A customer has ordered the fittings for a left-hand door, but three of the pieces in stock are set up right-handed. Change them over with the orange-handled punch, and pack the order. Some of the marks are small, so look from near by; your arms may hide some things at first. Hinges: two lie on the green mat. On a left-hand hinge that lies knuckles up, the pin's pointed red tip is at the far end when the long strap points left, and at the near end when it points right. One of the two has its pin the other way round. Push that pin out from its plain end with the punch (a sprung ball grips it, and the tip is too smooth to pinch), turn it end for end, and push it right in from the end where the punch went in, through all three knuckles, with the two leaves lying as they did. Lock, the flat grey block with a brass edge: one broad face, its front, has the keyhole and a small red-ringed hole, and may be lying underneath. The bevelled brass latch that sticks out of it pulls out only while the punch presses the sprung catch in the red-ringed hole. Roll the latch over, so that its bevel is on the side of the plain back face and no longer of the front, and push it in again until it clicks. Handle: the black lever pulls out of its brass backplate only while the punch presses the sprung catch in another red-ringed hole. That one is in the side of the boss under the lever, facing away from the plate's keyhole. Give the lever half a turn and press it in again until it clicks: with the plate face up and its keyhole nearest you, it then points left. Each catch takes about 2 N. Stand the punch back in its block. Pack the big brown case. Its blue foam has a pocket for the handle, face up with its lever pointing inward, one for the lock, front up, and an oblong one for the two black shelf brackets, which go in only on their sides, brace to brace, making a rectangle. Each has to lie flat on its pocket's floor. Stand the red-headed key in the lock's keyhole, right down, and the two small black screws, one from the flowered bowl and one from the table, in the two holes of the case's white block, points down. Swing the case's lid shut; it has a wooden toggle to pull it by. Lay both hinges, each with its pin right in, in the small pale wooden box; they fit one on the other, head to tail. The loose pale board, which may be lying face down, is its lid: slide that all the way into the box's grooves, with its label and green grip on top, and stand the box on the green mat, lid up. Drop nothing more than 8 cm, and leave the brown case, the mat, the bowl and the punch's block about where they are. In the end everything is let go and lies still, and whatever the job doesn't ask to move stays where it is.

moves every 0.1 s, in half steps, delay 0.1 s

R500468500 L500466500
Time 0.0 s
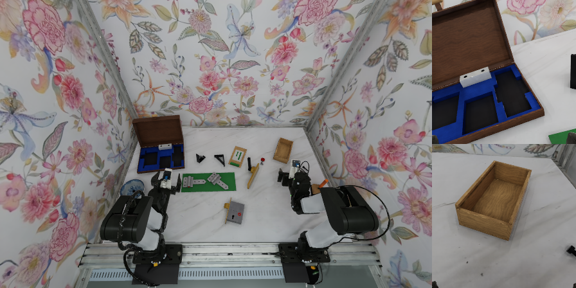C551 R596707373518540590598490485093 L440694362500510600597526497093

R500434500 L500430500
R496400491501500502500 L506394489501500493500
R492386486502498504500 L510400478494500485500
R485402459492496508500 L516440456468500475500
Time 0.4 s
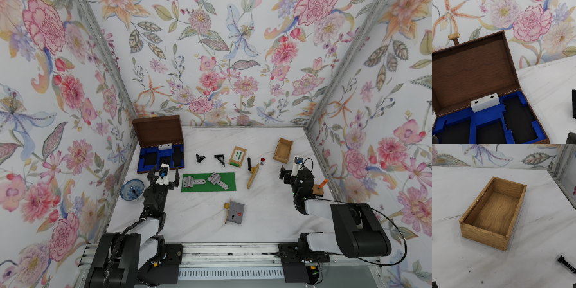C551 R596692372518535592598491484093 L440672360500495600597523501093

R478424438483496511500 L524462442451500466500
R473428425476494515500 L523468436438498465500
R471426421472494516500 L519476436430496469500
R474428418465494515500 L511492439423494476500
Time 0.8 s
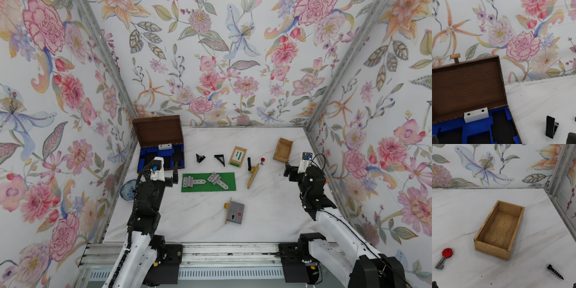C551 R593674363514537592599496487093 L445654352504507600600507495093

R473434414459494515500 L509502438421492481500
R473436409449492513500 L507500439424492489500
R473436405444492511500 L506492437427492492500
R474434402440494508500 L505484435429490497500
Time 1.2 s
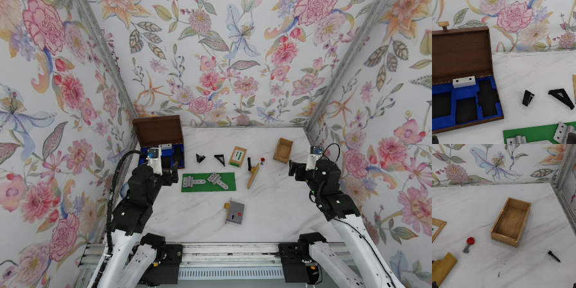C551 R588655352507549587600501491093 L448647346505538592600497495093

R473442401438494507500 L504478431433490500500
R478456401436494503500 L501474430435490506500
R484460400437494500500 L495476426437490509500
R491466406445494499500 L491478428444490512500
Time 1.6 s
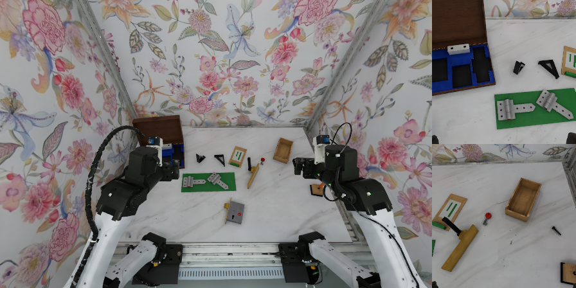C551 R583640341501568573600502497093 L452638340505563578600495497093

R494470414452496499500 L490484430450490515500
R500494433464498498500 L484502442462492514500
R503508451475500497500 L478510453474492511500
R505518465482502499500 L475514465484492509500
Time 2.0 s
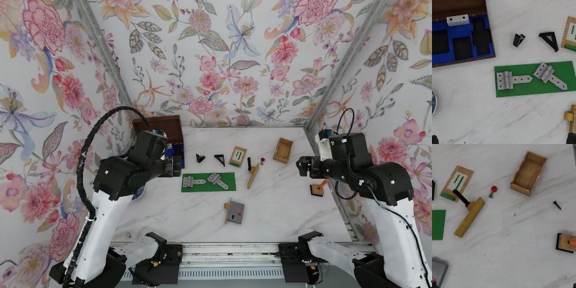C551 R582636333500580560600500499093 L453635335501577564600499499093

R502510480489502500500 L481508475492494506500
R501502487 L485500485498496505500
R500498489 L487496490
R499494492 L490496491
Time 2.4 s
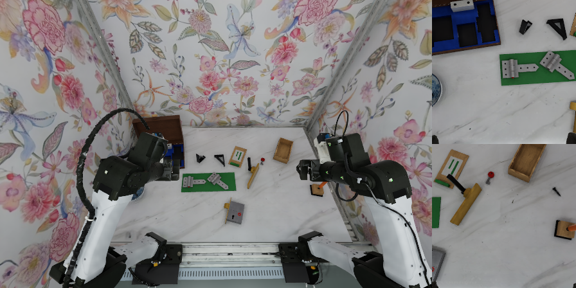C551 R582637331501583556600500498093 L451637332499579561600501501093

R498494496 L495494493
L498496496
hold
hold
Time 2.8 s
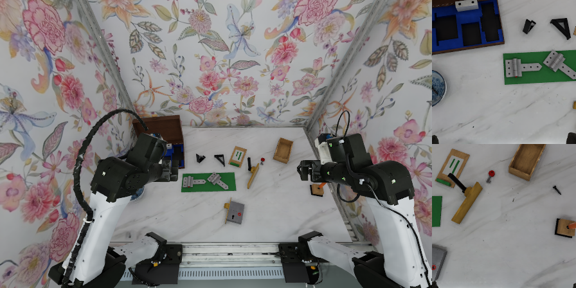C551 R582637330501583556600501498093 L451636332497579562600502502093

hold
hold
L481522506492490501460
L460544513486478502460
L455554512481476501460
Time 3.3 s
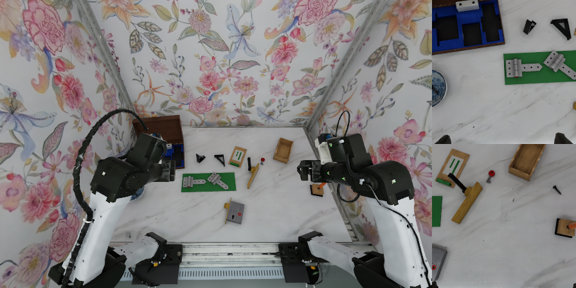C551 R582637330501583556600501498093 L448637332494580560600503506055

L455566517477476501471
L458566520475478497480
L464562522478482499494
L464566524476482495500
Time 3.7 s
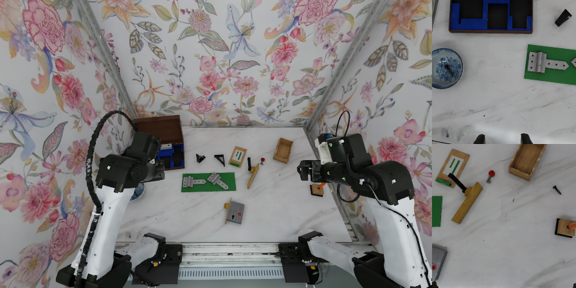C551 R582637330500583556600501498093 L438646333483586548597506523027

L460568523475482493500
L463562520478484494500
L463568520475484491500
L461570521474484489500
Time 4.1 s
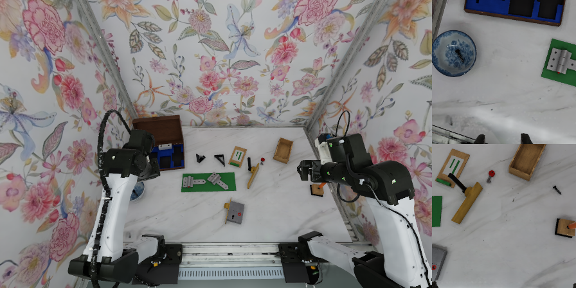C551 R582637330500583556600501498093 L431654335479591537594508534027

L462566518476484489500
L460570519473486487500
L459572517472486486500
L461570514474486485500
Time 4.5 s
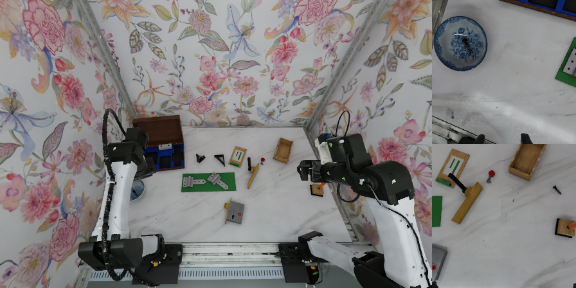C551 R582637330500583556600501498093 L423663338478595523589509545027

L459576515473486483500
L458576513474484480500
L457574512474484480500
L457578512475486478500
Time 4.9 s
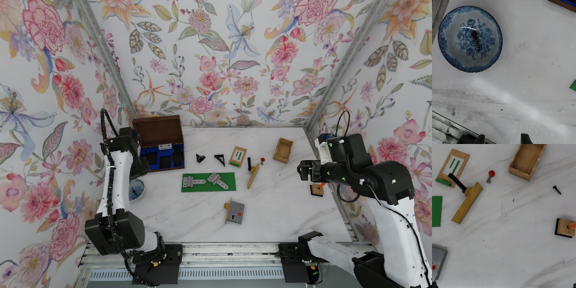C551 R582637330500583556600501498093 L414672341482598509584510554027

L457578512477486477500
L454578510479486476500
L453578511481486475500
L452574514483486475500
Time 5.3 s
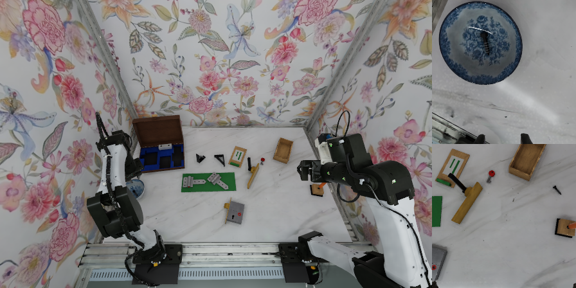C551 R582637330500583556600501498093 L405684342490599496579510561027

L451570516487486475500
L455564517490488476500
L466556512493490477500
L475548508493494479500
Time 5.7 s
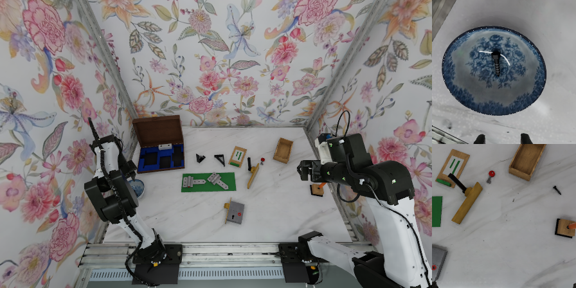C551 R582637330500583556600501498093 L396694346499599490574508567027

L483540505494494481500
L493528499495496483500
L496526495496498484500
L498524494496498484500
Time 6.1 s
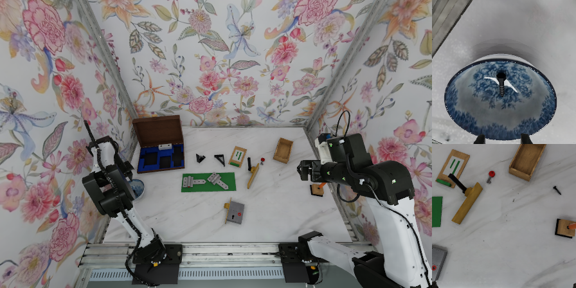C551 R582637330500583556600501498093 L392698347502599489572506569027

L496524495496498484500
L496526495494496485500
L498526494494498485500
L500524494494498485500
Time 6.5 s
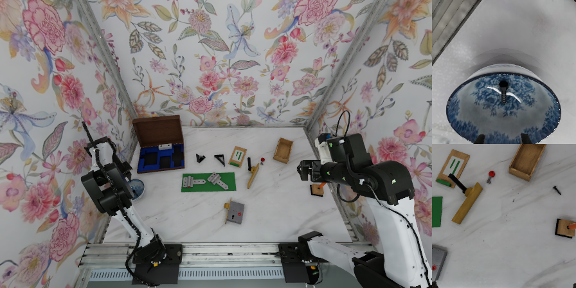C551 R582637330500583556600501498093 L390701348504599489571505570027

L500524494496498484500
L502520490496498484500
L506516489495498487500
L511514489495498487500
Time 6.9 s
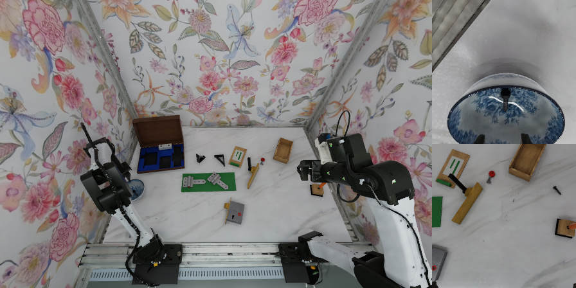C551 R582637330500583556600501498093 L388702349505599489570504571027

L511512489495500487500
L511512489495500487500
L511512489495500487500
L512510488495500489500
L511506489496500491500
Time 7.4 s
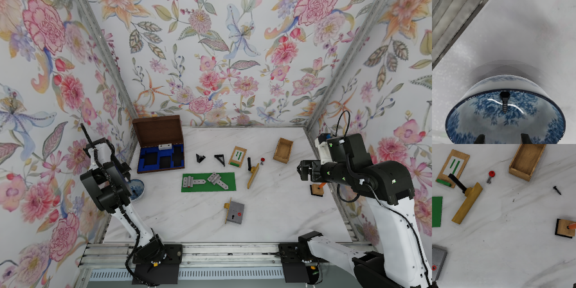C551 R582637330500583556600501498093 L389704348508599488570503571027

L508502492498500494500
L506502493
L502502495
L503502497
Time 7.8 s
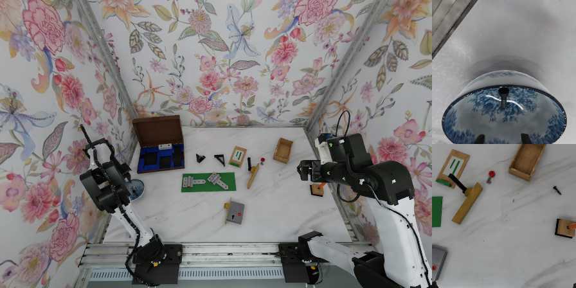C551 R582637330500583556600501498093 L390703348510599488571501571027

L501502497
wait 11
L501522497
L505542496
L502538499
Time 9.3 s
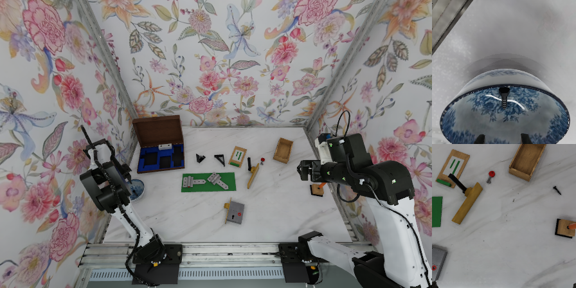C551 R582637330500583556600501498093 L391706346512598486571502571027

L497534508504500505500
L493530514508502508500
L496534510508502508500
L496526510507500506500
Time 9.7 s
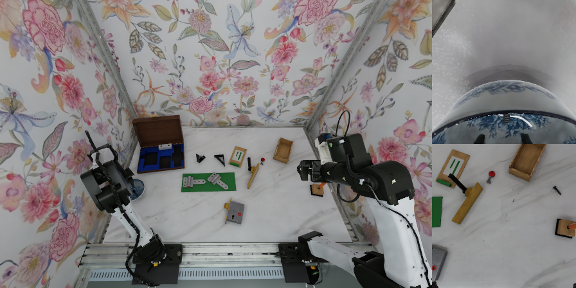C551 R582637330500583556600501498093 L392713345512598485571502571027

L493518514507500506500
L492514516507500506500
L495516513506500504500
L497518508504500505500
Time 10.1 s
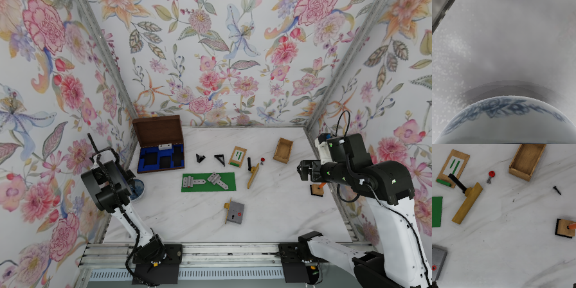C551 R582637330500583556600501498093 L391715345511599487571502571027

L497520508
L497520508
L496512510
L496508510
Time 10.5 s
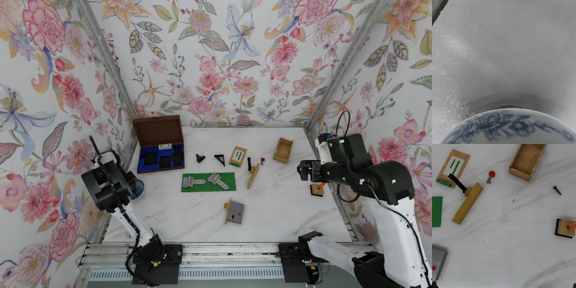C551 R582637330500583556600501498093 L392718345511599487571501571027

L495502509
L495502509
L497502508
L497502508
L497500508
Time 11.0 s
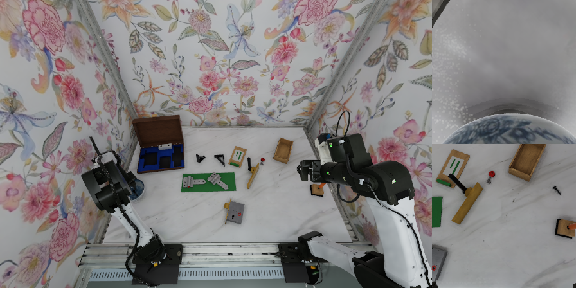C551 R582637330500583556600501498093 L391718345511599488570501571027

L496500506
L498500505
hold
hold
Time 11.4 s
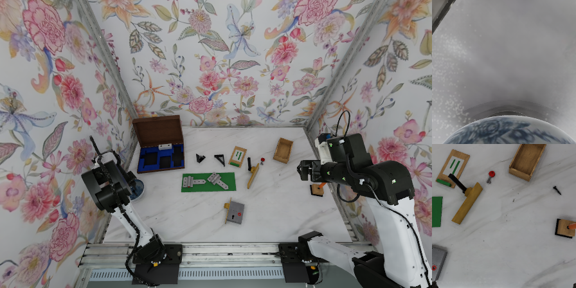C551 R582637330500583556600501498093 L391719346510599488570502571027

hold
L498500501500500500492
L498500501500500500492
L498500501500500500485
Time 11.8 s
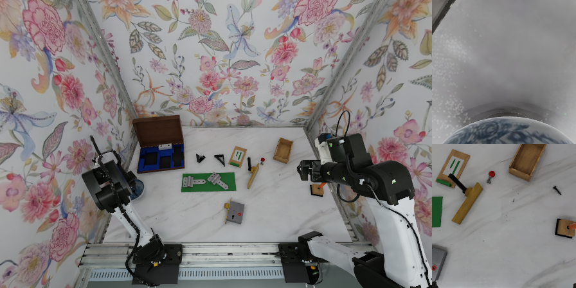C551 R582637330500583556600501498093 L391719346509599488570502571020

L501498502502500499487
L500498500502500499490
L500498500502500499491
L500498500500500500495
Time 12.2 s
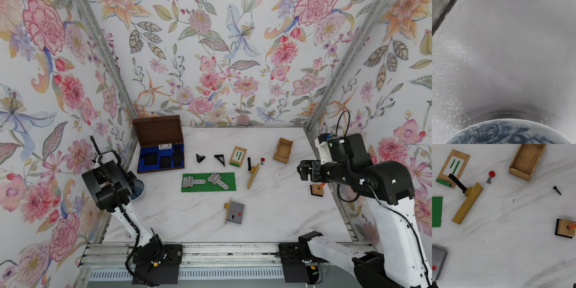C551 R582637330500583556600501498093 L391719346509599488570502571011

L500498500502500499495
L500498500502500499495
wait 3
L500470500
L500442500
L501418508508504503490
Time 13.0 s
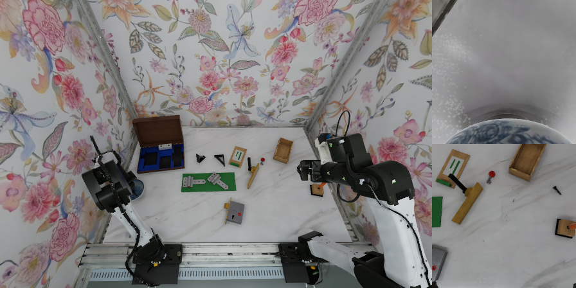C551 R582637330500583556600501498093 L391718346510599487570502571011

L504400514518506506490
L511404526530510505490
L518414538540516503490
L520430552548522501490
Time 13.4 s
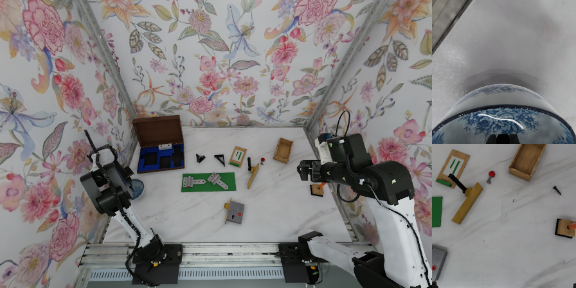C551 R582637330500583556600501498093 L391706349507600498572497569011

L523444560550526501490
L525456565552528500490
L526460572552532500490
L525460576555534501490
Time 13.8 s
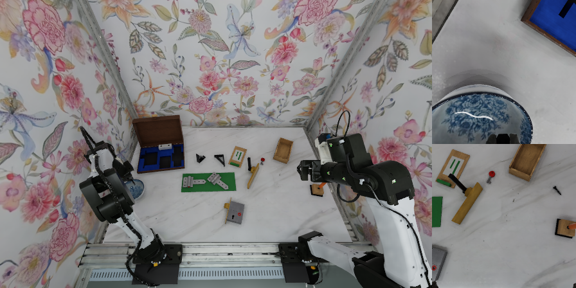C551 R582637330500583556600501498093 L393701356508598518579483559011

L525456581555536503490
L526454582558536504490
L525452585558538504490
L526452587558540504490
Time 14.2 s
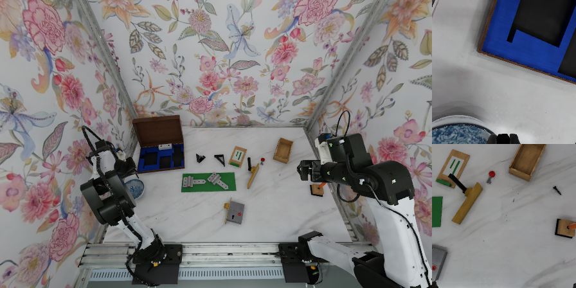C551 R582637330500583556600501498093 L396699365513592537586471543011

L526450587559540506490
L527452586559542506490
L529454585559542506490
L528456588560544508490
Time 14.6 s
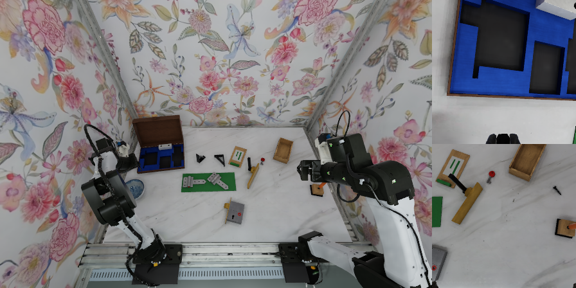C551 R582637330500583556600501498093 L399696376519582554591465521011

L528462588558544508490
L529470585555544507490
L531476585554544505490
L530474583555546507490
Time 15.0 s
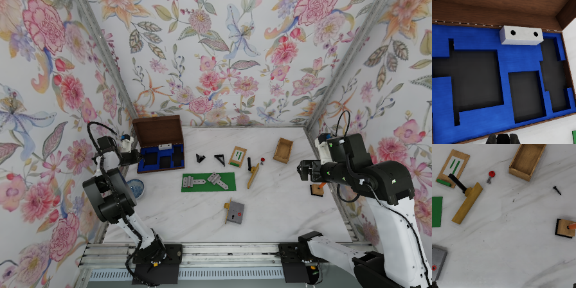C551 R582637330500583556600501498093 L402693386528569566594465498011

L530470583558546508490
L529464583558546510490
L527458586561546511490
L526452587565546514490
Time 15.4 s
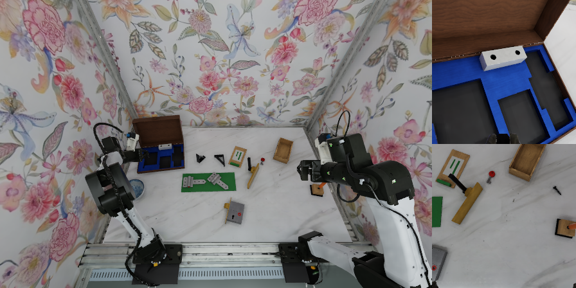C551 R582637330500583556600501498093 L405696395540557572591468475011

L527450586566544513490
L528452582566544513490
L528456577565544514490
L526458572563542515490
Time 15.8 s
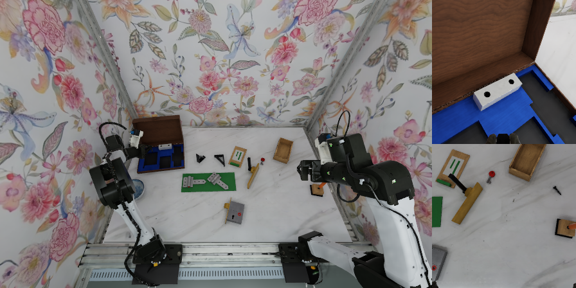C551 R582637330500583556600501498093 L408696406550543575586479454011

L525460565561540516490
L525466559558538515490
L525470555556536514490
L525484548548534510490
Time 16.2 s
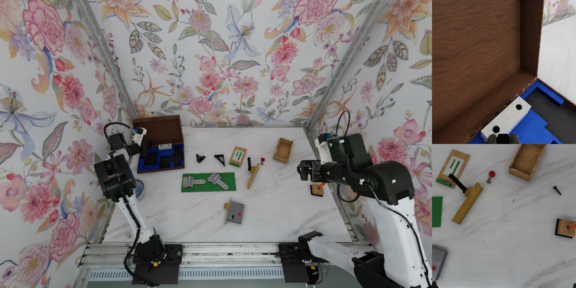C551 R582637330500583556600501498093 L410696414559531574579493440011

L523492540542530508490
L521488528535524507490
L518488516526518504490
L514486512520514502490
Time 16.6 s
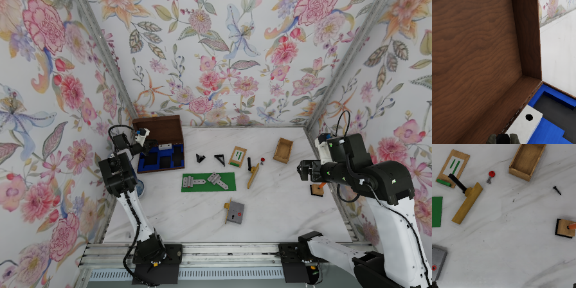C551 R582637330500583556600501498093 L411701418565525572574500433011

L512486512518512501490
L511486511516512502490
L511488511514510503490
L511488511513510501490
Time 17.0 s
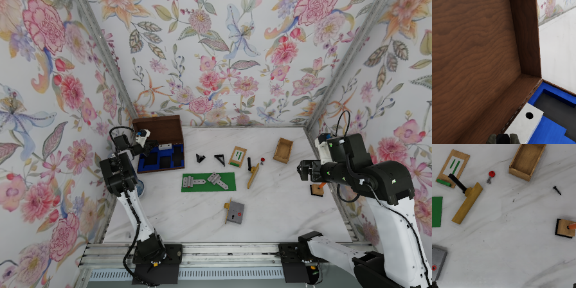C551 R582637330500583556600501498093 L411702418566524571573500432011

L510492509512510502490
L512498508511510500490
L512494508511510500490
L512488508511510500490
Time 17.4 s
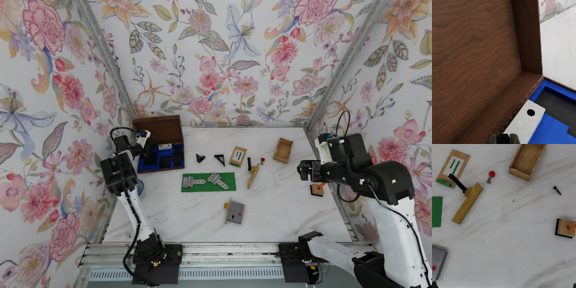C551 R582637330500583556600501498093 L411704418566525571573500432011

L512482508513510501490
L512482508513508501490
L511482506513508501490
L511482506513510501490
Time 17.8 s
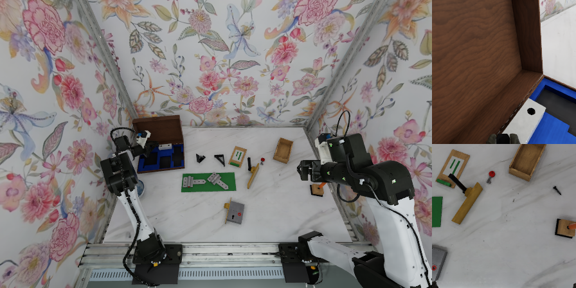C551 R582637330500583556600501498093 L412704419566524571573501432011

L511484506511508500490
L509488505507506501490
L503490503504504500490
L499494503
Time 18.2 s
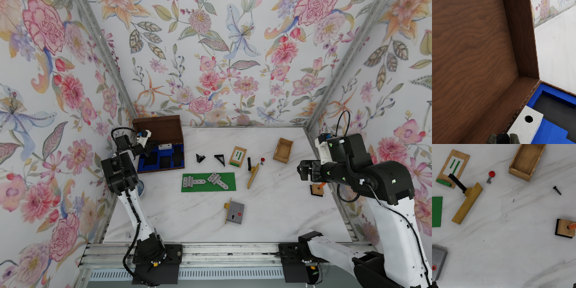C551 R582637330500583556600501498093 L413702419569521569570503429011

hold
L497504499
L497506499
L497504499
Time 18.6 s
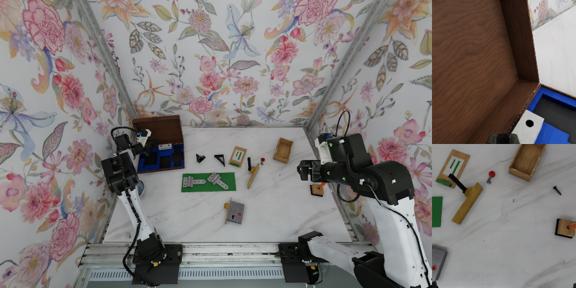C551 R582637330500583556600501498093 L413702420569520569570504429011

L497504499
hold
hold
hold
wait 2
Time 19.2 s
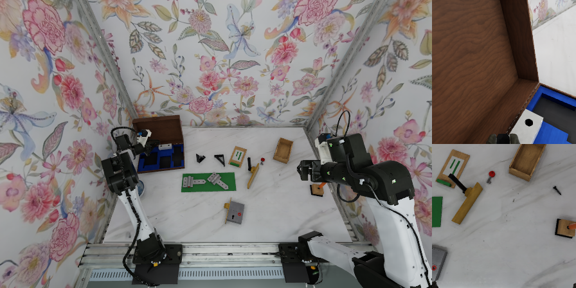C551 R582637330500583556600501498093 L413702419570520569570503429011

hold
L500500500
L503500501
L503502501
L503506501
L502512499
L502516499497498499490
L502522499
L502524499495498498490
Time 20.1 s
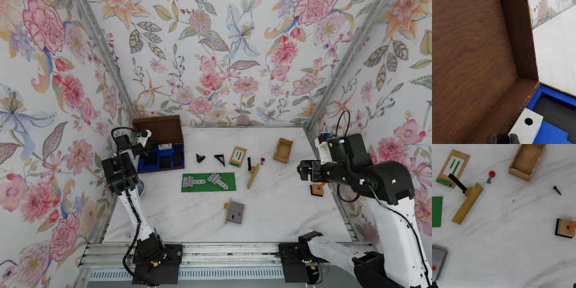C551 R582637330500583556600501498093 L413703419570521569570503429011

L504526498
L503526497
L504518498
L503518497
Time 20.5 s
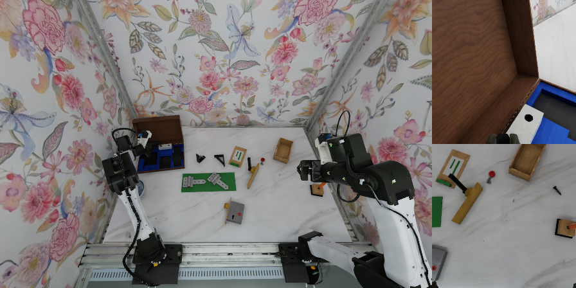C551 R582637330500583556600501498093 L413705419570521569570502428011

L503518497
L503518497
L503518497
L503518497
L503518497495498498490
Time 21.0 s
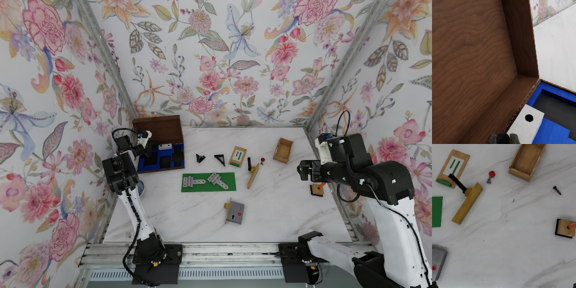C551 R582637330500583556600501498093 L414705419570520569570503428011

L501518497493498499490
L499512498
L497506499
L497506499
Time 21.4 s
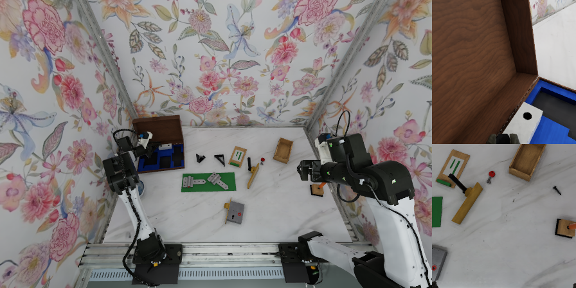C551 R582637330500583556600501498093 L414706419570521568570502428011

L497506499
L497504499
L497504499
hold
hold
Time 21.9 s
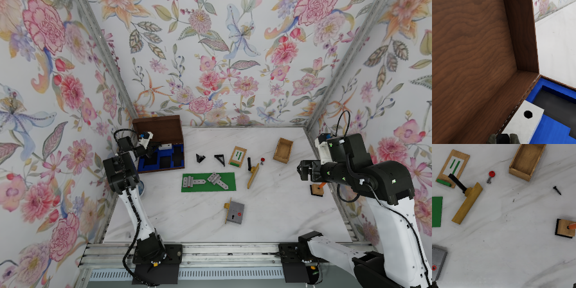C551 R582637330500583556600501498093 L414707419569523569571501429011

L504496498
L504496498
L502496499
L500502500
L500508500502502499490
L498514501504502500490
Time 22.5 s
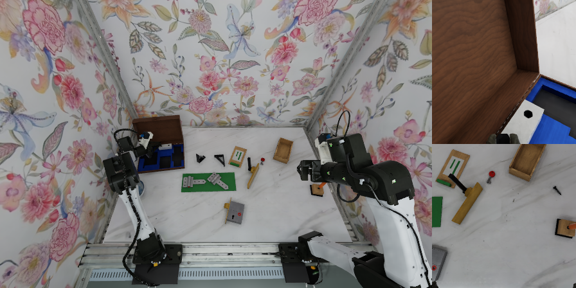C551 R582637330500583556600501498093 L414708419569523569571500429011

L498510501
L498506501
L498500501
L498498501505502502514
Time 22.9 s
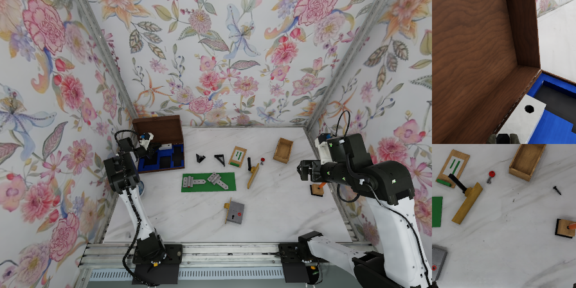C551 R582637330500583556600501498093 L414710419569523569571500429011

L498496501505502502512
L498496501504502500510
L497490503510502502500
L495484504510502504500
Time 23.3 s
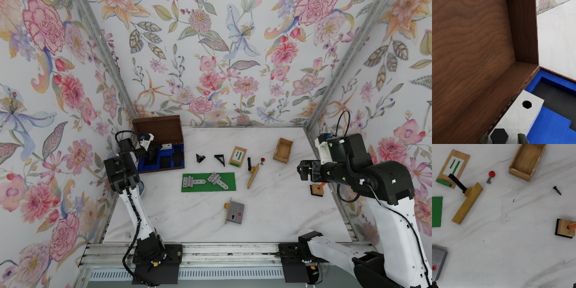C551 R582637330500583556600501498093 L415711419569524568570497429022

L495484504510502504500
L497486503510502502500
L497486503510500502500
L499488503507500501500
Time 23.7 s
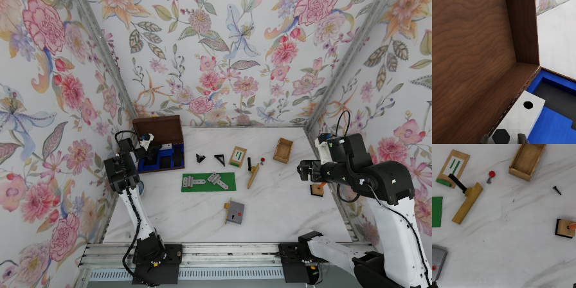C551 R582637330500583556600501498093 L414710419569523569570501429022

L500492500
L501498497
L503500497
hold
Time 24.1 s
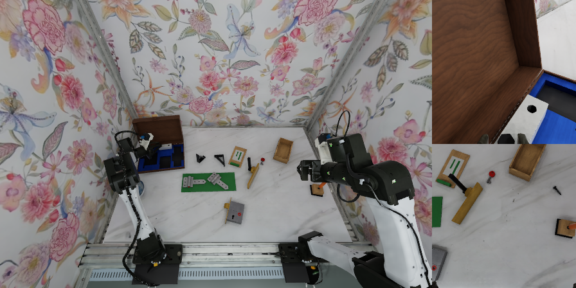C551 R582637330500583556600501498093 L414710420569521569570503429022

hold
L500496500
L500494500
L500494500
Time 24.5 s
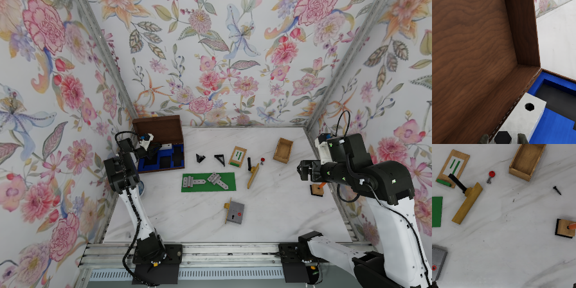C551 R582637330500583556600501498093 L414710419569522569570502429022

L500494500
L500494500
R513522516491500493460 L493486494
R527544532484500487460 L484478487
R535560542478500483460 L479472481
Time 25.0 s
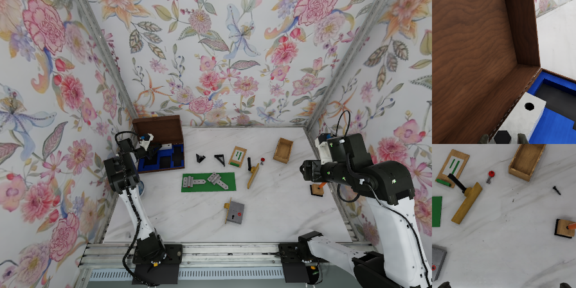C551 R584637331503583555600499496054 L414711419569522569570501429022

R532574550471494482476 L477464477
R531574552471490484485 L479458476
R532570551472488486500 L484458477
R534568549473486487500 L493468483
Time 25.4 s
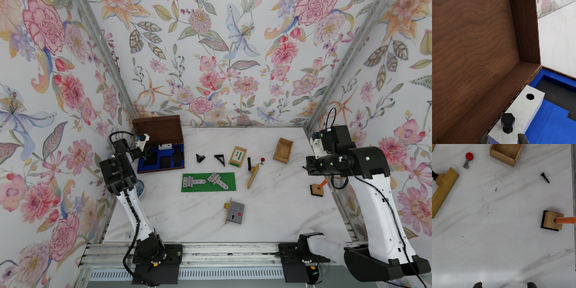C551 R590650340511591539599489497031 L409707416568522570571500430022

R533566547475484491500 L500478489
R532570545473482492500 L504482494
R534574544472480495500 L505482496
R532574545471478497500 L504482498
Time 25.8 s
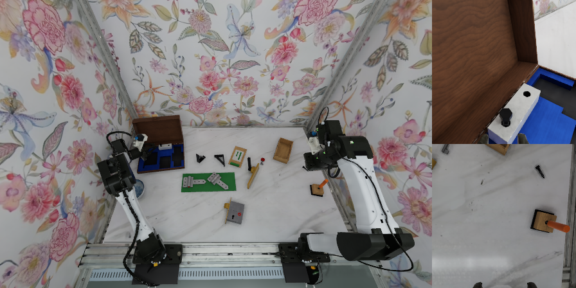C551 R596659348514595528599484504031 L408707415568522569571500430022

R533574543471478499500 L504480498
R530574541474476500500 L502482499
R531572539475476502500 L503484501
R530568540477476503500 L501490502
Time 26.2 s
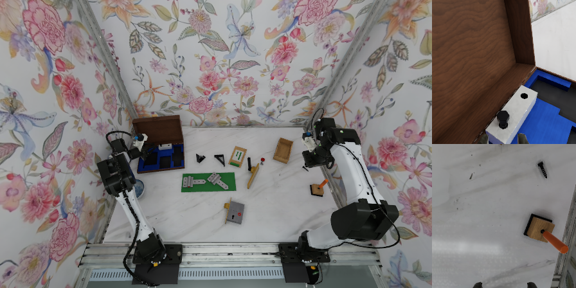C551 R603670356513598516598484514031 L409705414569522569570501429022

R532568541478476505500
R531564543481474506500
R531560543485474506500
R531560543486472508500
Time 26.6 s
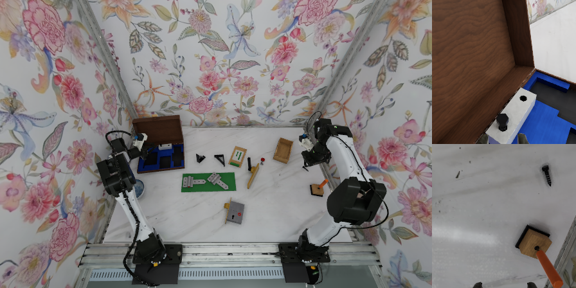C551 R609682364511599507596488525031 L409704414569522569570501429022

R530562541486472508500
R530562541488472507500
R530564541489470509500
R530564540490470508500
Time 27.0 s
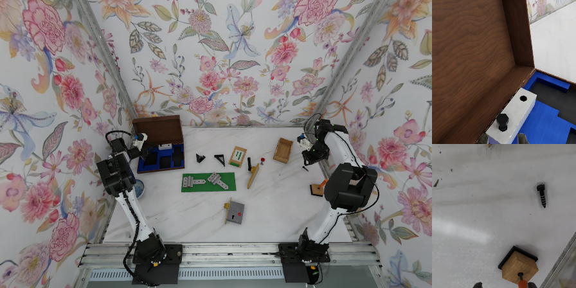C551 R615692372509600503593491537031 L409704414569522569570502429022

R530562540491470510500
R525560535491472510500
R521552530493474509500
R516544522493478509500
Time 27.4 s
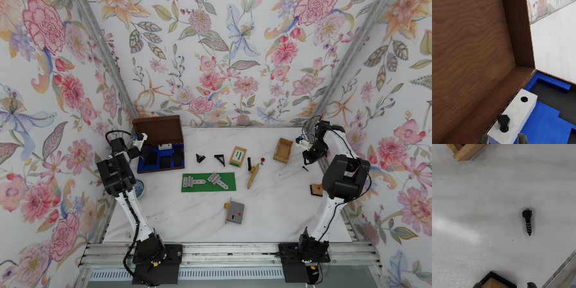C551 R621702381506600502588494548031 L409704414569521569570502429022

R512536512493480509500
R505524502495486509500
R501522497492488508500
R500522496492490508500
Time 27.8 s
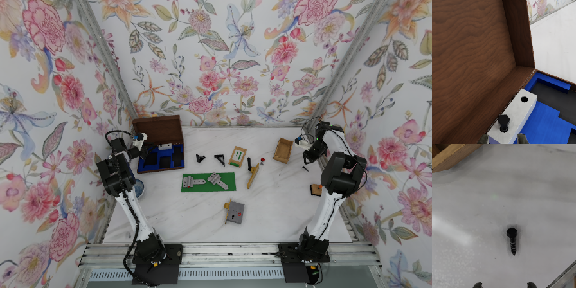C551 R624705384505600503584494554031 L409704414569521569570502429022

R501524497492490508500
R502526495490492508500
R501524493492492508500
R502522495492494508500
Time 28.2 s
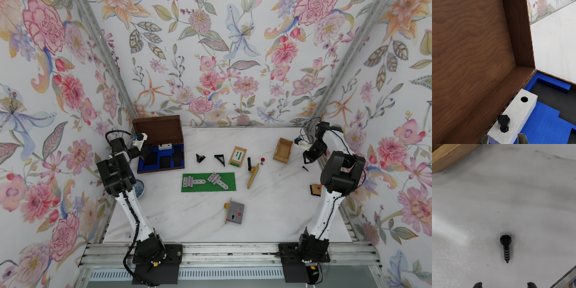C551 R625708386505600503582494557031 L409704414569521569570502429022

R499522492492494508500
R498520490490494508500
R496516486490496508500
R496510484490498508500
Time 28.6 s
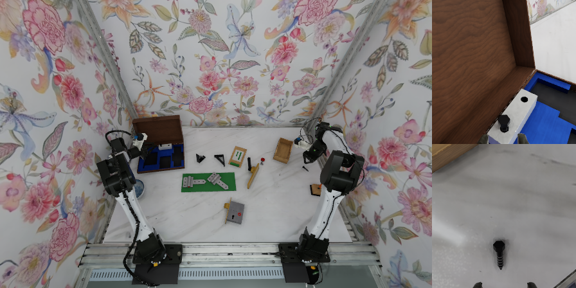C551 R626709388505600504581494559031 L409704414569521569570502429022

R494508481490498508500
R492510482490498508500
R491510480490500508500
R492510482492500508500
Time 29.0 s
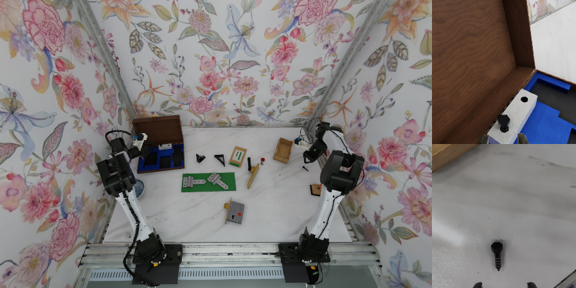C551 R626710387503600503580495559031 L409704414569521569570502429022

R494506485493500505500
R495504489
R497504493
R498504496
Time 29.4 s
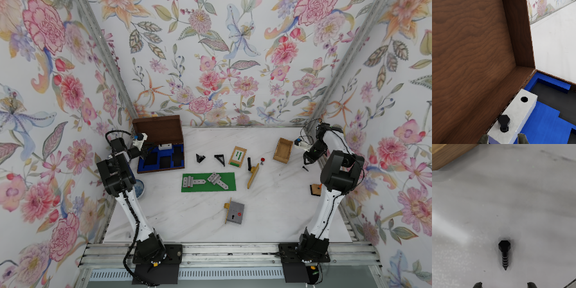C551 R625710386501600501580498559031 L409704414569521569570502429022

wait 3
R500520500
R498534501
R497546499498498501500
R496540502
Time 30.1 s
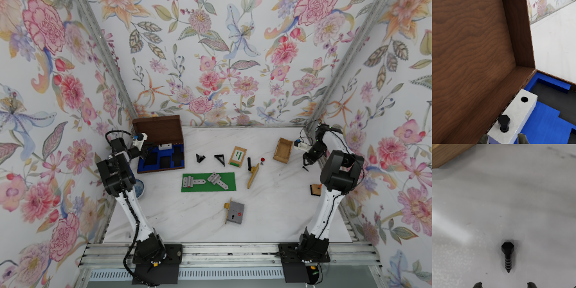C551 R625713385501600499580500560031 L409704414569521569570502429022

R498532505
R499524507
R498524505
R495526504
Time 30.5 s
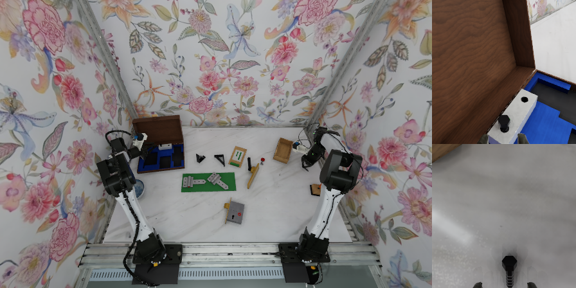C551 R625717385501600500580500560031 L409704414569521569570502429022

R495526504
R495524504
R495522504
R494516502
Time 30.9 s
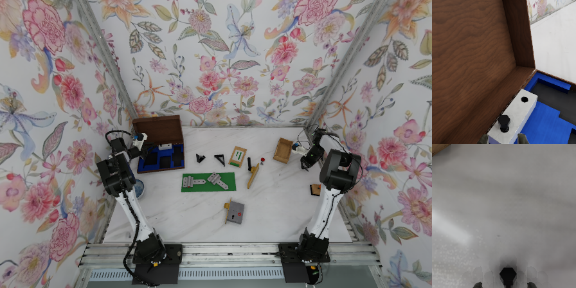C551 R625720385501600500580500560031 L409704414569521569570502429022

R494512502
R494508502
R494506500
R496506500
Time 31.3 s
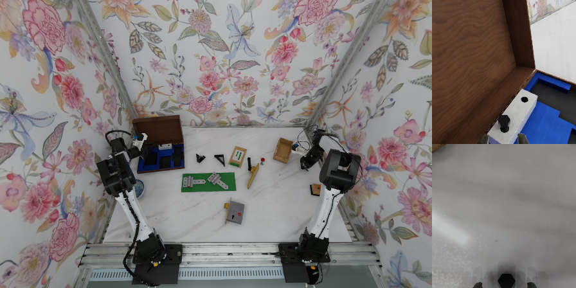C551 R625721386501600500580499560031 L409704414569521569570502429022

R497502499
hold
hold
R497500499499498498470
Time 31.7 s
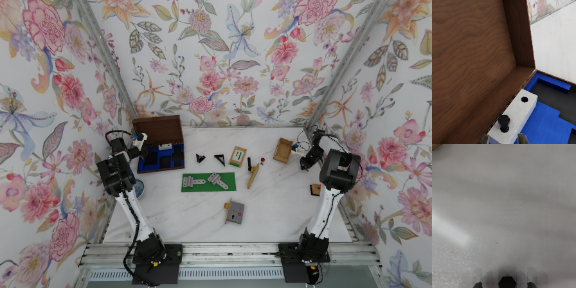C551 R625722386501600500580499560031 L409704414569521569570502429022

R497500499500500500470
R500500500500500500488
R500498500500500500490
R500500500500500500490
R500498500500500500490
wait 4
R500470500
R500442500
R489410500506498498490
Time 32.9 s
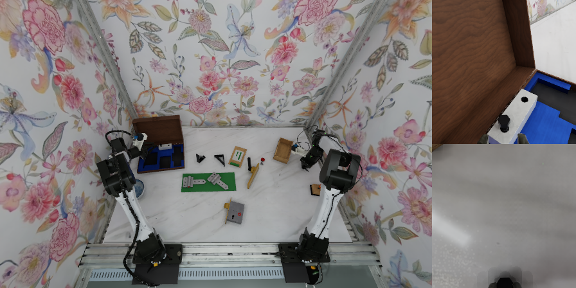C551 R625721385500600499580501560011 L409704414569521569570502429022

R480382500511498495490
R457386490511498495490
R442388485514500496490
R433406480512500497490
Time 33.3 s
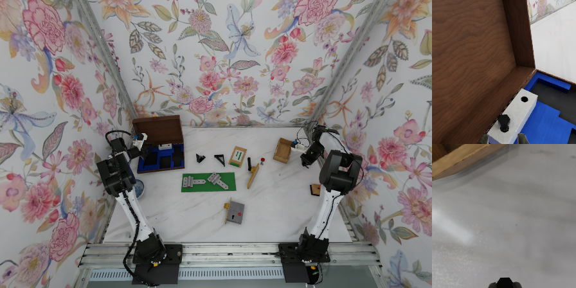C551 R619709385501600502578498562011 L409704414569521569570502429022

R429432469506502498490
R426448468504502498490
R426454468
R426454468506502498490
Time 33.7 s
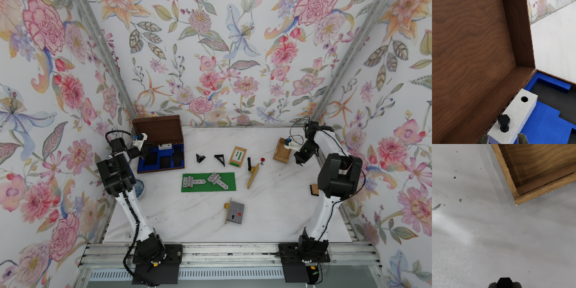C551 R605703380501600502576498565011 L409704414569521569570502429022

R427452472506502500490
R429454471508500499490
R427458472506500500490
R425464471506500498490
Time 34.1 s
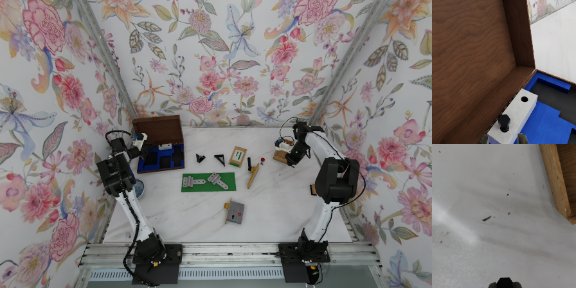C551 R592699375501600502573498568011 L409704414569521569570502429022

R426464473506500500490
R427468472506498500490
R429468471506498500490
R427470472506498500490
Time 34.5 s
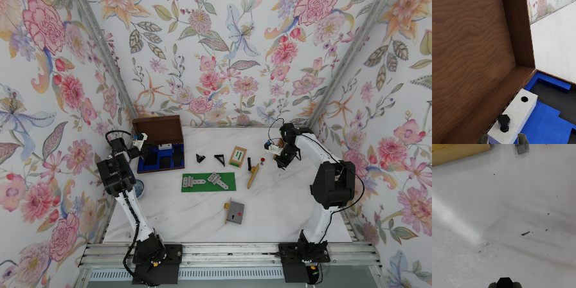C551 R578697371500600502569499572011 L409704414569521569570502429022

R426472473506498500490
R427474472506498500490
R429476471506498500490
R430476473506498500490
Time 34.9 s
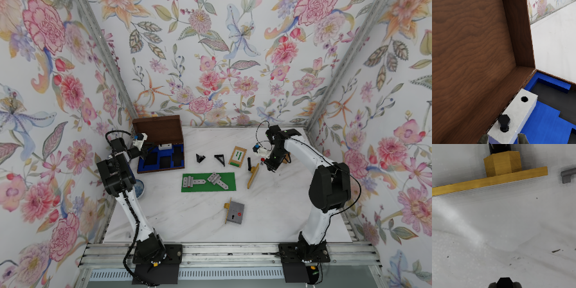C551 R564696366500600501565499576011 L409704414569521569570502429022

R428476474506498500490
R429478476506498500490
R428478478506498500490
R427480481506498500490
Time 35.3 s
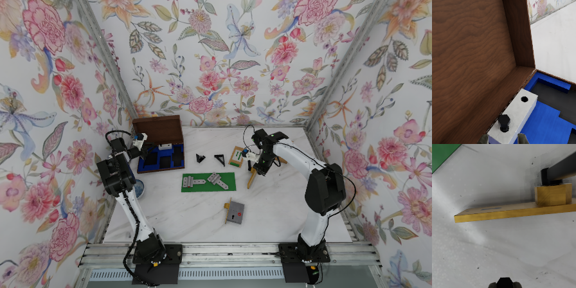C551 R551696360500600500560500580011 L409704414569521569570502429022

R425480486506500500490
R422488489506500500490
R421496488506500500490
R423498487504500500490
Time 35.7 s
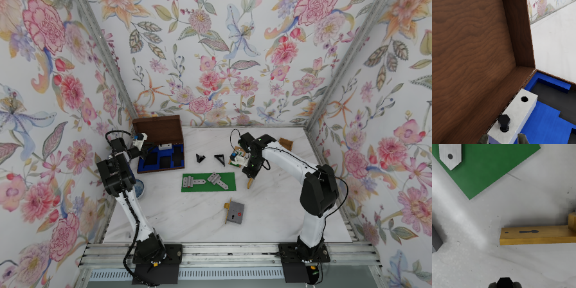C551 R537696355500600500555500583011 L409704414569521569570502429022

R422498489504502500490
R419496493507502501490
R420498490507502501490
R421502488507502501490
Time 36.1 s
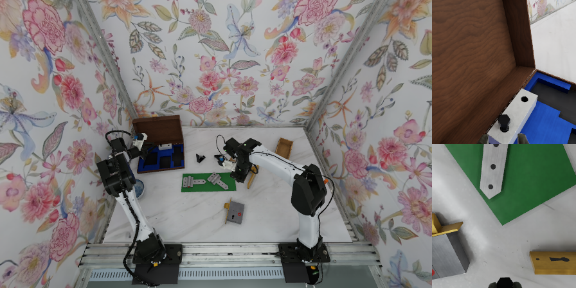C551 R524698350500600500552500586011 L409704414569521569570502429022

R419504488505504502490
R420504490505504502490
R420508490505504502490
R420510490505506502490
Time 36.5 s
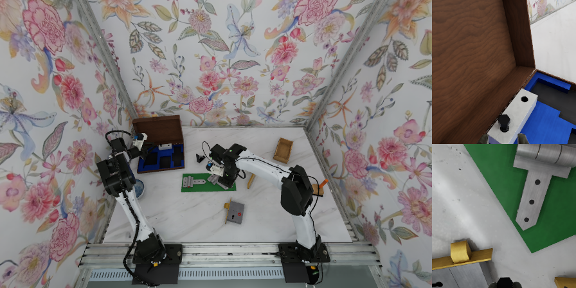C551 R510701346499600500549500587011 L409704414569521569570502429022

R421514488505506502490
R422520489505506502490
R424526491505506502490
R435522495505508502490
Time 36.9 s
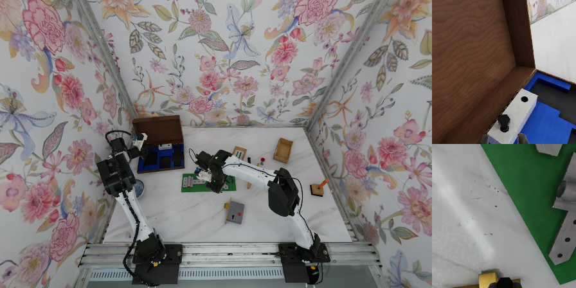C551 R497706341499600499548501588011 L409704414569521569570502429022

R447530498504508500490
R458532503504508498490
R469526509506508498490
R481526512506506500490
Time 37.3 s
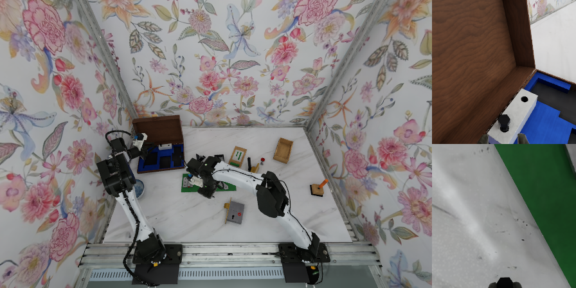C551 R490714339501600498549501587011 L409704414569521569570502429022

R490522513506506500490
R492518516507504501490
R494524516505504502490
R496522512504504500490
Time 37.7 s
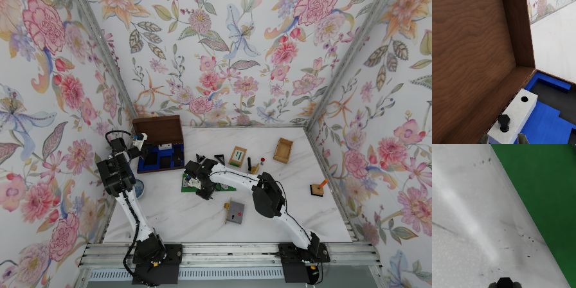C551 R489716339501600499550500587011 L409704414569521569570502429022

R498522512
R496520512505504502490
R496520512505504502490
R496520512505504502490
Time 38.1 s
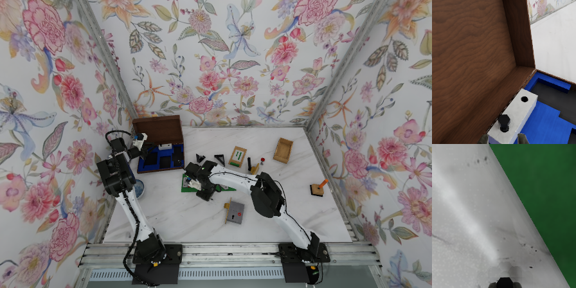C551 R490720339502600498550500587011 L409704414569521569570502429022

R493514514505504502490
R493510514505504502490
R495506513505504502490
R496504512
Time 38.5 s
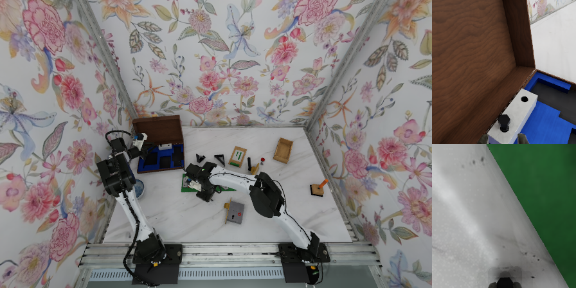C551 R489721339501600499550500586011 L409704414569521569570502429022

R498504512
R498502512
R498500512
R499500509
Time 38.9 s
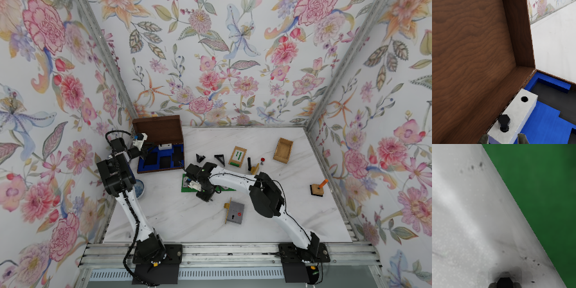C551 R489722340500600499551500586011 L409704414569521569570502429022

R500500506
hold
hold
hold
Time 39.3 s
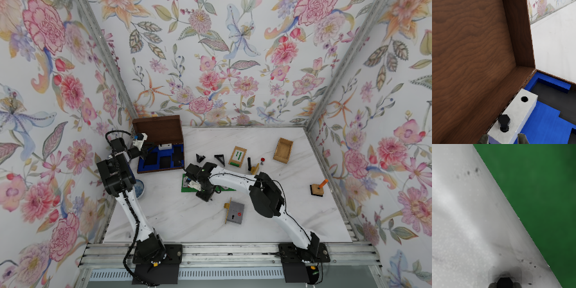C551 R488722340500600501551499586011 L409704414569521569570502429022

hold
R500500500499500498514
R499500498499498498512
R499500498499498498510
hold
R497492503
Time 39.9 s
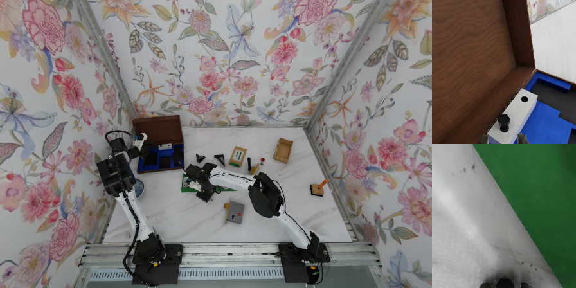C551 R489723340501600500551499586023 L409704414569521569570502429022

R497494503
hold
hold
hold
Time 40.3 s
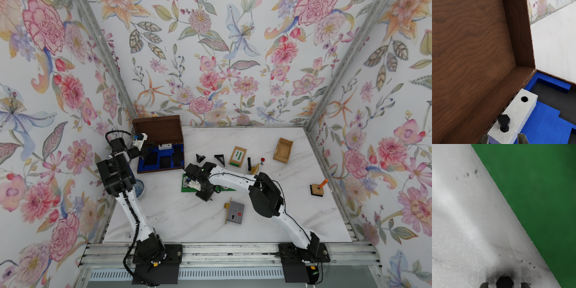C551 R488722340501600500551499586023 L409704414569521569570502429022

hold
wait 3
R500474500 L511500491489498494508
R500448500 L520502481476494489508
R502426499 L531504470463490483505
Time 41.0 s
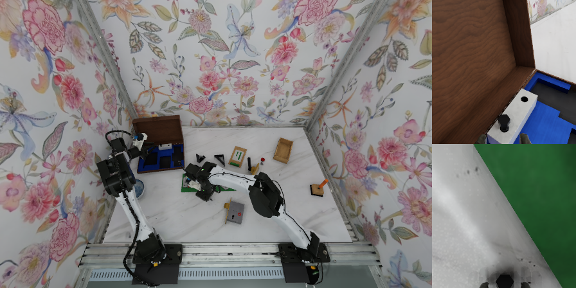C551 R488719340501600500551499586023 L409705414569522569571499429029

R505416496 L536500461455486480500
R522414501501504502500 L540482466460486482500
R537414511502508504500 L540466470465488484500
R548412517503510507500 L535466475469488487500
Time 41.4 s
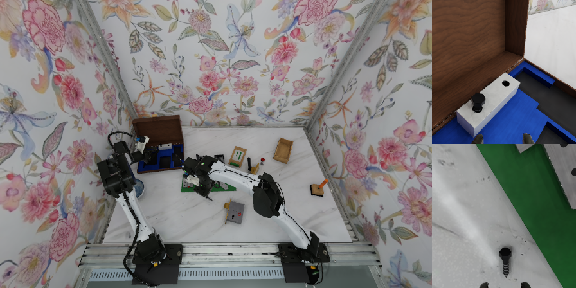C551 R488710341500600501551499586023 L414709409568530567574477436029

R557402532506516510500 L532474473469488487500
R565404540506518510500 L533480471467488488500
R568414543506520508500 L534482468467488488500
R553442528504514505500 L527480476477490492500
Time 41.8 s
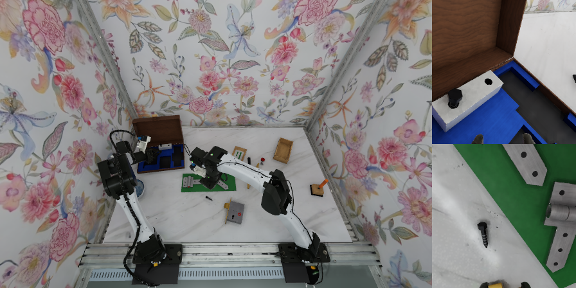C551 R496698348496600504558499581023 L418709405566535566574462445029

R557454526502514504500 L527480476477490492500
R562454528502516504500 L529480475475490493500
R569446536502520506500 L533480471470488491500
R555448529505516507500 L529478475478492494500
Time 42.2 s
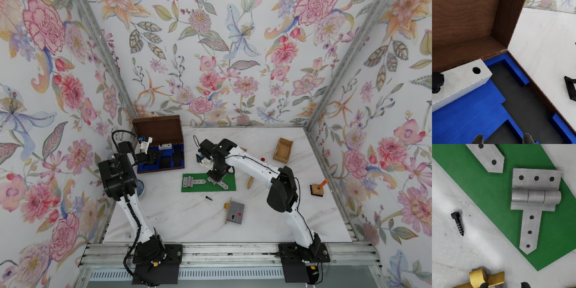C551 R504695354497600505565498576023 L421709402565540564575452454029

R558450530505516507500 L528478473478490494500
R561454531504518505500 L529482471475490493500
R570456538502520504500 L534484466470488491500
R558460530502518504500 L529482475478492494500
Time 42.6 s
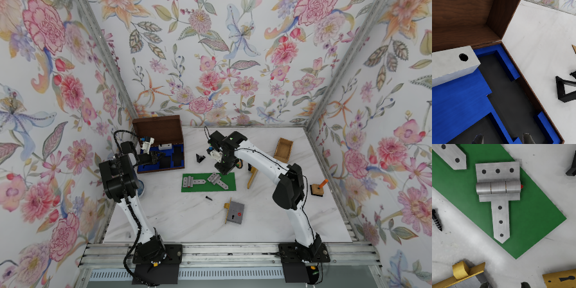C551 R513691360497600506572498570023 L424709399564545562574443464029

R560458534504518505500 L530482472476490495500
R556452535507518506500 L530484468474488496500
R564448543508520508500 L534486462471488493500
R551450533508516508500 L527482471479490496500
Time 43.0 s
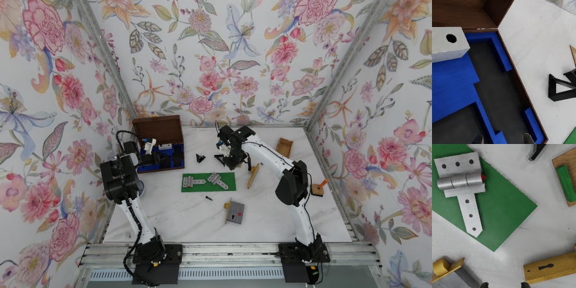C551 R522690367499600505578498562023 L428709396564550559573437474029

R555452538508518508500 L527484471476490495500
R557456537508518508500 L529486466474488496500
R564456545508522508500 L536488461469488493500
R551462535507516506500 L530486468477490497500
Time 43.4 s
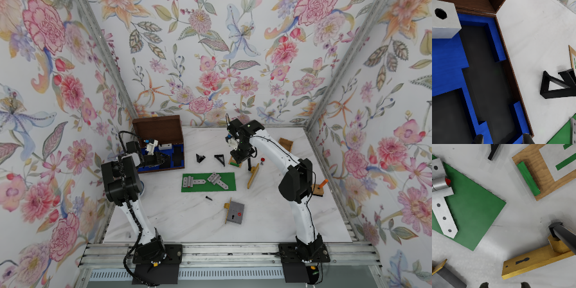C551 R531688374498600506584498554023 L432709393563555556572432486029

R552468537507518506500 L528486469477488497500
R552478537504518505500 L530490463472488496500
R562486544503520503500 L536490457468486496500
R550490536502516504500 L529488466475490497500
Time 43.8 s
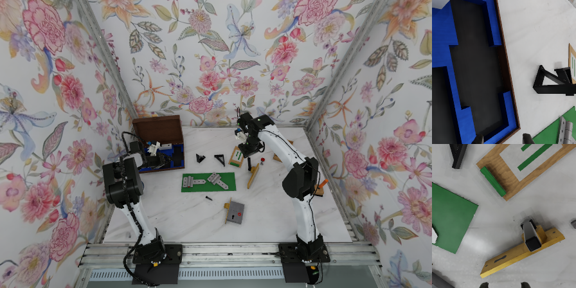C551 R540684380498600509589498545023 L436709389562559552570429498029

R553506538498518501500 L528490464475488497500
R553516538496518500500 L529492462473486498500
R561520546496520502500 L535494455469484498500
R548514532498516501500 L528490462476488499500
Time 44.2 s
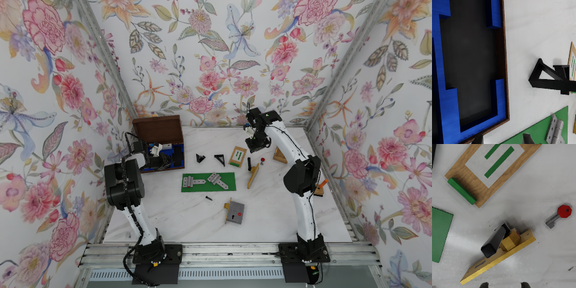C551 R549686387499600509593498537023 L440710385560564547569428510029

R550520531496516502500 L529490462474488500500
R546526533496514500500 L532494456470484500500
R545532535496514500500 L536496452468484501500
R543550530491512499500 L543494443461482501500
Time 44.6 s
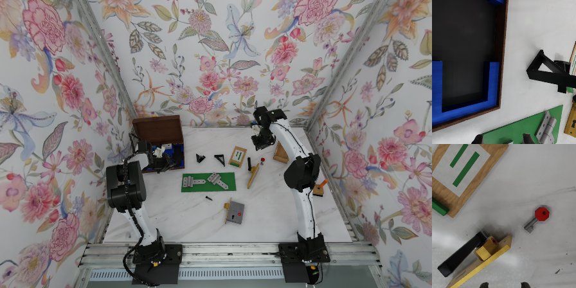C551 R557690393500600507596498529023 L445710381559569542567429523029

R537558521488512498500 L546496439457478501500
R520540511491506499500 L553498430451476503500
R506520504 L557502424448474505500
L556502422446472510500
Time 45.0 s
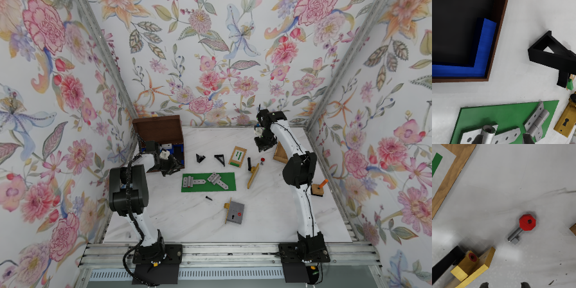C551 R561699396502600501597498525023 L454709375556577532564436542029

R500490500 L553504419446470512500
R500490500 L552506417446468516500
R500492500 L551506414447468518500
R500492500 L552506411447468524500
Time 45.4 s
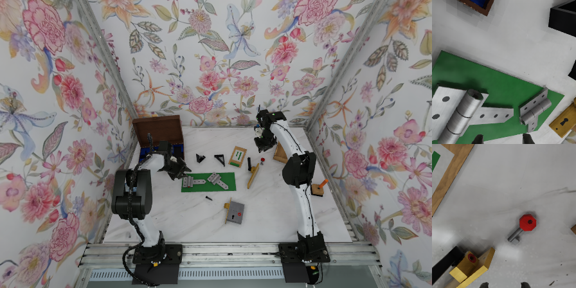C551 R561698396502600501597498525023 L465710365549585518562451561029

R500494500 L549506410449468528500
R500494500 L528502432462474523500
R500494500 L524498438468474527500
R500494500 L525492442470474528500
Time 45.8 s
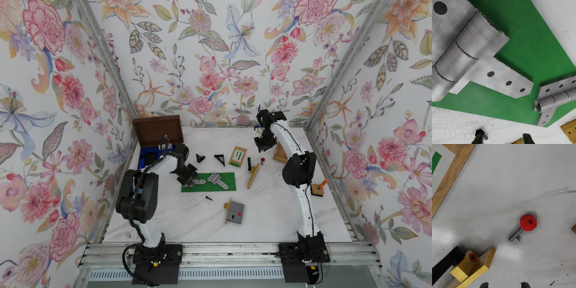C551 R561698396501600501597498525023 L474712355539592503560472575029

R500494500 L524490449477478527500
R500494500 L526490448480480526500
R500494500 L514492455482480525500
R500494500 L510492457482482525500
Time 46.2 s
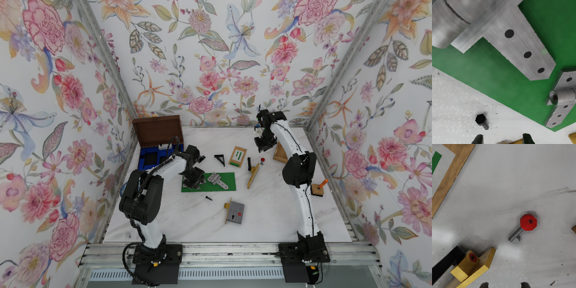C551 R561698396501600501597499525023 L481712349529596497557485581029

R500494500 L509492464485486521500
R501494502 L503496466487488521500
R500496500 L499502466487488521500
R500496500 L497504467489490520500
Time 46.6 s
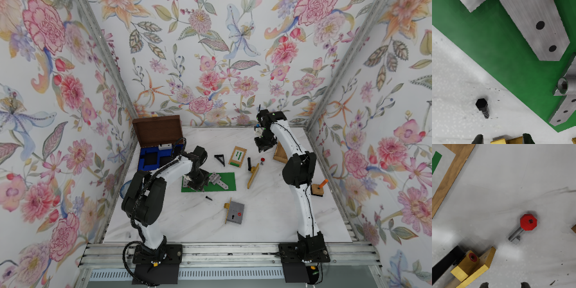C551 R561698396501600501597499525023 L485710346524597495554491584029

L496504469488492518500
L497502471488492518500
L497502471490492517500
L494502474492494516500
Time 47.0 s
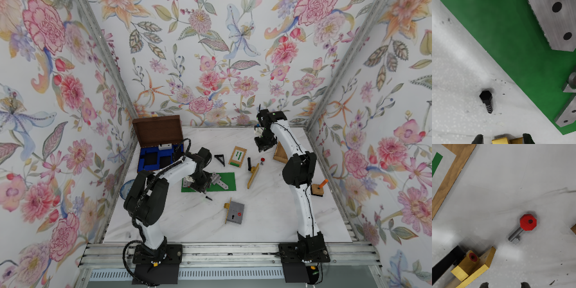C551 R561697396501600501597499525023 L487711344520598493552495585029

L488502477493496514500
L483502481492496512500
R500504500 L484500483494496511500
L484500483493498509500
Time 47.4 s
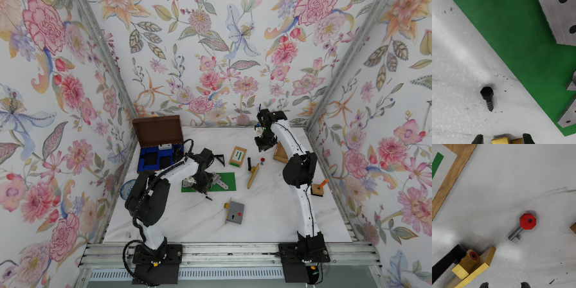C551 R561697396501600502597499525023 L488711343519598492551497586029

L485500485493498509500
L487500486495500509500
L492500490496500506500
L495500493
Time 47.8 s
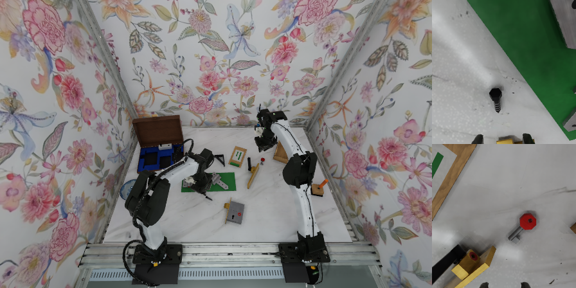C551 R561697396501600502597499525023 L486711341515598490550501586029

hold
hold
hold
hold
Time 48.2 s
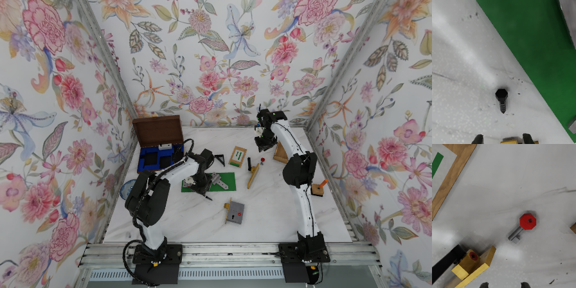C551 R561697396501600502597499525023 L486711341514598489550502586029

L500520500500496500500
L500534500500494500500
L497544499500492500500
L496542495
L498538494
L499532498
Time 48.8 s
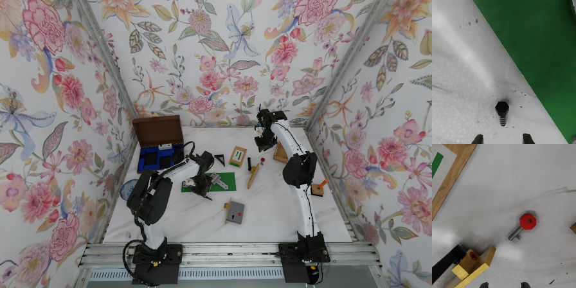C551 R561697396501600502597499525023 L485715341514598489548503588029

L498532496
L500532494
L499532492
L499530492
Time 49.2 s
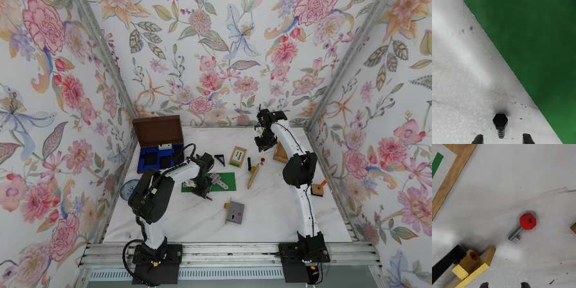C551 R561697396501600502597499525023 L486719341515598490547502588029

L497528493
L497522493
L497516493
L496514491
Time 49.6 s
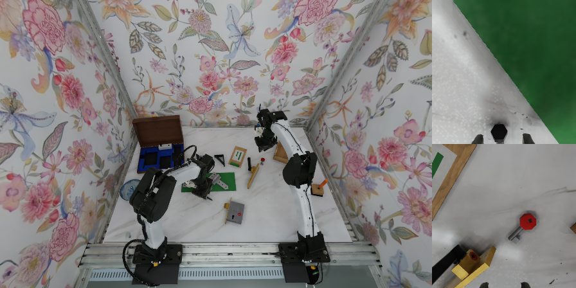C551 R561697396501600502597499525023 L486720341515598490547501588029

L495514489
L494514490
L494512490
L494510492
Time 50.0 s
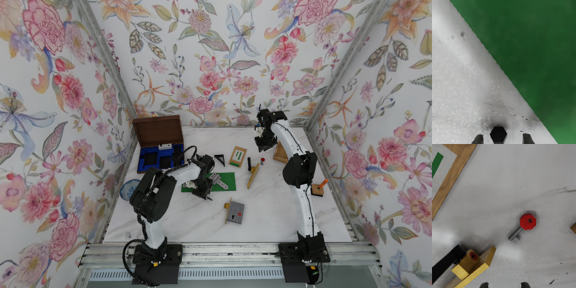C551 R561697396501600502597499525023 L486721340515598490547502588029

L498504496
hold
hold
L500500500500498500492
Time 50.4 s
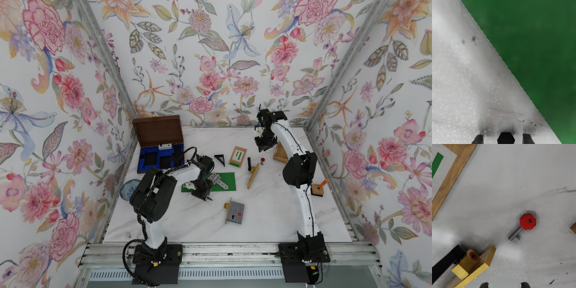C551 R561697396501600502597499525023 L486722340515598490547502588029

L500500500500498500492
L499500498500500500484
L499500498500500500486
L499500498500500500488
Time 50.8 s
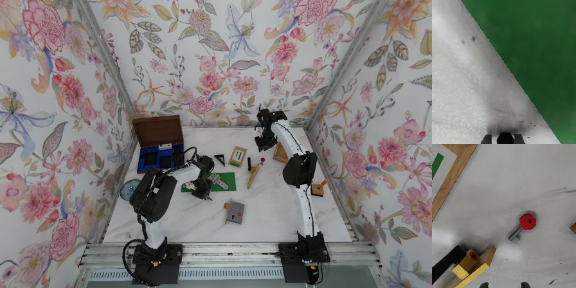C551 R561697396501600502597499525023 L486722340515598490547502588012

L500500500500500500491
L500500500500500500491
L500500500500500500495
L500500500500500500495
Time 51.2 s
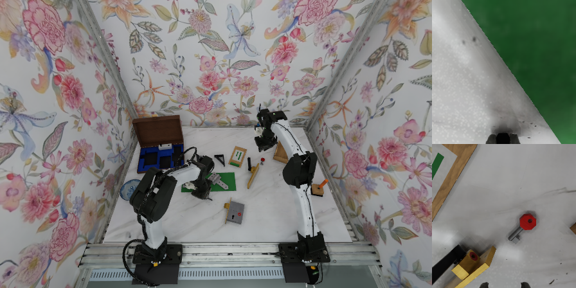C551 R561697396501600502597499525023 L486722340515598490547502588011

L500500500500500500495
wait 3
L500472500
L500444500
L499416507509502496490
L499392518522502491490
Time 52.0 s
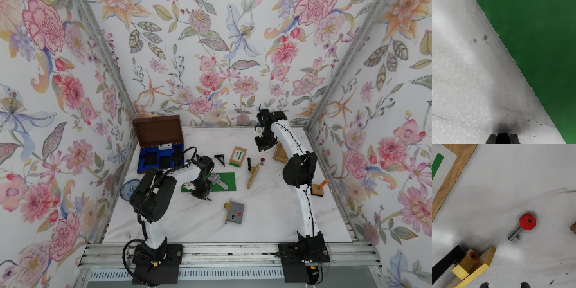C551 R561697396501600502597499525023 L485719339514598488547504588011

L491390530537504489490
L479400539546506490490
L472420551550510496490
L462436555552510500490
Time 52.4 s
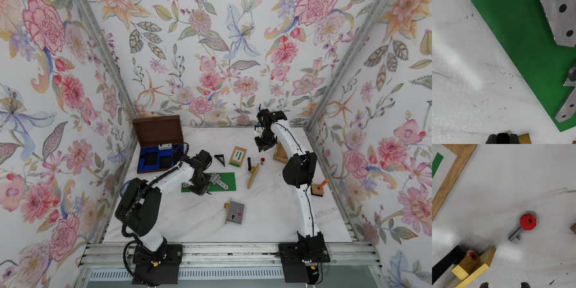C551 R561697396501600502597499525023 L484705342519598506548485586011

L458446565554510505490
L457444574560510508490
L457442583561510511490
L455438588565508514490
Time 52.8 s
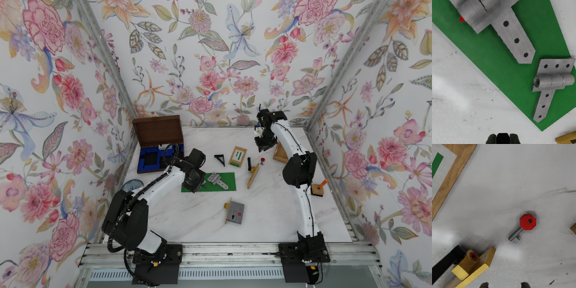C551 R561697396501600502597499525023 L477700349516595527552469579011

L453438594564508519490
L449438595563506521490
L447436600563504526490
L444434604563502530490
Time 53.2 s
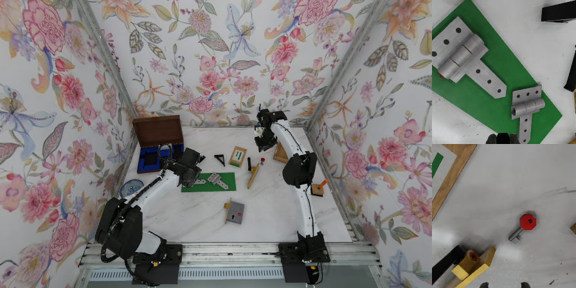C551 R561697396501600502597499525023 L470697359508588547558457569011

L441432607560500535490
L437428609559498538490
L434432610556496540490
L433442609551494544490
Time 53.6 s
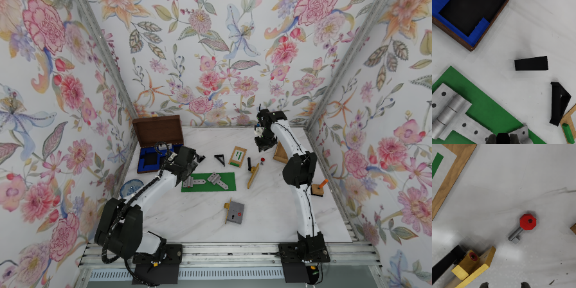C551 R561697396501600502597499525023 L462691371495576565565453559011

L449452584540494533490
L448452583537492537490
L443446587538490538490
L450448577535490531490
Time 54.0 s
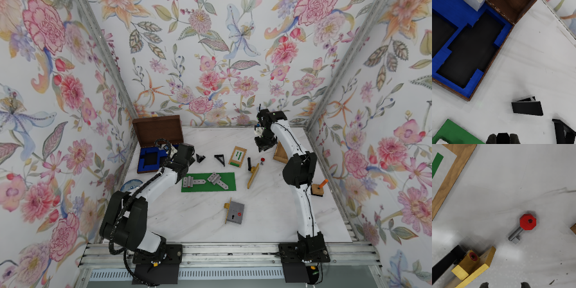C551 R561697396501600502597499525023 L455691380481566573572459556011

L446444583534488534490
L443434591537486537490
L450434582535486531490
L446430588535484533490
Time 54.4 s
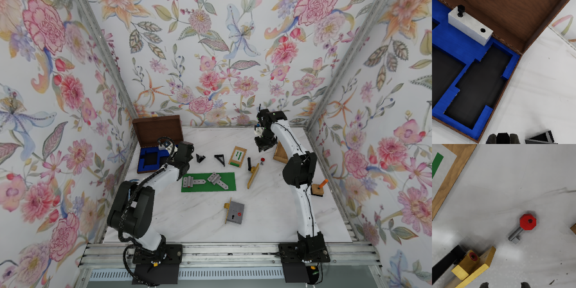C551 R561697396501600502597499525023 L448693388468558575576469557011

L442426594537482537490
L449426586535484531490
L442434585534480534490
L438434585533478536490
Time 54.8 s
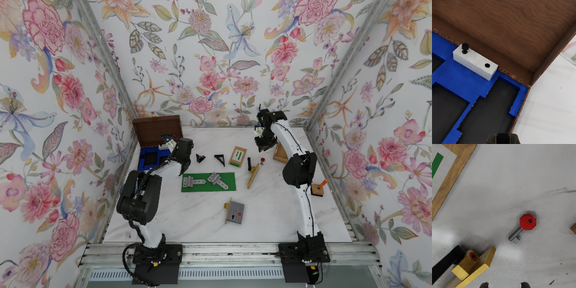C551 R561697396501600502597499525023 L442693397456548576577477559011

L446434579532480530490
L442442579531476533490
L438444580529472533490
L444444573528476530490
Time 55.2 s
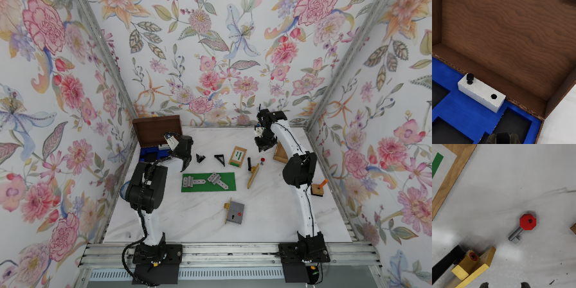C551 R561697396501600502597499525023 L435694407443536574575486565011

L440458569525474529490
L441466562523472529490
L452464555523476523490
L459476541519480518490
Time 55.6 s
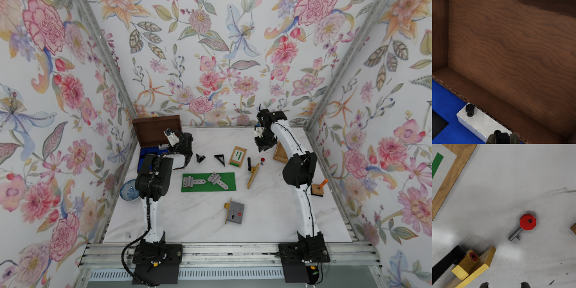C551 R561697396501600502597499525023 L429698416432526569570495571011

L467476529516484513490
L471474529515486511490
L475480523515490509490
L477482518511492506490
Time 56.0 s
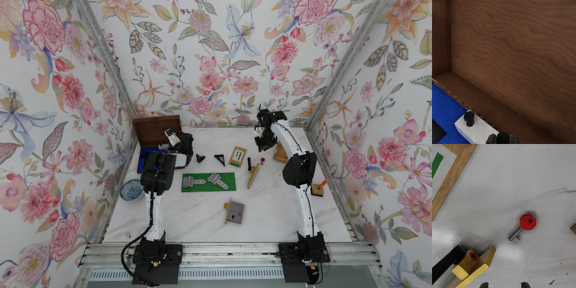C551 R561697396501600502597499525023 L427702417428523566568499574011

L481480517512492504490
L481472517512494504490
L483472516512494504490
L483474516512494504490
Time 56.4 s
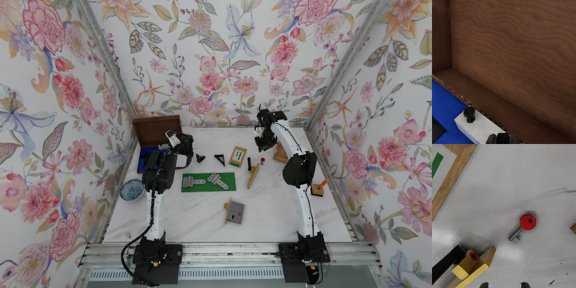C551 R561697396501600502597499525023 L427704417428524565567501574011

L483478516512494504490
L483482516512494504490
L483478516512494502490
L485478515512494502490
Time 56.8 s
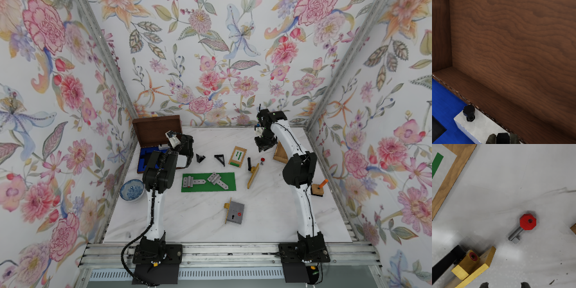C551 R561697396501600502597499525023 L427705417428523565567501574011

L485478515510494502490
L485478515510496502490
L485478515510496502490
L484478513510496502490
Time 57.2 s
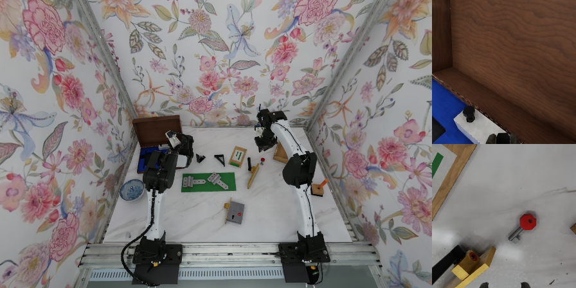C551 R561697396501600502597499525023 L426705418427523565567501574011

L486480513509496501490
L490480508509496501490
L496480506507498501490
L502486504
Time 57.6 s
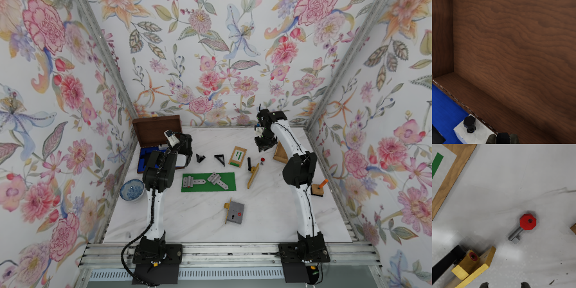C551 R561697396501600502597499525023 L424703419426520564565499576011

L503494501
hold
hold
hold
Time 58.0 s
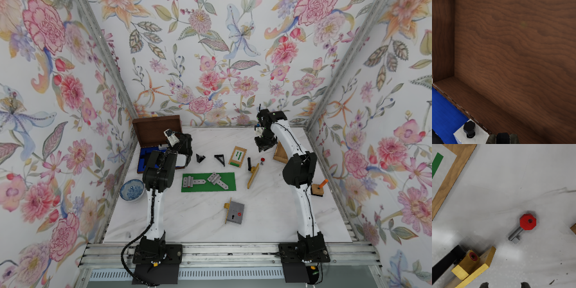C551 R561697396501600502597499525023 L424702419426519564565499576011

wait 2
L504500500
L504502500
L504504500
L502510499497500499490
L501518497
L501524497496500500490
L501528497494500500490
L500528496494500500490
L500526496
L501518497
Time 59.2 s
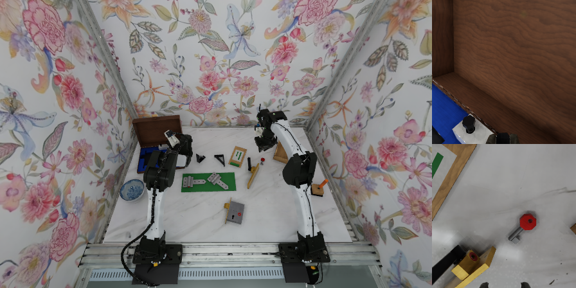C551 R561697396501600502597499525023 L424705419425520564565501576011

L501518497
L501518497
L501518497
L501518497
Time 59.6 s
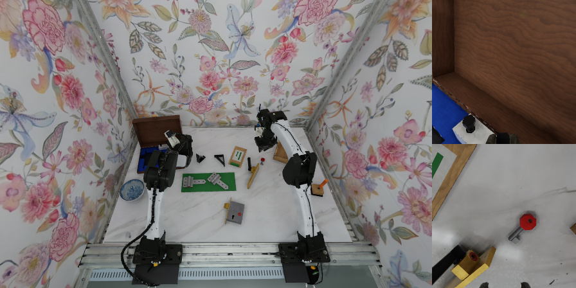C551 R561697396501600502597499525023 L424705419425520563565500576011

L501518497
L501518497495502498490
L501516497493502499490
L501516497493502499490
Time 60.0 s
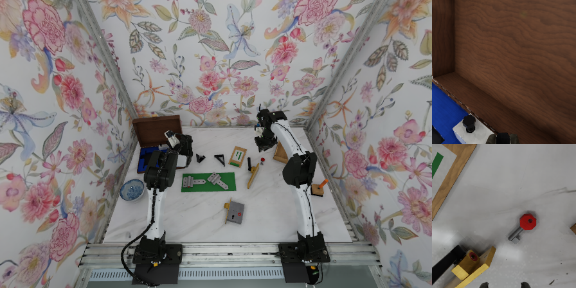C551 R561697396501600502597499525023 L424705419425519563564500577011

L501516497493502499490
L502516499493502499490
L504516498493502499490
L504516498494504500490
L501516497494504500490
L500514496494502500490
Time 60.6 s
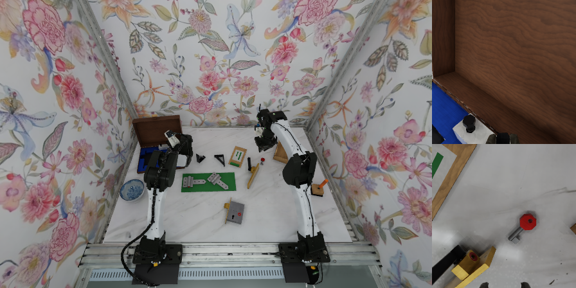C551 R561697396501600502597499525023 L424705419425520563564500577011

L503506497
L503498497
L501490497
L499472498
L497460499507498501490
L495456498509496501490
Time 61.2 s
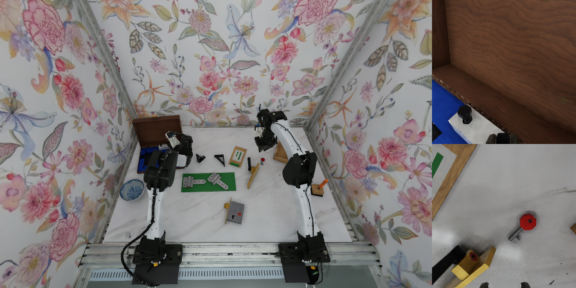C551 R561697396501600502597499525023 L425709419427525564567505574011

L495454498510496502490
L495454498512494502490
L495452498512494502490
L495452498512494502490
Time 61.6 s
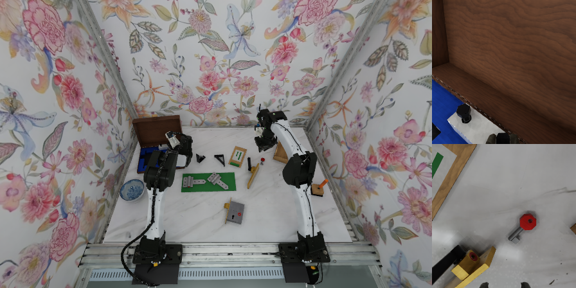C551 R561697396501600502597499525023 L425709419427525564567505574011

L495454498512494502490
L495454498512494502490
L495454498512494502490
L495460498512494502490
L497474497507496501490
L501494502
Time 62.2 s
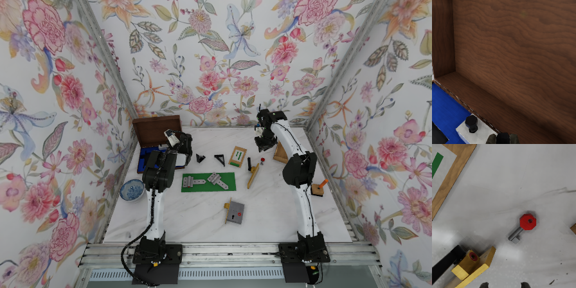C551 R561697396501600502597499525023 L424703418425522563565503576011

L503504503
L504504505
L504504505
L504504505
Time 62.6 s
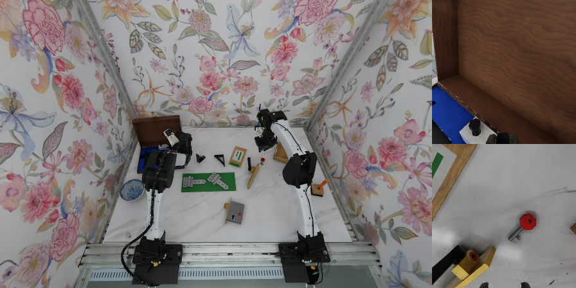C551 R561697396501600502597499525023 L424702418425521562564502577011

L503506503
L503508503
L503508503
L503508503
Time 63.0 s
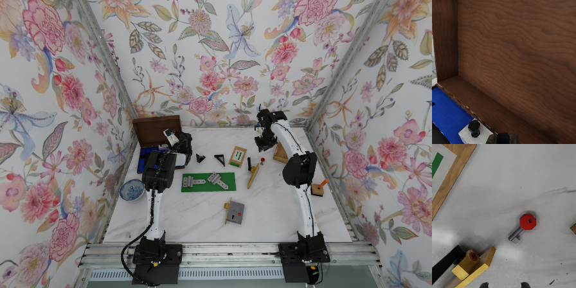C551 R561697396501600502597499525023 L424702419425521563564502576011

L503508503
L503508501
L503508501
L502508499
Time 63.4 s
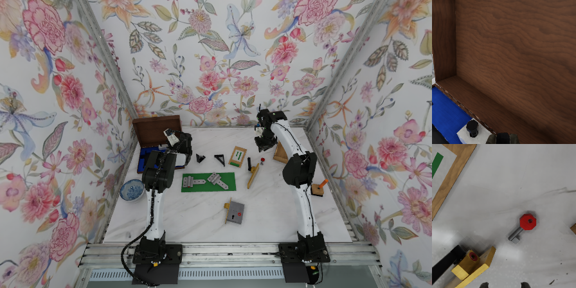C551 R561697396501600502597499525023 L424702419426521563565502576011

L500506500
L503508501502500499490
L505508502504500498490
L503508503
L503510501
L500512500
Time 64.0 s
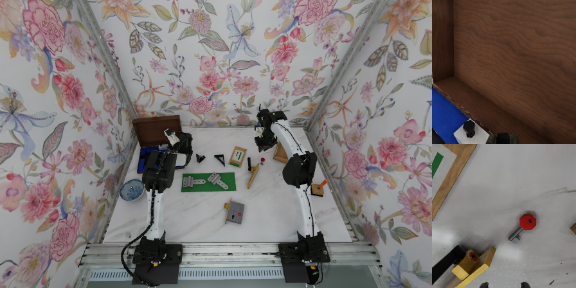C551 R561697396501600502597499525023 L425702419426520564566500576011

L500512500
L499514498
L499512498
L499506498
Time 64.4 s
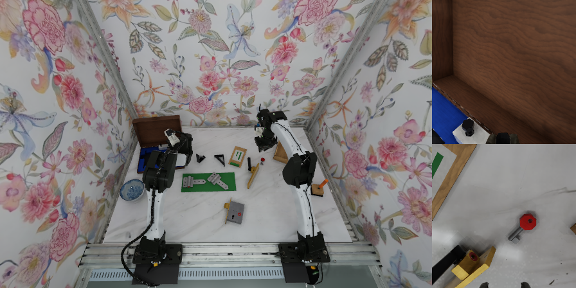C551 R561697396501600502597499525023 L425703419426521564566501576011

hold
hold
hold
L497502499
hold
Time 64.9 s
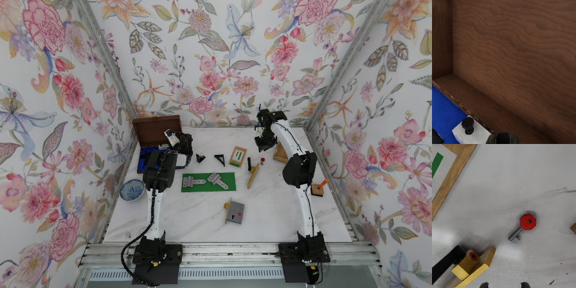C551 R561697396501600502597499525023 L425703419426521564565500576011

L496500500
L493502499
L493506499
L493510499
L494514500496498502490
L494516500
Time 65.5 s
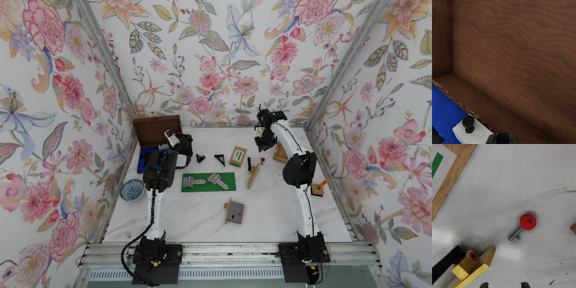C551 R561697396501600502597499525023 L425704419426521564565500576011

L493518499
L494514500496498502490
L494506500
L494504500
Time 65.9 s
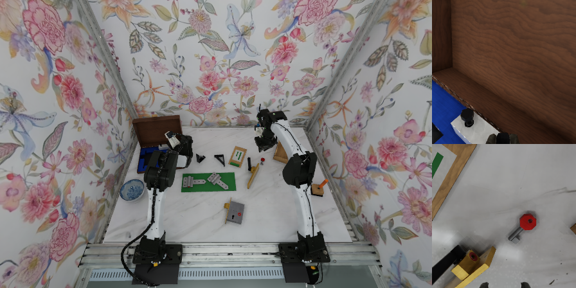C551 R561697396501600502597499525023 L425707419426521564565501576011

L494504500
L493502499
L493502499
L494502500
L494502500
L496502500
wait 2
L498504501
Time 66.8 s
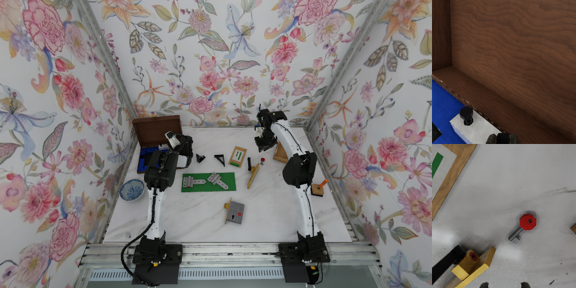C551 R561697396501600502597499525023 L425707419426522564565502576011

L501510502502500499490
L501514502
L501510502
L501504502
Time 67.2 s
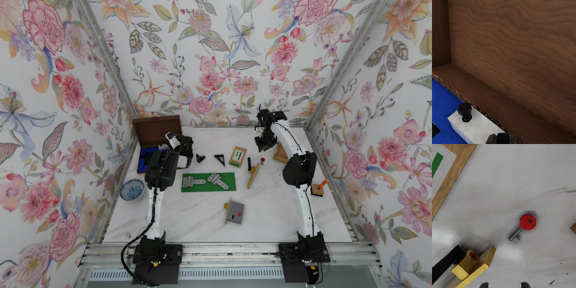C551 R561697396501600502597499525023 L425710419426522564566502576011

L501498502504500500514
L499498503504500500512
L499496503504500500510
L499492503
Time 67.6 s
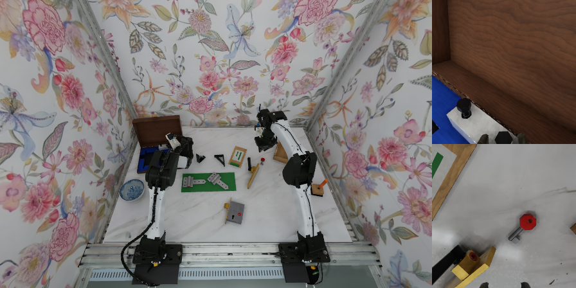C551 R561697396501600502597499525023 L425711419426522563565503576022

L502488504506500500500
L501490502
L500492500
L500494500
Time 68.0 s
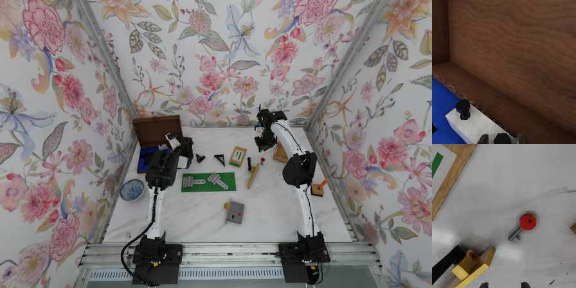C551 R561697396501600502597499525023 L425710419426521564565501576022

hold
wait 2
L515484485
L530470472
L539464460492506501500
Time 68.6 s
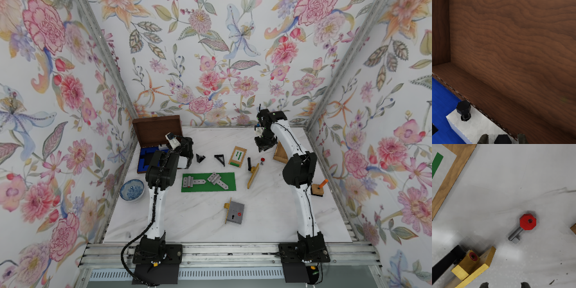C551 R561697396501600502597499525023 L425711418425521563565502576022

L549452458490512502500
L549454458484522503500
L543470458476528504500
L543490458466536506500
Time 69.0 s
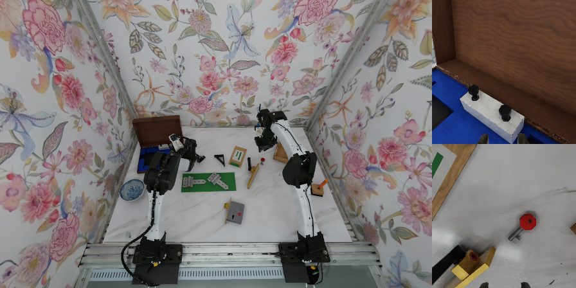C551 R561697396501600502597499525023 L432705411430524567570508571022

L550498459462540507500
L556502459462546507500
L560500457464548507500
L562500457463550505520
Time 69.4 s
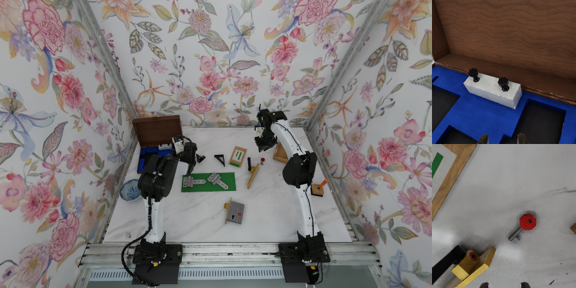C551 R561697396501600502597499525023 L437706404441534573581523555022

L562500457465550504520
L563500454467550505511
L563504450467552505500
L564508447467554505500
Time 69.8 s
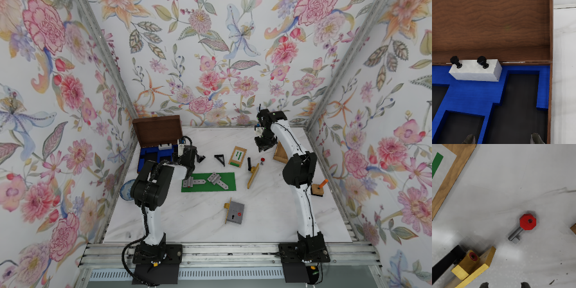C551 R561697396501600502597499525023 L444706398456544578589533532041

L564506447467554505500
L566506446469554504500
L567506443471556503500
L567508442473556503500
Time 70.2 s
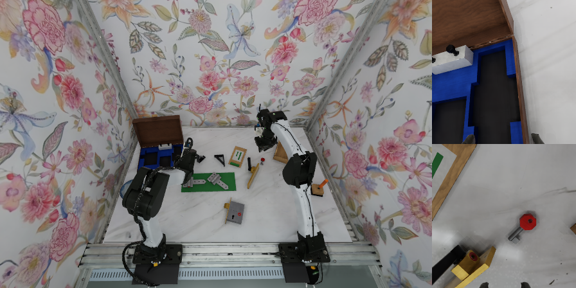C551 R561697396501600502597499525023 L452706391473554580592538505041

L566510440473556503500
L567510437475558502500
L569508436475558502500
L569508432477558501500
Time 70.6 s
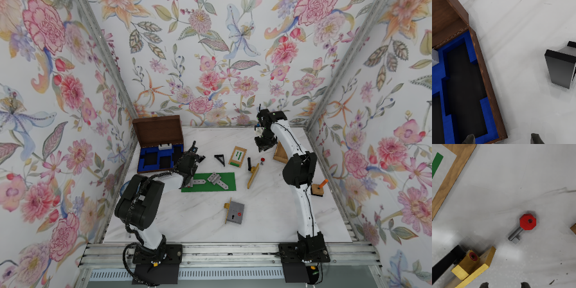C551 R561697396501600502597499525023 L459707383491562578589540478041

L570508434478560500500
L568510430478560500500
L567510428480560498500
L569508427480560498500
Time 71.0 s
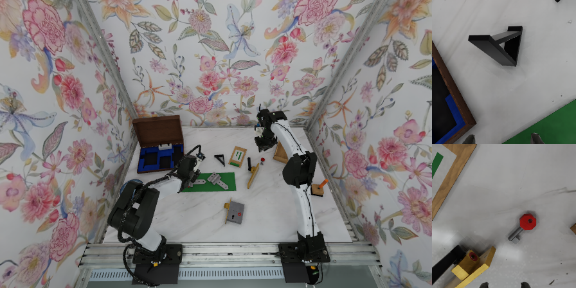C551 R561697396501600502597499525023 L468708376509569572579539453041

L569506426481560497500
L569506426481560495500
L567508422481560495500
L566508420480560493500
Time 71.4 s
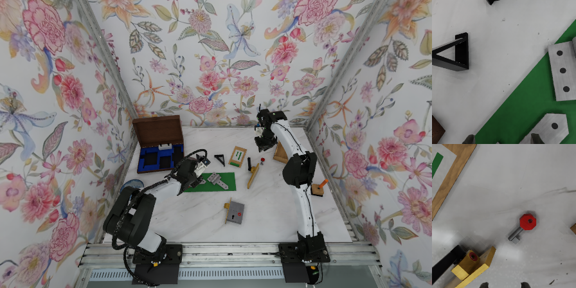C551 R561697396501600502597499525023 L476708368527574562564535431041

L567506417480562493500
L567504417481562491500
L567502417480562489500
L568496419481560486500
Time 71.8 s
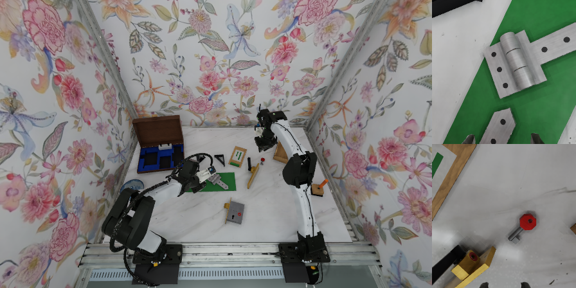C551 R561697396501600502597499525023 L484711359542578546543528414041

L569492421480560484500
L570488423481560482500
L571488427481560480500
L569492426479558481500
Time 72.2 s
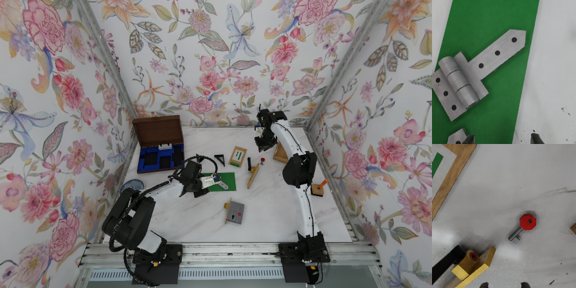C551 R561697396501600502597499525023 L492711350555578529520521404041

L565496423474556480500
L560494425474552480500
L555490429476546480500
L541488444480536483500
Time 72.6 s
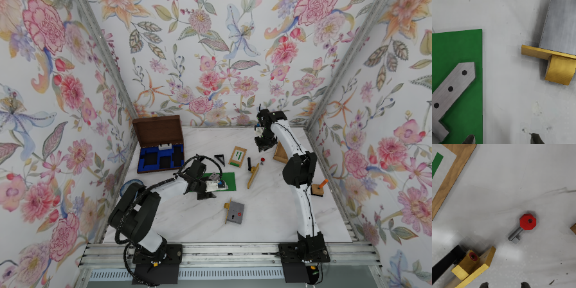C551 R561697396501600502597499525023 L500712343563577510499513401041

L537488448480530484500
L533488454480526484500
L533488454480526484500
L528488458481520486500
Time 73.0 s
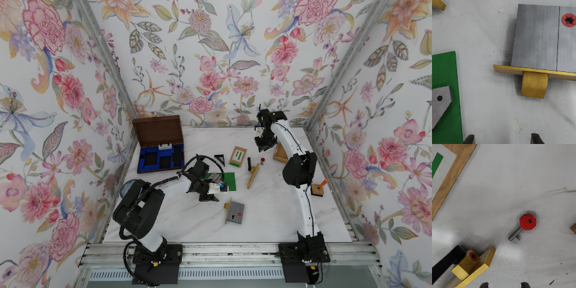C551 R561697396501600502597499525023 L503712339566575499488510401041

L527486461484518487500
L525486461484518487500
L527486461482520488500
L525488461481520486500
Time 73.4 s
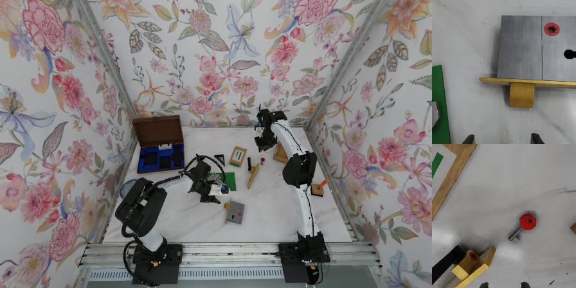C551 R561697396501600502597499525023 L505712336568573494482509402041

L523488462482516488500
L518486464483512490500
L515486470483510490500
L513486473485508491500
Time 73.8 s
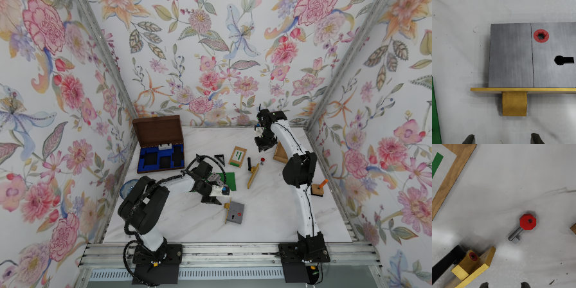C551 R561697396501600502597499525023 L507712335568572490478507403041

L511486476485506491500
L511486476485506491500
L510488478486506493500
L509490485489504494500
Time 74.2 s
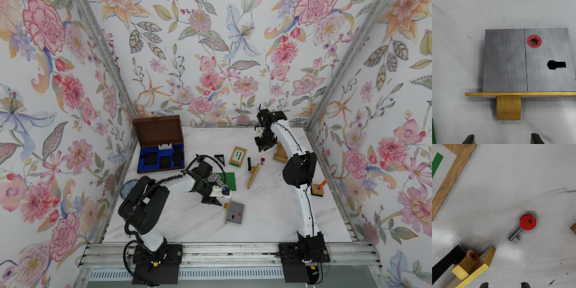C551 R561697396501600502597499525023 L508711333570570486477504403041

L504496490494502496500
L501498493
hold
hold
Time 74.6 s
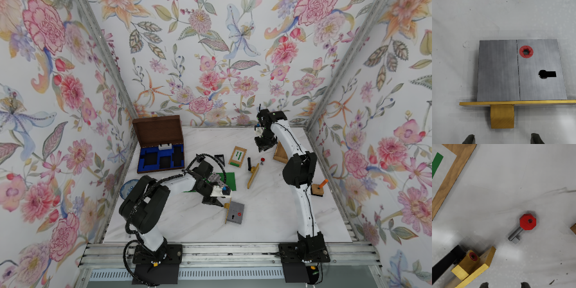C551 R561697396501600502597499525023 L509710332571568483475502403041

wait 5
L506518498
L513530499
L517538499
L515536505
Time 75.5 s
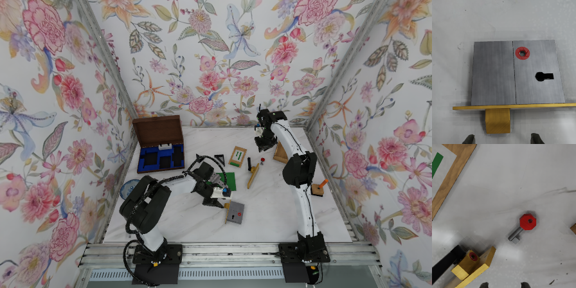C551 R561697396501600502597499525023 L510713330571568482474502403041

L511534506
L510528509
L508528508
L507528506
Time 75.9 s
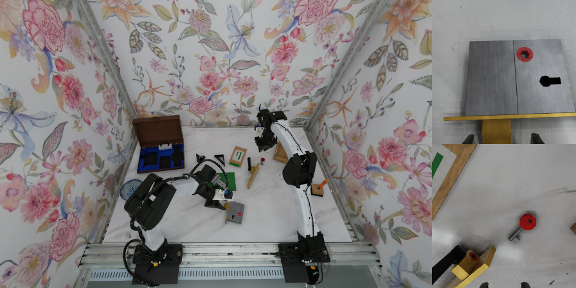C551 R561697396501600502597499525023 L512716330572567482474502403041

L505528507
L505530507
L505528507
L502524506
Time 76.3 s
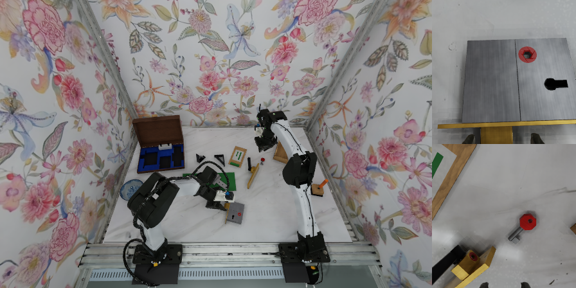C551 R561697396501600502597499525023 L513719330572567482474502403041

L500518506
L498514510502496504500
L497514508500496506500
L496516506500496506500
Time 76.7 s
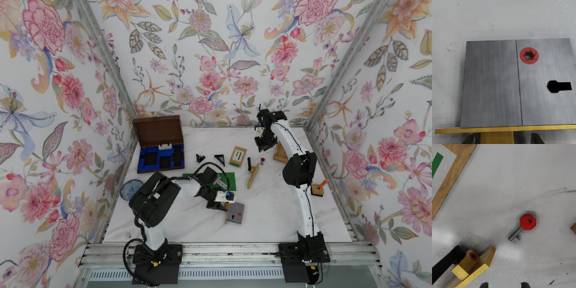C551 R561697396501600502597499525023 L514719330572567483475502403041

L496514506
L498508505
L499504503
hold
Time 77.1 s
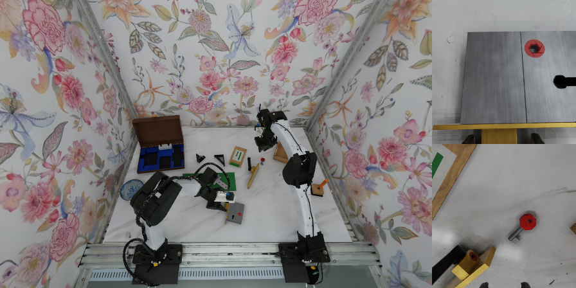C551 R561697396501600502597499525023 L513721331571569484476502403041

hold
L500500500500500500460
L500500500500502500460
L499500498499502498477
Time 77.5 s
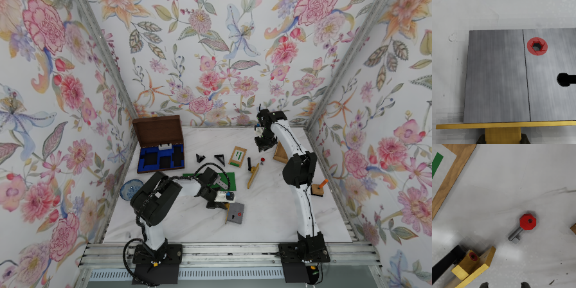C551 R561697396501600502597499525023 L513721331571569484476502403024

L500498500499502498477
L499498498499500498477
L499498498
L499500498
L499498498
L499500498
L499470498
L501440497
L494408500507498501490
L492378508516496502490
L488364522531492507490
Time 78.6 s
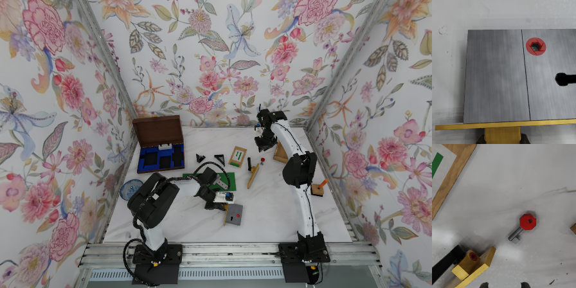C551 R561697396501600502597499525023 L509718328566574484478498403024

L487364531540490512490
L478382531539488521490
L470402526536486528490
L463416526533484532490
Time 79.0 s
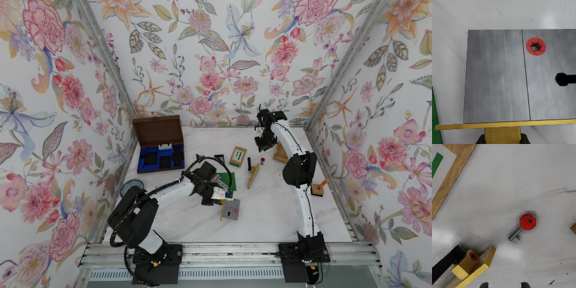C551 R561697396501600502597499525023 L504705331556583498480511403024

L462420529532484534490
L463418531533486536490
L465418534534486535490
L462420533535488537490
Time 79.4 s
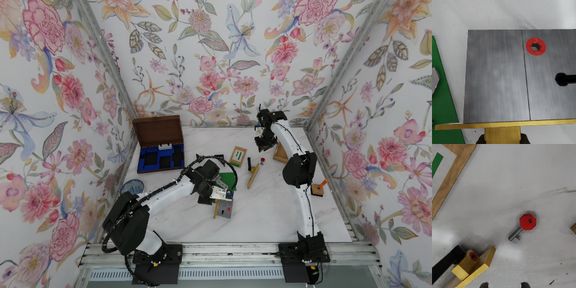C551 R561697396501600502597499525023 L497701332534594508480516403024

L459426532533488538490
L457430533530490541490
L457436533529490544490
L457446533528492547490
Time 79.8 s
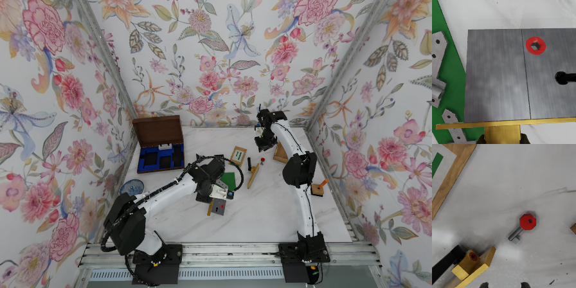C551 R561697396501600502597499525023 L491695334513598518477520405024

L456454529527494549490
L453456528525496550490
L453454528525498550490
L454456530524500551490
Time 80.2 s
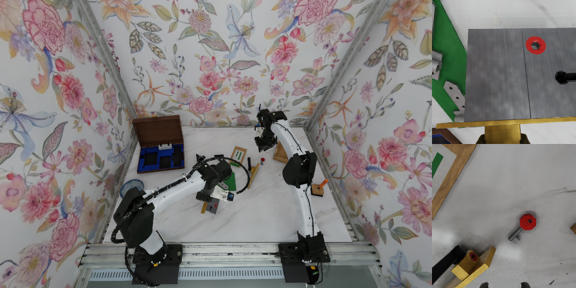C551 R561697396501600502597499525023 L487695335489597522471518406024

L453456528524502551490
L454458526522504552490
L454458524522506552490
L454460524519508551490
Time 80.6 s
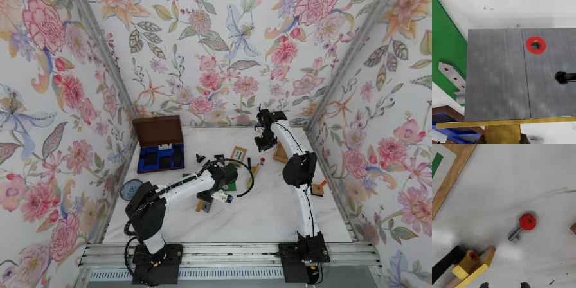C551 R561697396501600502597499525023 L483696337469592525465514407024

L454460524516508549490
L457462522514510548490
L459462522514510548490
L462466518513512547490
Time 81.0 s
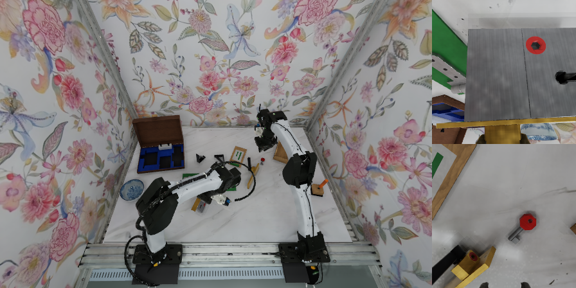C551 R561697396501600502597499525023 L480698338455585526460507408024

L462470518510512546490
L466476517510510539490
L468478516511510532490
L471478514512508528490
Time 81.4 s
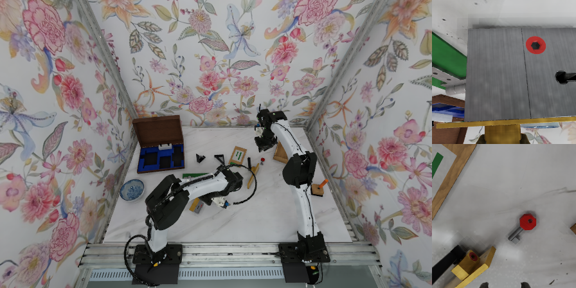C551 R561697396501600502597499525023 L479702339446580526458501409024

L472478512510508524490
L473484509509508522490
L473490509509506522490
L473496509509506520490
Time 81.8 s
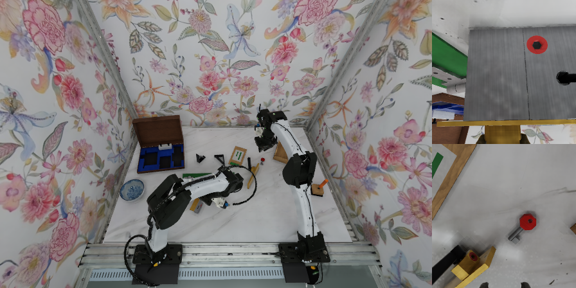C551 R561697396501600502597499525023 L478702339446579528457502410024

L473498509509506520490
L473502509506504519490
L474502506506504519490
L476502506505502517490
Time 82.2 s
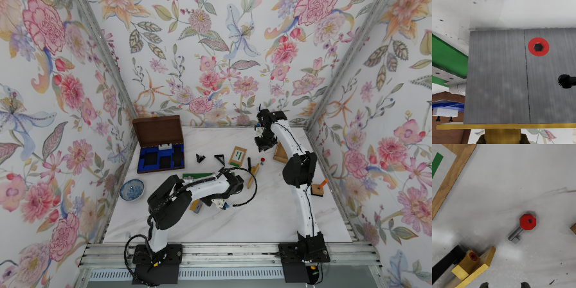C551 R561697396501600502597499525023 L479703339445578530455502411023

L474502506505502517490
L474502506504502516490
L474502506504502516490
L474502506504502516490
L474502506504502516490
L474502506504500516490
L474502506504500516490
L474502506504500516490
L474502506504500516490
L474502506504500516490
L474502506504500516490
L474502506504500516514
L474502506504500516512
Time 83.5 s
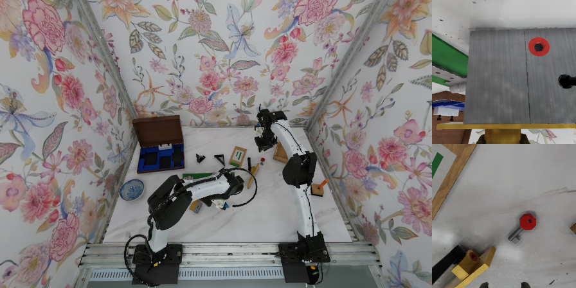C551 R561697396501600502597499525023 L479703339445577531454503411024

L476502506504500516511
L482494508505500513500
L483494507504500509500
L486494504503500507500
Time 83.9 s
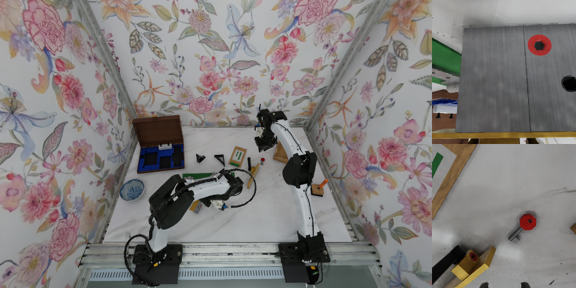C551 R561697396501600502597499525023 L477704340441574532454502411034

L492494501
L498494501
L500492500
L500492500
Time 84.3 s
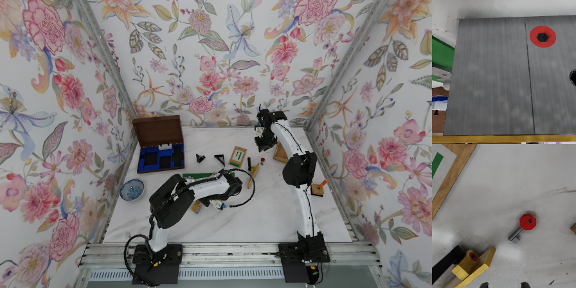C551 R561697396501600502597499525023 L476704340440573532454502411034

L499494498
L499494498
L502494499
L502496499
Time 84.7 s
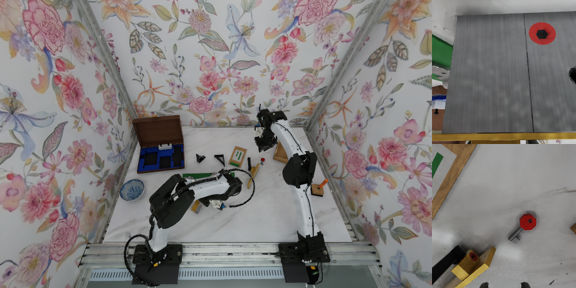C551 R561697396501600502597499525023 L475703340439573532454501411034

L503496501
L503496501
L503498503
L503498503
L503498503
L503498501
hold
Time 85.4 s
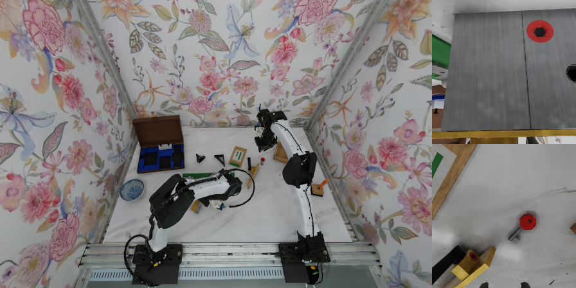C551 R561697396501600502597499525023 L475703340439572532454501411034

hold
hold
R492468492508490503516 L509474496
R484436487515478505516 L517450493
R474420479518466506509 L520428490
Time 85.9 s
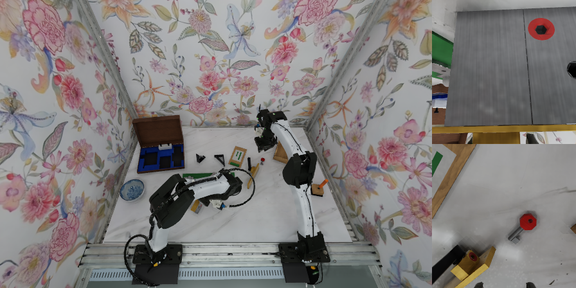C551 R562698394501600500596499527038 L476701341440573533454502411034

R467402479525456509500 L518422481
R459414474523450508500 L506444478
R455434471518448507500 L496468480494498502500
R458454477516448506500 L490486480494498502500
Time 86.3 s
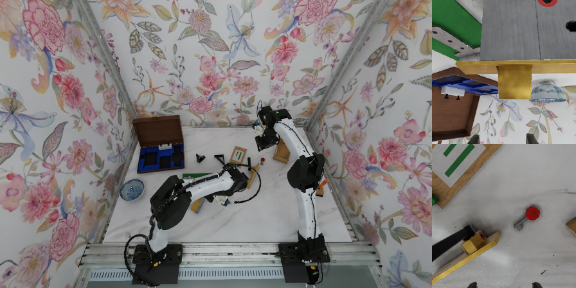C551 R558686391498600509589498545038 L480692340440572534453503412034

R459466476513448505500 L494492485
R461472475511448506500 L497494488
R459470476513450505500 L497496488
R460474478511452506500 L498496490
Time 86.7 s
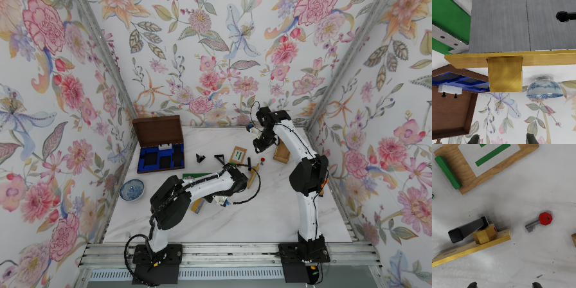C551 R554685387495599510576498565038 L479691339439572533453501412034

R463480479511454506500 L499498492
R464488481507458506500 L500502494
R468496481506462504500 L498504496
R473492487506472504500 L499504498
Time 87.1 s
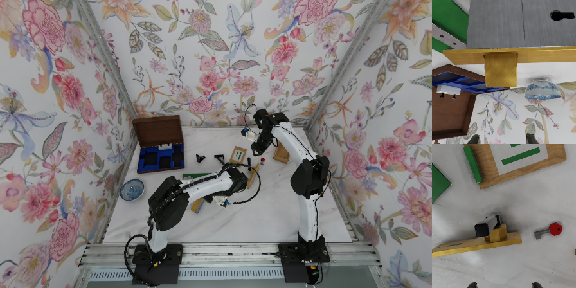C551 R550686384493599509562497578038 L479690338440573533454502411034

R478496490504478505500 L497504499
R482492493504484505500 L497504499
R484496494502486506500
R485500491500488504500
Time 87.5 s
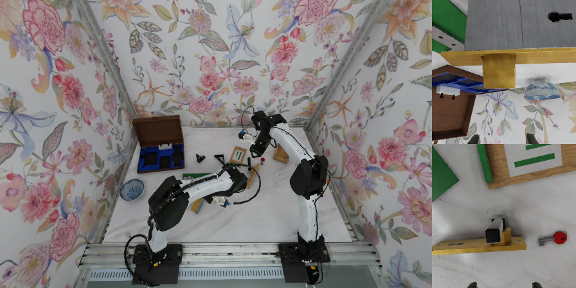C551 R549688383493599508556497583038 L479690338440573532454501411034

R483502490500488504500
R483506490500488504500
R483506490500490504500
R486500493500492504500
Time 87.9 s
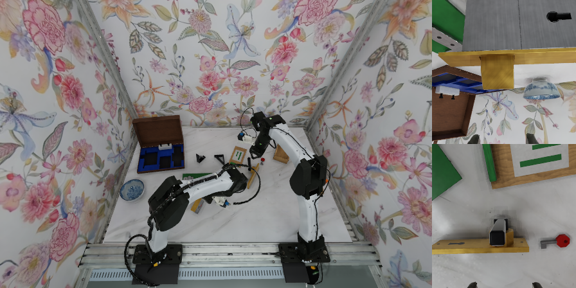C551 R549690382493600506553498585038 L479690338440573532454501411034

R488494496502494504500
R488492496502496504500
R488492496502496506500
R488492496502496506500
R490492496502496504500
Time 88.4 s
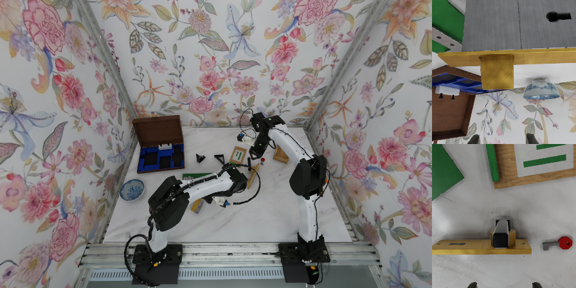C551 R548690382492599506552499585038 L479690338440573532454501411034

R492492497
R497492497
R499492498
R502494499
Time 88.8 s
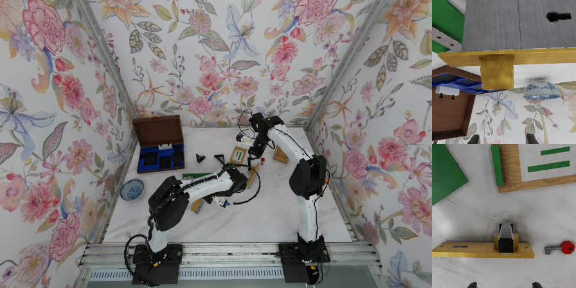C551 R547690382491599506551499586038 L479690338440573532454501411034

R502494499
R502494499
R502496499
hold
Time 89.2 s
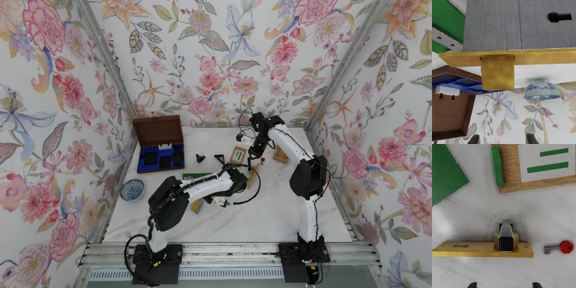C551 R547689382491599507551499586038 L479691338440573532454501411034

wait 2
R500522500496500495500
R500540500494500490500
R498564501489500485500
R499586503487500479500
R502584504488502481500
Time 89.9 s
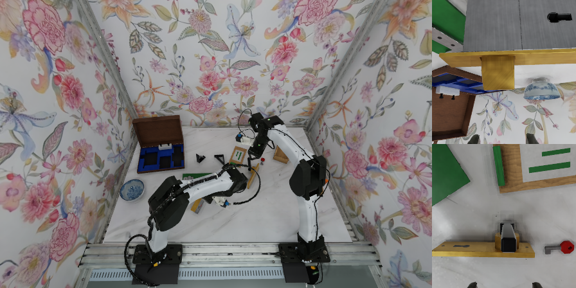C551 R546691381493600506550499587038 L479691338440573532454501411034

R504586505487504479500
R507576506490504480500
R506572508490504482500
R506566508491504484500
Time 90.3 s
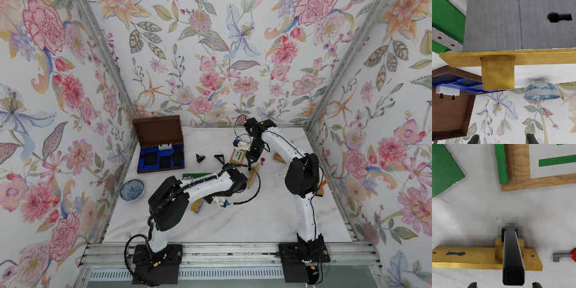C551 R546699381500600501549499587038 L479691338440573532454501411034

R505560507492504486500
R505552507495504487500
R503548507495504487500
R502548506495502487500
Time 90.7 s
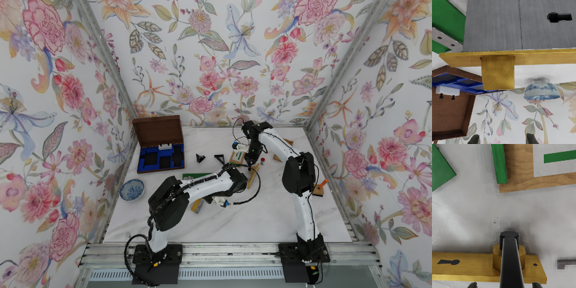C551 R546703381503600499550499587038 L479691338440573532454501411034

R504552505493502488500
R504550505495502487500
R505540507495504489500
R502534506496504491500
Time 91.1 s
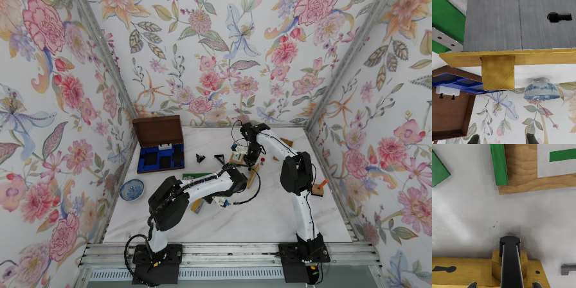C551 R546707381506600497550499587038 L479691338440573532454501411034

R504532505496504491500
R504528505497502493500
R502528506497502493500
R502528506497502493500
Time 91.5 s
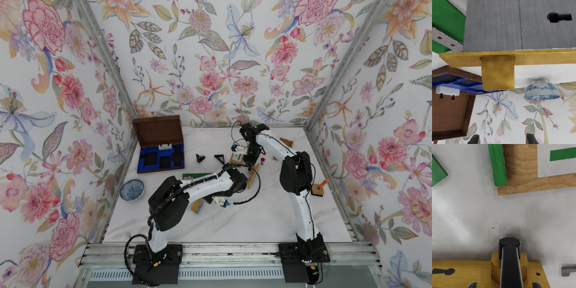C551 R546708381507600497550499587038 L479691338440573532454501411034

R502524504497502493500
R503514501
hold
R503496501
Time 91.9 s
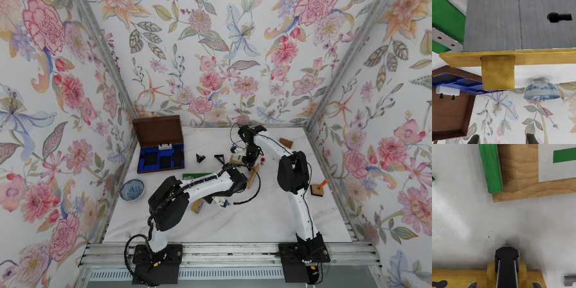C551 R546711382510599496551499586038 L479691338440573532454501411034

R502496499
hold
R501498497498500501462
R501498497498500501462
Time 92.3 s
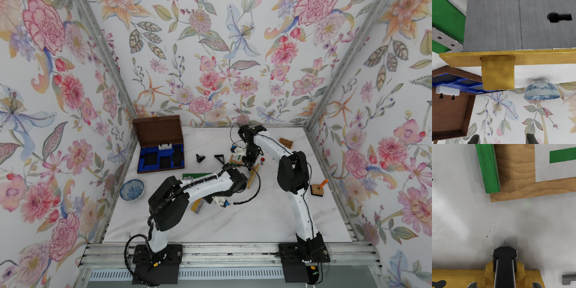C551 R546711382510599496551498586017 L479691338440573532454501411034

R502498499500500500484
R502498499500500500487
R499498498500500500487
R499498498500500500487
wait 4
R500474500 L483472507509492490500
R502452499 L465442515515484479500
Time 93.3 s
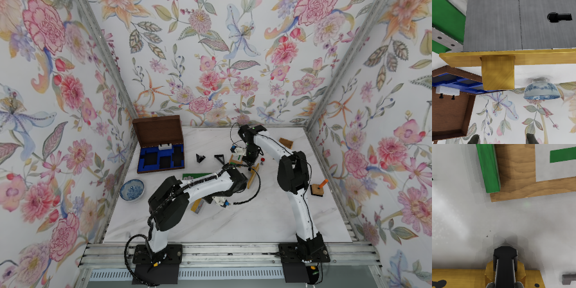C551 R546711382510599496551498586014 L479691338440573532454501411034

R498440494503502503490 L442432522520476474500
R495436489508504508490 L423432528520468476500
R497442482509504507490 L428450524515470483500
R489438470516508513490 L426474525508468492500
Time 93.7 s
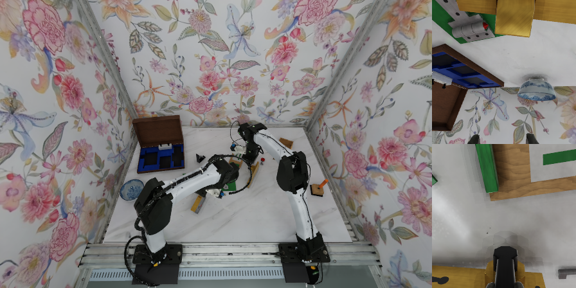C551 R546709382510599496552499585014 L469681342444577531468514406034

R482428462526512520490 L422486526505466496500
R477426471531512522490 L431488522505470496500
R467426477538514529490 L429496521502470499500
R461430484544518533490 L429504521498468501500
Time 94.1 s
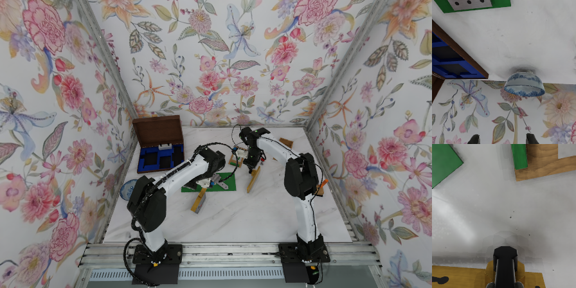C551 R545706374505600501556496582014 L457681347440577521485515402034

R467442494538514528490 L449504517498476501500
R463440494538516529490 L453518518492478506500
R456440499544518533490 L459530517488480507500
R455440491550520537490 L463540515482482510500
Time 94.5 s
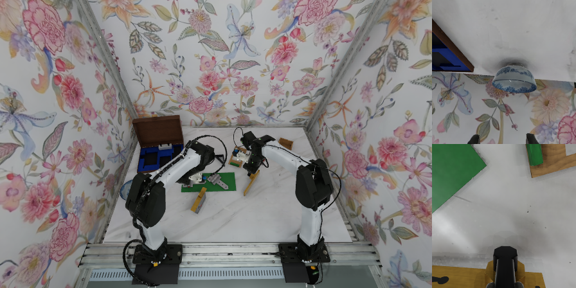C551 R543705367498599512563492577014 L449684349436576510496510401034

R453432485554522540490 L463544515482482510500
R448428496557524543490 L480526510490490506500
R444428506560526544490 L492510508496494502500
R443430513562526545490 L499498507
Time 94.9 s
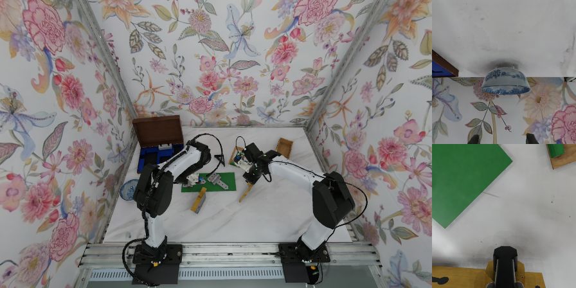C551 R540704356490596526570488570014 L445690350432573499502501400034

R441434514563528547490 L499494507
R443434513564528549490 L499494507
R442430516565528551490 L499494507
R441426518567530552490 L498496505
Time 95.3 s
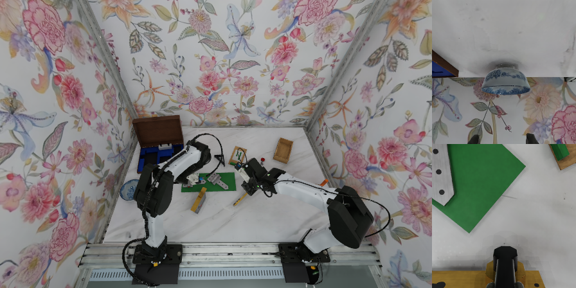C551 R536705348484589543577484562014 L445690350432573500503502400034

R439422519567530552490 L497498503
R440428517566532553490
R444434512564532554490
R452438509561532552490
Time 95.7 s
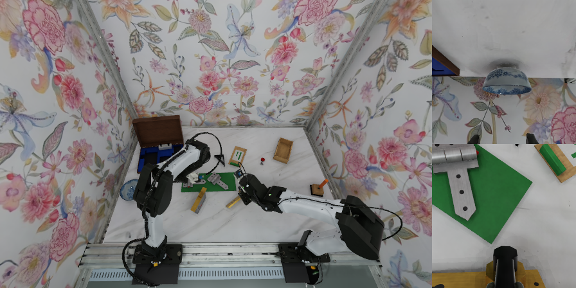C551 R530705343477575562584484551014 L444689351432574500504503400034

R459440506560532549490
R466442506556532546490
R469444504554532547490
R471448503550530546490
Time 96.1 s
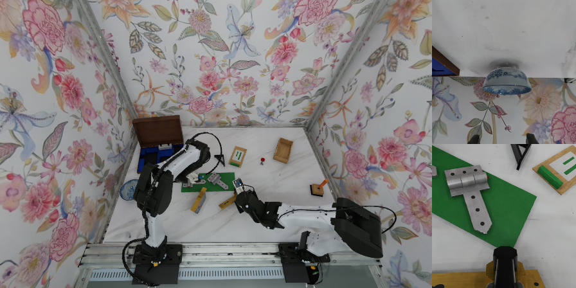C551 R525705339474559576590486541014 L444689351432573499504503400034

R477450501547530545490
R478450500544528542490
R481450497541528541490
R486452497539526540490
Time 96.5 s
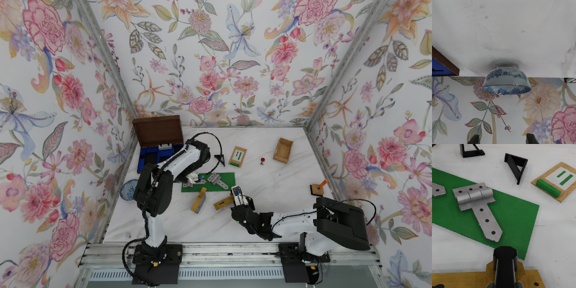C551 R521707336475545586594489533014 L444689351432573499504503400034

R490456498536524539490
R494466500531522537490
R497476503525520535490
R501484508521518530490
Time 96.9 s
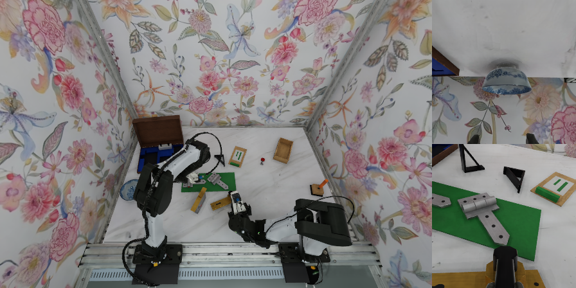C551 R518708334476534591596493528014 L444689351432573499504503400034

R506490508517514525490
R508492508515512520490
R509488507513510514490
R511494506509510511490
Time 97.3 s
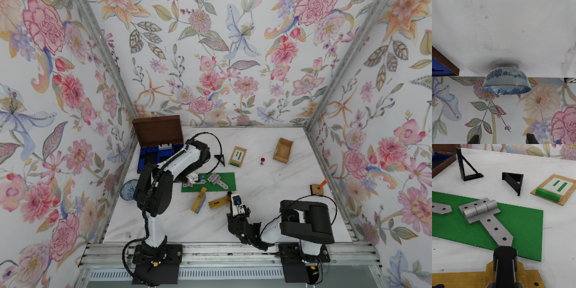C551 R517710334477529593597498524014 L444689351432573499504503400034

R511498506508508510490
R509502505506506510490
R509506505506504508490
R510512504504504505490
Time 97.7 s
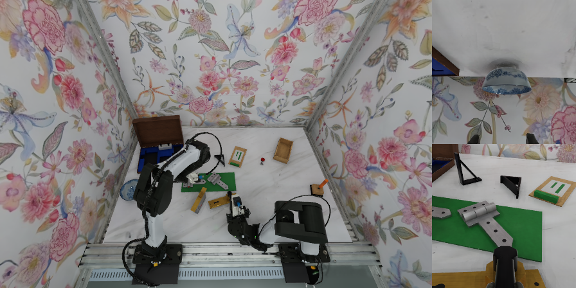C551 R517710334478526594597501523014 L444689351432573499504503400034

R510512504
R510512502
R512510502
R512510502
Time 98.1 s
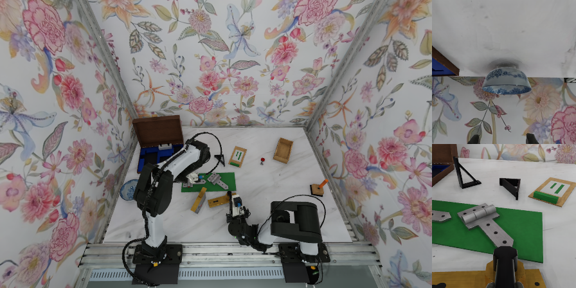C551 R517711335478524595598503522014 L444689351432573499504503400034

R512510502
R512510502
R512510502
R510510502
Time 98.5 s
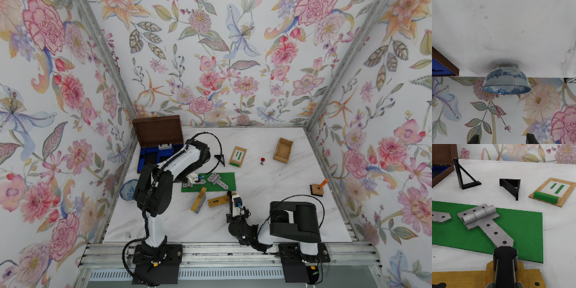C551 R517711334478524595597504522014 L444689351432573499504503400034

R510510502
R510508502
R510508502
R510508502
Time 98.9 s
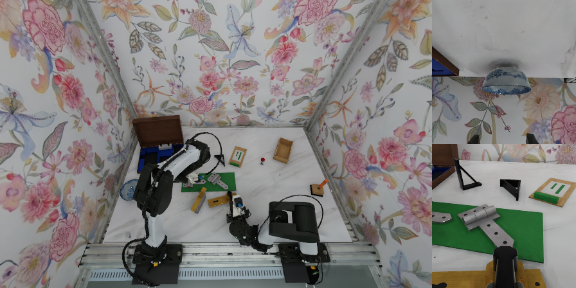C551 R517711334477523595597504522014 L444689351432573499504503400034

R509508501
R507508501
R507508501
R507508501
R507508501
R507508501
R507508501
R507504501
R507500501
R507498501498502496514
R507498501498502496512
R507498501499502498510
R489478500502500510500
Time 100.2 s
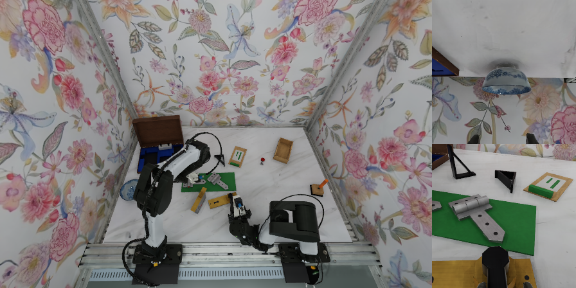C551 R520714335480527594597496522025 L444689351432573499504503400034

R487472501504500514500
R487470501504502516500
R487470501504502516500
R487470501504502516500
R487472501504502516500
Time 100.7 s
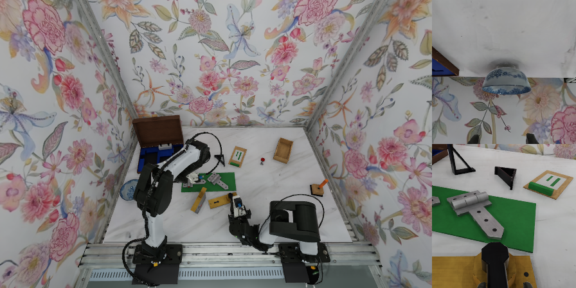C551 R520714335480528594597496522025 L444689351432573499504503400034

R487476501504500514500
R489484500503500512500
R488488498501500508500
R490492498
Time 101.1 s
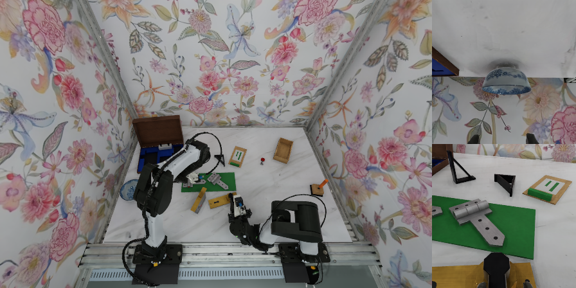C551 R520712335480525595598500521025 L444689351432573499504503400034

R491496499
R496500500
R497502499
R497502499
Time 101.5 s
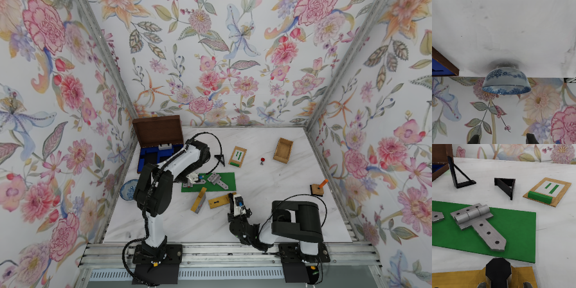C551 R519711335480524595598502520025 L444689351432573499504503400034

R497502499
R497502499
R497502499
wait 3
R497468499
R497434499
R512422502501498493500
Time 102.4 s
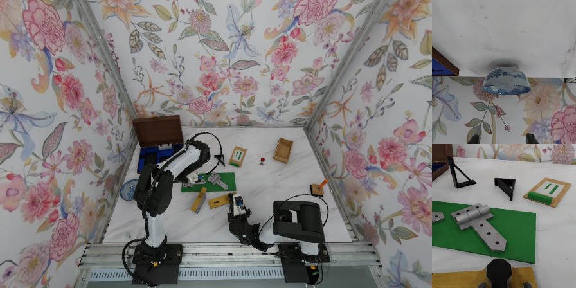C551 R519706335479524595598503520025 L444689351432573499504503400034

R525438503500498478500
R552486506496496454500
R567514511496496439500
R583526513495496431500
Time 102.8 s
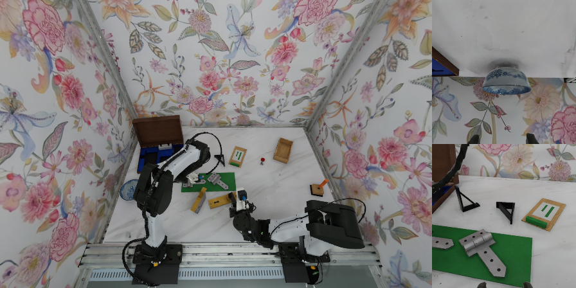C551 R522693336480524595598499521025 L444689351432573499504503400034

R590532512493496427500
R592530511493496427500
R592528511491496428500
R595532510489496427511
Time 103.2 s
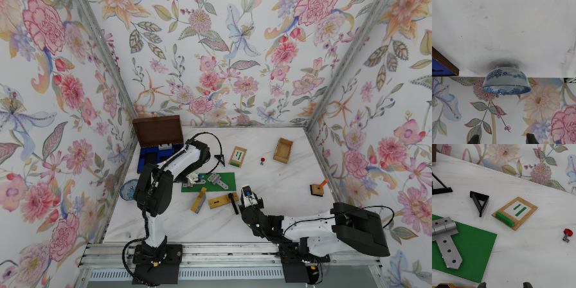C551 R535692339488529595594474520025 L444689351432573499504503400034

R595530510486496426511
R597532509484498426507
R596534507482498425500
R596538505478498427500
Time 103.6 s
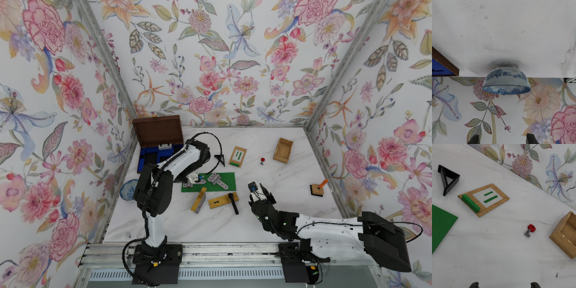C551 R549690342498534594585451520036 L444689351432573499504503400034

R595536504476500428500
R590534503473500431500
R584530504469500433500
R578522504467502438500
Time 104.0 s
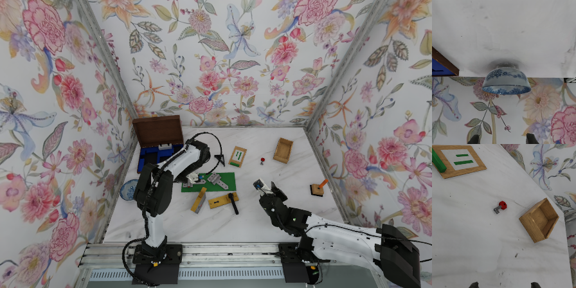C551 R564692344513542590568430522036 L444689351432573499504503400034

R570512505467502442500
R565508505465502447500
R567510504461502449500
R564512503458502451500
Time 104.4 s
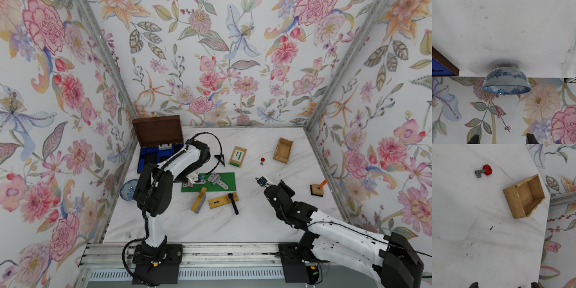C551 R575691346528549582552420530036 L444689351432573499504503400034

R564516502456502451500
R561516500453502455500
R560514499452502457500
R558512499449502461500
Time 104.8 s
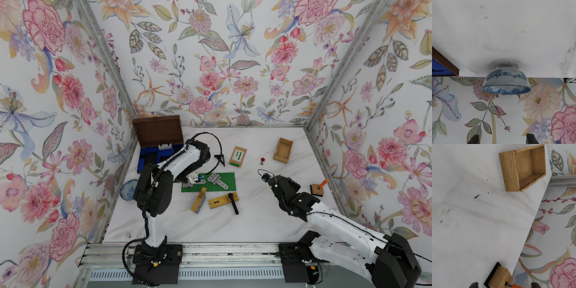C551 R585690347543556571538418543036 L444689351432573499504503400034

R558512498448502463500
R559514497445504467500
R559516495442502470500
R559514495441502473500
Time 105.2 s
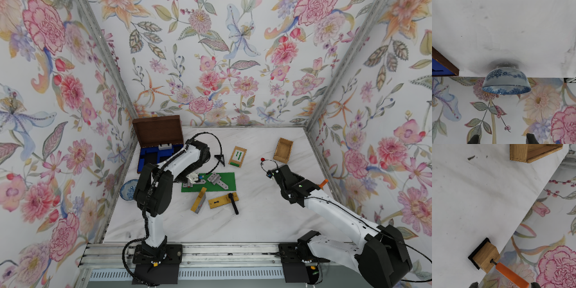C551 R594689349555563555529424558036 L444689351432573499504503400034

R557514491440502475500
R557514491437502479500
R558514489436502481500
R560514488434500487500
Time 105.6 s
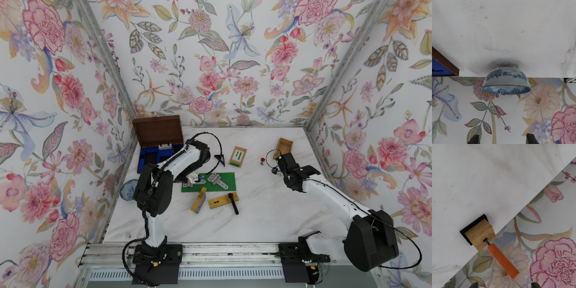C551 R603688352563568536527437573036 L444689351432573499504503400034

R560516483433500489500
R559516482430500495500
R557516480429498497500
R554514479431498501500
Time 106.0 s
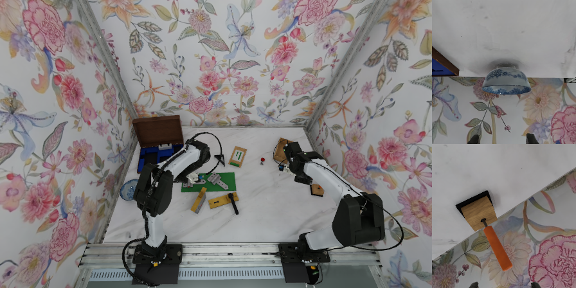C551 R613687354567573516529456585036 L444689351432573499504503400034

R549514477436496503500
R534516473447496503500
R527516471452494505500
R523516471455494506500
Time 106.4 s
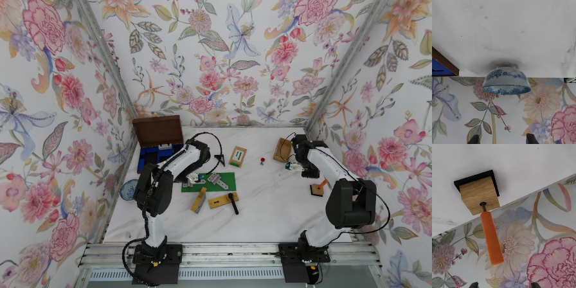C551 R619686355566575502530472591036 L444689351432573499504503400034

R523514477457496507500
R519516477464496507500
R513518475464496507500
R514516472464498507500
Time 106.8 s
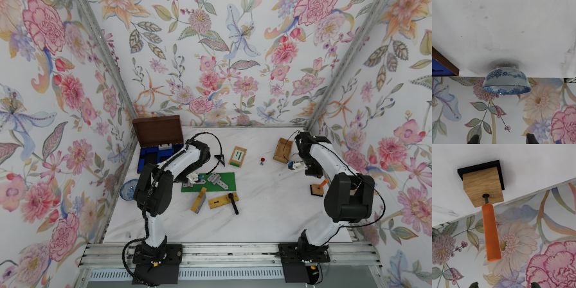C551 R622686355564576495531480593036 L444689351432573499504503400034

R516516476464498507500
R519516477464498507500
R513516473468498507500
R506516474472496505500
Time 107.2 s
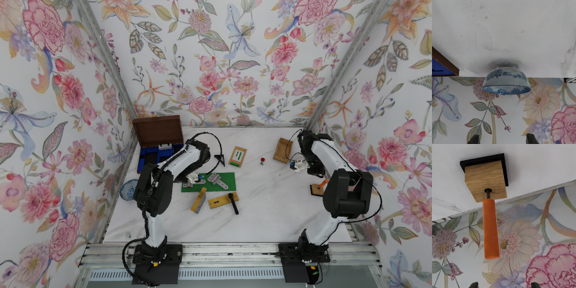C551 R625686356563577489532487594036 L444689351432573499504503400034

R502516473476496504500
R500516474476496504500
R501516476477496503500
R501516476477498503500
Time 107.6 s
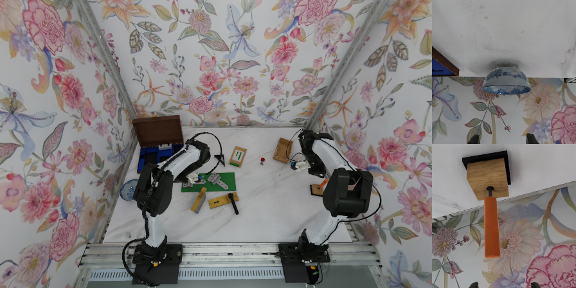C551 R625686355563577488531490594036 L444689351432573499504503400034

R500514478482498503500
R500510485488498503500
R500504489492500501500
R500502494
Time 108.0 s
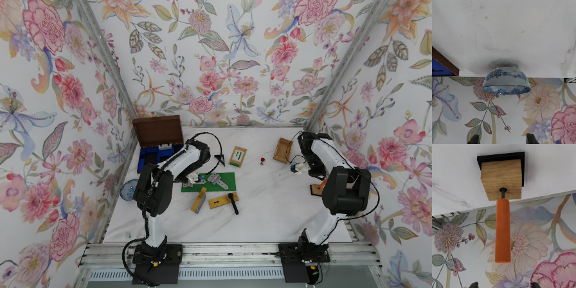C551 R625688353562577483530497595036 L444689351432573499504503400034

R500502496
hold
hold
hold
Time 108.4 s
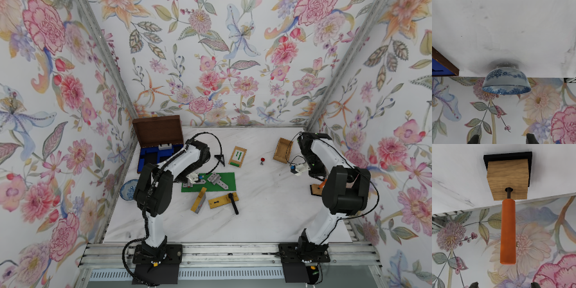C551 R625688352562576481530499595036 L444689351432573499504503400034

R511512500503500501500
R523526497
R520526496
R520528496505500502500
R516524502507498501500
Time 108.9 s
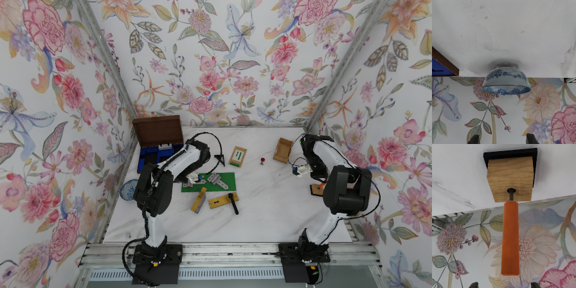C551 R628691351561577480532500595036 L444689351432573499504503400034

R518524501507498501500
R513518501507498501500
R510512502506498500500
R508510503506496500500
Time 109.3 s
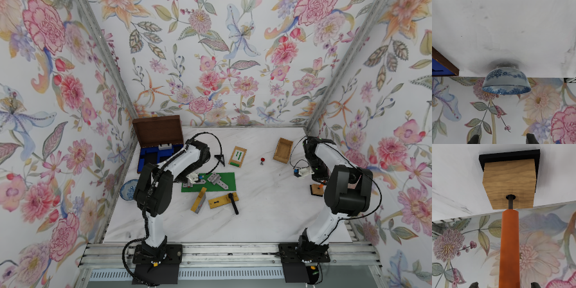C551 R631695350560577480532499595036 L444689351432573499504503400034

R509512501506496500500
R510512498
R513512499
R507504501506498500500
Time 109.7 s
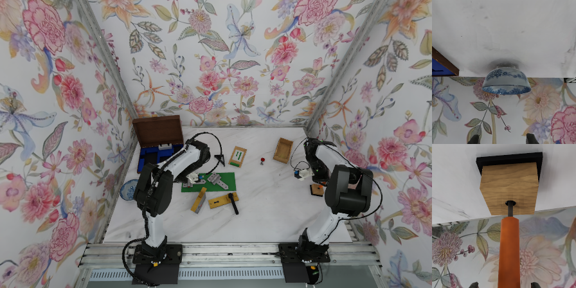C551 R632698350560577480532500595036 L444689351432573499504503400034

R505500502506498500500
R502496504506498500500
hold
hold
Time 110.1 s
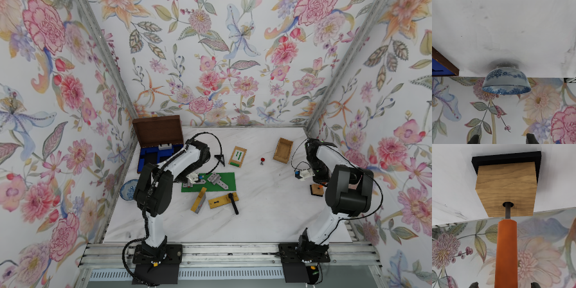C551 R633698350560578481531499595036 L444689351432573499504503400034

hold
R499496498
R500496500
hold
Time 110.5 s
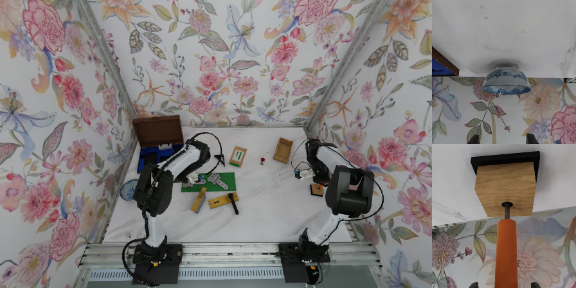C551 R633698350560578483531497595036 L444689351432573499504503400034

hold
hold
hold
R499500498499500498464
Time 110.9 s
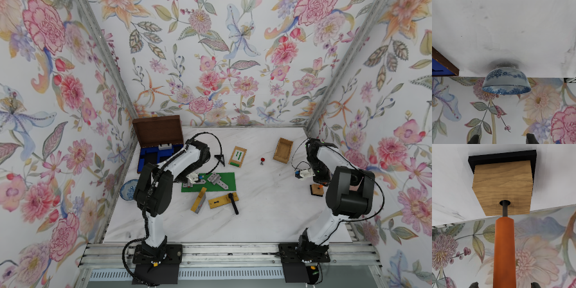C551 R633698350560578483531497595036 L444689351432573499504503400035

R499500498499500498464
R499500498500500500485
R499500498500500500486
R499500498500500500486
R500500500499500498486
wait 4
R500480500 L512486497513496495500
R502460499 L522474495525492487500
R502440499 L534468494537486480500
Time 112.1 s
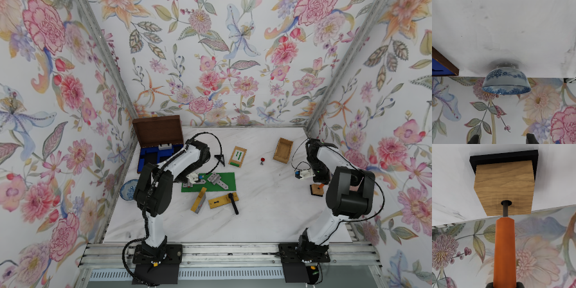C551 R633697350560578482531498595015 L444689351432574499506504400035

R503426501 L544464492546482474500
R503420501 L554470490549478471500
R502420499 L557480491548474469500
R484426498509496507490 L562490492545470468500
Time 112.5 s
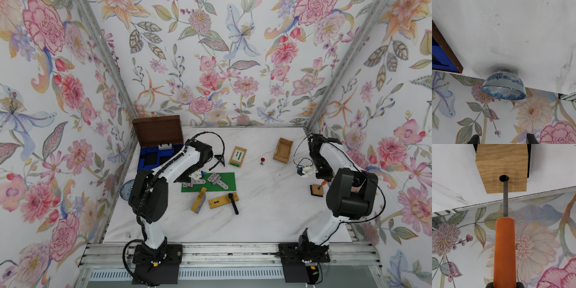C551 R633688351560578483531497595015 L451685349440579510514522404035

R464432498520492516490 L562494492543468467500
R442452496524486527490 L563496491542466465500
R426470505525480535490 L565496490541464463500
R414494508520474542490 L567496489538462462500
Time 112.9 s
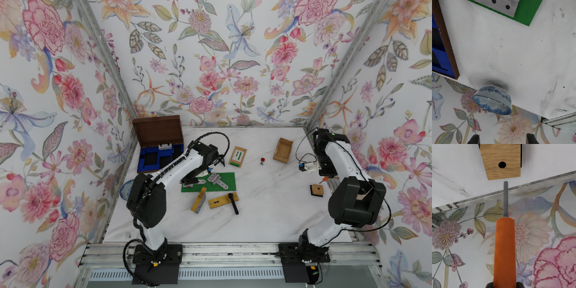C551 R628678350555583495528488595015 L459684348448584516531536412035

R411514509515472546490 L569498488538460460500
R408522513512470549490 L571500488533458460500
R405522516515468550490 L572500489532458458500
R404522519515468550490 L573500489530456457500
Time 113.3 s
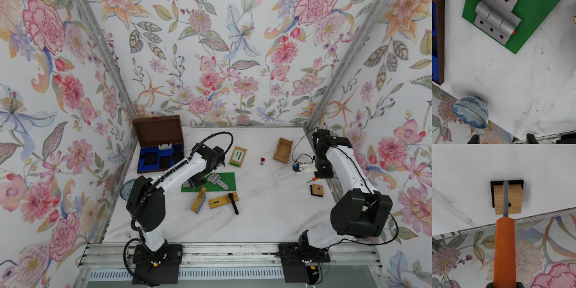C551 R616681349536593504518489598015 L468685345457588519550541424035

R402522520515468550490 L574500491530456457500
R400522520513468551490 L576500490527454456500
R400522520513468551490 L579500491525454457500
R397524519511466552490 L580502490521452457500
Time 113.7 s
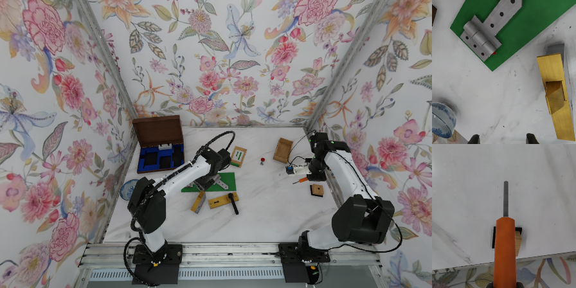C551 R604686349515598510508489599015 L477687343467592521570539440035

R397522519509466553490 L581502492519452457500
R396524520507468553490 L584506493515450459500
R396524520506468556490 L586508494513450460500
R397528517502470556490 L588514493510448461500
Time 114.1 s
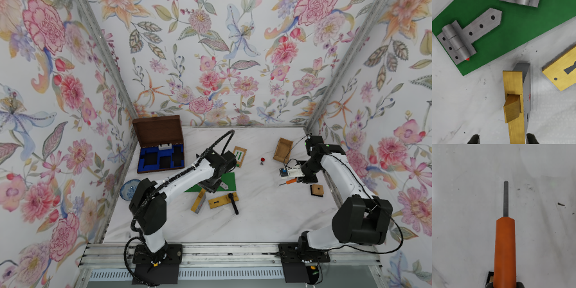C551 R591690349492599512496488599015 L486688340476595520586530459035

R396532516498470557490 L588520493506448463500
R396534516494472559490 L588520493504448464500
R395534514492472560490 L588520493502448464500
R394534512492474560490 L589522491501446465500
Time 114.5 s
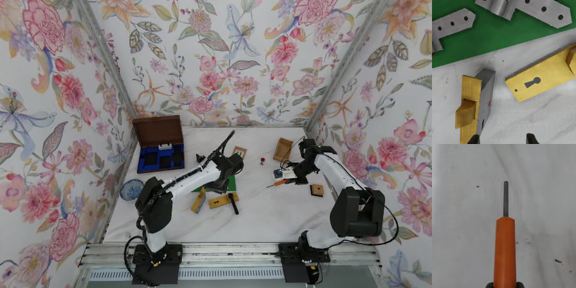C551 R579697350469595505486491599015 L496692338484597516596519481035

R395534509490476558490 L589524491499446466500
R397536508488478559490 L589526491496448469500
R402534509487480557490 L585526490495450472500
R423520508490486548490 L568518495497462477500
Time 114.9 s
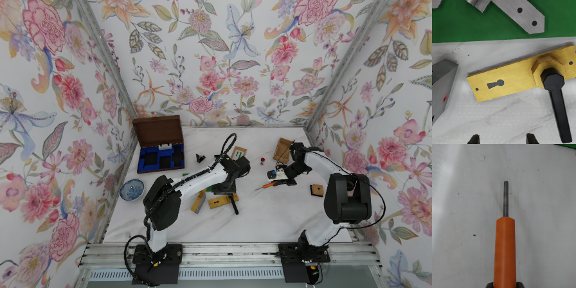C551 R567706351449586492477495597015 L506697336490599511599509505035

R433514506492490542490 L559516495496468480500
R440510506492494538490 L552514495497472482500
R442514507489494537490 L553516497497474484500
R450510506492496532490 L546512496498482486500
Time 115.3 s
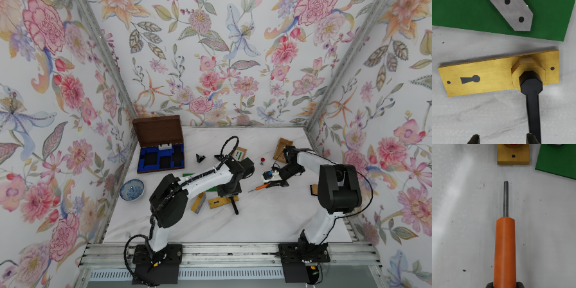C551 R560710350439578485472497596015 L510701335493600507598505520035

R460506508492498527490 L540512498497486488500
R465500510495500524490 L536510498498488490500
R467502509492500523490 L534512499499490492500
R468504511494500522490 L532514498499492492500
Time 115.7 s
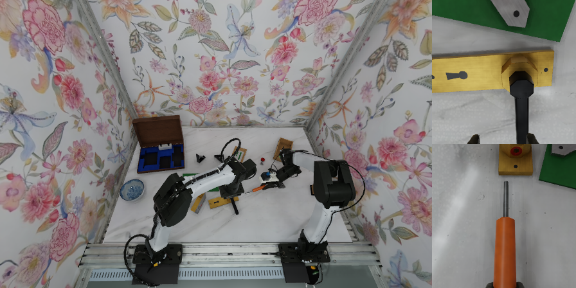C551 R557714350435574481471500596015 L513703334494600505596505526035

R468502511494500522490 L532514498499492492500
R469500513494500522490 L532512498499492492500
R470500512495500519490 L530512498499492492500
R473494513497500519490 L528506499499496492500
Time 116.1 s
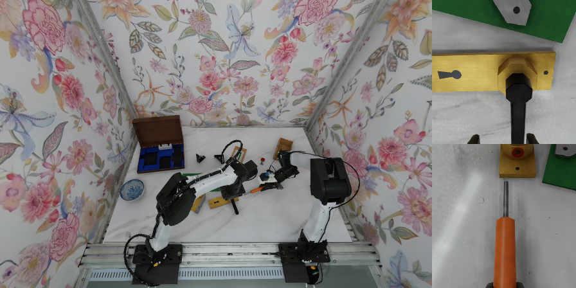C551 R556716350434571477470502595015 L514706334493600503595505529035

R477490512499502518490 L525502498501498493500
R479486513498502516490 L523498499501498493500
R479488513498502516490 L522498500501500493500
R480488510498502516490 L522498500501500493500
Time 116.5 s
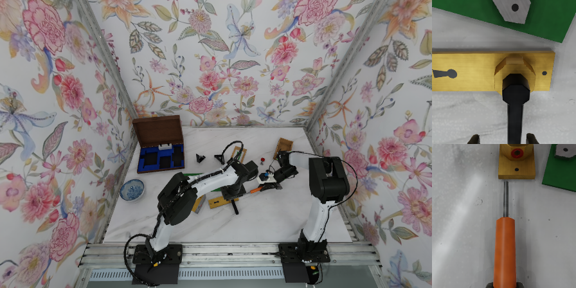C551 R555716350433571477470502595015 L515706334494600503595505530035

R480488509497502514490 L522498500501500493500
R483488505496502512490 L517500499501500493500
R486490504498502510490 L513500499
R492492501499502507490 L506500500
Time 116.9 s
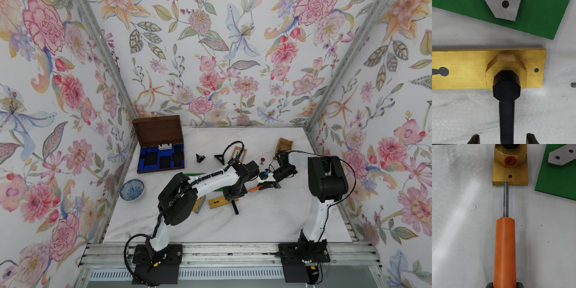C551 R553716351429567478470500595015 L517706334496600504595502530035

R497496497
hold
hold
hold
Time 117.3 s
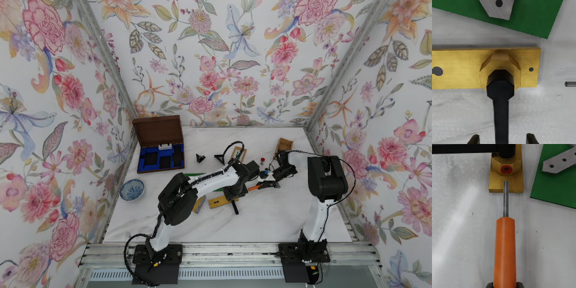C551 R552715351428566478471500596015 L518706334497600504595501530035

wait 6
R491514495 L494518502
R482524493 L494530502499500503500
R478526494 L495534504
R478524500 L499532509
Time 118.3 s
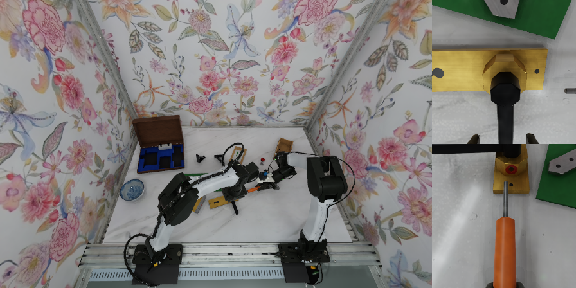C551 R551717349428566476470502595015 L517708333497600503595502530035

R483518507 L499534509
R484516509 L499534507
R485514506 L499532507
R485512506 L499528509
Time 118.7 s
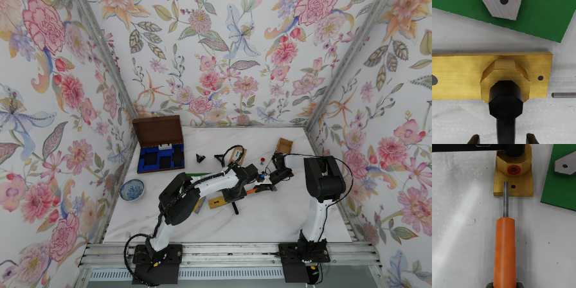C551 R549719349429566477470501595015 L517712333497600503595502530035

R484510504 L499522509
R482508503 L497516508
R482506503 L496512506
R485504506 L493512505
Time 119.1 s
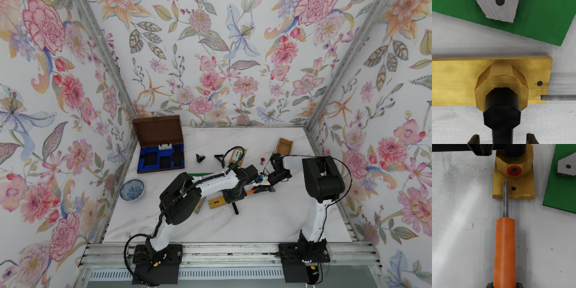C551 R547720348429567476470502595015 L518713334497600504595501530035

R491500510 L493512505
R493500509 L493512505
R495498509 L495510504
R495498509 L497506503
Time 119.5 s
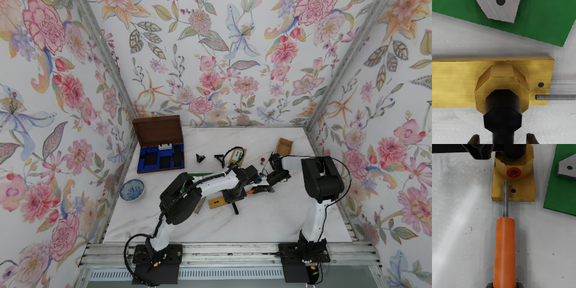C551 R546721348429567477470502595015 L517714334497600503595502530035

R496498506 L498504501
R497500503
hold
hold
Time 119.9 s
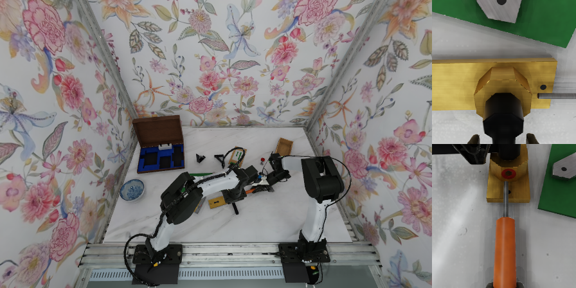C551 R546720349428566478471501596015 L517715333496600503595502530035

L499500503503500501465
L499498503503498501465
L499498503503498501485
L498500501501498502487
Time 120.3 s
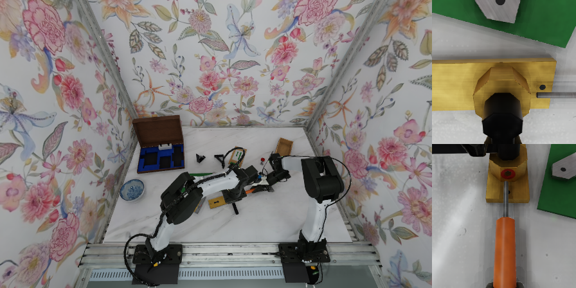C551 R546721349428566478471500596015 L517715334497600503595502530014

L498498501501498502487
L498498501501498502487
hold
hold
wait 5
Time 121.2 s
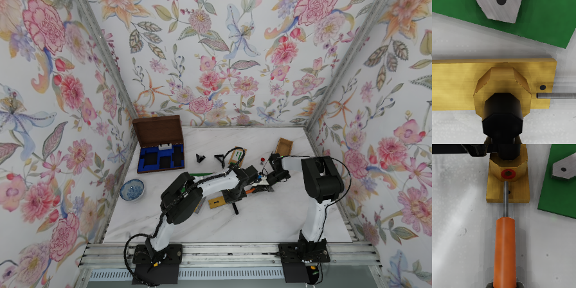C551 R546721349428566478471500596015 L517715334496600503595503531014

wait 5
R498498501
R494496502498498501490
R496496502
R497496503
R498496505
R497496508
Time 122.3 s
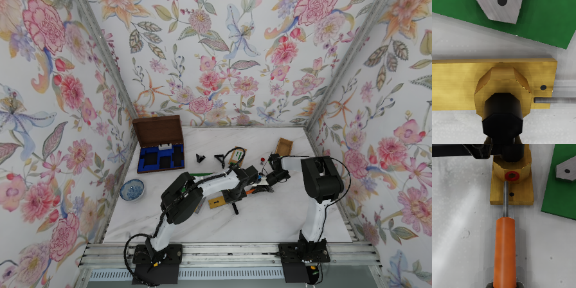C551 R545720348428566477470502596015 L517715334496600503595503531014

R497496508
R497496508
R499496507
R498498505
hold
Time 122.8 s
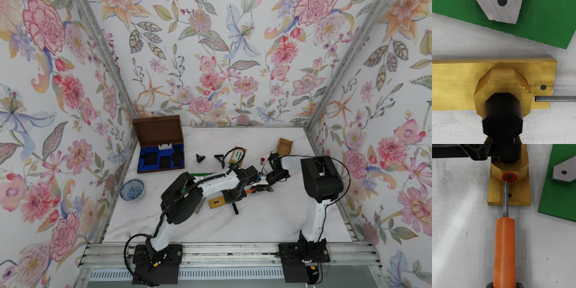C551 R545720349428566477470501595015 L517715334496600503595503531014

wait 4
R497500503
hold
hold
hold
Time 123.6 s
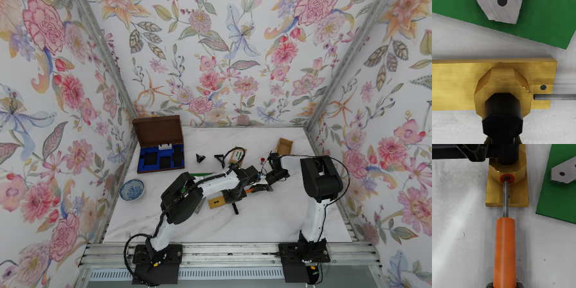C551 R544720349428566477470501595015 L517715334496600503595503531014

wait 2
R498498501501500502490
R497496503
R494496502
R493496503503498501490
R492498501
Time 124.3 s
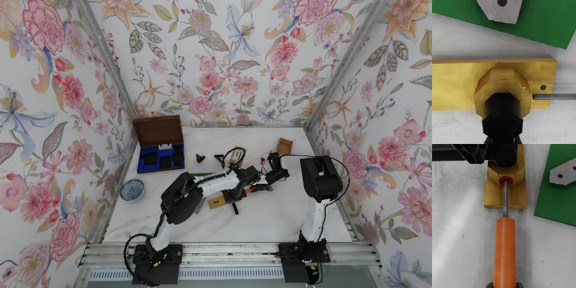C551 R544720349428565476470501595015 L517715334496600504595503531014

R492498501
R490500502503496501490
R487502501
R483502501503494501490
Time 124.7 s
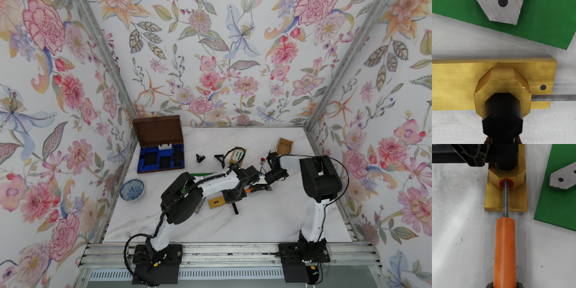C551 R543720350428565476468500595015 L517715334495600504595503531014

R482502499502494499490
R487502501
R494502500
R496502500 L506500500
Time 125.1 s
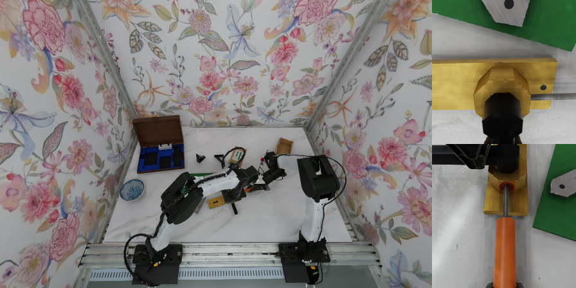C551 R541720350428565475466499594015 L516715334494600504595504531014

L506500500
L506500500
L506500500
L506500500
L506500500
L506500500
L506500500
L506500500
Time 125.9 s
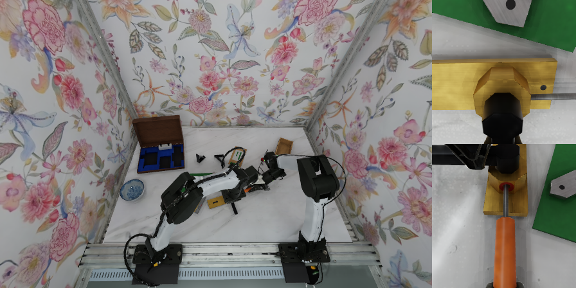C551 R540720350429565475466499594015 L516715334494600503595504531014

L506500500
L506500500
L506492500
L506486500
L505476502
L505468502
L505456502
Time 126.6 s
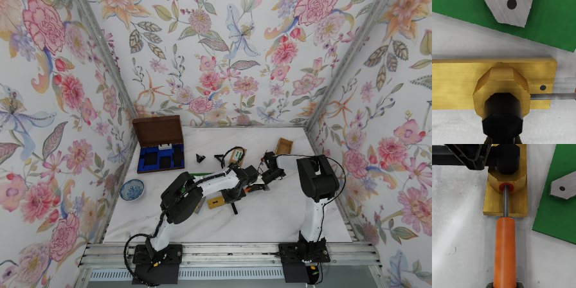C551 R540720349429565474465499594015 L516714334494600502595505531014

R505500502 L503450503
R505500502 L503450503
R504500500 L503448503
R504500500 L503456503
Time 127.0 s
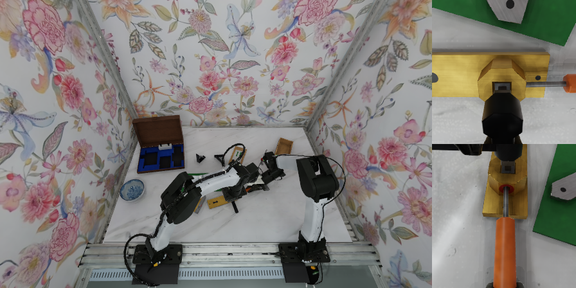C551 R540720349429565474465499594015 L517709334494600502595505532014

R504500500 L498468501
R504500500 L485480489
L477486486496502506490
L476486484496502506490
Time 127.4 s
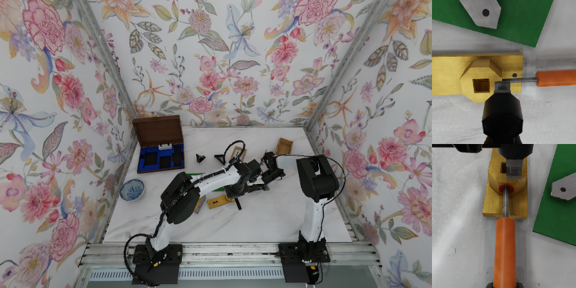C551 R540720349429565474465499594015 L520706336499600505595500532014

L476486484496502506490
L479488485496502506490
L479496487496502506490
L485504489496500506490
L489508494
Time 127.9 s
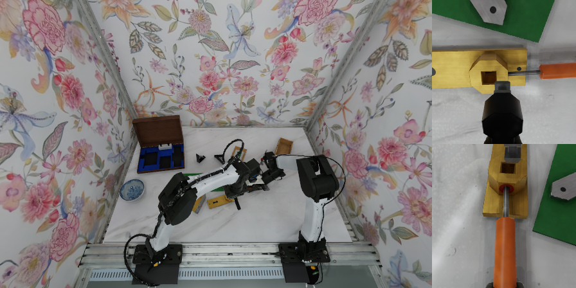C551 R540720349429565474465499594015 L518704335498600505595501531014

L494508496
L497506497
L499504498
L500504500
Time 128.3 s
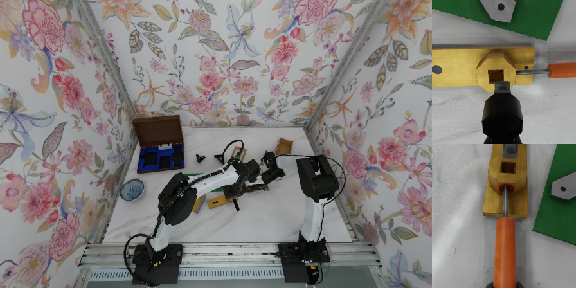C551 R540720349429565474465499594015 L517705334496600503595502531014

hold
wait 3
R504502498498502501490 L500502504500516500490
R506504498498506501490 L500500506501532502490
R509508496497508499490 L499500507501546502490
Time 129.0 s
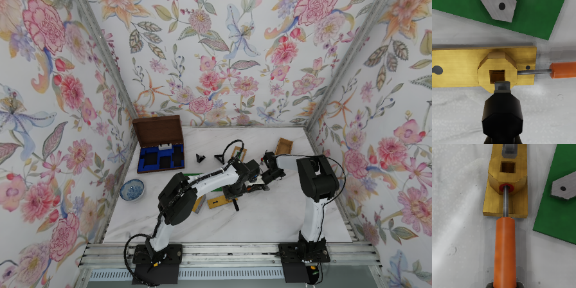C551 R540720349429565474466500594015 L517705334496600504596503526014

R510508498497510499490 L499500507501552502490
R513506501499506498490 L499500509501556502490
R515506505 L498500512501558502490
R518504506 L497500514501558502490
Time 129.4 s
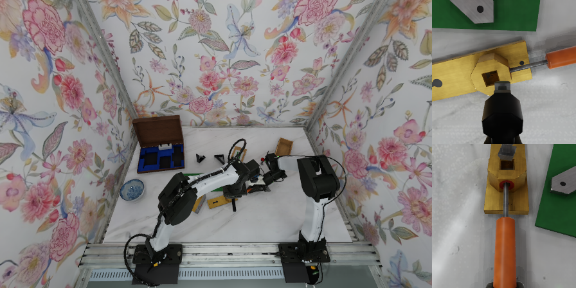C551 R541721349427564475470502595015 L517705335497600504600503501014

R519504505 L497500514501558502490
R520504507 L499500513501558502490
R520502507 L499500513501558502490
R523500508 L500500515501558502490
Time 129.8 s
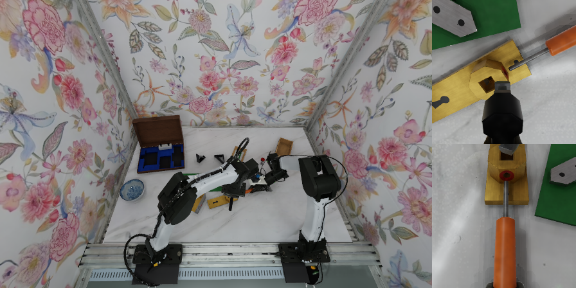C551 R544721349428565476470502595015 L516705336498600504597503474014

R526498511 L500498515501558502490
R529488516 L501500517501560502490
R529480516 L503498516500560500490
R535464516502502499490 L503498518502560499490
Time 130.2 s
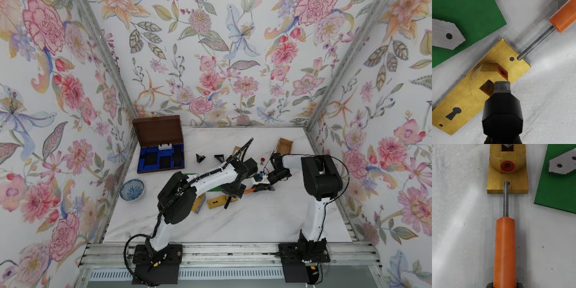C551 R548720351427565477471501596015 L515705337498600504586504449014

R541452515500504500490 L506498519502558499490
R552442520500512500490 L507500517502554499490
R553438523502514499490 L507500517502548499490
R551440522504516498490 L507500517502540499490
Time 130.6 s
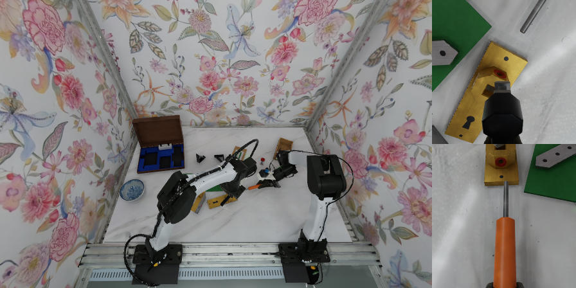C551 R556714354426564480477503597015 L515704338499600504570504429014

R537448517506512498490 L507500517502532499490
R530456514506508500490 L507500517502528499490
R525462513506508500490 L509500516502526499490
R523464514506506500490 L509500516502524499490
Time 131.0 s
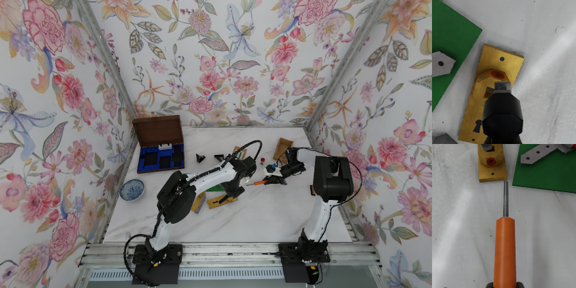C551 R561710356425564485483503599015 L515704338500600504559503419014

R521466513506506500490 L508500514502522499490
R517466515506506500490 L506502515500520500490
R516468513508506499490 L506502515500518500490
R511470511508504499490 L505502517500528500490
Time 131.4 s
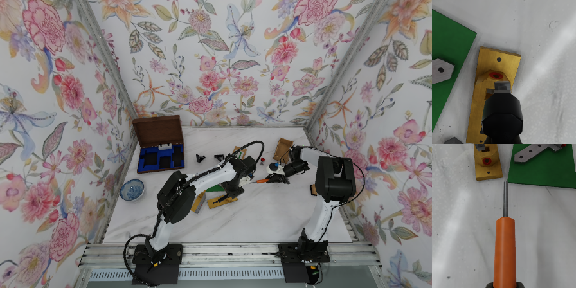C551 R564708357424564487486503599015 L515704339500600504551503414014

R506474510508502499490 L505504517500538500490
R504478509506500500490 L505506517501548502490
R504480509506500500490 L506506519501554502490
R503482507506500500490 L506506519503556501490
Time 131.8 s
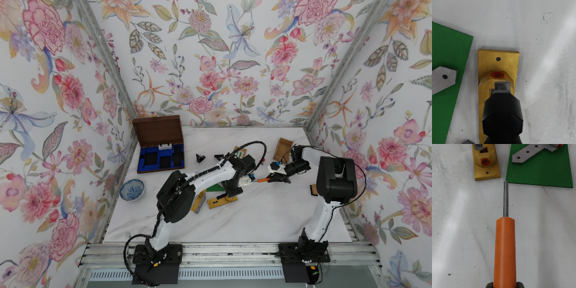C551 R564706357424564488487503599015 L515703340501600504533503406014

R503484507 L506508519501558502490
R502484506 L505510517501542502490
R502486506 L507510517501526502490
R502492504 L506510515500514500490
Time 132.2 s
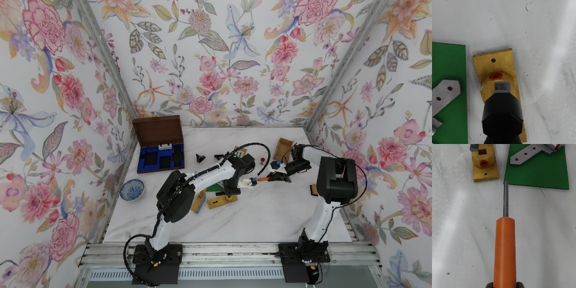C551 R564705358425565490487501599015 L515703340502600503512503401014

L506510515500508500490
L508510514
L508508514
L508508510
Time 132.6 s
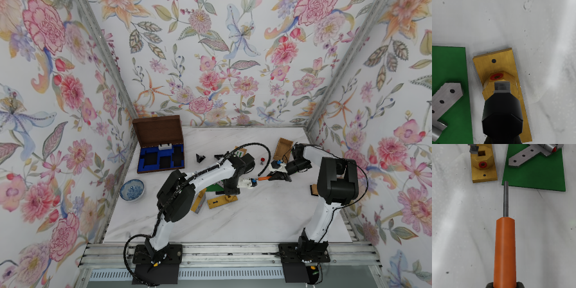C551 R565704358425565490487500599015 L515704341502600503509503400014

L505504507
L503500503
L503498503
hold
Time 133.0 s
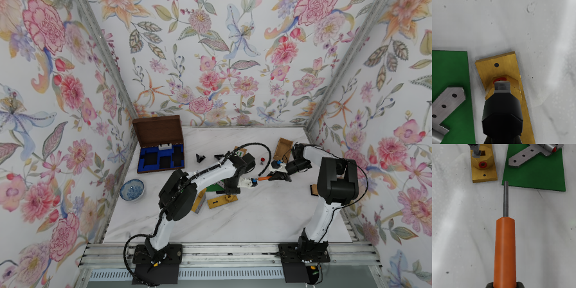C551 R565704358425565490487500599015 L516704342502600503508503400014

hold
hold
L499502503500514500490
L500500504501530502490
L499500507501544502490
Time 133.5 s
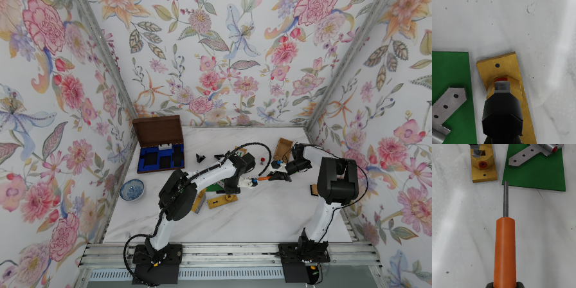C551 R565704358425565490487500599015 L516704342502600503504503400014

L499500507501552502490
L496500506501556502490
L494500507501556502490
L496500506501558502490
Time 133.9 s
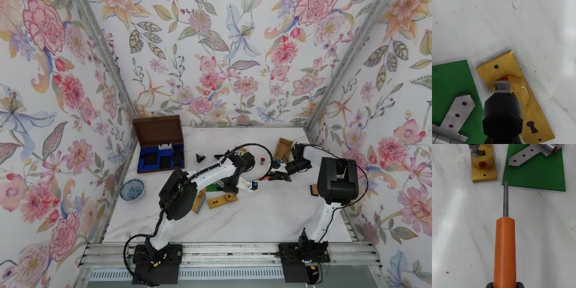C551 R565704358425565490487500599015 L516704344503600502479503402014

L496500506501558502490
L496500506501558502490
L496500506501558502490
L496500506501558502490
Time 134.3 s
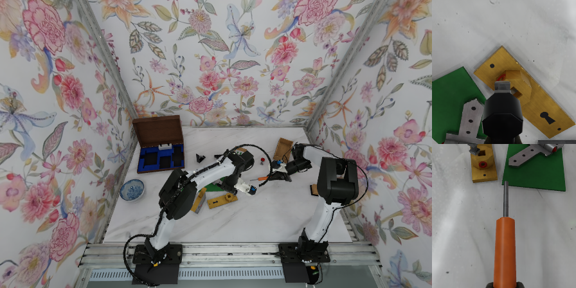C551 R565704358425565490487500599015 L516704344503600502453503412014

L498500505501558502490
L498500505501558502490
L496500506501558502490
L496500506499558503490
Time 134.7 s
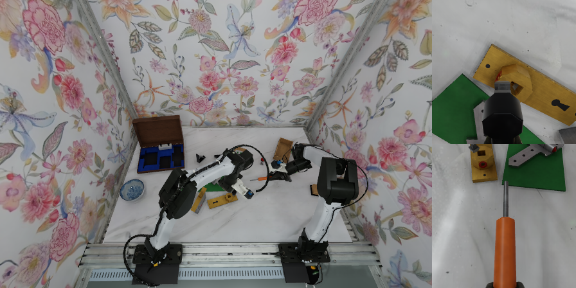C551 R565704358425565490487500599015 L516704345504600501431503427014

L496500506499558503490
L495502504499556503490
L494502500499552503490
L493502499499546503490
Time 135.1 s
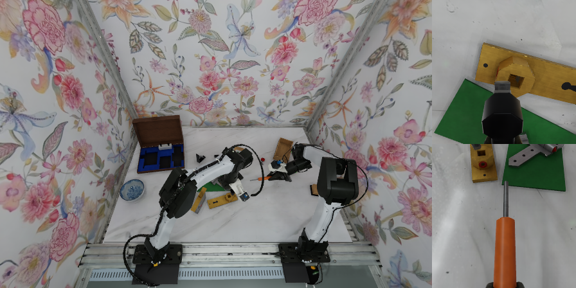C551 R565704358425565490487500599015 L516704347504600500415503448014

L495502498499542503490
L495506498499534503490
L495510498499530503490
L495514498499520503490
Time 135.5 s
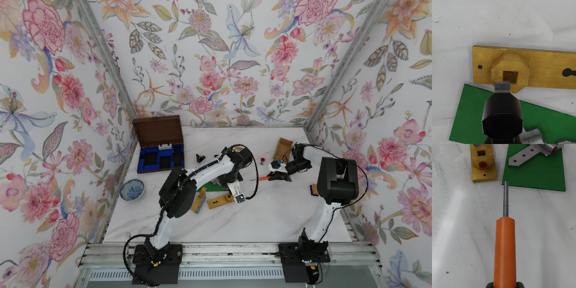C551 R565704358425565490487500599015 L516704347504600500407504464014

L494520496497512503490
L493526494497506503490
L490526491495504504490
L489524489495502504490
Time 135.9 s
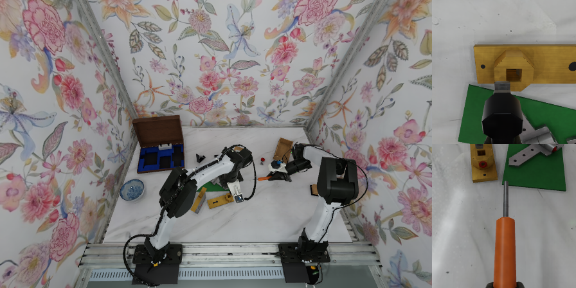C551 R565704358425565490487500599015 L517705348505600501405505469014

L489518489495502504490
L489516489495500504490
L488516488495500504490
L488516488494500507490
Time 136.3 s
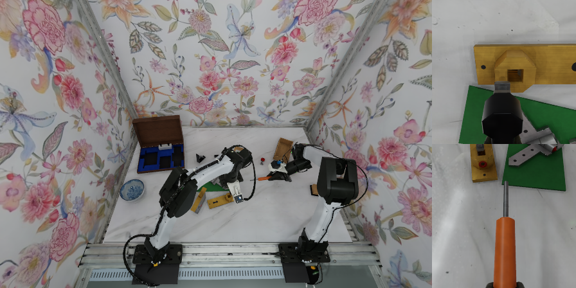C551 R565704358425565490487500599015 L516706348505600501405505469014

L489512489495500504490
L494506492
L495502493
hold
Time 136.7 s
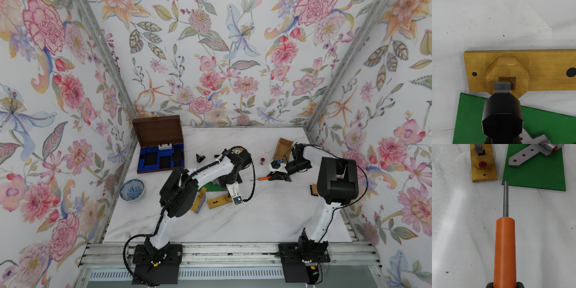C551 R565704358425565490487500599015 L515708346502600499405502469014

L502494499
L502494499
L503494501
L503494501
L503494501
L503494501
L503496501
L503496501
L503496501
L500496500
L498498501
hold
L494500500
L494504500
L493508499
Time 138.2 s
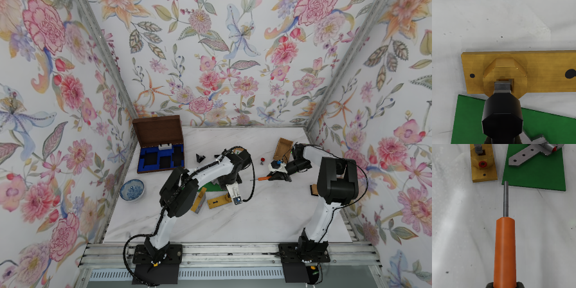C551 R565704358425565490487500599015 L515708347503600499405502469014

L496510500
L497510499
L499508498
L499504498
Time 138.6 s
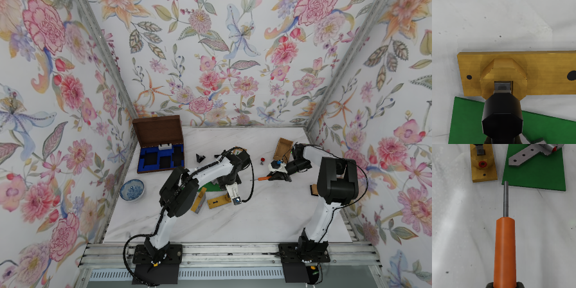C551 R565704358425565490487500599015 L514710347503600499405502469014

L498502496
L498502496
L498502496
L498502496
L498500496
L498500496
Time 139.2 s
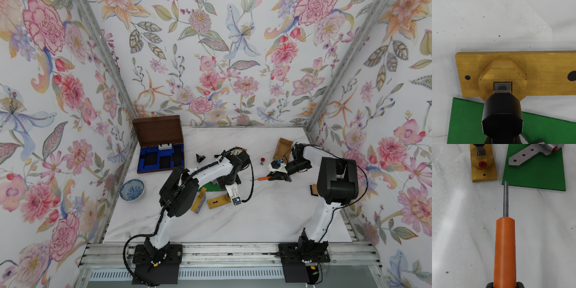C551 R565704358425565490487500599015 L514710347503600499405502469014

L501496497
L501496497
L499496498
L500496500
L500496500
hold
L499506498
L499514498
L499518498
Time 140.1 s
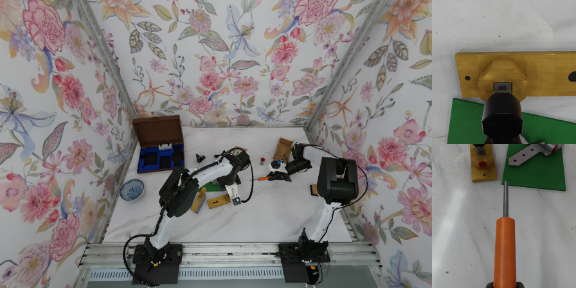C551 R565704358425565490487500599015 L514711347504600500405503469014

L500522500
L500524500
L502524499
L500526500
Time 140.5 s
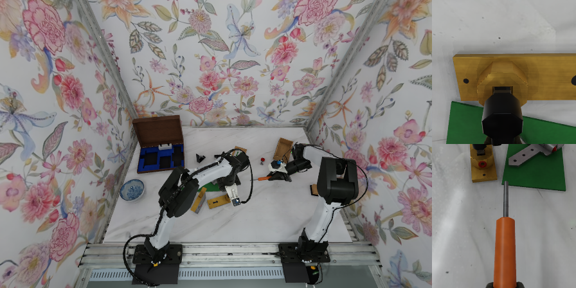C551 R565704358425565490487500599015 L514712347504600500405504469014

L500526500
L500524500
L500524500
L497522499
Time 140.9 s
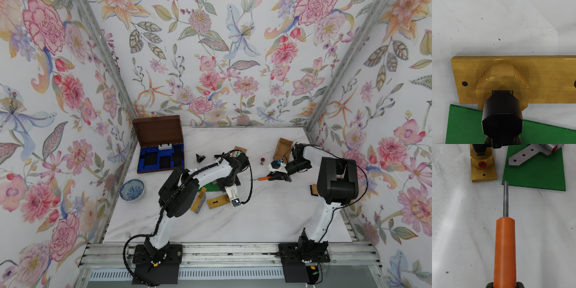C551 R565704358425565490487500599015 L514713347504600500405504469014

L497522499
L497522499
L497520499
L497520499
L497518499
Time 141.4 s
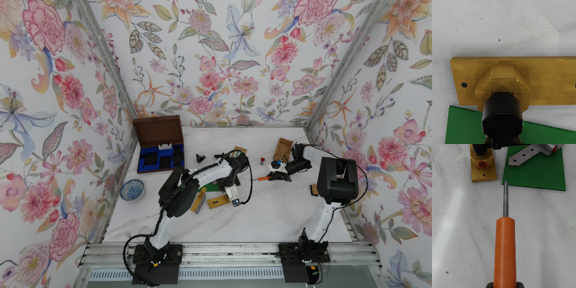C551 R565704358425565490487500599015 L514713347504600500405504469014

L497516499
L497516499
L497514499
L497508499
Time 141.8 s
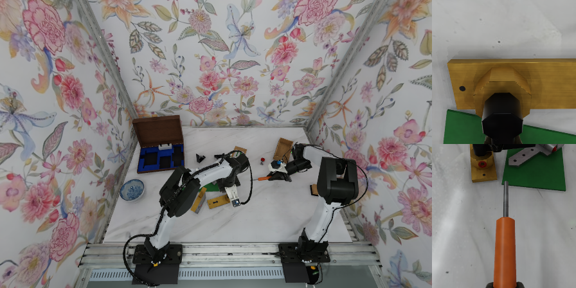C551 R565704358425565490487500599015 L514715347504600500405504469014

L497506499
L497506499
L497506499
L497506499
L497506499
L497506499
L497506499
L499506498
L499506498
L500498500
L498488501
L498480501
L500470500
L499462498
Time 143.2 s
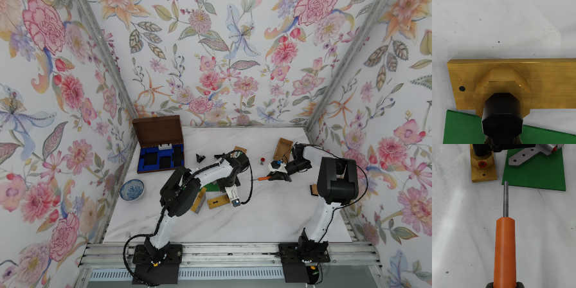C551 R565704358425565490487500599015 L514715347503600499405503469014

L499452498
L500454500
L500454500
L501454502
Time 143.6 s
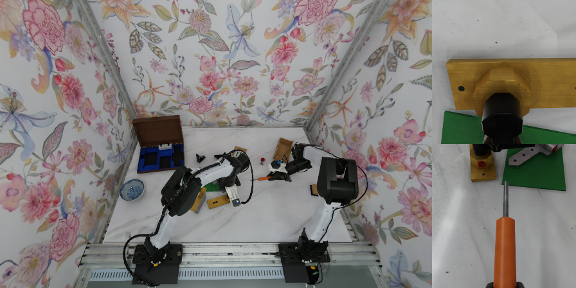C551 R565704358425565490487500599015 L514715347502600498405501469014

L501454502
L503454501
L503454501
L503456503505500496490
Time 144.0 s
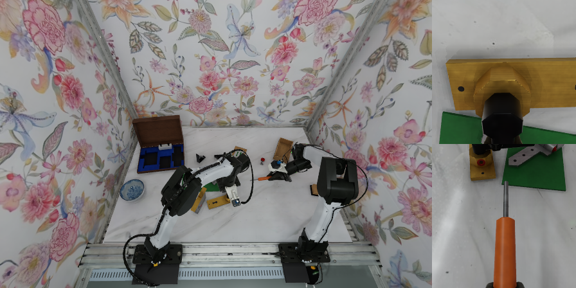C551 R565704358425565490487500599015 L513714346500600496405499469014

L507460506506500493490
L508464508506500493490
L507470506506500493490
L504474505504500494490
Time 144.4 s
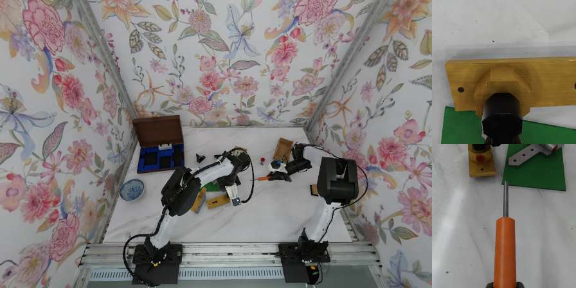C551 R565704358425565490487500599015 L514712346501600497405500469014

L503480503505500496490
L503488503
L503496503
hold
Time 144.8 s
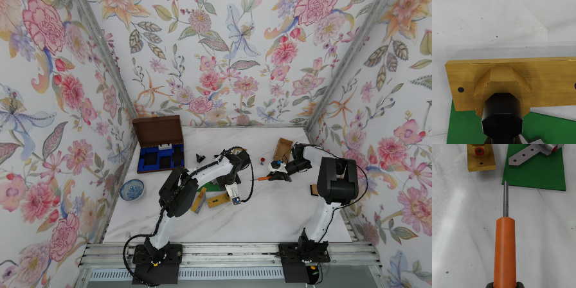C551 R565704358425565490487500599015 L514709347503600498405502469014

L501504502
L503504501
L503504501
L501504502
L501504502
L501504502
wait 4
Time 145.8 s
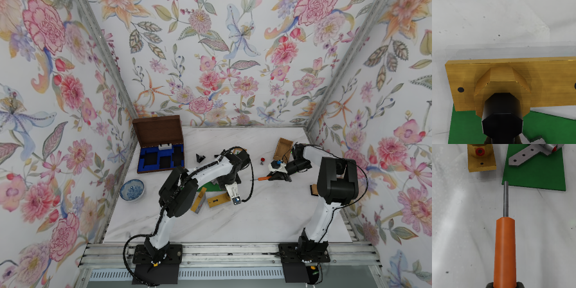C551 R565704358425565490487500599015 L514709347503600499405503469014

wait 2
L501470497505502496490
L503436497511502489490
L512434488508506494490
L521438478506510500490
L520486476498510510490
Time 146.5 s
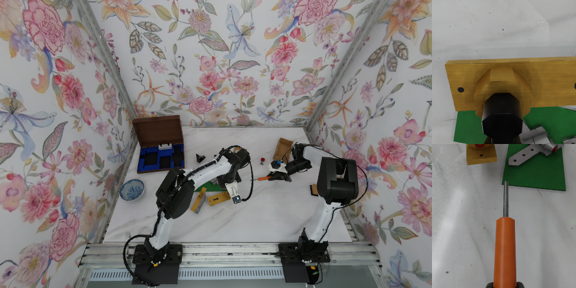C551 R565704358425565490487500599015 L516702347506600503405506470014

L514528477491508515490
L500548485487504516490
L492564492487502516490
L494560496492500512490
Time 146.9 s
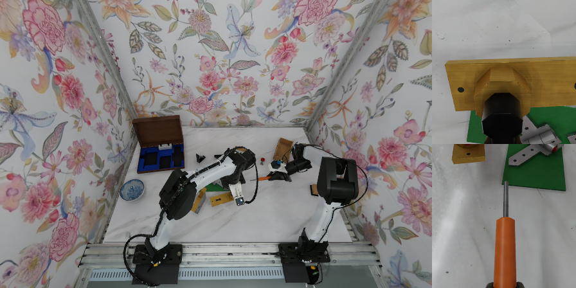C551 R565704358425565490487500599015 L518704344502600500404502473014

L497552497495500509490
L497550497494500507490
L493550494493500509490
L492552490493500509490
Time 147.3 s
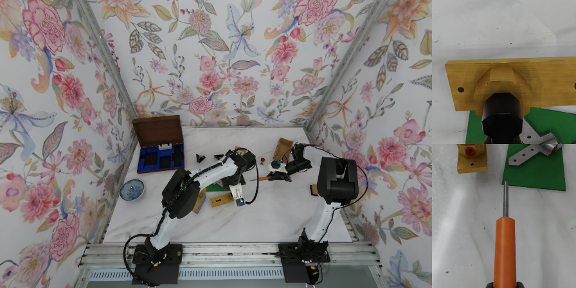C551 R565704358425565490487500599015 L519706345502600501404502473014

L490552491493500509490
L489552489493500509490
L492552490493500509490
L492552490495500509490
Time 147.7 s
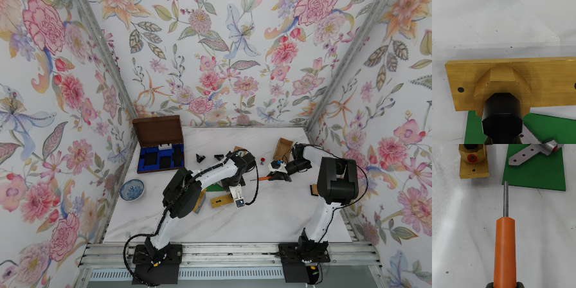C551 R565704358425565490487500599015 L519709345502600500404502473014

L492548490495500509490
L489542489493500509490
L492536490492502508490
L492534490492502508490
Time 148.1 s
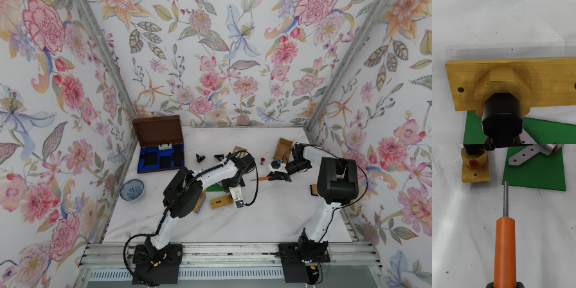C551 R565704358425565490487500599015 L519711345501600500404501473014

L491532489492500508490
L491532489492500508490
L491530489494500507490
L492520490496500506490
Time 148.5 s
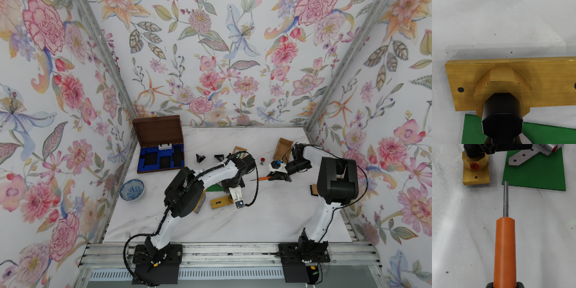C551 R565704358425565490487500599015 L518714345499600499404499473014

L495508493
L498504494
L498504494
L498504494
L498504494
L498504496
L498504496
L498504496
L498504496
L498504496
L498504496
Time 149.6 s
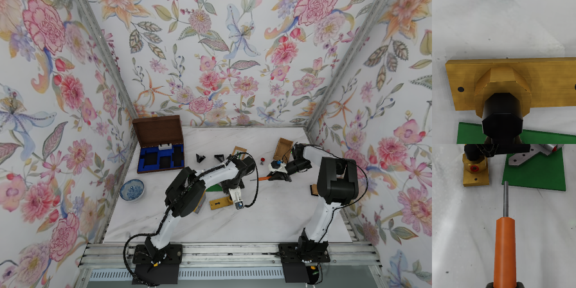C551 R565704358425565490487500599015 L518715344498600499404498473014

L498500496
L498498496
L498498496498502501514
L498498496498502501512
L497500497498502501510
L502498504
L502500510
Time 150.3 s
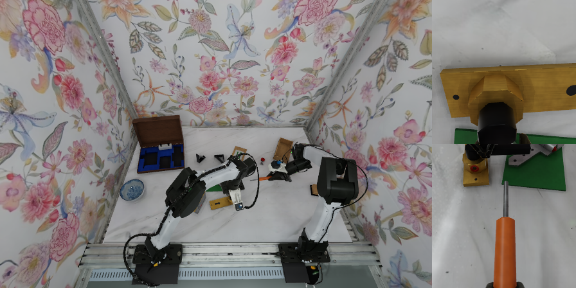C551 R565704358425565490487500599015 L517715343496600497403496474025

L502500510
L502498510
L503498507
L504500505
L504500505
hold
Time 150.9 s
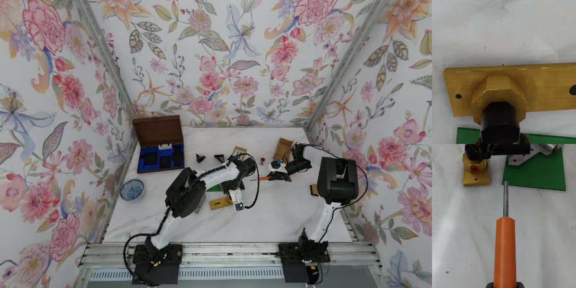C551 R565704358425565490487500599015 L518715343498600498403497475025

hold
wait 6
L500474500
L500450500
L502426499
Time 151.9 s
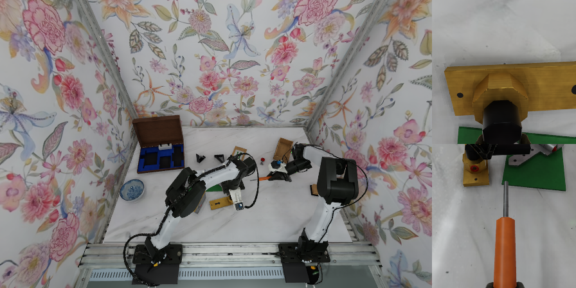C551 R565704358425565490487500599015 L518714343497600497403496475025

L505410502
L498418496502486495500
L489432489503474492500
L483452485502460490500
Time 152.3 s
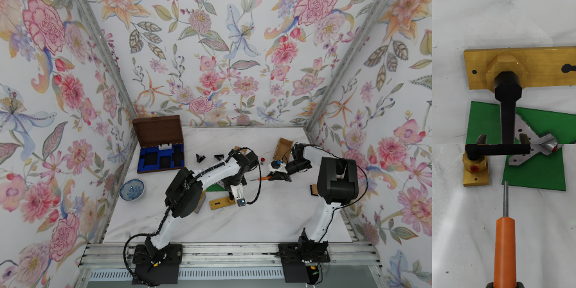C551 R565704358425565490487500599015 L519704344499600498404499472025

L485462485505452487500
L486476487504446488500
L494484492505444485500
L498486496506442482537
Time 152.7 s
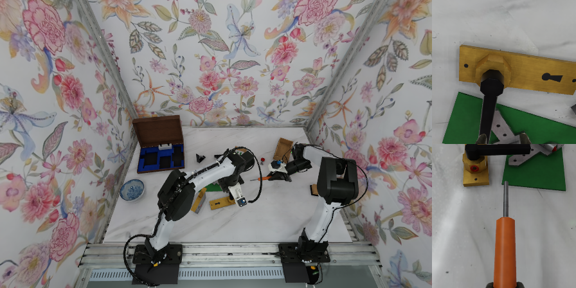C551 R565704358425565490487500599015 L515702341502600499413501452025

L499486498506442482537
L501486497505442481521
L502486499505440481500
L504488498505440481500
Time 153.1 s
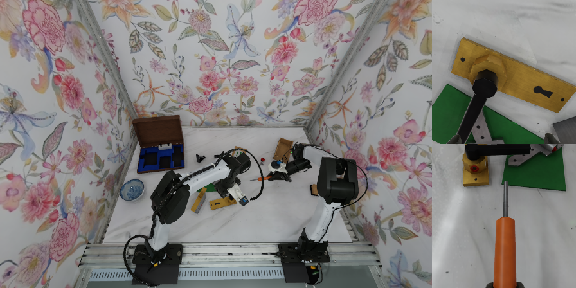C551 R565704358425565490487500599015 L512702339506600500428505431061

L504490500505440481500
L504490500505442481500
L505490502502442480500
L505492502502442480500
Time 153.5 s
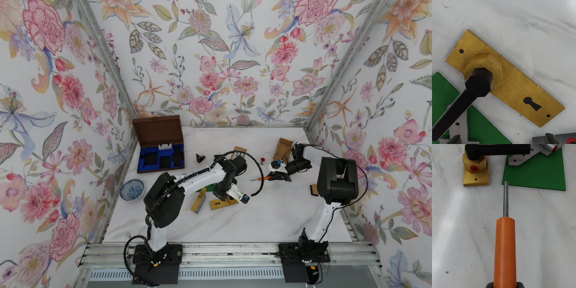C551 R565704358425565490487500599015 L510704337510599502449507414061

L506492504502440480500
L505494502502440480500
L506494504502440480500
L506496504502442480500
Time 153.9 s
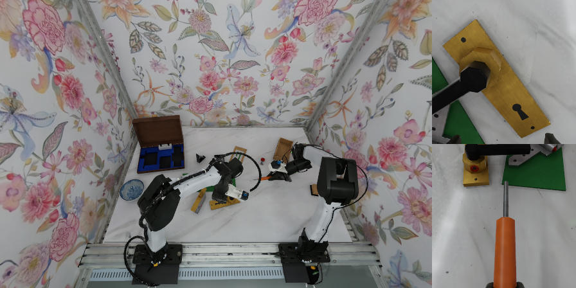C551 R565704358425565490487500599015 L508706336514599504474507404061

L507496506500442480500
L509498505500444480500
L509498507500446480500
L509498507500450480500
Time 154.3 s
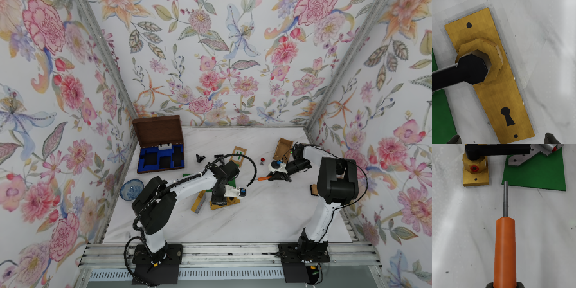C551 R565704358425565490487500599015 L506709334517598505499505400061

L511496511501456482500
L514492512502466484500
L516494513504472488500
L514496512502476490500
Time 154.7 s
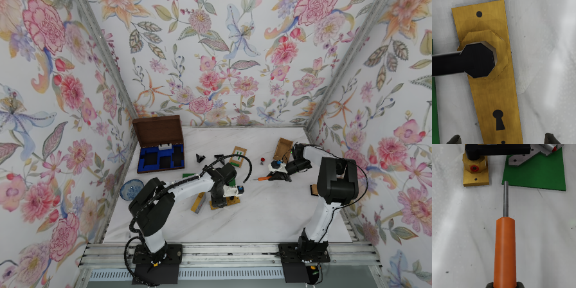C551 R565704358425565490487500599015 L505711334519598506516503401061

L511500511502478490500
L510500509501480491500
L511496511503486492500
L512490512505490491500
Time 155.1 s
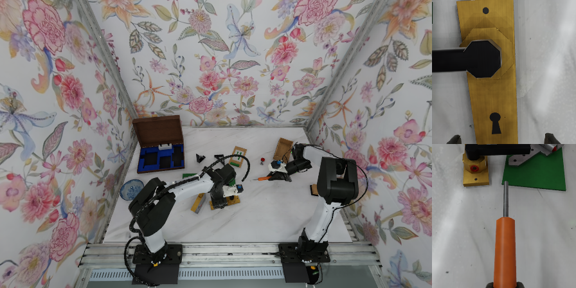C551 R565704358425565490487500599015 L504712333520598506524501403061

L514490512506494493500
L512490512506494493500
L511490511506494493500
L511490511505496496500
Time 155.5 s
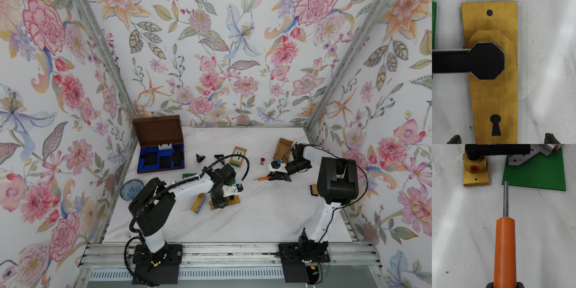C551 R565704358425565490487500599015 L505712334521598507526501403061

L508490508505498496500
L504492505
L504492505
L502496504
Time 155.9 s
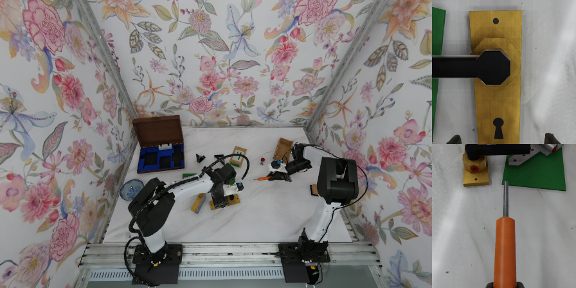C551 R565704358425565490487500599015 L506711335523597508527502404061

hold
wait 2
L501520502
L502534506
L502544506
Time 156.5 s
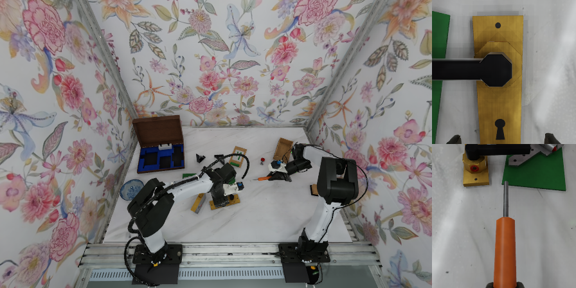C551 R565704358425565490487500599015 L507711335524597510527503404061

L499544503
L499546503498500505500
L496544502498500505500
L496544502498500505500
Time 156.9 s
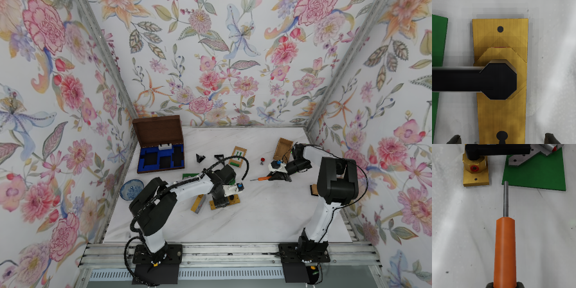C551 R565704358425565490487500599015 L507715336524596510527503404061

L496542500496502506500
L497542499496502506500
L497540499496500506500
L495538498498500505500
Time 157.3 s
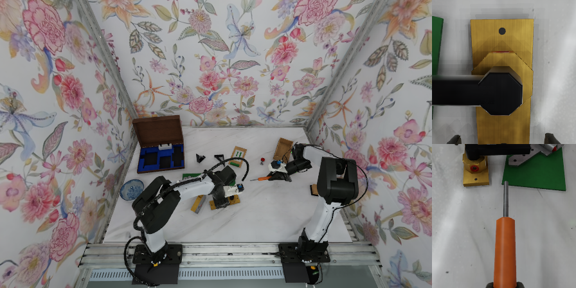C551 R565704358425565490487500599015 L508718336524596510527503404061

L494534496498500505500
L492528497496502506500
L494524496496500506500
L494524496496500506500
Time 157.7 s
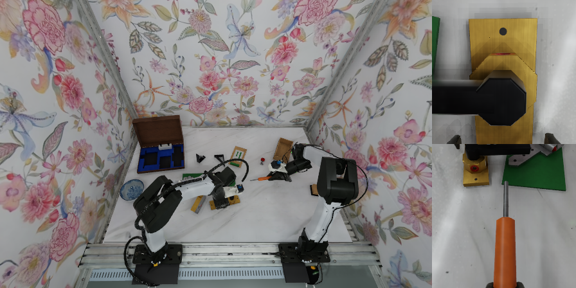C551 R565704358425565490487500599015 L508719336524596510527503404061

L494522496496500506500
L494522496496502506500
L494520496498502505500
L495510498
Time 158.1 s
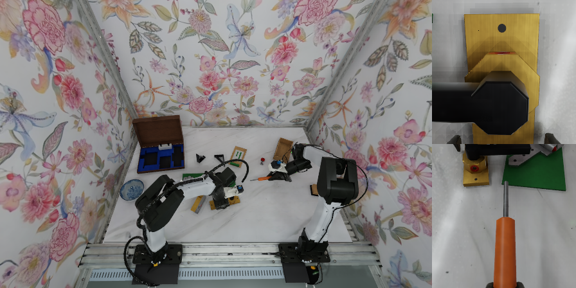C551 R565704358425565490487500599015 L507721336523597509527503404061

L497504499
hold
L499502498500500500460
L497502499498500501460
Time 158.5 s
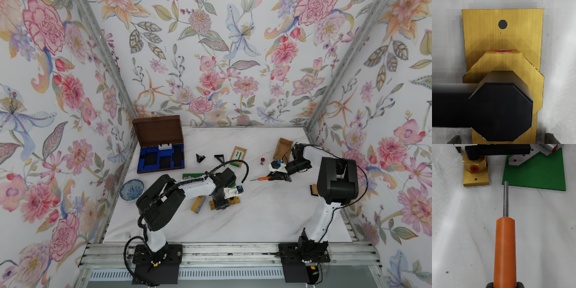C551 R565704358425565490487500599015 L507722336522597509527503404044

L497502499498500501460
L499502498500500500460
L499502498500500500460
hold
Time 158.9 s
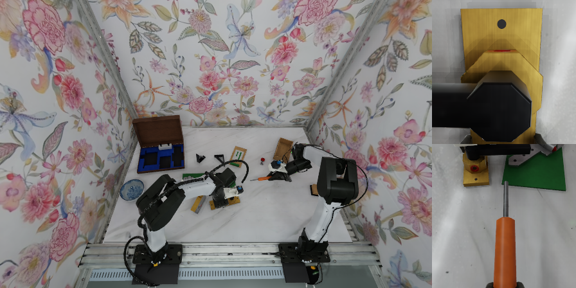C551 R565704358425565490487500599015 L507722336522597509527503404044

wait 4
L497472499
L497442499
L498404501505500496490
L498366505512498488490
L501330517523494473490
L519342531527494467490
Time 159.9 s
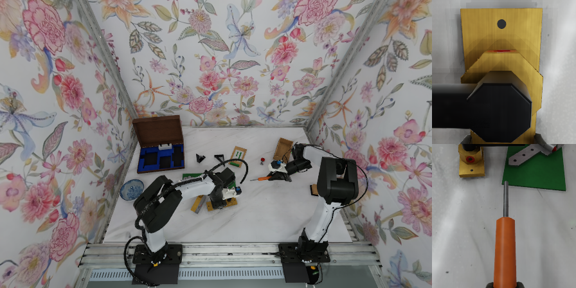C551 R565704358425565490487500599015 L502716332517598506527501404044

L526330546536490457490
L517328556535484455490
L516354549531486461490
L511334558534480457490
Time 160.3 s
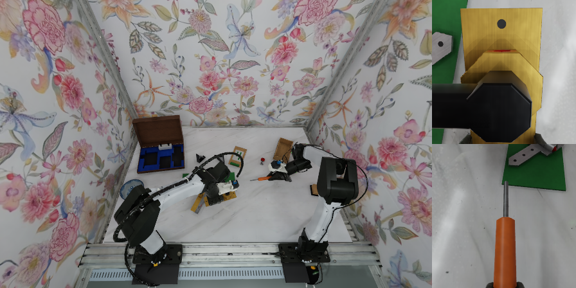C551 R565704358425565490487500599015 L499702336526595516533507406044

L523358549531486461490
L513340562534478457490
L518356558531482461490
L505334569535474455490
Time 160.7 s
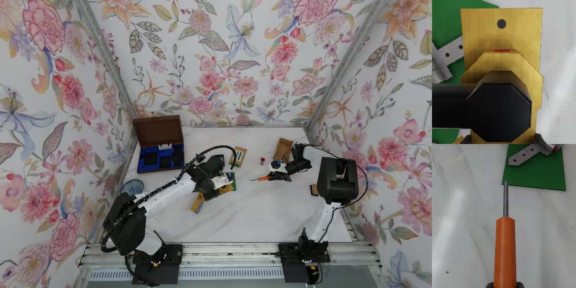C551 R565704358425565490487500599015 L496694339529593523541509410044

L517350560533480460490
L523366549532486463490
L510354561533480460490
L512366556532484463490
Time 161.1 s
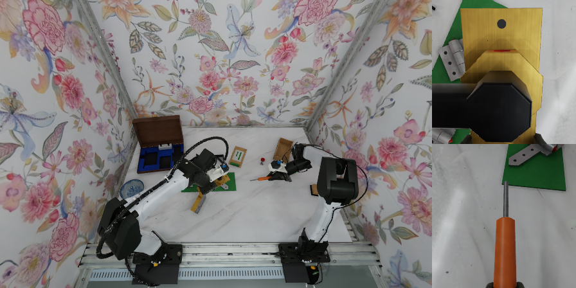C551 R565704358425565490487500599015 L493688343530591528550510414044

L496340573535472459490
L508346566538478460490
L517356556537486463490
L503354564537478463490
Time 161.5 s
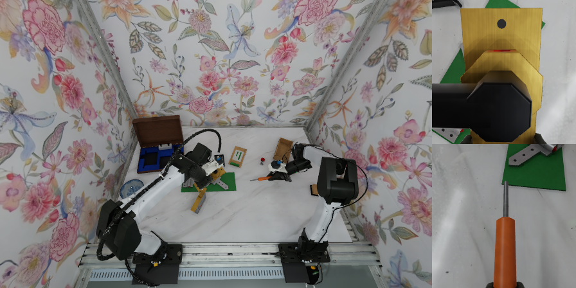C551 R565704358425565490487500599015 L488682348530589533560509421044

L506364556535482466490
L489348576537470463490
L498358568537478465490
L509366557536486467490
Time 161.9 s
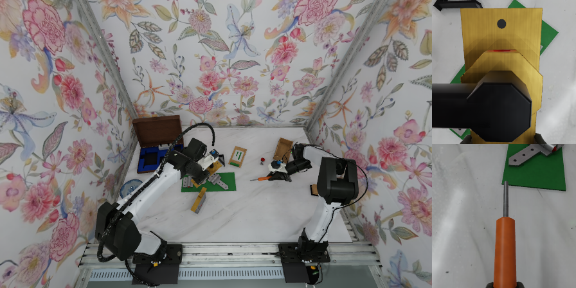C551 R565704358425565490487500599015 L483677353529588537569508428044

L503372564534482468490
L488370574533474469490
L495372571533478469490
L495376576536478472490
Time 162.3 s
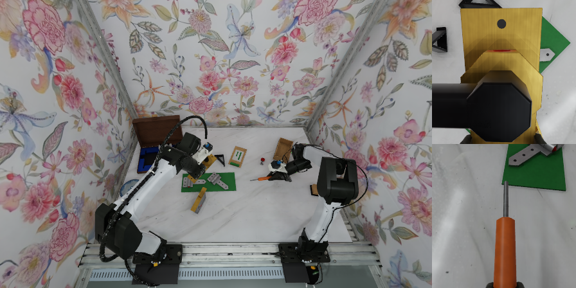C551 R565704358425565490487500599015 L478673358527587541577506437044

L489384578531476472490
L476388588528468473490
L475388591528468473490
L466392595529466475490
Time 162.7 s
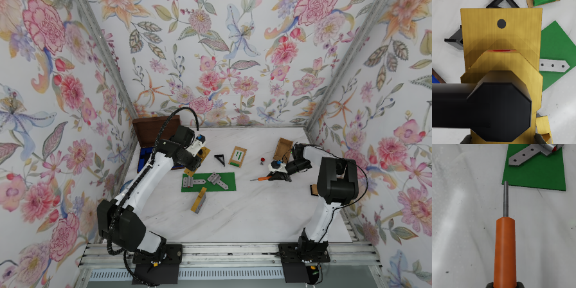C551 R565704358425565490487500599015 L472672365524587542586502449044

L465398593527466476490
L471402586527470478490
L466412590525468477490
L464420591523468477490
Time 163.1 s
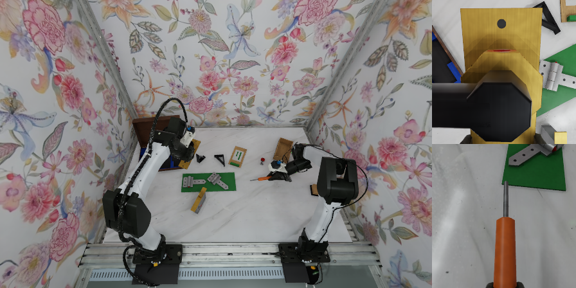C551 R565704358425565490487500599015 L464672373518589542593498464044

L467420587524470479490
L465430588522470480490
L467438586520472481490
L468440585521472483490
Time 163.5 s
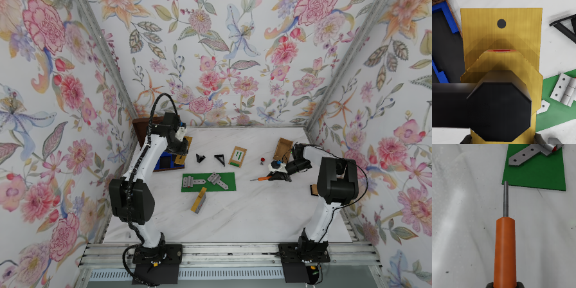C551 R565704358425565490487500599015 L456676381514592538598493481044

L467452586519472483490
L468462583515474485490
L468468583515474485490
L470476578513476486490
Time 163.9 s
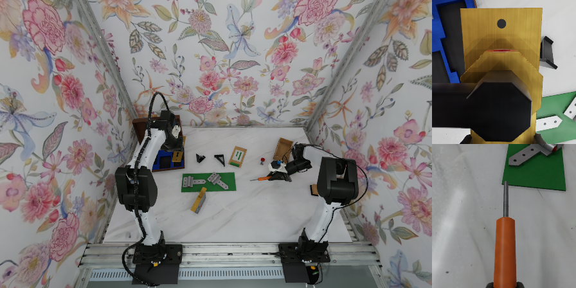C551 R565704358425565490487500599015 L448684388511594531599490496044

L474482572512478486490
L477486570511480489490
L491464560517488489490
L495470554518490490490
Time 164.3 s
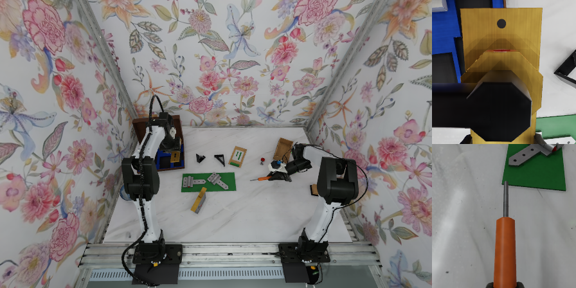C551 R565704358425565490487500599015 L443696393510597522599489507044

L494476552515490489490
L494484557513490490490
L494494557511490491490
L494492548510492492490
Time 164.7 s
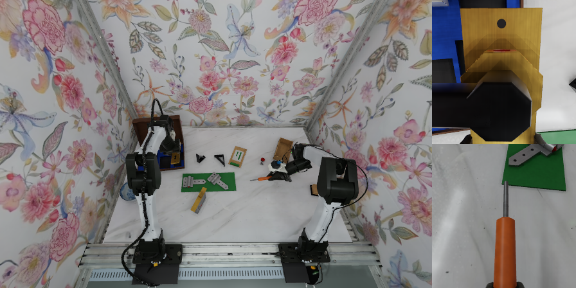C551 R565704358425565490487500599015 L441705395510598516599488512044

L499474544514492492490
L502462545518494492490
L504454546521496493490
L504452546521496493490
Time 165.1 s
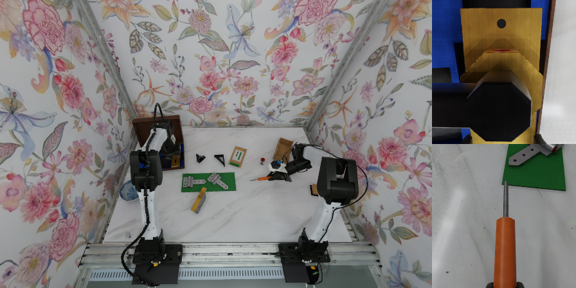C551 R565704358425565490487500599015 L440712395510599510598488514044

L504454546521496493490
L504450546521496493490
L504446546524496494490
L504446546524496494490
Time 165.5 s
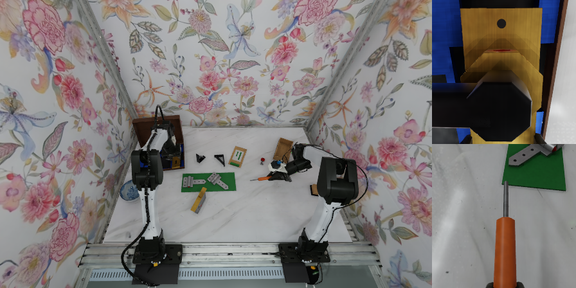C551 R565704358425565490487500599015 L440715395510599508598489515044

L504448546526496494490
L503454542524496494490
L503456538521496493490
L503456533519496494490
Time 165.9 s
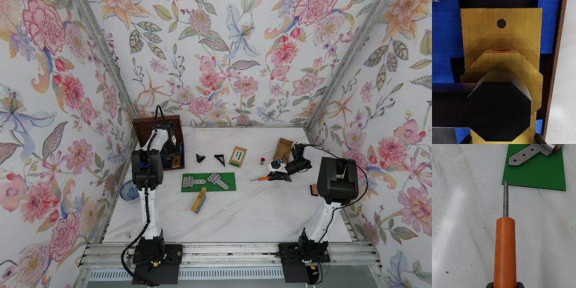C551 R565704358425565490487500599015 L440715397510599511598488515044

L504454531517496493490
L504452531517498493490
L504452531517498493490
L504450531519498494490
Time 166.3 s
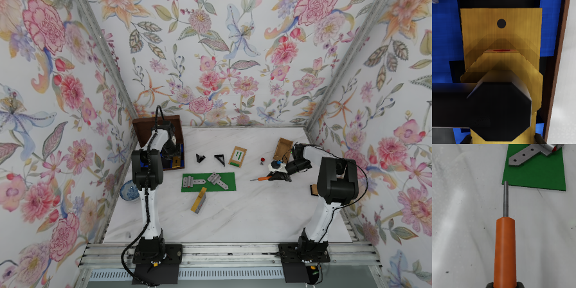C551 R565704358425565490487500599015 L440716397511599511598488515044

L504448531519498494490
L503450529518498497490
L502452525516498497490
L501458519513500499490
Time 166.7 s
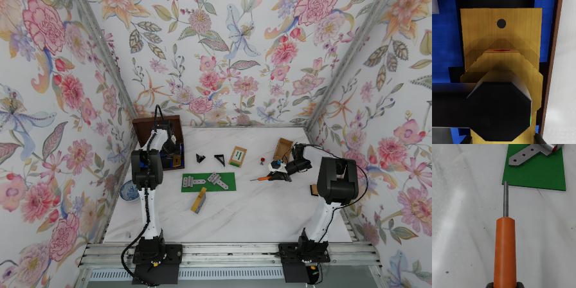C551 R565704358425565490487500599015 L440714399512598515598485516044

L500466511511500500490
L500474504506500500490
L501480502
L500492500
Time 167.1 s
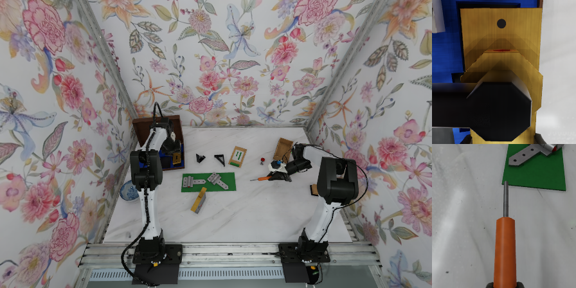C551 R565704358425565490487500599015 L441710401513597519598484515044

hold
L499506498
L499506498
L499506498
L499504498
L499506498
L499504498
L499504498
L499504498
L500504500
L500504500
L500504500
L502514499
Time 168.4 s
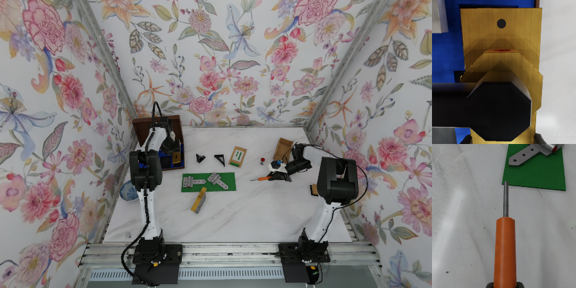C551 R565704358425565490487500599015 L440709401513597519598484515044

L502522499499500503490
L503530501
L504538498
L503538497
L501544493
L501542493495500504490
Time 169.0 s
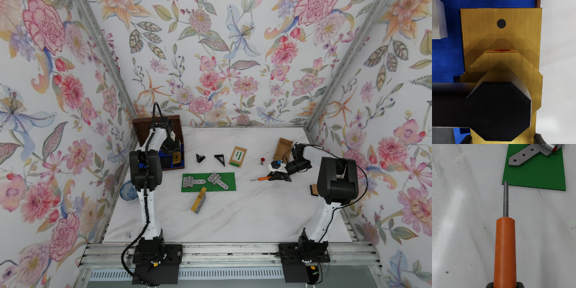C551 R565704358425565490487500599015 L440711401513597520598484515044

L502542495
L502544495
L500548494495500504490
L497550493495500504490
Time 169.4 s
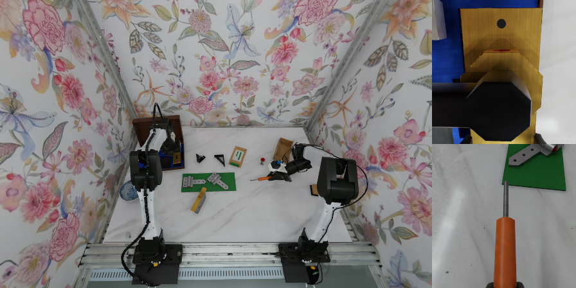C551 R565704358425565490487500599015 L440712402513597521597484515044

L499546492495500504490
L499542492495500504490
L500536494495500504490
L500534494495500504490
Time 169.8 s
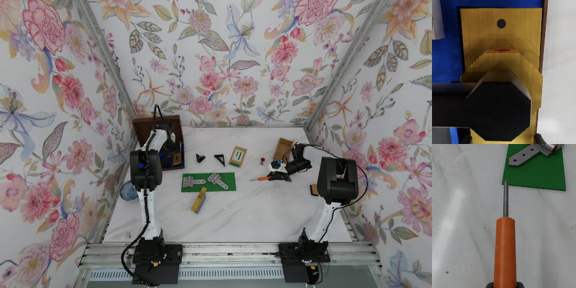C551 R565704358425565490487500599015 L440713401513597521597484515044

L499534492495500504490
L499534492493500505490
L499532492493500505490
L500524494
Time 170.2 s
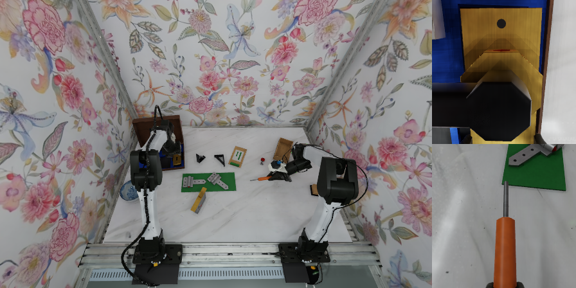C551 R565704358425565490487500599015 L440715401512597521598485516044

L502522495
L504518494
L505512496
L504504498
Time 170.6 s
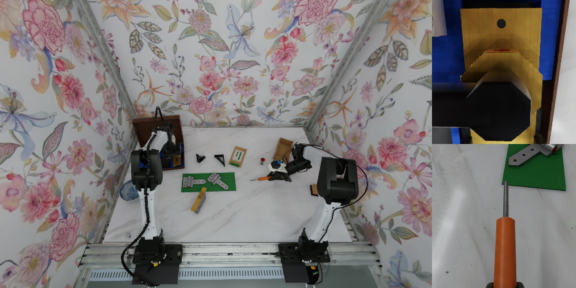C551 R565704358425565490487500599015 L440718400510598518598487516044

hold
hold
hold
L500496500
L500496500
L500496500
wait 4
L497496503
L494494507
L490494508
L486492513
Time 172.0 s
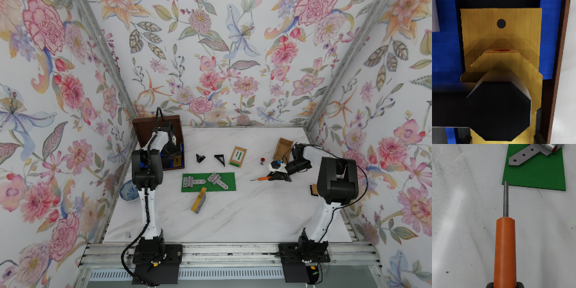C551 R565704358425565490487500599015 L440718400510598518598487516044

L485492515504500498490
L487492514
L488494512
L488494512
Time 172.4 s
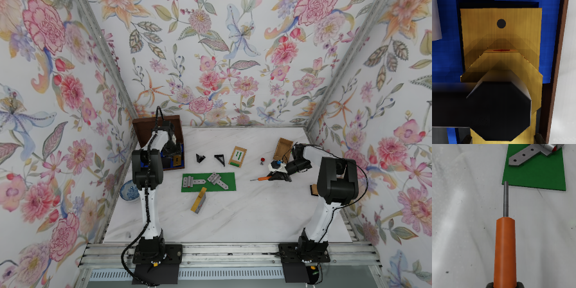C551 R565704358425565490487500599014 L440718401510598518598487516044

L491496510503502501490
L492498508503502503490
L494502507503502507490
L494504507504502509490
L494506507505502513490
L492510506506500515490
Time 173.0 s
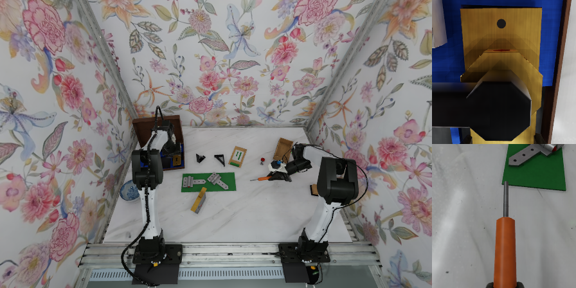C551 R565704358425565490487500599014 L439717402510598519598487516044

L493512505506500515490
L494512502504498516490
L494506502507498517490
L494506502507498517490
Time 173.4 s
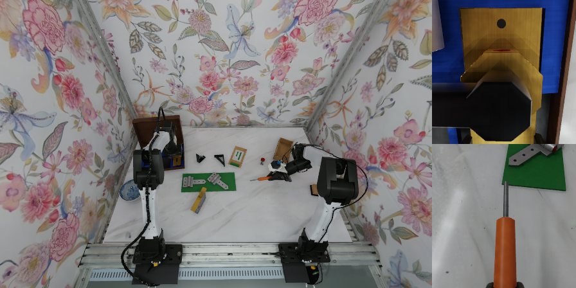C551 R565704358425565490487500599014 L439719402504598520599493514044

L496508502507498517490
L496508502506498515490
L496508502506498515490
L498510501506498515490
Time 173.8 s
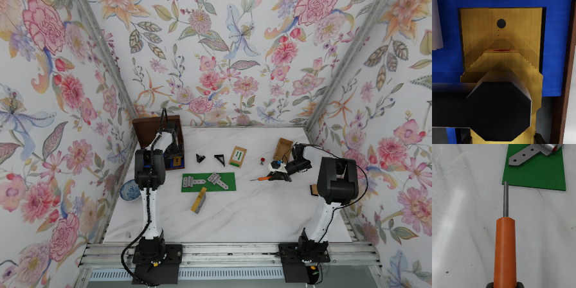C551 R565704358425565490487500599014 L439720402498598521599499514044

L498508501506498510490
L496506502505498507490
L496506502
L496506502
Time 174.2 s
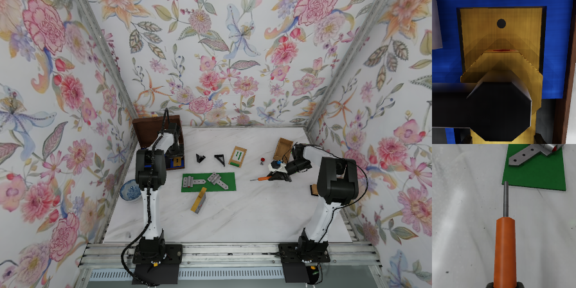C551 R565704358425565490487500599014 L439721402494597522599502514044

L496504502
L496504502
L496504502
L496504502
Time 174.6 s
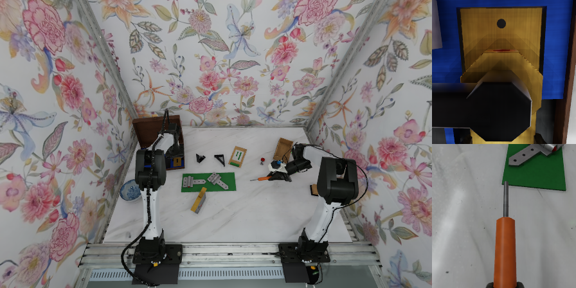C551 R565704358425565490487500599014 L439721402494597523599503514044

L496502502
L498502501
L496502502
L496502502
L498502501
hold
L498502501501500502514
L498502501501500502506
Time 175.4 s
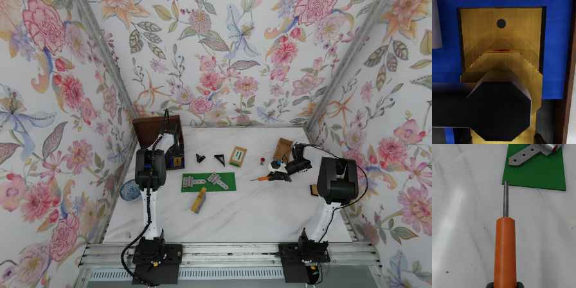C551 R565704358425565490487500599014 L439721402494597523599503514044

L498502501501500502505
L501506482493500499500
L505510472488502496500
L505510472486502497500
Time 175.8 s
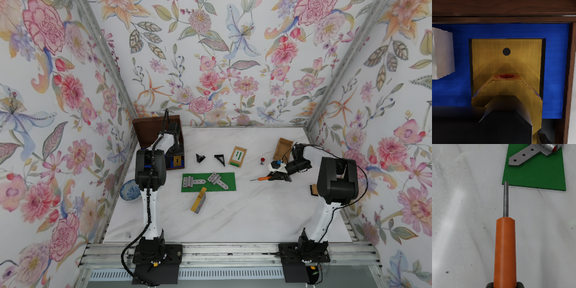C551 R565704358425565490487500599014 L438721406491595529599504516050

L505504476488502496500
L504504479490502498500
L503502486492502497500
L503500492
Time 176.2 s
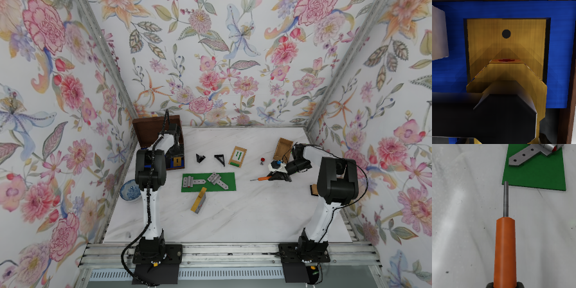C551 R565704358425565490487500599014 L439721403492596525599504515050

L502500495
hold
hold
L499498507
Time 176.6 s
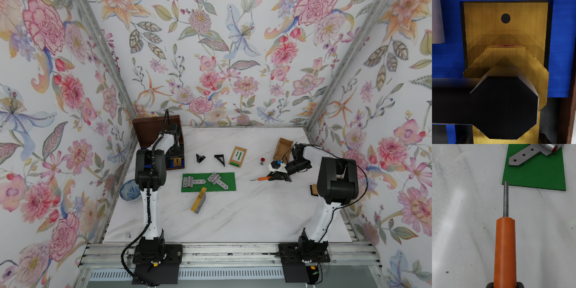C551 R565704358425565490487500599014 L439721401493597522599504515050

L499498509
L500500511
L499500509
L499500509
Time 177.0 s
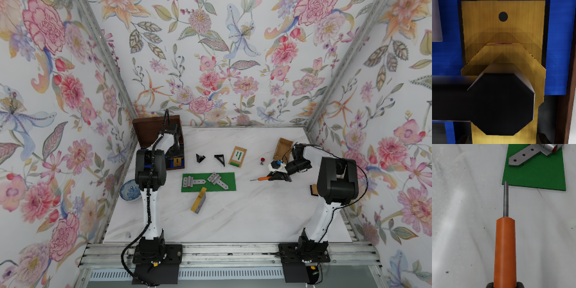C551 R565704358425565490487500599014 L439721402493597522599503515050

L499502507
L500504504
L499504503
L500506500
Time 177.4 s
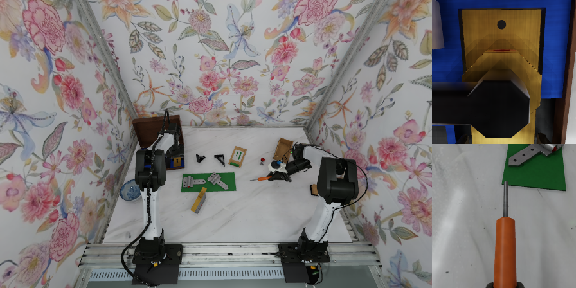C551 R565704358425565490487500599014 L439720403493597524599503514050

L500506500
L499506498
L498506496
L499506498
R493464494515500494490 L501486497
R487430490530502489490 L501466497
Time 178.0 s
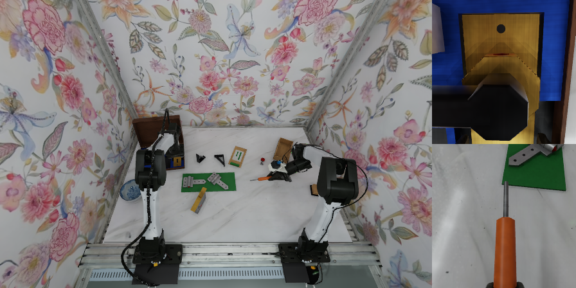C551 R565704358425565490487500599014 L439720403493597524599503514050

R473408481542504482490 L498448496
R460400478549504477490 L498436494
R446422470547510478490 L498432490
R441442468543518480490 L501426487
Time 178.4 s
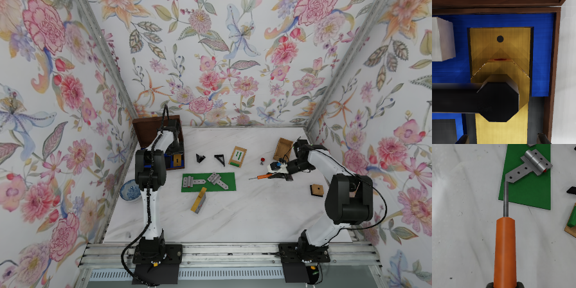C551 R558688353430571506486477596014 L439714404493597525599503514050

R439464469537526489490 L507416475502494499500
R439468480535532496490 L512408462507488495500
R445472493534534503490 L516404454508484494500
R440476497527536513490 L528406443509476490500
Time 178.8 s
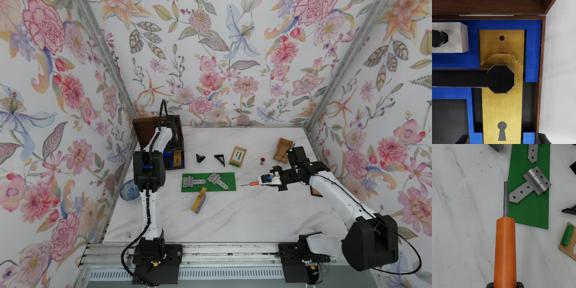C551 R548685340435573520490465593014 L439703402493596527598502518050

R435476499524536520490 L538418434508470488500
R435476499522536526490 L541436426503468486500
R431476501516536532490 L543446421499464483500
R429476502510538539490 L545450420499460481500
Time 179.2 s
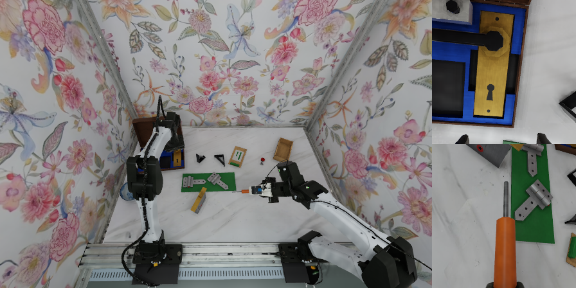C551 R538688332433569529500462592014 L445692394495595531595496530050

R437472509508534540490 L538460425497462484500
R437474509504534542490 L541464422497462482492
R432470509501534543490 L543468417497460482492
R436468507500530541490 L538474421495464483495
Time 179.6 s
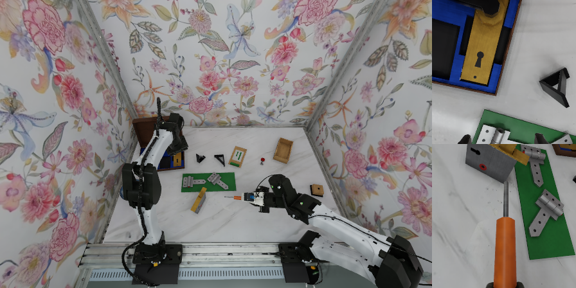C551 R530693325430564532514469594014 L451687384497595530589489545043

R435474506496530541490 L542474419495462483500
R434482508491532541490 L541476418494460481500
R438484507490528539490 L538484419493462483500
R437490505489528535490 L540488414490462482500
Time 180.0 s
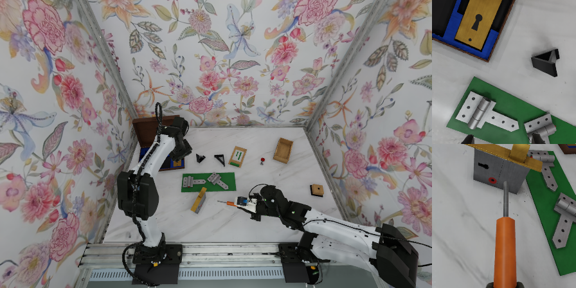C551 R522700320429563530523481595014 L459683374499596529580483558042

R435492506488530533490 L541492411490460482500
R436494503487528531490 L539498412489462483500
R444500506489526526490 L540502409487462484500
R449500513491526525490 L540506409486462487500
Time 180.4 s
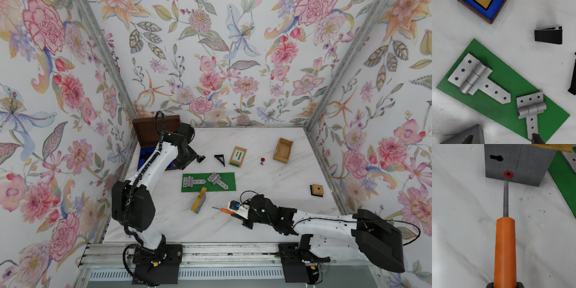C551 R517709315431567528532494594014 L466682363502596526568479570042

R450502515494524522490 L539510408484462487500
R457502516497520519490 L538520406480462489500
R462498518501516517490 L537526407477462492500
R464490522504514516490 L532530411476466495500
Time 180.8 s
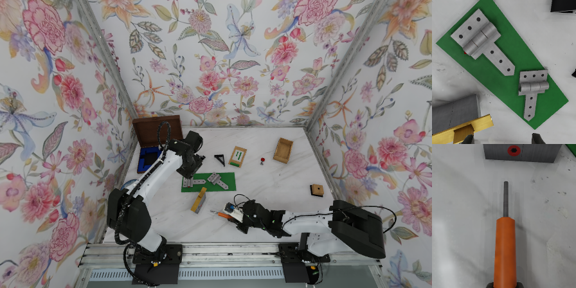C551 R514718313435572526539501592014 L474684351504598521557480580042

R464474522508510518490 L524536423474470500500
R462460523511508521490 L513536434476474504500
R460450523513506525490 L506536443478478505500
R462450523512506523490 L502536449479482507500
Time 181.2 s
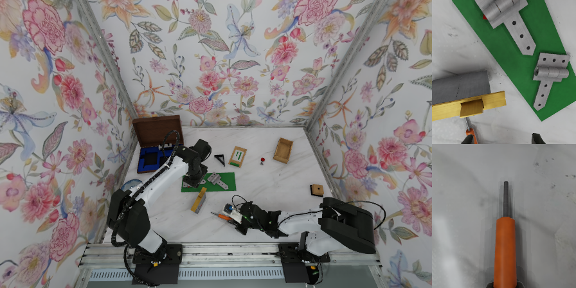C551 R514721313437573526540502591014 L479688343504599514548486587042

R462452523512506523490 L499538457480486509500
R464452522514506522490 L496536465480488509500
R465454521513504521490 L492538466479490511500
R471460519510504518490 L491538467480492510500
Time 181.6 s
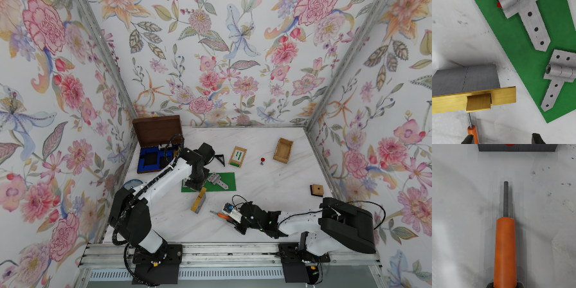C551 R513719314435571529542501591014 L480691341502600509544491589042

R476468515508502514490 L492536466480494510500
R484478509505500511490 L492534466480494510500
R493490503 L491530469482496510500
R498496501 L489526470484496509500
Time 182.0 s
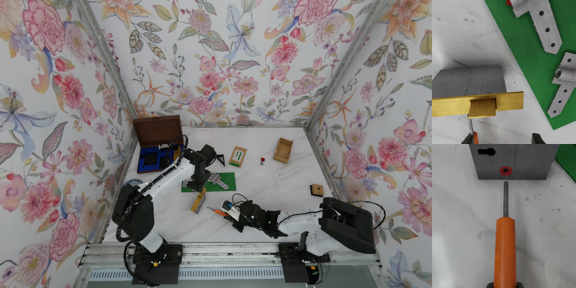C551 R509715316431565532543501590014 L481694340499600506543495590042

L489520470486496508500
R504504498 L490518472486498508500
R504504498 L488516472486498508500
R504504498 L488516472488498507500
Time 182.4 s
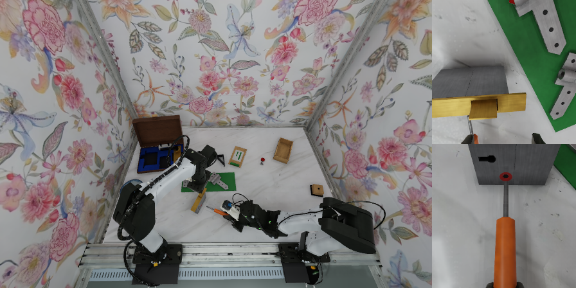C551 R509715316431564532543501590015 L481694339499600505543496590042

R503504497 L489514474488498507500
R503504497 L490514476489498505500
R503504497 L492510482491498504500
R503504497 L494506490494498502500
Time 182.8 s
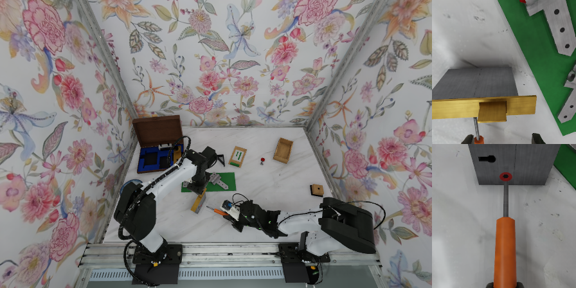C551 R509715316431564532543501590015 L480696337497600501542500591042

R503504497 L496502495
R503504497
R504504498
R504504498
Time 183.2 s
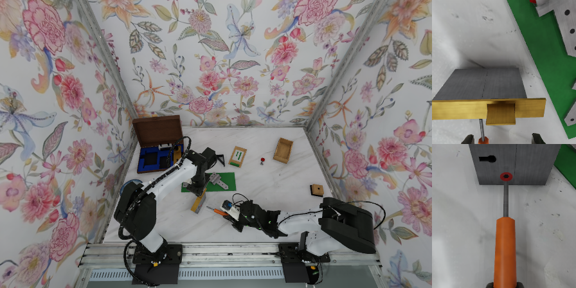C551 R509715316430564532542501591015 L479696336496600500542502591042

R504504498
R494516502 L502512499
R487526505 L504524498
R482530508 L504528500
R476514510 L509526505
R470494512505502507490 L511522511
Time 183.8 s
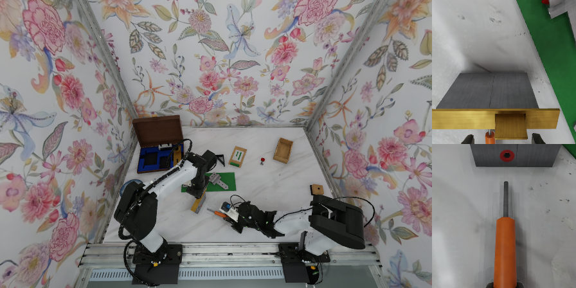C551 R510722316434569530542501591015 L479700335495600498541504591042

R468484516506502510490 L511520511
R467486518506502508490 L511518511
R473488513504502509490 L510514509
R471488514503502507490 L510508509
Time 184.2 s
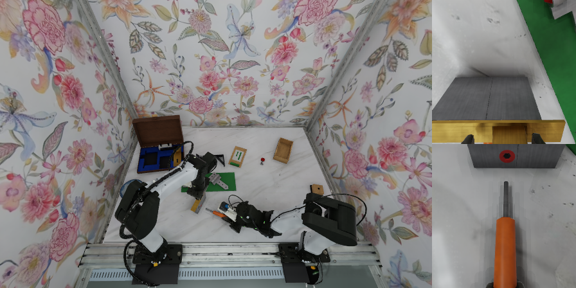C551 R507722317433568530542501591015 L479703335496600498541504591042

R470484517505502507490 L508502508
R470484517505502507490 L508500508
R476486515505502507490 L507500506
R485488511502502506490 L507500506
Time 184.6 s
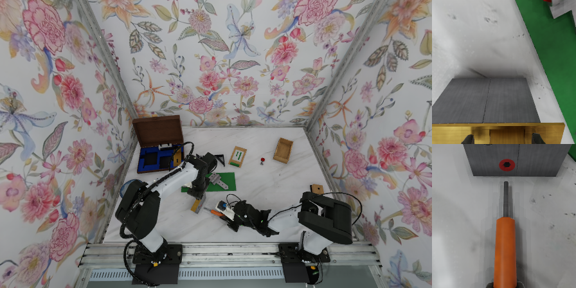C551 R505722318433567531542501591015 L479704335496600499541503591042

R487490510502502506490 L506500504
R486488508504502505490 L503500503
R485488506504502505490
R486488508
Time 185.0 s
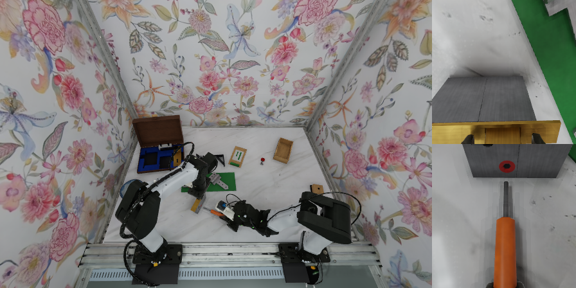C551 R505721318432567531542501591015 L480704336497600500541502591042

R490492506
R494496502
hold
hold
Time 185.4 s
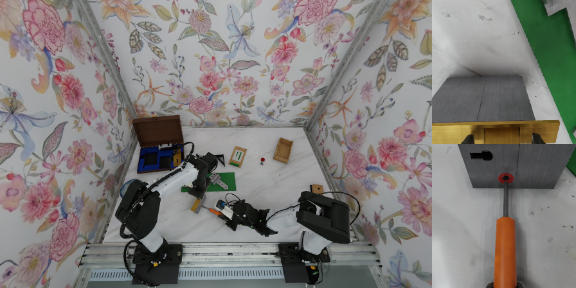C551 R503720319431565532543501590015 L480704336497600500541502591042

hold
L500500500500500500460
L500500500500500500460
L500500500500500500477
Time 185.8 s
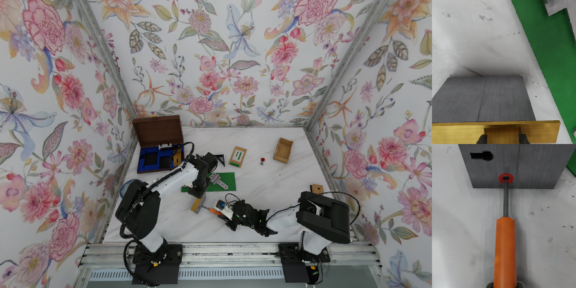C551 R503720319431565532543500590015 L480704336497600500541502591024

L501500502500500500477
L500500500500500500477
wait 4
R501498502
R500496504
R498496505
R495498504
R495500504
R497504503
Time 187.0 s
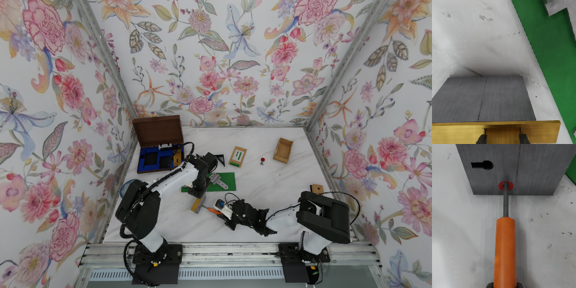C551 R502719319431564532543501590015 L480704336497600500541502591024

R494504507
R489504509
R483504511
R481502512
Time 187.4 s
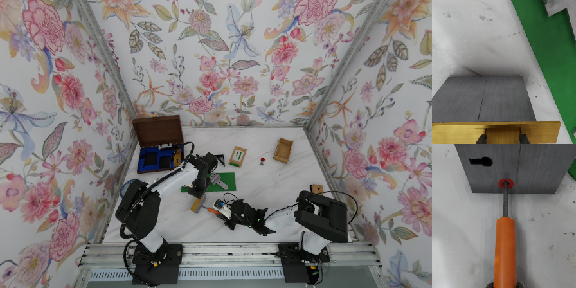C551 R501720320432566532543501590015 L480704336497600500541502591024

R489502509
R496502506
R499500503
hold
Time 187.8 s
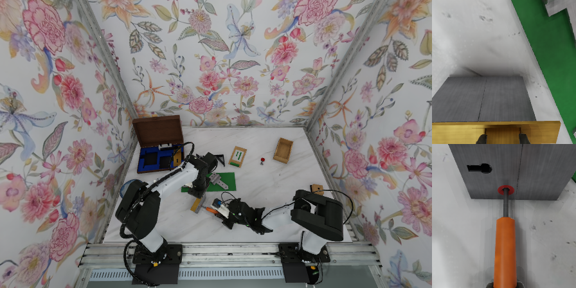C551 R499721320432566532543501590015 L480704336496600500541502591024

R500498504
R498498505
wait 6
L500492500
L500484500
L500476500
L500468500
L503462501
L503458501
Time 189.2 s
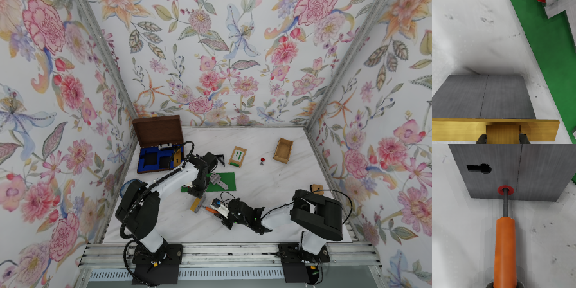C551 R499721321432566532543501590015 L479702336495600500541502591024

L503466501
L503474501
L503480501
L503482501
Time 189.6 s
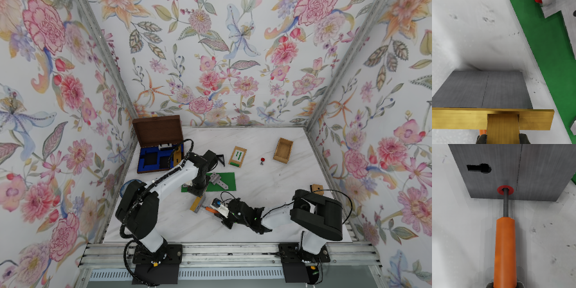C551 R499721321432566532543501590015 L480700336495600499541503591024

L503482501
L503484501
L503488501
L503490501
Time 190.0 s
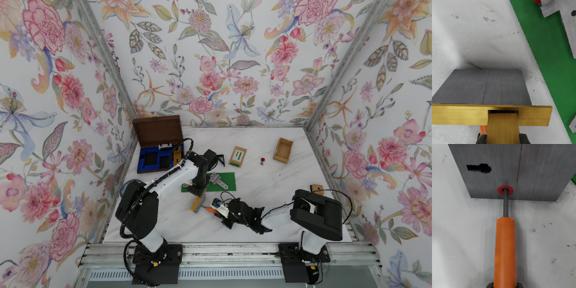C551 R499721321432566532543501590015 L480699336495600499541503591024

L503492501
L503494501
L503494501
L503496501
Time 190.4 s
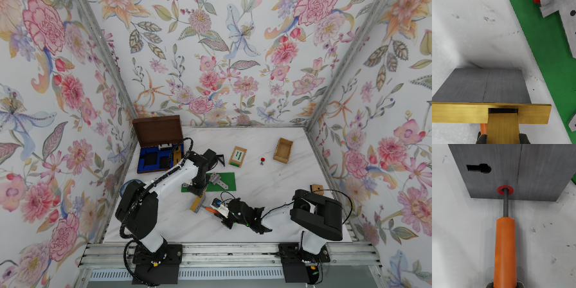C551 R499721321432566532543501590015 L480698336495600499541503591024

hold
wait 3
R510500492498502501490 L501498502
R518502486498504501490
R530502479500506500490 L501488502
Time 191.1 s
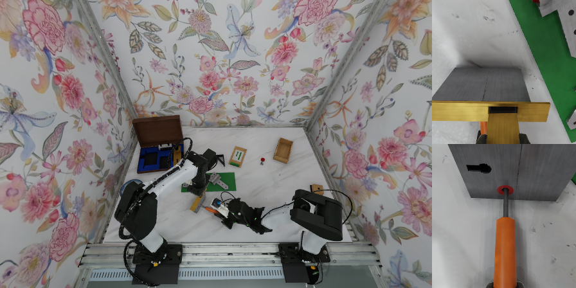C551 R500721320432566532543501590015 L480698336496600500541502591024

R535502475498506501490 L501476502
R541494474 L501466502
R545486472 L498462501
R550472494497510499490 L496464500
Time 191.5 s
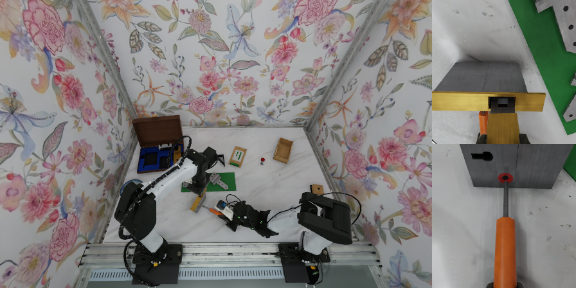C551 R505718318430563534545501589015 L480693336497600499541502591024

R558468515496516495490 L493466499
R554488521494516490490 L493476499
R560504535492522486490 L490486496
R564518543490524482490 L487494495499500507490
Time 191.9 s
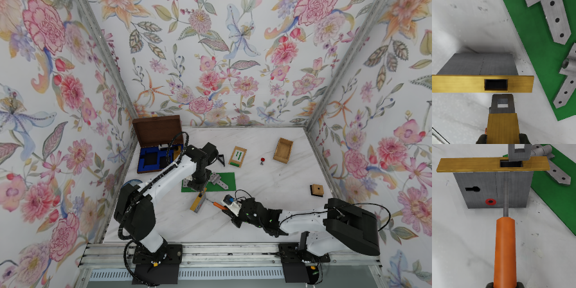C551 R509708322429558541551501586015 L482689337499600501541500591024

R567514556491528484490 L487494495499500507490
R550510537493520488490 L488496498499500507490
R541504535492518490490 L491498499500508506490
R535500533492516492490 L491500499500514506490
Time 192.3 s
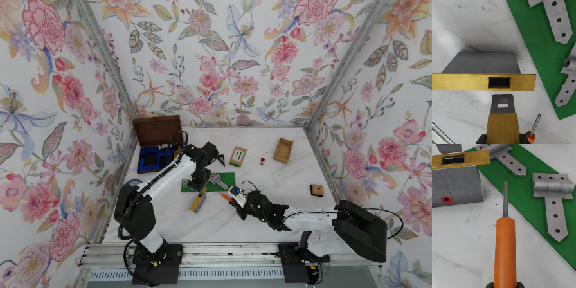C551 R517707330437561548561501579015 L481688336499600500541500591024

R534494540493518494490 L488502498500516506490
R527492534494516496490 L488502498500518506490
R521494524494512496490 L489502500500522506490
R518498516493510494490 L489502500500524506490
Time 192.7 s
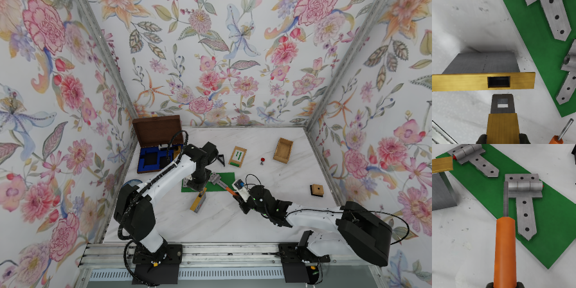C551 R522705337442561554569501573015 L481687336499600500547500588024

R514500513494508496490 L489502500500524506490
R512498512494508496490 L489502500500522506490
R512500512494506496490 L489502500500520506490
R512498512494506496490 L489502500500520506490
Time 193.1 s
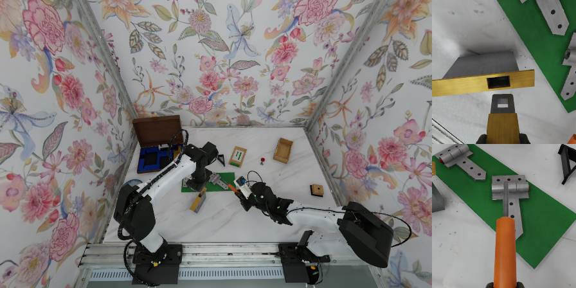C551 R524704340444562556571501570015 L481687336499600500555500584024

R511498511494506496490 L489502500500518506490
R506500504494504496490 L489502500500530506490
R504502498495502498490 L489502500500542506490
R501502497 L489502500500552506490
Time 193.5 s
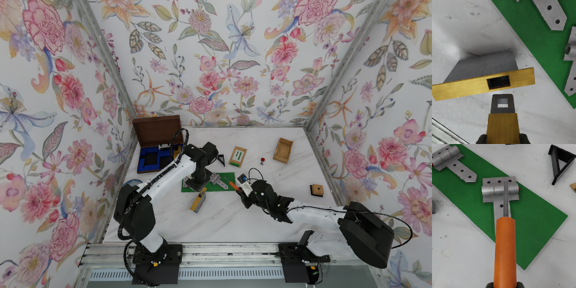C551 R525704342446562557573501568015 L481687336499600501563500577024

R502504495 L490502502500558506490
R502504495 L490502502500560506490
R502504495 L490502502502562506490
R500504496 L488502503502562506490
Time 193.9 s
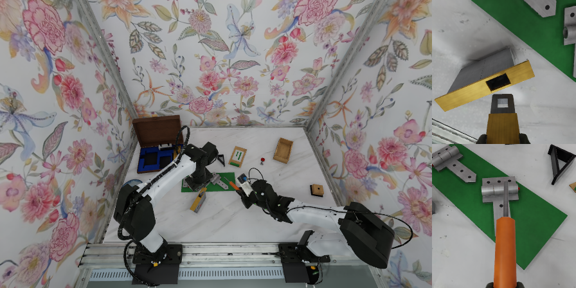C551 R525704342446562557573501568015 L481687336499600501581500558024

L489502505503564507490
L488502503503564507490
L489502505503564507490
L489502505503562507490
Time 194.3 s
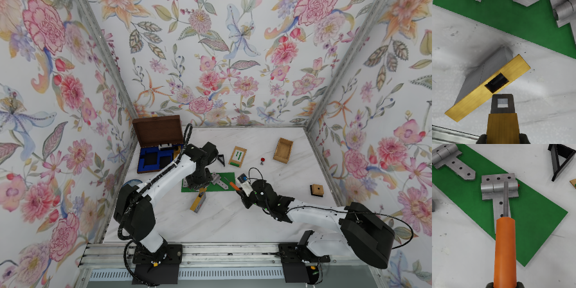C551 R526704342447563556574502568015 L481687336500600502594499533024

L489502505503562507490
L489500505503562507490
L489500505503564507490
L489500505503564507490
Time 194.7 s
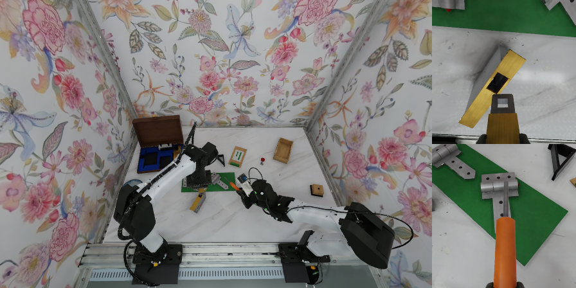C551 R526704342447564556574502568015 L481687336500600502600500506024

L490500506502564506490
L490502506502548506490
L490502508502530506490
L490502506502516506490
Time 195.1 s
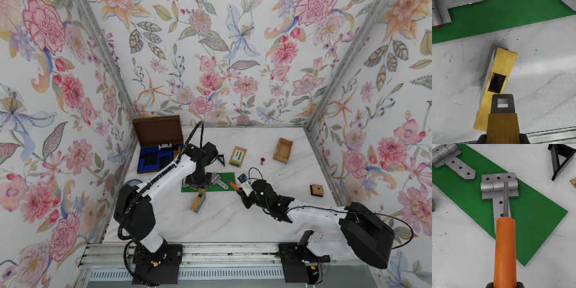C551 R526704342447564556574502568015 L481687336501600502598500483024

L490502506502510506490
L490502508502508506490
L490502508502506506490
L490502508502504506490
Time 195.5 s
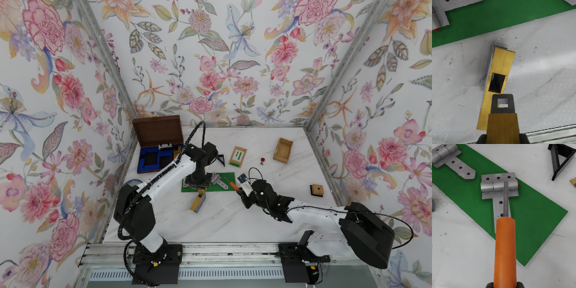C551 R526704342447564556574502568015 L481687336501600502598500479024

L492504508
L493504505
L497504503
L499504503
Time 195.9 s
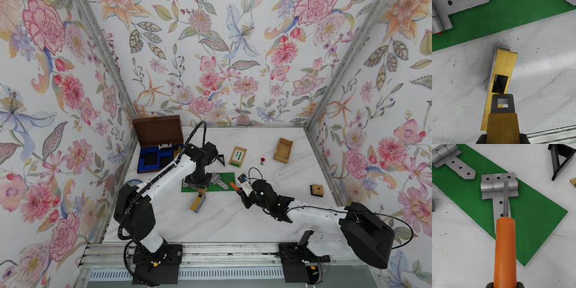C551 R526704342447564556574502568015 L480687337499600503597502477024

hold
hold
L500504500
hold
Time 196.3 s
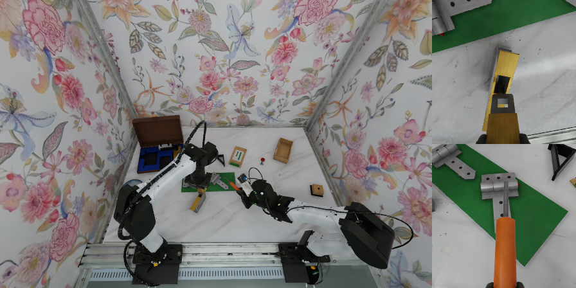C551 R526704342447564556574502568015 L480687337499600504597502477024

hold
hold
L500500500500514500490
L500500500500530500490
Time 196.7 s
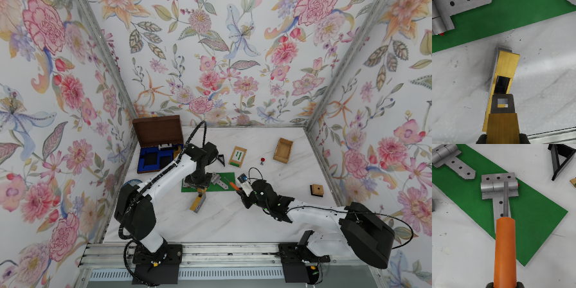C551 R526704342447564556574502568015 L480687337498600503597502476024

L500500500500546500490
L499500498500554500490
L499500498500558500490
L499500498500560500490
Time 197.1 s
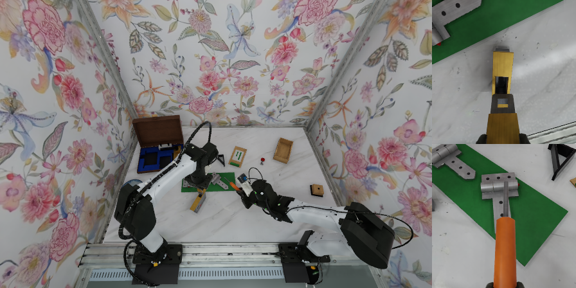C551 R526704342447564556574502568015 L480687338499600504590502456024

L499500498500560500490
L499498498500560500490
L499498498500560500490
L500498500500560500490
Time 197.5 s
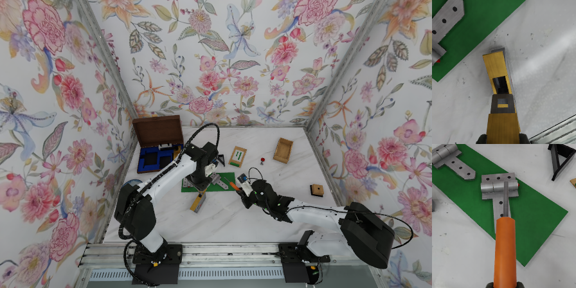C551 R526704342447563556574502568015 L480687338500600503574502433024

L500498500500560500490
L500498500502560499490
L500498500502560499490
L500498500502562499490
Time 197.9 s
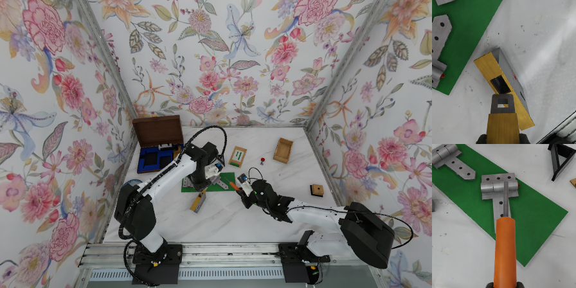C551 R525704342447563556574502568015 L480687338501600503552502415024

L500498500500562500490
L500498500500562500490
L500498500502560499490
L503498501502560499490
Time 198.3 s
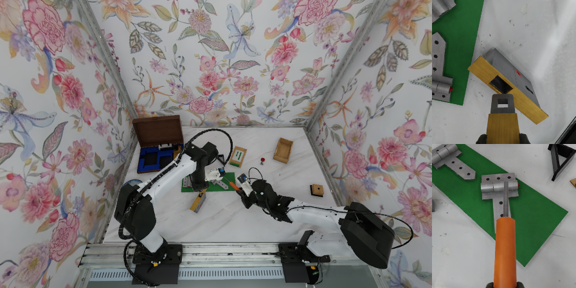C551 R525704342447563556574502568015 L480687338501600503526502403024

L502498499499560498490
L502498499499562498490
L502498499499560498490
L502498499501560497490
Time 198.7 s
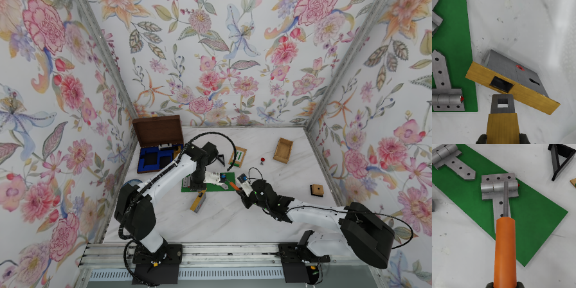C551 R525704342447563556574502568015 L481687338502600502498502400024

L502496499501556497490
L502496499501554497490
L502496499501548497490
L502496499501544497490
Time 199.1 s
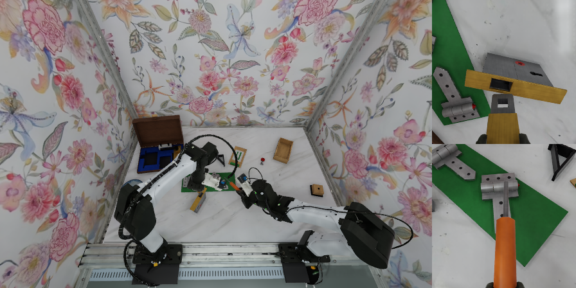C551 R525704342447563556574502568015 L481687338502600501473502404024

L502500499501536497490
L503504501501530497490
L503510501501520497490
L502516499501514497490
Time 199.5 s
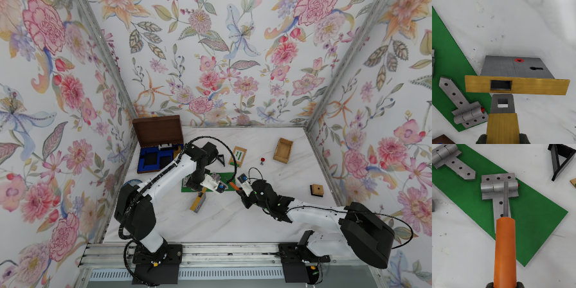C551 R525704342447563556574502568015 L481687338503600501459502409024

L501520497499508498490
L498522496
L498516496
L498512496
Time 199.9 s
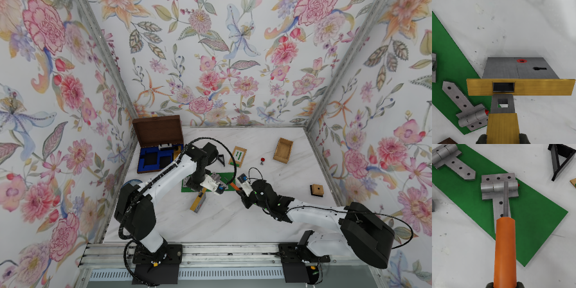C551 R525704342447563556574502568015 L482688339503600502456503410024

L498512494
L498512494
L498510494
L501504497
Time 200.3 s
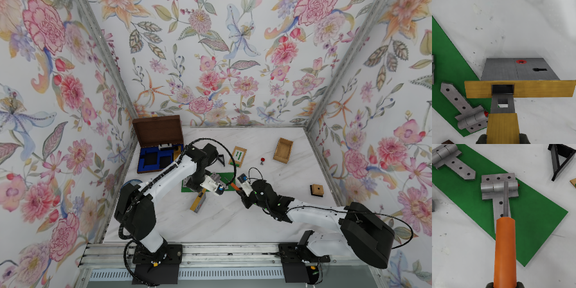C551 R525704342447563556574502568015 L481690338502600501456502410024

hold
hold
L503498497
L500498496
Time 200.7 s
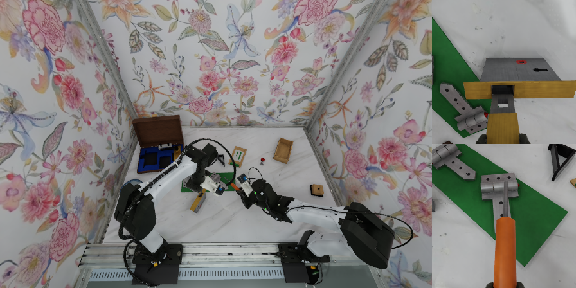C551 R525704342447563556574502568015 L481690338503600501456502410024

L501498497
hold
hold
hold
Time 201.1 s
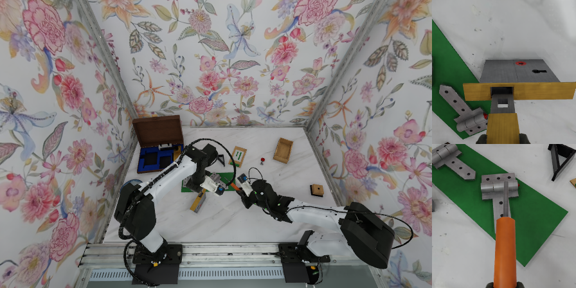C551 R525704342447563556574502568015 L481690338503600500456502410024

L500500500
L500502500
L498504501
L498504501501502497490
L499508503
L501510502
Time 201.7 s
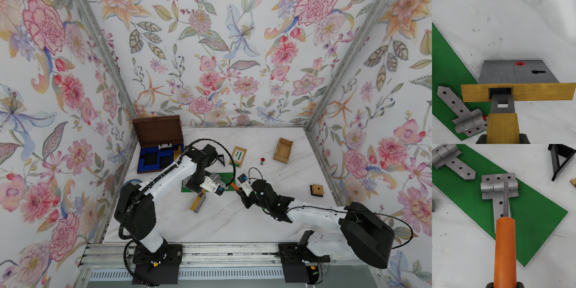C551 R525704342447563556574502568015 L481691338503600499455501410024

L503510503
L503512501
L502506499
hold
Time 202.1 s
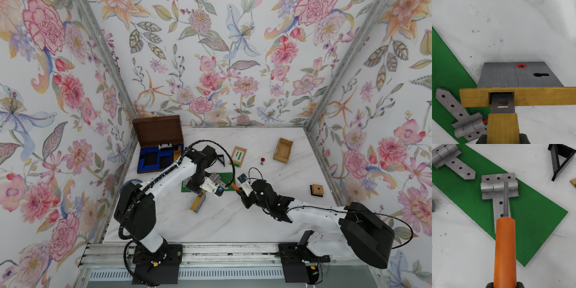C551 R525704342447563556574502568015 L481694338504600500455502411024

hold
hold
hold
L503500501
L503502501
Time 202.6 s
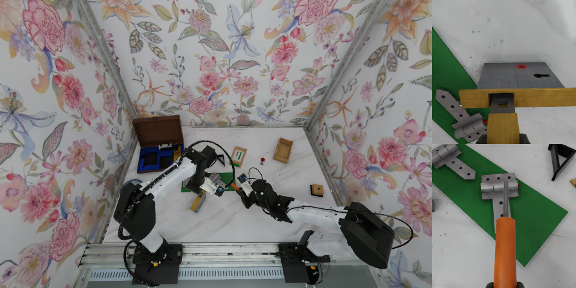C551 R525704342447563556574502568015 L481693338504600500455502411024

L504506500
L504506498
L504508500
L503510501
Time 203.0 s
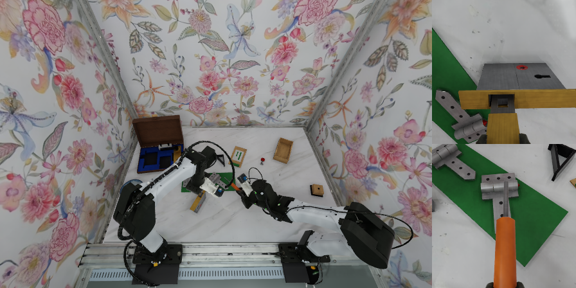C551 R525704342447563556574502568015 L481694338504600500455502411024

L503512501
L503516501
L503516501
L503516501
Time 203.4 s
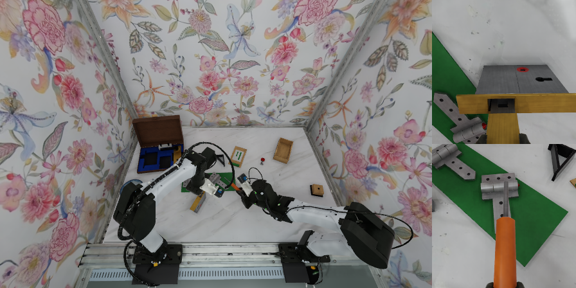C551 R525704342447563556574502568015 L481696338505600501455503411024

L501512502
L500508500
hold
hold
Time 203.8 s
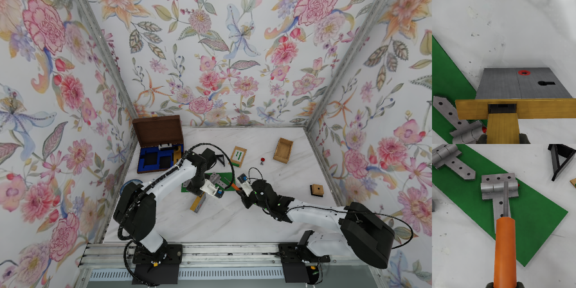C551 R525704342447563556574502568015 L481697338505600501455503411024

hold
L500512500
L499522503
L497528503
L497528503
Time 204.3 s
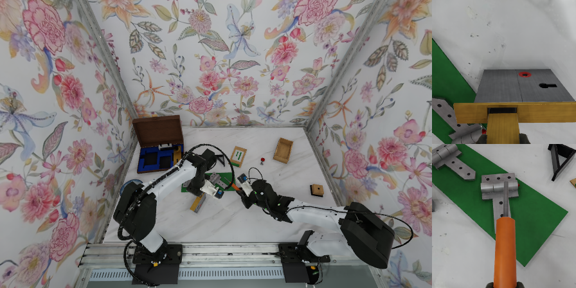C551 R525704342447563556574502568015 L481699338506600501455503411024

L499524503
L498524501
L498526501
L496524502
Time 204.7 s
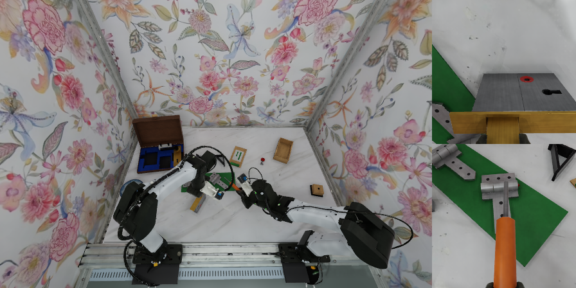C551 R525704342447563556574502568015 L481702338506600502455504411024

L496522502
L498522501
L498520501
L498520501
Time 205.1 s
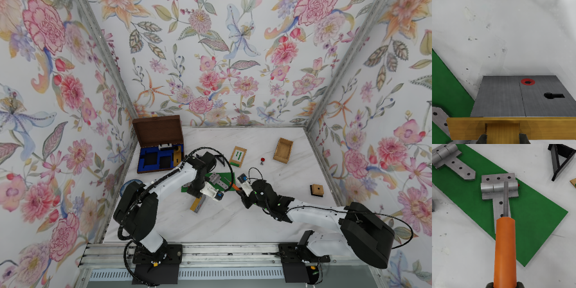C551 R525704342447563556574502568015 L481703338506600502455504411024

L498520501
L498518501
L498518501
L496518502
L496518502
L498518501
L498516501
L498516501
L496516502
L496516502
L498514501
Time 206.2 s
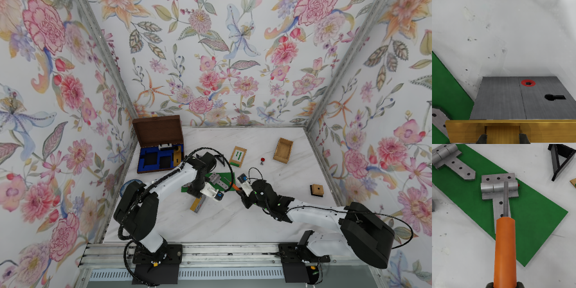C551 R525704342447563556574502568015 L481704338506600502455504411024

L498510501
L498510501
L496510502
L496510502
L496510502
L498510501
L498510501
L498510501
L498510501
L496510502
L496502502
L496492502
L498484501
L498476501
L498466501
L498458501
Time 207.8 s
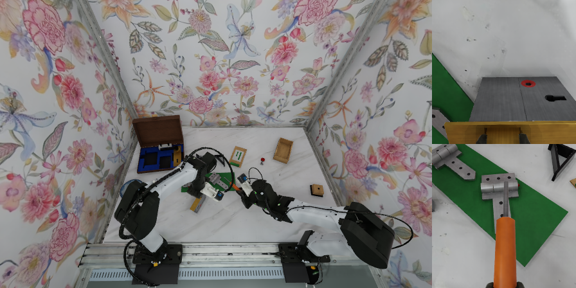C551 R525704342447563556574502568015 L481703338505600501455503411024

L499458503
L499464503
L500464504
L503464507
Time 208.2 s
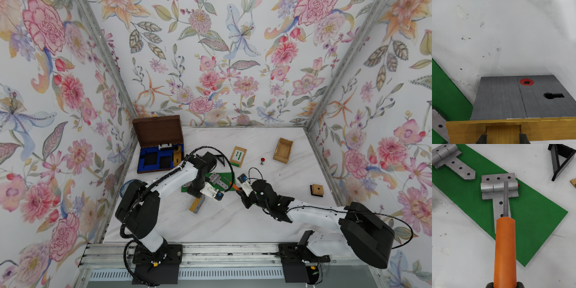C551 R525704342447563556574502568015 L481703337504600499455501411024

L504464509
L504464509506500500490
L504468509
L502476506
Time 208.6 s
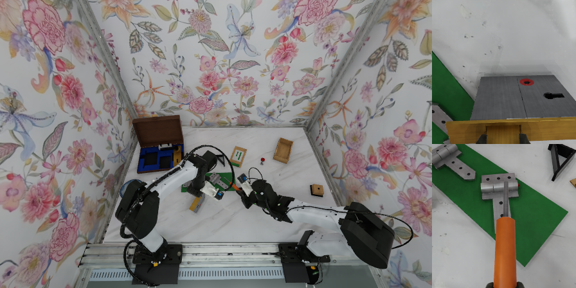C551 R525704342447563556574502568015 L481700338504600500455502411024

L498486501
L497492497
L499494498
L503494501
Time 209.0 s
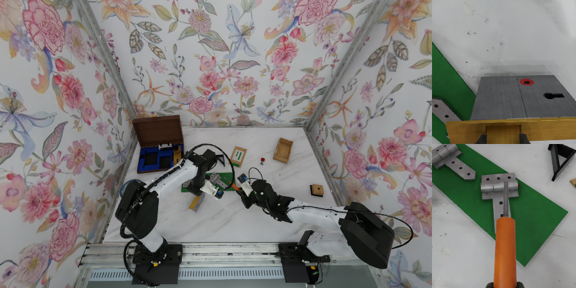C551 R525704342447563556574502568015 L481699338503600500455501411024

L503494503
L503496503
L503498503
hold
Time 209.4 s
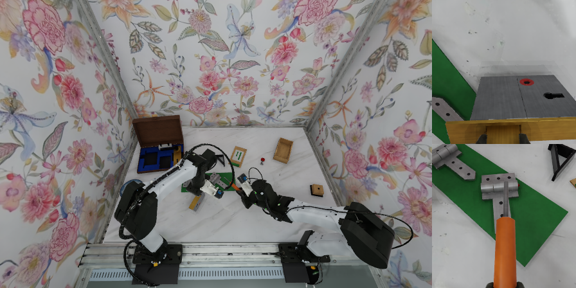C551 R525704342447563556574502568015 L481699338503600501455502411024

hold
L501472502509498485490
L498446501516496471490
L494436496520494459490
L489446489517494452490
L490474487508496451490
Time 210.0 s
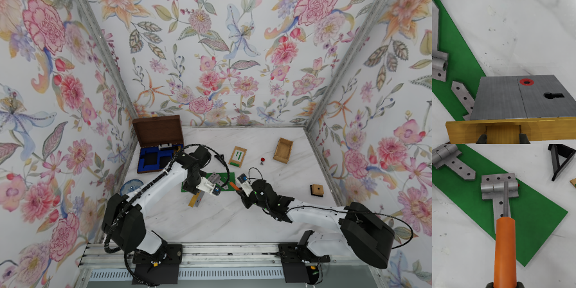C551 R525704342447563556574502568015 L478687338519597514461520410024

L497492488504500448490
L507496495506502443490
L511494500511504439490
L515492505516506435490
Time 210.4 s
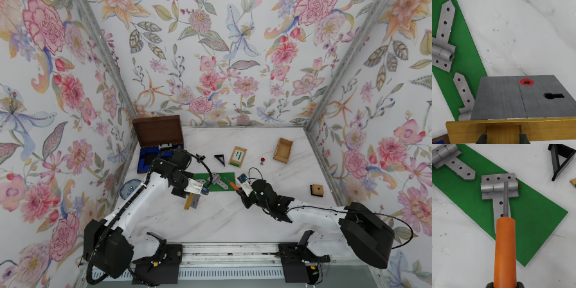C551 R525704342447563556574502568015 L472686334537591517473528408024

L518492506520506433490
L520496507521506432490
L520494507523508430490
L519496509524508429490
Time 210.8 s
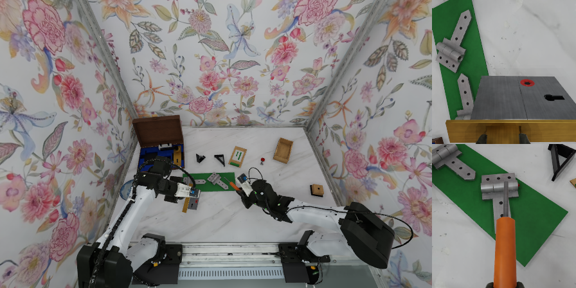C551 R525704342447563556574502568015 L468688332555580525487538408024

L519496509526508428490
L518500507525506426490
L518500506525504425490
L518500506520502424490
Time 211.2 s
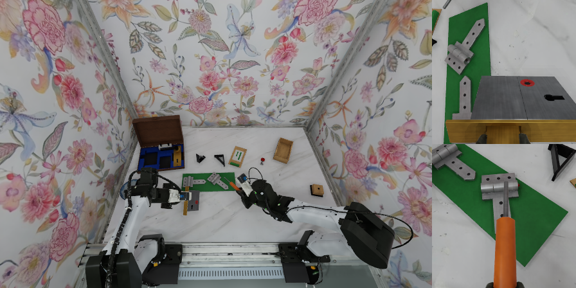C551 R525704342447563556574502568015 L464694331570563533504542410024

L518500506516502424490
L519502505508500425490
L516502502503498425490
L517500499498496427490
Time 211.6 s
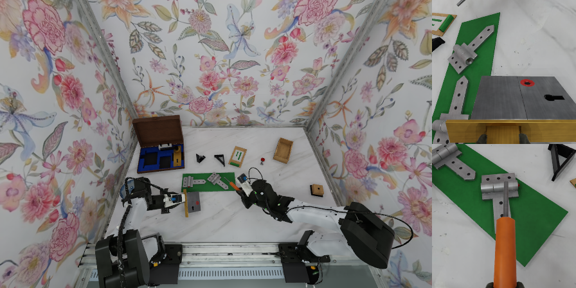C551 R525704342447563556574502568015 L462701331580548536520536409024

L517498499493492427490
L518494497493492431490
L517492495490490435490
L518488497490490439490
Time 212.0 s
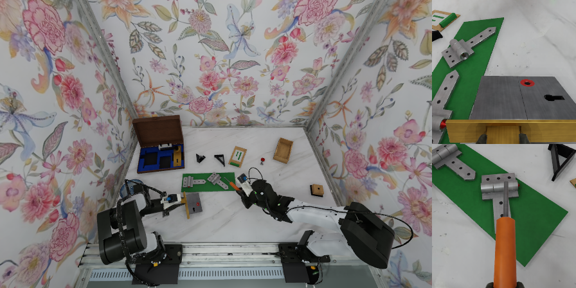C551 R525704342447563556574502568015 L461708331585537536530522407024

L518486497489490442490
L517488495488490446490
L515492494485488450490
L513496499492488456490
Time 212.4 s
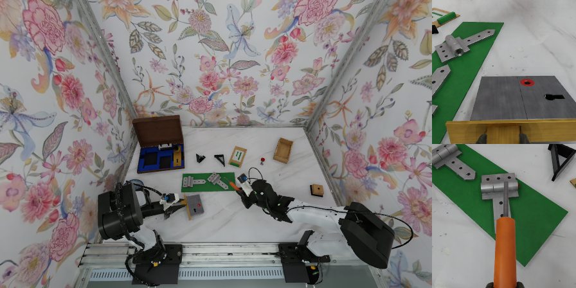C551 R525704342447563556574502568015 L461712331589530535534508406024

L512498502497490462490
L511500500499490466490
L511496500502490469490
L510498498503492475490
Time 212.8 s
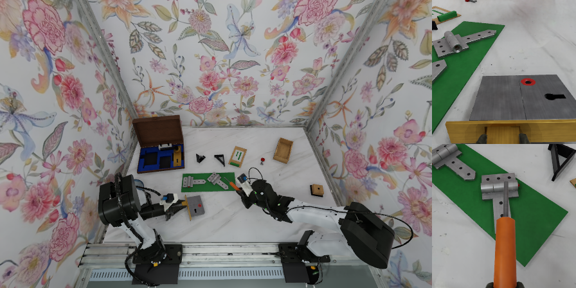C551 R525704342447563556574502568015 L462714331590524536536503407024

L509502496504492479490
L508506492502494480490
L509512490501494482490
L509514490500496485490
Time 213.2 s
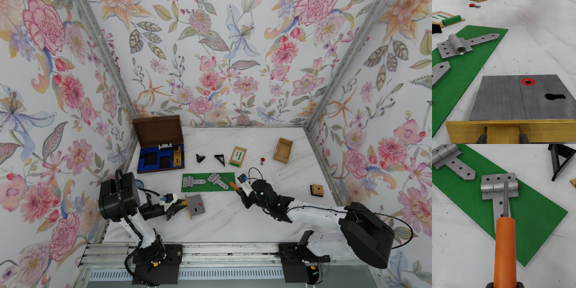C551 R525704342447563556574502568015 L462715332591520537538502407024

L508510488502496488490
L510508487500496489490
L509508485501498491490
L509508485499498492490
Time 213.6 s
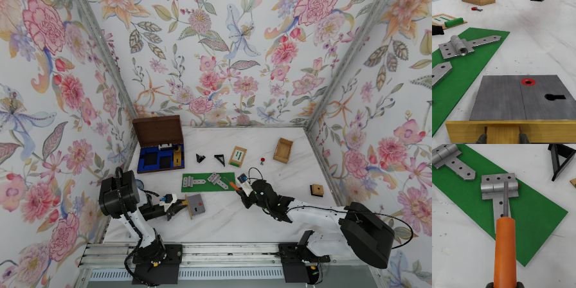C551 R525704342447563556574502568015 L462716333591518538539502408024

L507508486499498492490
L507508486499498492490
L507506486499498492490
L507504486
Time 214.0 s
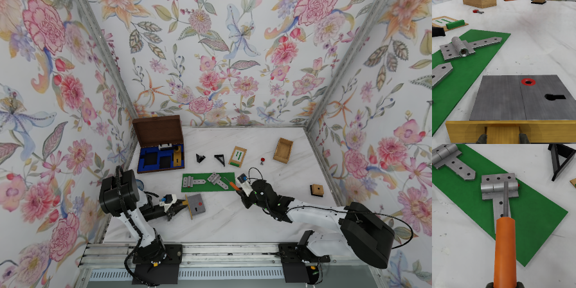C551 R525704342447563556574502568015 L462716332591515539540502408024

L505502487
L504502490
L504502490493500499490
L504502490493500499490
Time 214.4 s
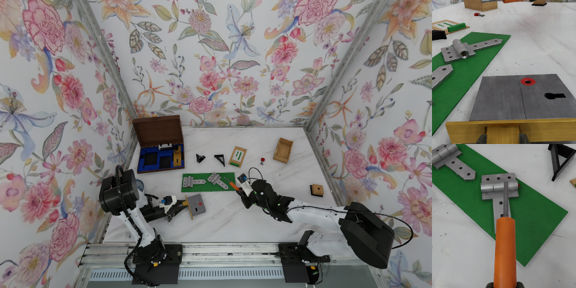C551 R525704342447563556574502568015 L462716332590514540540504408024

L505502491493500499490
L502502495493500499490
L502502495493500499490
L500502496493500499490
L502502495493500499490
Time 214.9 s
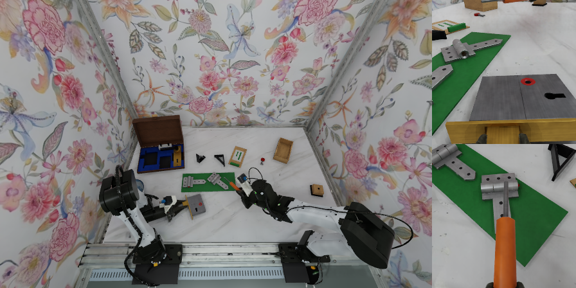C551 R525704342447563556574502568015 L462716332590514540540504408024

L502502495493500499490
L502502495493502499490
L502502495
L502502495
L503502492
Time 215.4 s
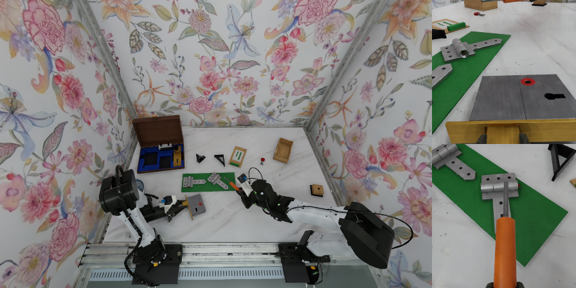C551 R525704342447563556574502568015 L462716332591515540540503408024

L502502495
L502502495497500499514
L502502495497500499508
L503502497497500499507
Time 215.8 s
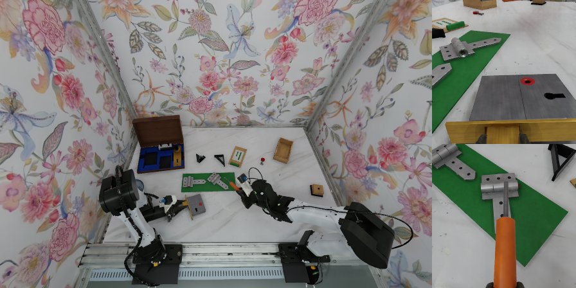C551 R525704342447563556574502568015 L462717332591516539539503408033

hold
L502496499498498494500
L500496500498498494500
L502496499
L502496499
L502496499
L500496500
L501494502
L501494502
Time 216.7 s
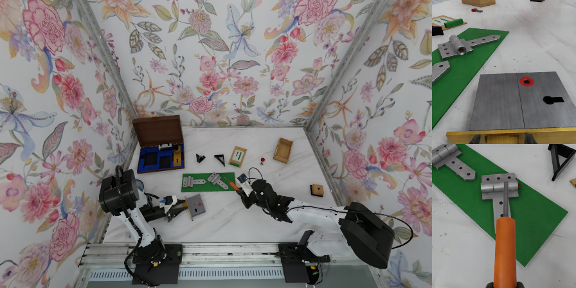C551 R525704342447563556574502568015 L462717332591516539539503408032

L502496499
hold
hold
hold
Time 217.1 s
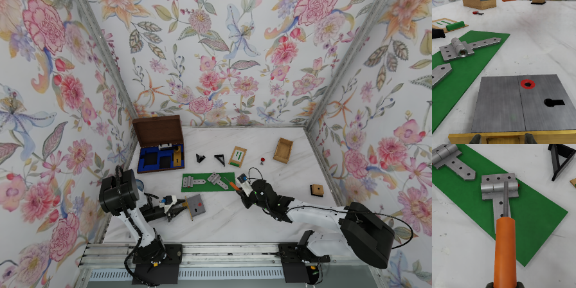C551 R525704342447563556574502568015 L462716332591515539539504408032

hold
L502468499
L501438497
L503422497496502506500
L498416512507504521500
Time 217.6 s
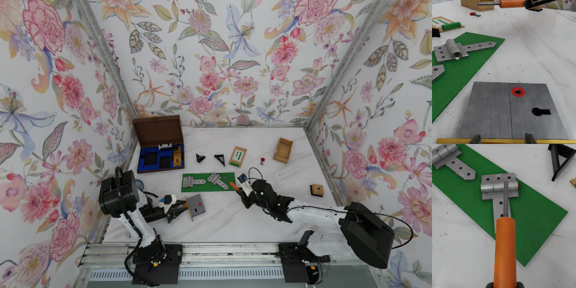C551 R525704342447563556574502568015 L464711328592514538539489409032

L496438526507506536500
L496464526494508544500
L493486529483504548500
L489496535480498550500
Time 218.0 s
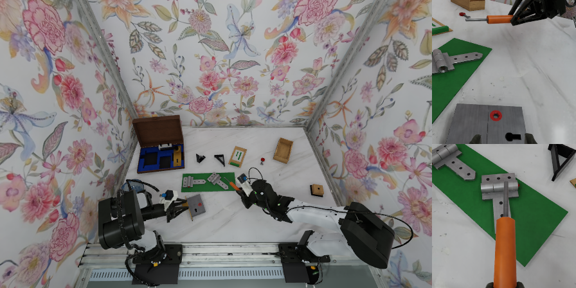C551 R525704342447563556574502568015 L467703326592525531536481408032

L488498540480494552500
L484496546482488551500
L483492553486482549540
L481488558490478548540
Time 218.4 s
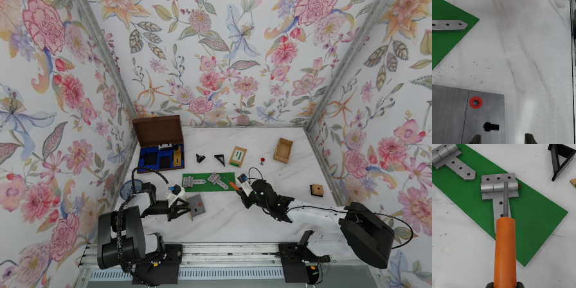C551 R525704342447563556574502568015 L469705323587546518538462416049

L482484560493474546540
L481480564496472547520
L483478568500468546511
L483474574503466544500
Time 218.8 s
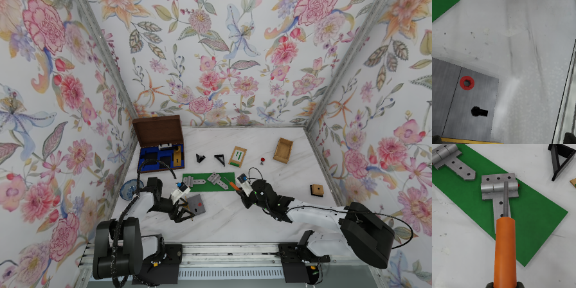C551 R525704342447563556574502568015 L470706320577564508550449430089

L485472578507462543500
L487470582511460541500
L487466583514458539500
L491464586517456536500
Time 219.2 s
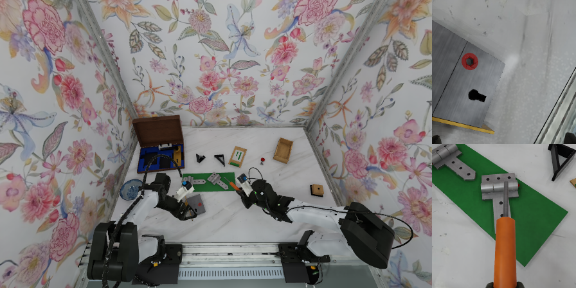C551 R525704342447563556574502568015 L470709318563578500567446448089

L494460589521454535500
L497458592523452534500
L500458593527450534500
L501458595528448531500
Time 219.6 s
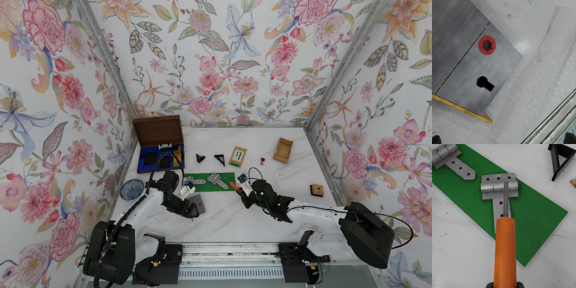C551 R525704342447563556574502568015 L470709317547588496583455467089

L505460595532446530500
L508458596534444529500
L511456599538444528500
L514454600541442524500
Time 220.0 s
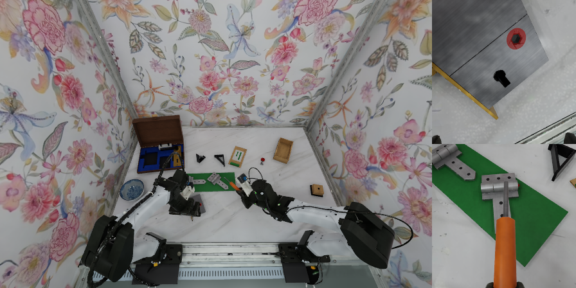C551 R525704342447563556574502568015 L469711316528596494595472487089

L518454601546440522500
L522456599548440521500
L526456598552440520500
L529456601555440518500
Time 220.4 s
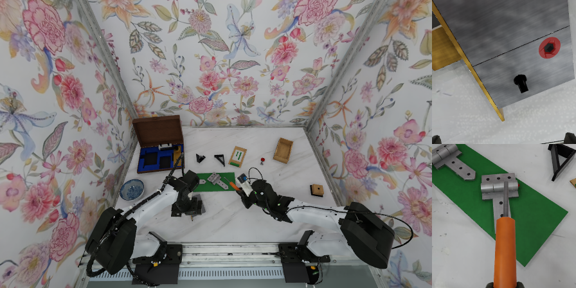C551 R525704342447563556574502568015 L469712316508600495599493507090

L531456600558444515500
L535456598558446510500
L536460596559454506500
L538462595557462502500
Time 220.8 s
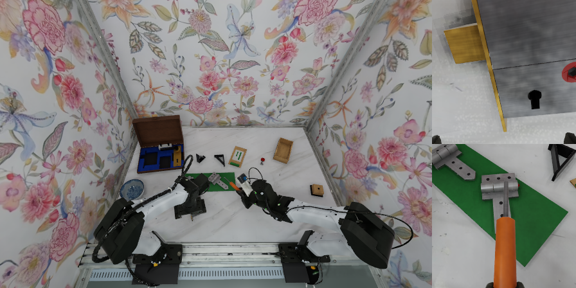C551 R525704342447563556574502568015 L469713317489599499596511527090

L539462592555470496500
L541458591554478490500
L542454589552486485500
L543452588551492481500
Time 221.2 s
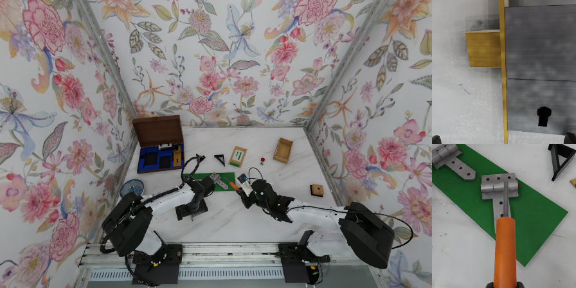C551 R525704342447563556574502568015 L468714317481598501591518536090

L545452587550494479500
L547452586550496479500
L546452585548496480500
L544456579545498479500
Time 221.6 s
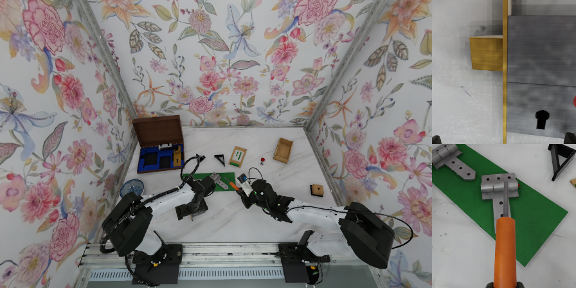C551 R525704342447563556574502568015 L469713320481598505591515539090

L536466565538500482500
L526480547527500487500
L520490533518500490500
L519496525512500493500
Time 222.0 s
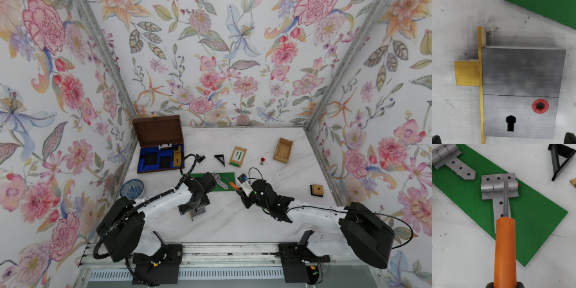C551 R525704342447563556574502568015 L471709326486597518591506541090

L515496515508500494500
L510498509
L506498504
hold
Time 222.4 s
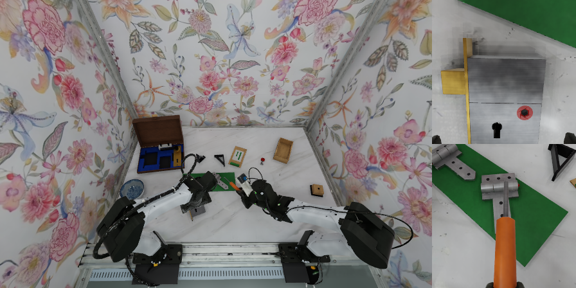C551 R525704342447563556574502568015 L473709328488597522591502541090

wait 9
L497520499497504499500
L494534502
L494544502496506500500
L492546497494506502500
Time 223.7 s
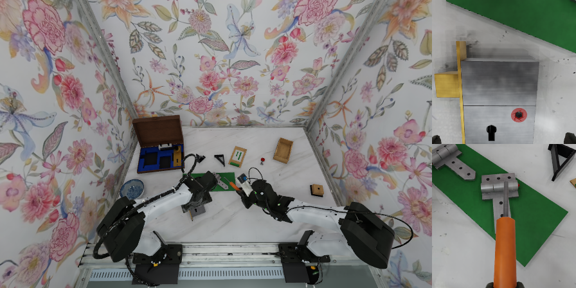C551 R525704342447563556574502568015 L474710329489597523592500540090

L493546499494506502500
L492544497494504502500
L492542497494504502500
L490540498494504502500
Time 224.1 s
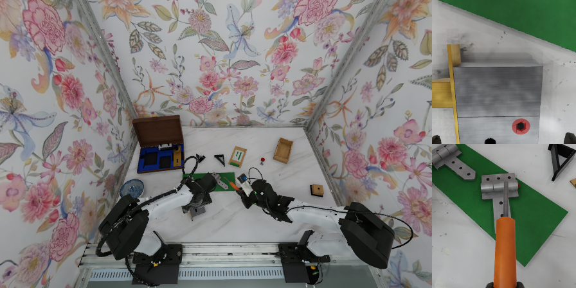C551 R525704342447563556574502568015 L474713329490597523592501538090

L490540496494504502500
L490540496494502502500
L491538493494502502500
L491532493494502502500
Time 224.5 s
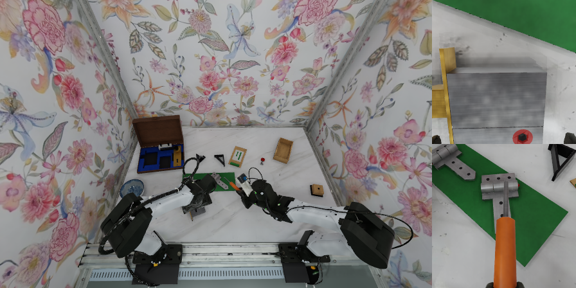C551 R525704342447563556574502568015 L474716330490597523593501538090

L491526493494502502500
L490524491493502503500
L488524492493502503500
L487524490493502503500
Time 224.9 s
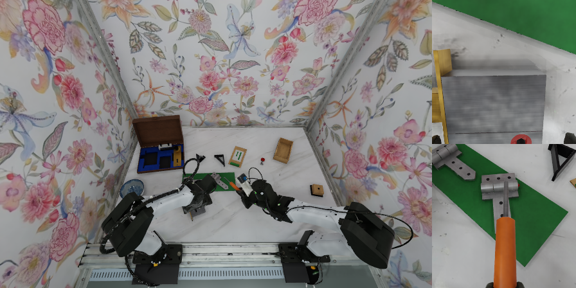C551 R525704342447563556574502568015 L474717330490597523593500538090

L490520491494502502500
L495512493
L499504498
hold
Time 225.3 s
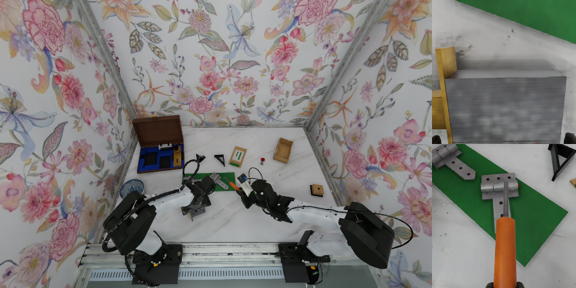C551 R525704342447563556574502568015 L473719329489597521593502537090

hold
hold
L499500498498500501460
L499500498498500501460
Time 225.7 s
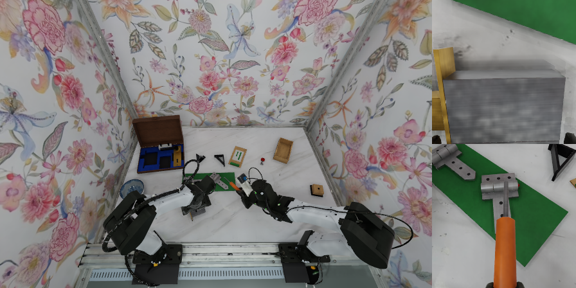C551 R525704342447563556574502568015 L473720329490597521593502537072

L499500498498500501460
L499500498500500500460
L499500498498500501460
hold
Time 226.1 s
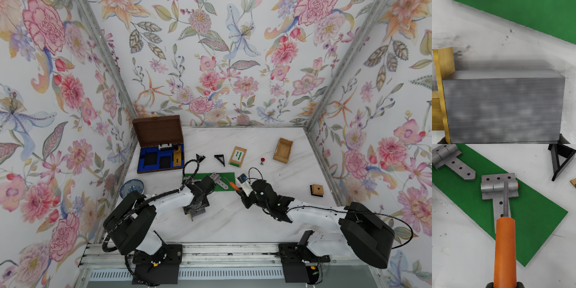C551 R525704342447563556574502568015 L473720329490597521593502537073

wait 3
L499472498
L500444500
L498414505507498495490
L497390519517498489490
L479376548530496483490
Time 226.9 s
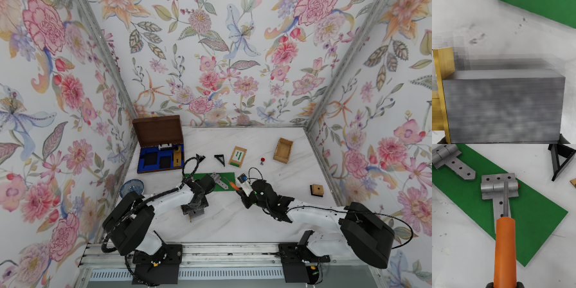C551 R525704342447563556574502568015 L471714327489598517593504537073

L460372569534492483490
L446394579529492492490
L446412579523496499490
L453426574520502502490
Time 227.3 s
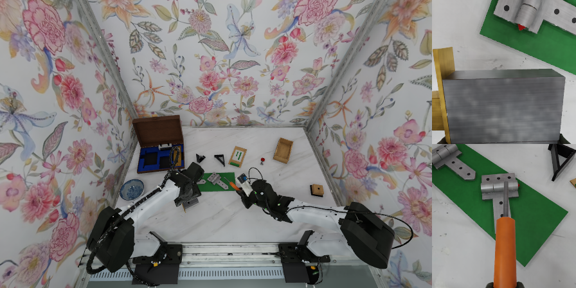C551 R525704342447563556574502568015 L462701335492597524589497545073

L453434578517504504490
L452440583516504506490
L451442586514504507490
L449444586514506507490
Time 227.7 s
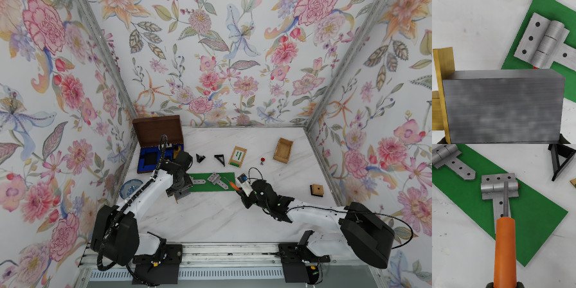C551 R525704342447563556574502568015 L453697343488597522588500547073

L446444588514508507490
L446446588512510508490
L443450587510512509490
L444452589510512509490
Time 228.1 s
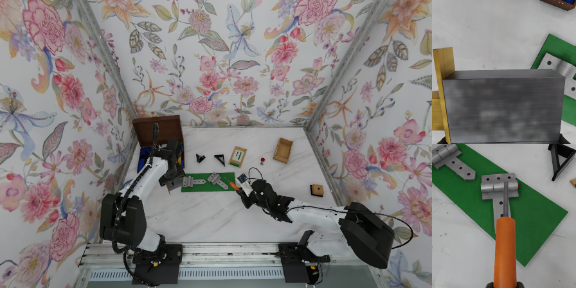C551 R525704342447563556574502568015 L443694353485597518588505546073

L442454585510512509490
L441458586510514509490
L438458585510516509490
L438460585510518509490
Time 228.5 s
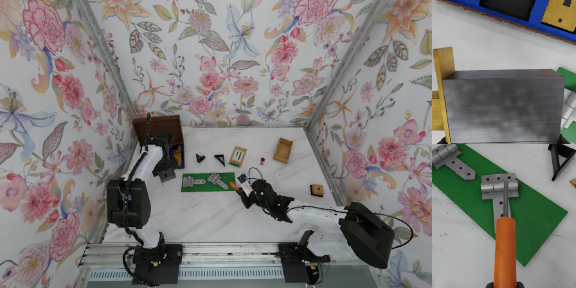C551 R525704342447563556574502568015 L433694363484598514590508543073

L436462585510518509490
L436464585511520511490
L437466583511520511490
L435470582511522511490
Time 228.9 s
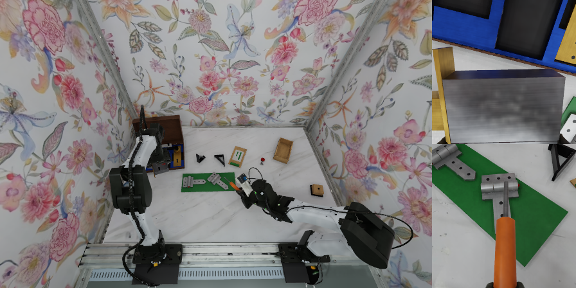C551 R525704342447563556574502568015 L423695374484598511593511536073

L435474582510522509490
L435474582510522509490
L436480581510522509490
L437484578511522511490
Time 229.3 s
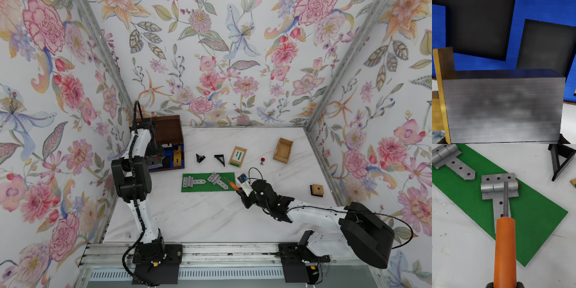C551 R525704342447563556574502568015 L413699383484598509595513528073

L440486575511522511490
L446492568510520509490
L454492561510518509490
L462490553510516509490
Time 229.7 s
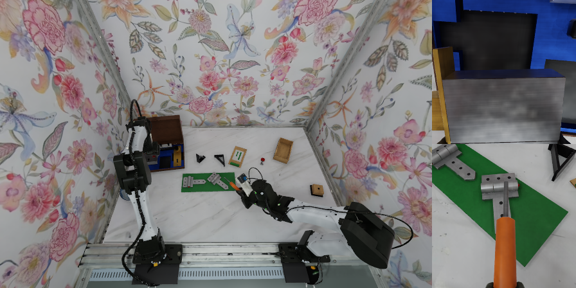C551 R525704342447563556574502568015 L405706391485599507597514519073

L474478541512512508490
L481474536514508507490
L485472532514506507490
L486474534516504506490
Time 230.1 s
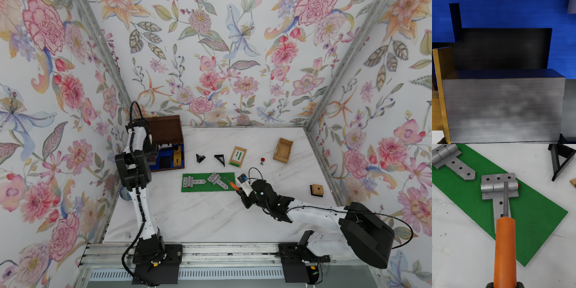C551 R525704342447563556574502568015 L403710393486599505598513514073

L485474537516502506490
L486470534516502508490
L485468537518500507490
L486468534519500509490
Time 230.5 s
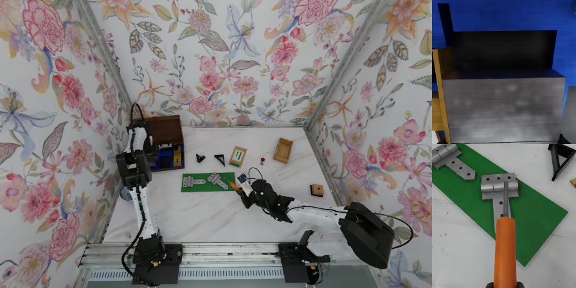C551 R525704342447563556574502568015 L402713393487599503598513512073

L489474535519500509490
L488476533519500509490
L489476531516500508490
L489474526516500508490
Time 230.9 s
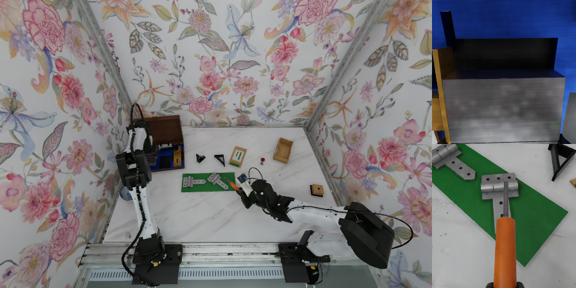C551 R525704342447563556574502568015 L402714394486599504598513512073

L490470528516500508490
L489468526516500508490
L489464526516500508490
L489464526516500508490
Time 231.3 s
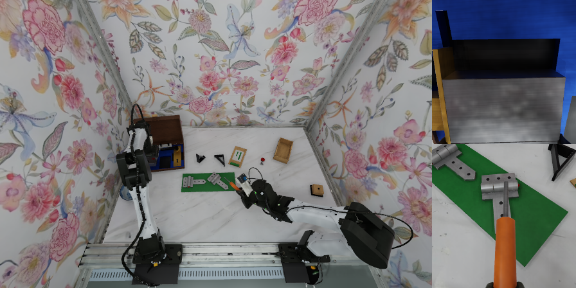C551 R525704342447563556574502568015 L402715394486599505598513512073

L490464524514500507490
L493466518512500508490
L493466514511500506490
L495468513509500505490
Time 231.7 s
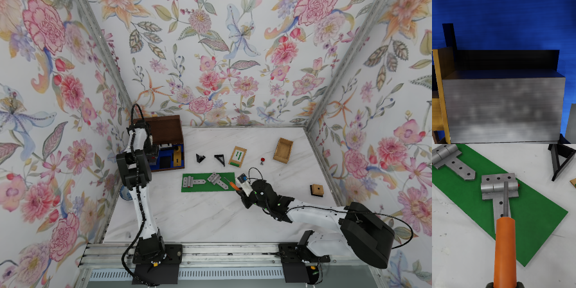C551 R525704342447563556574502568015 L401714396485599507598514513073

L496468510509500505490
L497470508506500504490
L498474505505500502490
L498484505
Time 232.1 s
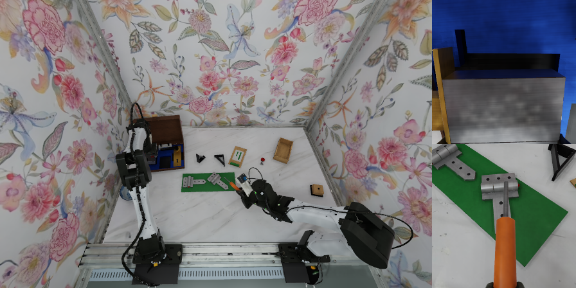C551 R525704342447563556574502568015 L401711397483598510598516513073

L500494500
L501504497
L503506497
L503506497
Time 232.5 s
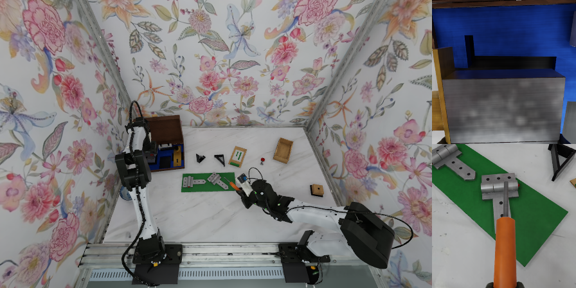C551 R525704342447563556574502568015 L400710397483598511598516514073

L502506499
L500504500
L500506500
L500506500
L501504502
L501504502
L500510500
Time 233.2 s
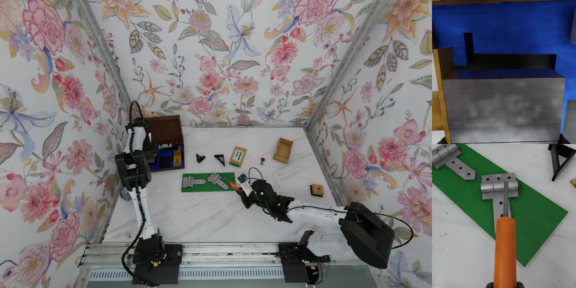C551 R525704342447563556574502568015 L400710397483598511598516514073

L499516498
L501522497
L501528497
L500530496
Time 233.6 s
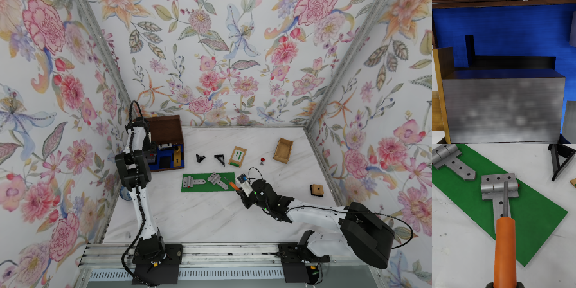C551 R525704342447563556574502568015 L400710398483598512598516514073

L502532495
L502532495
L501530497
L502526495
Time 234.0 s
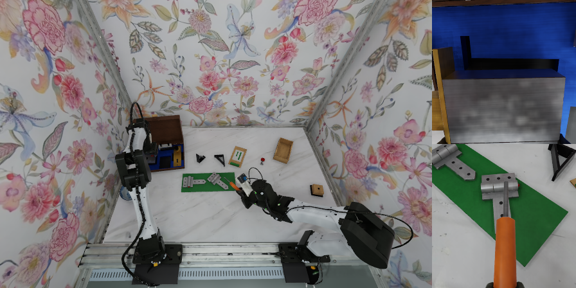C551 R525704342447563556574502568015 L400713397483598511598516514073

L501520497
L502520495
L502520495
L502520495
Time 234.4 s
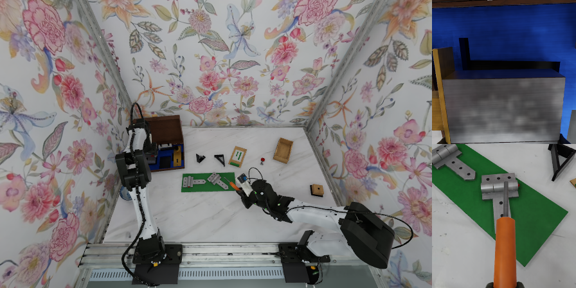C551 R525704342447563556574502568015 L400713398483598512598516514073

L502514495
L501510497
L501508497
L501506497
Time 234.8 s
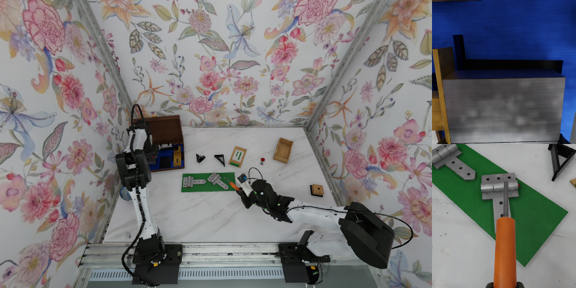C551 R525704342447563556574502568015 L401715397483598511598516513073

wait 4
L503498503
L506496508499500498490
L507496512
L508494514
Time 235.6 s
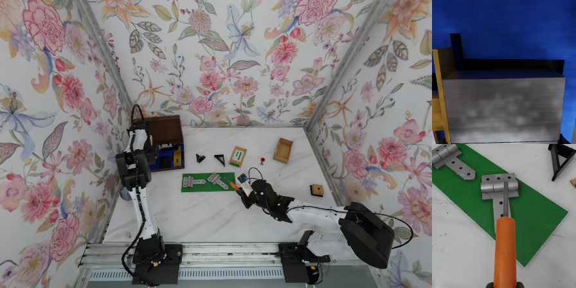C551 R525704342447563556574502568015 L401714397483598511598516513073

L509502516
L512512512
L514520507494500496490
L515522505494500496490
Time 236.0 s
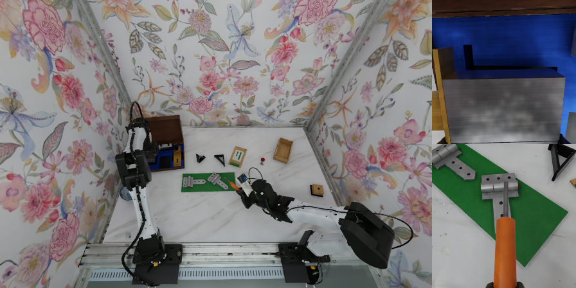C551 R525704342447563556574502568015 L400712399482598513598516513073

L514522503496500495490
L510522504498500494490
L508524503501498493490
L508528503503498492490
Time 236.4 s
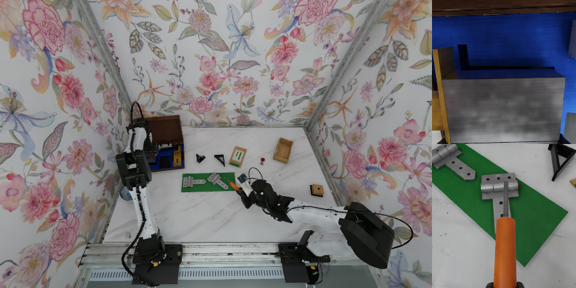C551 R525704342447563556574502568015 L401712399484598513598514513073

L504528500504498490490
L503518503507500491490
L505518502507500491490
L505520502507500491490
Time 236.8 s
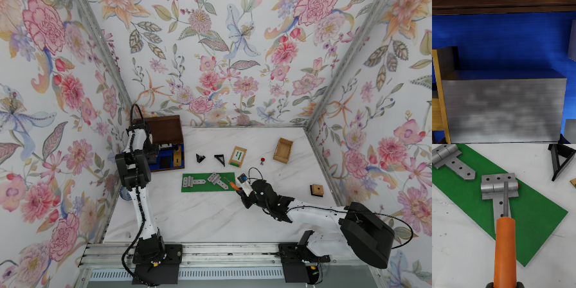C551 R525704342447563556574502568015 L401715399487598515598511514073

L505520502507500491490
L503522501507502491490
L503522501507502491490
L503524501507502491490
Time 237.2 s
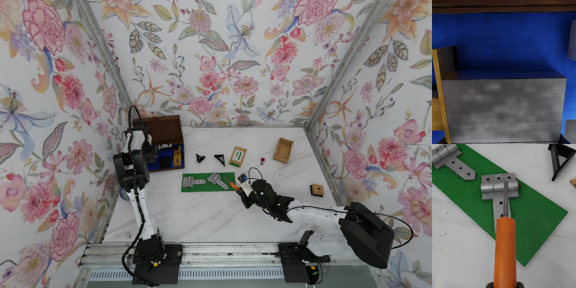C551 R525704342447563556574502568015 L401716399491598519599506515073

L503526501507502491490
L502526499507502491490
L503524501504500494490
L503522501
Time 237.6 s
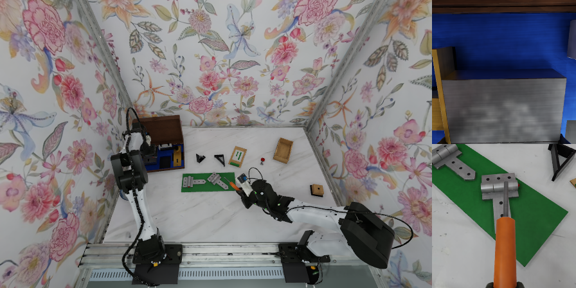C551 R525704342447563556574502568015 L401716399494597523599502515073

L503520501
L503520501
L503520501
L502520499
L501520497
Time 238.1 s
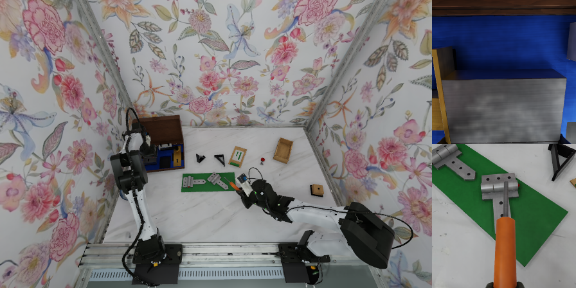C551 R525704342447563556574502568015 L401717399494597524599503515073

L501520497
L502518495
L502518495
L502518495
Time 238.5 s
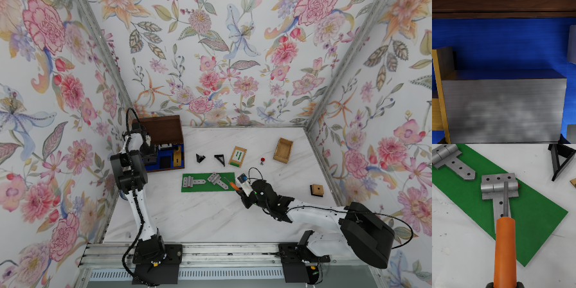C551 R525704342447563556574502568015 L401717399494597525599503515073

L502518495
L502518495
L502518495
L502518495
L502518495
L502518495
L502504495
L502492495
L502482495
L502470495
L502458495
L500446496
L500438500
L500430504
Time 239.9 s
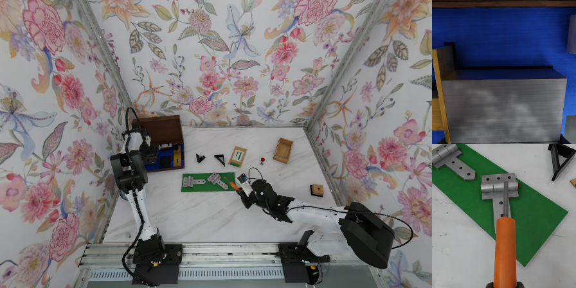C551 R525704342447563556574502568015 L401715398495598521599502515073

L498444505496500506490
L498458501490500513490
L497470499490500513490
L498482490485500515490
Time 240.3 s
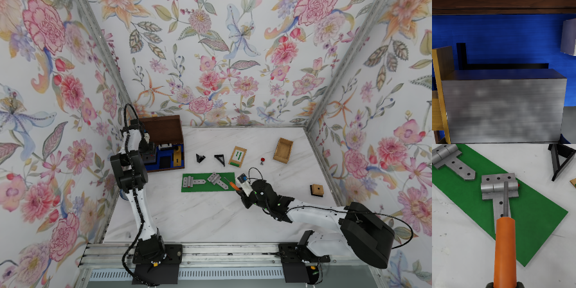C551 R525704342447563556574502568015 L400712398492598518599505515073

L504484490483500516490
L504482494482500519490
L503474497489500515490
L498468496493498514490
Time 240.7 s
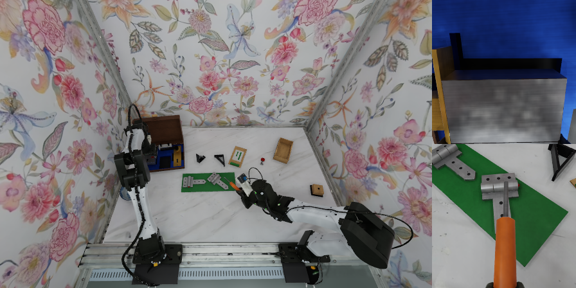C551 R525704342447563556574502568015 L401715397488599509599511513073

L495464493498498510490
L494462496499498509490
L496464500501498508490
L496464500500498506490
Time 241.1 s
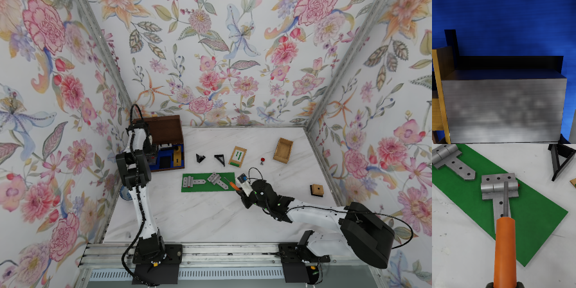C551 R525704342447563556574502568015 L401715396486599508598513513073

L496466502500498506490
L499472503
L502486499
L504496494
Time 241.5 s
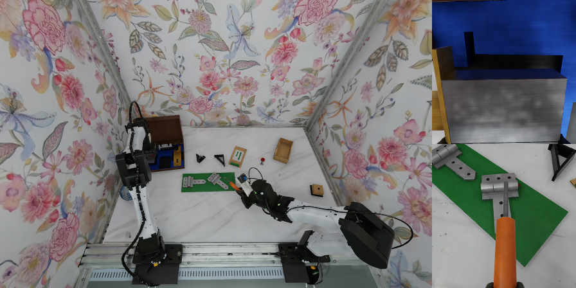C551 R525704342447563556574502568015 L400711397483598508598516514073

L503498497
hold
hold
hold
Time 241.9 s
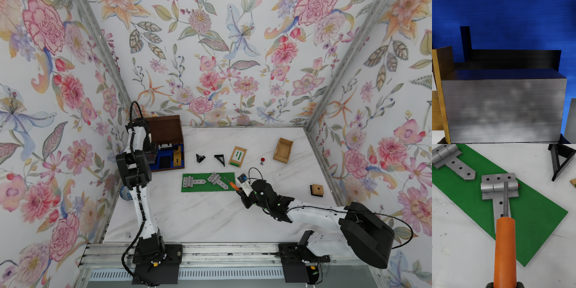C551 R525704342447563556574502568015 L400711396483598507598515514073

hold
L500502504
L500504506
L500510506
L500516506
L499522507
L500528506
L501528502
L502526499
L502520499
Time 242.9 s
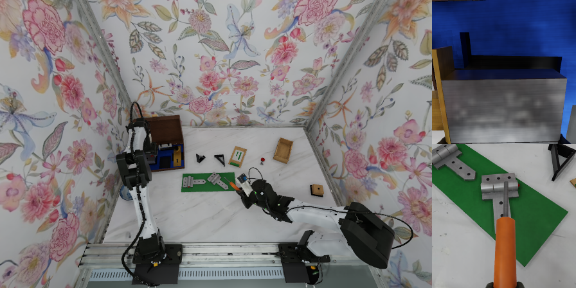C551 R525704342447563556574502568015 L400712397483598508598516514073

L501518502
L500518500
L502518499
L502518499
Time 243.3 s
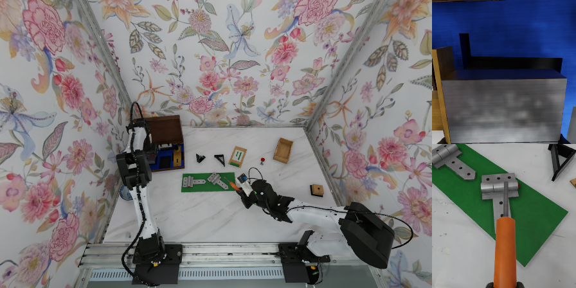C551 R525704342447563556574502568015 L400713397483598509598516514073

L502514499
L500510500
L500508500
L500508500
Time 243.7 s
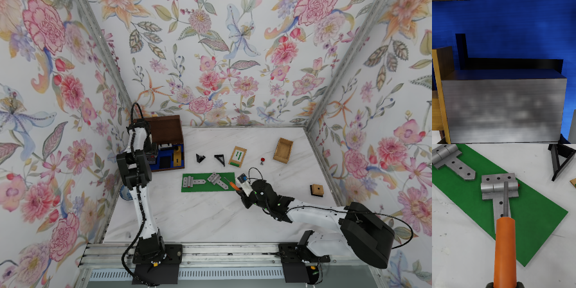C551 R525704342447563556574502568015 L400714397483598509598516514073

L501508497
L499506498
hold
hold
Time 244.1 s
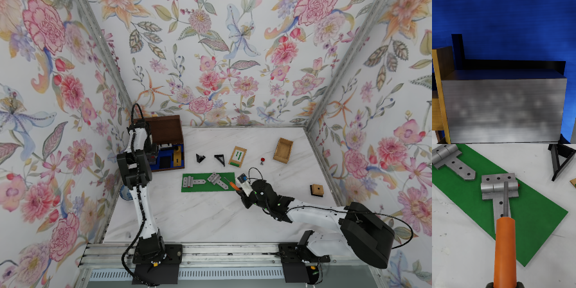C551 R525704342447563556574502568015 L400715397483598508598516514073

hold
L503498503
L505498507
L508498510
L510494513
L511492515
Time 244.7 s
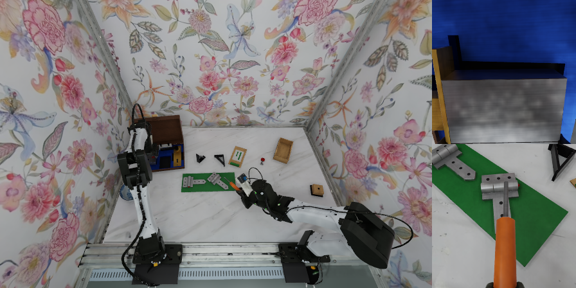C551 R525704342447563556574502568015 L401716398483598507598516514073

L513490514
L508488510
L508488510
L508490508506502498490
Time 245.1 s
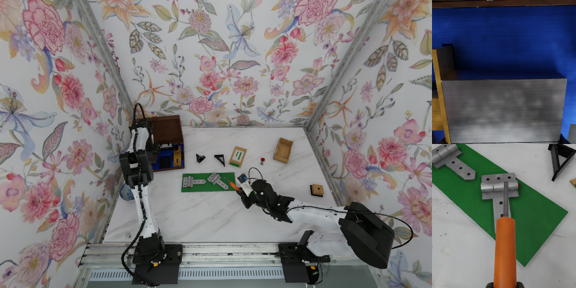C551 R525704342447563556574502568015 L401716399483598507598516514073

L508492508507502497490
L507496506508502494490
L505498507512502493490
L505500507513502490490
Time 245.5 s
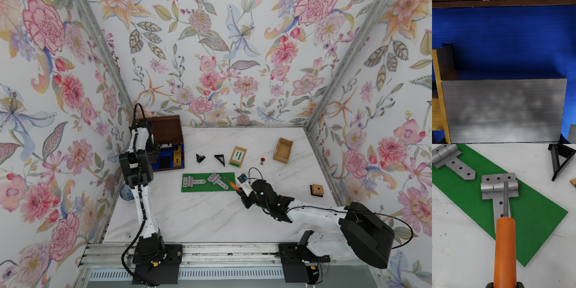C551 R525704342447563556574502568015 L401716399483598508598516514073

L504502505512502488490
L504502505512502486490
L504504505512502488490
L504504505512502488490
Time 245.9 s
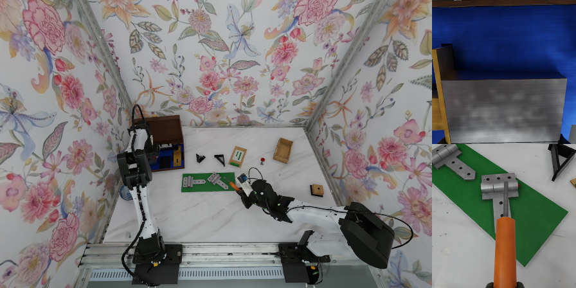C551 R525704342447563556574502568015 L401717398486598512598512514073

L502506506512502488490
L502506504512502488490
L502508506512502488490
L502508506512502488490
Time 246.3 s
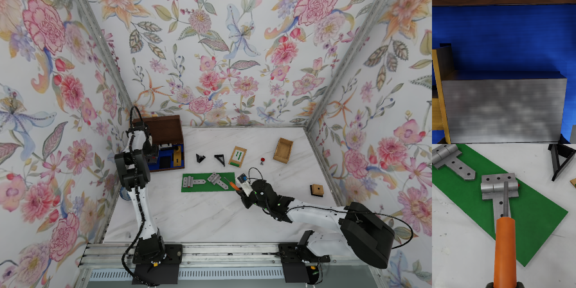C551 R525704342447563556574502568015 L401718398489598516599508515073

L502510504512502488490
L502508504511502489490
L502506506508502492490
L502504506507502495490
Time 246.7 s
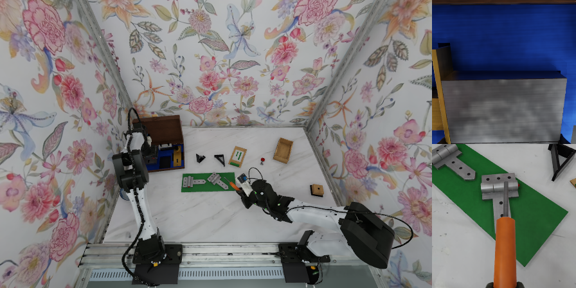C551 R525704342447563556574502568015 L401718398493598519599504515073

L502504506505502496490
L502504504505502496490
L500504504
L502504506
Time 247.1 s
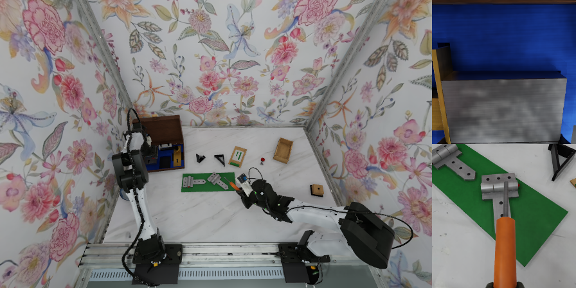C551 R525704342447563556574502568015 L401719398494598520599503516073

L502502504
L500502504
L500502504
L500502504
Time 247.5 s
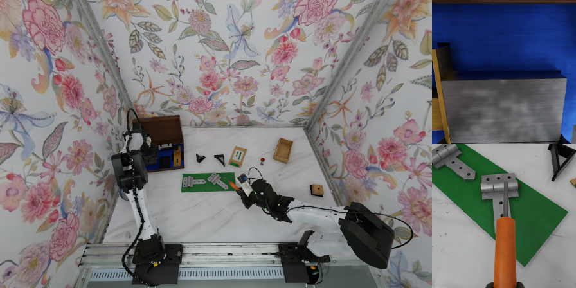C551 R525704342447563556574502568015 L401719398494598520599503516073

L500502504
L500502504
L500502504502500499514
L500502504502500499509
L500502504502500499508
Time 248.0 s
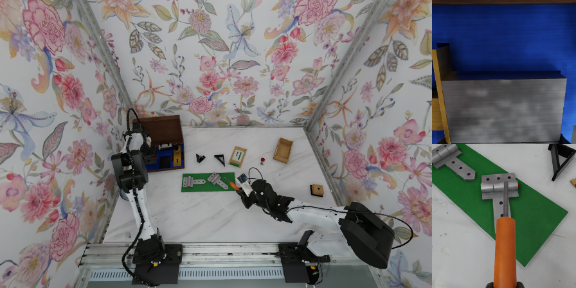C551 R525704342447563556574502568015 L401719399494597522599503515082

L504502494
L503500492
L504500494
L504500494
L504500494
L504500494
L503500492
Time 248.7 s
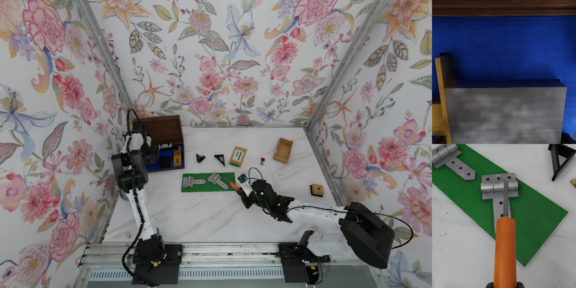C551 R525704342447563556574502568015 L401719400494597523599502515082

L501500493
L501500493
L500500494
hold
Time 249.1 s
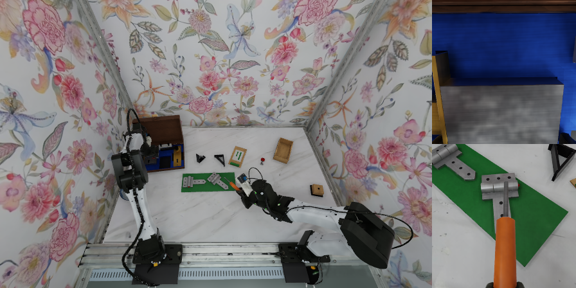C551 R525704342447563556574502568015 L401719399495597522599502515082

hold
hold
hold
hold
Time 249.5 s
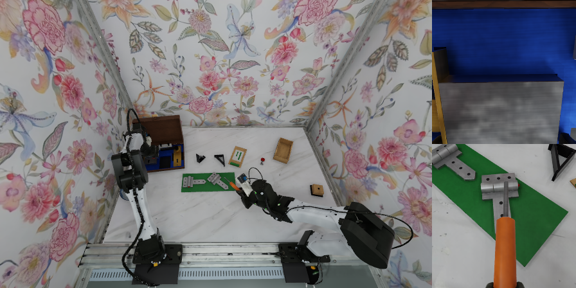C551 R525704342447563556574502568015 L401719399495598521599502515082

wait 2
R515470515502506499490 L498470501
R529440529503512501490 L499440503
R538414538503516503490 L516432497498504501500
R538402543506518504490 L534440488496506500500
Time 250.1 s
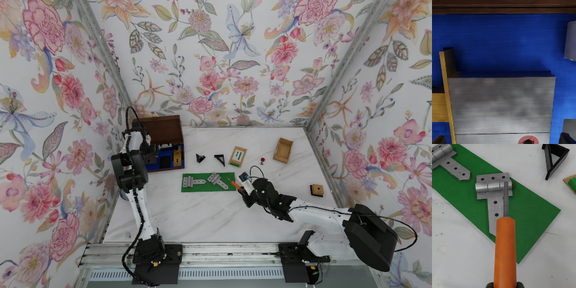C551 R529698345449562559577502564015 L401712400495597523599502515082

R529432529503512501490 L540466477491506499500
R530454520496512495490 L562474472491512499500
R534460518495512493490 L575472473494516500500
R527458519497510497490 L570472475496514500500
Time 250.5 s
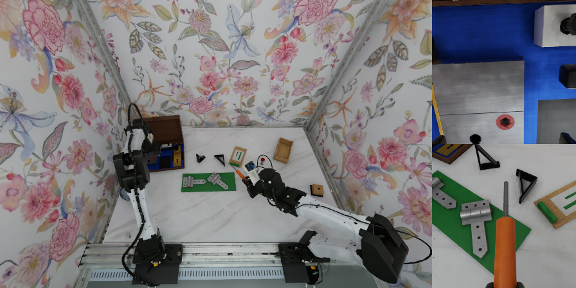C551 R532688350453562563581502559015 L409712397497599516600501510082

R525452518499510498490 L575476471496514500500
R524456516499508498490 L576482470494516500500
R521462513499508498490 L569488467494514500500
R515470509 L574486469494516502500
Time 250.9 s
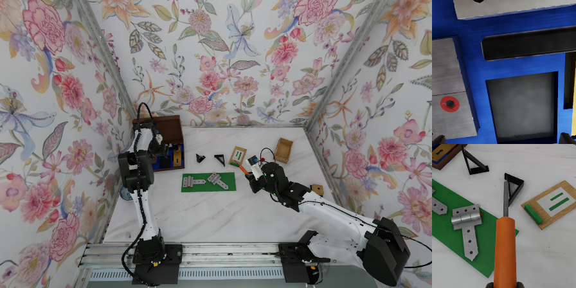C551 R535683353456562565584502555015 L421711394499599512600501500082

R510480502 L577486467496516502500
R508484503 L579486467496518502500
R506482504 L583486465496518502460
R504480505 L586486466496520502460
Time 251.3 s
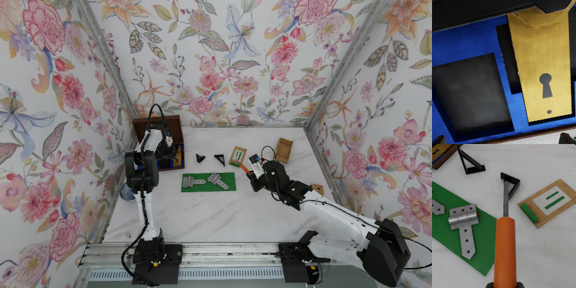C551 R536683352457563564584501555015 L433711390500600509599501490065

R504478505 L580488464496518502471
R504480505 L582488463496518502491
R504486505 L581490461496518502495
R502496504 L578490463496518502500
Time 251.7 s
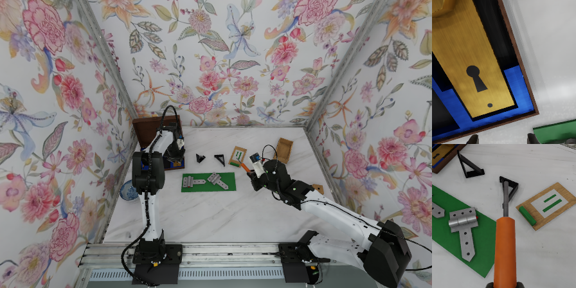C551 R536680353457562566584501554015 L447712386501600506597500477036

L579490460497520503500
L579490460497520503500
L577490461497520503500
L579490460499520503500
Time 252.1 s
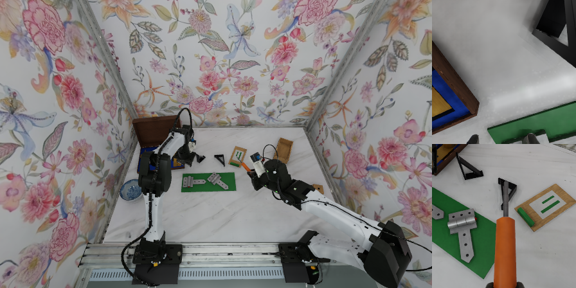C551 R537680353457562566584501554015 L461712382501600504594500465036

L579490460499520503500
L574492460499518503500
L575492462499520503500
L575492462499520503500
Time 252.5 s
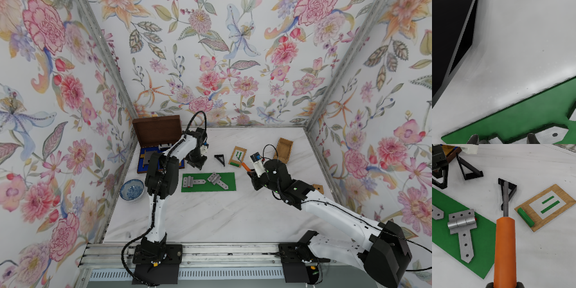C551 R537680353457562566584501554015 L475712378501600503588501453036

L574494465501518502500
L570494471501518502500
L562496476503514501500
L549498484503510501500
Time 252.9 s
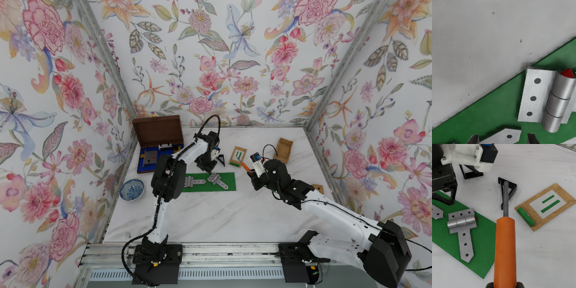C551 R537680353457562566584501554015 L488711373501600503582501442036

L539504484501508502500
L524506490
L520508491499504503500
L517512493
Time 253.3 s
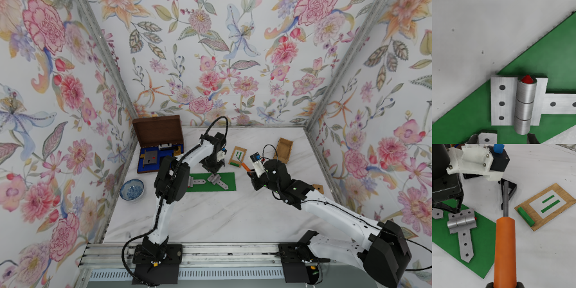C551 R537680353457562566584501554015 L493711372502600505579501439036

L518512492498502505500
L520512490498504505500
L519512488
L516512487497504503500
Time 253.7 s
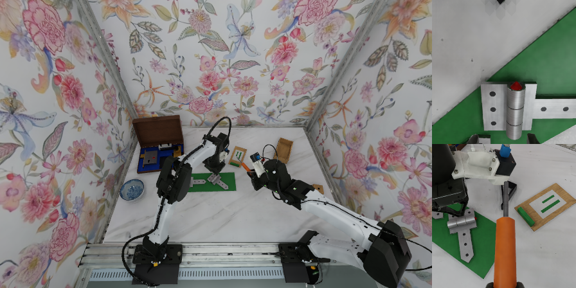C551 R537680353457562566584501554015 L496711371502600505577502437036

L515512489
L510512492
L506512493
L501512493
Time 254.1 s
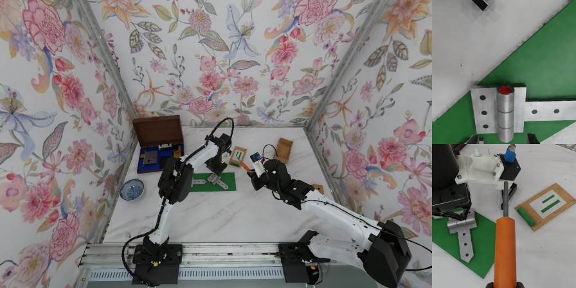C551 R537680353457562566584501554015 L498711371502600505576502436036

L501512493
L501512493
L501512493
L501510493
L500506496
hold
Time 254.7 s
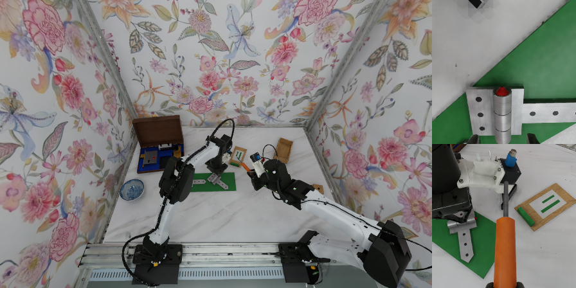C551 R537680353457562566584501554015 L498712370501600504577502436036

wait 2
L498514501
L496526502
L496534502
L496534500
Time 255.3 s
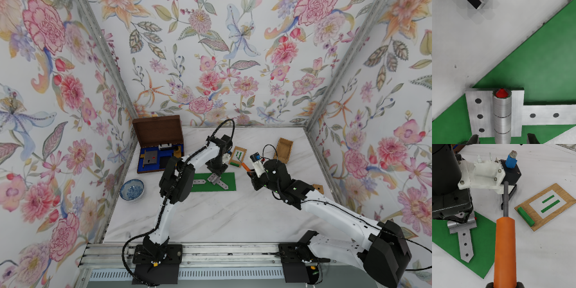C551 R537680353457562566584501554015 L498713370501600504577502436036

L496534500
L496530502
L496530500
L496530500
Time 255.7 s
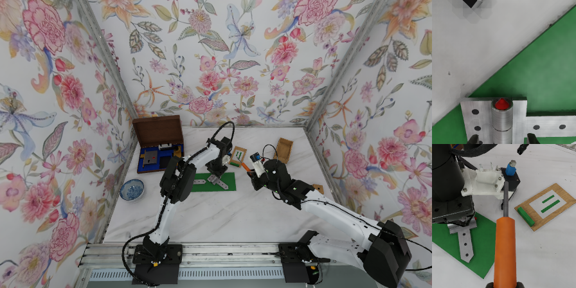C551 R537680353457562566584501554015 L498717370501600504577502436036

L496530500
L496526500
L496520500
L496516500
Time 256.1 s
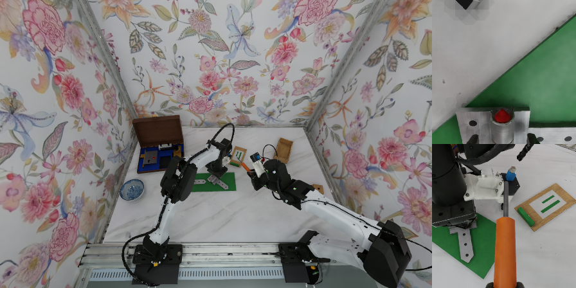C551 R537680353457562566584501554015 L498719370501600504577502436036

L495512498
L495512498
L492512497
L492512497
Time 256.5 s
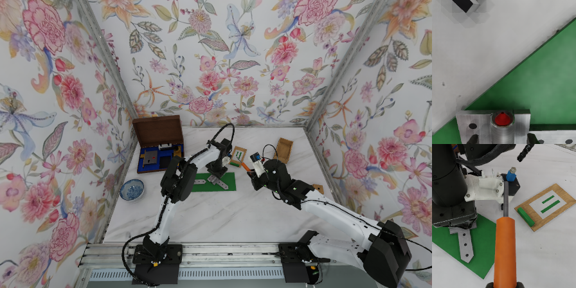C551 R537680353457562566584501554015 L498720370501600504577502436036

L495510498
L496504500
L499502503
hold
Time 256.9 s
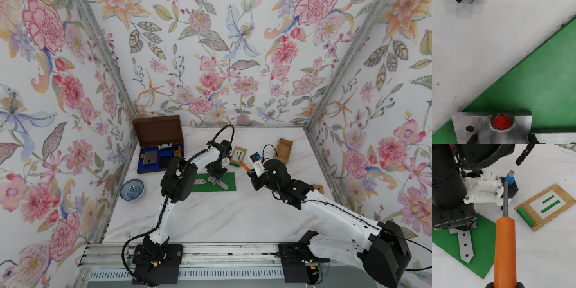C551 R537680353457562566584501554015 L498721370500600504577502436036

L500502500502500499464
L500502500502500499464
L499502498500500500484
L499502498500500500484
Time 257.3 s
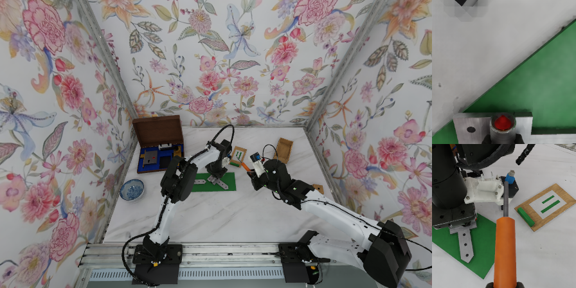C551 R537680353457562566584501554015 L498721370501600504577502436017

L499502498500500500484
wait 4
R515500474507498506490 L499478498
R530500448511496511490 L499456498
R533504445511496511490 L499452498
R534520440513496510490 L502440499502494499490
R526540439514494512490 L506430504505488496490
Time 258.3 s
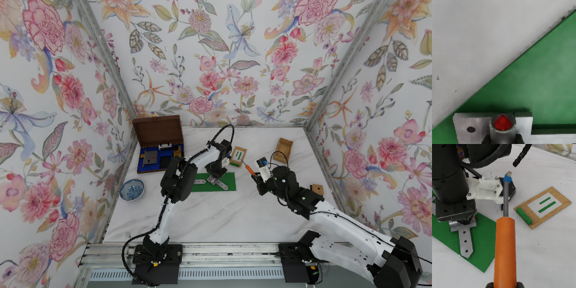C551 R541677347453553571584502554015 L497720369499600502577502436017

R529558429514492512490 L509424505508484494490
R521564432514490513490 L509426505508474492490
R513562443515490515490 L510428502510468492490
R507570449513490514490 L514428503511464491490
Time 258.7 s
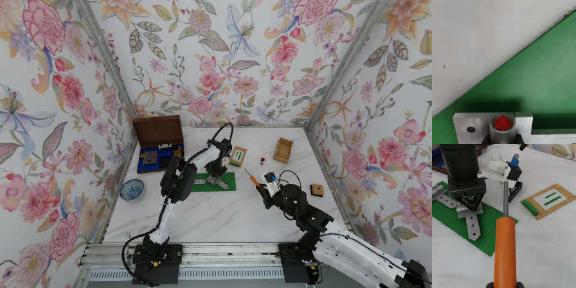C551 R545686336446544572581503559015 L497718368498600501582502443017

R499576457506490508490 L516428502511460491490
R492582464499490503490 L517432499511458491490
R488574472496490500490 L518438497510460492490
R481576482487492490490 L517440495510456492490
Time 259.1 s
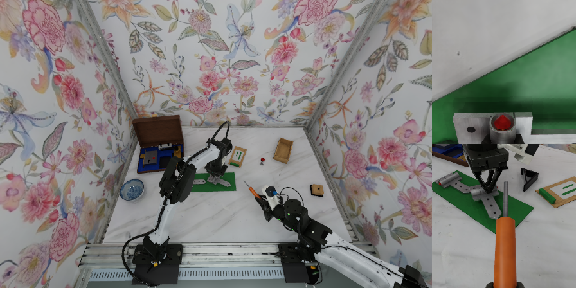C551 R544698329440542568576504565015 L498716368499600503591502459017

R475578491479494481490 L517442493509450490490
R467574499475494476490 L518446492509446490490
R464554508478498479490 L518448490507444491490
R455520523486500488490 L518454490507442491490
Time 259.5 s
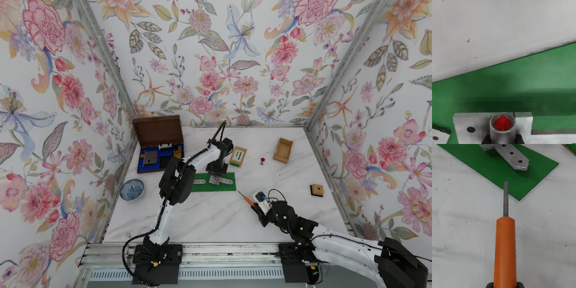C551 R541715326447564556573501568015 L499714366498600503598502482017

R451508529490500491490 L518456490507440491490
R468504522494502496490 L518456490507440491490
R487502510 L520456491507440491490
L520456491507440491490
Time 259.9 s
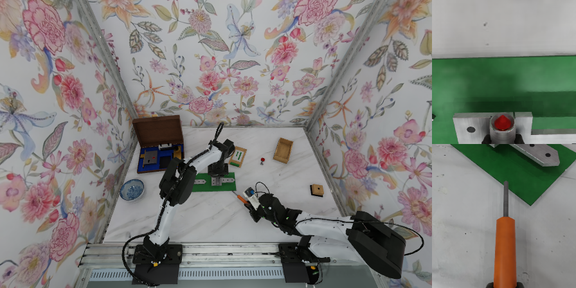C551 R535715331449568553573501569015 L500715364497600503600502509017

R505504496 L518458492505440491490
R505504496 L518460490505440491490
R505504496 L518462490505440491490
R505504496 L517466489503444492490
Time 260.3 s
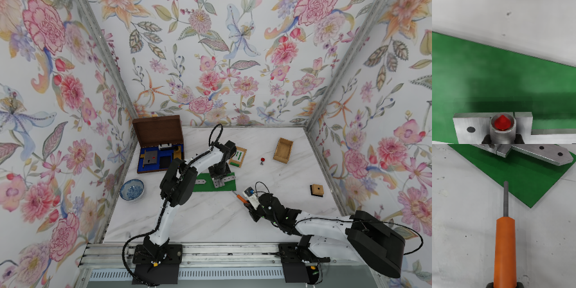C551 R535715331449568553573501568015 L501716363497600502593502536017

R505504496 L518466490503446492490
R505506496 L516470491502450495490
R505506496 L516474491502452495490
R505508496 L513486490500460496490
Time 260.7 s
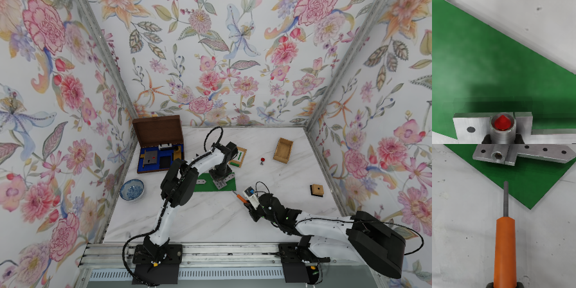C551 R535715331449567554573502568015 L503716362496600501582502557017

R505508496 L511498491499468498490
R505508496 L510502492499476498490
R503506497 L510504494499484498490
L508508494497490499490
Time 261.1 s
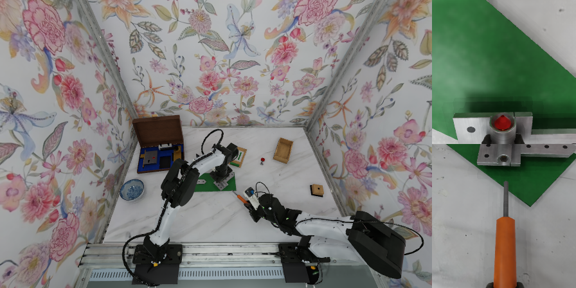C551 R535715330449568553573501568015 L504718361497600502574501567017

L507508495
L506512493
L505512491
L506510493
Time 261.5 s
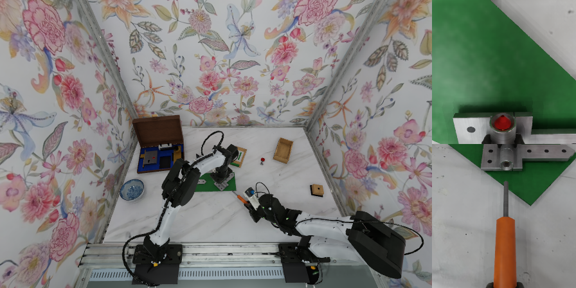C551 R535715330449568553573501568015 L504721361496600501573502569017

L507504495
L506504493
L506504493
L506504493
L507504495
L507504495
L507504495
L507504495
L507504495
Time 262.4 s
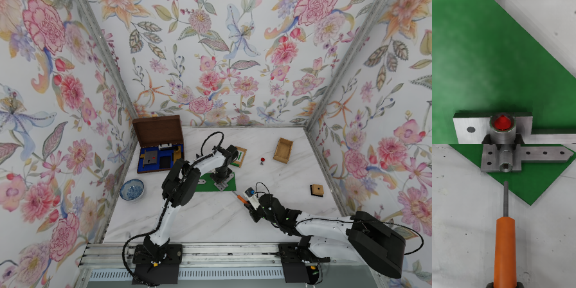C551 R535715330449568553573501568015 L504721361496600501572502569017

L507504495
L505504496
L505504496
L505504496
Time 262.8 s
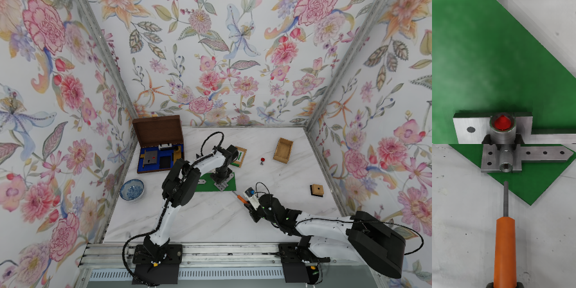C551 R535715330449568553573501568015 L504721361496600501572502570017

L503504497
L503502497
L501504497
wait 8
R493510509
R489520515
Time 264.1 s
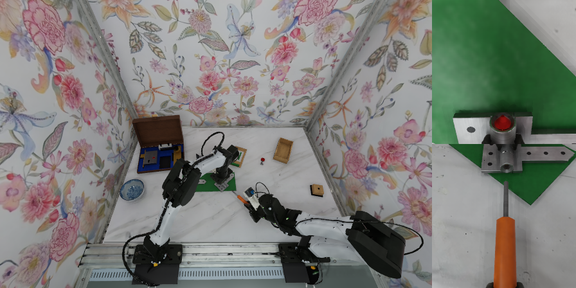C551 R535716330450568553573501568015 L504721361496600501572502570017

R484520520
R477504523505498507490
R474490526508498510490
R475486528508498510490
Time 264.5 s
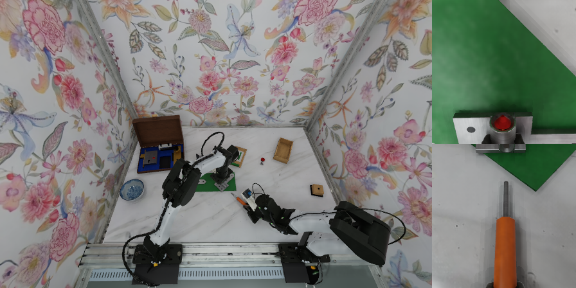C551 R535722331452571551574501568015 L504721361496600501572502570017

R476488525508498508490
R477486527507498506490
R476486525504498505490
R480486524
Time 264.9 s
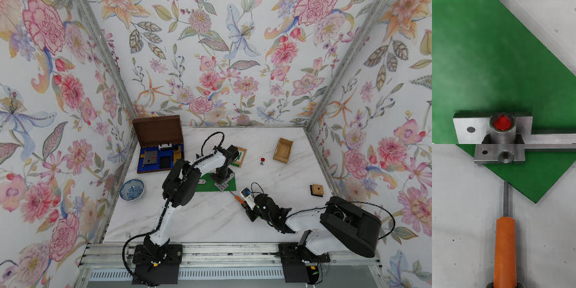C551 R532722333451569552573501568015 L504721361496600501572502570017

R483486520 L501504497
R488486518
R491486519
R493486518
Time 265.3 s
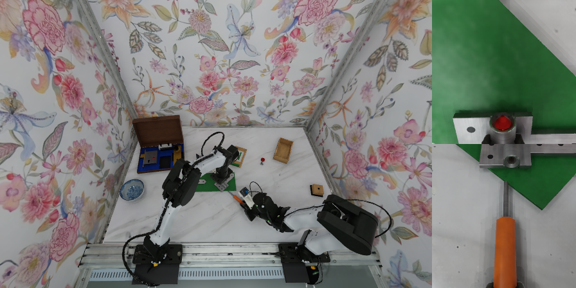C551 R531722333450569551572501569015 L504721361496600501572502570017

R493486518
R493486518
R495488515505504502490
R498492510
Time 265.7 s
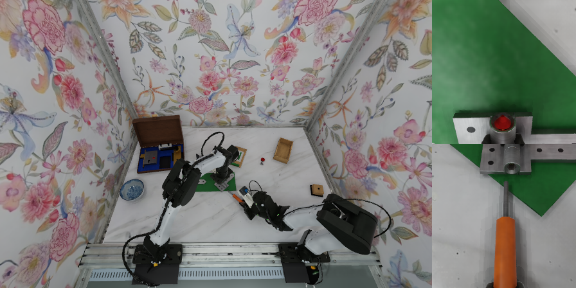C551 R530721336449568553573501568015 L504721361496600501572502570017

hold
R500502494
R500502494
R500502494
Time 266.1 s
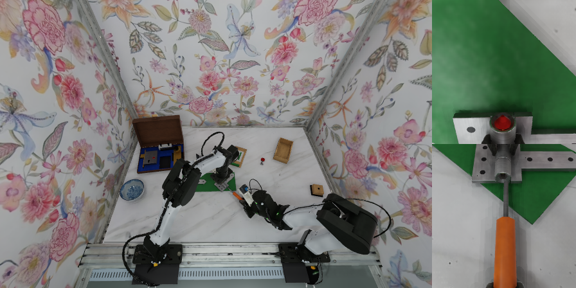C551 R530720337450567554574500568015 L504721361496600501572502570017

R500502494
R500502496
R500504496
R500504496
R502504495
R502504495
R502504495
hold
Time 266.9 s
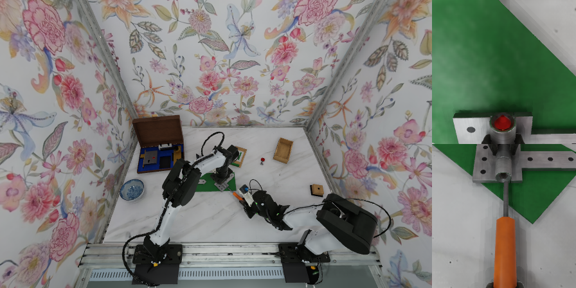C551 R531721336450568554573500568015 L504721361496600501572502570017

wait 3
R498498501
R496498500498498501490 L501502497
R494498502
R493498505 L501502497
R492496508
R491498510
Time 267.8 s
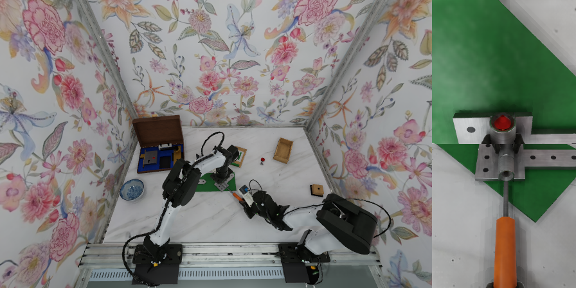C551 R530721336449568553573501568015 L504721361496600501572502570017

R488496512
R487496514500502500490
R481492521
R480492524
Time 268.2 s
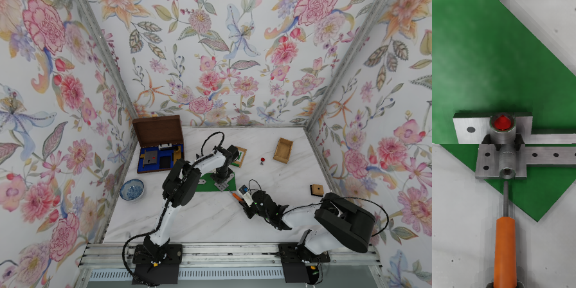C551 R530722336450569553573501569015 L504721361496600501572502570017

R477492527
R476490530
R478490525 L501504497
R475490528 L502504495
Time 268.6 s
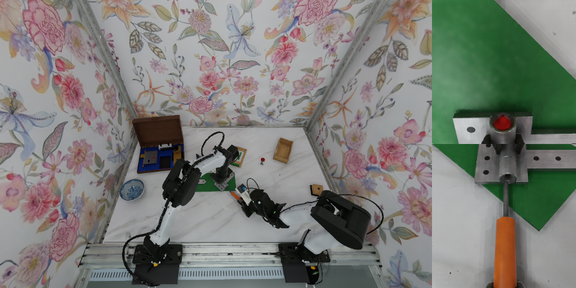C551 R528722338450569553573501568015 L504720362495600503572502570017

R473490529 L505504491
R473492529 L506504489497502497490
R472490531 L509506485494502496490
R470488532 L511506485493504494490
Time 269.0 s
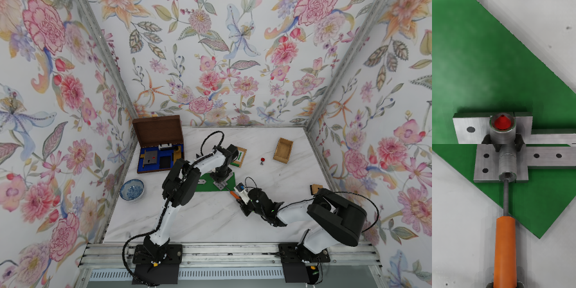C551 R527723339451570553573500568015 L503720363494600504571502570017

R467486535 L512506482493504494490
R469486530 L514506481492504492490
R474486526 L516506476491504493490
R477486523502498506490 L519506473490504491490
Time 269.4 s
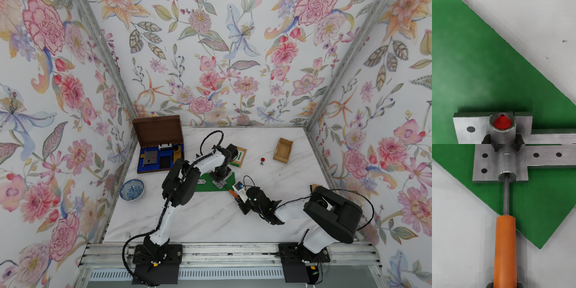C551 R526723340451570553574500567015 L502720364492600506571501571017

R479486522504498505490 L519506473490504491490
R479486522504498505490 L519506473490504491490
R479486522504498505490 L519506473490504491490
R479486522504498505490 L519506473490504491490
R477486523504498505490 L519506473490506491490
R479486522504498505490 L519506473490504491490
R479486522504498505490 L519506473490504491490
R479486522504498505490 L519506473490504491490
R477486523504498505490 L519506473490504491490
R479486522504498505490 L519506473490504491490
R487486514504498505490 L519506473490504491490
R495486509504496505490 L521506472490506491490
R503486501504496505490 L519506473490504491490
R511486495504496505490 L519506473490504491490
R509486496503496503490 L519506473490504491490
R509486496 L512504478491504495490
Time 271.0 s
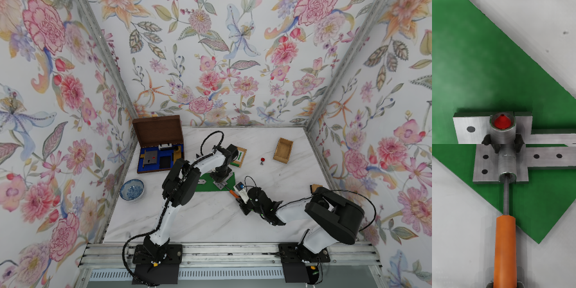C551 R527722339450569553573501568015 L504721362495600504572501570017

R509488496 L504504483494502496490
R514490492 L501504487495502498490
R516492491 L499504487495502498490
R514492492 L499504487495502498490
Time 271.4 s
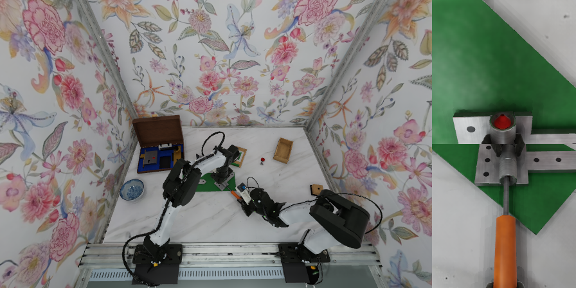C551 R529721338449568553573501568015 L504721362495600504572501570017

R516494491 L499504487495502498490
R515496494 L499504487495502498490
R512496497 L499504487495502498490
R508498499 L499504487495502498490
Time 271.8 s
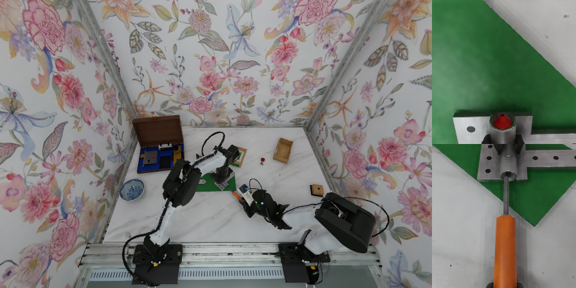C551 R530721336449567553573502568015 L504721362495600503572501570017

R507500501 L499504487495502498490
R504500500 L499504487495502498490
R504500500 L499504487495502498490
R504502500 L499504487
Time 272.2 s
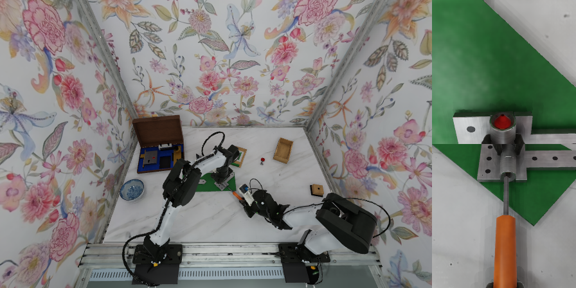C551 R530720336449568553573502569015 L504721362495600503572501570017

R505500502 L499504487
L499504487
L499504487
L499504487
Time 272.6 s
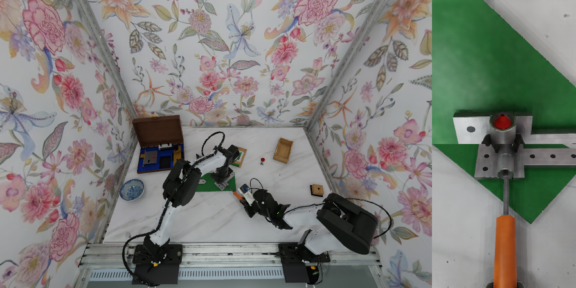C551 R531720337449568553573501569015 L504721362496600503572501570017

L499504487
L499504487
L499504487
R497498499499500498490 L499504487
R495498498496502495490 L499504487
R491496499496502495490 L499504487
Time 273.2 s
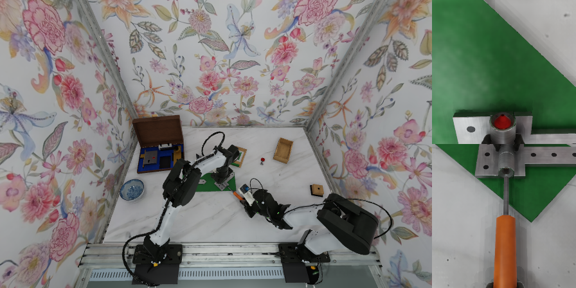C551 R532721336450569552572501569015 L504721362496600503572501570017

R488492507 L499504487
R485490511 L498504490
R488492512 L498504490
R488494512 L500504489
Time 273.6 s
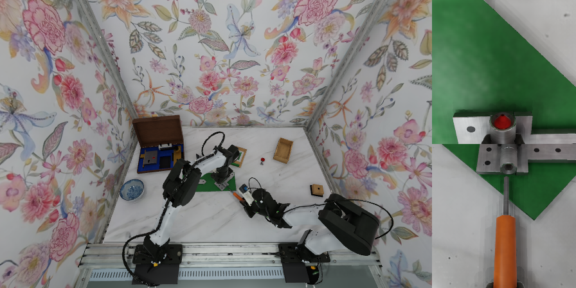C551 R531721336451571551572501569015 L504721362496600503572501570017

R486494513 L499504487
R486496513 L499504487
R486496513 L500502489
R484500518 L497504488
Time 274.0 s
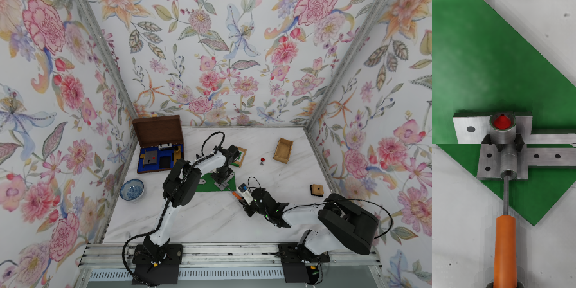C551 R530720337450570551572501569015 L504721362496600503572501570017

R479500522 L497504488
R476500525 L500504489
R474498526 L500504489
R474496526 L497504488
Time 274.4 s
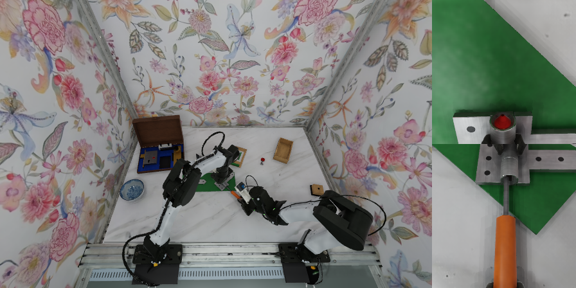C551 R528721339452571550572500569015 L504721362496600503572501570017

R474494526 L499504487
R476494525 L500504489
R476494525 L499504487
R476494525 L498504490
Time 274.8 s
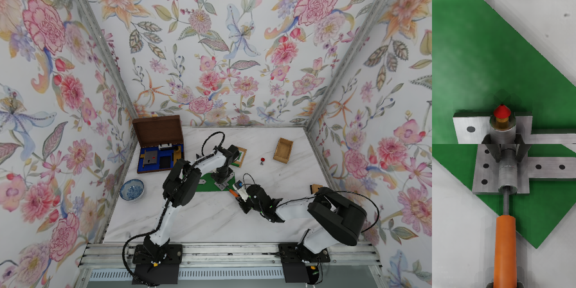C551 R526722341452572551573500569015 L504721362496600503572501570017

R477494523 L497504488
R480492519 L500504489
R483494516 L499504487
R487494514 L500504489
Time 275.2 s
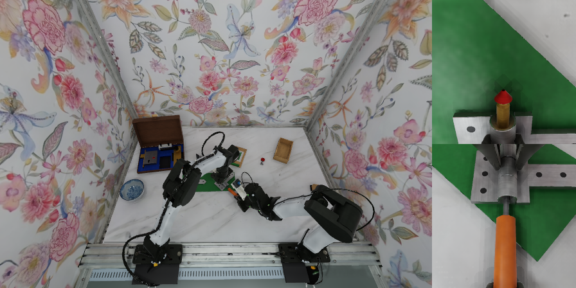C551 R524722343452572551573500569015 L504721362496600503572501570017

R488494512 L499504487
R488494512 L499504487
R488494512 L499504487
R489494511 L499504487
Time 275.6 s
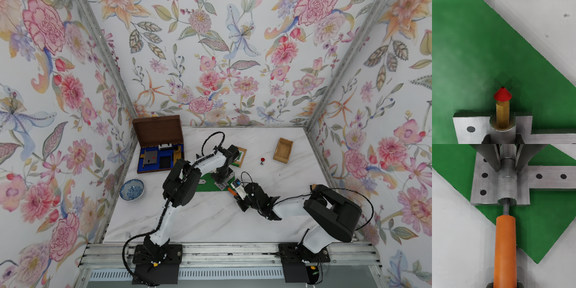C551 R524722343452572551573500569015 L504721362496600503572501570017

R492494508 L499504487
R495494504 L499504487
R499496503 L499504487
L499504487
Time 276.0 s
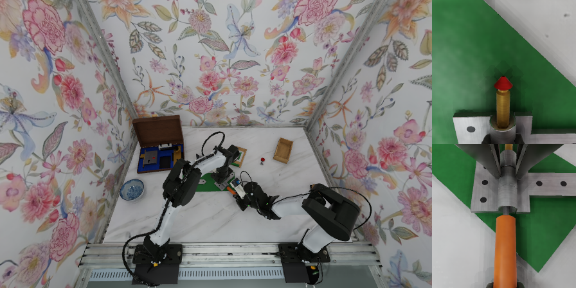C551 R523721344451571551573500568015 L504721362496600503572501570017

L500504489
L499504487
L499504487
L499504487
L499504487
L497504488
R506498493 L500504489
R513498486 L499504487
R521498478 L499504487
R529498471 L499504487
R530498468 L500504489
R528500469 L498504490
R529500466 L498504490
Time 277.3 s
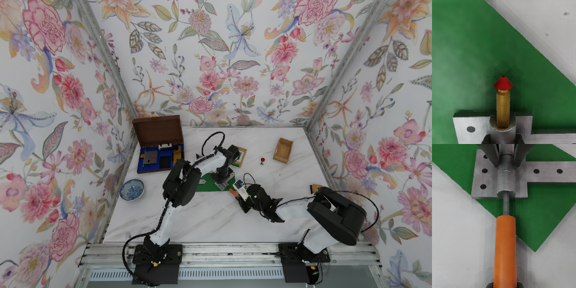C551 R527721340451571551573501568015 L505721362496600503572501569017

R531500465 L498504490
R534496462 L498504490
R534492457 L498504490
R550480459503502492490 L498504490
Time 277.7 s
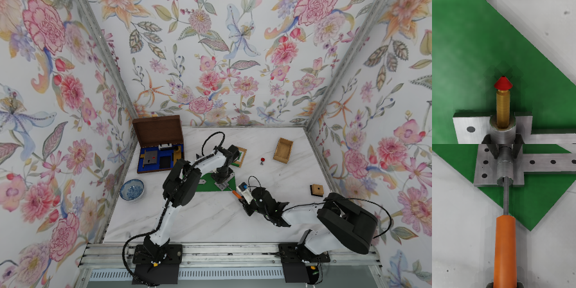C551 R530718337449567553573502568015 L505721362496600503572501569017

R568476461504502483490 L498504490
R589486475507506471490 L496504491
R609506485511506459490 L496504491
R608538487506506452490 L498504490
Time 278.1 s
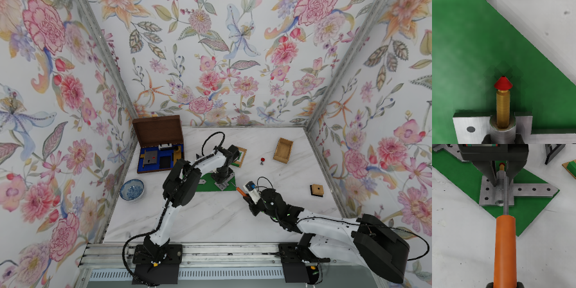C551 R537705337449560562575496566015 L505721362496600503572501569017

R612544488505508446490 L498504490
R610536488507506445490 L498504490
R600530490507506449490 L498504490
R603528492504508448490 L496504491
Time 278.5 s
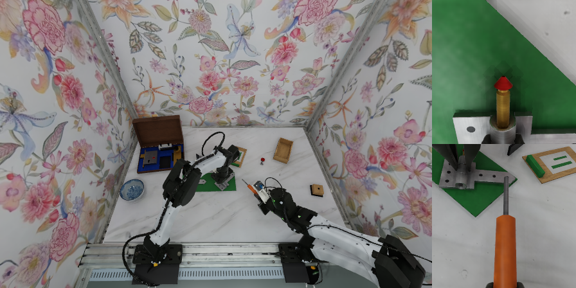C551 R550703339463561570577477560015 L505721362496600503572501569017

R605532491500508444490 L498504490
R591532490498508449490 L498504490
R589522491495508446490 L498504490
R593514494491508443490 L496502491
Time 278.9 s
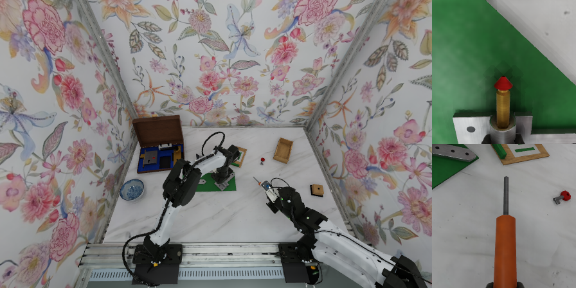C551 R562703340479563575574461554015 L505721362496600503572501569017

R576508496491508454490 L496504491
R576500496489508453490 L498504490496500500514
R578502495483508449490 L498504490496500500512
R590496497476510443490 L496500491496500500510
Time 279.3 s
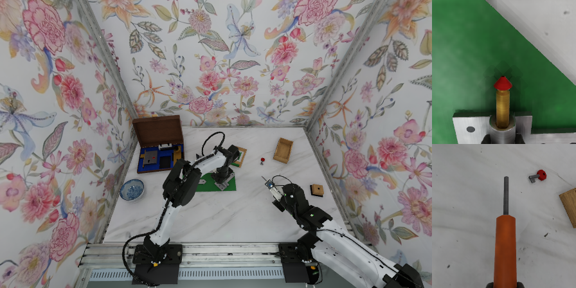C551 R573700342496566575569448550015 L506721363498600504572499569027

R594494497471510441490 L491498484493502503500
R592502492463508442490 L491480484493502503500
R590504486459506444490 L491460484494502502500
R588504483455504445490 L490440487494500502500
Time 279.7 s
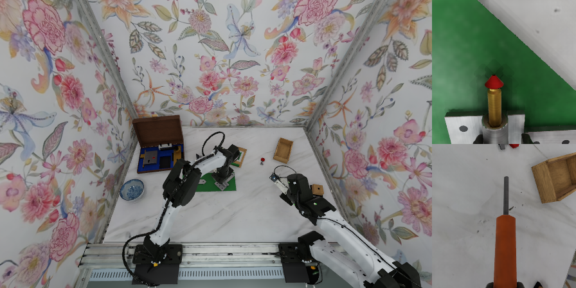C551 R586696346518572567560438551015 L506721360498600501572500569028

R585502481452504448490 L489418500
R585498480449502450490 L485412517506514500500
R584496478448502453490 L480420519510528498500
R583498476442500455490 L475436517512542497500
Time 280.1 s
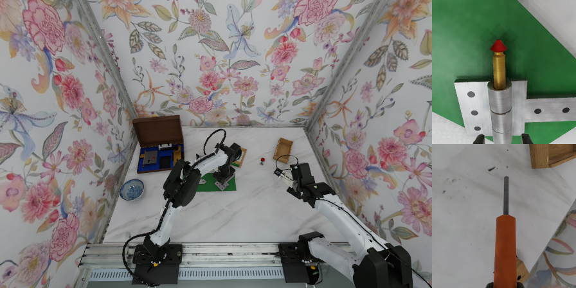C551 R598693349535578552550437560015 L508716359499600497576502565028

R583498471438500456490 L474438520514550496500
R583496470435498460490 L477436523517554493500
R584494467434498462490 L474434526517556493500
R559500460447496472490 L475434528517540495500
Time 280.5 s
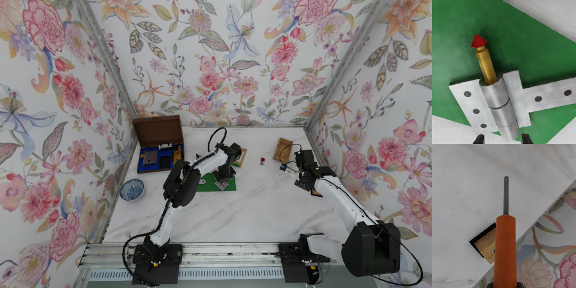C551 R609689352549580534543444571015 L507715358501600496590501544028

R554502458447494477490 L476436530519536494487
R547502456448494479490 L477436527519534494487
R552498463448496479490 L475436528519534494493
R538502462454496483490 L475438528519524494500
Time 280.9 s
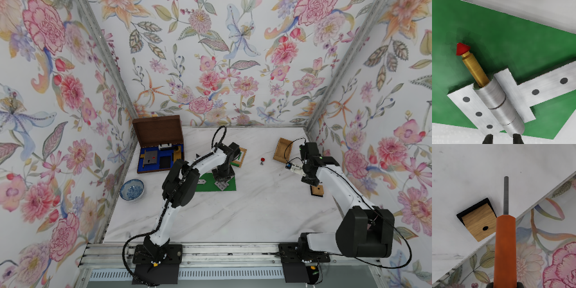C551 R617687353555580522539451578015 L507715358502600496596499527016

R532502458457494486490 L476438530519522494500
R527502456458494487490 L477440529517518495500
R528502458460496488490 L478440531519518494500
R526502459460496488490 L478438531520516496500
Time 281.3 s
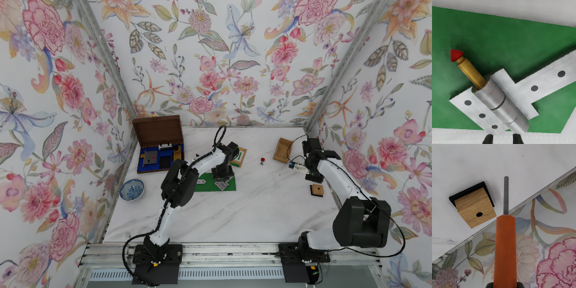C551 R621686353558580516537457583015 L506715359503600496599498517016

R524504459461496490490 L478440531520514496500
R522502458461496490490 L478438531520514496500
R522502458463496489490 L478438531519514494500
R517504458466496491490 L478438531517510495500
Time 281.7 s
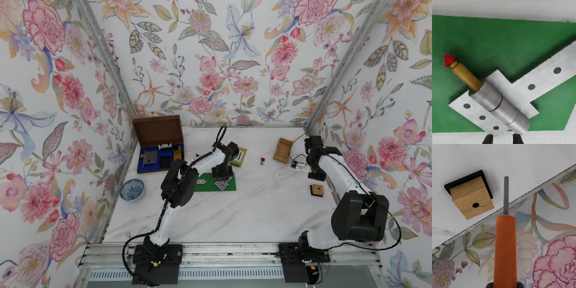C551 R624685353560580511536461585015 L506715359504600497600497509016

R512506456468496492490 L477438529518504497500
R506506458471496493490 L479440528518502497500
R504506459474496494490 L479440528518500497500
R504506459474498494490 L479440528518500497500
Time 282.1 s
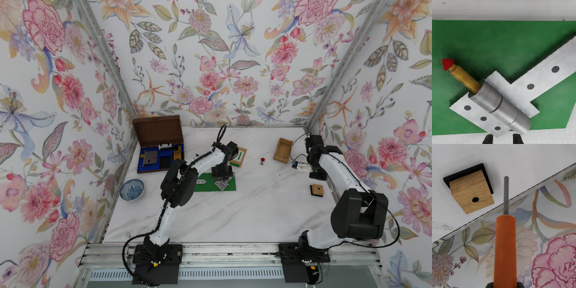C551 R624685353560579510535463586015 L506714359505600497600496506016

R504506459474498494490 L482444525516498497500
R504506464476498495490 L486458519513498499500
R501504471481498497490 L491478510507500501500
R500502478487498499490 L498494505
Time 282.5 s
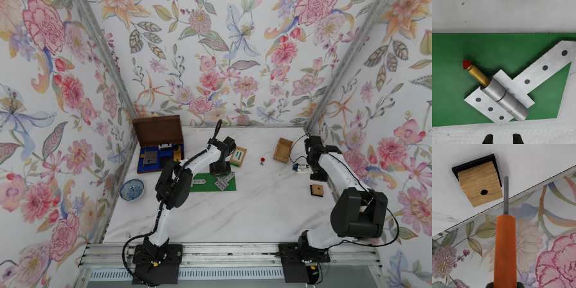C551 R625686350562578504533469589015 L504707362507600503600493506016

R498502486491498499490
R499502492 L502500504
L504500505
L503502503
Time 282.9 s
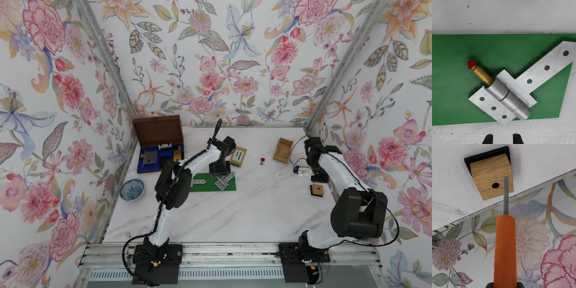C551 R625686348563578501533473590015 L503707362506600504600494506016

L503502503
hold
L502504499
L500504500
L500504500
L500504500
R517496504491500499490 L501504502502516499500
R533492506481500497490 L499504503504532498500
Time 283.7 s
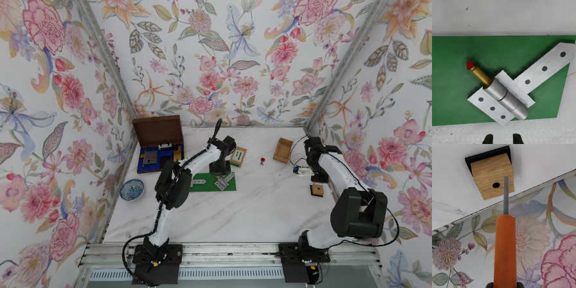C551 R625686348563578501532473591015 L504706363506600504600494505016

R541488509474500496490 L497504503506544498500
R544488506472498495490 L495504504505552496500
R530498498472496496490 L494504502505556496500
R520510491475496497490 L496504500505558496500
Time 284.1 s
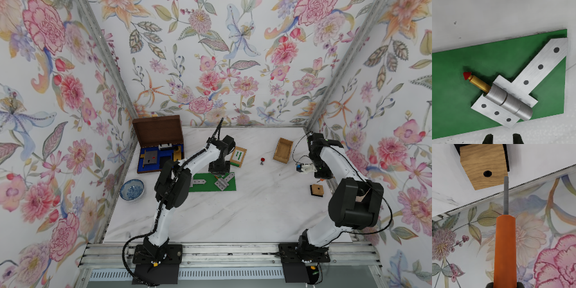C551 R631685351564577492532483593015 L503706365508599506598493483016

R511522491477498501490 L497504497505560496500
R508526492478500500490 L498504494504560494500
R507516495485500500490 L496504495504560494500
R504506494491500499490 L497504497506560493500
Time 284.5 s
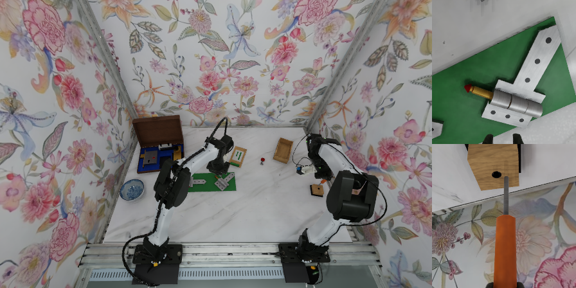C551 R632690351563576485531493595015 L502707366510599506590493456016

R504494494 L498500496506560493500
R504492494 L501500497508560492500
R504492494 L501498497508560492500
R504492494 L499500498508560492500
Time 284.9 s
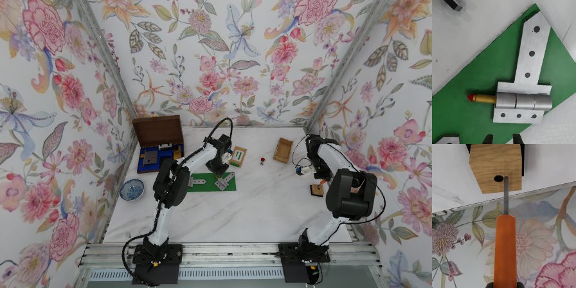C551 R632690351563576485531493595015 L502708367513599505574494433016

R504494494 L498498496510560492500
R503496497 L500498496510560492500
R503498497 L500496496510560492500
L504492498511562489500
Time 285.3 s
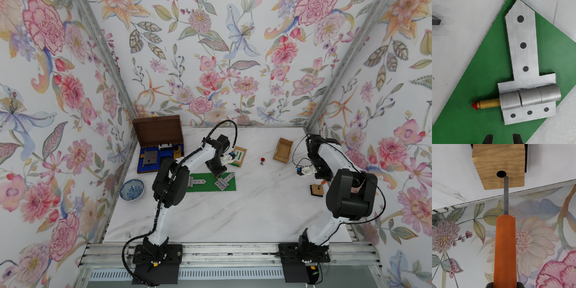C551 R633689350564575484531494595015 L501709367515599504553495415016

L502492499511560489500
L502494499511560489500
L503494497511560489500
L503494497511560489500
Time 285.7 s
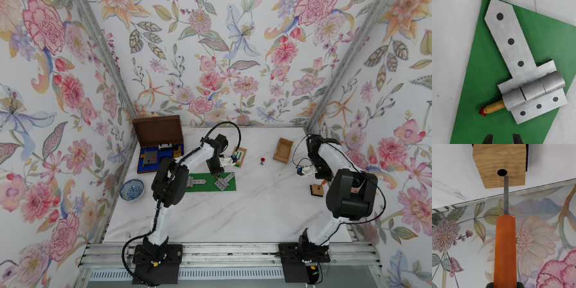C551 R633689350564575483531495595015 L501710368519598503527498404016

L505494496512560488500
L505494496512560488500
L505494496512560488500
L506492498512560488500
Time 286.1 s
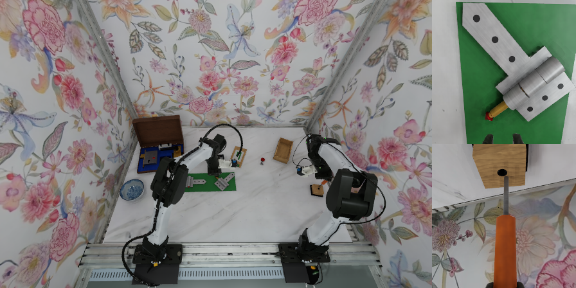C551 R633689350564575483531495595015 L500711369521598502500502400016

L506492498512560488500
L503494497512560488500
L502498495512560488500
L504500494511560489500
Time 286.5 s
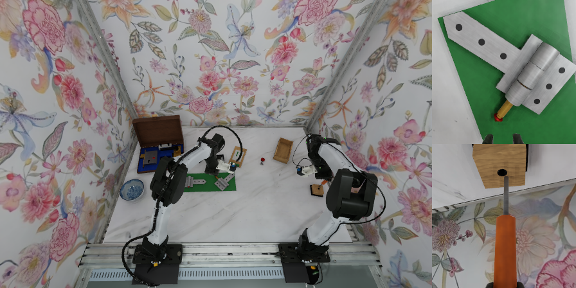C551 R633689350564575483531495595015 L500711370524597501472508404016

L504500494512560488500
L507500495512560488500
L506504493511558489500
L506504493509554490500
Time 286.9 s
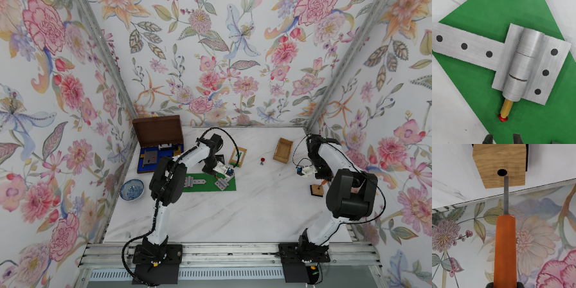C551 R633689350564575483531495595015 L499712370526597500448514416016

L505510491506546489500
L505516491502540490500
L506518489499532492500
L507516486497520493500
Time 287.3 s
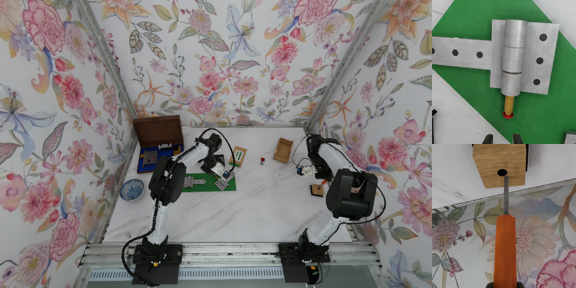C551 R633689350564575483531495595015 L499712371527596500432519429016

L509516485495512493500
L507516486493506494500
L506516484493504494500
L506516484491504495500
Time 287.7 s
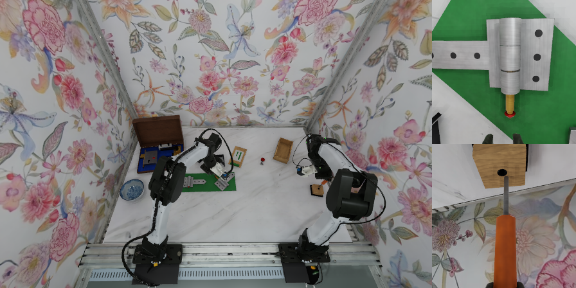C551 R633689350564575483531494595015 L500712371528596500429520432016

L505516485491502495500
L505512491494500496500
L501510493
L498508496
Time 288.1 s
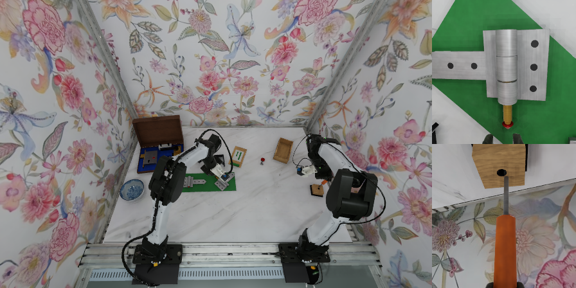C551 R633689350564575484531494595015 L500713369530595496429520432016

hold
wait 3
R497502499498500496490
R497504499497500493490
R497504499497500493490
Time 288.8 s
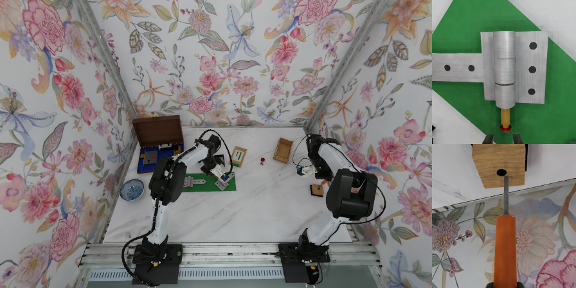C551 R633689350564575484531494595015 L500714369531595496429520432016

R498504496496500495490
R497506497
R495508498
R495508498
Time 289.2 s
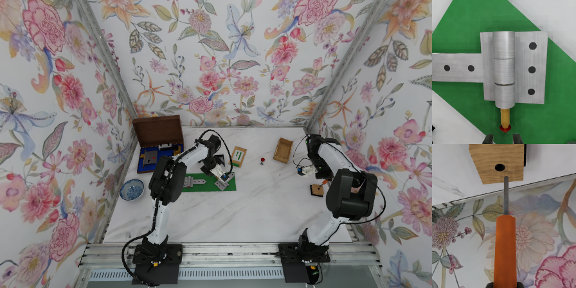C551 R633688350566574484531494595015 L500714369531595496429520432016

R496508495
R498504494
R500502494
hold
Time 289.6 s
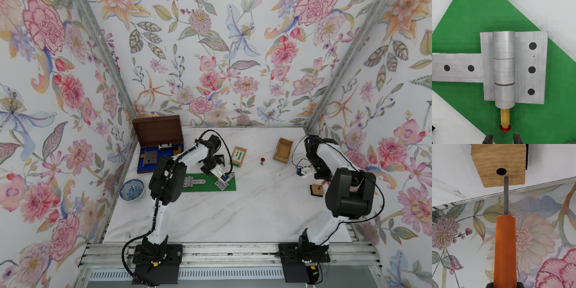C551 R633689350566573483531495595015 L500714369531595496429520432016

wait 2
R500506500
R500512500496500500490
R501516502494500500490
R502518504494500500490
R502518504494500500490
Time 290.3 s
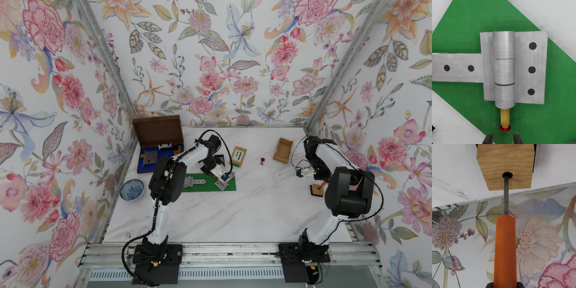C551 R633692350566572480531498595015 L500714369531595496429520432016

R501518502494500502490
R501514502
R501506502
hold
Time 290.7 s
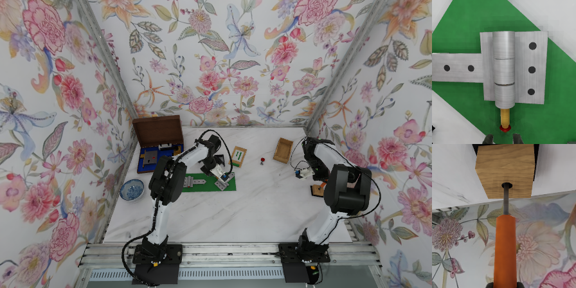C551 R633694350566572478531500595015 L500714369531595496429520432016

hold
R500508500
R500514500503500501490
R500516500
R500518500
R501516502504500500490
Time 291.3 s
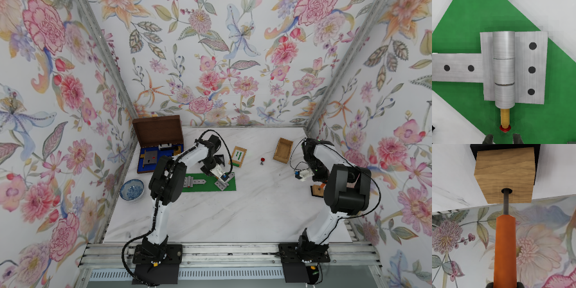C551 R633695349566572478531500595015 L500714369531595496429520432016

R501514502
R501508502
R502502504
hold
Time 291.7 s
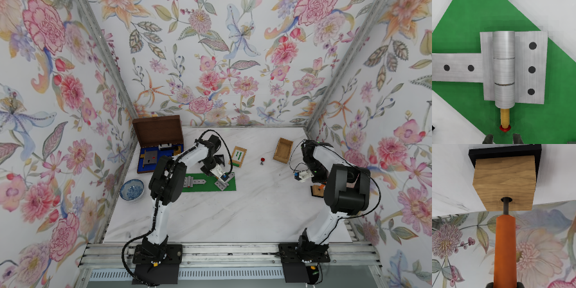C551 R633697349566572479531500595015 L500714369530595496429520432016

hold
R500500504
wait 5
R501500502504502500524
R501500502504502500524
R501500502504502500520
R499496498
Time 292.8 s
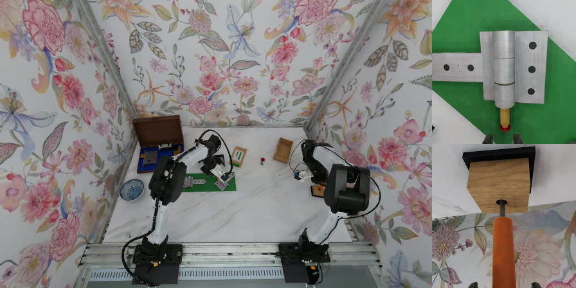C551 R633698350566572480531498595037 L500714369530595496429520432016

R498496496
R498496494
R500494494
R500496494
R500496496
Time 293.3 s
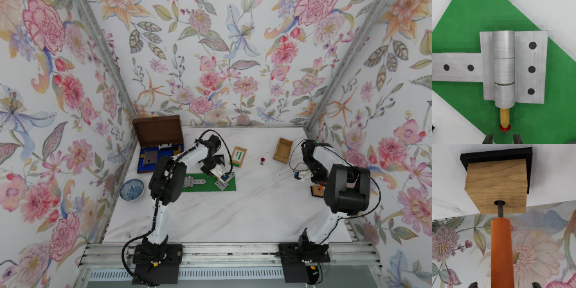C551 R633698350566573480531497595037 L500714369530595496429520432016

hold
hold
hold
hold
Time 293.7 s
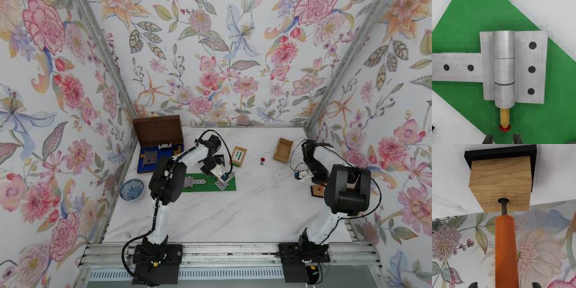C551 R633697349566573480531498595037 L500714369530595496429520432016

hold
R478474509
R456448514
R436444523508504503500
R421458523515510505500
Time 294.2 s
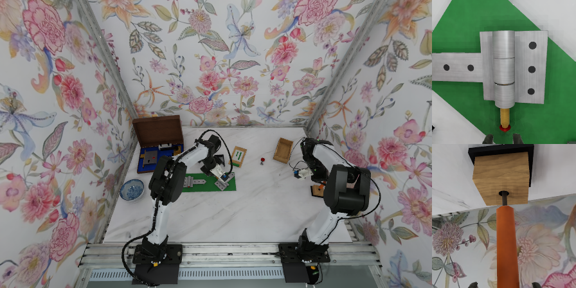C551 R629691352566573482531495595037 L500714369530595496429520432016

R415490510520522511500
R414510506525530513500
R411520511530538515500
R407524517535542516500
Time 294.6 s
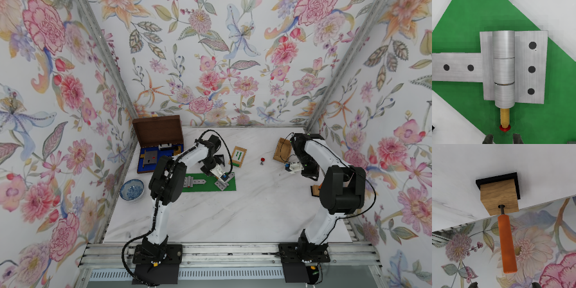C551 R616690354560578484541486590037 L500714369530595496429520432016

R405526522536544518500
R405530522532546519500
R405532522528550521500
R405534522526552521500
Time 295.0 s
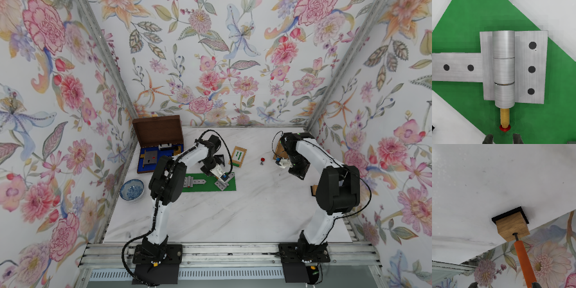C551 R602692356551585488559476577037 L500714369530595496429520432016

R403534523524552520500
R403534521522554521500
R403532521519554520500
R403532521517556521500
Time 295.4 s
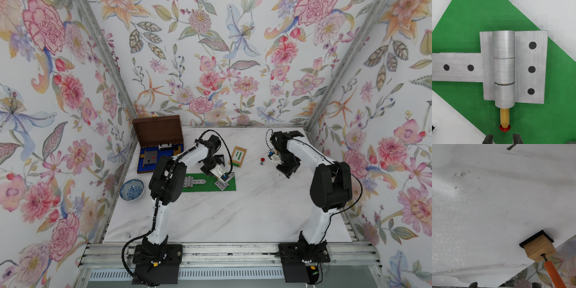C551 R588696359540591488578474557037 L500714369530595496429520432016

R403532521515556520500
R403532521513558521500
R405534521509558520500
R404532519508558518500
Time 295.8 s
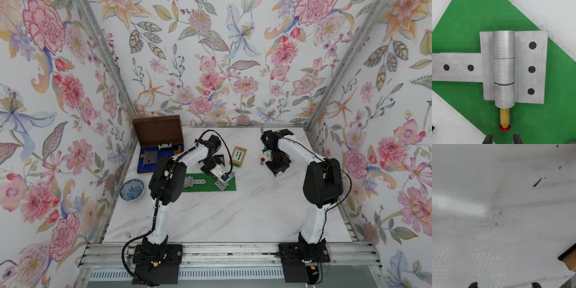C551 R575699362528595486592478533037 L500714369530595496429520432016

R404532519506558519500
R403532517503558518500
R406532518501560519500
R406532518499560518500
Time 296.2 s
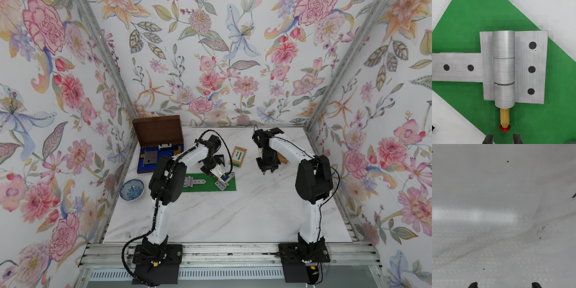C551 R561702364516597484599485507037 L500714369530595496429520432016

R405532516497560519500
R405530516496558517500
R404530514494558518500
R404532514492558516500
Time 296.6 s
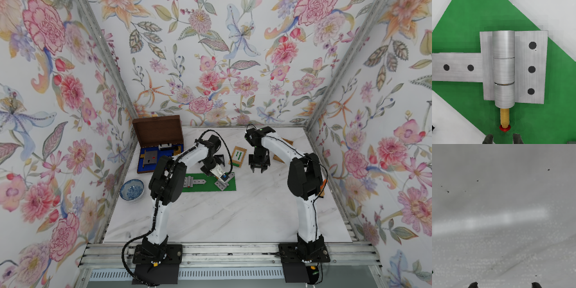C551 R549705367505598482597491479037 L500714369530595496429520432016

R406532514490558517500
R406532514487558516500
R410532512487556516500
R416528511487550514500
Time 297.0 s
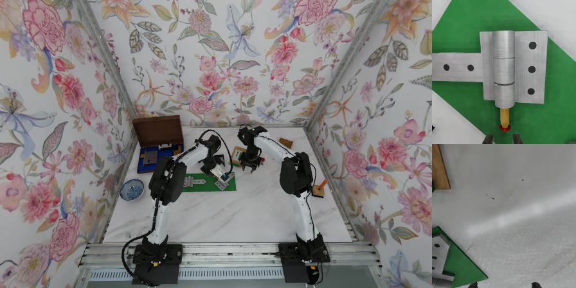C551 R536708370492598479589497454037 L500714369530595496429520432016

R431526507488538512500
R440524506489532511500
R449522502490528508500
R451522503490524508500
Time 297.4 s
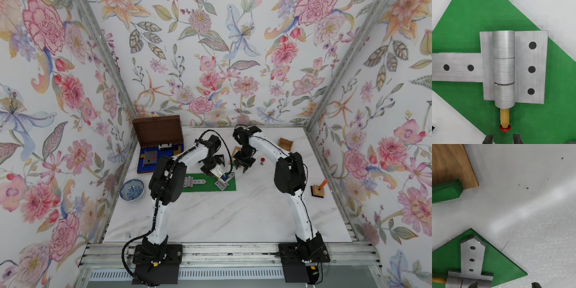C551 R529709371485596477579498439037 L500714369530595496429520432016

R457522505492518508500
R461522505494514507500
R464522502493512505500
R462522503494512507500
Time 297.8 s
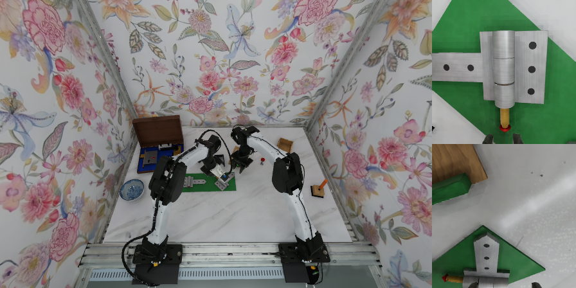C551 R525709372481595477573498432037 L500714369530595496429520432016

R460522504494512507500
R464524502494512507500
R469522504496508506500
R474520505496504506500
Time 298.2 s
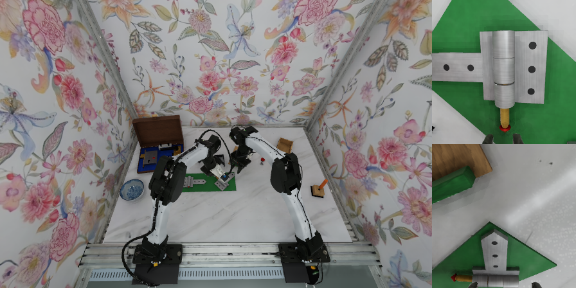C551 R523710372479595476569497428037 L500714369530595496429520432016

R476520506
R478520505
R481520501
R481520501
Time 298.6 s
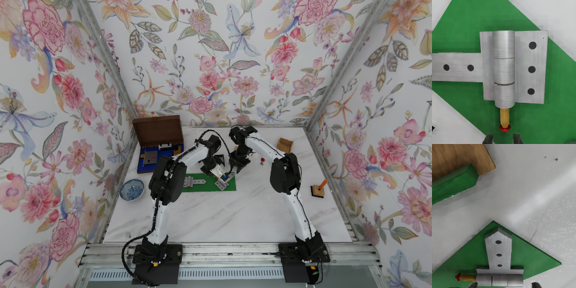C551 R522710373477594476568498427037 L500714369530595496429520432016

R483518501
R487510501
R491502504
R496496506
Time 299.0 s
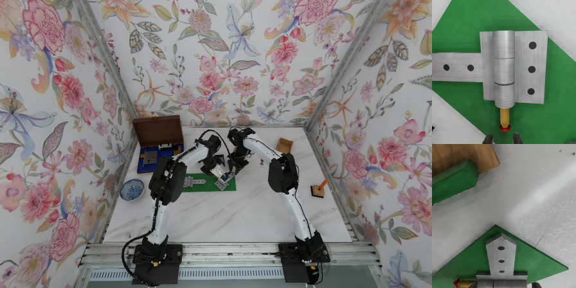C551 R520713372477594474569497428037 L500714369530595496429520432016

R500498504
hold
hold
hold
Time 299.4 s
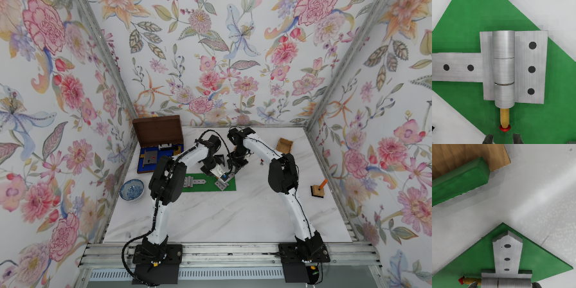C551 R520712373476594476569499427037 L500714369530595496429520432016

hold
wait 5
R500518496 L504508498
R498530494 L506516498
R496530495 L506518498
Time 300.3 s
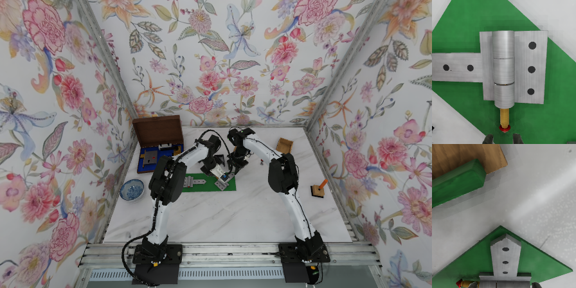C551 R520715372477594474569497428037 L500714369530595496429519432016

R492524501 L507520501500502500500
R489518505507500501500 L508518503
R490516502 L508518503
R490512502 L508514503
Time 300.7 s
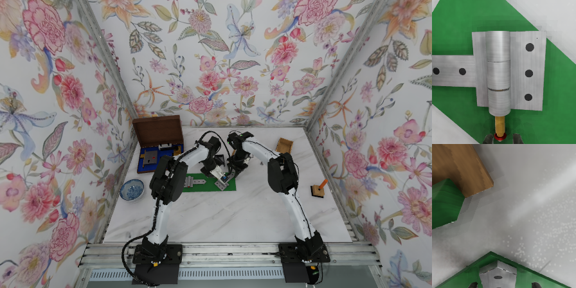C551 R520721371477594473569496427037 L500717369530595495429519432016

R492504506 L507512501
R493500505 L507514501
R493500505 L509518501
R493500505 L509520501
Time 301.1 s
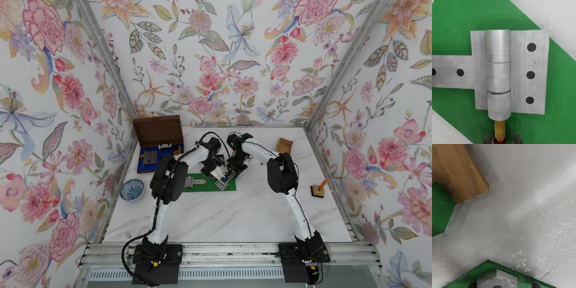C551 R520721371477594473569496427037 L500718369530595495429519432016

R493500505 L509516501
R493500505 L509510501
R495500504 L509506501
R495500504 L509506501
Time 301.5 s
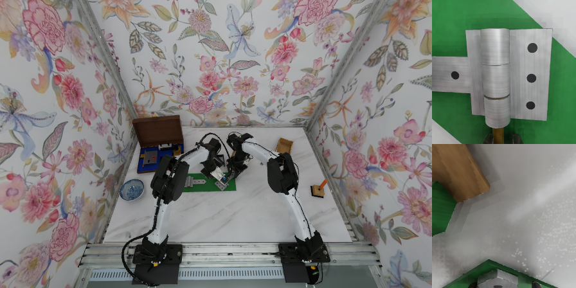C551 R520721371477594474568497427037 L500720369530595496429519432016

R497500503 L508506499
L508504499
L507504497
L504502500
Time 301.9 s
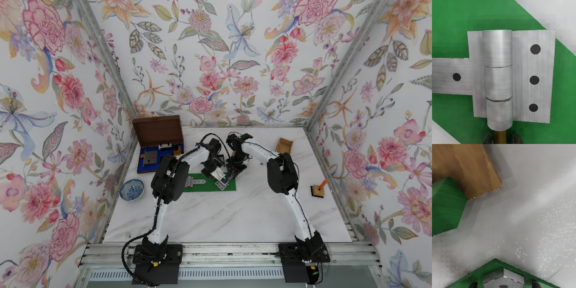C551 R519721371476594475569498427037 L501720369530595496429519432016

hold
hold
hold
R500500500500500500463 L501498502500500500484
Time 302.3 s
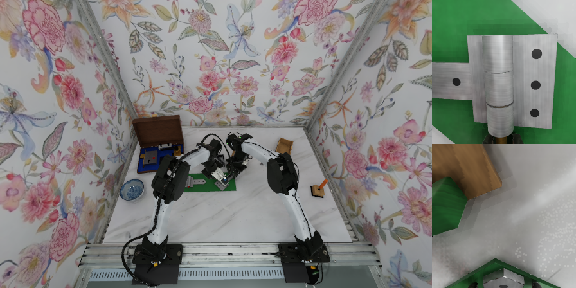C551 R519721371476594475569498427037 L501721369530595495429519432016

R500500500500500500463 L501498502500500500484
R502500499499500498476 L500498500500500500493
R504500500499500498476 L500498500500500500493
R504500500499500498476 L500498500500500500493
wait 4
L492498508
L485498517
L480498524
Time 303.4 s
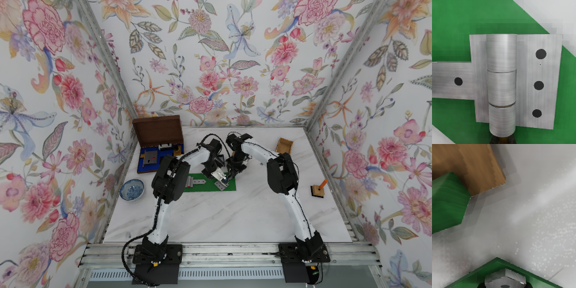C551 R519721371476594475569498427025 L501721369530595495429519432007

L475498528
L469498535
L464498539
R501500493 L465488536
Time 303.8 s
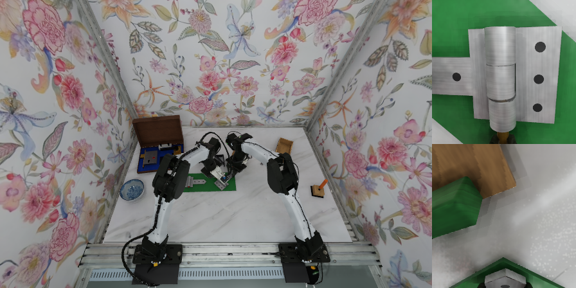C551 R518721372476594477568500427025 L499721372531595494429518432007

R503502492 L470478532
R501502493 L476460525
R498502496 L485446517
R495502498 L492414508512498497493
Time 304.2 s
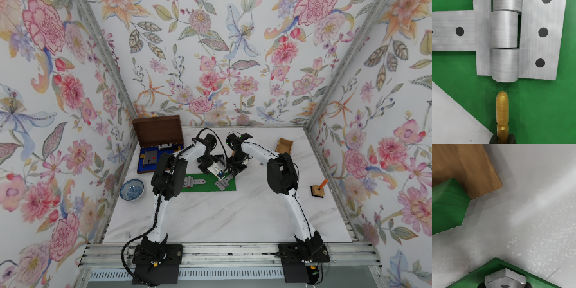C551 R519721372478595476569498427025 L496717376530595495430519431007

R496502500 L494386502521494493493
L498356496526480489493
L503332492531470485493
L507346491527458482493
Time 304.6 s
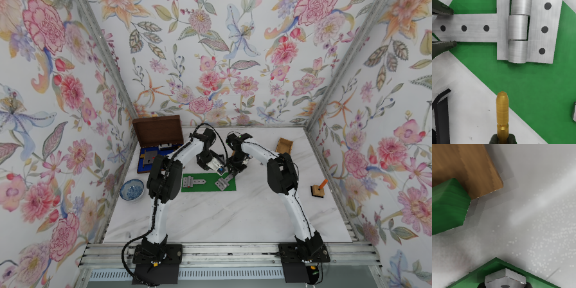C551 R519721372478594476569498427025 L496701377534594506435528429007

L511374485518452481493
L515404483511448480493
L514416487509446479493
L513422490508444477493
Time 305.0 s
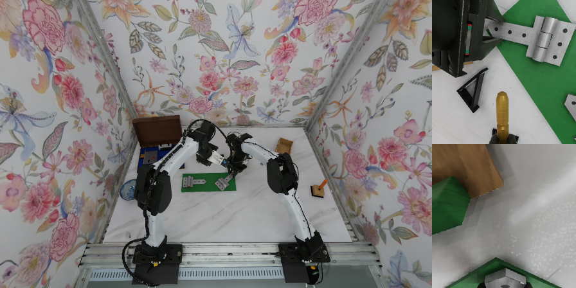C551 R519721371477594475569498427025 L498686373537591519455536418007

L515418494509444475493
L516420496508444473494
L518424497507444471493
L516432497505444470493
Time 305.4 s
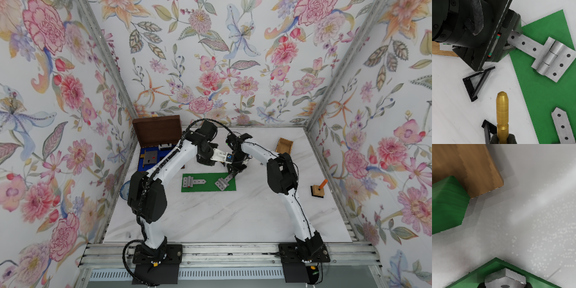C551 R519721371477594475569498427025 L500678370539588528480538410007

L518436497505444470493
L516438497504444468494
L519438499504446468493
L517438499503446466494
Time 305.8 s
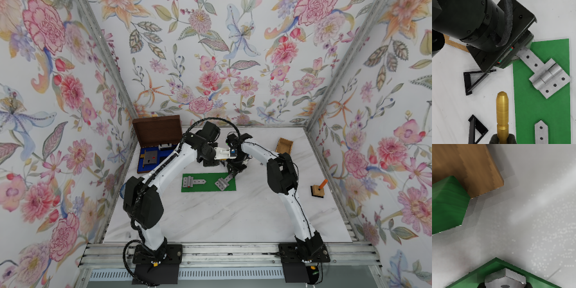C551 R519721371477594475569498427025 L502674368539585534507534406007

L517440499502446464493
L515446500503448466493
L516448502504454468494
L515450505505460472493
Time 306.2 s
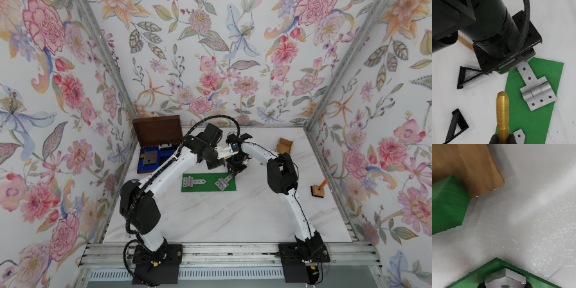C551 R519721371477594475569498427025 L504671365539583539533527409007

L513452505505462472494
L512452504505460470494
L512452504507464471494
L510452509510474476494
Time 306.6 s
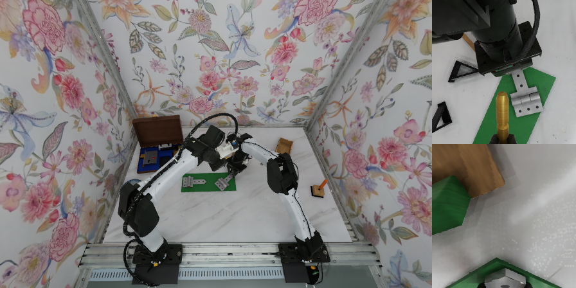C551 R519721371477594475569498427025 L505670364539582541550518416007

L507454512514484481494
L504456516516490487494
L504458516517494489493
L504458514517496489494
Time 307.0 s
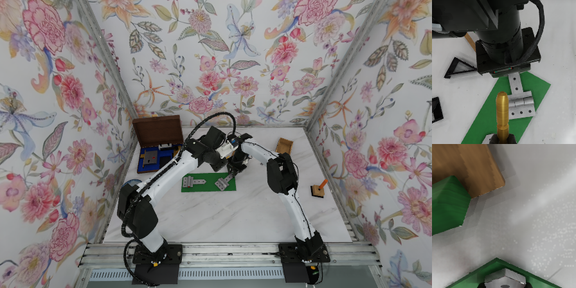C551 R519721371477594475569498427025 L506670363539582542556516419007

L505458513517498489494
L505462511518498490494
L504472509512500493494
L503488507507500497494
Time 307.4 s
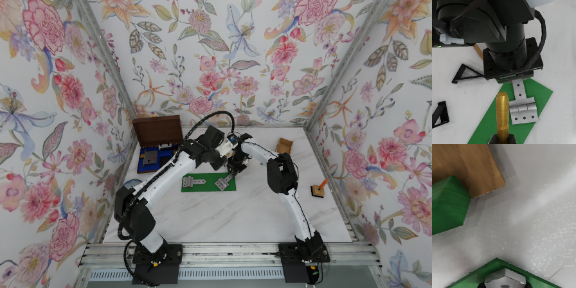C551 R519721371477594475569498427025 L506665365542577548558519420007

L504500505
L501504502
L500506500
L502506499
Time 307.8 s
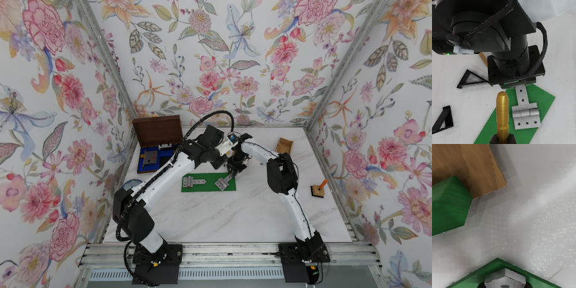C551 R519721372477594476569498427025 L506664365543576549558519421007

L502506499
L500506500
L500506500
L500506500
L500506500
L500506500
L505504496492488492494
L511502489487474484494
L515502485484464477494
L515498485482458473494
L513494486482454468494
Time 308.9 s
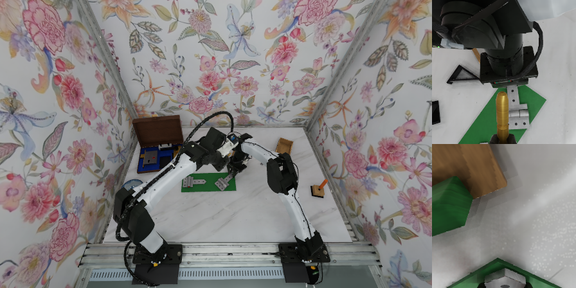C551 R519721372477594476569498427025 L508667362541577548567510427007

L512488488483450466494
L512486486483450466494
L512482486483450466494
L511484489483448464494
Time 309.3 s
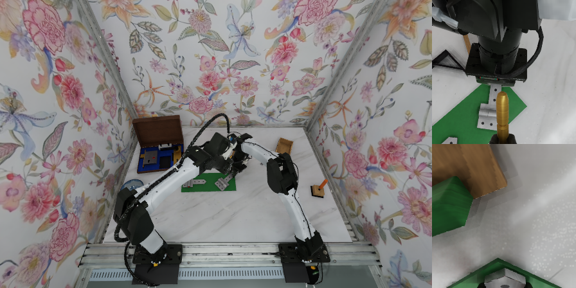C551 R519721372477594476569498427025 L511669360540577549582494443007

L510488487483448464494
L510492487482448467494
L510494487482450467494
L511496489482450467494
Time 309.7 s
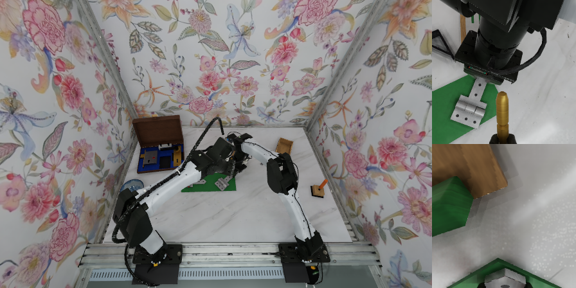C551 R519721372477594476569498427025 L513672357539578550591477465007

L510504487481448469494
L510506487481448469494
L511510489481448469494
L509518490479448472494
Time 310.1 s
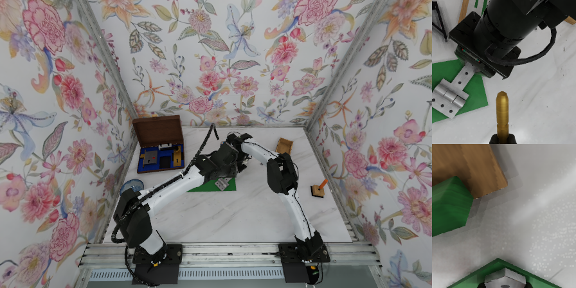C551 R519721372477594476569498427025 L516676353537579550592464489007

L509524490478446473494
L511532491477446475494
L511544491475446478494
L511562491473446483494
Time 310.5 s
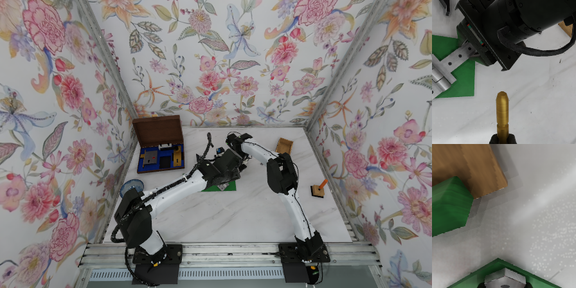C551 R519721372477594476569498427025 L518680350535580549587453515007

L509576490472446486494
L507586491473448492494
L505590491474450494494
L503570497481458497494
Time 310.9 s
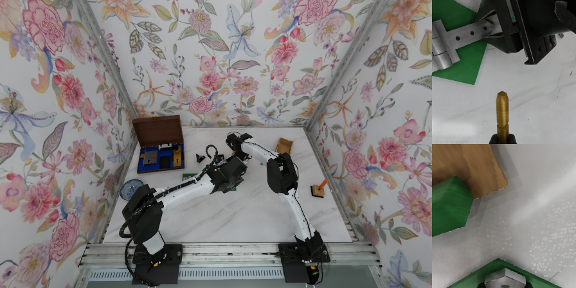C551 R519721372477594476569498427026 L520693347528585545578453541007

L498574496484464503494
L498576496485468506494
L496578495484472509494
L491580495486478513494
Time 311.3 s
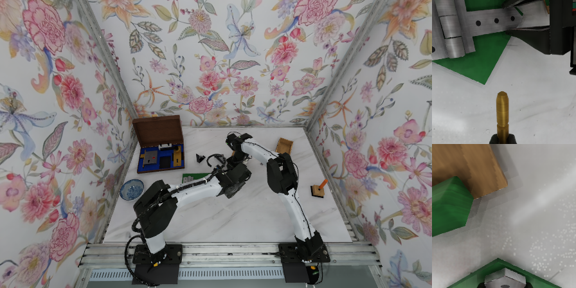C551 R519721372477594476569498427026 L522704346521589541571458556007

L490570496488482514494
L488560498490486513494
L488542498494490511494
L489534500495494509494
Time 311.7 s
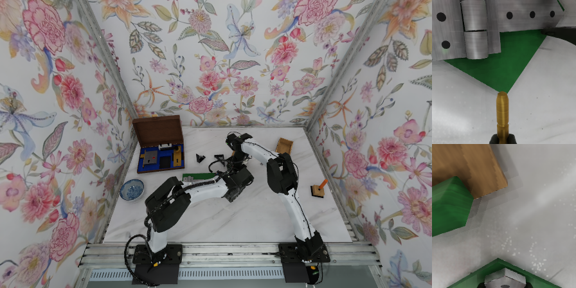C551 R519721372477594476569498427026 L522714345515592537570464562007

L490528502497494508494
L487532501497496508494
L485534500496496510494
L483532501496496510494
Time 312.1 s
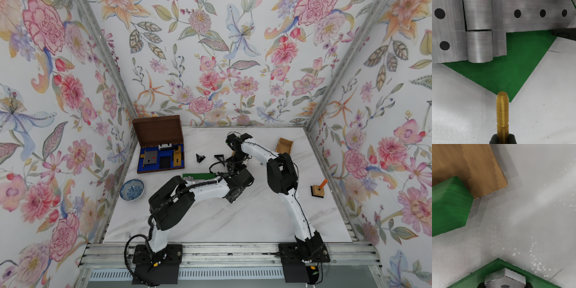C551 R519721372477594476569498427026 L522716346514592537569464563007

L483532501498496510494
L481532501497496508494
L478532500497496508494
L478528500497496508494
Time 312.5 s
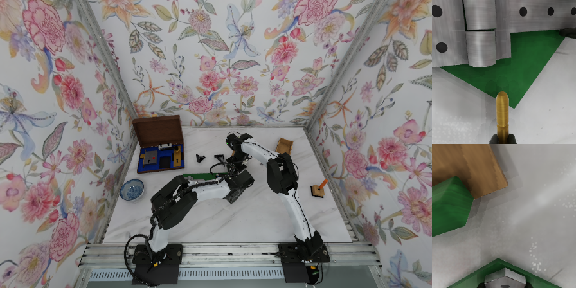C551 R519721372477594476569498427026 L522719346514592537569464563007

L480522500497496508494
L482518499497496508494
L480518500496496510494
L480518498496496510494
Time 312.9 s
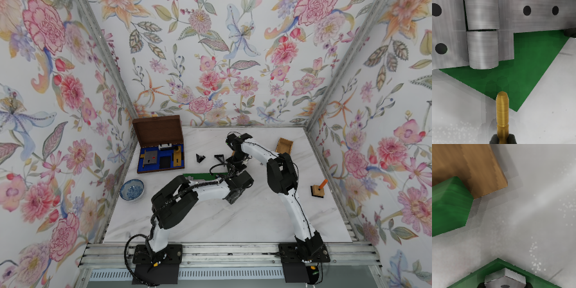C551 R519721372477594476569498427026 L522719346515592537569464563007

L481516497496496510494
L486508497499498507494
L491502499
L494500500
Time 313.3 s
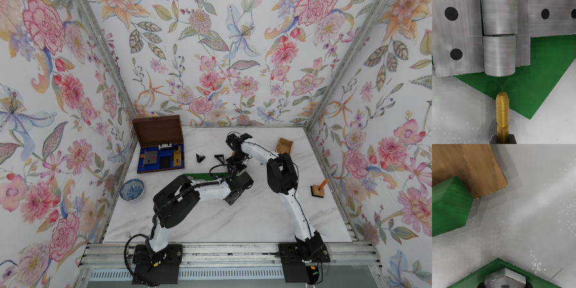C551 R519721372477594476569498427026 L521721345511593536570467564007

hold
hold
hold
hold
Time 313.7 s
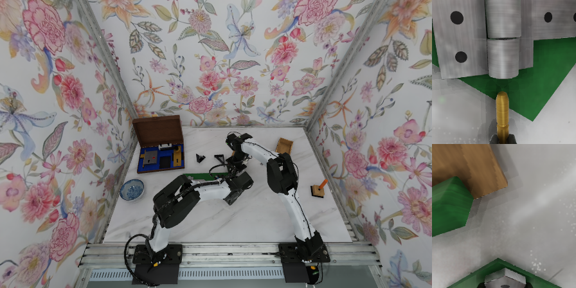C551 R519721372477594476569498427026 L520722345510593536570468564007

L499496503
L497494503
L496494506499498498494
L493494509
L494494511499496498494
L494494511
L494494511501496497494
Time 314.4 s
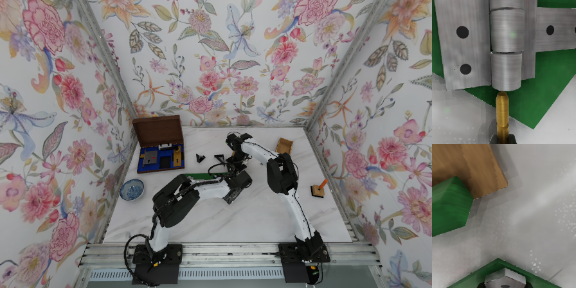C551 R519721372477594476569498427026 L518722347509593536569469565007

L496494512
L496494512501496497494
L495494515
L495494513
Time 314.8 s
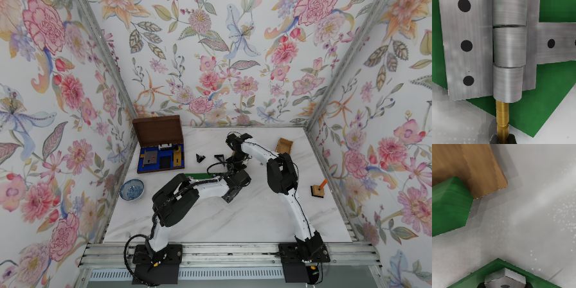C551 R519721372477594476569498427026 L517722348508593536568469566007

L493494514501502497494
L491494515499504498494
L488496514499506498494
L485496515497506499494
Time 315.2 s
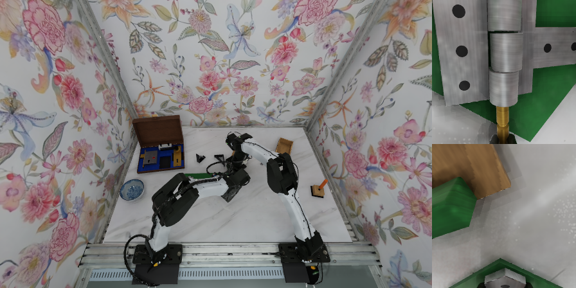C551 R518721372477594476568499427026 L517721349509593536568468566007

R503500497 L483498516497506499494
R503500497 L479498517
R503500497 L474500522
R502500495 L476500521
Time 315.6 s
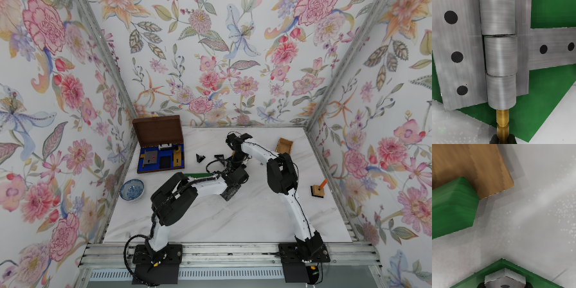C551 R518721372476594476568499427026 L517721350511593534570468564007

R502500495 L476502521
R502500495 L480502515
L493500503
L497502497
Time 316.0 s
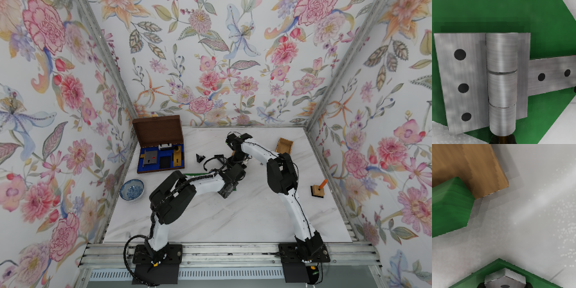C551 R519721372477594476568498427026 L514721353510593535568468566007

L497502497
hold
hold
hold
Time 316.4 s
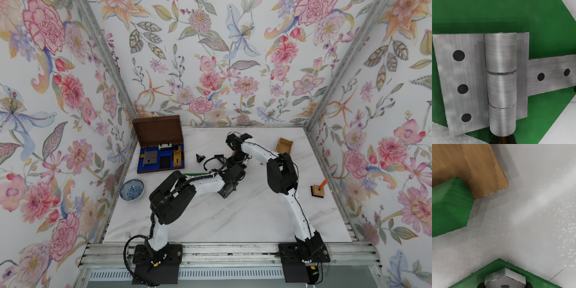C551 R519721372477594476568498427026 L514721353511593535569468564007

hold
hold
hold
L499500498500500500514
L498500496500500500509
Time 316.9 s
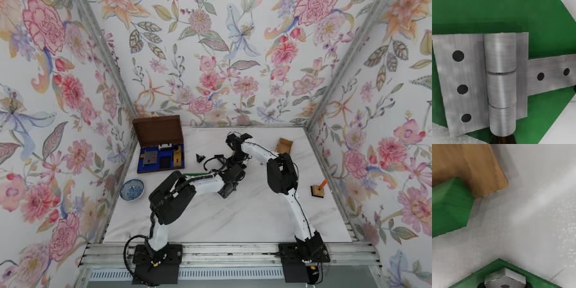C551 R519721372477594476569498427026 L514721353511593535570468564008

L499500498500500500506
L497502497
L497502497
hold
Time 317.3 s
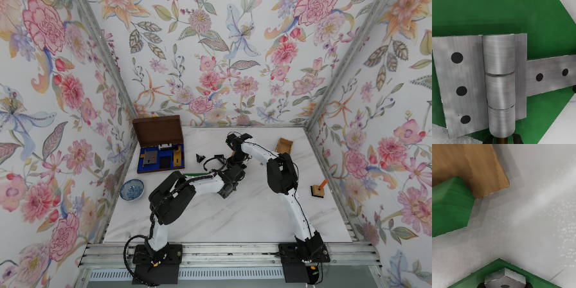C551 R519721372477594476569498428026 L514721353511593535569467564015

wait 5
L499492498
L499482498
L503476497
L510468498
L523470493500498496500
L533470486501498493500
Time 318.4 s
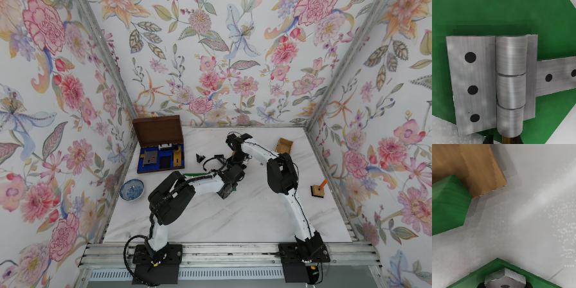C551 R519721371476594475569498427026 L513721351509594534570470565015

L542472480501498491500
L547474478500498489500
R500500504 L546474481500498489500
R499500507 L545478483497498488500
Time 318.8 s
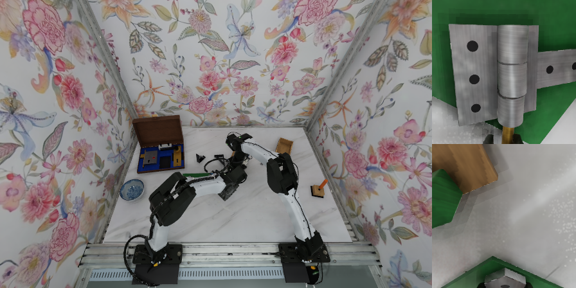C551 R519721371477594474569497427026 L514721349507594534570471565015

R499500507 L543478484497500488500
R499500507 L539484490499500487485
R499500507 L538490493499500487485
R496500506 L536498492498502490491
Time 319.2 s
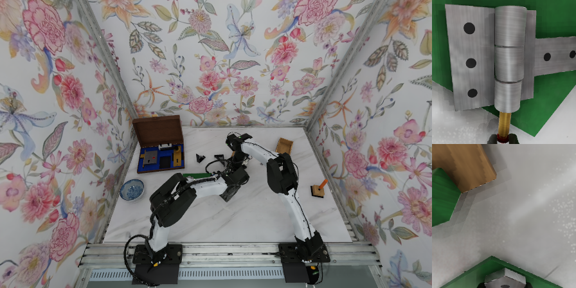C551 R519721371477594474569497428026 L515720348508594534569470566010

R496500506 L534504492498502490491
R499500507 L534510494498502490491
R499500507 L533510495498502490491
R496500506 L533510495498502490491
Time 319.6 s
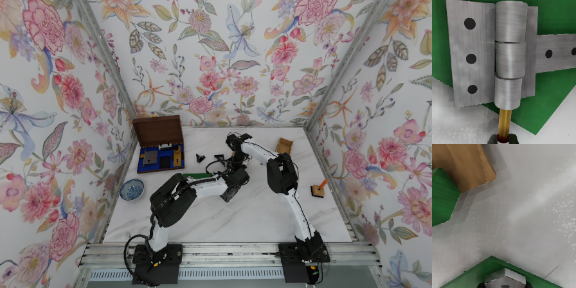C551 R519721371477594474569497428026 L516720347508594534569471566010

R498500505 L533510497498502490491
R498500505 L533510497498502490491
R500500504 L533510497498502490491
R497500503 L533510497498502490491
R497500503 L532508498498502490491
R497500503 L530508498498502490491
R500500504 L529508497498502490491
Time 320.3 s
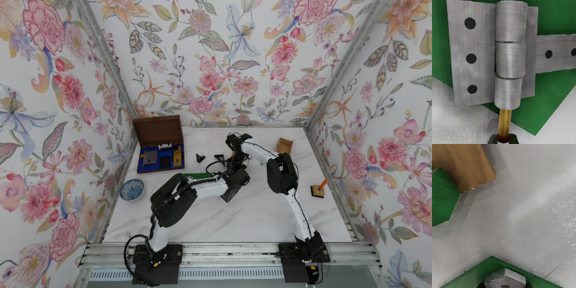C551 R519721371477594474569497428026 L516720347507594535568470567010

R500500504 L529508497498504490491
R500500504 L527508497498504490491
R497500503 L527508497496504491491
R497500503 L526508495496506491491
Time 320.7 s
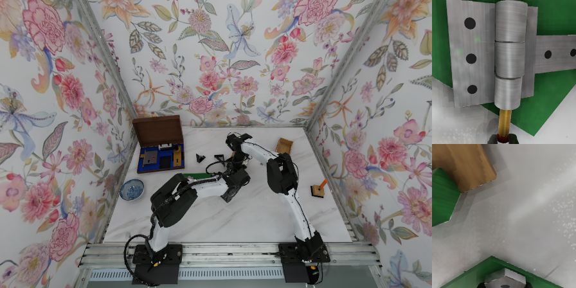C551 R519721371477594474569497428026 L516720348507593535567469567009

L526508495496506491491
R500500504 L526508495496506491491
L526508495496506491491
R499498503 L526508495496506491491
R497500503 L526508495496506491491
L526508495496506491491
L526508495496506491491
L521508493496506491491
L517508489495508489491
L512510486495510489491
L511510485494510490491
L511510485492510492491
L511510485492508492491
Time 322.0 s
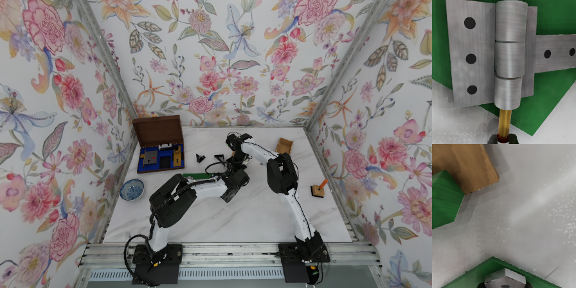C551 R519721371478594475569497428026 L516720348509593537567467567009

L511510485491508493491
L511510485491508493491
L511510485491508495491
L511510485491508493491
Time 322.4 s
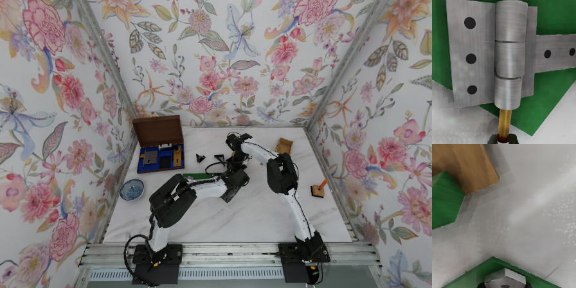C551 R519721371478594475569497428026 L516720348509593537567467566009

L511510485491508493491
L511510485491508495491
L511510485491508495491
L511510485491508495491
L511510485491508495491
L511508485491508495491
L508510488491508495491
L504510490491508495491
L503510492491508495491
L500510494491508495491
L497510497491508495491
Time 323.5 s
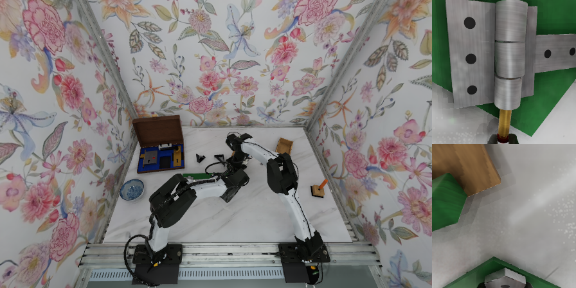C551 R519721371478594475569497428026 L516720348510593537567467566009

L495510498491508495491
L493510499491508495491
L490510502492508497491
L488510507493508499491
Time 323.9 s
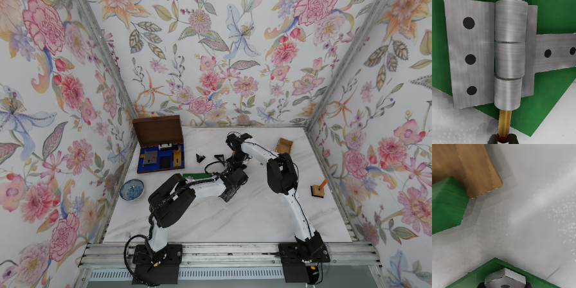C551 R519721372478594476569498427026 L516720349512593535568466565009

L486512513494506500491
R502500495 L483512516494504500491
R501500493 L482510519
R501500493 L480510519
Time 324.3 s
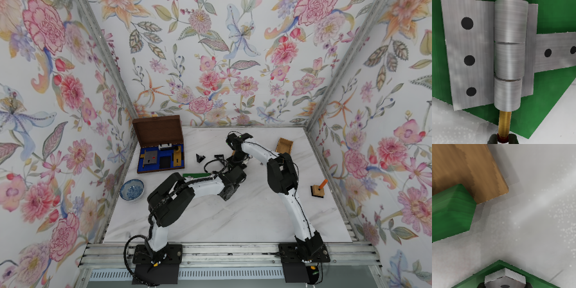C551 R519721372477594477568499427026 L516720350515593533568466565009

R502500490 L478510525
R502500490 L475510528
R502500490 L476510530500498506491
R502500490 L475510528503498507491
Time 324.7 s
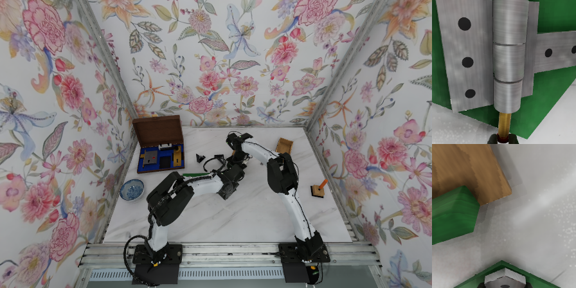C551 R519721373476594477568499427026 L516720350518594530569466564009

R502500490 L475510528504496509491
R502500490 L475510528504496509491
R502500490 L475510528504496509491
R502500490 L477510527504496509491
R502500490 L477510527504496509491
R501500493 L475510528504496509491
R501500493 L475510528506496508491
R501500493 L475510528506496508491
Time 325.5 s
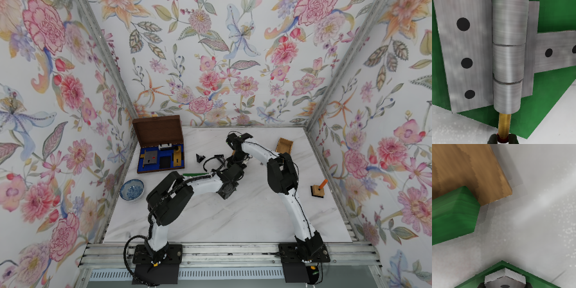C551 R519721373476594477568499427026 L516720350518594529569466564009

R501500493 L475510528506496508491
R501500493 L475510528506496508491
R501500493 L475510528506494508491
R501500493 L475510528506494510491
R501500493 L475510528506494510491
R501500493 L475510528506494510491
R501500493 L475510528506494510491
R501500493 L484508520506494510491
R501500493 L493506509506494510491
R501500493 L499504503510492513491
R501500493 L503500501514490518491
R502500495 L505494496521486524491
R502500495 L506486493525484529491
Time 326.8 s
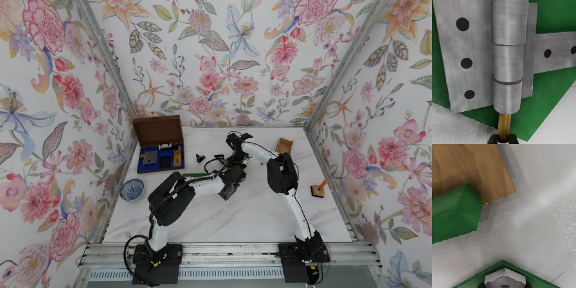C551 R519721372477594476569499428026 L517721349512593535568467565009

L507478495530482531491
R502500504 L508472494536482535491
R500500511501508502490 L507466495539482536491
R499500513503508503490 L507460495541480537491
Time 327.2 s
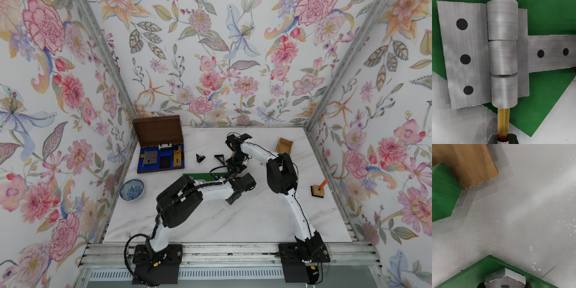C551 R519721370479594473571496430026 L518721347494588547568470567009

R498500516503508503490 L506462498532486524491
R497500519505508502490 L503464501522490512491
R498500516505506502490 L498466505515494505500
R501500517505502502490 L485466521515490505500
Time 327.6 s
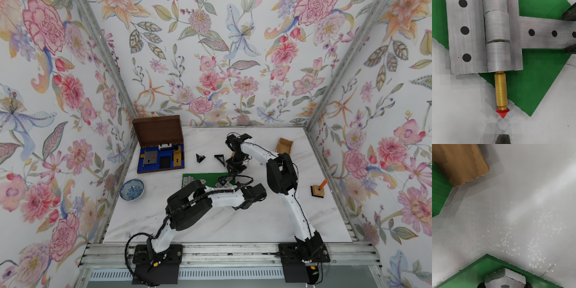C551 R519721370478594473569495428026 L521720343486584553570470565000

R502500514 L485466526515492505500
R501500513 L500500500500500500500
R500500511 L500500500500500500500
R501500508
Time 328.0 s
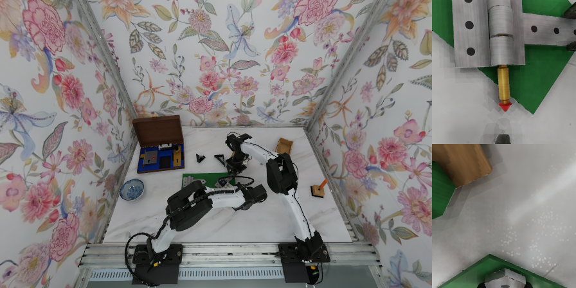C551 R519721370477594474569496427025 L521720343485584553570471565000

R501500508
R501500508
R503500507 L499502507492502490500
R502500506 L499502509485504480500
R502500506 L499502513478508473500
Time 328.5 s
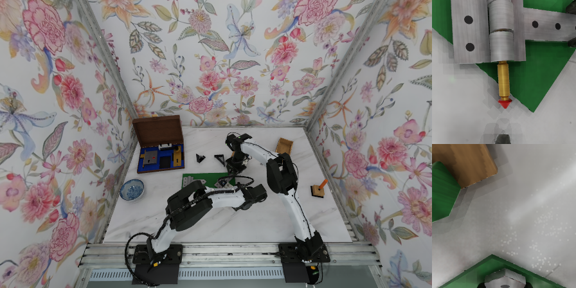C551 R518721370477594474569497428025 L521722343487586550569471567000

R502500506 L499494513475510467500
R502500506 L503492512474514463500
R502500504 L508492508473516461500
L512492502481514471500
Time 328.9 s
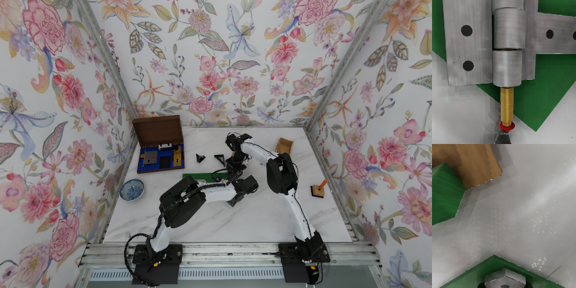C551 R518721371477594475569498428025 L519722346502592539565469570000

L512490497488512481500
L513490495495510489500
L508490494499508492500
L508490494500506494500
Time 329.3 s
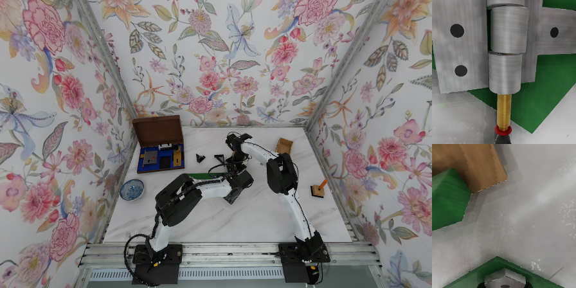C551 R518721371477594475569498428025 L520723346508594534565469570000

L505490496500506496500
L503490497500504496500
L501490497
L500490500
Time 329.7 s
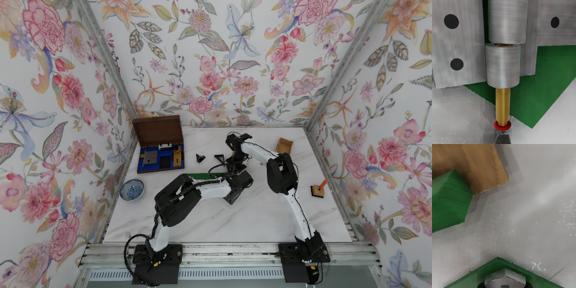C551 R518721371477594475569498428025 L521723345511594533566468568000

L502490504
L502490506
L500492506
L500492506
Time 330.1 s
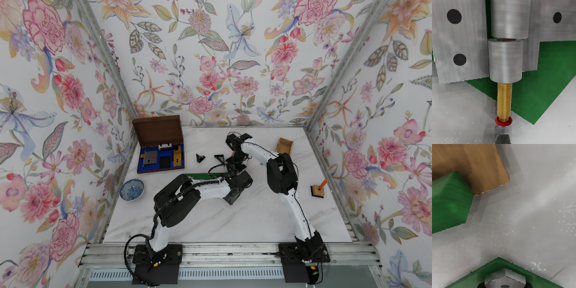C551 R518721371477594475569498428025 L521722345512594533566468568000

L500494504
L500496504
L500496504
L500498504
L500498504
L500498504
L502498504
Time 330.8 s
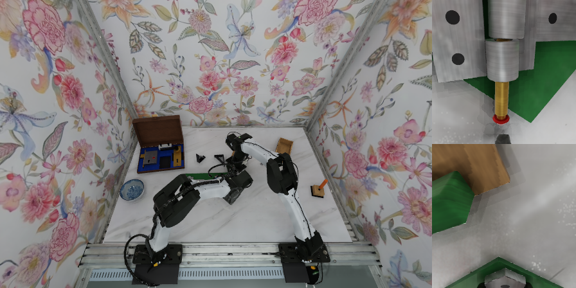C551 R518721371477594475569498428025 L521722345512594533566468568000

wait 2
L500498504
L496498506
L495498509
L493498509
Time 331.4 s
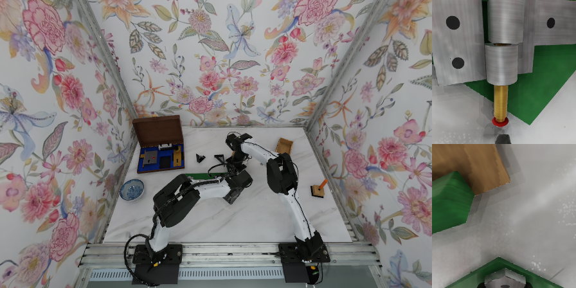C551 R518721371477594475569498428025 L520722346511593534565467569000

L492498508
L492498508
L492498508500504500500
L492498508
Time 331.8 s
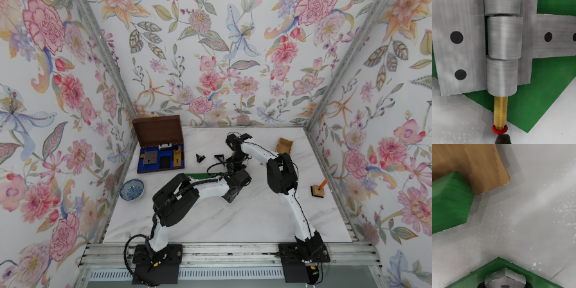C551 R518721371477594475569498428025 L519721348511593534565467569000

L490500508
L490500508
L486500513
L483502516
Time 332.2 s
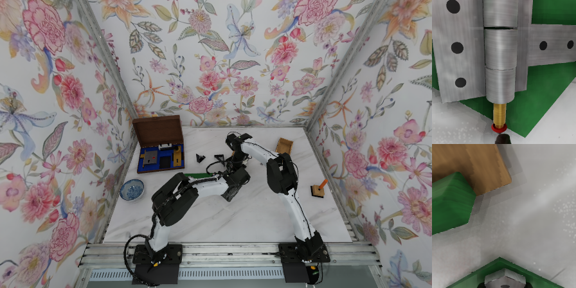C551 R518721372476594475569498428025 L517721350510593535565467568000

L484502513
L483504511
L483506511
L483508511
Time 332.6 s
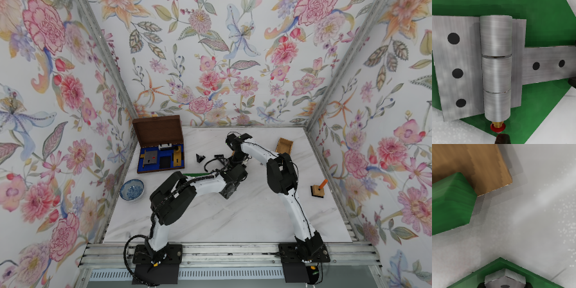C551 R518721372476594476569499428026 L515720353511593535565466568000

L485510506
L484512504
L484514503
L487514499
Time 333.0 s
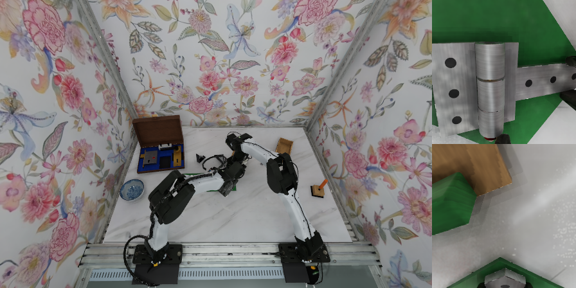C551 R518721372476594476569498428026 L514719355512593535565466568000

L487514499
L485514500
L485514500
L485514500
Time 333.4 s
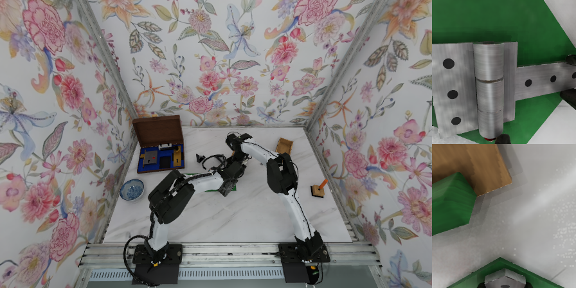C551 R518721372476594476569498428026 L514719355513593534566466567000

L485514500
L485514500
L485512500
L485512500
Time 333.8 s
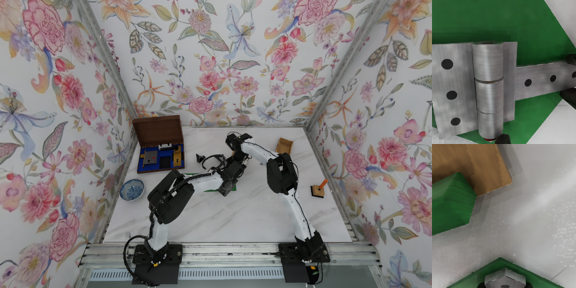C551 R518721372476594476569498428026 L514720355514593534566465567000

L487512499
L486512497498496505500
L486512497498496505500
L486512497498496505500
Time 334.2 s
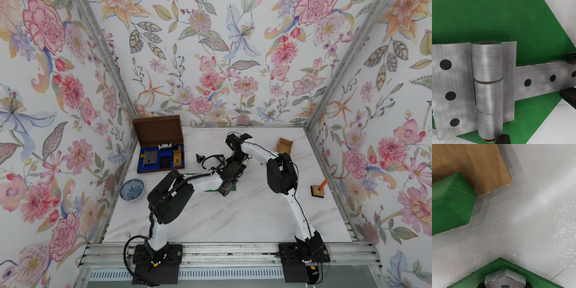C551 R518721372476594476569498428026 L514720355515593534566465567000

L486510497498496505500
L486510497499496507500
L486510497499496507500
L486510497498496505500
L486510497498498505500
L487510499499498507500
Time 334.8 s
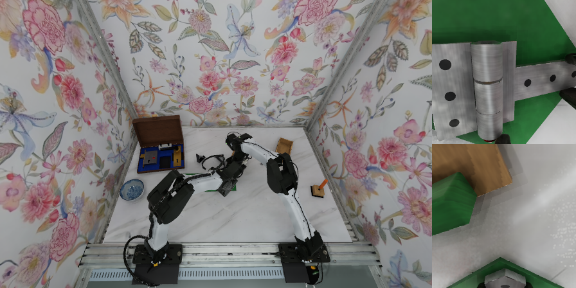C551 R518721372476594476569499428026 L514720355515593535566464567000

L488508498498498505500
L488508498498498505500
L488508498498498505500
L488508498498498505500
L488508498498498505500
L488508498498498505500
L488508498498498505500
L488508498498498505500
L488508498498498505500
L488508498498498505500
L500504489499500507500
L509502481499502507500
L516498476506498515500
L521494472512496519500
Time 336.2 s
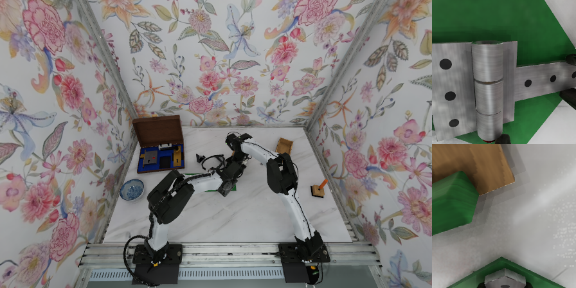C551 R518721371476594476569499428026 L514720354513592536565465567000

L521492474509498516500
R504500505 L525488477515494520500
R502500510 L527484476521490524500
R503500512 L528478473528488531500
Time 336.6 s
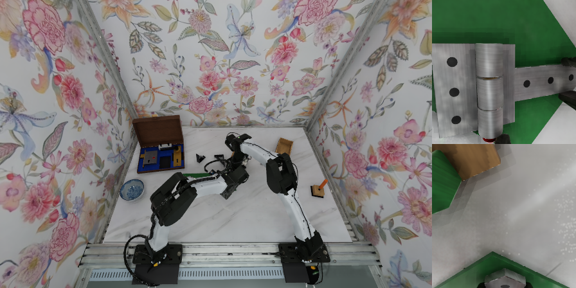C551 R518721370477594473570497428026 L514719353499590544566467568000

R503500512 L529474471533486532500
R501500513 L530478474523492519500
R496500512505504502490 L536480483514496503500
R493500509 L544478492507500491500
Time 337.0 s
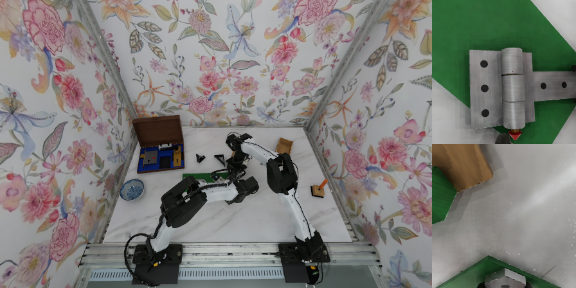C551 R519721370478594473570496429026 L511718349478581554568473569000

R492500508 L554478495505504485500
R492500508 L560482492501506482500
R492500508 L561486490501508482500
R493500505 L553490491499508483500
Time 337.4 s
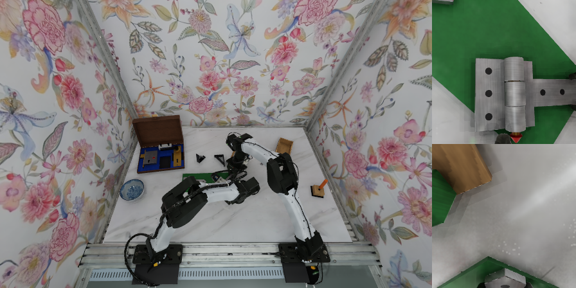C551 R519721370477594473570496428026 L512716351477580556566471569000

R493500505 L543496488496508486500
R493500505 L528502490496506491500
R494500507 L516502496495502493500
R493500505 L507504497
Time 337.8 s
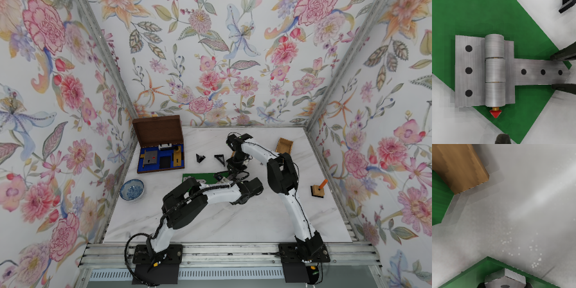C551 R519721370477594474569497427026 L516716349483581556566467567000

R493500505 L504502498
R494500507
R496500506
R498498505
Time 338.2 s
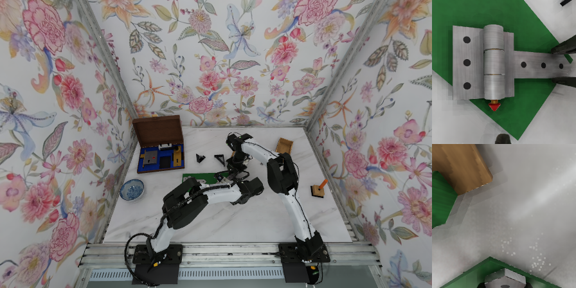C551 R519721371477594474569497427026 L517716349484582555566468568000

R497500503
R497498503
R497500503
R499498503
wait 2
L494508502492506490500
L493514505481510482500
L493518503475516476500
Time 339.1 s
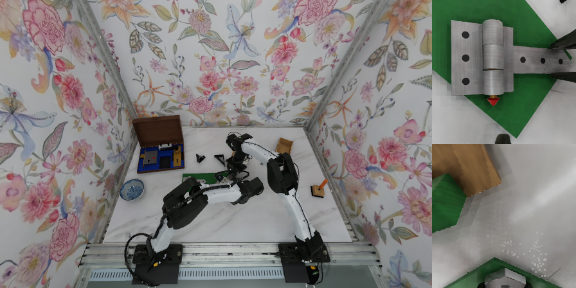C551 R519721371476594475569498427026 L518718349486584553566468568000

L492508506473516472500
L504492505479518470500
L512490502480520467500
L510494498480520467500
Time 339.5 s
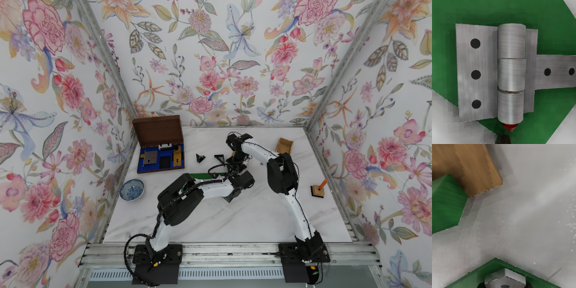C551 R519721371476594475569498427026 L515722351497591541566471570000

L507496497481520471500
L507494497488516477500
L507492497494512485500
L507492495498508490500
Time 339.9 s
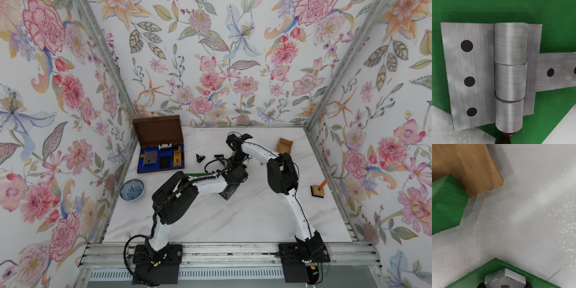C551 R519721371476594475569498427026 L515722351508594533566470569000

L505492496501506491500
L501492497501506493500
L501492497502504495500
L501492497
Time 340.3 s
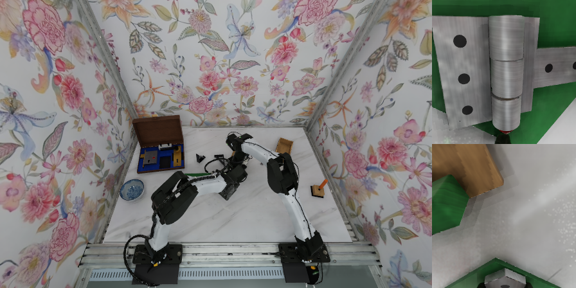C551 R519721371476594475569498427026 L516722350511594532567469568000

L499492498
L500492500
L501492502
L502494504
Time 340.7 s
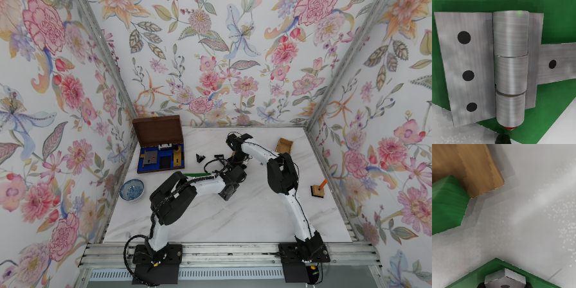C551 R519721371477594476569498427026 L516722350512594532567468567000

L502496504
L500498504
L499498503
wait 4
L498500505
L497498508
L496498510
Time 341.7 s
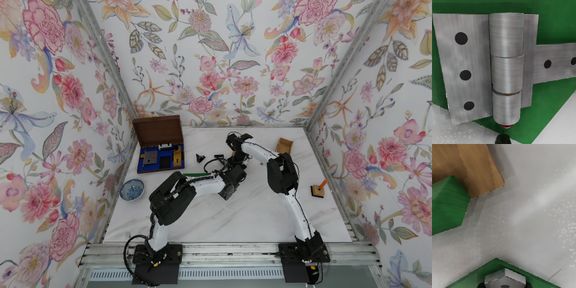C551 R519721371477594476569498427026 L515721350513594533567468567000

L496498510503500501500
L496498510
L496498510
L492500512
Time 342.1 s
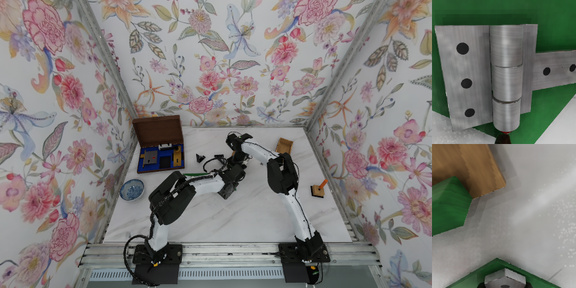C551 R519721372477594476569499427026 L515721351513594533567468567000

L488500514
L488500514
L488502512
L487504510
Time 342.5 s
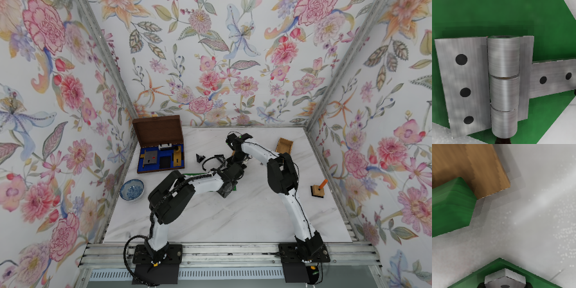C551 R519721372476594477569499427026 L514721353513593533567467567000

R503502497 L485504511
R503502497 L485504511
R503502497 L485504511
R502502495 L485504511
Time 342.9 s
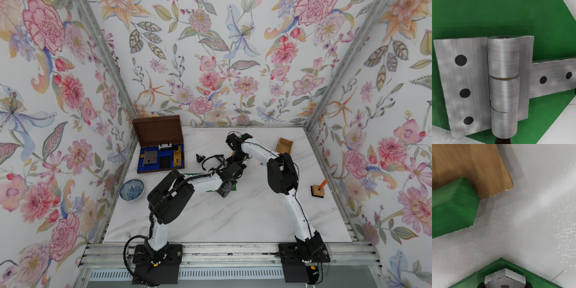C551 R519721372476594477569499427026 L514721353514594532567467566000

R502502495 L485504511
R502502495 L487504510502496504500
R504502494 L489504509502496504500
R504502494 L488504507
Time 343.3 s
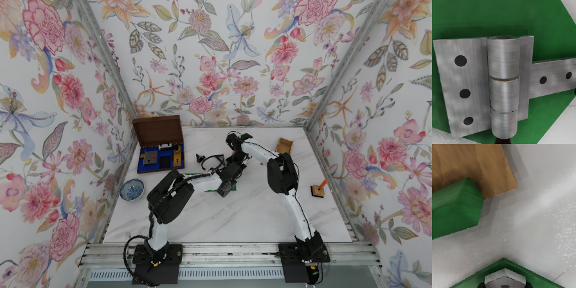C551 R518721372476594477569500427026 L513721354515593532567467566000

R506502493 L490504506
R506502493 L490504506
R505502491 L492504506
R505502491 L493504505
R505502491 L493504503
R507502491 L493504503
R505502491 L493504505
R505502491 L493504503
R505502491 L493504503
R505502491 L493504503
R505502491 L493504503
R505502491 L493502503
R505502491 L494502502
R505502491 L503500497
R506502493 L512498488
R506502493 L520496481502498506500
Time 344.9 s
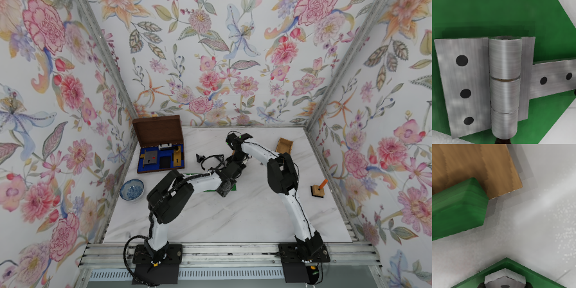C551 R518721373475594478568501427026 L513721354514593533567467567000

R505502491 L526492474505498507500
R504502494 L530488472510494513500
L531484472513492516500
R498502505 L530478474520488522500
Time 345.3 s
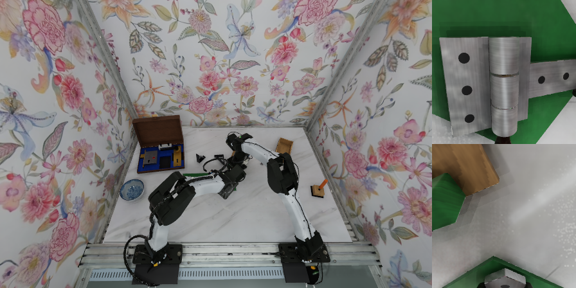C551 R520721370478594474569496428026 L514720352506592540567467567000

R491502510 L530476474523486523500
R490502513504502505490 L533476471525486524500
R487500516506502504490 L533474469525486524500
R485502521509504505490 L533486465513492514500
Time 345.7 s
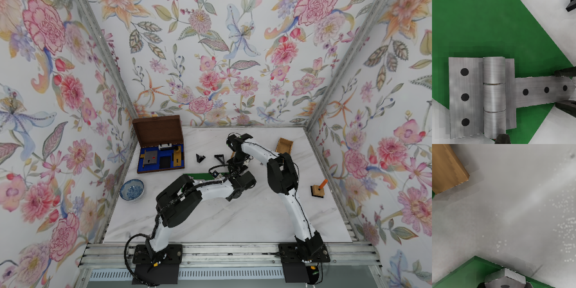C551 R521721369480594471570493429026 L514716354486582555565466568000

R482502525509504507490 L535496459
R485502526509504507490 L530504459490504498500
R484500524509504507490 L535508459486508493500
R487500521509502505490 L541510459484510492500
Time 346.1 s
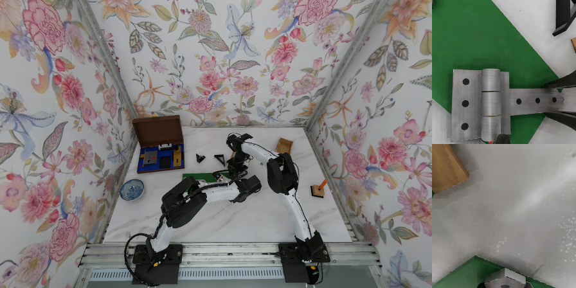C551 R520721369479594473570495429026 L513714353478577560564465568000

R489500515506502504490 L544512460483510490500
R494500511 L542512461483510490500
R496500506 L533516465483510490500
L520518474484506492500
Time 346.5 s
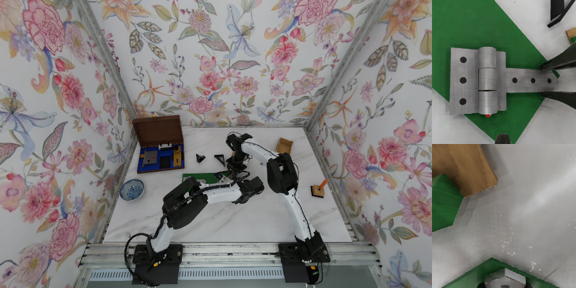C551 R519721371477594475569498428026 L517713351481578560566465567000

L513514484487504495500
L508510488490502496500
L506506493495502498500
L504502498
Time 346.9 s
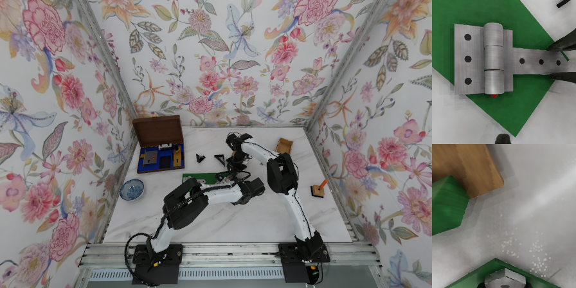C551 R519721371477594475569498428026 L518715348483582555566468568000

hold
hold
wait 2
R502500499500500500515 L483496505494508507535
R500500500500500500515 L463496509488516514535
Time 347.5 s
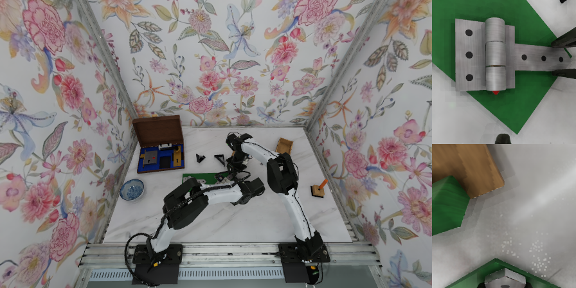C551 R519721371477594475569498428026 L518716348484582555566468568011

R500500500500500500514 L450494510481522517524
L437490509478524520500
R502498499 L433484506477524518500
L435478501477528516500
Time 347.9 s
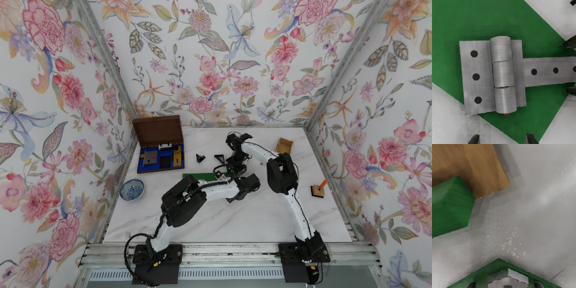C551 R519721372476594476569499428039 L511716351481586548575480564034

R504480500 L433480500477530516500
R505464502 L430482499475530517500
R508442503 L423484502472534516500
R512428502 L418482502469536515500
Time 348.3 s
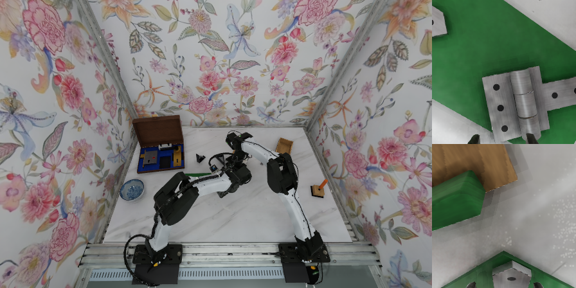C551 R518717373475594477569500428039 L503715353480589540583493556034

R516446496 L411482500466538512500
R520472490493500494500 L409480499465540510500
R521494483491500493500 L408482497464544507500
R516500487493500494500 L405484496462546503500
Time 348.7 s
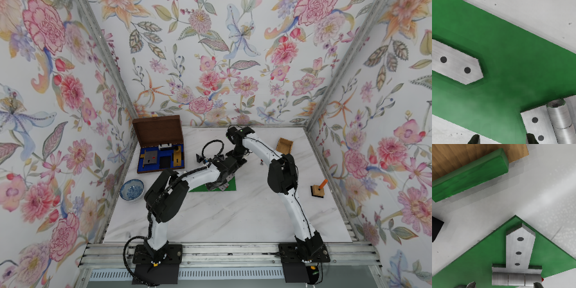C551 R518711373476594477569500427039 L489713357481594528590505543034

R512498493 L433486489472536501500
R511496495 L434486488473536498500
R509496496 L434484488474536494500
R507496497 L443484489477532492500
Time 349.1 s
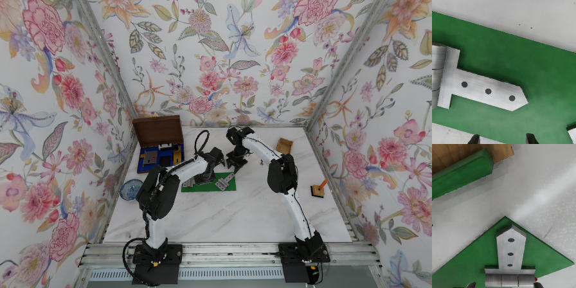C551 R519711373477594476569498427039 L478713358485597517596510527034

R504496498 L439482495481528491500
R502496499 L452480494485528489500
R499496498 L458478494488526488500
L464476496491522489500
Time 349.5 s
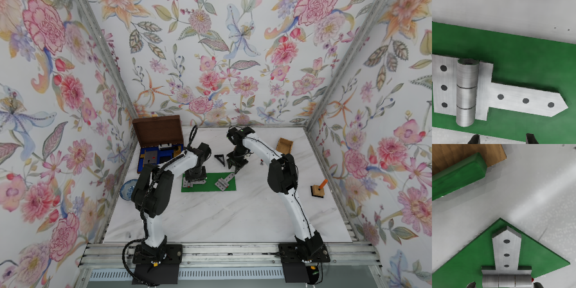C551 R520711373477594475569497427039 L469713359489599507598509516034

L477476497496516491500
L484476498499514492500
L487474501501512491500
L484474503501510491500
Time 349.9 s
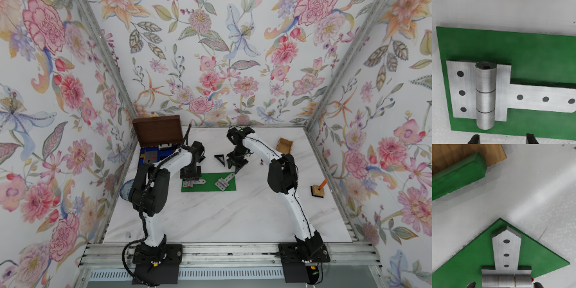C551 R520711373477594475569497427039 L465713359493600504599507509034

L480474504501508491500
L480474504501508491500
L482474503501508491500
L486476504501508493500
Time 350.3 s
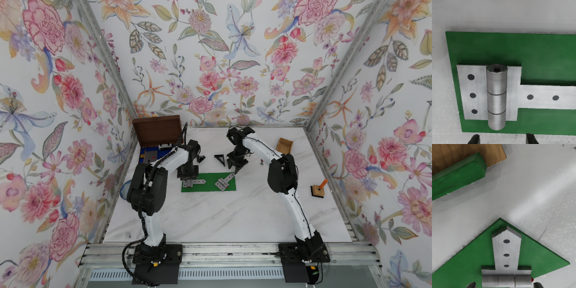C551 R520711373477594475569497427039 L462712359495600502600505506034

L493476503502506495500
L498478501504504494500
L498480501505502496500
L497482499
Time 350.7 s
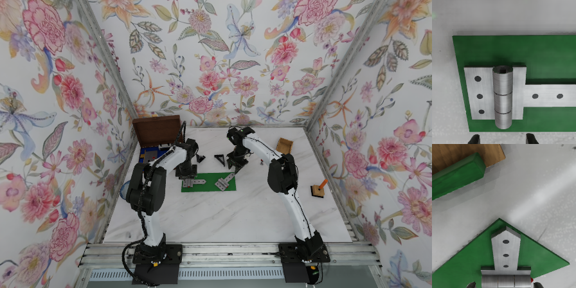C551 R520711372478594475569497427039 L461712360496600502600504504034

L497482499
L497484499
L497488499
L498496496
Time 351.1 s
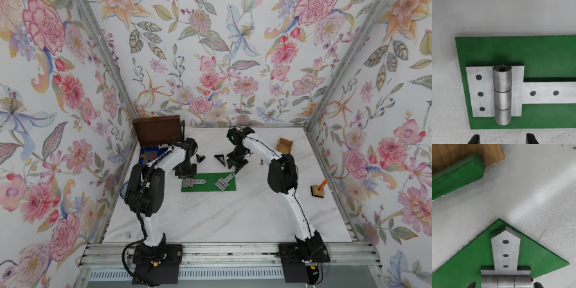C551 R520711372478594475569497427039 L461709360498600505600502504034

L498502494
L498504496
L498504496
L498504496
L498504496
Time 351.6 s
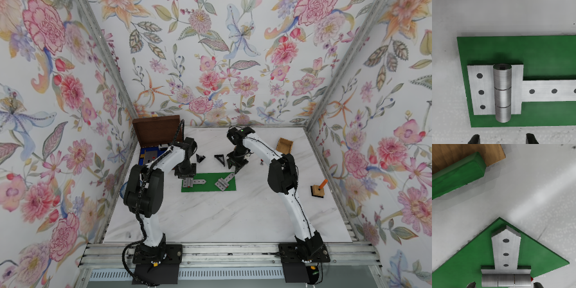C551 R520711373477594475569497427039 L461709360498600504600502504034

L498504496
hold
hold
hold
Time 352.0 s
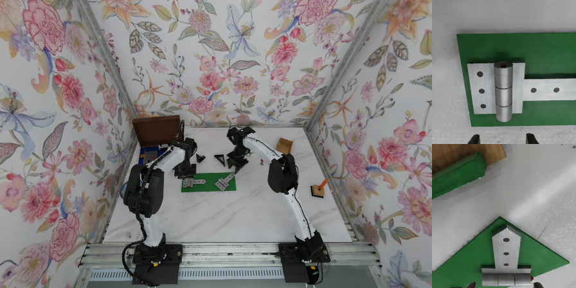C551 R520711373477594475569498427039 L461709360498600504600502504034

hold
L501518502
L502532504
L502542504
L504536509
L505536511
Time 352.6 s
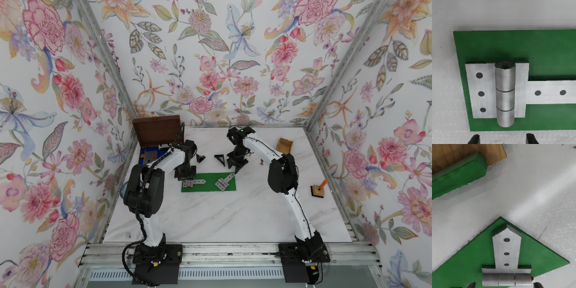C551 R520711373477594476569498427039 L461713359498600504600502504034

L505536511
L503540507497500499500
L502540506
L502540506
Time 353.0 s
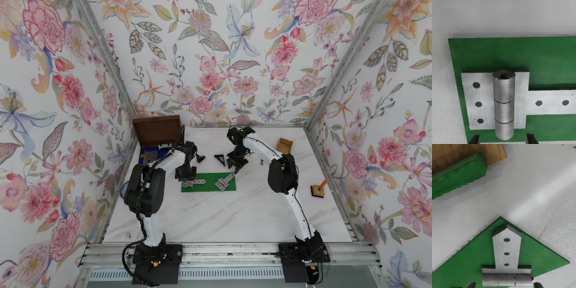C551 R520711373477594476569498427039 L461715360498600505600502504034

L503538503
L503536503
L503530503
L503524503
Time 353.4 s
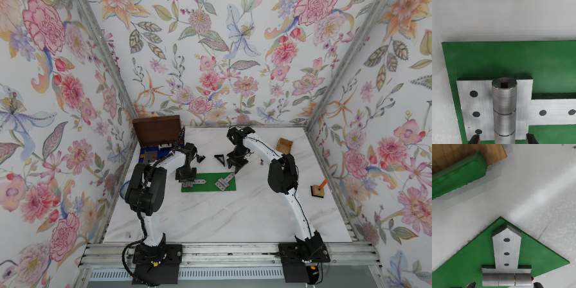C551 R520711373477594476569498427039 L461718360498600505600501504034

L502522504
L503522501
L502518499
L502510499
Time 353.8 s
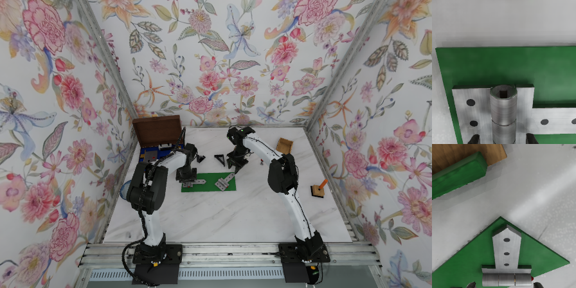C551 R520711373477594476569498427039 L461720360498600504600502504034

hold
hold
L500502500498500501466
L499500498498500501465
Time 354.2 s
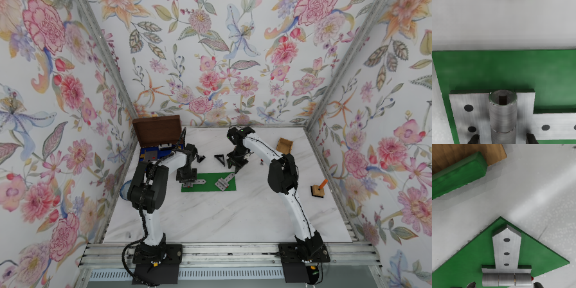C551 R520711373477594476569498427039 L461720360498600504600501504016

L499500498498500501484
L499500498498500501484
L499500498498500501484
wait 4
R509472505508498503540 L500486500
R517444510518496506540 L500474500
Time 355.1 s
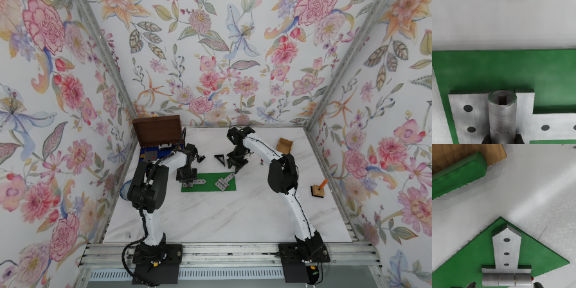C551 R520711372477594475569498427058 L461720360499600503600501504016

R523418514525496509535 L501460502
R541400530539494510515 L502442506
R557400543549492508508 L503428512506500500490
R568422549551490502500 L502438510508500499490
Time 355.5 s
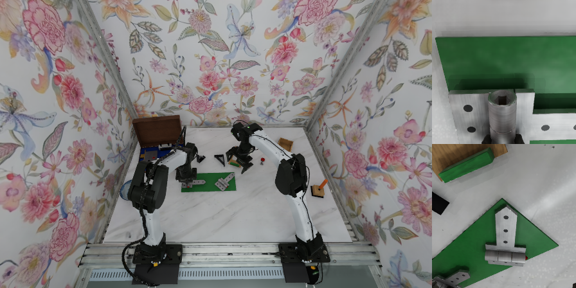C551 R525696373473596488570511429092 L461717359497600499600503504017

R569440556552488500500 L503452507507500497490
R550464553542490497500 L502462504510500498490
R554472556543490495500 L503464507512500497490
R557470558546490491500 L504464514514500496490
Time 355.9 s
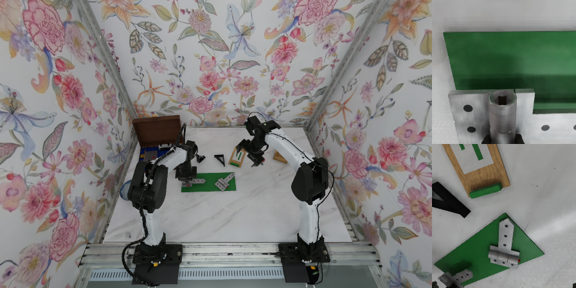C551 R535688377473596507572525435092 L461715359497600498600503504017

R552474552540490492500 L504464514514498496490
R558464560546492490500 L503468512512500497490
R562464565549492488500 L502480510507500497490
R556476557543492488500 L500492506
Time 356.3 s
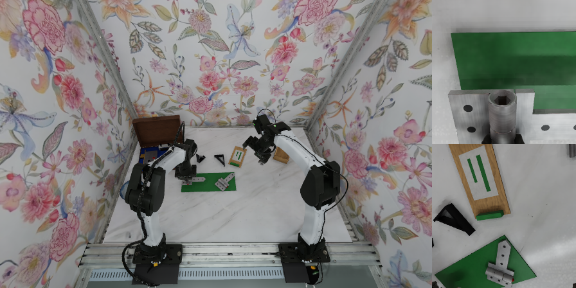C551 R544685381477595522575532442092 L461711359498600502600502504017

R563474562544494486500 L502498506
R566472570547494482500
R559476562542494482500
R565476566543496478500
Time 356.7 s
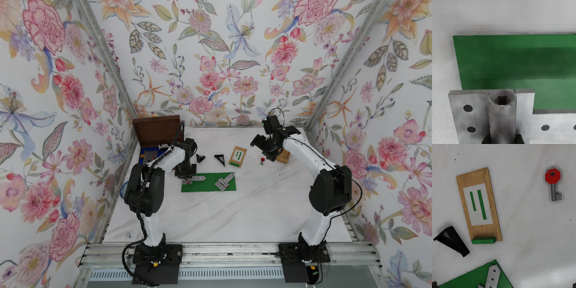C551 R555684386483592535579535449092 L461710360498600503600501504017

R571476570546496474500 L500504500
R567478567542498476500 L500504500
R574482569541500474500 L500504500
R577480574542500471500
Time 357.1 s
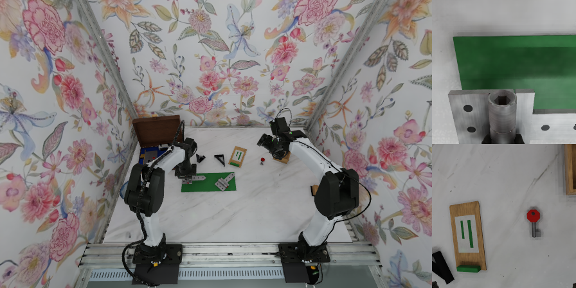C551 R565685391492588547583532454092 L461710360498600503600501504017

R573482569540500472500 L500504500
R578486571537502469500
R580490571536502467500
R582492572535502466500
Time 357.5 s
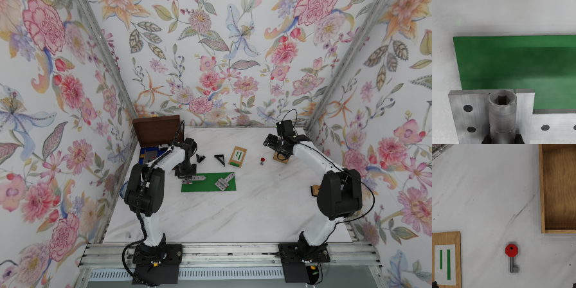C551 R576687397503582557587526457092 L461710360498600503600501504017

R581508570528504464500
R579520569524504464500
R579534569519504464500
R558534556514504472500
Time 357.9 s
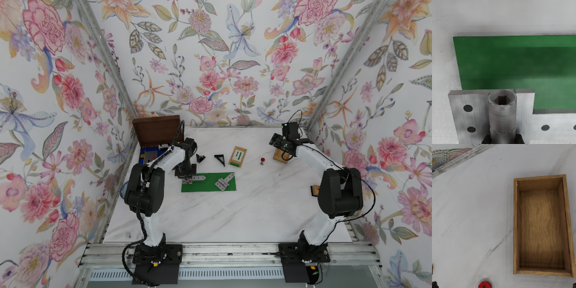C551 R588690403515576563589516458092 L461710360498600503600501504017

R551538548510504476500
R540534544509504481500
R539540542507504482500
R539544536506504482500
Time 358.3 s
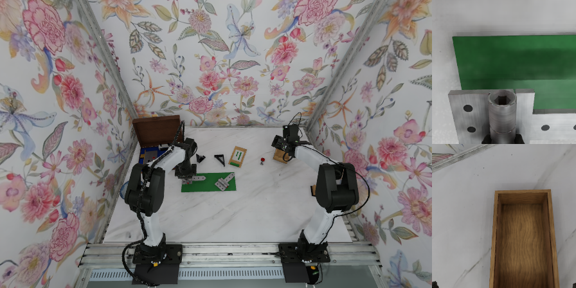C551 R593697406522574563590509458092 L461711360498600503600502504017

R530532531505504487500
R523526529506504489500
R521522528507504491500
R520526526505504491500
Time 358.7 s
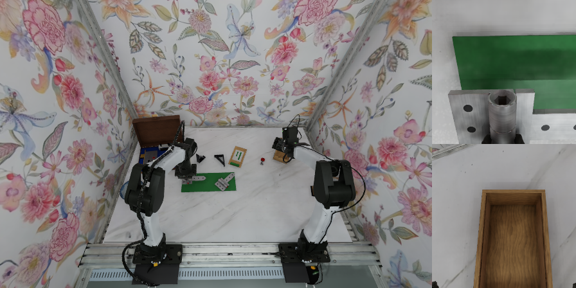C551 R596701407525574562591504458092 L461711360498600503600502504017

R518528523504504494500
R518528523504504494500
R518526523504504494500
R517528521501504493500
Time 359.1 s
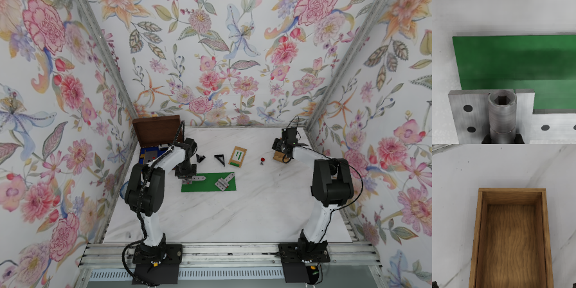C551 R596704408526575561591503458092 L461711360498600503600502504017

R517524521504504494500
R516516522504504494500
R516510522507504495500
R516508522507504495500
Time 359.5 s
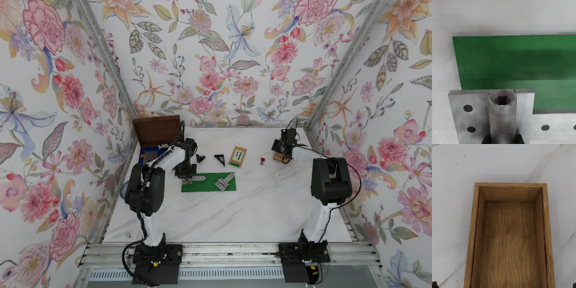C551 R596706408527575560591501458092 L461711360498600503600502504017

R516508522507504495500
R515508520507504495500
R512506519506502498500
R506496515506502498500
R503490512506500500500
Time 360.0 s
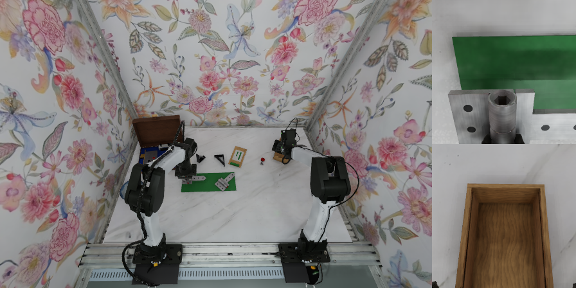C551 R598708409529574560590500456092 L461711360498600503600502504017

R499488509
R499492507
R499496503
R499496503
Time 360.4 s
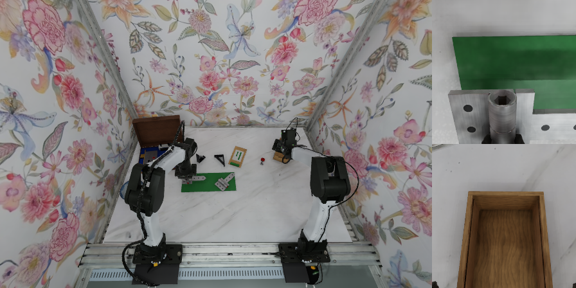C551 R598707410529573562590501456092 L461711360498600503600502504017

hold
hold
hold
hold
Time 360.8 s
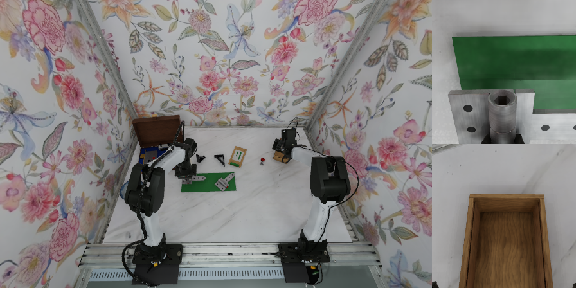C551 R598707411529573562590501456092 L461711360498600503600502504017

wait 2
R502518504
R504532509
R505540513
R505534511
R501522513
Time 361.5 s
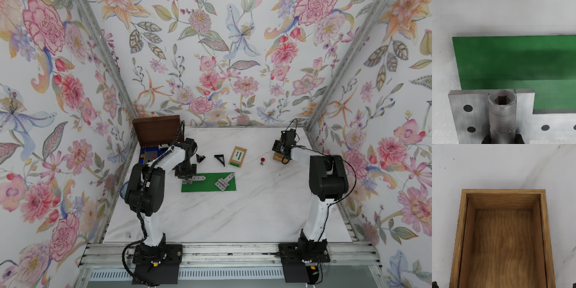C551 R600712411530574560590500456092 L461711360498600503600502504017

R499514513
R499514513
R499518513
R501518513
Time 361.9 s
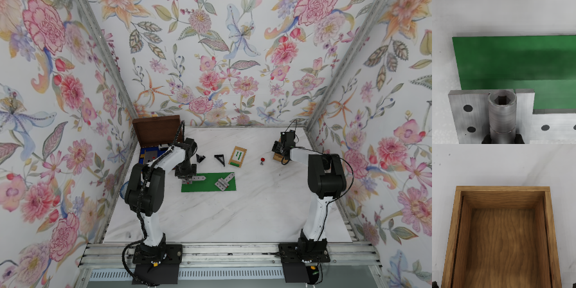C551 R600715413530574561590500456092 L461711360498600503600502504017

R499516513
R498514512
R497508508
R498504505
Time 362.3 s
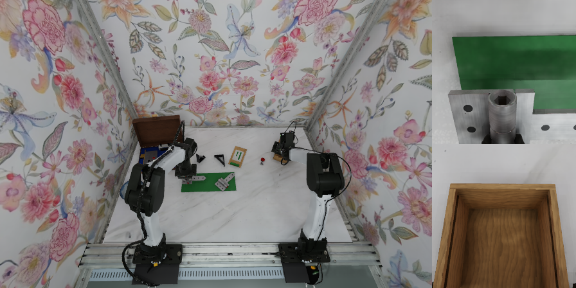C551 R601717414530574561590500456092 L461711360498600503600502504017

R498502505
R497502503
R497502503
R496504502
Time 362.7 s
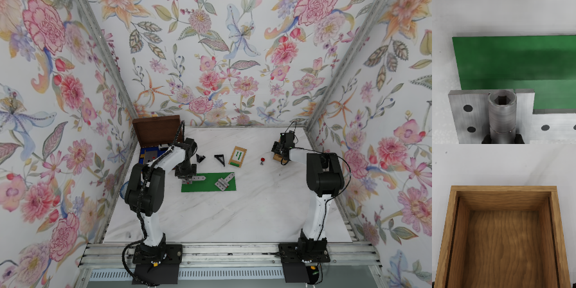C551 R600716414529573562590501456092 L461711360498600503600502504017

R498504501
R500504500
hold
hold
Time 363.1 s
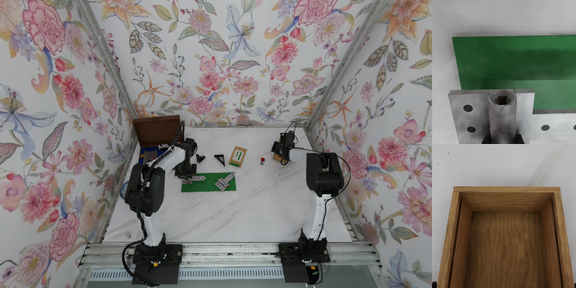C551 R600717414529573562590501457092 L461711360498600503600502504017

R499502498499502498460
R499502498497502499460
R499502498497502499460
R499502498499502498460
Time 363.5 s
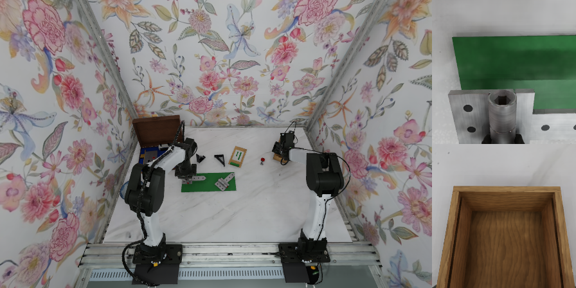C551 R600717415529573562590501457082 L461711360498600503600502504017

R501502497499502498460
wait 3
R503502497
R503502497
R503502497
hold
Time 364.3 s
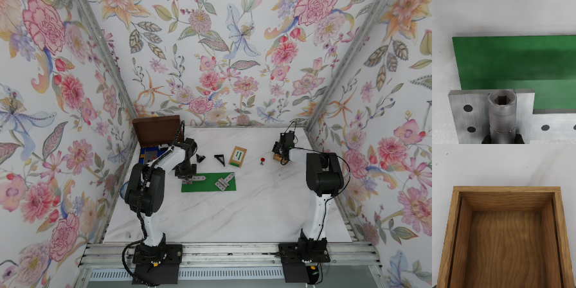C551 R601717415530573562590501456082 L461711360498600503600502504017

hold
hold
hold
R499482498 L472486501500490500490
R499462498 L446472501500482500490
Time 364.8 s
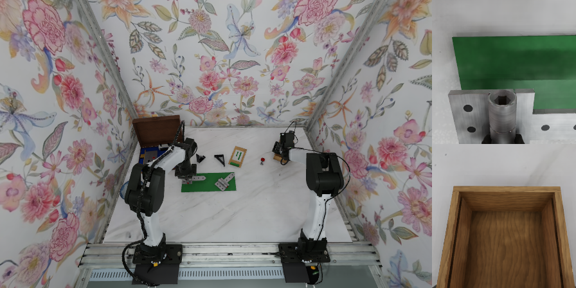C551 R601717415530573562590501456082 L461711360499600503600501504017

R499450498 L433464500500478500490
R495426498503496501490 L426452499501476502490
R488404498505494502490 L429442495503476501490
R487394499510492502490 L435438495503478501490
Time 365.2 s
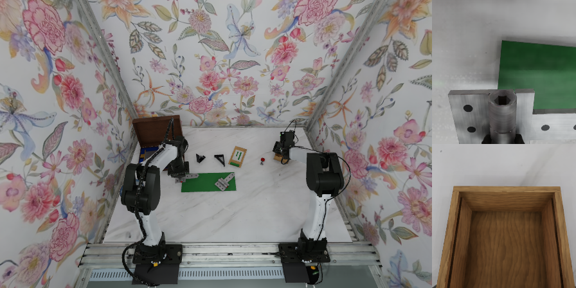C551 R601715412531575558589498455082 L450708361498600501598501517017

R463382500514482503490 L432438492504476500490
R439382495517472504490 L429440491503476501490
R423390491515466505490 L430442488503476501490
R410408481513460505490 L428440489503476501490
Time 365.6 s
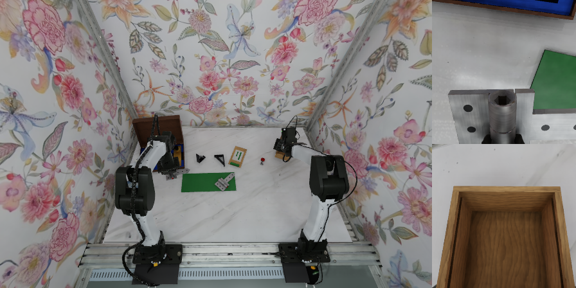C551 R597703412527573563592498461082 L438701362498600501595501531017

R405428470508456503490 L428438489503476503490
R415446468504460505490 L436442488503478503490
R411448468504456505490 L438444487503480503490
R409446469504454505490 L442448485502480504490
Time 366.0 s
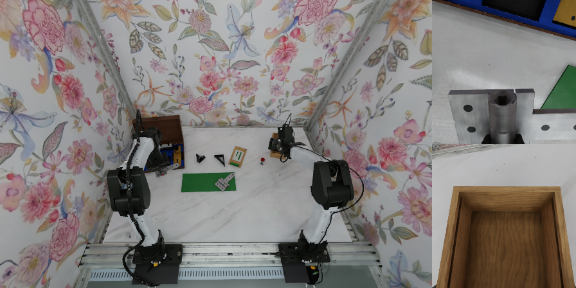C551 R585698408517573566597498478082 L428695363498600503591501542017

R416448470506458504490 L450454484501482502490
R411448470506456504490 L455460486501484502490
R408450467506454504490 L457466486499486503490
R418454469507458506490 L466472486499488503490
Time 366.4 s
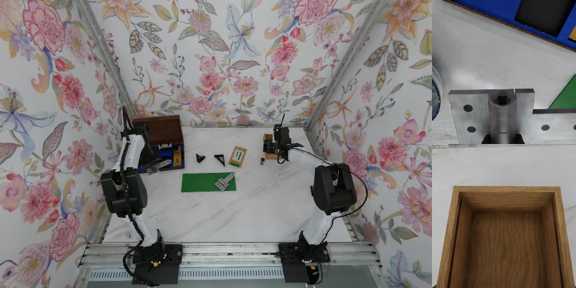C551 R574695404505574567600497496082 L420689363498600504586500550017

R412456465507456506490 L478482488499492503490
R408456463507454506490 L490492487
R417458468505458507490 L495496489
R412456465505456507490 L496496491
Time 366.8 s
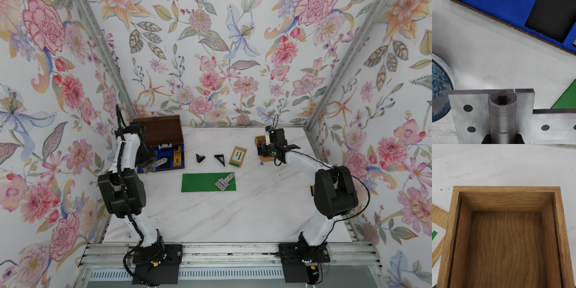C551 R563694399494575566599496514082 L418687362497600505585500553017

R409456464505454507490 L494496492
R419454467508458508490 L494496492
R412452465508456508490 L495496493
R408450463510452509490 L496496495
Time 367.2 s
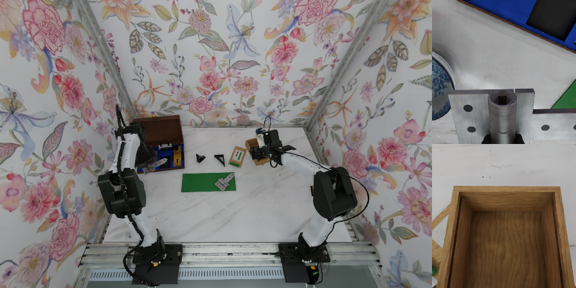C551 R553694395484577562595495531082 L418687362497600504585501553017

R419452467508458510490 L497496497
R411452464508454510490 L497496499
R407452463508452510490 L499496498
R415450468508458510490
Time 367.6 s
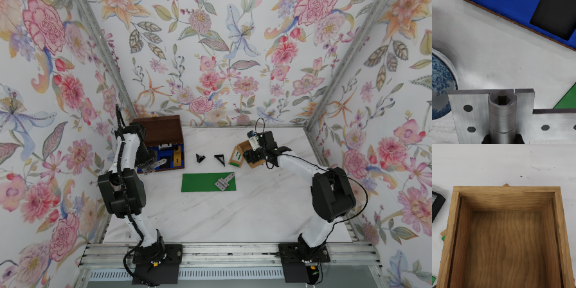C551 R542695390474578557588495547082 L417687361496600503585501553017

R408448467509456511490
R404450469509454511490
R415454473507458512490
R407462470505454513490
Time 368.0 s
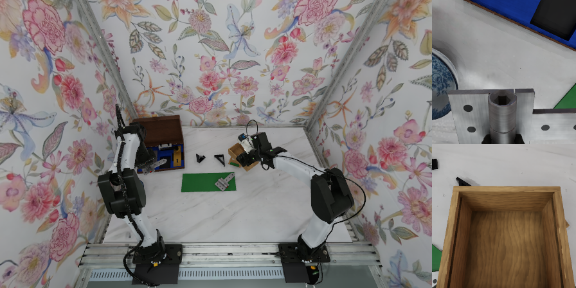C551 R531693385464577553578494562082 L417687361496600503585501553017

R404472467505452511490
R413478469502456510490
R407480463502454510490
R404478462503452512490
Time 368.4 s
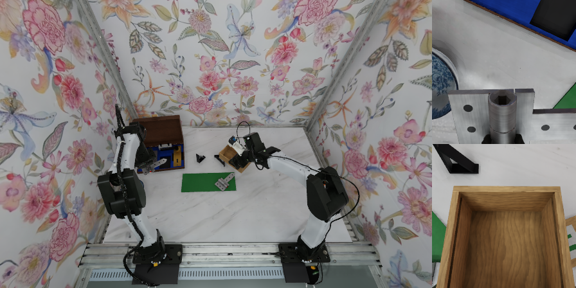C551 R521694382455577545566494575082 L417687361496600504585501553017

R412476465503456512490
R408478461501454513490
R404480458501452513490
R412480461501456513490
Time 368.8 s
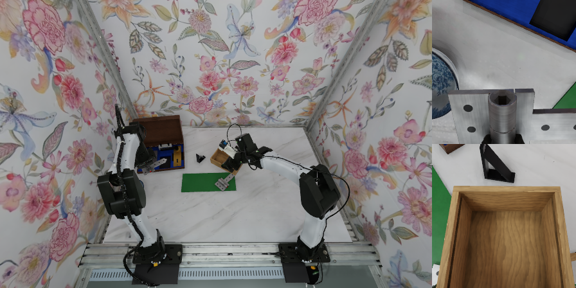C551 R510695378448577537552494585082 L417687361496600504585501553017

R408484456500454515490
R406488453500452515490
R412484457500456515490
R409488454500454515490
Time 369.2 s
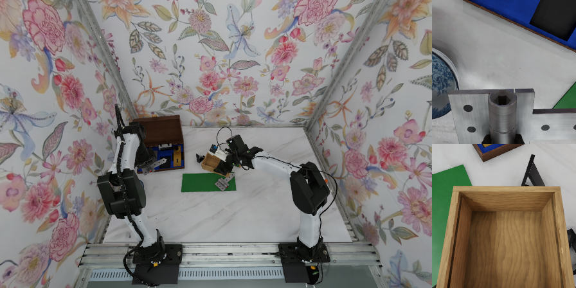C551 R498698374442577527536495593082 L417687361496600504585501553017

R407490450498452516490
R413490454498456516490
R414500451497456514490
R416506449495456515490
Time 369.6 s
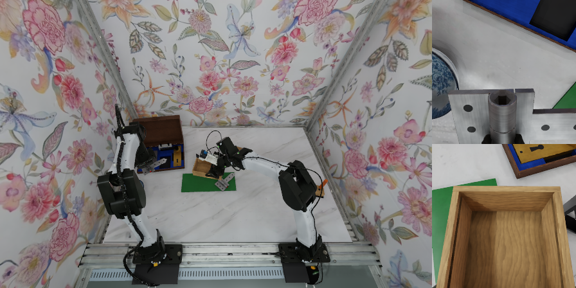C551 R487702369438576516520495598082 L417687361496600504585501553017

R428500457495462515490
R439510458493466514490
R452510464492470512490
R459504470492474512490
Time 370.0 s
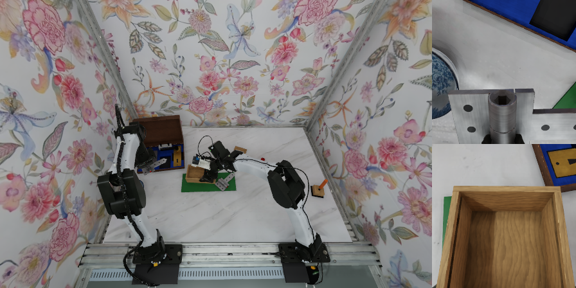C551 R479709366436576507507496600082 L417687361496600504585501553017

R467504473492480512490
R474502474492484512490
R477498477495486513490
R478496479495486515490
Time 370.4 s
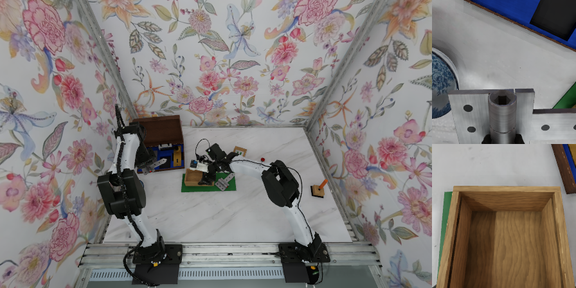C551 R477714365437578504504498600082 L417687361496600504585501553017

R479490481495486515490
R480494478495486515490
R482498477495488513490
R484502477495488513490
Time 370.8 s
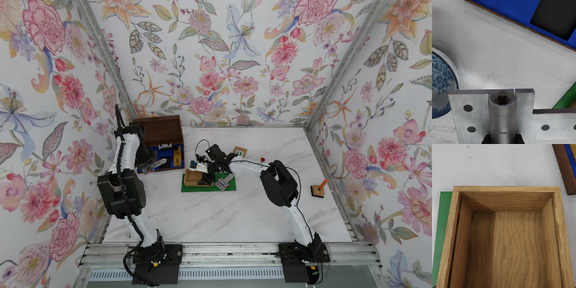C551 R476715366436577505504497600082 L417687361496600504585501553017

R485508476492488512490
R487510475491488510490
R489510474490488508490
R493508473490490506490
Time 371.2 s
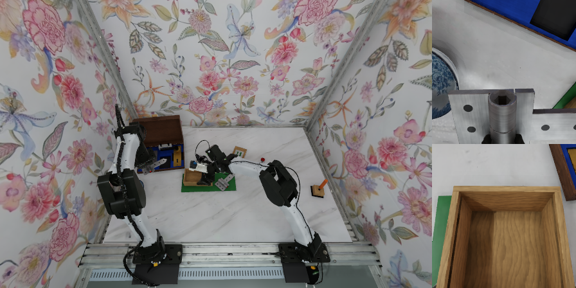C551 R475715366434575505503496600082 L417687361496600504585501553017

R495508472492490506490
R495508472492490506490
R495508472491490504490
R495506474491490504490
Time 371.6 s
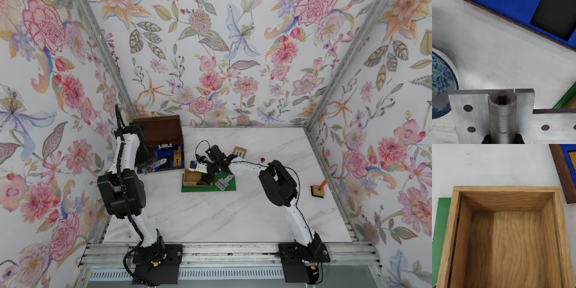C551 R475716366433574504502496600082 L417687361496600504585501553017

R497506477492492501490
R499504481494494500490
R501502487
R501502493
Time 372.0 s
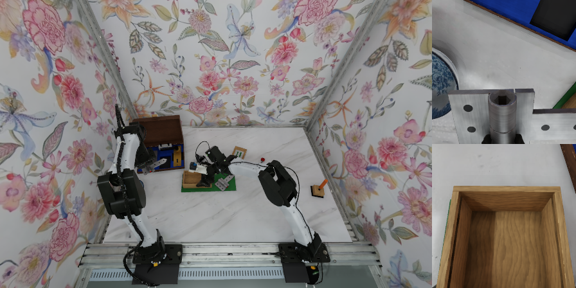C551 R474716363432573500499499600082 L417687361496600504585501553017

R503502497
hold
R502502499497500499514
R502500499497500499512
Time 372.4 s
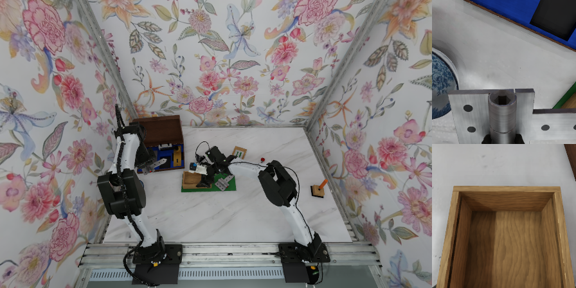C551 R474716363432573499498500600082 L417687361496600504585501553017

R502500499499500498511
R500498504
R497494508
R498494510
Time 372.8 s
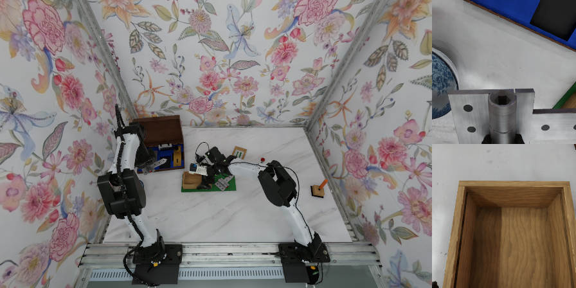C551 R475717362433574497498501600092 L417687361496600504585501553017

R498494510
R498494510
R497494508
R497494508
R497494508
R497494508
R497494508
R496494506
R498494505
R498494505
R499496503
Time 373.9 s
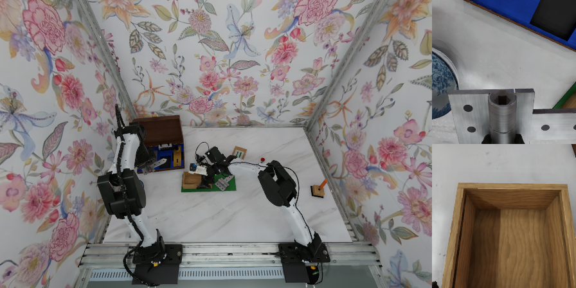C551 R474717362432574498498501600092 L417687361496600504585501553017

hold
hold
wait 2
R506482500 L529510501499508498490
R513462499 L556520500497518499490
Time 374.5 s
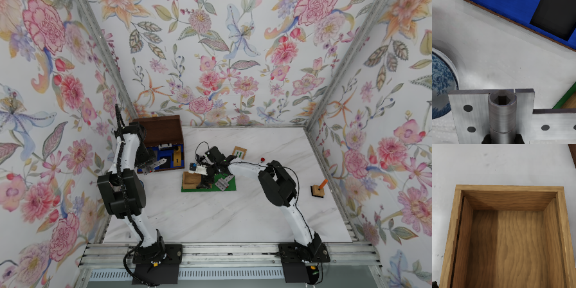C551 R474716363432574498498500600092 L417687361496600504585501553017

R514450498 L569522499497522499490
R520432500 L583520502500526500490
R522412501 L582516505504524500490
R521402504502502506500 L575512503504522500490
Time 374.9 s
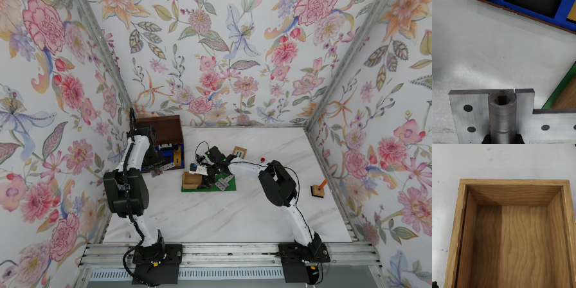C551 R476715362434575497498502600092 L429693360497600500591502541017

R530392515503504507500 L578514504504522500490
R536392524502506506500 L578516506504524500490
R540400529500508504500 L575516503504522500490
R544400533499510503500 L573516504504522500490
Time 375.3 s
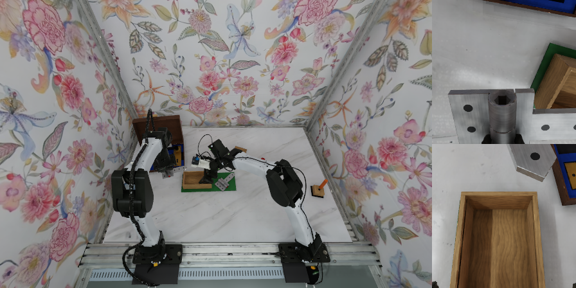C551 R480704367433574501502499600092 L442696360497600501596502527017

R548402532499510503500 L571516503504520500490
R551400533499510503500 L573518504504520500490
R540418518499508503500 L551516502502514499490
R540416518500508504500 L547518504502512499490
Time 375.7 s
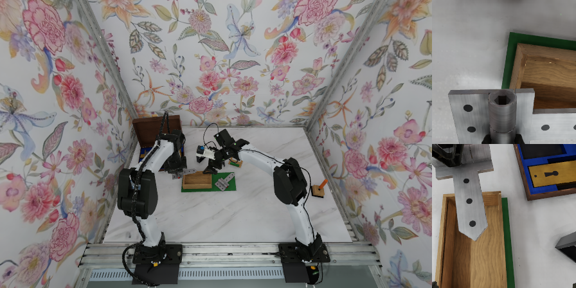C551 R486694375433574507508499600092 L454698361498600503599502515017

R539418514499506503500 L545520503500512500490
R538416519500508504500 L548524501498512501490
R534426514500506504500 L541524500498512501490
R531440507499504503500 L530526500496508502490
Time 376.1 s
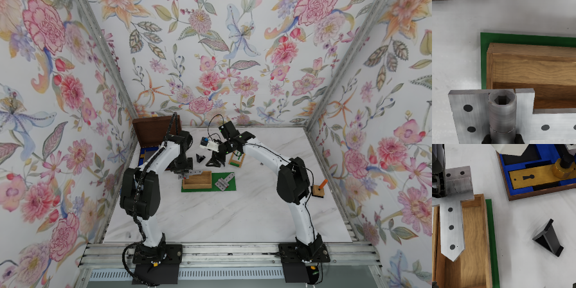C551 R490686380432573511513497599092 L460699361499600505600501509017

R528446499497504503500 L522526501496506502490
R522444501 L522526501496506502490
R522448501 L522524500496506502490
R520448500500502504500 L519524499
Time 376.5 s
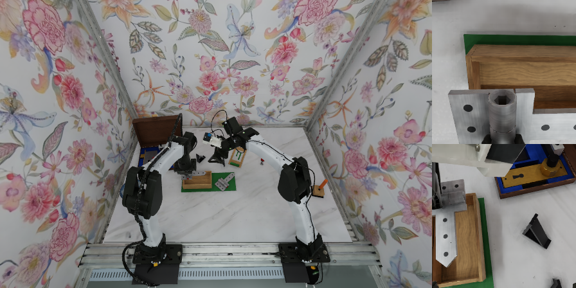C551 R493682382433573512515498599092 L463701361499600505600501506017

R515460494 L514526498
R512472488 L511530500
R510474487 L508534499
R508472488 L509534501
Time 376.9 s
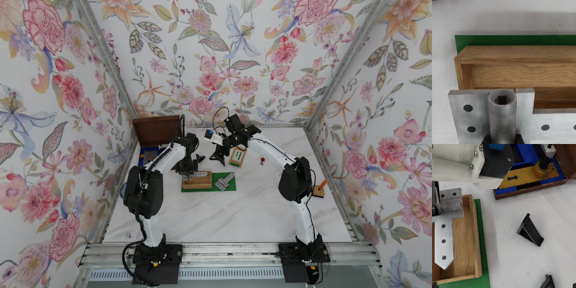C551 R493681383433573513516497599092 L464703361499600505600501505017

R508472488 L509528501
R509472490 L509522501
R507472491 L506516500
R505472491 L506516498
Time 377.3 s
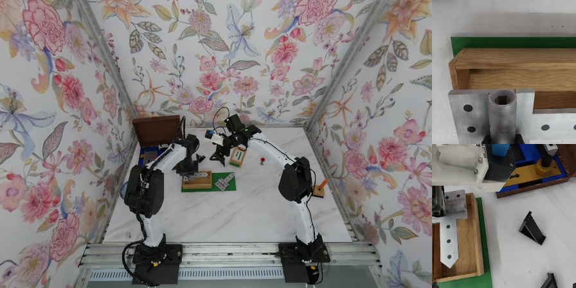C551 R494681383433573512516499599092 L464704361499600505600501505017

R501476493 L506516498
R498488496 L506516498
L504514498
R498506501 L502508499
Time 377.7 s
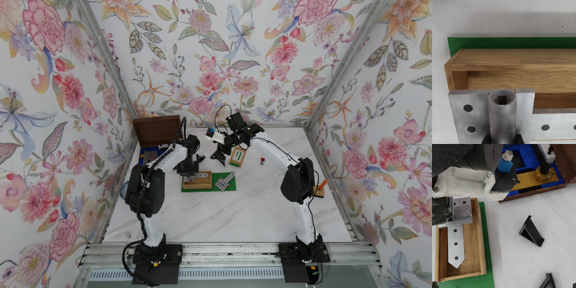C551 R495677382431572512515498599092 L465706361499600504600501505017

R498506501
R498506501
R498506501
R498506501
R498506501
R498506501
R499506503
R499506503
R498506501 L500504500502502499490
R499506503 L500508500501502497490
R498506501 L500514500
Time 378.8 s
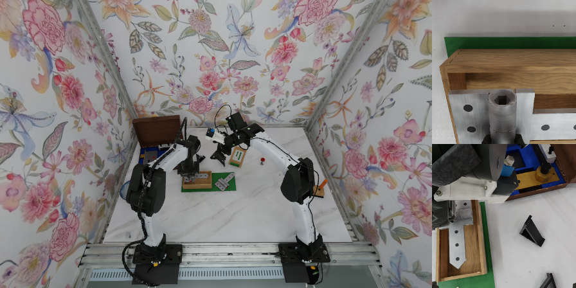C551 R495677382431572512515498599092 L465707361498600504600501505017

R498504501 L501518502502500495490
R498504501 L502526504
R499504503 L500532504
R499504503 L500536506
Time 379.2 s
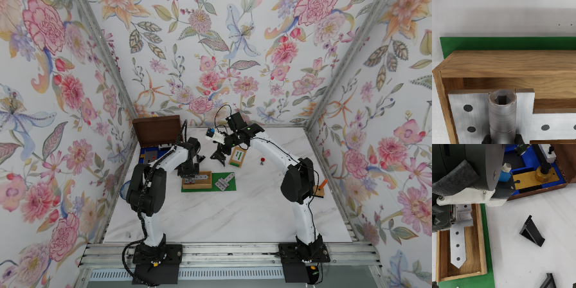C551 R495677382431572512515498599092 L465710360499600504600501505017

R499504503 L500536506
R499504503 L500526506
R501504502 L500522506
R501506502 L501518508
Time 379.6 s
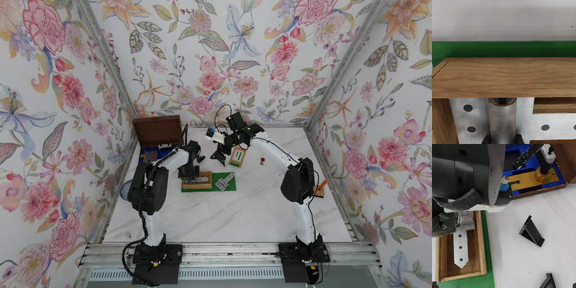C551 R495677382431572512515498599092 L465715361499600504600501505017

R501506502 L500520506
R500506500 L499518503
R500504500 L499518503
L499516503
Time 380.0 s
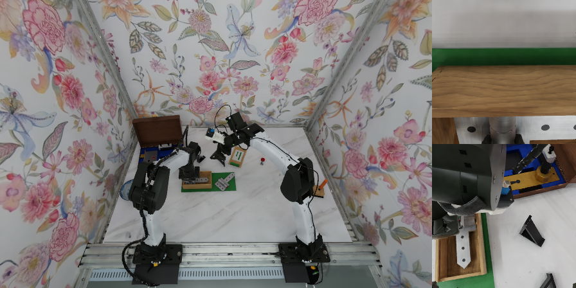C551 R494677382431572512515498599092 L465718361499600504600501505017

L499518503
L501512502
L501508502
L499504503
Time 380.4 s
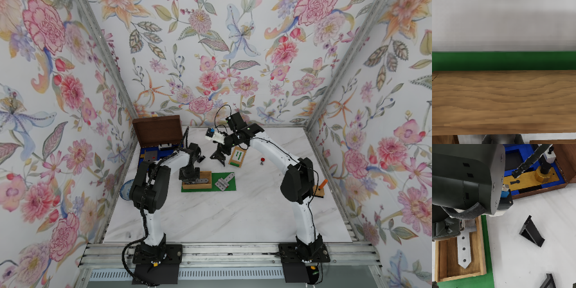C551 R494677382431572512515498599092 L465719361499600505600501505017

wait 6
L504502498
hold
hold
hold
L502500499
L502496499
L502496499499500498514
L502498499499500498512
L502496499499500498510
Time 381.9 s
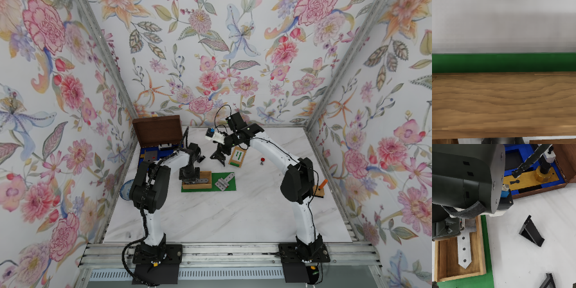C551 R495677382432572512516498599092 L466720361501600505600499505028

L497496499
L496496500
L496496500
L497496499
L496496500
L497496499
L497496499
L497496499
L497496499
L498496501
L499496503
L500496504
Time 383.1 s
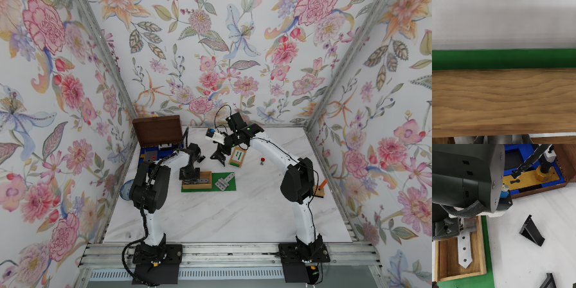C551 R495677382432572512516498599092 L465720360501600503600499505028

L501496508
L502496510
L501498508
L500498506
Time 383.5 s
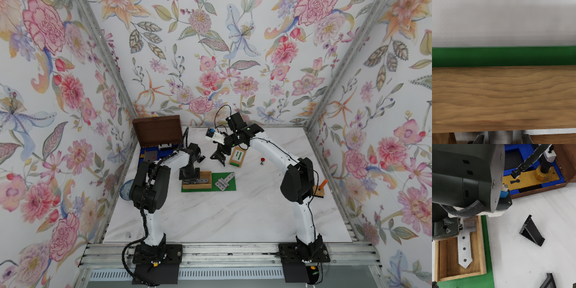C551 R495677382432572512516498599092 L465719360501600503600499505028

L500500504
L500500504
R525492518500506500500 L500472504
R549486534500512500500 L499442503
R560482540500516500500 L500428500
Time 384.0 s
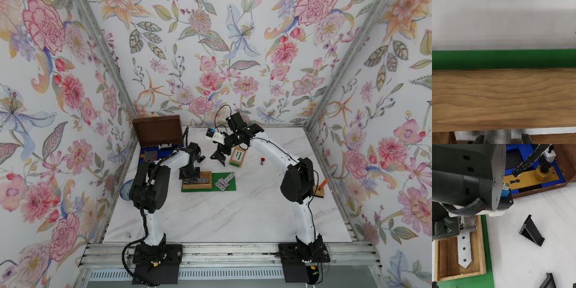C551 R496677383432572513517498599092 L466717362501600504600499505028

R574474547500518500500 L501424493500506500500
R575468544500518500500 L503426486500514500500
R567464535500516500500 L504438483501516502500
R567454537503516501500 L510454483501524502500
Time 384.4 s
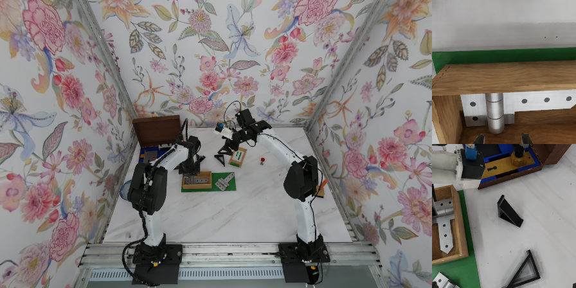C551 R508678391434573519527500596092 L466707364502600506600498501028

R569444540503516503500 L513468484501532502500
R564442538505516502500 L516476487503534501500
R567446541505516502500 L521478489503538501500
R568458539503516501500 L524478490504540500500
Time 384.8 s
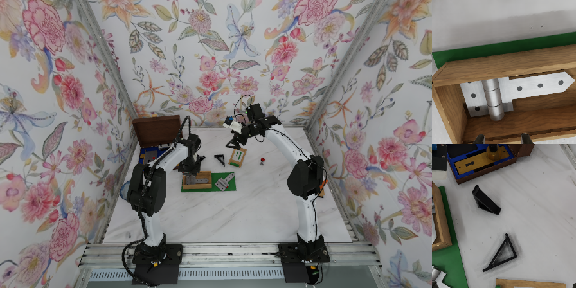C551 R518672399436572526536498593092 L468705363502600505599499488028

R562464535503514501500 L525478492504538500500
R564470538503516501500 L527480493505544502500
R565476542501516502500 L530482494505548502500
R563480541500514500500 L533484495505554502507
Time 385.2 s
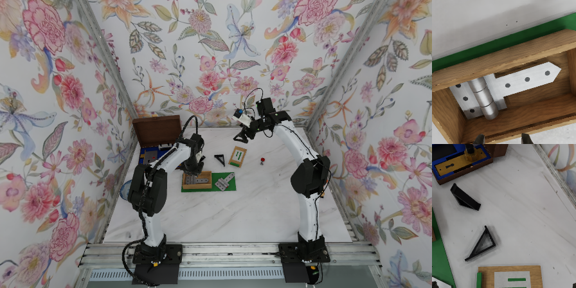C551 R528667405438571533543496590092 L471704363503600507595499469028

R559484538500514500500 L532488493503556503507
R537492521498508501500 L530490494502556504505
R518498507 L530496494502558506500
R503498501 L530502494500558506500
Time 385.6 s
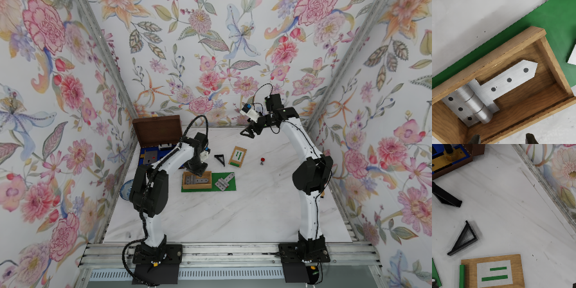C551 R535665409440570537549496587092 L476701364505599509584501445034

L531508491499558507500
R500496500 L532508493499558507500
R501496502 L532506493498558505500
L532506493498558505500
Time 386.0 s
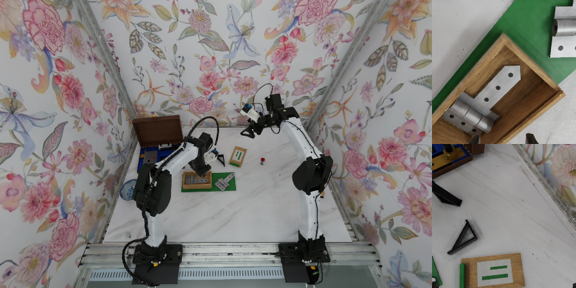C551 R535665409440571537549496587092 L481701364506599509566503425034

L532506493498558505500
L531508491499558507500
L533508491499558507500
L533510491499558507500
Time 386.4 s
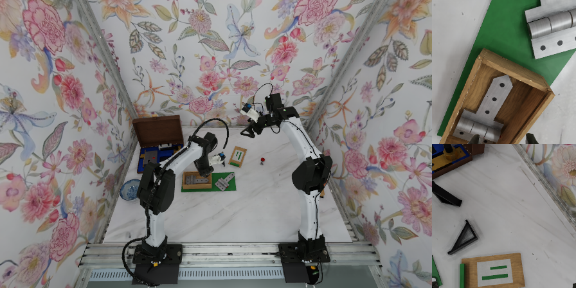C551 R535665409440571537549496587092 L485701364506600508543505410034

L531510491498558505500
L531510491498558505500
L531510491498558505500
L533510491498558505500
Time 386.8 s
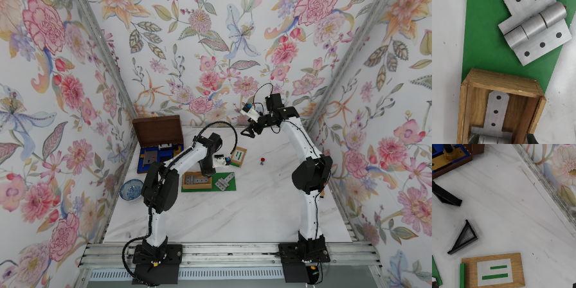C551 R535665410440571537549497587092 L490702365506600507517506402034

L533512491498558505500
L533512491498558505500
L533514491498558505500
L533514491498558505500
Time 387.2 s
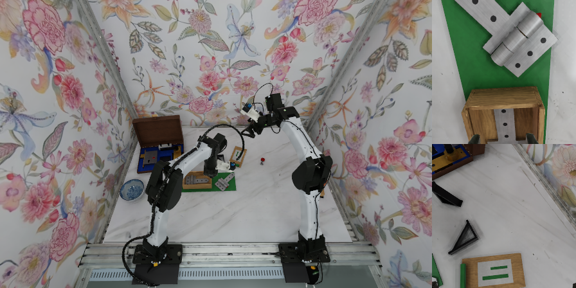C551 R535665409439571536549497587092 L495703365507600506490507401034

L532514489498558505500
L532516489499558507500
L532516489497558508500
L530518489496556506500
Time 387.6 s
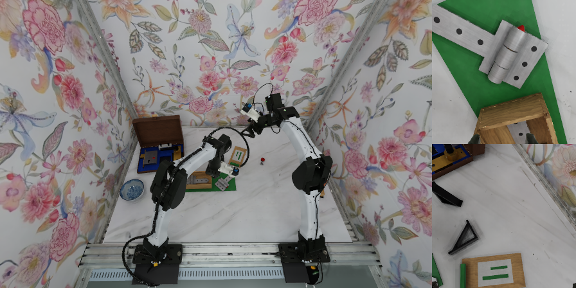C551 R535665409439571536549497587092 L500704365507600505464507407034

L528518488496552506500
L518514486496538506500
L518514486495534504500
L519516488495532504500
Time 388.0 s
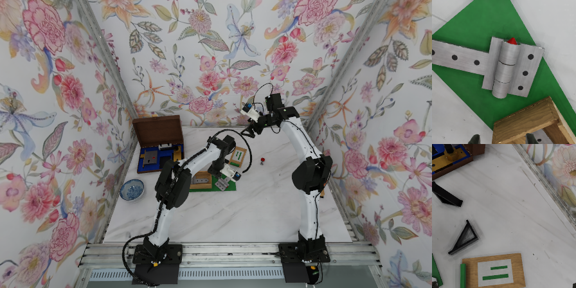C551 R535665409439571536549497587092 L503705365506600504445507416034

L517516489495528504500
L516520487493526505500
L515522485493524505500
L516522487493524505500
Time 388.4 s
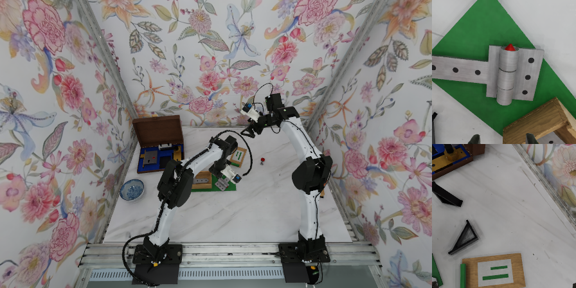C551 R535665409439571536549497587092 L505707365506600503436506424034

L512518486493518505500
L509514485495512504500
L505510485495508504500
L505508485495506504500
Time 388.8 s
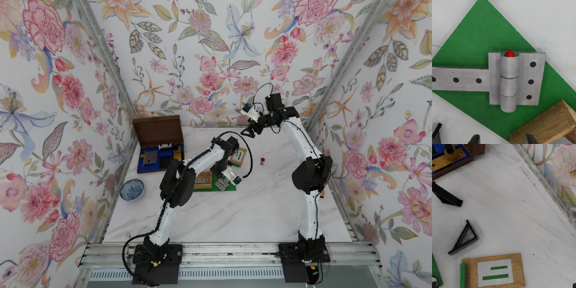C551 R535665409439571536549497587092 L506708365505600502431505428034

L505508485494504502500
L505508485494504502500
L504508488
L502508490
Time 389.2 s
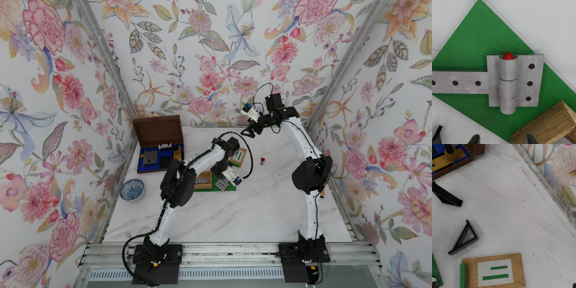C551 R535665409439571536549497587092 L507709364504600501430504429034

L500504496
L501500497
hold
hold
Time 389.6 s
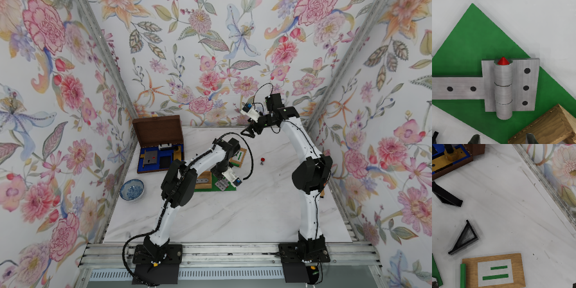C551 R535665409439571536549497587092 L507709363504600500430503429034

hold
L504518498
L504532498
L503544497
L501544493
L502542495
L503534497
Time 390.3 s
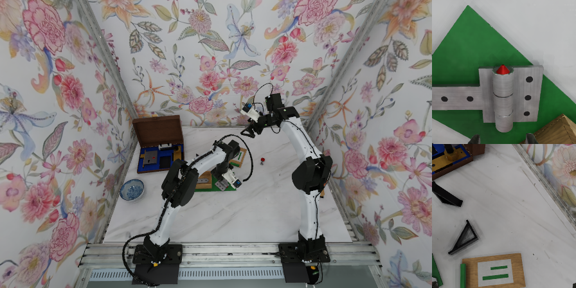C551 R535665409439571536549497587092 L507714363504600500429502429034

L501532497
L498534496
L498534494
L498534494
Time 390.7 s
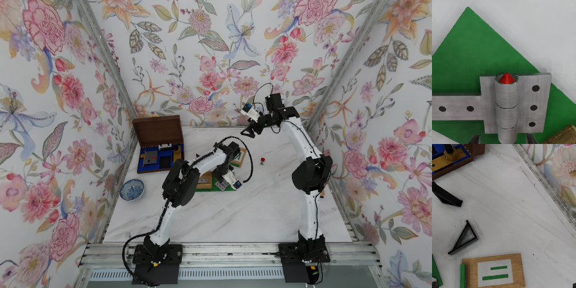C551 R535665410439571537549497587092 L507717363504600500429503429034

L498530494
L498524494
L498520494
L497516493
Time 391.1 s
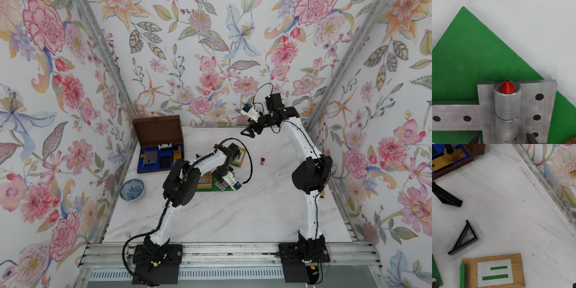C551 R535665410439570537549497587092 L508718364504600501429503429034

L497516493
L496516491
L496516491
L497512493
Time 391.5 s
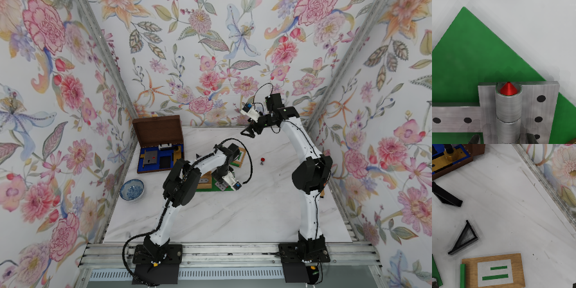C551 R535665410439570537549497587092 L507720363504600500429503429034

L498506496
hold
hold
L500500500500500500466
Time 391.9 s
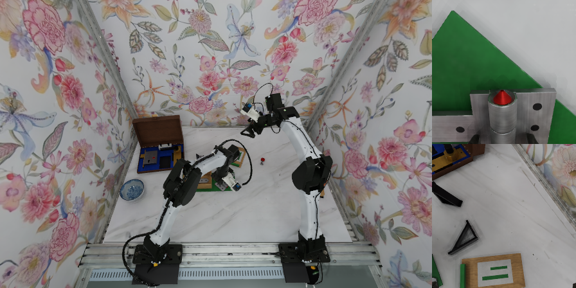C551 R535665410439570537549497587092 L507721362504600499429502429034

L500498500500500500466
L500498500500500500484
L500498500500500500484
L500498500500500500484
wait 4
L500472500
L500444500
L499420503503494497490
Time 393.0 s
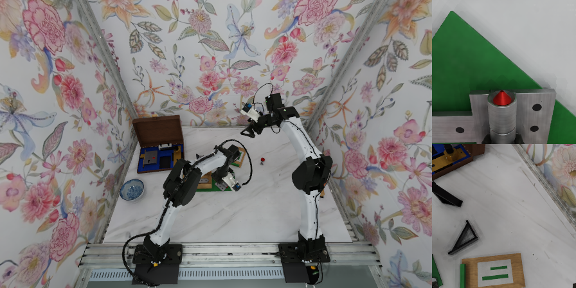C551 R535665410439570537549497587092 L507720362503600498429501429017

L500404506508490494490
L493408505510476492490
L488406503511466491490
L486410508515456489490
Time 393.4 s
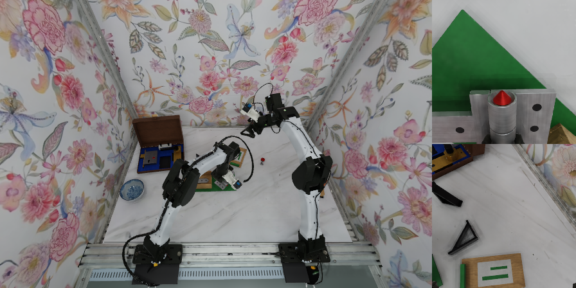C551 R535665410439570537549497587092 L506713361503600499435501424017

L485416511515448489490
L482428510513444490490
L477440507512442493490
L473446509510440494490
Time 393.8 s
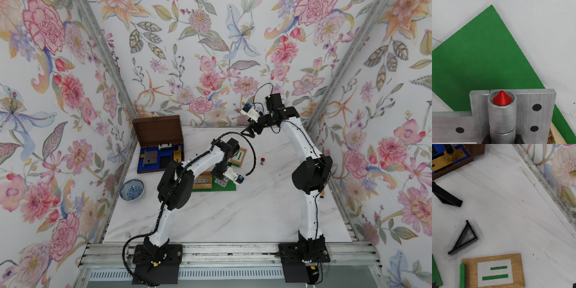C551 R535665410439570537549497587092 L506706361506600503454505411017

L470448511510440494490
L469450513511438495490
L468450511511438495490
L468452511511438495490
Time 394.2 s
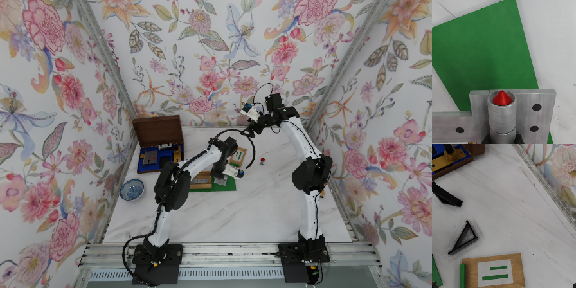C551 R535665410439570537549497587092 L503703361505600505480506402017

L466452512511438495490
L466454512511438495490
L466454512512438497490
L466456512512440497490
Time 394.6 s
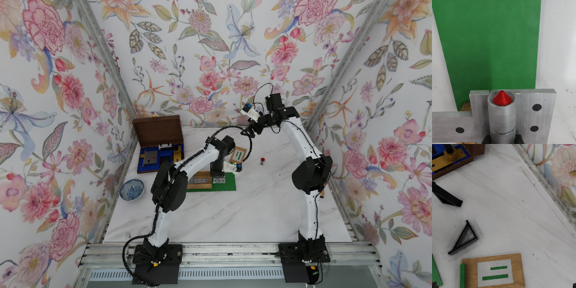C551 R535665410439570537549497587093 L500701361504600506508506400017

L466458512512440497490
L466460512512438497490
L466460512512438497490
L466460512512438497490
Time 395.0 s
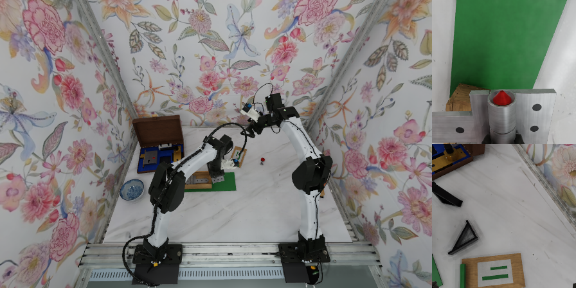C551 R535665410439570537549497587093 L497700361502600507535506406017

L466462512512438497490
L466462512512438497490
L465464510512438497490
L465466510513438499490
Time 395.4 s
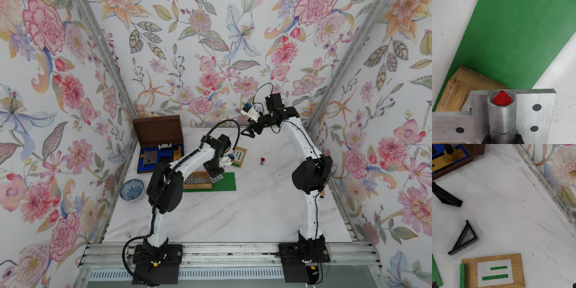C551 R535665410439570537549497587093 L494699361501600507559505419017

L463466511513438499490
L464468513513438501490
L464470513513438501490
L463472511512438502490
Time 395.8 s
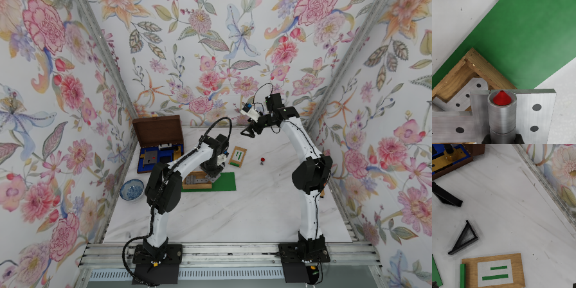C551 R535665410439570537549497587093 L491699360498600507579506439017

L462472512512440502490
L462474512512440502490
L461476510512440504490
L463480509510442504490
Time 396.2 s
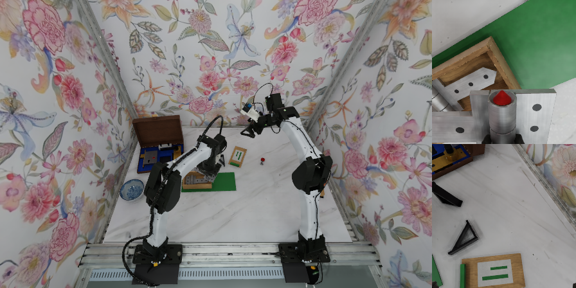C551 R535665410439570537549497587093 L488700360495600505593507463017

L463482511510444504490
L465486510509448507490
L465492510508450508490
L467500509506458510490
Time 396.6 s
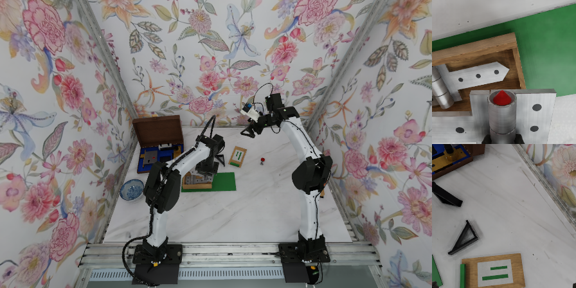C551 R535665410439570537549497587093 L485701360493600504599508486017

L469510509503466512490
L468516507501472513490
L473514507500480511490
L473514507502488510490
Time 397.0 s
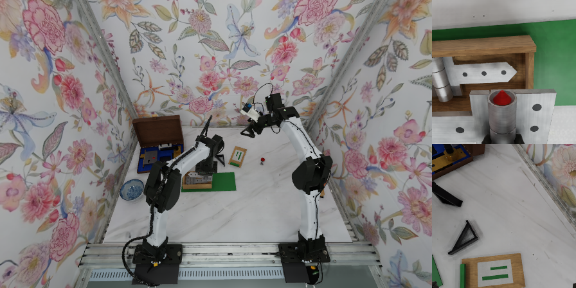C551 R535665410439570537549497587093 L484703360490600502600510499017

L476514510504492509490
L478516509504494509490
L479516513506496508490
L480516515506496508490
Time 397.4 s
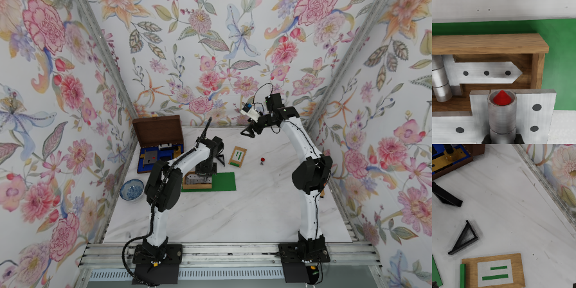C551 R535665410439570537549497587093 L484705359489599501599511501017

L480510515506496508490
L480506515506496508490
L480502515508496508490
L479500513505498507490
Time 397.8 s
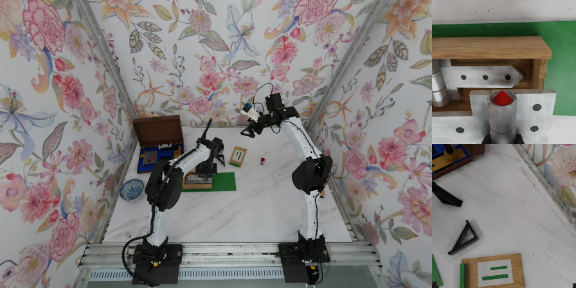C551 R535665410439570537549497587093 L484706359489599501599511502017

L479500513505498507490
L481498512505498507490
L483498511505498507490
L488498507504500505490
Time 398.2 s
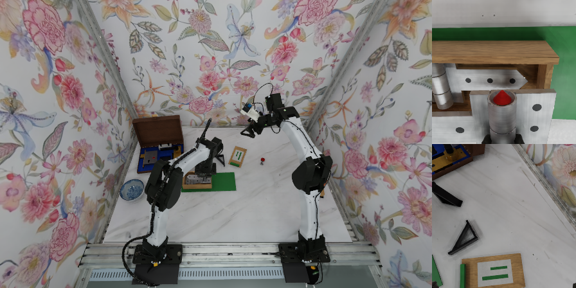C551 R535665410439570537549497587093 L482707360487599502599512503017

L493498503
hold
hold
hold
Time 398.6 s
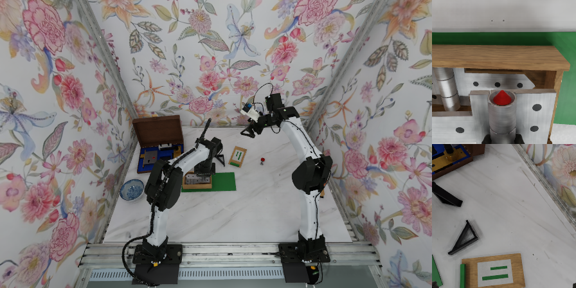C551 R535665410439570537549497587093 L481707361486599503599514503017

L502496499
L502496499
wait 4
L502496499
L500500500
L498504501502498499490
L499514503
L500522504
L500526506
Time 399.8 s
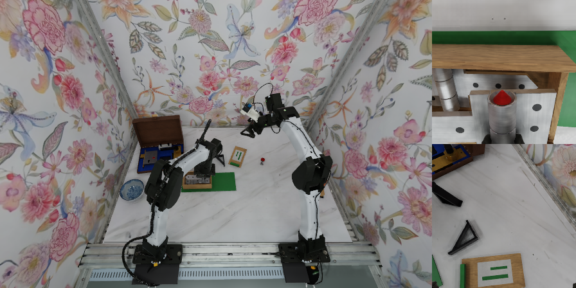C551 R535665410439570537549497587093 L481709360486599502599514503017

L502530506
L502524506
L503524507
L503522507
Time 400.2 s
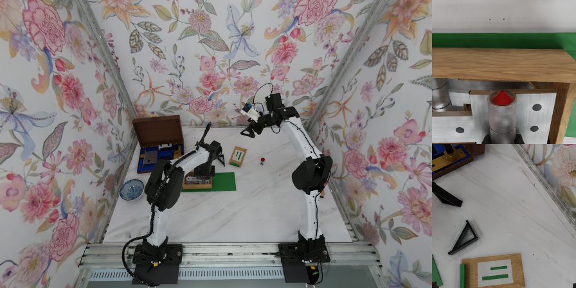C551 R535665410439570537549497587093 L481712360486599503599514503017

L502526506
L501524502
L501526502
L501528502
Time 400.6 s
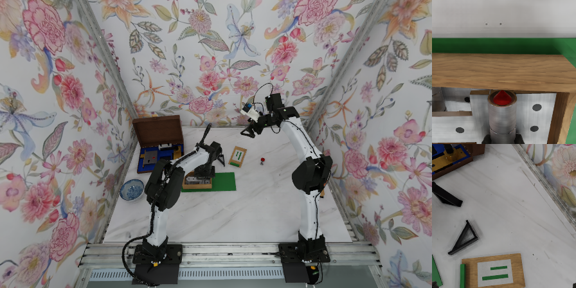C551 R535665410439570537549497587093 L481714361487599504599513503017

L501530502
L501528502
L501524502
L500522500
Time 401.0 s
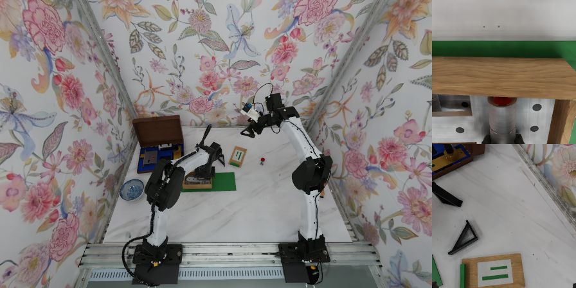C551 R535665410439570537549497587093 L481715361487599505599513503017

L499520498
L499520498
L499518498
L499510498
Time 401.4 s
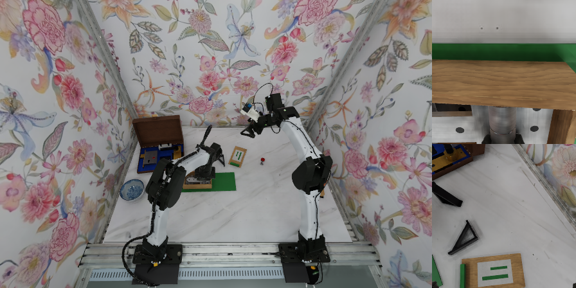C551 R535665410439570537549497587093 L481717361486599504599514503017

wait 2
L500500500
L500496500
L499496498500500500514
L500496500500500500512
L500496500500500500510
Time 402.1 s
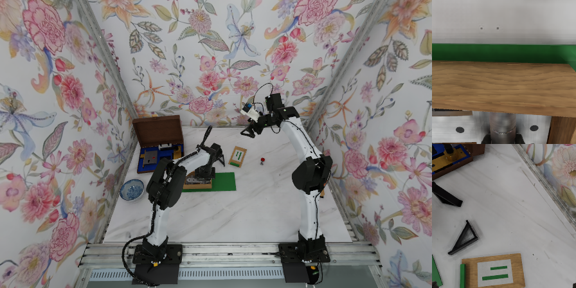C551 R535665410439570537549497587093 L481717361486599504599514504028

hold
hold
hold
hold
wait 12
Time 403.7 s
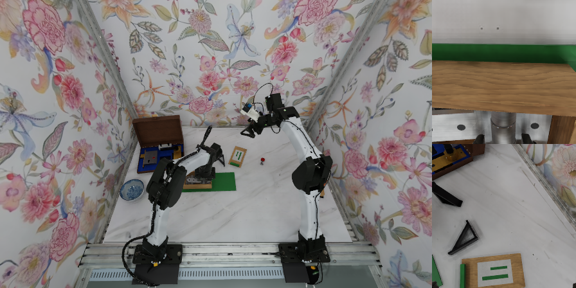C551 R535665410439570537549497587093 L481717361486599504599514504028

hold
hold
R495476493504512498478 L500468500
R492452486507526497478 L500436500
R491452480505538496488 L487416505500496500500
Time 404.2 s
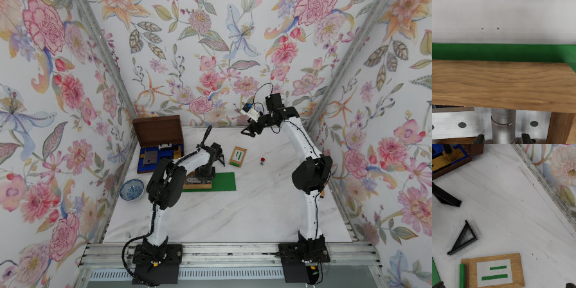C551 R536666410442572538552497585072 L481714362486599504599514504028

R486446471505544496500 L471406508500492500500
R490448480506536500500 L465426499500492500500
R499466487504540500500 L449434502500488500500
R502486490502542499500 L441440505500484500500
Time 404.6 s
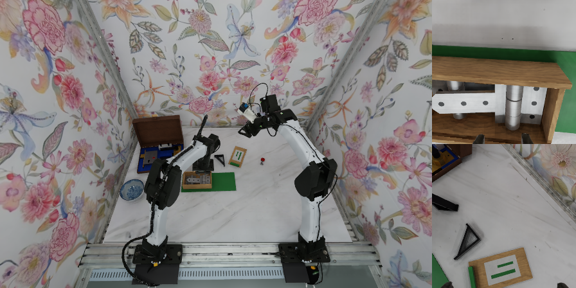C551 R532662405450573546564495577072 L477703364486599504599513509028

R506494489502540499500 L446444512500484500500
R498490486504544500500 L446444516504484498500
R495486483507550501500 L451444512504486498500
R494488481509556505500 L465460504502490499500
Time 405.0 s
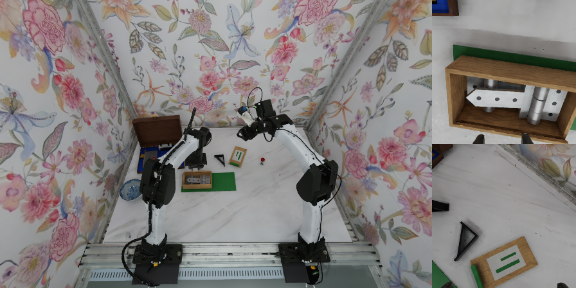C551 R531667402462577551577496563072 L469697368486599503597513518028

R497494482511558506500 L480468500
R500500485512560508500 L495480493
R504502488515562509500 L500484494
R502504488517564510500 L500486496
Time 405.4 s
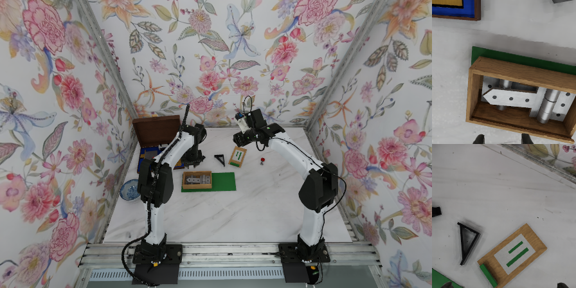C551 R528674397475578558590496543072 L466695368486599501597514522028

R504506488520564511500 L501484497
R504508488524564511500 L502486499
R505510487527564513500 L502488499
R505514487530562514500 L502494499
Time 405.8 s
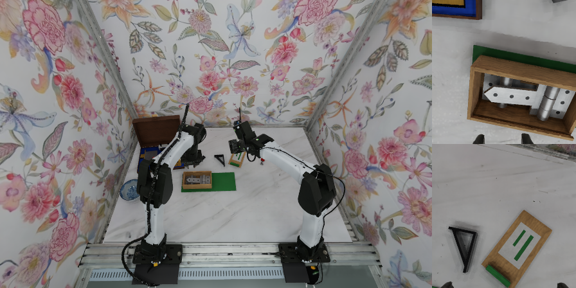C551 R525683392491576564598496519072 L466693368486599503597513522028

R505518487531562513500
R505528487535562511500
R505540487535562511500
R508562488534558508500
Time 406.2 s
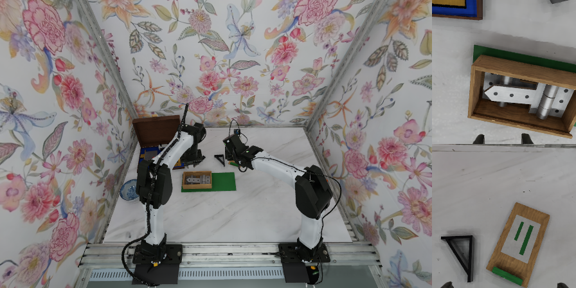C551 R523689388505568573600499494072 L466693368486599503597513522028

R510576487532554504500
R517554493527544502500
R516542496526536500500
R516528497524530501500
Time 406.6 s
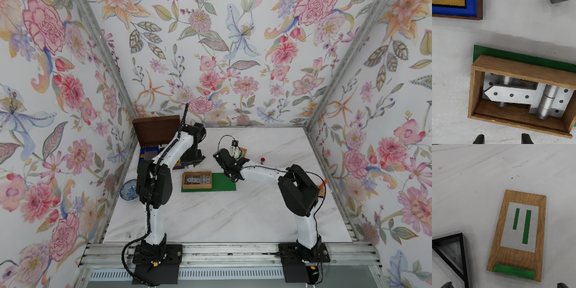C551 R521701386517562576597502476072 L466693368486599503597513522028

R517532495523526497500
R515536489517522495500
R515532489514518492500
R516524491512516493500
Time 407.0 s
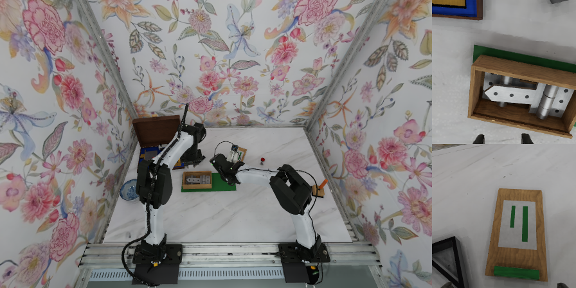C551 R521707386523558578595504469072 L466693368486599503597513522028

R517520493510514492500
R517518495510512492500
R515516494509510490500
R515514494509508490500
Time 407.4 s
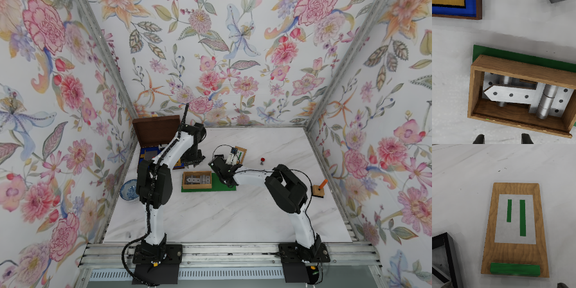C551 R521710386526557578594504466071 L466693368486599503597513522028

R514514492507508491500
R514510492507508491500
R517508493507508491500
R515502494507508491500
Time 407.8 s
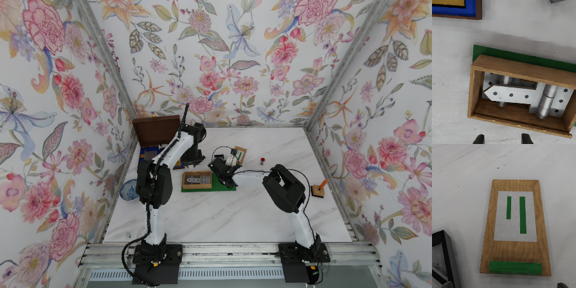C551 R521712386527557578594504465071 L466693368486599503597513522028

R515500494507506491500
R515500494507506491500
R515500494507506491500
R512502493505506491500
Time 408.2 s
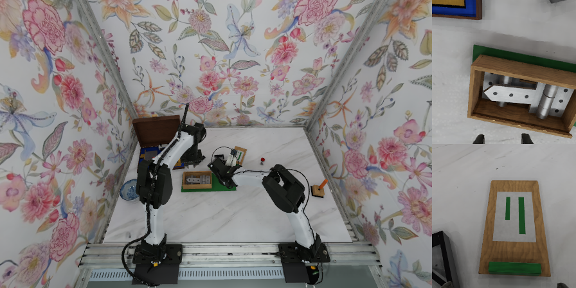C551 R522712386528555579593503464071 L466693368486599503597513522028

R513504495504504494500
R509504496
R506500498
R501496502
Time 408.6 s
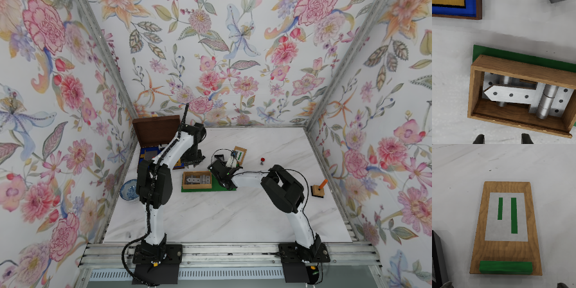C551 R523713385531553579593501463071 L466693368486599503597513522028

R499496503
R498496501
R498496501
hold
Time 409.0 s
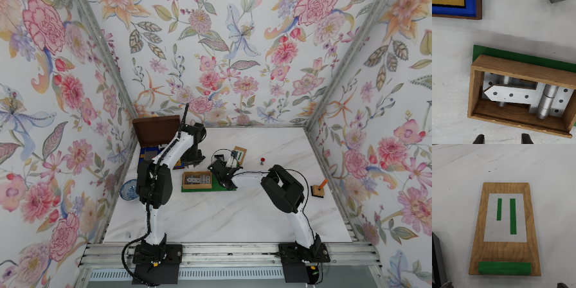C551 R523713385531553579593501463071 L466693368486599503597513522028

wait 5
R502512510
R505524517
R507534521498500501500
R510540518
R511544517494500496500
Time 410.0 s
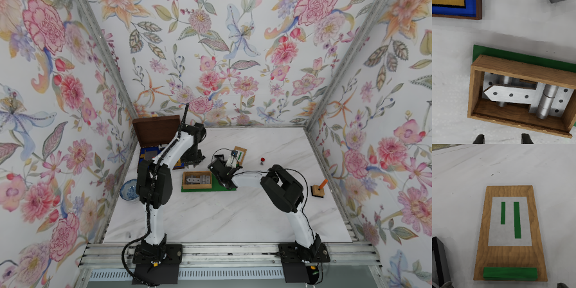C551 R523714387531552580592503462071 L466693368486599503597513522028

R506538515495498498500
R504536514
R503534512
R503534512496498500500
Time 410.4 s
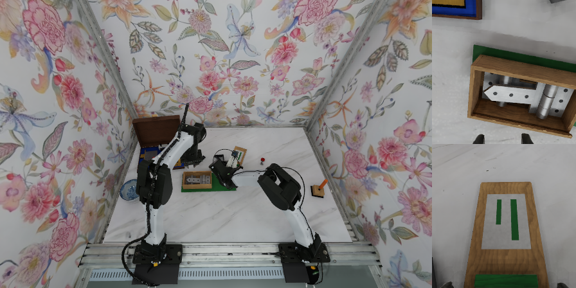C551 R524717389532551580592503461071 L466693368486599503597513522028

R503536512493498499500
R504534509493498499500
R501528508493496499500
R499518507
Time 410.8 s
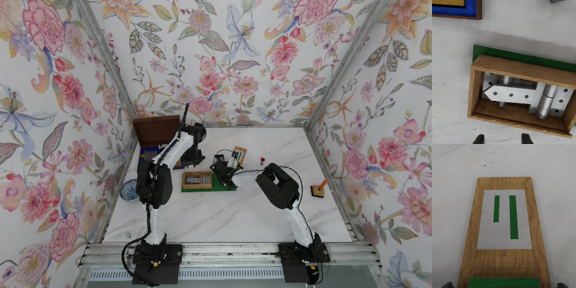C551 R525720390532552579592502461071 L466693368486599503597513522028

R499514507
R498516505
R500516504
R500514504
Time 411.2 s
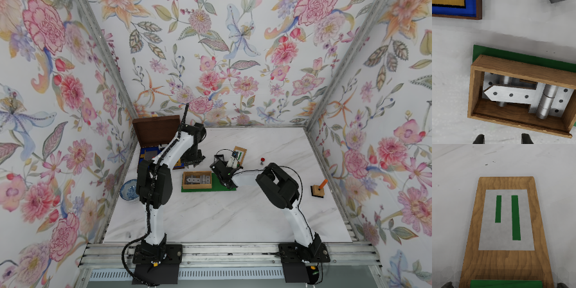C551 R525720390531553579592502462071 L466693368486599503597513522028

R499510503
R498504501
hold
hold
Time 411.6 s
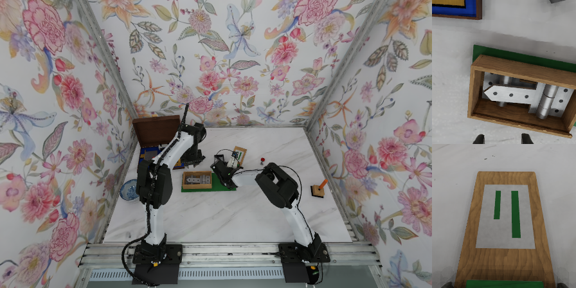C551 R525722390531554578593501463071 L466693368486599503597513522028

R498500501501500502492
R498500501501500502492
R500500500500500500484
R500500500502502499484
R500500500500502500484
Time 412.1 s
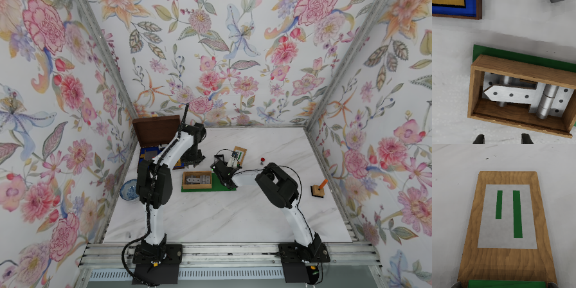C551 R525722390531554579593502463052 L466693368486599503597513522028

R500500500500502500484
R500500500500500500492
R502500499500500500492
R502500499500500500492
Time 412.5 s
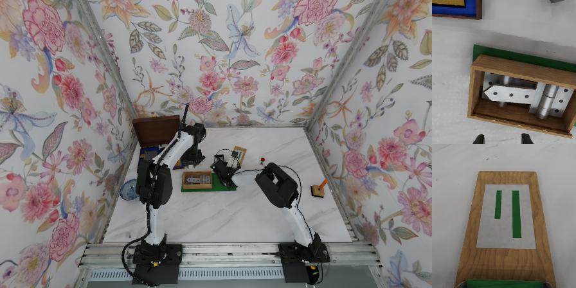C551 R525722391531554579593502463051 L466693368486599503597513522028

hold
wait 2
R502472499 L495494498500516494517
R502444499 L490490498498530486517
R503414497498496501490 L488488496498540479510
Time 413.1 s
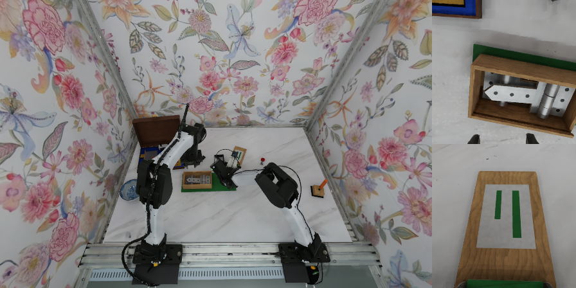C551 R525722390531554578593501463051 L466694367487599501598513516043

R502388495499490503490 L487482501501544476500
R499384498500490506490 L491480504504538479500
R500392496495478504490 L495484504505542476500
R505412487485468500490 L495490504504546474500
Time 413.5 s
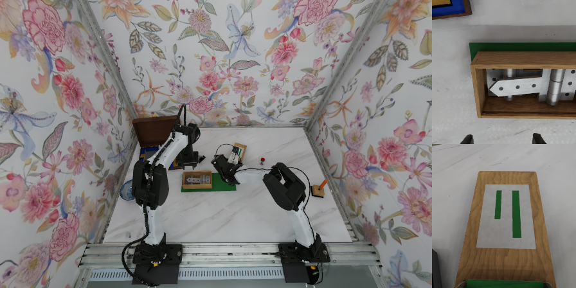C551 R524709390526556579594503467051 L463694366496600500600504499044

R509432479478458494490 L491492504505550470500
R507440475477452492490 L489492505507554469500
R503448475479446491490 L493492505510556468500
R499456472479444491490 L496490506512558467500
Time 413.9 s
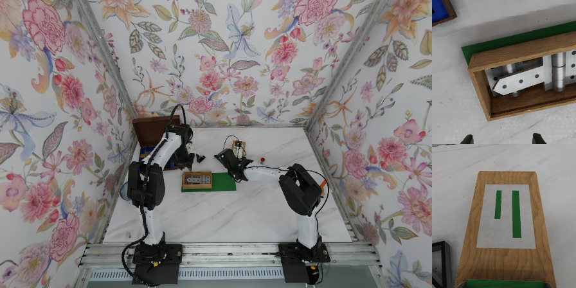C551 R527701388513564576599498485051 L460695365508600497597492478044

R497460473481442491490 L496490506516558465500
R495460474484440492490 L496492506518556464500
R495462472486440493490 L495492504520556465500
R494464470489438494490 L498492505522556465500
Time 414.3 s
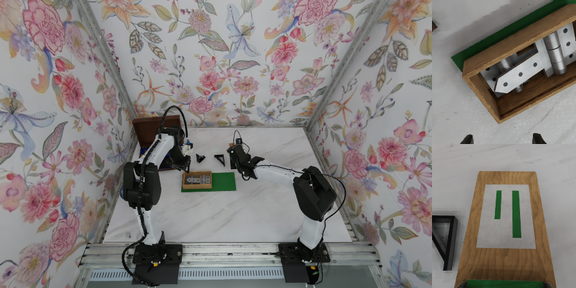C551 R529698385498572570599493511051 L457697365521598495587479456044

R492466471491438495490 L499492507526556463500
R491468469492436497490 L497492508528554462500
R491468469495436498490 L497492508529552462500
R491468467497436499490 L498492510532552463500
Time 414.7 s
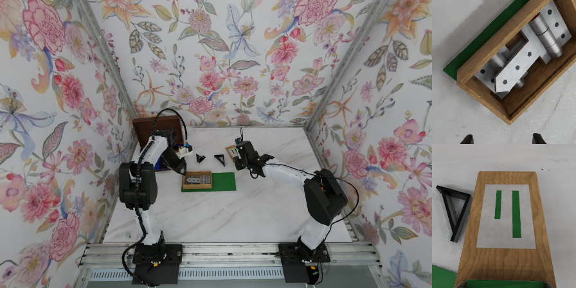C551 R530697382483577561593491537051 L455700364534594495571471436044

R491470467501434502490 L499492509536552461500
R490470465502434504490 L499494509538550460500
R490472465504434505490 L499494509539548460500
R489472463505434507490 L498494510542548461500
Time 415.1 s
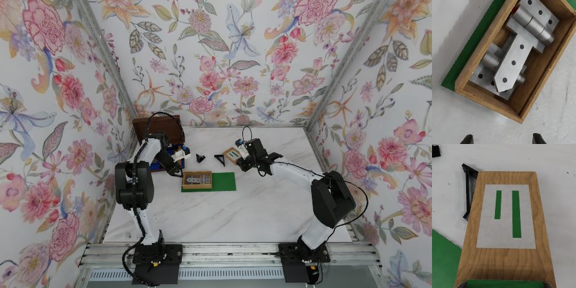C551 R532696379469579552580492560051 L453702363547588497552470420044

R486474462506432508490 L499496509544546460500
R487476460506432510490 L499500509544544460500
R487478460510432513490 L499504509544542460500
R486480456509432516490 L498506510547540461500
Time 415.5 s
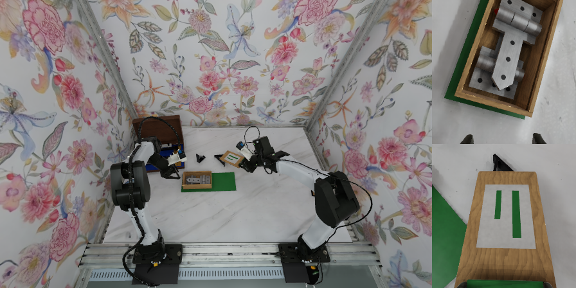C551 R534697377455579542561493579051 L451703363559581500531478407044

R486484456510432520490 L498514510545538462500
R485486454512432523490 L499518507543534462500
R487498453509434527490 L499522509541530463500
R488508451507434527490 L501522508537524465500
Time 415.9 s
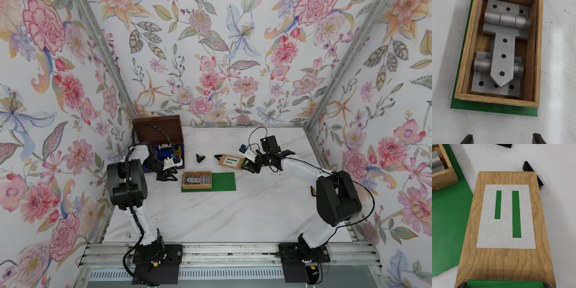C551 R535696374440574531538493592051 L449706362569572503513491401044

R487520449504436531490 L512530512529518471500
R486524447503438533490 L521538513520510476500
R486528447500444537490 L530546514516506480500
R487530449498450538490 L530548515511502485500
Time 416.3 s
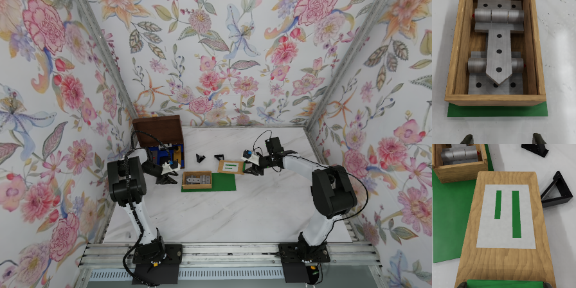C551 R536703371427567515515495599051 L449713362575567503507498400044

R486516456496462532490 L527532517510502487500
R486512461495472528490 L520514517510500487500
R483506466495478524490 L513500516508498488500
R486508471491484521490 L511496511505498487500
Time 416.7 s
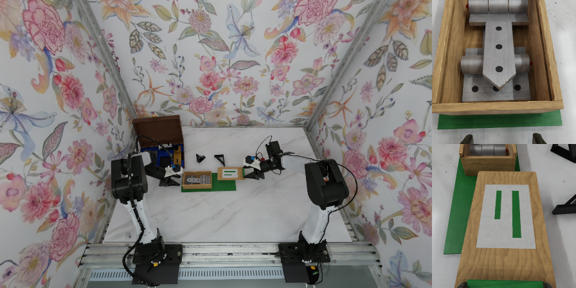C551 R535709368420560504503497600051 L451717363575566504505501400044

R487510475491486519490 L512494508503498486500
R484502478493490518490 L513494505501498487500
R480494483496492517490 L510496504502498488500
R476488484498492516490 L508496503501498491500
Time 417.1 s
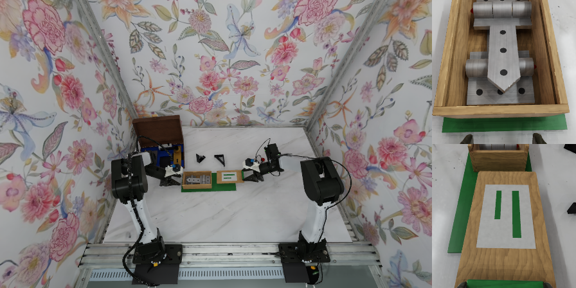C551 R535713368419559501500499600051 L452717363577564505505502400044

R473492481495492515490 L503496503
R471496477492494512490
R474496474490494513490
R478492474492494512490
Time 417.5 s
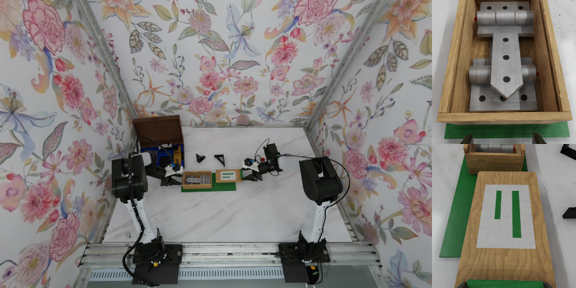C551 R532713368418558501500497600051 L453717364579561506506502400044

R486492478492494512490
R486492478492494512490
R488492477491494510490
R488490477491494510490
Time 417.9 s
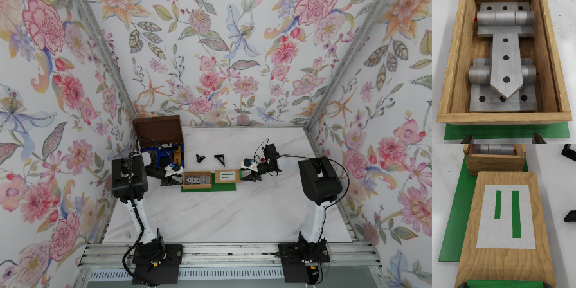C551 R532713368418557501500497600051 L453717364579561506506502400044

R489492479491494510490
R490492482492496508490
R495496487493498505490
R499498492
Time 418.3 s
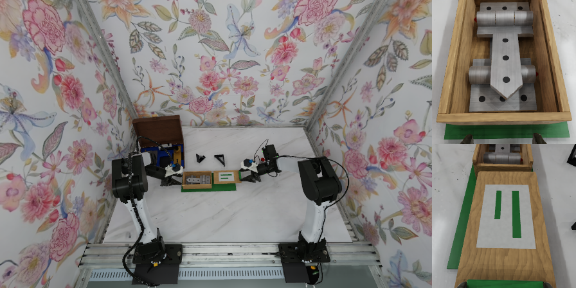C551 R531712366416554498497500600051 L453716364579561506506502400044

hold
hold
hold
hold
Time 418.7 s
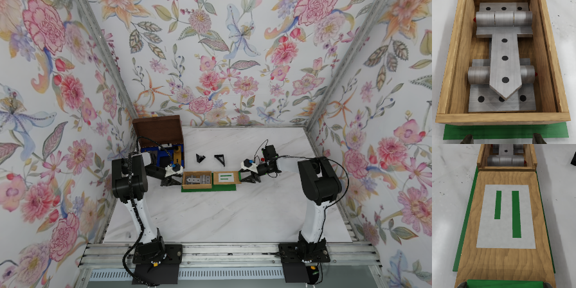C551 R530712365415553497497501600051 L453716364579561506506502400044

hold
R499498503 L503502501
R497498503503500501490 L507500501
R494498502 L509500501
R493498503 L513502501
R490498502 L513500501
R489498505 L511500500
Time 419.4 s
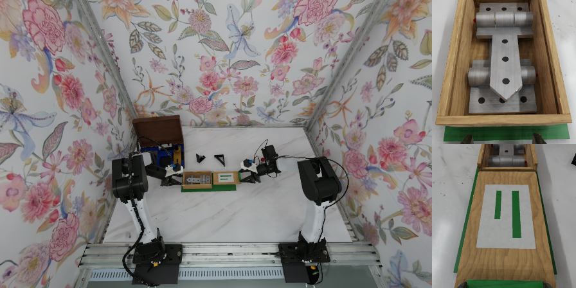C551 R530712365415553497497502600051 L454717364579561505505502400044

R489498505 L506500498
R489498505 L504500498
R492498506 L506500498
R492500506 L504498498
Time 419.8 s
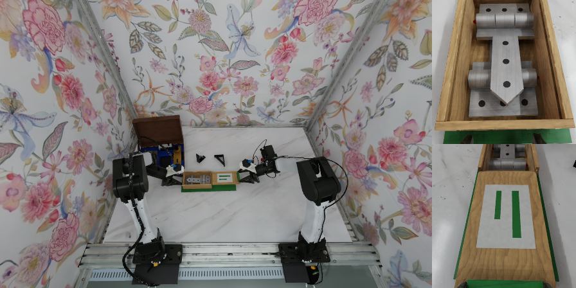C551 R528712365415553496497502600051 L454717364579562505506501400044

R492498506 L504496498
R490500506 L501494502
R490500506 L501494502
R486498508 L501494502
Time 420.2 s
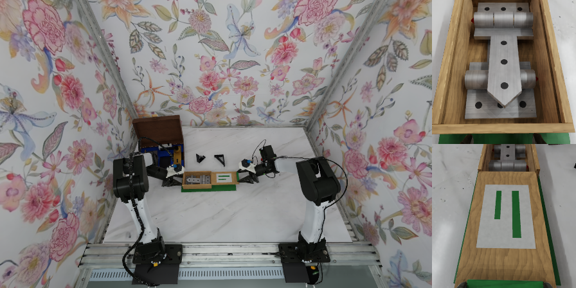C551 R528712364415553496497503600051 L454718363579562505506501400044

R482498510506500500490 L501494502
R478498509506500500490 L501494502
R477498507507500501490 L502496499
R477498507507500501490
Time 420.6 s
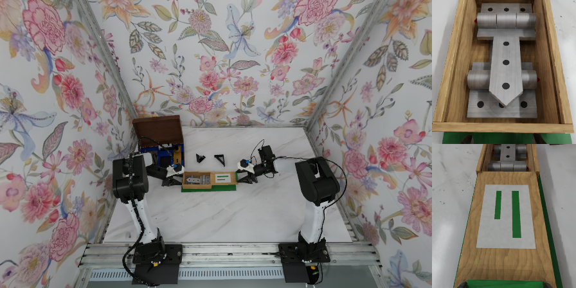C551 R526712364415553496497503600051 L454717364578562506506502400044

R483498507
R490498506
R494498507
R495498509
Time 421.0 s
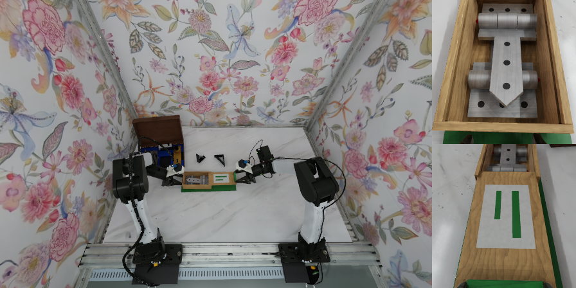C551 R524712364415553496497503600051 L454717364578562506506502400044

R497498508
R497498508
R497498508
R497498508
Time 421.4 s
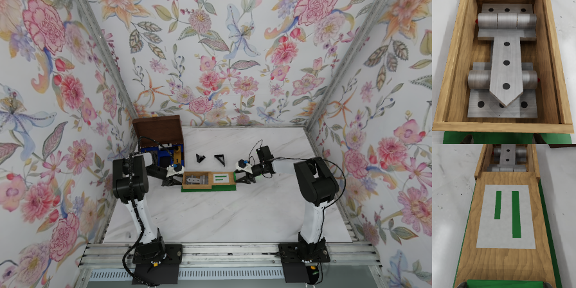C551 R524712364415553497497502600051 L454717364578562506506502400044

R498500505
R498498505
R500498504
R499498503
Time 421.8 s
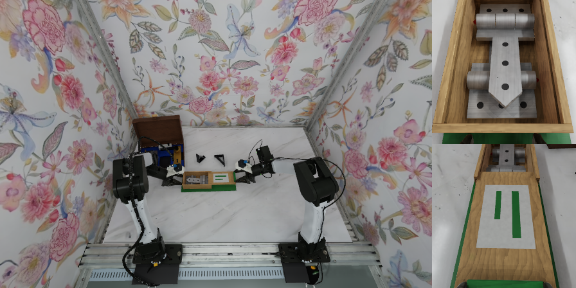C551 R524712365415553497497501600051 L454717364578562506506502400044

hold
R491498504
R483498507500502500490
R478498505
R476498504
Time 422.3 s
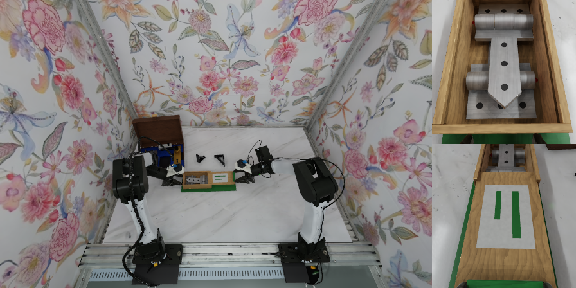C551 R522712365415553497497501600051 L454717364578562506506502400044

R476498504
R476498504
R476498504
R476498504
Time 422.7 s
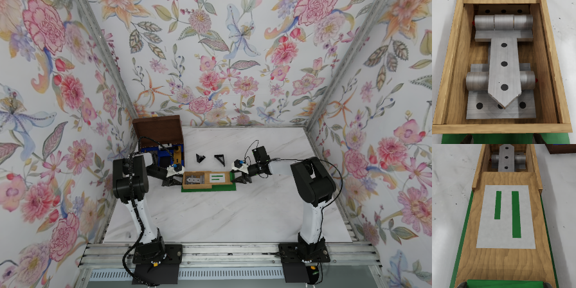C551 R518712364415553497497501600051 L454717363578562506506502400044

R476500504
R476500504500504500490
R476498504
R476500504
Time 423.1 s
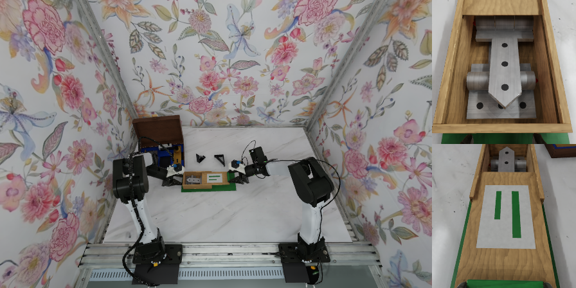C551 R514712364415552498498501600051 L454717363579562506506502400044

R476500506
R476500506
R476500504
R476500504
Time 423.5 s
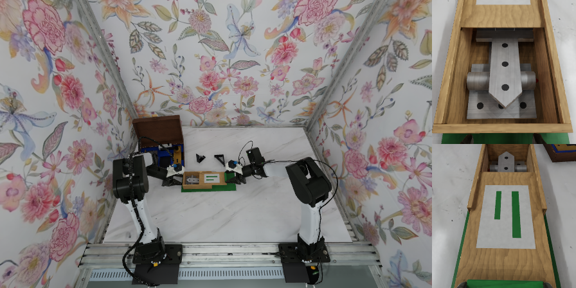C551 R511712364415552498498501600051 L454717363579562506506502400044

R472500505
R470500506
R466500506
R464500507
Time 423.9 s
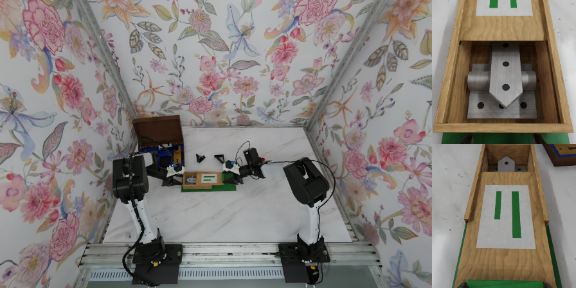C551 R507712363415552498498501600051 L454717363579562506506502400044

R461500505
R459500506
R459500506
R459500506
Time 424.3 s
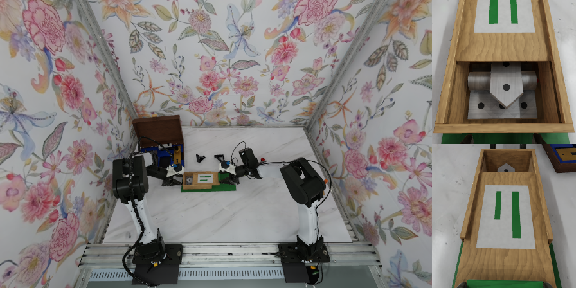C551 R502712363415552498498501600051 L454717363579562506506502400044

R460500504
R461500505
R463500505
R467502505
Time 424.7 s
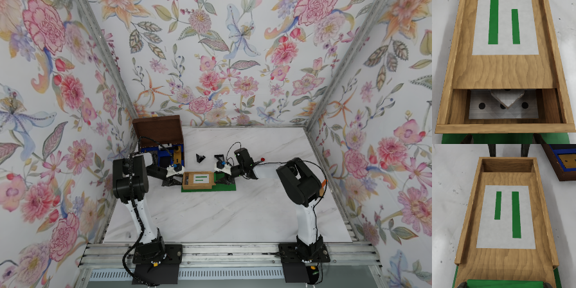C551 R496712363415552498498501600051 L454717363579562506506502400044

R476502506
R479502507
R477502507
R479502507
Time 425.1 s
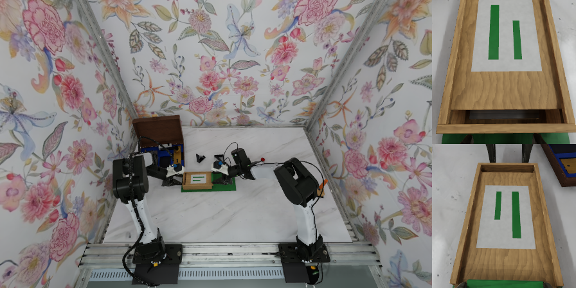C551 R494712363415552498498501600051 L454717363579562506506502400044

R479502507
R478500505
R481500506502502499490
R485502506
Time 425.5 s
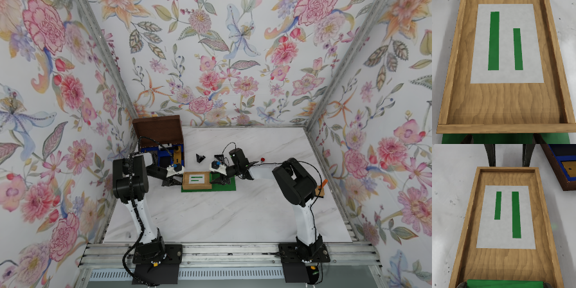C551 R492712363415552498498501600051 L454717364579562506506502400044

R485502506
R485502506
R485500506
R485500506
R487502505
R491502504 L504500498
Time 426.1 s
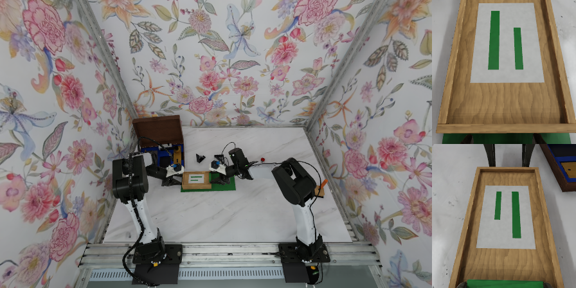C551 R491712363415552498498501600051 L454717364578562507507503400044

R490502502 L506498498
R490502502 L506498498
R491500504 L506498498
R493500503 L506498498
R493502503 L506498498
R492502501 L504498498
R492502501 L504498498
R493500503 L504498498
R493502503 L504498498
R494502502 L498498496
R496502502 L492498497
R496502502 L492498497
R498502501 L486500497
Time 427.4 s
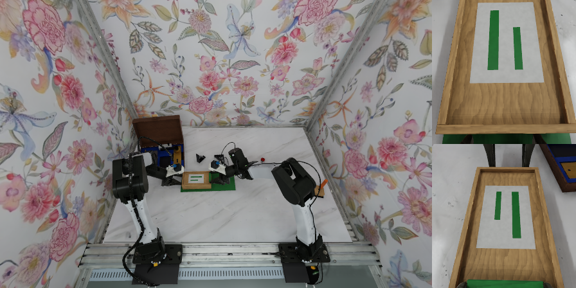C551 R491712363414552498498501600051 L454717364578562506506503400044

R502502499 L481500497
L482500499
L482502499
L483506501
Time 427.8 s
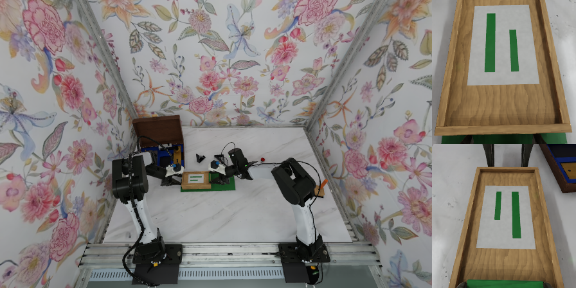C551 R491712363414552498498501600051 L453716363578562505505502400044

R504502500 L484506503
R504502500 L484506503
R504502500 L484506503
R504502500 L486508504
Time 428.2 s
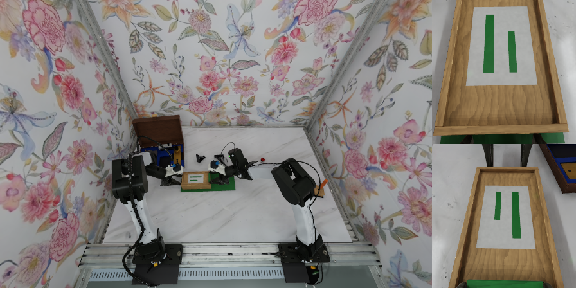C551 R490712363414552498498501600051 L453716363578562505504502400044

R504502500 L491508504
R506502500 L491508504
R506502500 L492504506
R506502500 L494502507
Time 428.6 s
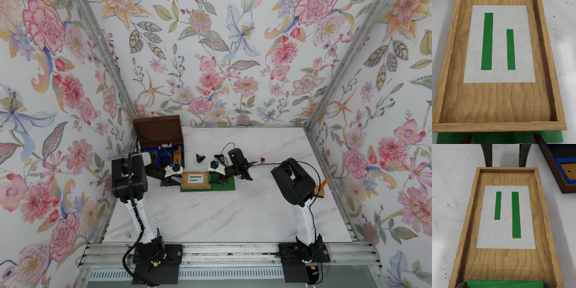C551 R490712363414552498499501600051 L452716363579561505505501400044

R504502500 L496502506
R504502500 L497504503
R504502500 L497504503
R504502500 L499504503
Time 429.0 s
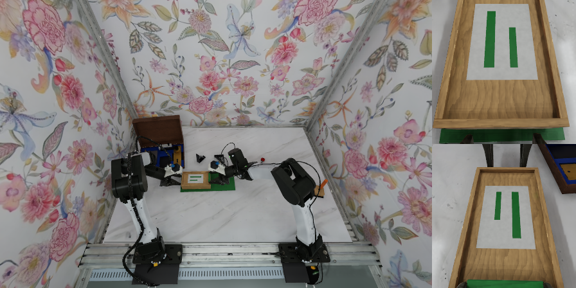C551 R490712363414551498499501600051 L452716363579561505505501400044

R504502500499500498514
R504502500499500498507
R504502498
R505504496
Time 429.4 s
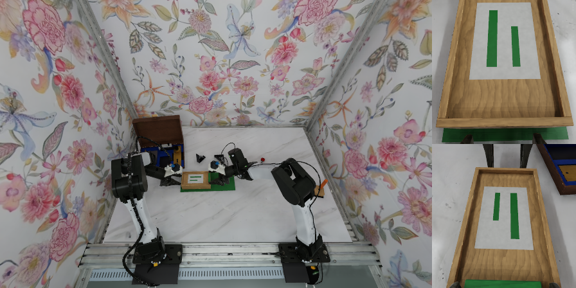C551 R490712363414551499498499600058 L452716364579561506505502400044

R506502498
R504502498
R503502497
R503502497
R503502497
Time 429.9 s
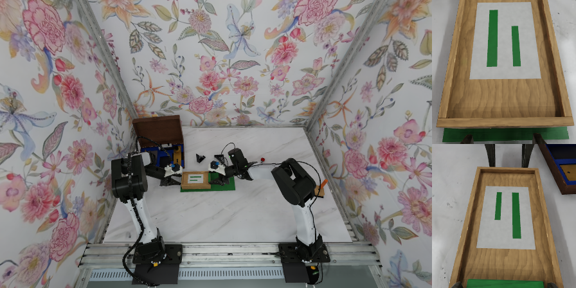C551 R490712363414552499498500600058 L452716364579561506505502400044

hold
hold
R517478499 L497474497
R532454499 L492446497
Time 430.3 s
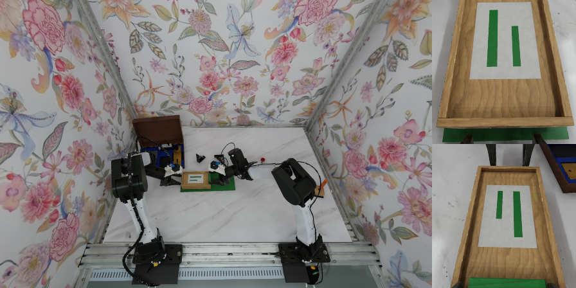C551 R491712362415553498499501600058 L452716364579561506505502400044

R553438512501504502500 L493418499506500504500
R560420529505506507500 L493396503515500509500
R544426532508504510500 L496406500516500508500
R546440537508506510500 L503406503519500514500
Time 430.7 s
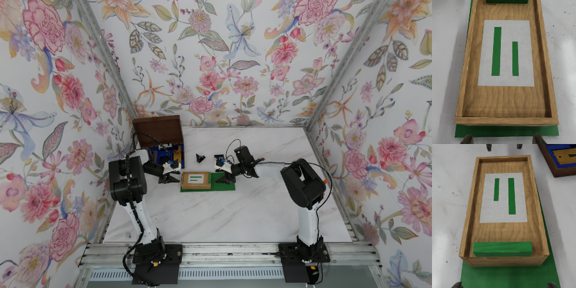C551 R502706365417556502505504600058 L451706365578562508506507400044

R547454539506508510500 L513412505518498516500
R556454546506512510500 L516404508519496520500
R540454539507508512500 L515420509516498517500
R539448542510508513500 L520422516512492519500
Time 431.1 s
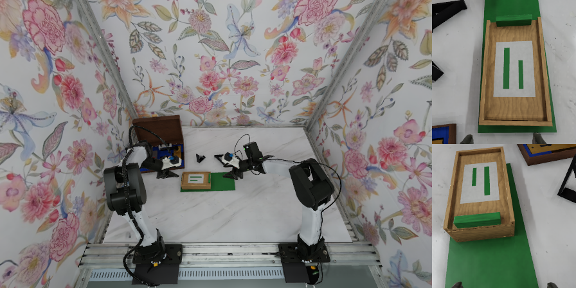C551 R512705371419558509515506599058 L453694366573567515506516401044

R542446543512510512500 L526428520509486520500
R553446549512512512500 L536418524507482523500
R539448542512508512500 L527426523510486520500
R540448544514508512500 L526430530510478518474
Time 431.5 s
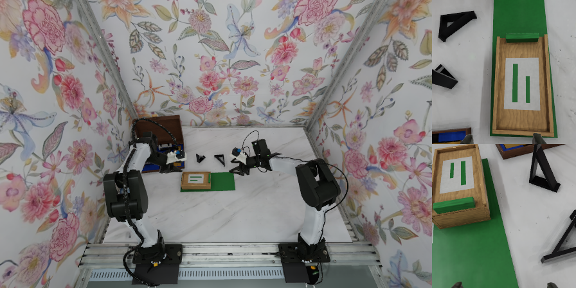C551 R521703377420558516524505597058 L459685368567572518508517402044

R543448545514508512500 L528438531505472517474
R553442554514512512500 L540434538503468518485
R540442548515508511500 L527438534508474514500
R541440550518508512500 L522440536509470511500
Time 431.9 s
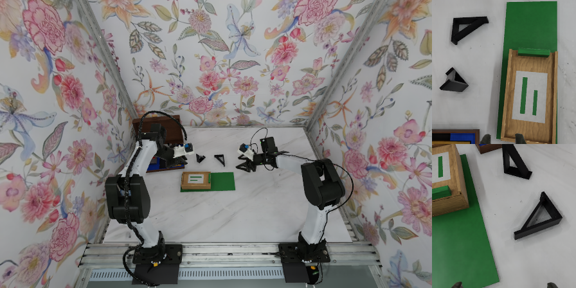C551 R531703382422558523532507594058 L465680371559578521516515402019

R540436555518508512500 L522448536508464510500
R551430565520512511500 L531444543508460510500
R539430557520508511500 L529446538512470508500
R540430559522508510500 L527446543511466506500
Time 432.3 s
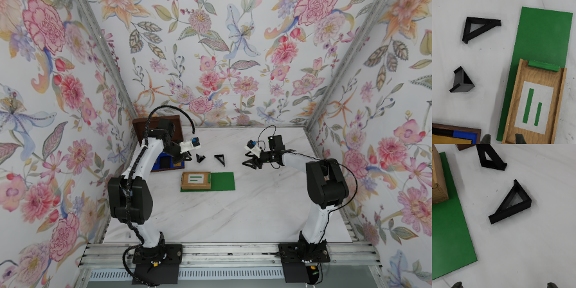C551 R540701388424558530541507591058 L470676374552581526528512405019

R543430560522508510500 L528452547510460504500
R541430561522508510500 L530456546510462504500
R549432564524510510500 L541462552507456501500
R545436561521508509500 L543470560506448500500
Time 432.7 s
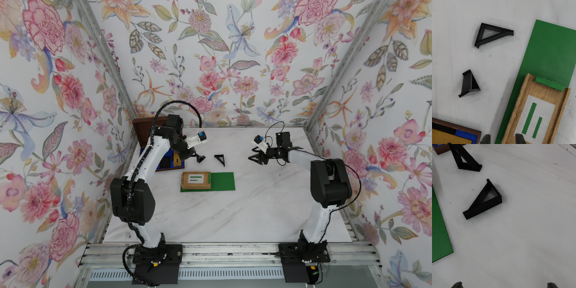C551 R548698394427557537547504588058 L475673377546583532543511410019

R526446547518504507500 L547476565506442498500
R509450537518498507500 L549478566506438498500
R496460526516496508500 L548478567508436494500
R492464523514494507500 L547478569510434494500
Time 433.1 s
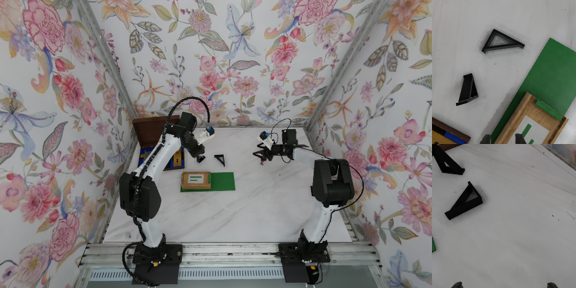C551 R552696397428556541551503586058 L484674382536586537563507423019

R492464523514494507500 L545482566511434491500
R492464523514494507500 L546484568513434490500
R493468520514494507500 L546490568515434489500
R495482515510496504500 L546492568516434487500
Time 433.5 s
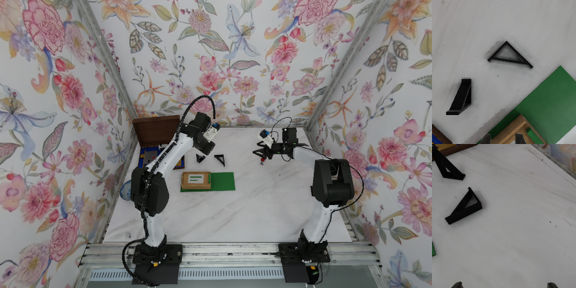C551 R551692398426553541549501587058 L491678387525587543582505443019

R498494510505498502500 L546498568518434486500
R500500506 L546500568518434486500
R502500506 L548508567520434485500
L549516566521434487500
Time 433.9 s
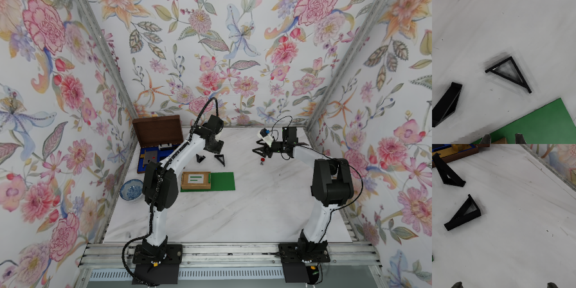C551 R551691399425551542548500588058 L498685392515587547595502468019

L545528561519438488500
L540534559520442490500
L528520551520454491500
L520518548519462494500
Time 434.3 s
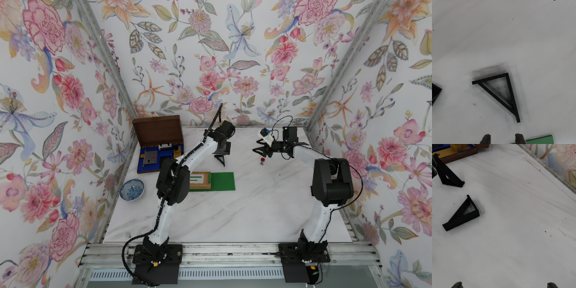C551 R551691400425551542548499588058 L505697395503588548600501492019

L519510544520470496500
L518508542520474496500
L517508536519478499500
L516494532519484499500
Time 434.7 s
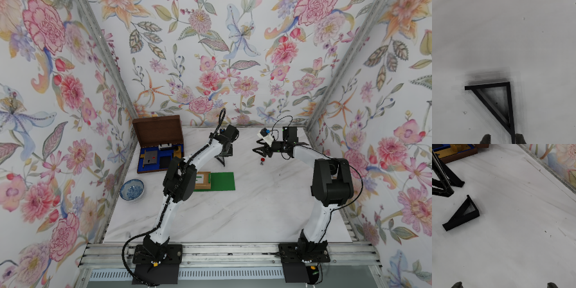C551 R551691400425551542548499588058 L506704397498588548600501503019

L513488531519488499500
L513484531519492499500
L511486530517492499500
L511492530515494500500
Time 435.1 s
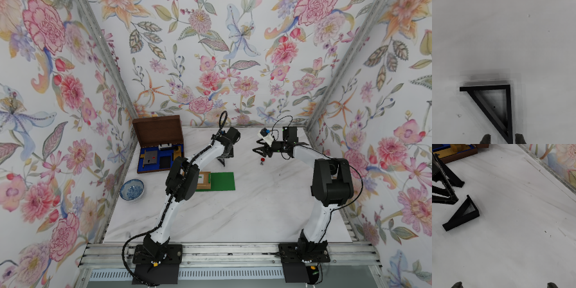C551 R551691400425551542548499588058 L506706398496588548600501507019

L512494528515494500500
L511492526515494500500
L511490526516494502500
L511486526516496502500
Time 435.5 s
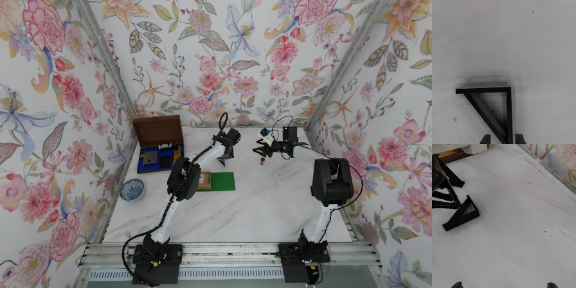C551 R551691400425551542548499588058 L506709398495588547600502508019

L511482526516496502500
L511476526517496499500
L509472527517496499500
L508472525517496499500
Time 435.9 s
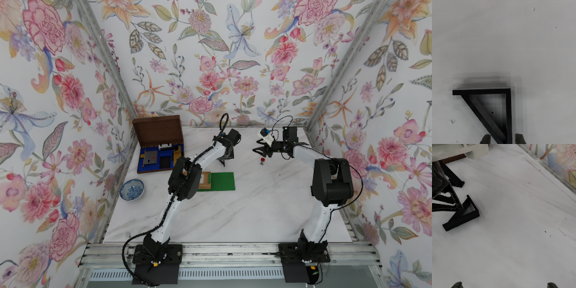C551 R551691400425551542548499588058 L507710398494588546600502508019

L508472525517496499500
L509476522515498500500
L506482515511498500500
L504490509506500500500
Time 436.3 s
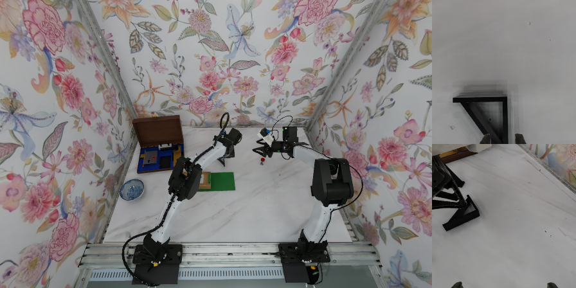C551 R551691400425551542548499588058 L508708401494585552600502509019

L500496504
hold
hold
hold
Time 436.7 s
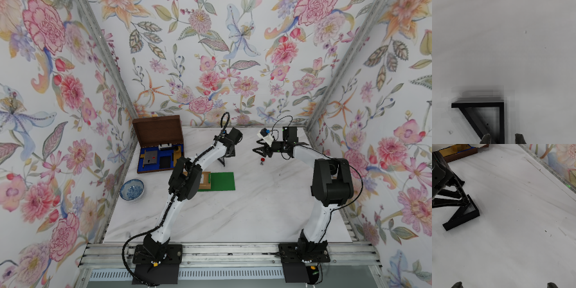C551 R551691400425551542548499587058 L508707402494584553600501510019

hold
L497512499
L496526500
L494538500
L491548499496498502500
L493540499
L495538498
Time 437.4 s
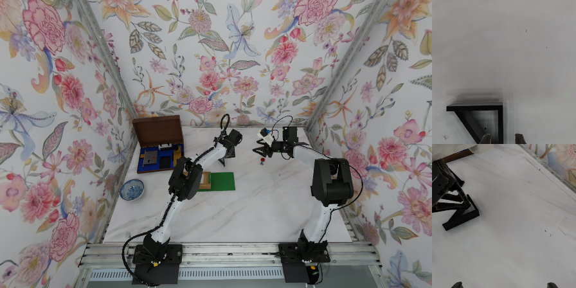C551 R551691400425551542548499587058 L508710402494584554600500510019

L494542496
L491548495494500502500
L491542495494500502500
L491542495494500502500
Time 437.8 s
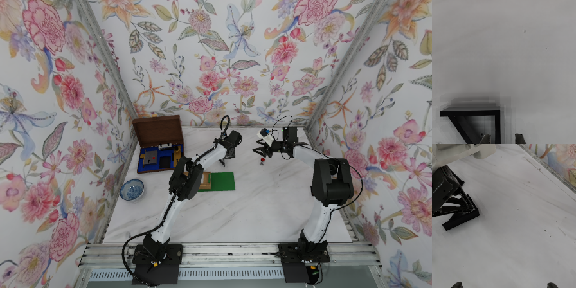C551 R551691400425551542548499587058 L509712403495584554600500510019

L493542494494500502500
L492544492494500502500
L492546492493500503500
L492540490493500503500
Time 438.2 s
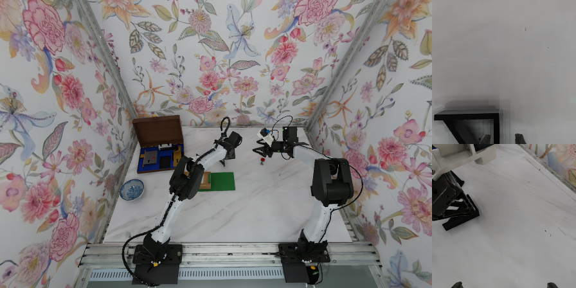C551 R551691400425551542548499587058 L509714403495584555600500510019

L492534492493500503500
L492526492494500502500
L492526492494500502500
L492526492494500502500
L492526492494500502500
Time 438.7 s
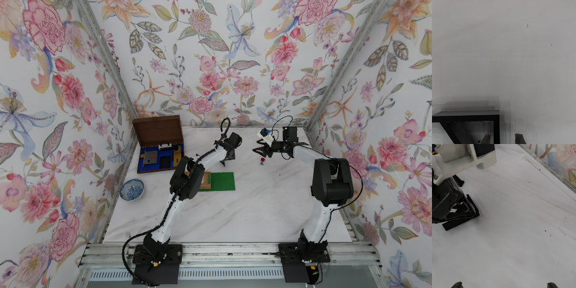C551 R551691400425551542548499587058 L509716403495584554600500510019

L492524492494500502500
L495518493
L496510495
hold
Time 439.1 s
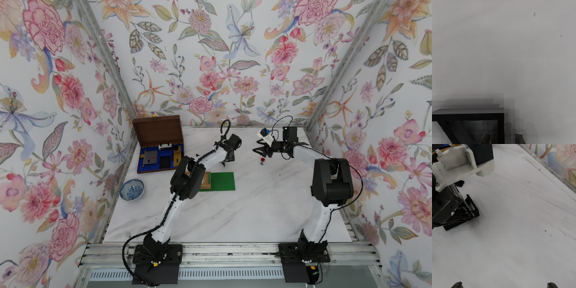C551 R551691400425551542548499587058 L508719402493585553600502510019

hold
L501496502
L501496502
hold
L500496500
L500496500
L500496500
L500496500
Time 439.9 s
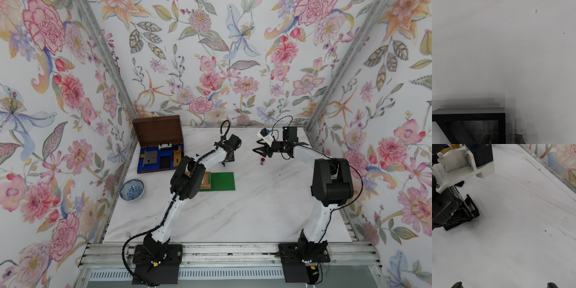C551 R551691400425551542548499587058 L508719402494585552600501509019

hold
L500496500500500500492
L500496500500500500492
L500496500500500500489
L500496500500500500491
L500496500500500500494
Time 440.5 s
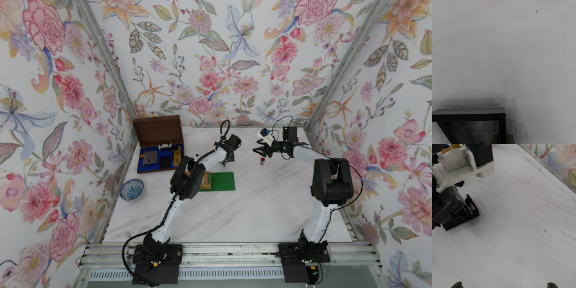C551 R551691400425551542548499587058 L508719402494585552600501510005

L500496500
hold
L500496500
L500496500
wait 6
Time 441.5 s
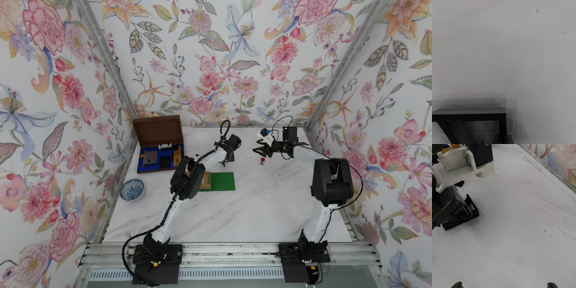C551 R551691400425551542548499587058 L508719401494585552600502510005

L503496501
L503496501
L503496501
L503498503
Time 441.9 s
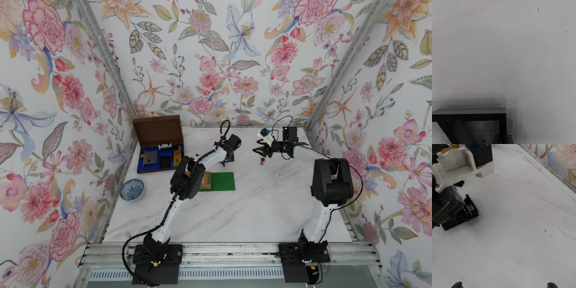C551 R551691400425551542548499587058 L508719401493585552600502510005

L503498503
L503498503
L503468503
L503440503
L497406503507500497496
L489386500510500494496
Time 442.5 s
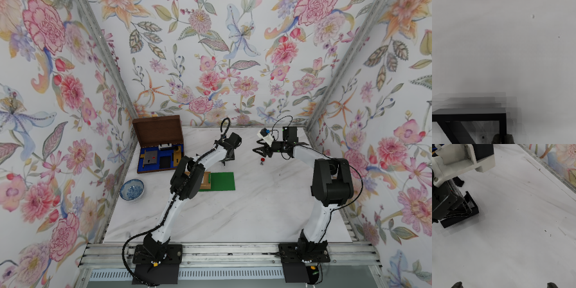C551 R551691400425551542548499587058 L509714402494585552600501509005

L461372495514500492496
L438356498519502488496
L409364499520502490496
L394386501520502491496
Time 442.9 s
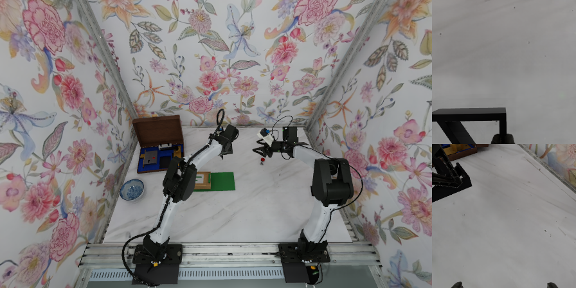C551 R551691400425551542548499587058 L500695401498582557599496511005

L401422502519504494496
L414452501516506497496
L427464502514508498496
L459472506514508498496
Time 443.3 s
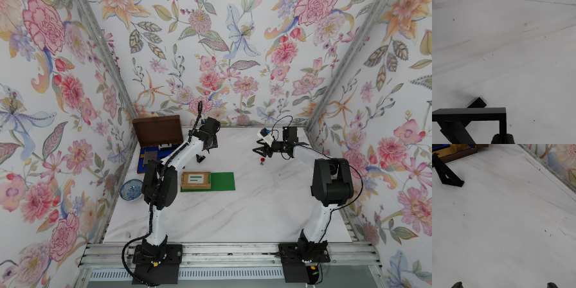C551 R551691400425551542548499587058 L483686401498579561599493512005

L456470508514508498496
L445470508517506499496
L428472504517506499496
L442472507517504499496
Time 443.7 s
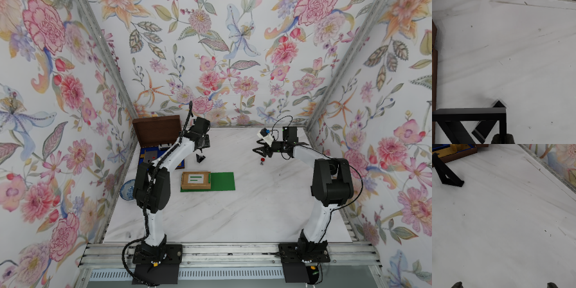C551 R551691400425551542548499587058 L473684400498578563599493512005

L443474509517504499496
L446482510518506501496
L431492505516506502496
L447488507514504503496
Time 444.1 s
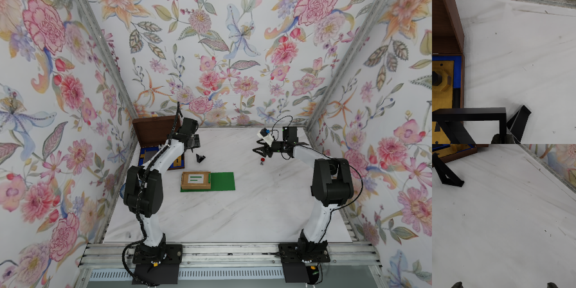C551 R551691400425551542548499587058 L461684400497576565599493512005

L444490511514504503496
L446494512515504505496
L435504506515504505496
L448498506512504504496
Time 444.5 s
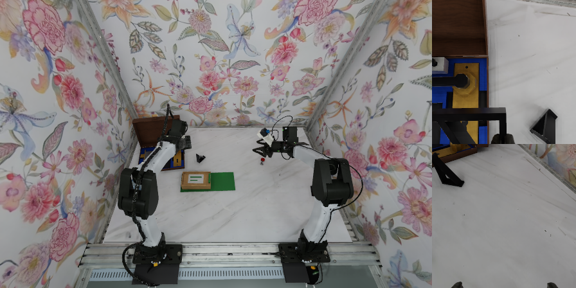C551 R551691400425551542548499587058 L450687400494575566599495514005

L447504509512504504496
L451510512512504504496
L440524508509504505496
L456516508509504505496
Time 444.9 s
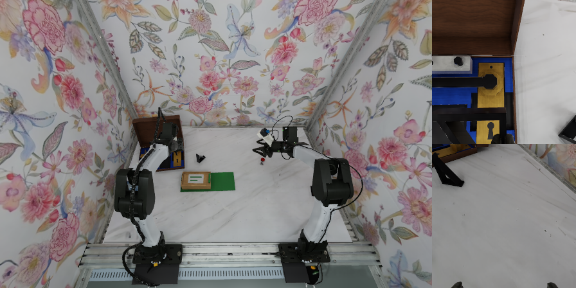C551 R551691400425551542548499587058 L440691400492575565599497516005

L459526511506504504496
L466542512504506505496
L464560508500504504496
L468576507493504503496
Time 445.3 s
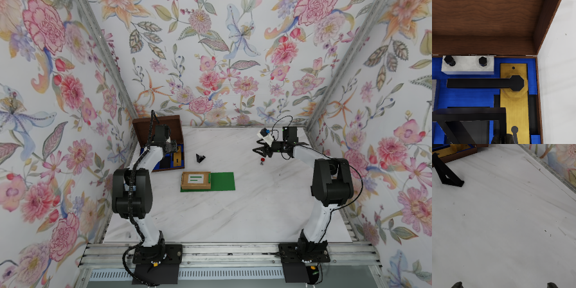C551 R551691400425551542548499587058 L433694400490575566599498517005

L474578506490504502496
L486570508492504501496
L496558506494506502496
L500548506496506502496
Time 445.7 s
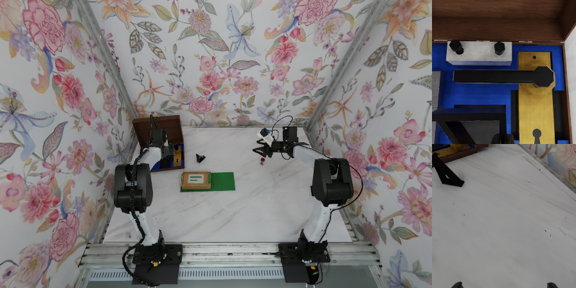C551 R551691400425551542548499587058 L429704400489579560598500517005

L500542504
L500540504498504501496
L499538503
L500540500496502500496
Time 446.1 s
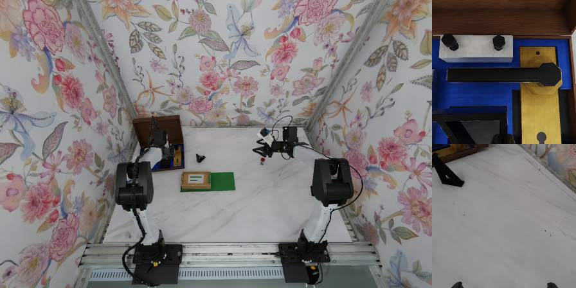C551 R551691400425551542548499587058 L429707400490580559599501516005

L500540500
L499542498
L500534500
L500528500
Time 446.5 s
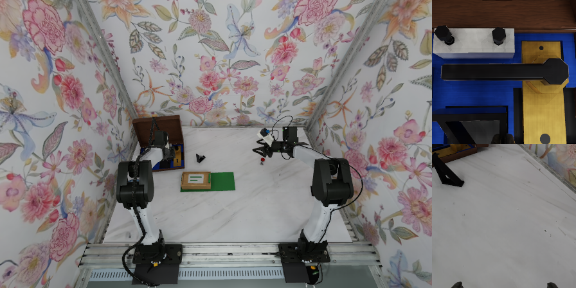C551 R551691400425551542548499587058 L429710400490581557599501517005

L500524500
L500524500
L502524499
L502524499
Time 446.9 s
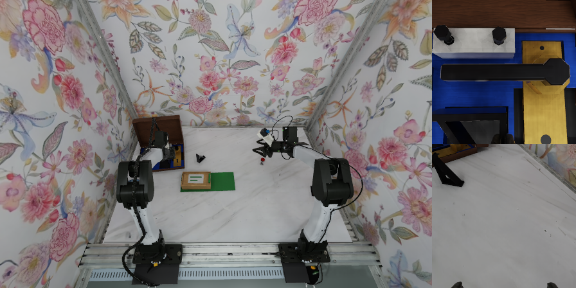C551 R551691400425551542548499587058 L429710400490581558599501516005

L500522500
L500514500
hold
hold
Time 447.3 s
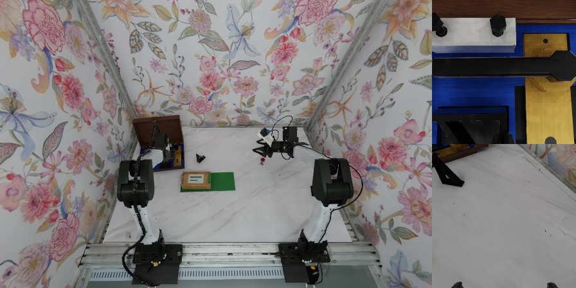C551 R551691400425551542548499587058 L429713399490581557599501516005

hold
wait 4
L497500499497500499496
L497504499
L497508497496500500496
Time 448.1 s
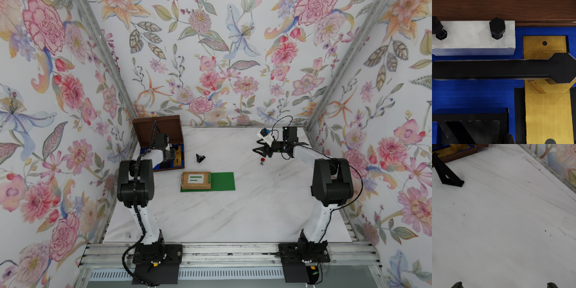C551 R551691400425551542548499587058 L428713400490581558599501516005

L498512496
L500518496494500500496
L500522496491500499496
L502526495491500499496
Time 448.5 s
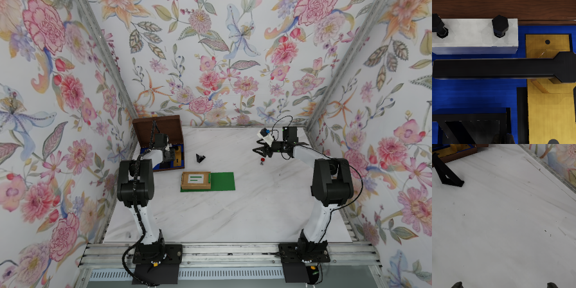C551 R551691400425551542548499587058 L428714399490582557599501516005

L501524493492500501496
L502518495
L501512497
L503510497
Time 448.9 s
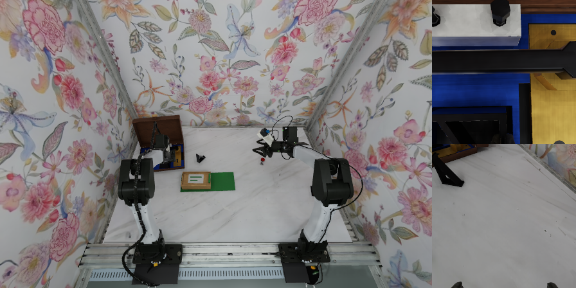C551 R551691400425551542548499587058 L428717399491583555599501516005

L503510497
L503508497
L503508497
L503508497
L503508497
L501506497
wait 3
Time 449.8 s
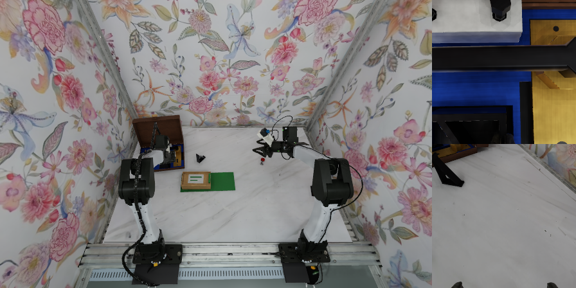C551 R551691400425551542548499587058 L428718398490584554599501516005

hold
L504500498
L509500501
L510500502
L510498504
L510498509
L509498511
L509496511
L509496511
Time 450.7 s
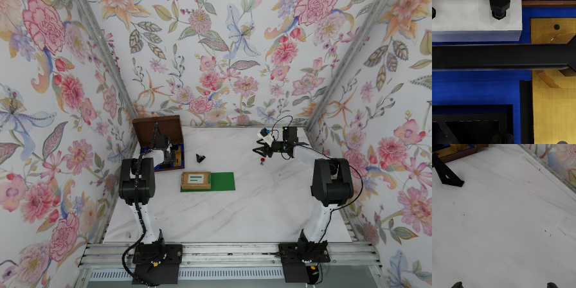C551 R551691400425551542548499587058 L428718398490584553599502516005

L509496511
L509496511
L509496511
L508496510
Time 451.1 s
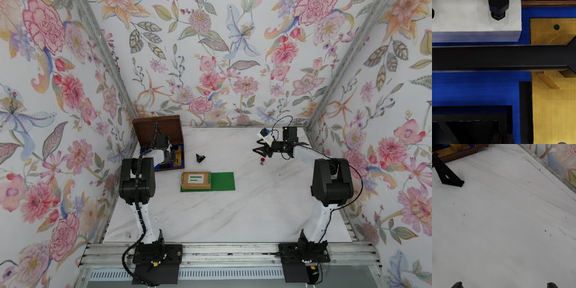C551 R551691400425551542548499587058 L429718399490584553599502515005

L507496506
L504496505
L502496504
L502496504
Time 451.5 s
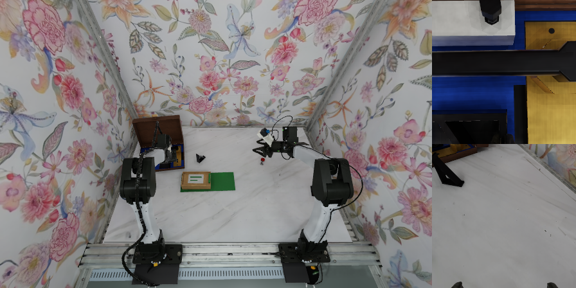C551 R551691400425551542548499587058 L429718400490584553599502516005

L502496504
L501496502
L501496502
L501496502
L501496502
L499496503
L499496503
L499496503
L499496503502500499514
L499496503502500499508
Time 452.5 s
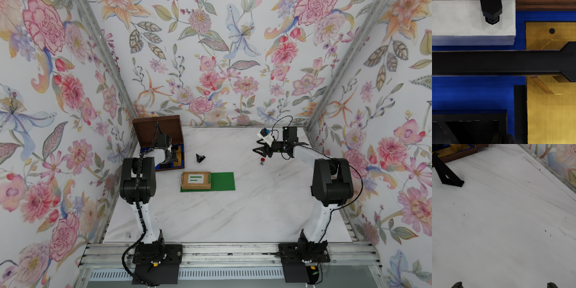C551 R551691400425551542548499587058 L429718400490584553599502516006

L499498503502500499506
hold
hold
hold
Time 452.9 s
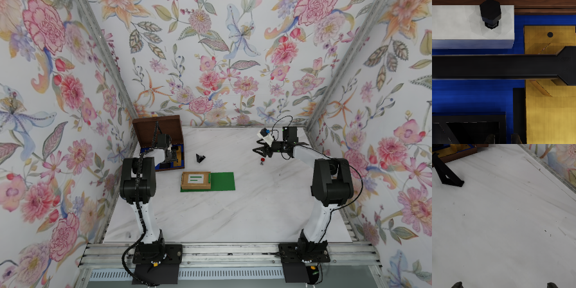C551 R551691400425551542548499587058 L429717400490583554599502516013

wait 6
L498492496
L499484498
L499470498
L499454498
L501432497
L503412497503498501500
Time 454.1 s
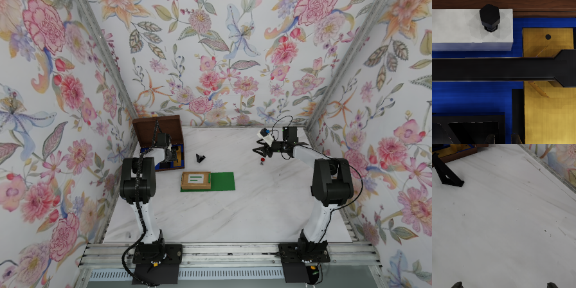C551 R551691400425551542548499587058 L430715401490584553599501516013

L527398487505484502500
L549392477505468502500
L571410468504456505500
L573428463502448506500
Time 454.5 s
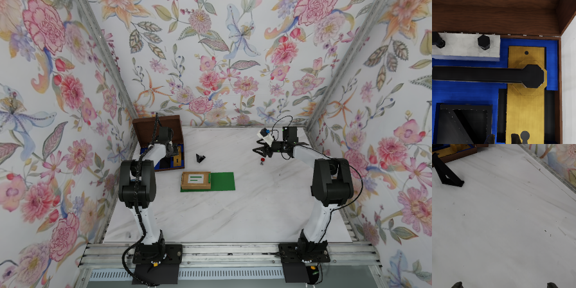C551 R551691400425551542548499587058 L438702401486582556597500523013

L535456466499454507500
L525464461499450509500
L531464461504446514500
L518470466504456514500
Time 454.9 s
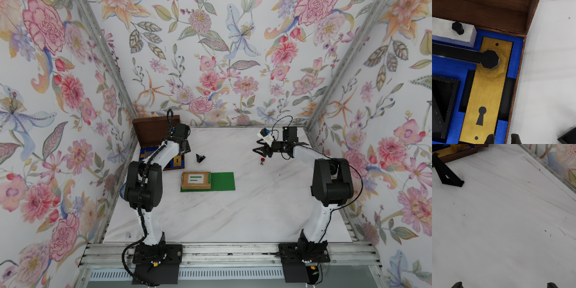C551 R551691400425551542548499587058 L448696397474581553590501543013

L537478465507458517505
L536492461507452521505
L517498467504458520500
L529498466510460524500
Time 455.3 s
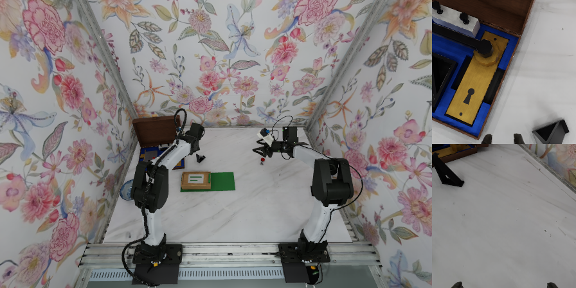C551 R551691400425551542548499587058 L459692395463577553583501556017

L531496461514456529500
L515494470511464526500
L527498465517466530500
L526498459521466535500
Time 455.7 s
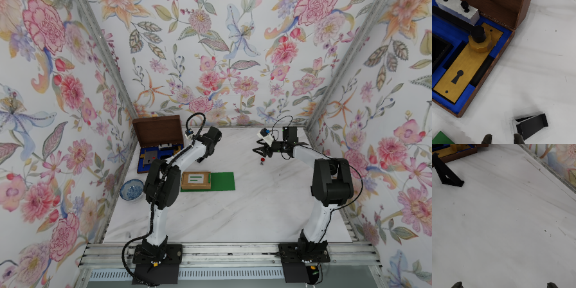C551 R551691400425551542548499587058 L469692391452570552574501567017

L537500463530468540500
L545502462533474543500
L520500465526480537500
L505494472526482537500
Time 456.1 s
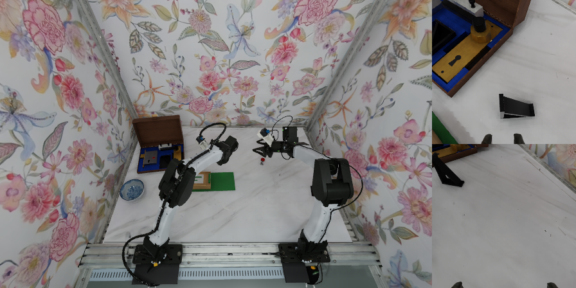C551 R551691400425551542548499587058 L481695387439557555566499575017

L499490477524486536500
L499492483521490535500
L496496480513496531500
L496498480509498531500
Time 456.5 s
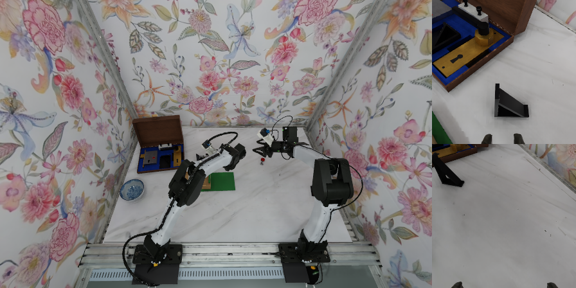C551 R551691400425551542548499587058 L483696386432546557561494579017

L491498484506500530500
L490504487503500529500
L492506486502502530500
L494506485499502529500
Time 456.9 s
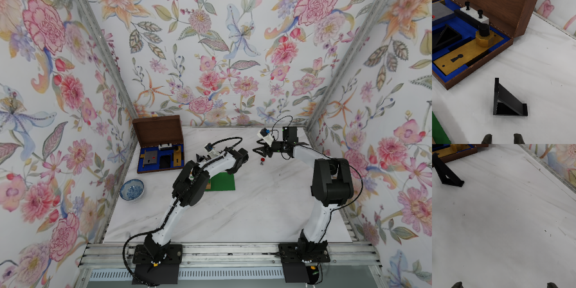C551 R551691400425551542548499587058 L485698385430541558561492579017

L496506486499502529500
L495502487499502529500
L491496489498502527500
L488492488497504525500
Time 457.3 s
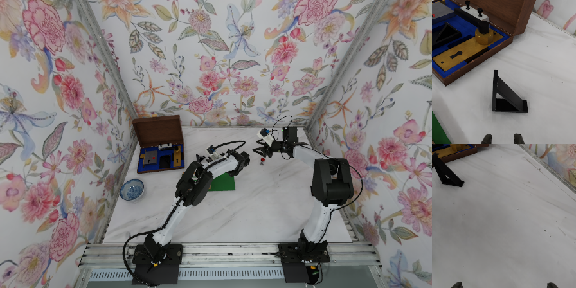C551 R551691400425551542548499587058 L486700385428538558560493579017

L487488490497504523500
L487488490495504524500
L487488490495504524500
L487488490495504524500
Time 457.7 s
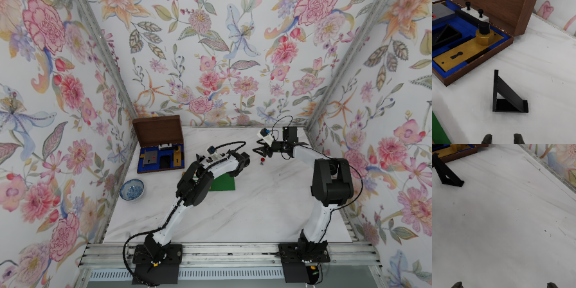C551 R551691400425551542548499587058 L486700385428537558561493579017

L489492489496504521500
L490496491494502518500
L492502492494500511500
L493506494496500506500
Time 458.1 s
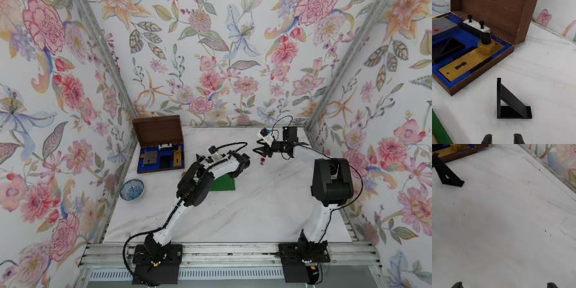C551 R551691400425551542548499587058 L485698384426532559562500578017

hold
hold
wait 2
L490502508
L481506517
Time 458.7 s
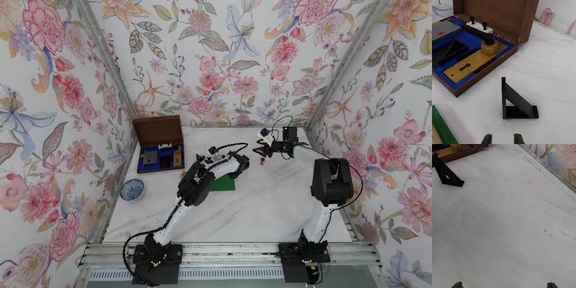C551 R551691400425551542548499587058 L484700383425531559562502578017

L475504523
L472496531
L468486537506498493500
L471478538508498492500
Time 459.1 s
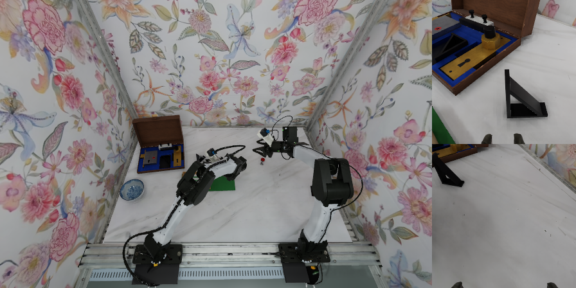C551 R551691400425551542548499587058 L480705385425531558562505578017

L474476537508500492500
L475478534508502494500
L484476529508502494500
L486474530508500494500
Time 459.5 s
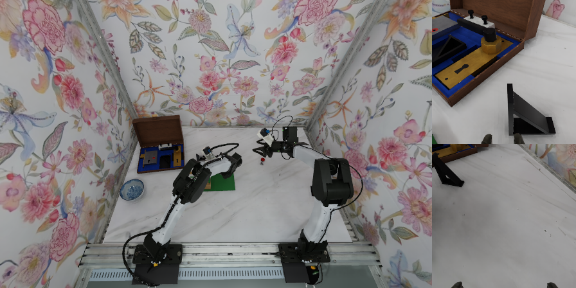C551 R551691400425551542548499587058 L476707389425532558562505578017

L488474529508500494500
L485476526508500494500
L487474521507500495500
L487472521507500495500
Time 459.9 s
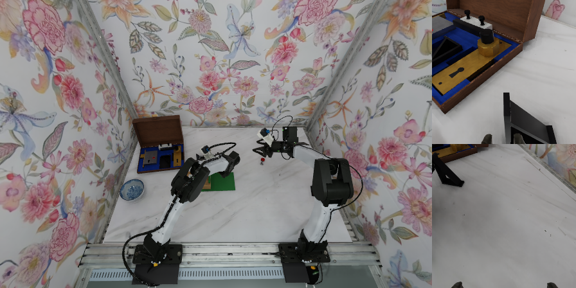C551 R551691400425551542548499587058 L474708391425532558562505578017

L490470522508500494500
L485472521508500494500
L485472521508500494500
L488470518508500494500
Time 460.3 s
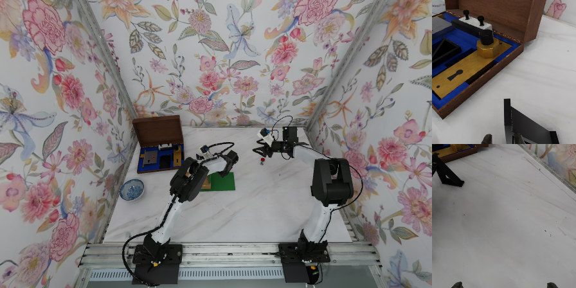C551 R551691400425551542548499587058 L472709392425532558563505578017

L494466518508500494500
L497466514508500494500
L498466512508498494500
L496466512508498494500
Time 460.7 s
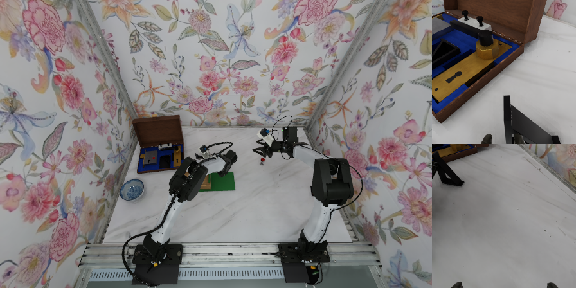C551 R551691400425551542548499587058 L472709393425532558563505578017

L496466512510498494500
L498468512510498494500
L499474509508500494500
L502486506
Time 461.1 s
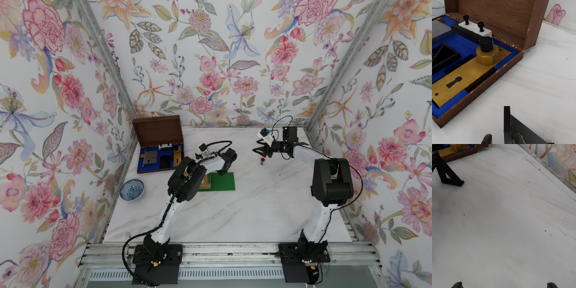C551 R551691400425551542548499587058 L471705394425531559562501578017

L502498504
L500506500
L499508498
L499508498
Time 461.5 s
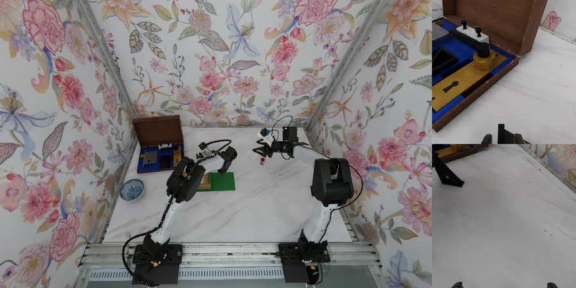C551 R551691400425551542548499587058 L472704395426531560563499578017

L498508496
L498508496
L498508496
L499506498
L499504498
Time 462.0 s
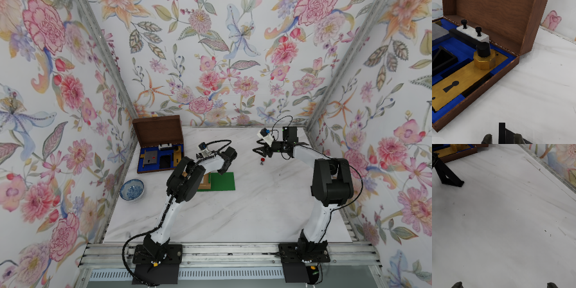C551 R551691400425551542548499587058 L472704394426531560563500578017

L500504500
L500504500498500501483
L500504500498500501483
L500504500498500501494
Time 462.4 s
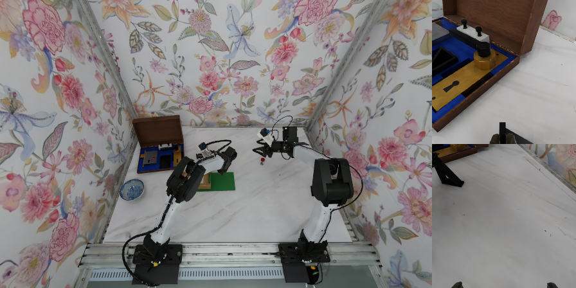C551 R551691400425551542548499587058 L472704394426531560563500578005

hold
hold
hold
hold
hold
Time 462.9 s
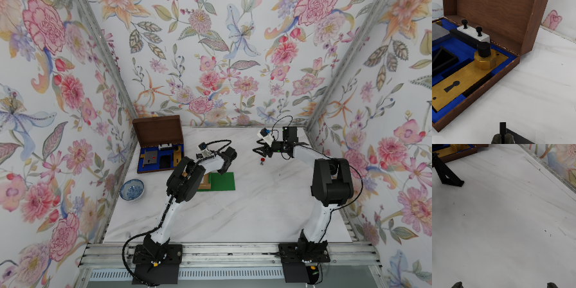C551 R551691400425551542548499587058 L472704394426531560563500578004

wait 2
L500480500
L500456500
L501436502
L503416503
L496386495504502490496
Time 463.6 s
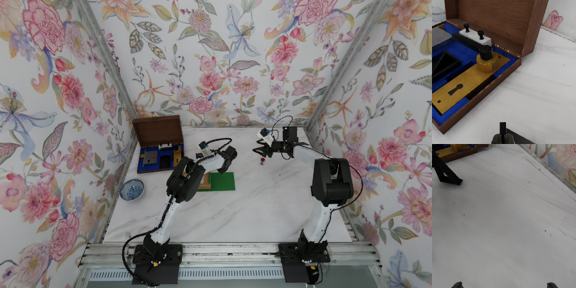C551 R551691400425551542548499587058 L472701394425531559563504578004

L487358486504504483496
L475352471491512480496
L466366460478518479496
L462408451465524484496
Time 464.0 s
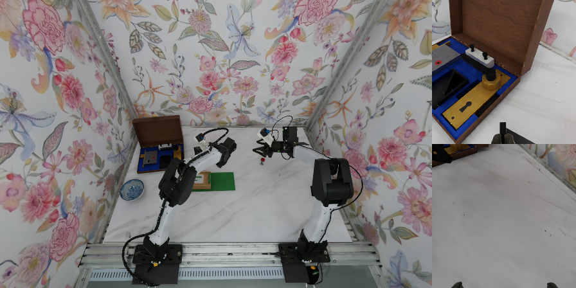C551 R551691400425551542548499587058 L469681392429537561565500576004

L462452446454528489496
L469486446447530492496
L471500447445532493496
L473502446449534491496
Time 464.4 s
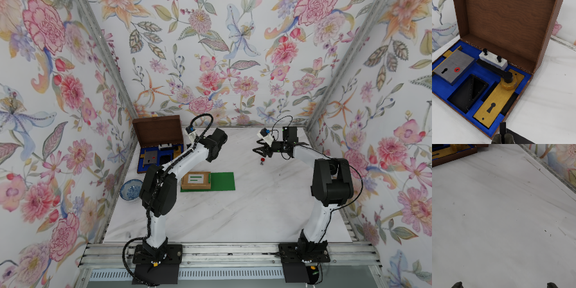C551 R551691400425551542548499587058 L461674385437552558573514567004

L472502444450534489496
L475502445452534488496
L478506447453534485496
L477516445453534485496
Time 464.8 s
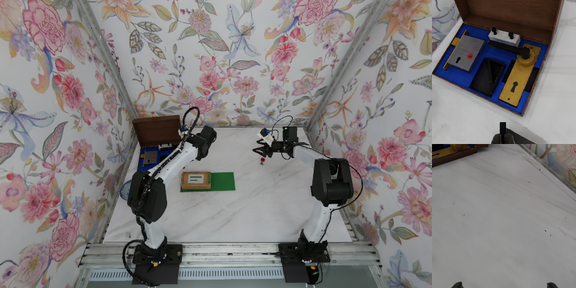C551 R551691400425551542548499587058 L454674378445567550581527552004

L478520442452536483496
L480524443454534483496
L482526442455534480496
L483532444456534477496
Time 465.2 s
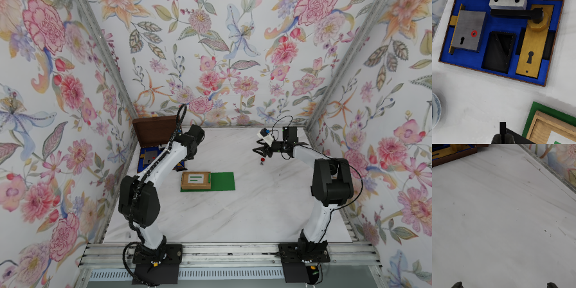C551 R551691400425551542548499587058 L448678371454580538588534534005

L485536443455532476496
L486540445456530473496
L490542446457530470496
L491548447456526468496
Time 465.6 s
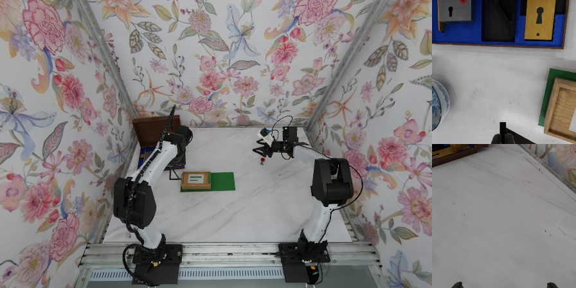C551 R551691400425551542548499587058 L441684364465591522593532516005

L494552448457524466496
L498560453457520466496
L500572454453518466496
L504580457453514466496
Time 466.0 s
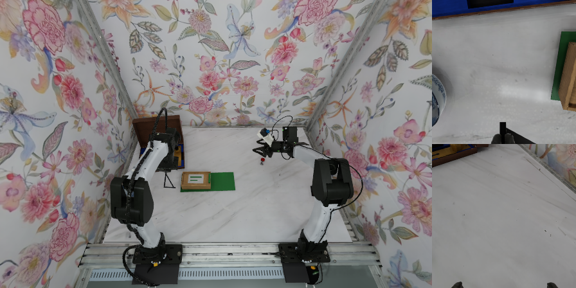C551 R551691400425551542548499587058 L436692358477597504597523503005

L505580461456512467496
L509574466461508469496
L513570469462506472496
L516566471466504475496
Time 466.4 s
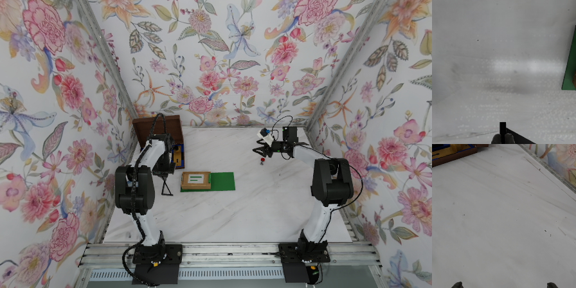C551 R551691400425551542548499587058 L434704354488598484599512496005

L516562476470502480496
L517540480480500483496
L518534486487498486496
L517530489493496488496
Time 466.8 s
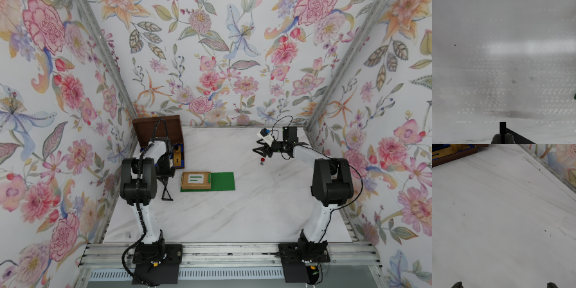C551 R551691400425551542548499587058 L433712352491596473599507493005

L517536489493496488496
L516538487491496489496
L515528489494496490496
L515524489496496491496
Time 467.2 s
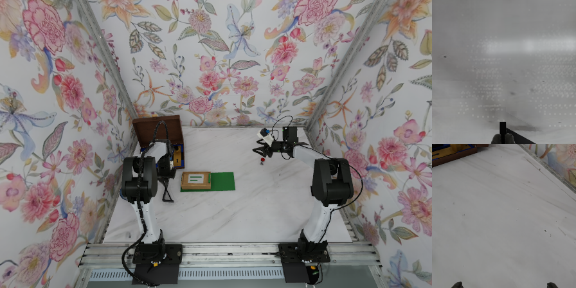C551 R551691400425551542548499587058 L434716352492596472600506493005

L515522489496496491496
L516524487494496492496
L515526489494496492496
L516526487494496492496
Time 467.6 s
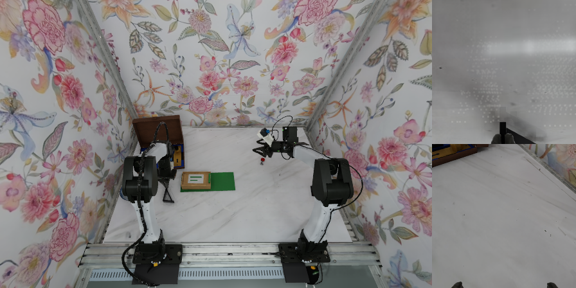C551 R551691400425551542548499587058 L434718352492596472600506493005

L516520487494496492496
L516514487496496491496
L517512489496496491496
L516512487496496491496
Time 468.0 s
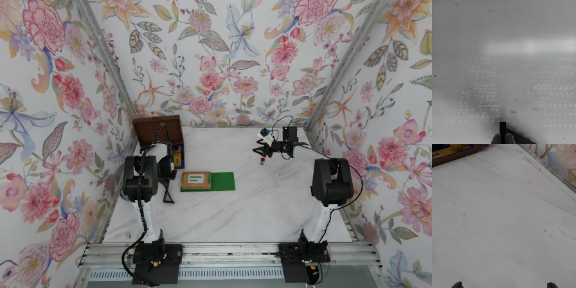C551 R551691400425551542548499587058 L434719352492596472600506493005

L517512489496496491496
L517512489496496491496
L513510490497496493496
L511508495498496494496
L506506500
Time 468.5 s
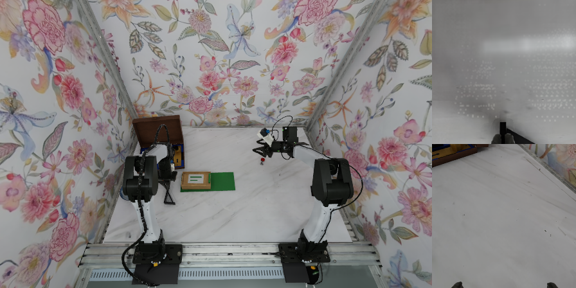C551 R551691400425551542548499587058 L435720351495595470600503493004

L505504502
L503504501
L503504501
L503504501
L503504501
L503504501
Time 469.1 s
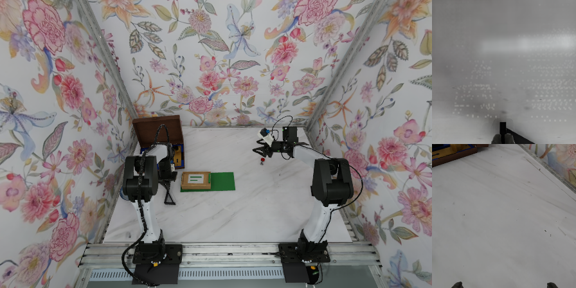C551 R551691400425551542548499587058 L435720350496595470600503494004

L503504501
L503504501
L503504501
L503504501
L503500501
L503498501
L503498501499502498514
L503498501499502498512
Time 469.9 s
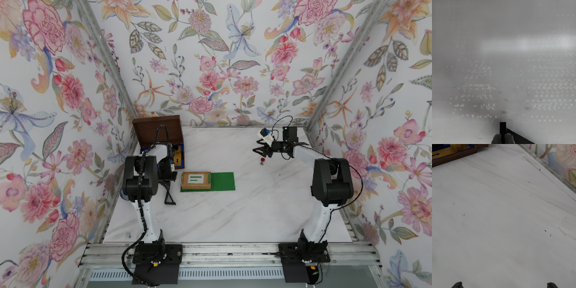C551 R551691400425551542548499587058 L435720350496595470600503495006

L501498502499502498510
L496490500
L493484499
L495484498
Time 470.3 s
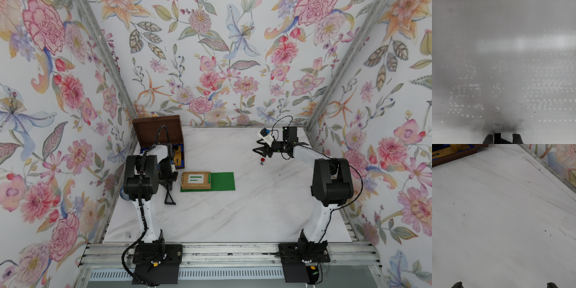C551 R551691400425551542548499587058 L436722351498595469600500496015

L493484499
L496484500
L494486502
L495488504
L496490506
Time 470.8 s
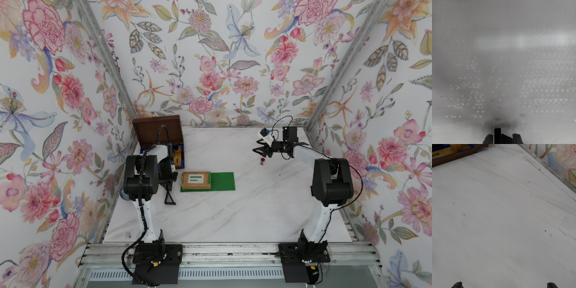C551 R551691400425551542548499587058 L436721350498595468600501495015

L498492505
L500494504
hold
hold
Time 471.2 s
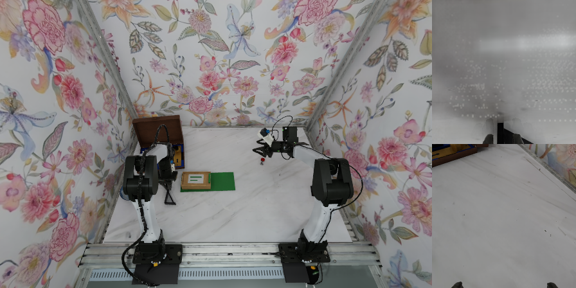C551 R551691400425551542548499587058 L436720351497595469600501494015

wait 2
L499478503
L500454506
L501434508
L500426506
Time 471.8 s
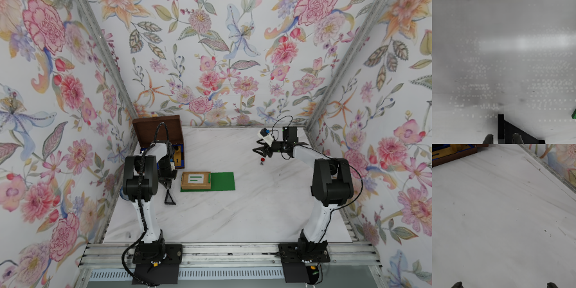C551 R551691400425551542548499587058 L436715353497596471600501494015

L500434489508498499500
L501442476514498498500
L501460461527498497500
L499476457533498497500
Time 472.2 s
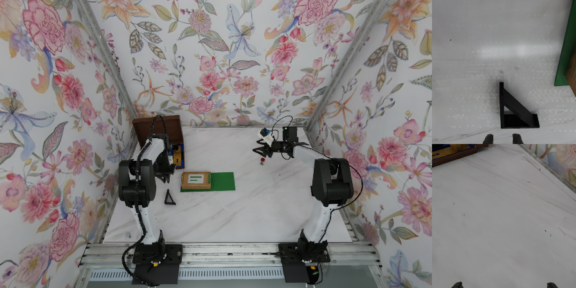C551 R551691400425551542548499587058 L436703351497598480600502494015

L499498461540498496500
L497510477546500496500
L498520486548500495500
L499522492550500496500
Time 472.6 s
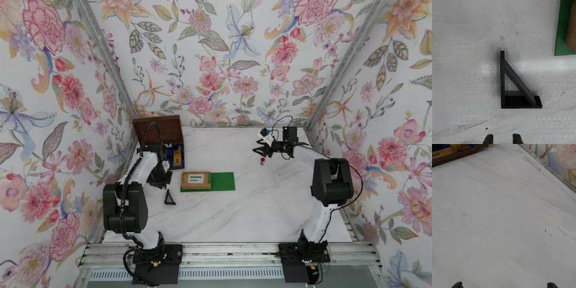C551 R551691400425551542548499587058 L435701340497600499600503495015

L500524500548500495500
L500522506543500495500
L503520516535500496500
L504522520526500495500
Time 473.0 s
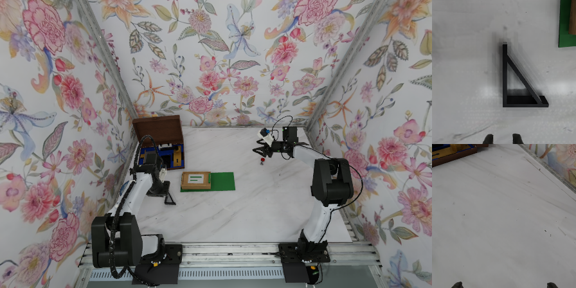C551 R551691400425551542548499587058 L434703336497598518600504496015

L505522522520502496500
L503524518516502496500
L503524516516500496500
L504524514516500496500
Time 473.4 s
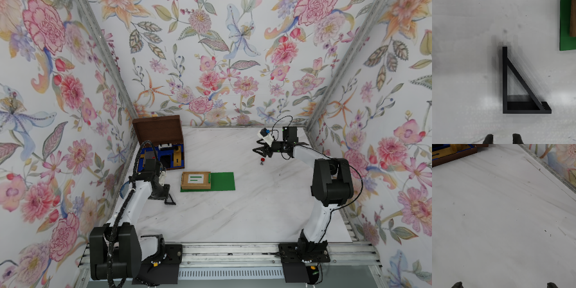C551 R551691400425551542548499587058 L434705335497597523600504496015

L504520516513500495500
L503514518511500495500
L502510521509500496500
L504510520509502496500
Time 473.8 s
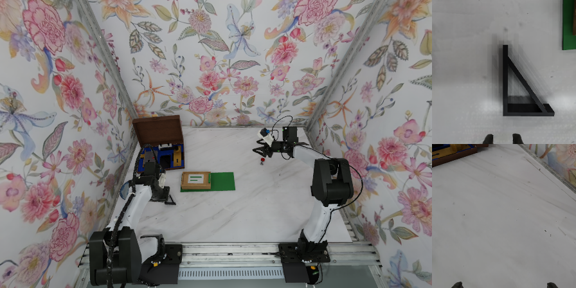C551 R551691400425551542548499587058 L434707335497597526600504497015

L505510517507502497500
L504510516507500495500
L504506514507500495500
L503504512
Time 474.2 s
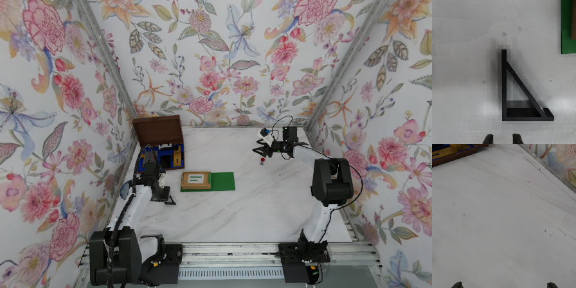C551 R551691400425551542548499587058 L434707336498596528600503497015

L501504508
L502502504
hold
hold
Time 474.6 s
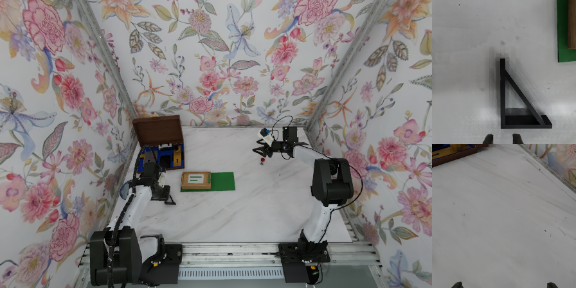C551 R551691400425551542548499587058 L435707337499595530600502496015

L499504498
hold
hold
hold
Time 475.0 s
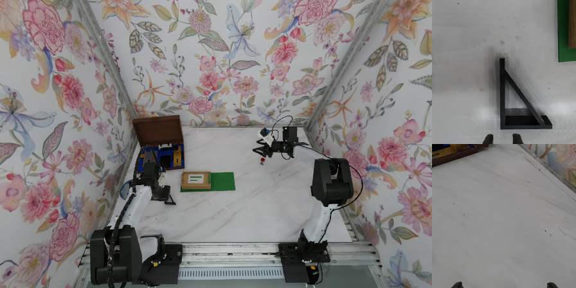C551 R551691400425551542548499587058 L435708337499596529600502496015

hold
L500512500499500503500
L500524500
L500534500499502503500
L500534504
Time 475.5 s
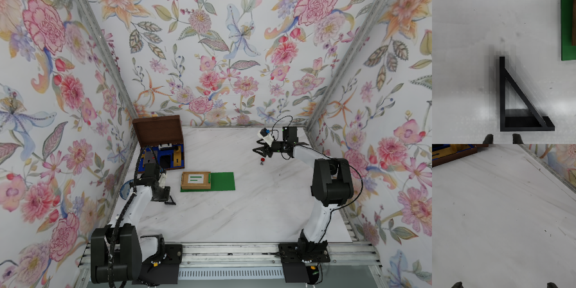C551 R551691400425551542548499587058 L435711336500596528600501496015

L499520509
L498516512
L498514512
L499518509
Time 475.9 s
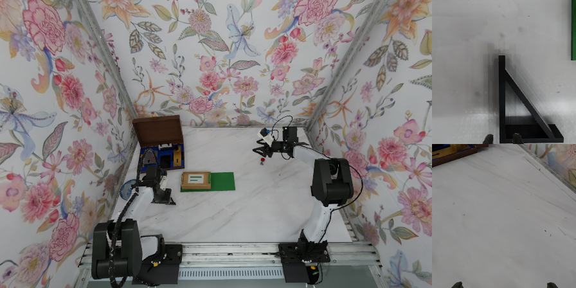C551 R551691400425551542548499587058 L435715336500596528600502496015

L499512507
L499510507
L499510507
L498516505
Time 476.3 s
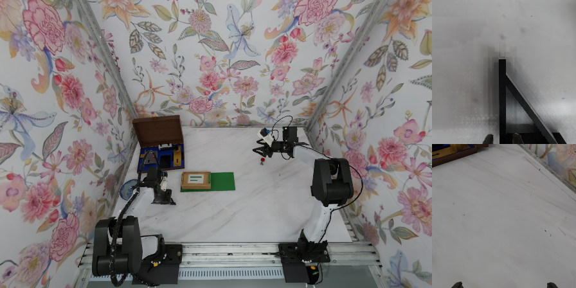C551 R551691400425551542548499587058 L435717337500596528600502496015

L500514504
L499508507
L499502507
L498500505
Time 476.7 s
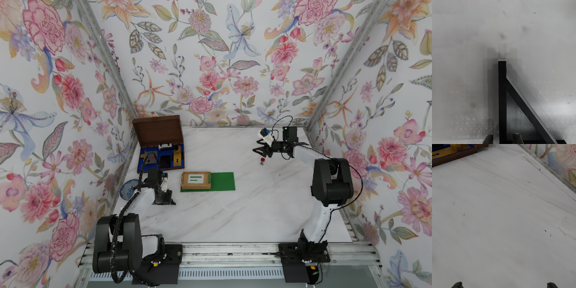C551 R551691400425551542548499587058 L435719337500596528600502496015

hold
hold
hold
L500500500499502503493
L500500500499502503493
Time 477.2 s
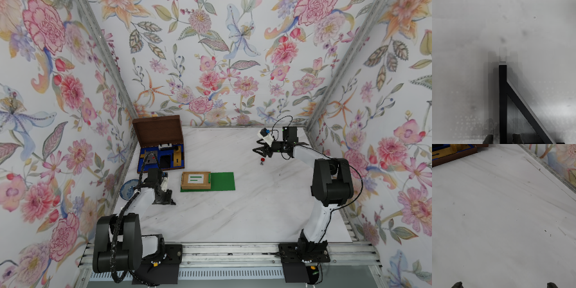C551 R551691400425551542548499587058 L435719337499596529600502496013

L500500500498502501491
L500500500500502500493
hold
hold
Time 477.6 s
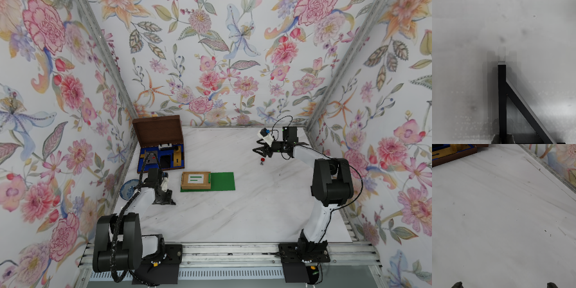C551 R551691400425551542548499587058 L435719337499596529600502495005

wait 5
L500472500
L500446500
L493432520498496501496
L486426543498492501496
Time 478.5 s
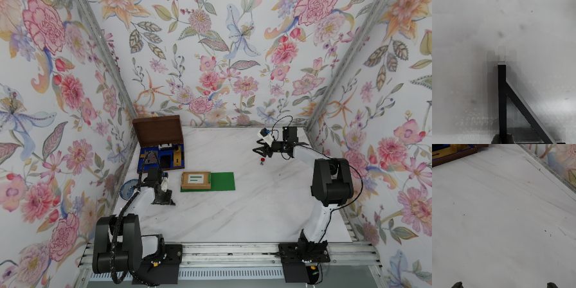C551 R551691400425551542548499587058 L435715337499596528600502495005

L477448564496488500496
L473474570493486499496
L468490568493484499496
L468488574497484499496
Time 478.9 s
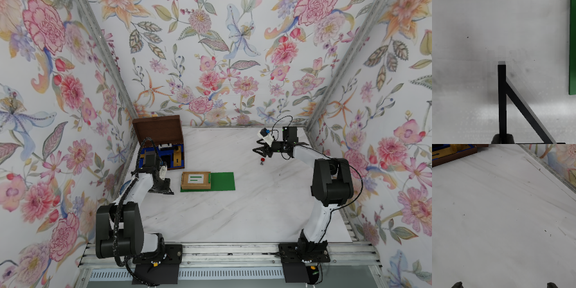C551 R551691400425551542548499587058 L431710349499597525600502498005

L468482583503484501496
L467480586504484500496
L467482586507484501496
L464482585507484501496
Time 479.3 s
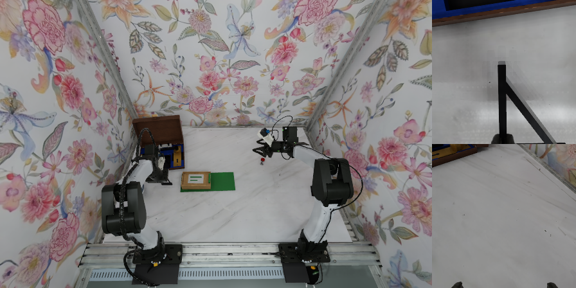C551 R551691400425551542548499587058 L427710361497597525600502503005

L465484582507486501496
L465482586509486501496
L464482585511486500496
L468484574509486501496
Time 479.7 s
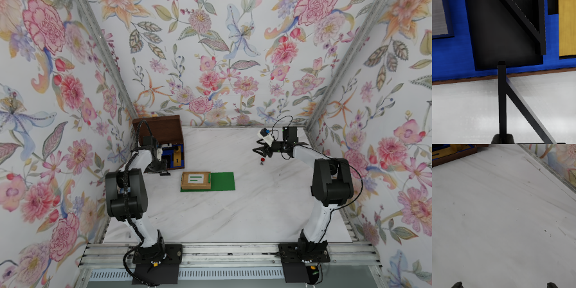C551 R551691400425551542548499587058 L422709375496596528600502507005

L471484564509488501496
L476486556509488501496
L477486549509488501496
L481486538506490500496
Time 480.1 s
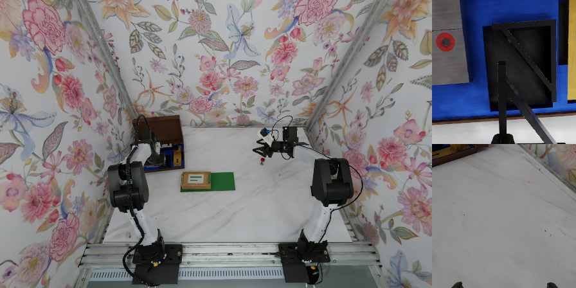C551 R551691400425551542548499587058 L419709383495595531599502510005

L483490533504490500496
L484494529504492500496
L486498523502492499496
L487502516500492500496
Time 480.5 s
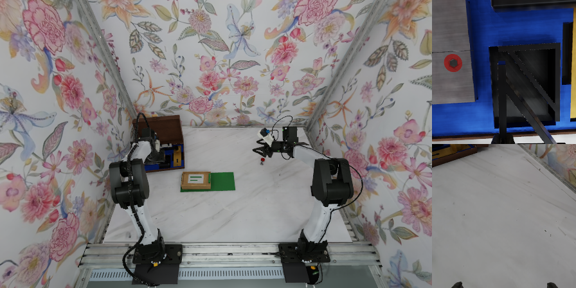C551 R551691400425551542548499587058 L418710386494595531599502511005

L488504514500492500496
L490504508499492498496
L490504508499492498496
L490500508502494499496
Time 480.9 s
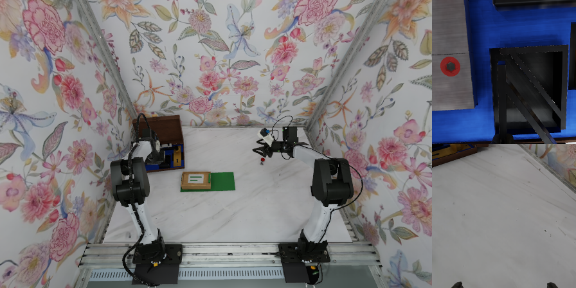C551 R551691400425551542548499587058 L418712386495596529599502511005

L491494510502494499496
L491490510504494500496
L491490510504494500496
L491490510504494500496
L491490510504494500496
L493490509504494500496
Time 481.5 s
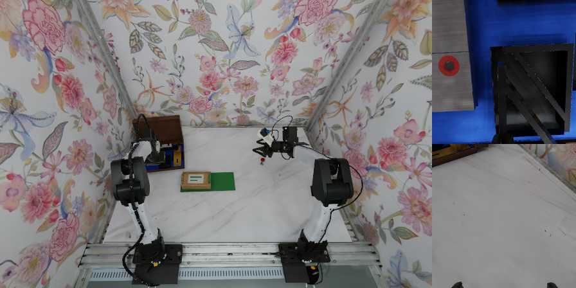C551 R551691400425551542548499587058 L417712386495596528599502512005

L496490510
L497492508
L498496505
hold
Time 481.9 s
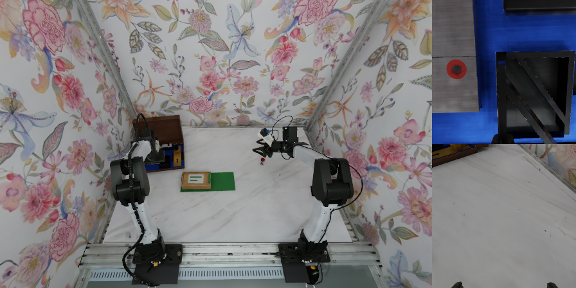C551 R551691400425551542548499587058 L417711387494595530599502514005

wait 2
L500502500
L502504499497500499496
L502510499
L503516497495500498496
L502520495493502499496
L502522495493502499496
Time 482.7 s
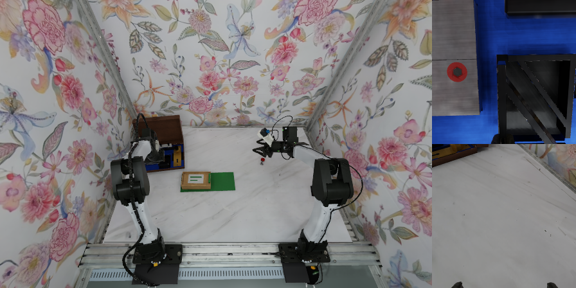C551 R551691400425551542548499587058 L417713388494595529599502515005

L503520497
L503520497
L502518499
L502520499
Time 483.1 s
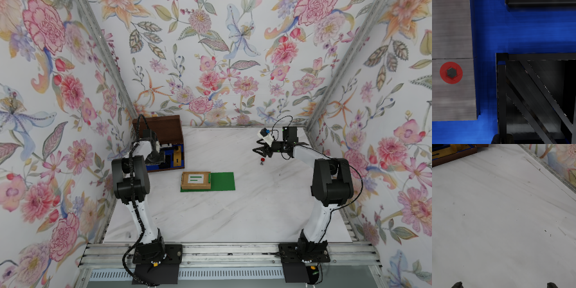C551 R551691400425551542548499587058 L417715388494596528599502515005

L503524497
L504526494498502501496
L503524492
L504522490
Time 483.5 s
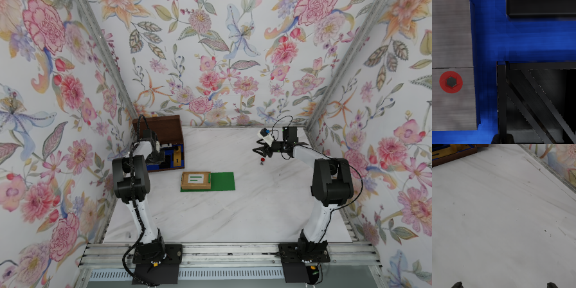C551 R551691400425551542548499587058 L416716389494595530599502515005

L505520487
L506520484493502499496
L506520484493502499496
L506520484493502499496
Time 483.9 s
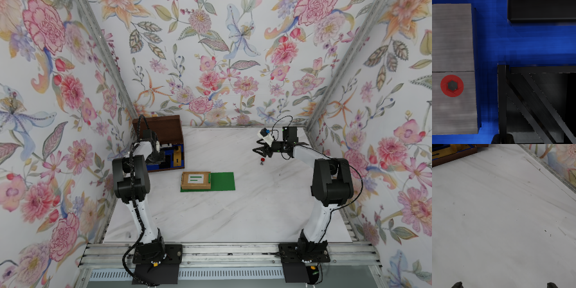C551 R551691400425551542548499587058 L416716389493595530599502515005

L506520484493502499496
L505516487
L505516485493500499496
L505516485493500499496
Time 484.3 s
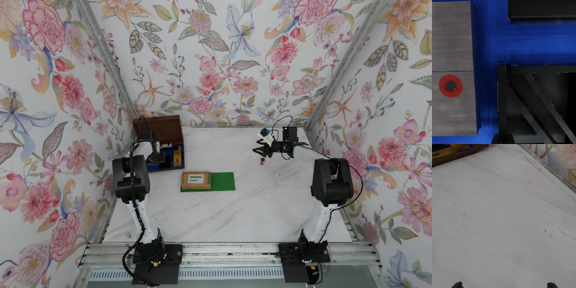C551 R551691400425551542548499587058 L416716389493595530599502515005

L505516485493500499496
L502516484493500499496
L502514484493500499496
L502514484493500499496
L505514485493500499496
L505514485493500499496
L505514485493500499496
L502514484493500499496
L502500484493500499496
L502484484493500499496
L505470485493500499496
L505456485493500499496
L503442486493500499496
L500428496
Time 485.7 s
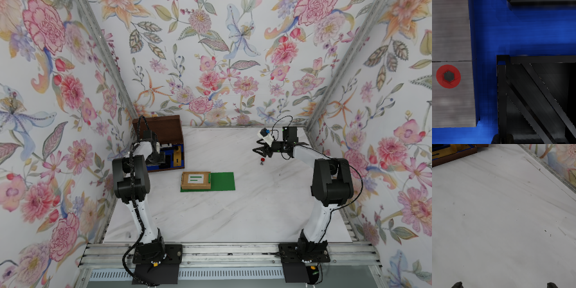C551 R551691400425551542548499587058 L417716386494597525599502515005

L499418507
L498418510509500501496
L498436512512500502496
L498450512514500503496
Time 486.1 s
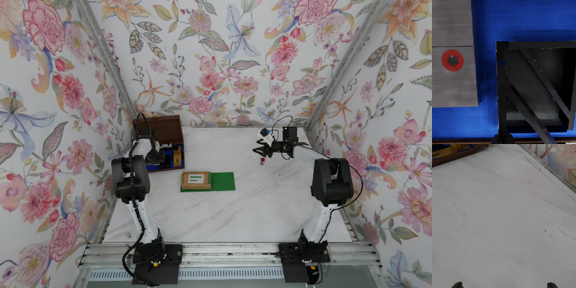C551 R551691400425551542548499587058 L417713385495597522599502515005

L501458513516500502496
L501464513517500504496
L500466515519500503496
L498462520519498503496
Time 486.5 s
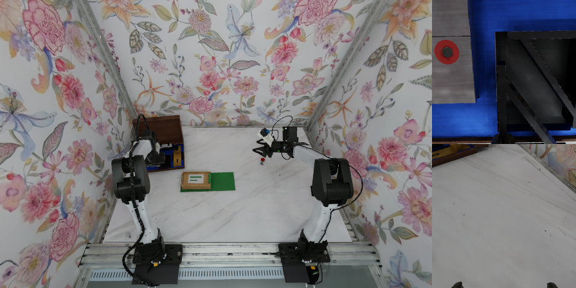C551 R551691400425551542548499587058 L417715384495598521599502515005

L496462521521498504496
L496468521519498503496
L496468521519498503496
L496468521516498502496
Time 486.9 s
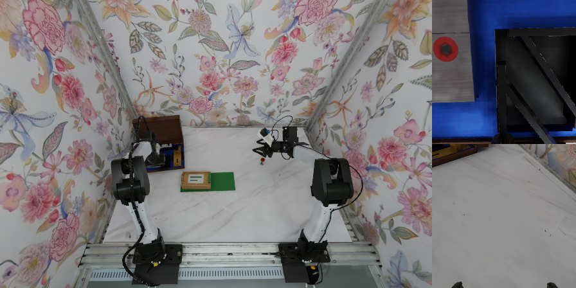C551 R551691400425551542548499587058 L417715383495597523599502515005

L496468521514498503496
L496468521514498503496
L496468521514498503496
L496468521514498503496
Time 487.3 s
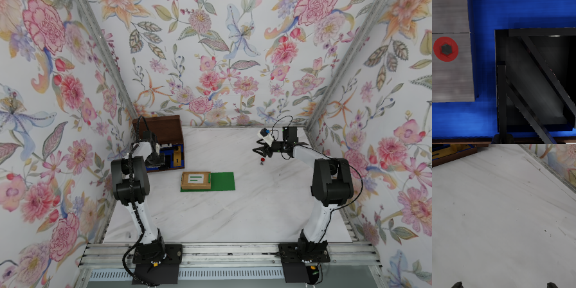C551 R551691400425551542548499587058 L417715384494597524599502515005

L497470519514498503496
L497470514512500502496
L499474509507500501496
L500484504
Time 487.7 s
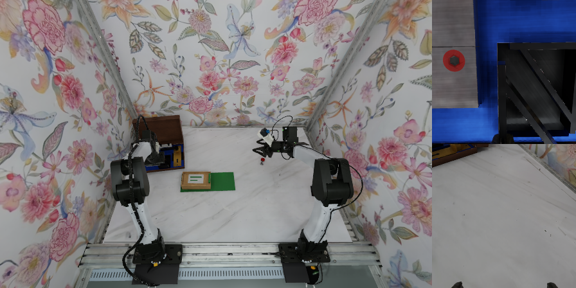C551 R551691400425551542548499587058 L417712386493595529599502515005

L501494502
L501496502
hold
L501496502
hold
L501496502
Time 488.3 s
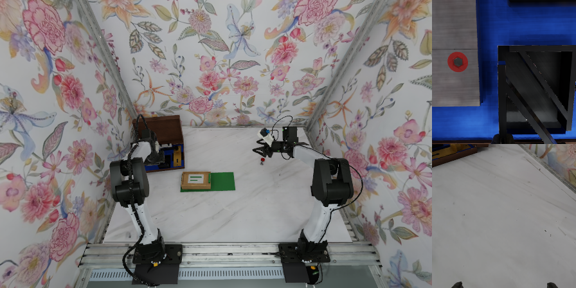C551 R551691400425551542548499587058 L417712386493595529599502516005

hold
hold
hold
hold
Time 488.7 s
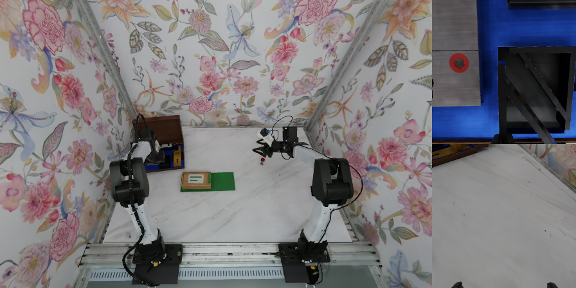C551 R551691400425551542548499587058 L417711386493595530599502516005

L502504506
L505506511498502501496
L504508509
L504512505
L504522498
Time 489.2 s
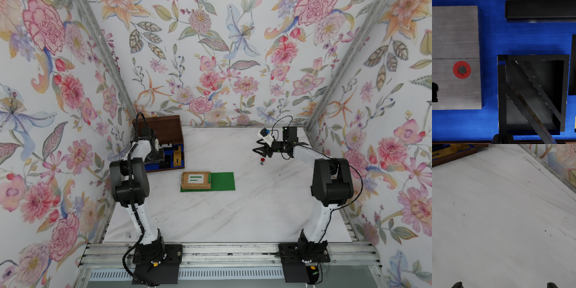C551 R551691400425551542548499587058 L417709388493595532599503515005

L503524497493502499496
L503524497495502498496
L503524497
L503524497
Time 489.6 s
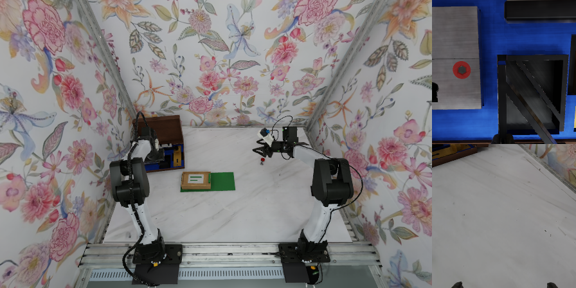C551 R551691400425551542548499587058 L417709388493595531599503515005

L503520497
L502514499
L502506499
hold
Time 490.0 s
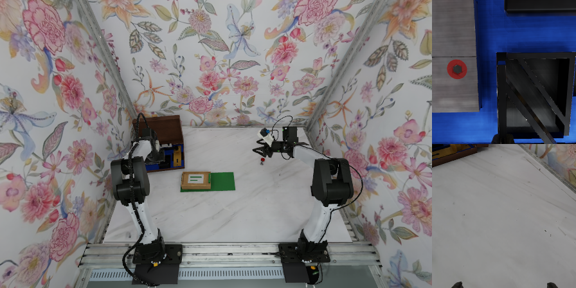C551 R551691400425551542548499587058 L417712387493595529599503515005

hold
hold
L501502497
L501504497
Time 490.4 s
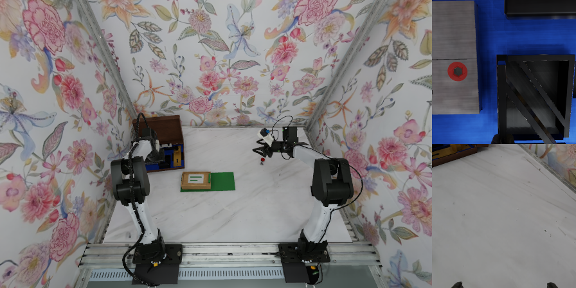C551 R551691400425551542548499587058 L417711388493595530599503515005

L500504496
L500506496
L500506496497500499496
L499510498
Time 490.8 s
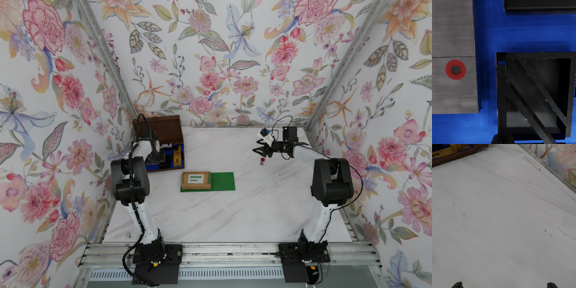C551 R551691400425551542548499587058 L417712387493595529599503515005

L499514498496500500496
L499520498
L499522498
L500520500
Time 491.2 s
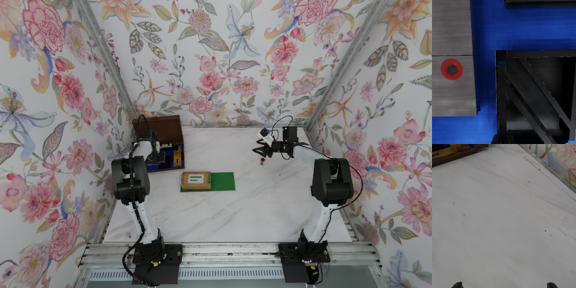C551 R551691400425551542548499587058 L417715387493596527599503514005

L498518501
L499518503
L499520503
L498514501
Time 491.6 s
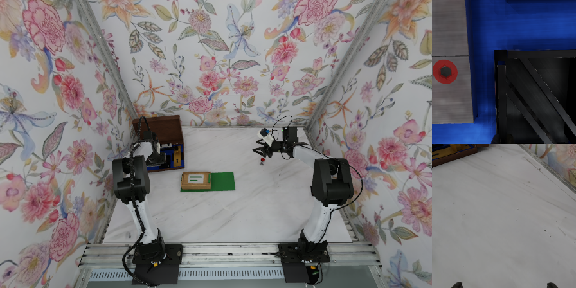C551 R551691400425551542548499587058 L417717387493596527599503514005

L498510501
L498504501
hold
hold
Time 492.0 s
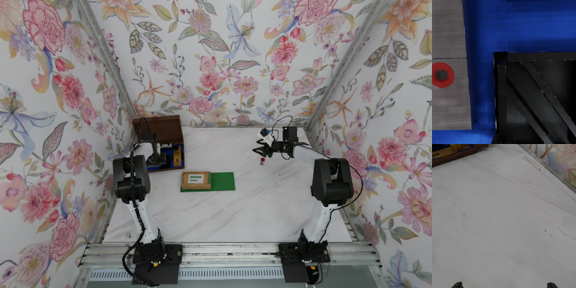C551 R551691400425551542548499587058 L417718387493596528599503514005

hold
hold
hold
hold
hold
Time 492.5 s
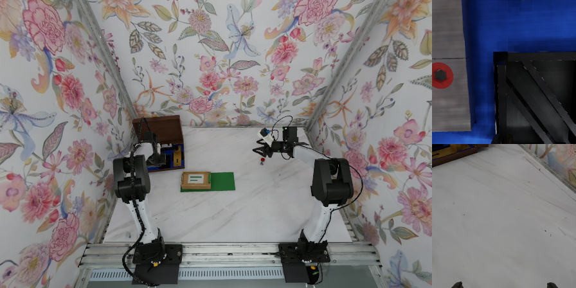C551 R551691400425551542548499587058 L417718387493596527599503514005

hold
L500498500
L500496500
L500496500503500501514
L500496500503500501508
L500496500503500501506
L500494500
L500494500
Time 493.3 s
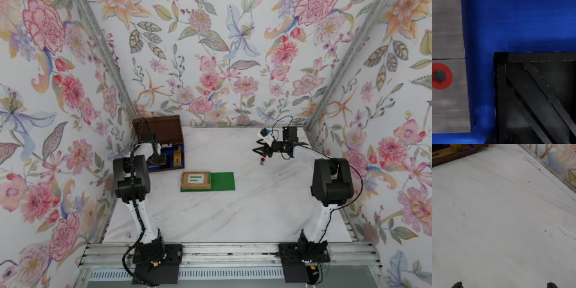C551 R551691400425551542548499587058 L417719387493596528599503514013

L500494500
L502494499
L500492500
L500492500
L500492500
L500492500
L500492500
L500492500
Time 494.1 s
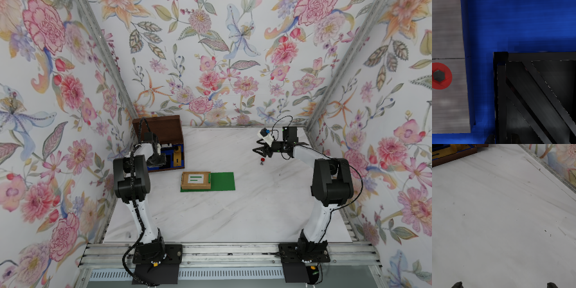C551 R551691400425551542548499587058 L417719387493596528599503514013

L500494500
L500494500
hold
hold
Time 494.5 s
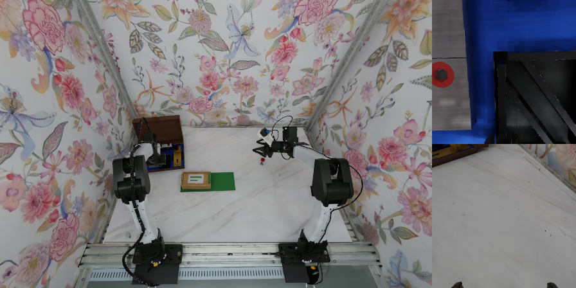C551 R551691400425551542548499587058 L417718387493596528599503514013

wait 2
R504506498489510500492 L500492500
R507512497478520499492 L500484500
R511518495468530496484 L500470500
R514522492463536494484 L500456504
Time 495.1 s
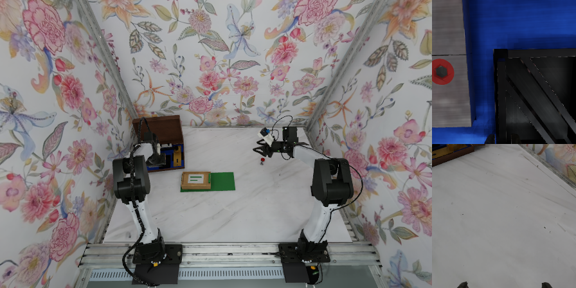C551 R552693400428554543554505584045 L417718386494596527599503514013

R513520490460540493484 L499440509
R515514489462542492488 L498428512
R518510490465544493493 L499444507
R520506491466544492500 L500466504
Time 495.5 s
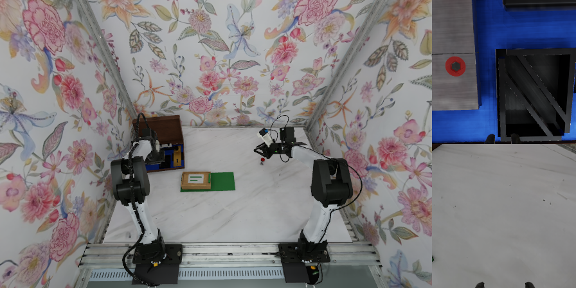C551 R553697398437565543568518571026 L417709387493596529599503514013

R520506491466546492500 L500486500
R520508491466546491500 L501494502
R521502493470546491500 L500494506
R521496498472548490500 L499492509
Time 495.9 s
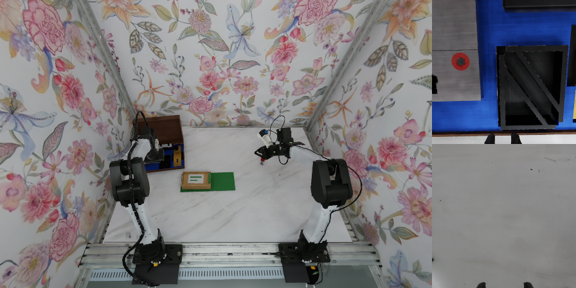C551 R555702396449576541581527552026 L417708386493596527599503514013

R522494501476548489500 L499494509
R523492503478550488500 L499496507
R522496501478550488500
R524502501477550486500 L500504500
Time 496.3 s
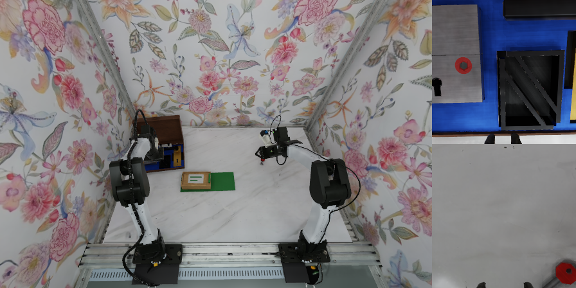C551 R557703395462583540591528530026 L417707387493596529599503514013

R525506498479552485500 L500504500
R525514498478552483500 L500506500
R526524495477554481500 L500506500
R529528497479554481500 L500504500
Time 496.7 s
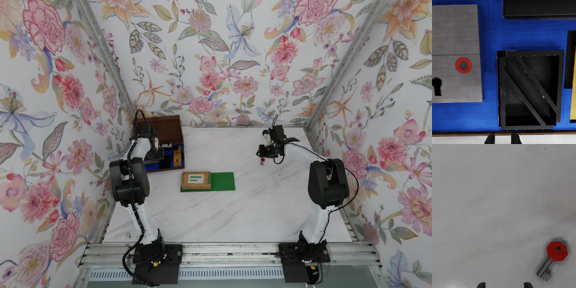C551 R558704394476589538597524506026 L417707387493596529599503514013

R528528495481552480500 L500506500
R530526494483552479500 L500504500
R529522497486550478500 L500504500
R529520497488546477500 L500504500
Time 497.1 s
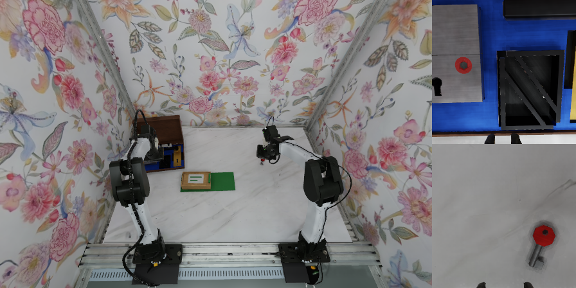C551 R560707393490594533597516483026 L417707387493596529599503514013

R524516496492534482500 L500504500
R524514496494532481500 L500504500
R524512496494530481500 L500504500
R523512497496532480500 L500504500
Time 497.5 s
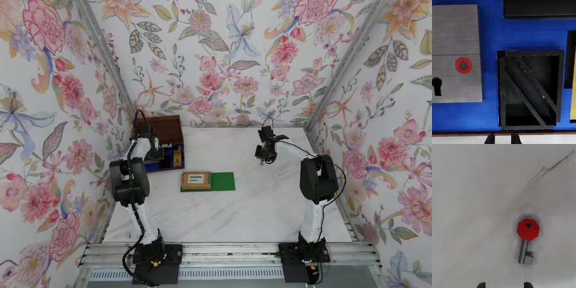C551 R562710393501595530594509468026 L417707387493596529599503514013

R523514497496530480500 L500504500
R520510496497524482500
R519506499498516486500
R515500500500510489500
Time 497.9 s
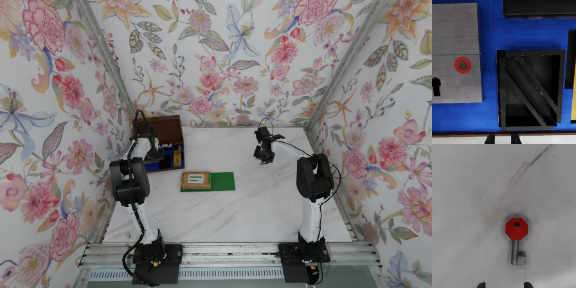C551 R562711392509596528591504458026 L417707387493596528599503514013

R513498501500508489500
R512498502501506491500
R512498502501504491500
R509500501500502494500
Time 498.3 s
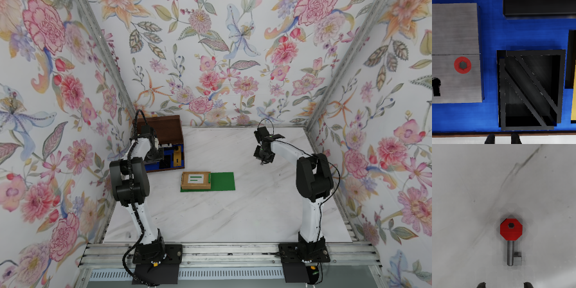C551 R563711392511595528590502456026 L417707387493596528599503514013

R506502500
hold
hold
hold
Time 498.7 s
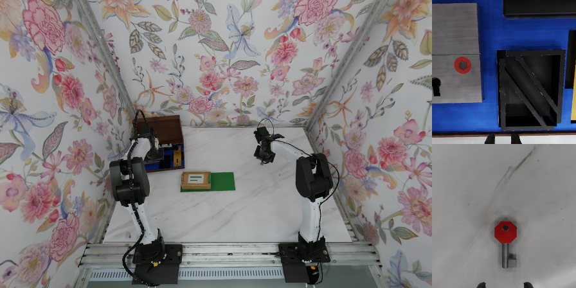C551 R564711392514595527590500456026 L417707387493596528599503514013

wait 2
R500518504
R503532507
R504542509
R503538507
R503536503
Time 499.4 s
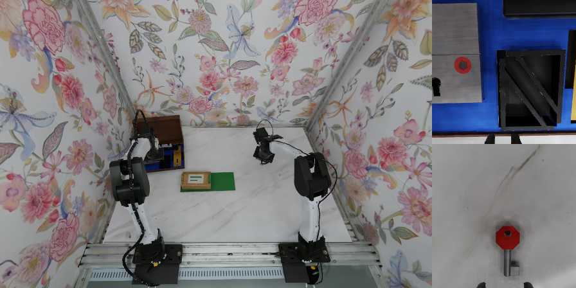C551 R564715394514595527590500456026 L417707387493596528599503514013

R504534500
R506534500
R506534500
R508534499
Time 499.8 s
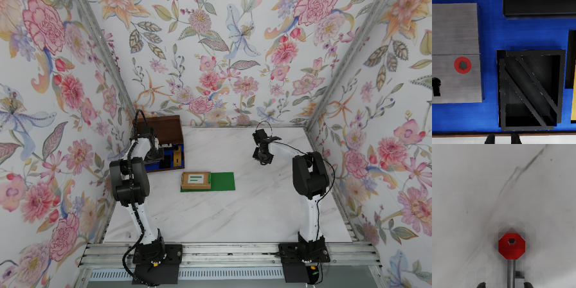C551 R564718394514595528590500456026 L417707387493596528599503514013

R508534499
R509530496
R509526496
R510520494
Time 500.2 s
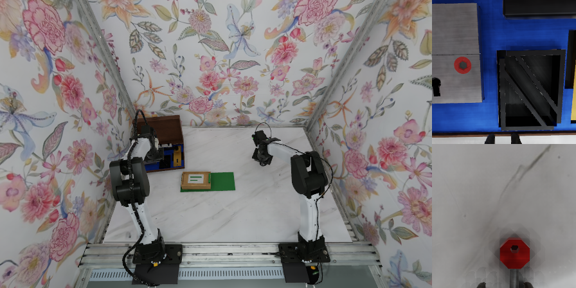C551 R564720395514595528590500456026 L417707387493596528599503514013

R510516494
R510516494
R510514494
R510514494
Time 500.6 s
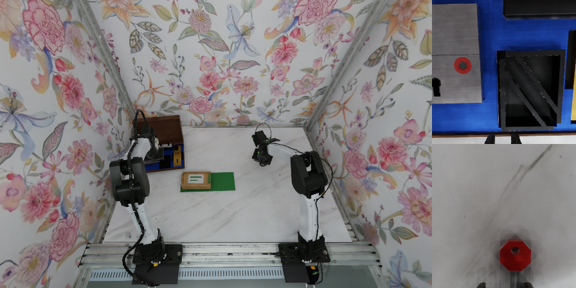C551 R564721395513595528590501456026 L417707387493596528599503514013

R508512494
R505508496
R499504498
hold
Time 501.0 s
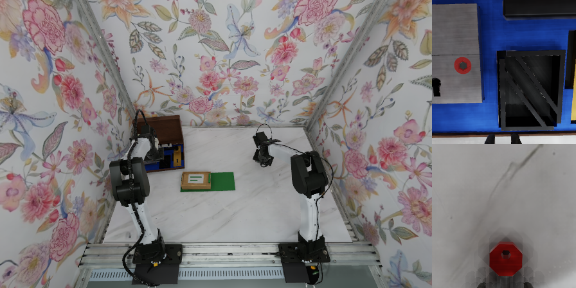C551 R565722394514595527590499456026 L417707387493596528599503514013

hold
hold
R497500499500502500474
R498500501500502500474
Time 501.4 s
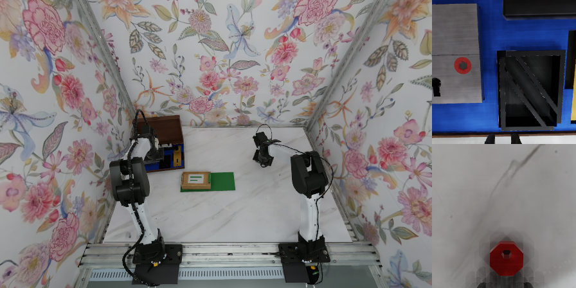C551 R565723394513595527590500456014 L417707387493596528599503514013

R500500500500502500487
R500500500500502500487
R500498500500502500487
hold
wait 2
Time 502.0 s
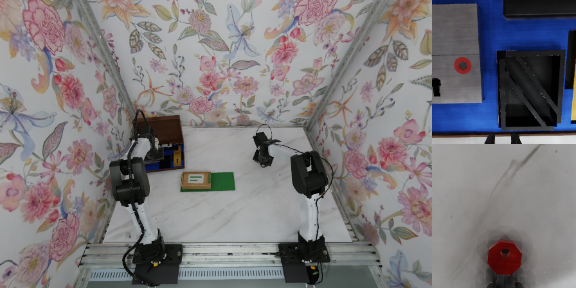C551 R565723394513595527590500456014 L417707387493596528599503514013

hold
R500500500500500500514
R500500500500500500512
R500500500500500500510
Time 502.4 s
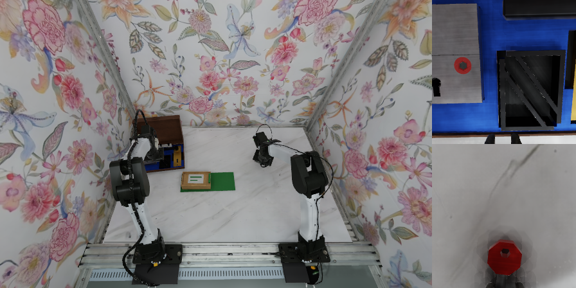C551 R565723394513595527589500455025 L417707387493596528599503514013

hold
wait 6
R497476497
R494454492
R494434490
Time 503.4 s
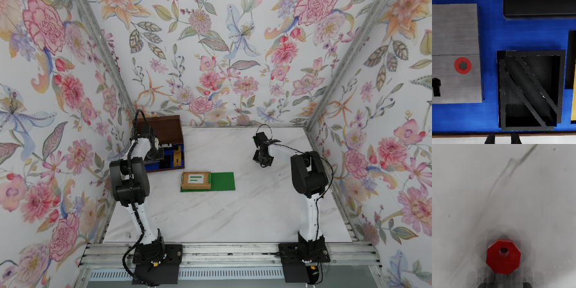C551 R565722393514596526589499455025 L417707387493596528599503514013

R492412492
R492418497507498501500
R492430501509498501500
R494448502507498501500
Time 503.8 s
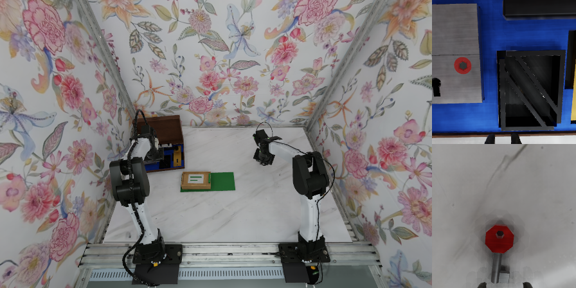C551 R565716392514596524589498455025 L417707387493596528599503514013

R496462502507500501500
R495464504507500501500
R494464507509500501500
R496464506509500501500
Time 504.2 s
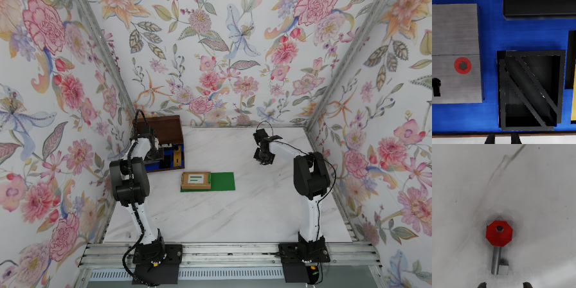C551 R565715391514596524589498455025 L417707387493596528599503514013

R497470508507500501500
R500480506
R502496504
R504506498
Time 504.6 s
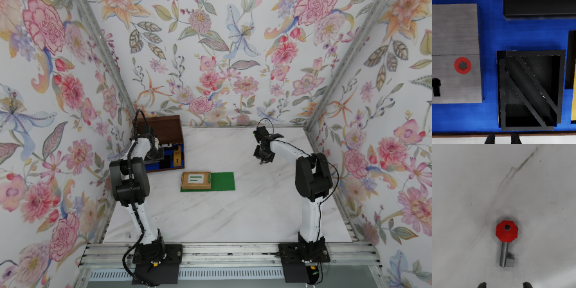C551 R564711393513595528590500456025 L417707387493596528599503514013

R504506498
R504506498
R502506499
R502506499
R500506500
R500506500
R499506498
R500506500
R499524503500506500500
R500538506500512500500
R499550509500516500500
R500552506497514499500
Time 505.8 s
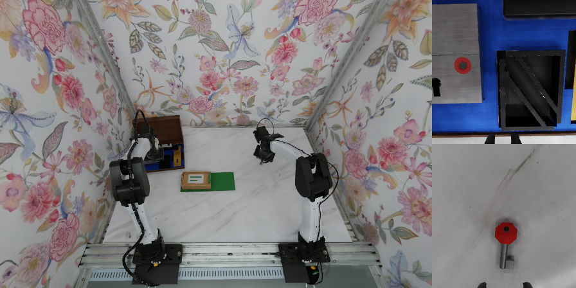C551 R564712393515595528588501452025 L417707387493596528599503514013

R500548504497510499500
R500540506500506500500
R499534507
R500538506500504500500
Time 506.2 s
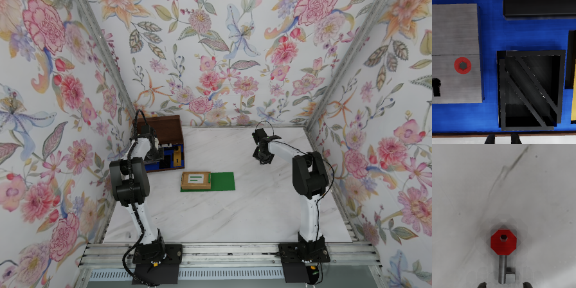C551 R564716394515595527586501448025 L417707387493596528599503514013

R503542501
R504546498495504498500
R504544498495504498500
R503538497
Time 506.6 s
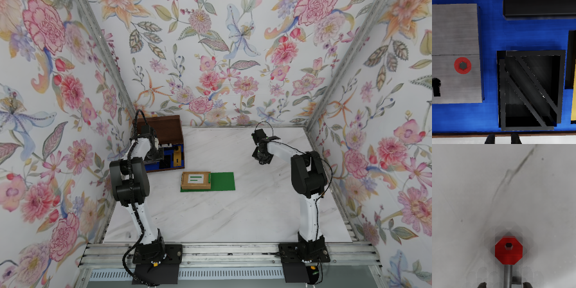C551 R564719395516595527585501447025 L417707387493596528599503514013

R503530497
R504522498
R503520497
R503522497
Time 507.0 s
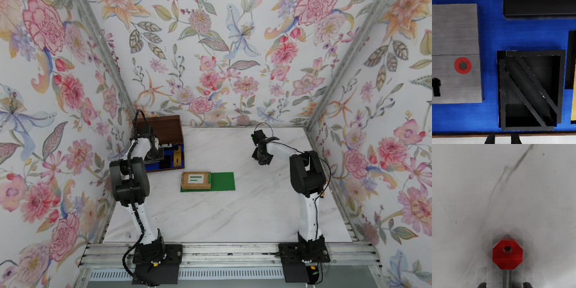C551 R564720395516595526585500447025 L417707387493596528599503514013

R501522497
R502520495
R501518493
R502510495
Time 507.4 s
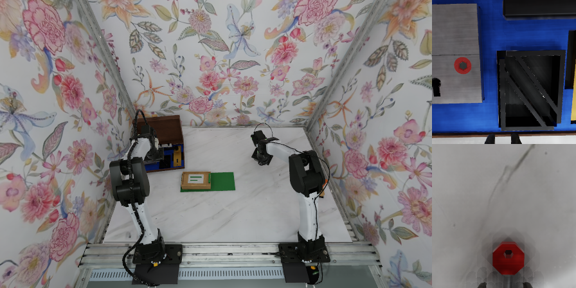C551 R564722395516595526584500446025 L417707387493596528599503514013

R501504497
hold
hold
R502500499500500500475
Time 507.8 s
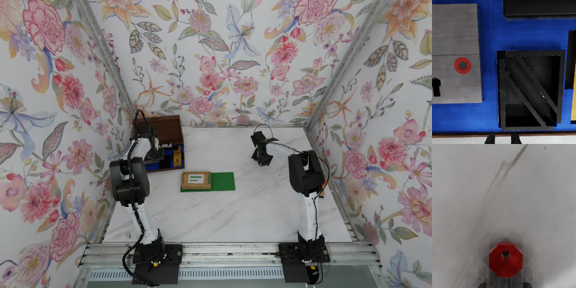C551 R564723395517595525584500446025 L417707387493596528599503514013

R501500497500500500475
R501500497500500500487
R499500498500500500487
R501500497500500500487
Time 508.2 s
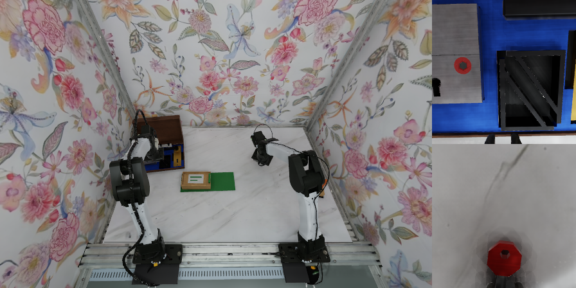C551 R564723395517595526584500446014 L417707387493596528599503514013

hold
hold
hold
hold
R499502498498500501514
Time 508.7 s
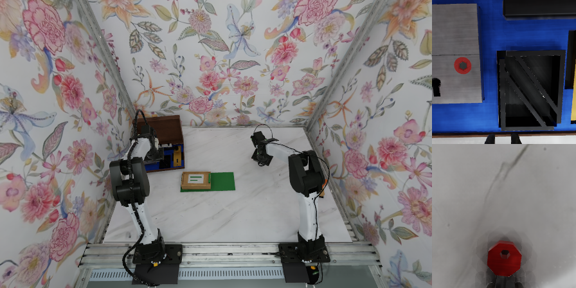C551 R564723395517595526584500446014 L417707387493596528599503514013

R499500498498500501512
R499500498498500501510
R497500499
R497502499
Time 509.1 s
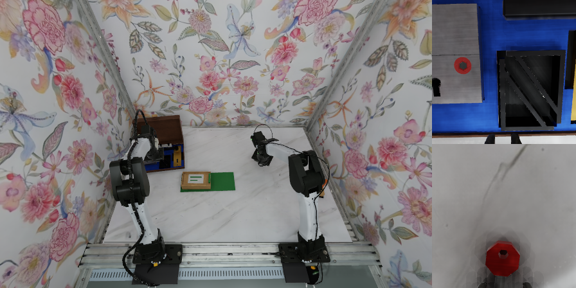C551 R565723395517595526584499446025 L417707387493596528599503514013

R497500499
R497502499
R497500497
R497500497
R497500499
R497500499
hold
R496478495
R492456492
R492434490
R494412496
R492414508511500500500
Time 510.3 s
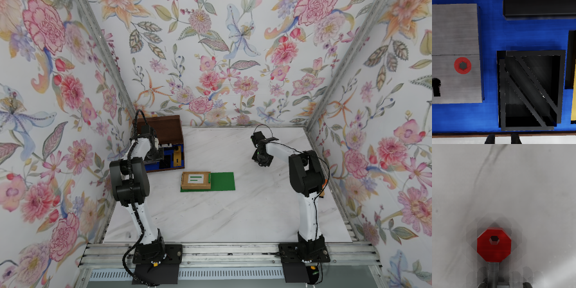C551 R564721391517597519584496446025 L417707387493596528599503514013

R493424514515500500500
R496440517515500500500
R497452519515500500500
R498454520515500500500
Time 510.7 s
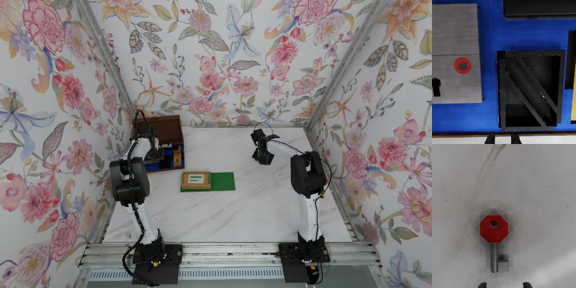C551 R564717390517597519584496446025 L417707387493596528599503514013

R496454521515500500500
R498456520515500500500
R499466518513500499500
R503482512507500497500
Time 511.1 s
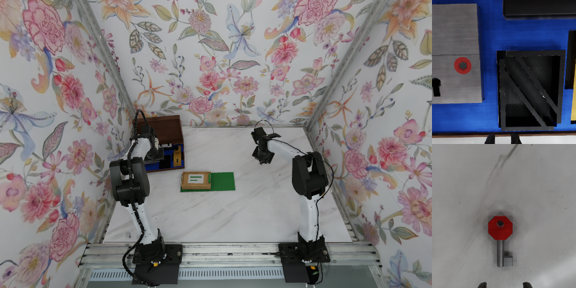C551 R563712392515596524585500447025 L417707387493596528599503514013

R504496509
R502504506
R502506504
R501508502
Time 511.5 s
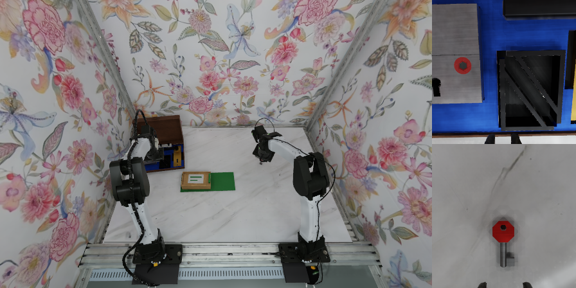C551 R564711393517595526584500446025 L417707387493596528599503514013

R500508500
R500508500
R499508498
R499508498
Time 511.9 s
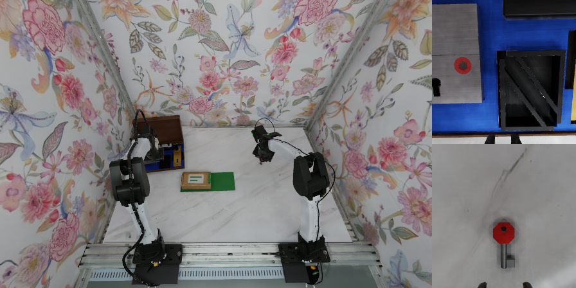C551 R563711393517595526584500446025 L417707387493596528599503514013

R499508498
R499508498
R501526502
R502540506
R505550507
R507548501
R507546497
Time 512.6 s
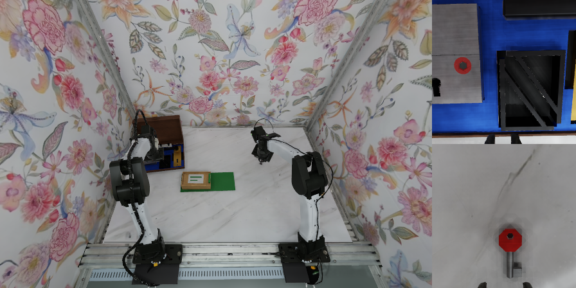C551 R563714396516595527584501446025 L417707387493596528599503514013

R508542494
R508542492
R510542492493498499500
R510542492493498499500
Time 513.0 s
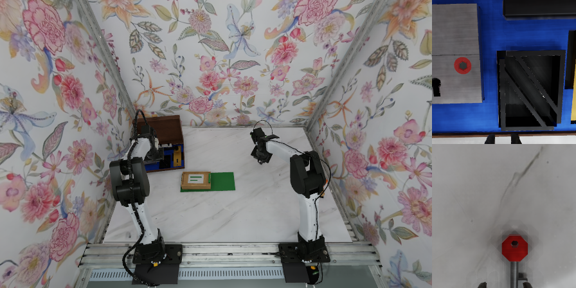C551 R562717396516595528585501447025 L417707387493596528599503514013

R511540491493498499500
R511540489494500500500
R512534488494500500500
R512528488494500500500
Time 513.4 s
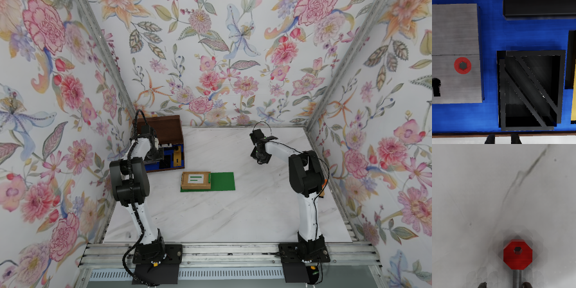C551 R562720397516595528585501447025 L417707387493596528599503514013

R512524488494500500500
R512524486493500499500
R512524486491500499500
R512524486491500499500
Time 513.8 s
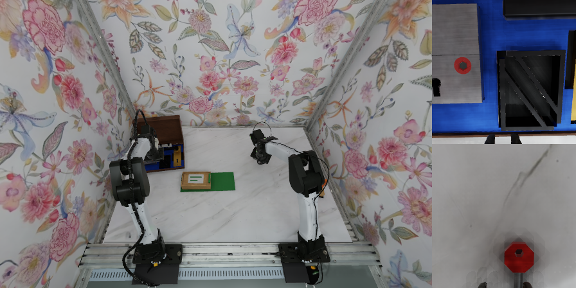C551 R562720397516594529585502448025 L417707387493596528599503514013

R510522487493500499500
R506516489
R501506493
hold
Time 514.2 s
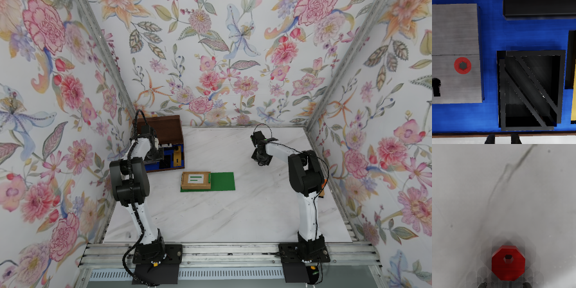C551 R564723395517595526585499447025 L417707387493596528599503514013

hold
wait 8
R497502499499500503475
R497502499499500503475
R502502495497502499491
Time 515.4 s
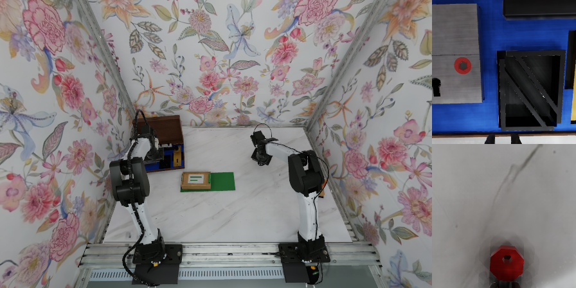C551 R563722396516595527585501448006 L417707387493596528599503514013

R503504492497502499495
R503504492497502499495
R503504492497500499495
R503504492
R503504492
R503504492
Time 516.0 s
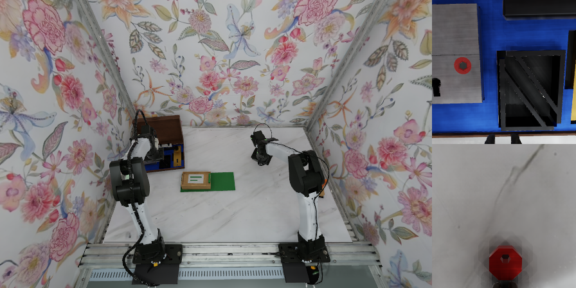C551 R563722396515595527585501448006 L417707387493596528599503514013

R503504492
R503504492
R503504492
R502504495
R502502495
R502502495
R502502495
R502502495
R502502495
R502502495
R502502495
R502502495
R503502497
R503502497
R501474497 L520494491503514497514
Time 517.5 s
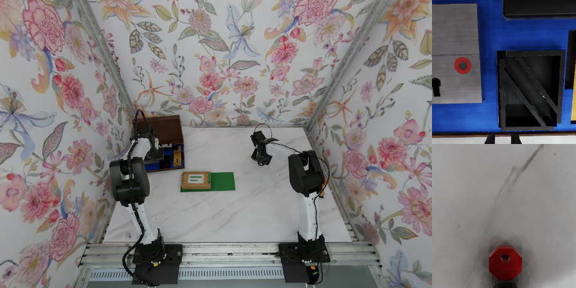C551 R563722396515595528585501448006 L417707387493596528599503514013

R501446497 L541490483508528492514
R494430492496492502495 L558484473513542490509
R483416496500484504495 L571464477521550487500
R470412500504470509495 L571450488530552488500
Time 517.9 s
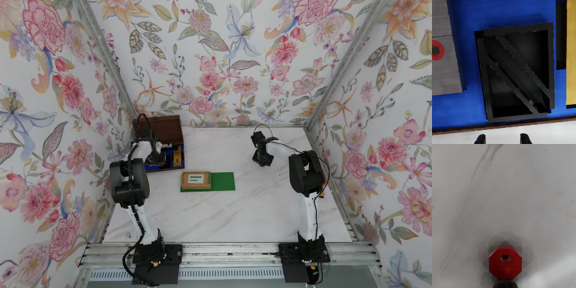C551 R565721389518597515586492450006 L423710382501596528600499501026

R458408504508458514495 L570448492533552486500
R450404510512450519495 L571458488532554489500
R445408508515446520495 L573462487532554489500
R445416504513444521495 L573462489532554489500
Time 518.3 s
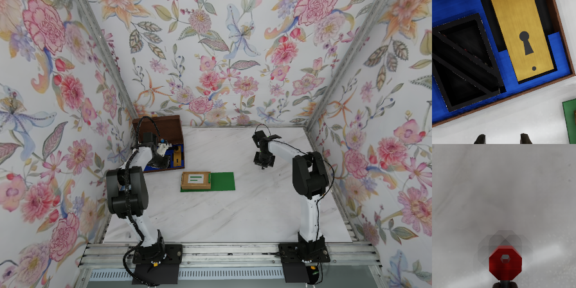C551 R563715382511599509594492467006 L432706378514592537597494477026

R445426497513442521495 L573458489534554488500
R442428496513440521495 L572456489537554489500
R441428494514440522495 L573458487537554489500
R440424497516440523495 L573458487537554491500
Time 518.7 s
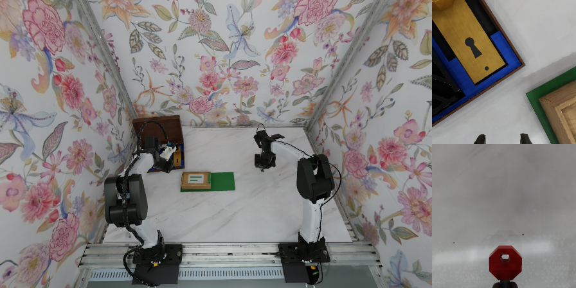C551 R559711375502600502600498492006 L441703375528586542589494455026

R440426497517440525495 L573458487539554490500
R441426494518440527495 L571458488539554490500
R440428492518440527495 L570458486541554489500
R440428491521440528495 L572458485541552489500
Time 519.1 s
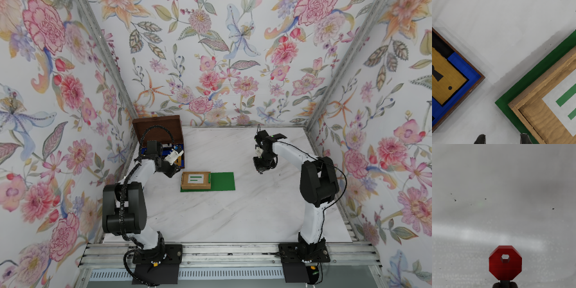C551 R555707368493600497598507517006 L450701371541579545576498435026

R440430491521440528495 L571458483541552489500
R439430489521442530495 L571456483541552489500
R439432489520442533495 L571456483543552488500
R440432486521442535495 L570458481543552488500
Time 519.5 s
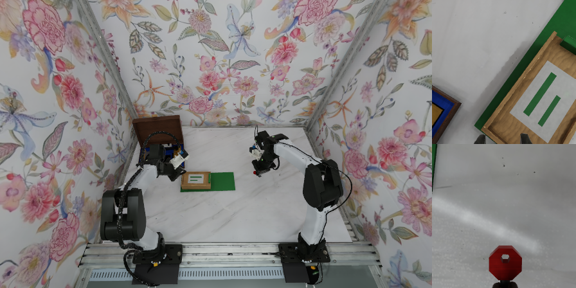C551 R551702361485599491590517541006 L459698368553571545559506420026

R440432486522442536495 L571458479543552488500
R439432484524442536495 L569456479545552488500
R437432483524440537495 L569454478544552486500
R438432481525442539495 L568454476544552486500
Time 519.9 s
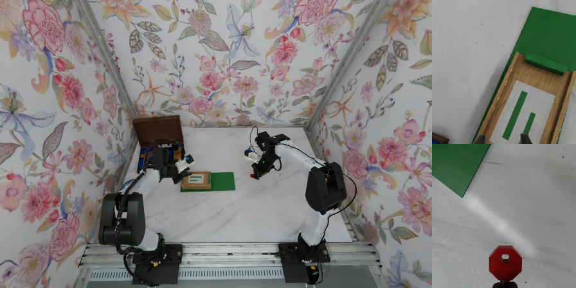C551 R547698355477596485574527561006 L468696365565563542541518410026

R438432481523442540495 L568454476544552486500
R439434478524444542495 L568456471543552484500
R439434478525444544495 L567456469543550484500
R438432476525444544495 L567456468544550481500
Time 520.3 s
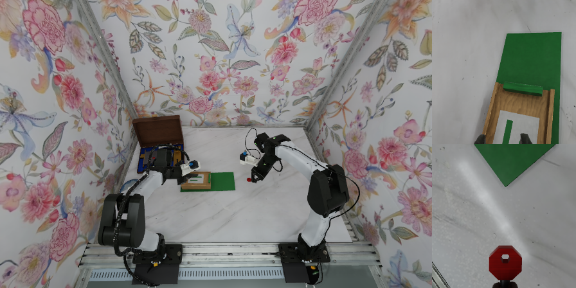C551 R542695348469592478553536577006 L477693361576554536521531407026

R440432475526446546495 L565456468544550481500
R441434477525448544495 L565456468544550481500
R443436478525452544495 L563456469543550480500
R447440483524458542495 L563462465542550480500
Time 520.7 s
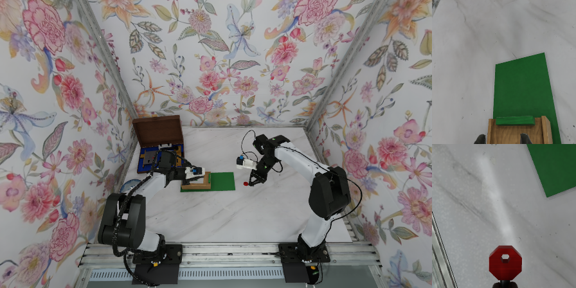C551 R538691341462588471529541587006 L486689358586544527504547412026

R450442484524462542495 L561468464539550479500
R453444487522466541495 L561474464536550478500
R453444487521468539495 L558474463536548478500
R457450496520476533495 L556470463536548476500
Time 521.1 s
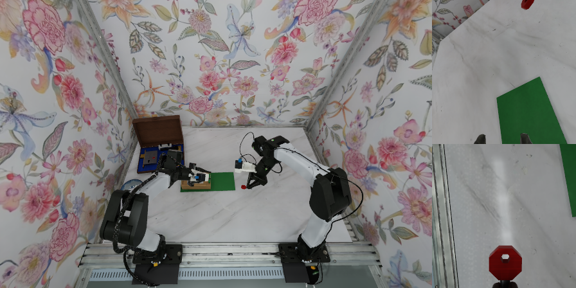C551 R535688337457584466511542590006 L495687354593535514489561421026

R463454505521484528495 L556466463537548476500
R469458513521490524495 L555466466537546474500
R470458517520492522495 L555462470537544474500
R472460516520494522495 L550458475537542474500
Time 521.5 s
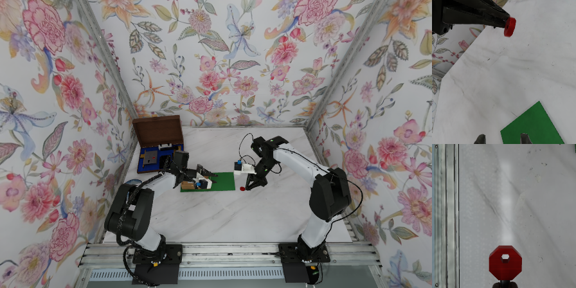C551 R534688336456582464505542591006 L502686348596526500480572434026

R472460516519496520495 L546456476537540474500
R473462518519496518495 L543460478532538473500
R479472517514498513495 L537464476529534475500
R485484517510498509495 L527468482521528478500
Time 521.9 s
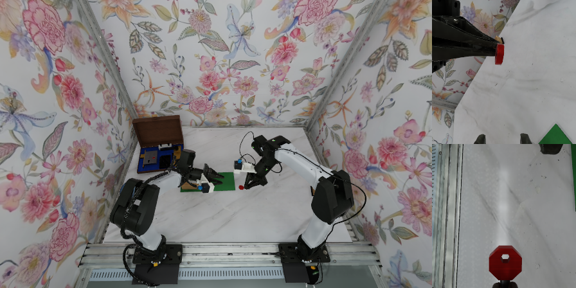C551 R531683337451581468500537593006 L509683346597519488477583449026

R493496509506500504495 L521468483518524481500
R498500505 L520470485516522482500
L522472484515522483500
L521476483513522484500
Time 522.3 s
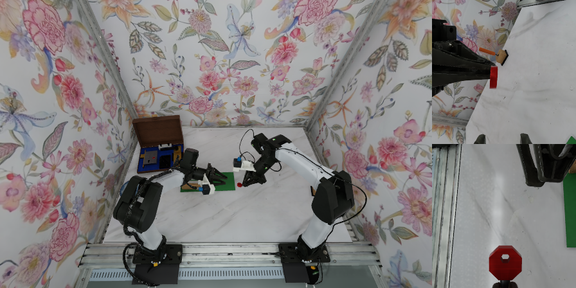C551 R530683338449581470499534594006 L512681344597516481478588457026

L520476485513522484500
L519476483513522484500
L515478485509518485500
L510480487506514489500
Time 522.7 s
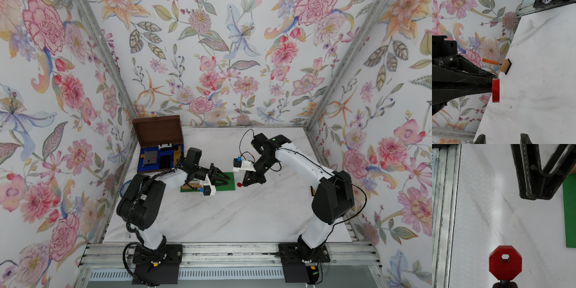C551 R530683338449581470499534594006 L514680343596513476479591464026

L505482491504512490500
L503484492501510491500
L503484492501510491500
L503484492500508494500
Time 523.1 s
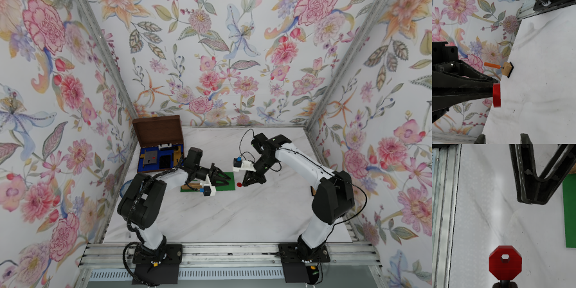C551 R530683338449581470499534594006 L514680342596512474480592466026

L503486492500508494500
L502490495500506496500
L500498496
hold
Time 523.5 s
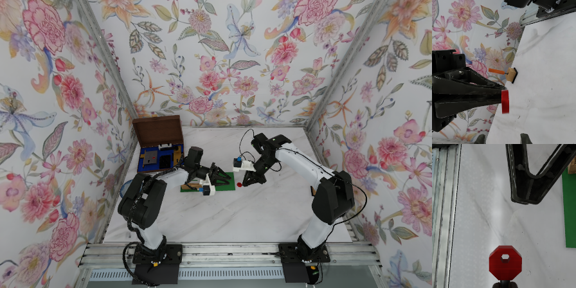C551 R530683338449581470499534594006 L515678342595509471481593467026

hold
hold
hold
L517504495496498502500
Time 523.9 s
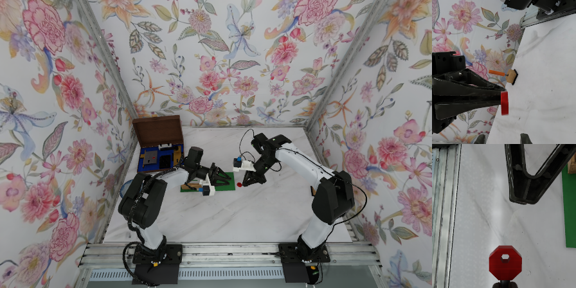C551 R530683338449581470499534594006 L515678342595509471481592467026

L531506491
L538510488495498504500
L533516495493496505500
L525518503496492506500
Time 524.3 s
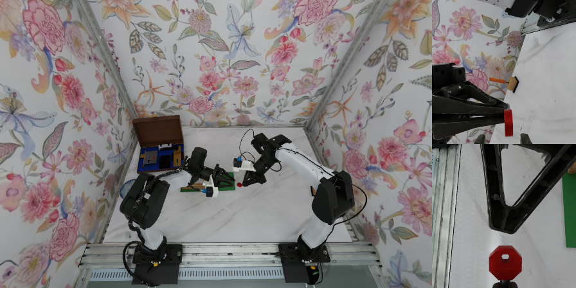C551 R530683338449581470499534594006 L520677338594508467481592467026

L519518505496490506500
L517516504498490505500
L517516504498490505500
L517518504498490505500
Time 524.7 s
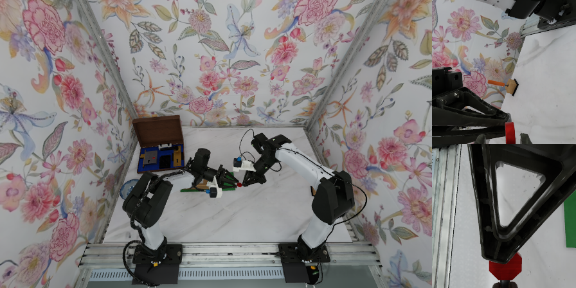C551 R530683338449581470499534594006 L523677338594508466480592466026

L517518504498490505500
L510518504497490503500
L505518507497490503500
L499516509497490503500
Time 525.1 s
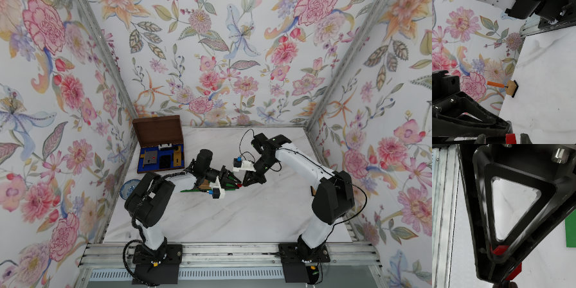C551 R530683338449581470499534594006 L525678337594508466480592466026

L499514509498490505500
L499514507500490504500
L499514507500490504500
L499510507499492503500
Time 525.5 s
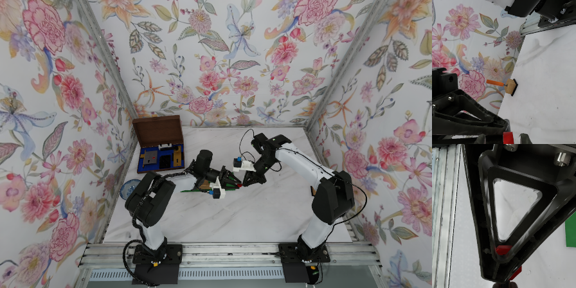C551 R530683338449581470499534594006 L525679338594509468480591465026

L500504506
L500498504
hold
hold
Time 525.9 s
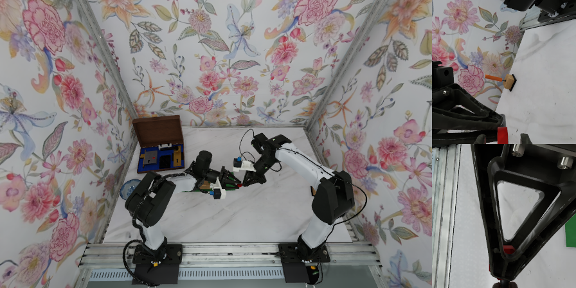C551 R530683338449581470499534594006 L525680338595509471480591464026

hold
L497498499500500500492
L499498498500502500492
L499498498500500500485
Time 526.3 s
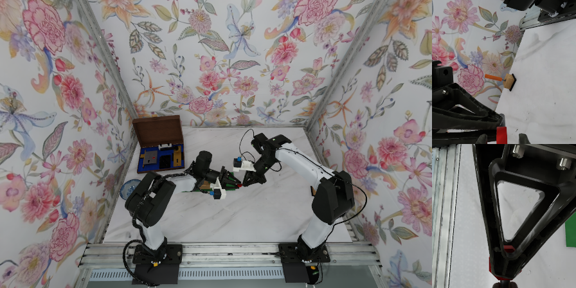C551 R530683338449581470499534594006 L525680338595509471480591464019

L500498500500500500487
L500498500500500500490
L499500498500500500493
L499500498500500500495
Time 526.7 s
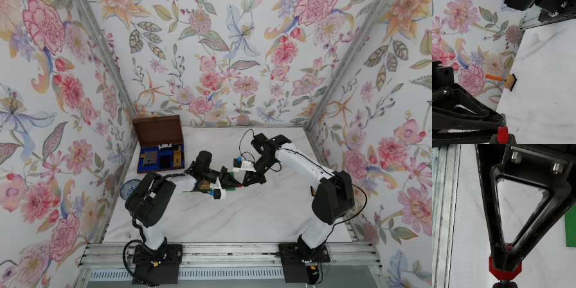C551 R530683338450581470499534594006 L525680338595509471480591464007

L499500498500500500495
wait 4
R500500500498500501526
R500500500498500501526
R500500500498500501520
L501494502
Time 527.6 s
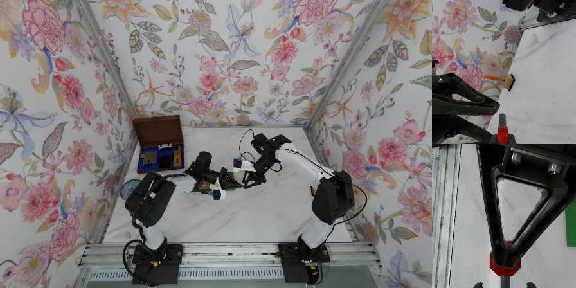C551 R530683338450581470499534594031 L525681338595509471480591464007

L502494504
L502494504
L502494504
L502494504
L502494504
L502494504
L502494504
L502494504
L501494502
L501496502
hold
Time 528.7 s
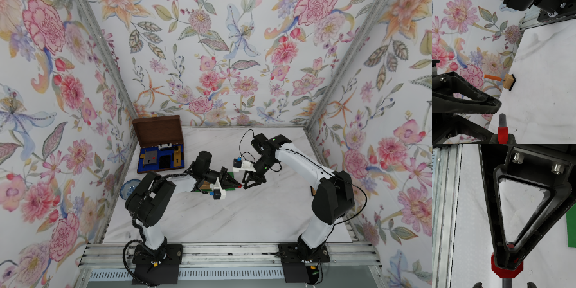C551 R530683338450581469499535594031 L525680338595509471480591464007

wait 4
R509484507
R521468513
R531456517 L498500501498500501494
R539452516 L496500502
R530470505 L480502509490488506494
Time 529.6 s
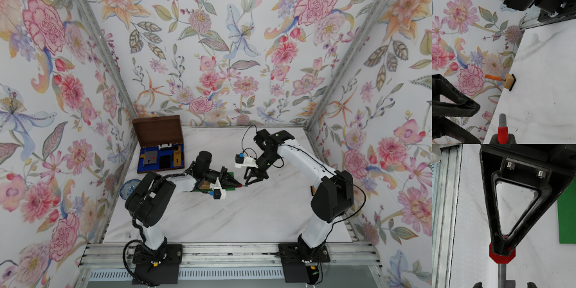C551 R533677341448581472499532595031 L525680338595509471480591464007

R519488494496498495500 L465504515483480511494
R511500489494498496500 L449510524475470517494
R508504492 L437524526467462520494
R505504496 L435538525459460522494
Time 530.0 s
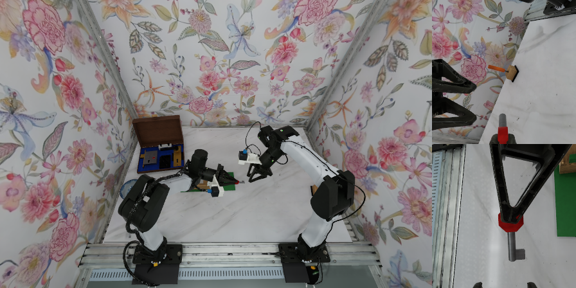C551 R535675341449581470498534594031 L520677342598512481481589458007

R504502498 L435542525457458522494
R504502498 L435540527457458520494
L435538527458456520494
L433540526458456518494
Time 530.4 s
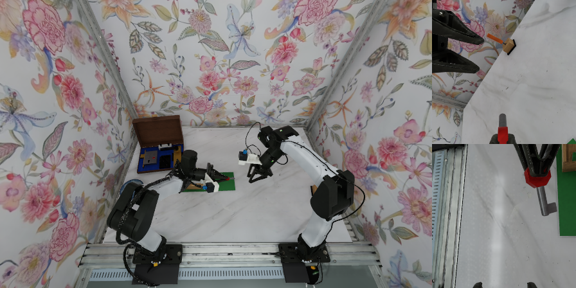C551 R535675341449581469498535594031 L510679347598518500485579441007

L433542526457456516494
L431542527456456514494
L430542525456454514494
L432542524457454512494
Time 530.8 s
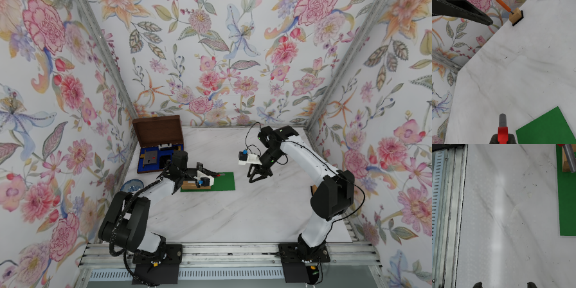C551 R535675341449581469498535594031 L499680353595526518496568427007

L431542522457454512494
L430542525458454509494
L428542524458454509494
L428542524458454509494
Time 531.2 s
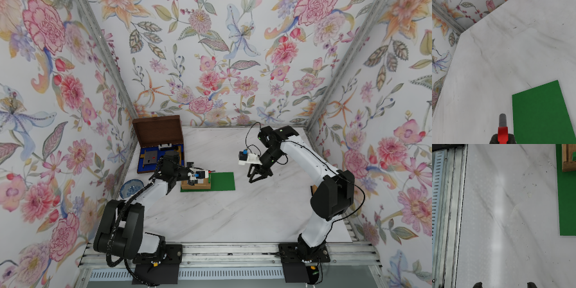C551 R535675341449581469498535594031 L488682358588534534511556418007

L429540523459454506494
L434536523461456505494
L441528525467462505494
L451520523474468505494
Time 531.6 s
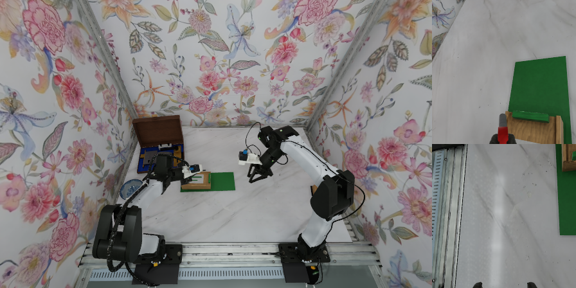C551 R535675341449581469499535594031 L478687361578544545528540413007

L467512518484478503494
L472510516486480502494
L475510513487482501494
L474508515490484502494
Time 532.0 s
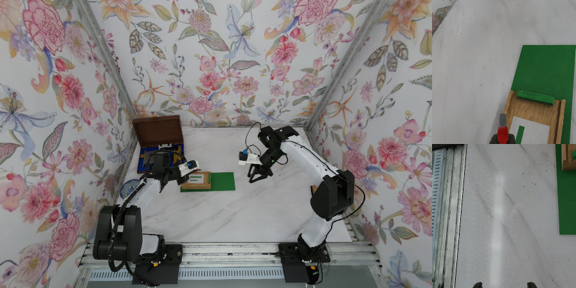C551 R535675341450581470499535594031 L474688363573549549536534413007

L475506517492484501494
L477504516492486501494
L478506516492486501494
L477506516492486501494
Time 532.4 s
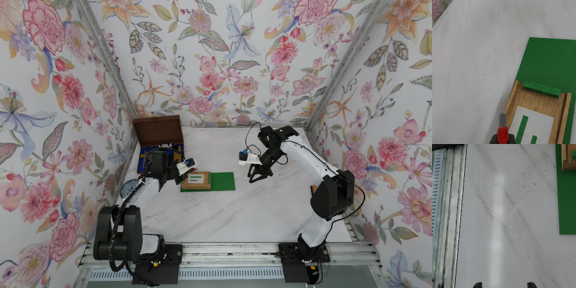C551 R535675341450581470499535594031 L470689364569551551541531414007

L482508514494488500494
L488508512496492500494
L493506509
L495506509
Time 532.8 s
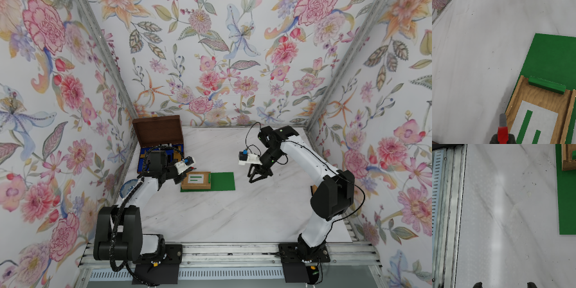C551 R535675341450581470499535594031 L469689365567552553544529415007

L495506509
L495506509
L495504509
L497504508
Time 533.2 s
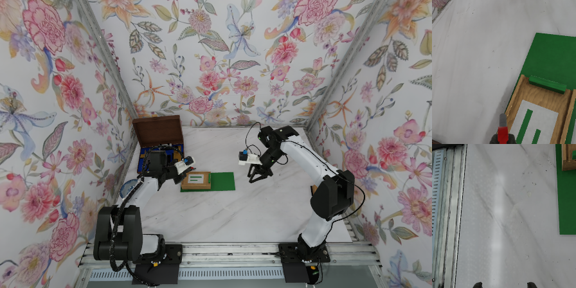C551 R535675341450581469499535594031 L468689365567552553545528415007

L498504505
hold
hold
L477502512492488501494
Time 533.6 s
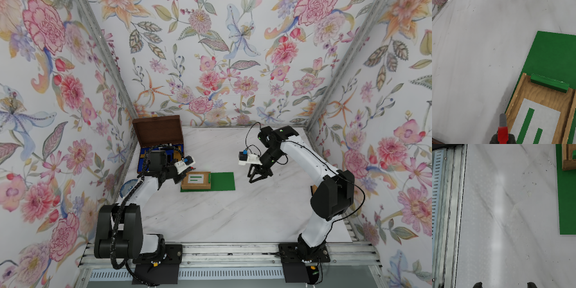C551 R535675341450581469499535594031 L468689366566553553545528415007

L455506521482474503494
L438510528473464503494
L432516524468460502494
L432524518463458500494
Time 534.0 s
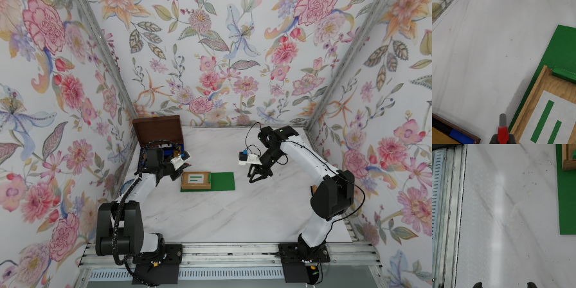C551 R535675341450581469499535594031 L460689372557557559557523422007

L431528516461456501494
L431528516461456501494
L429526517461456501494
L426526516461454501494
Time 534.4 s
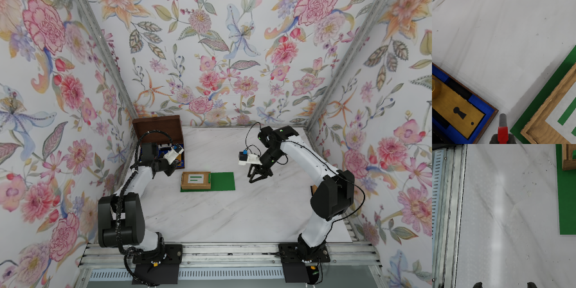C551 R535675341450581469499535594031 L448691377544567561574512433007

L426526514461454499494
L425526512461454501494
L425528512461454501494
L424528510461454501494
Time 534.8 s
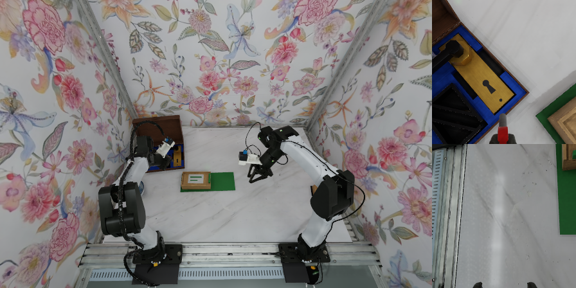C551 R535675341450581469499535594031 L436693383529576559587504451007

L424528510461454501494
L421528509462452503494
L421528507462452503494
L418530506462452503494
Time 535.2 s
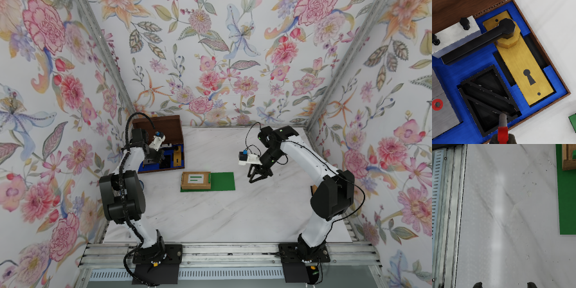C551 R535675341450581469499535594031 L423695389515584553596500473007

L416530507465452504494
L445526493471466503494
L450524490473466503494
L452522490473468503494
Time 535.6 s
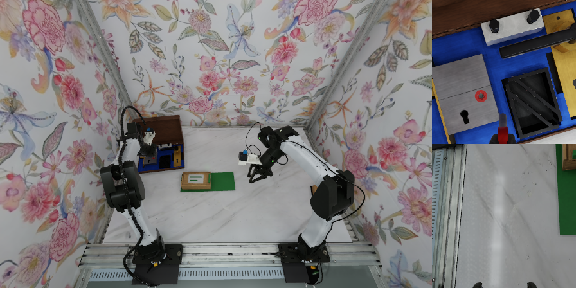C551 R535675341450581469499535594031 L411698392504589545600500492007

L459518496477474503494
L459522491477474503494
L465522484477478503494
L470520486482480503494
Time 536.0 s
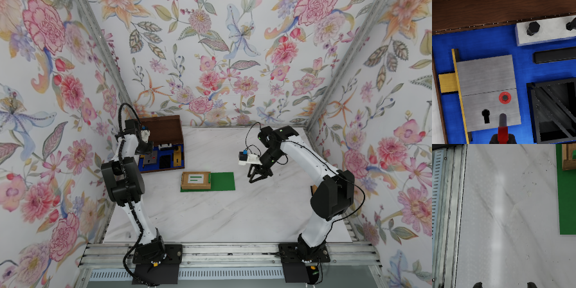C551 R535675341450581469499535594031 L404698396496591540600502505007

L476524484481484501494
L483528481481486501494
L489528483483490501494
L493530479482494499494
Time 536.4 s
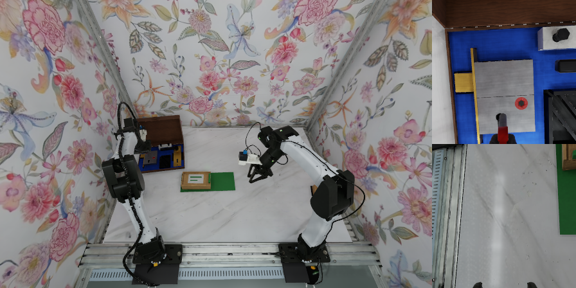C551 R535675341450581469499535594031 L400700397492593536599503512007

L497530477484496498494
L500530478484498498494
L501530478486498497494
L504526479487500499494
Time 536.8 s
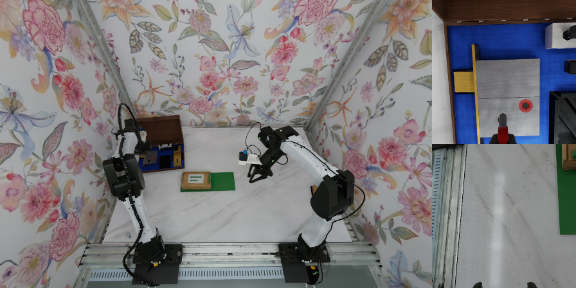C551 R535675341450581469499535594031 L400703396493594534599503513007

L503518481488500498494
L503516481488500498494
L503516481488500498494
L502514480489500500494
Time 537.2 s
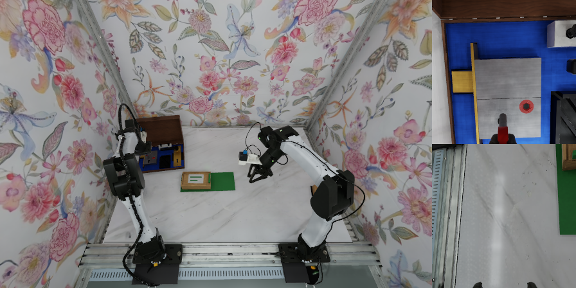C551 R535675341450581469499535594031 L400704396493594533599502513007

L502514480489500500494
L503512481491500499494
L503510486493500499494
L502508490
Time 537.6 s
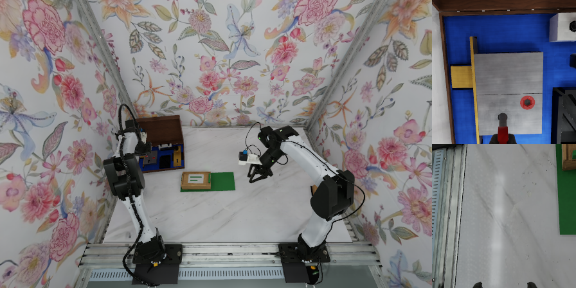C551 R535675341450581469499535594031 L400705395493595530599503514007

L501508493
L500506496
L501504497
L501504497
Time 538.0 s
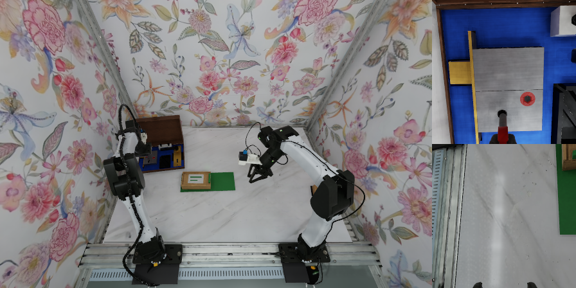C551 R535675341450581469499535594031 L400705394494595529599503514007

L501504497
L501504497
hold
hold
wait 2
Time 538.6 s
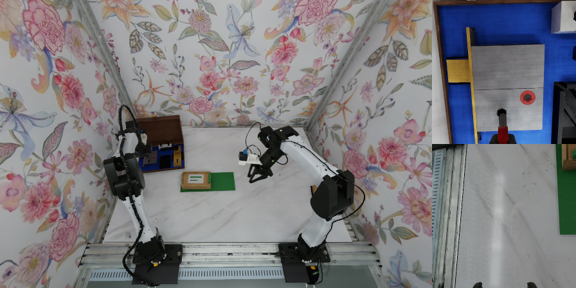C551 R535675341450581469499535594031 L400706393494596528599502514007

hold
L496500502
L496500502
L496502502500498500494
L498506501
L499510503498500501494
L498514501496500500494
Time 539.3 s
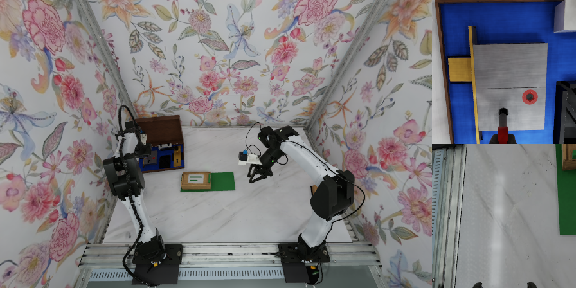C551 R535675341450581469499535594031 L400706393494596528599502514007

L498518501
L501516502
L500514500496500500494
L500514500
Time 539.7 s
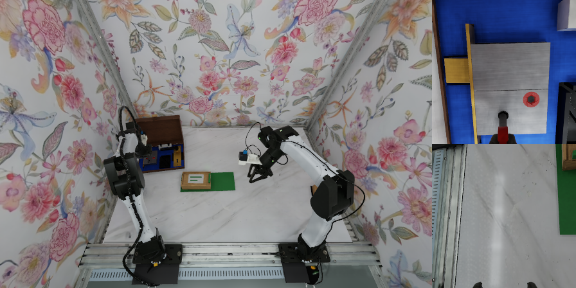C551 R535675341450581469499535594031 L400708393494596527599502514007

L499512498
L499508498
hold
hold
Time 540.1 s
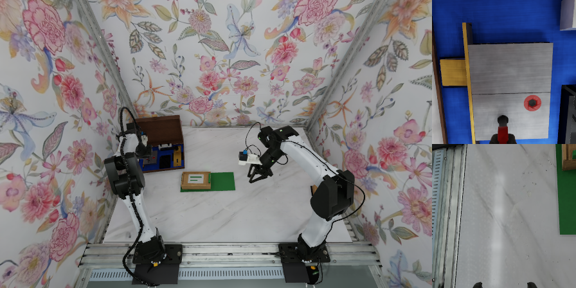C551 R535675341450581469499535594031 L400710393495596526599502514007

hold
L500506500500498500494
L500512500502498499494
L500512500
L500516500504498500494
L501514502506496500494
L501510502504496500494
hold
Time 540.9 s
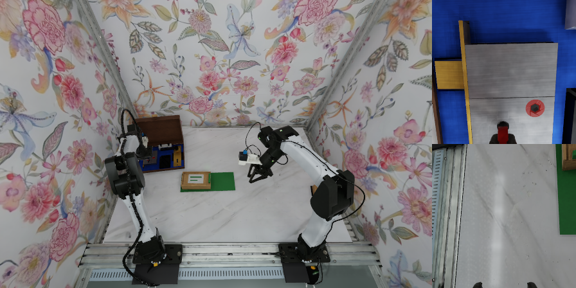C551 R535675341450581469499535594031 L400712393494596527599502515007

L501502502504498500514
L501502502504498500512
L501502502504498500510
L500492504
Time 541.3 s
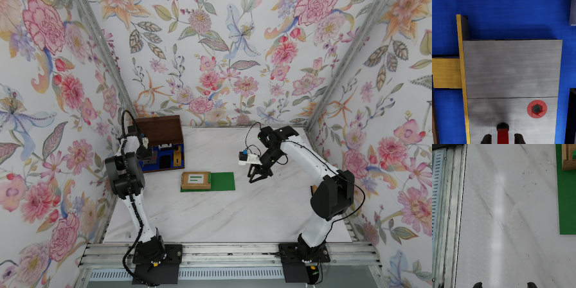C551 R535675341450581469499535594031 L400714392495596526599501515018

L499486509506500500500
L500486506
L499486503
L499486503
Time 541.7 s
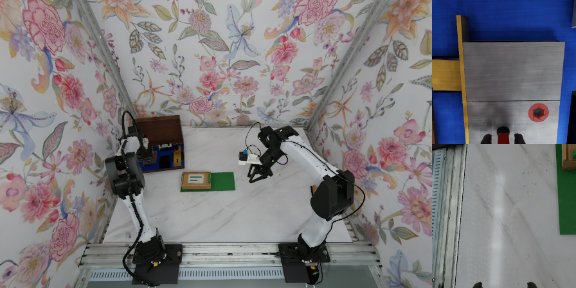C551 R535675341450581469499535594031 L400714393494596527599502516018

L499486503
L501486502
L501486502
L501488502
L501492502
L501496502
hold
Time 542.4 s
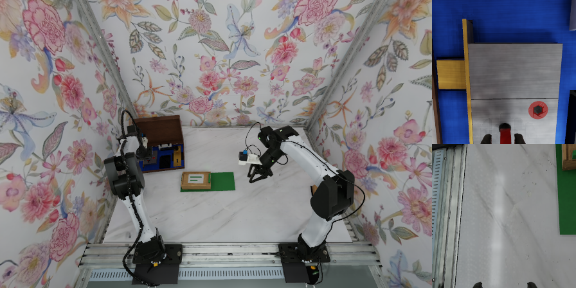C551 R535675341450581469499535594031 L400713393494596528599502516018

hold
L502476499
L502454495
L503436492
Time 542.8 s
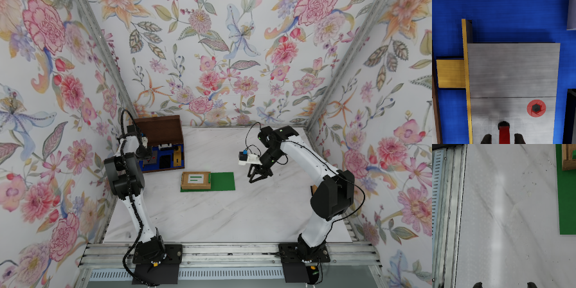C551 R535675341450581469499535594031 L400711393494596528599501516018

L504426488
L511410485510500504500
L520402481520500507500
L537406474530500509500
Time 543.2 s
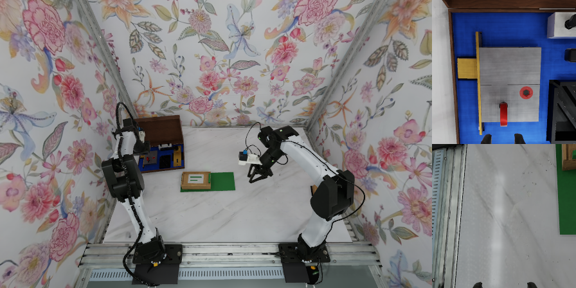C551 R535675341450581469499535594031 L400696392492594535599502516018

L550418475536502509500
L554462484531502507500
L552498500526502504500
L541522509520502500500
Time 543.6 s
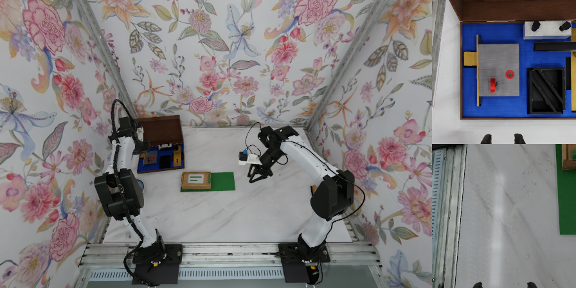C551 R535675341450581469499535594031 L408683386489586549599504515018

L526528511513500501500
L515524515509500501538
L510518518507500501538
L511522515504500500521
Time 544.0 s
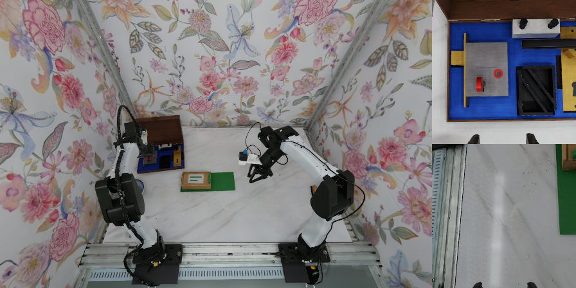C551 R535675341450581469499535594031 L410686386489585552599503515054

L511530511
L511534506
L511536506499500498500
L512530508
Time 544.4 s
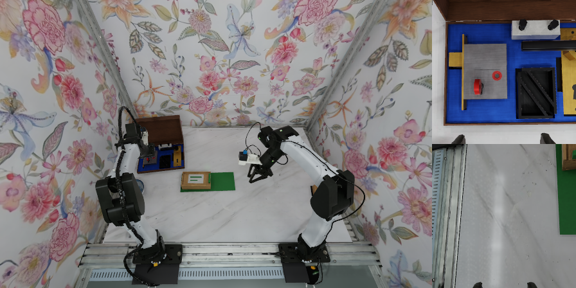C551 R535675341450581469499535594031 L411688385490585552599502516055

L511524511
L510524509
L509524507
L509524507
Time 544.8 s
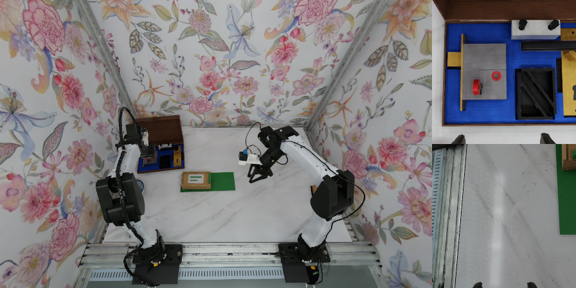C551 R535675341450581469499535594031 L411688386490585552599502516055

L509524507
L509520505
L504516505
L500512504
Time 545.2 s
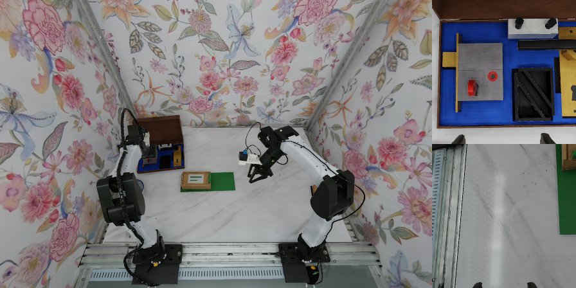C551 R535675341450581469499535594031 L412690386490584553599502516055

L499512503
L500512500
L499510498
L499506498
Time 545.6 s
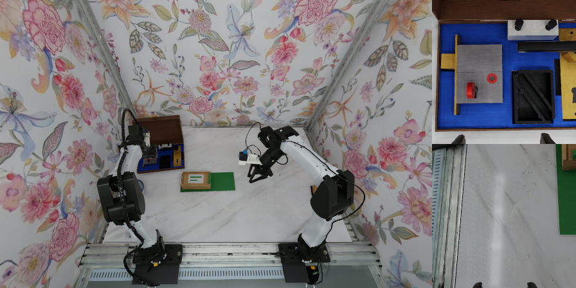C551 R535675341450581469499535594031 L412691387490584553599502516055

hold
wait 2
L499480529513502505500
L501460558529502507500
L500438587543502510500
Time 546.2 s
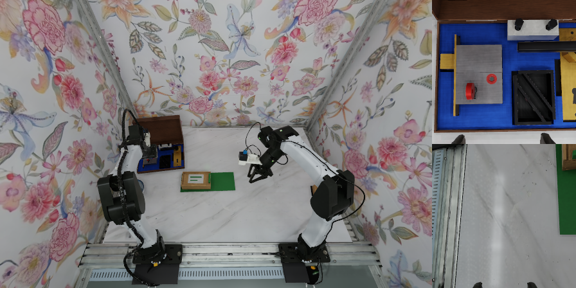C551 R535675341450581469499535594031 L412690389490583555599502515055

L497424606552500511500
L493414613557498511500
L490404621558498510500
L490390626563498510500
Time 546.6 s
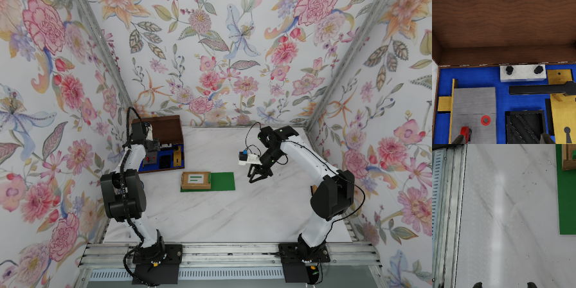C551 R535675341450581469499535594031 L413685402488570570599502514055

L488378626565498510500
L490380615562498509500
L492384605560498508500
L493392592555498507500
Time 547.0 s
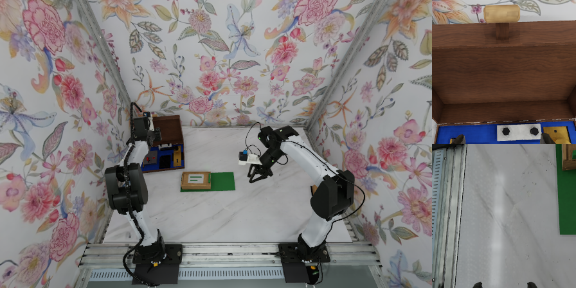C551 R535675341450581469499535594031 L413676418487551585599502514055

L493396581551496507500
L492410558539496505500
L492422538530496505500
L492432523523498503500
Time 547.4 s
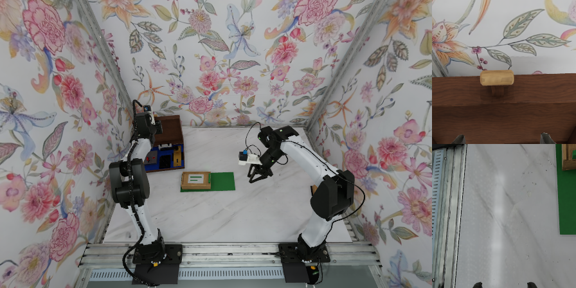C551 R535675341450581469499535594031 L413671426486539591599501515055

L492440516519498505500
L494444516517498504500
L493446514517498504500
L494454511514498503500
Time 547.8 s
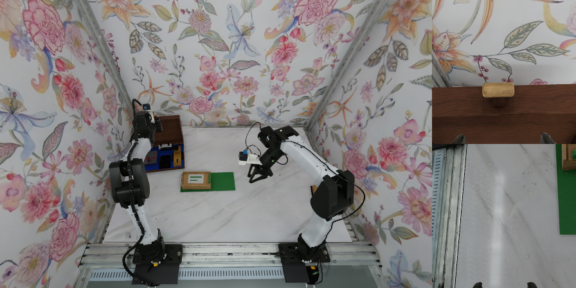C551 R535675341450581469499535594031 L412667428485535592599501515055

L496472506510498502500
L496488502
L498494501
hold
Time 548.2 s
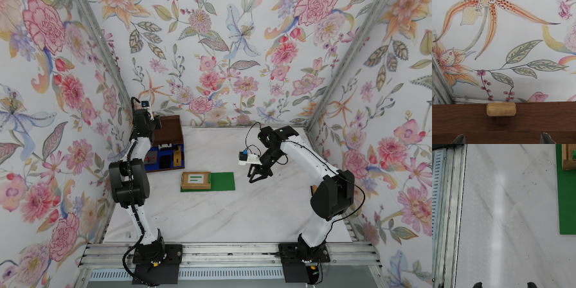C551 R535675341450581469499535594031 L412664429484531594599502516055

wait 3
L497510514
L495520528
L495522528
L495534528
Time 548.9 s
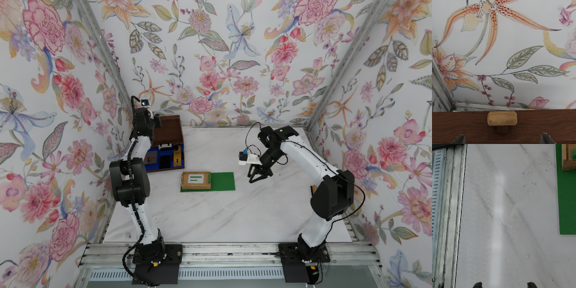C551 R535675341450581469499535594031 L411664432484530594599502516055

L496532526
L496524528
L496520521
L496518517
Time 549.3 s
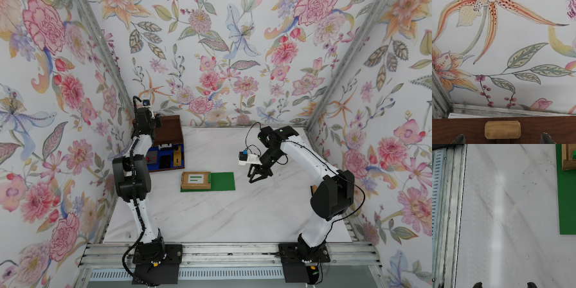C551 R535675341450581469499535594031 L410667436484531594599502516055

L497516514
L496516517
L496518517
L497522519
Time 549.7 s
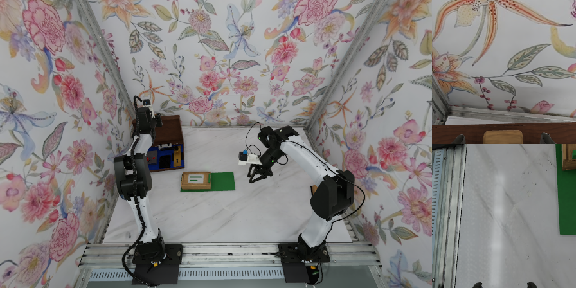C551 R535675341450581469499535594031 L410668438484530594599502516055

L497520514
L499518509
L499512503
L499510503
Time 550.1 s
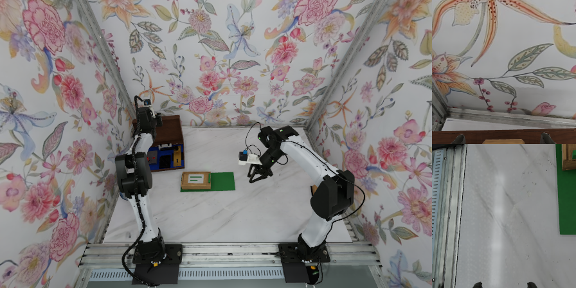C551 R535675341450581469499535594031 L410670440484531594599502516055

L501510502
L499510503
L501510502
L500510500
L500506500
hold
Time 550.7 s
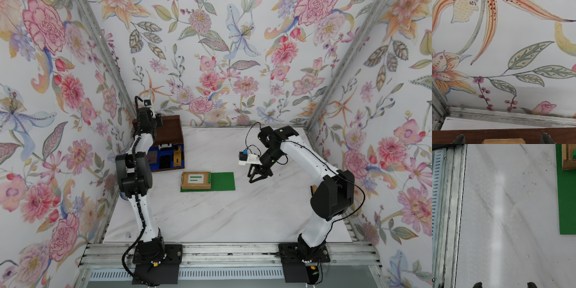C551 R535675341450581469499535594031 L410671440484531594599502516055

L500502500499500498493
L500502500499500498493
L500502500499500498486
L500502500500500500486
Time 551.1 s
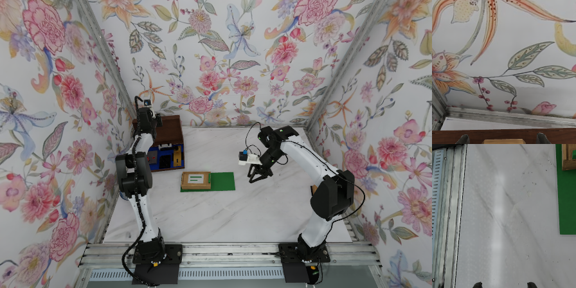C551 R535675341450581469499535594031 L410671440484531594599501517045

L500502500500500500486
L500502500500500500486
L500502500500500500486
L500502500500500500486
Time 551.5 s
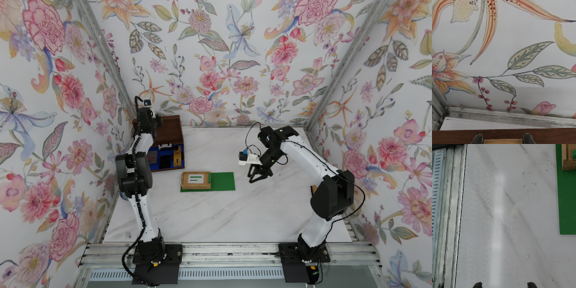C551 R535675341450581469499535594031 L410671440484531594599501516030

L499502498500500500493
L500502500500500500493
L500500500500500500493
hold
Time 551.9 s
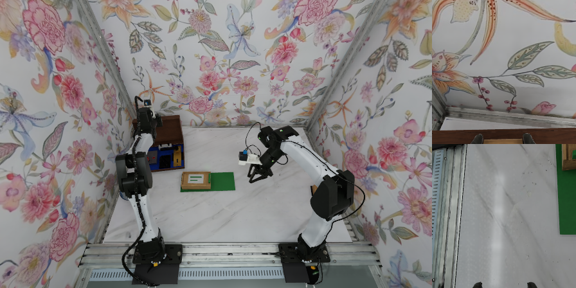C551 R535675341450581469499535594031 L410671440484531594599501516030

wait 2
L501498487496500500490
L504494472493500499490
L506492448488500498490
L509488424482500499490
L513492401477500497490
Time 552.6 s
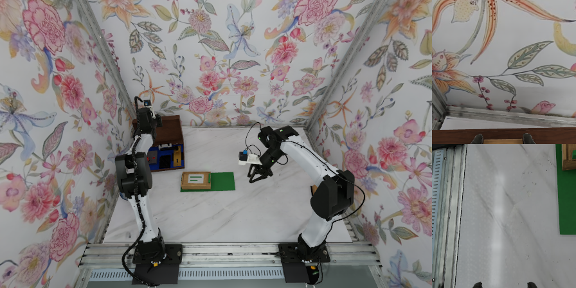C551 R535675341450581469499535594031 L410670437484532593599501516030

L515496392472500496490
L516504387471500497490
L516512387471500497490
L514522388471500497490
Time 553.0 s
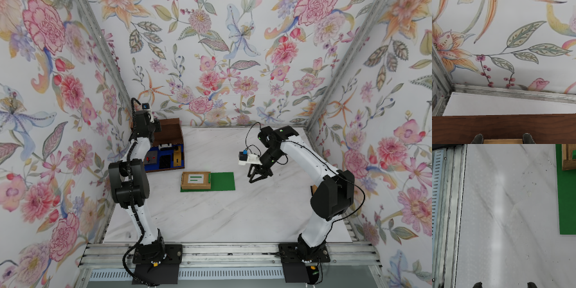C551 R535675341450581469499535594031 L412668423484541590599502516030

L514528388471500497490
L514538390470500495490
L514546390470500495490
L513554392470500495490
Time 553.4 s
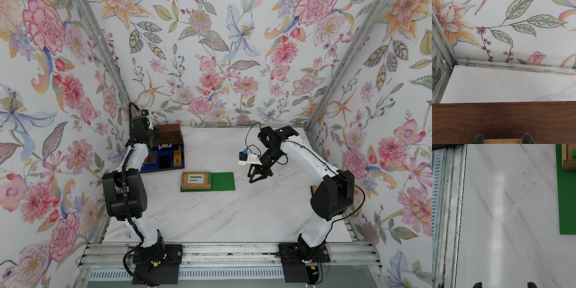C551 R535675341450581469499535594031 L414671410485549586599502516030

L513562392468500496490
L513570397468500496490
L512578400465500495490
L512586404465500495490
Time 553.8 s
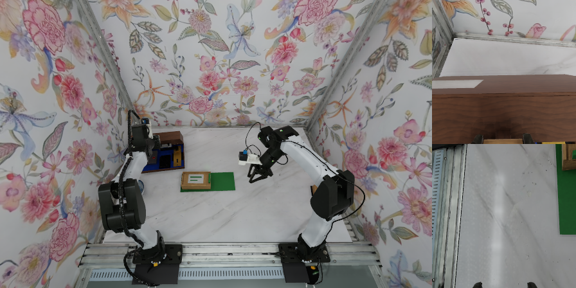C551 R535675341450581469499535594031 L416677397486557581599502516030

L512594406465500495490
L512604410464500496490
L511612413463500494490
L508620421463500494490
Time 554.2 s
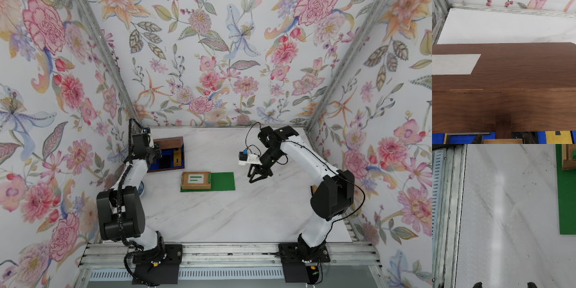C551 R535675341450581469499535594031 L418685388487564576599502516030

L508628425461500495490
L509622438465500495490
L505606455472500496490
L500574474484500498490
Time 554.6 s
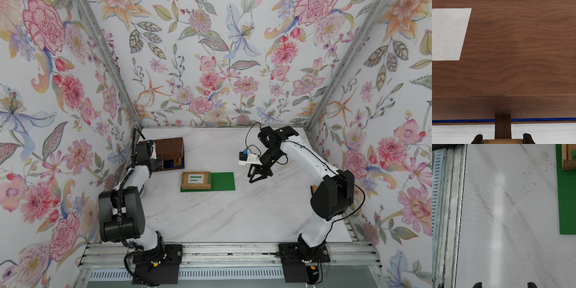C551 R535675341450581469499535594031 L419703377489578562599502515030

L499544487493500499490
L499530492496500500490
L500532494
L498522494
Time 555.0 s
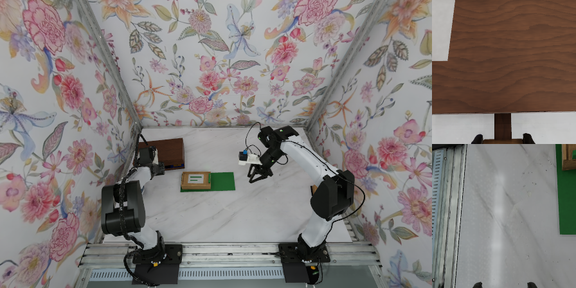C551 R535675341450581469499535594031 L419710376489581558599502515030

L498522494498500501490
L498518496
L498520496497500499490
L498516496
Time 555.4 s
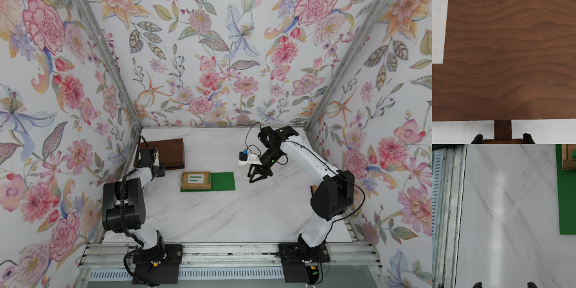C551 R535675341450581469499535594031 L420714375490582556599502515030

L498514496
L498512496498500501490
L498516496
L498518496
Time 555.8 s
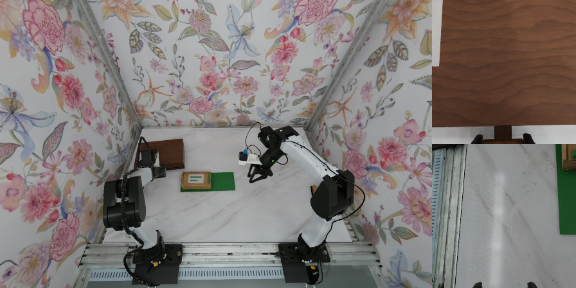C551 R535675341450581469499535594031 L420716375490583555599502515030

L497512497
L497506497
L497504497
L498504496
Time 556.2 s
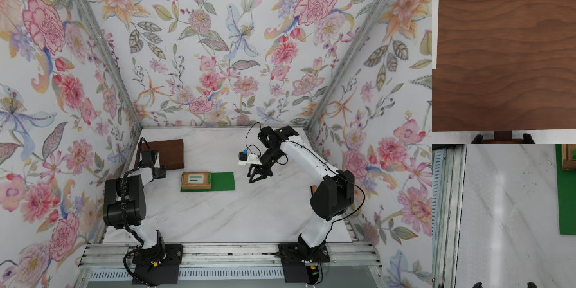C551 R535675341450581469499535594031 L420717375490583555599502515030

L498504496
L499504498
L498504496
L498504496
L498504496
L499504498
L499504498
L499504498
L499504498
L498502496
L498498496
L498498496500500500519
L499498498500500500519
L500500496498500501514
L502504488
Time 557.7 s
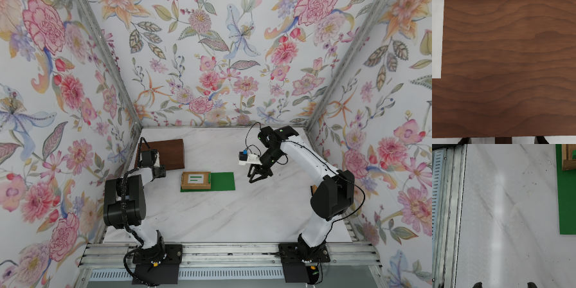C551 R535675341450581469499535594031 L419716376489581557599502515047

L500508485493500499500
L500508485493500499500
L500508485493500499500
L503508486493500499500
L503506486493500499500
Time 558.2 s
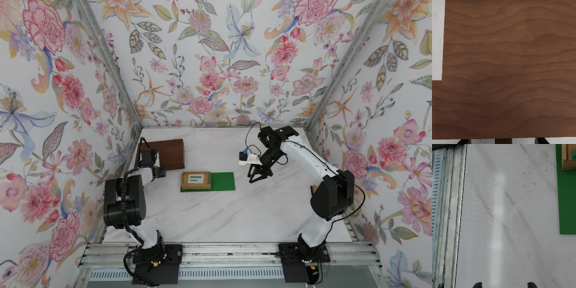C551 R535675341450581469499535594031 L419716376489582556599502515047

L502504490
L501502493
hold
hold
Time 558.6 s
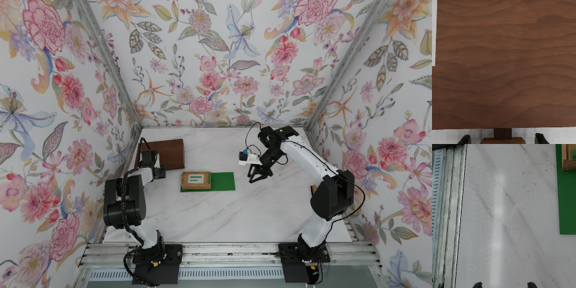C551 R535675341450581469499535594031 L420717374490584554599502515047

L499496503
L499496503
L499496503
L499496503
L501496502
L501496502
L499496503
L500464494
L502432484
L503404481
L504390488
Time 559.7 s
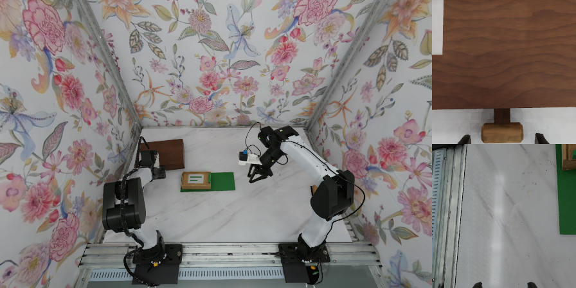C551 R535675341450581469499535594031 L420710372490583554599502515047

L502400490
L503414486
L503450486493500499500
L505476485493500499500
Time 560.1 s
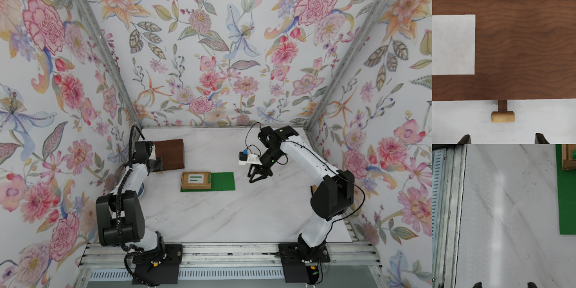C551 R535675341450581469499535594031 L420694373489581557599502515047

L503498486493500499500
L501500491
L499496498
L501494502
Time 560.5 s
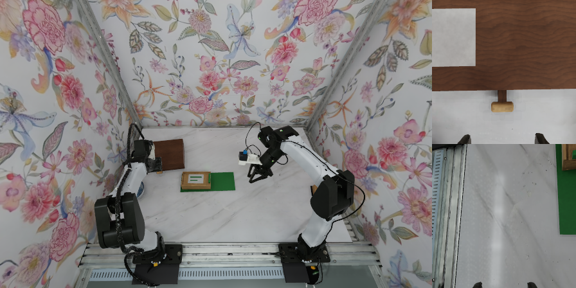C551 R535675341450581469499535594031 L420695371490584554599502515047

L500492504
L500492504
L498492505
L499496503
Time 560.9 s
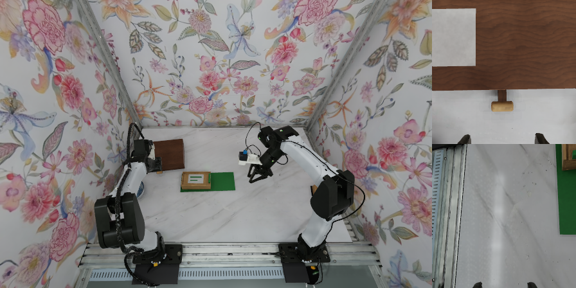C551 R535675341450581469499535594031 L420694371490583554599502515047

hold
hold
hold
hold
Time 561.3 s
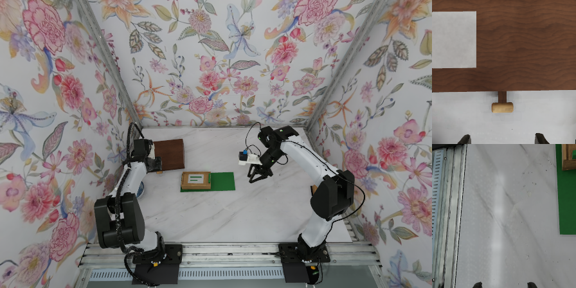C551 R535675341450581469499535594031 L420694372490583555599502515047

hold
hold
hold
hold
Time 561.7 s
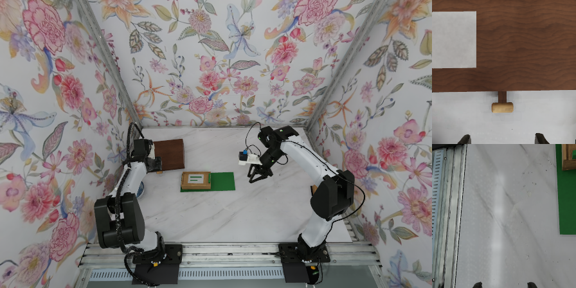C551 R535675341450581469499535594031 L420694372490583555599502515047

hold
hold
hold
hold
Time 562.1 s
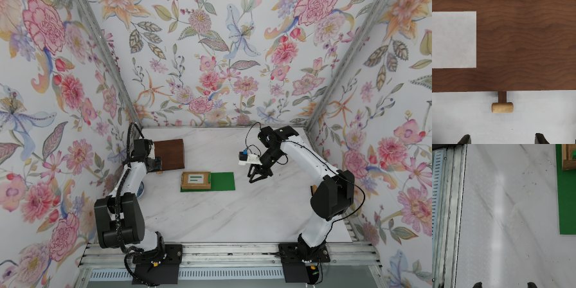C551 R535675341450581469499535594031 L420694372490583555599502515047

done
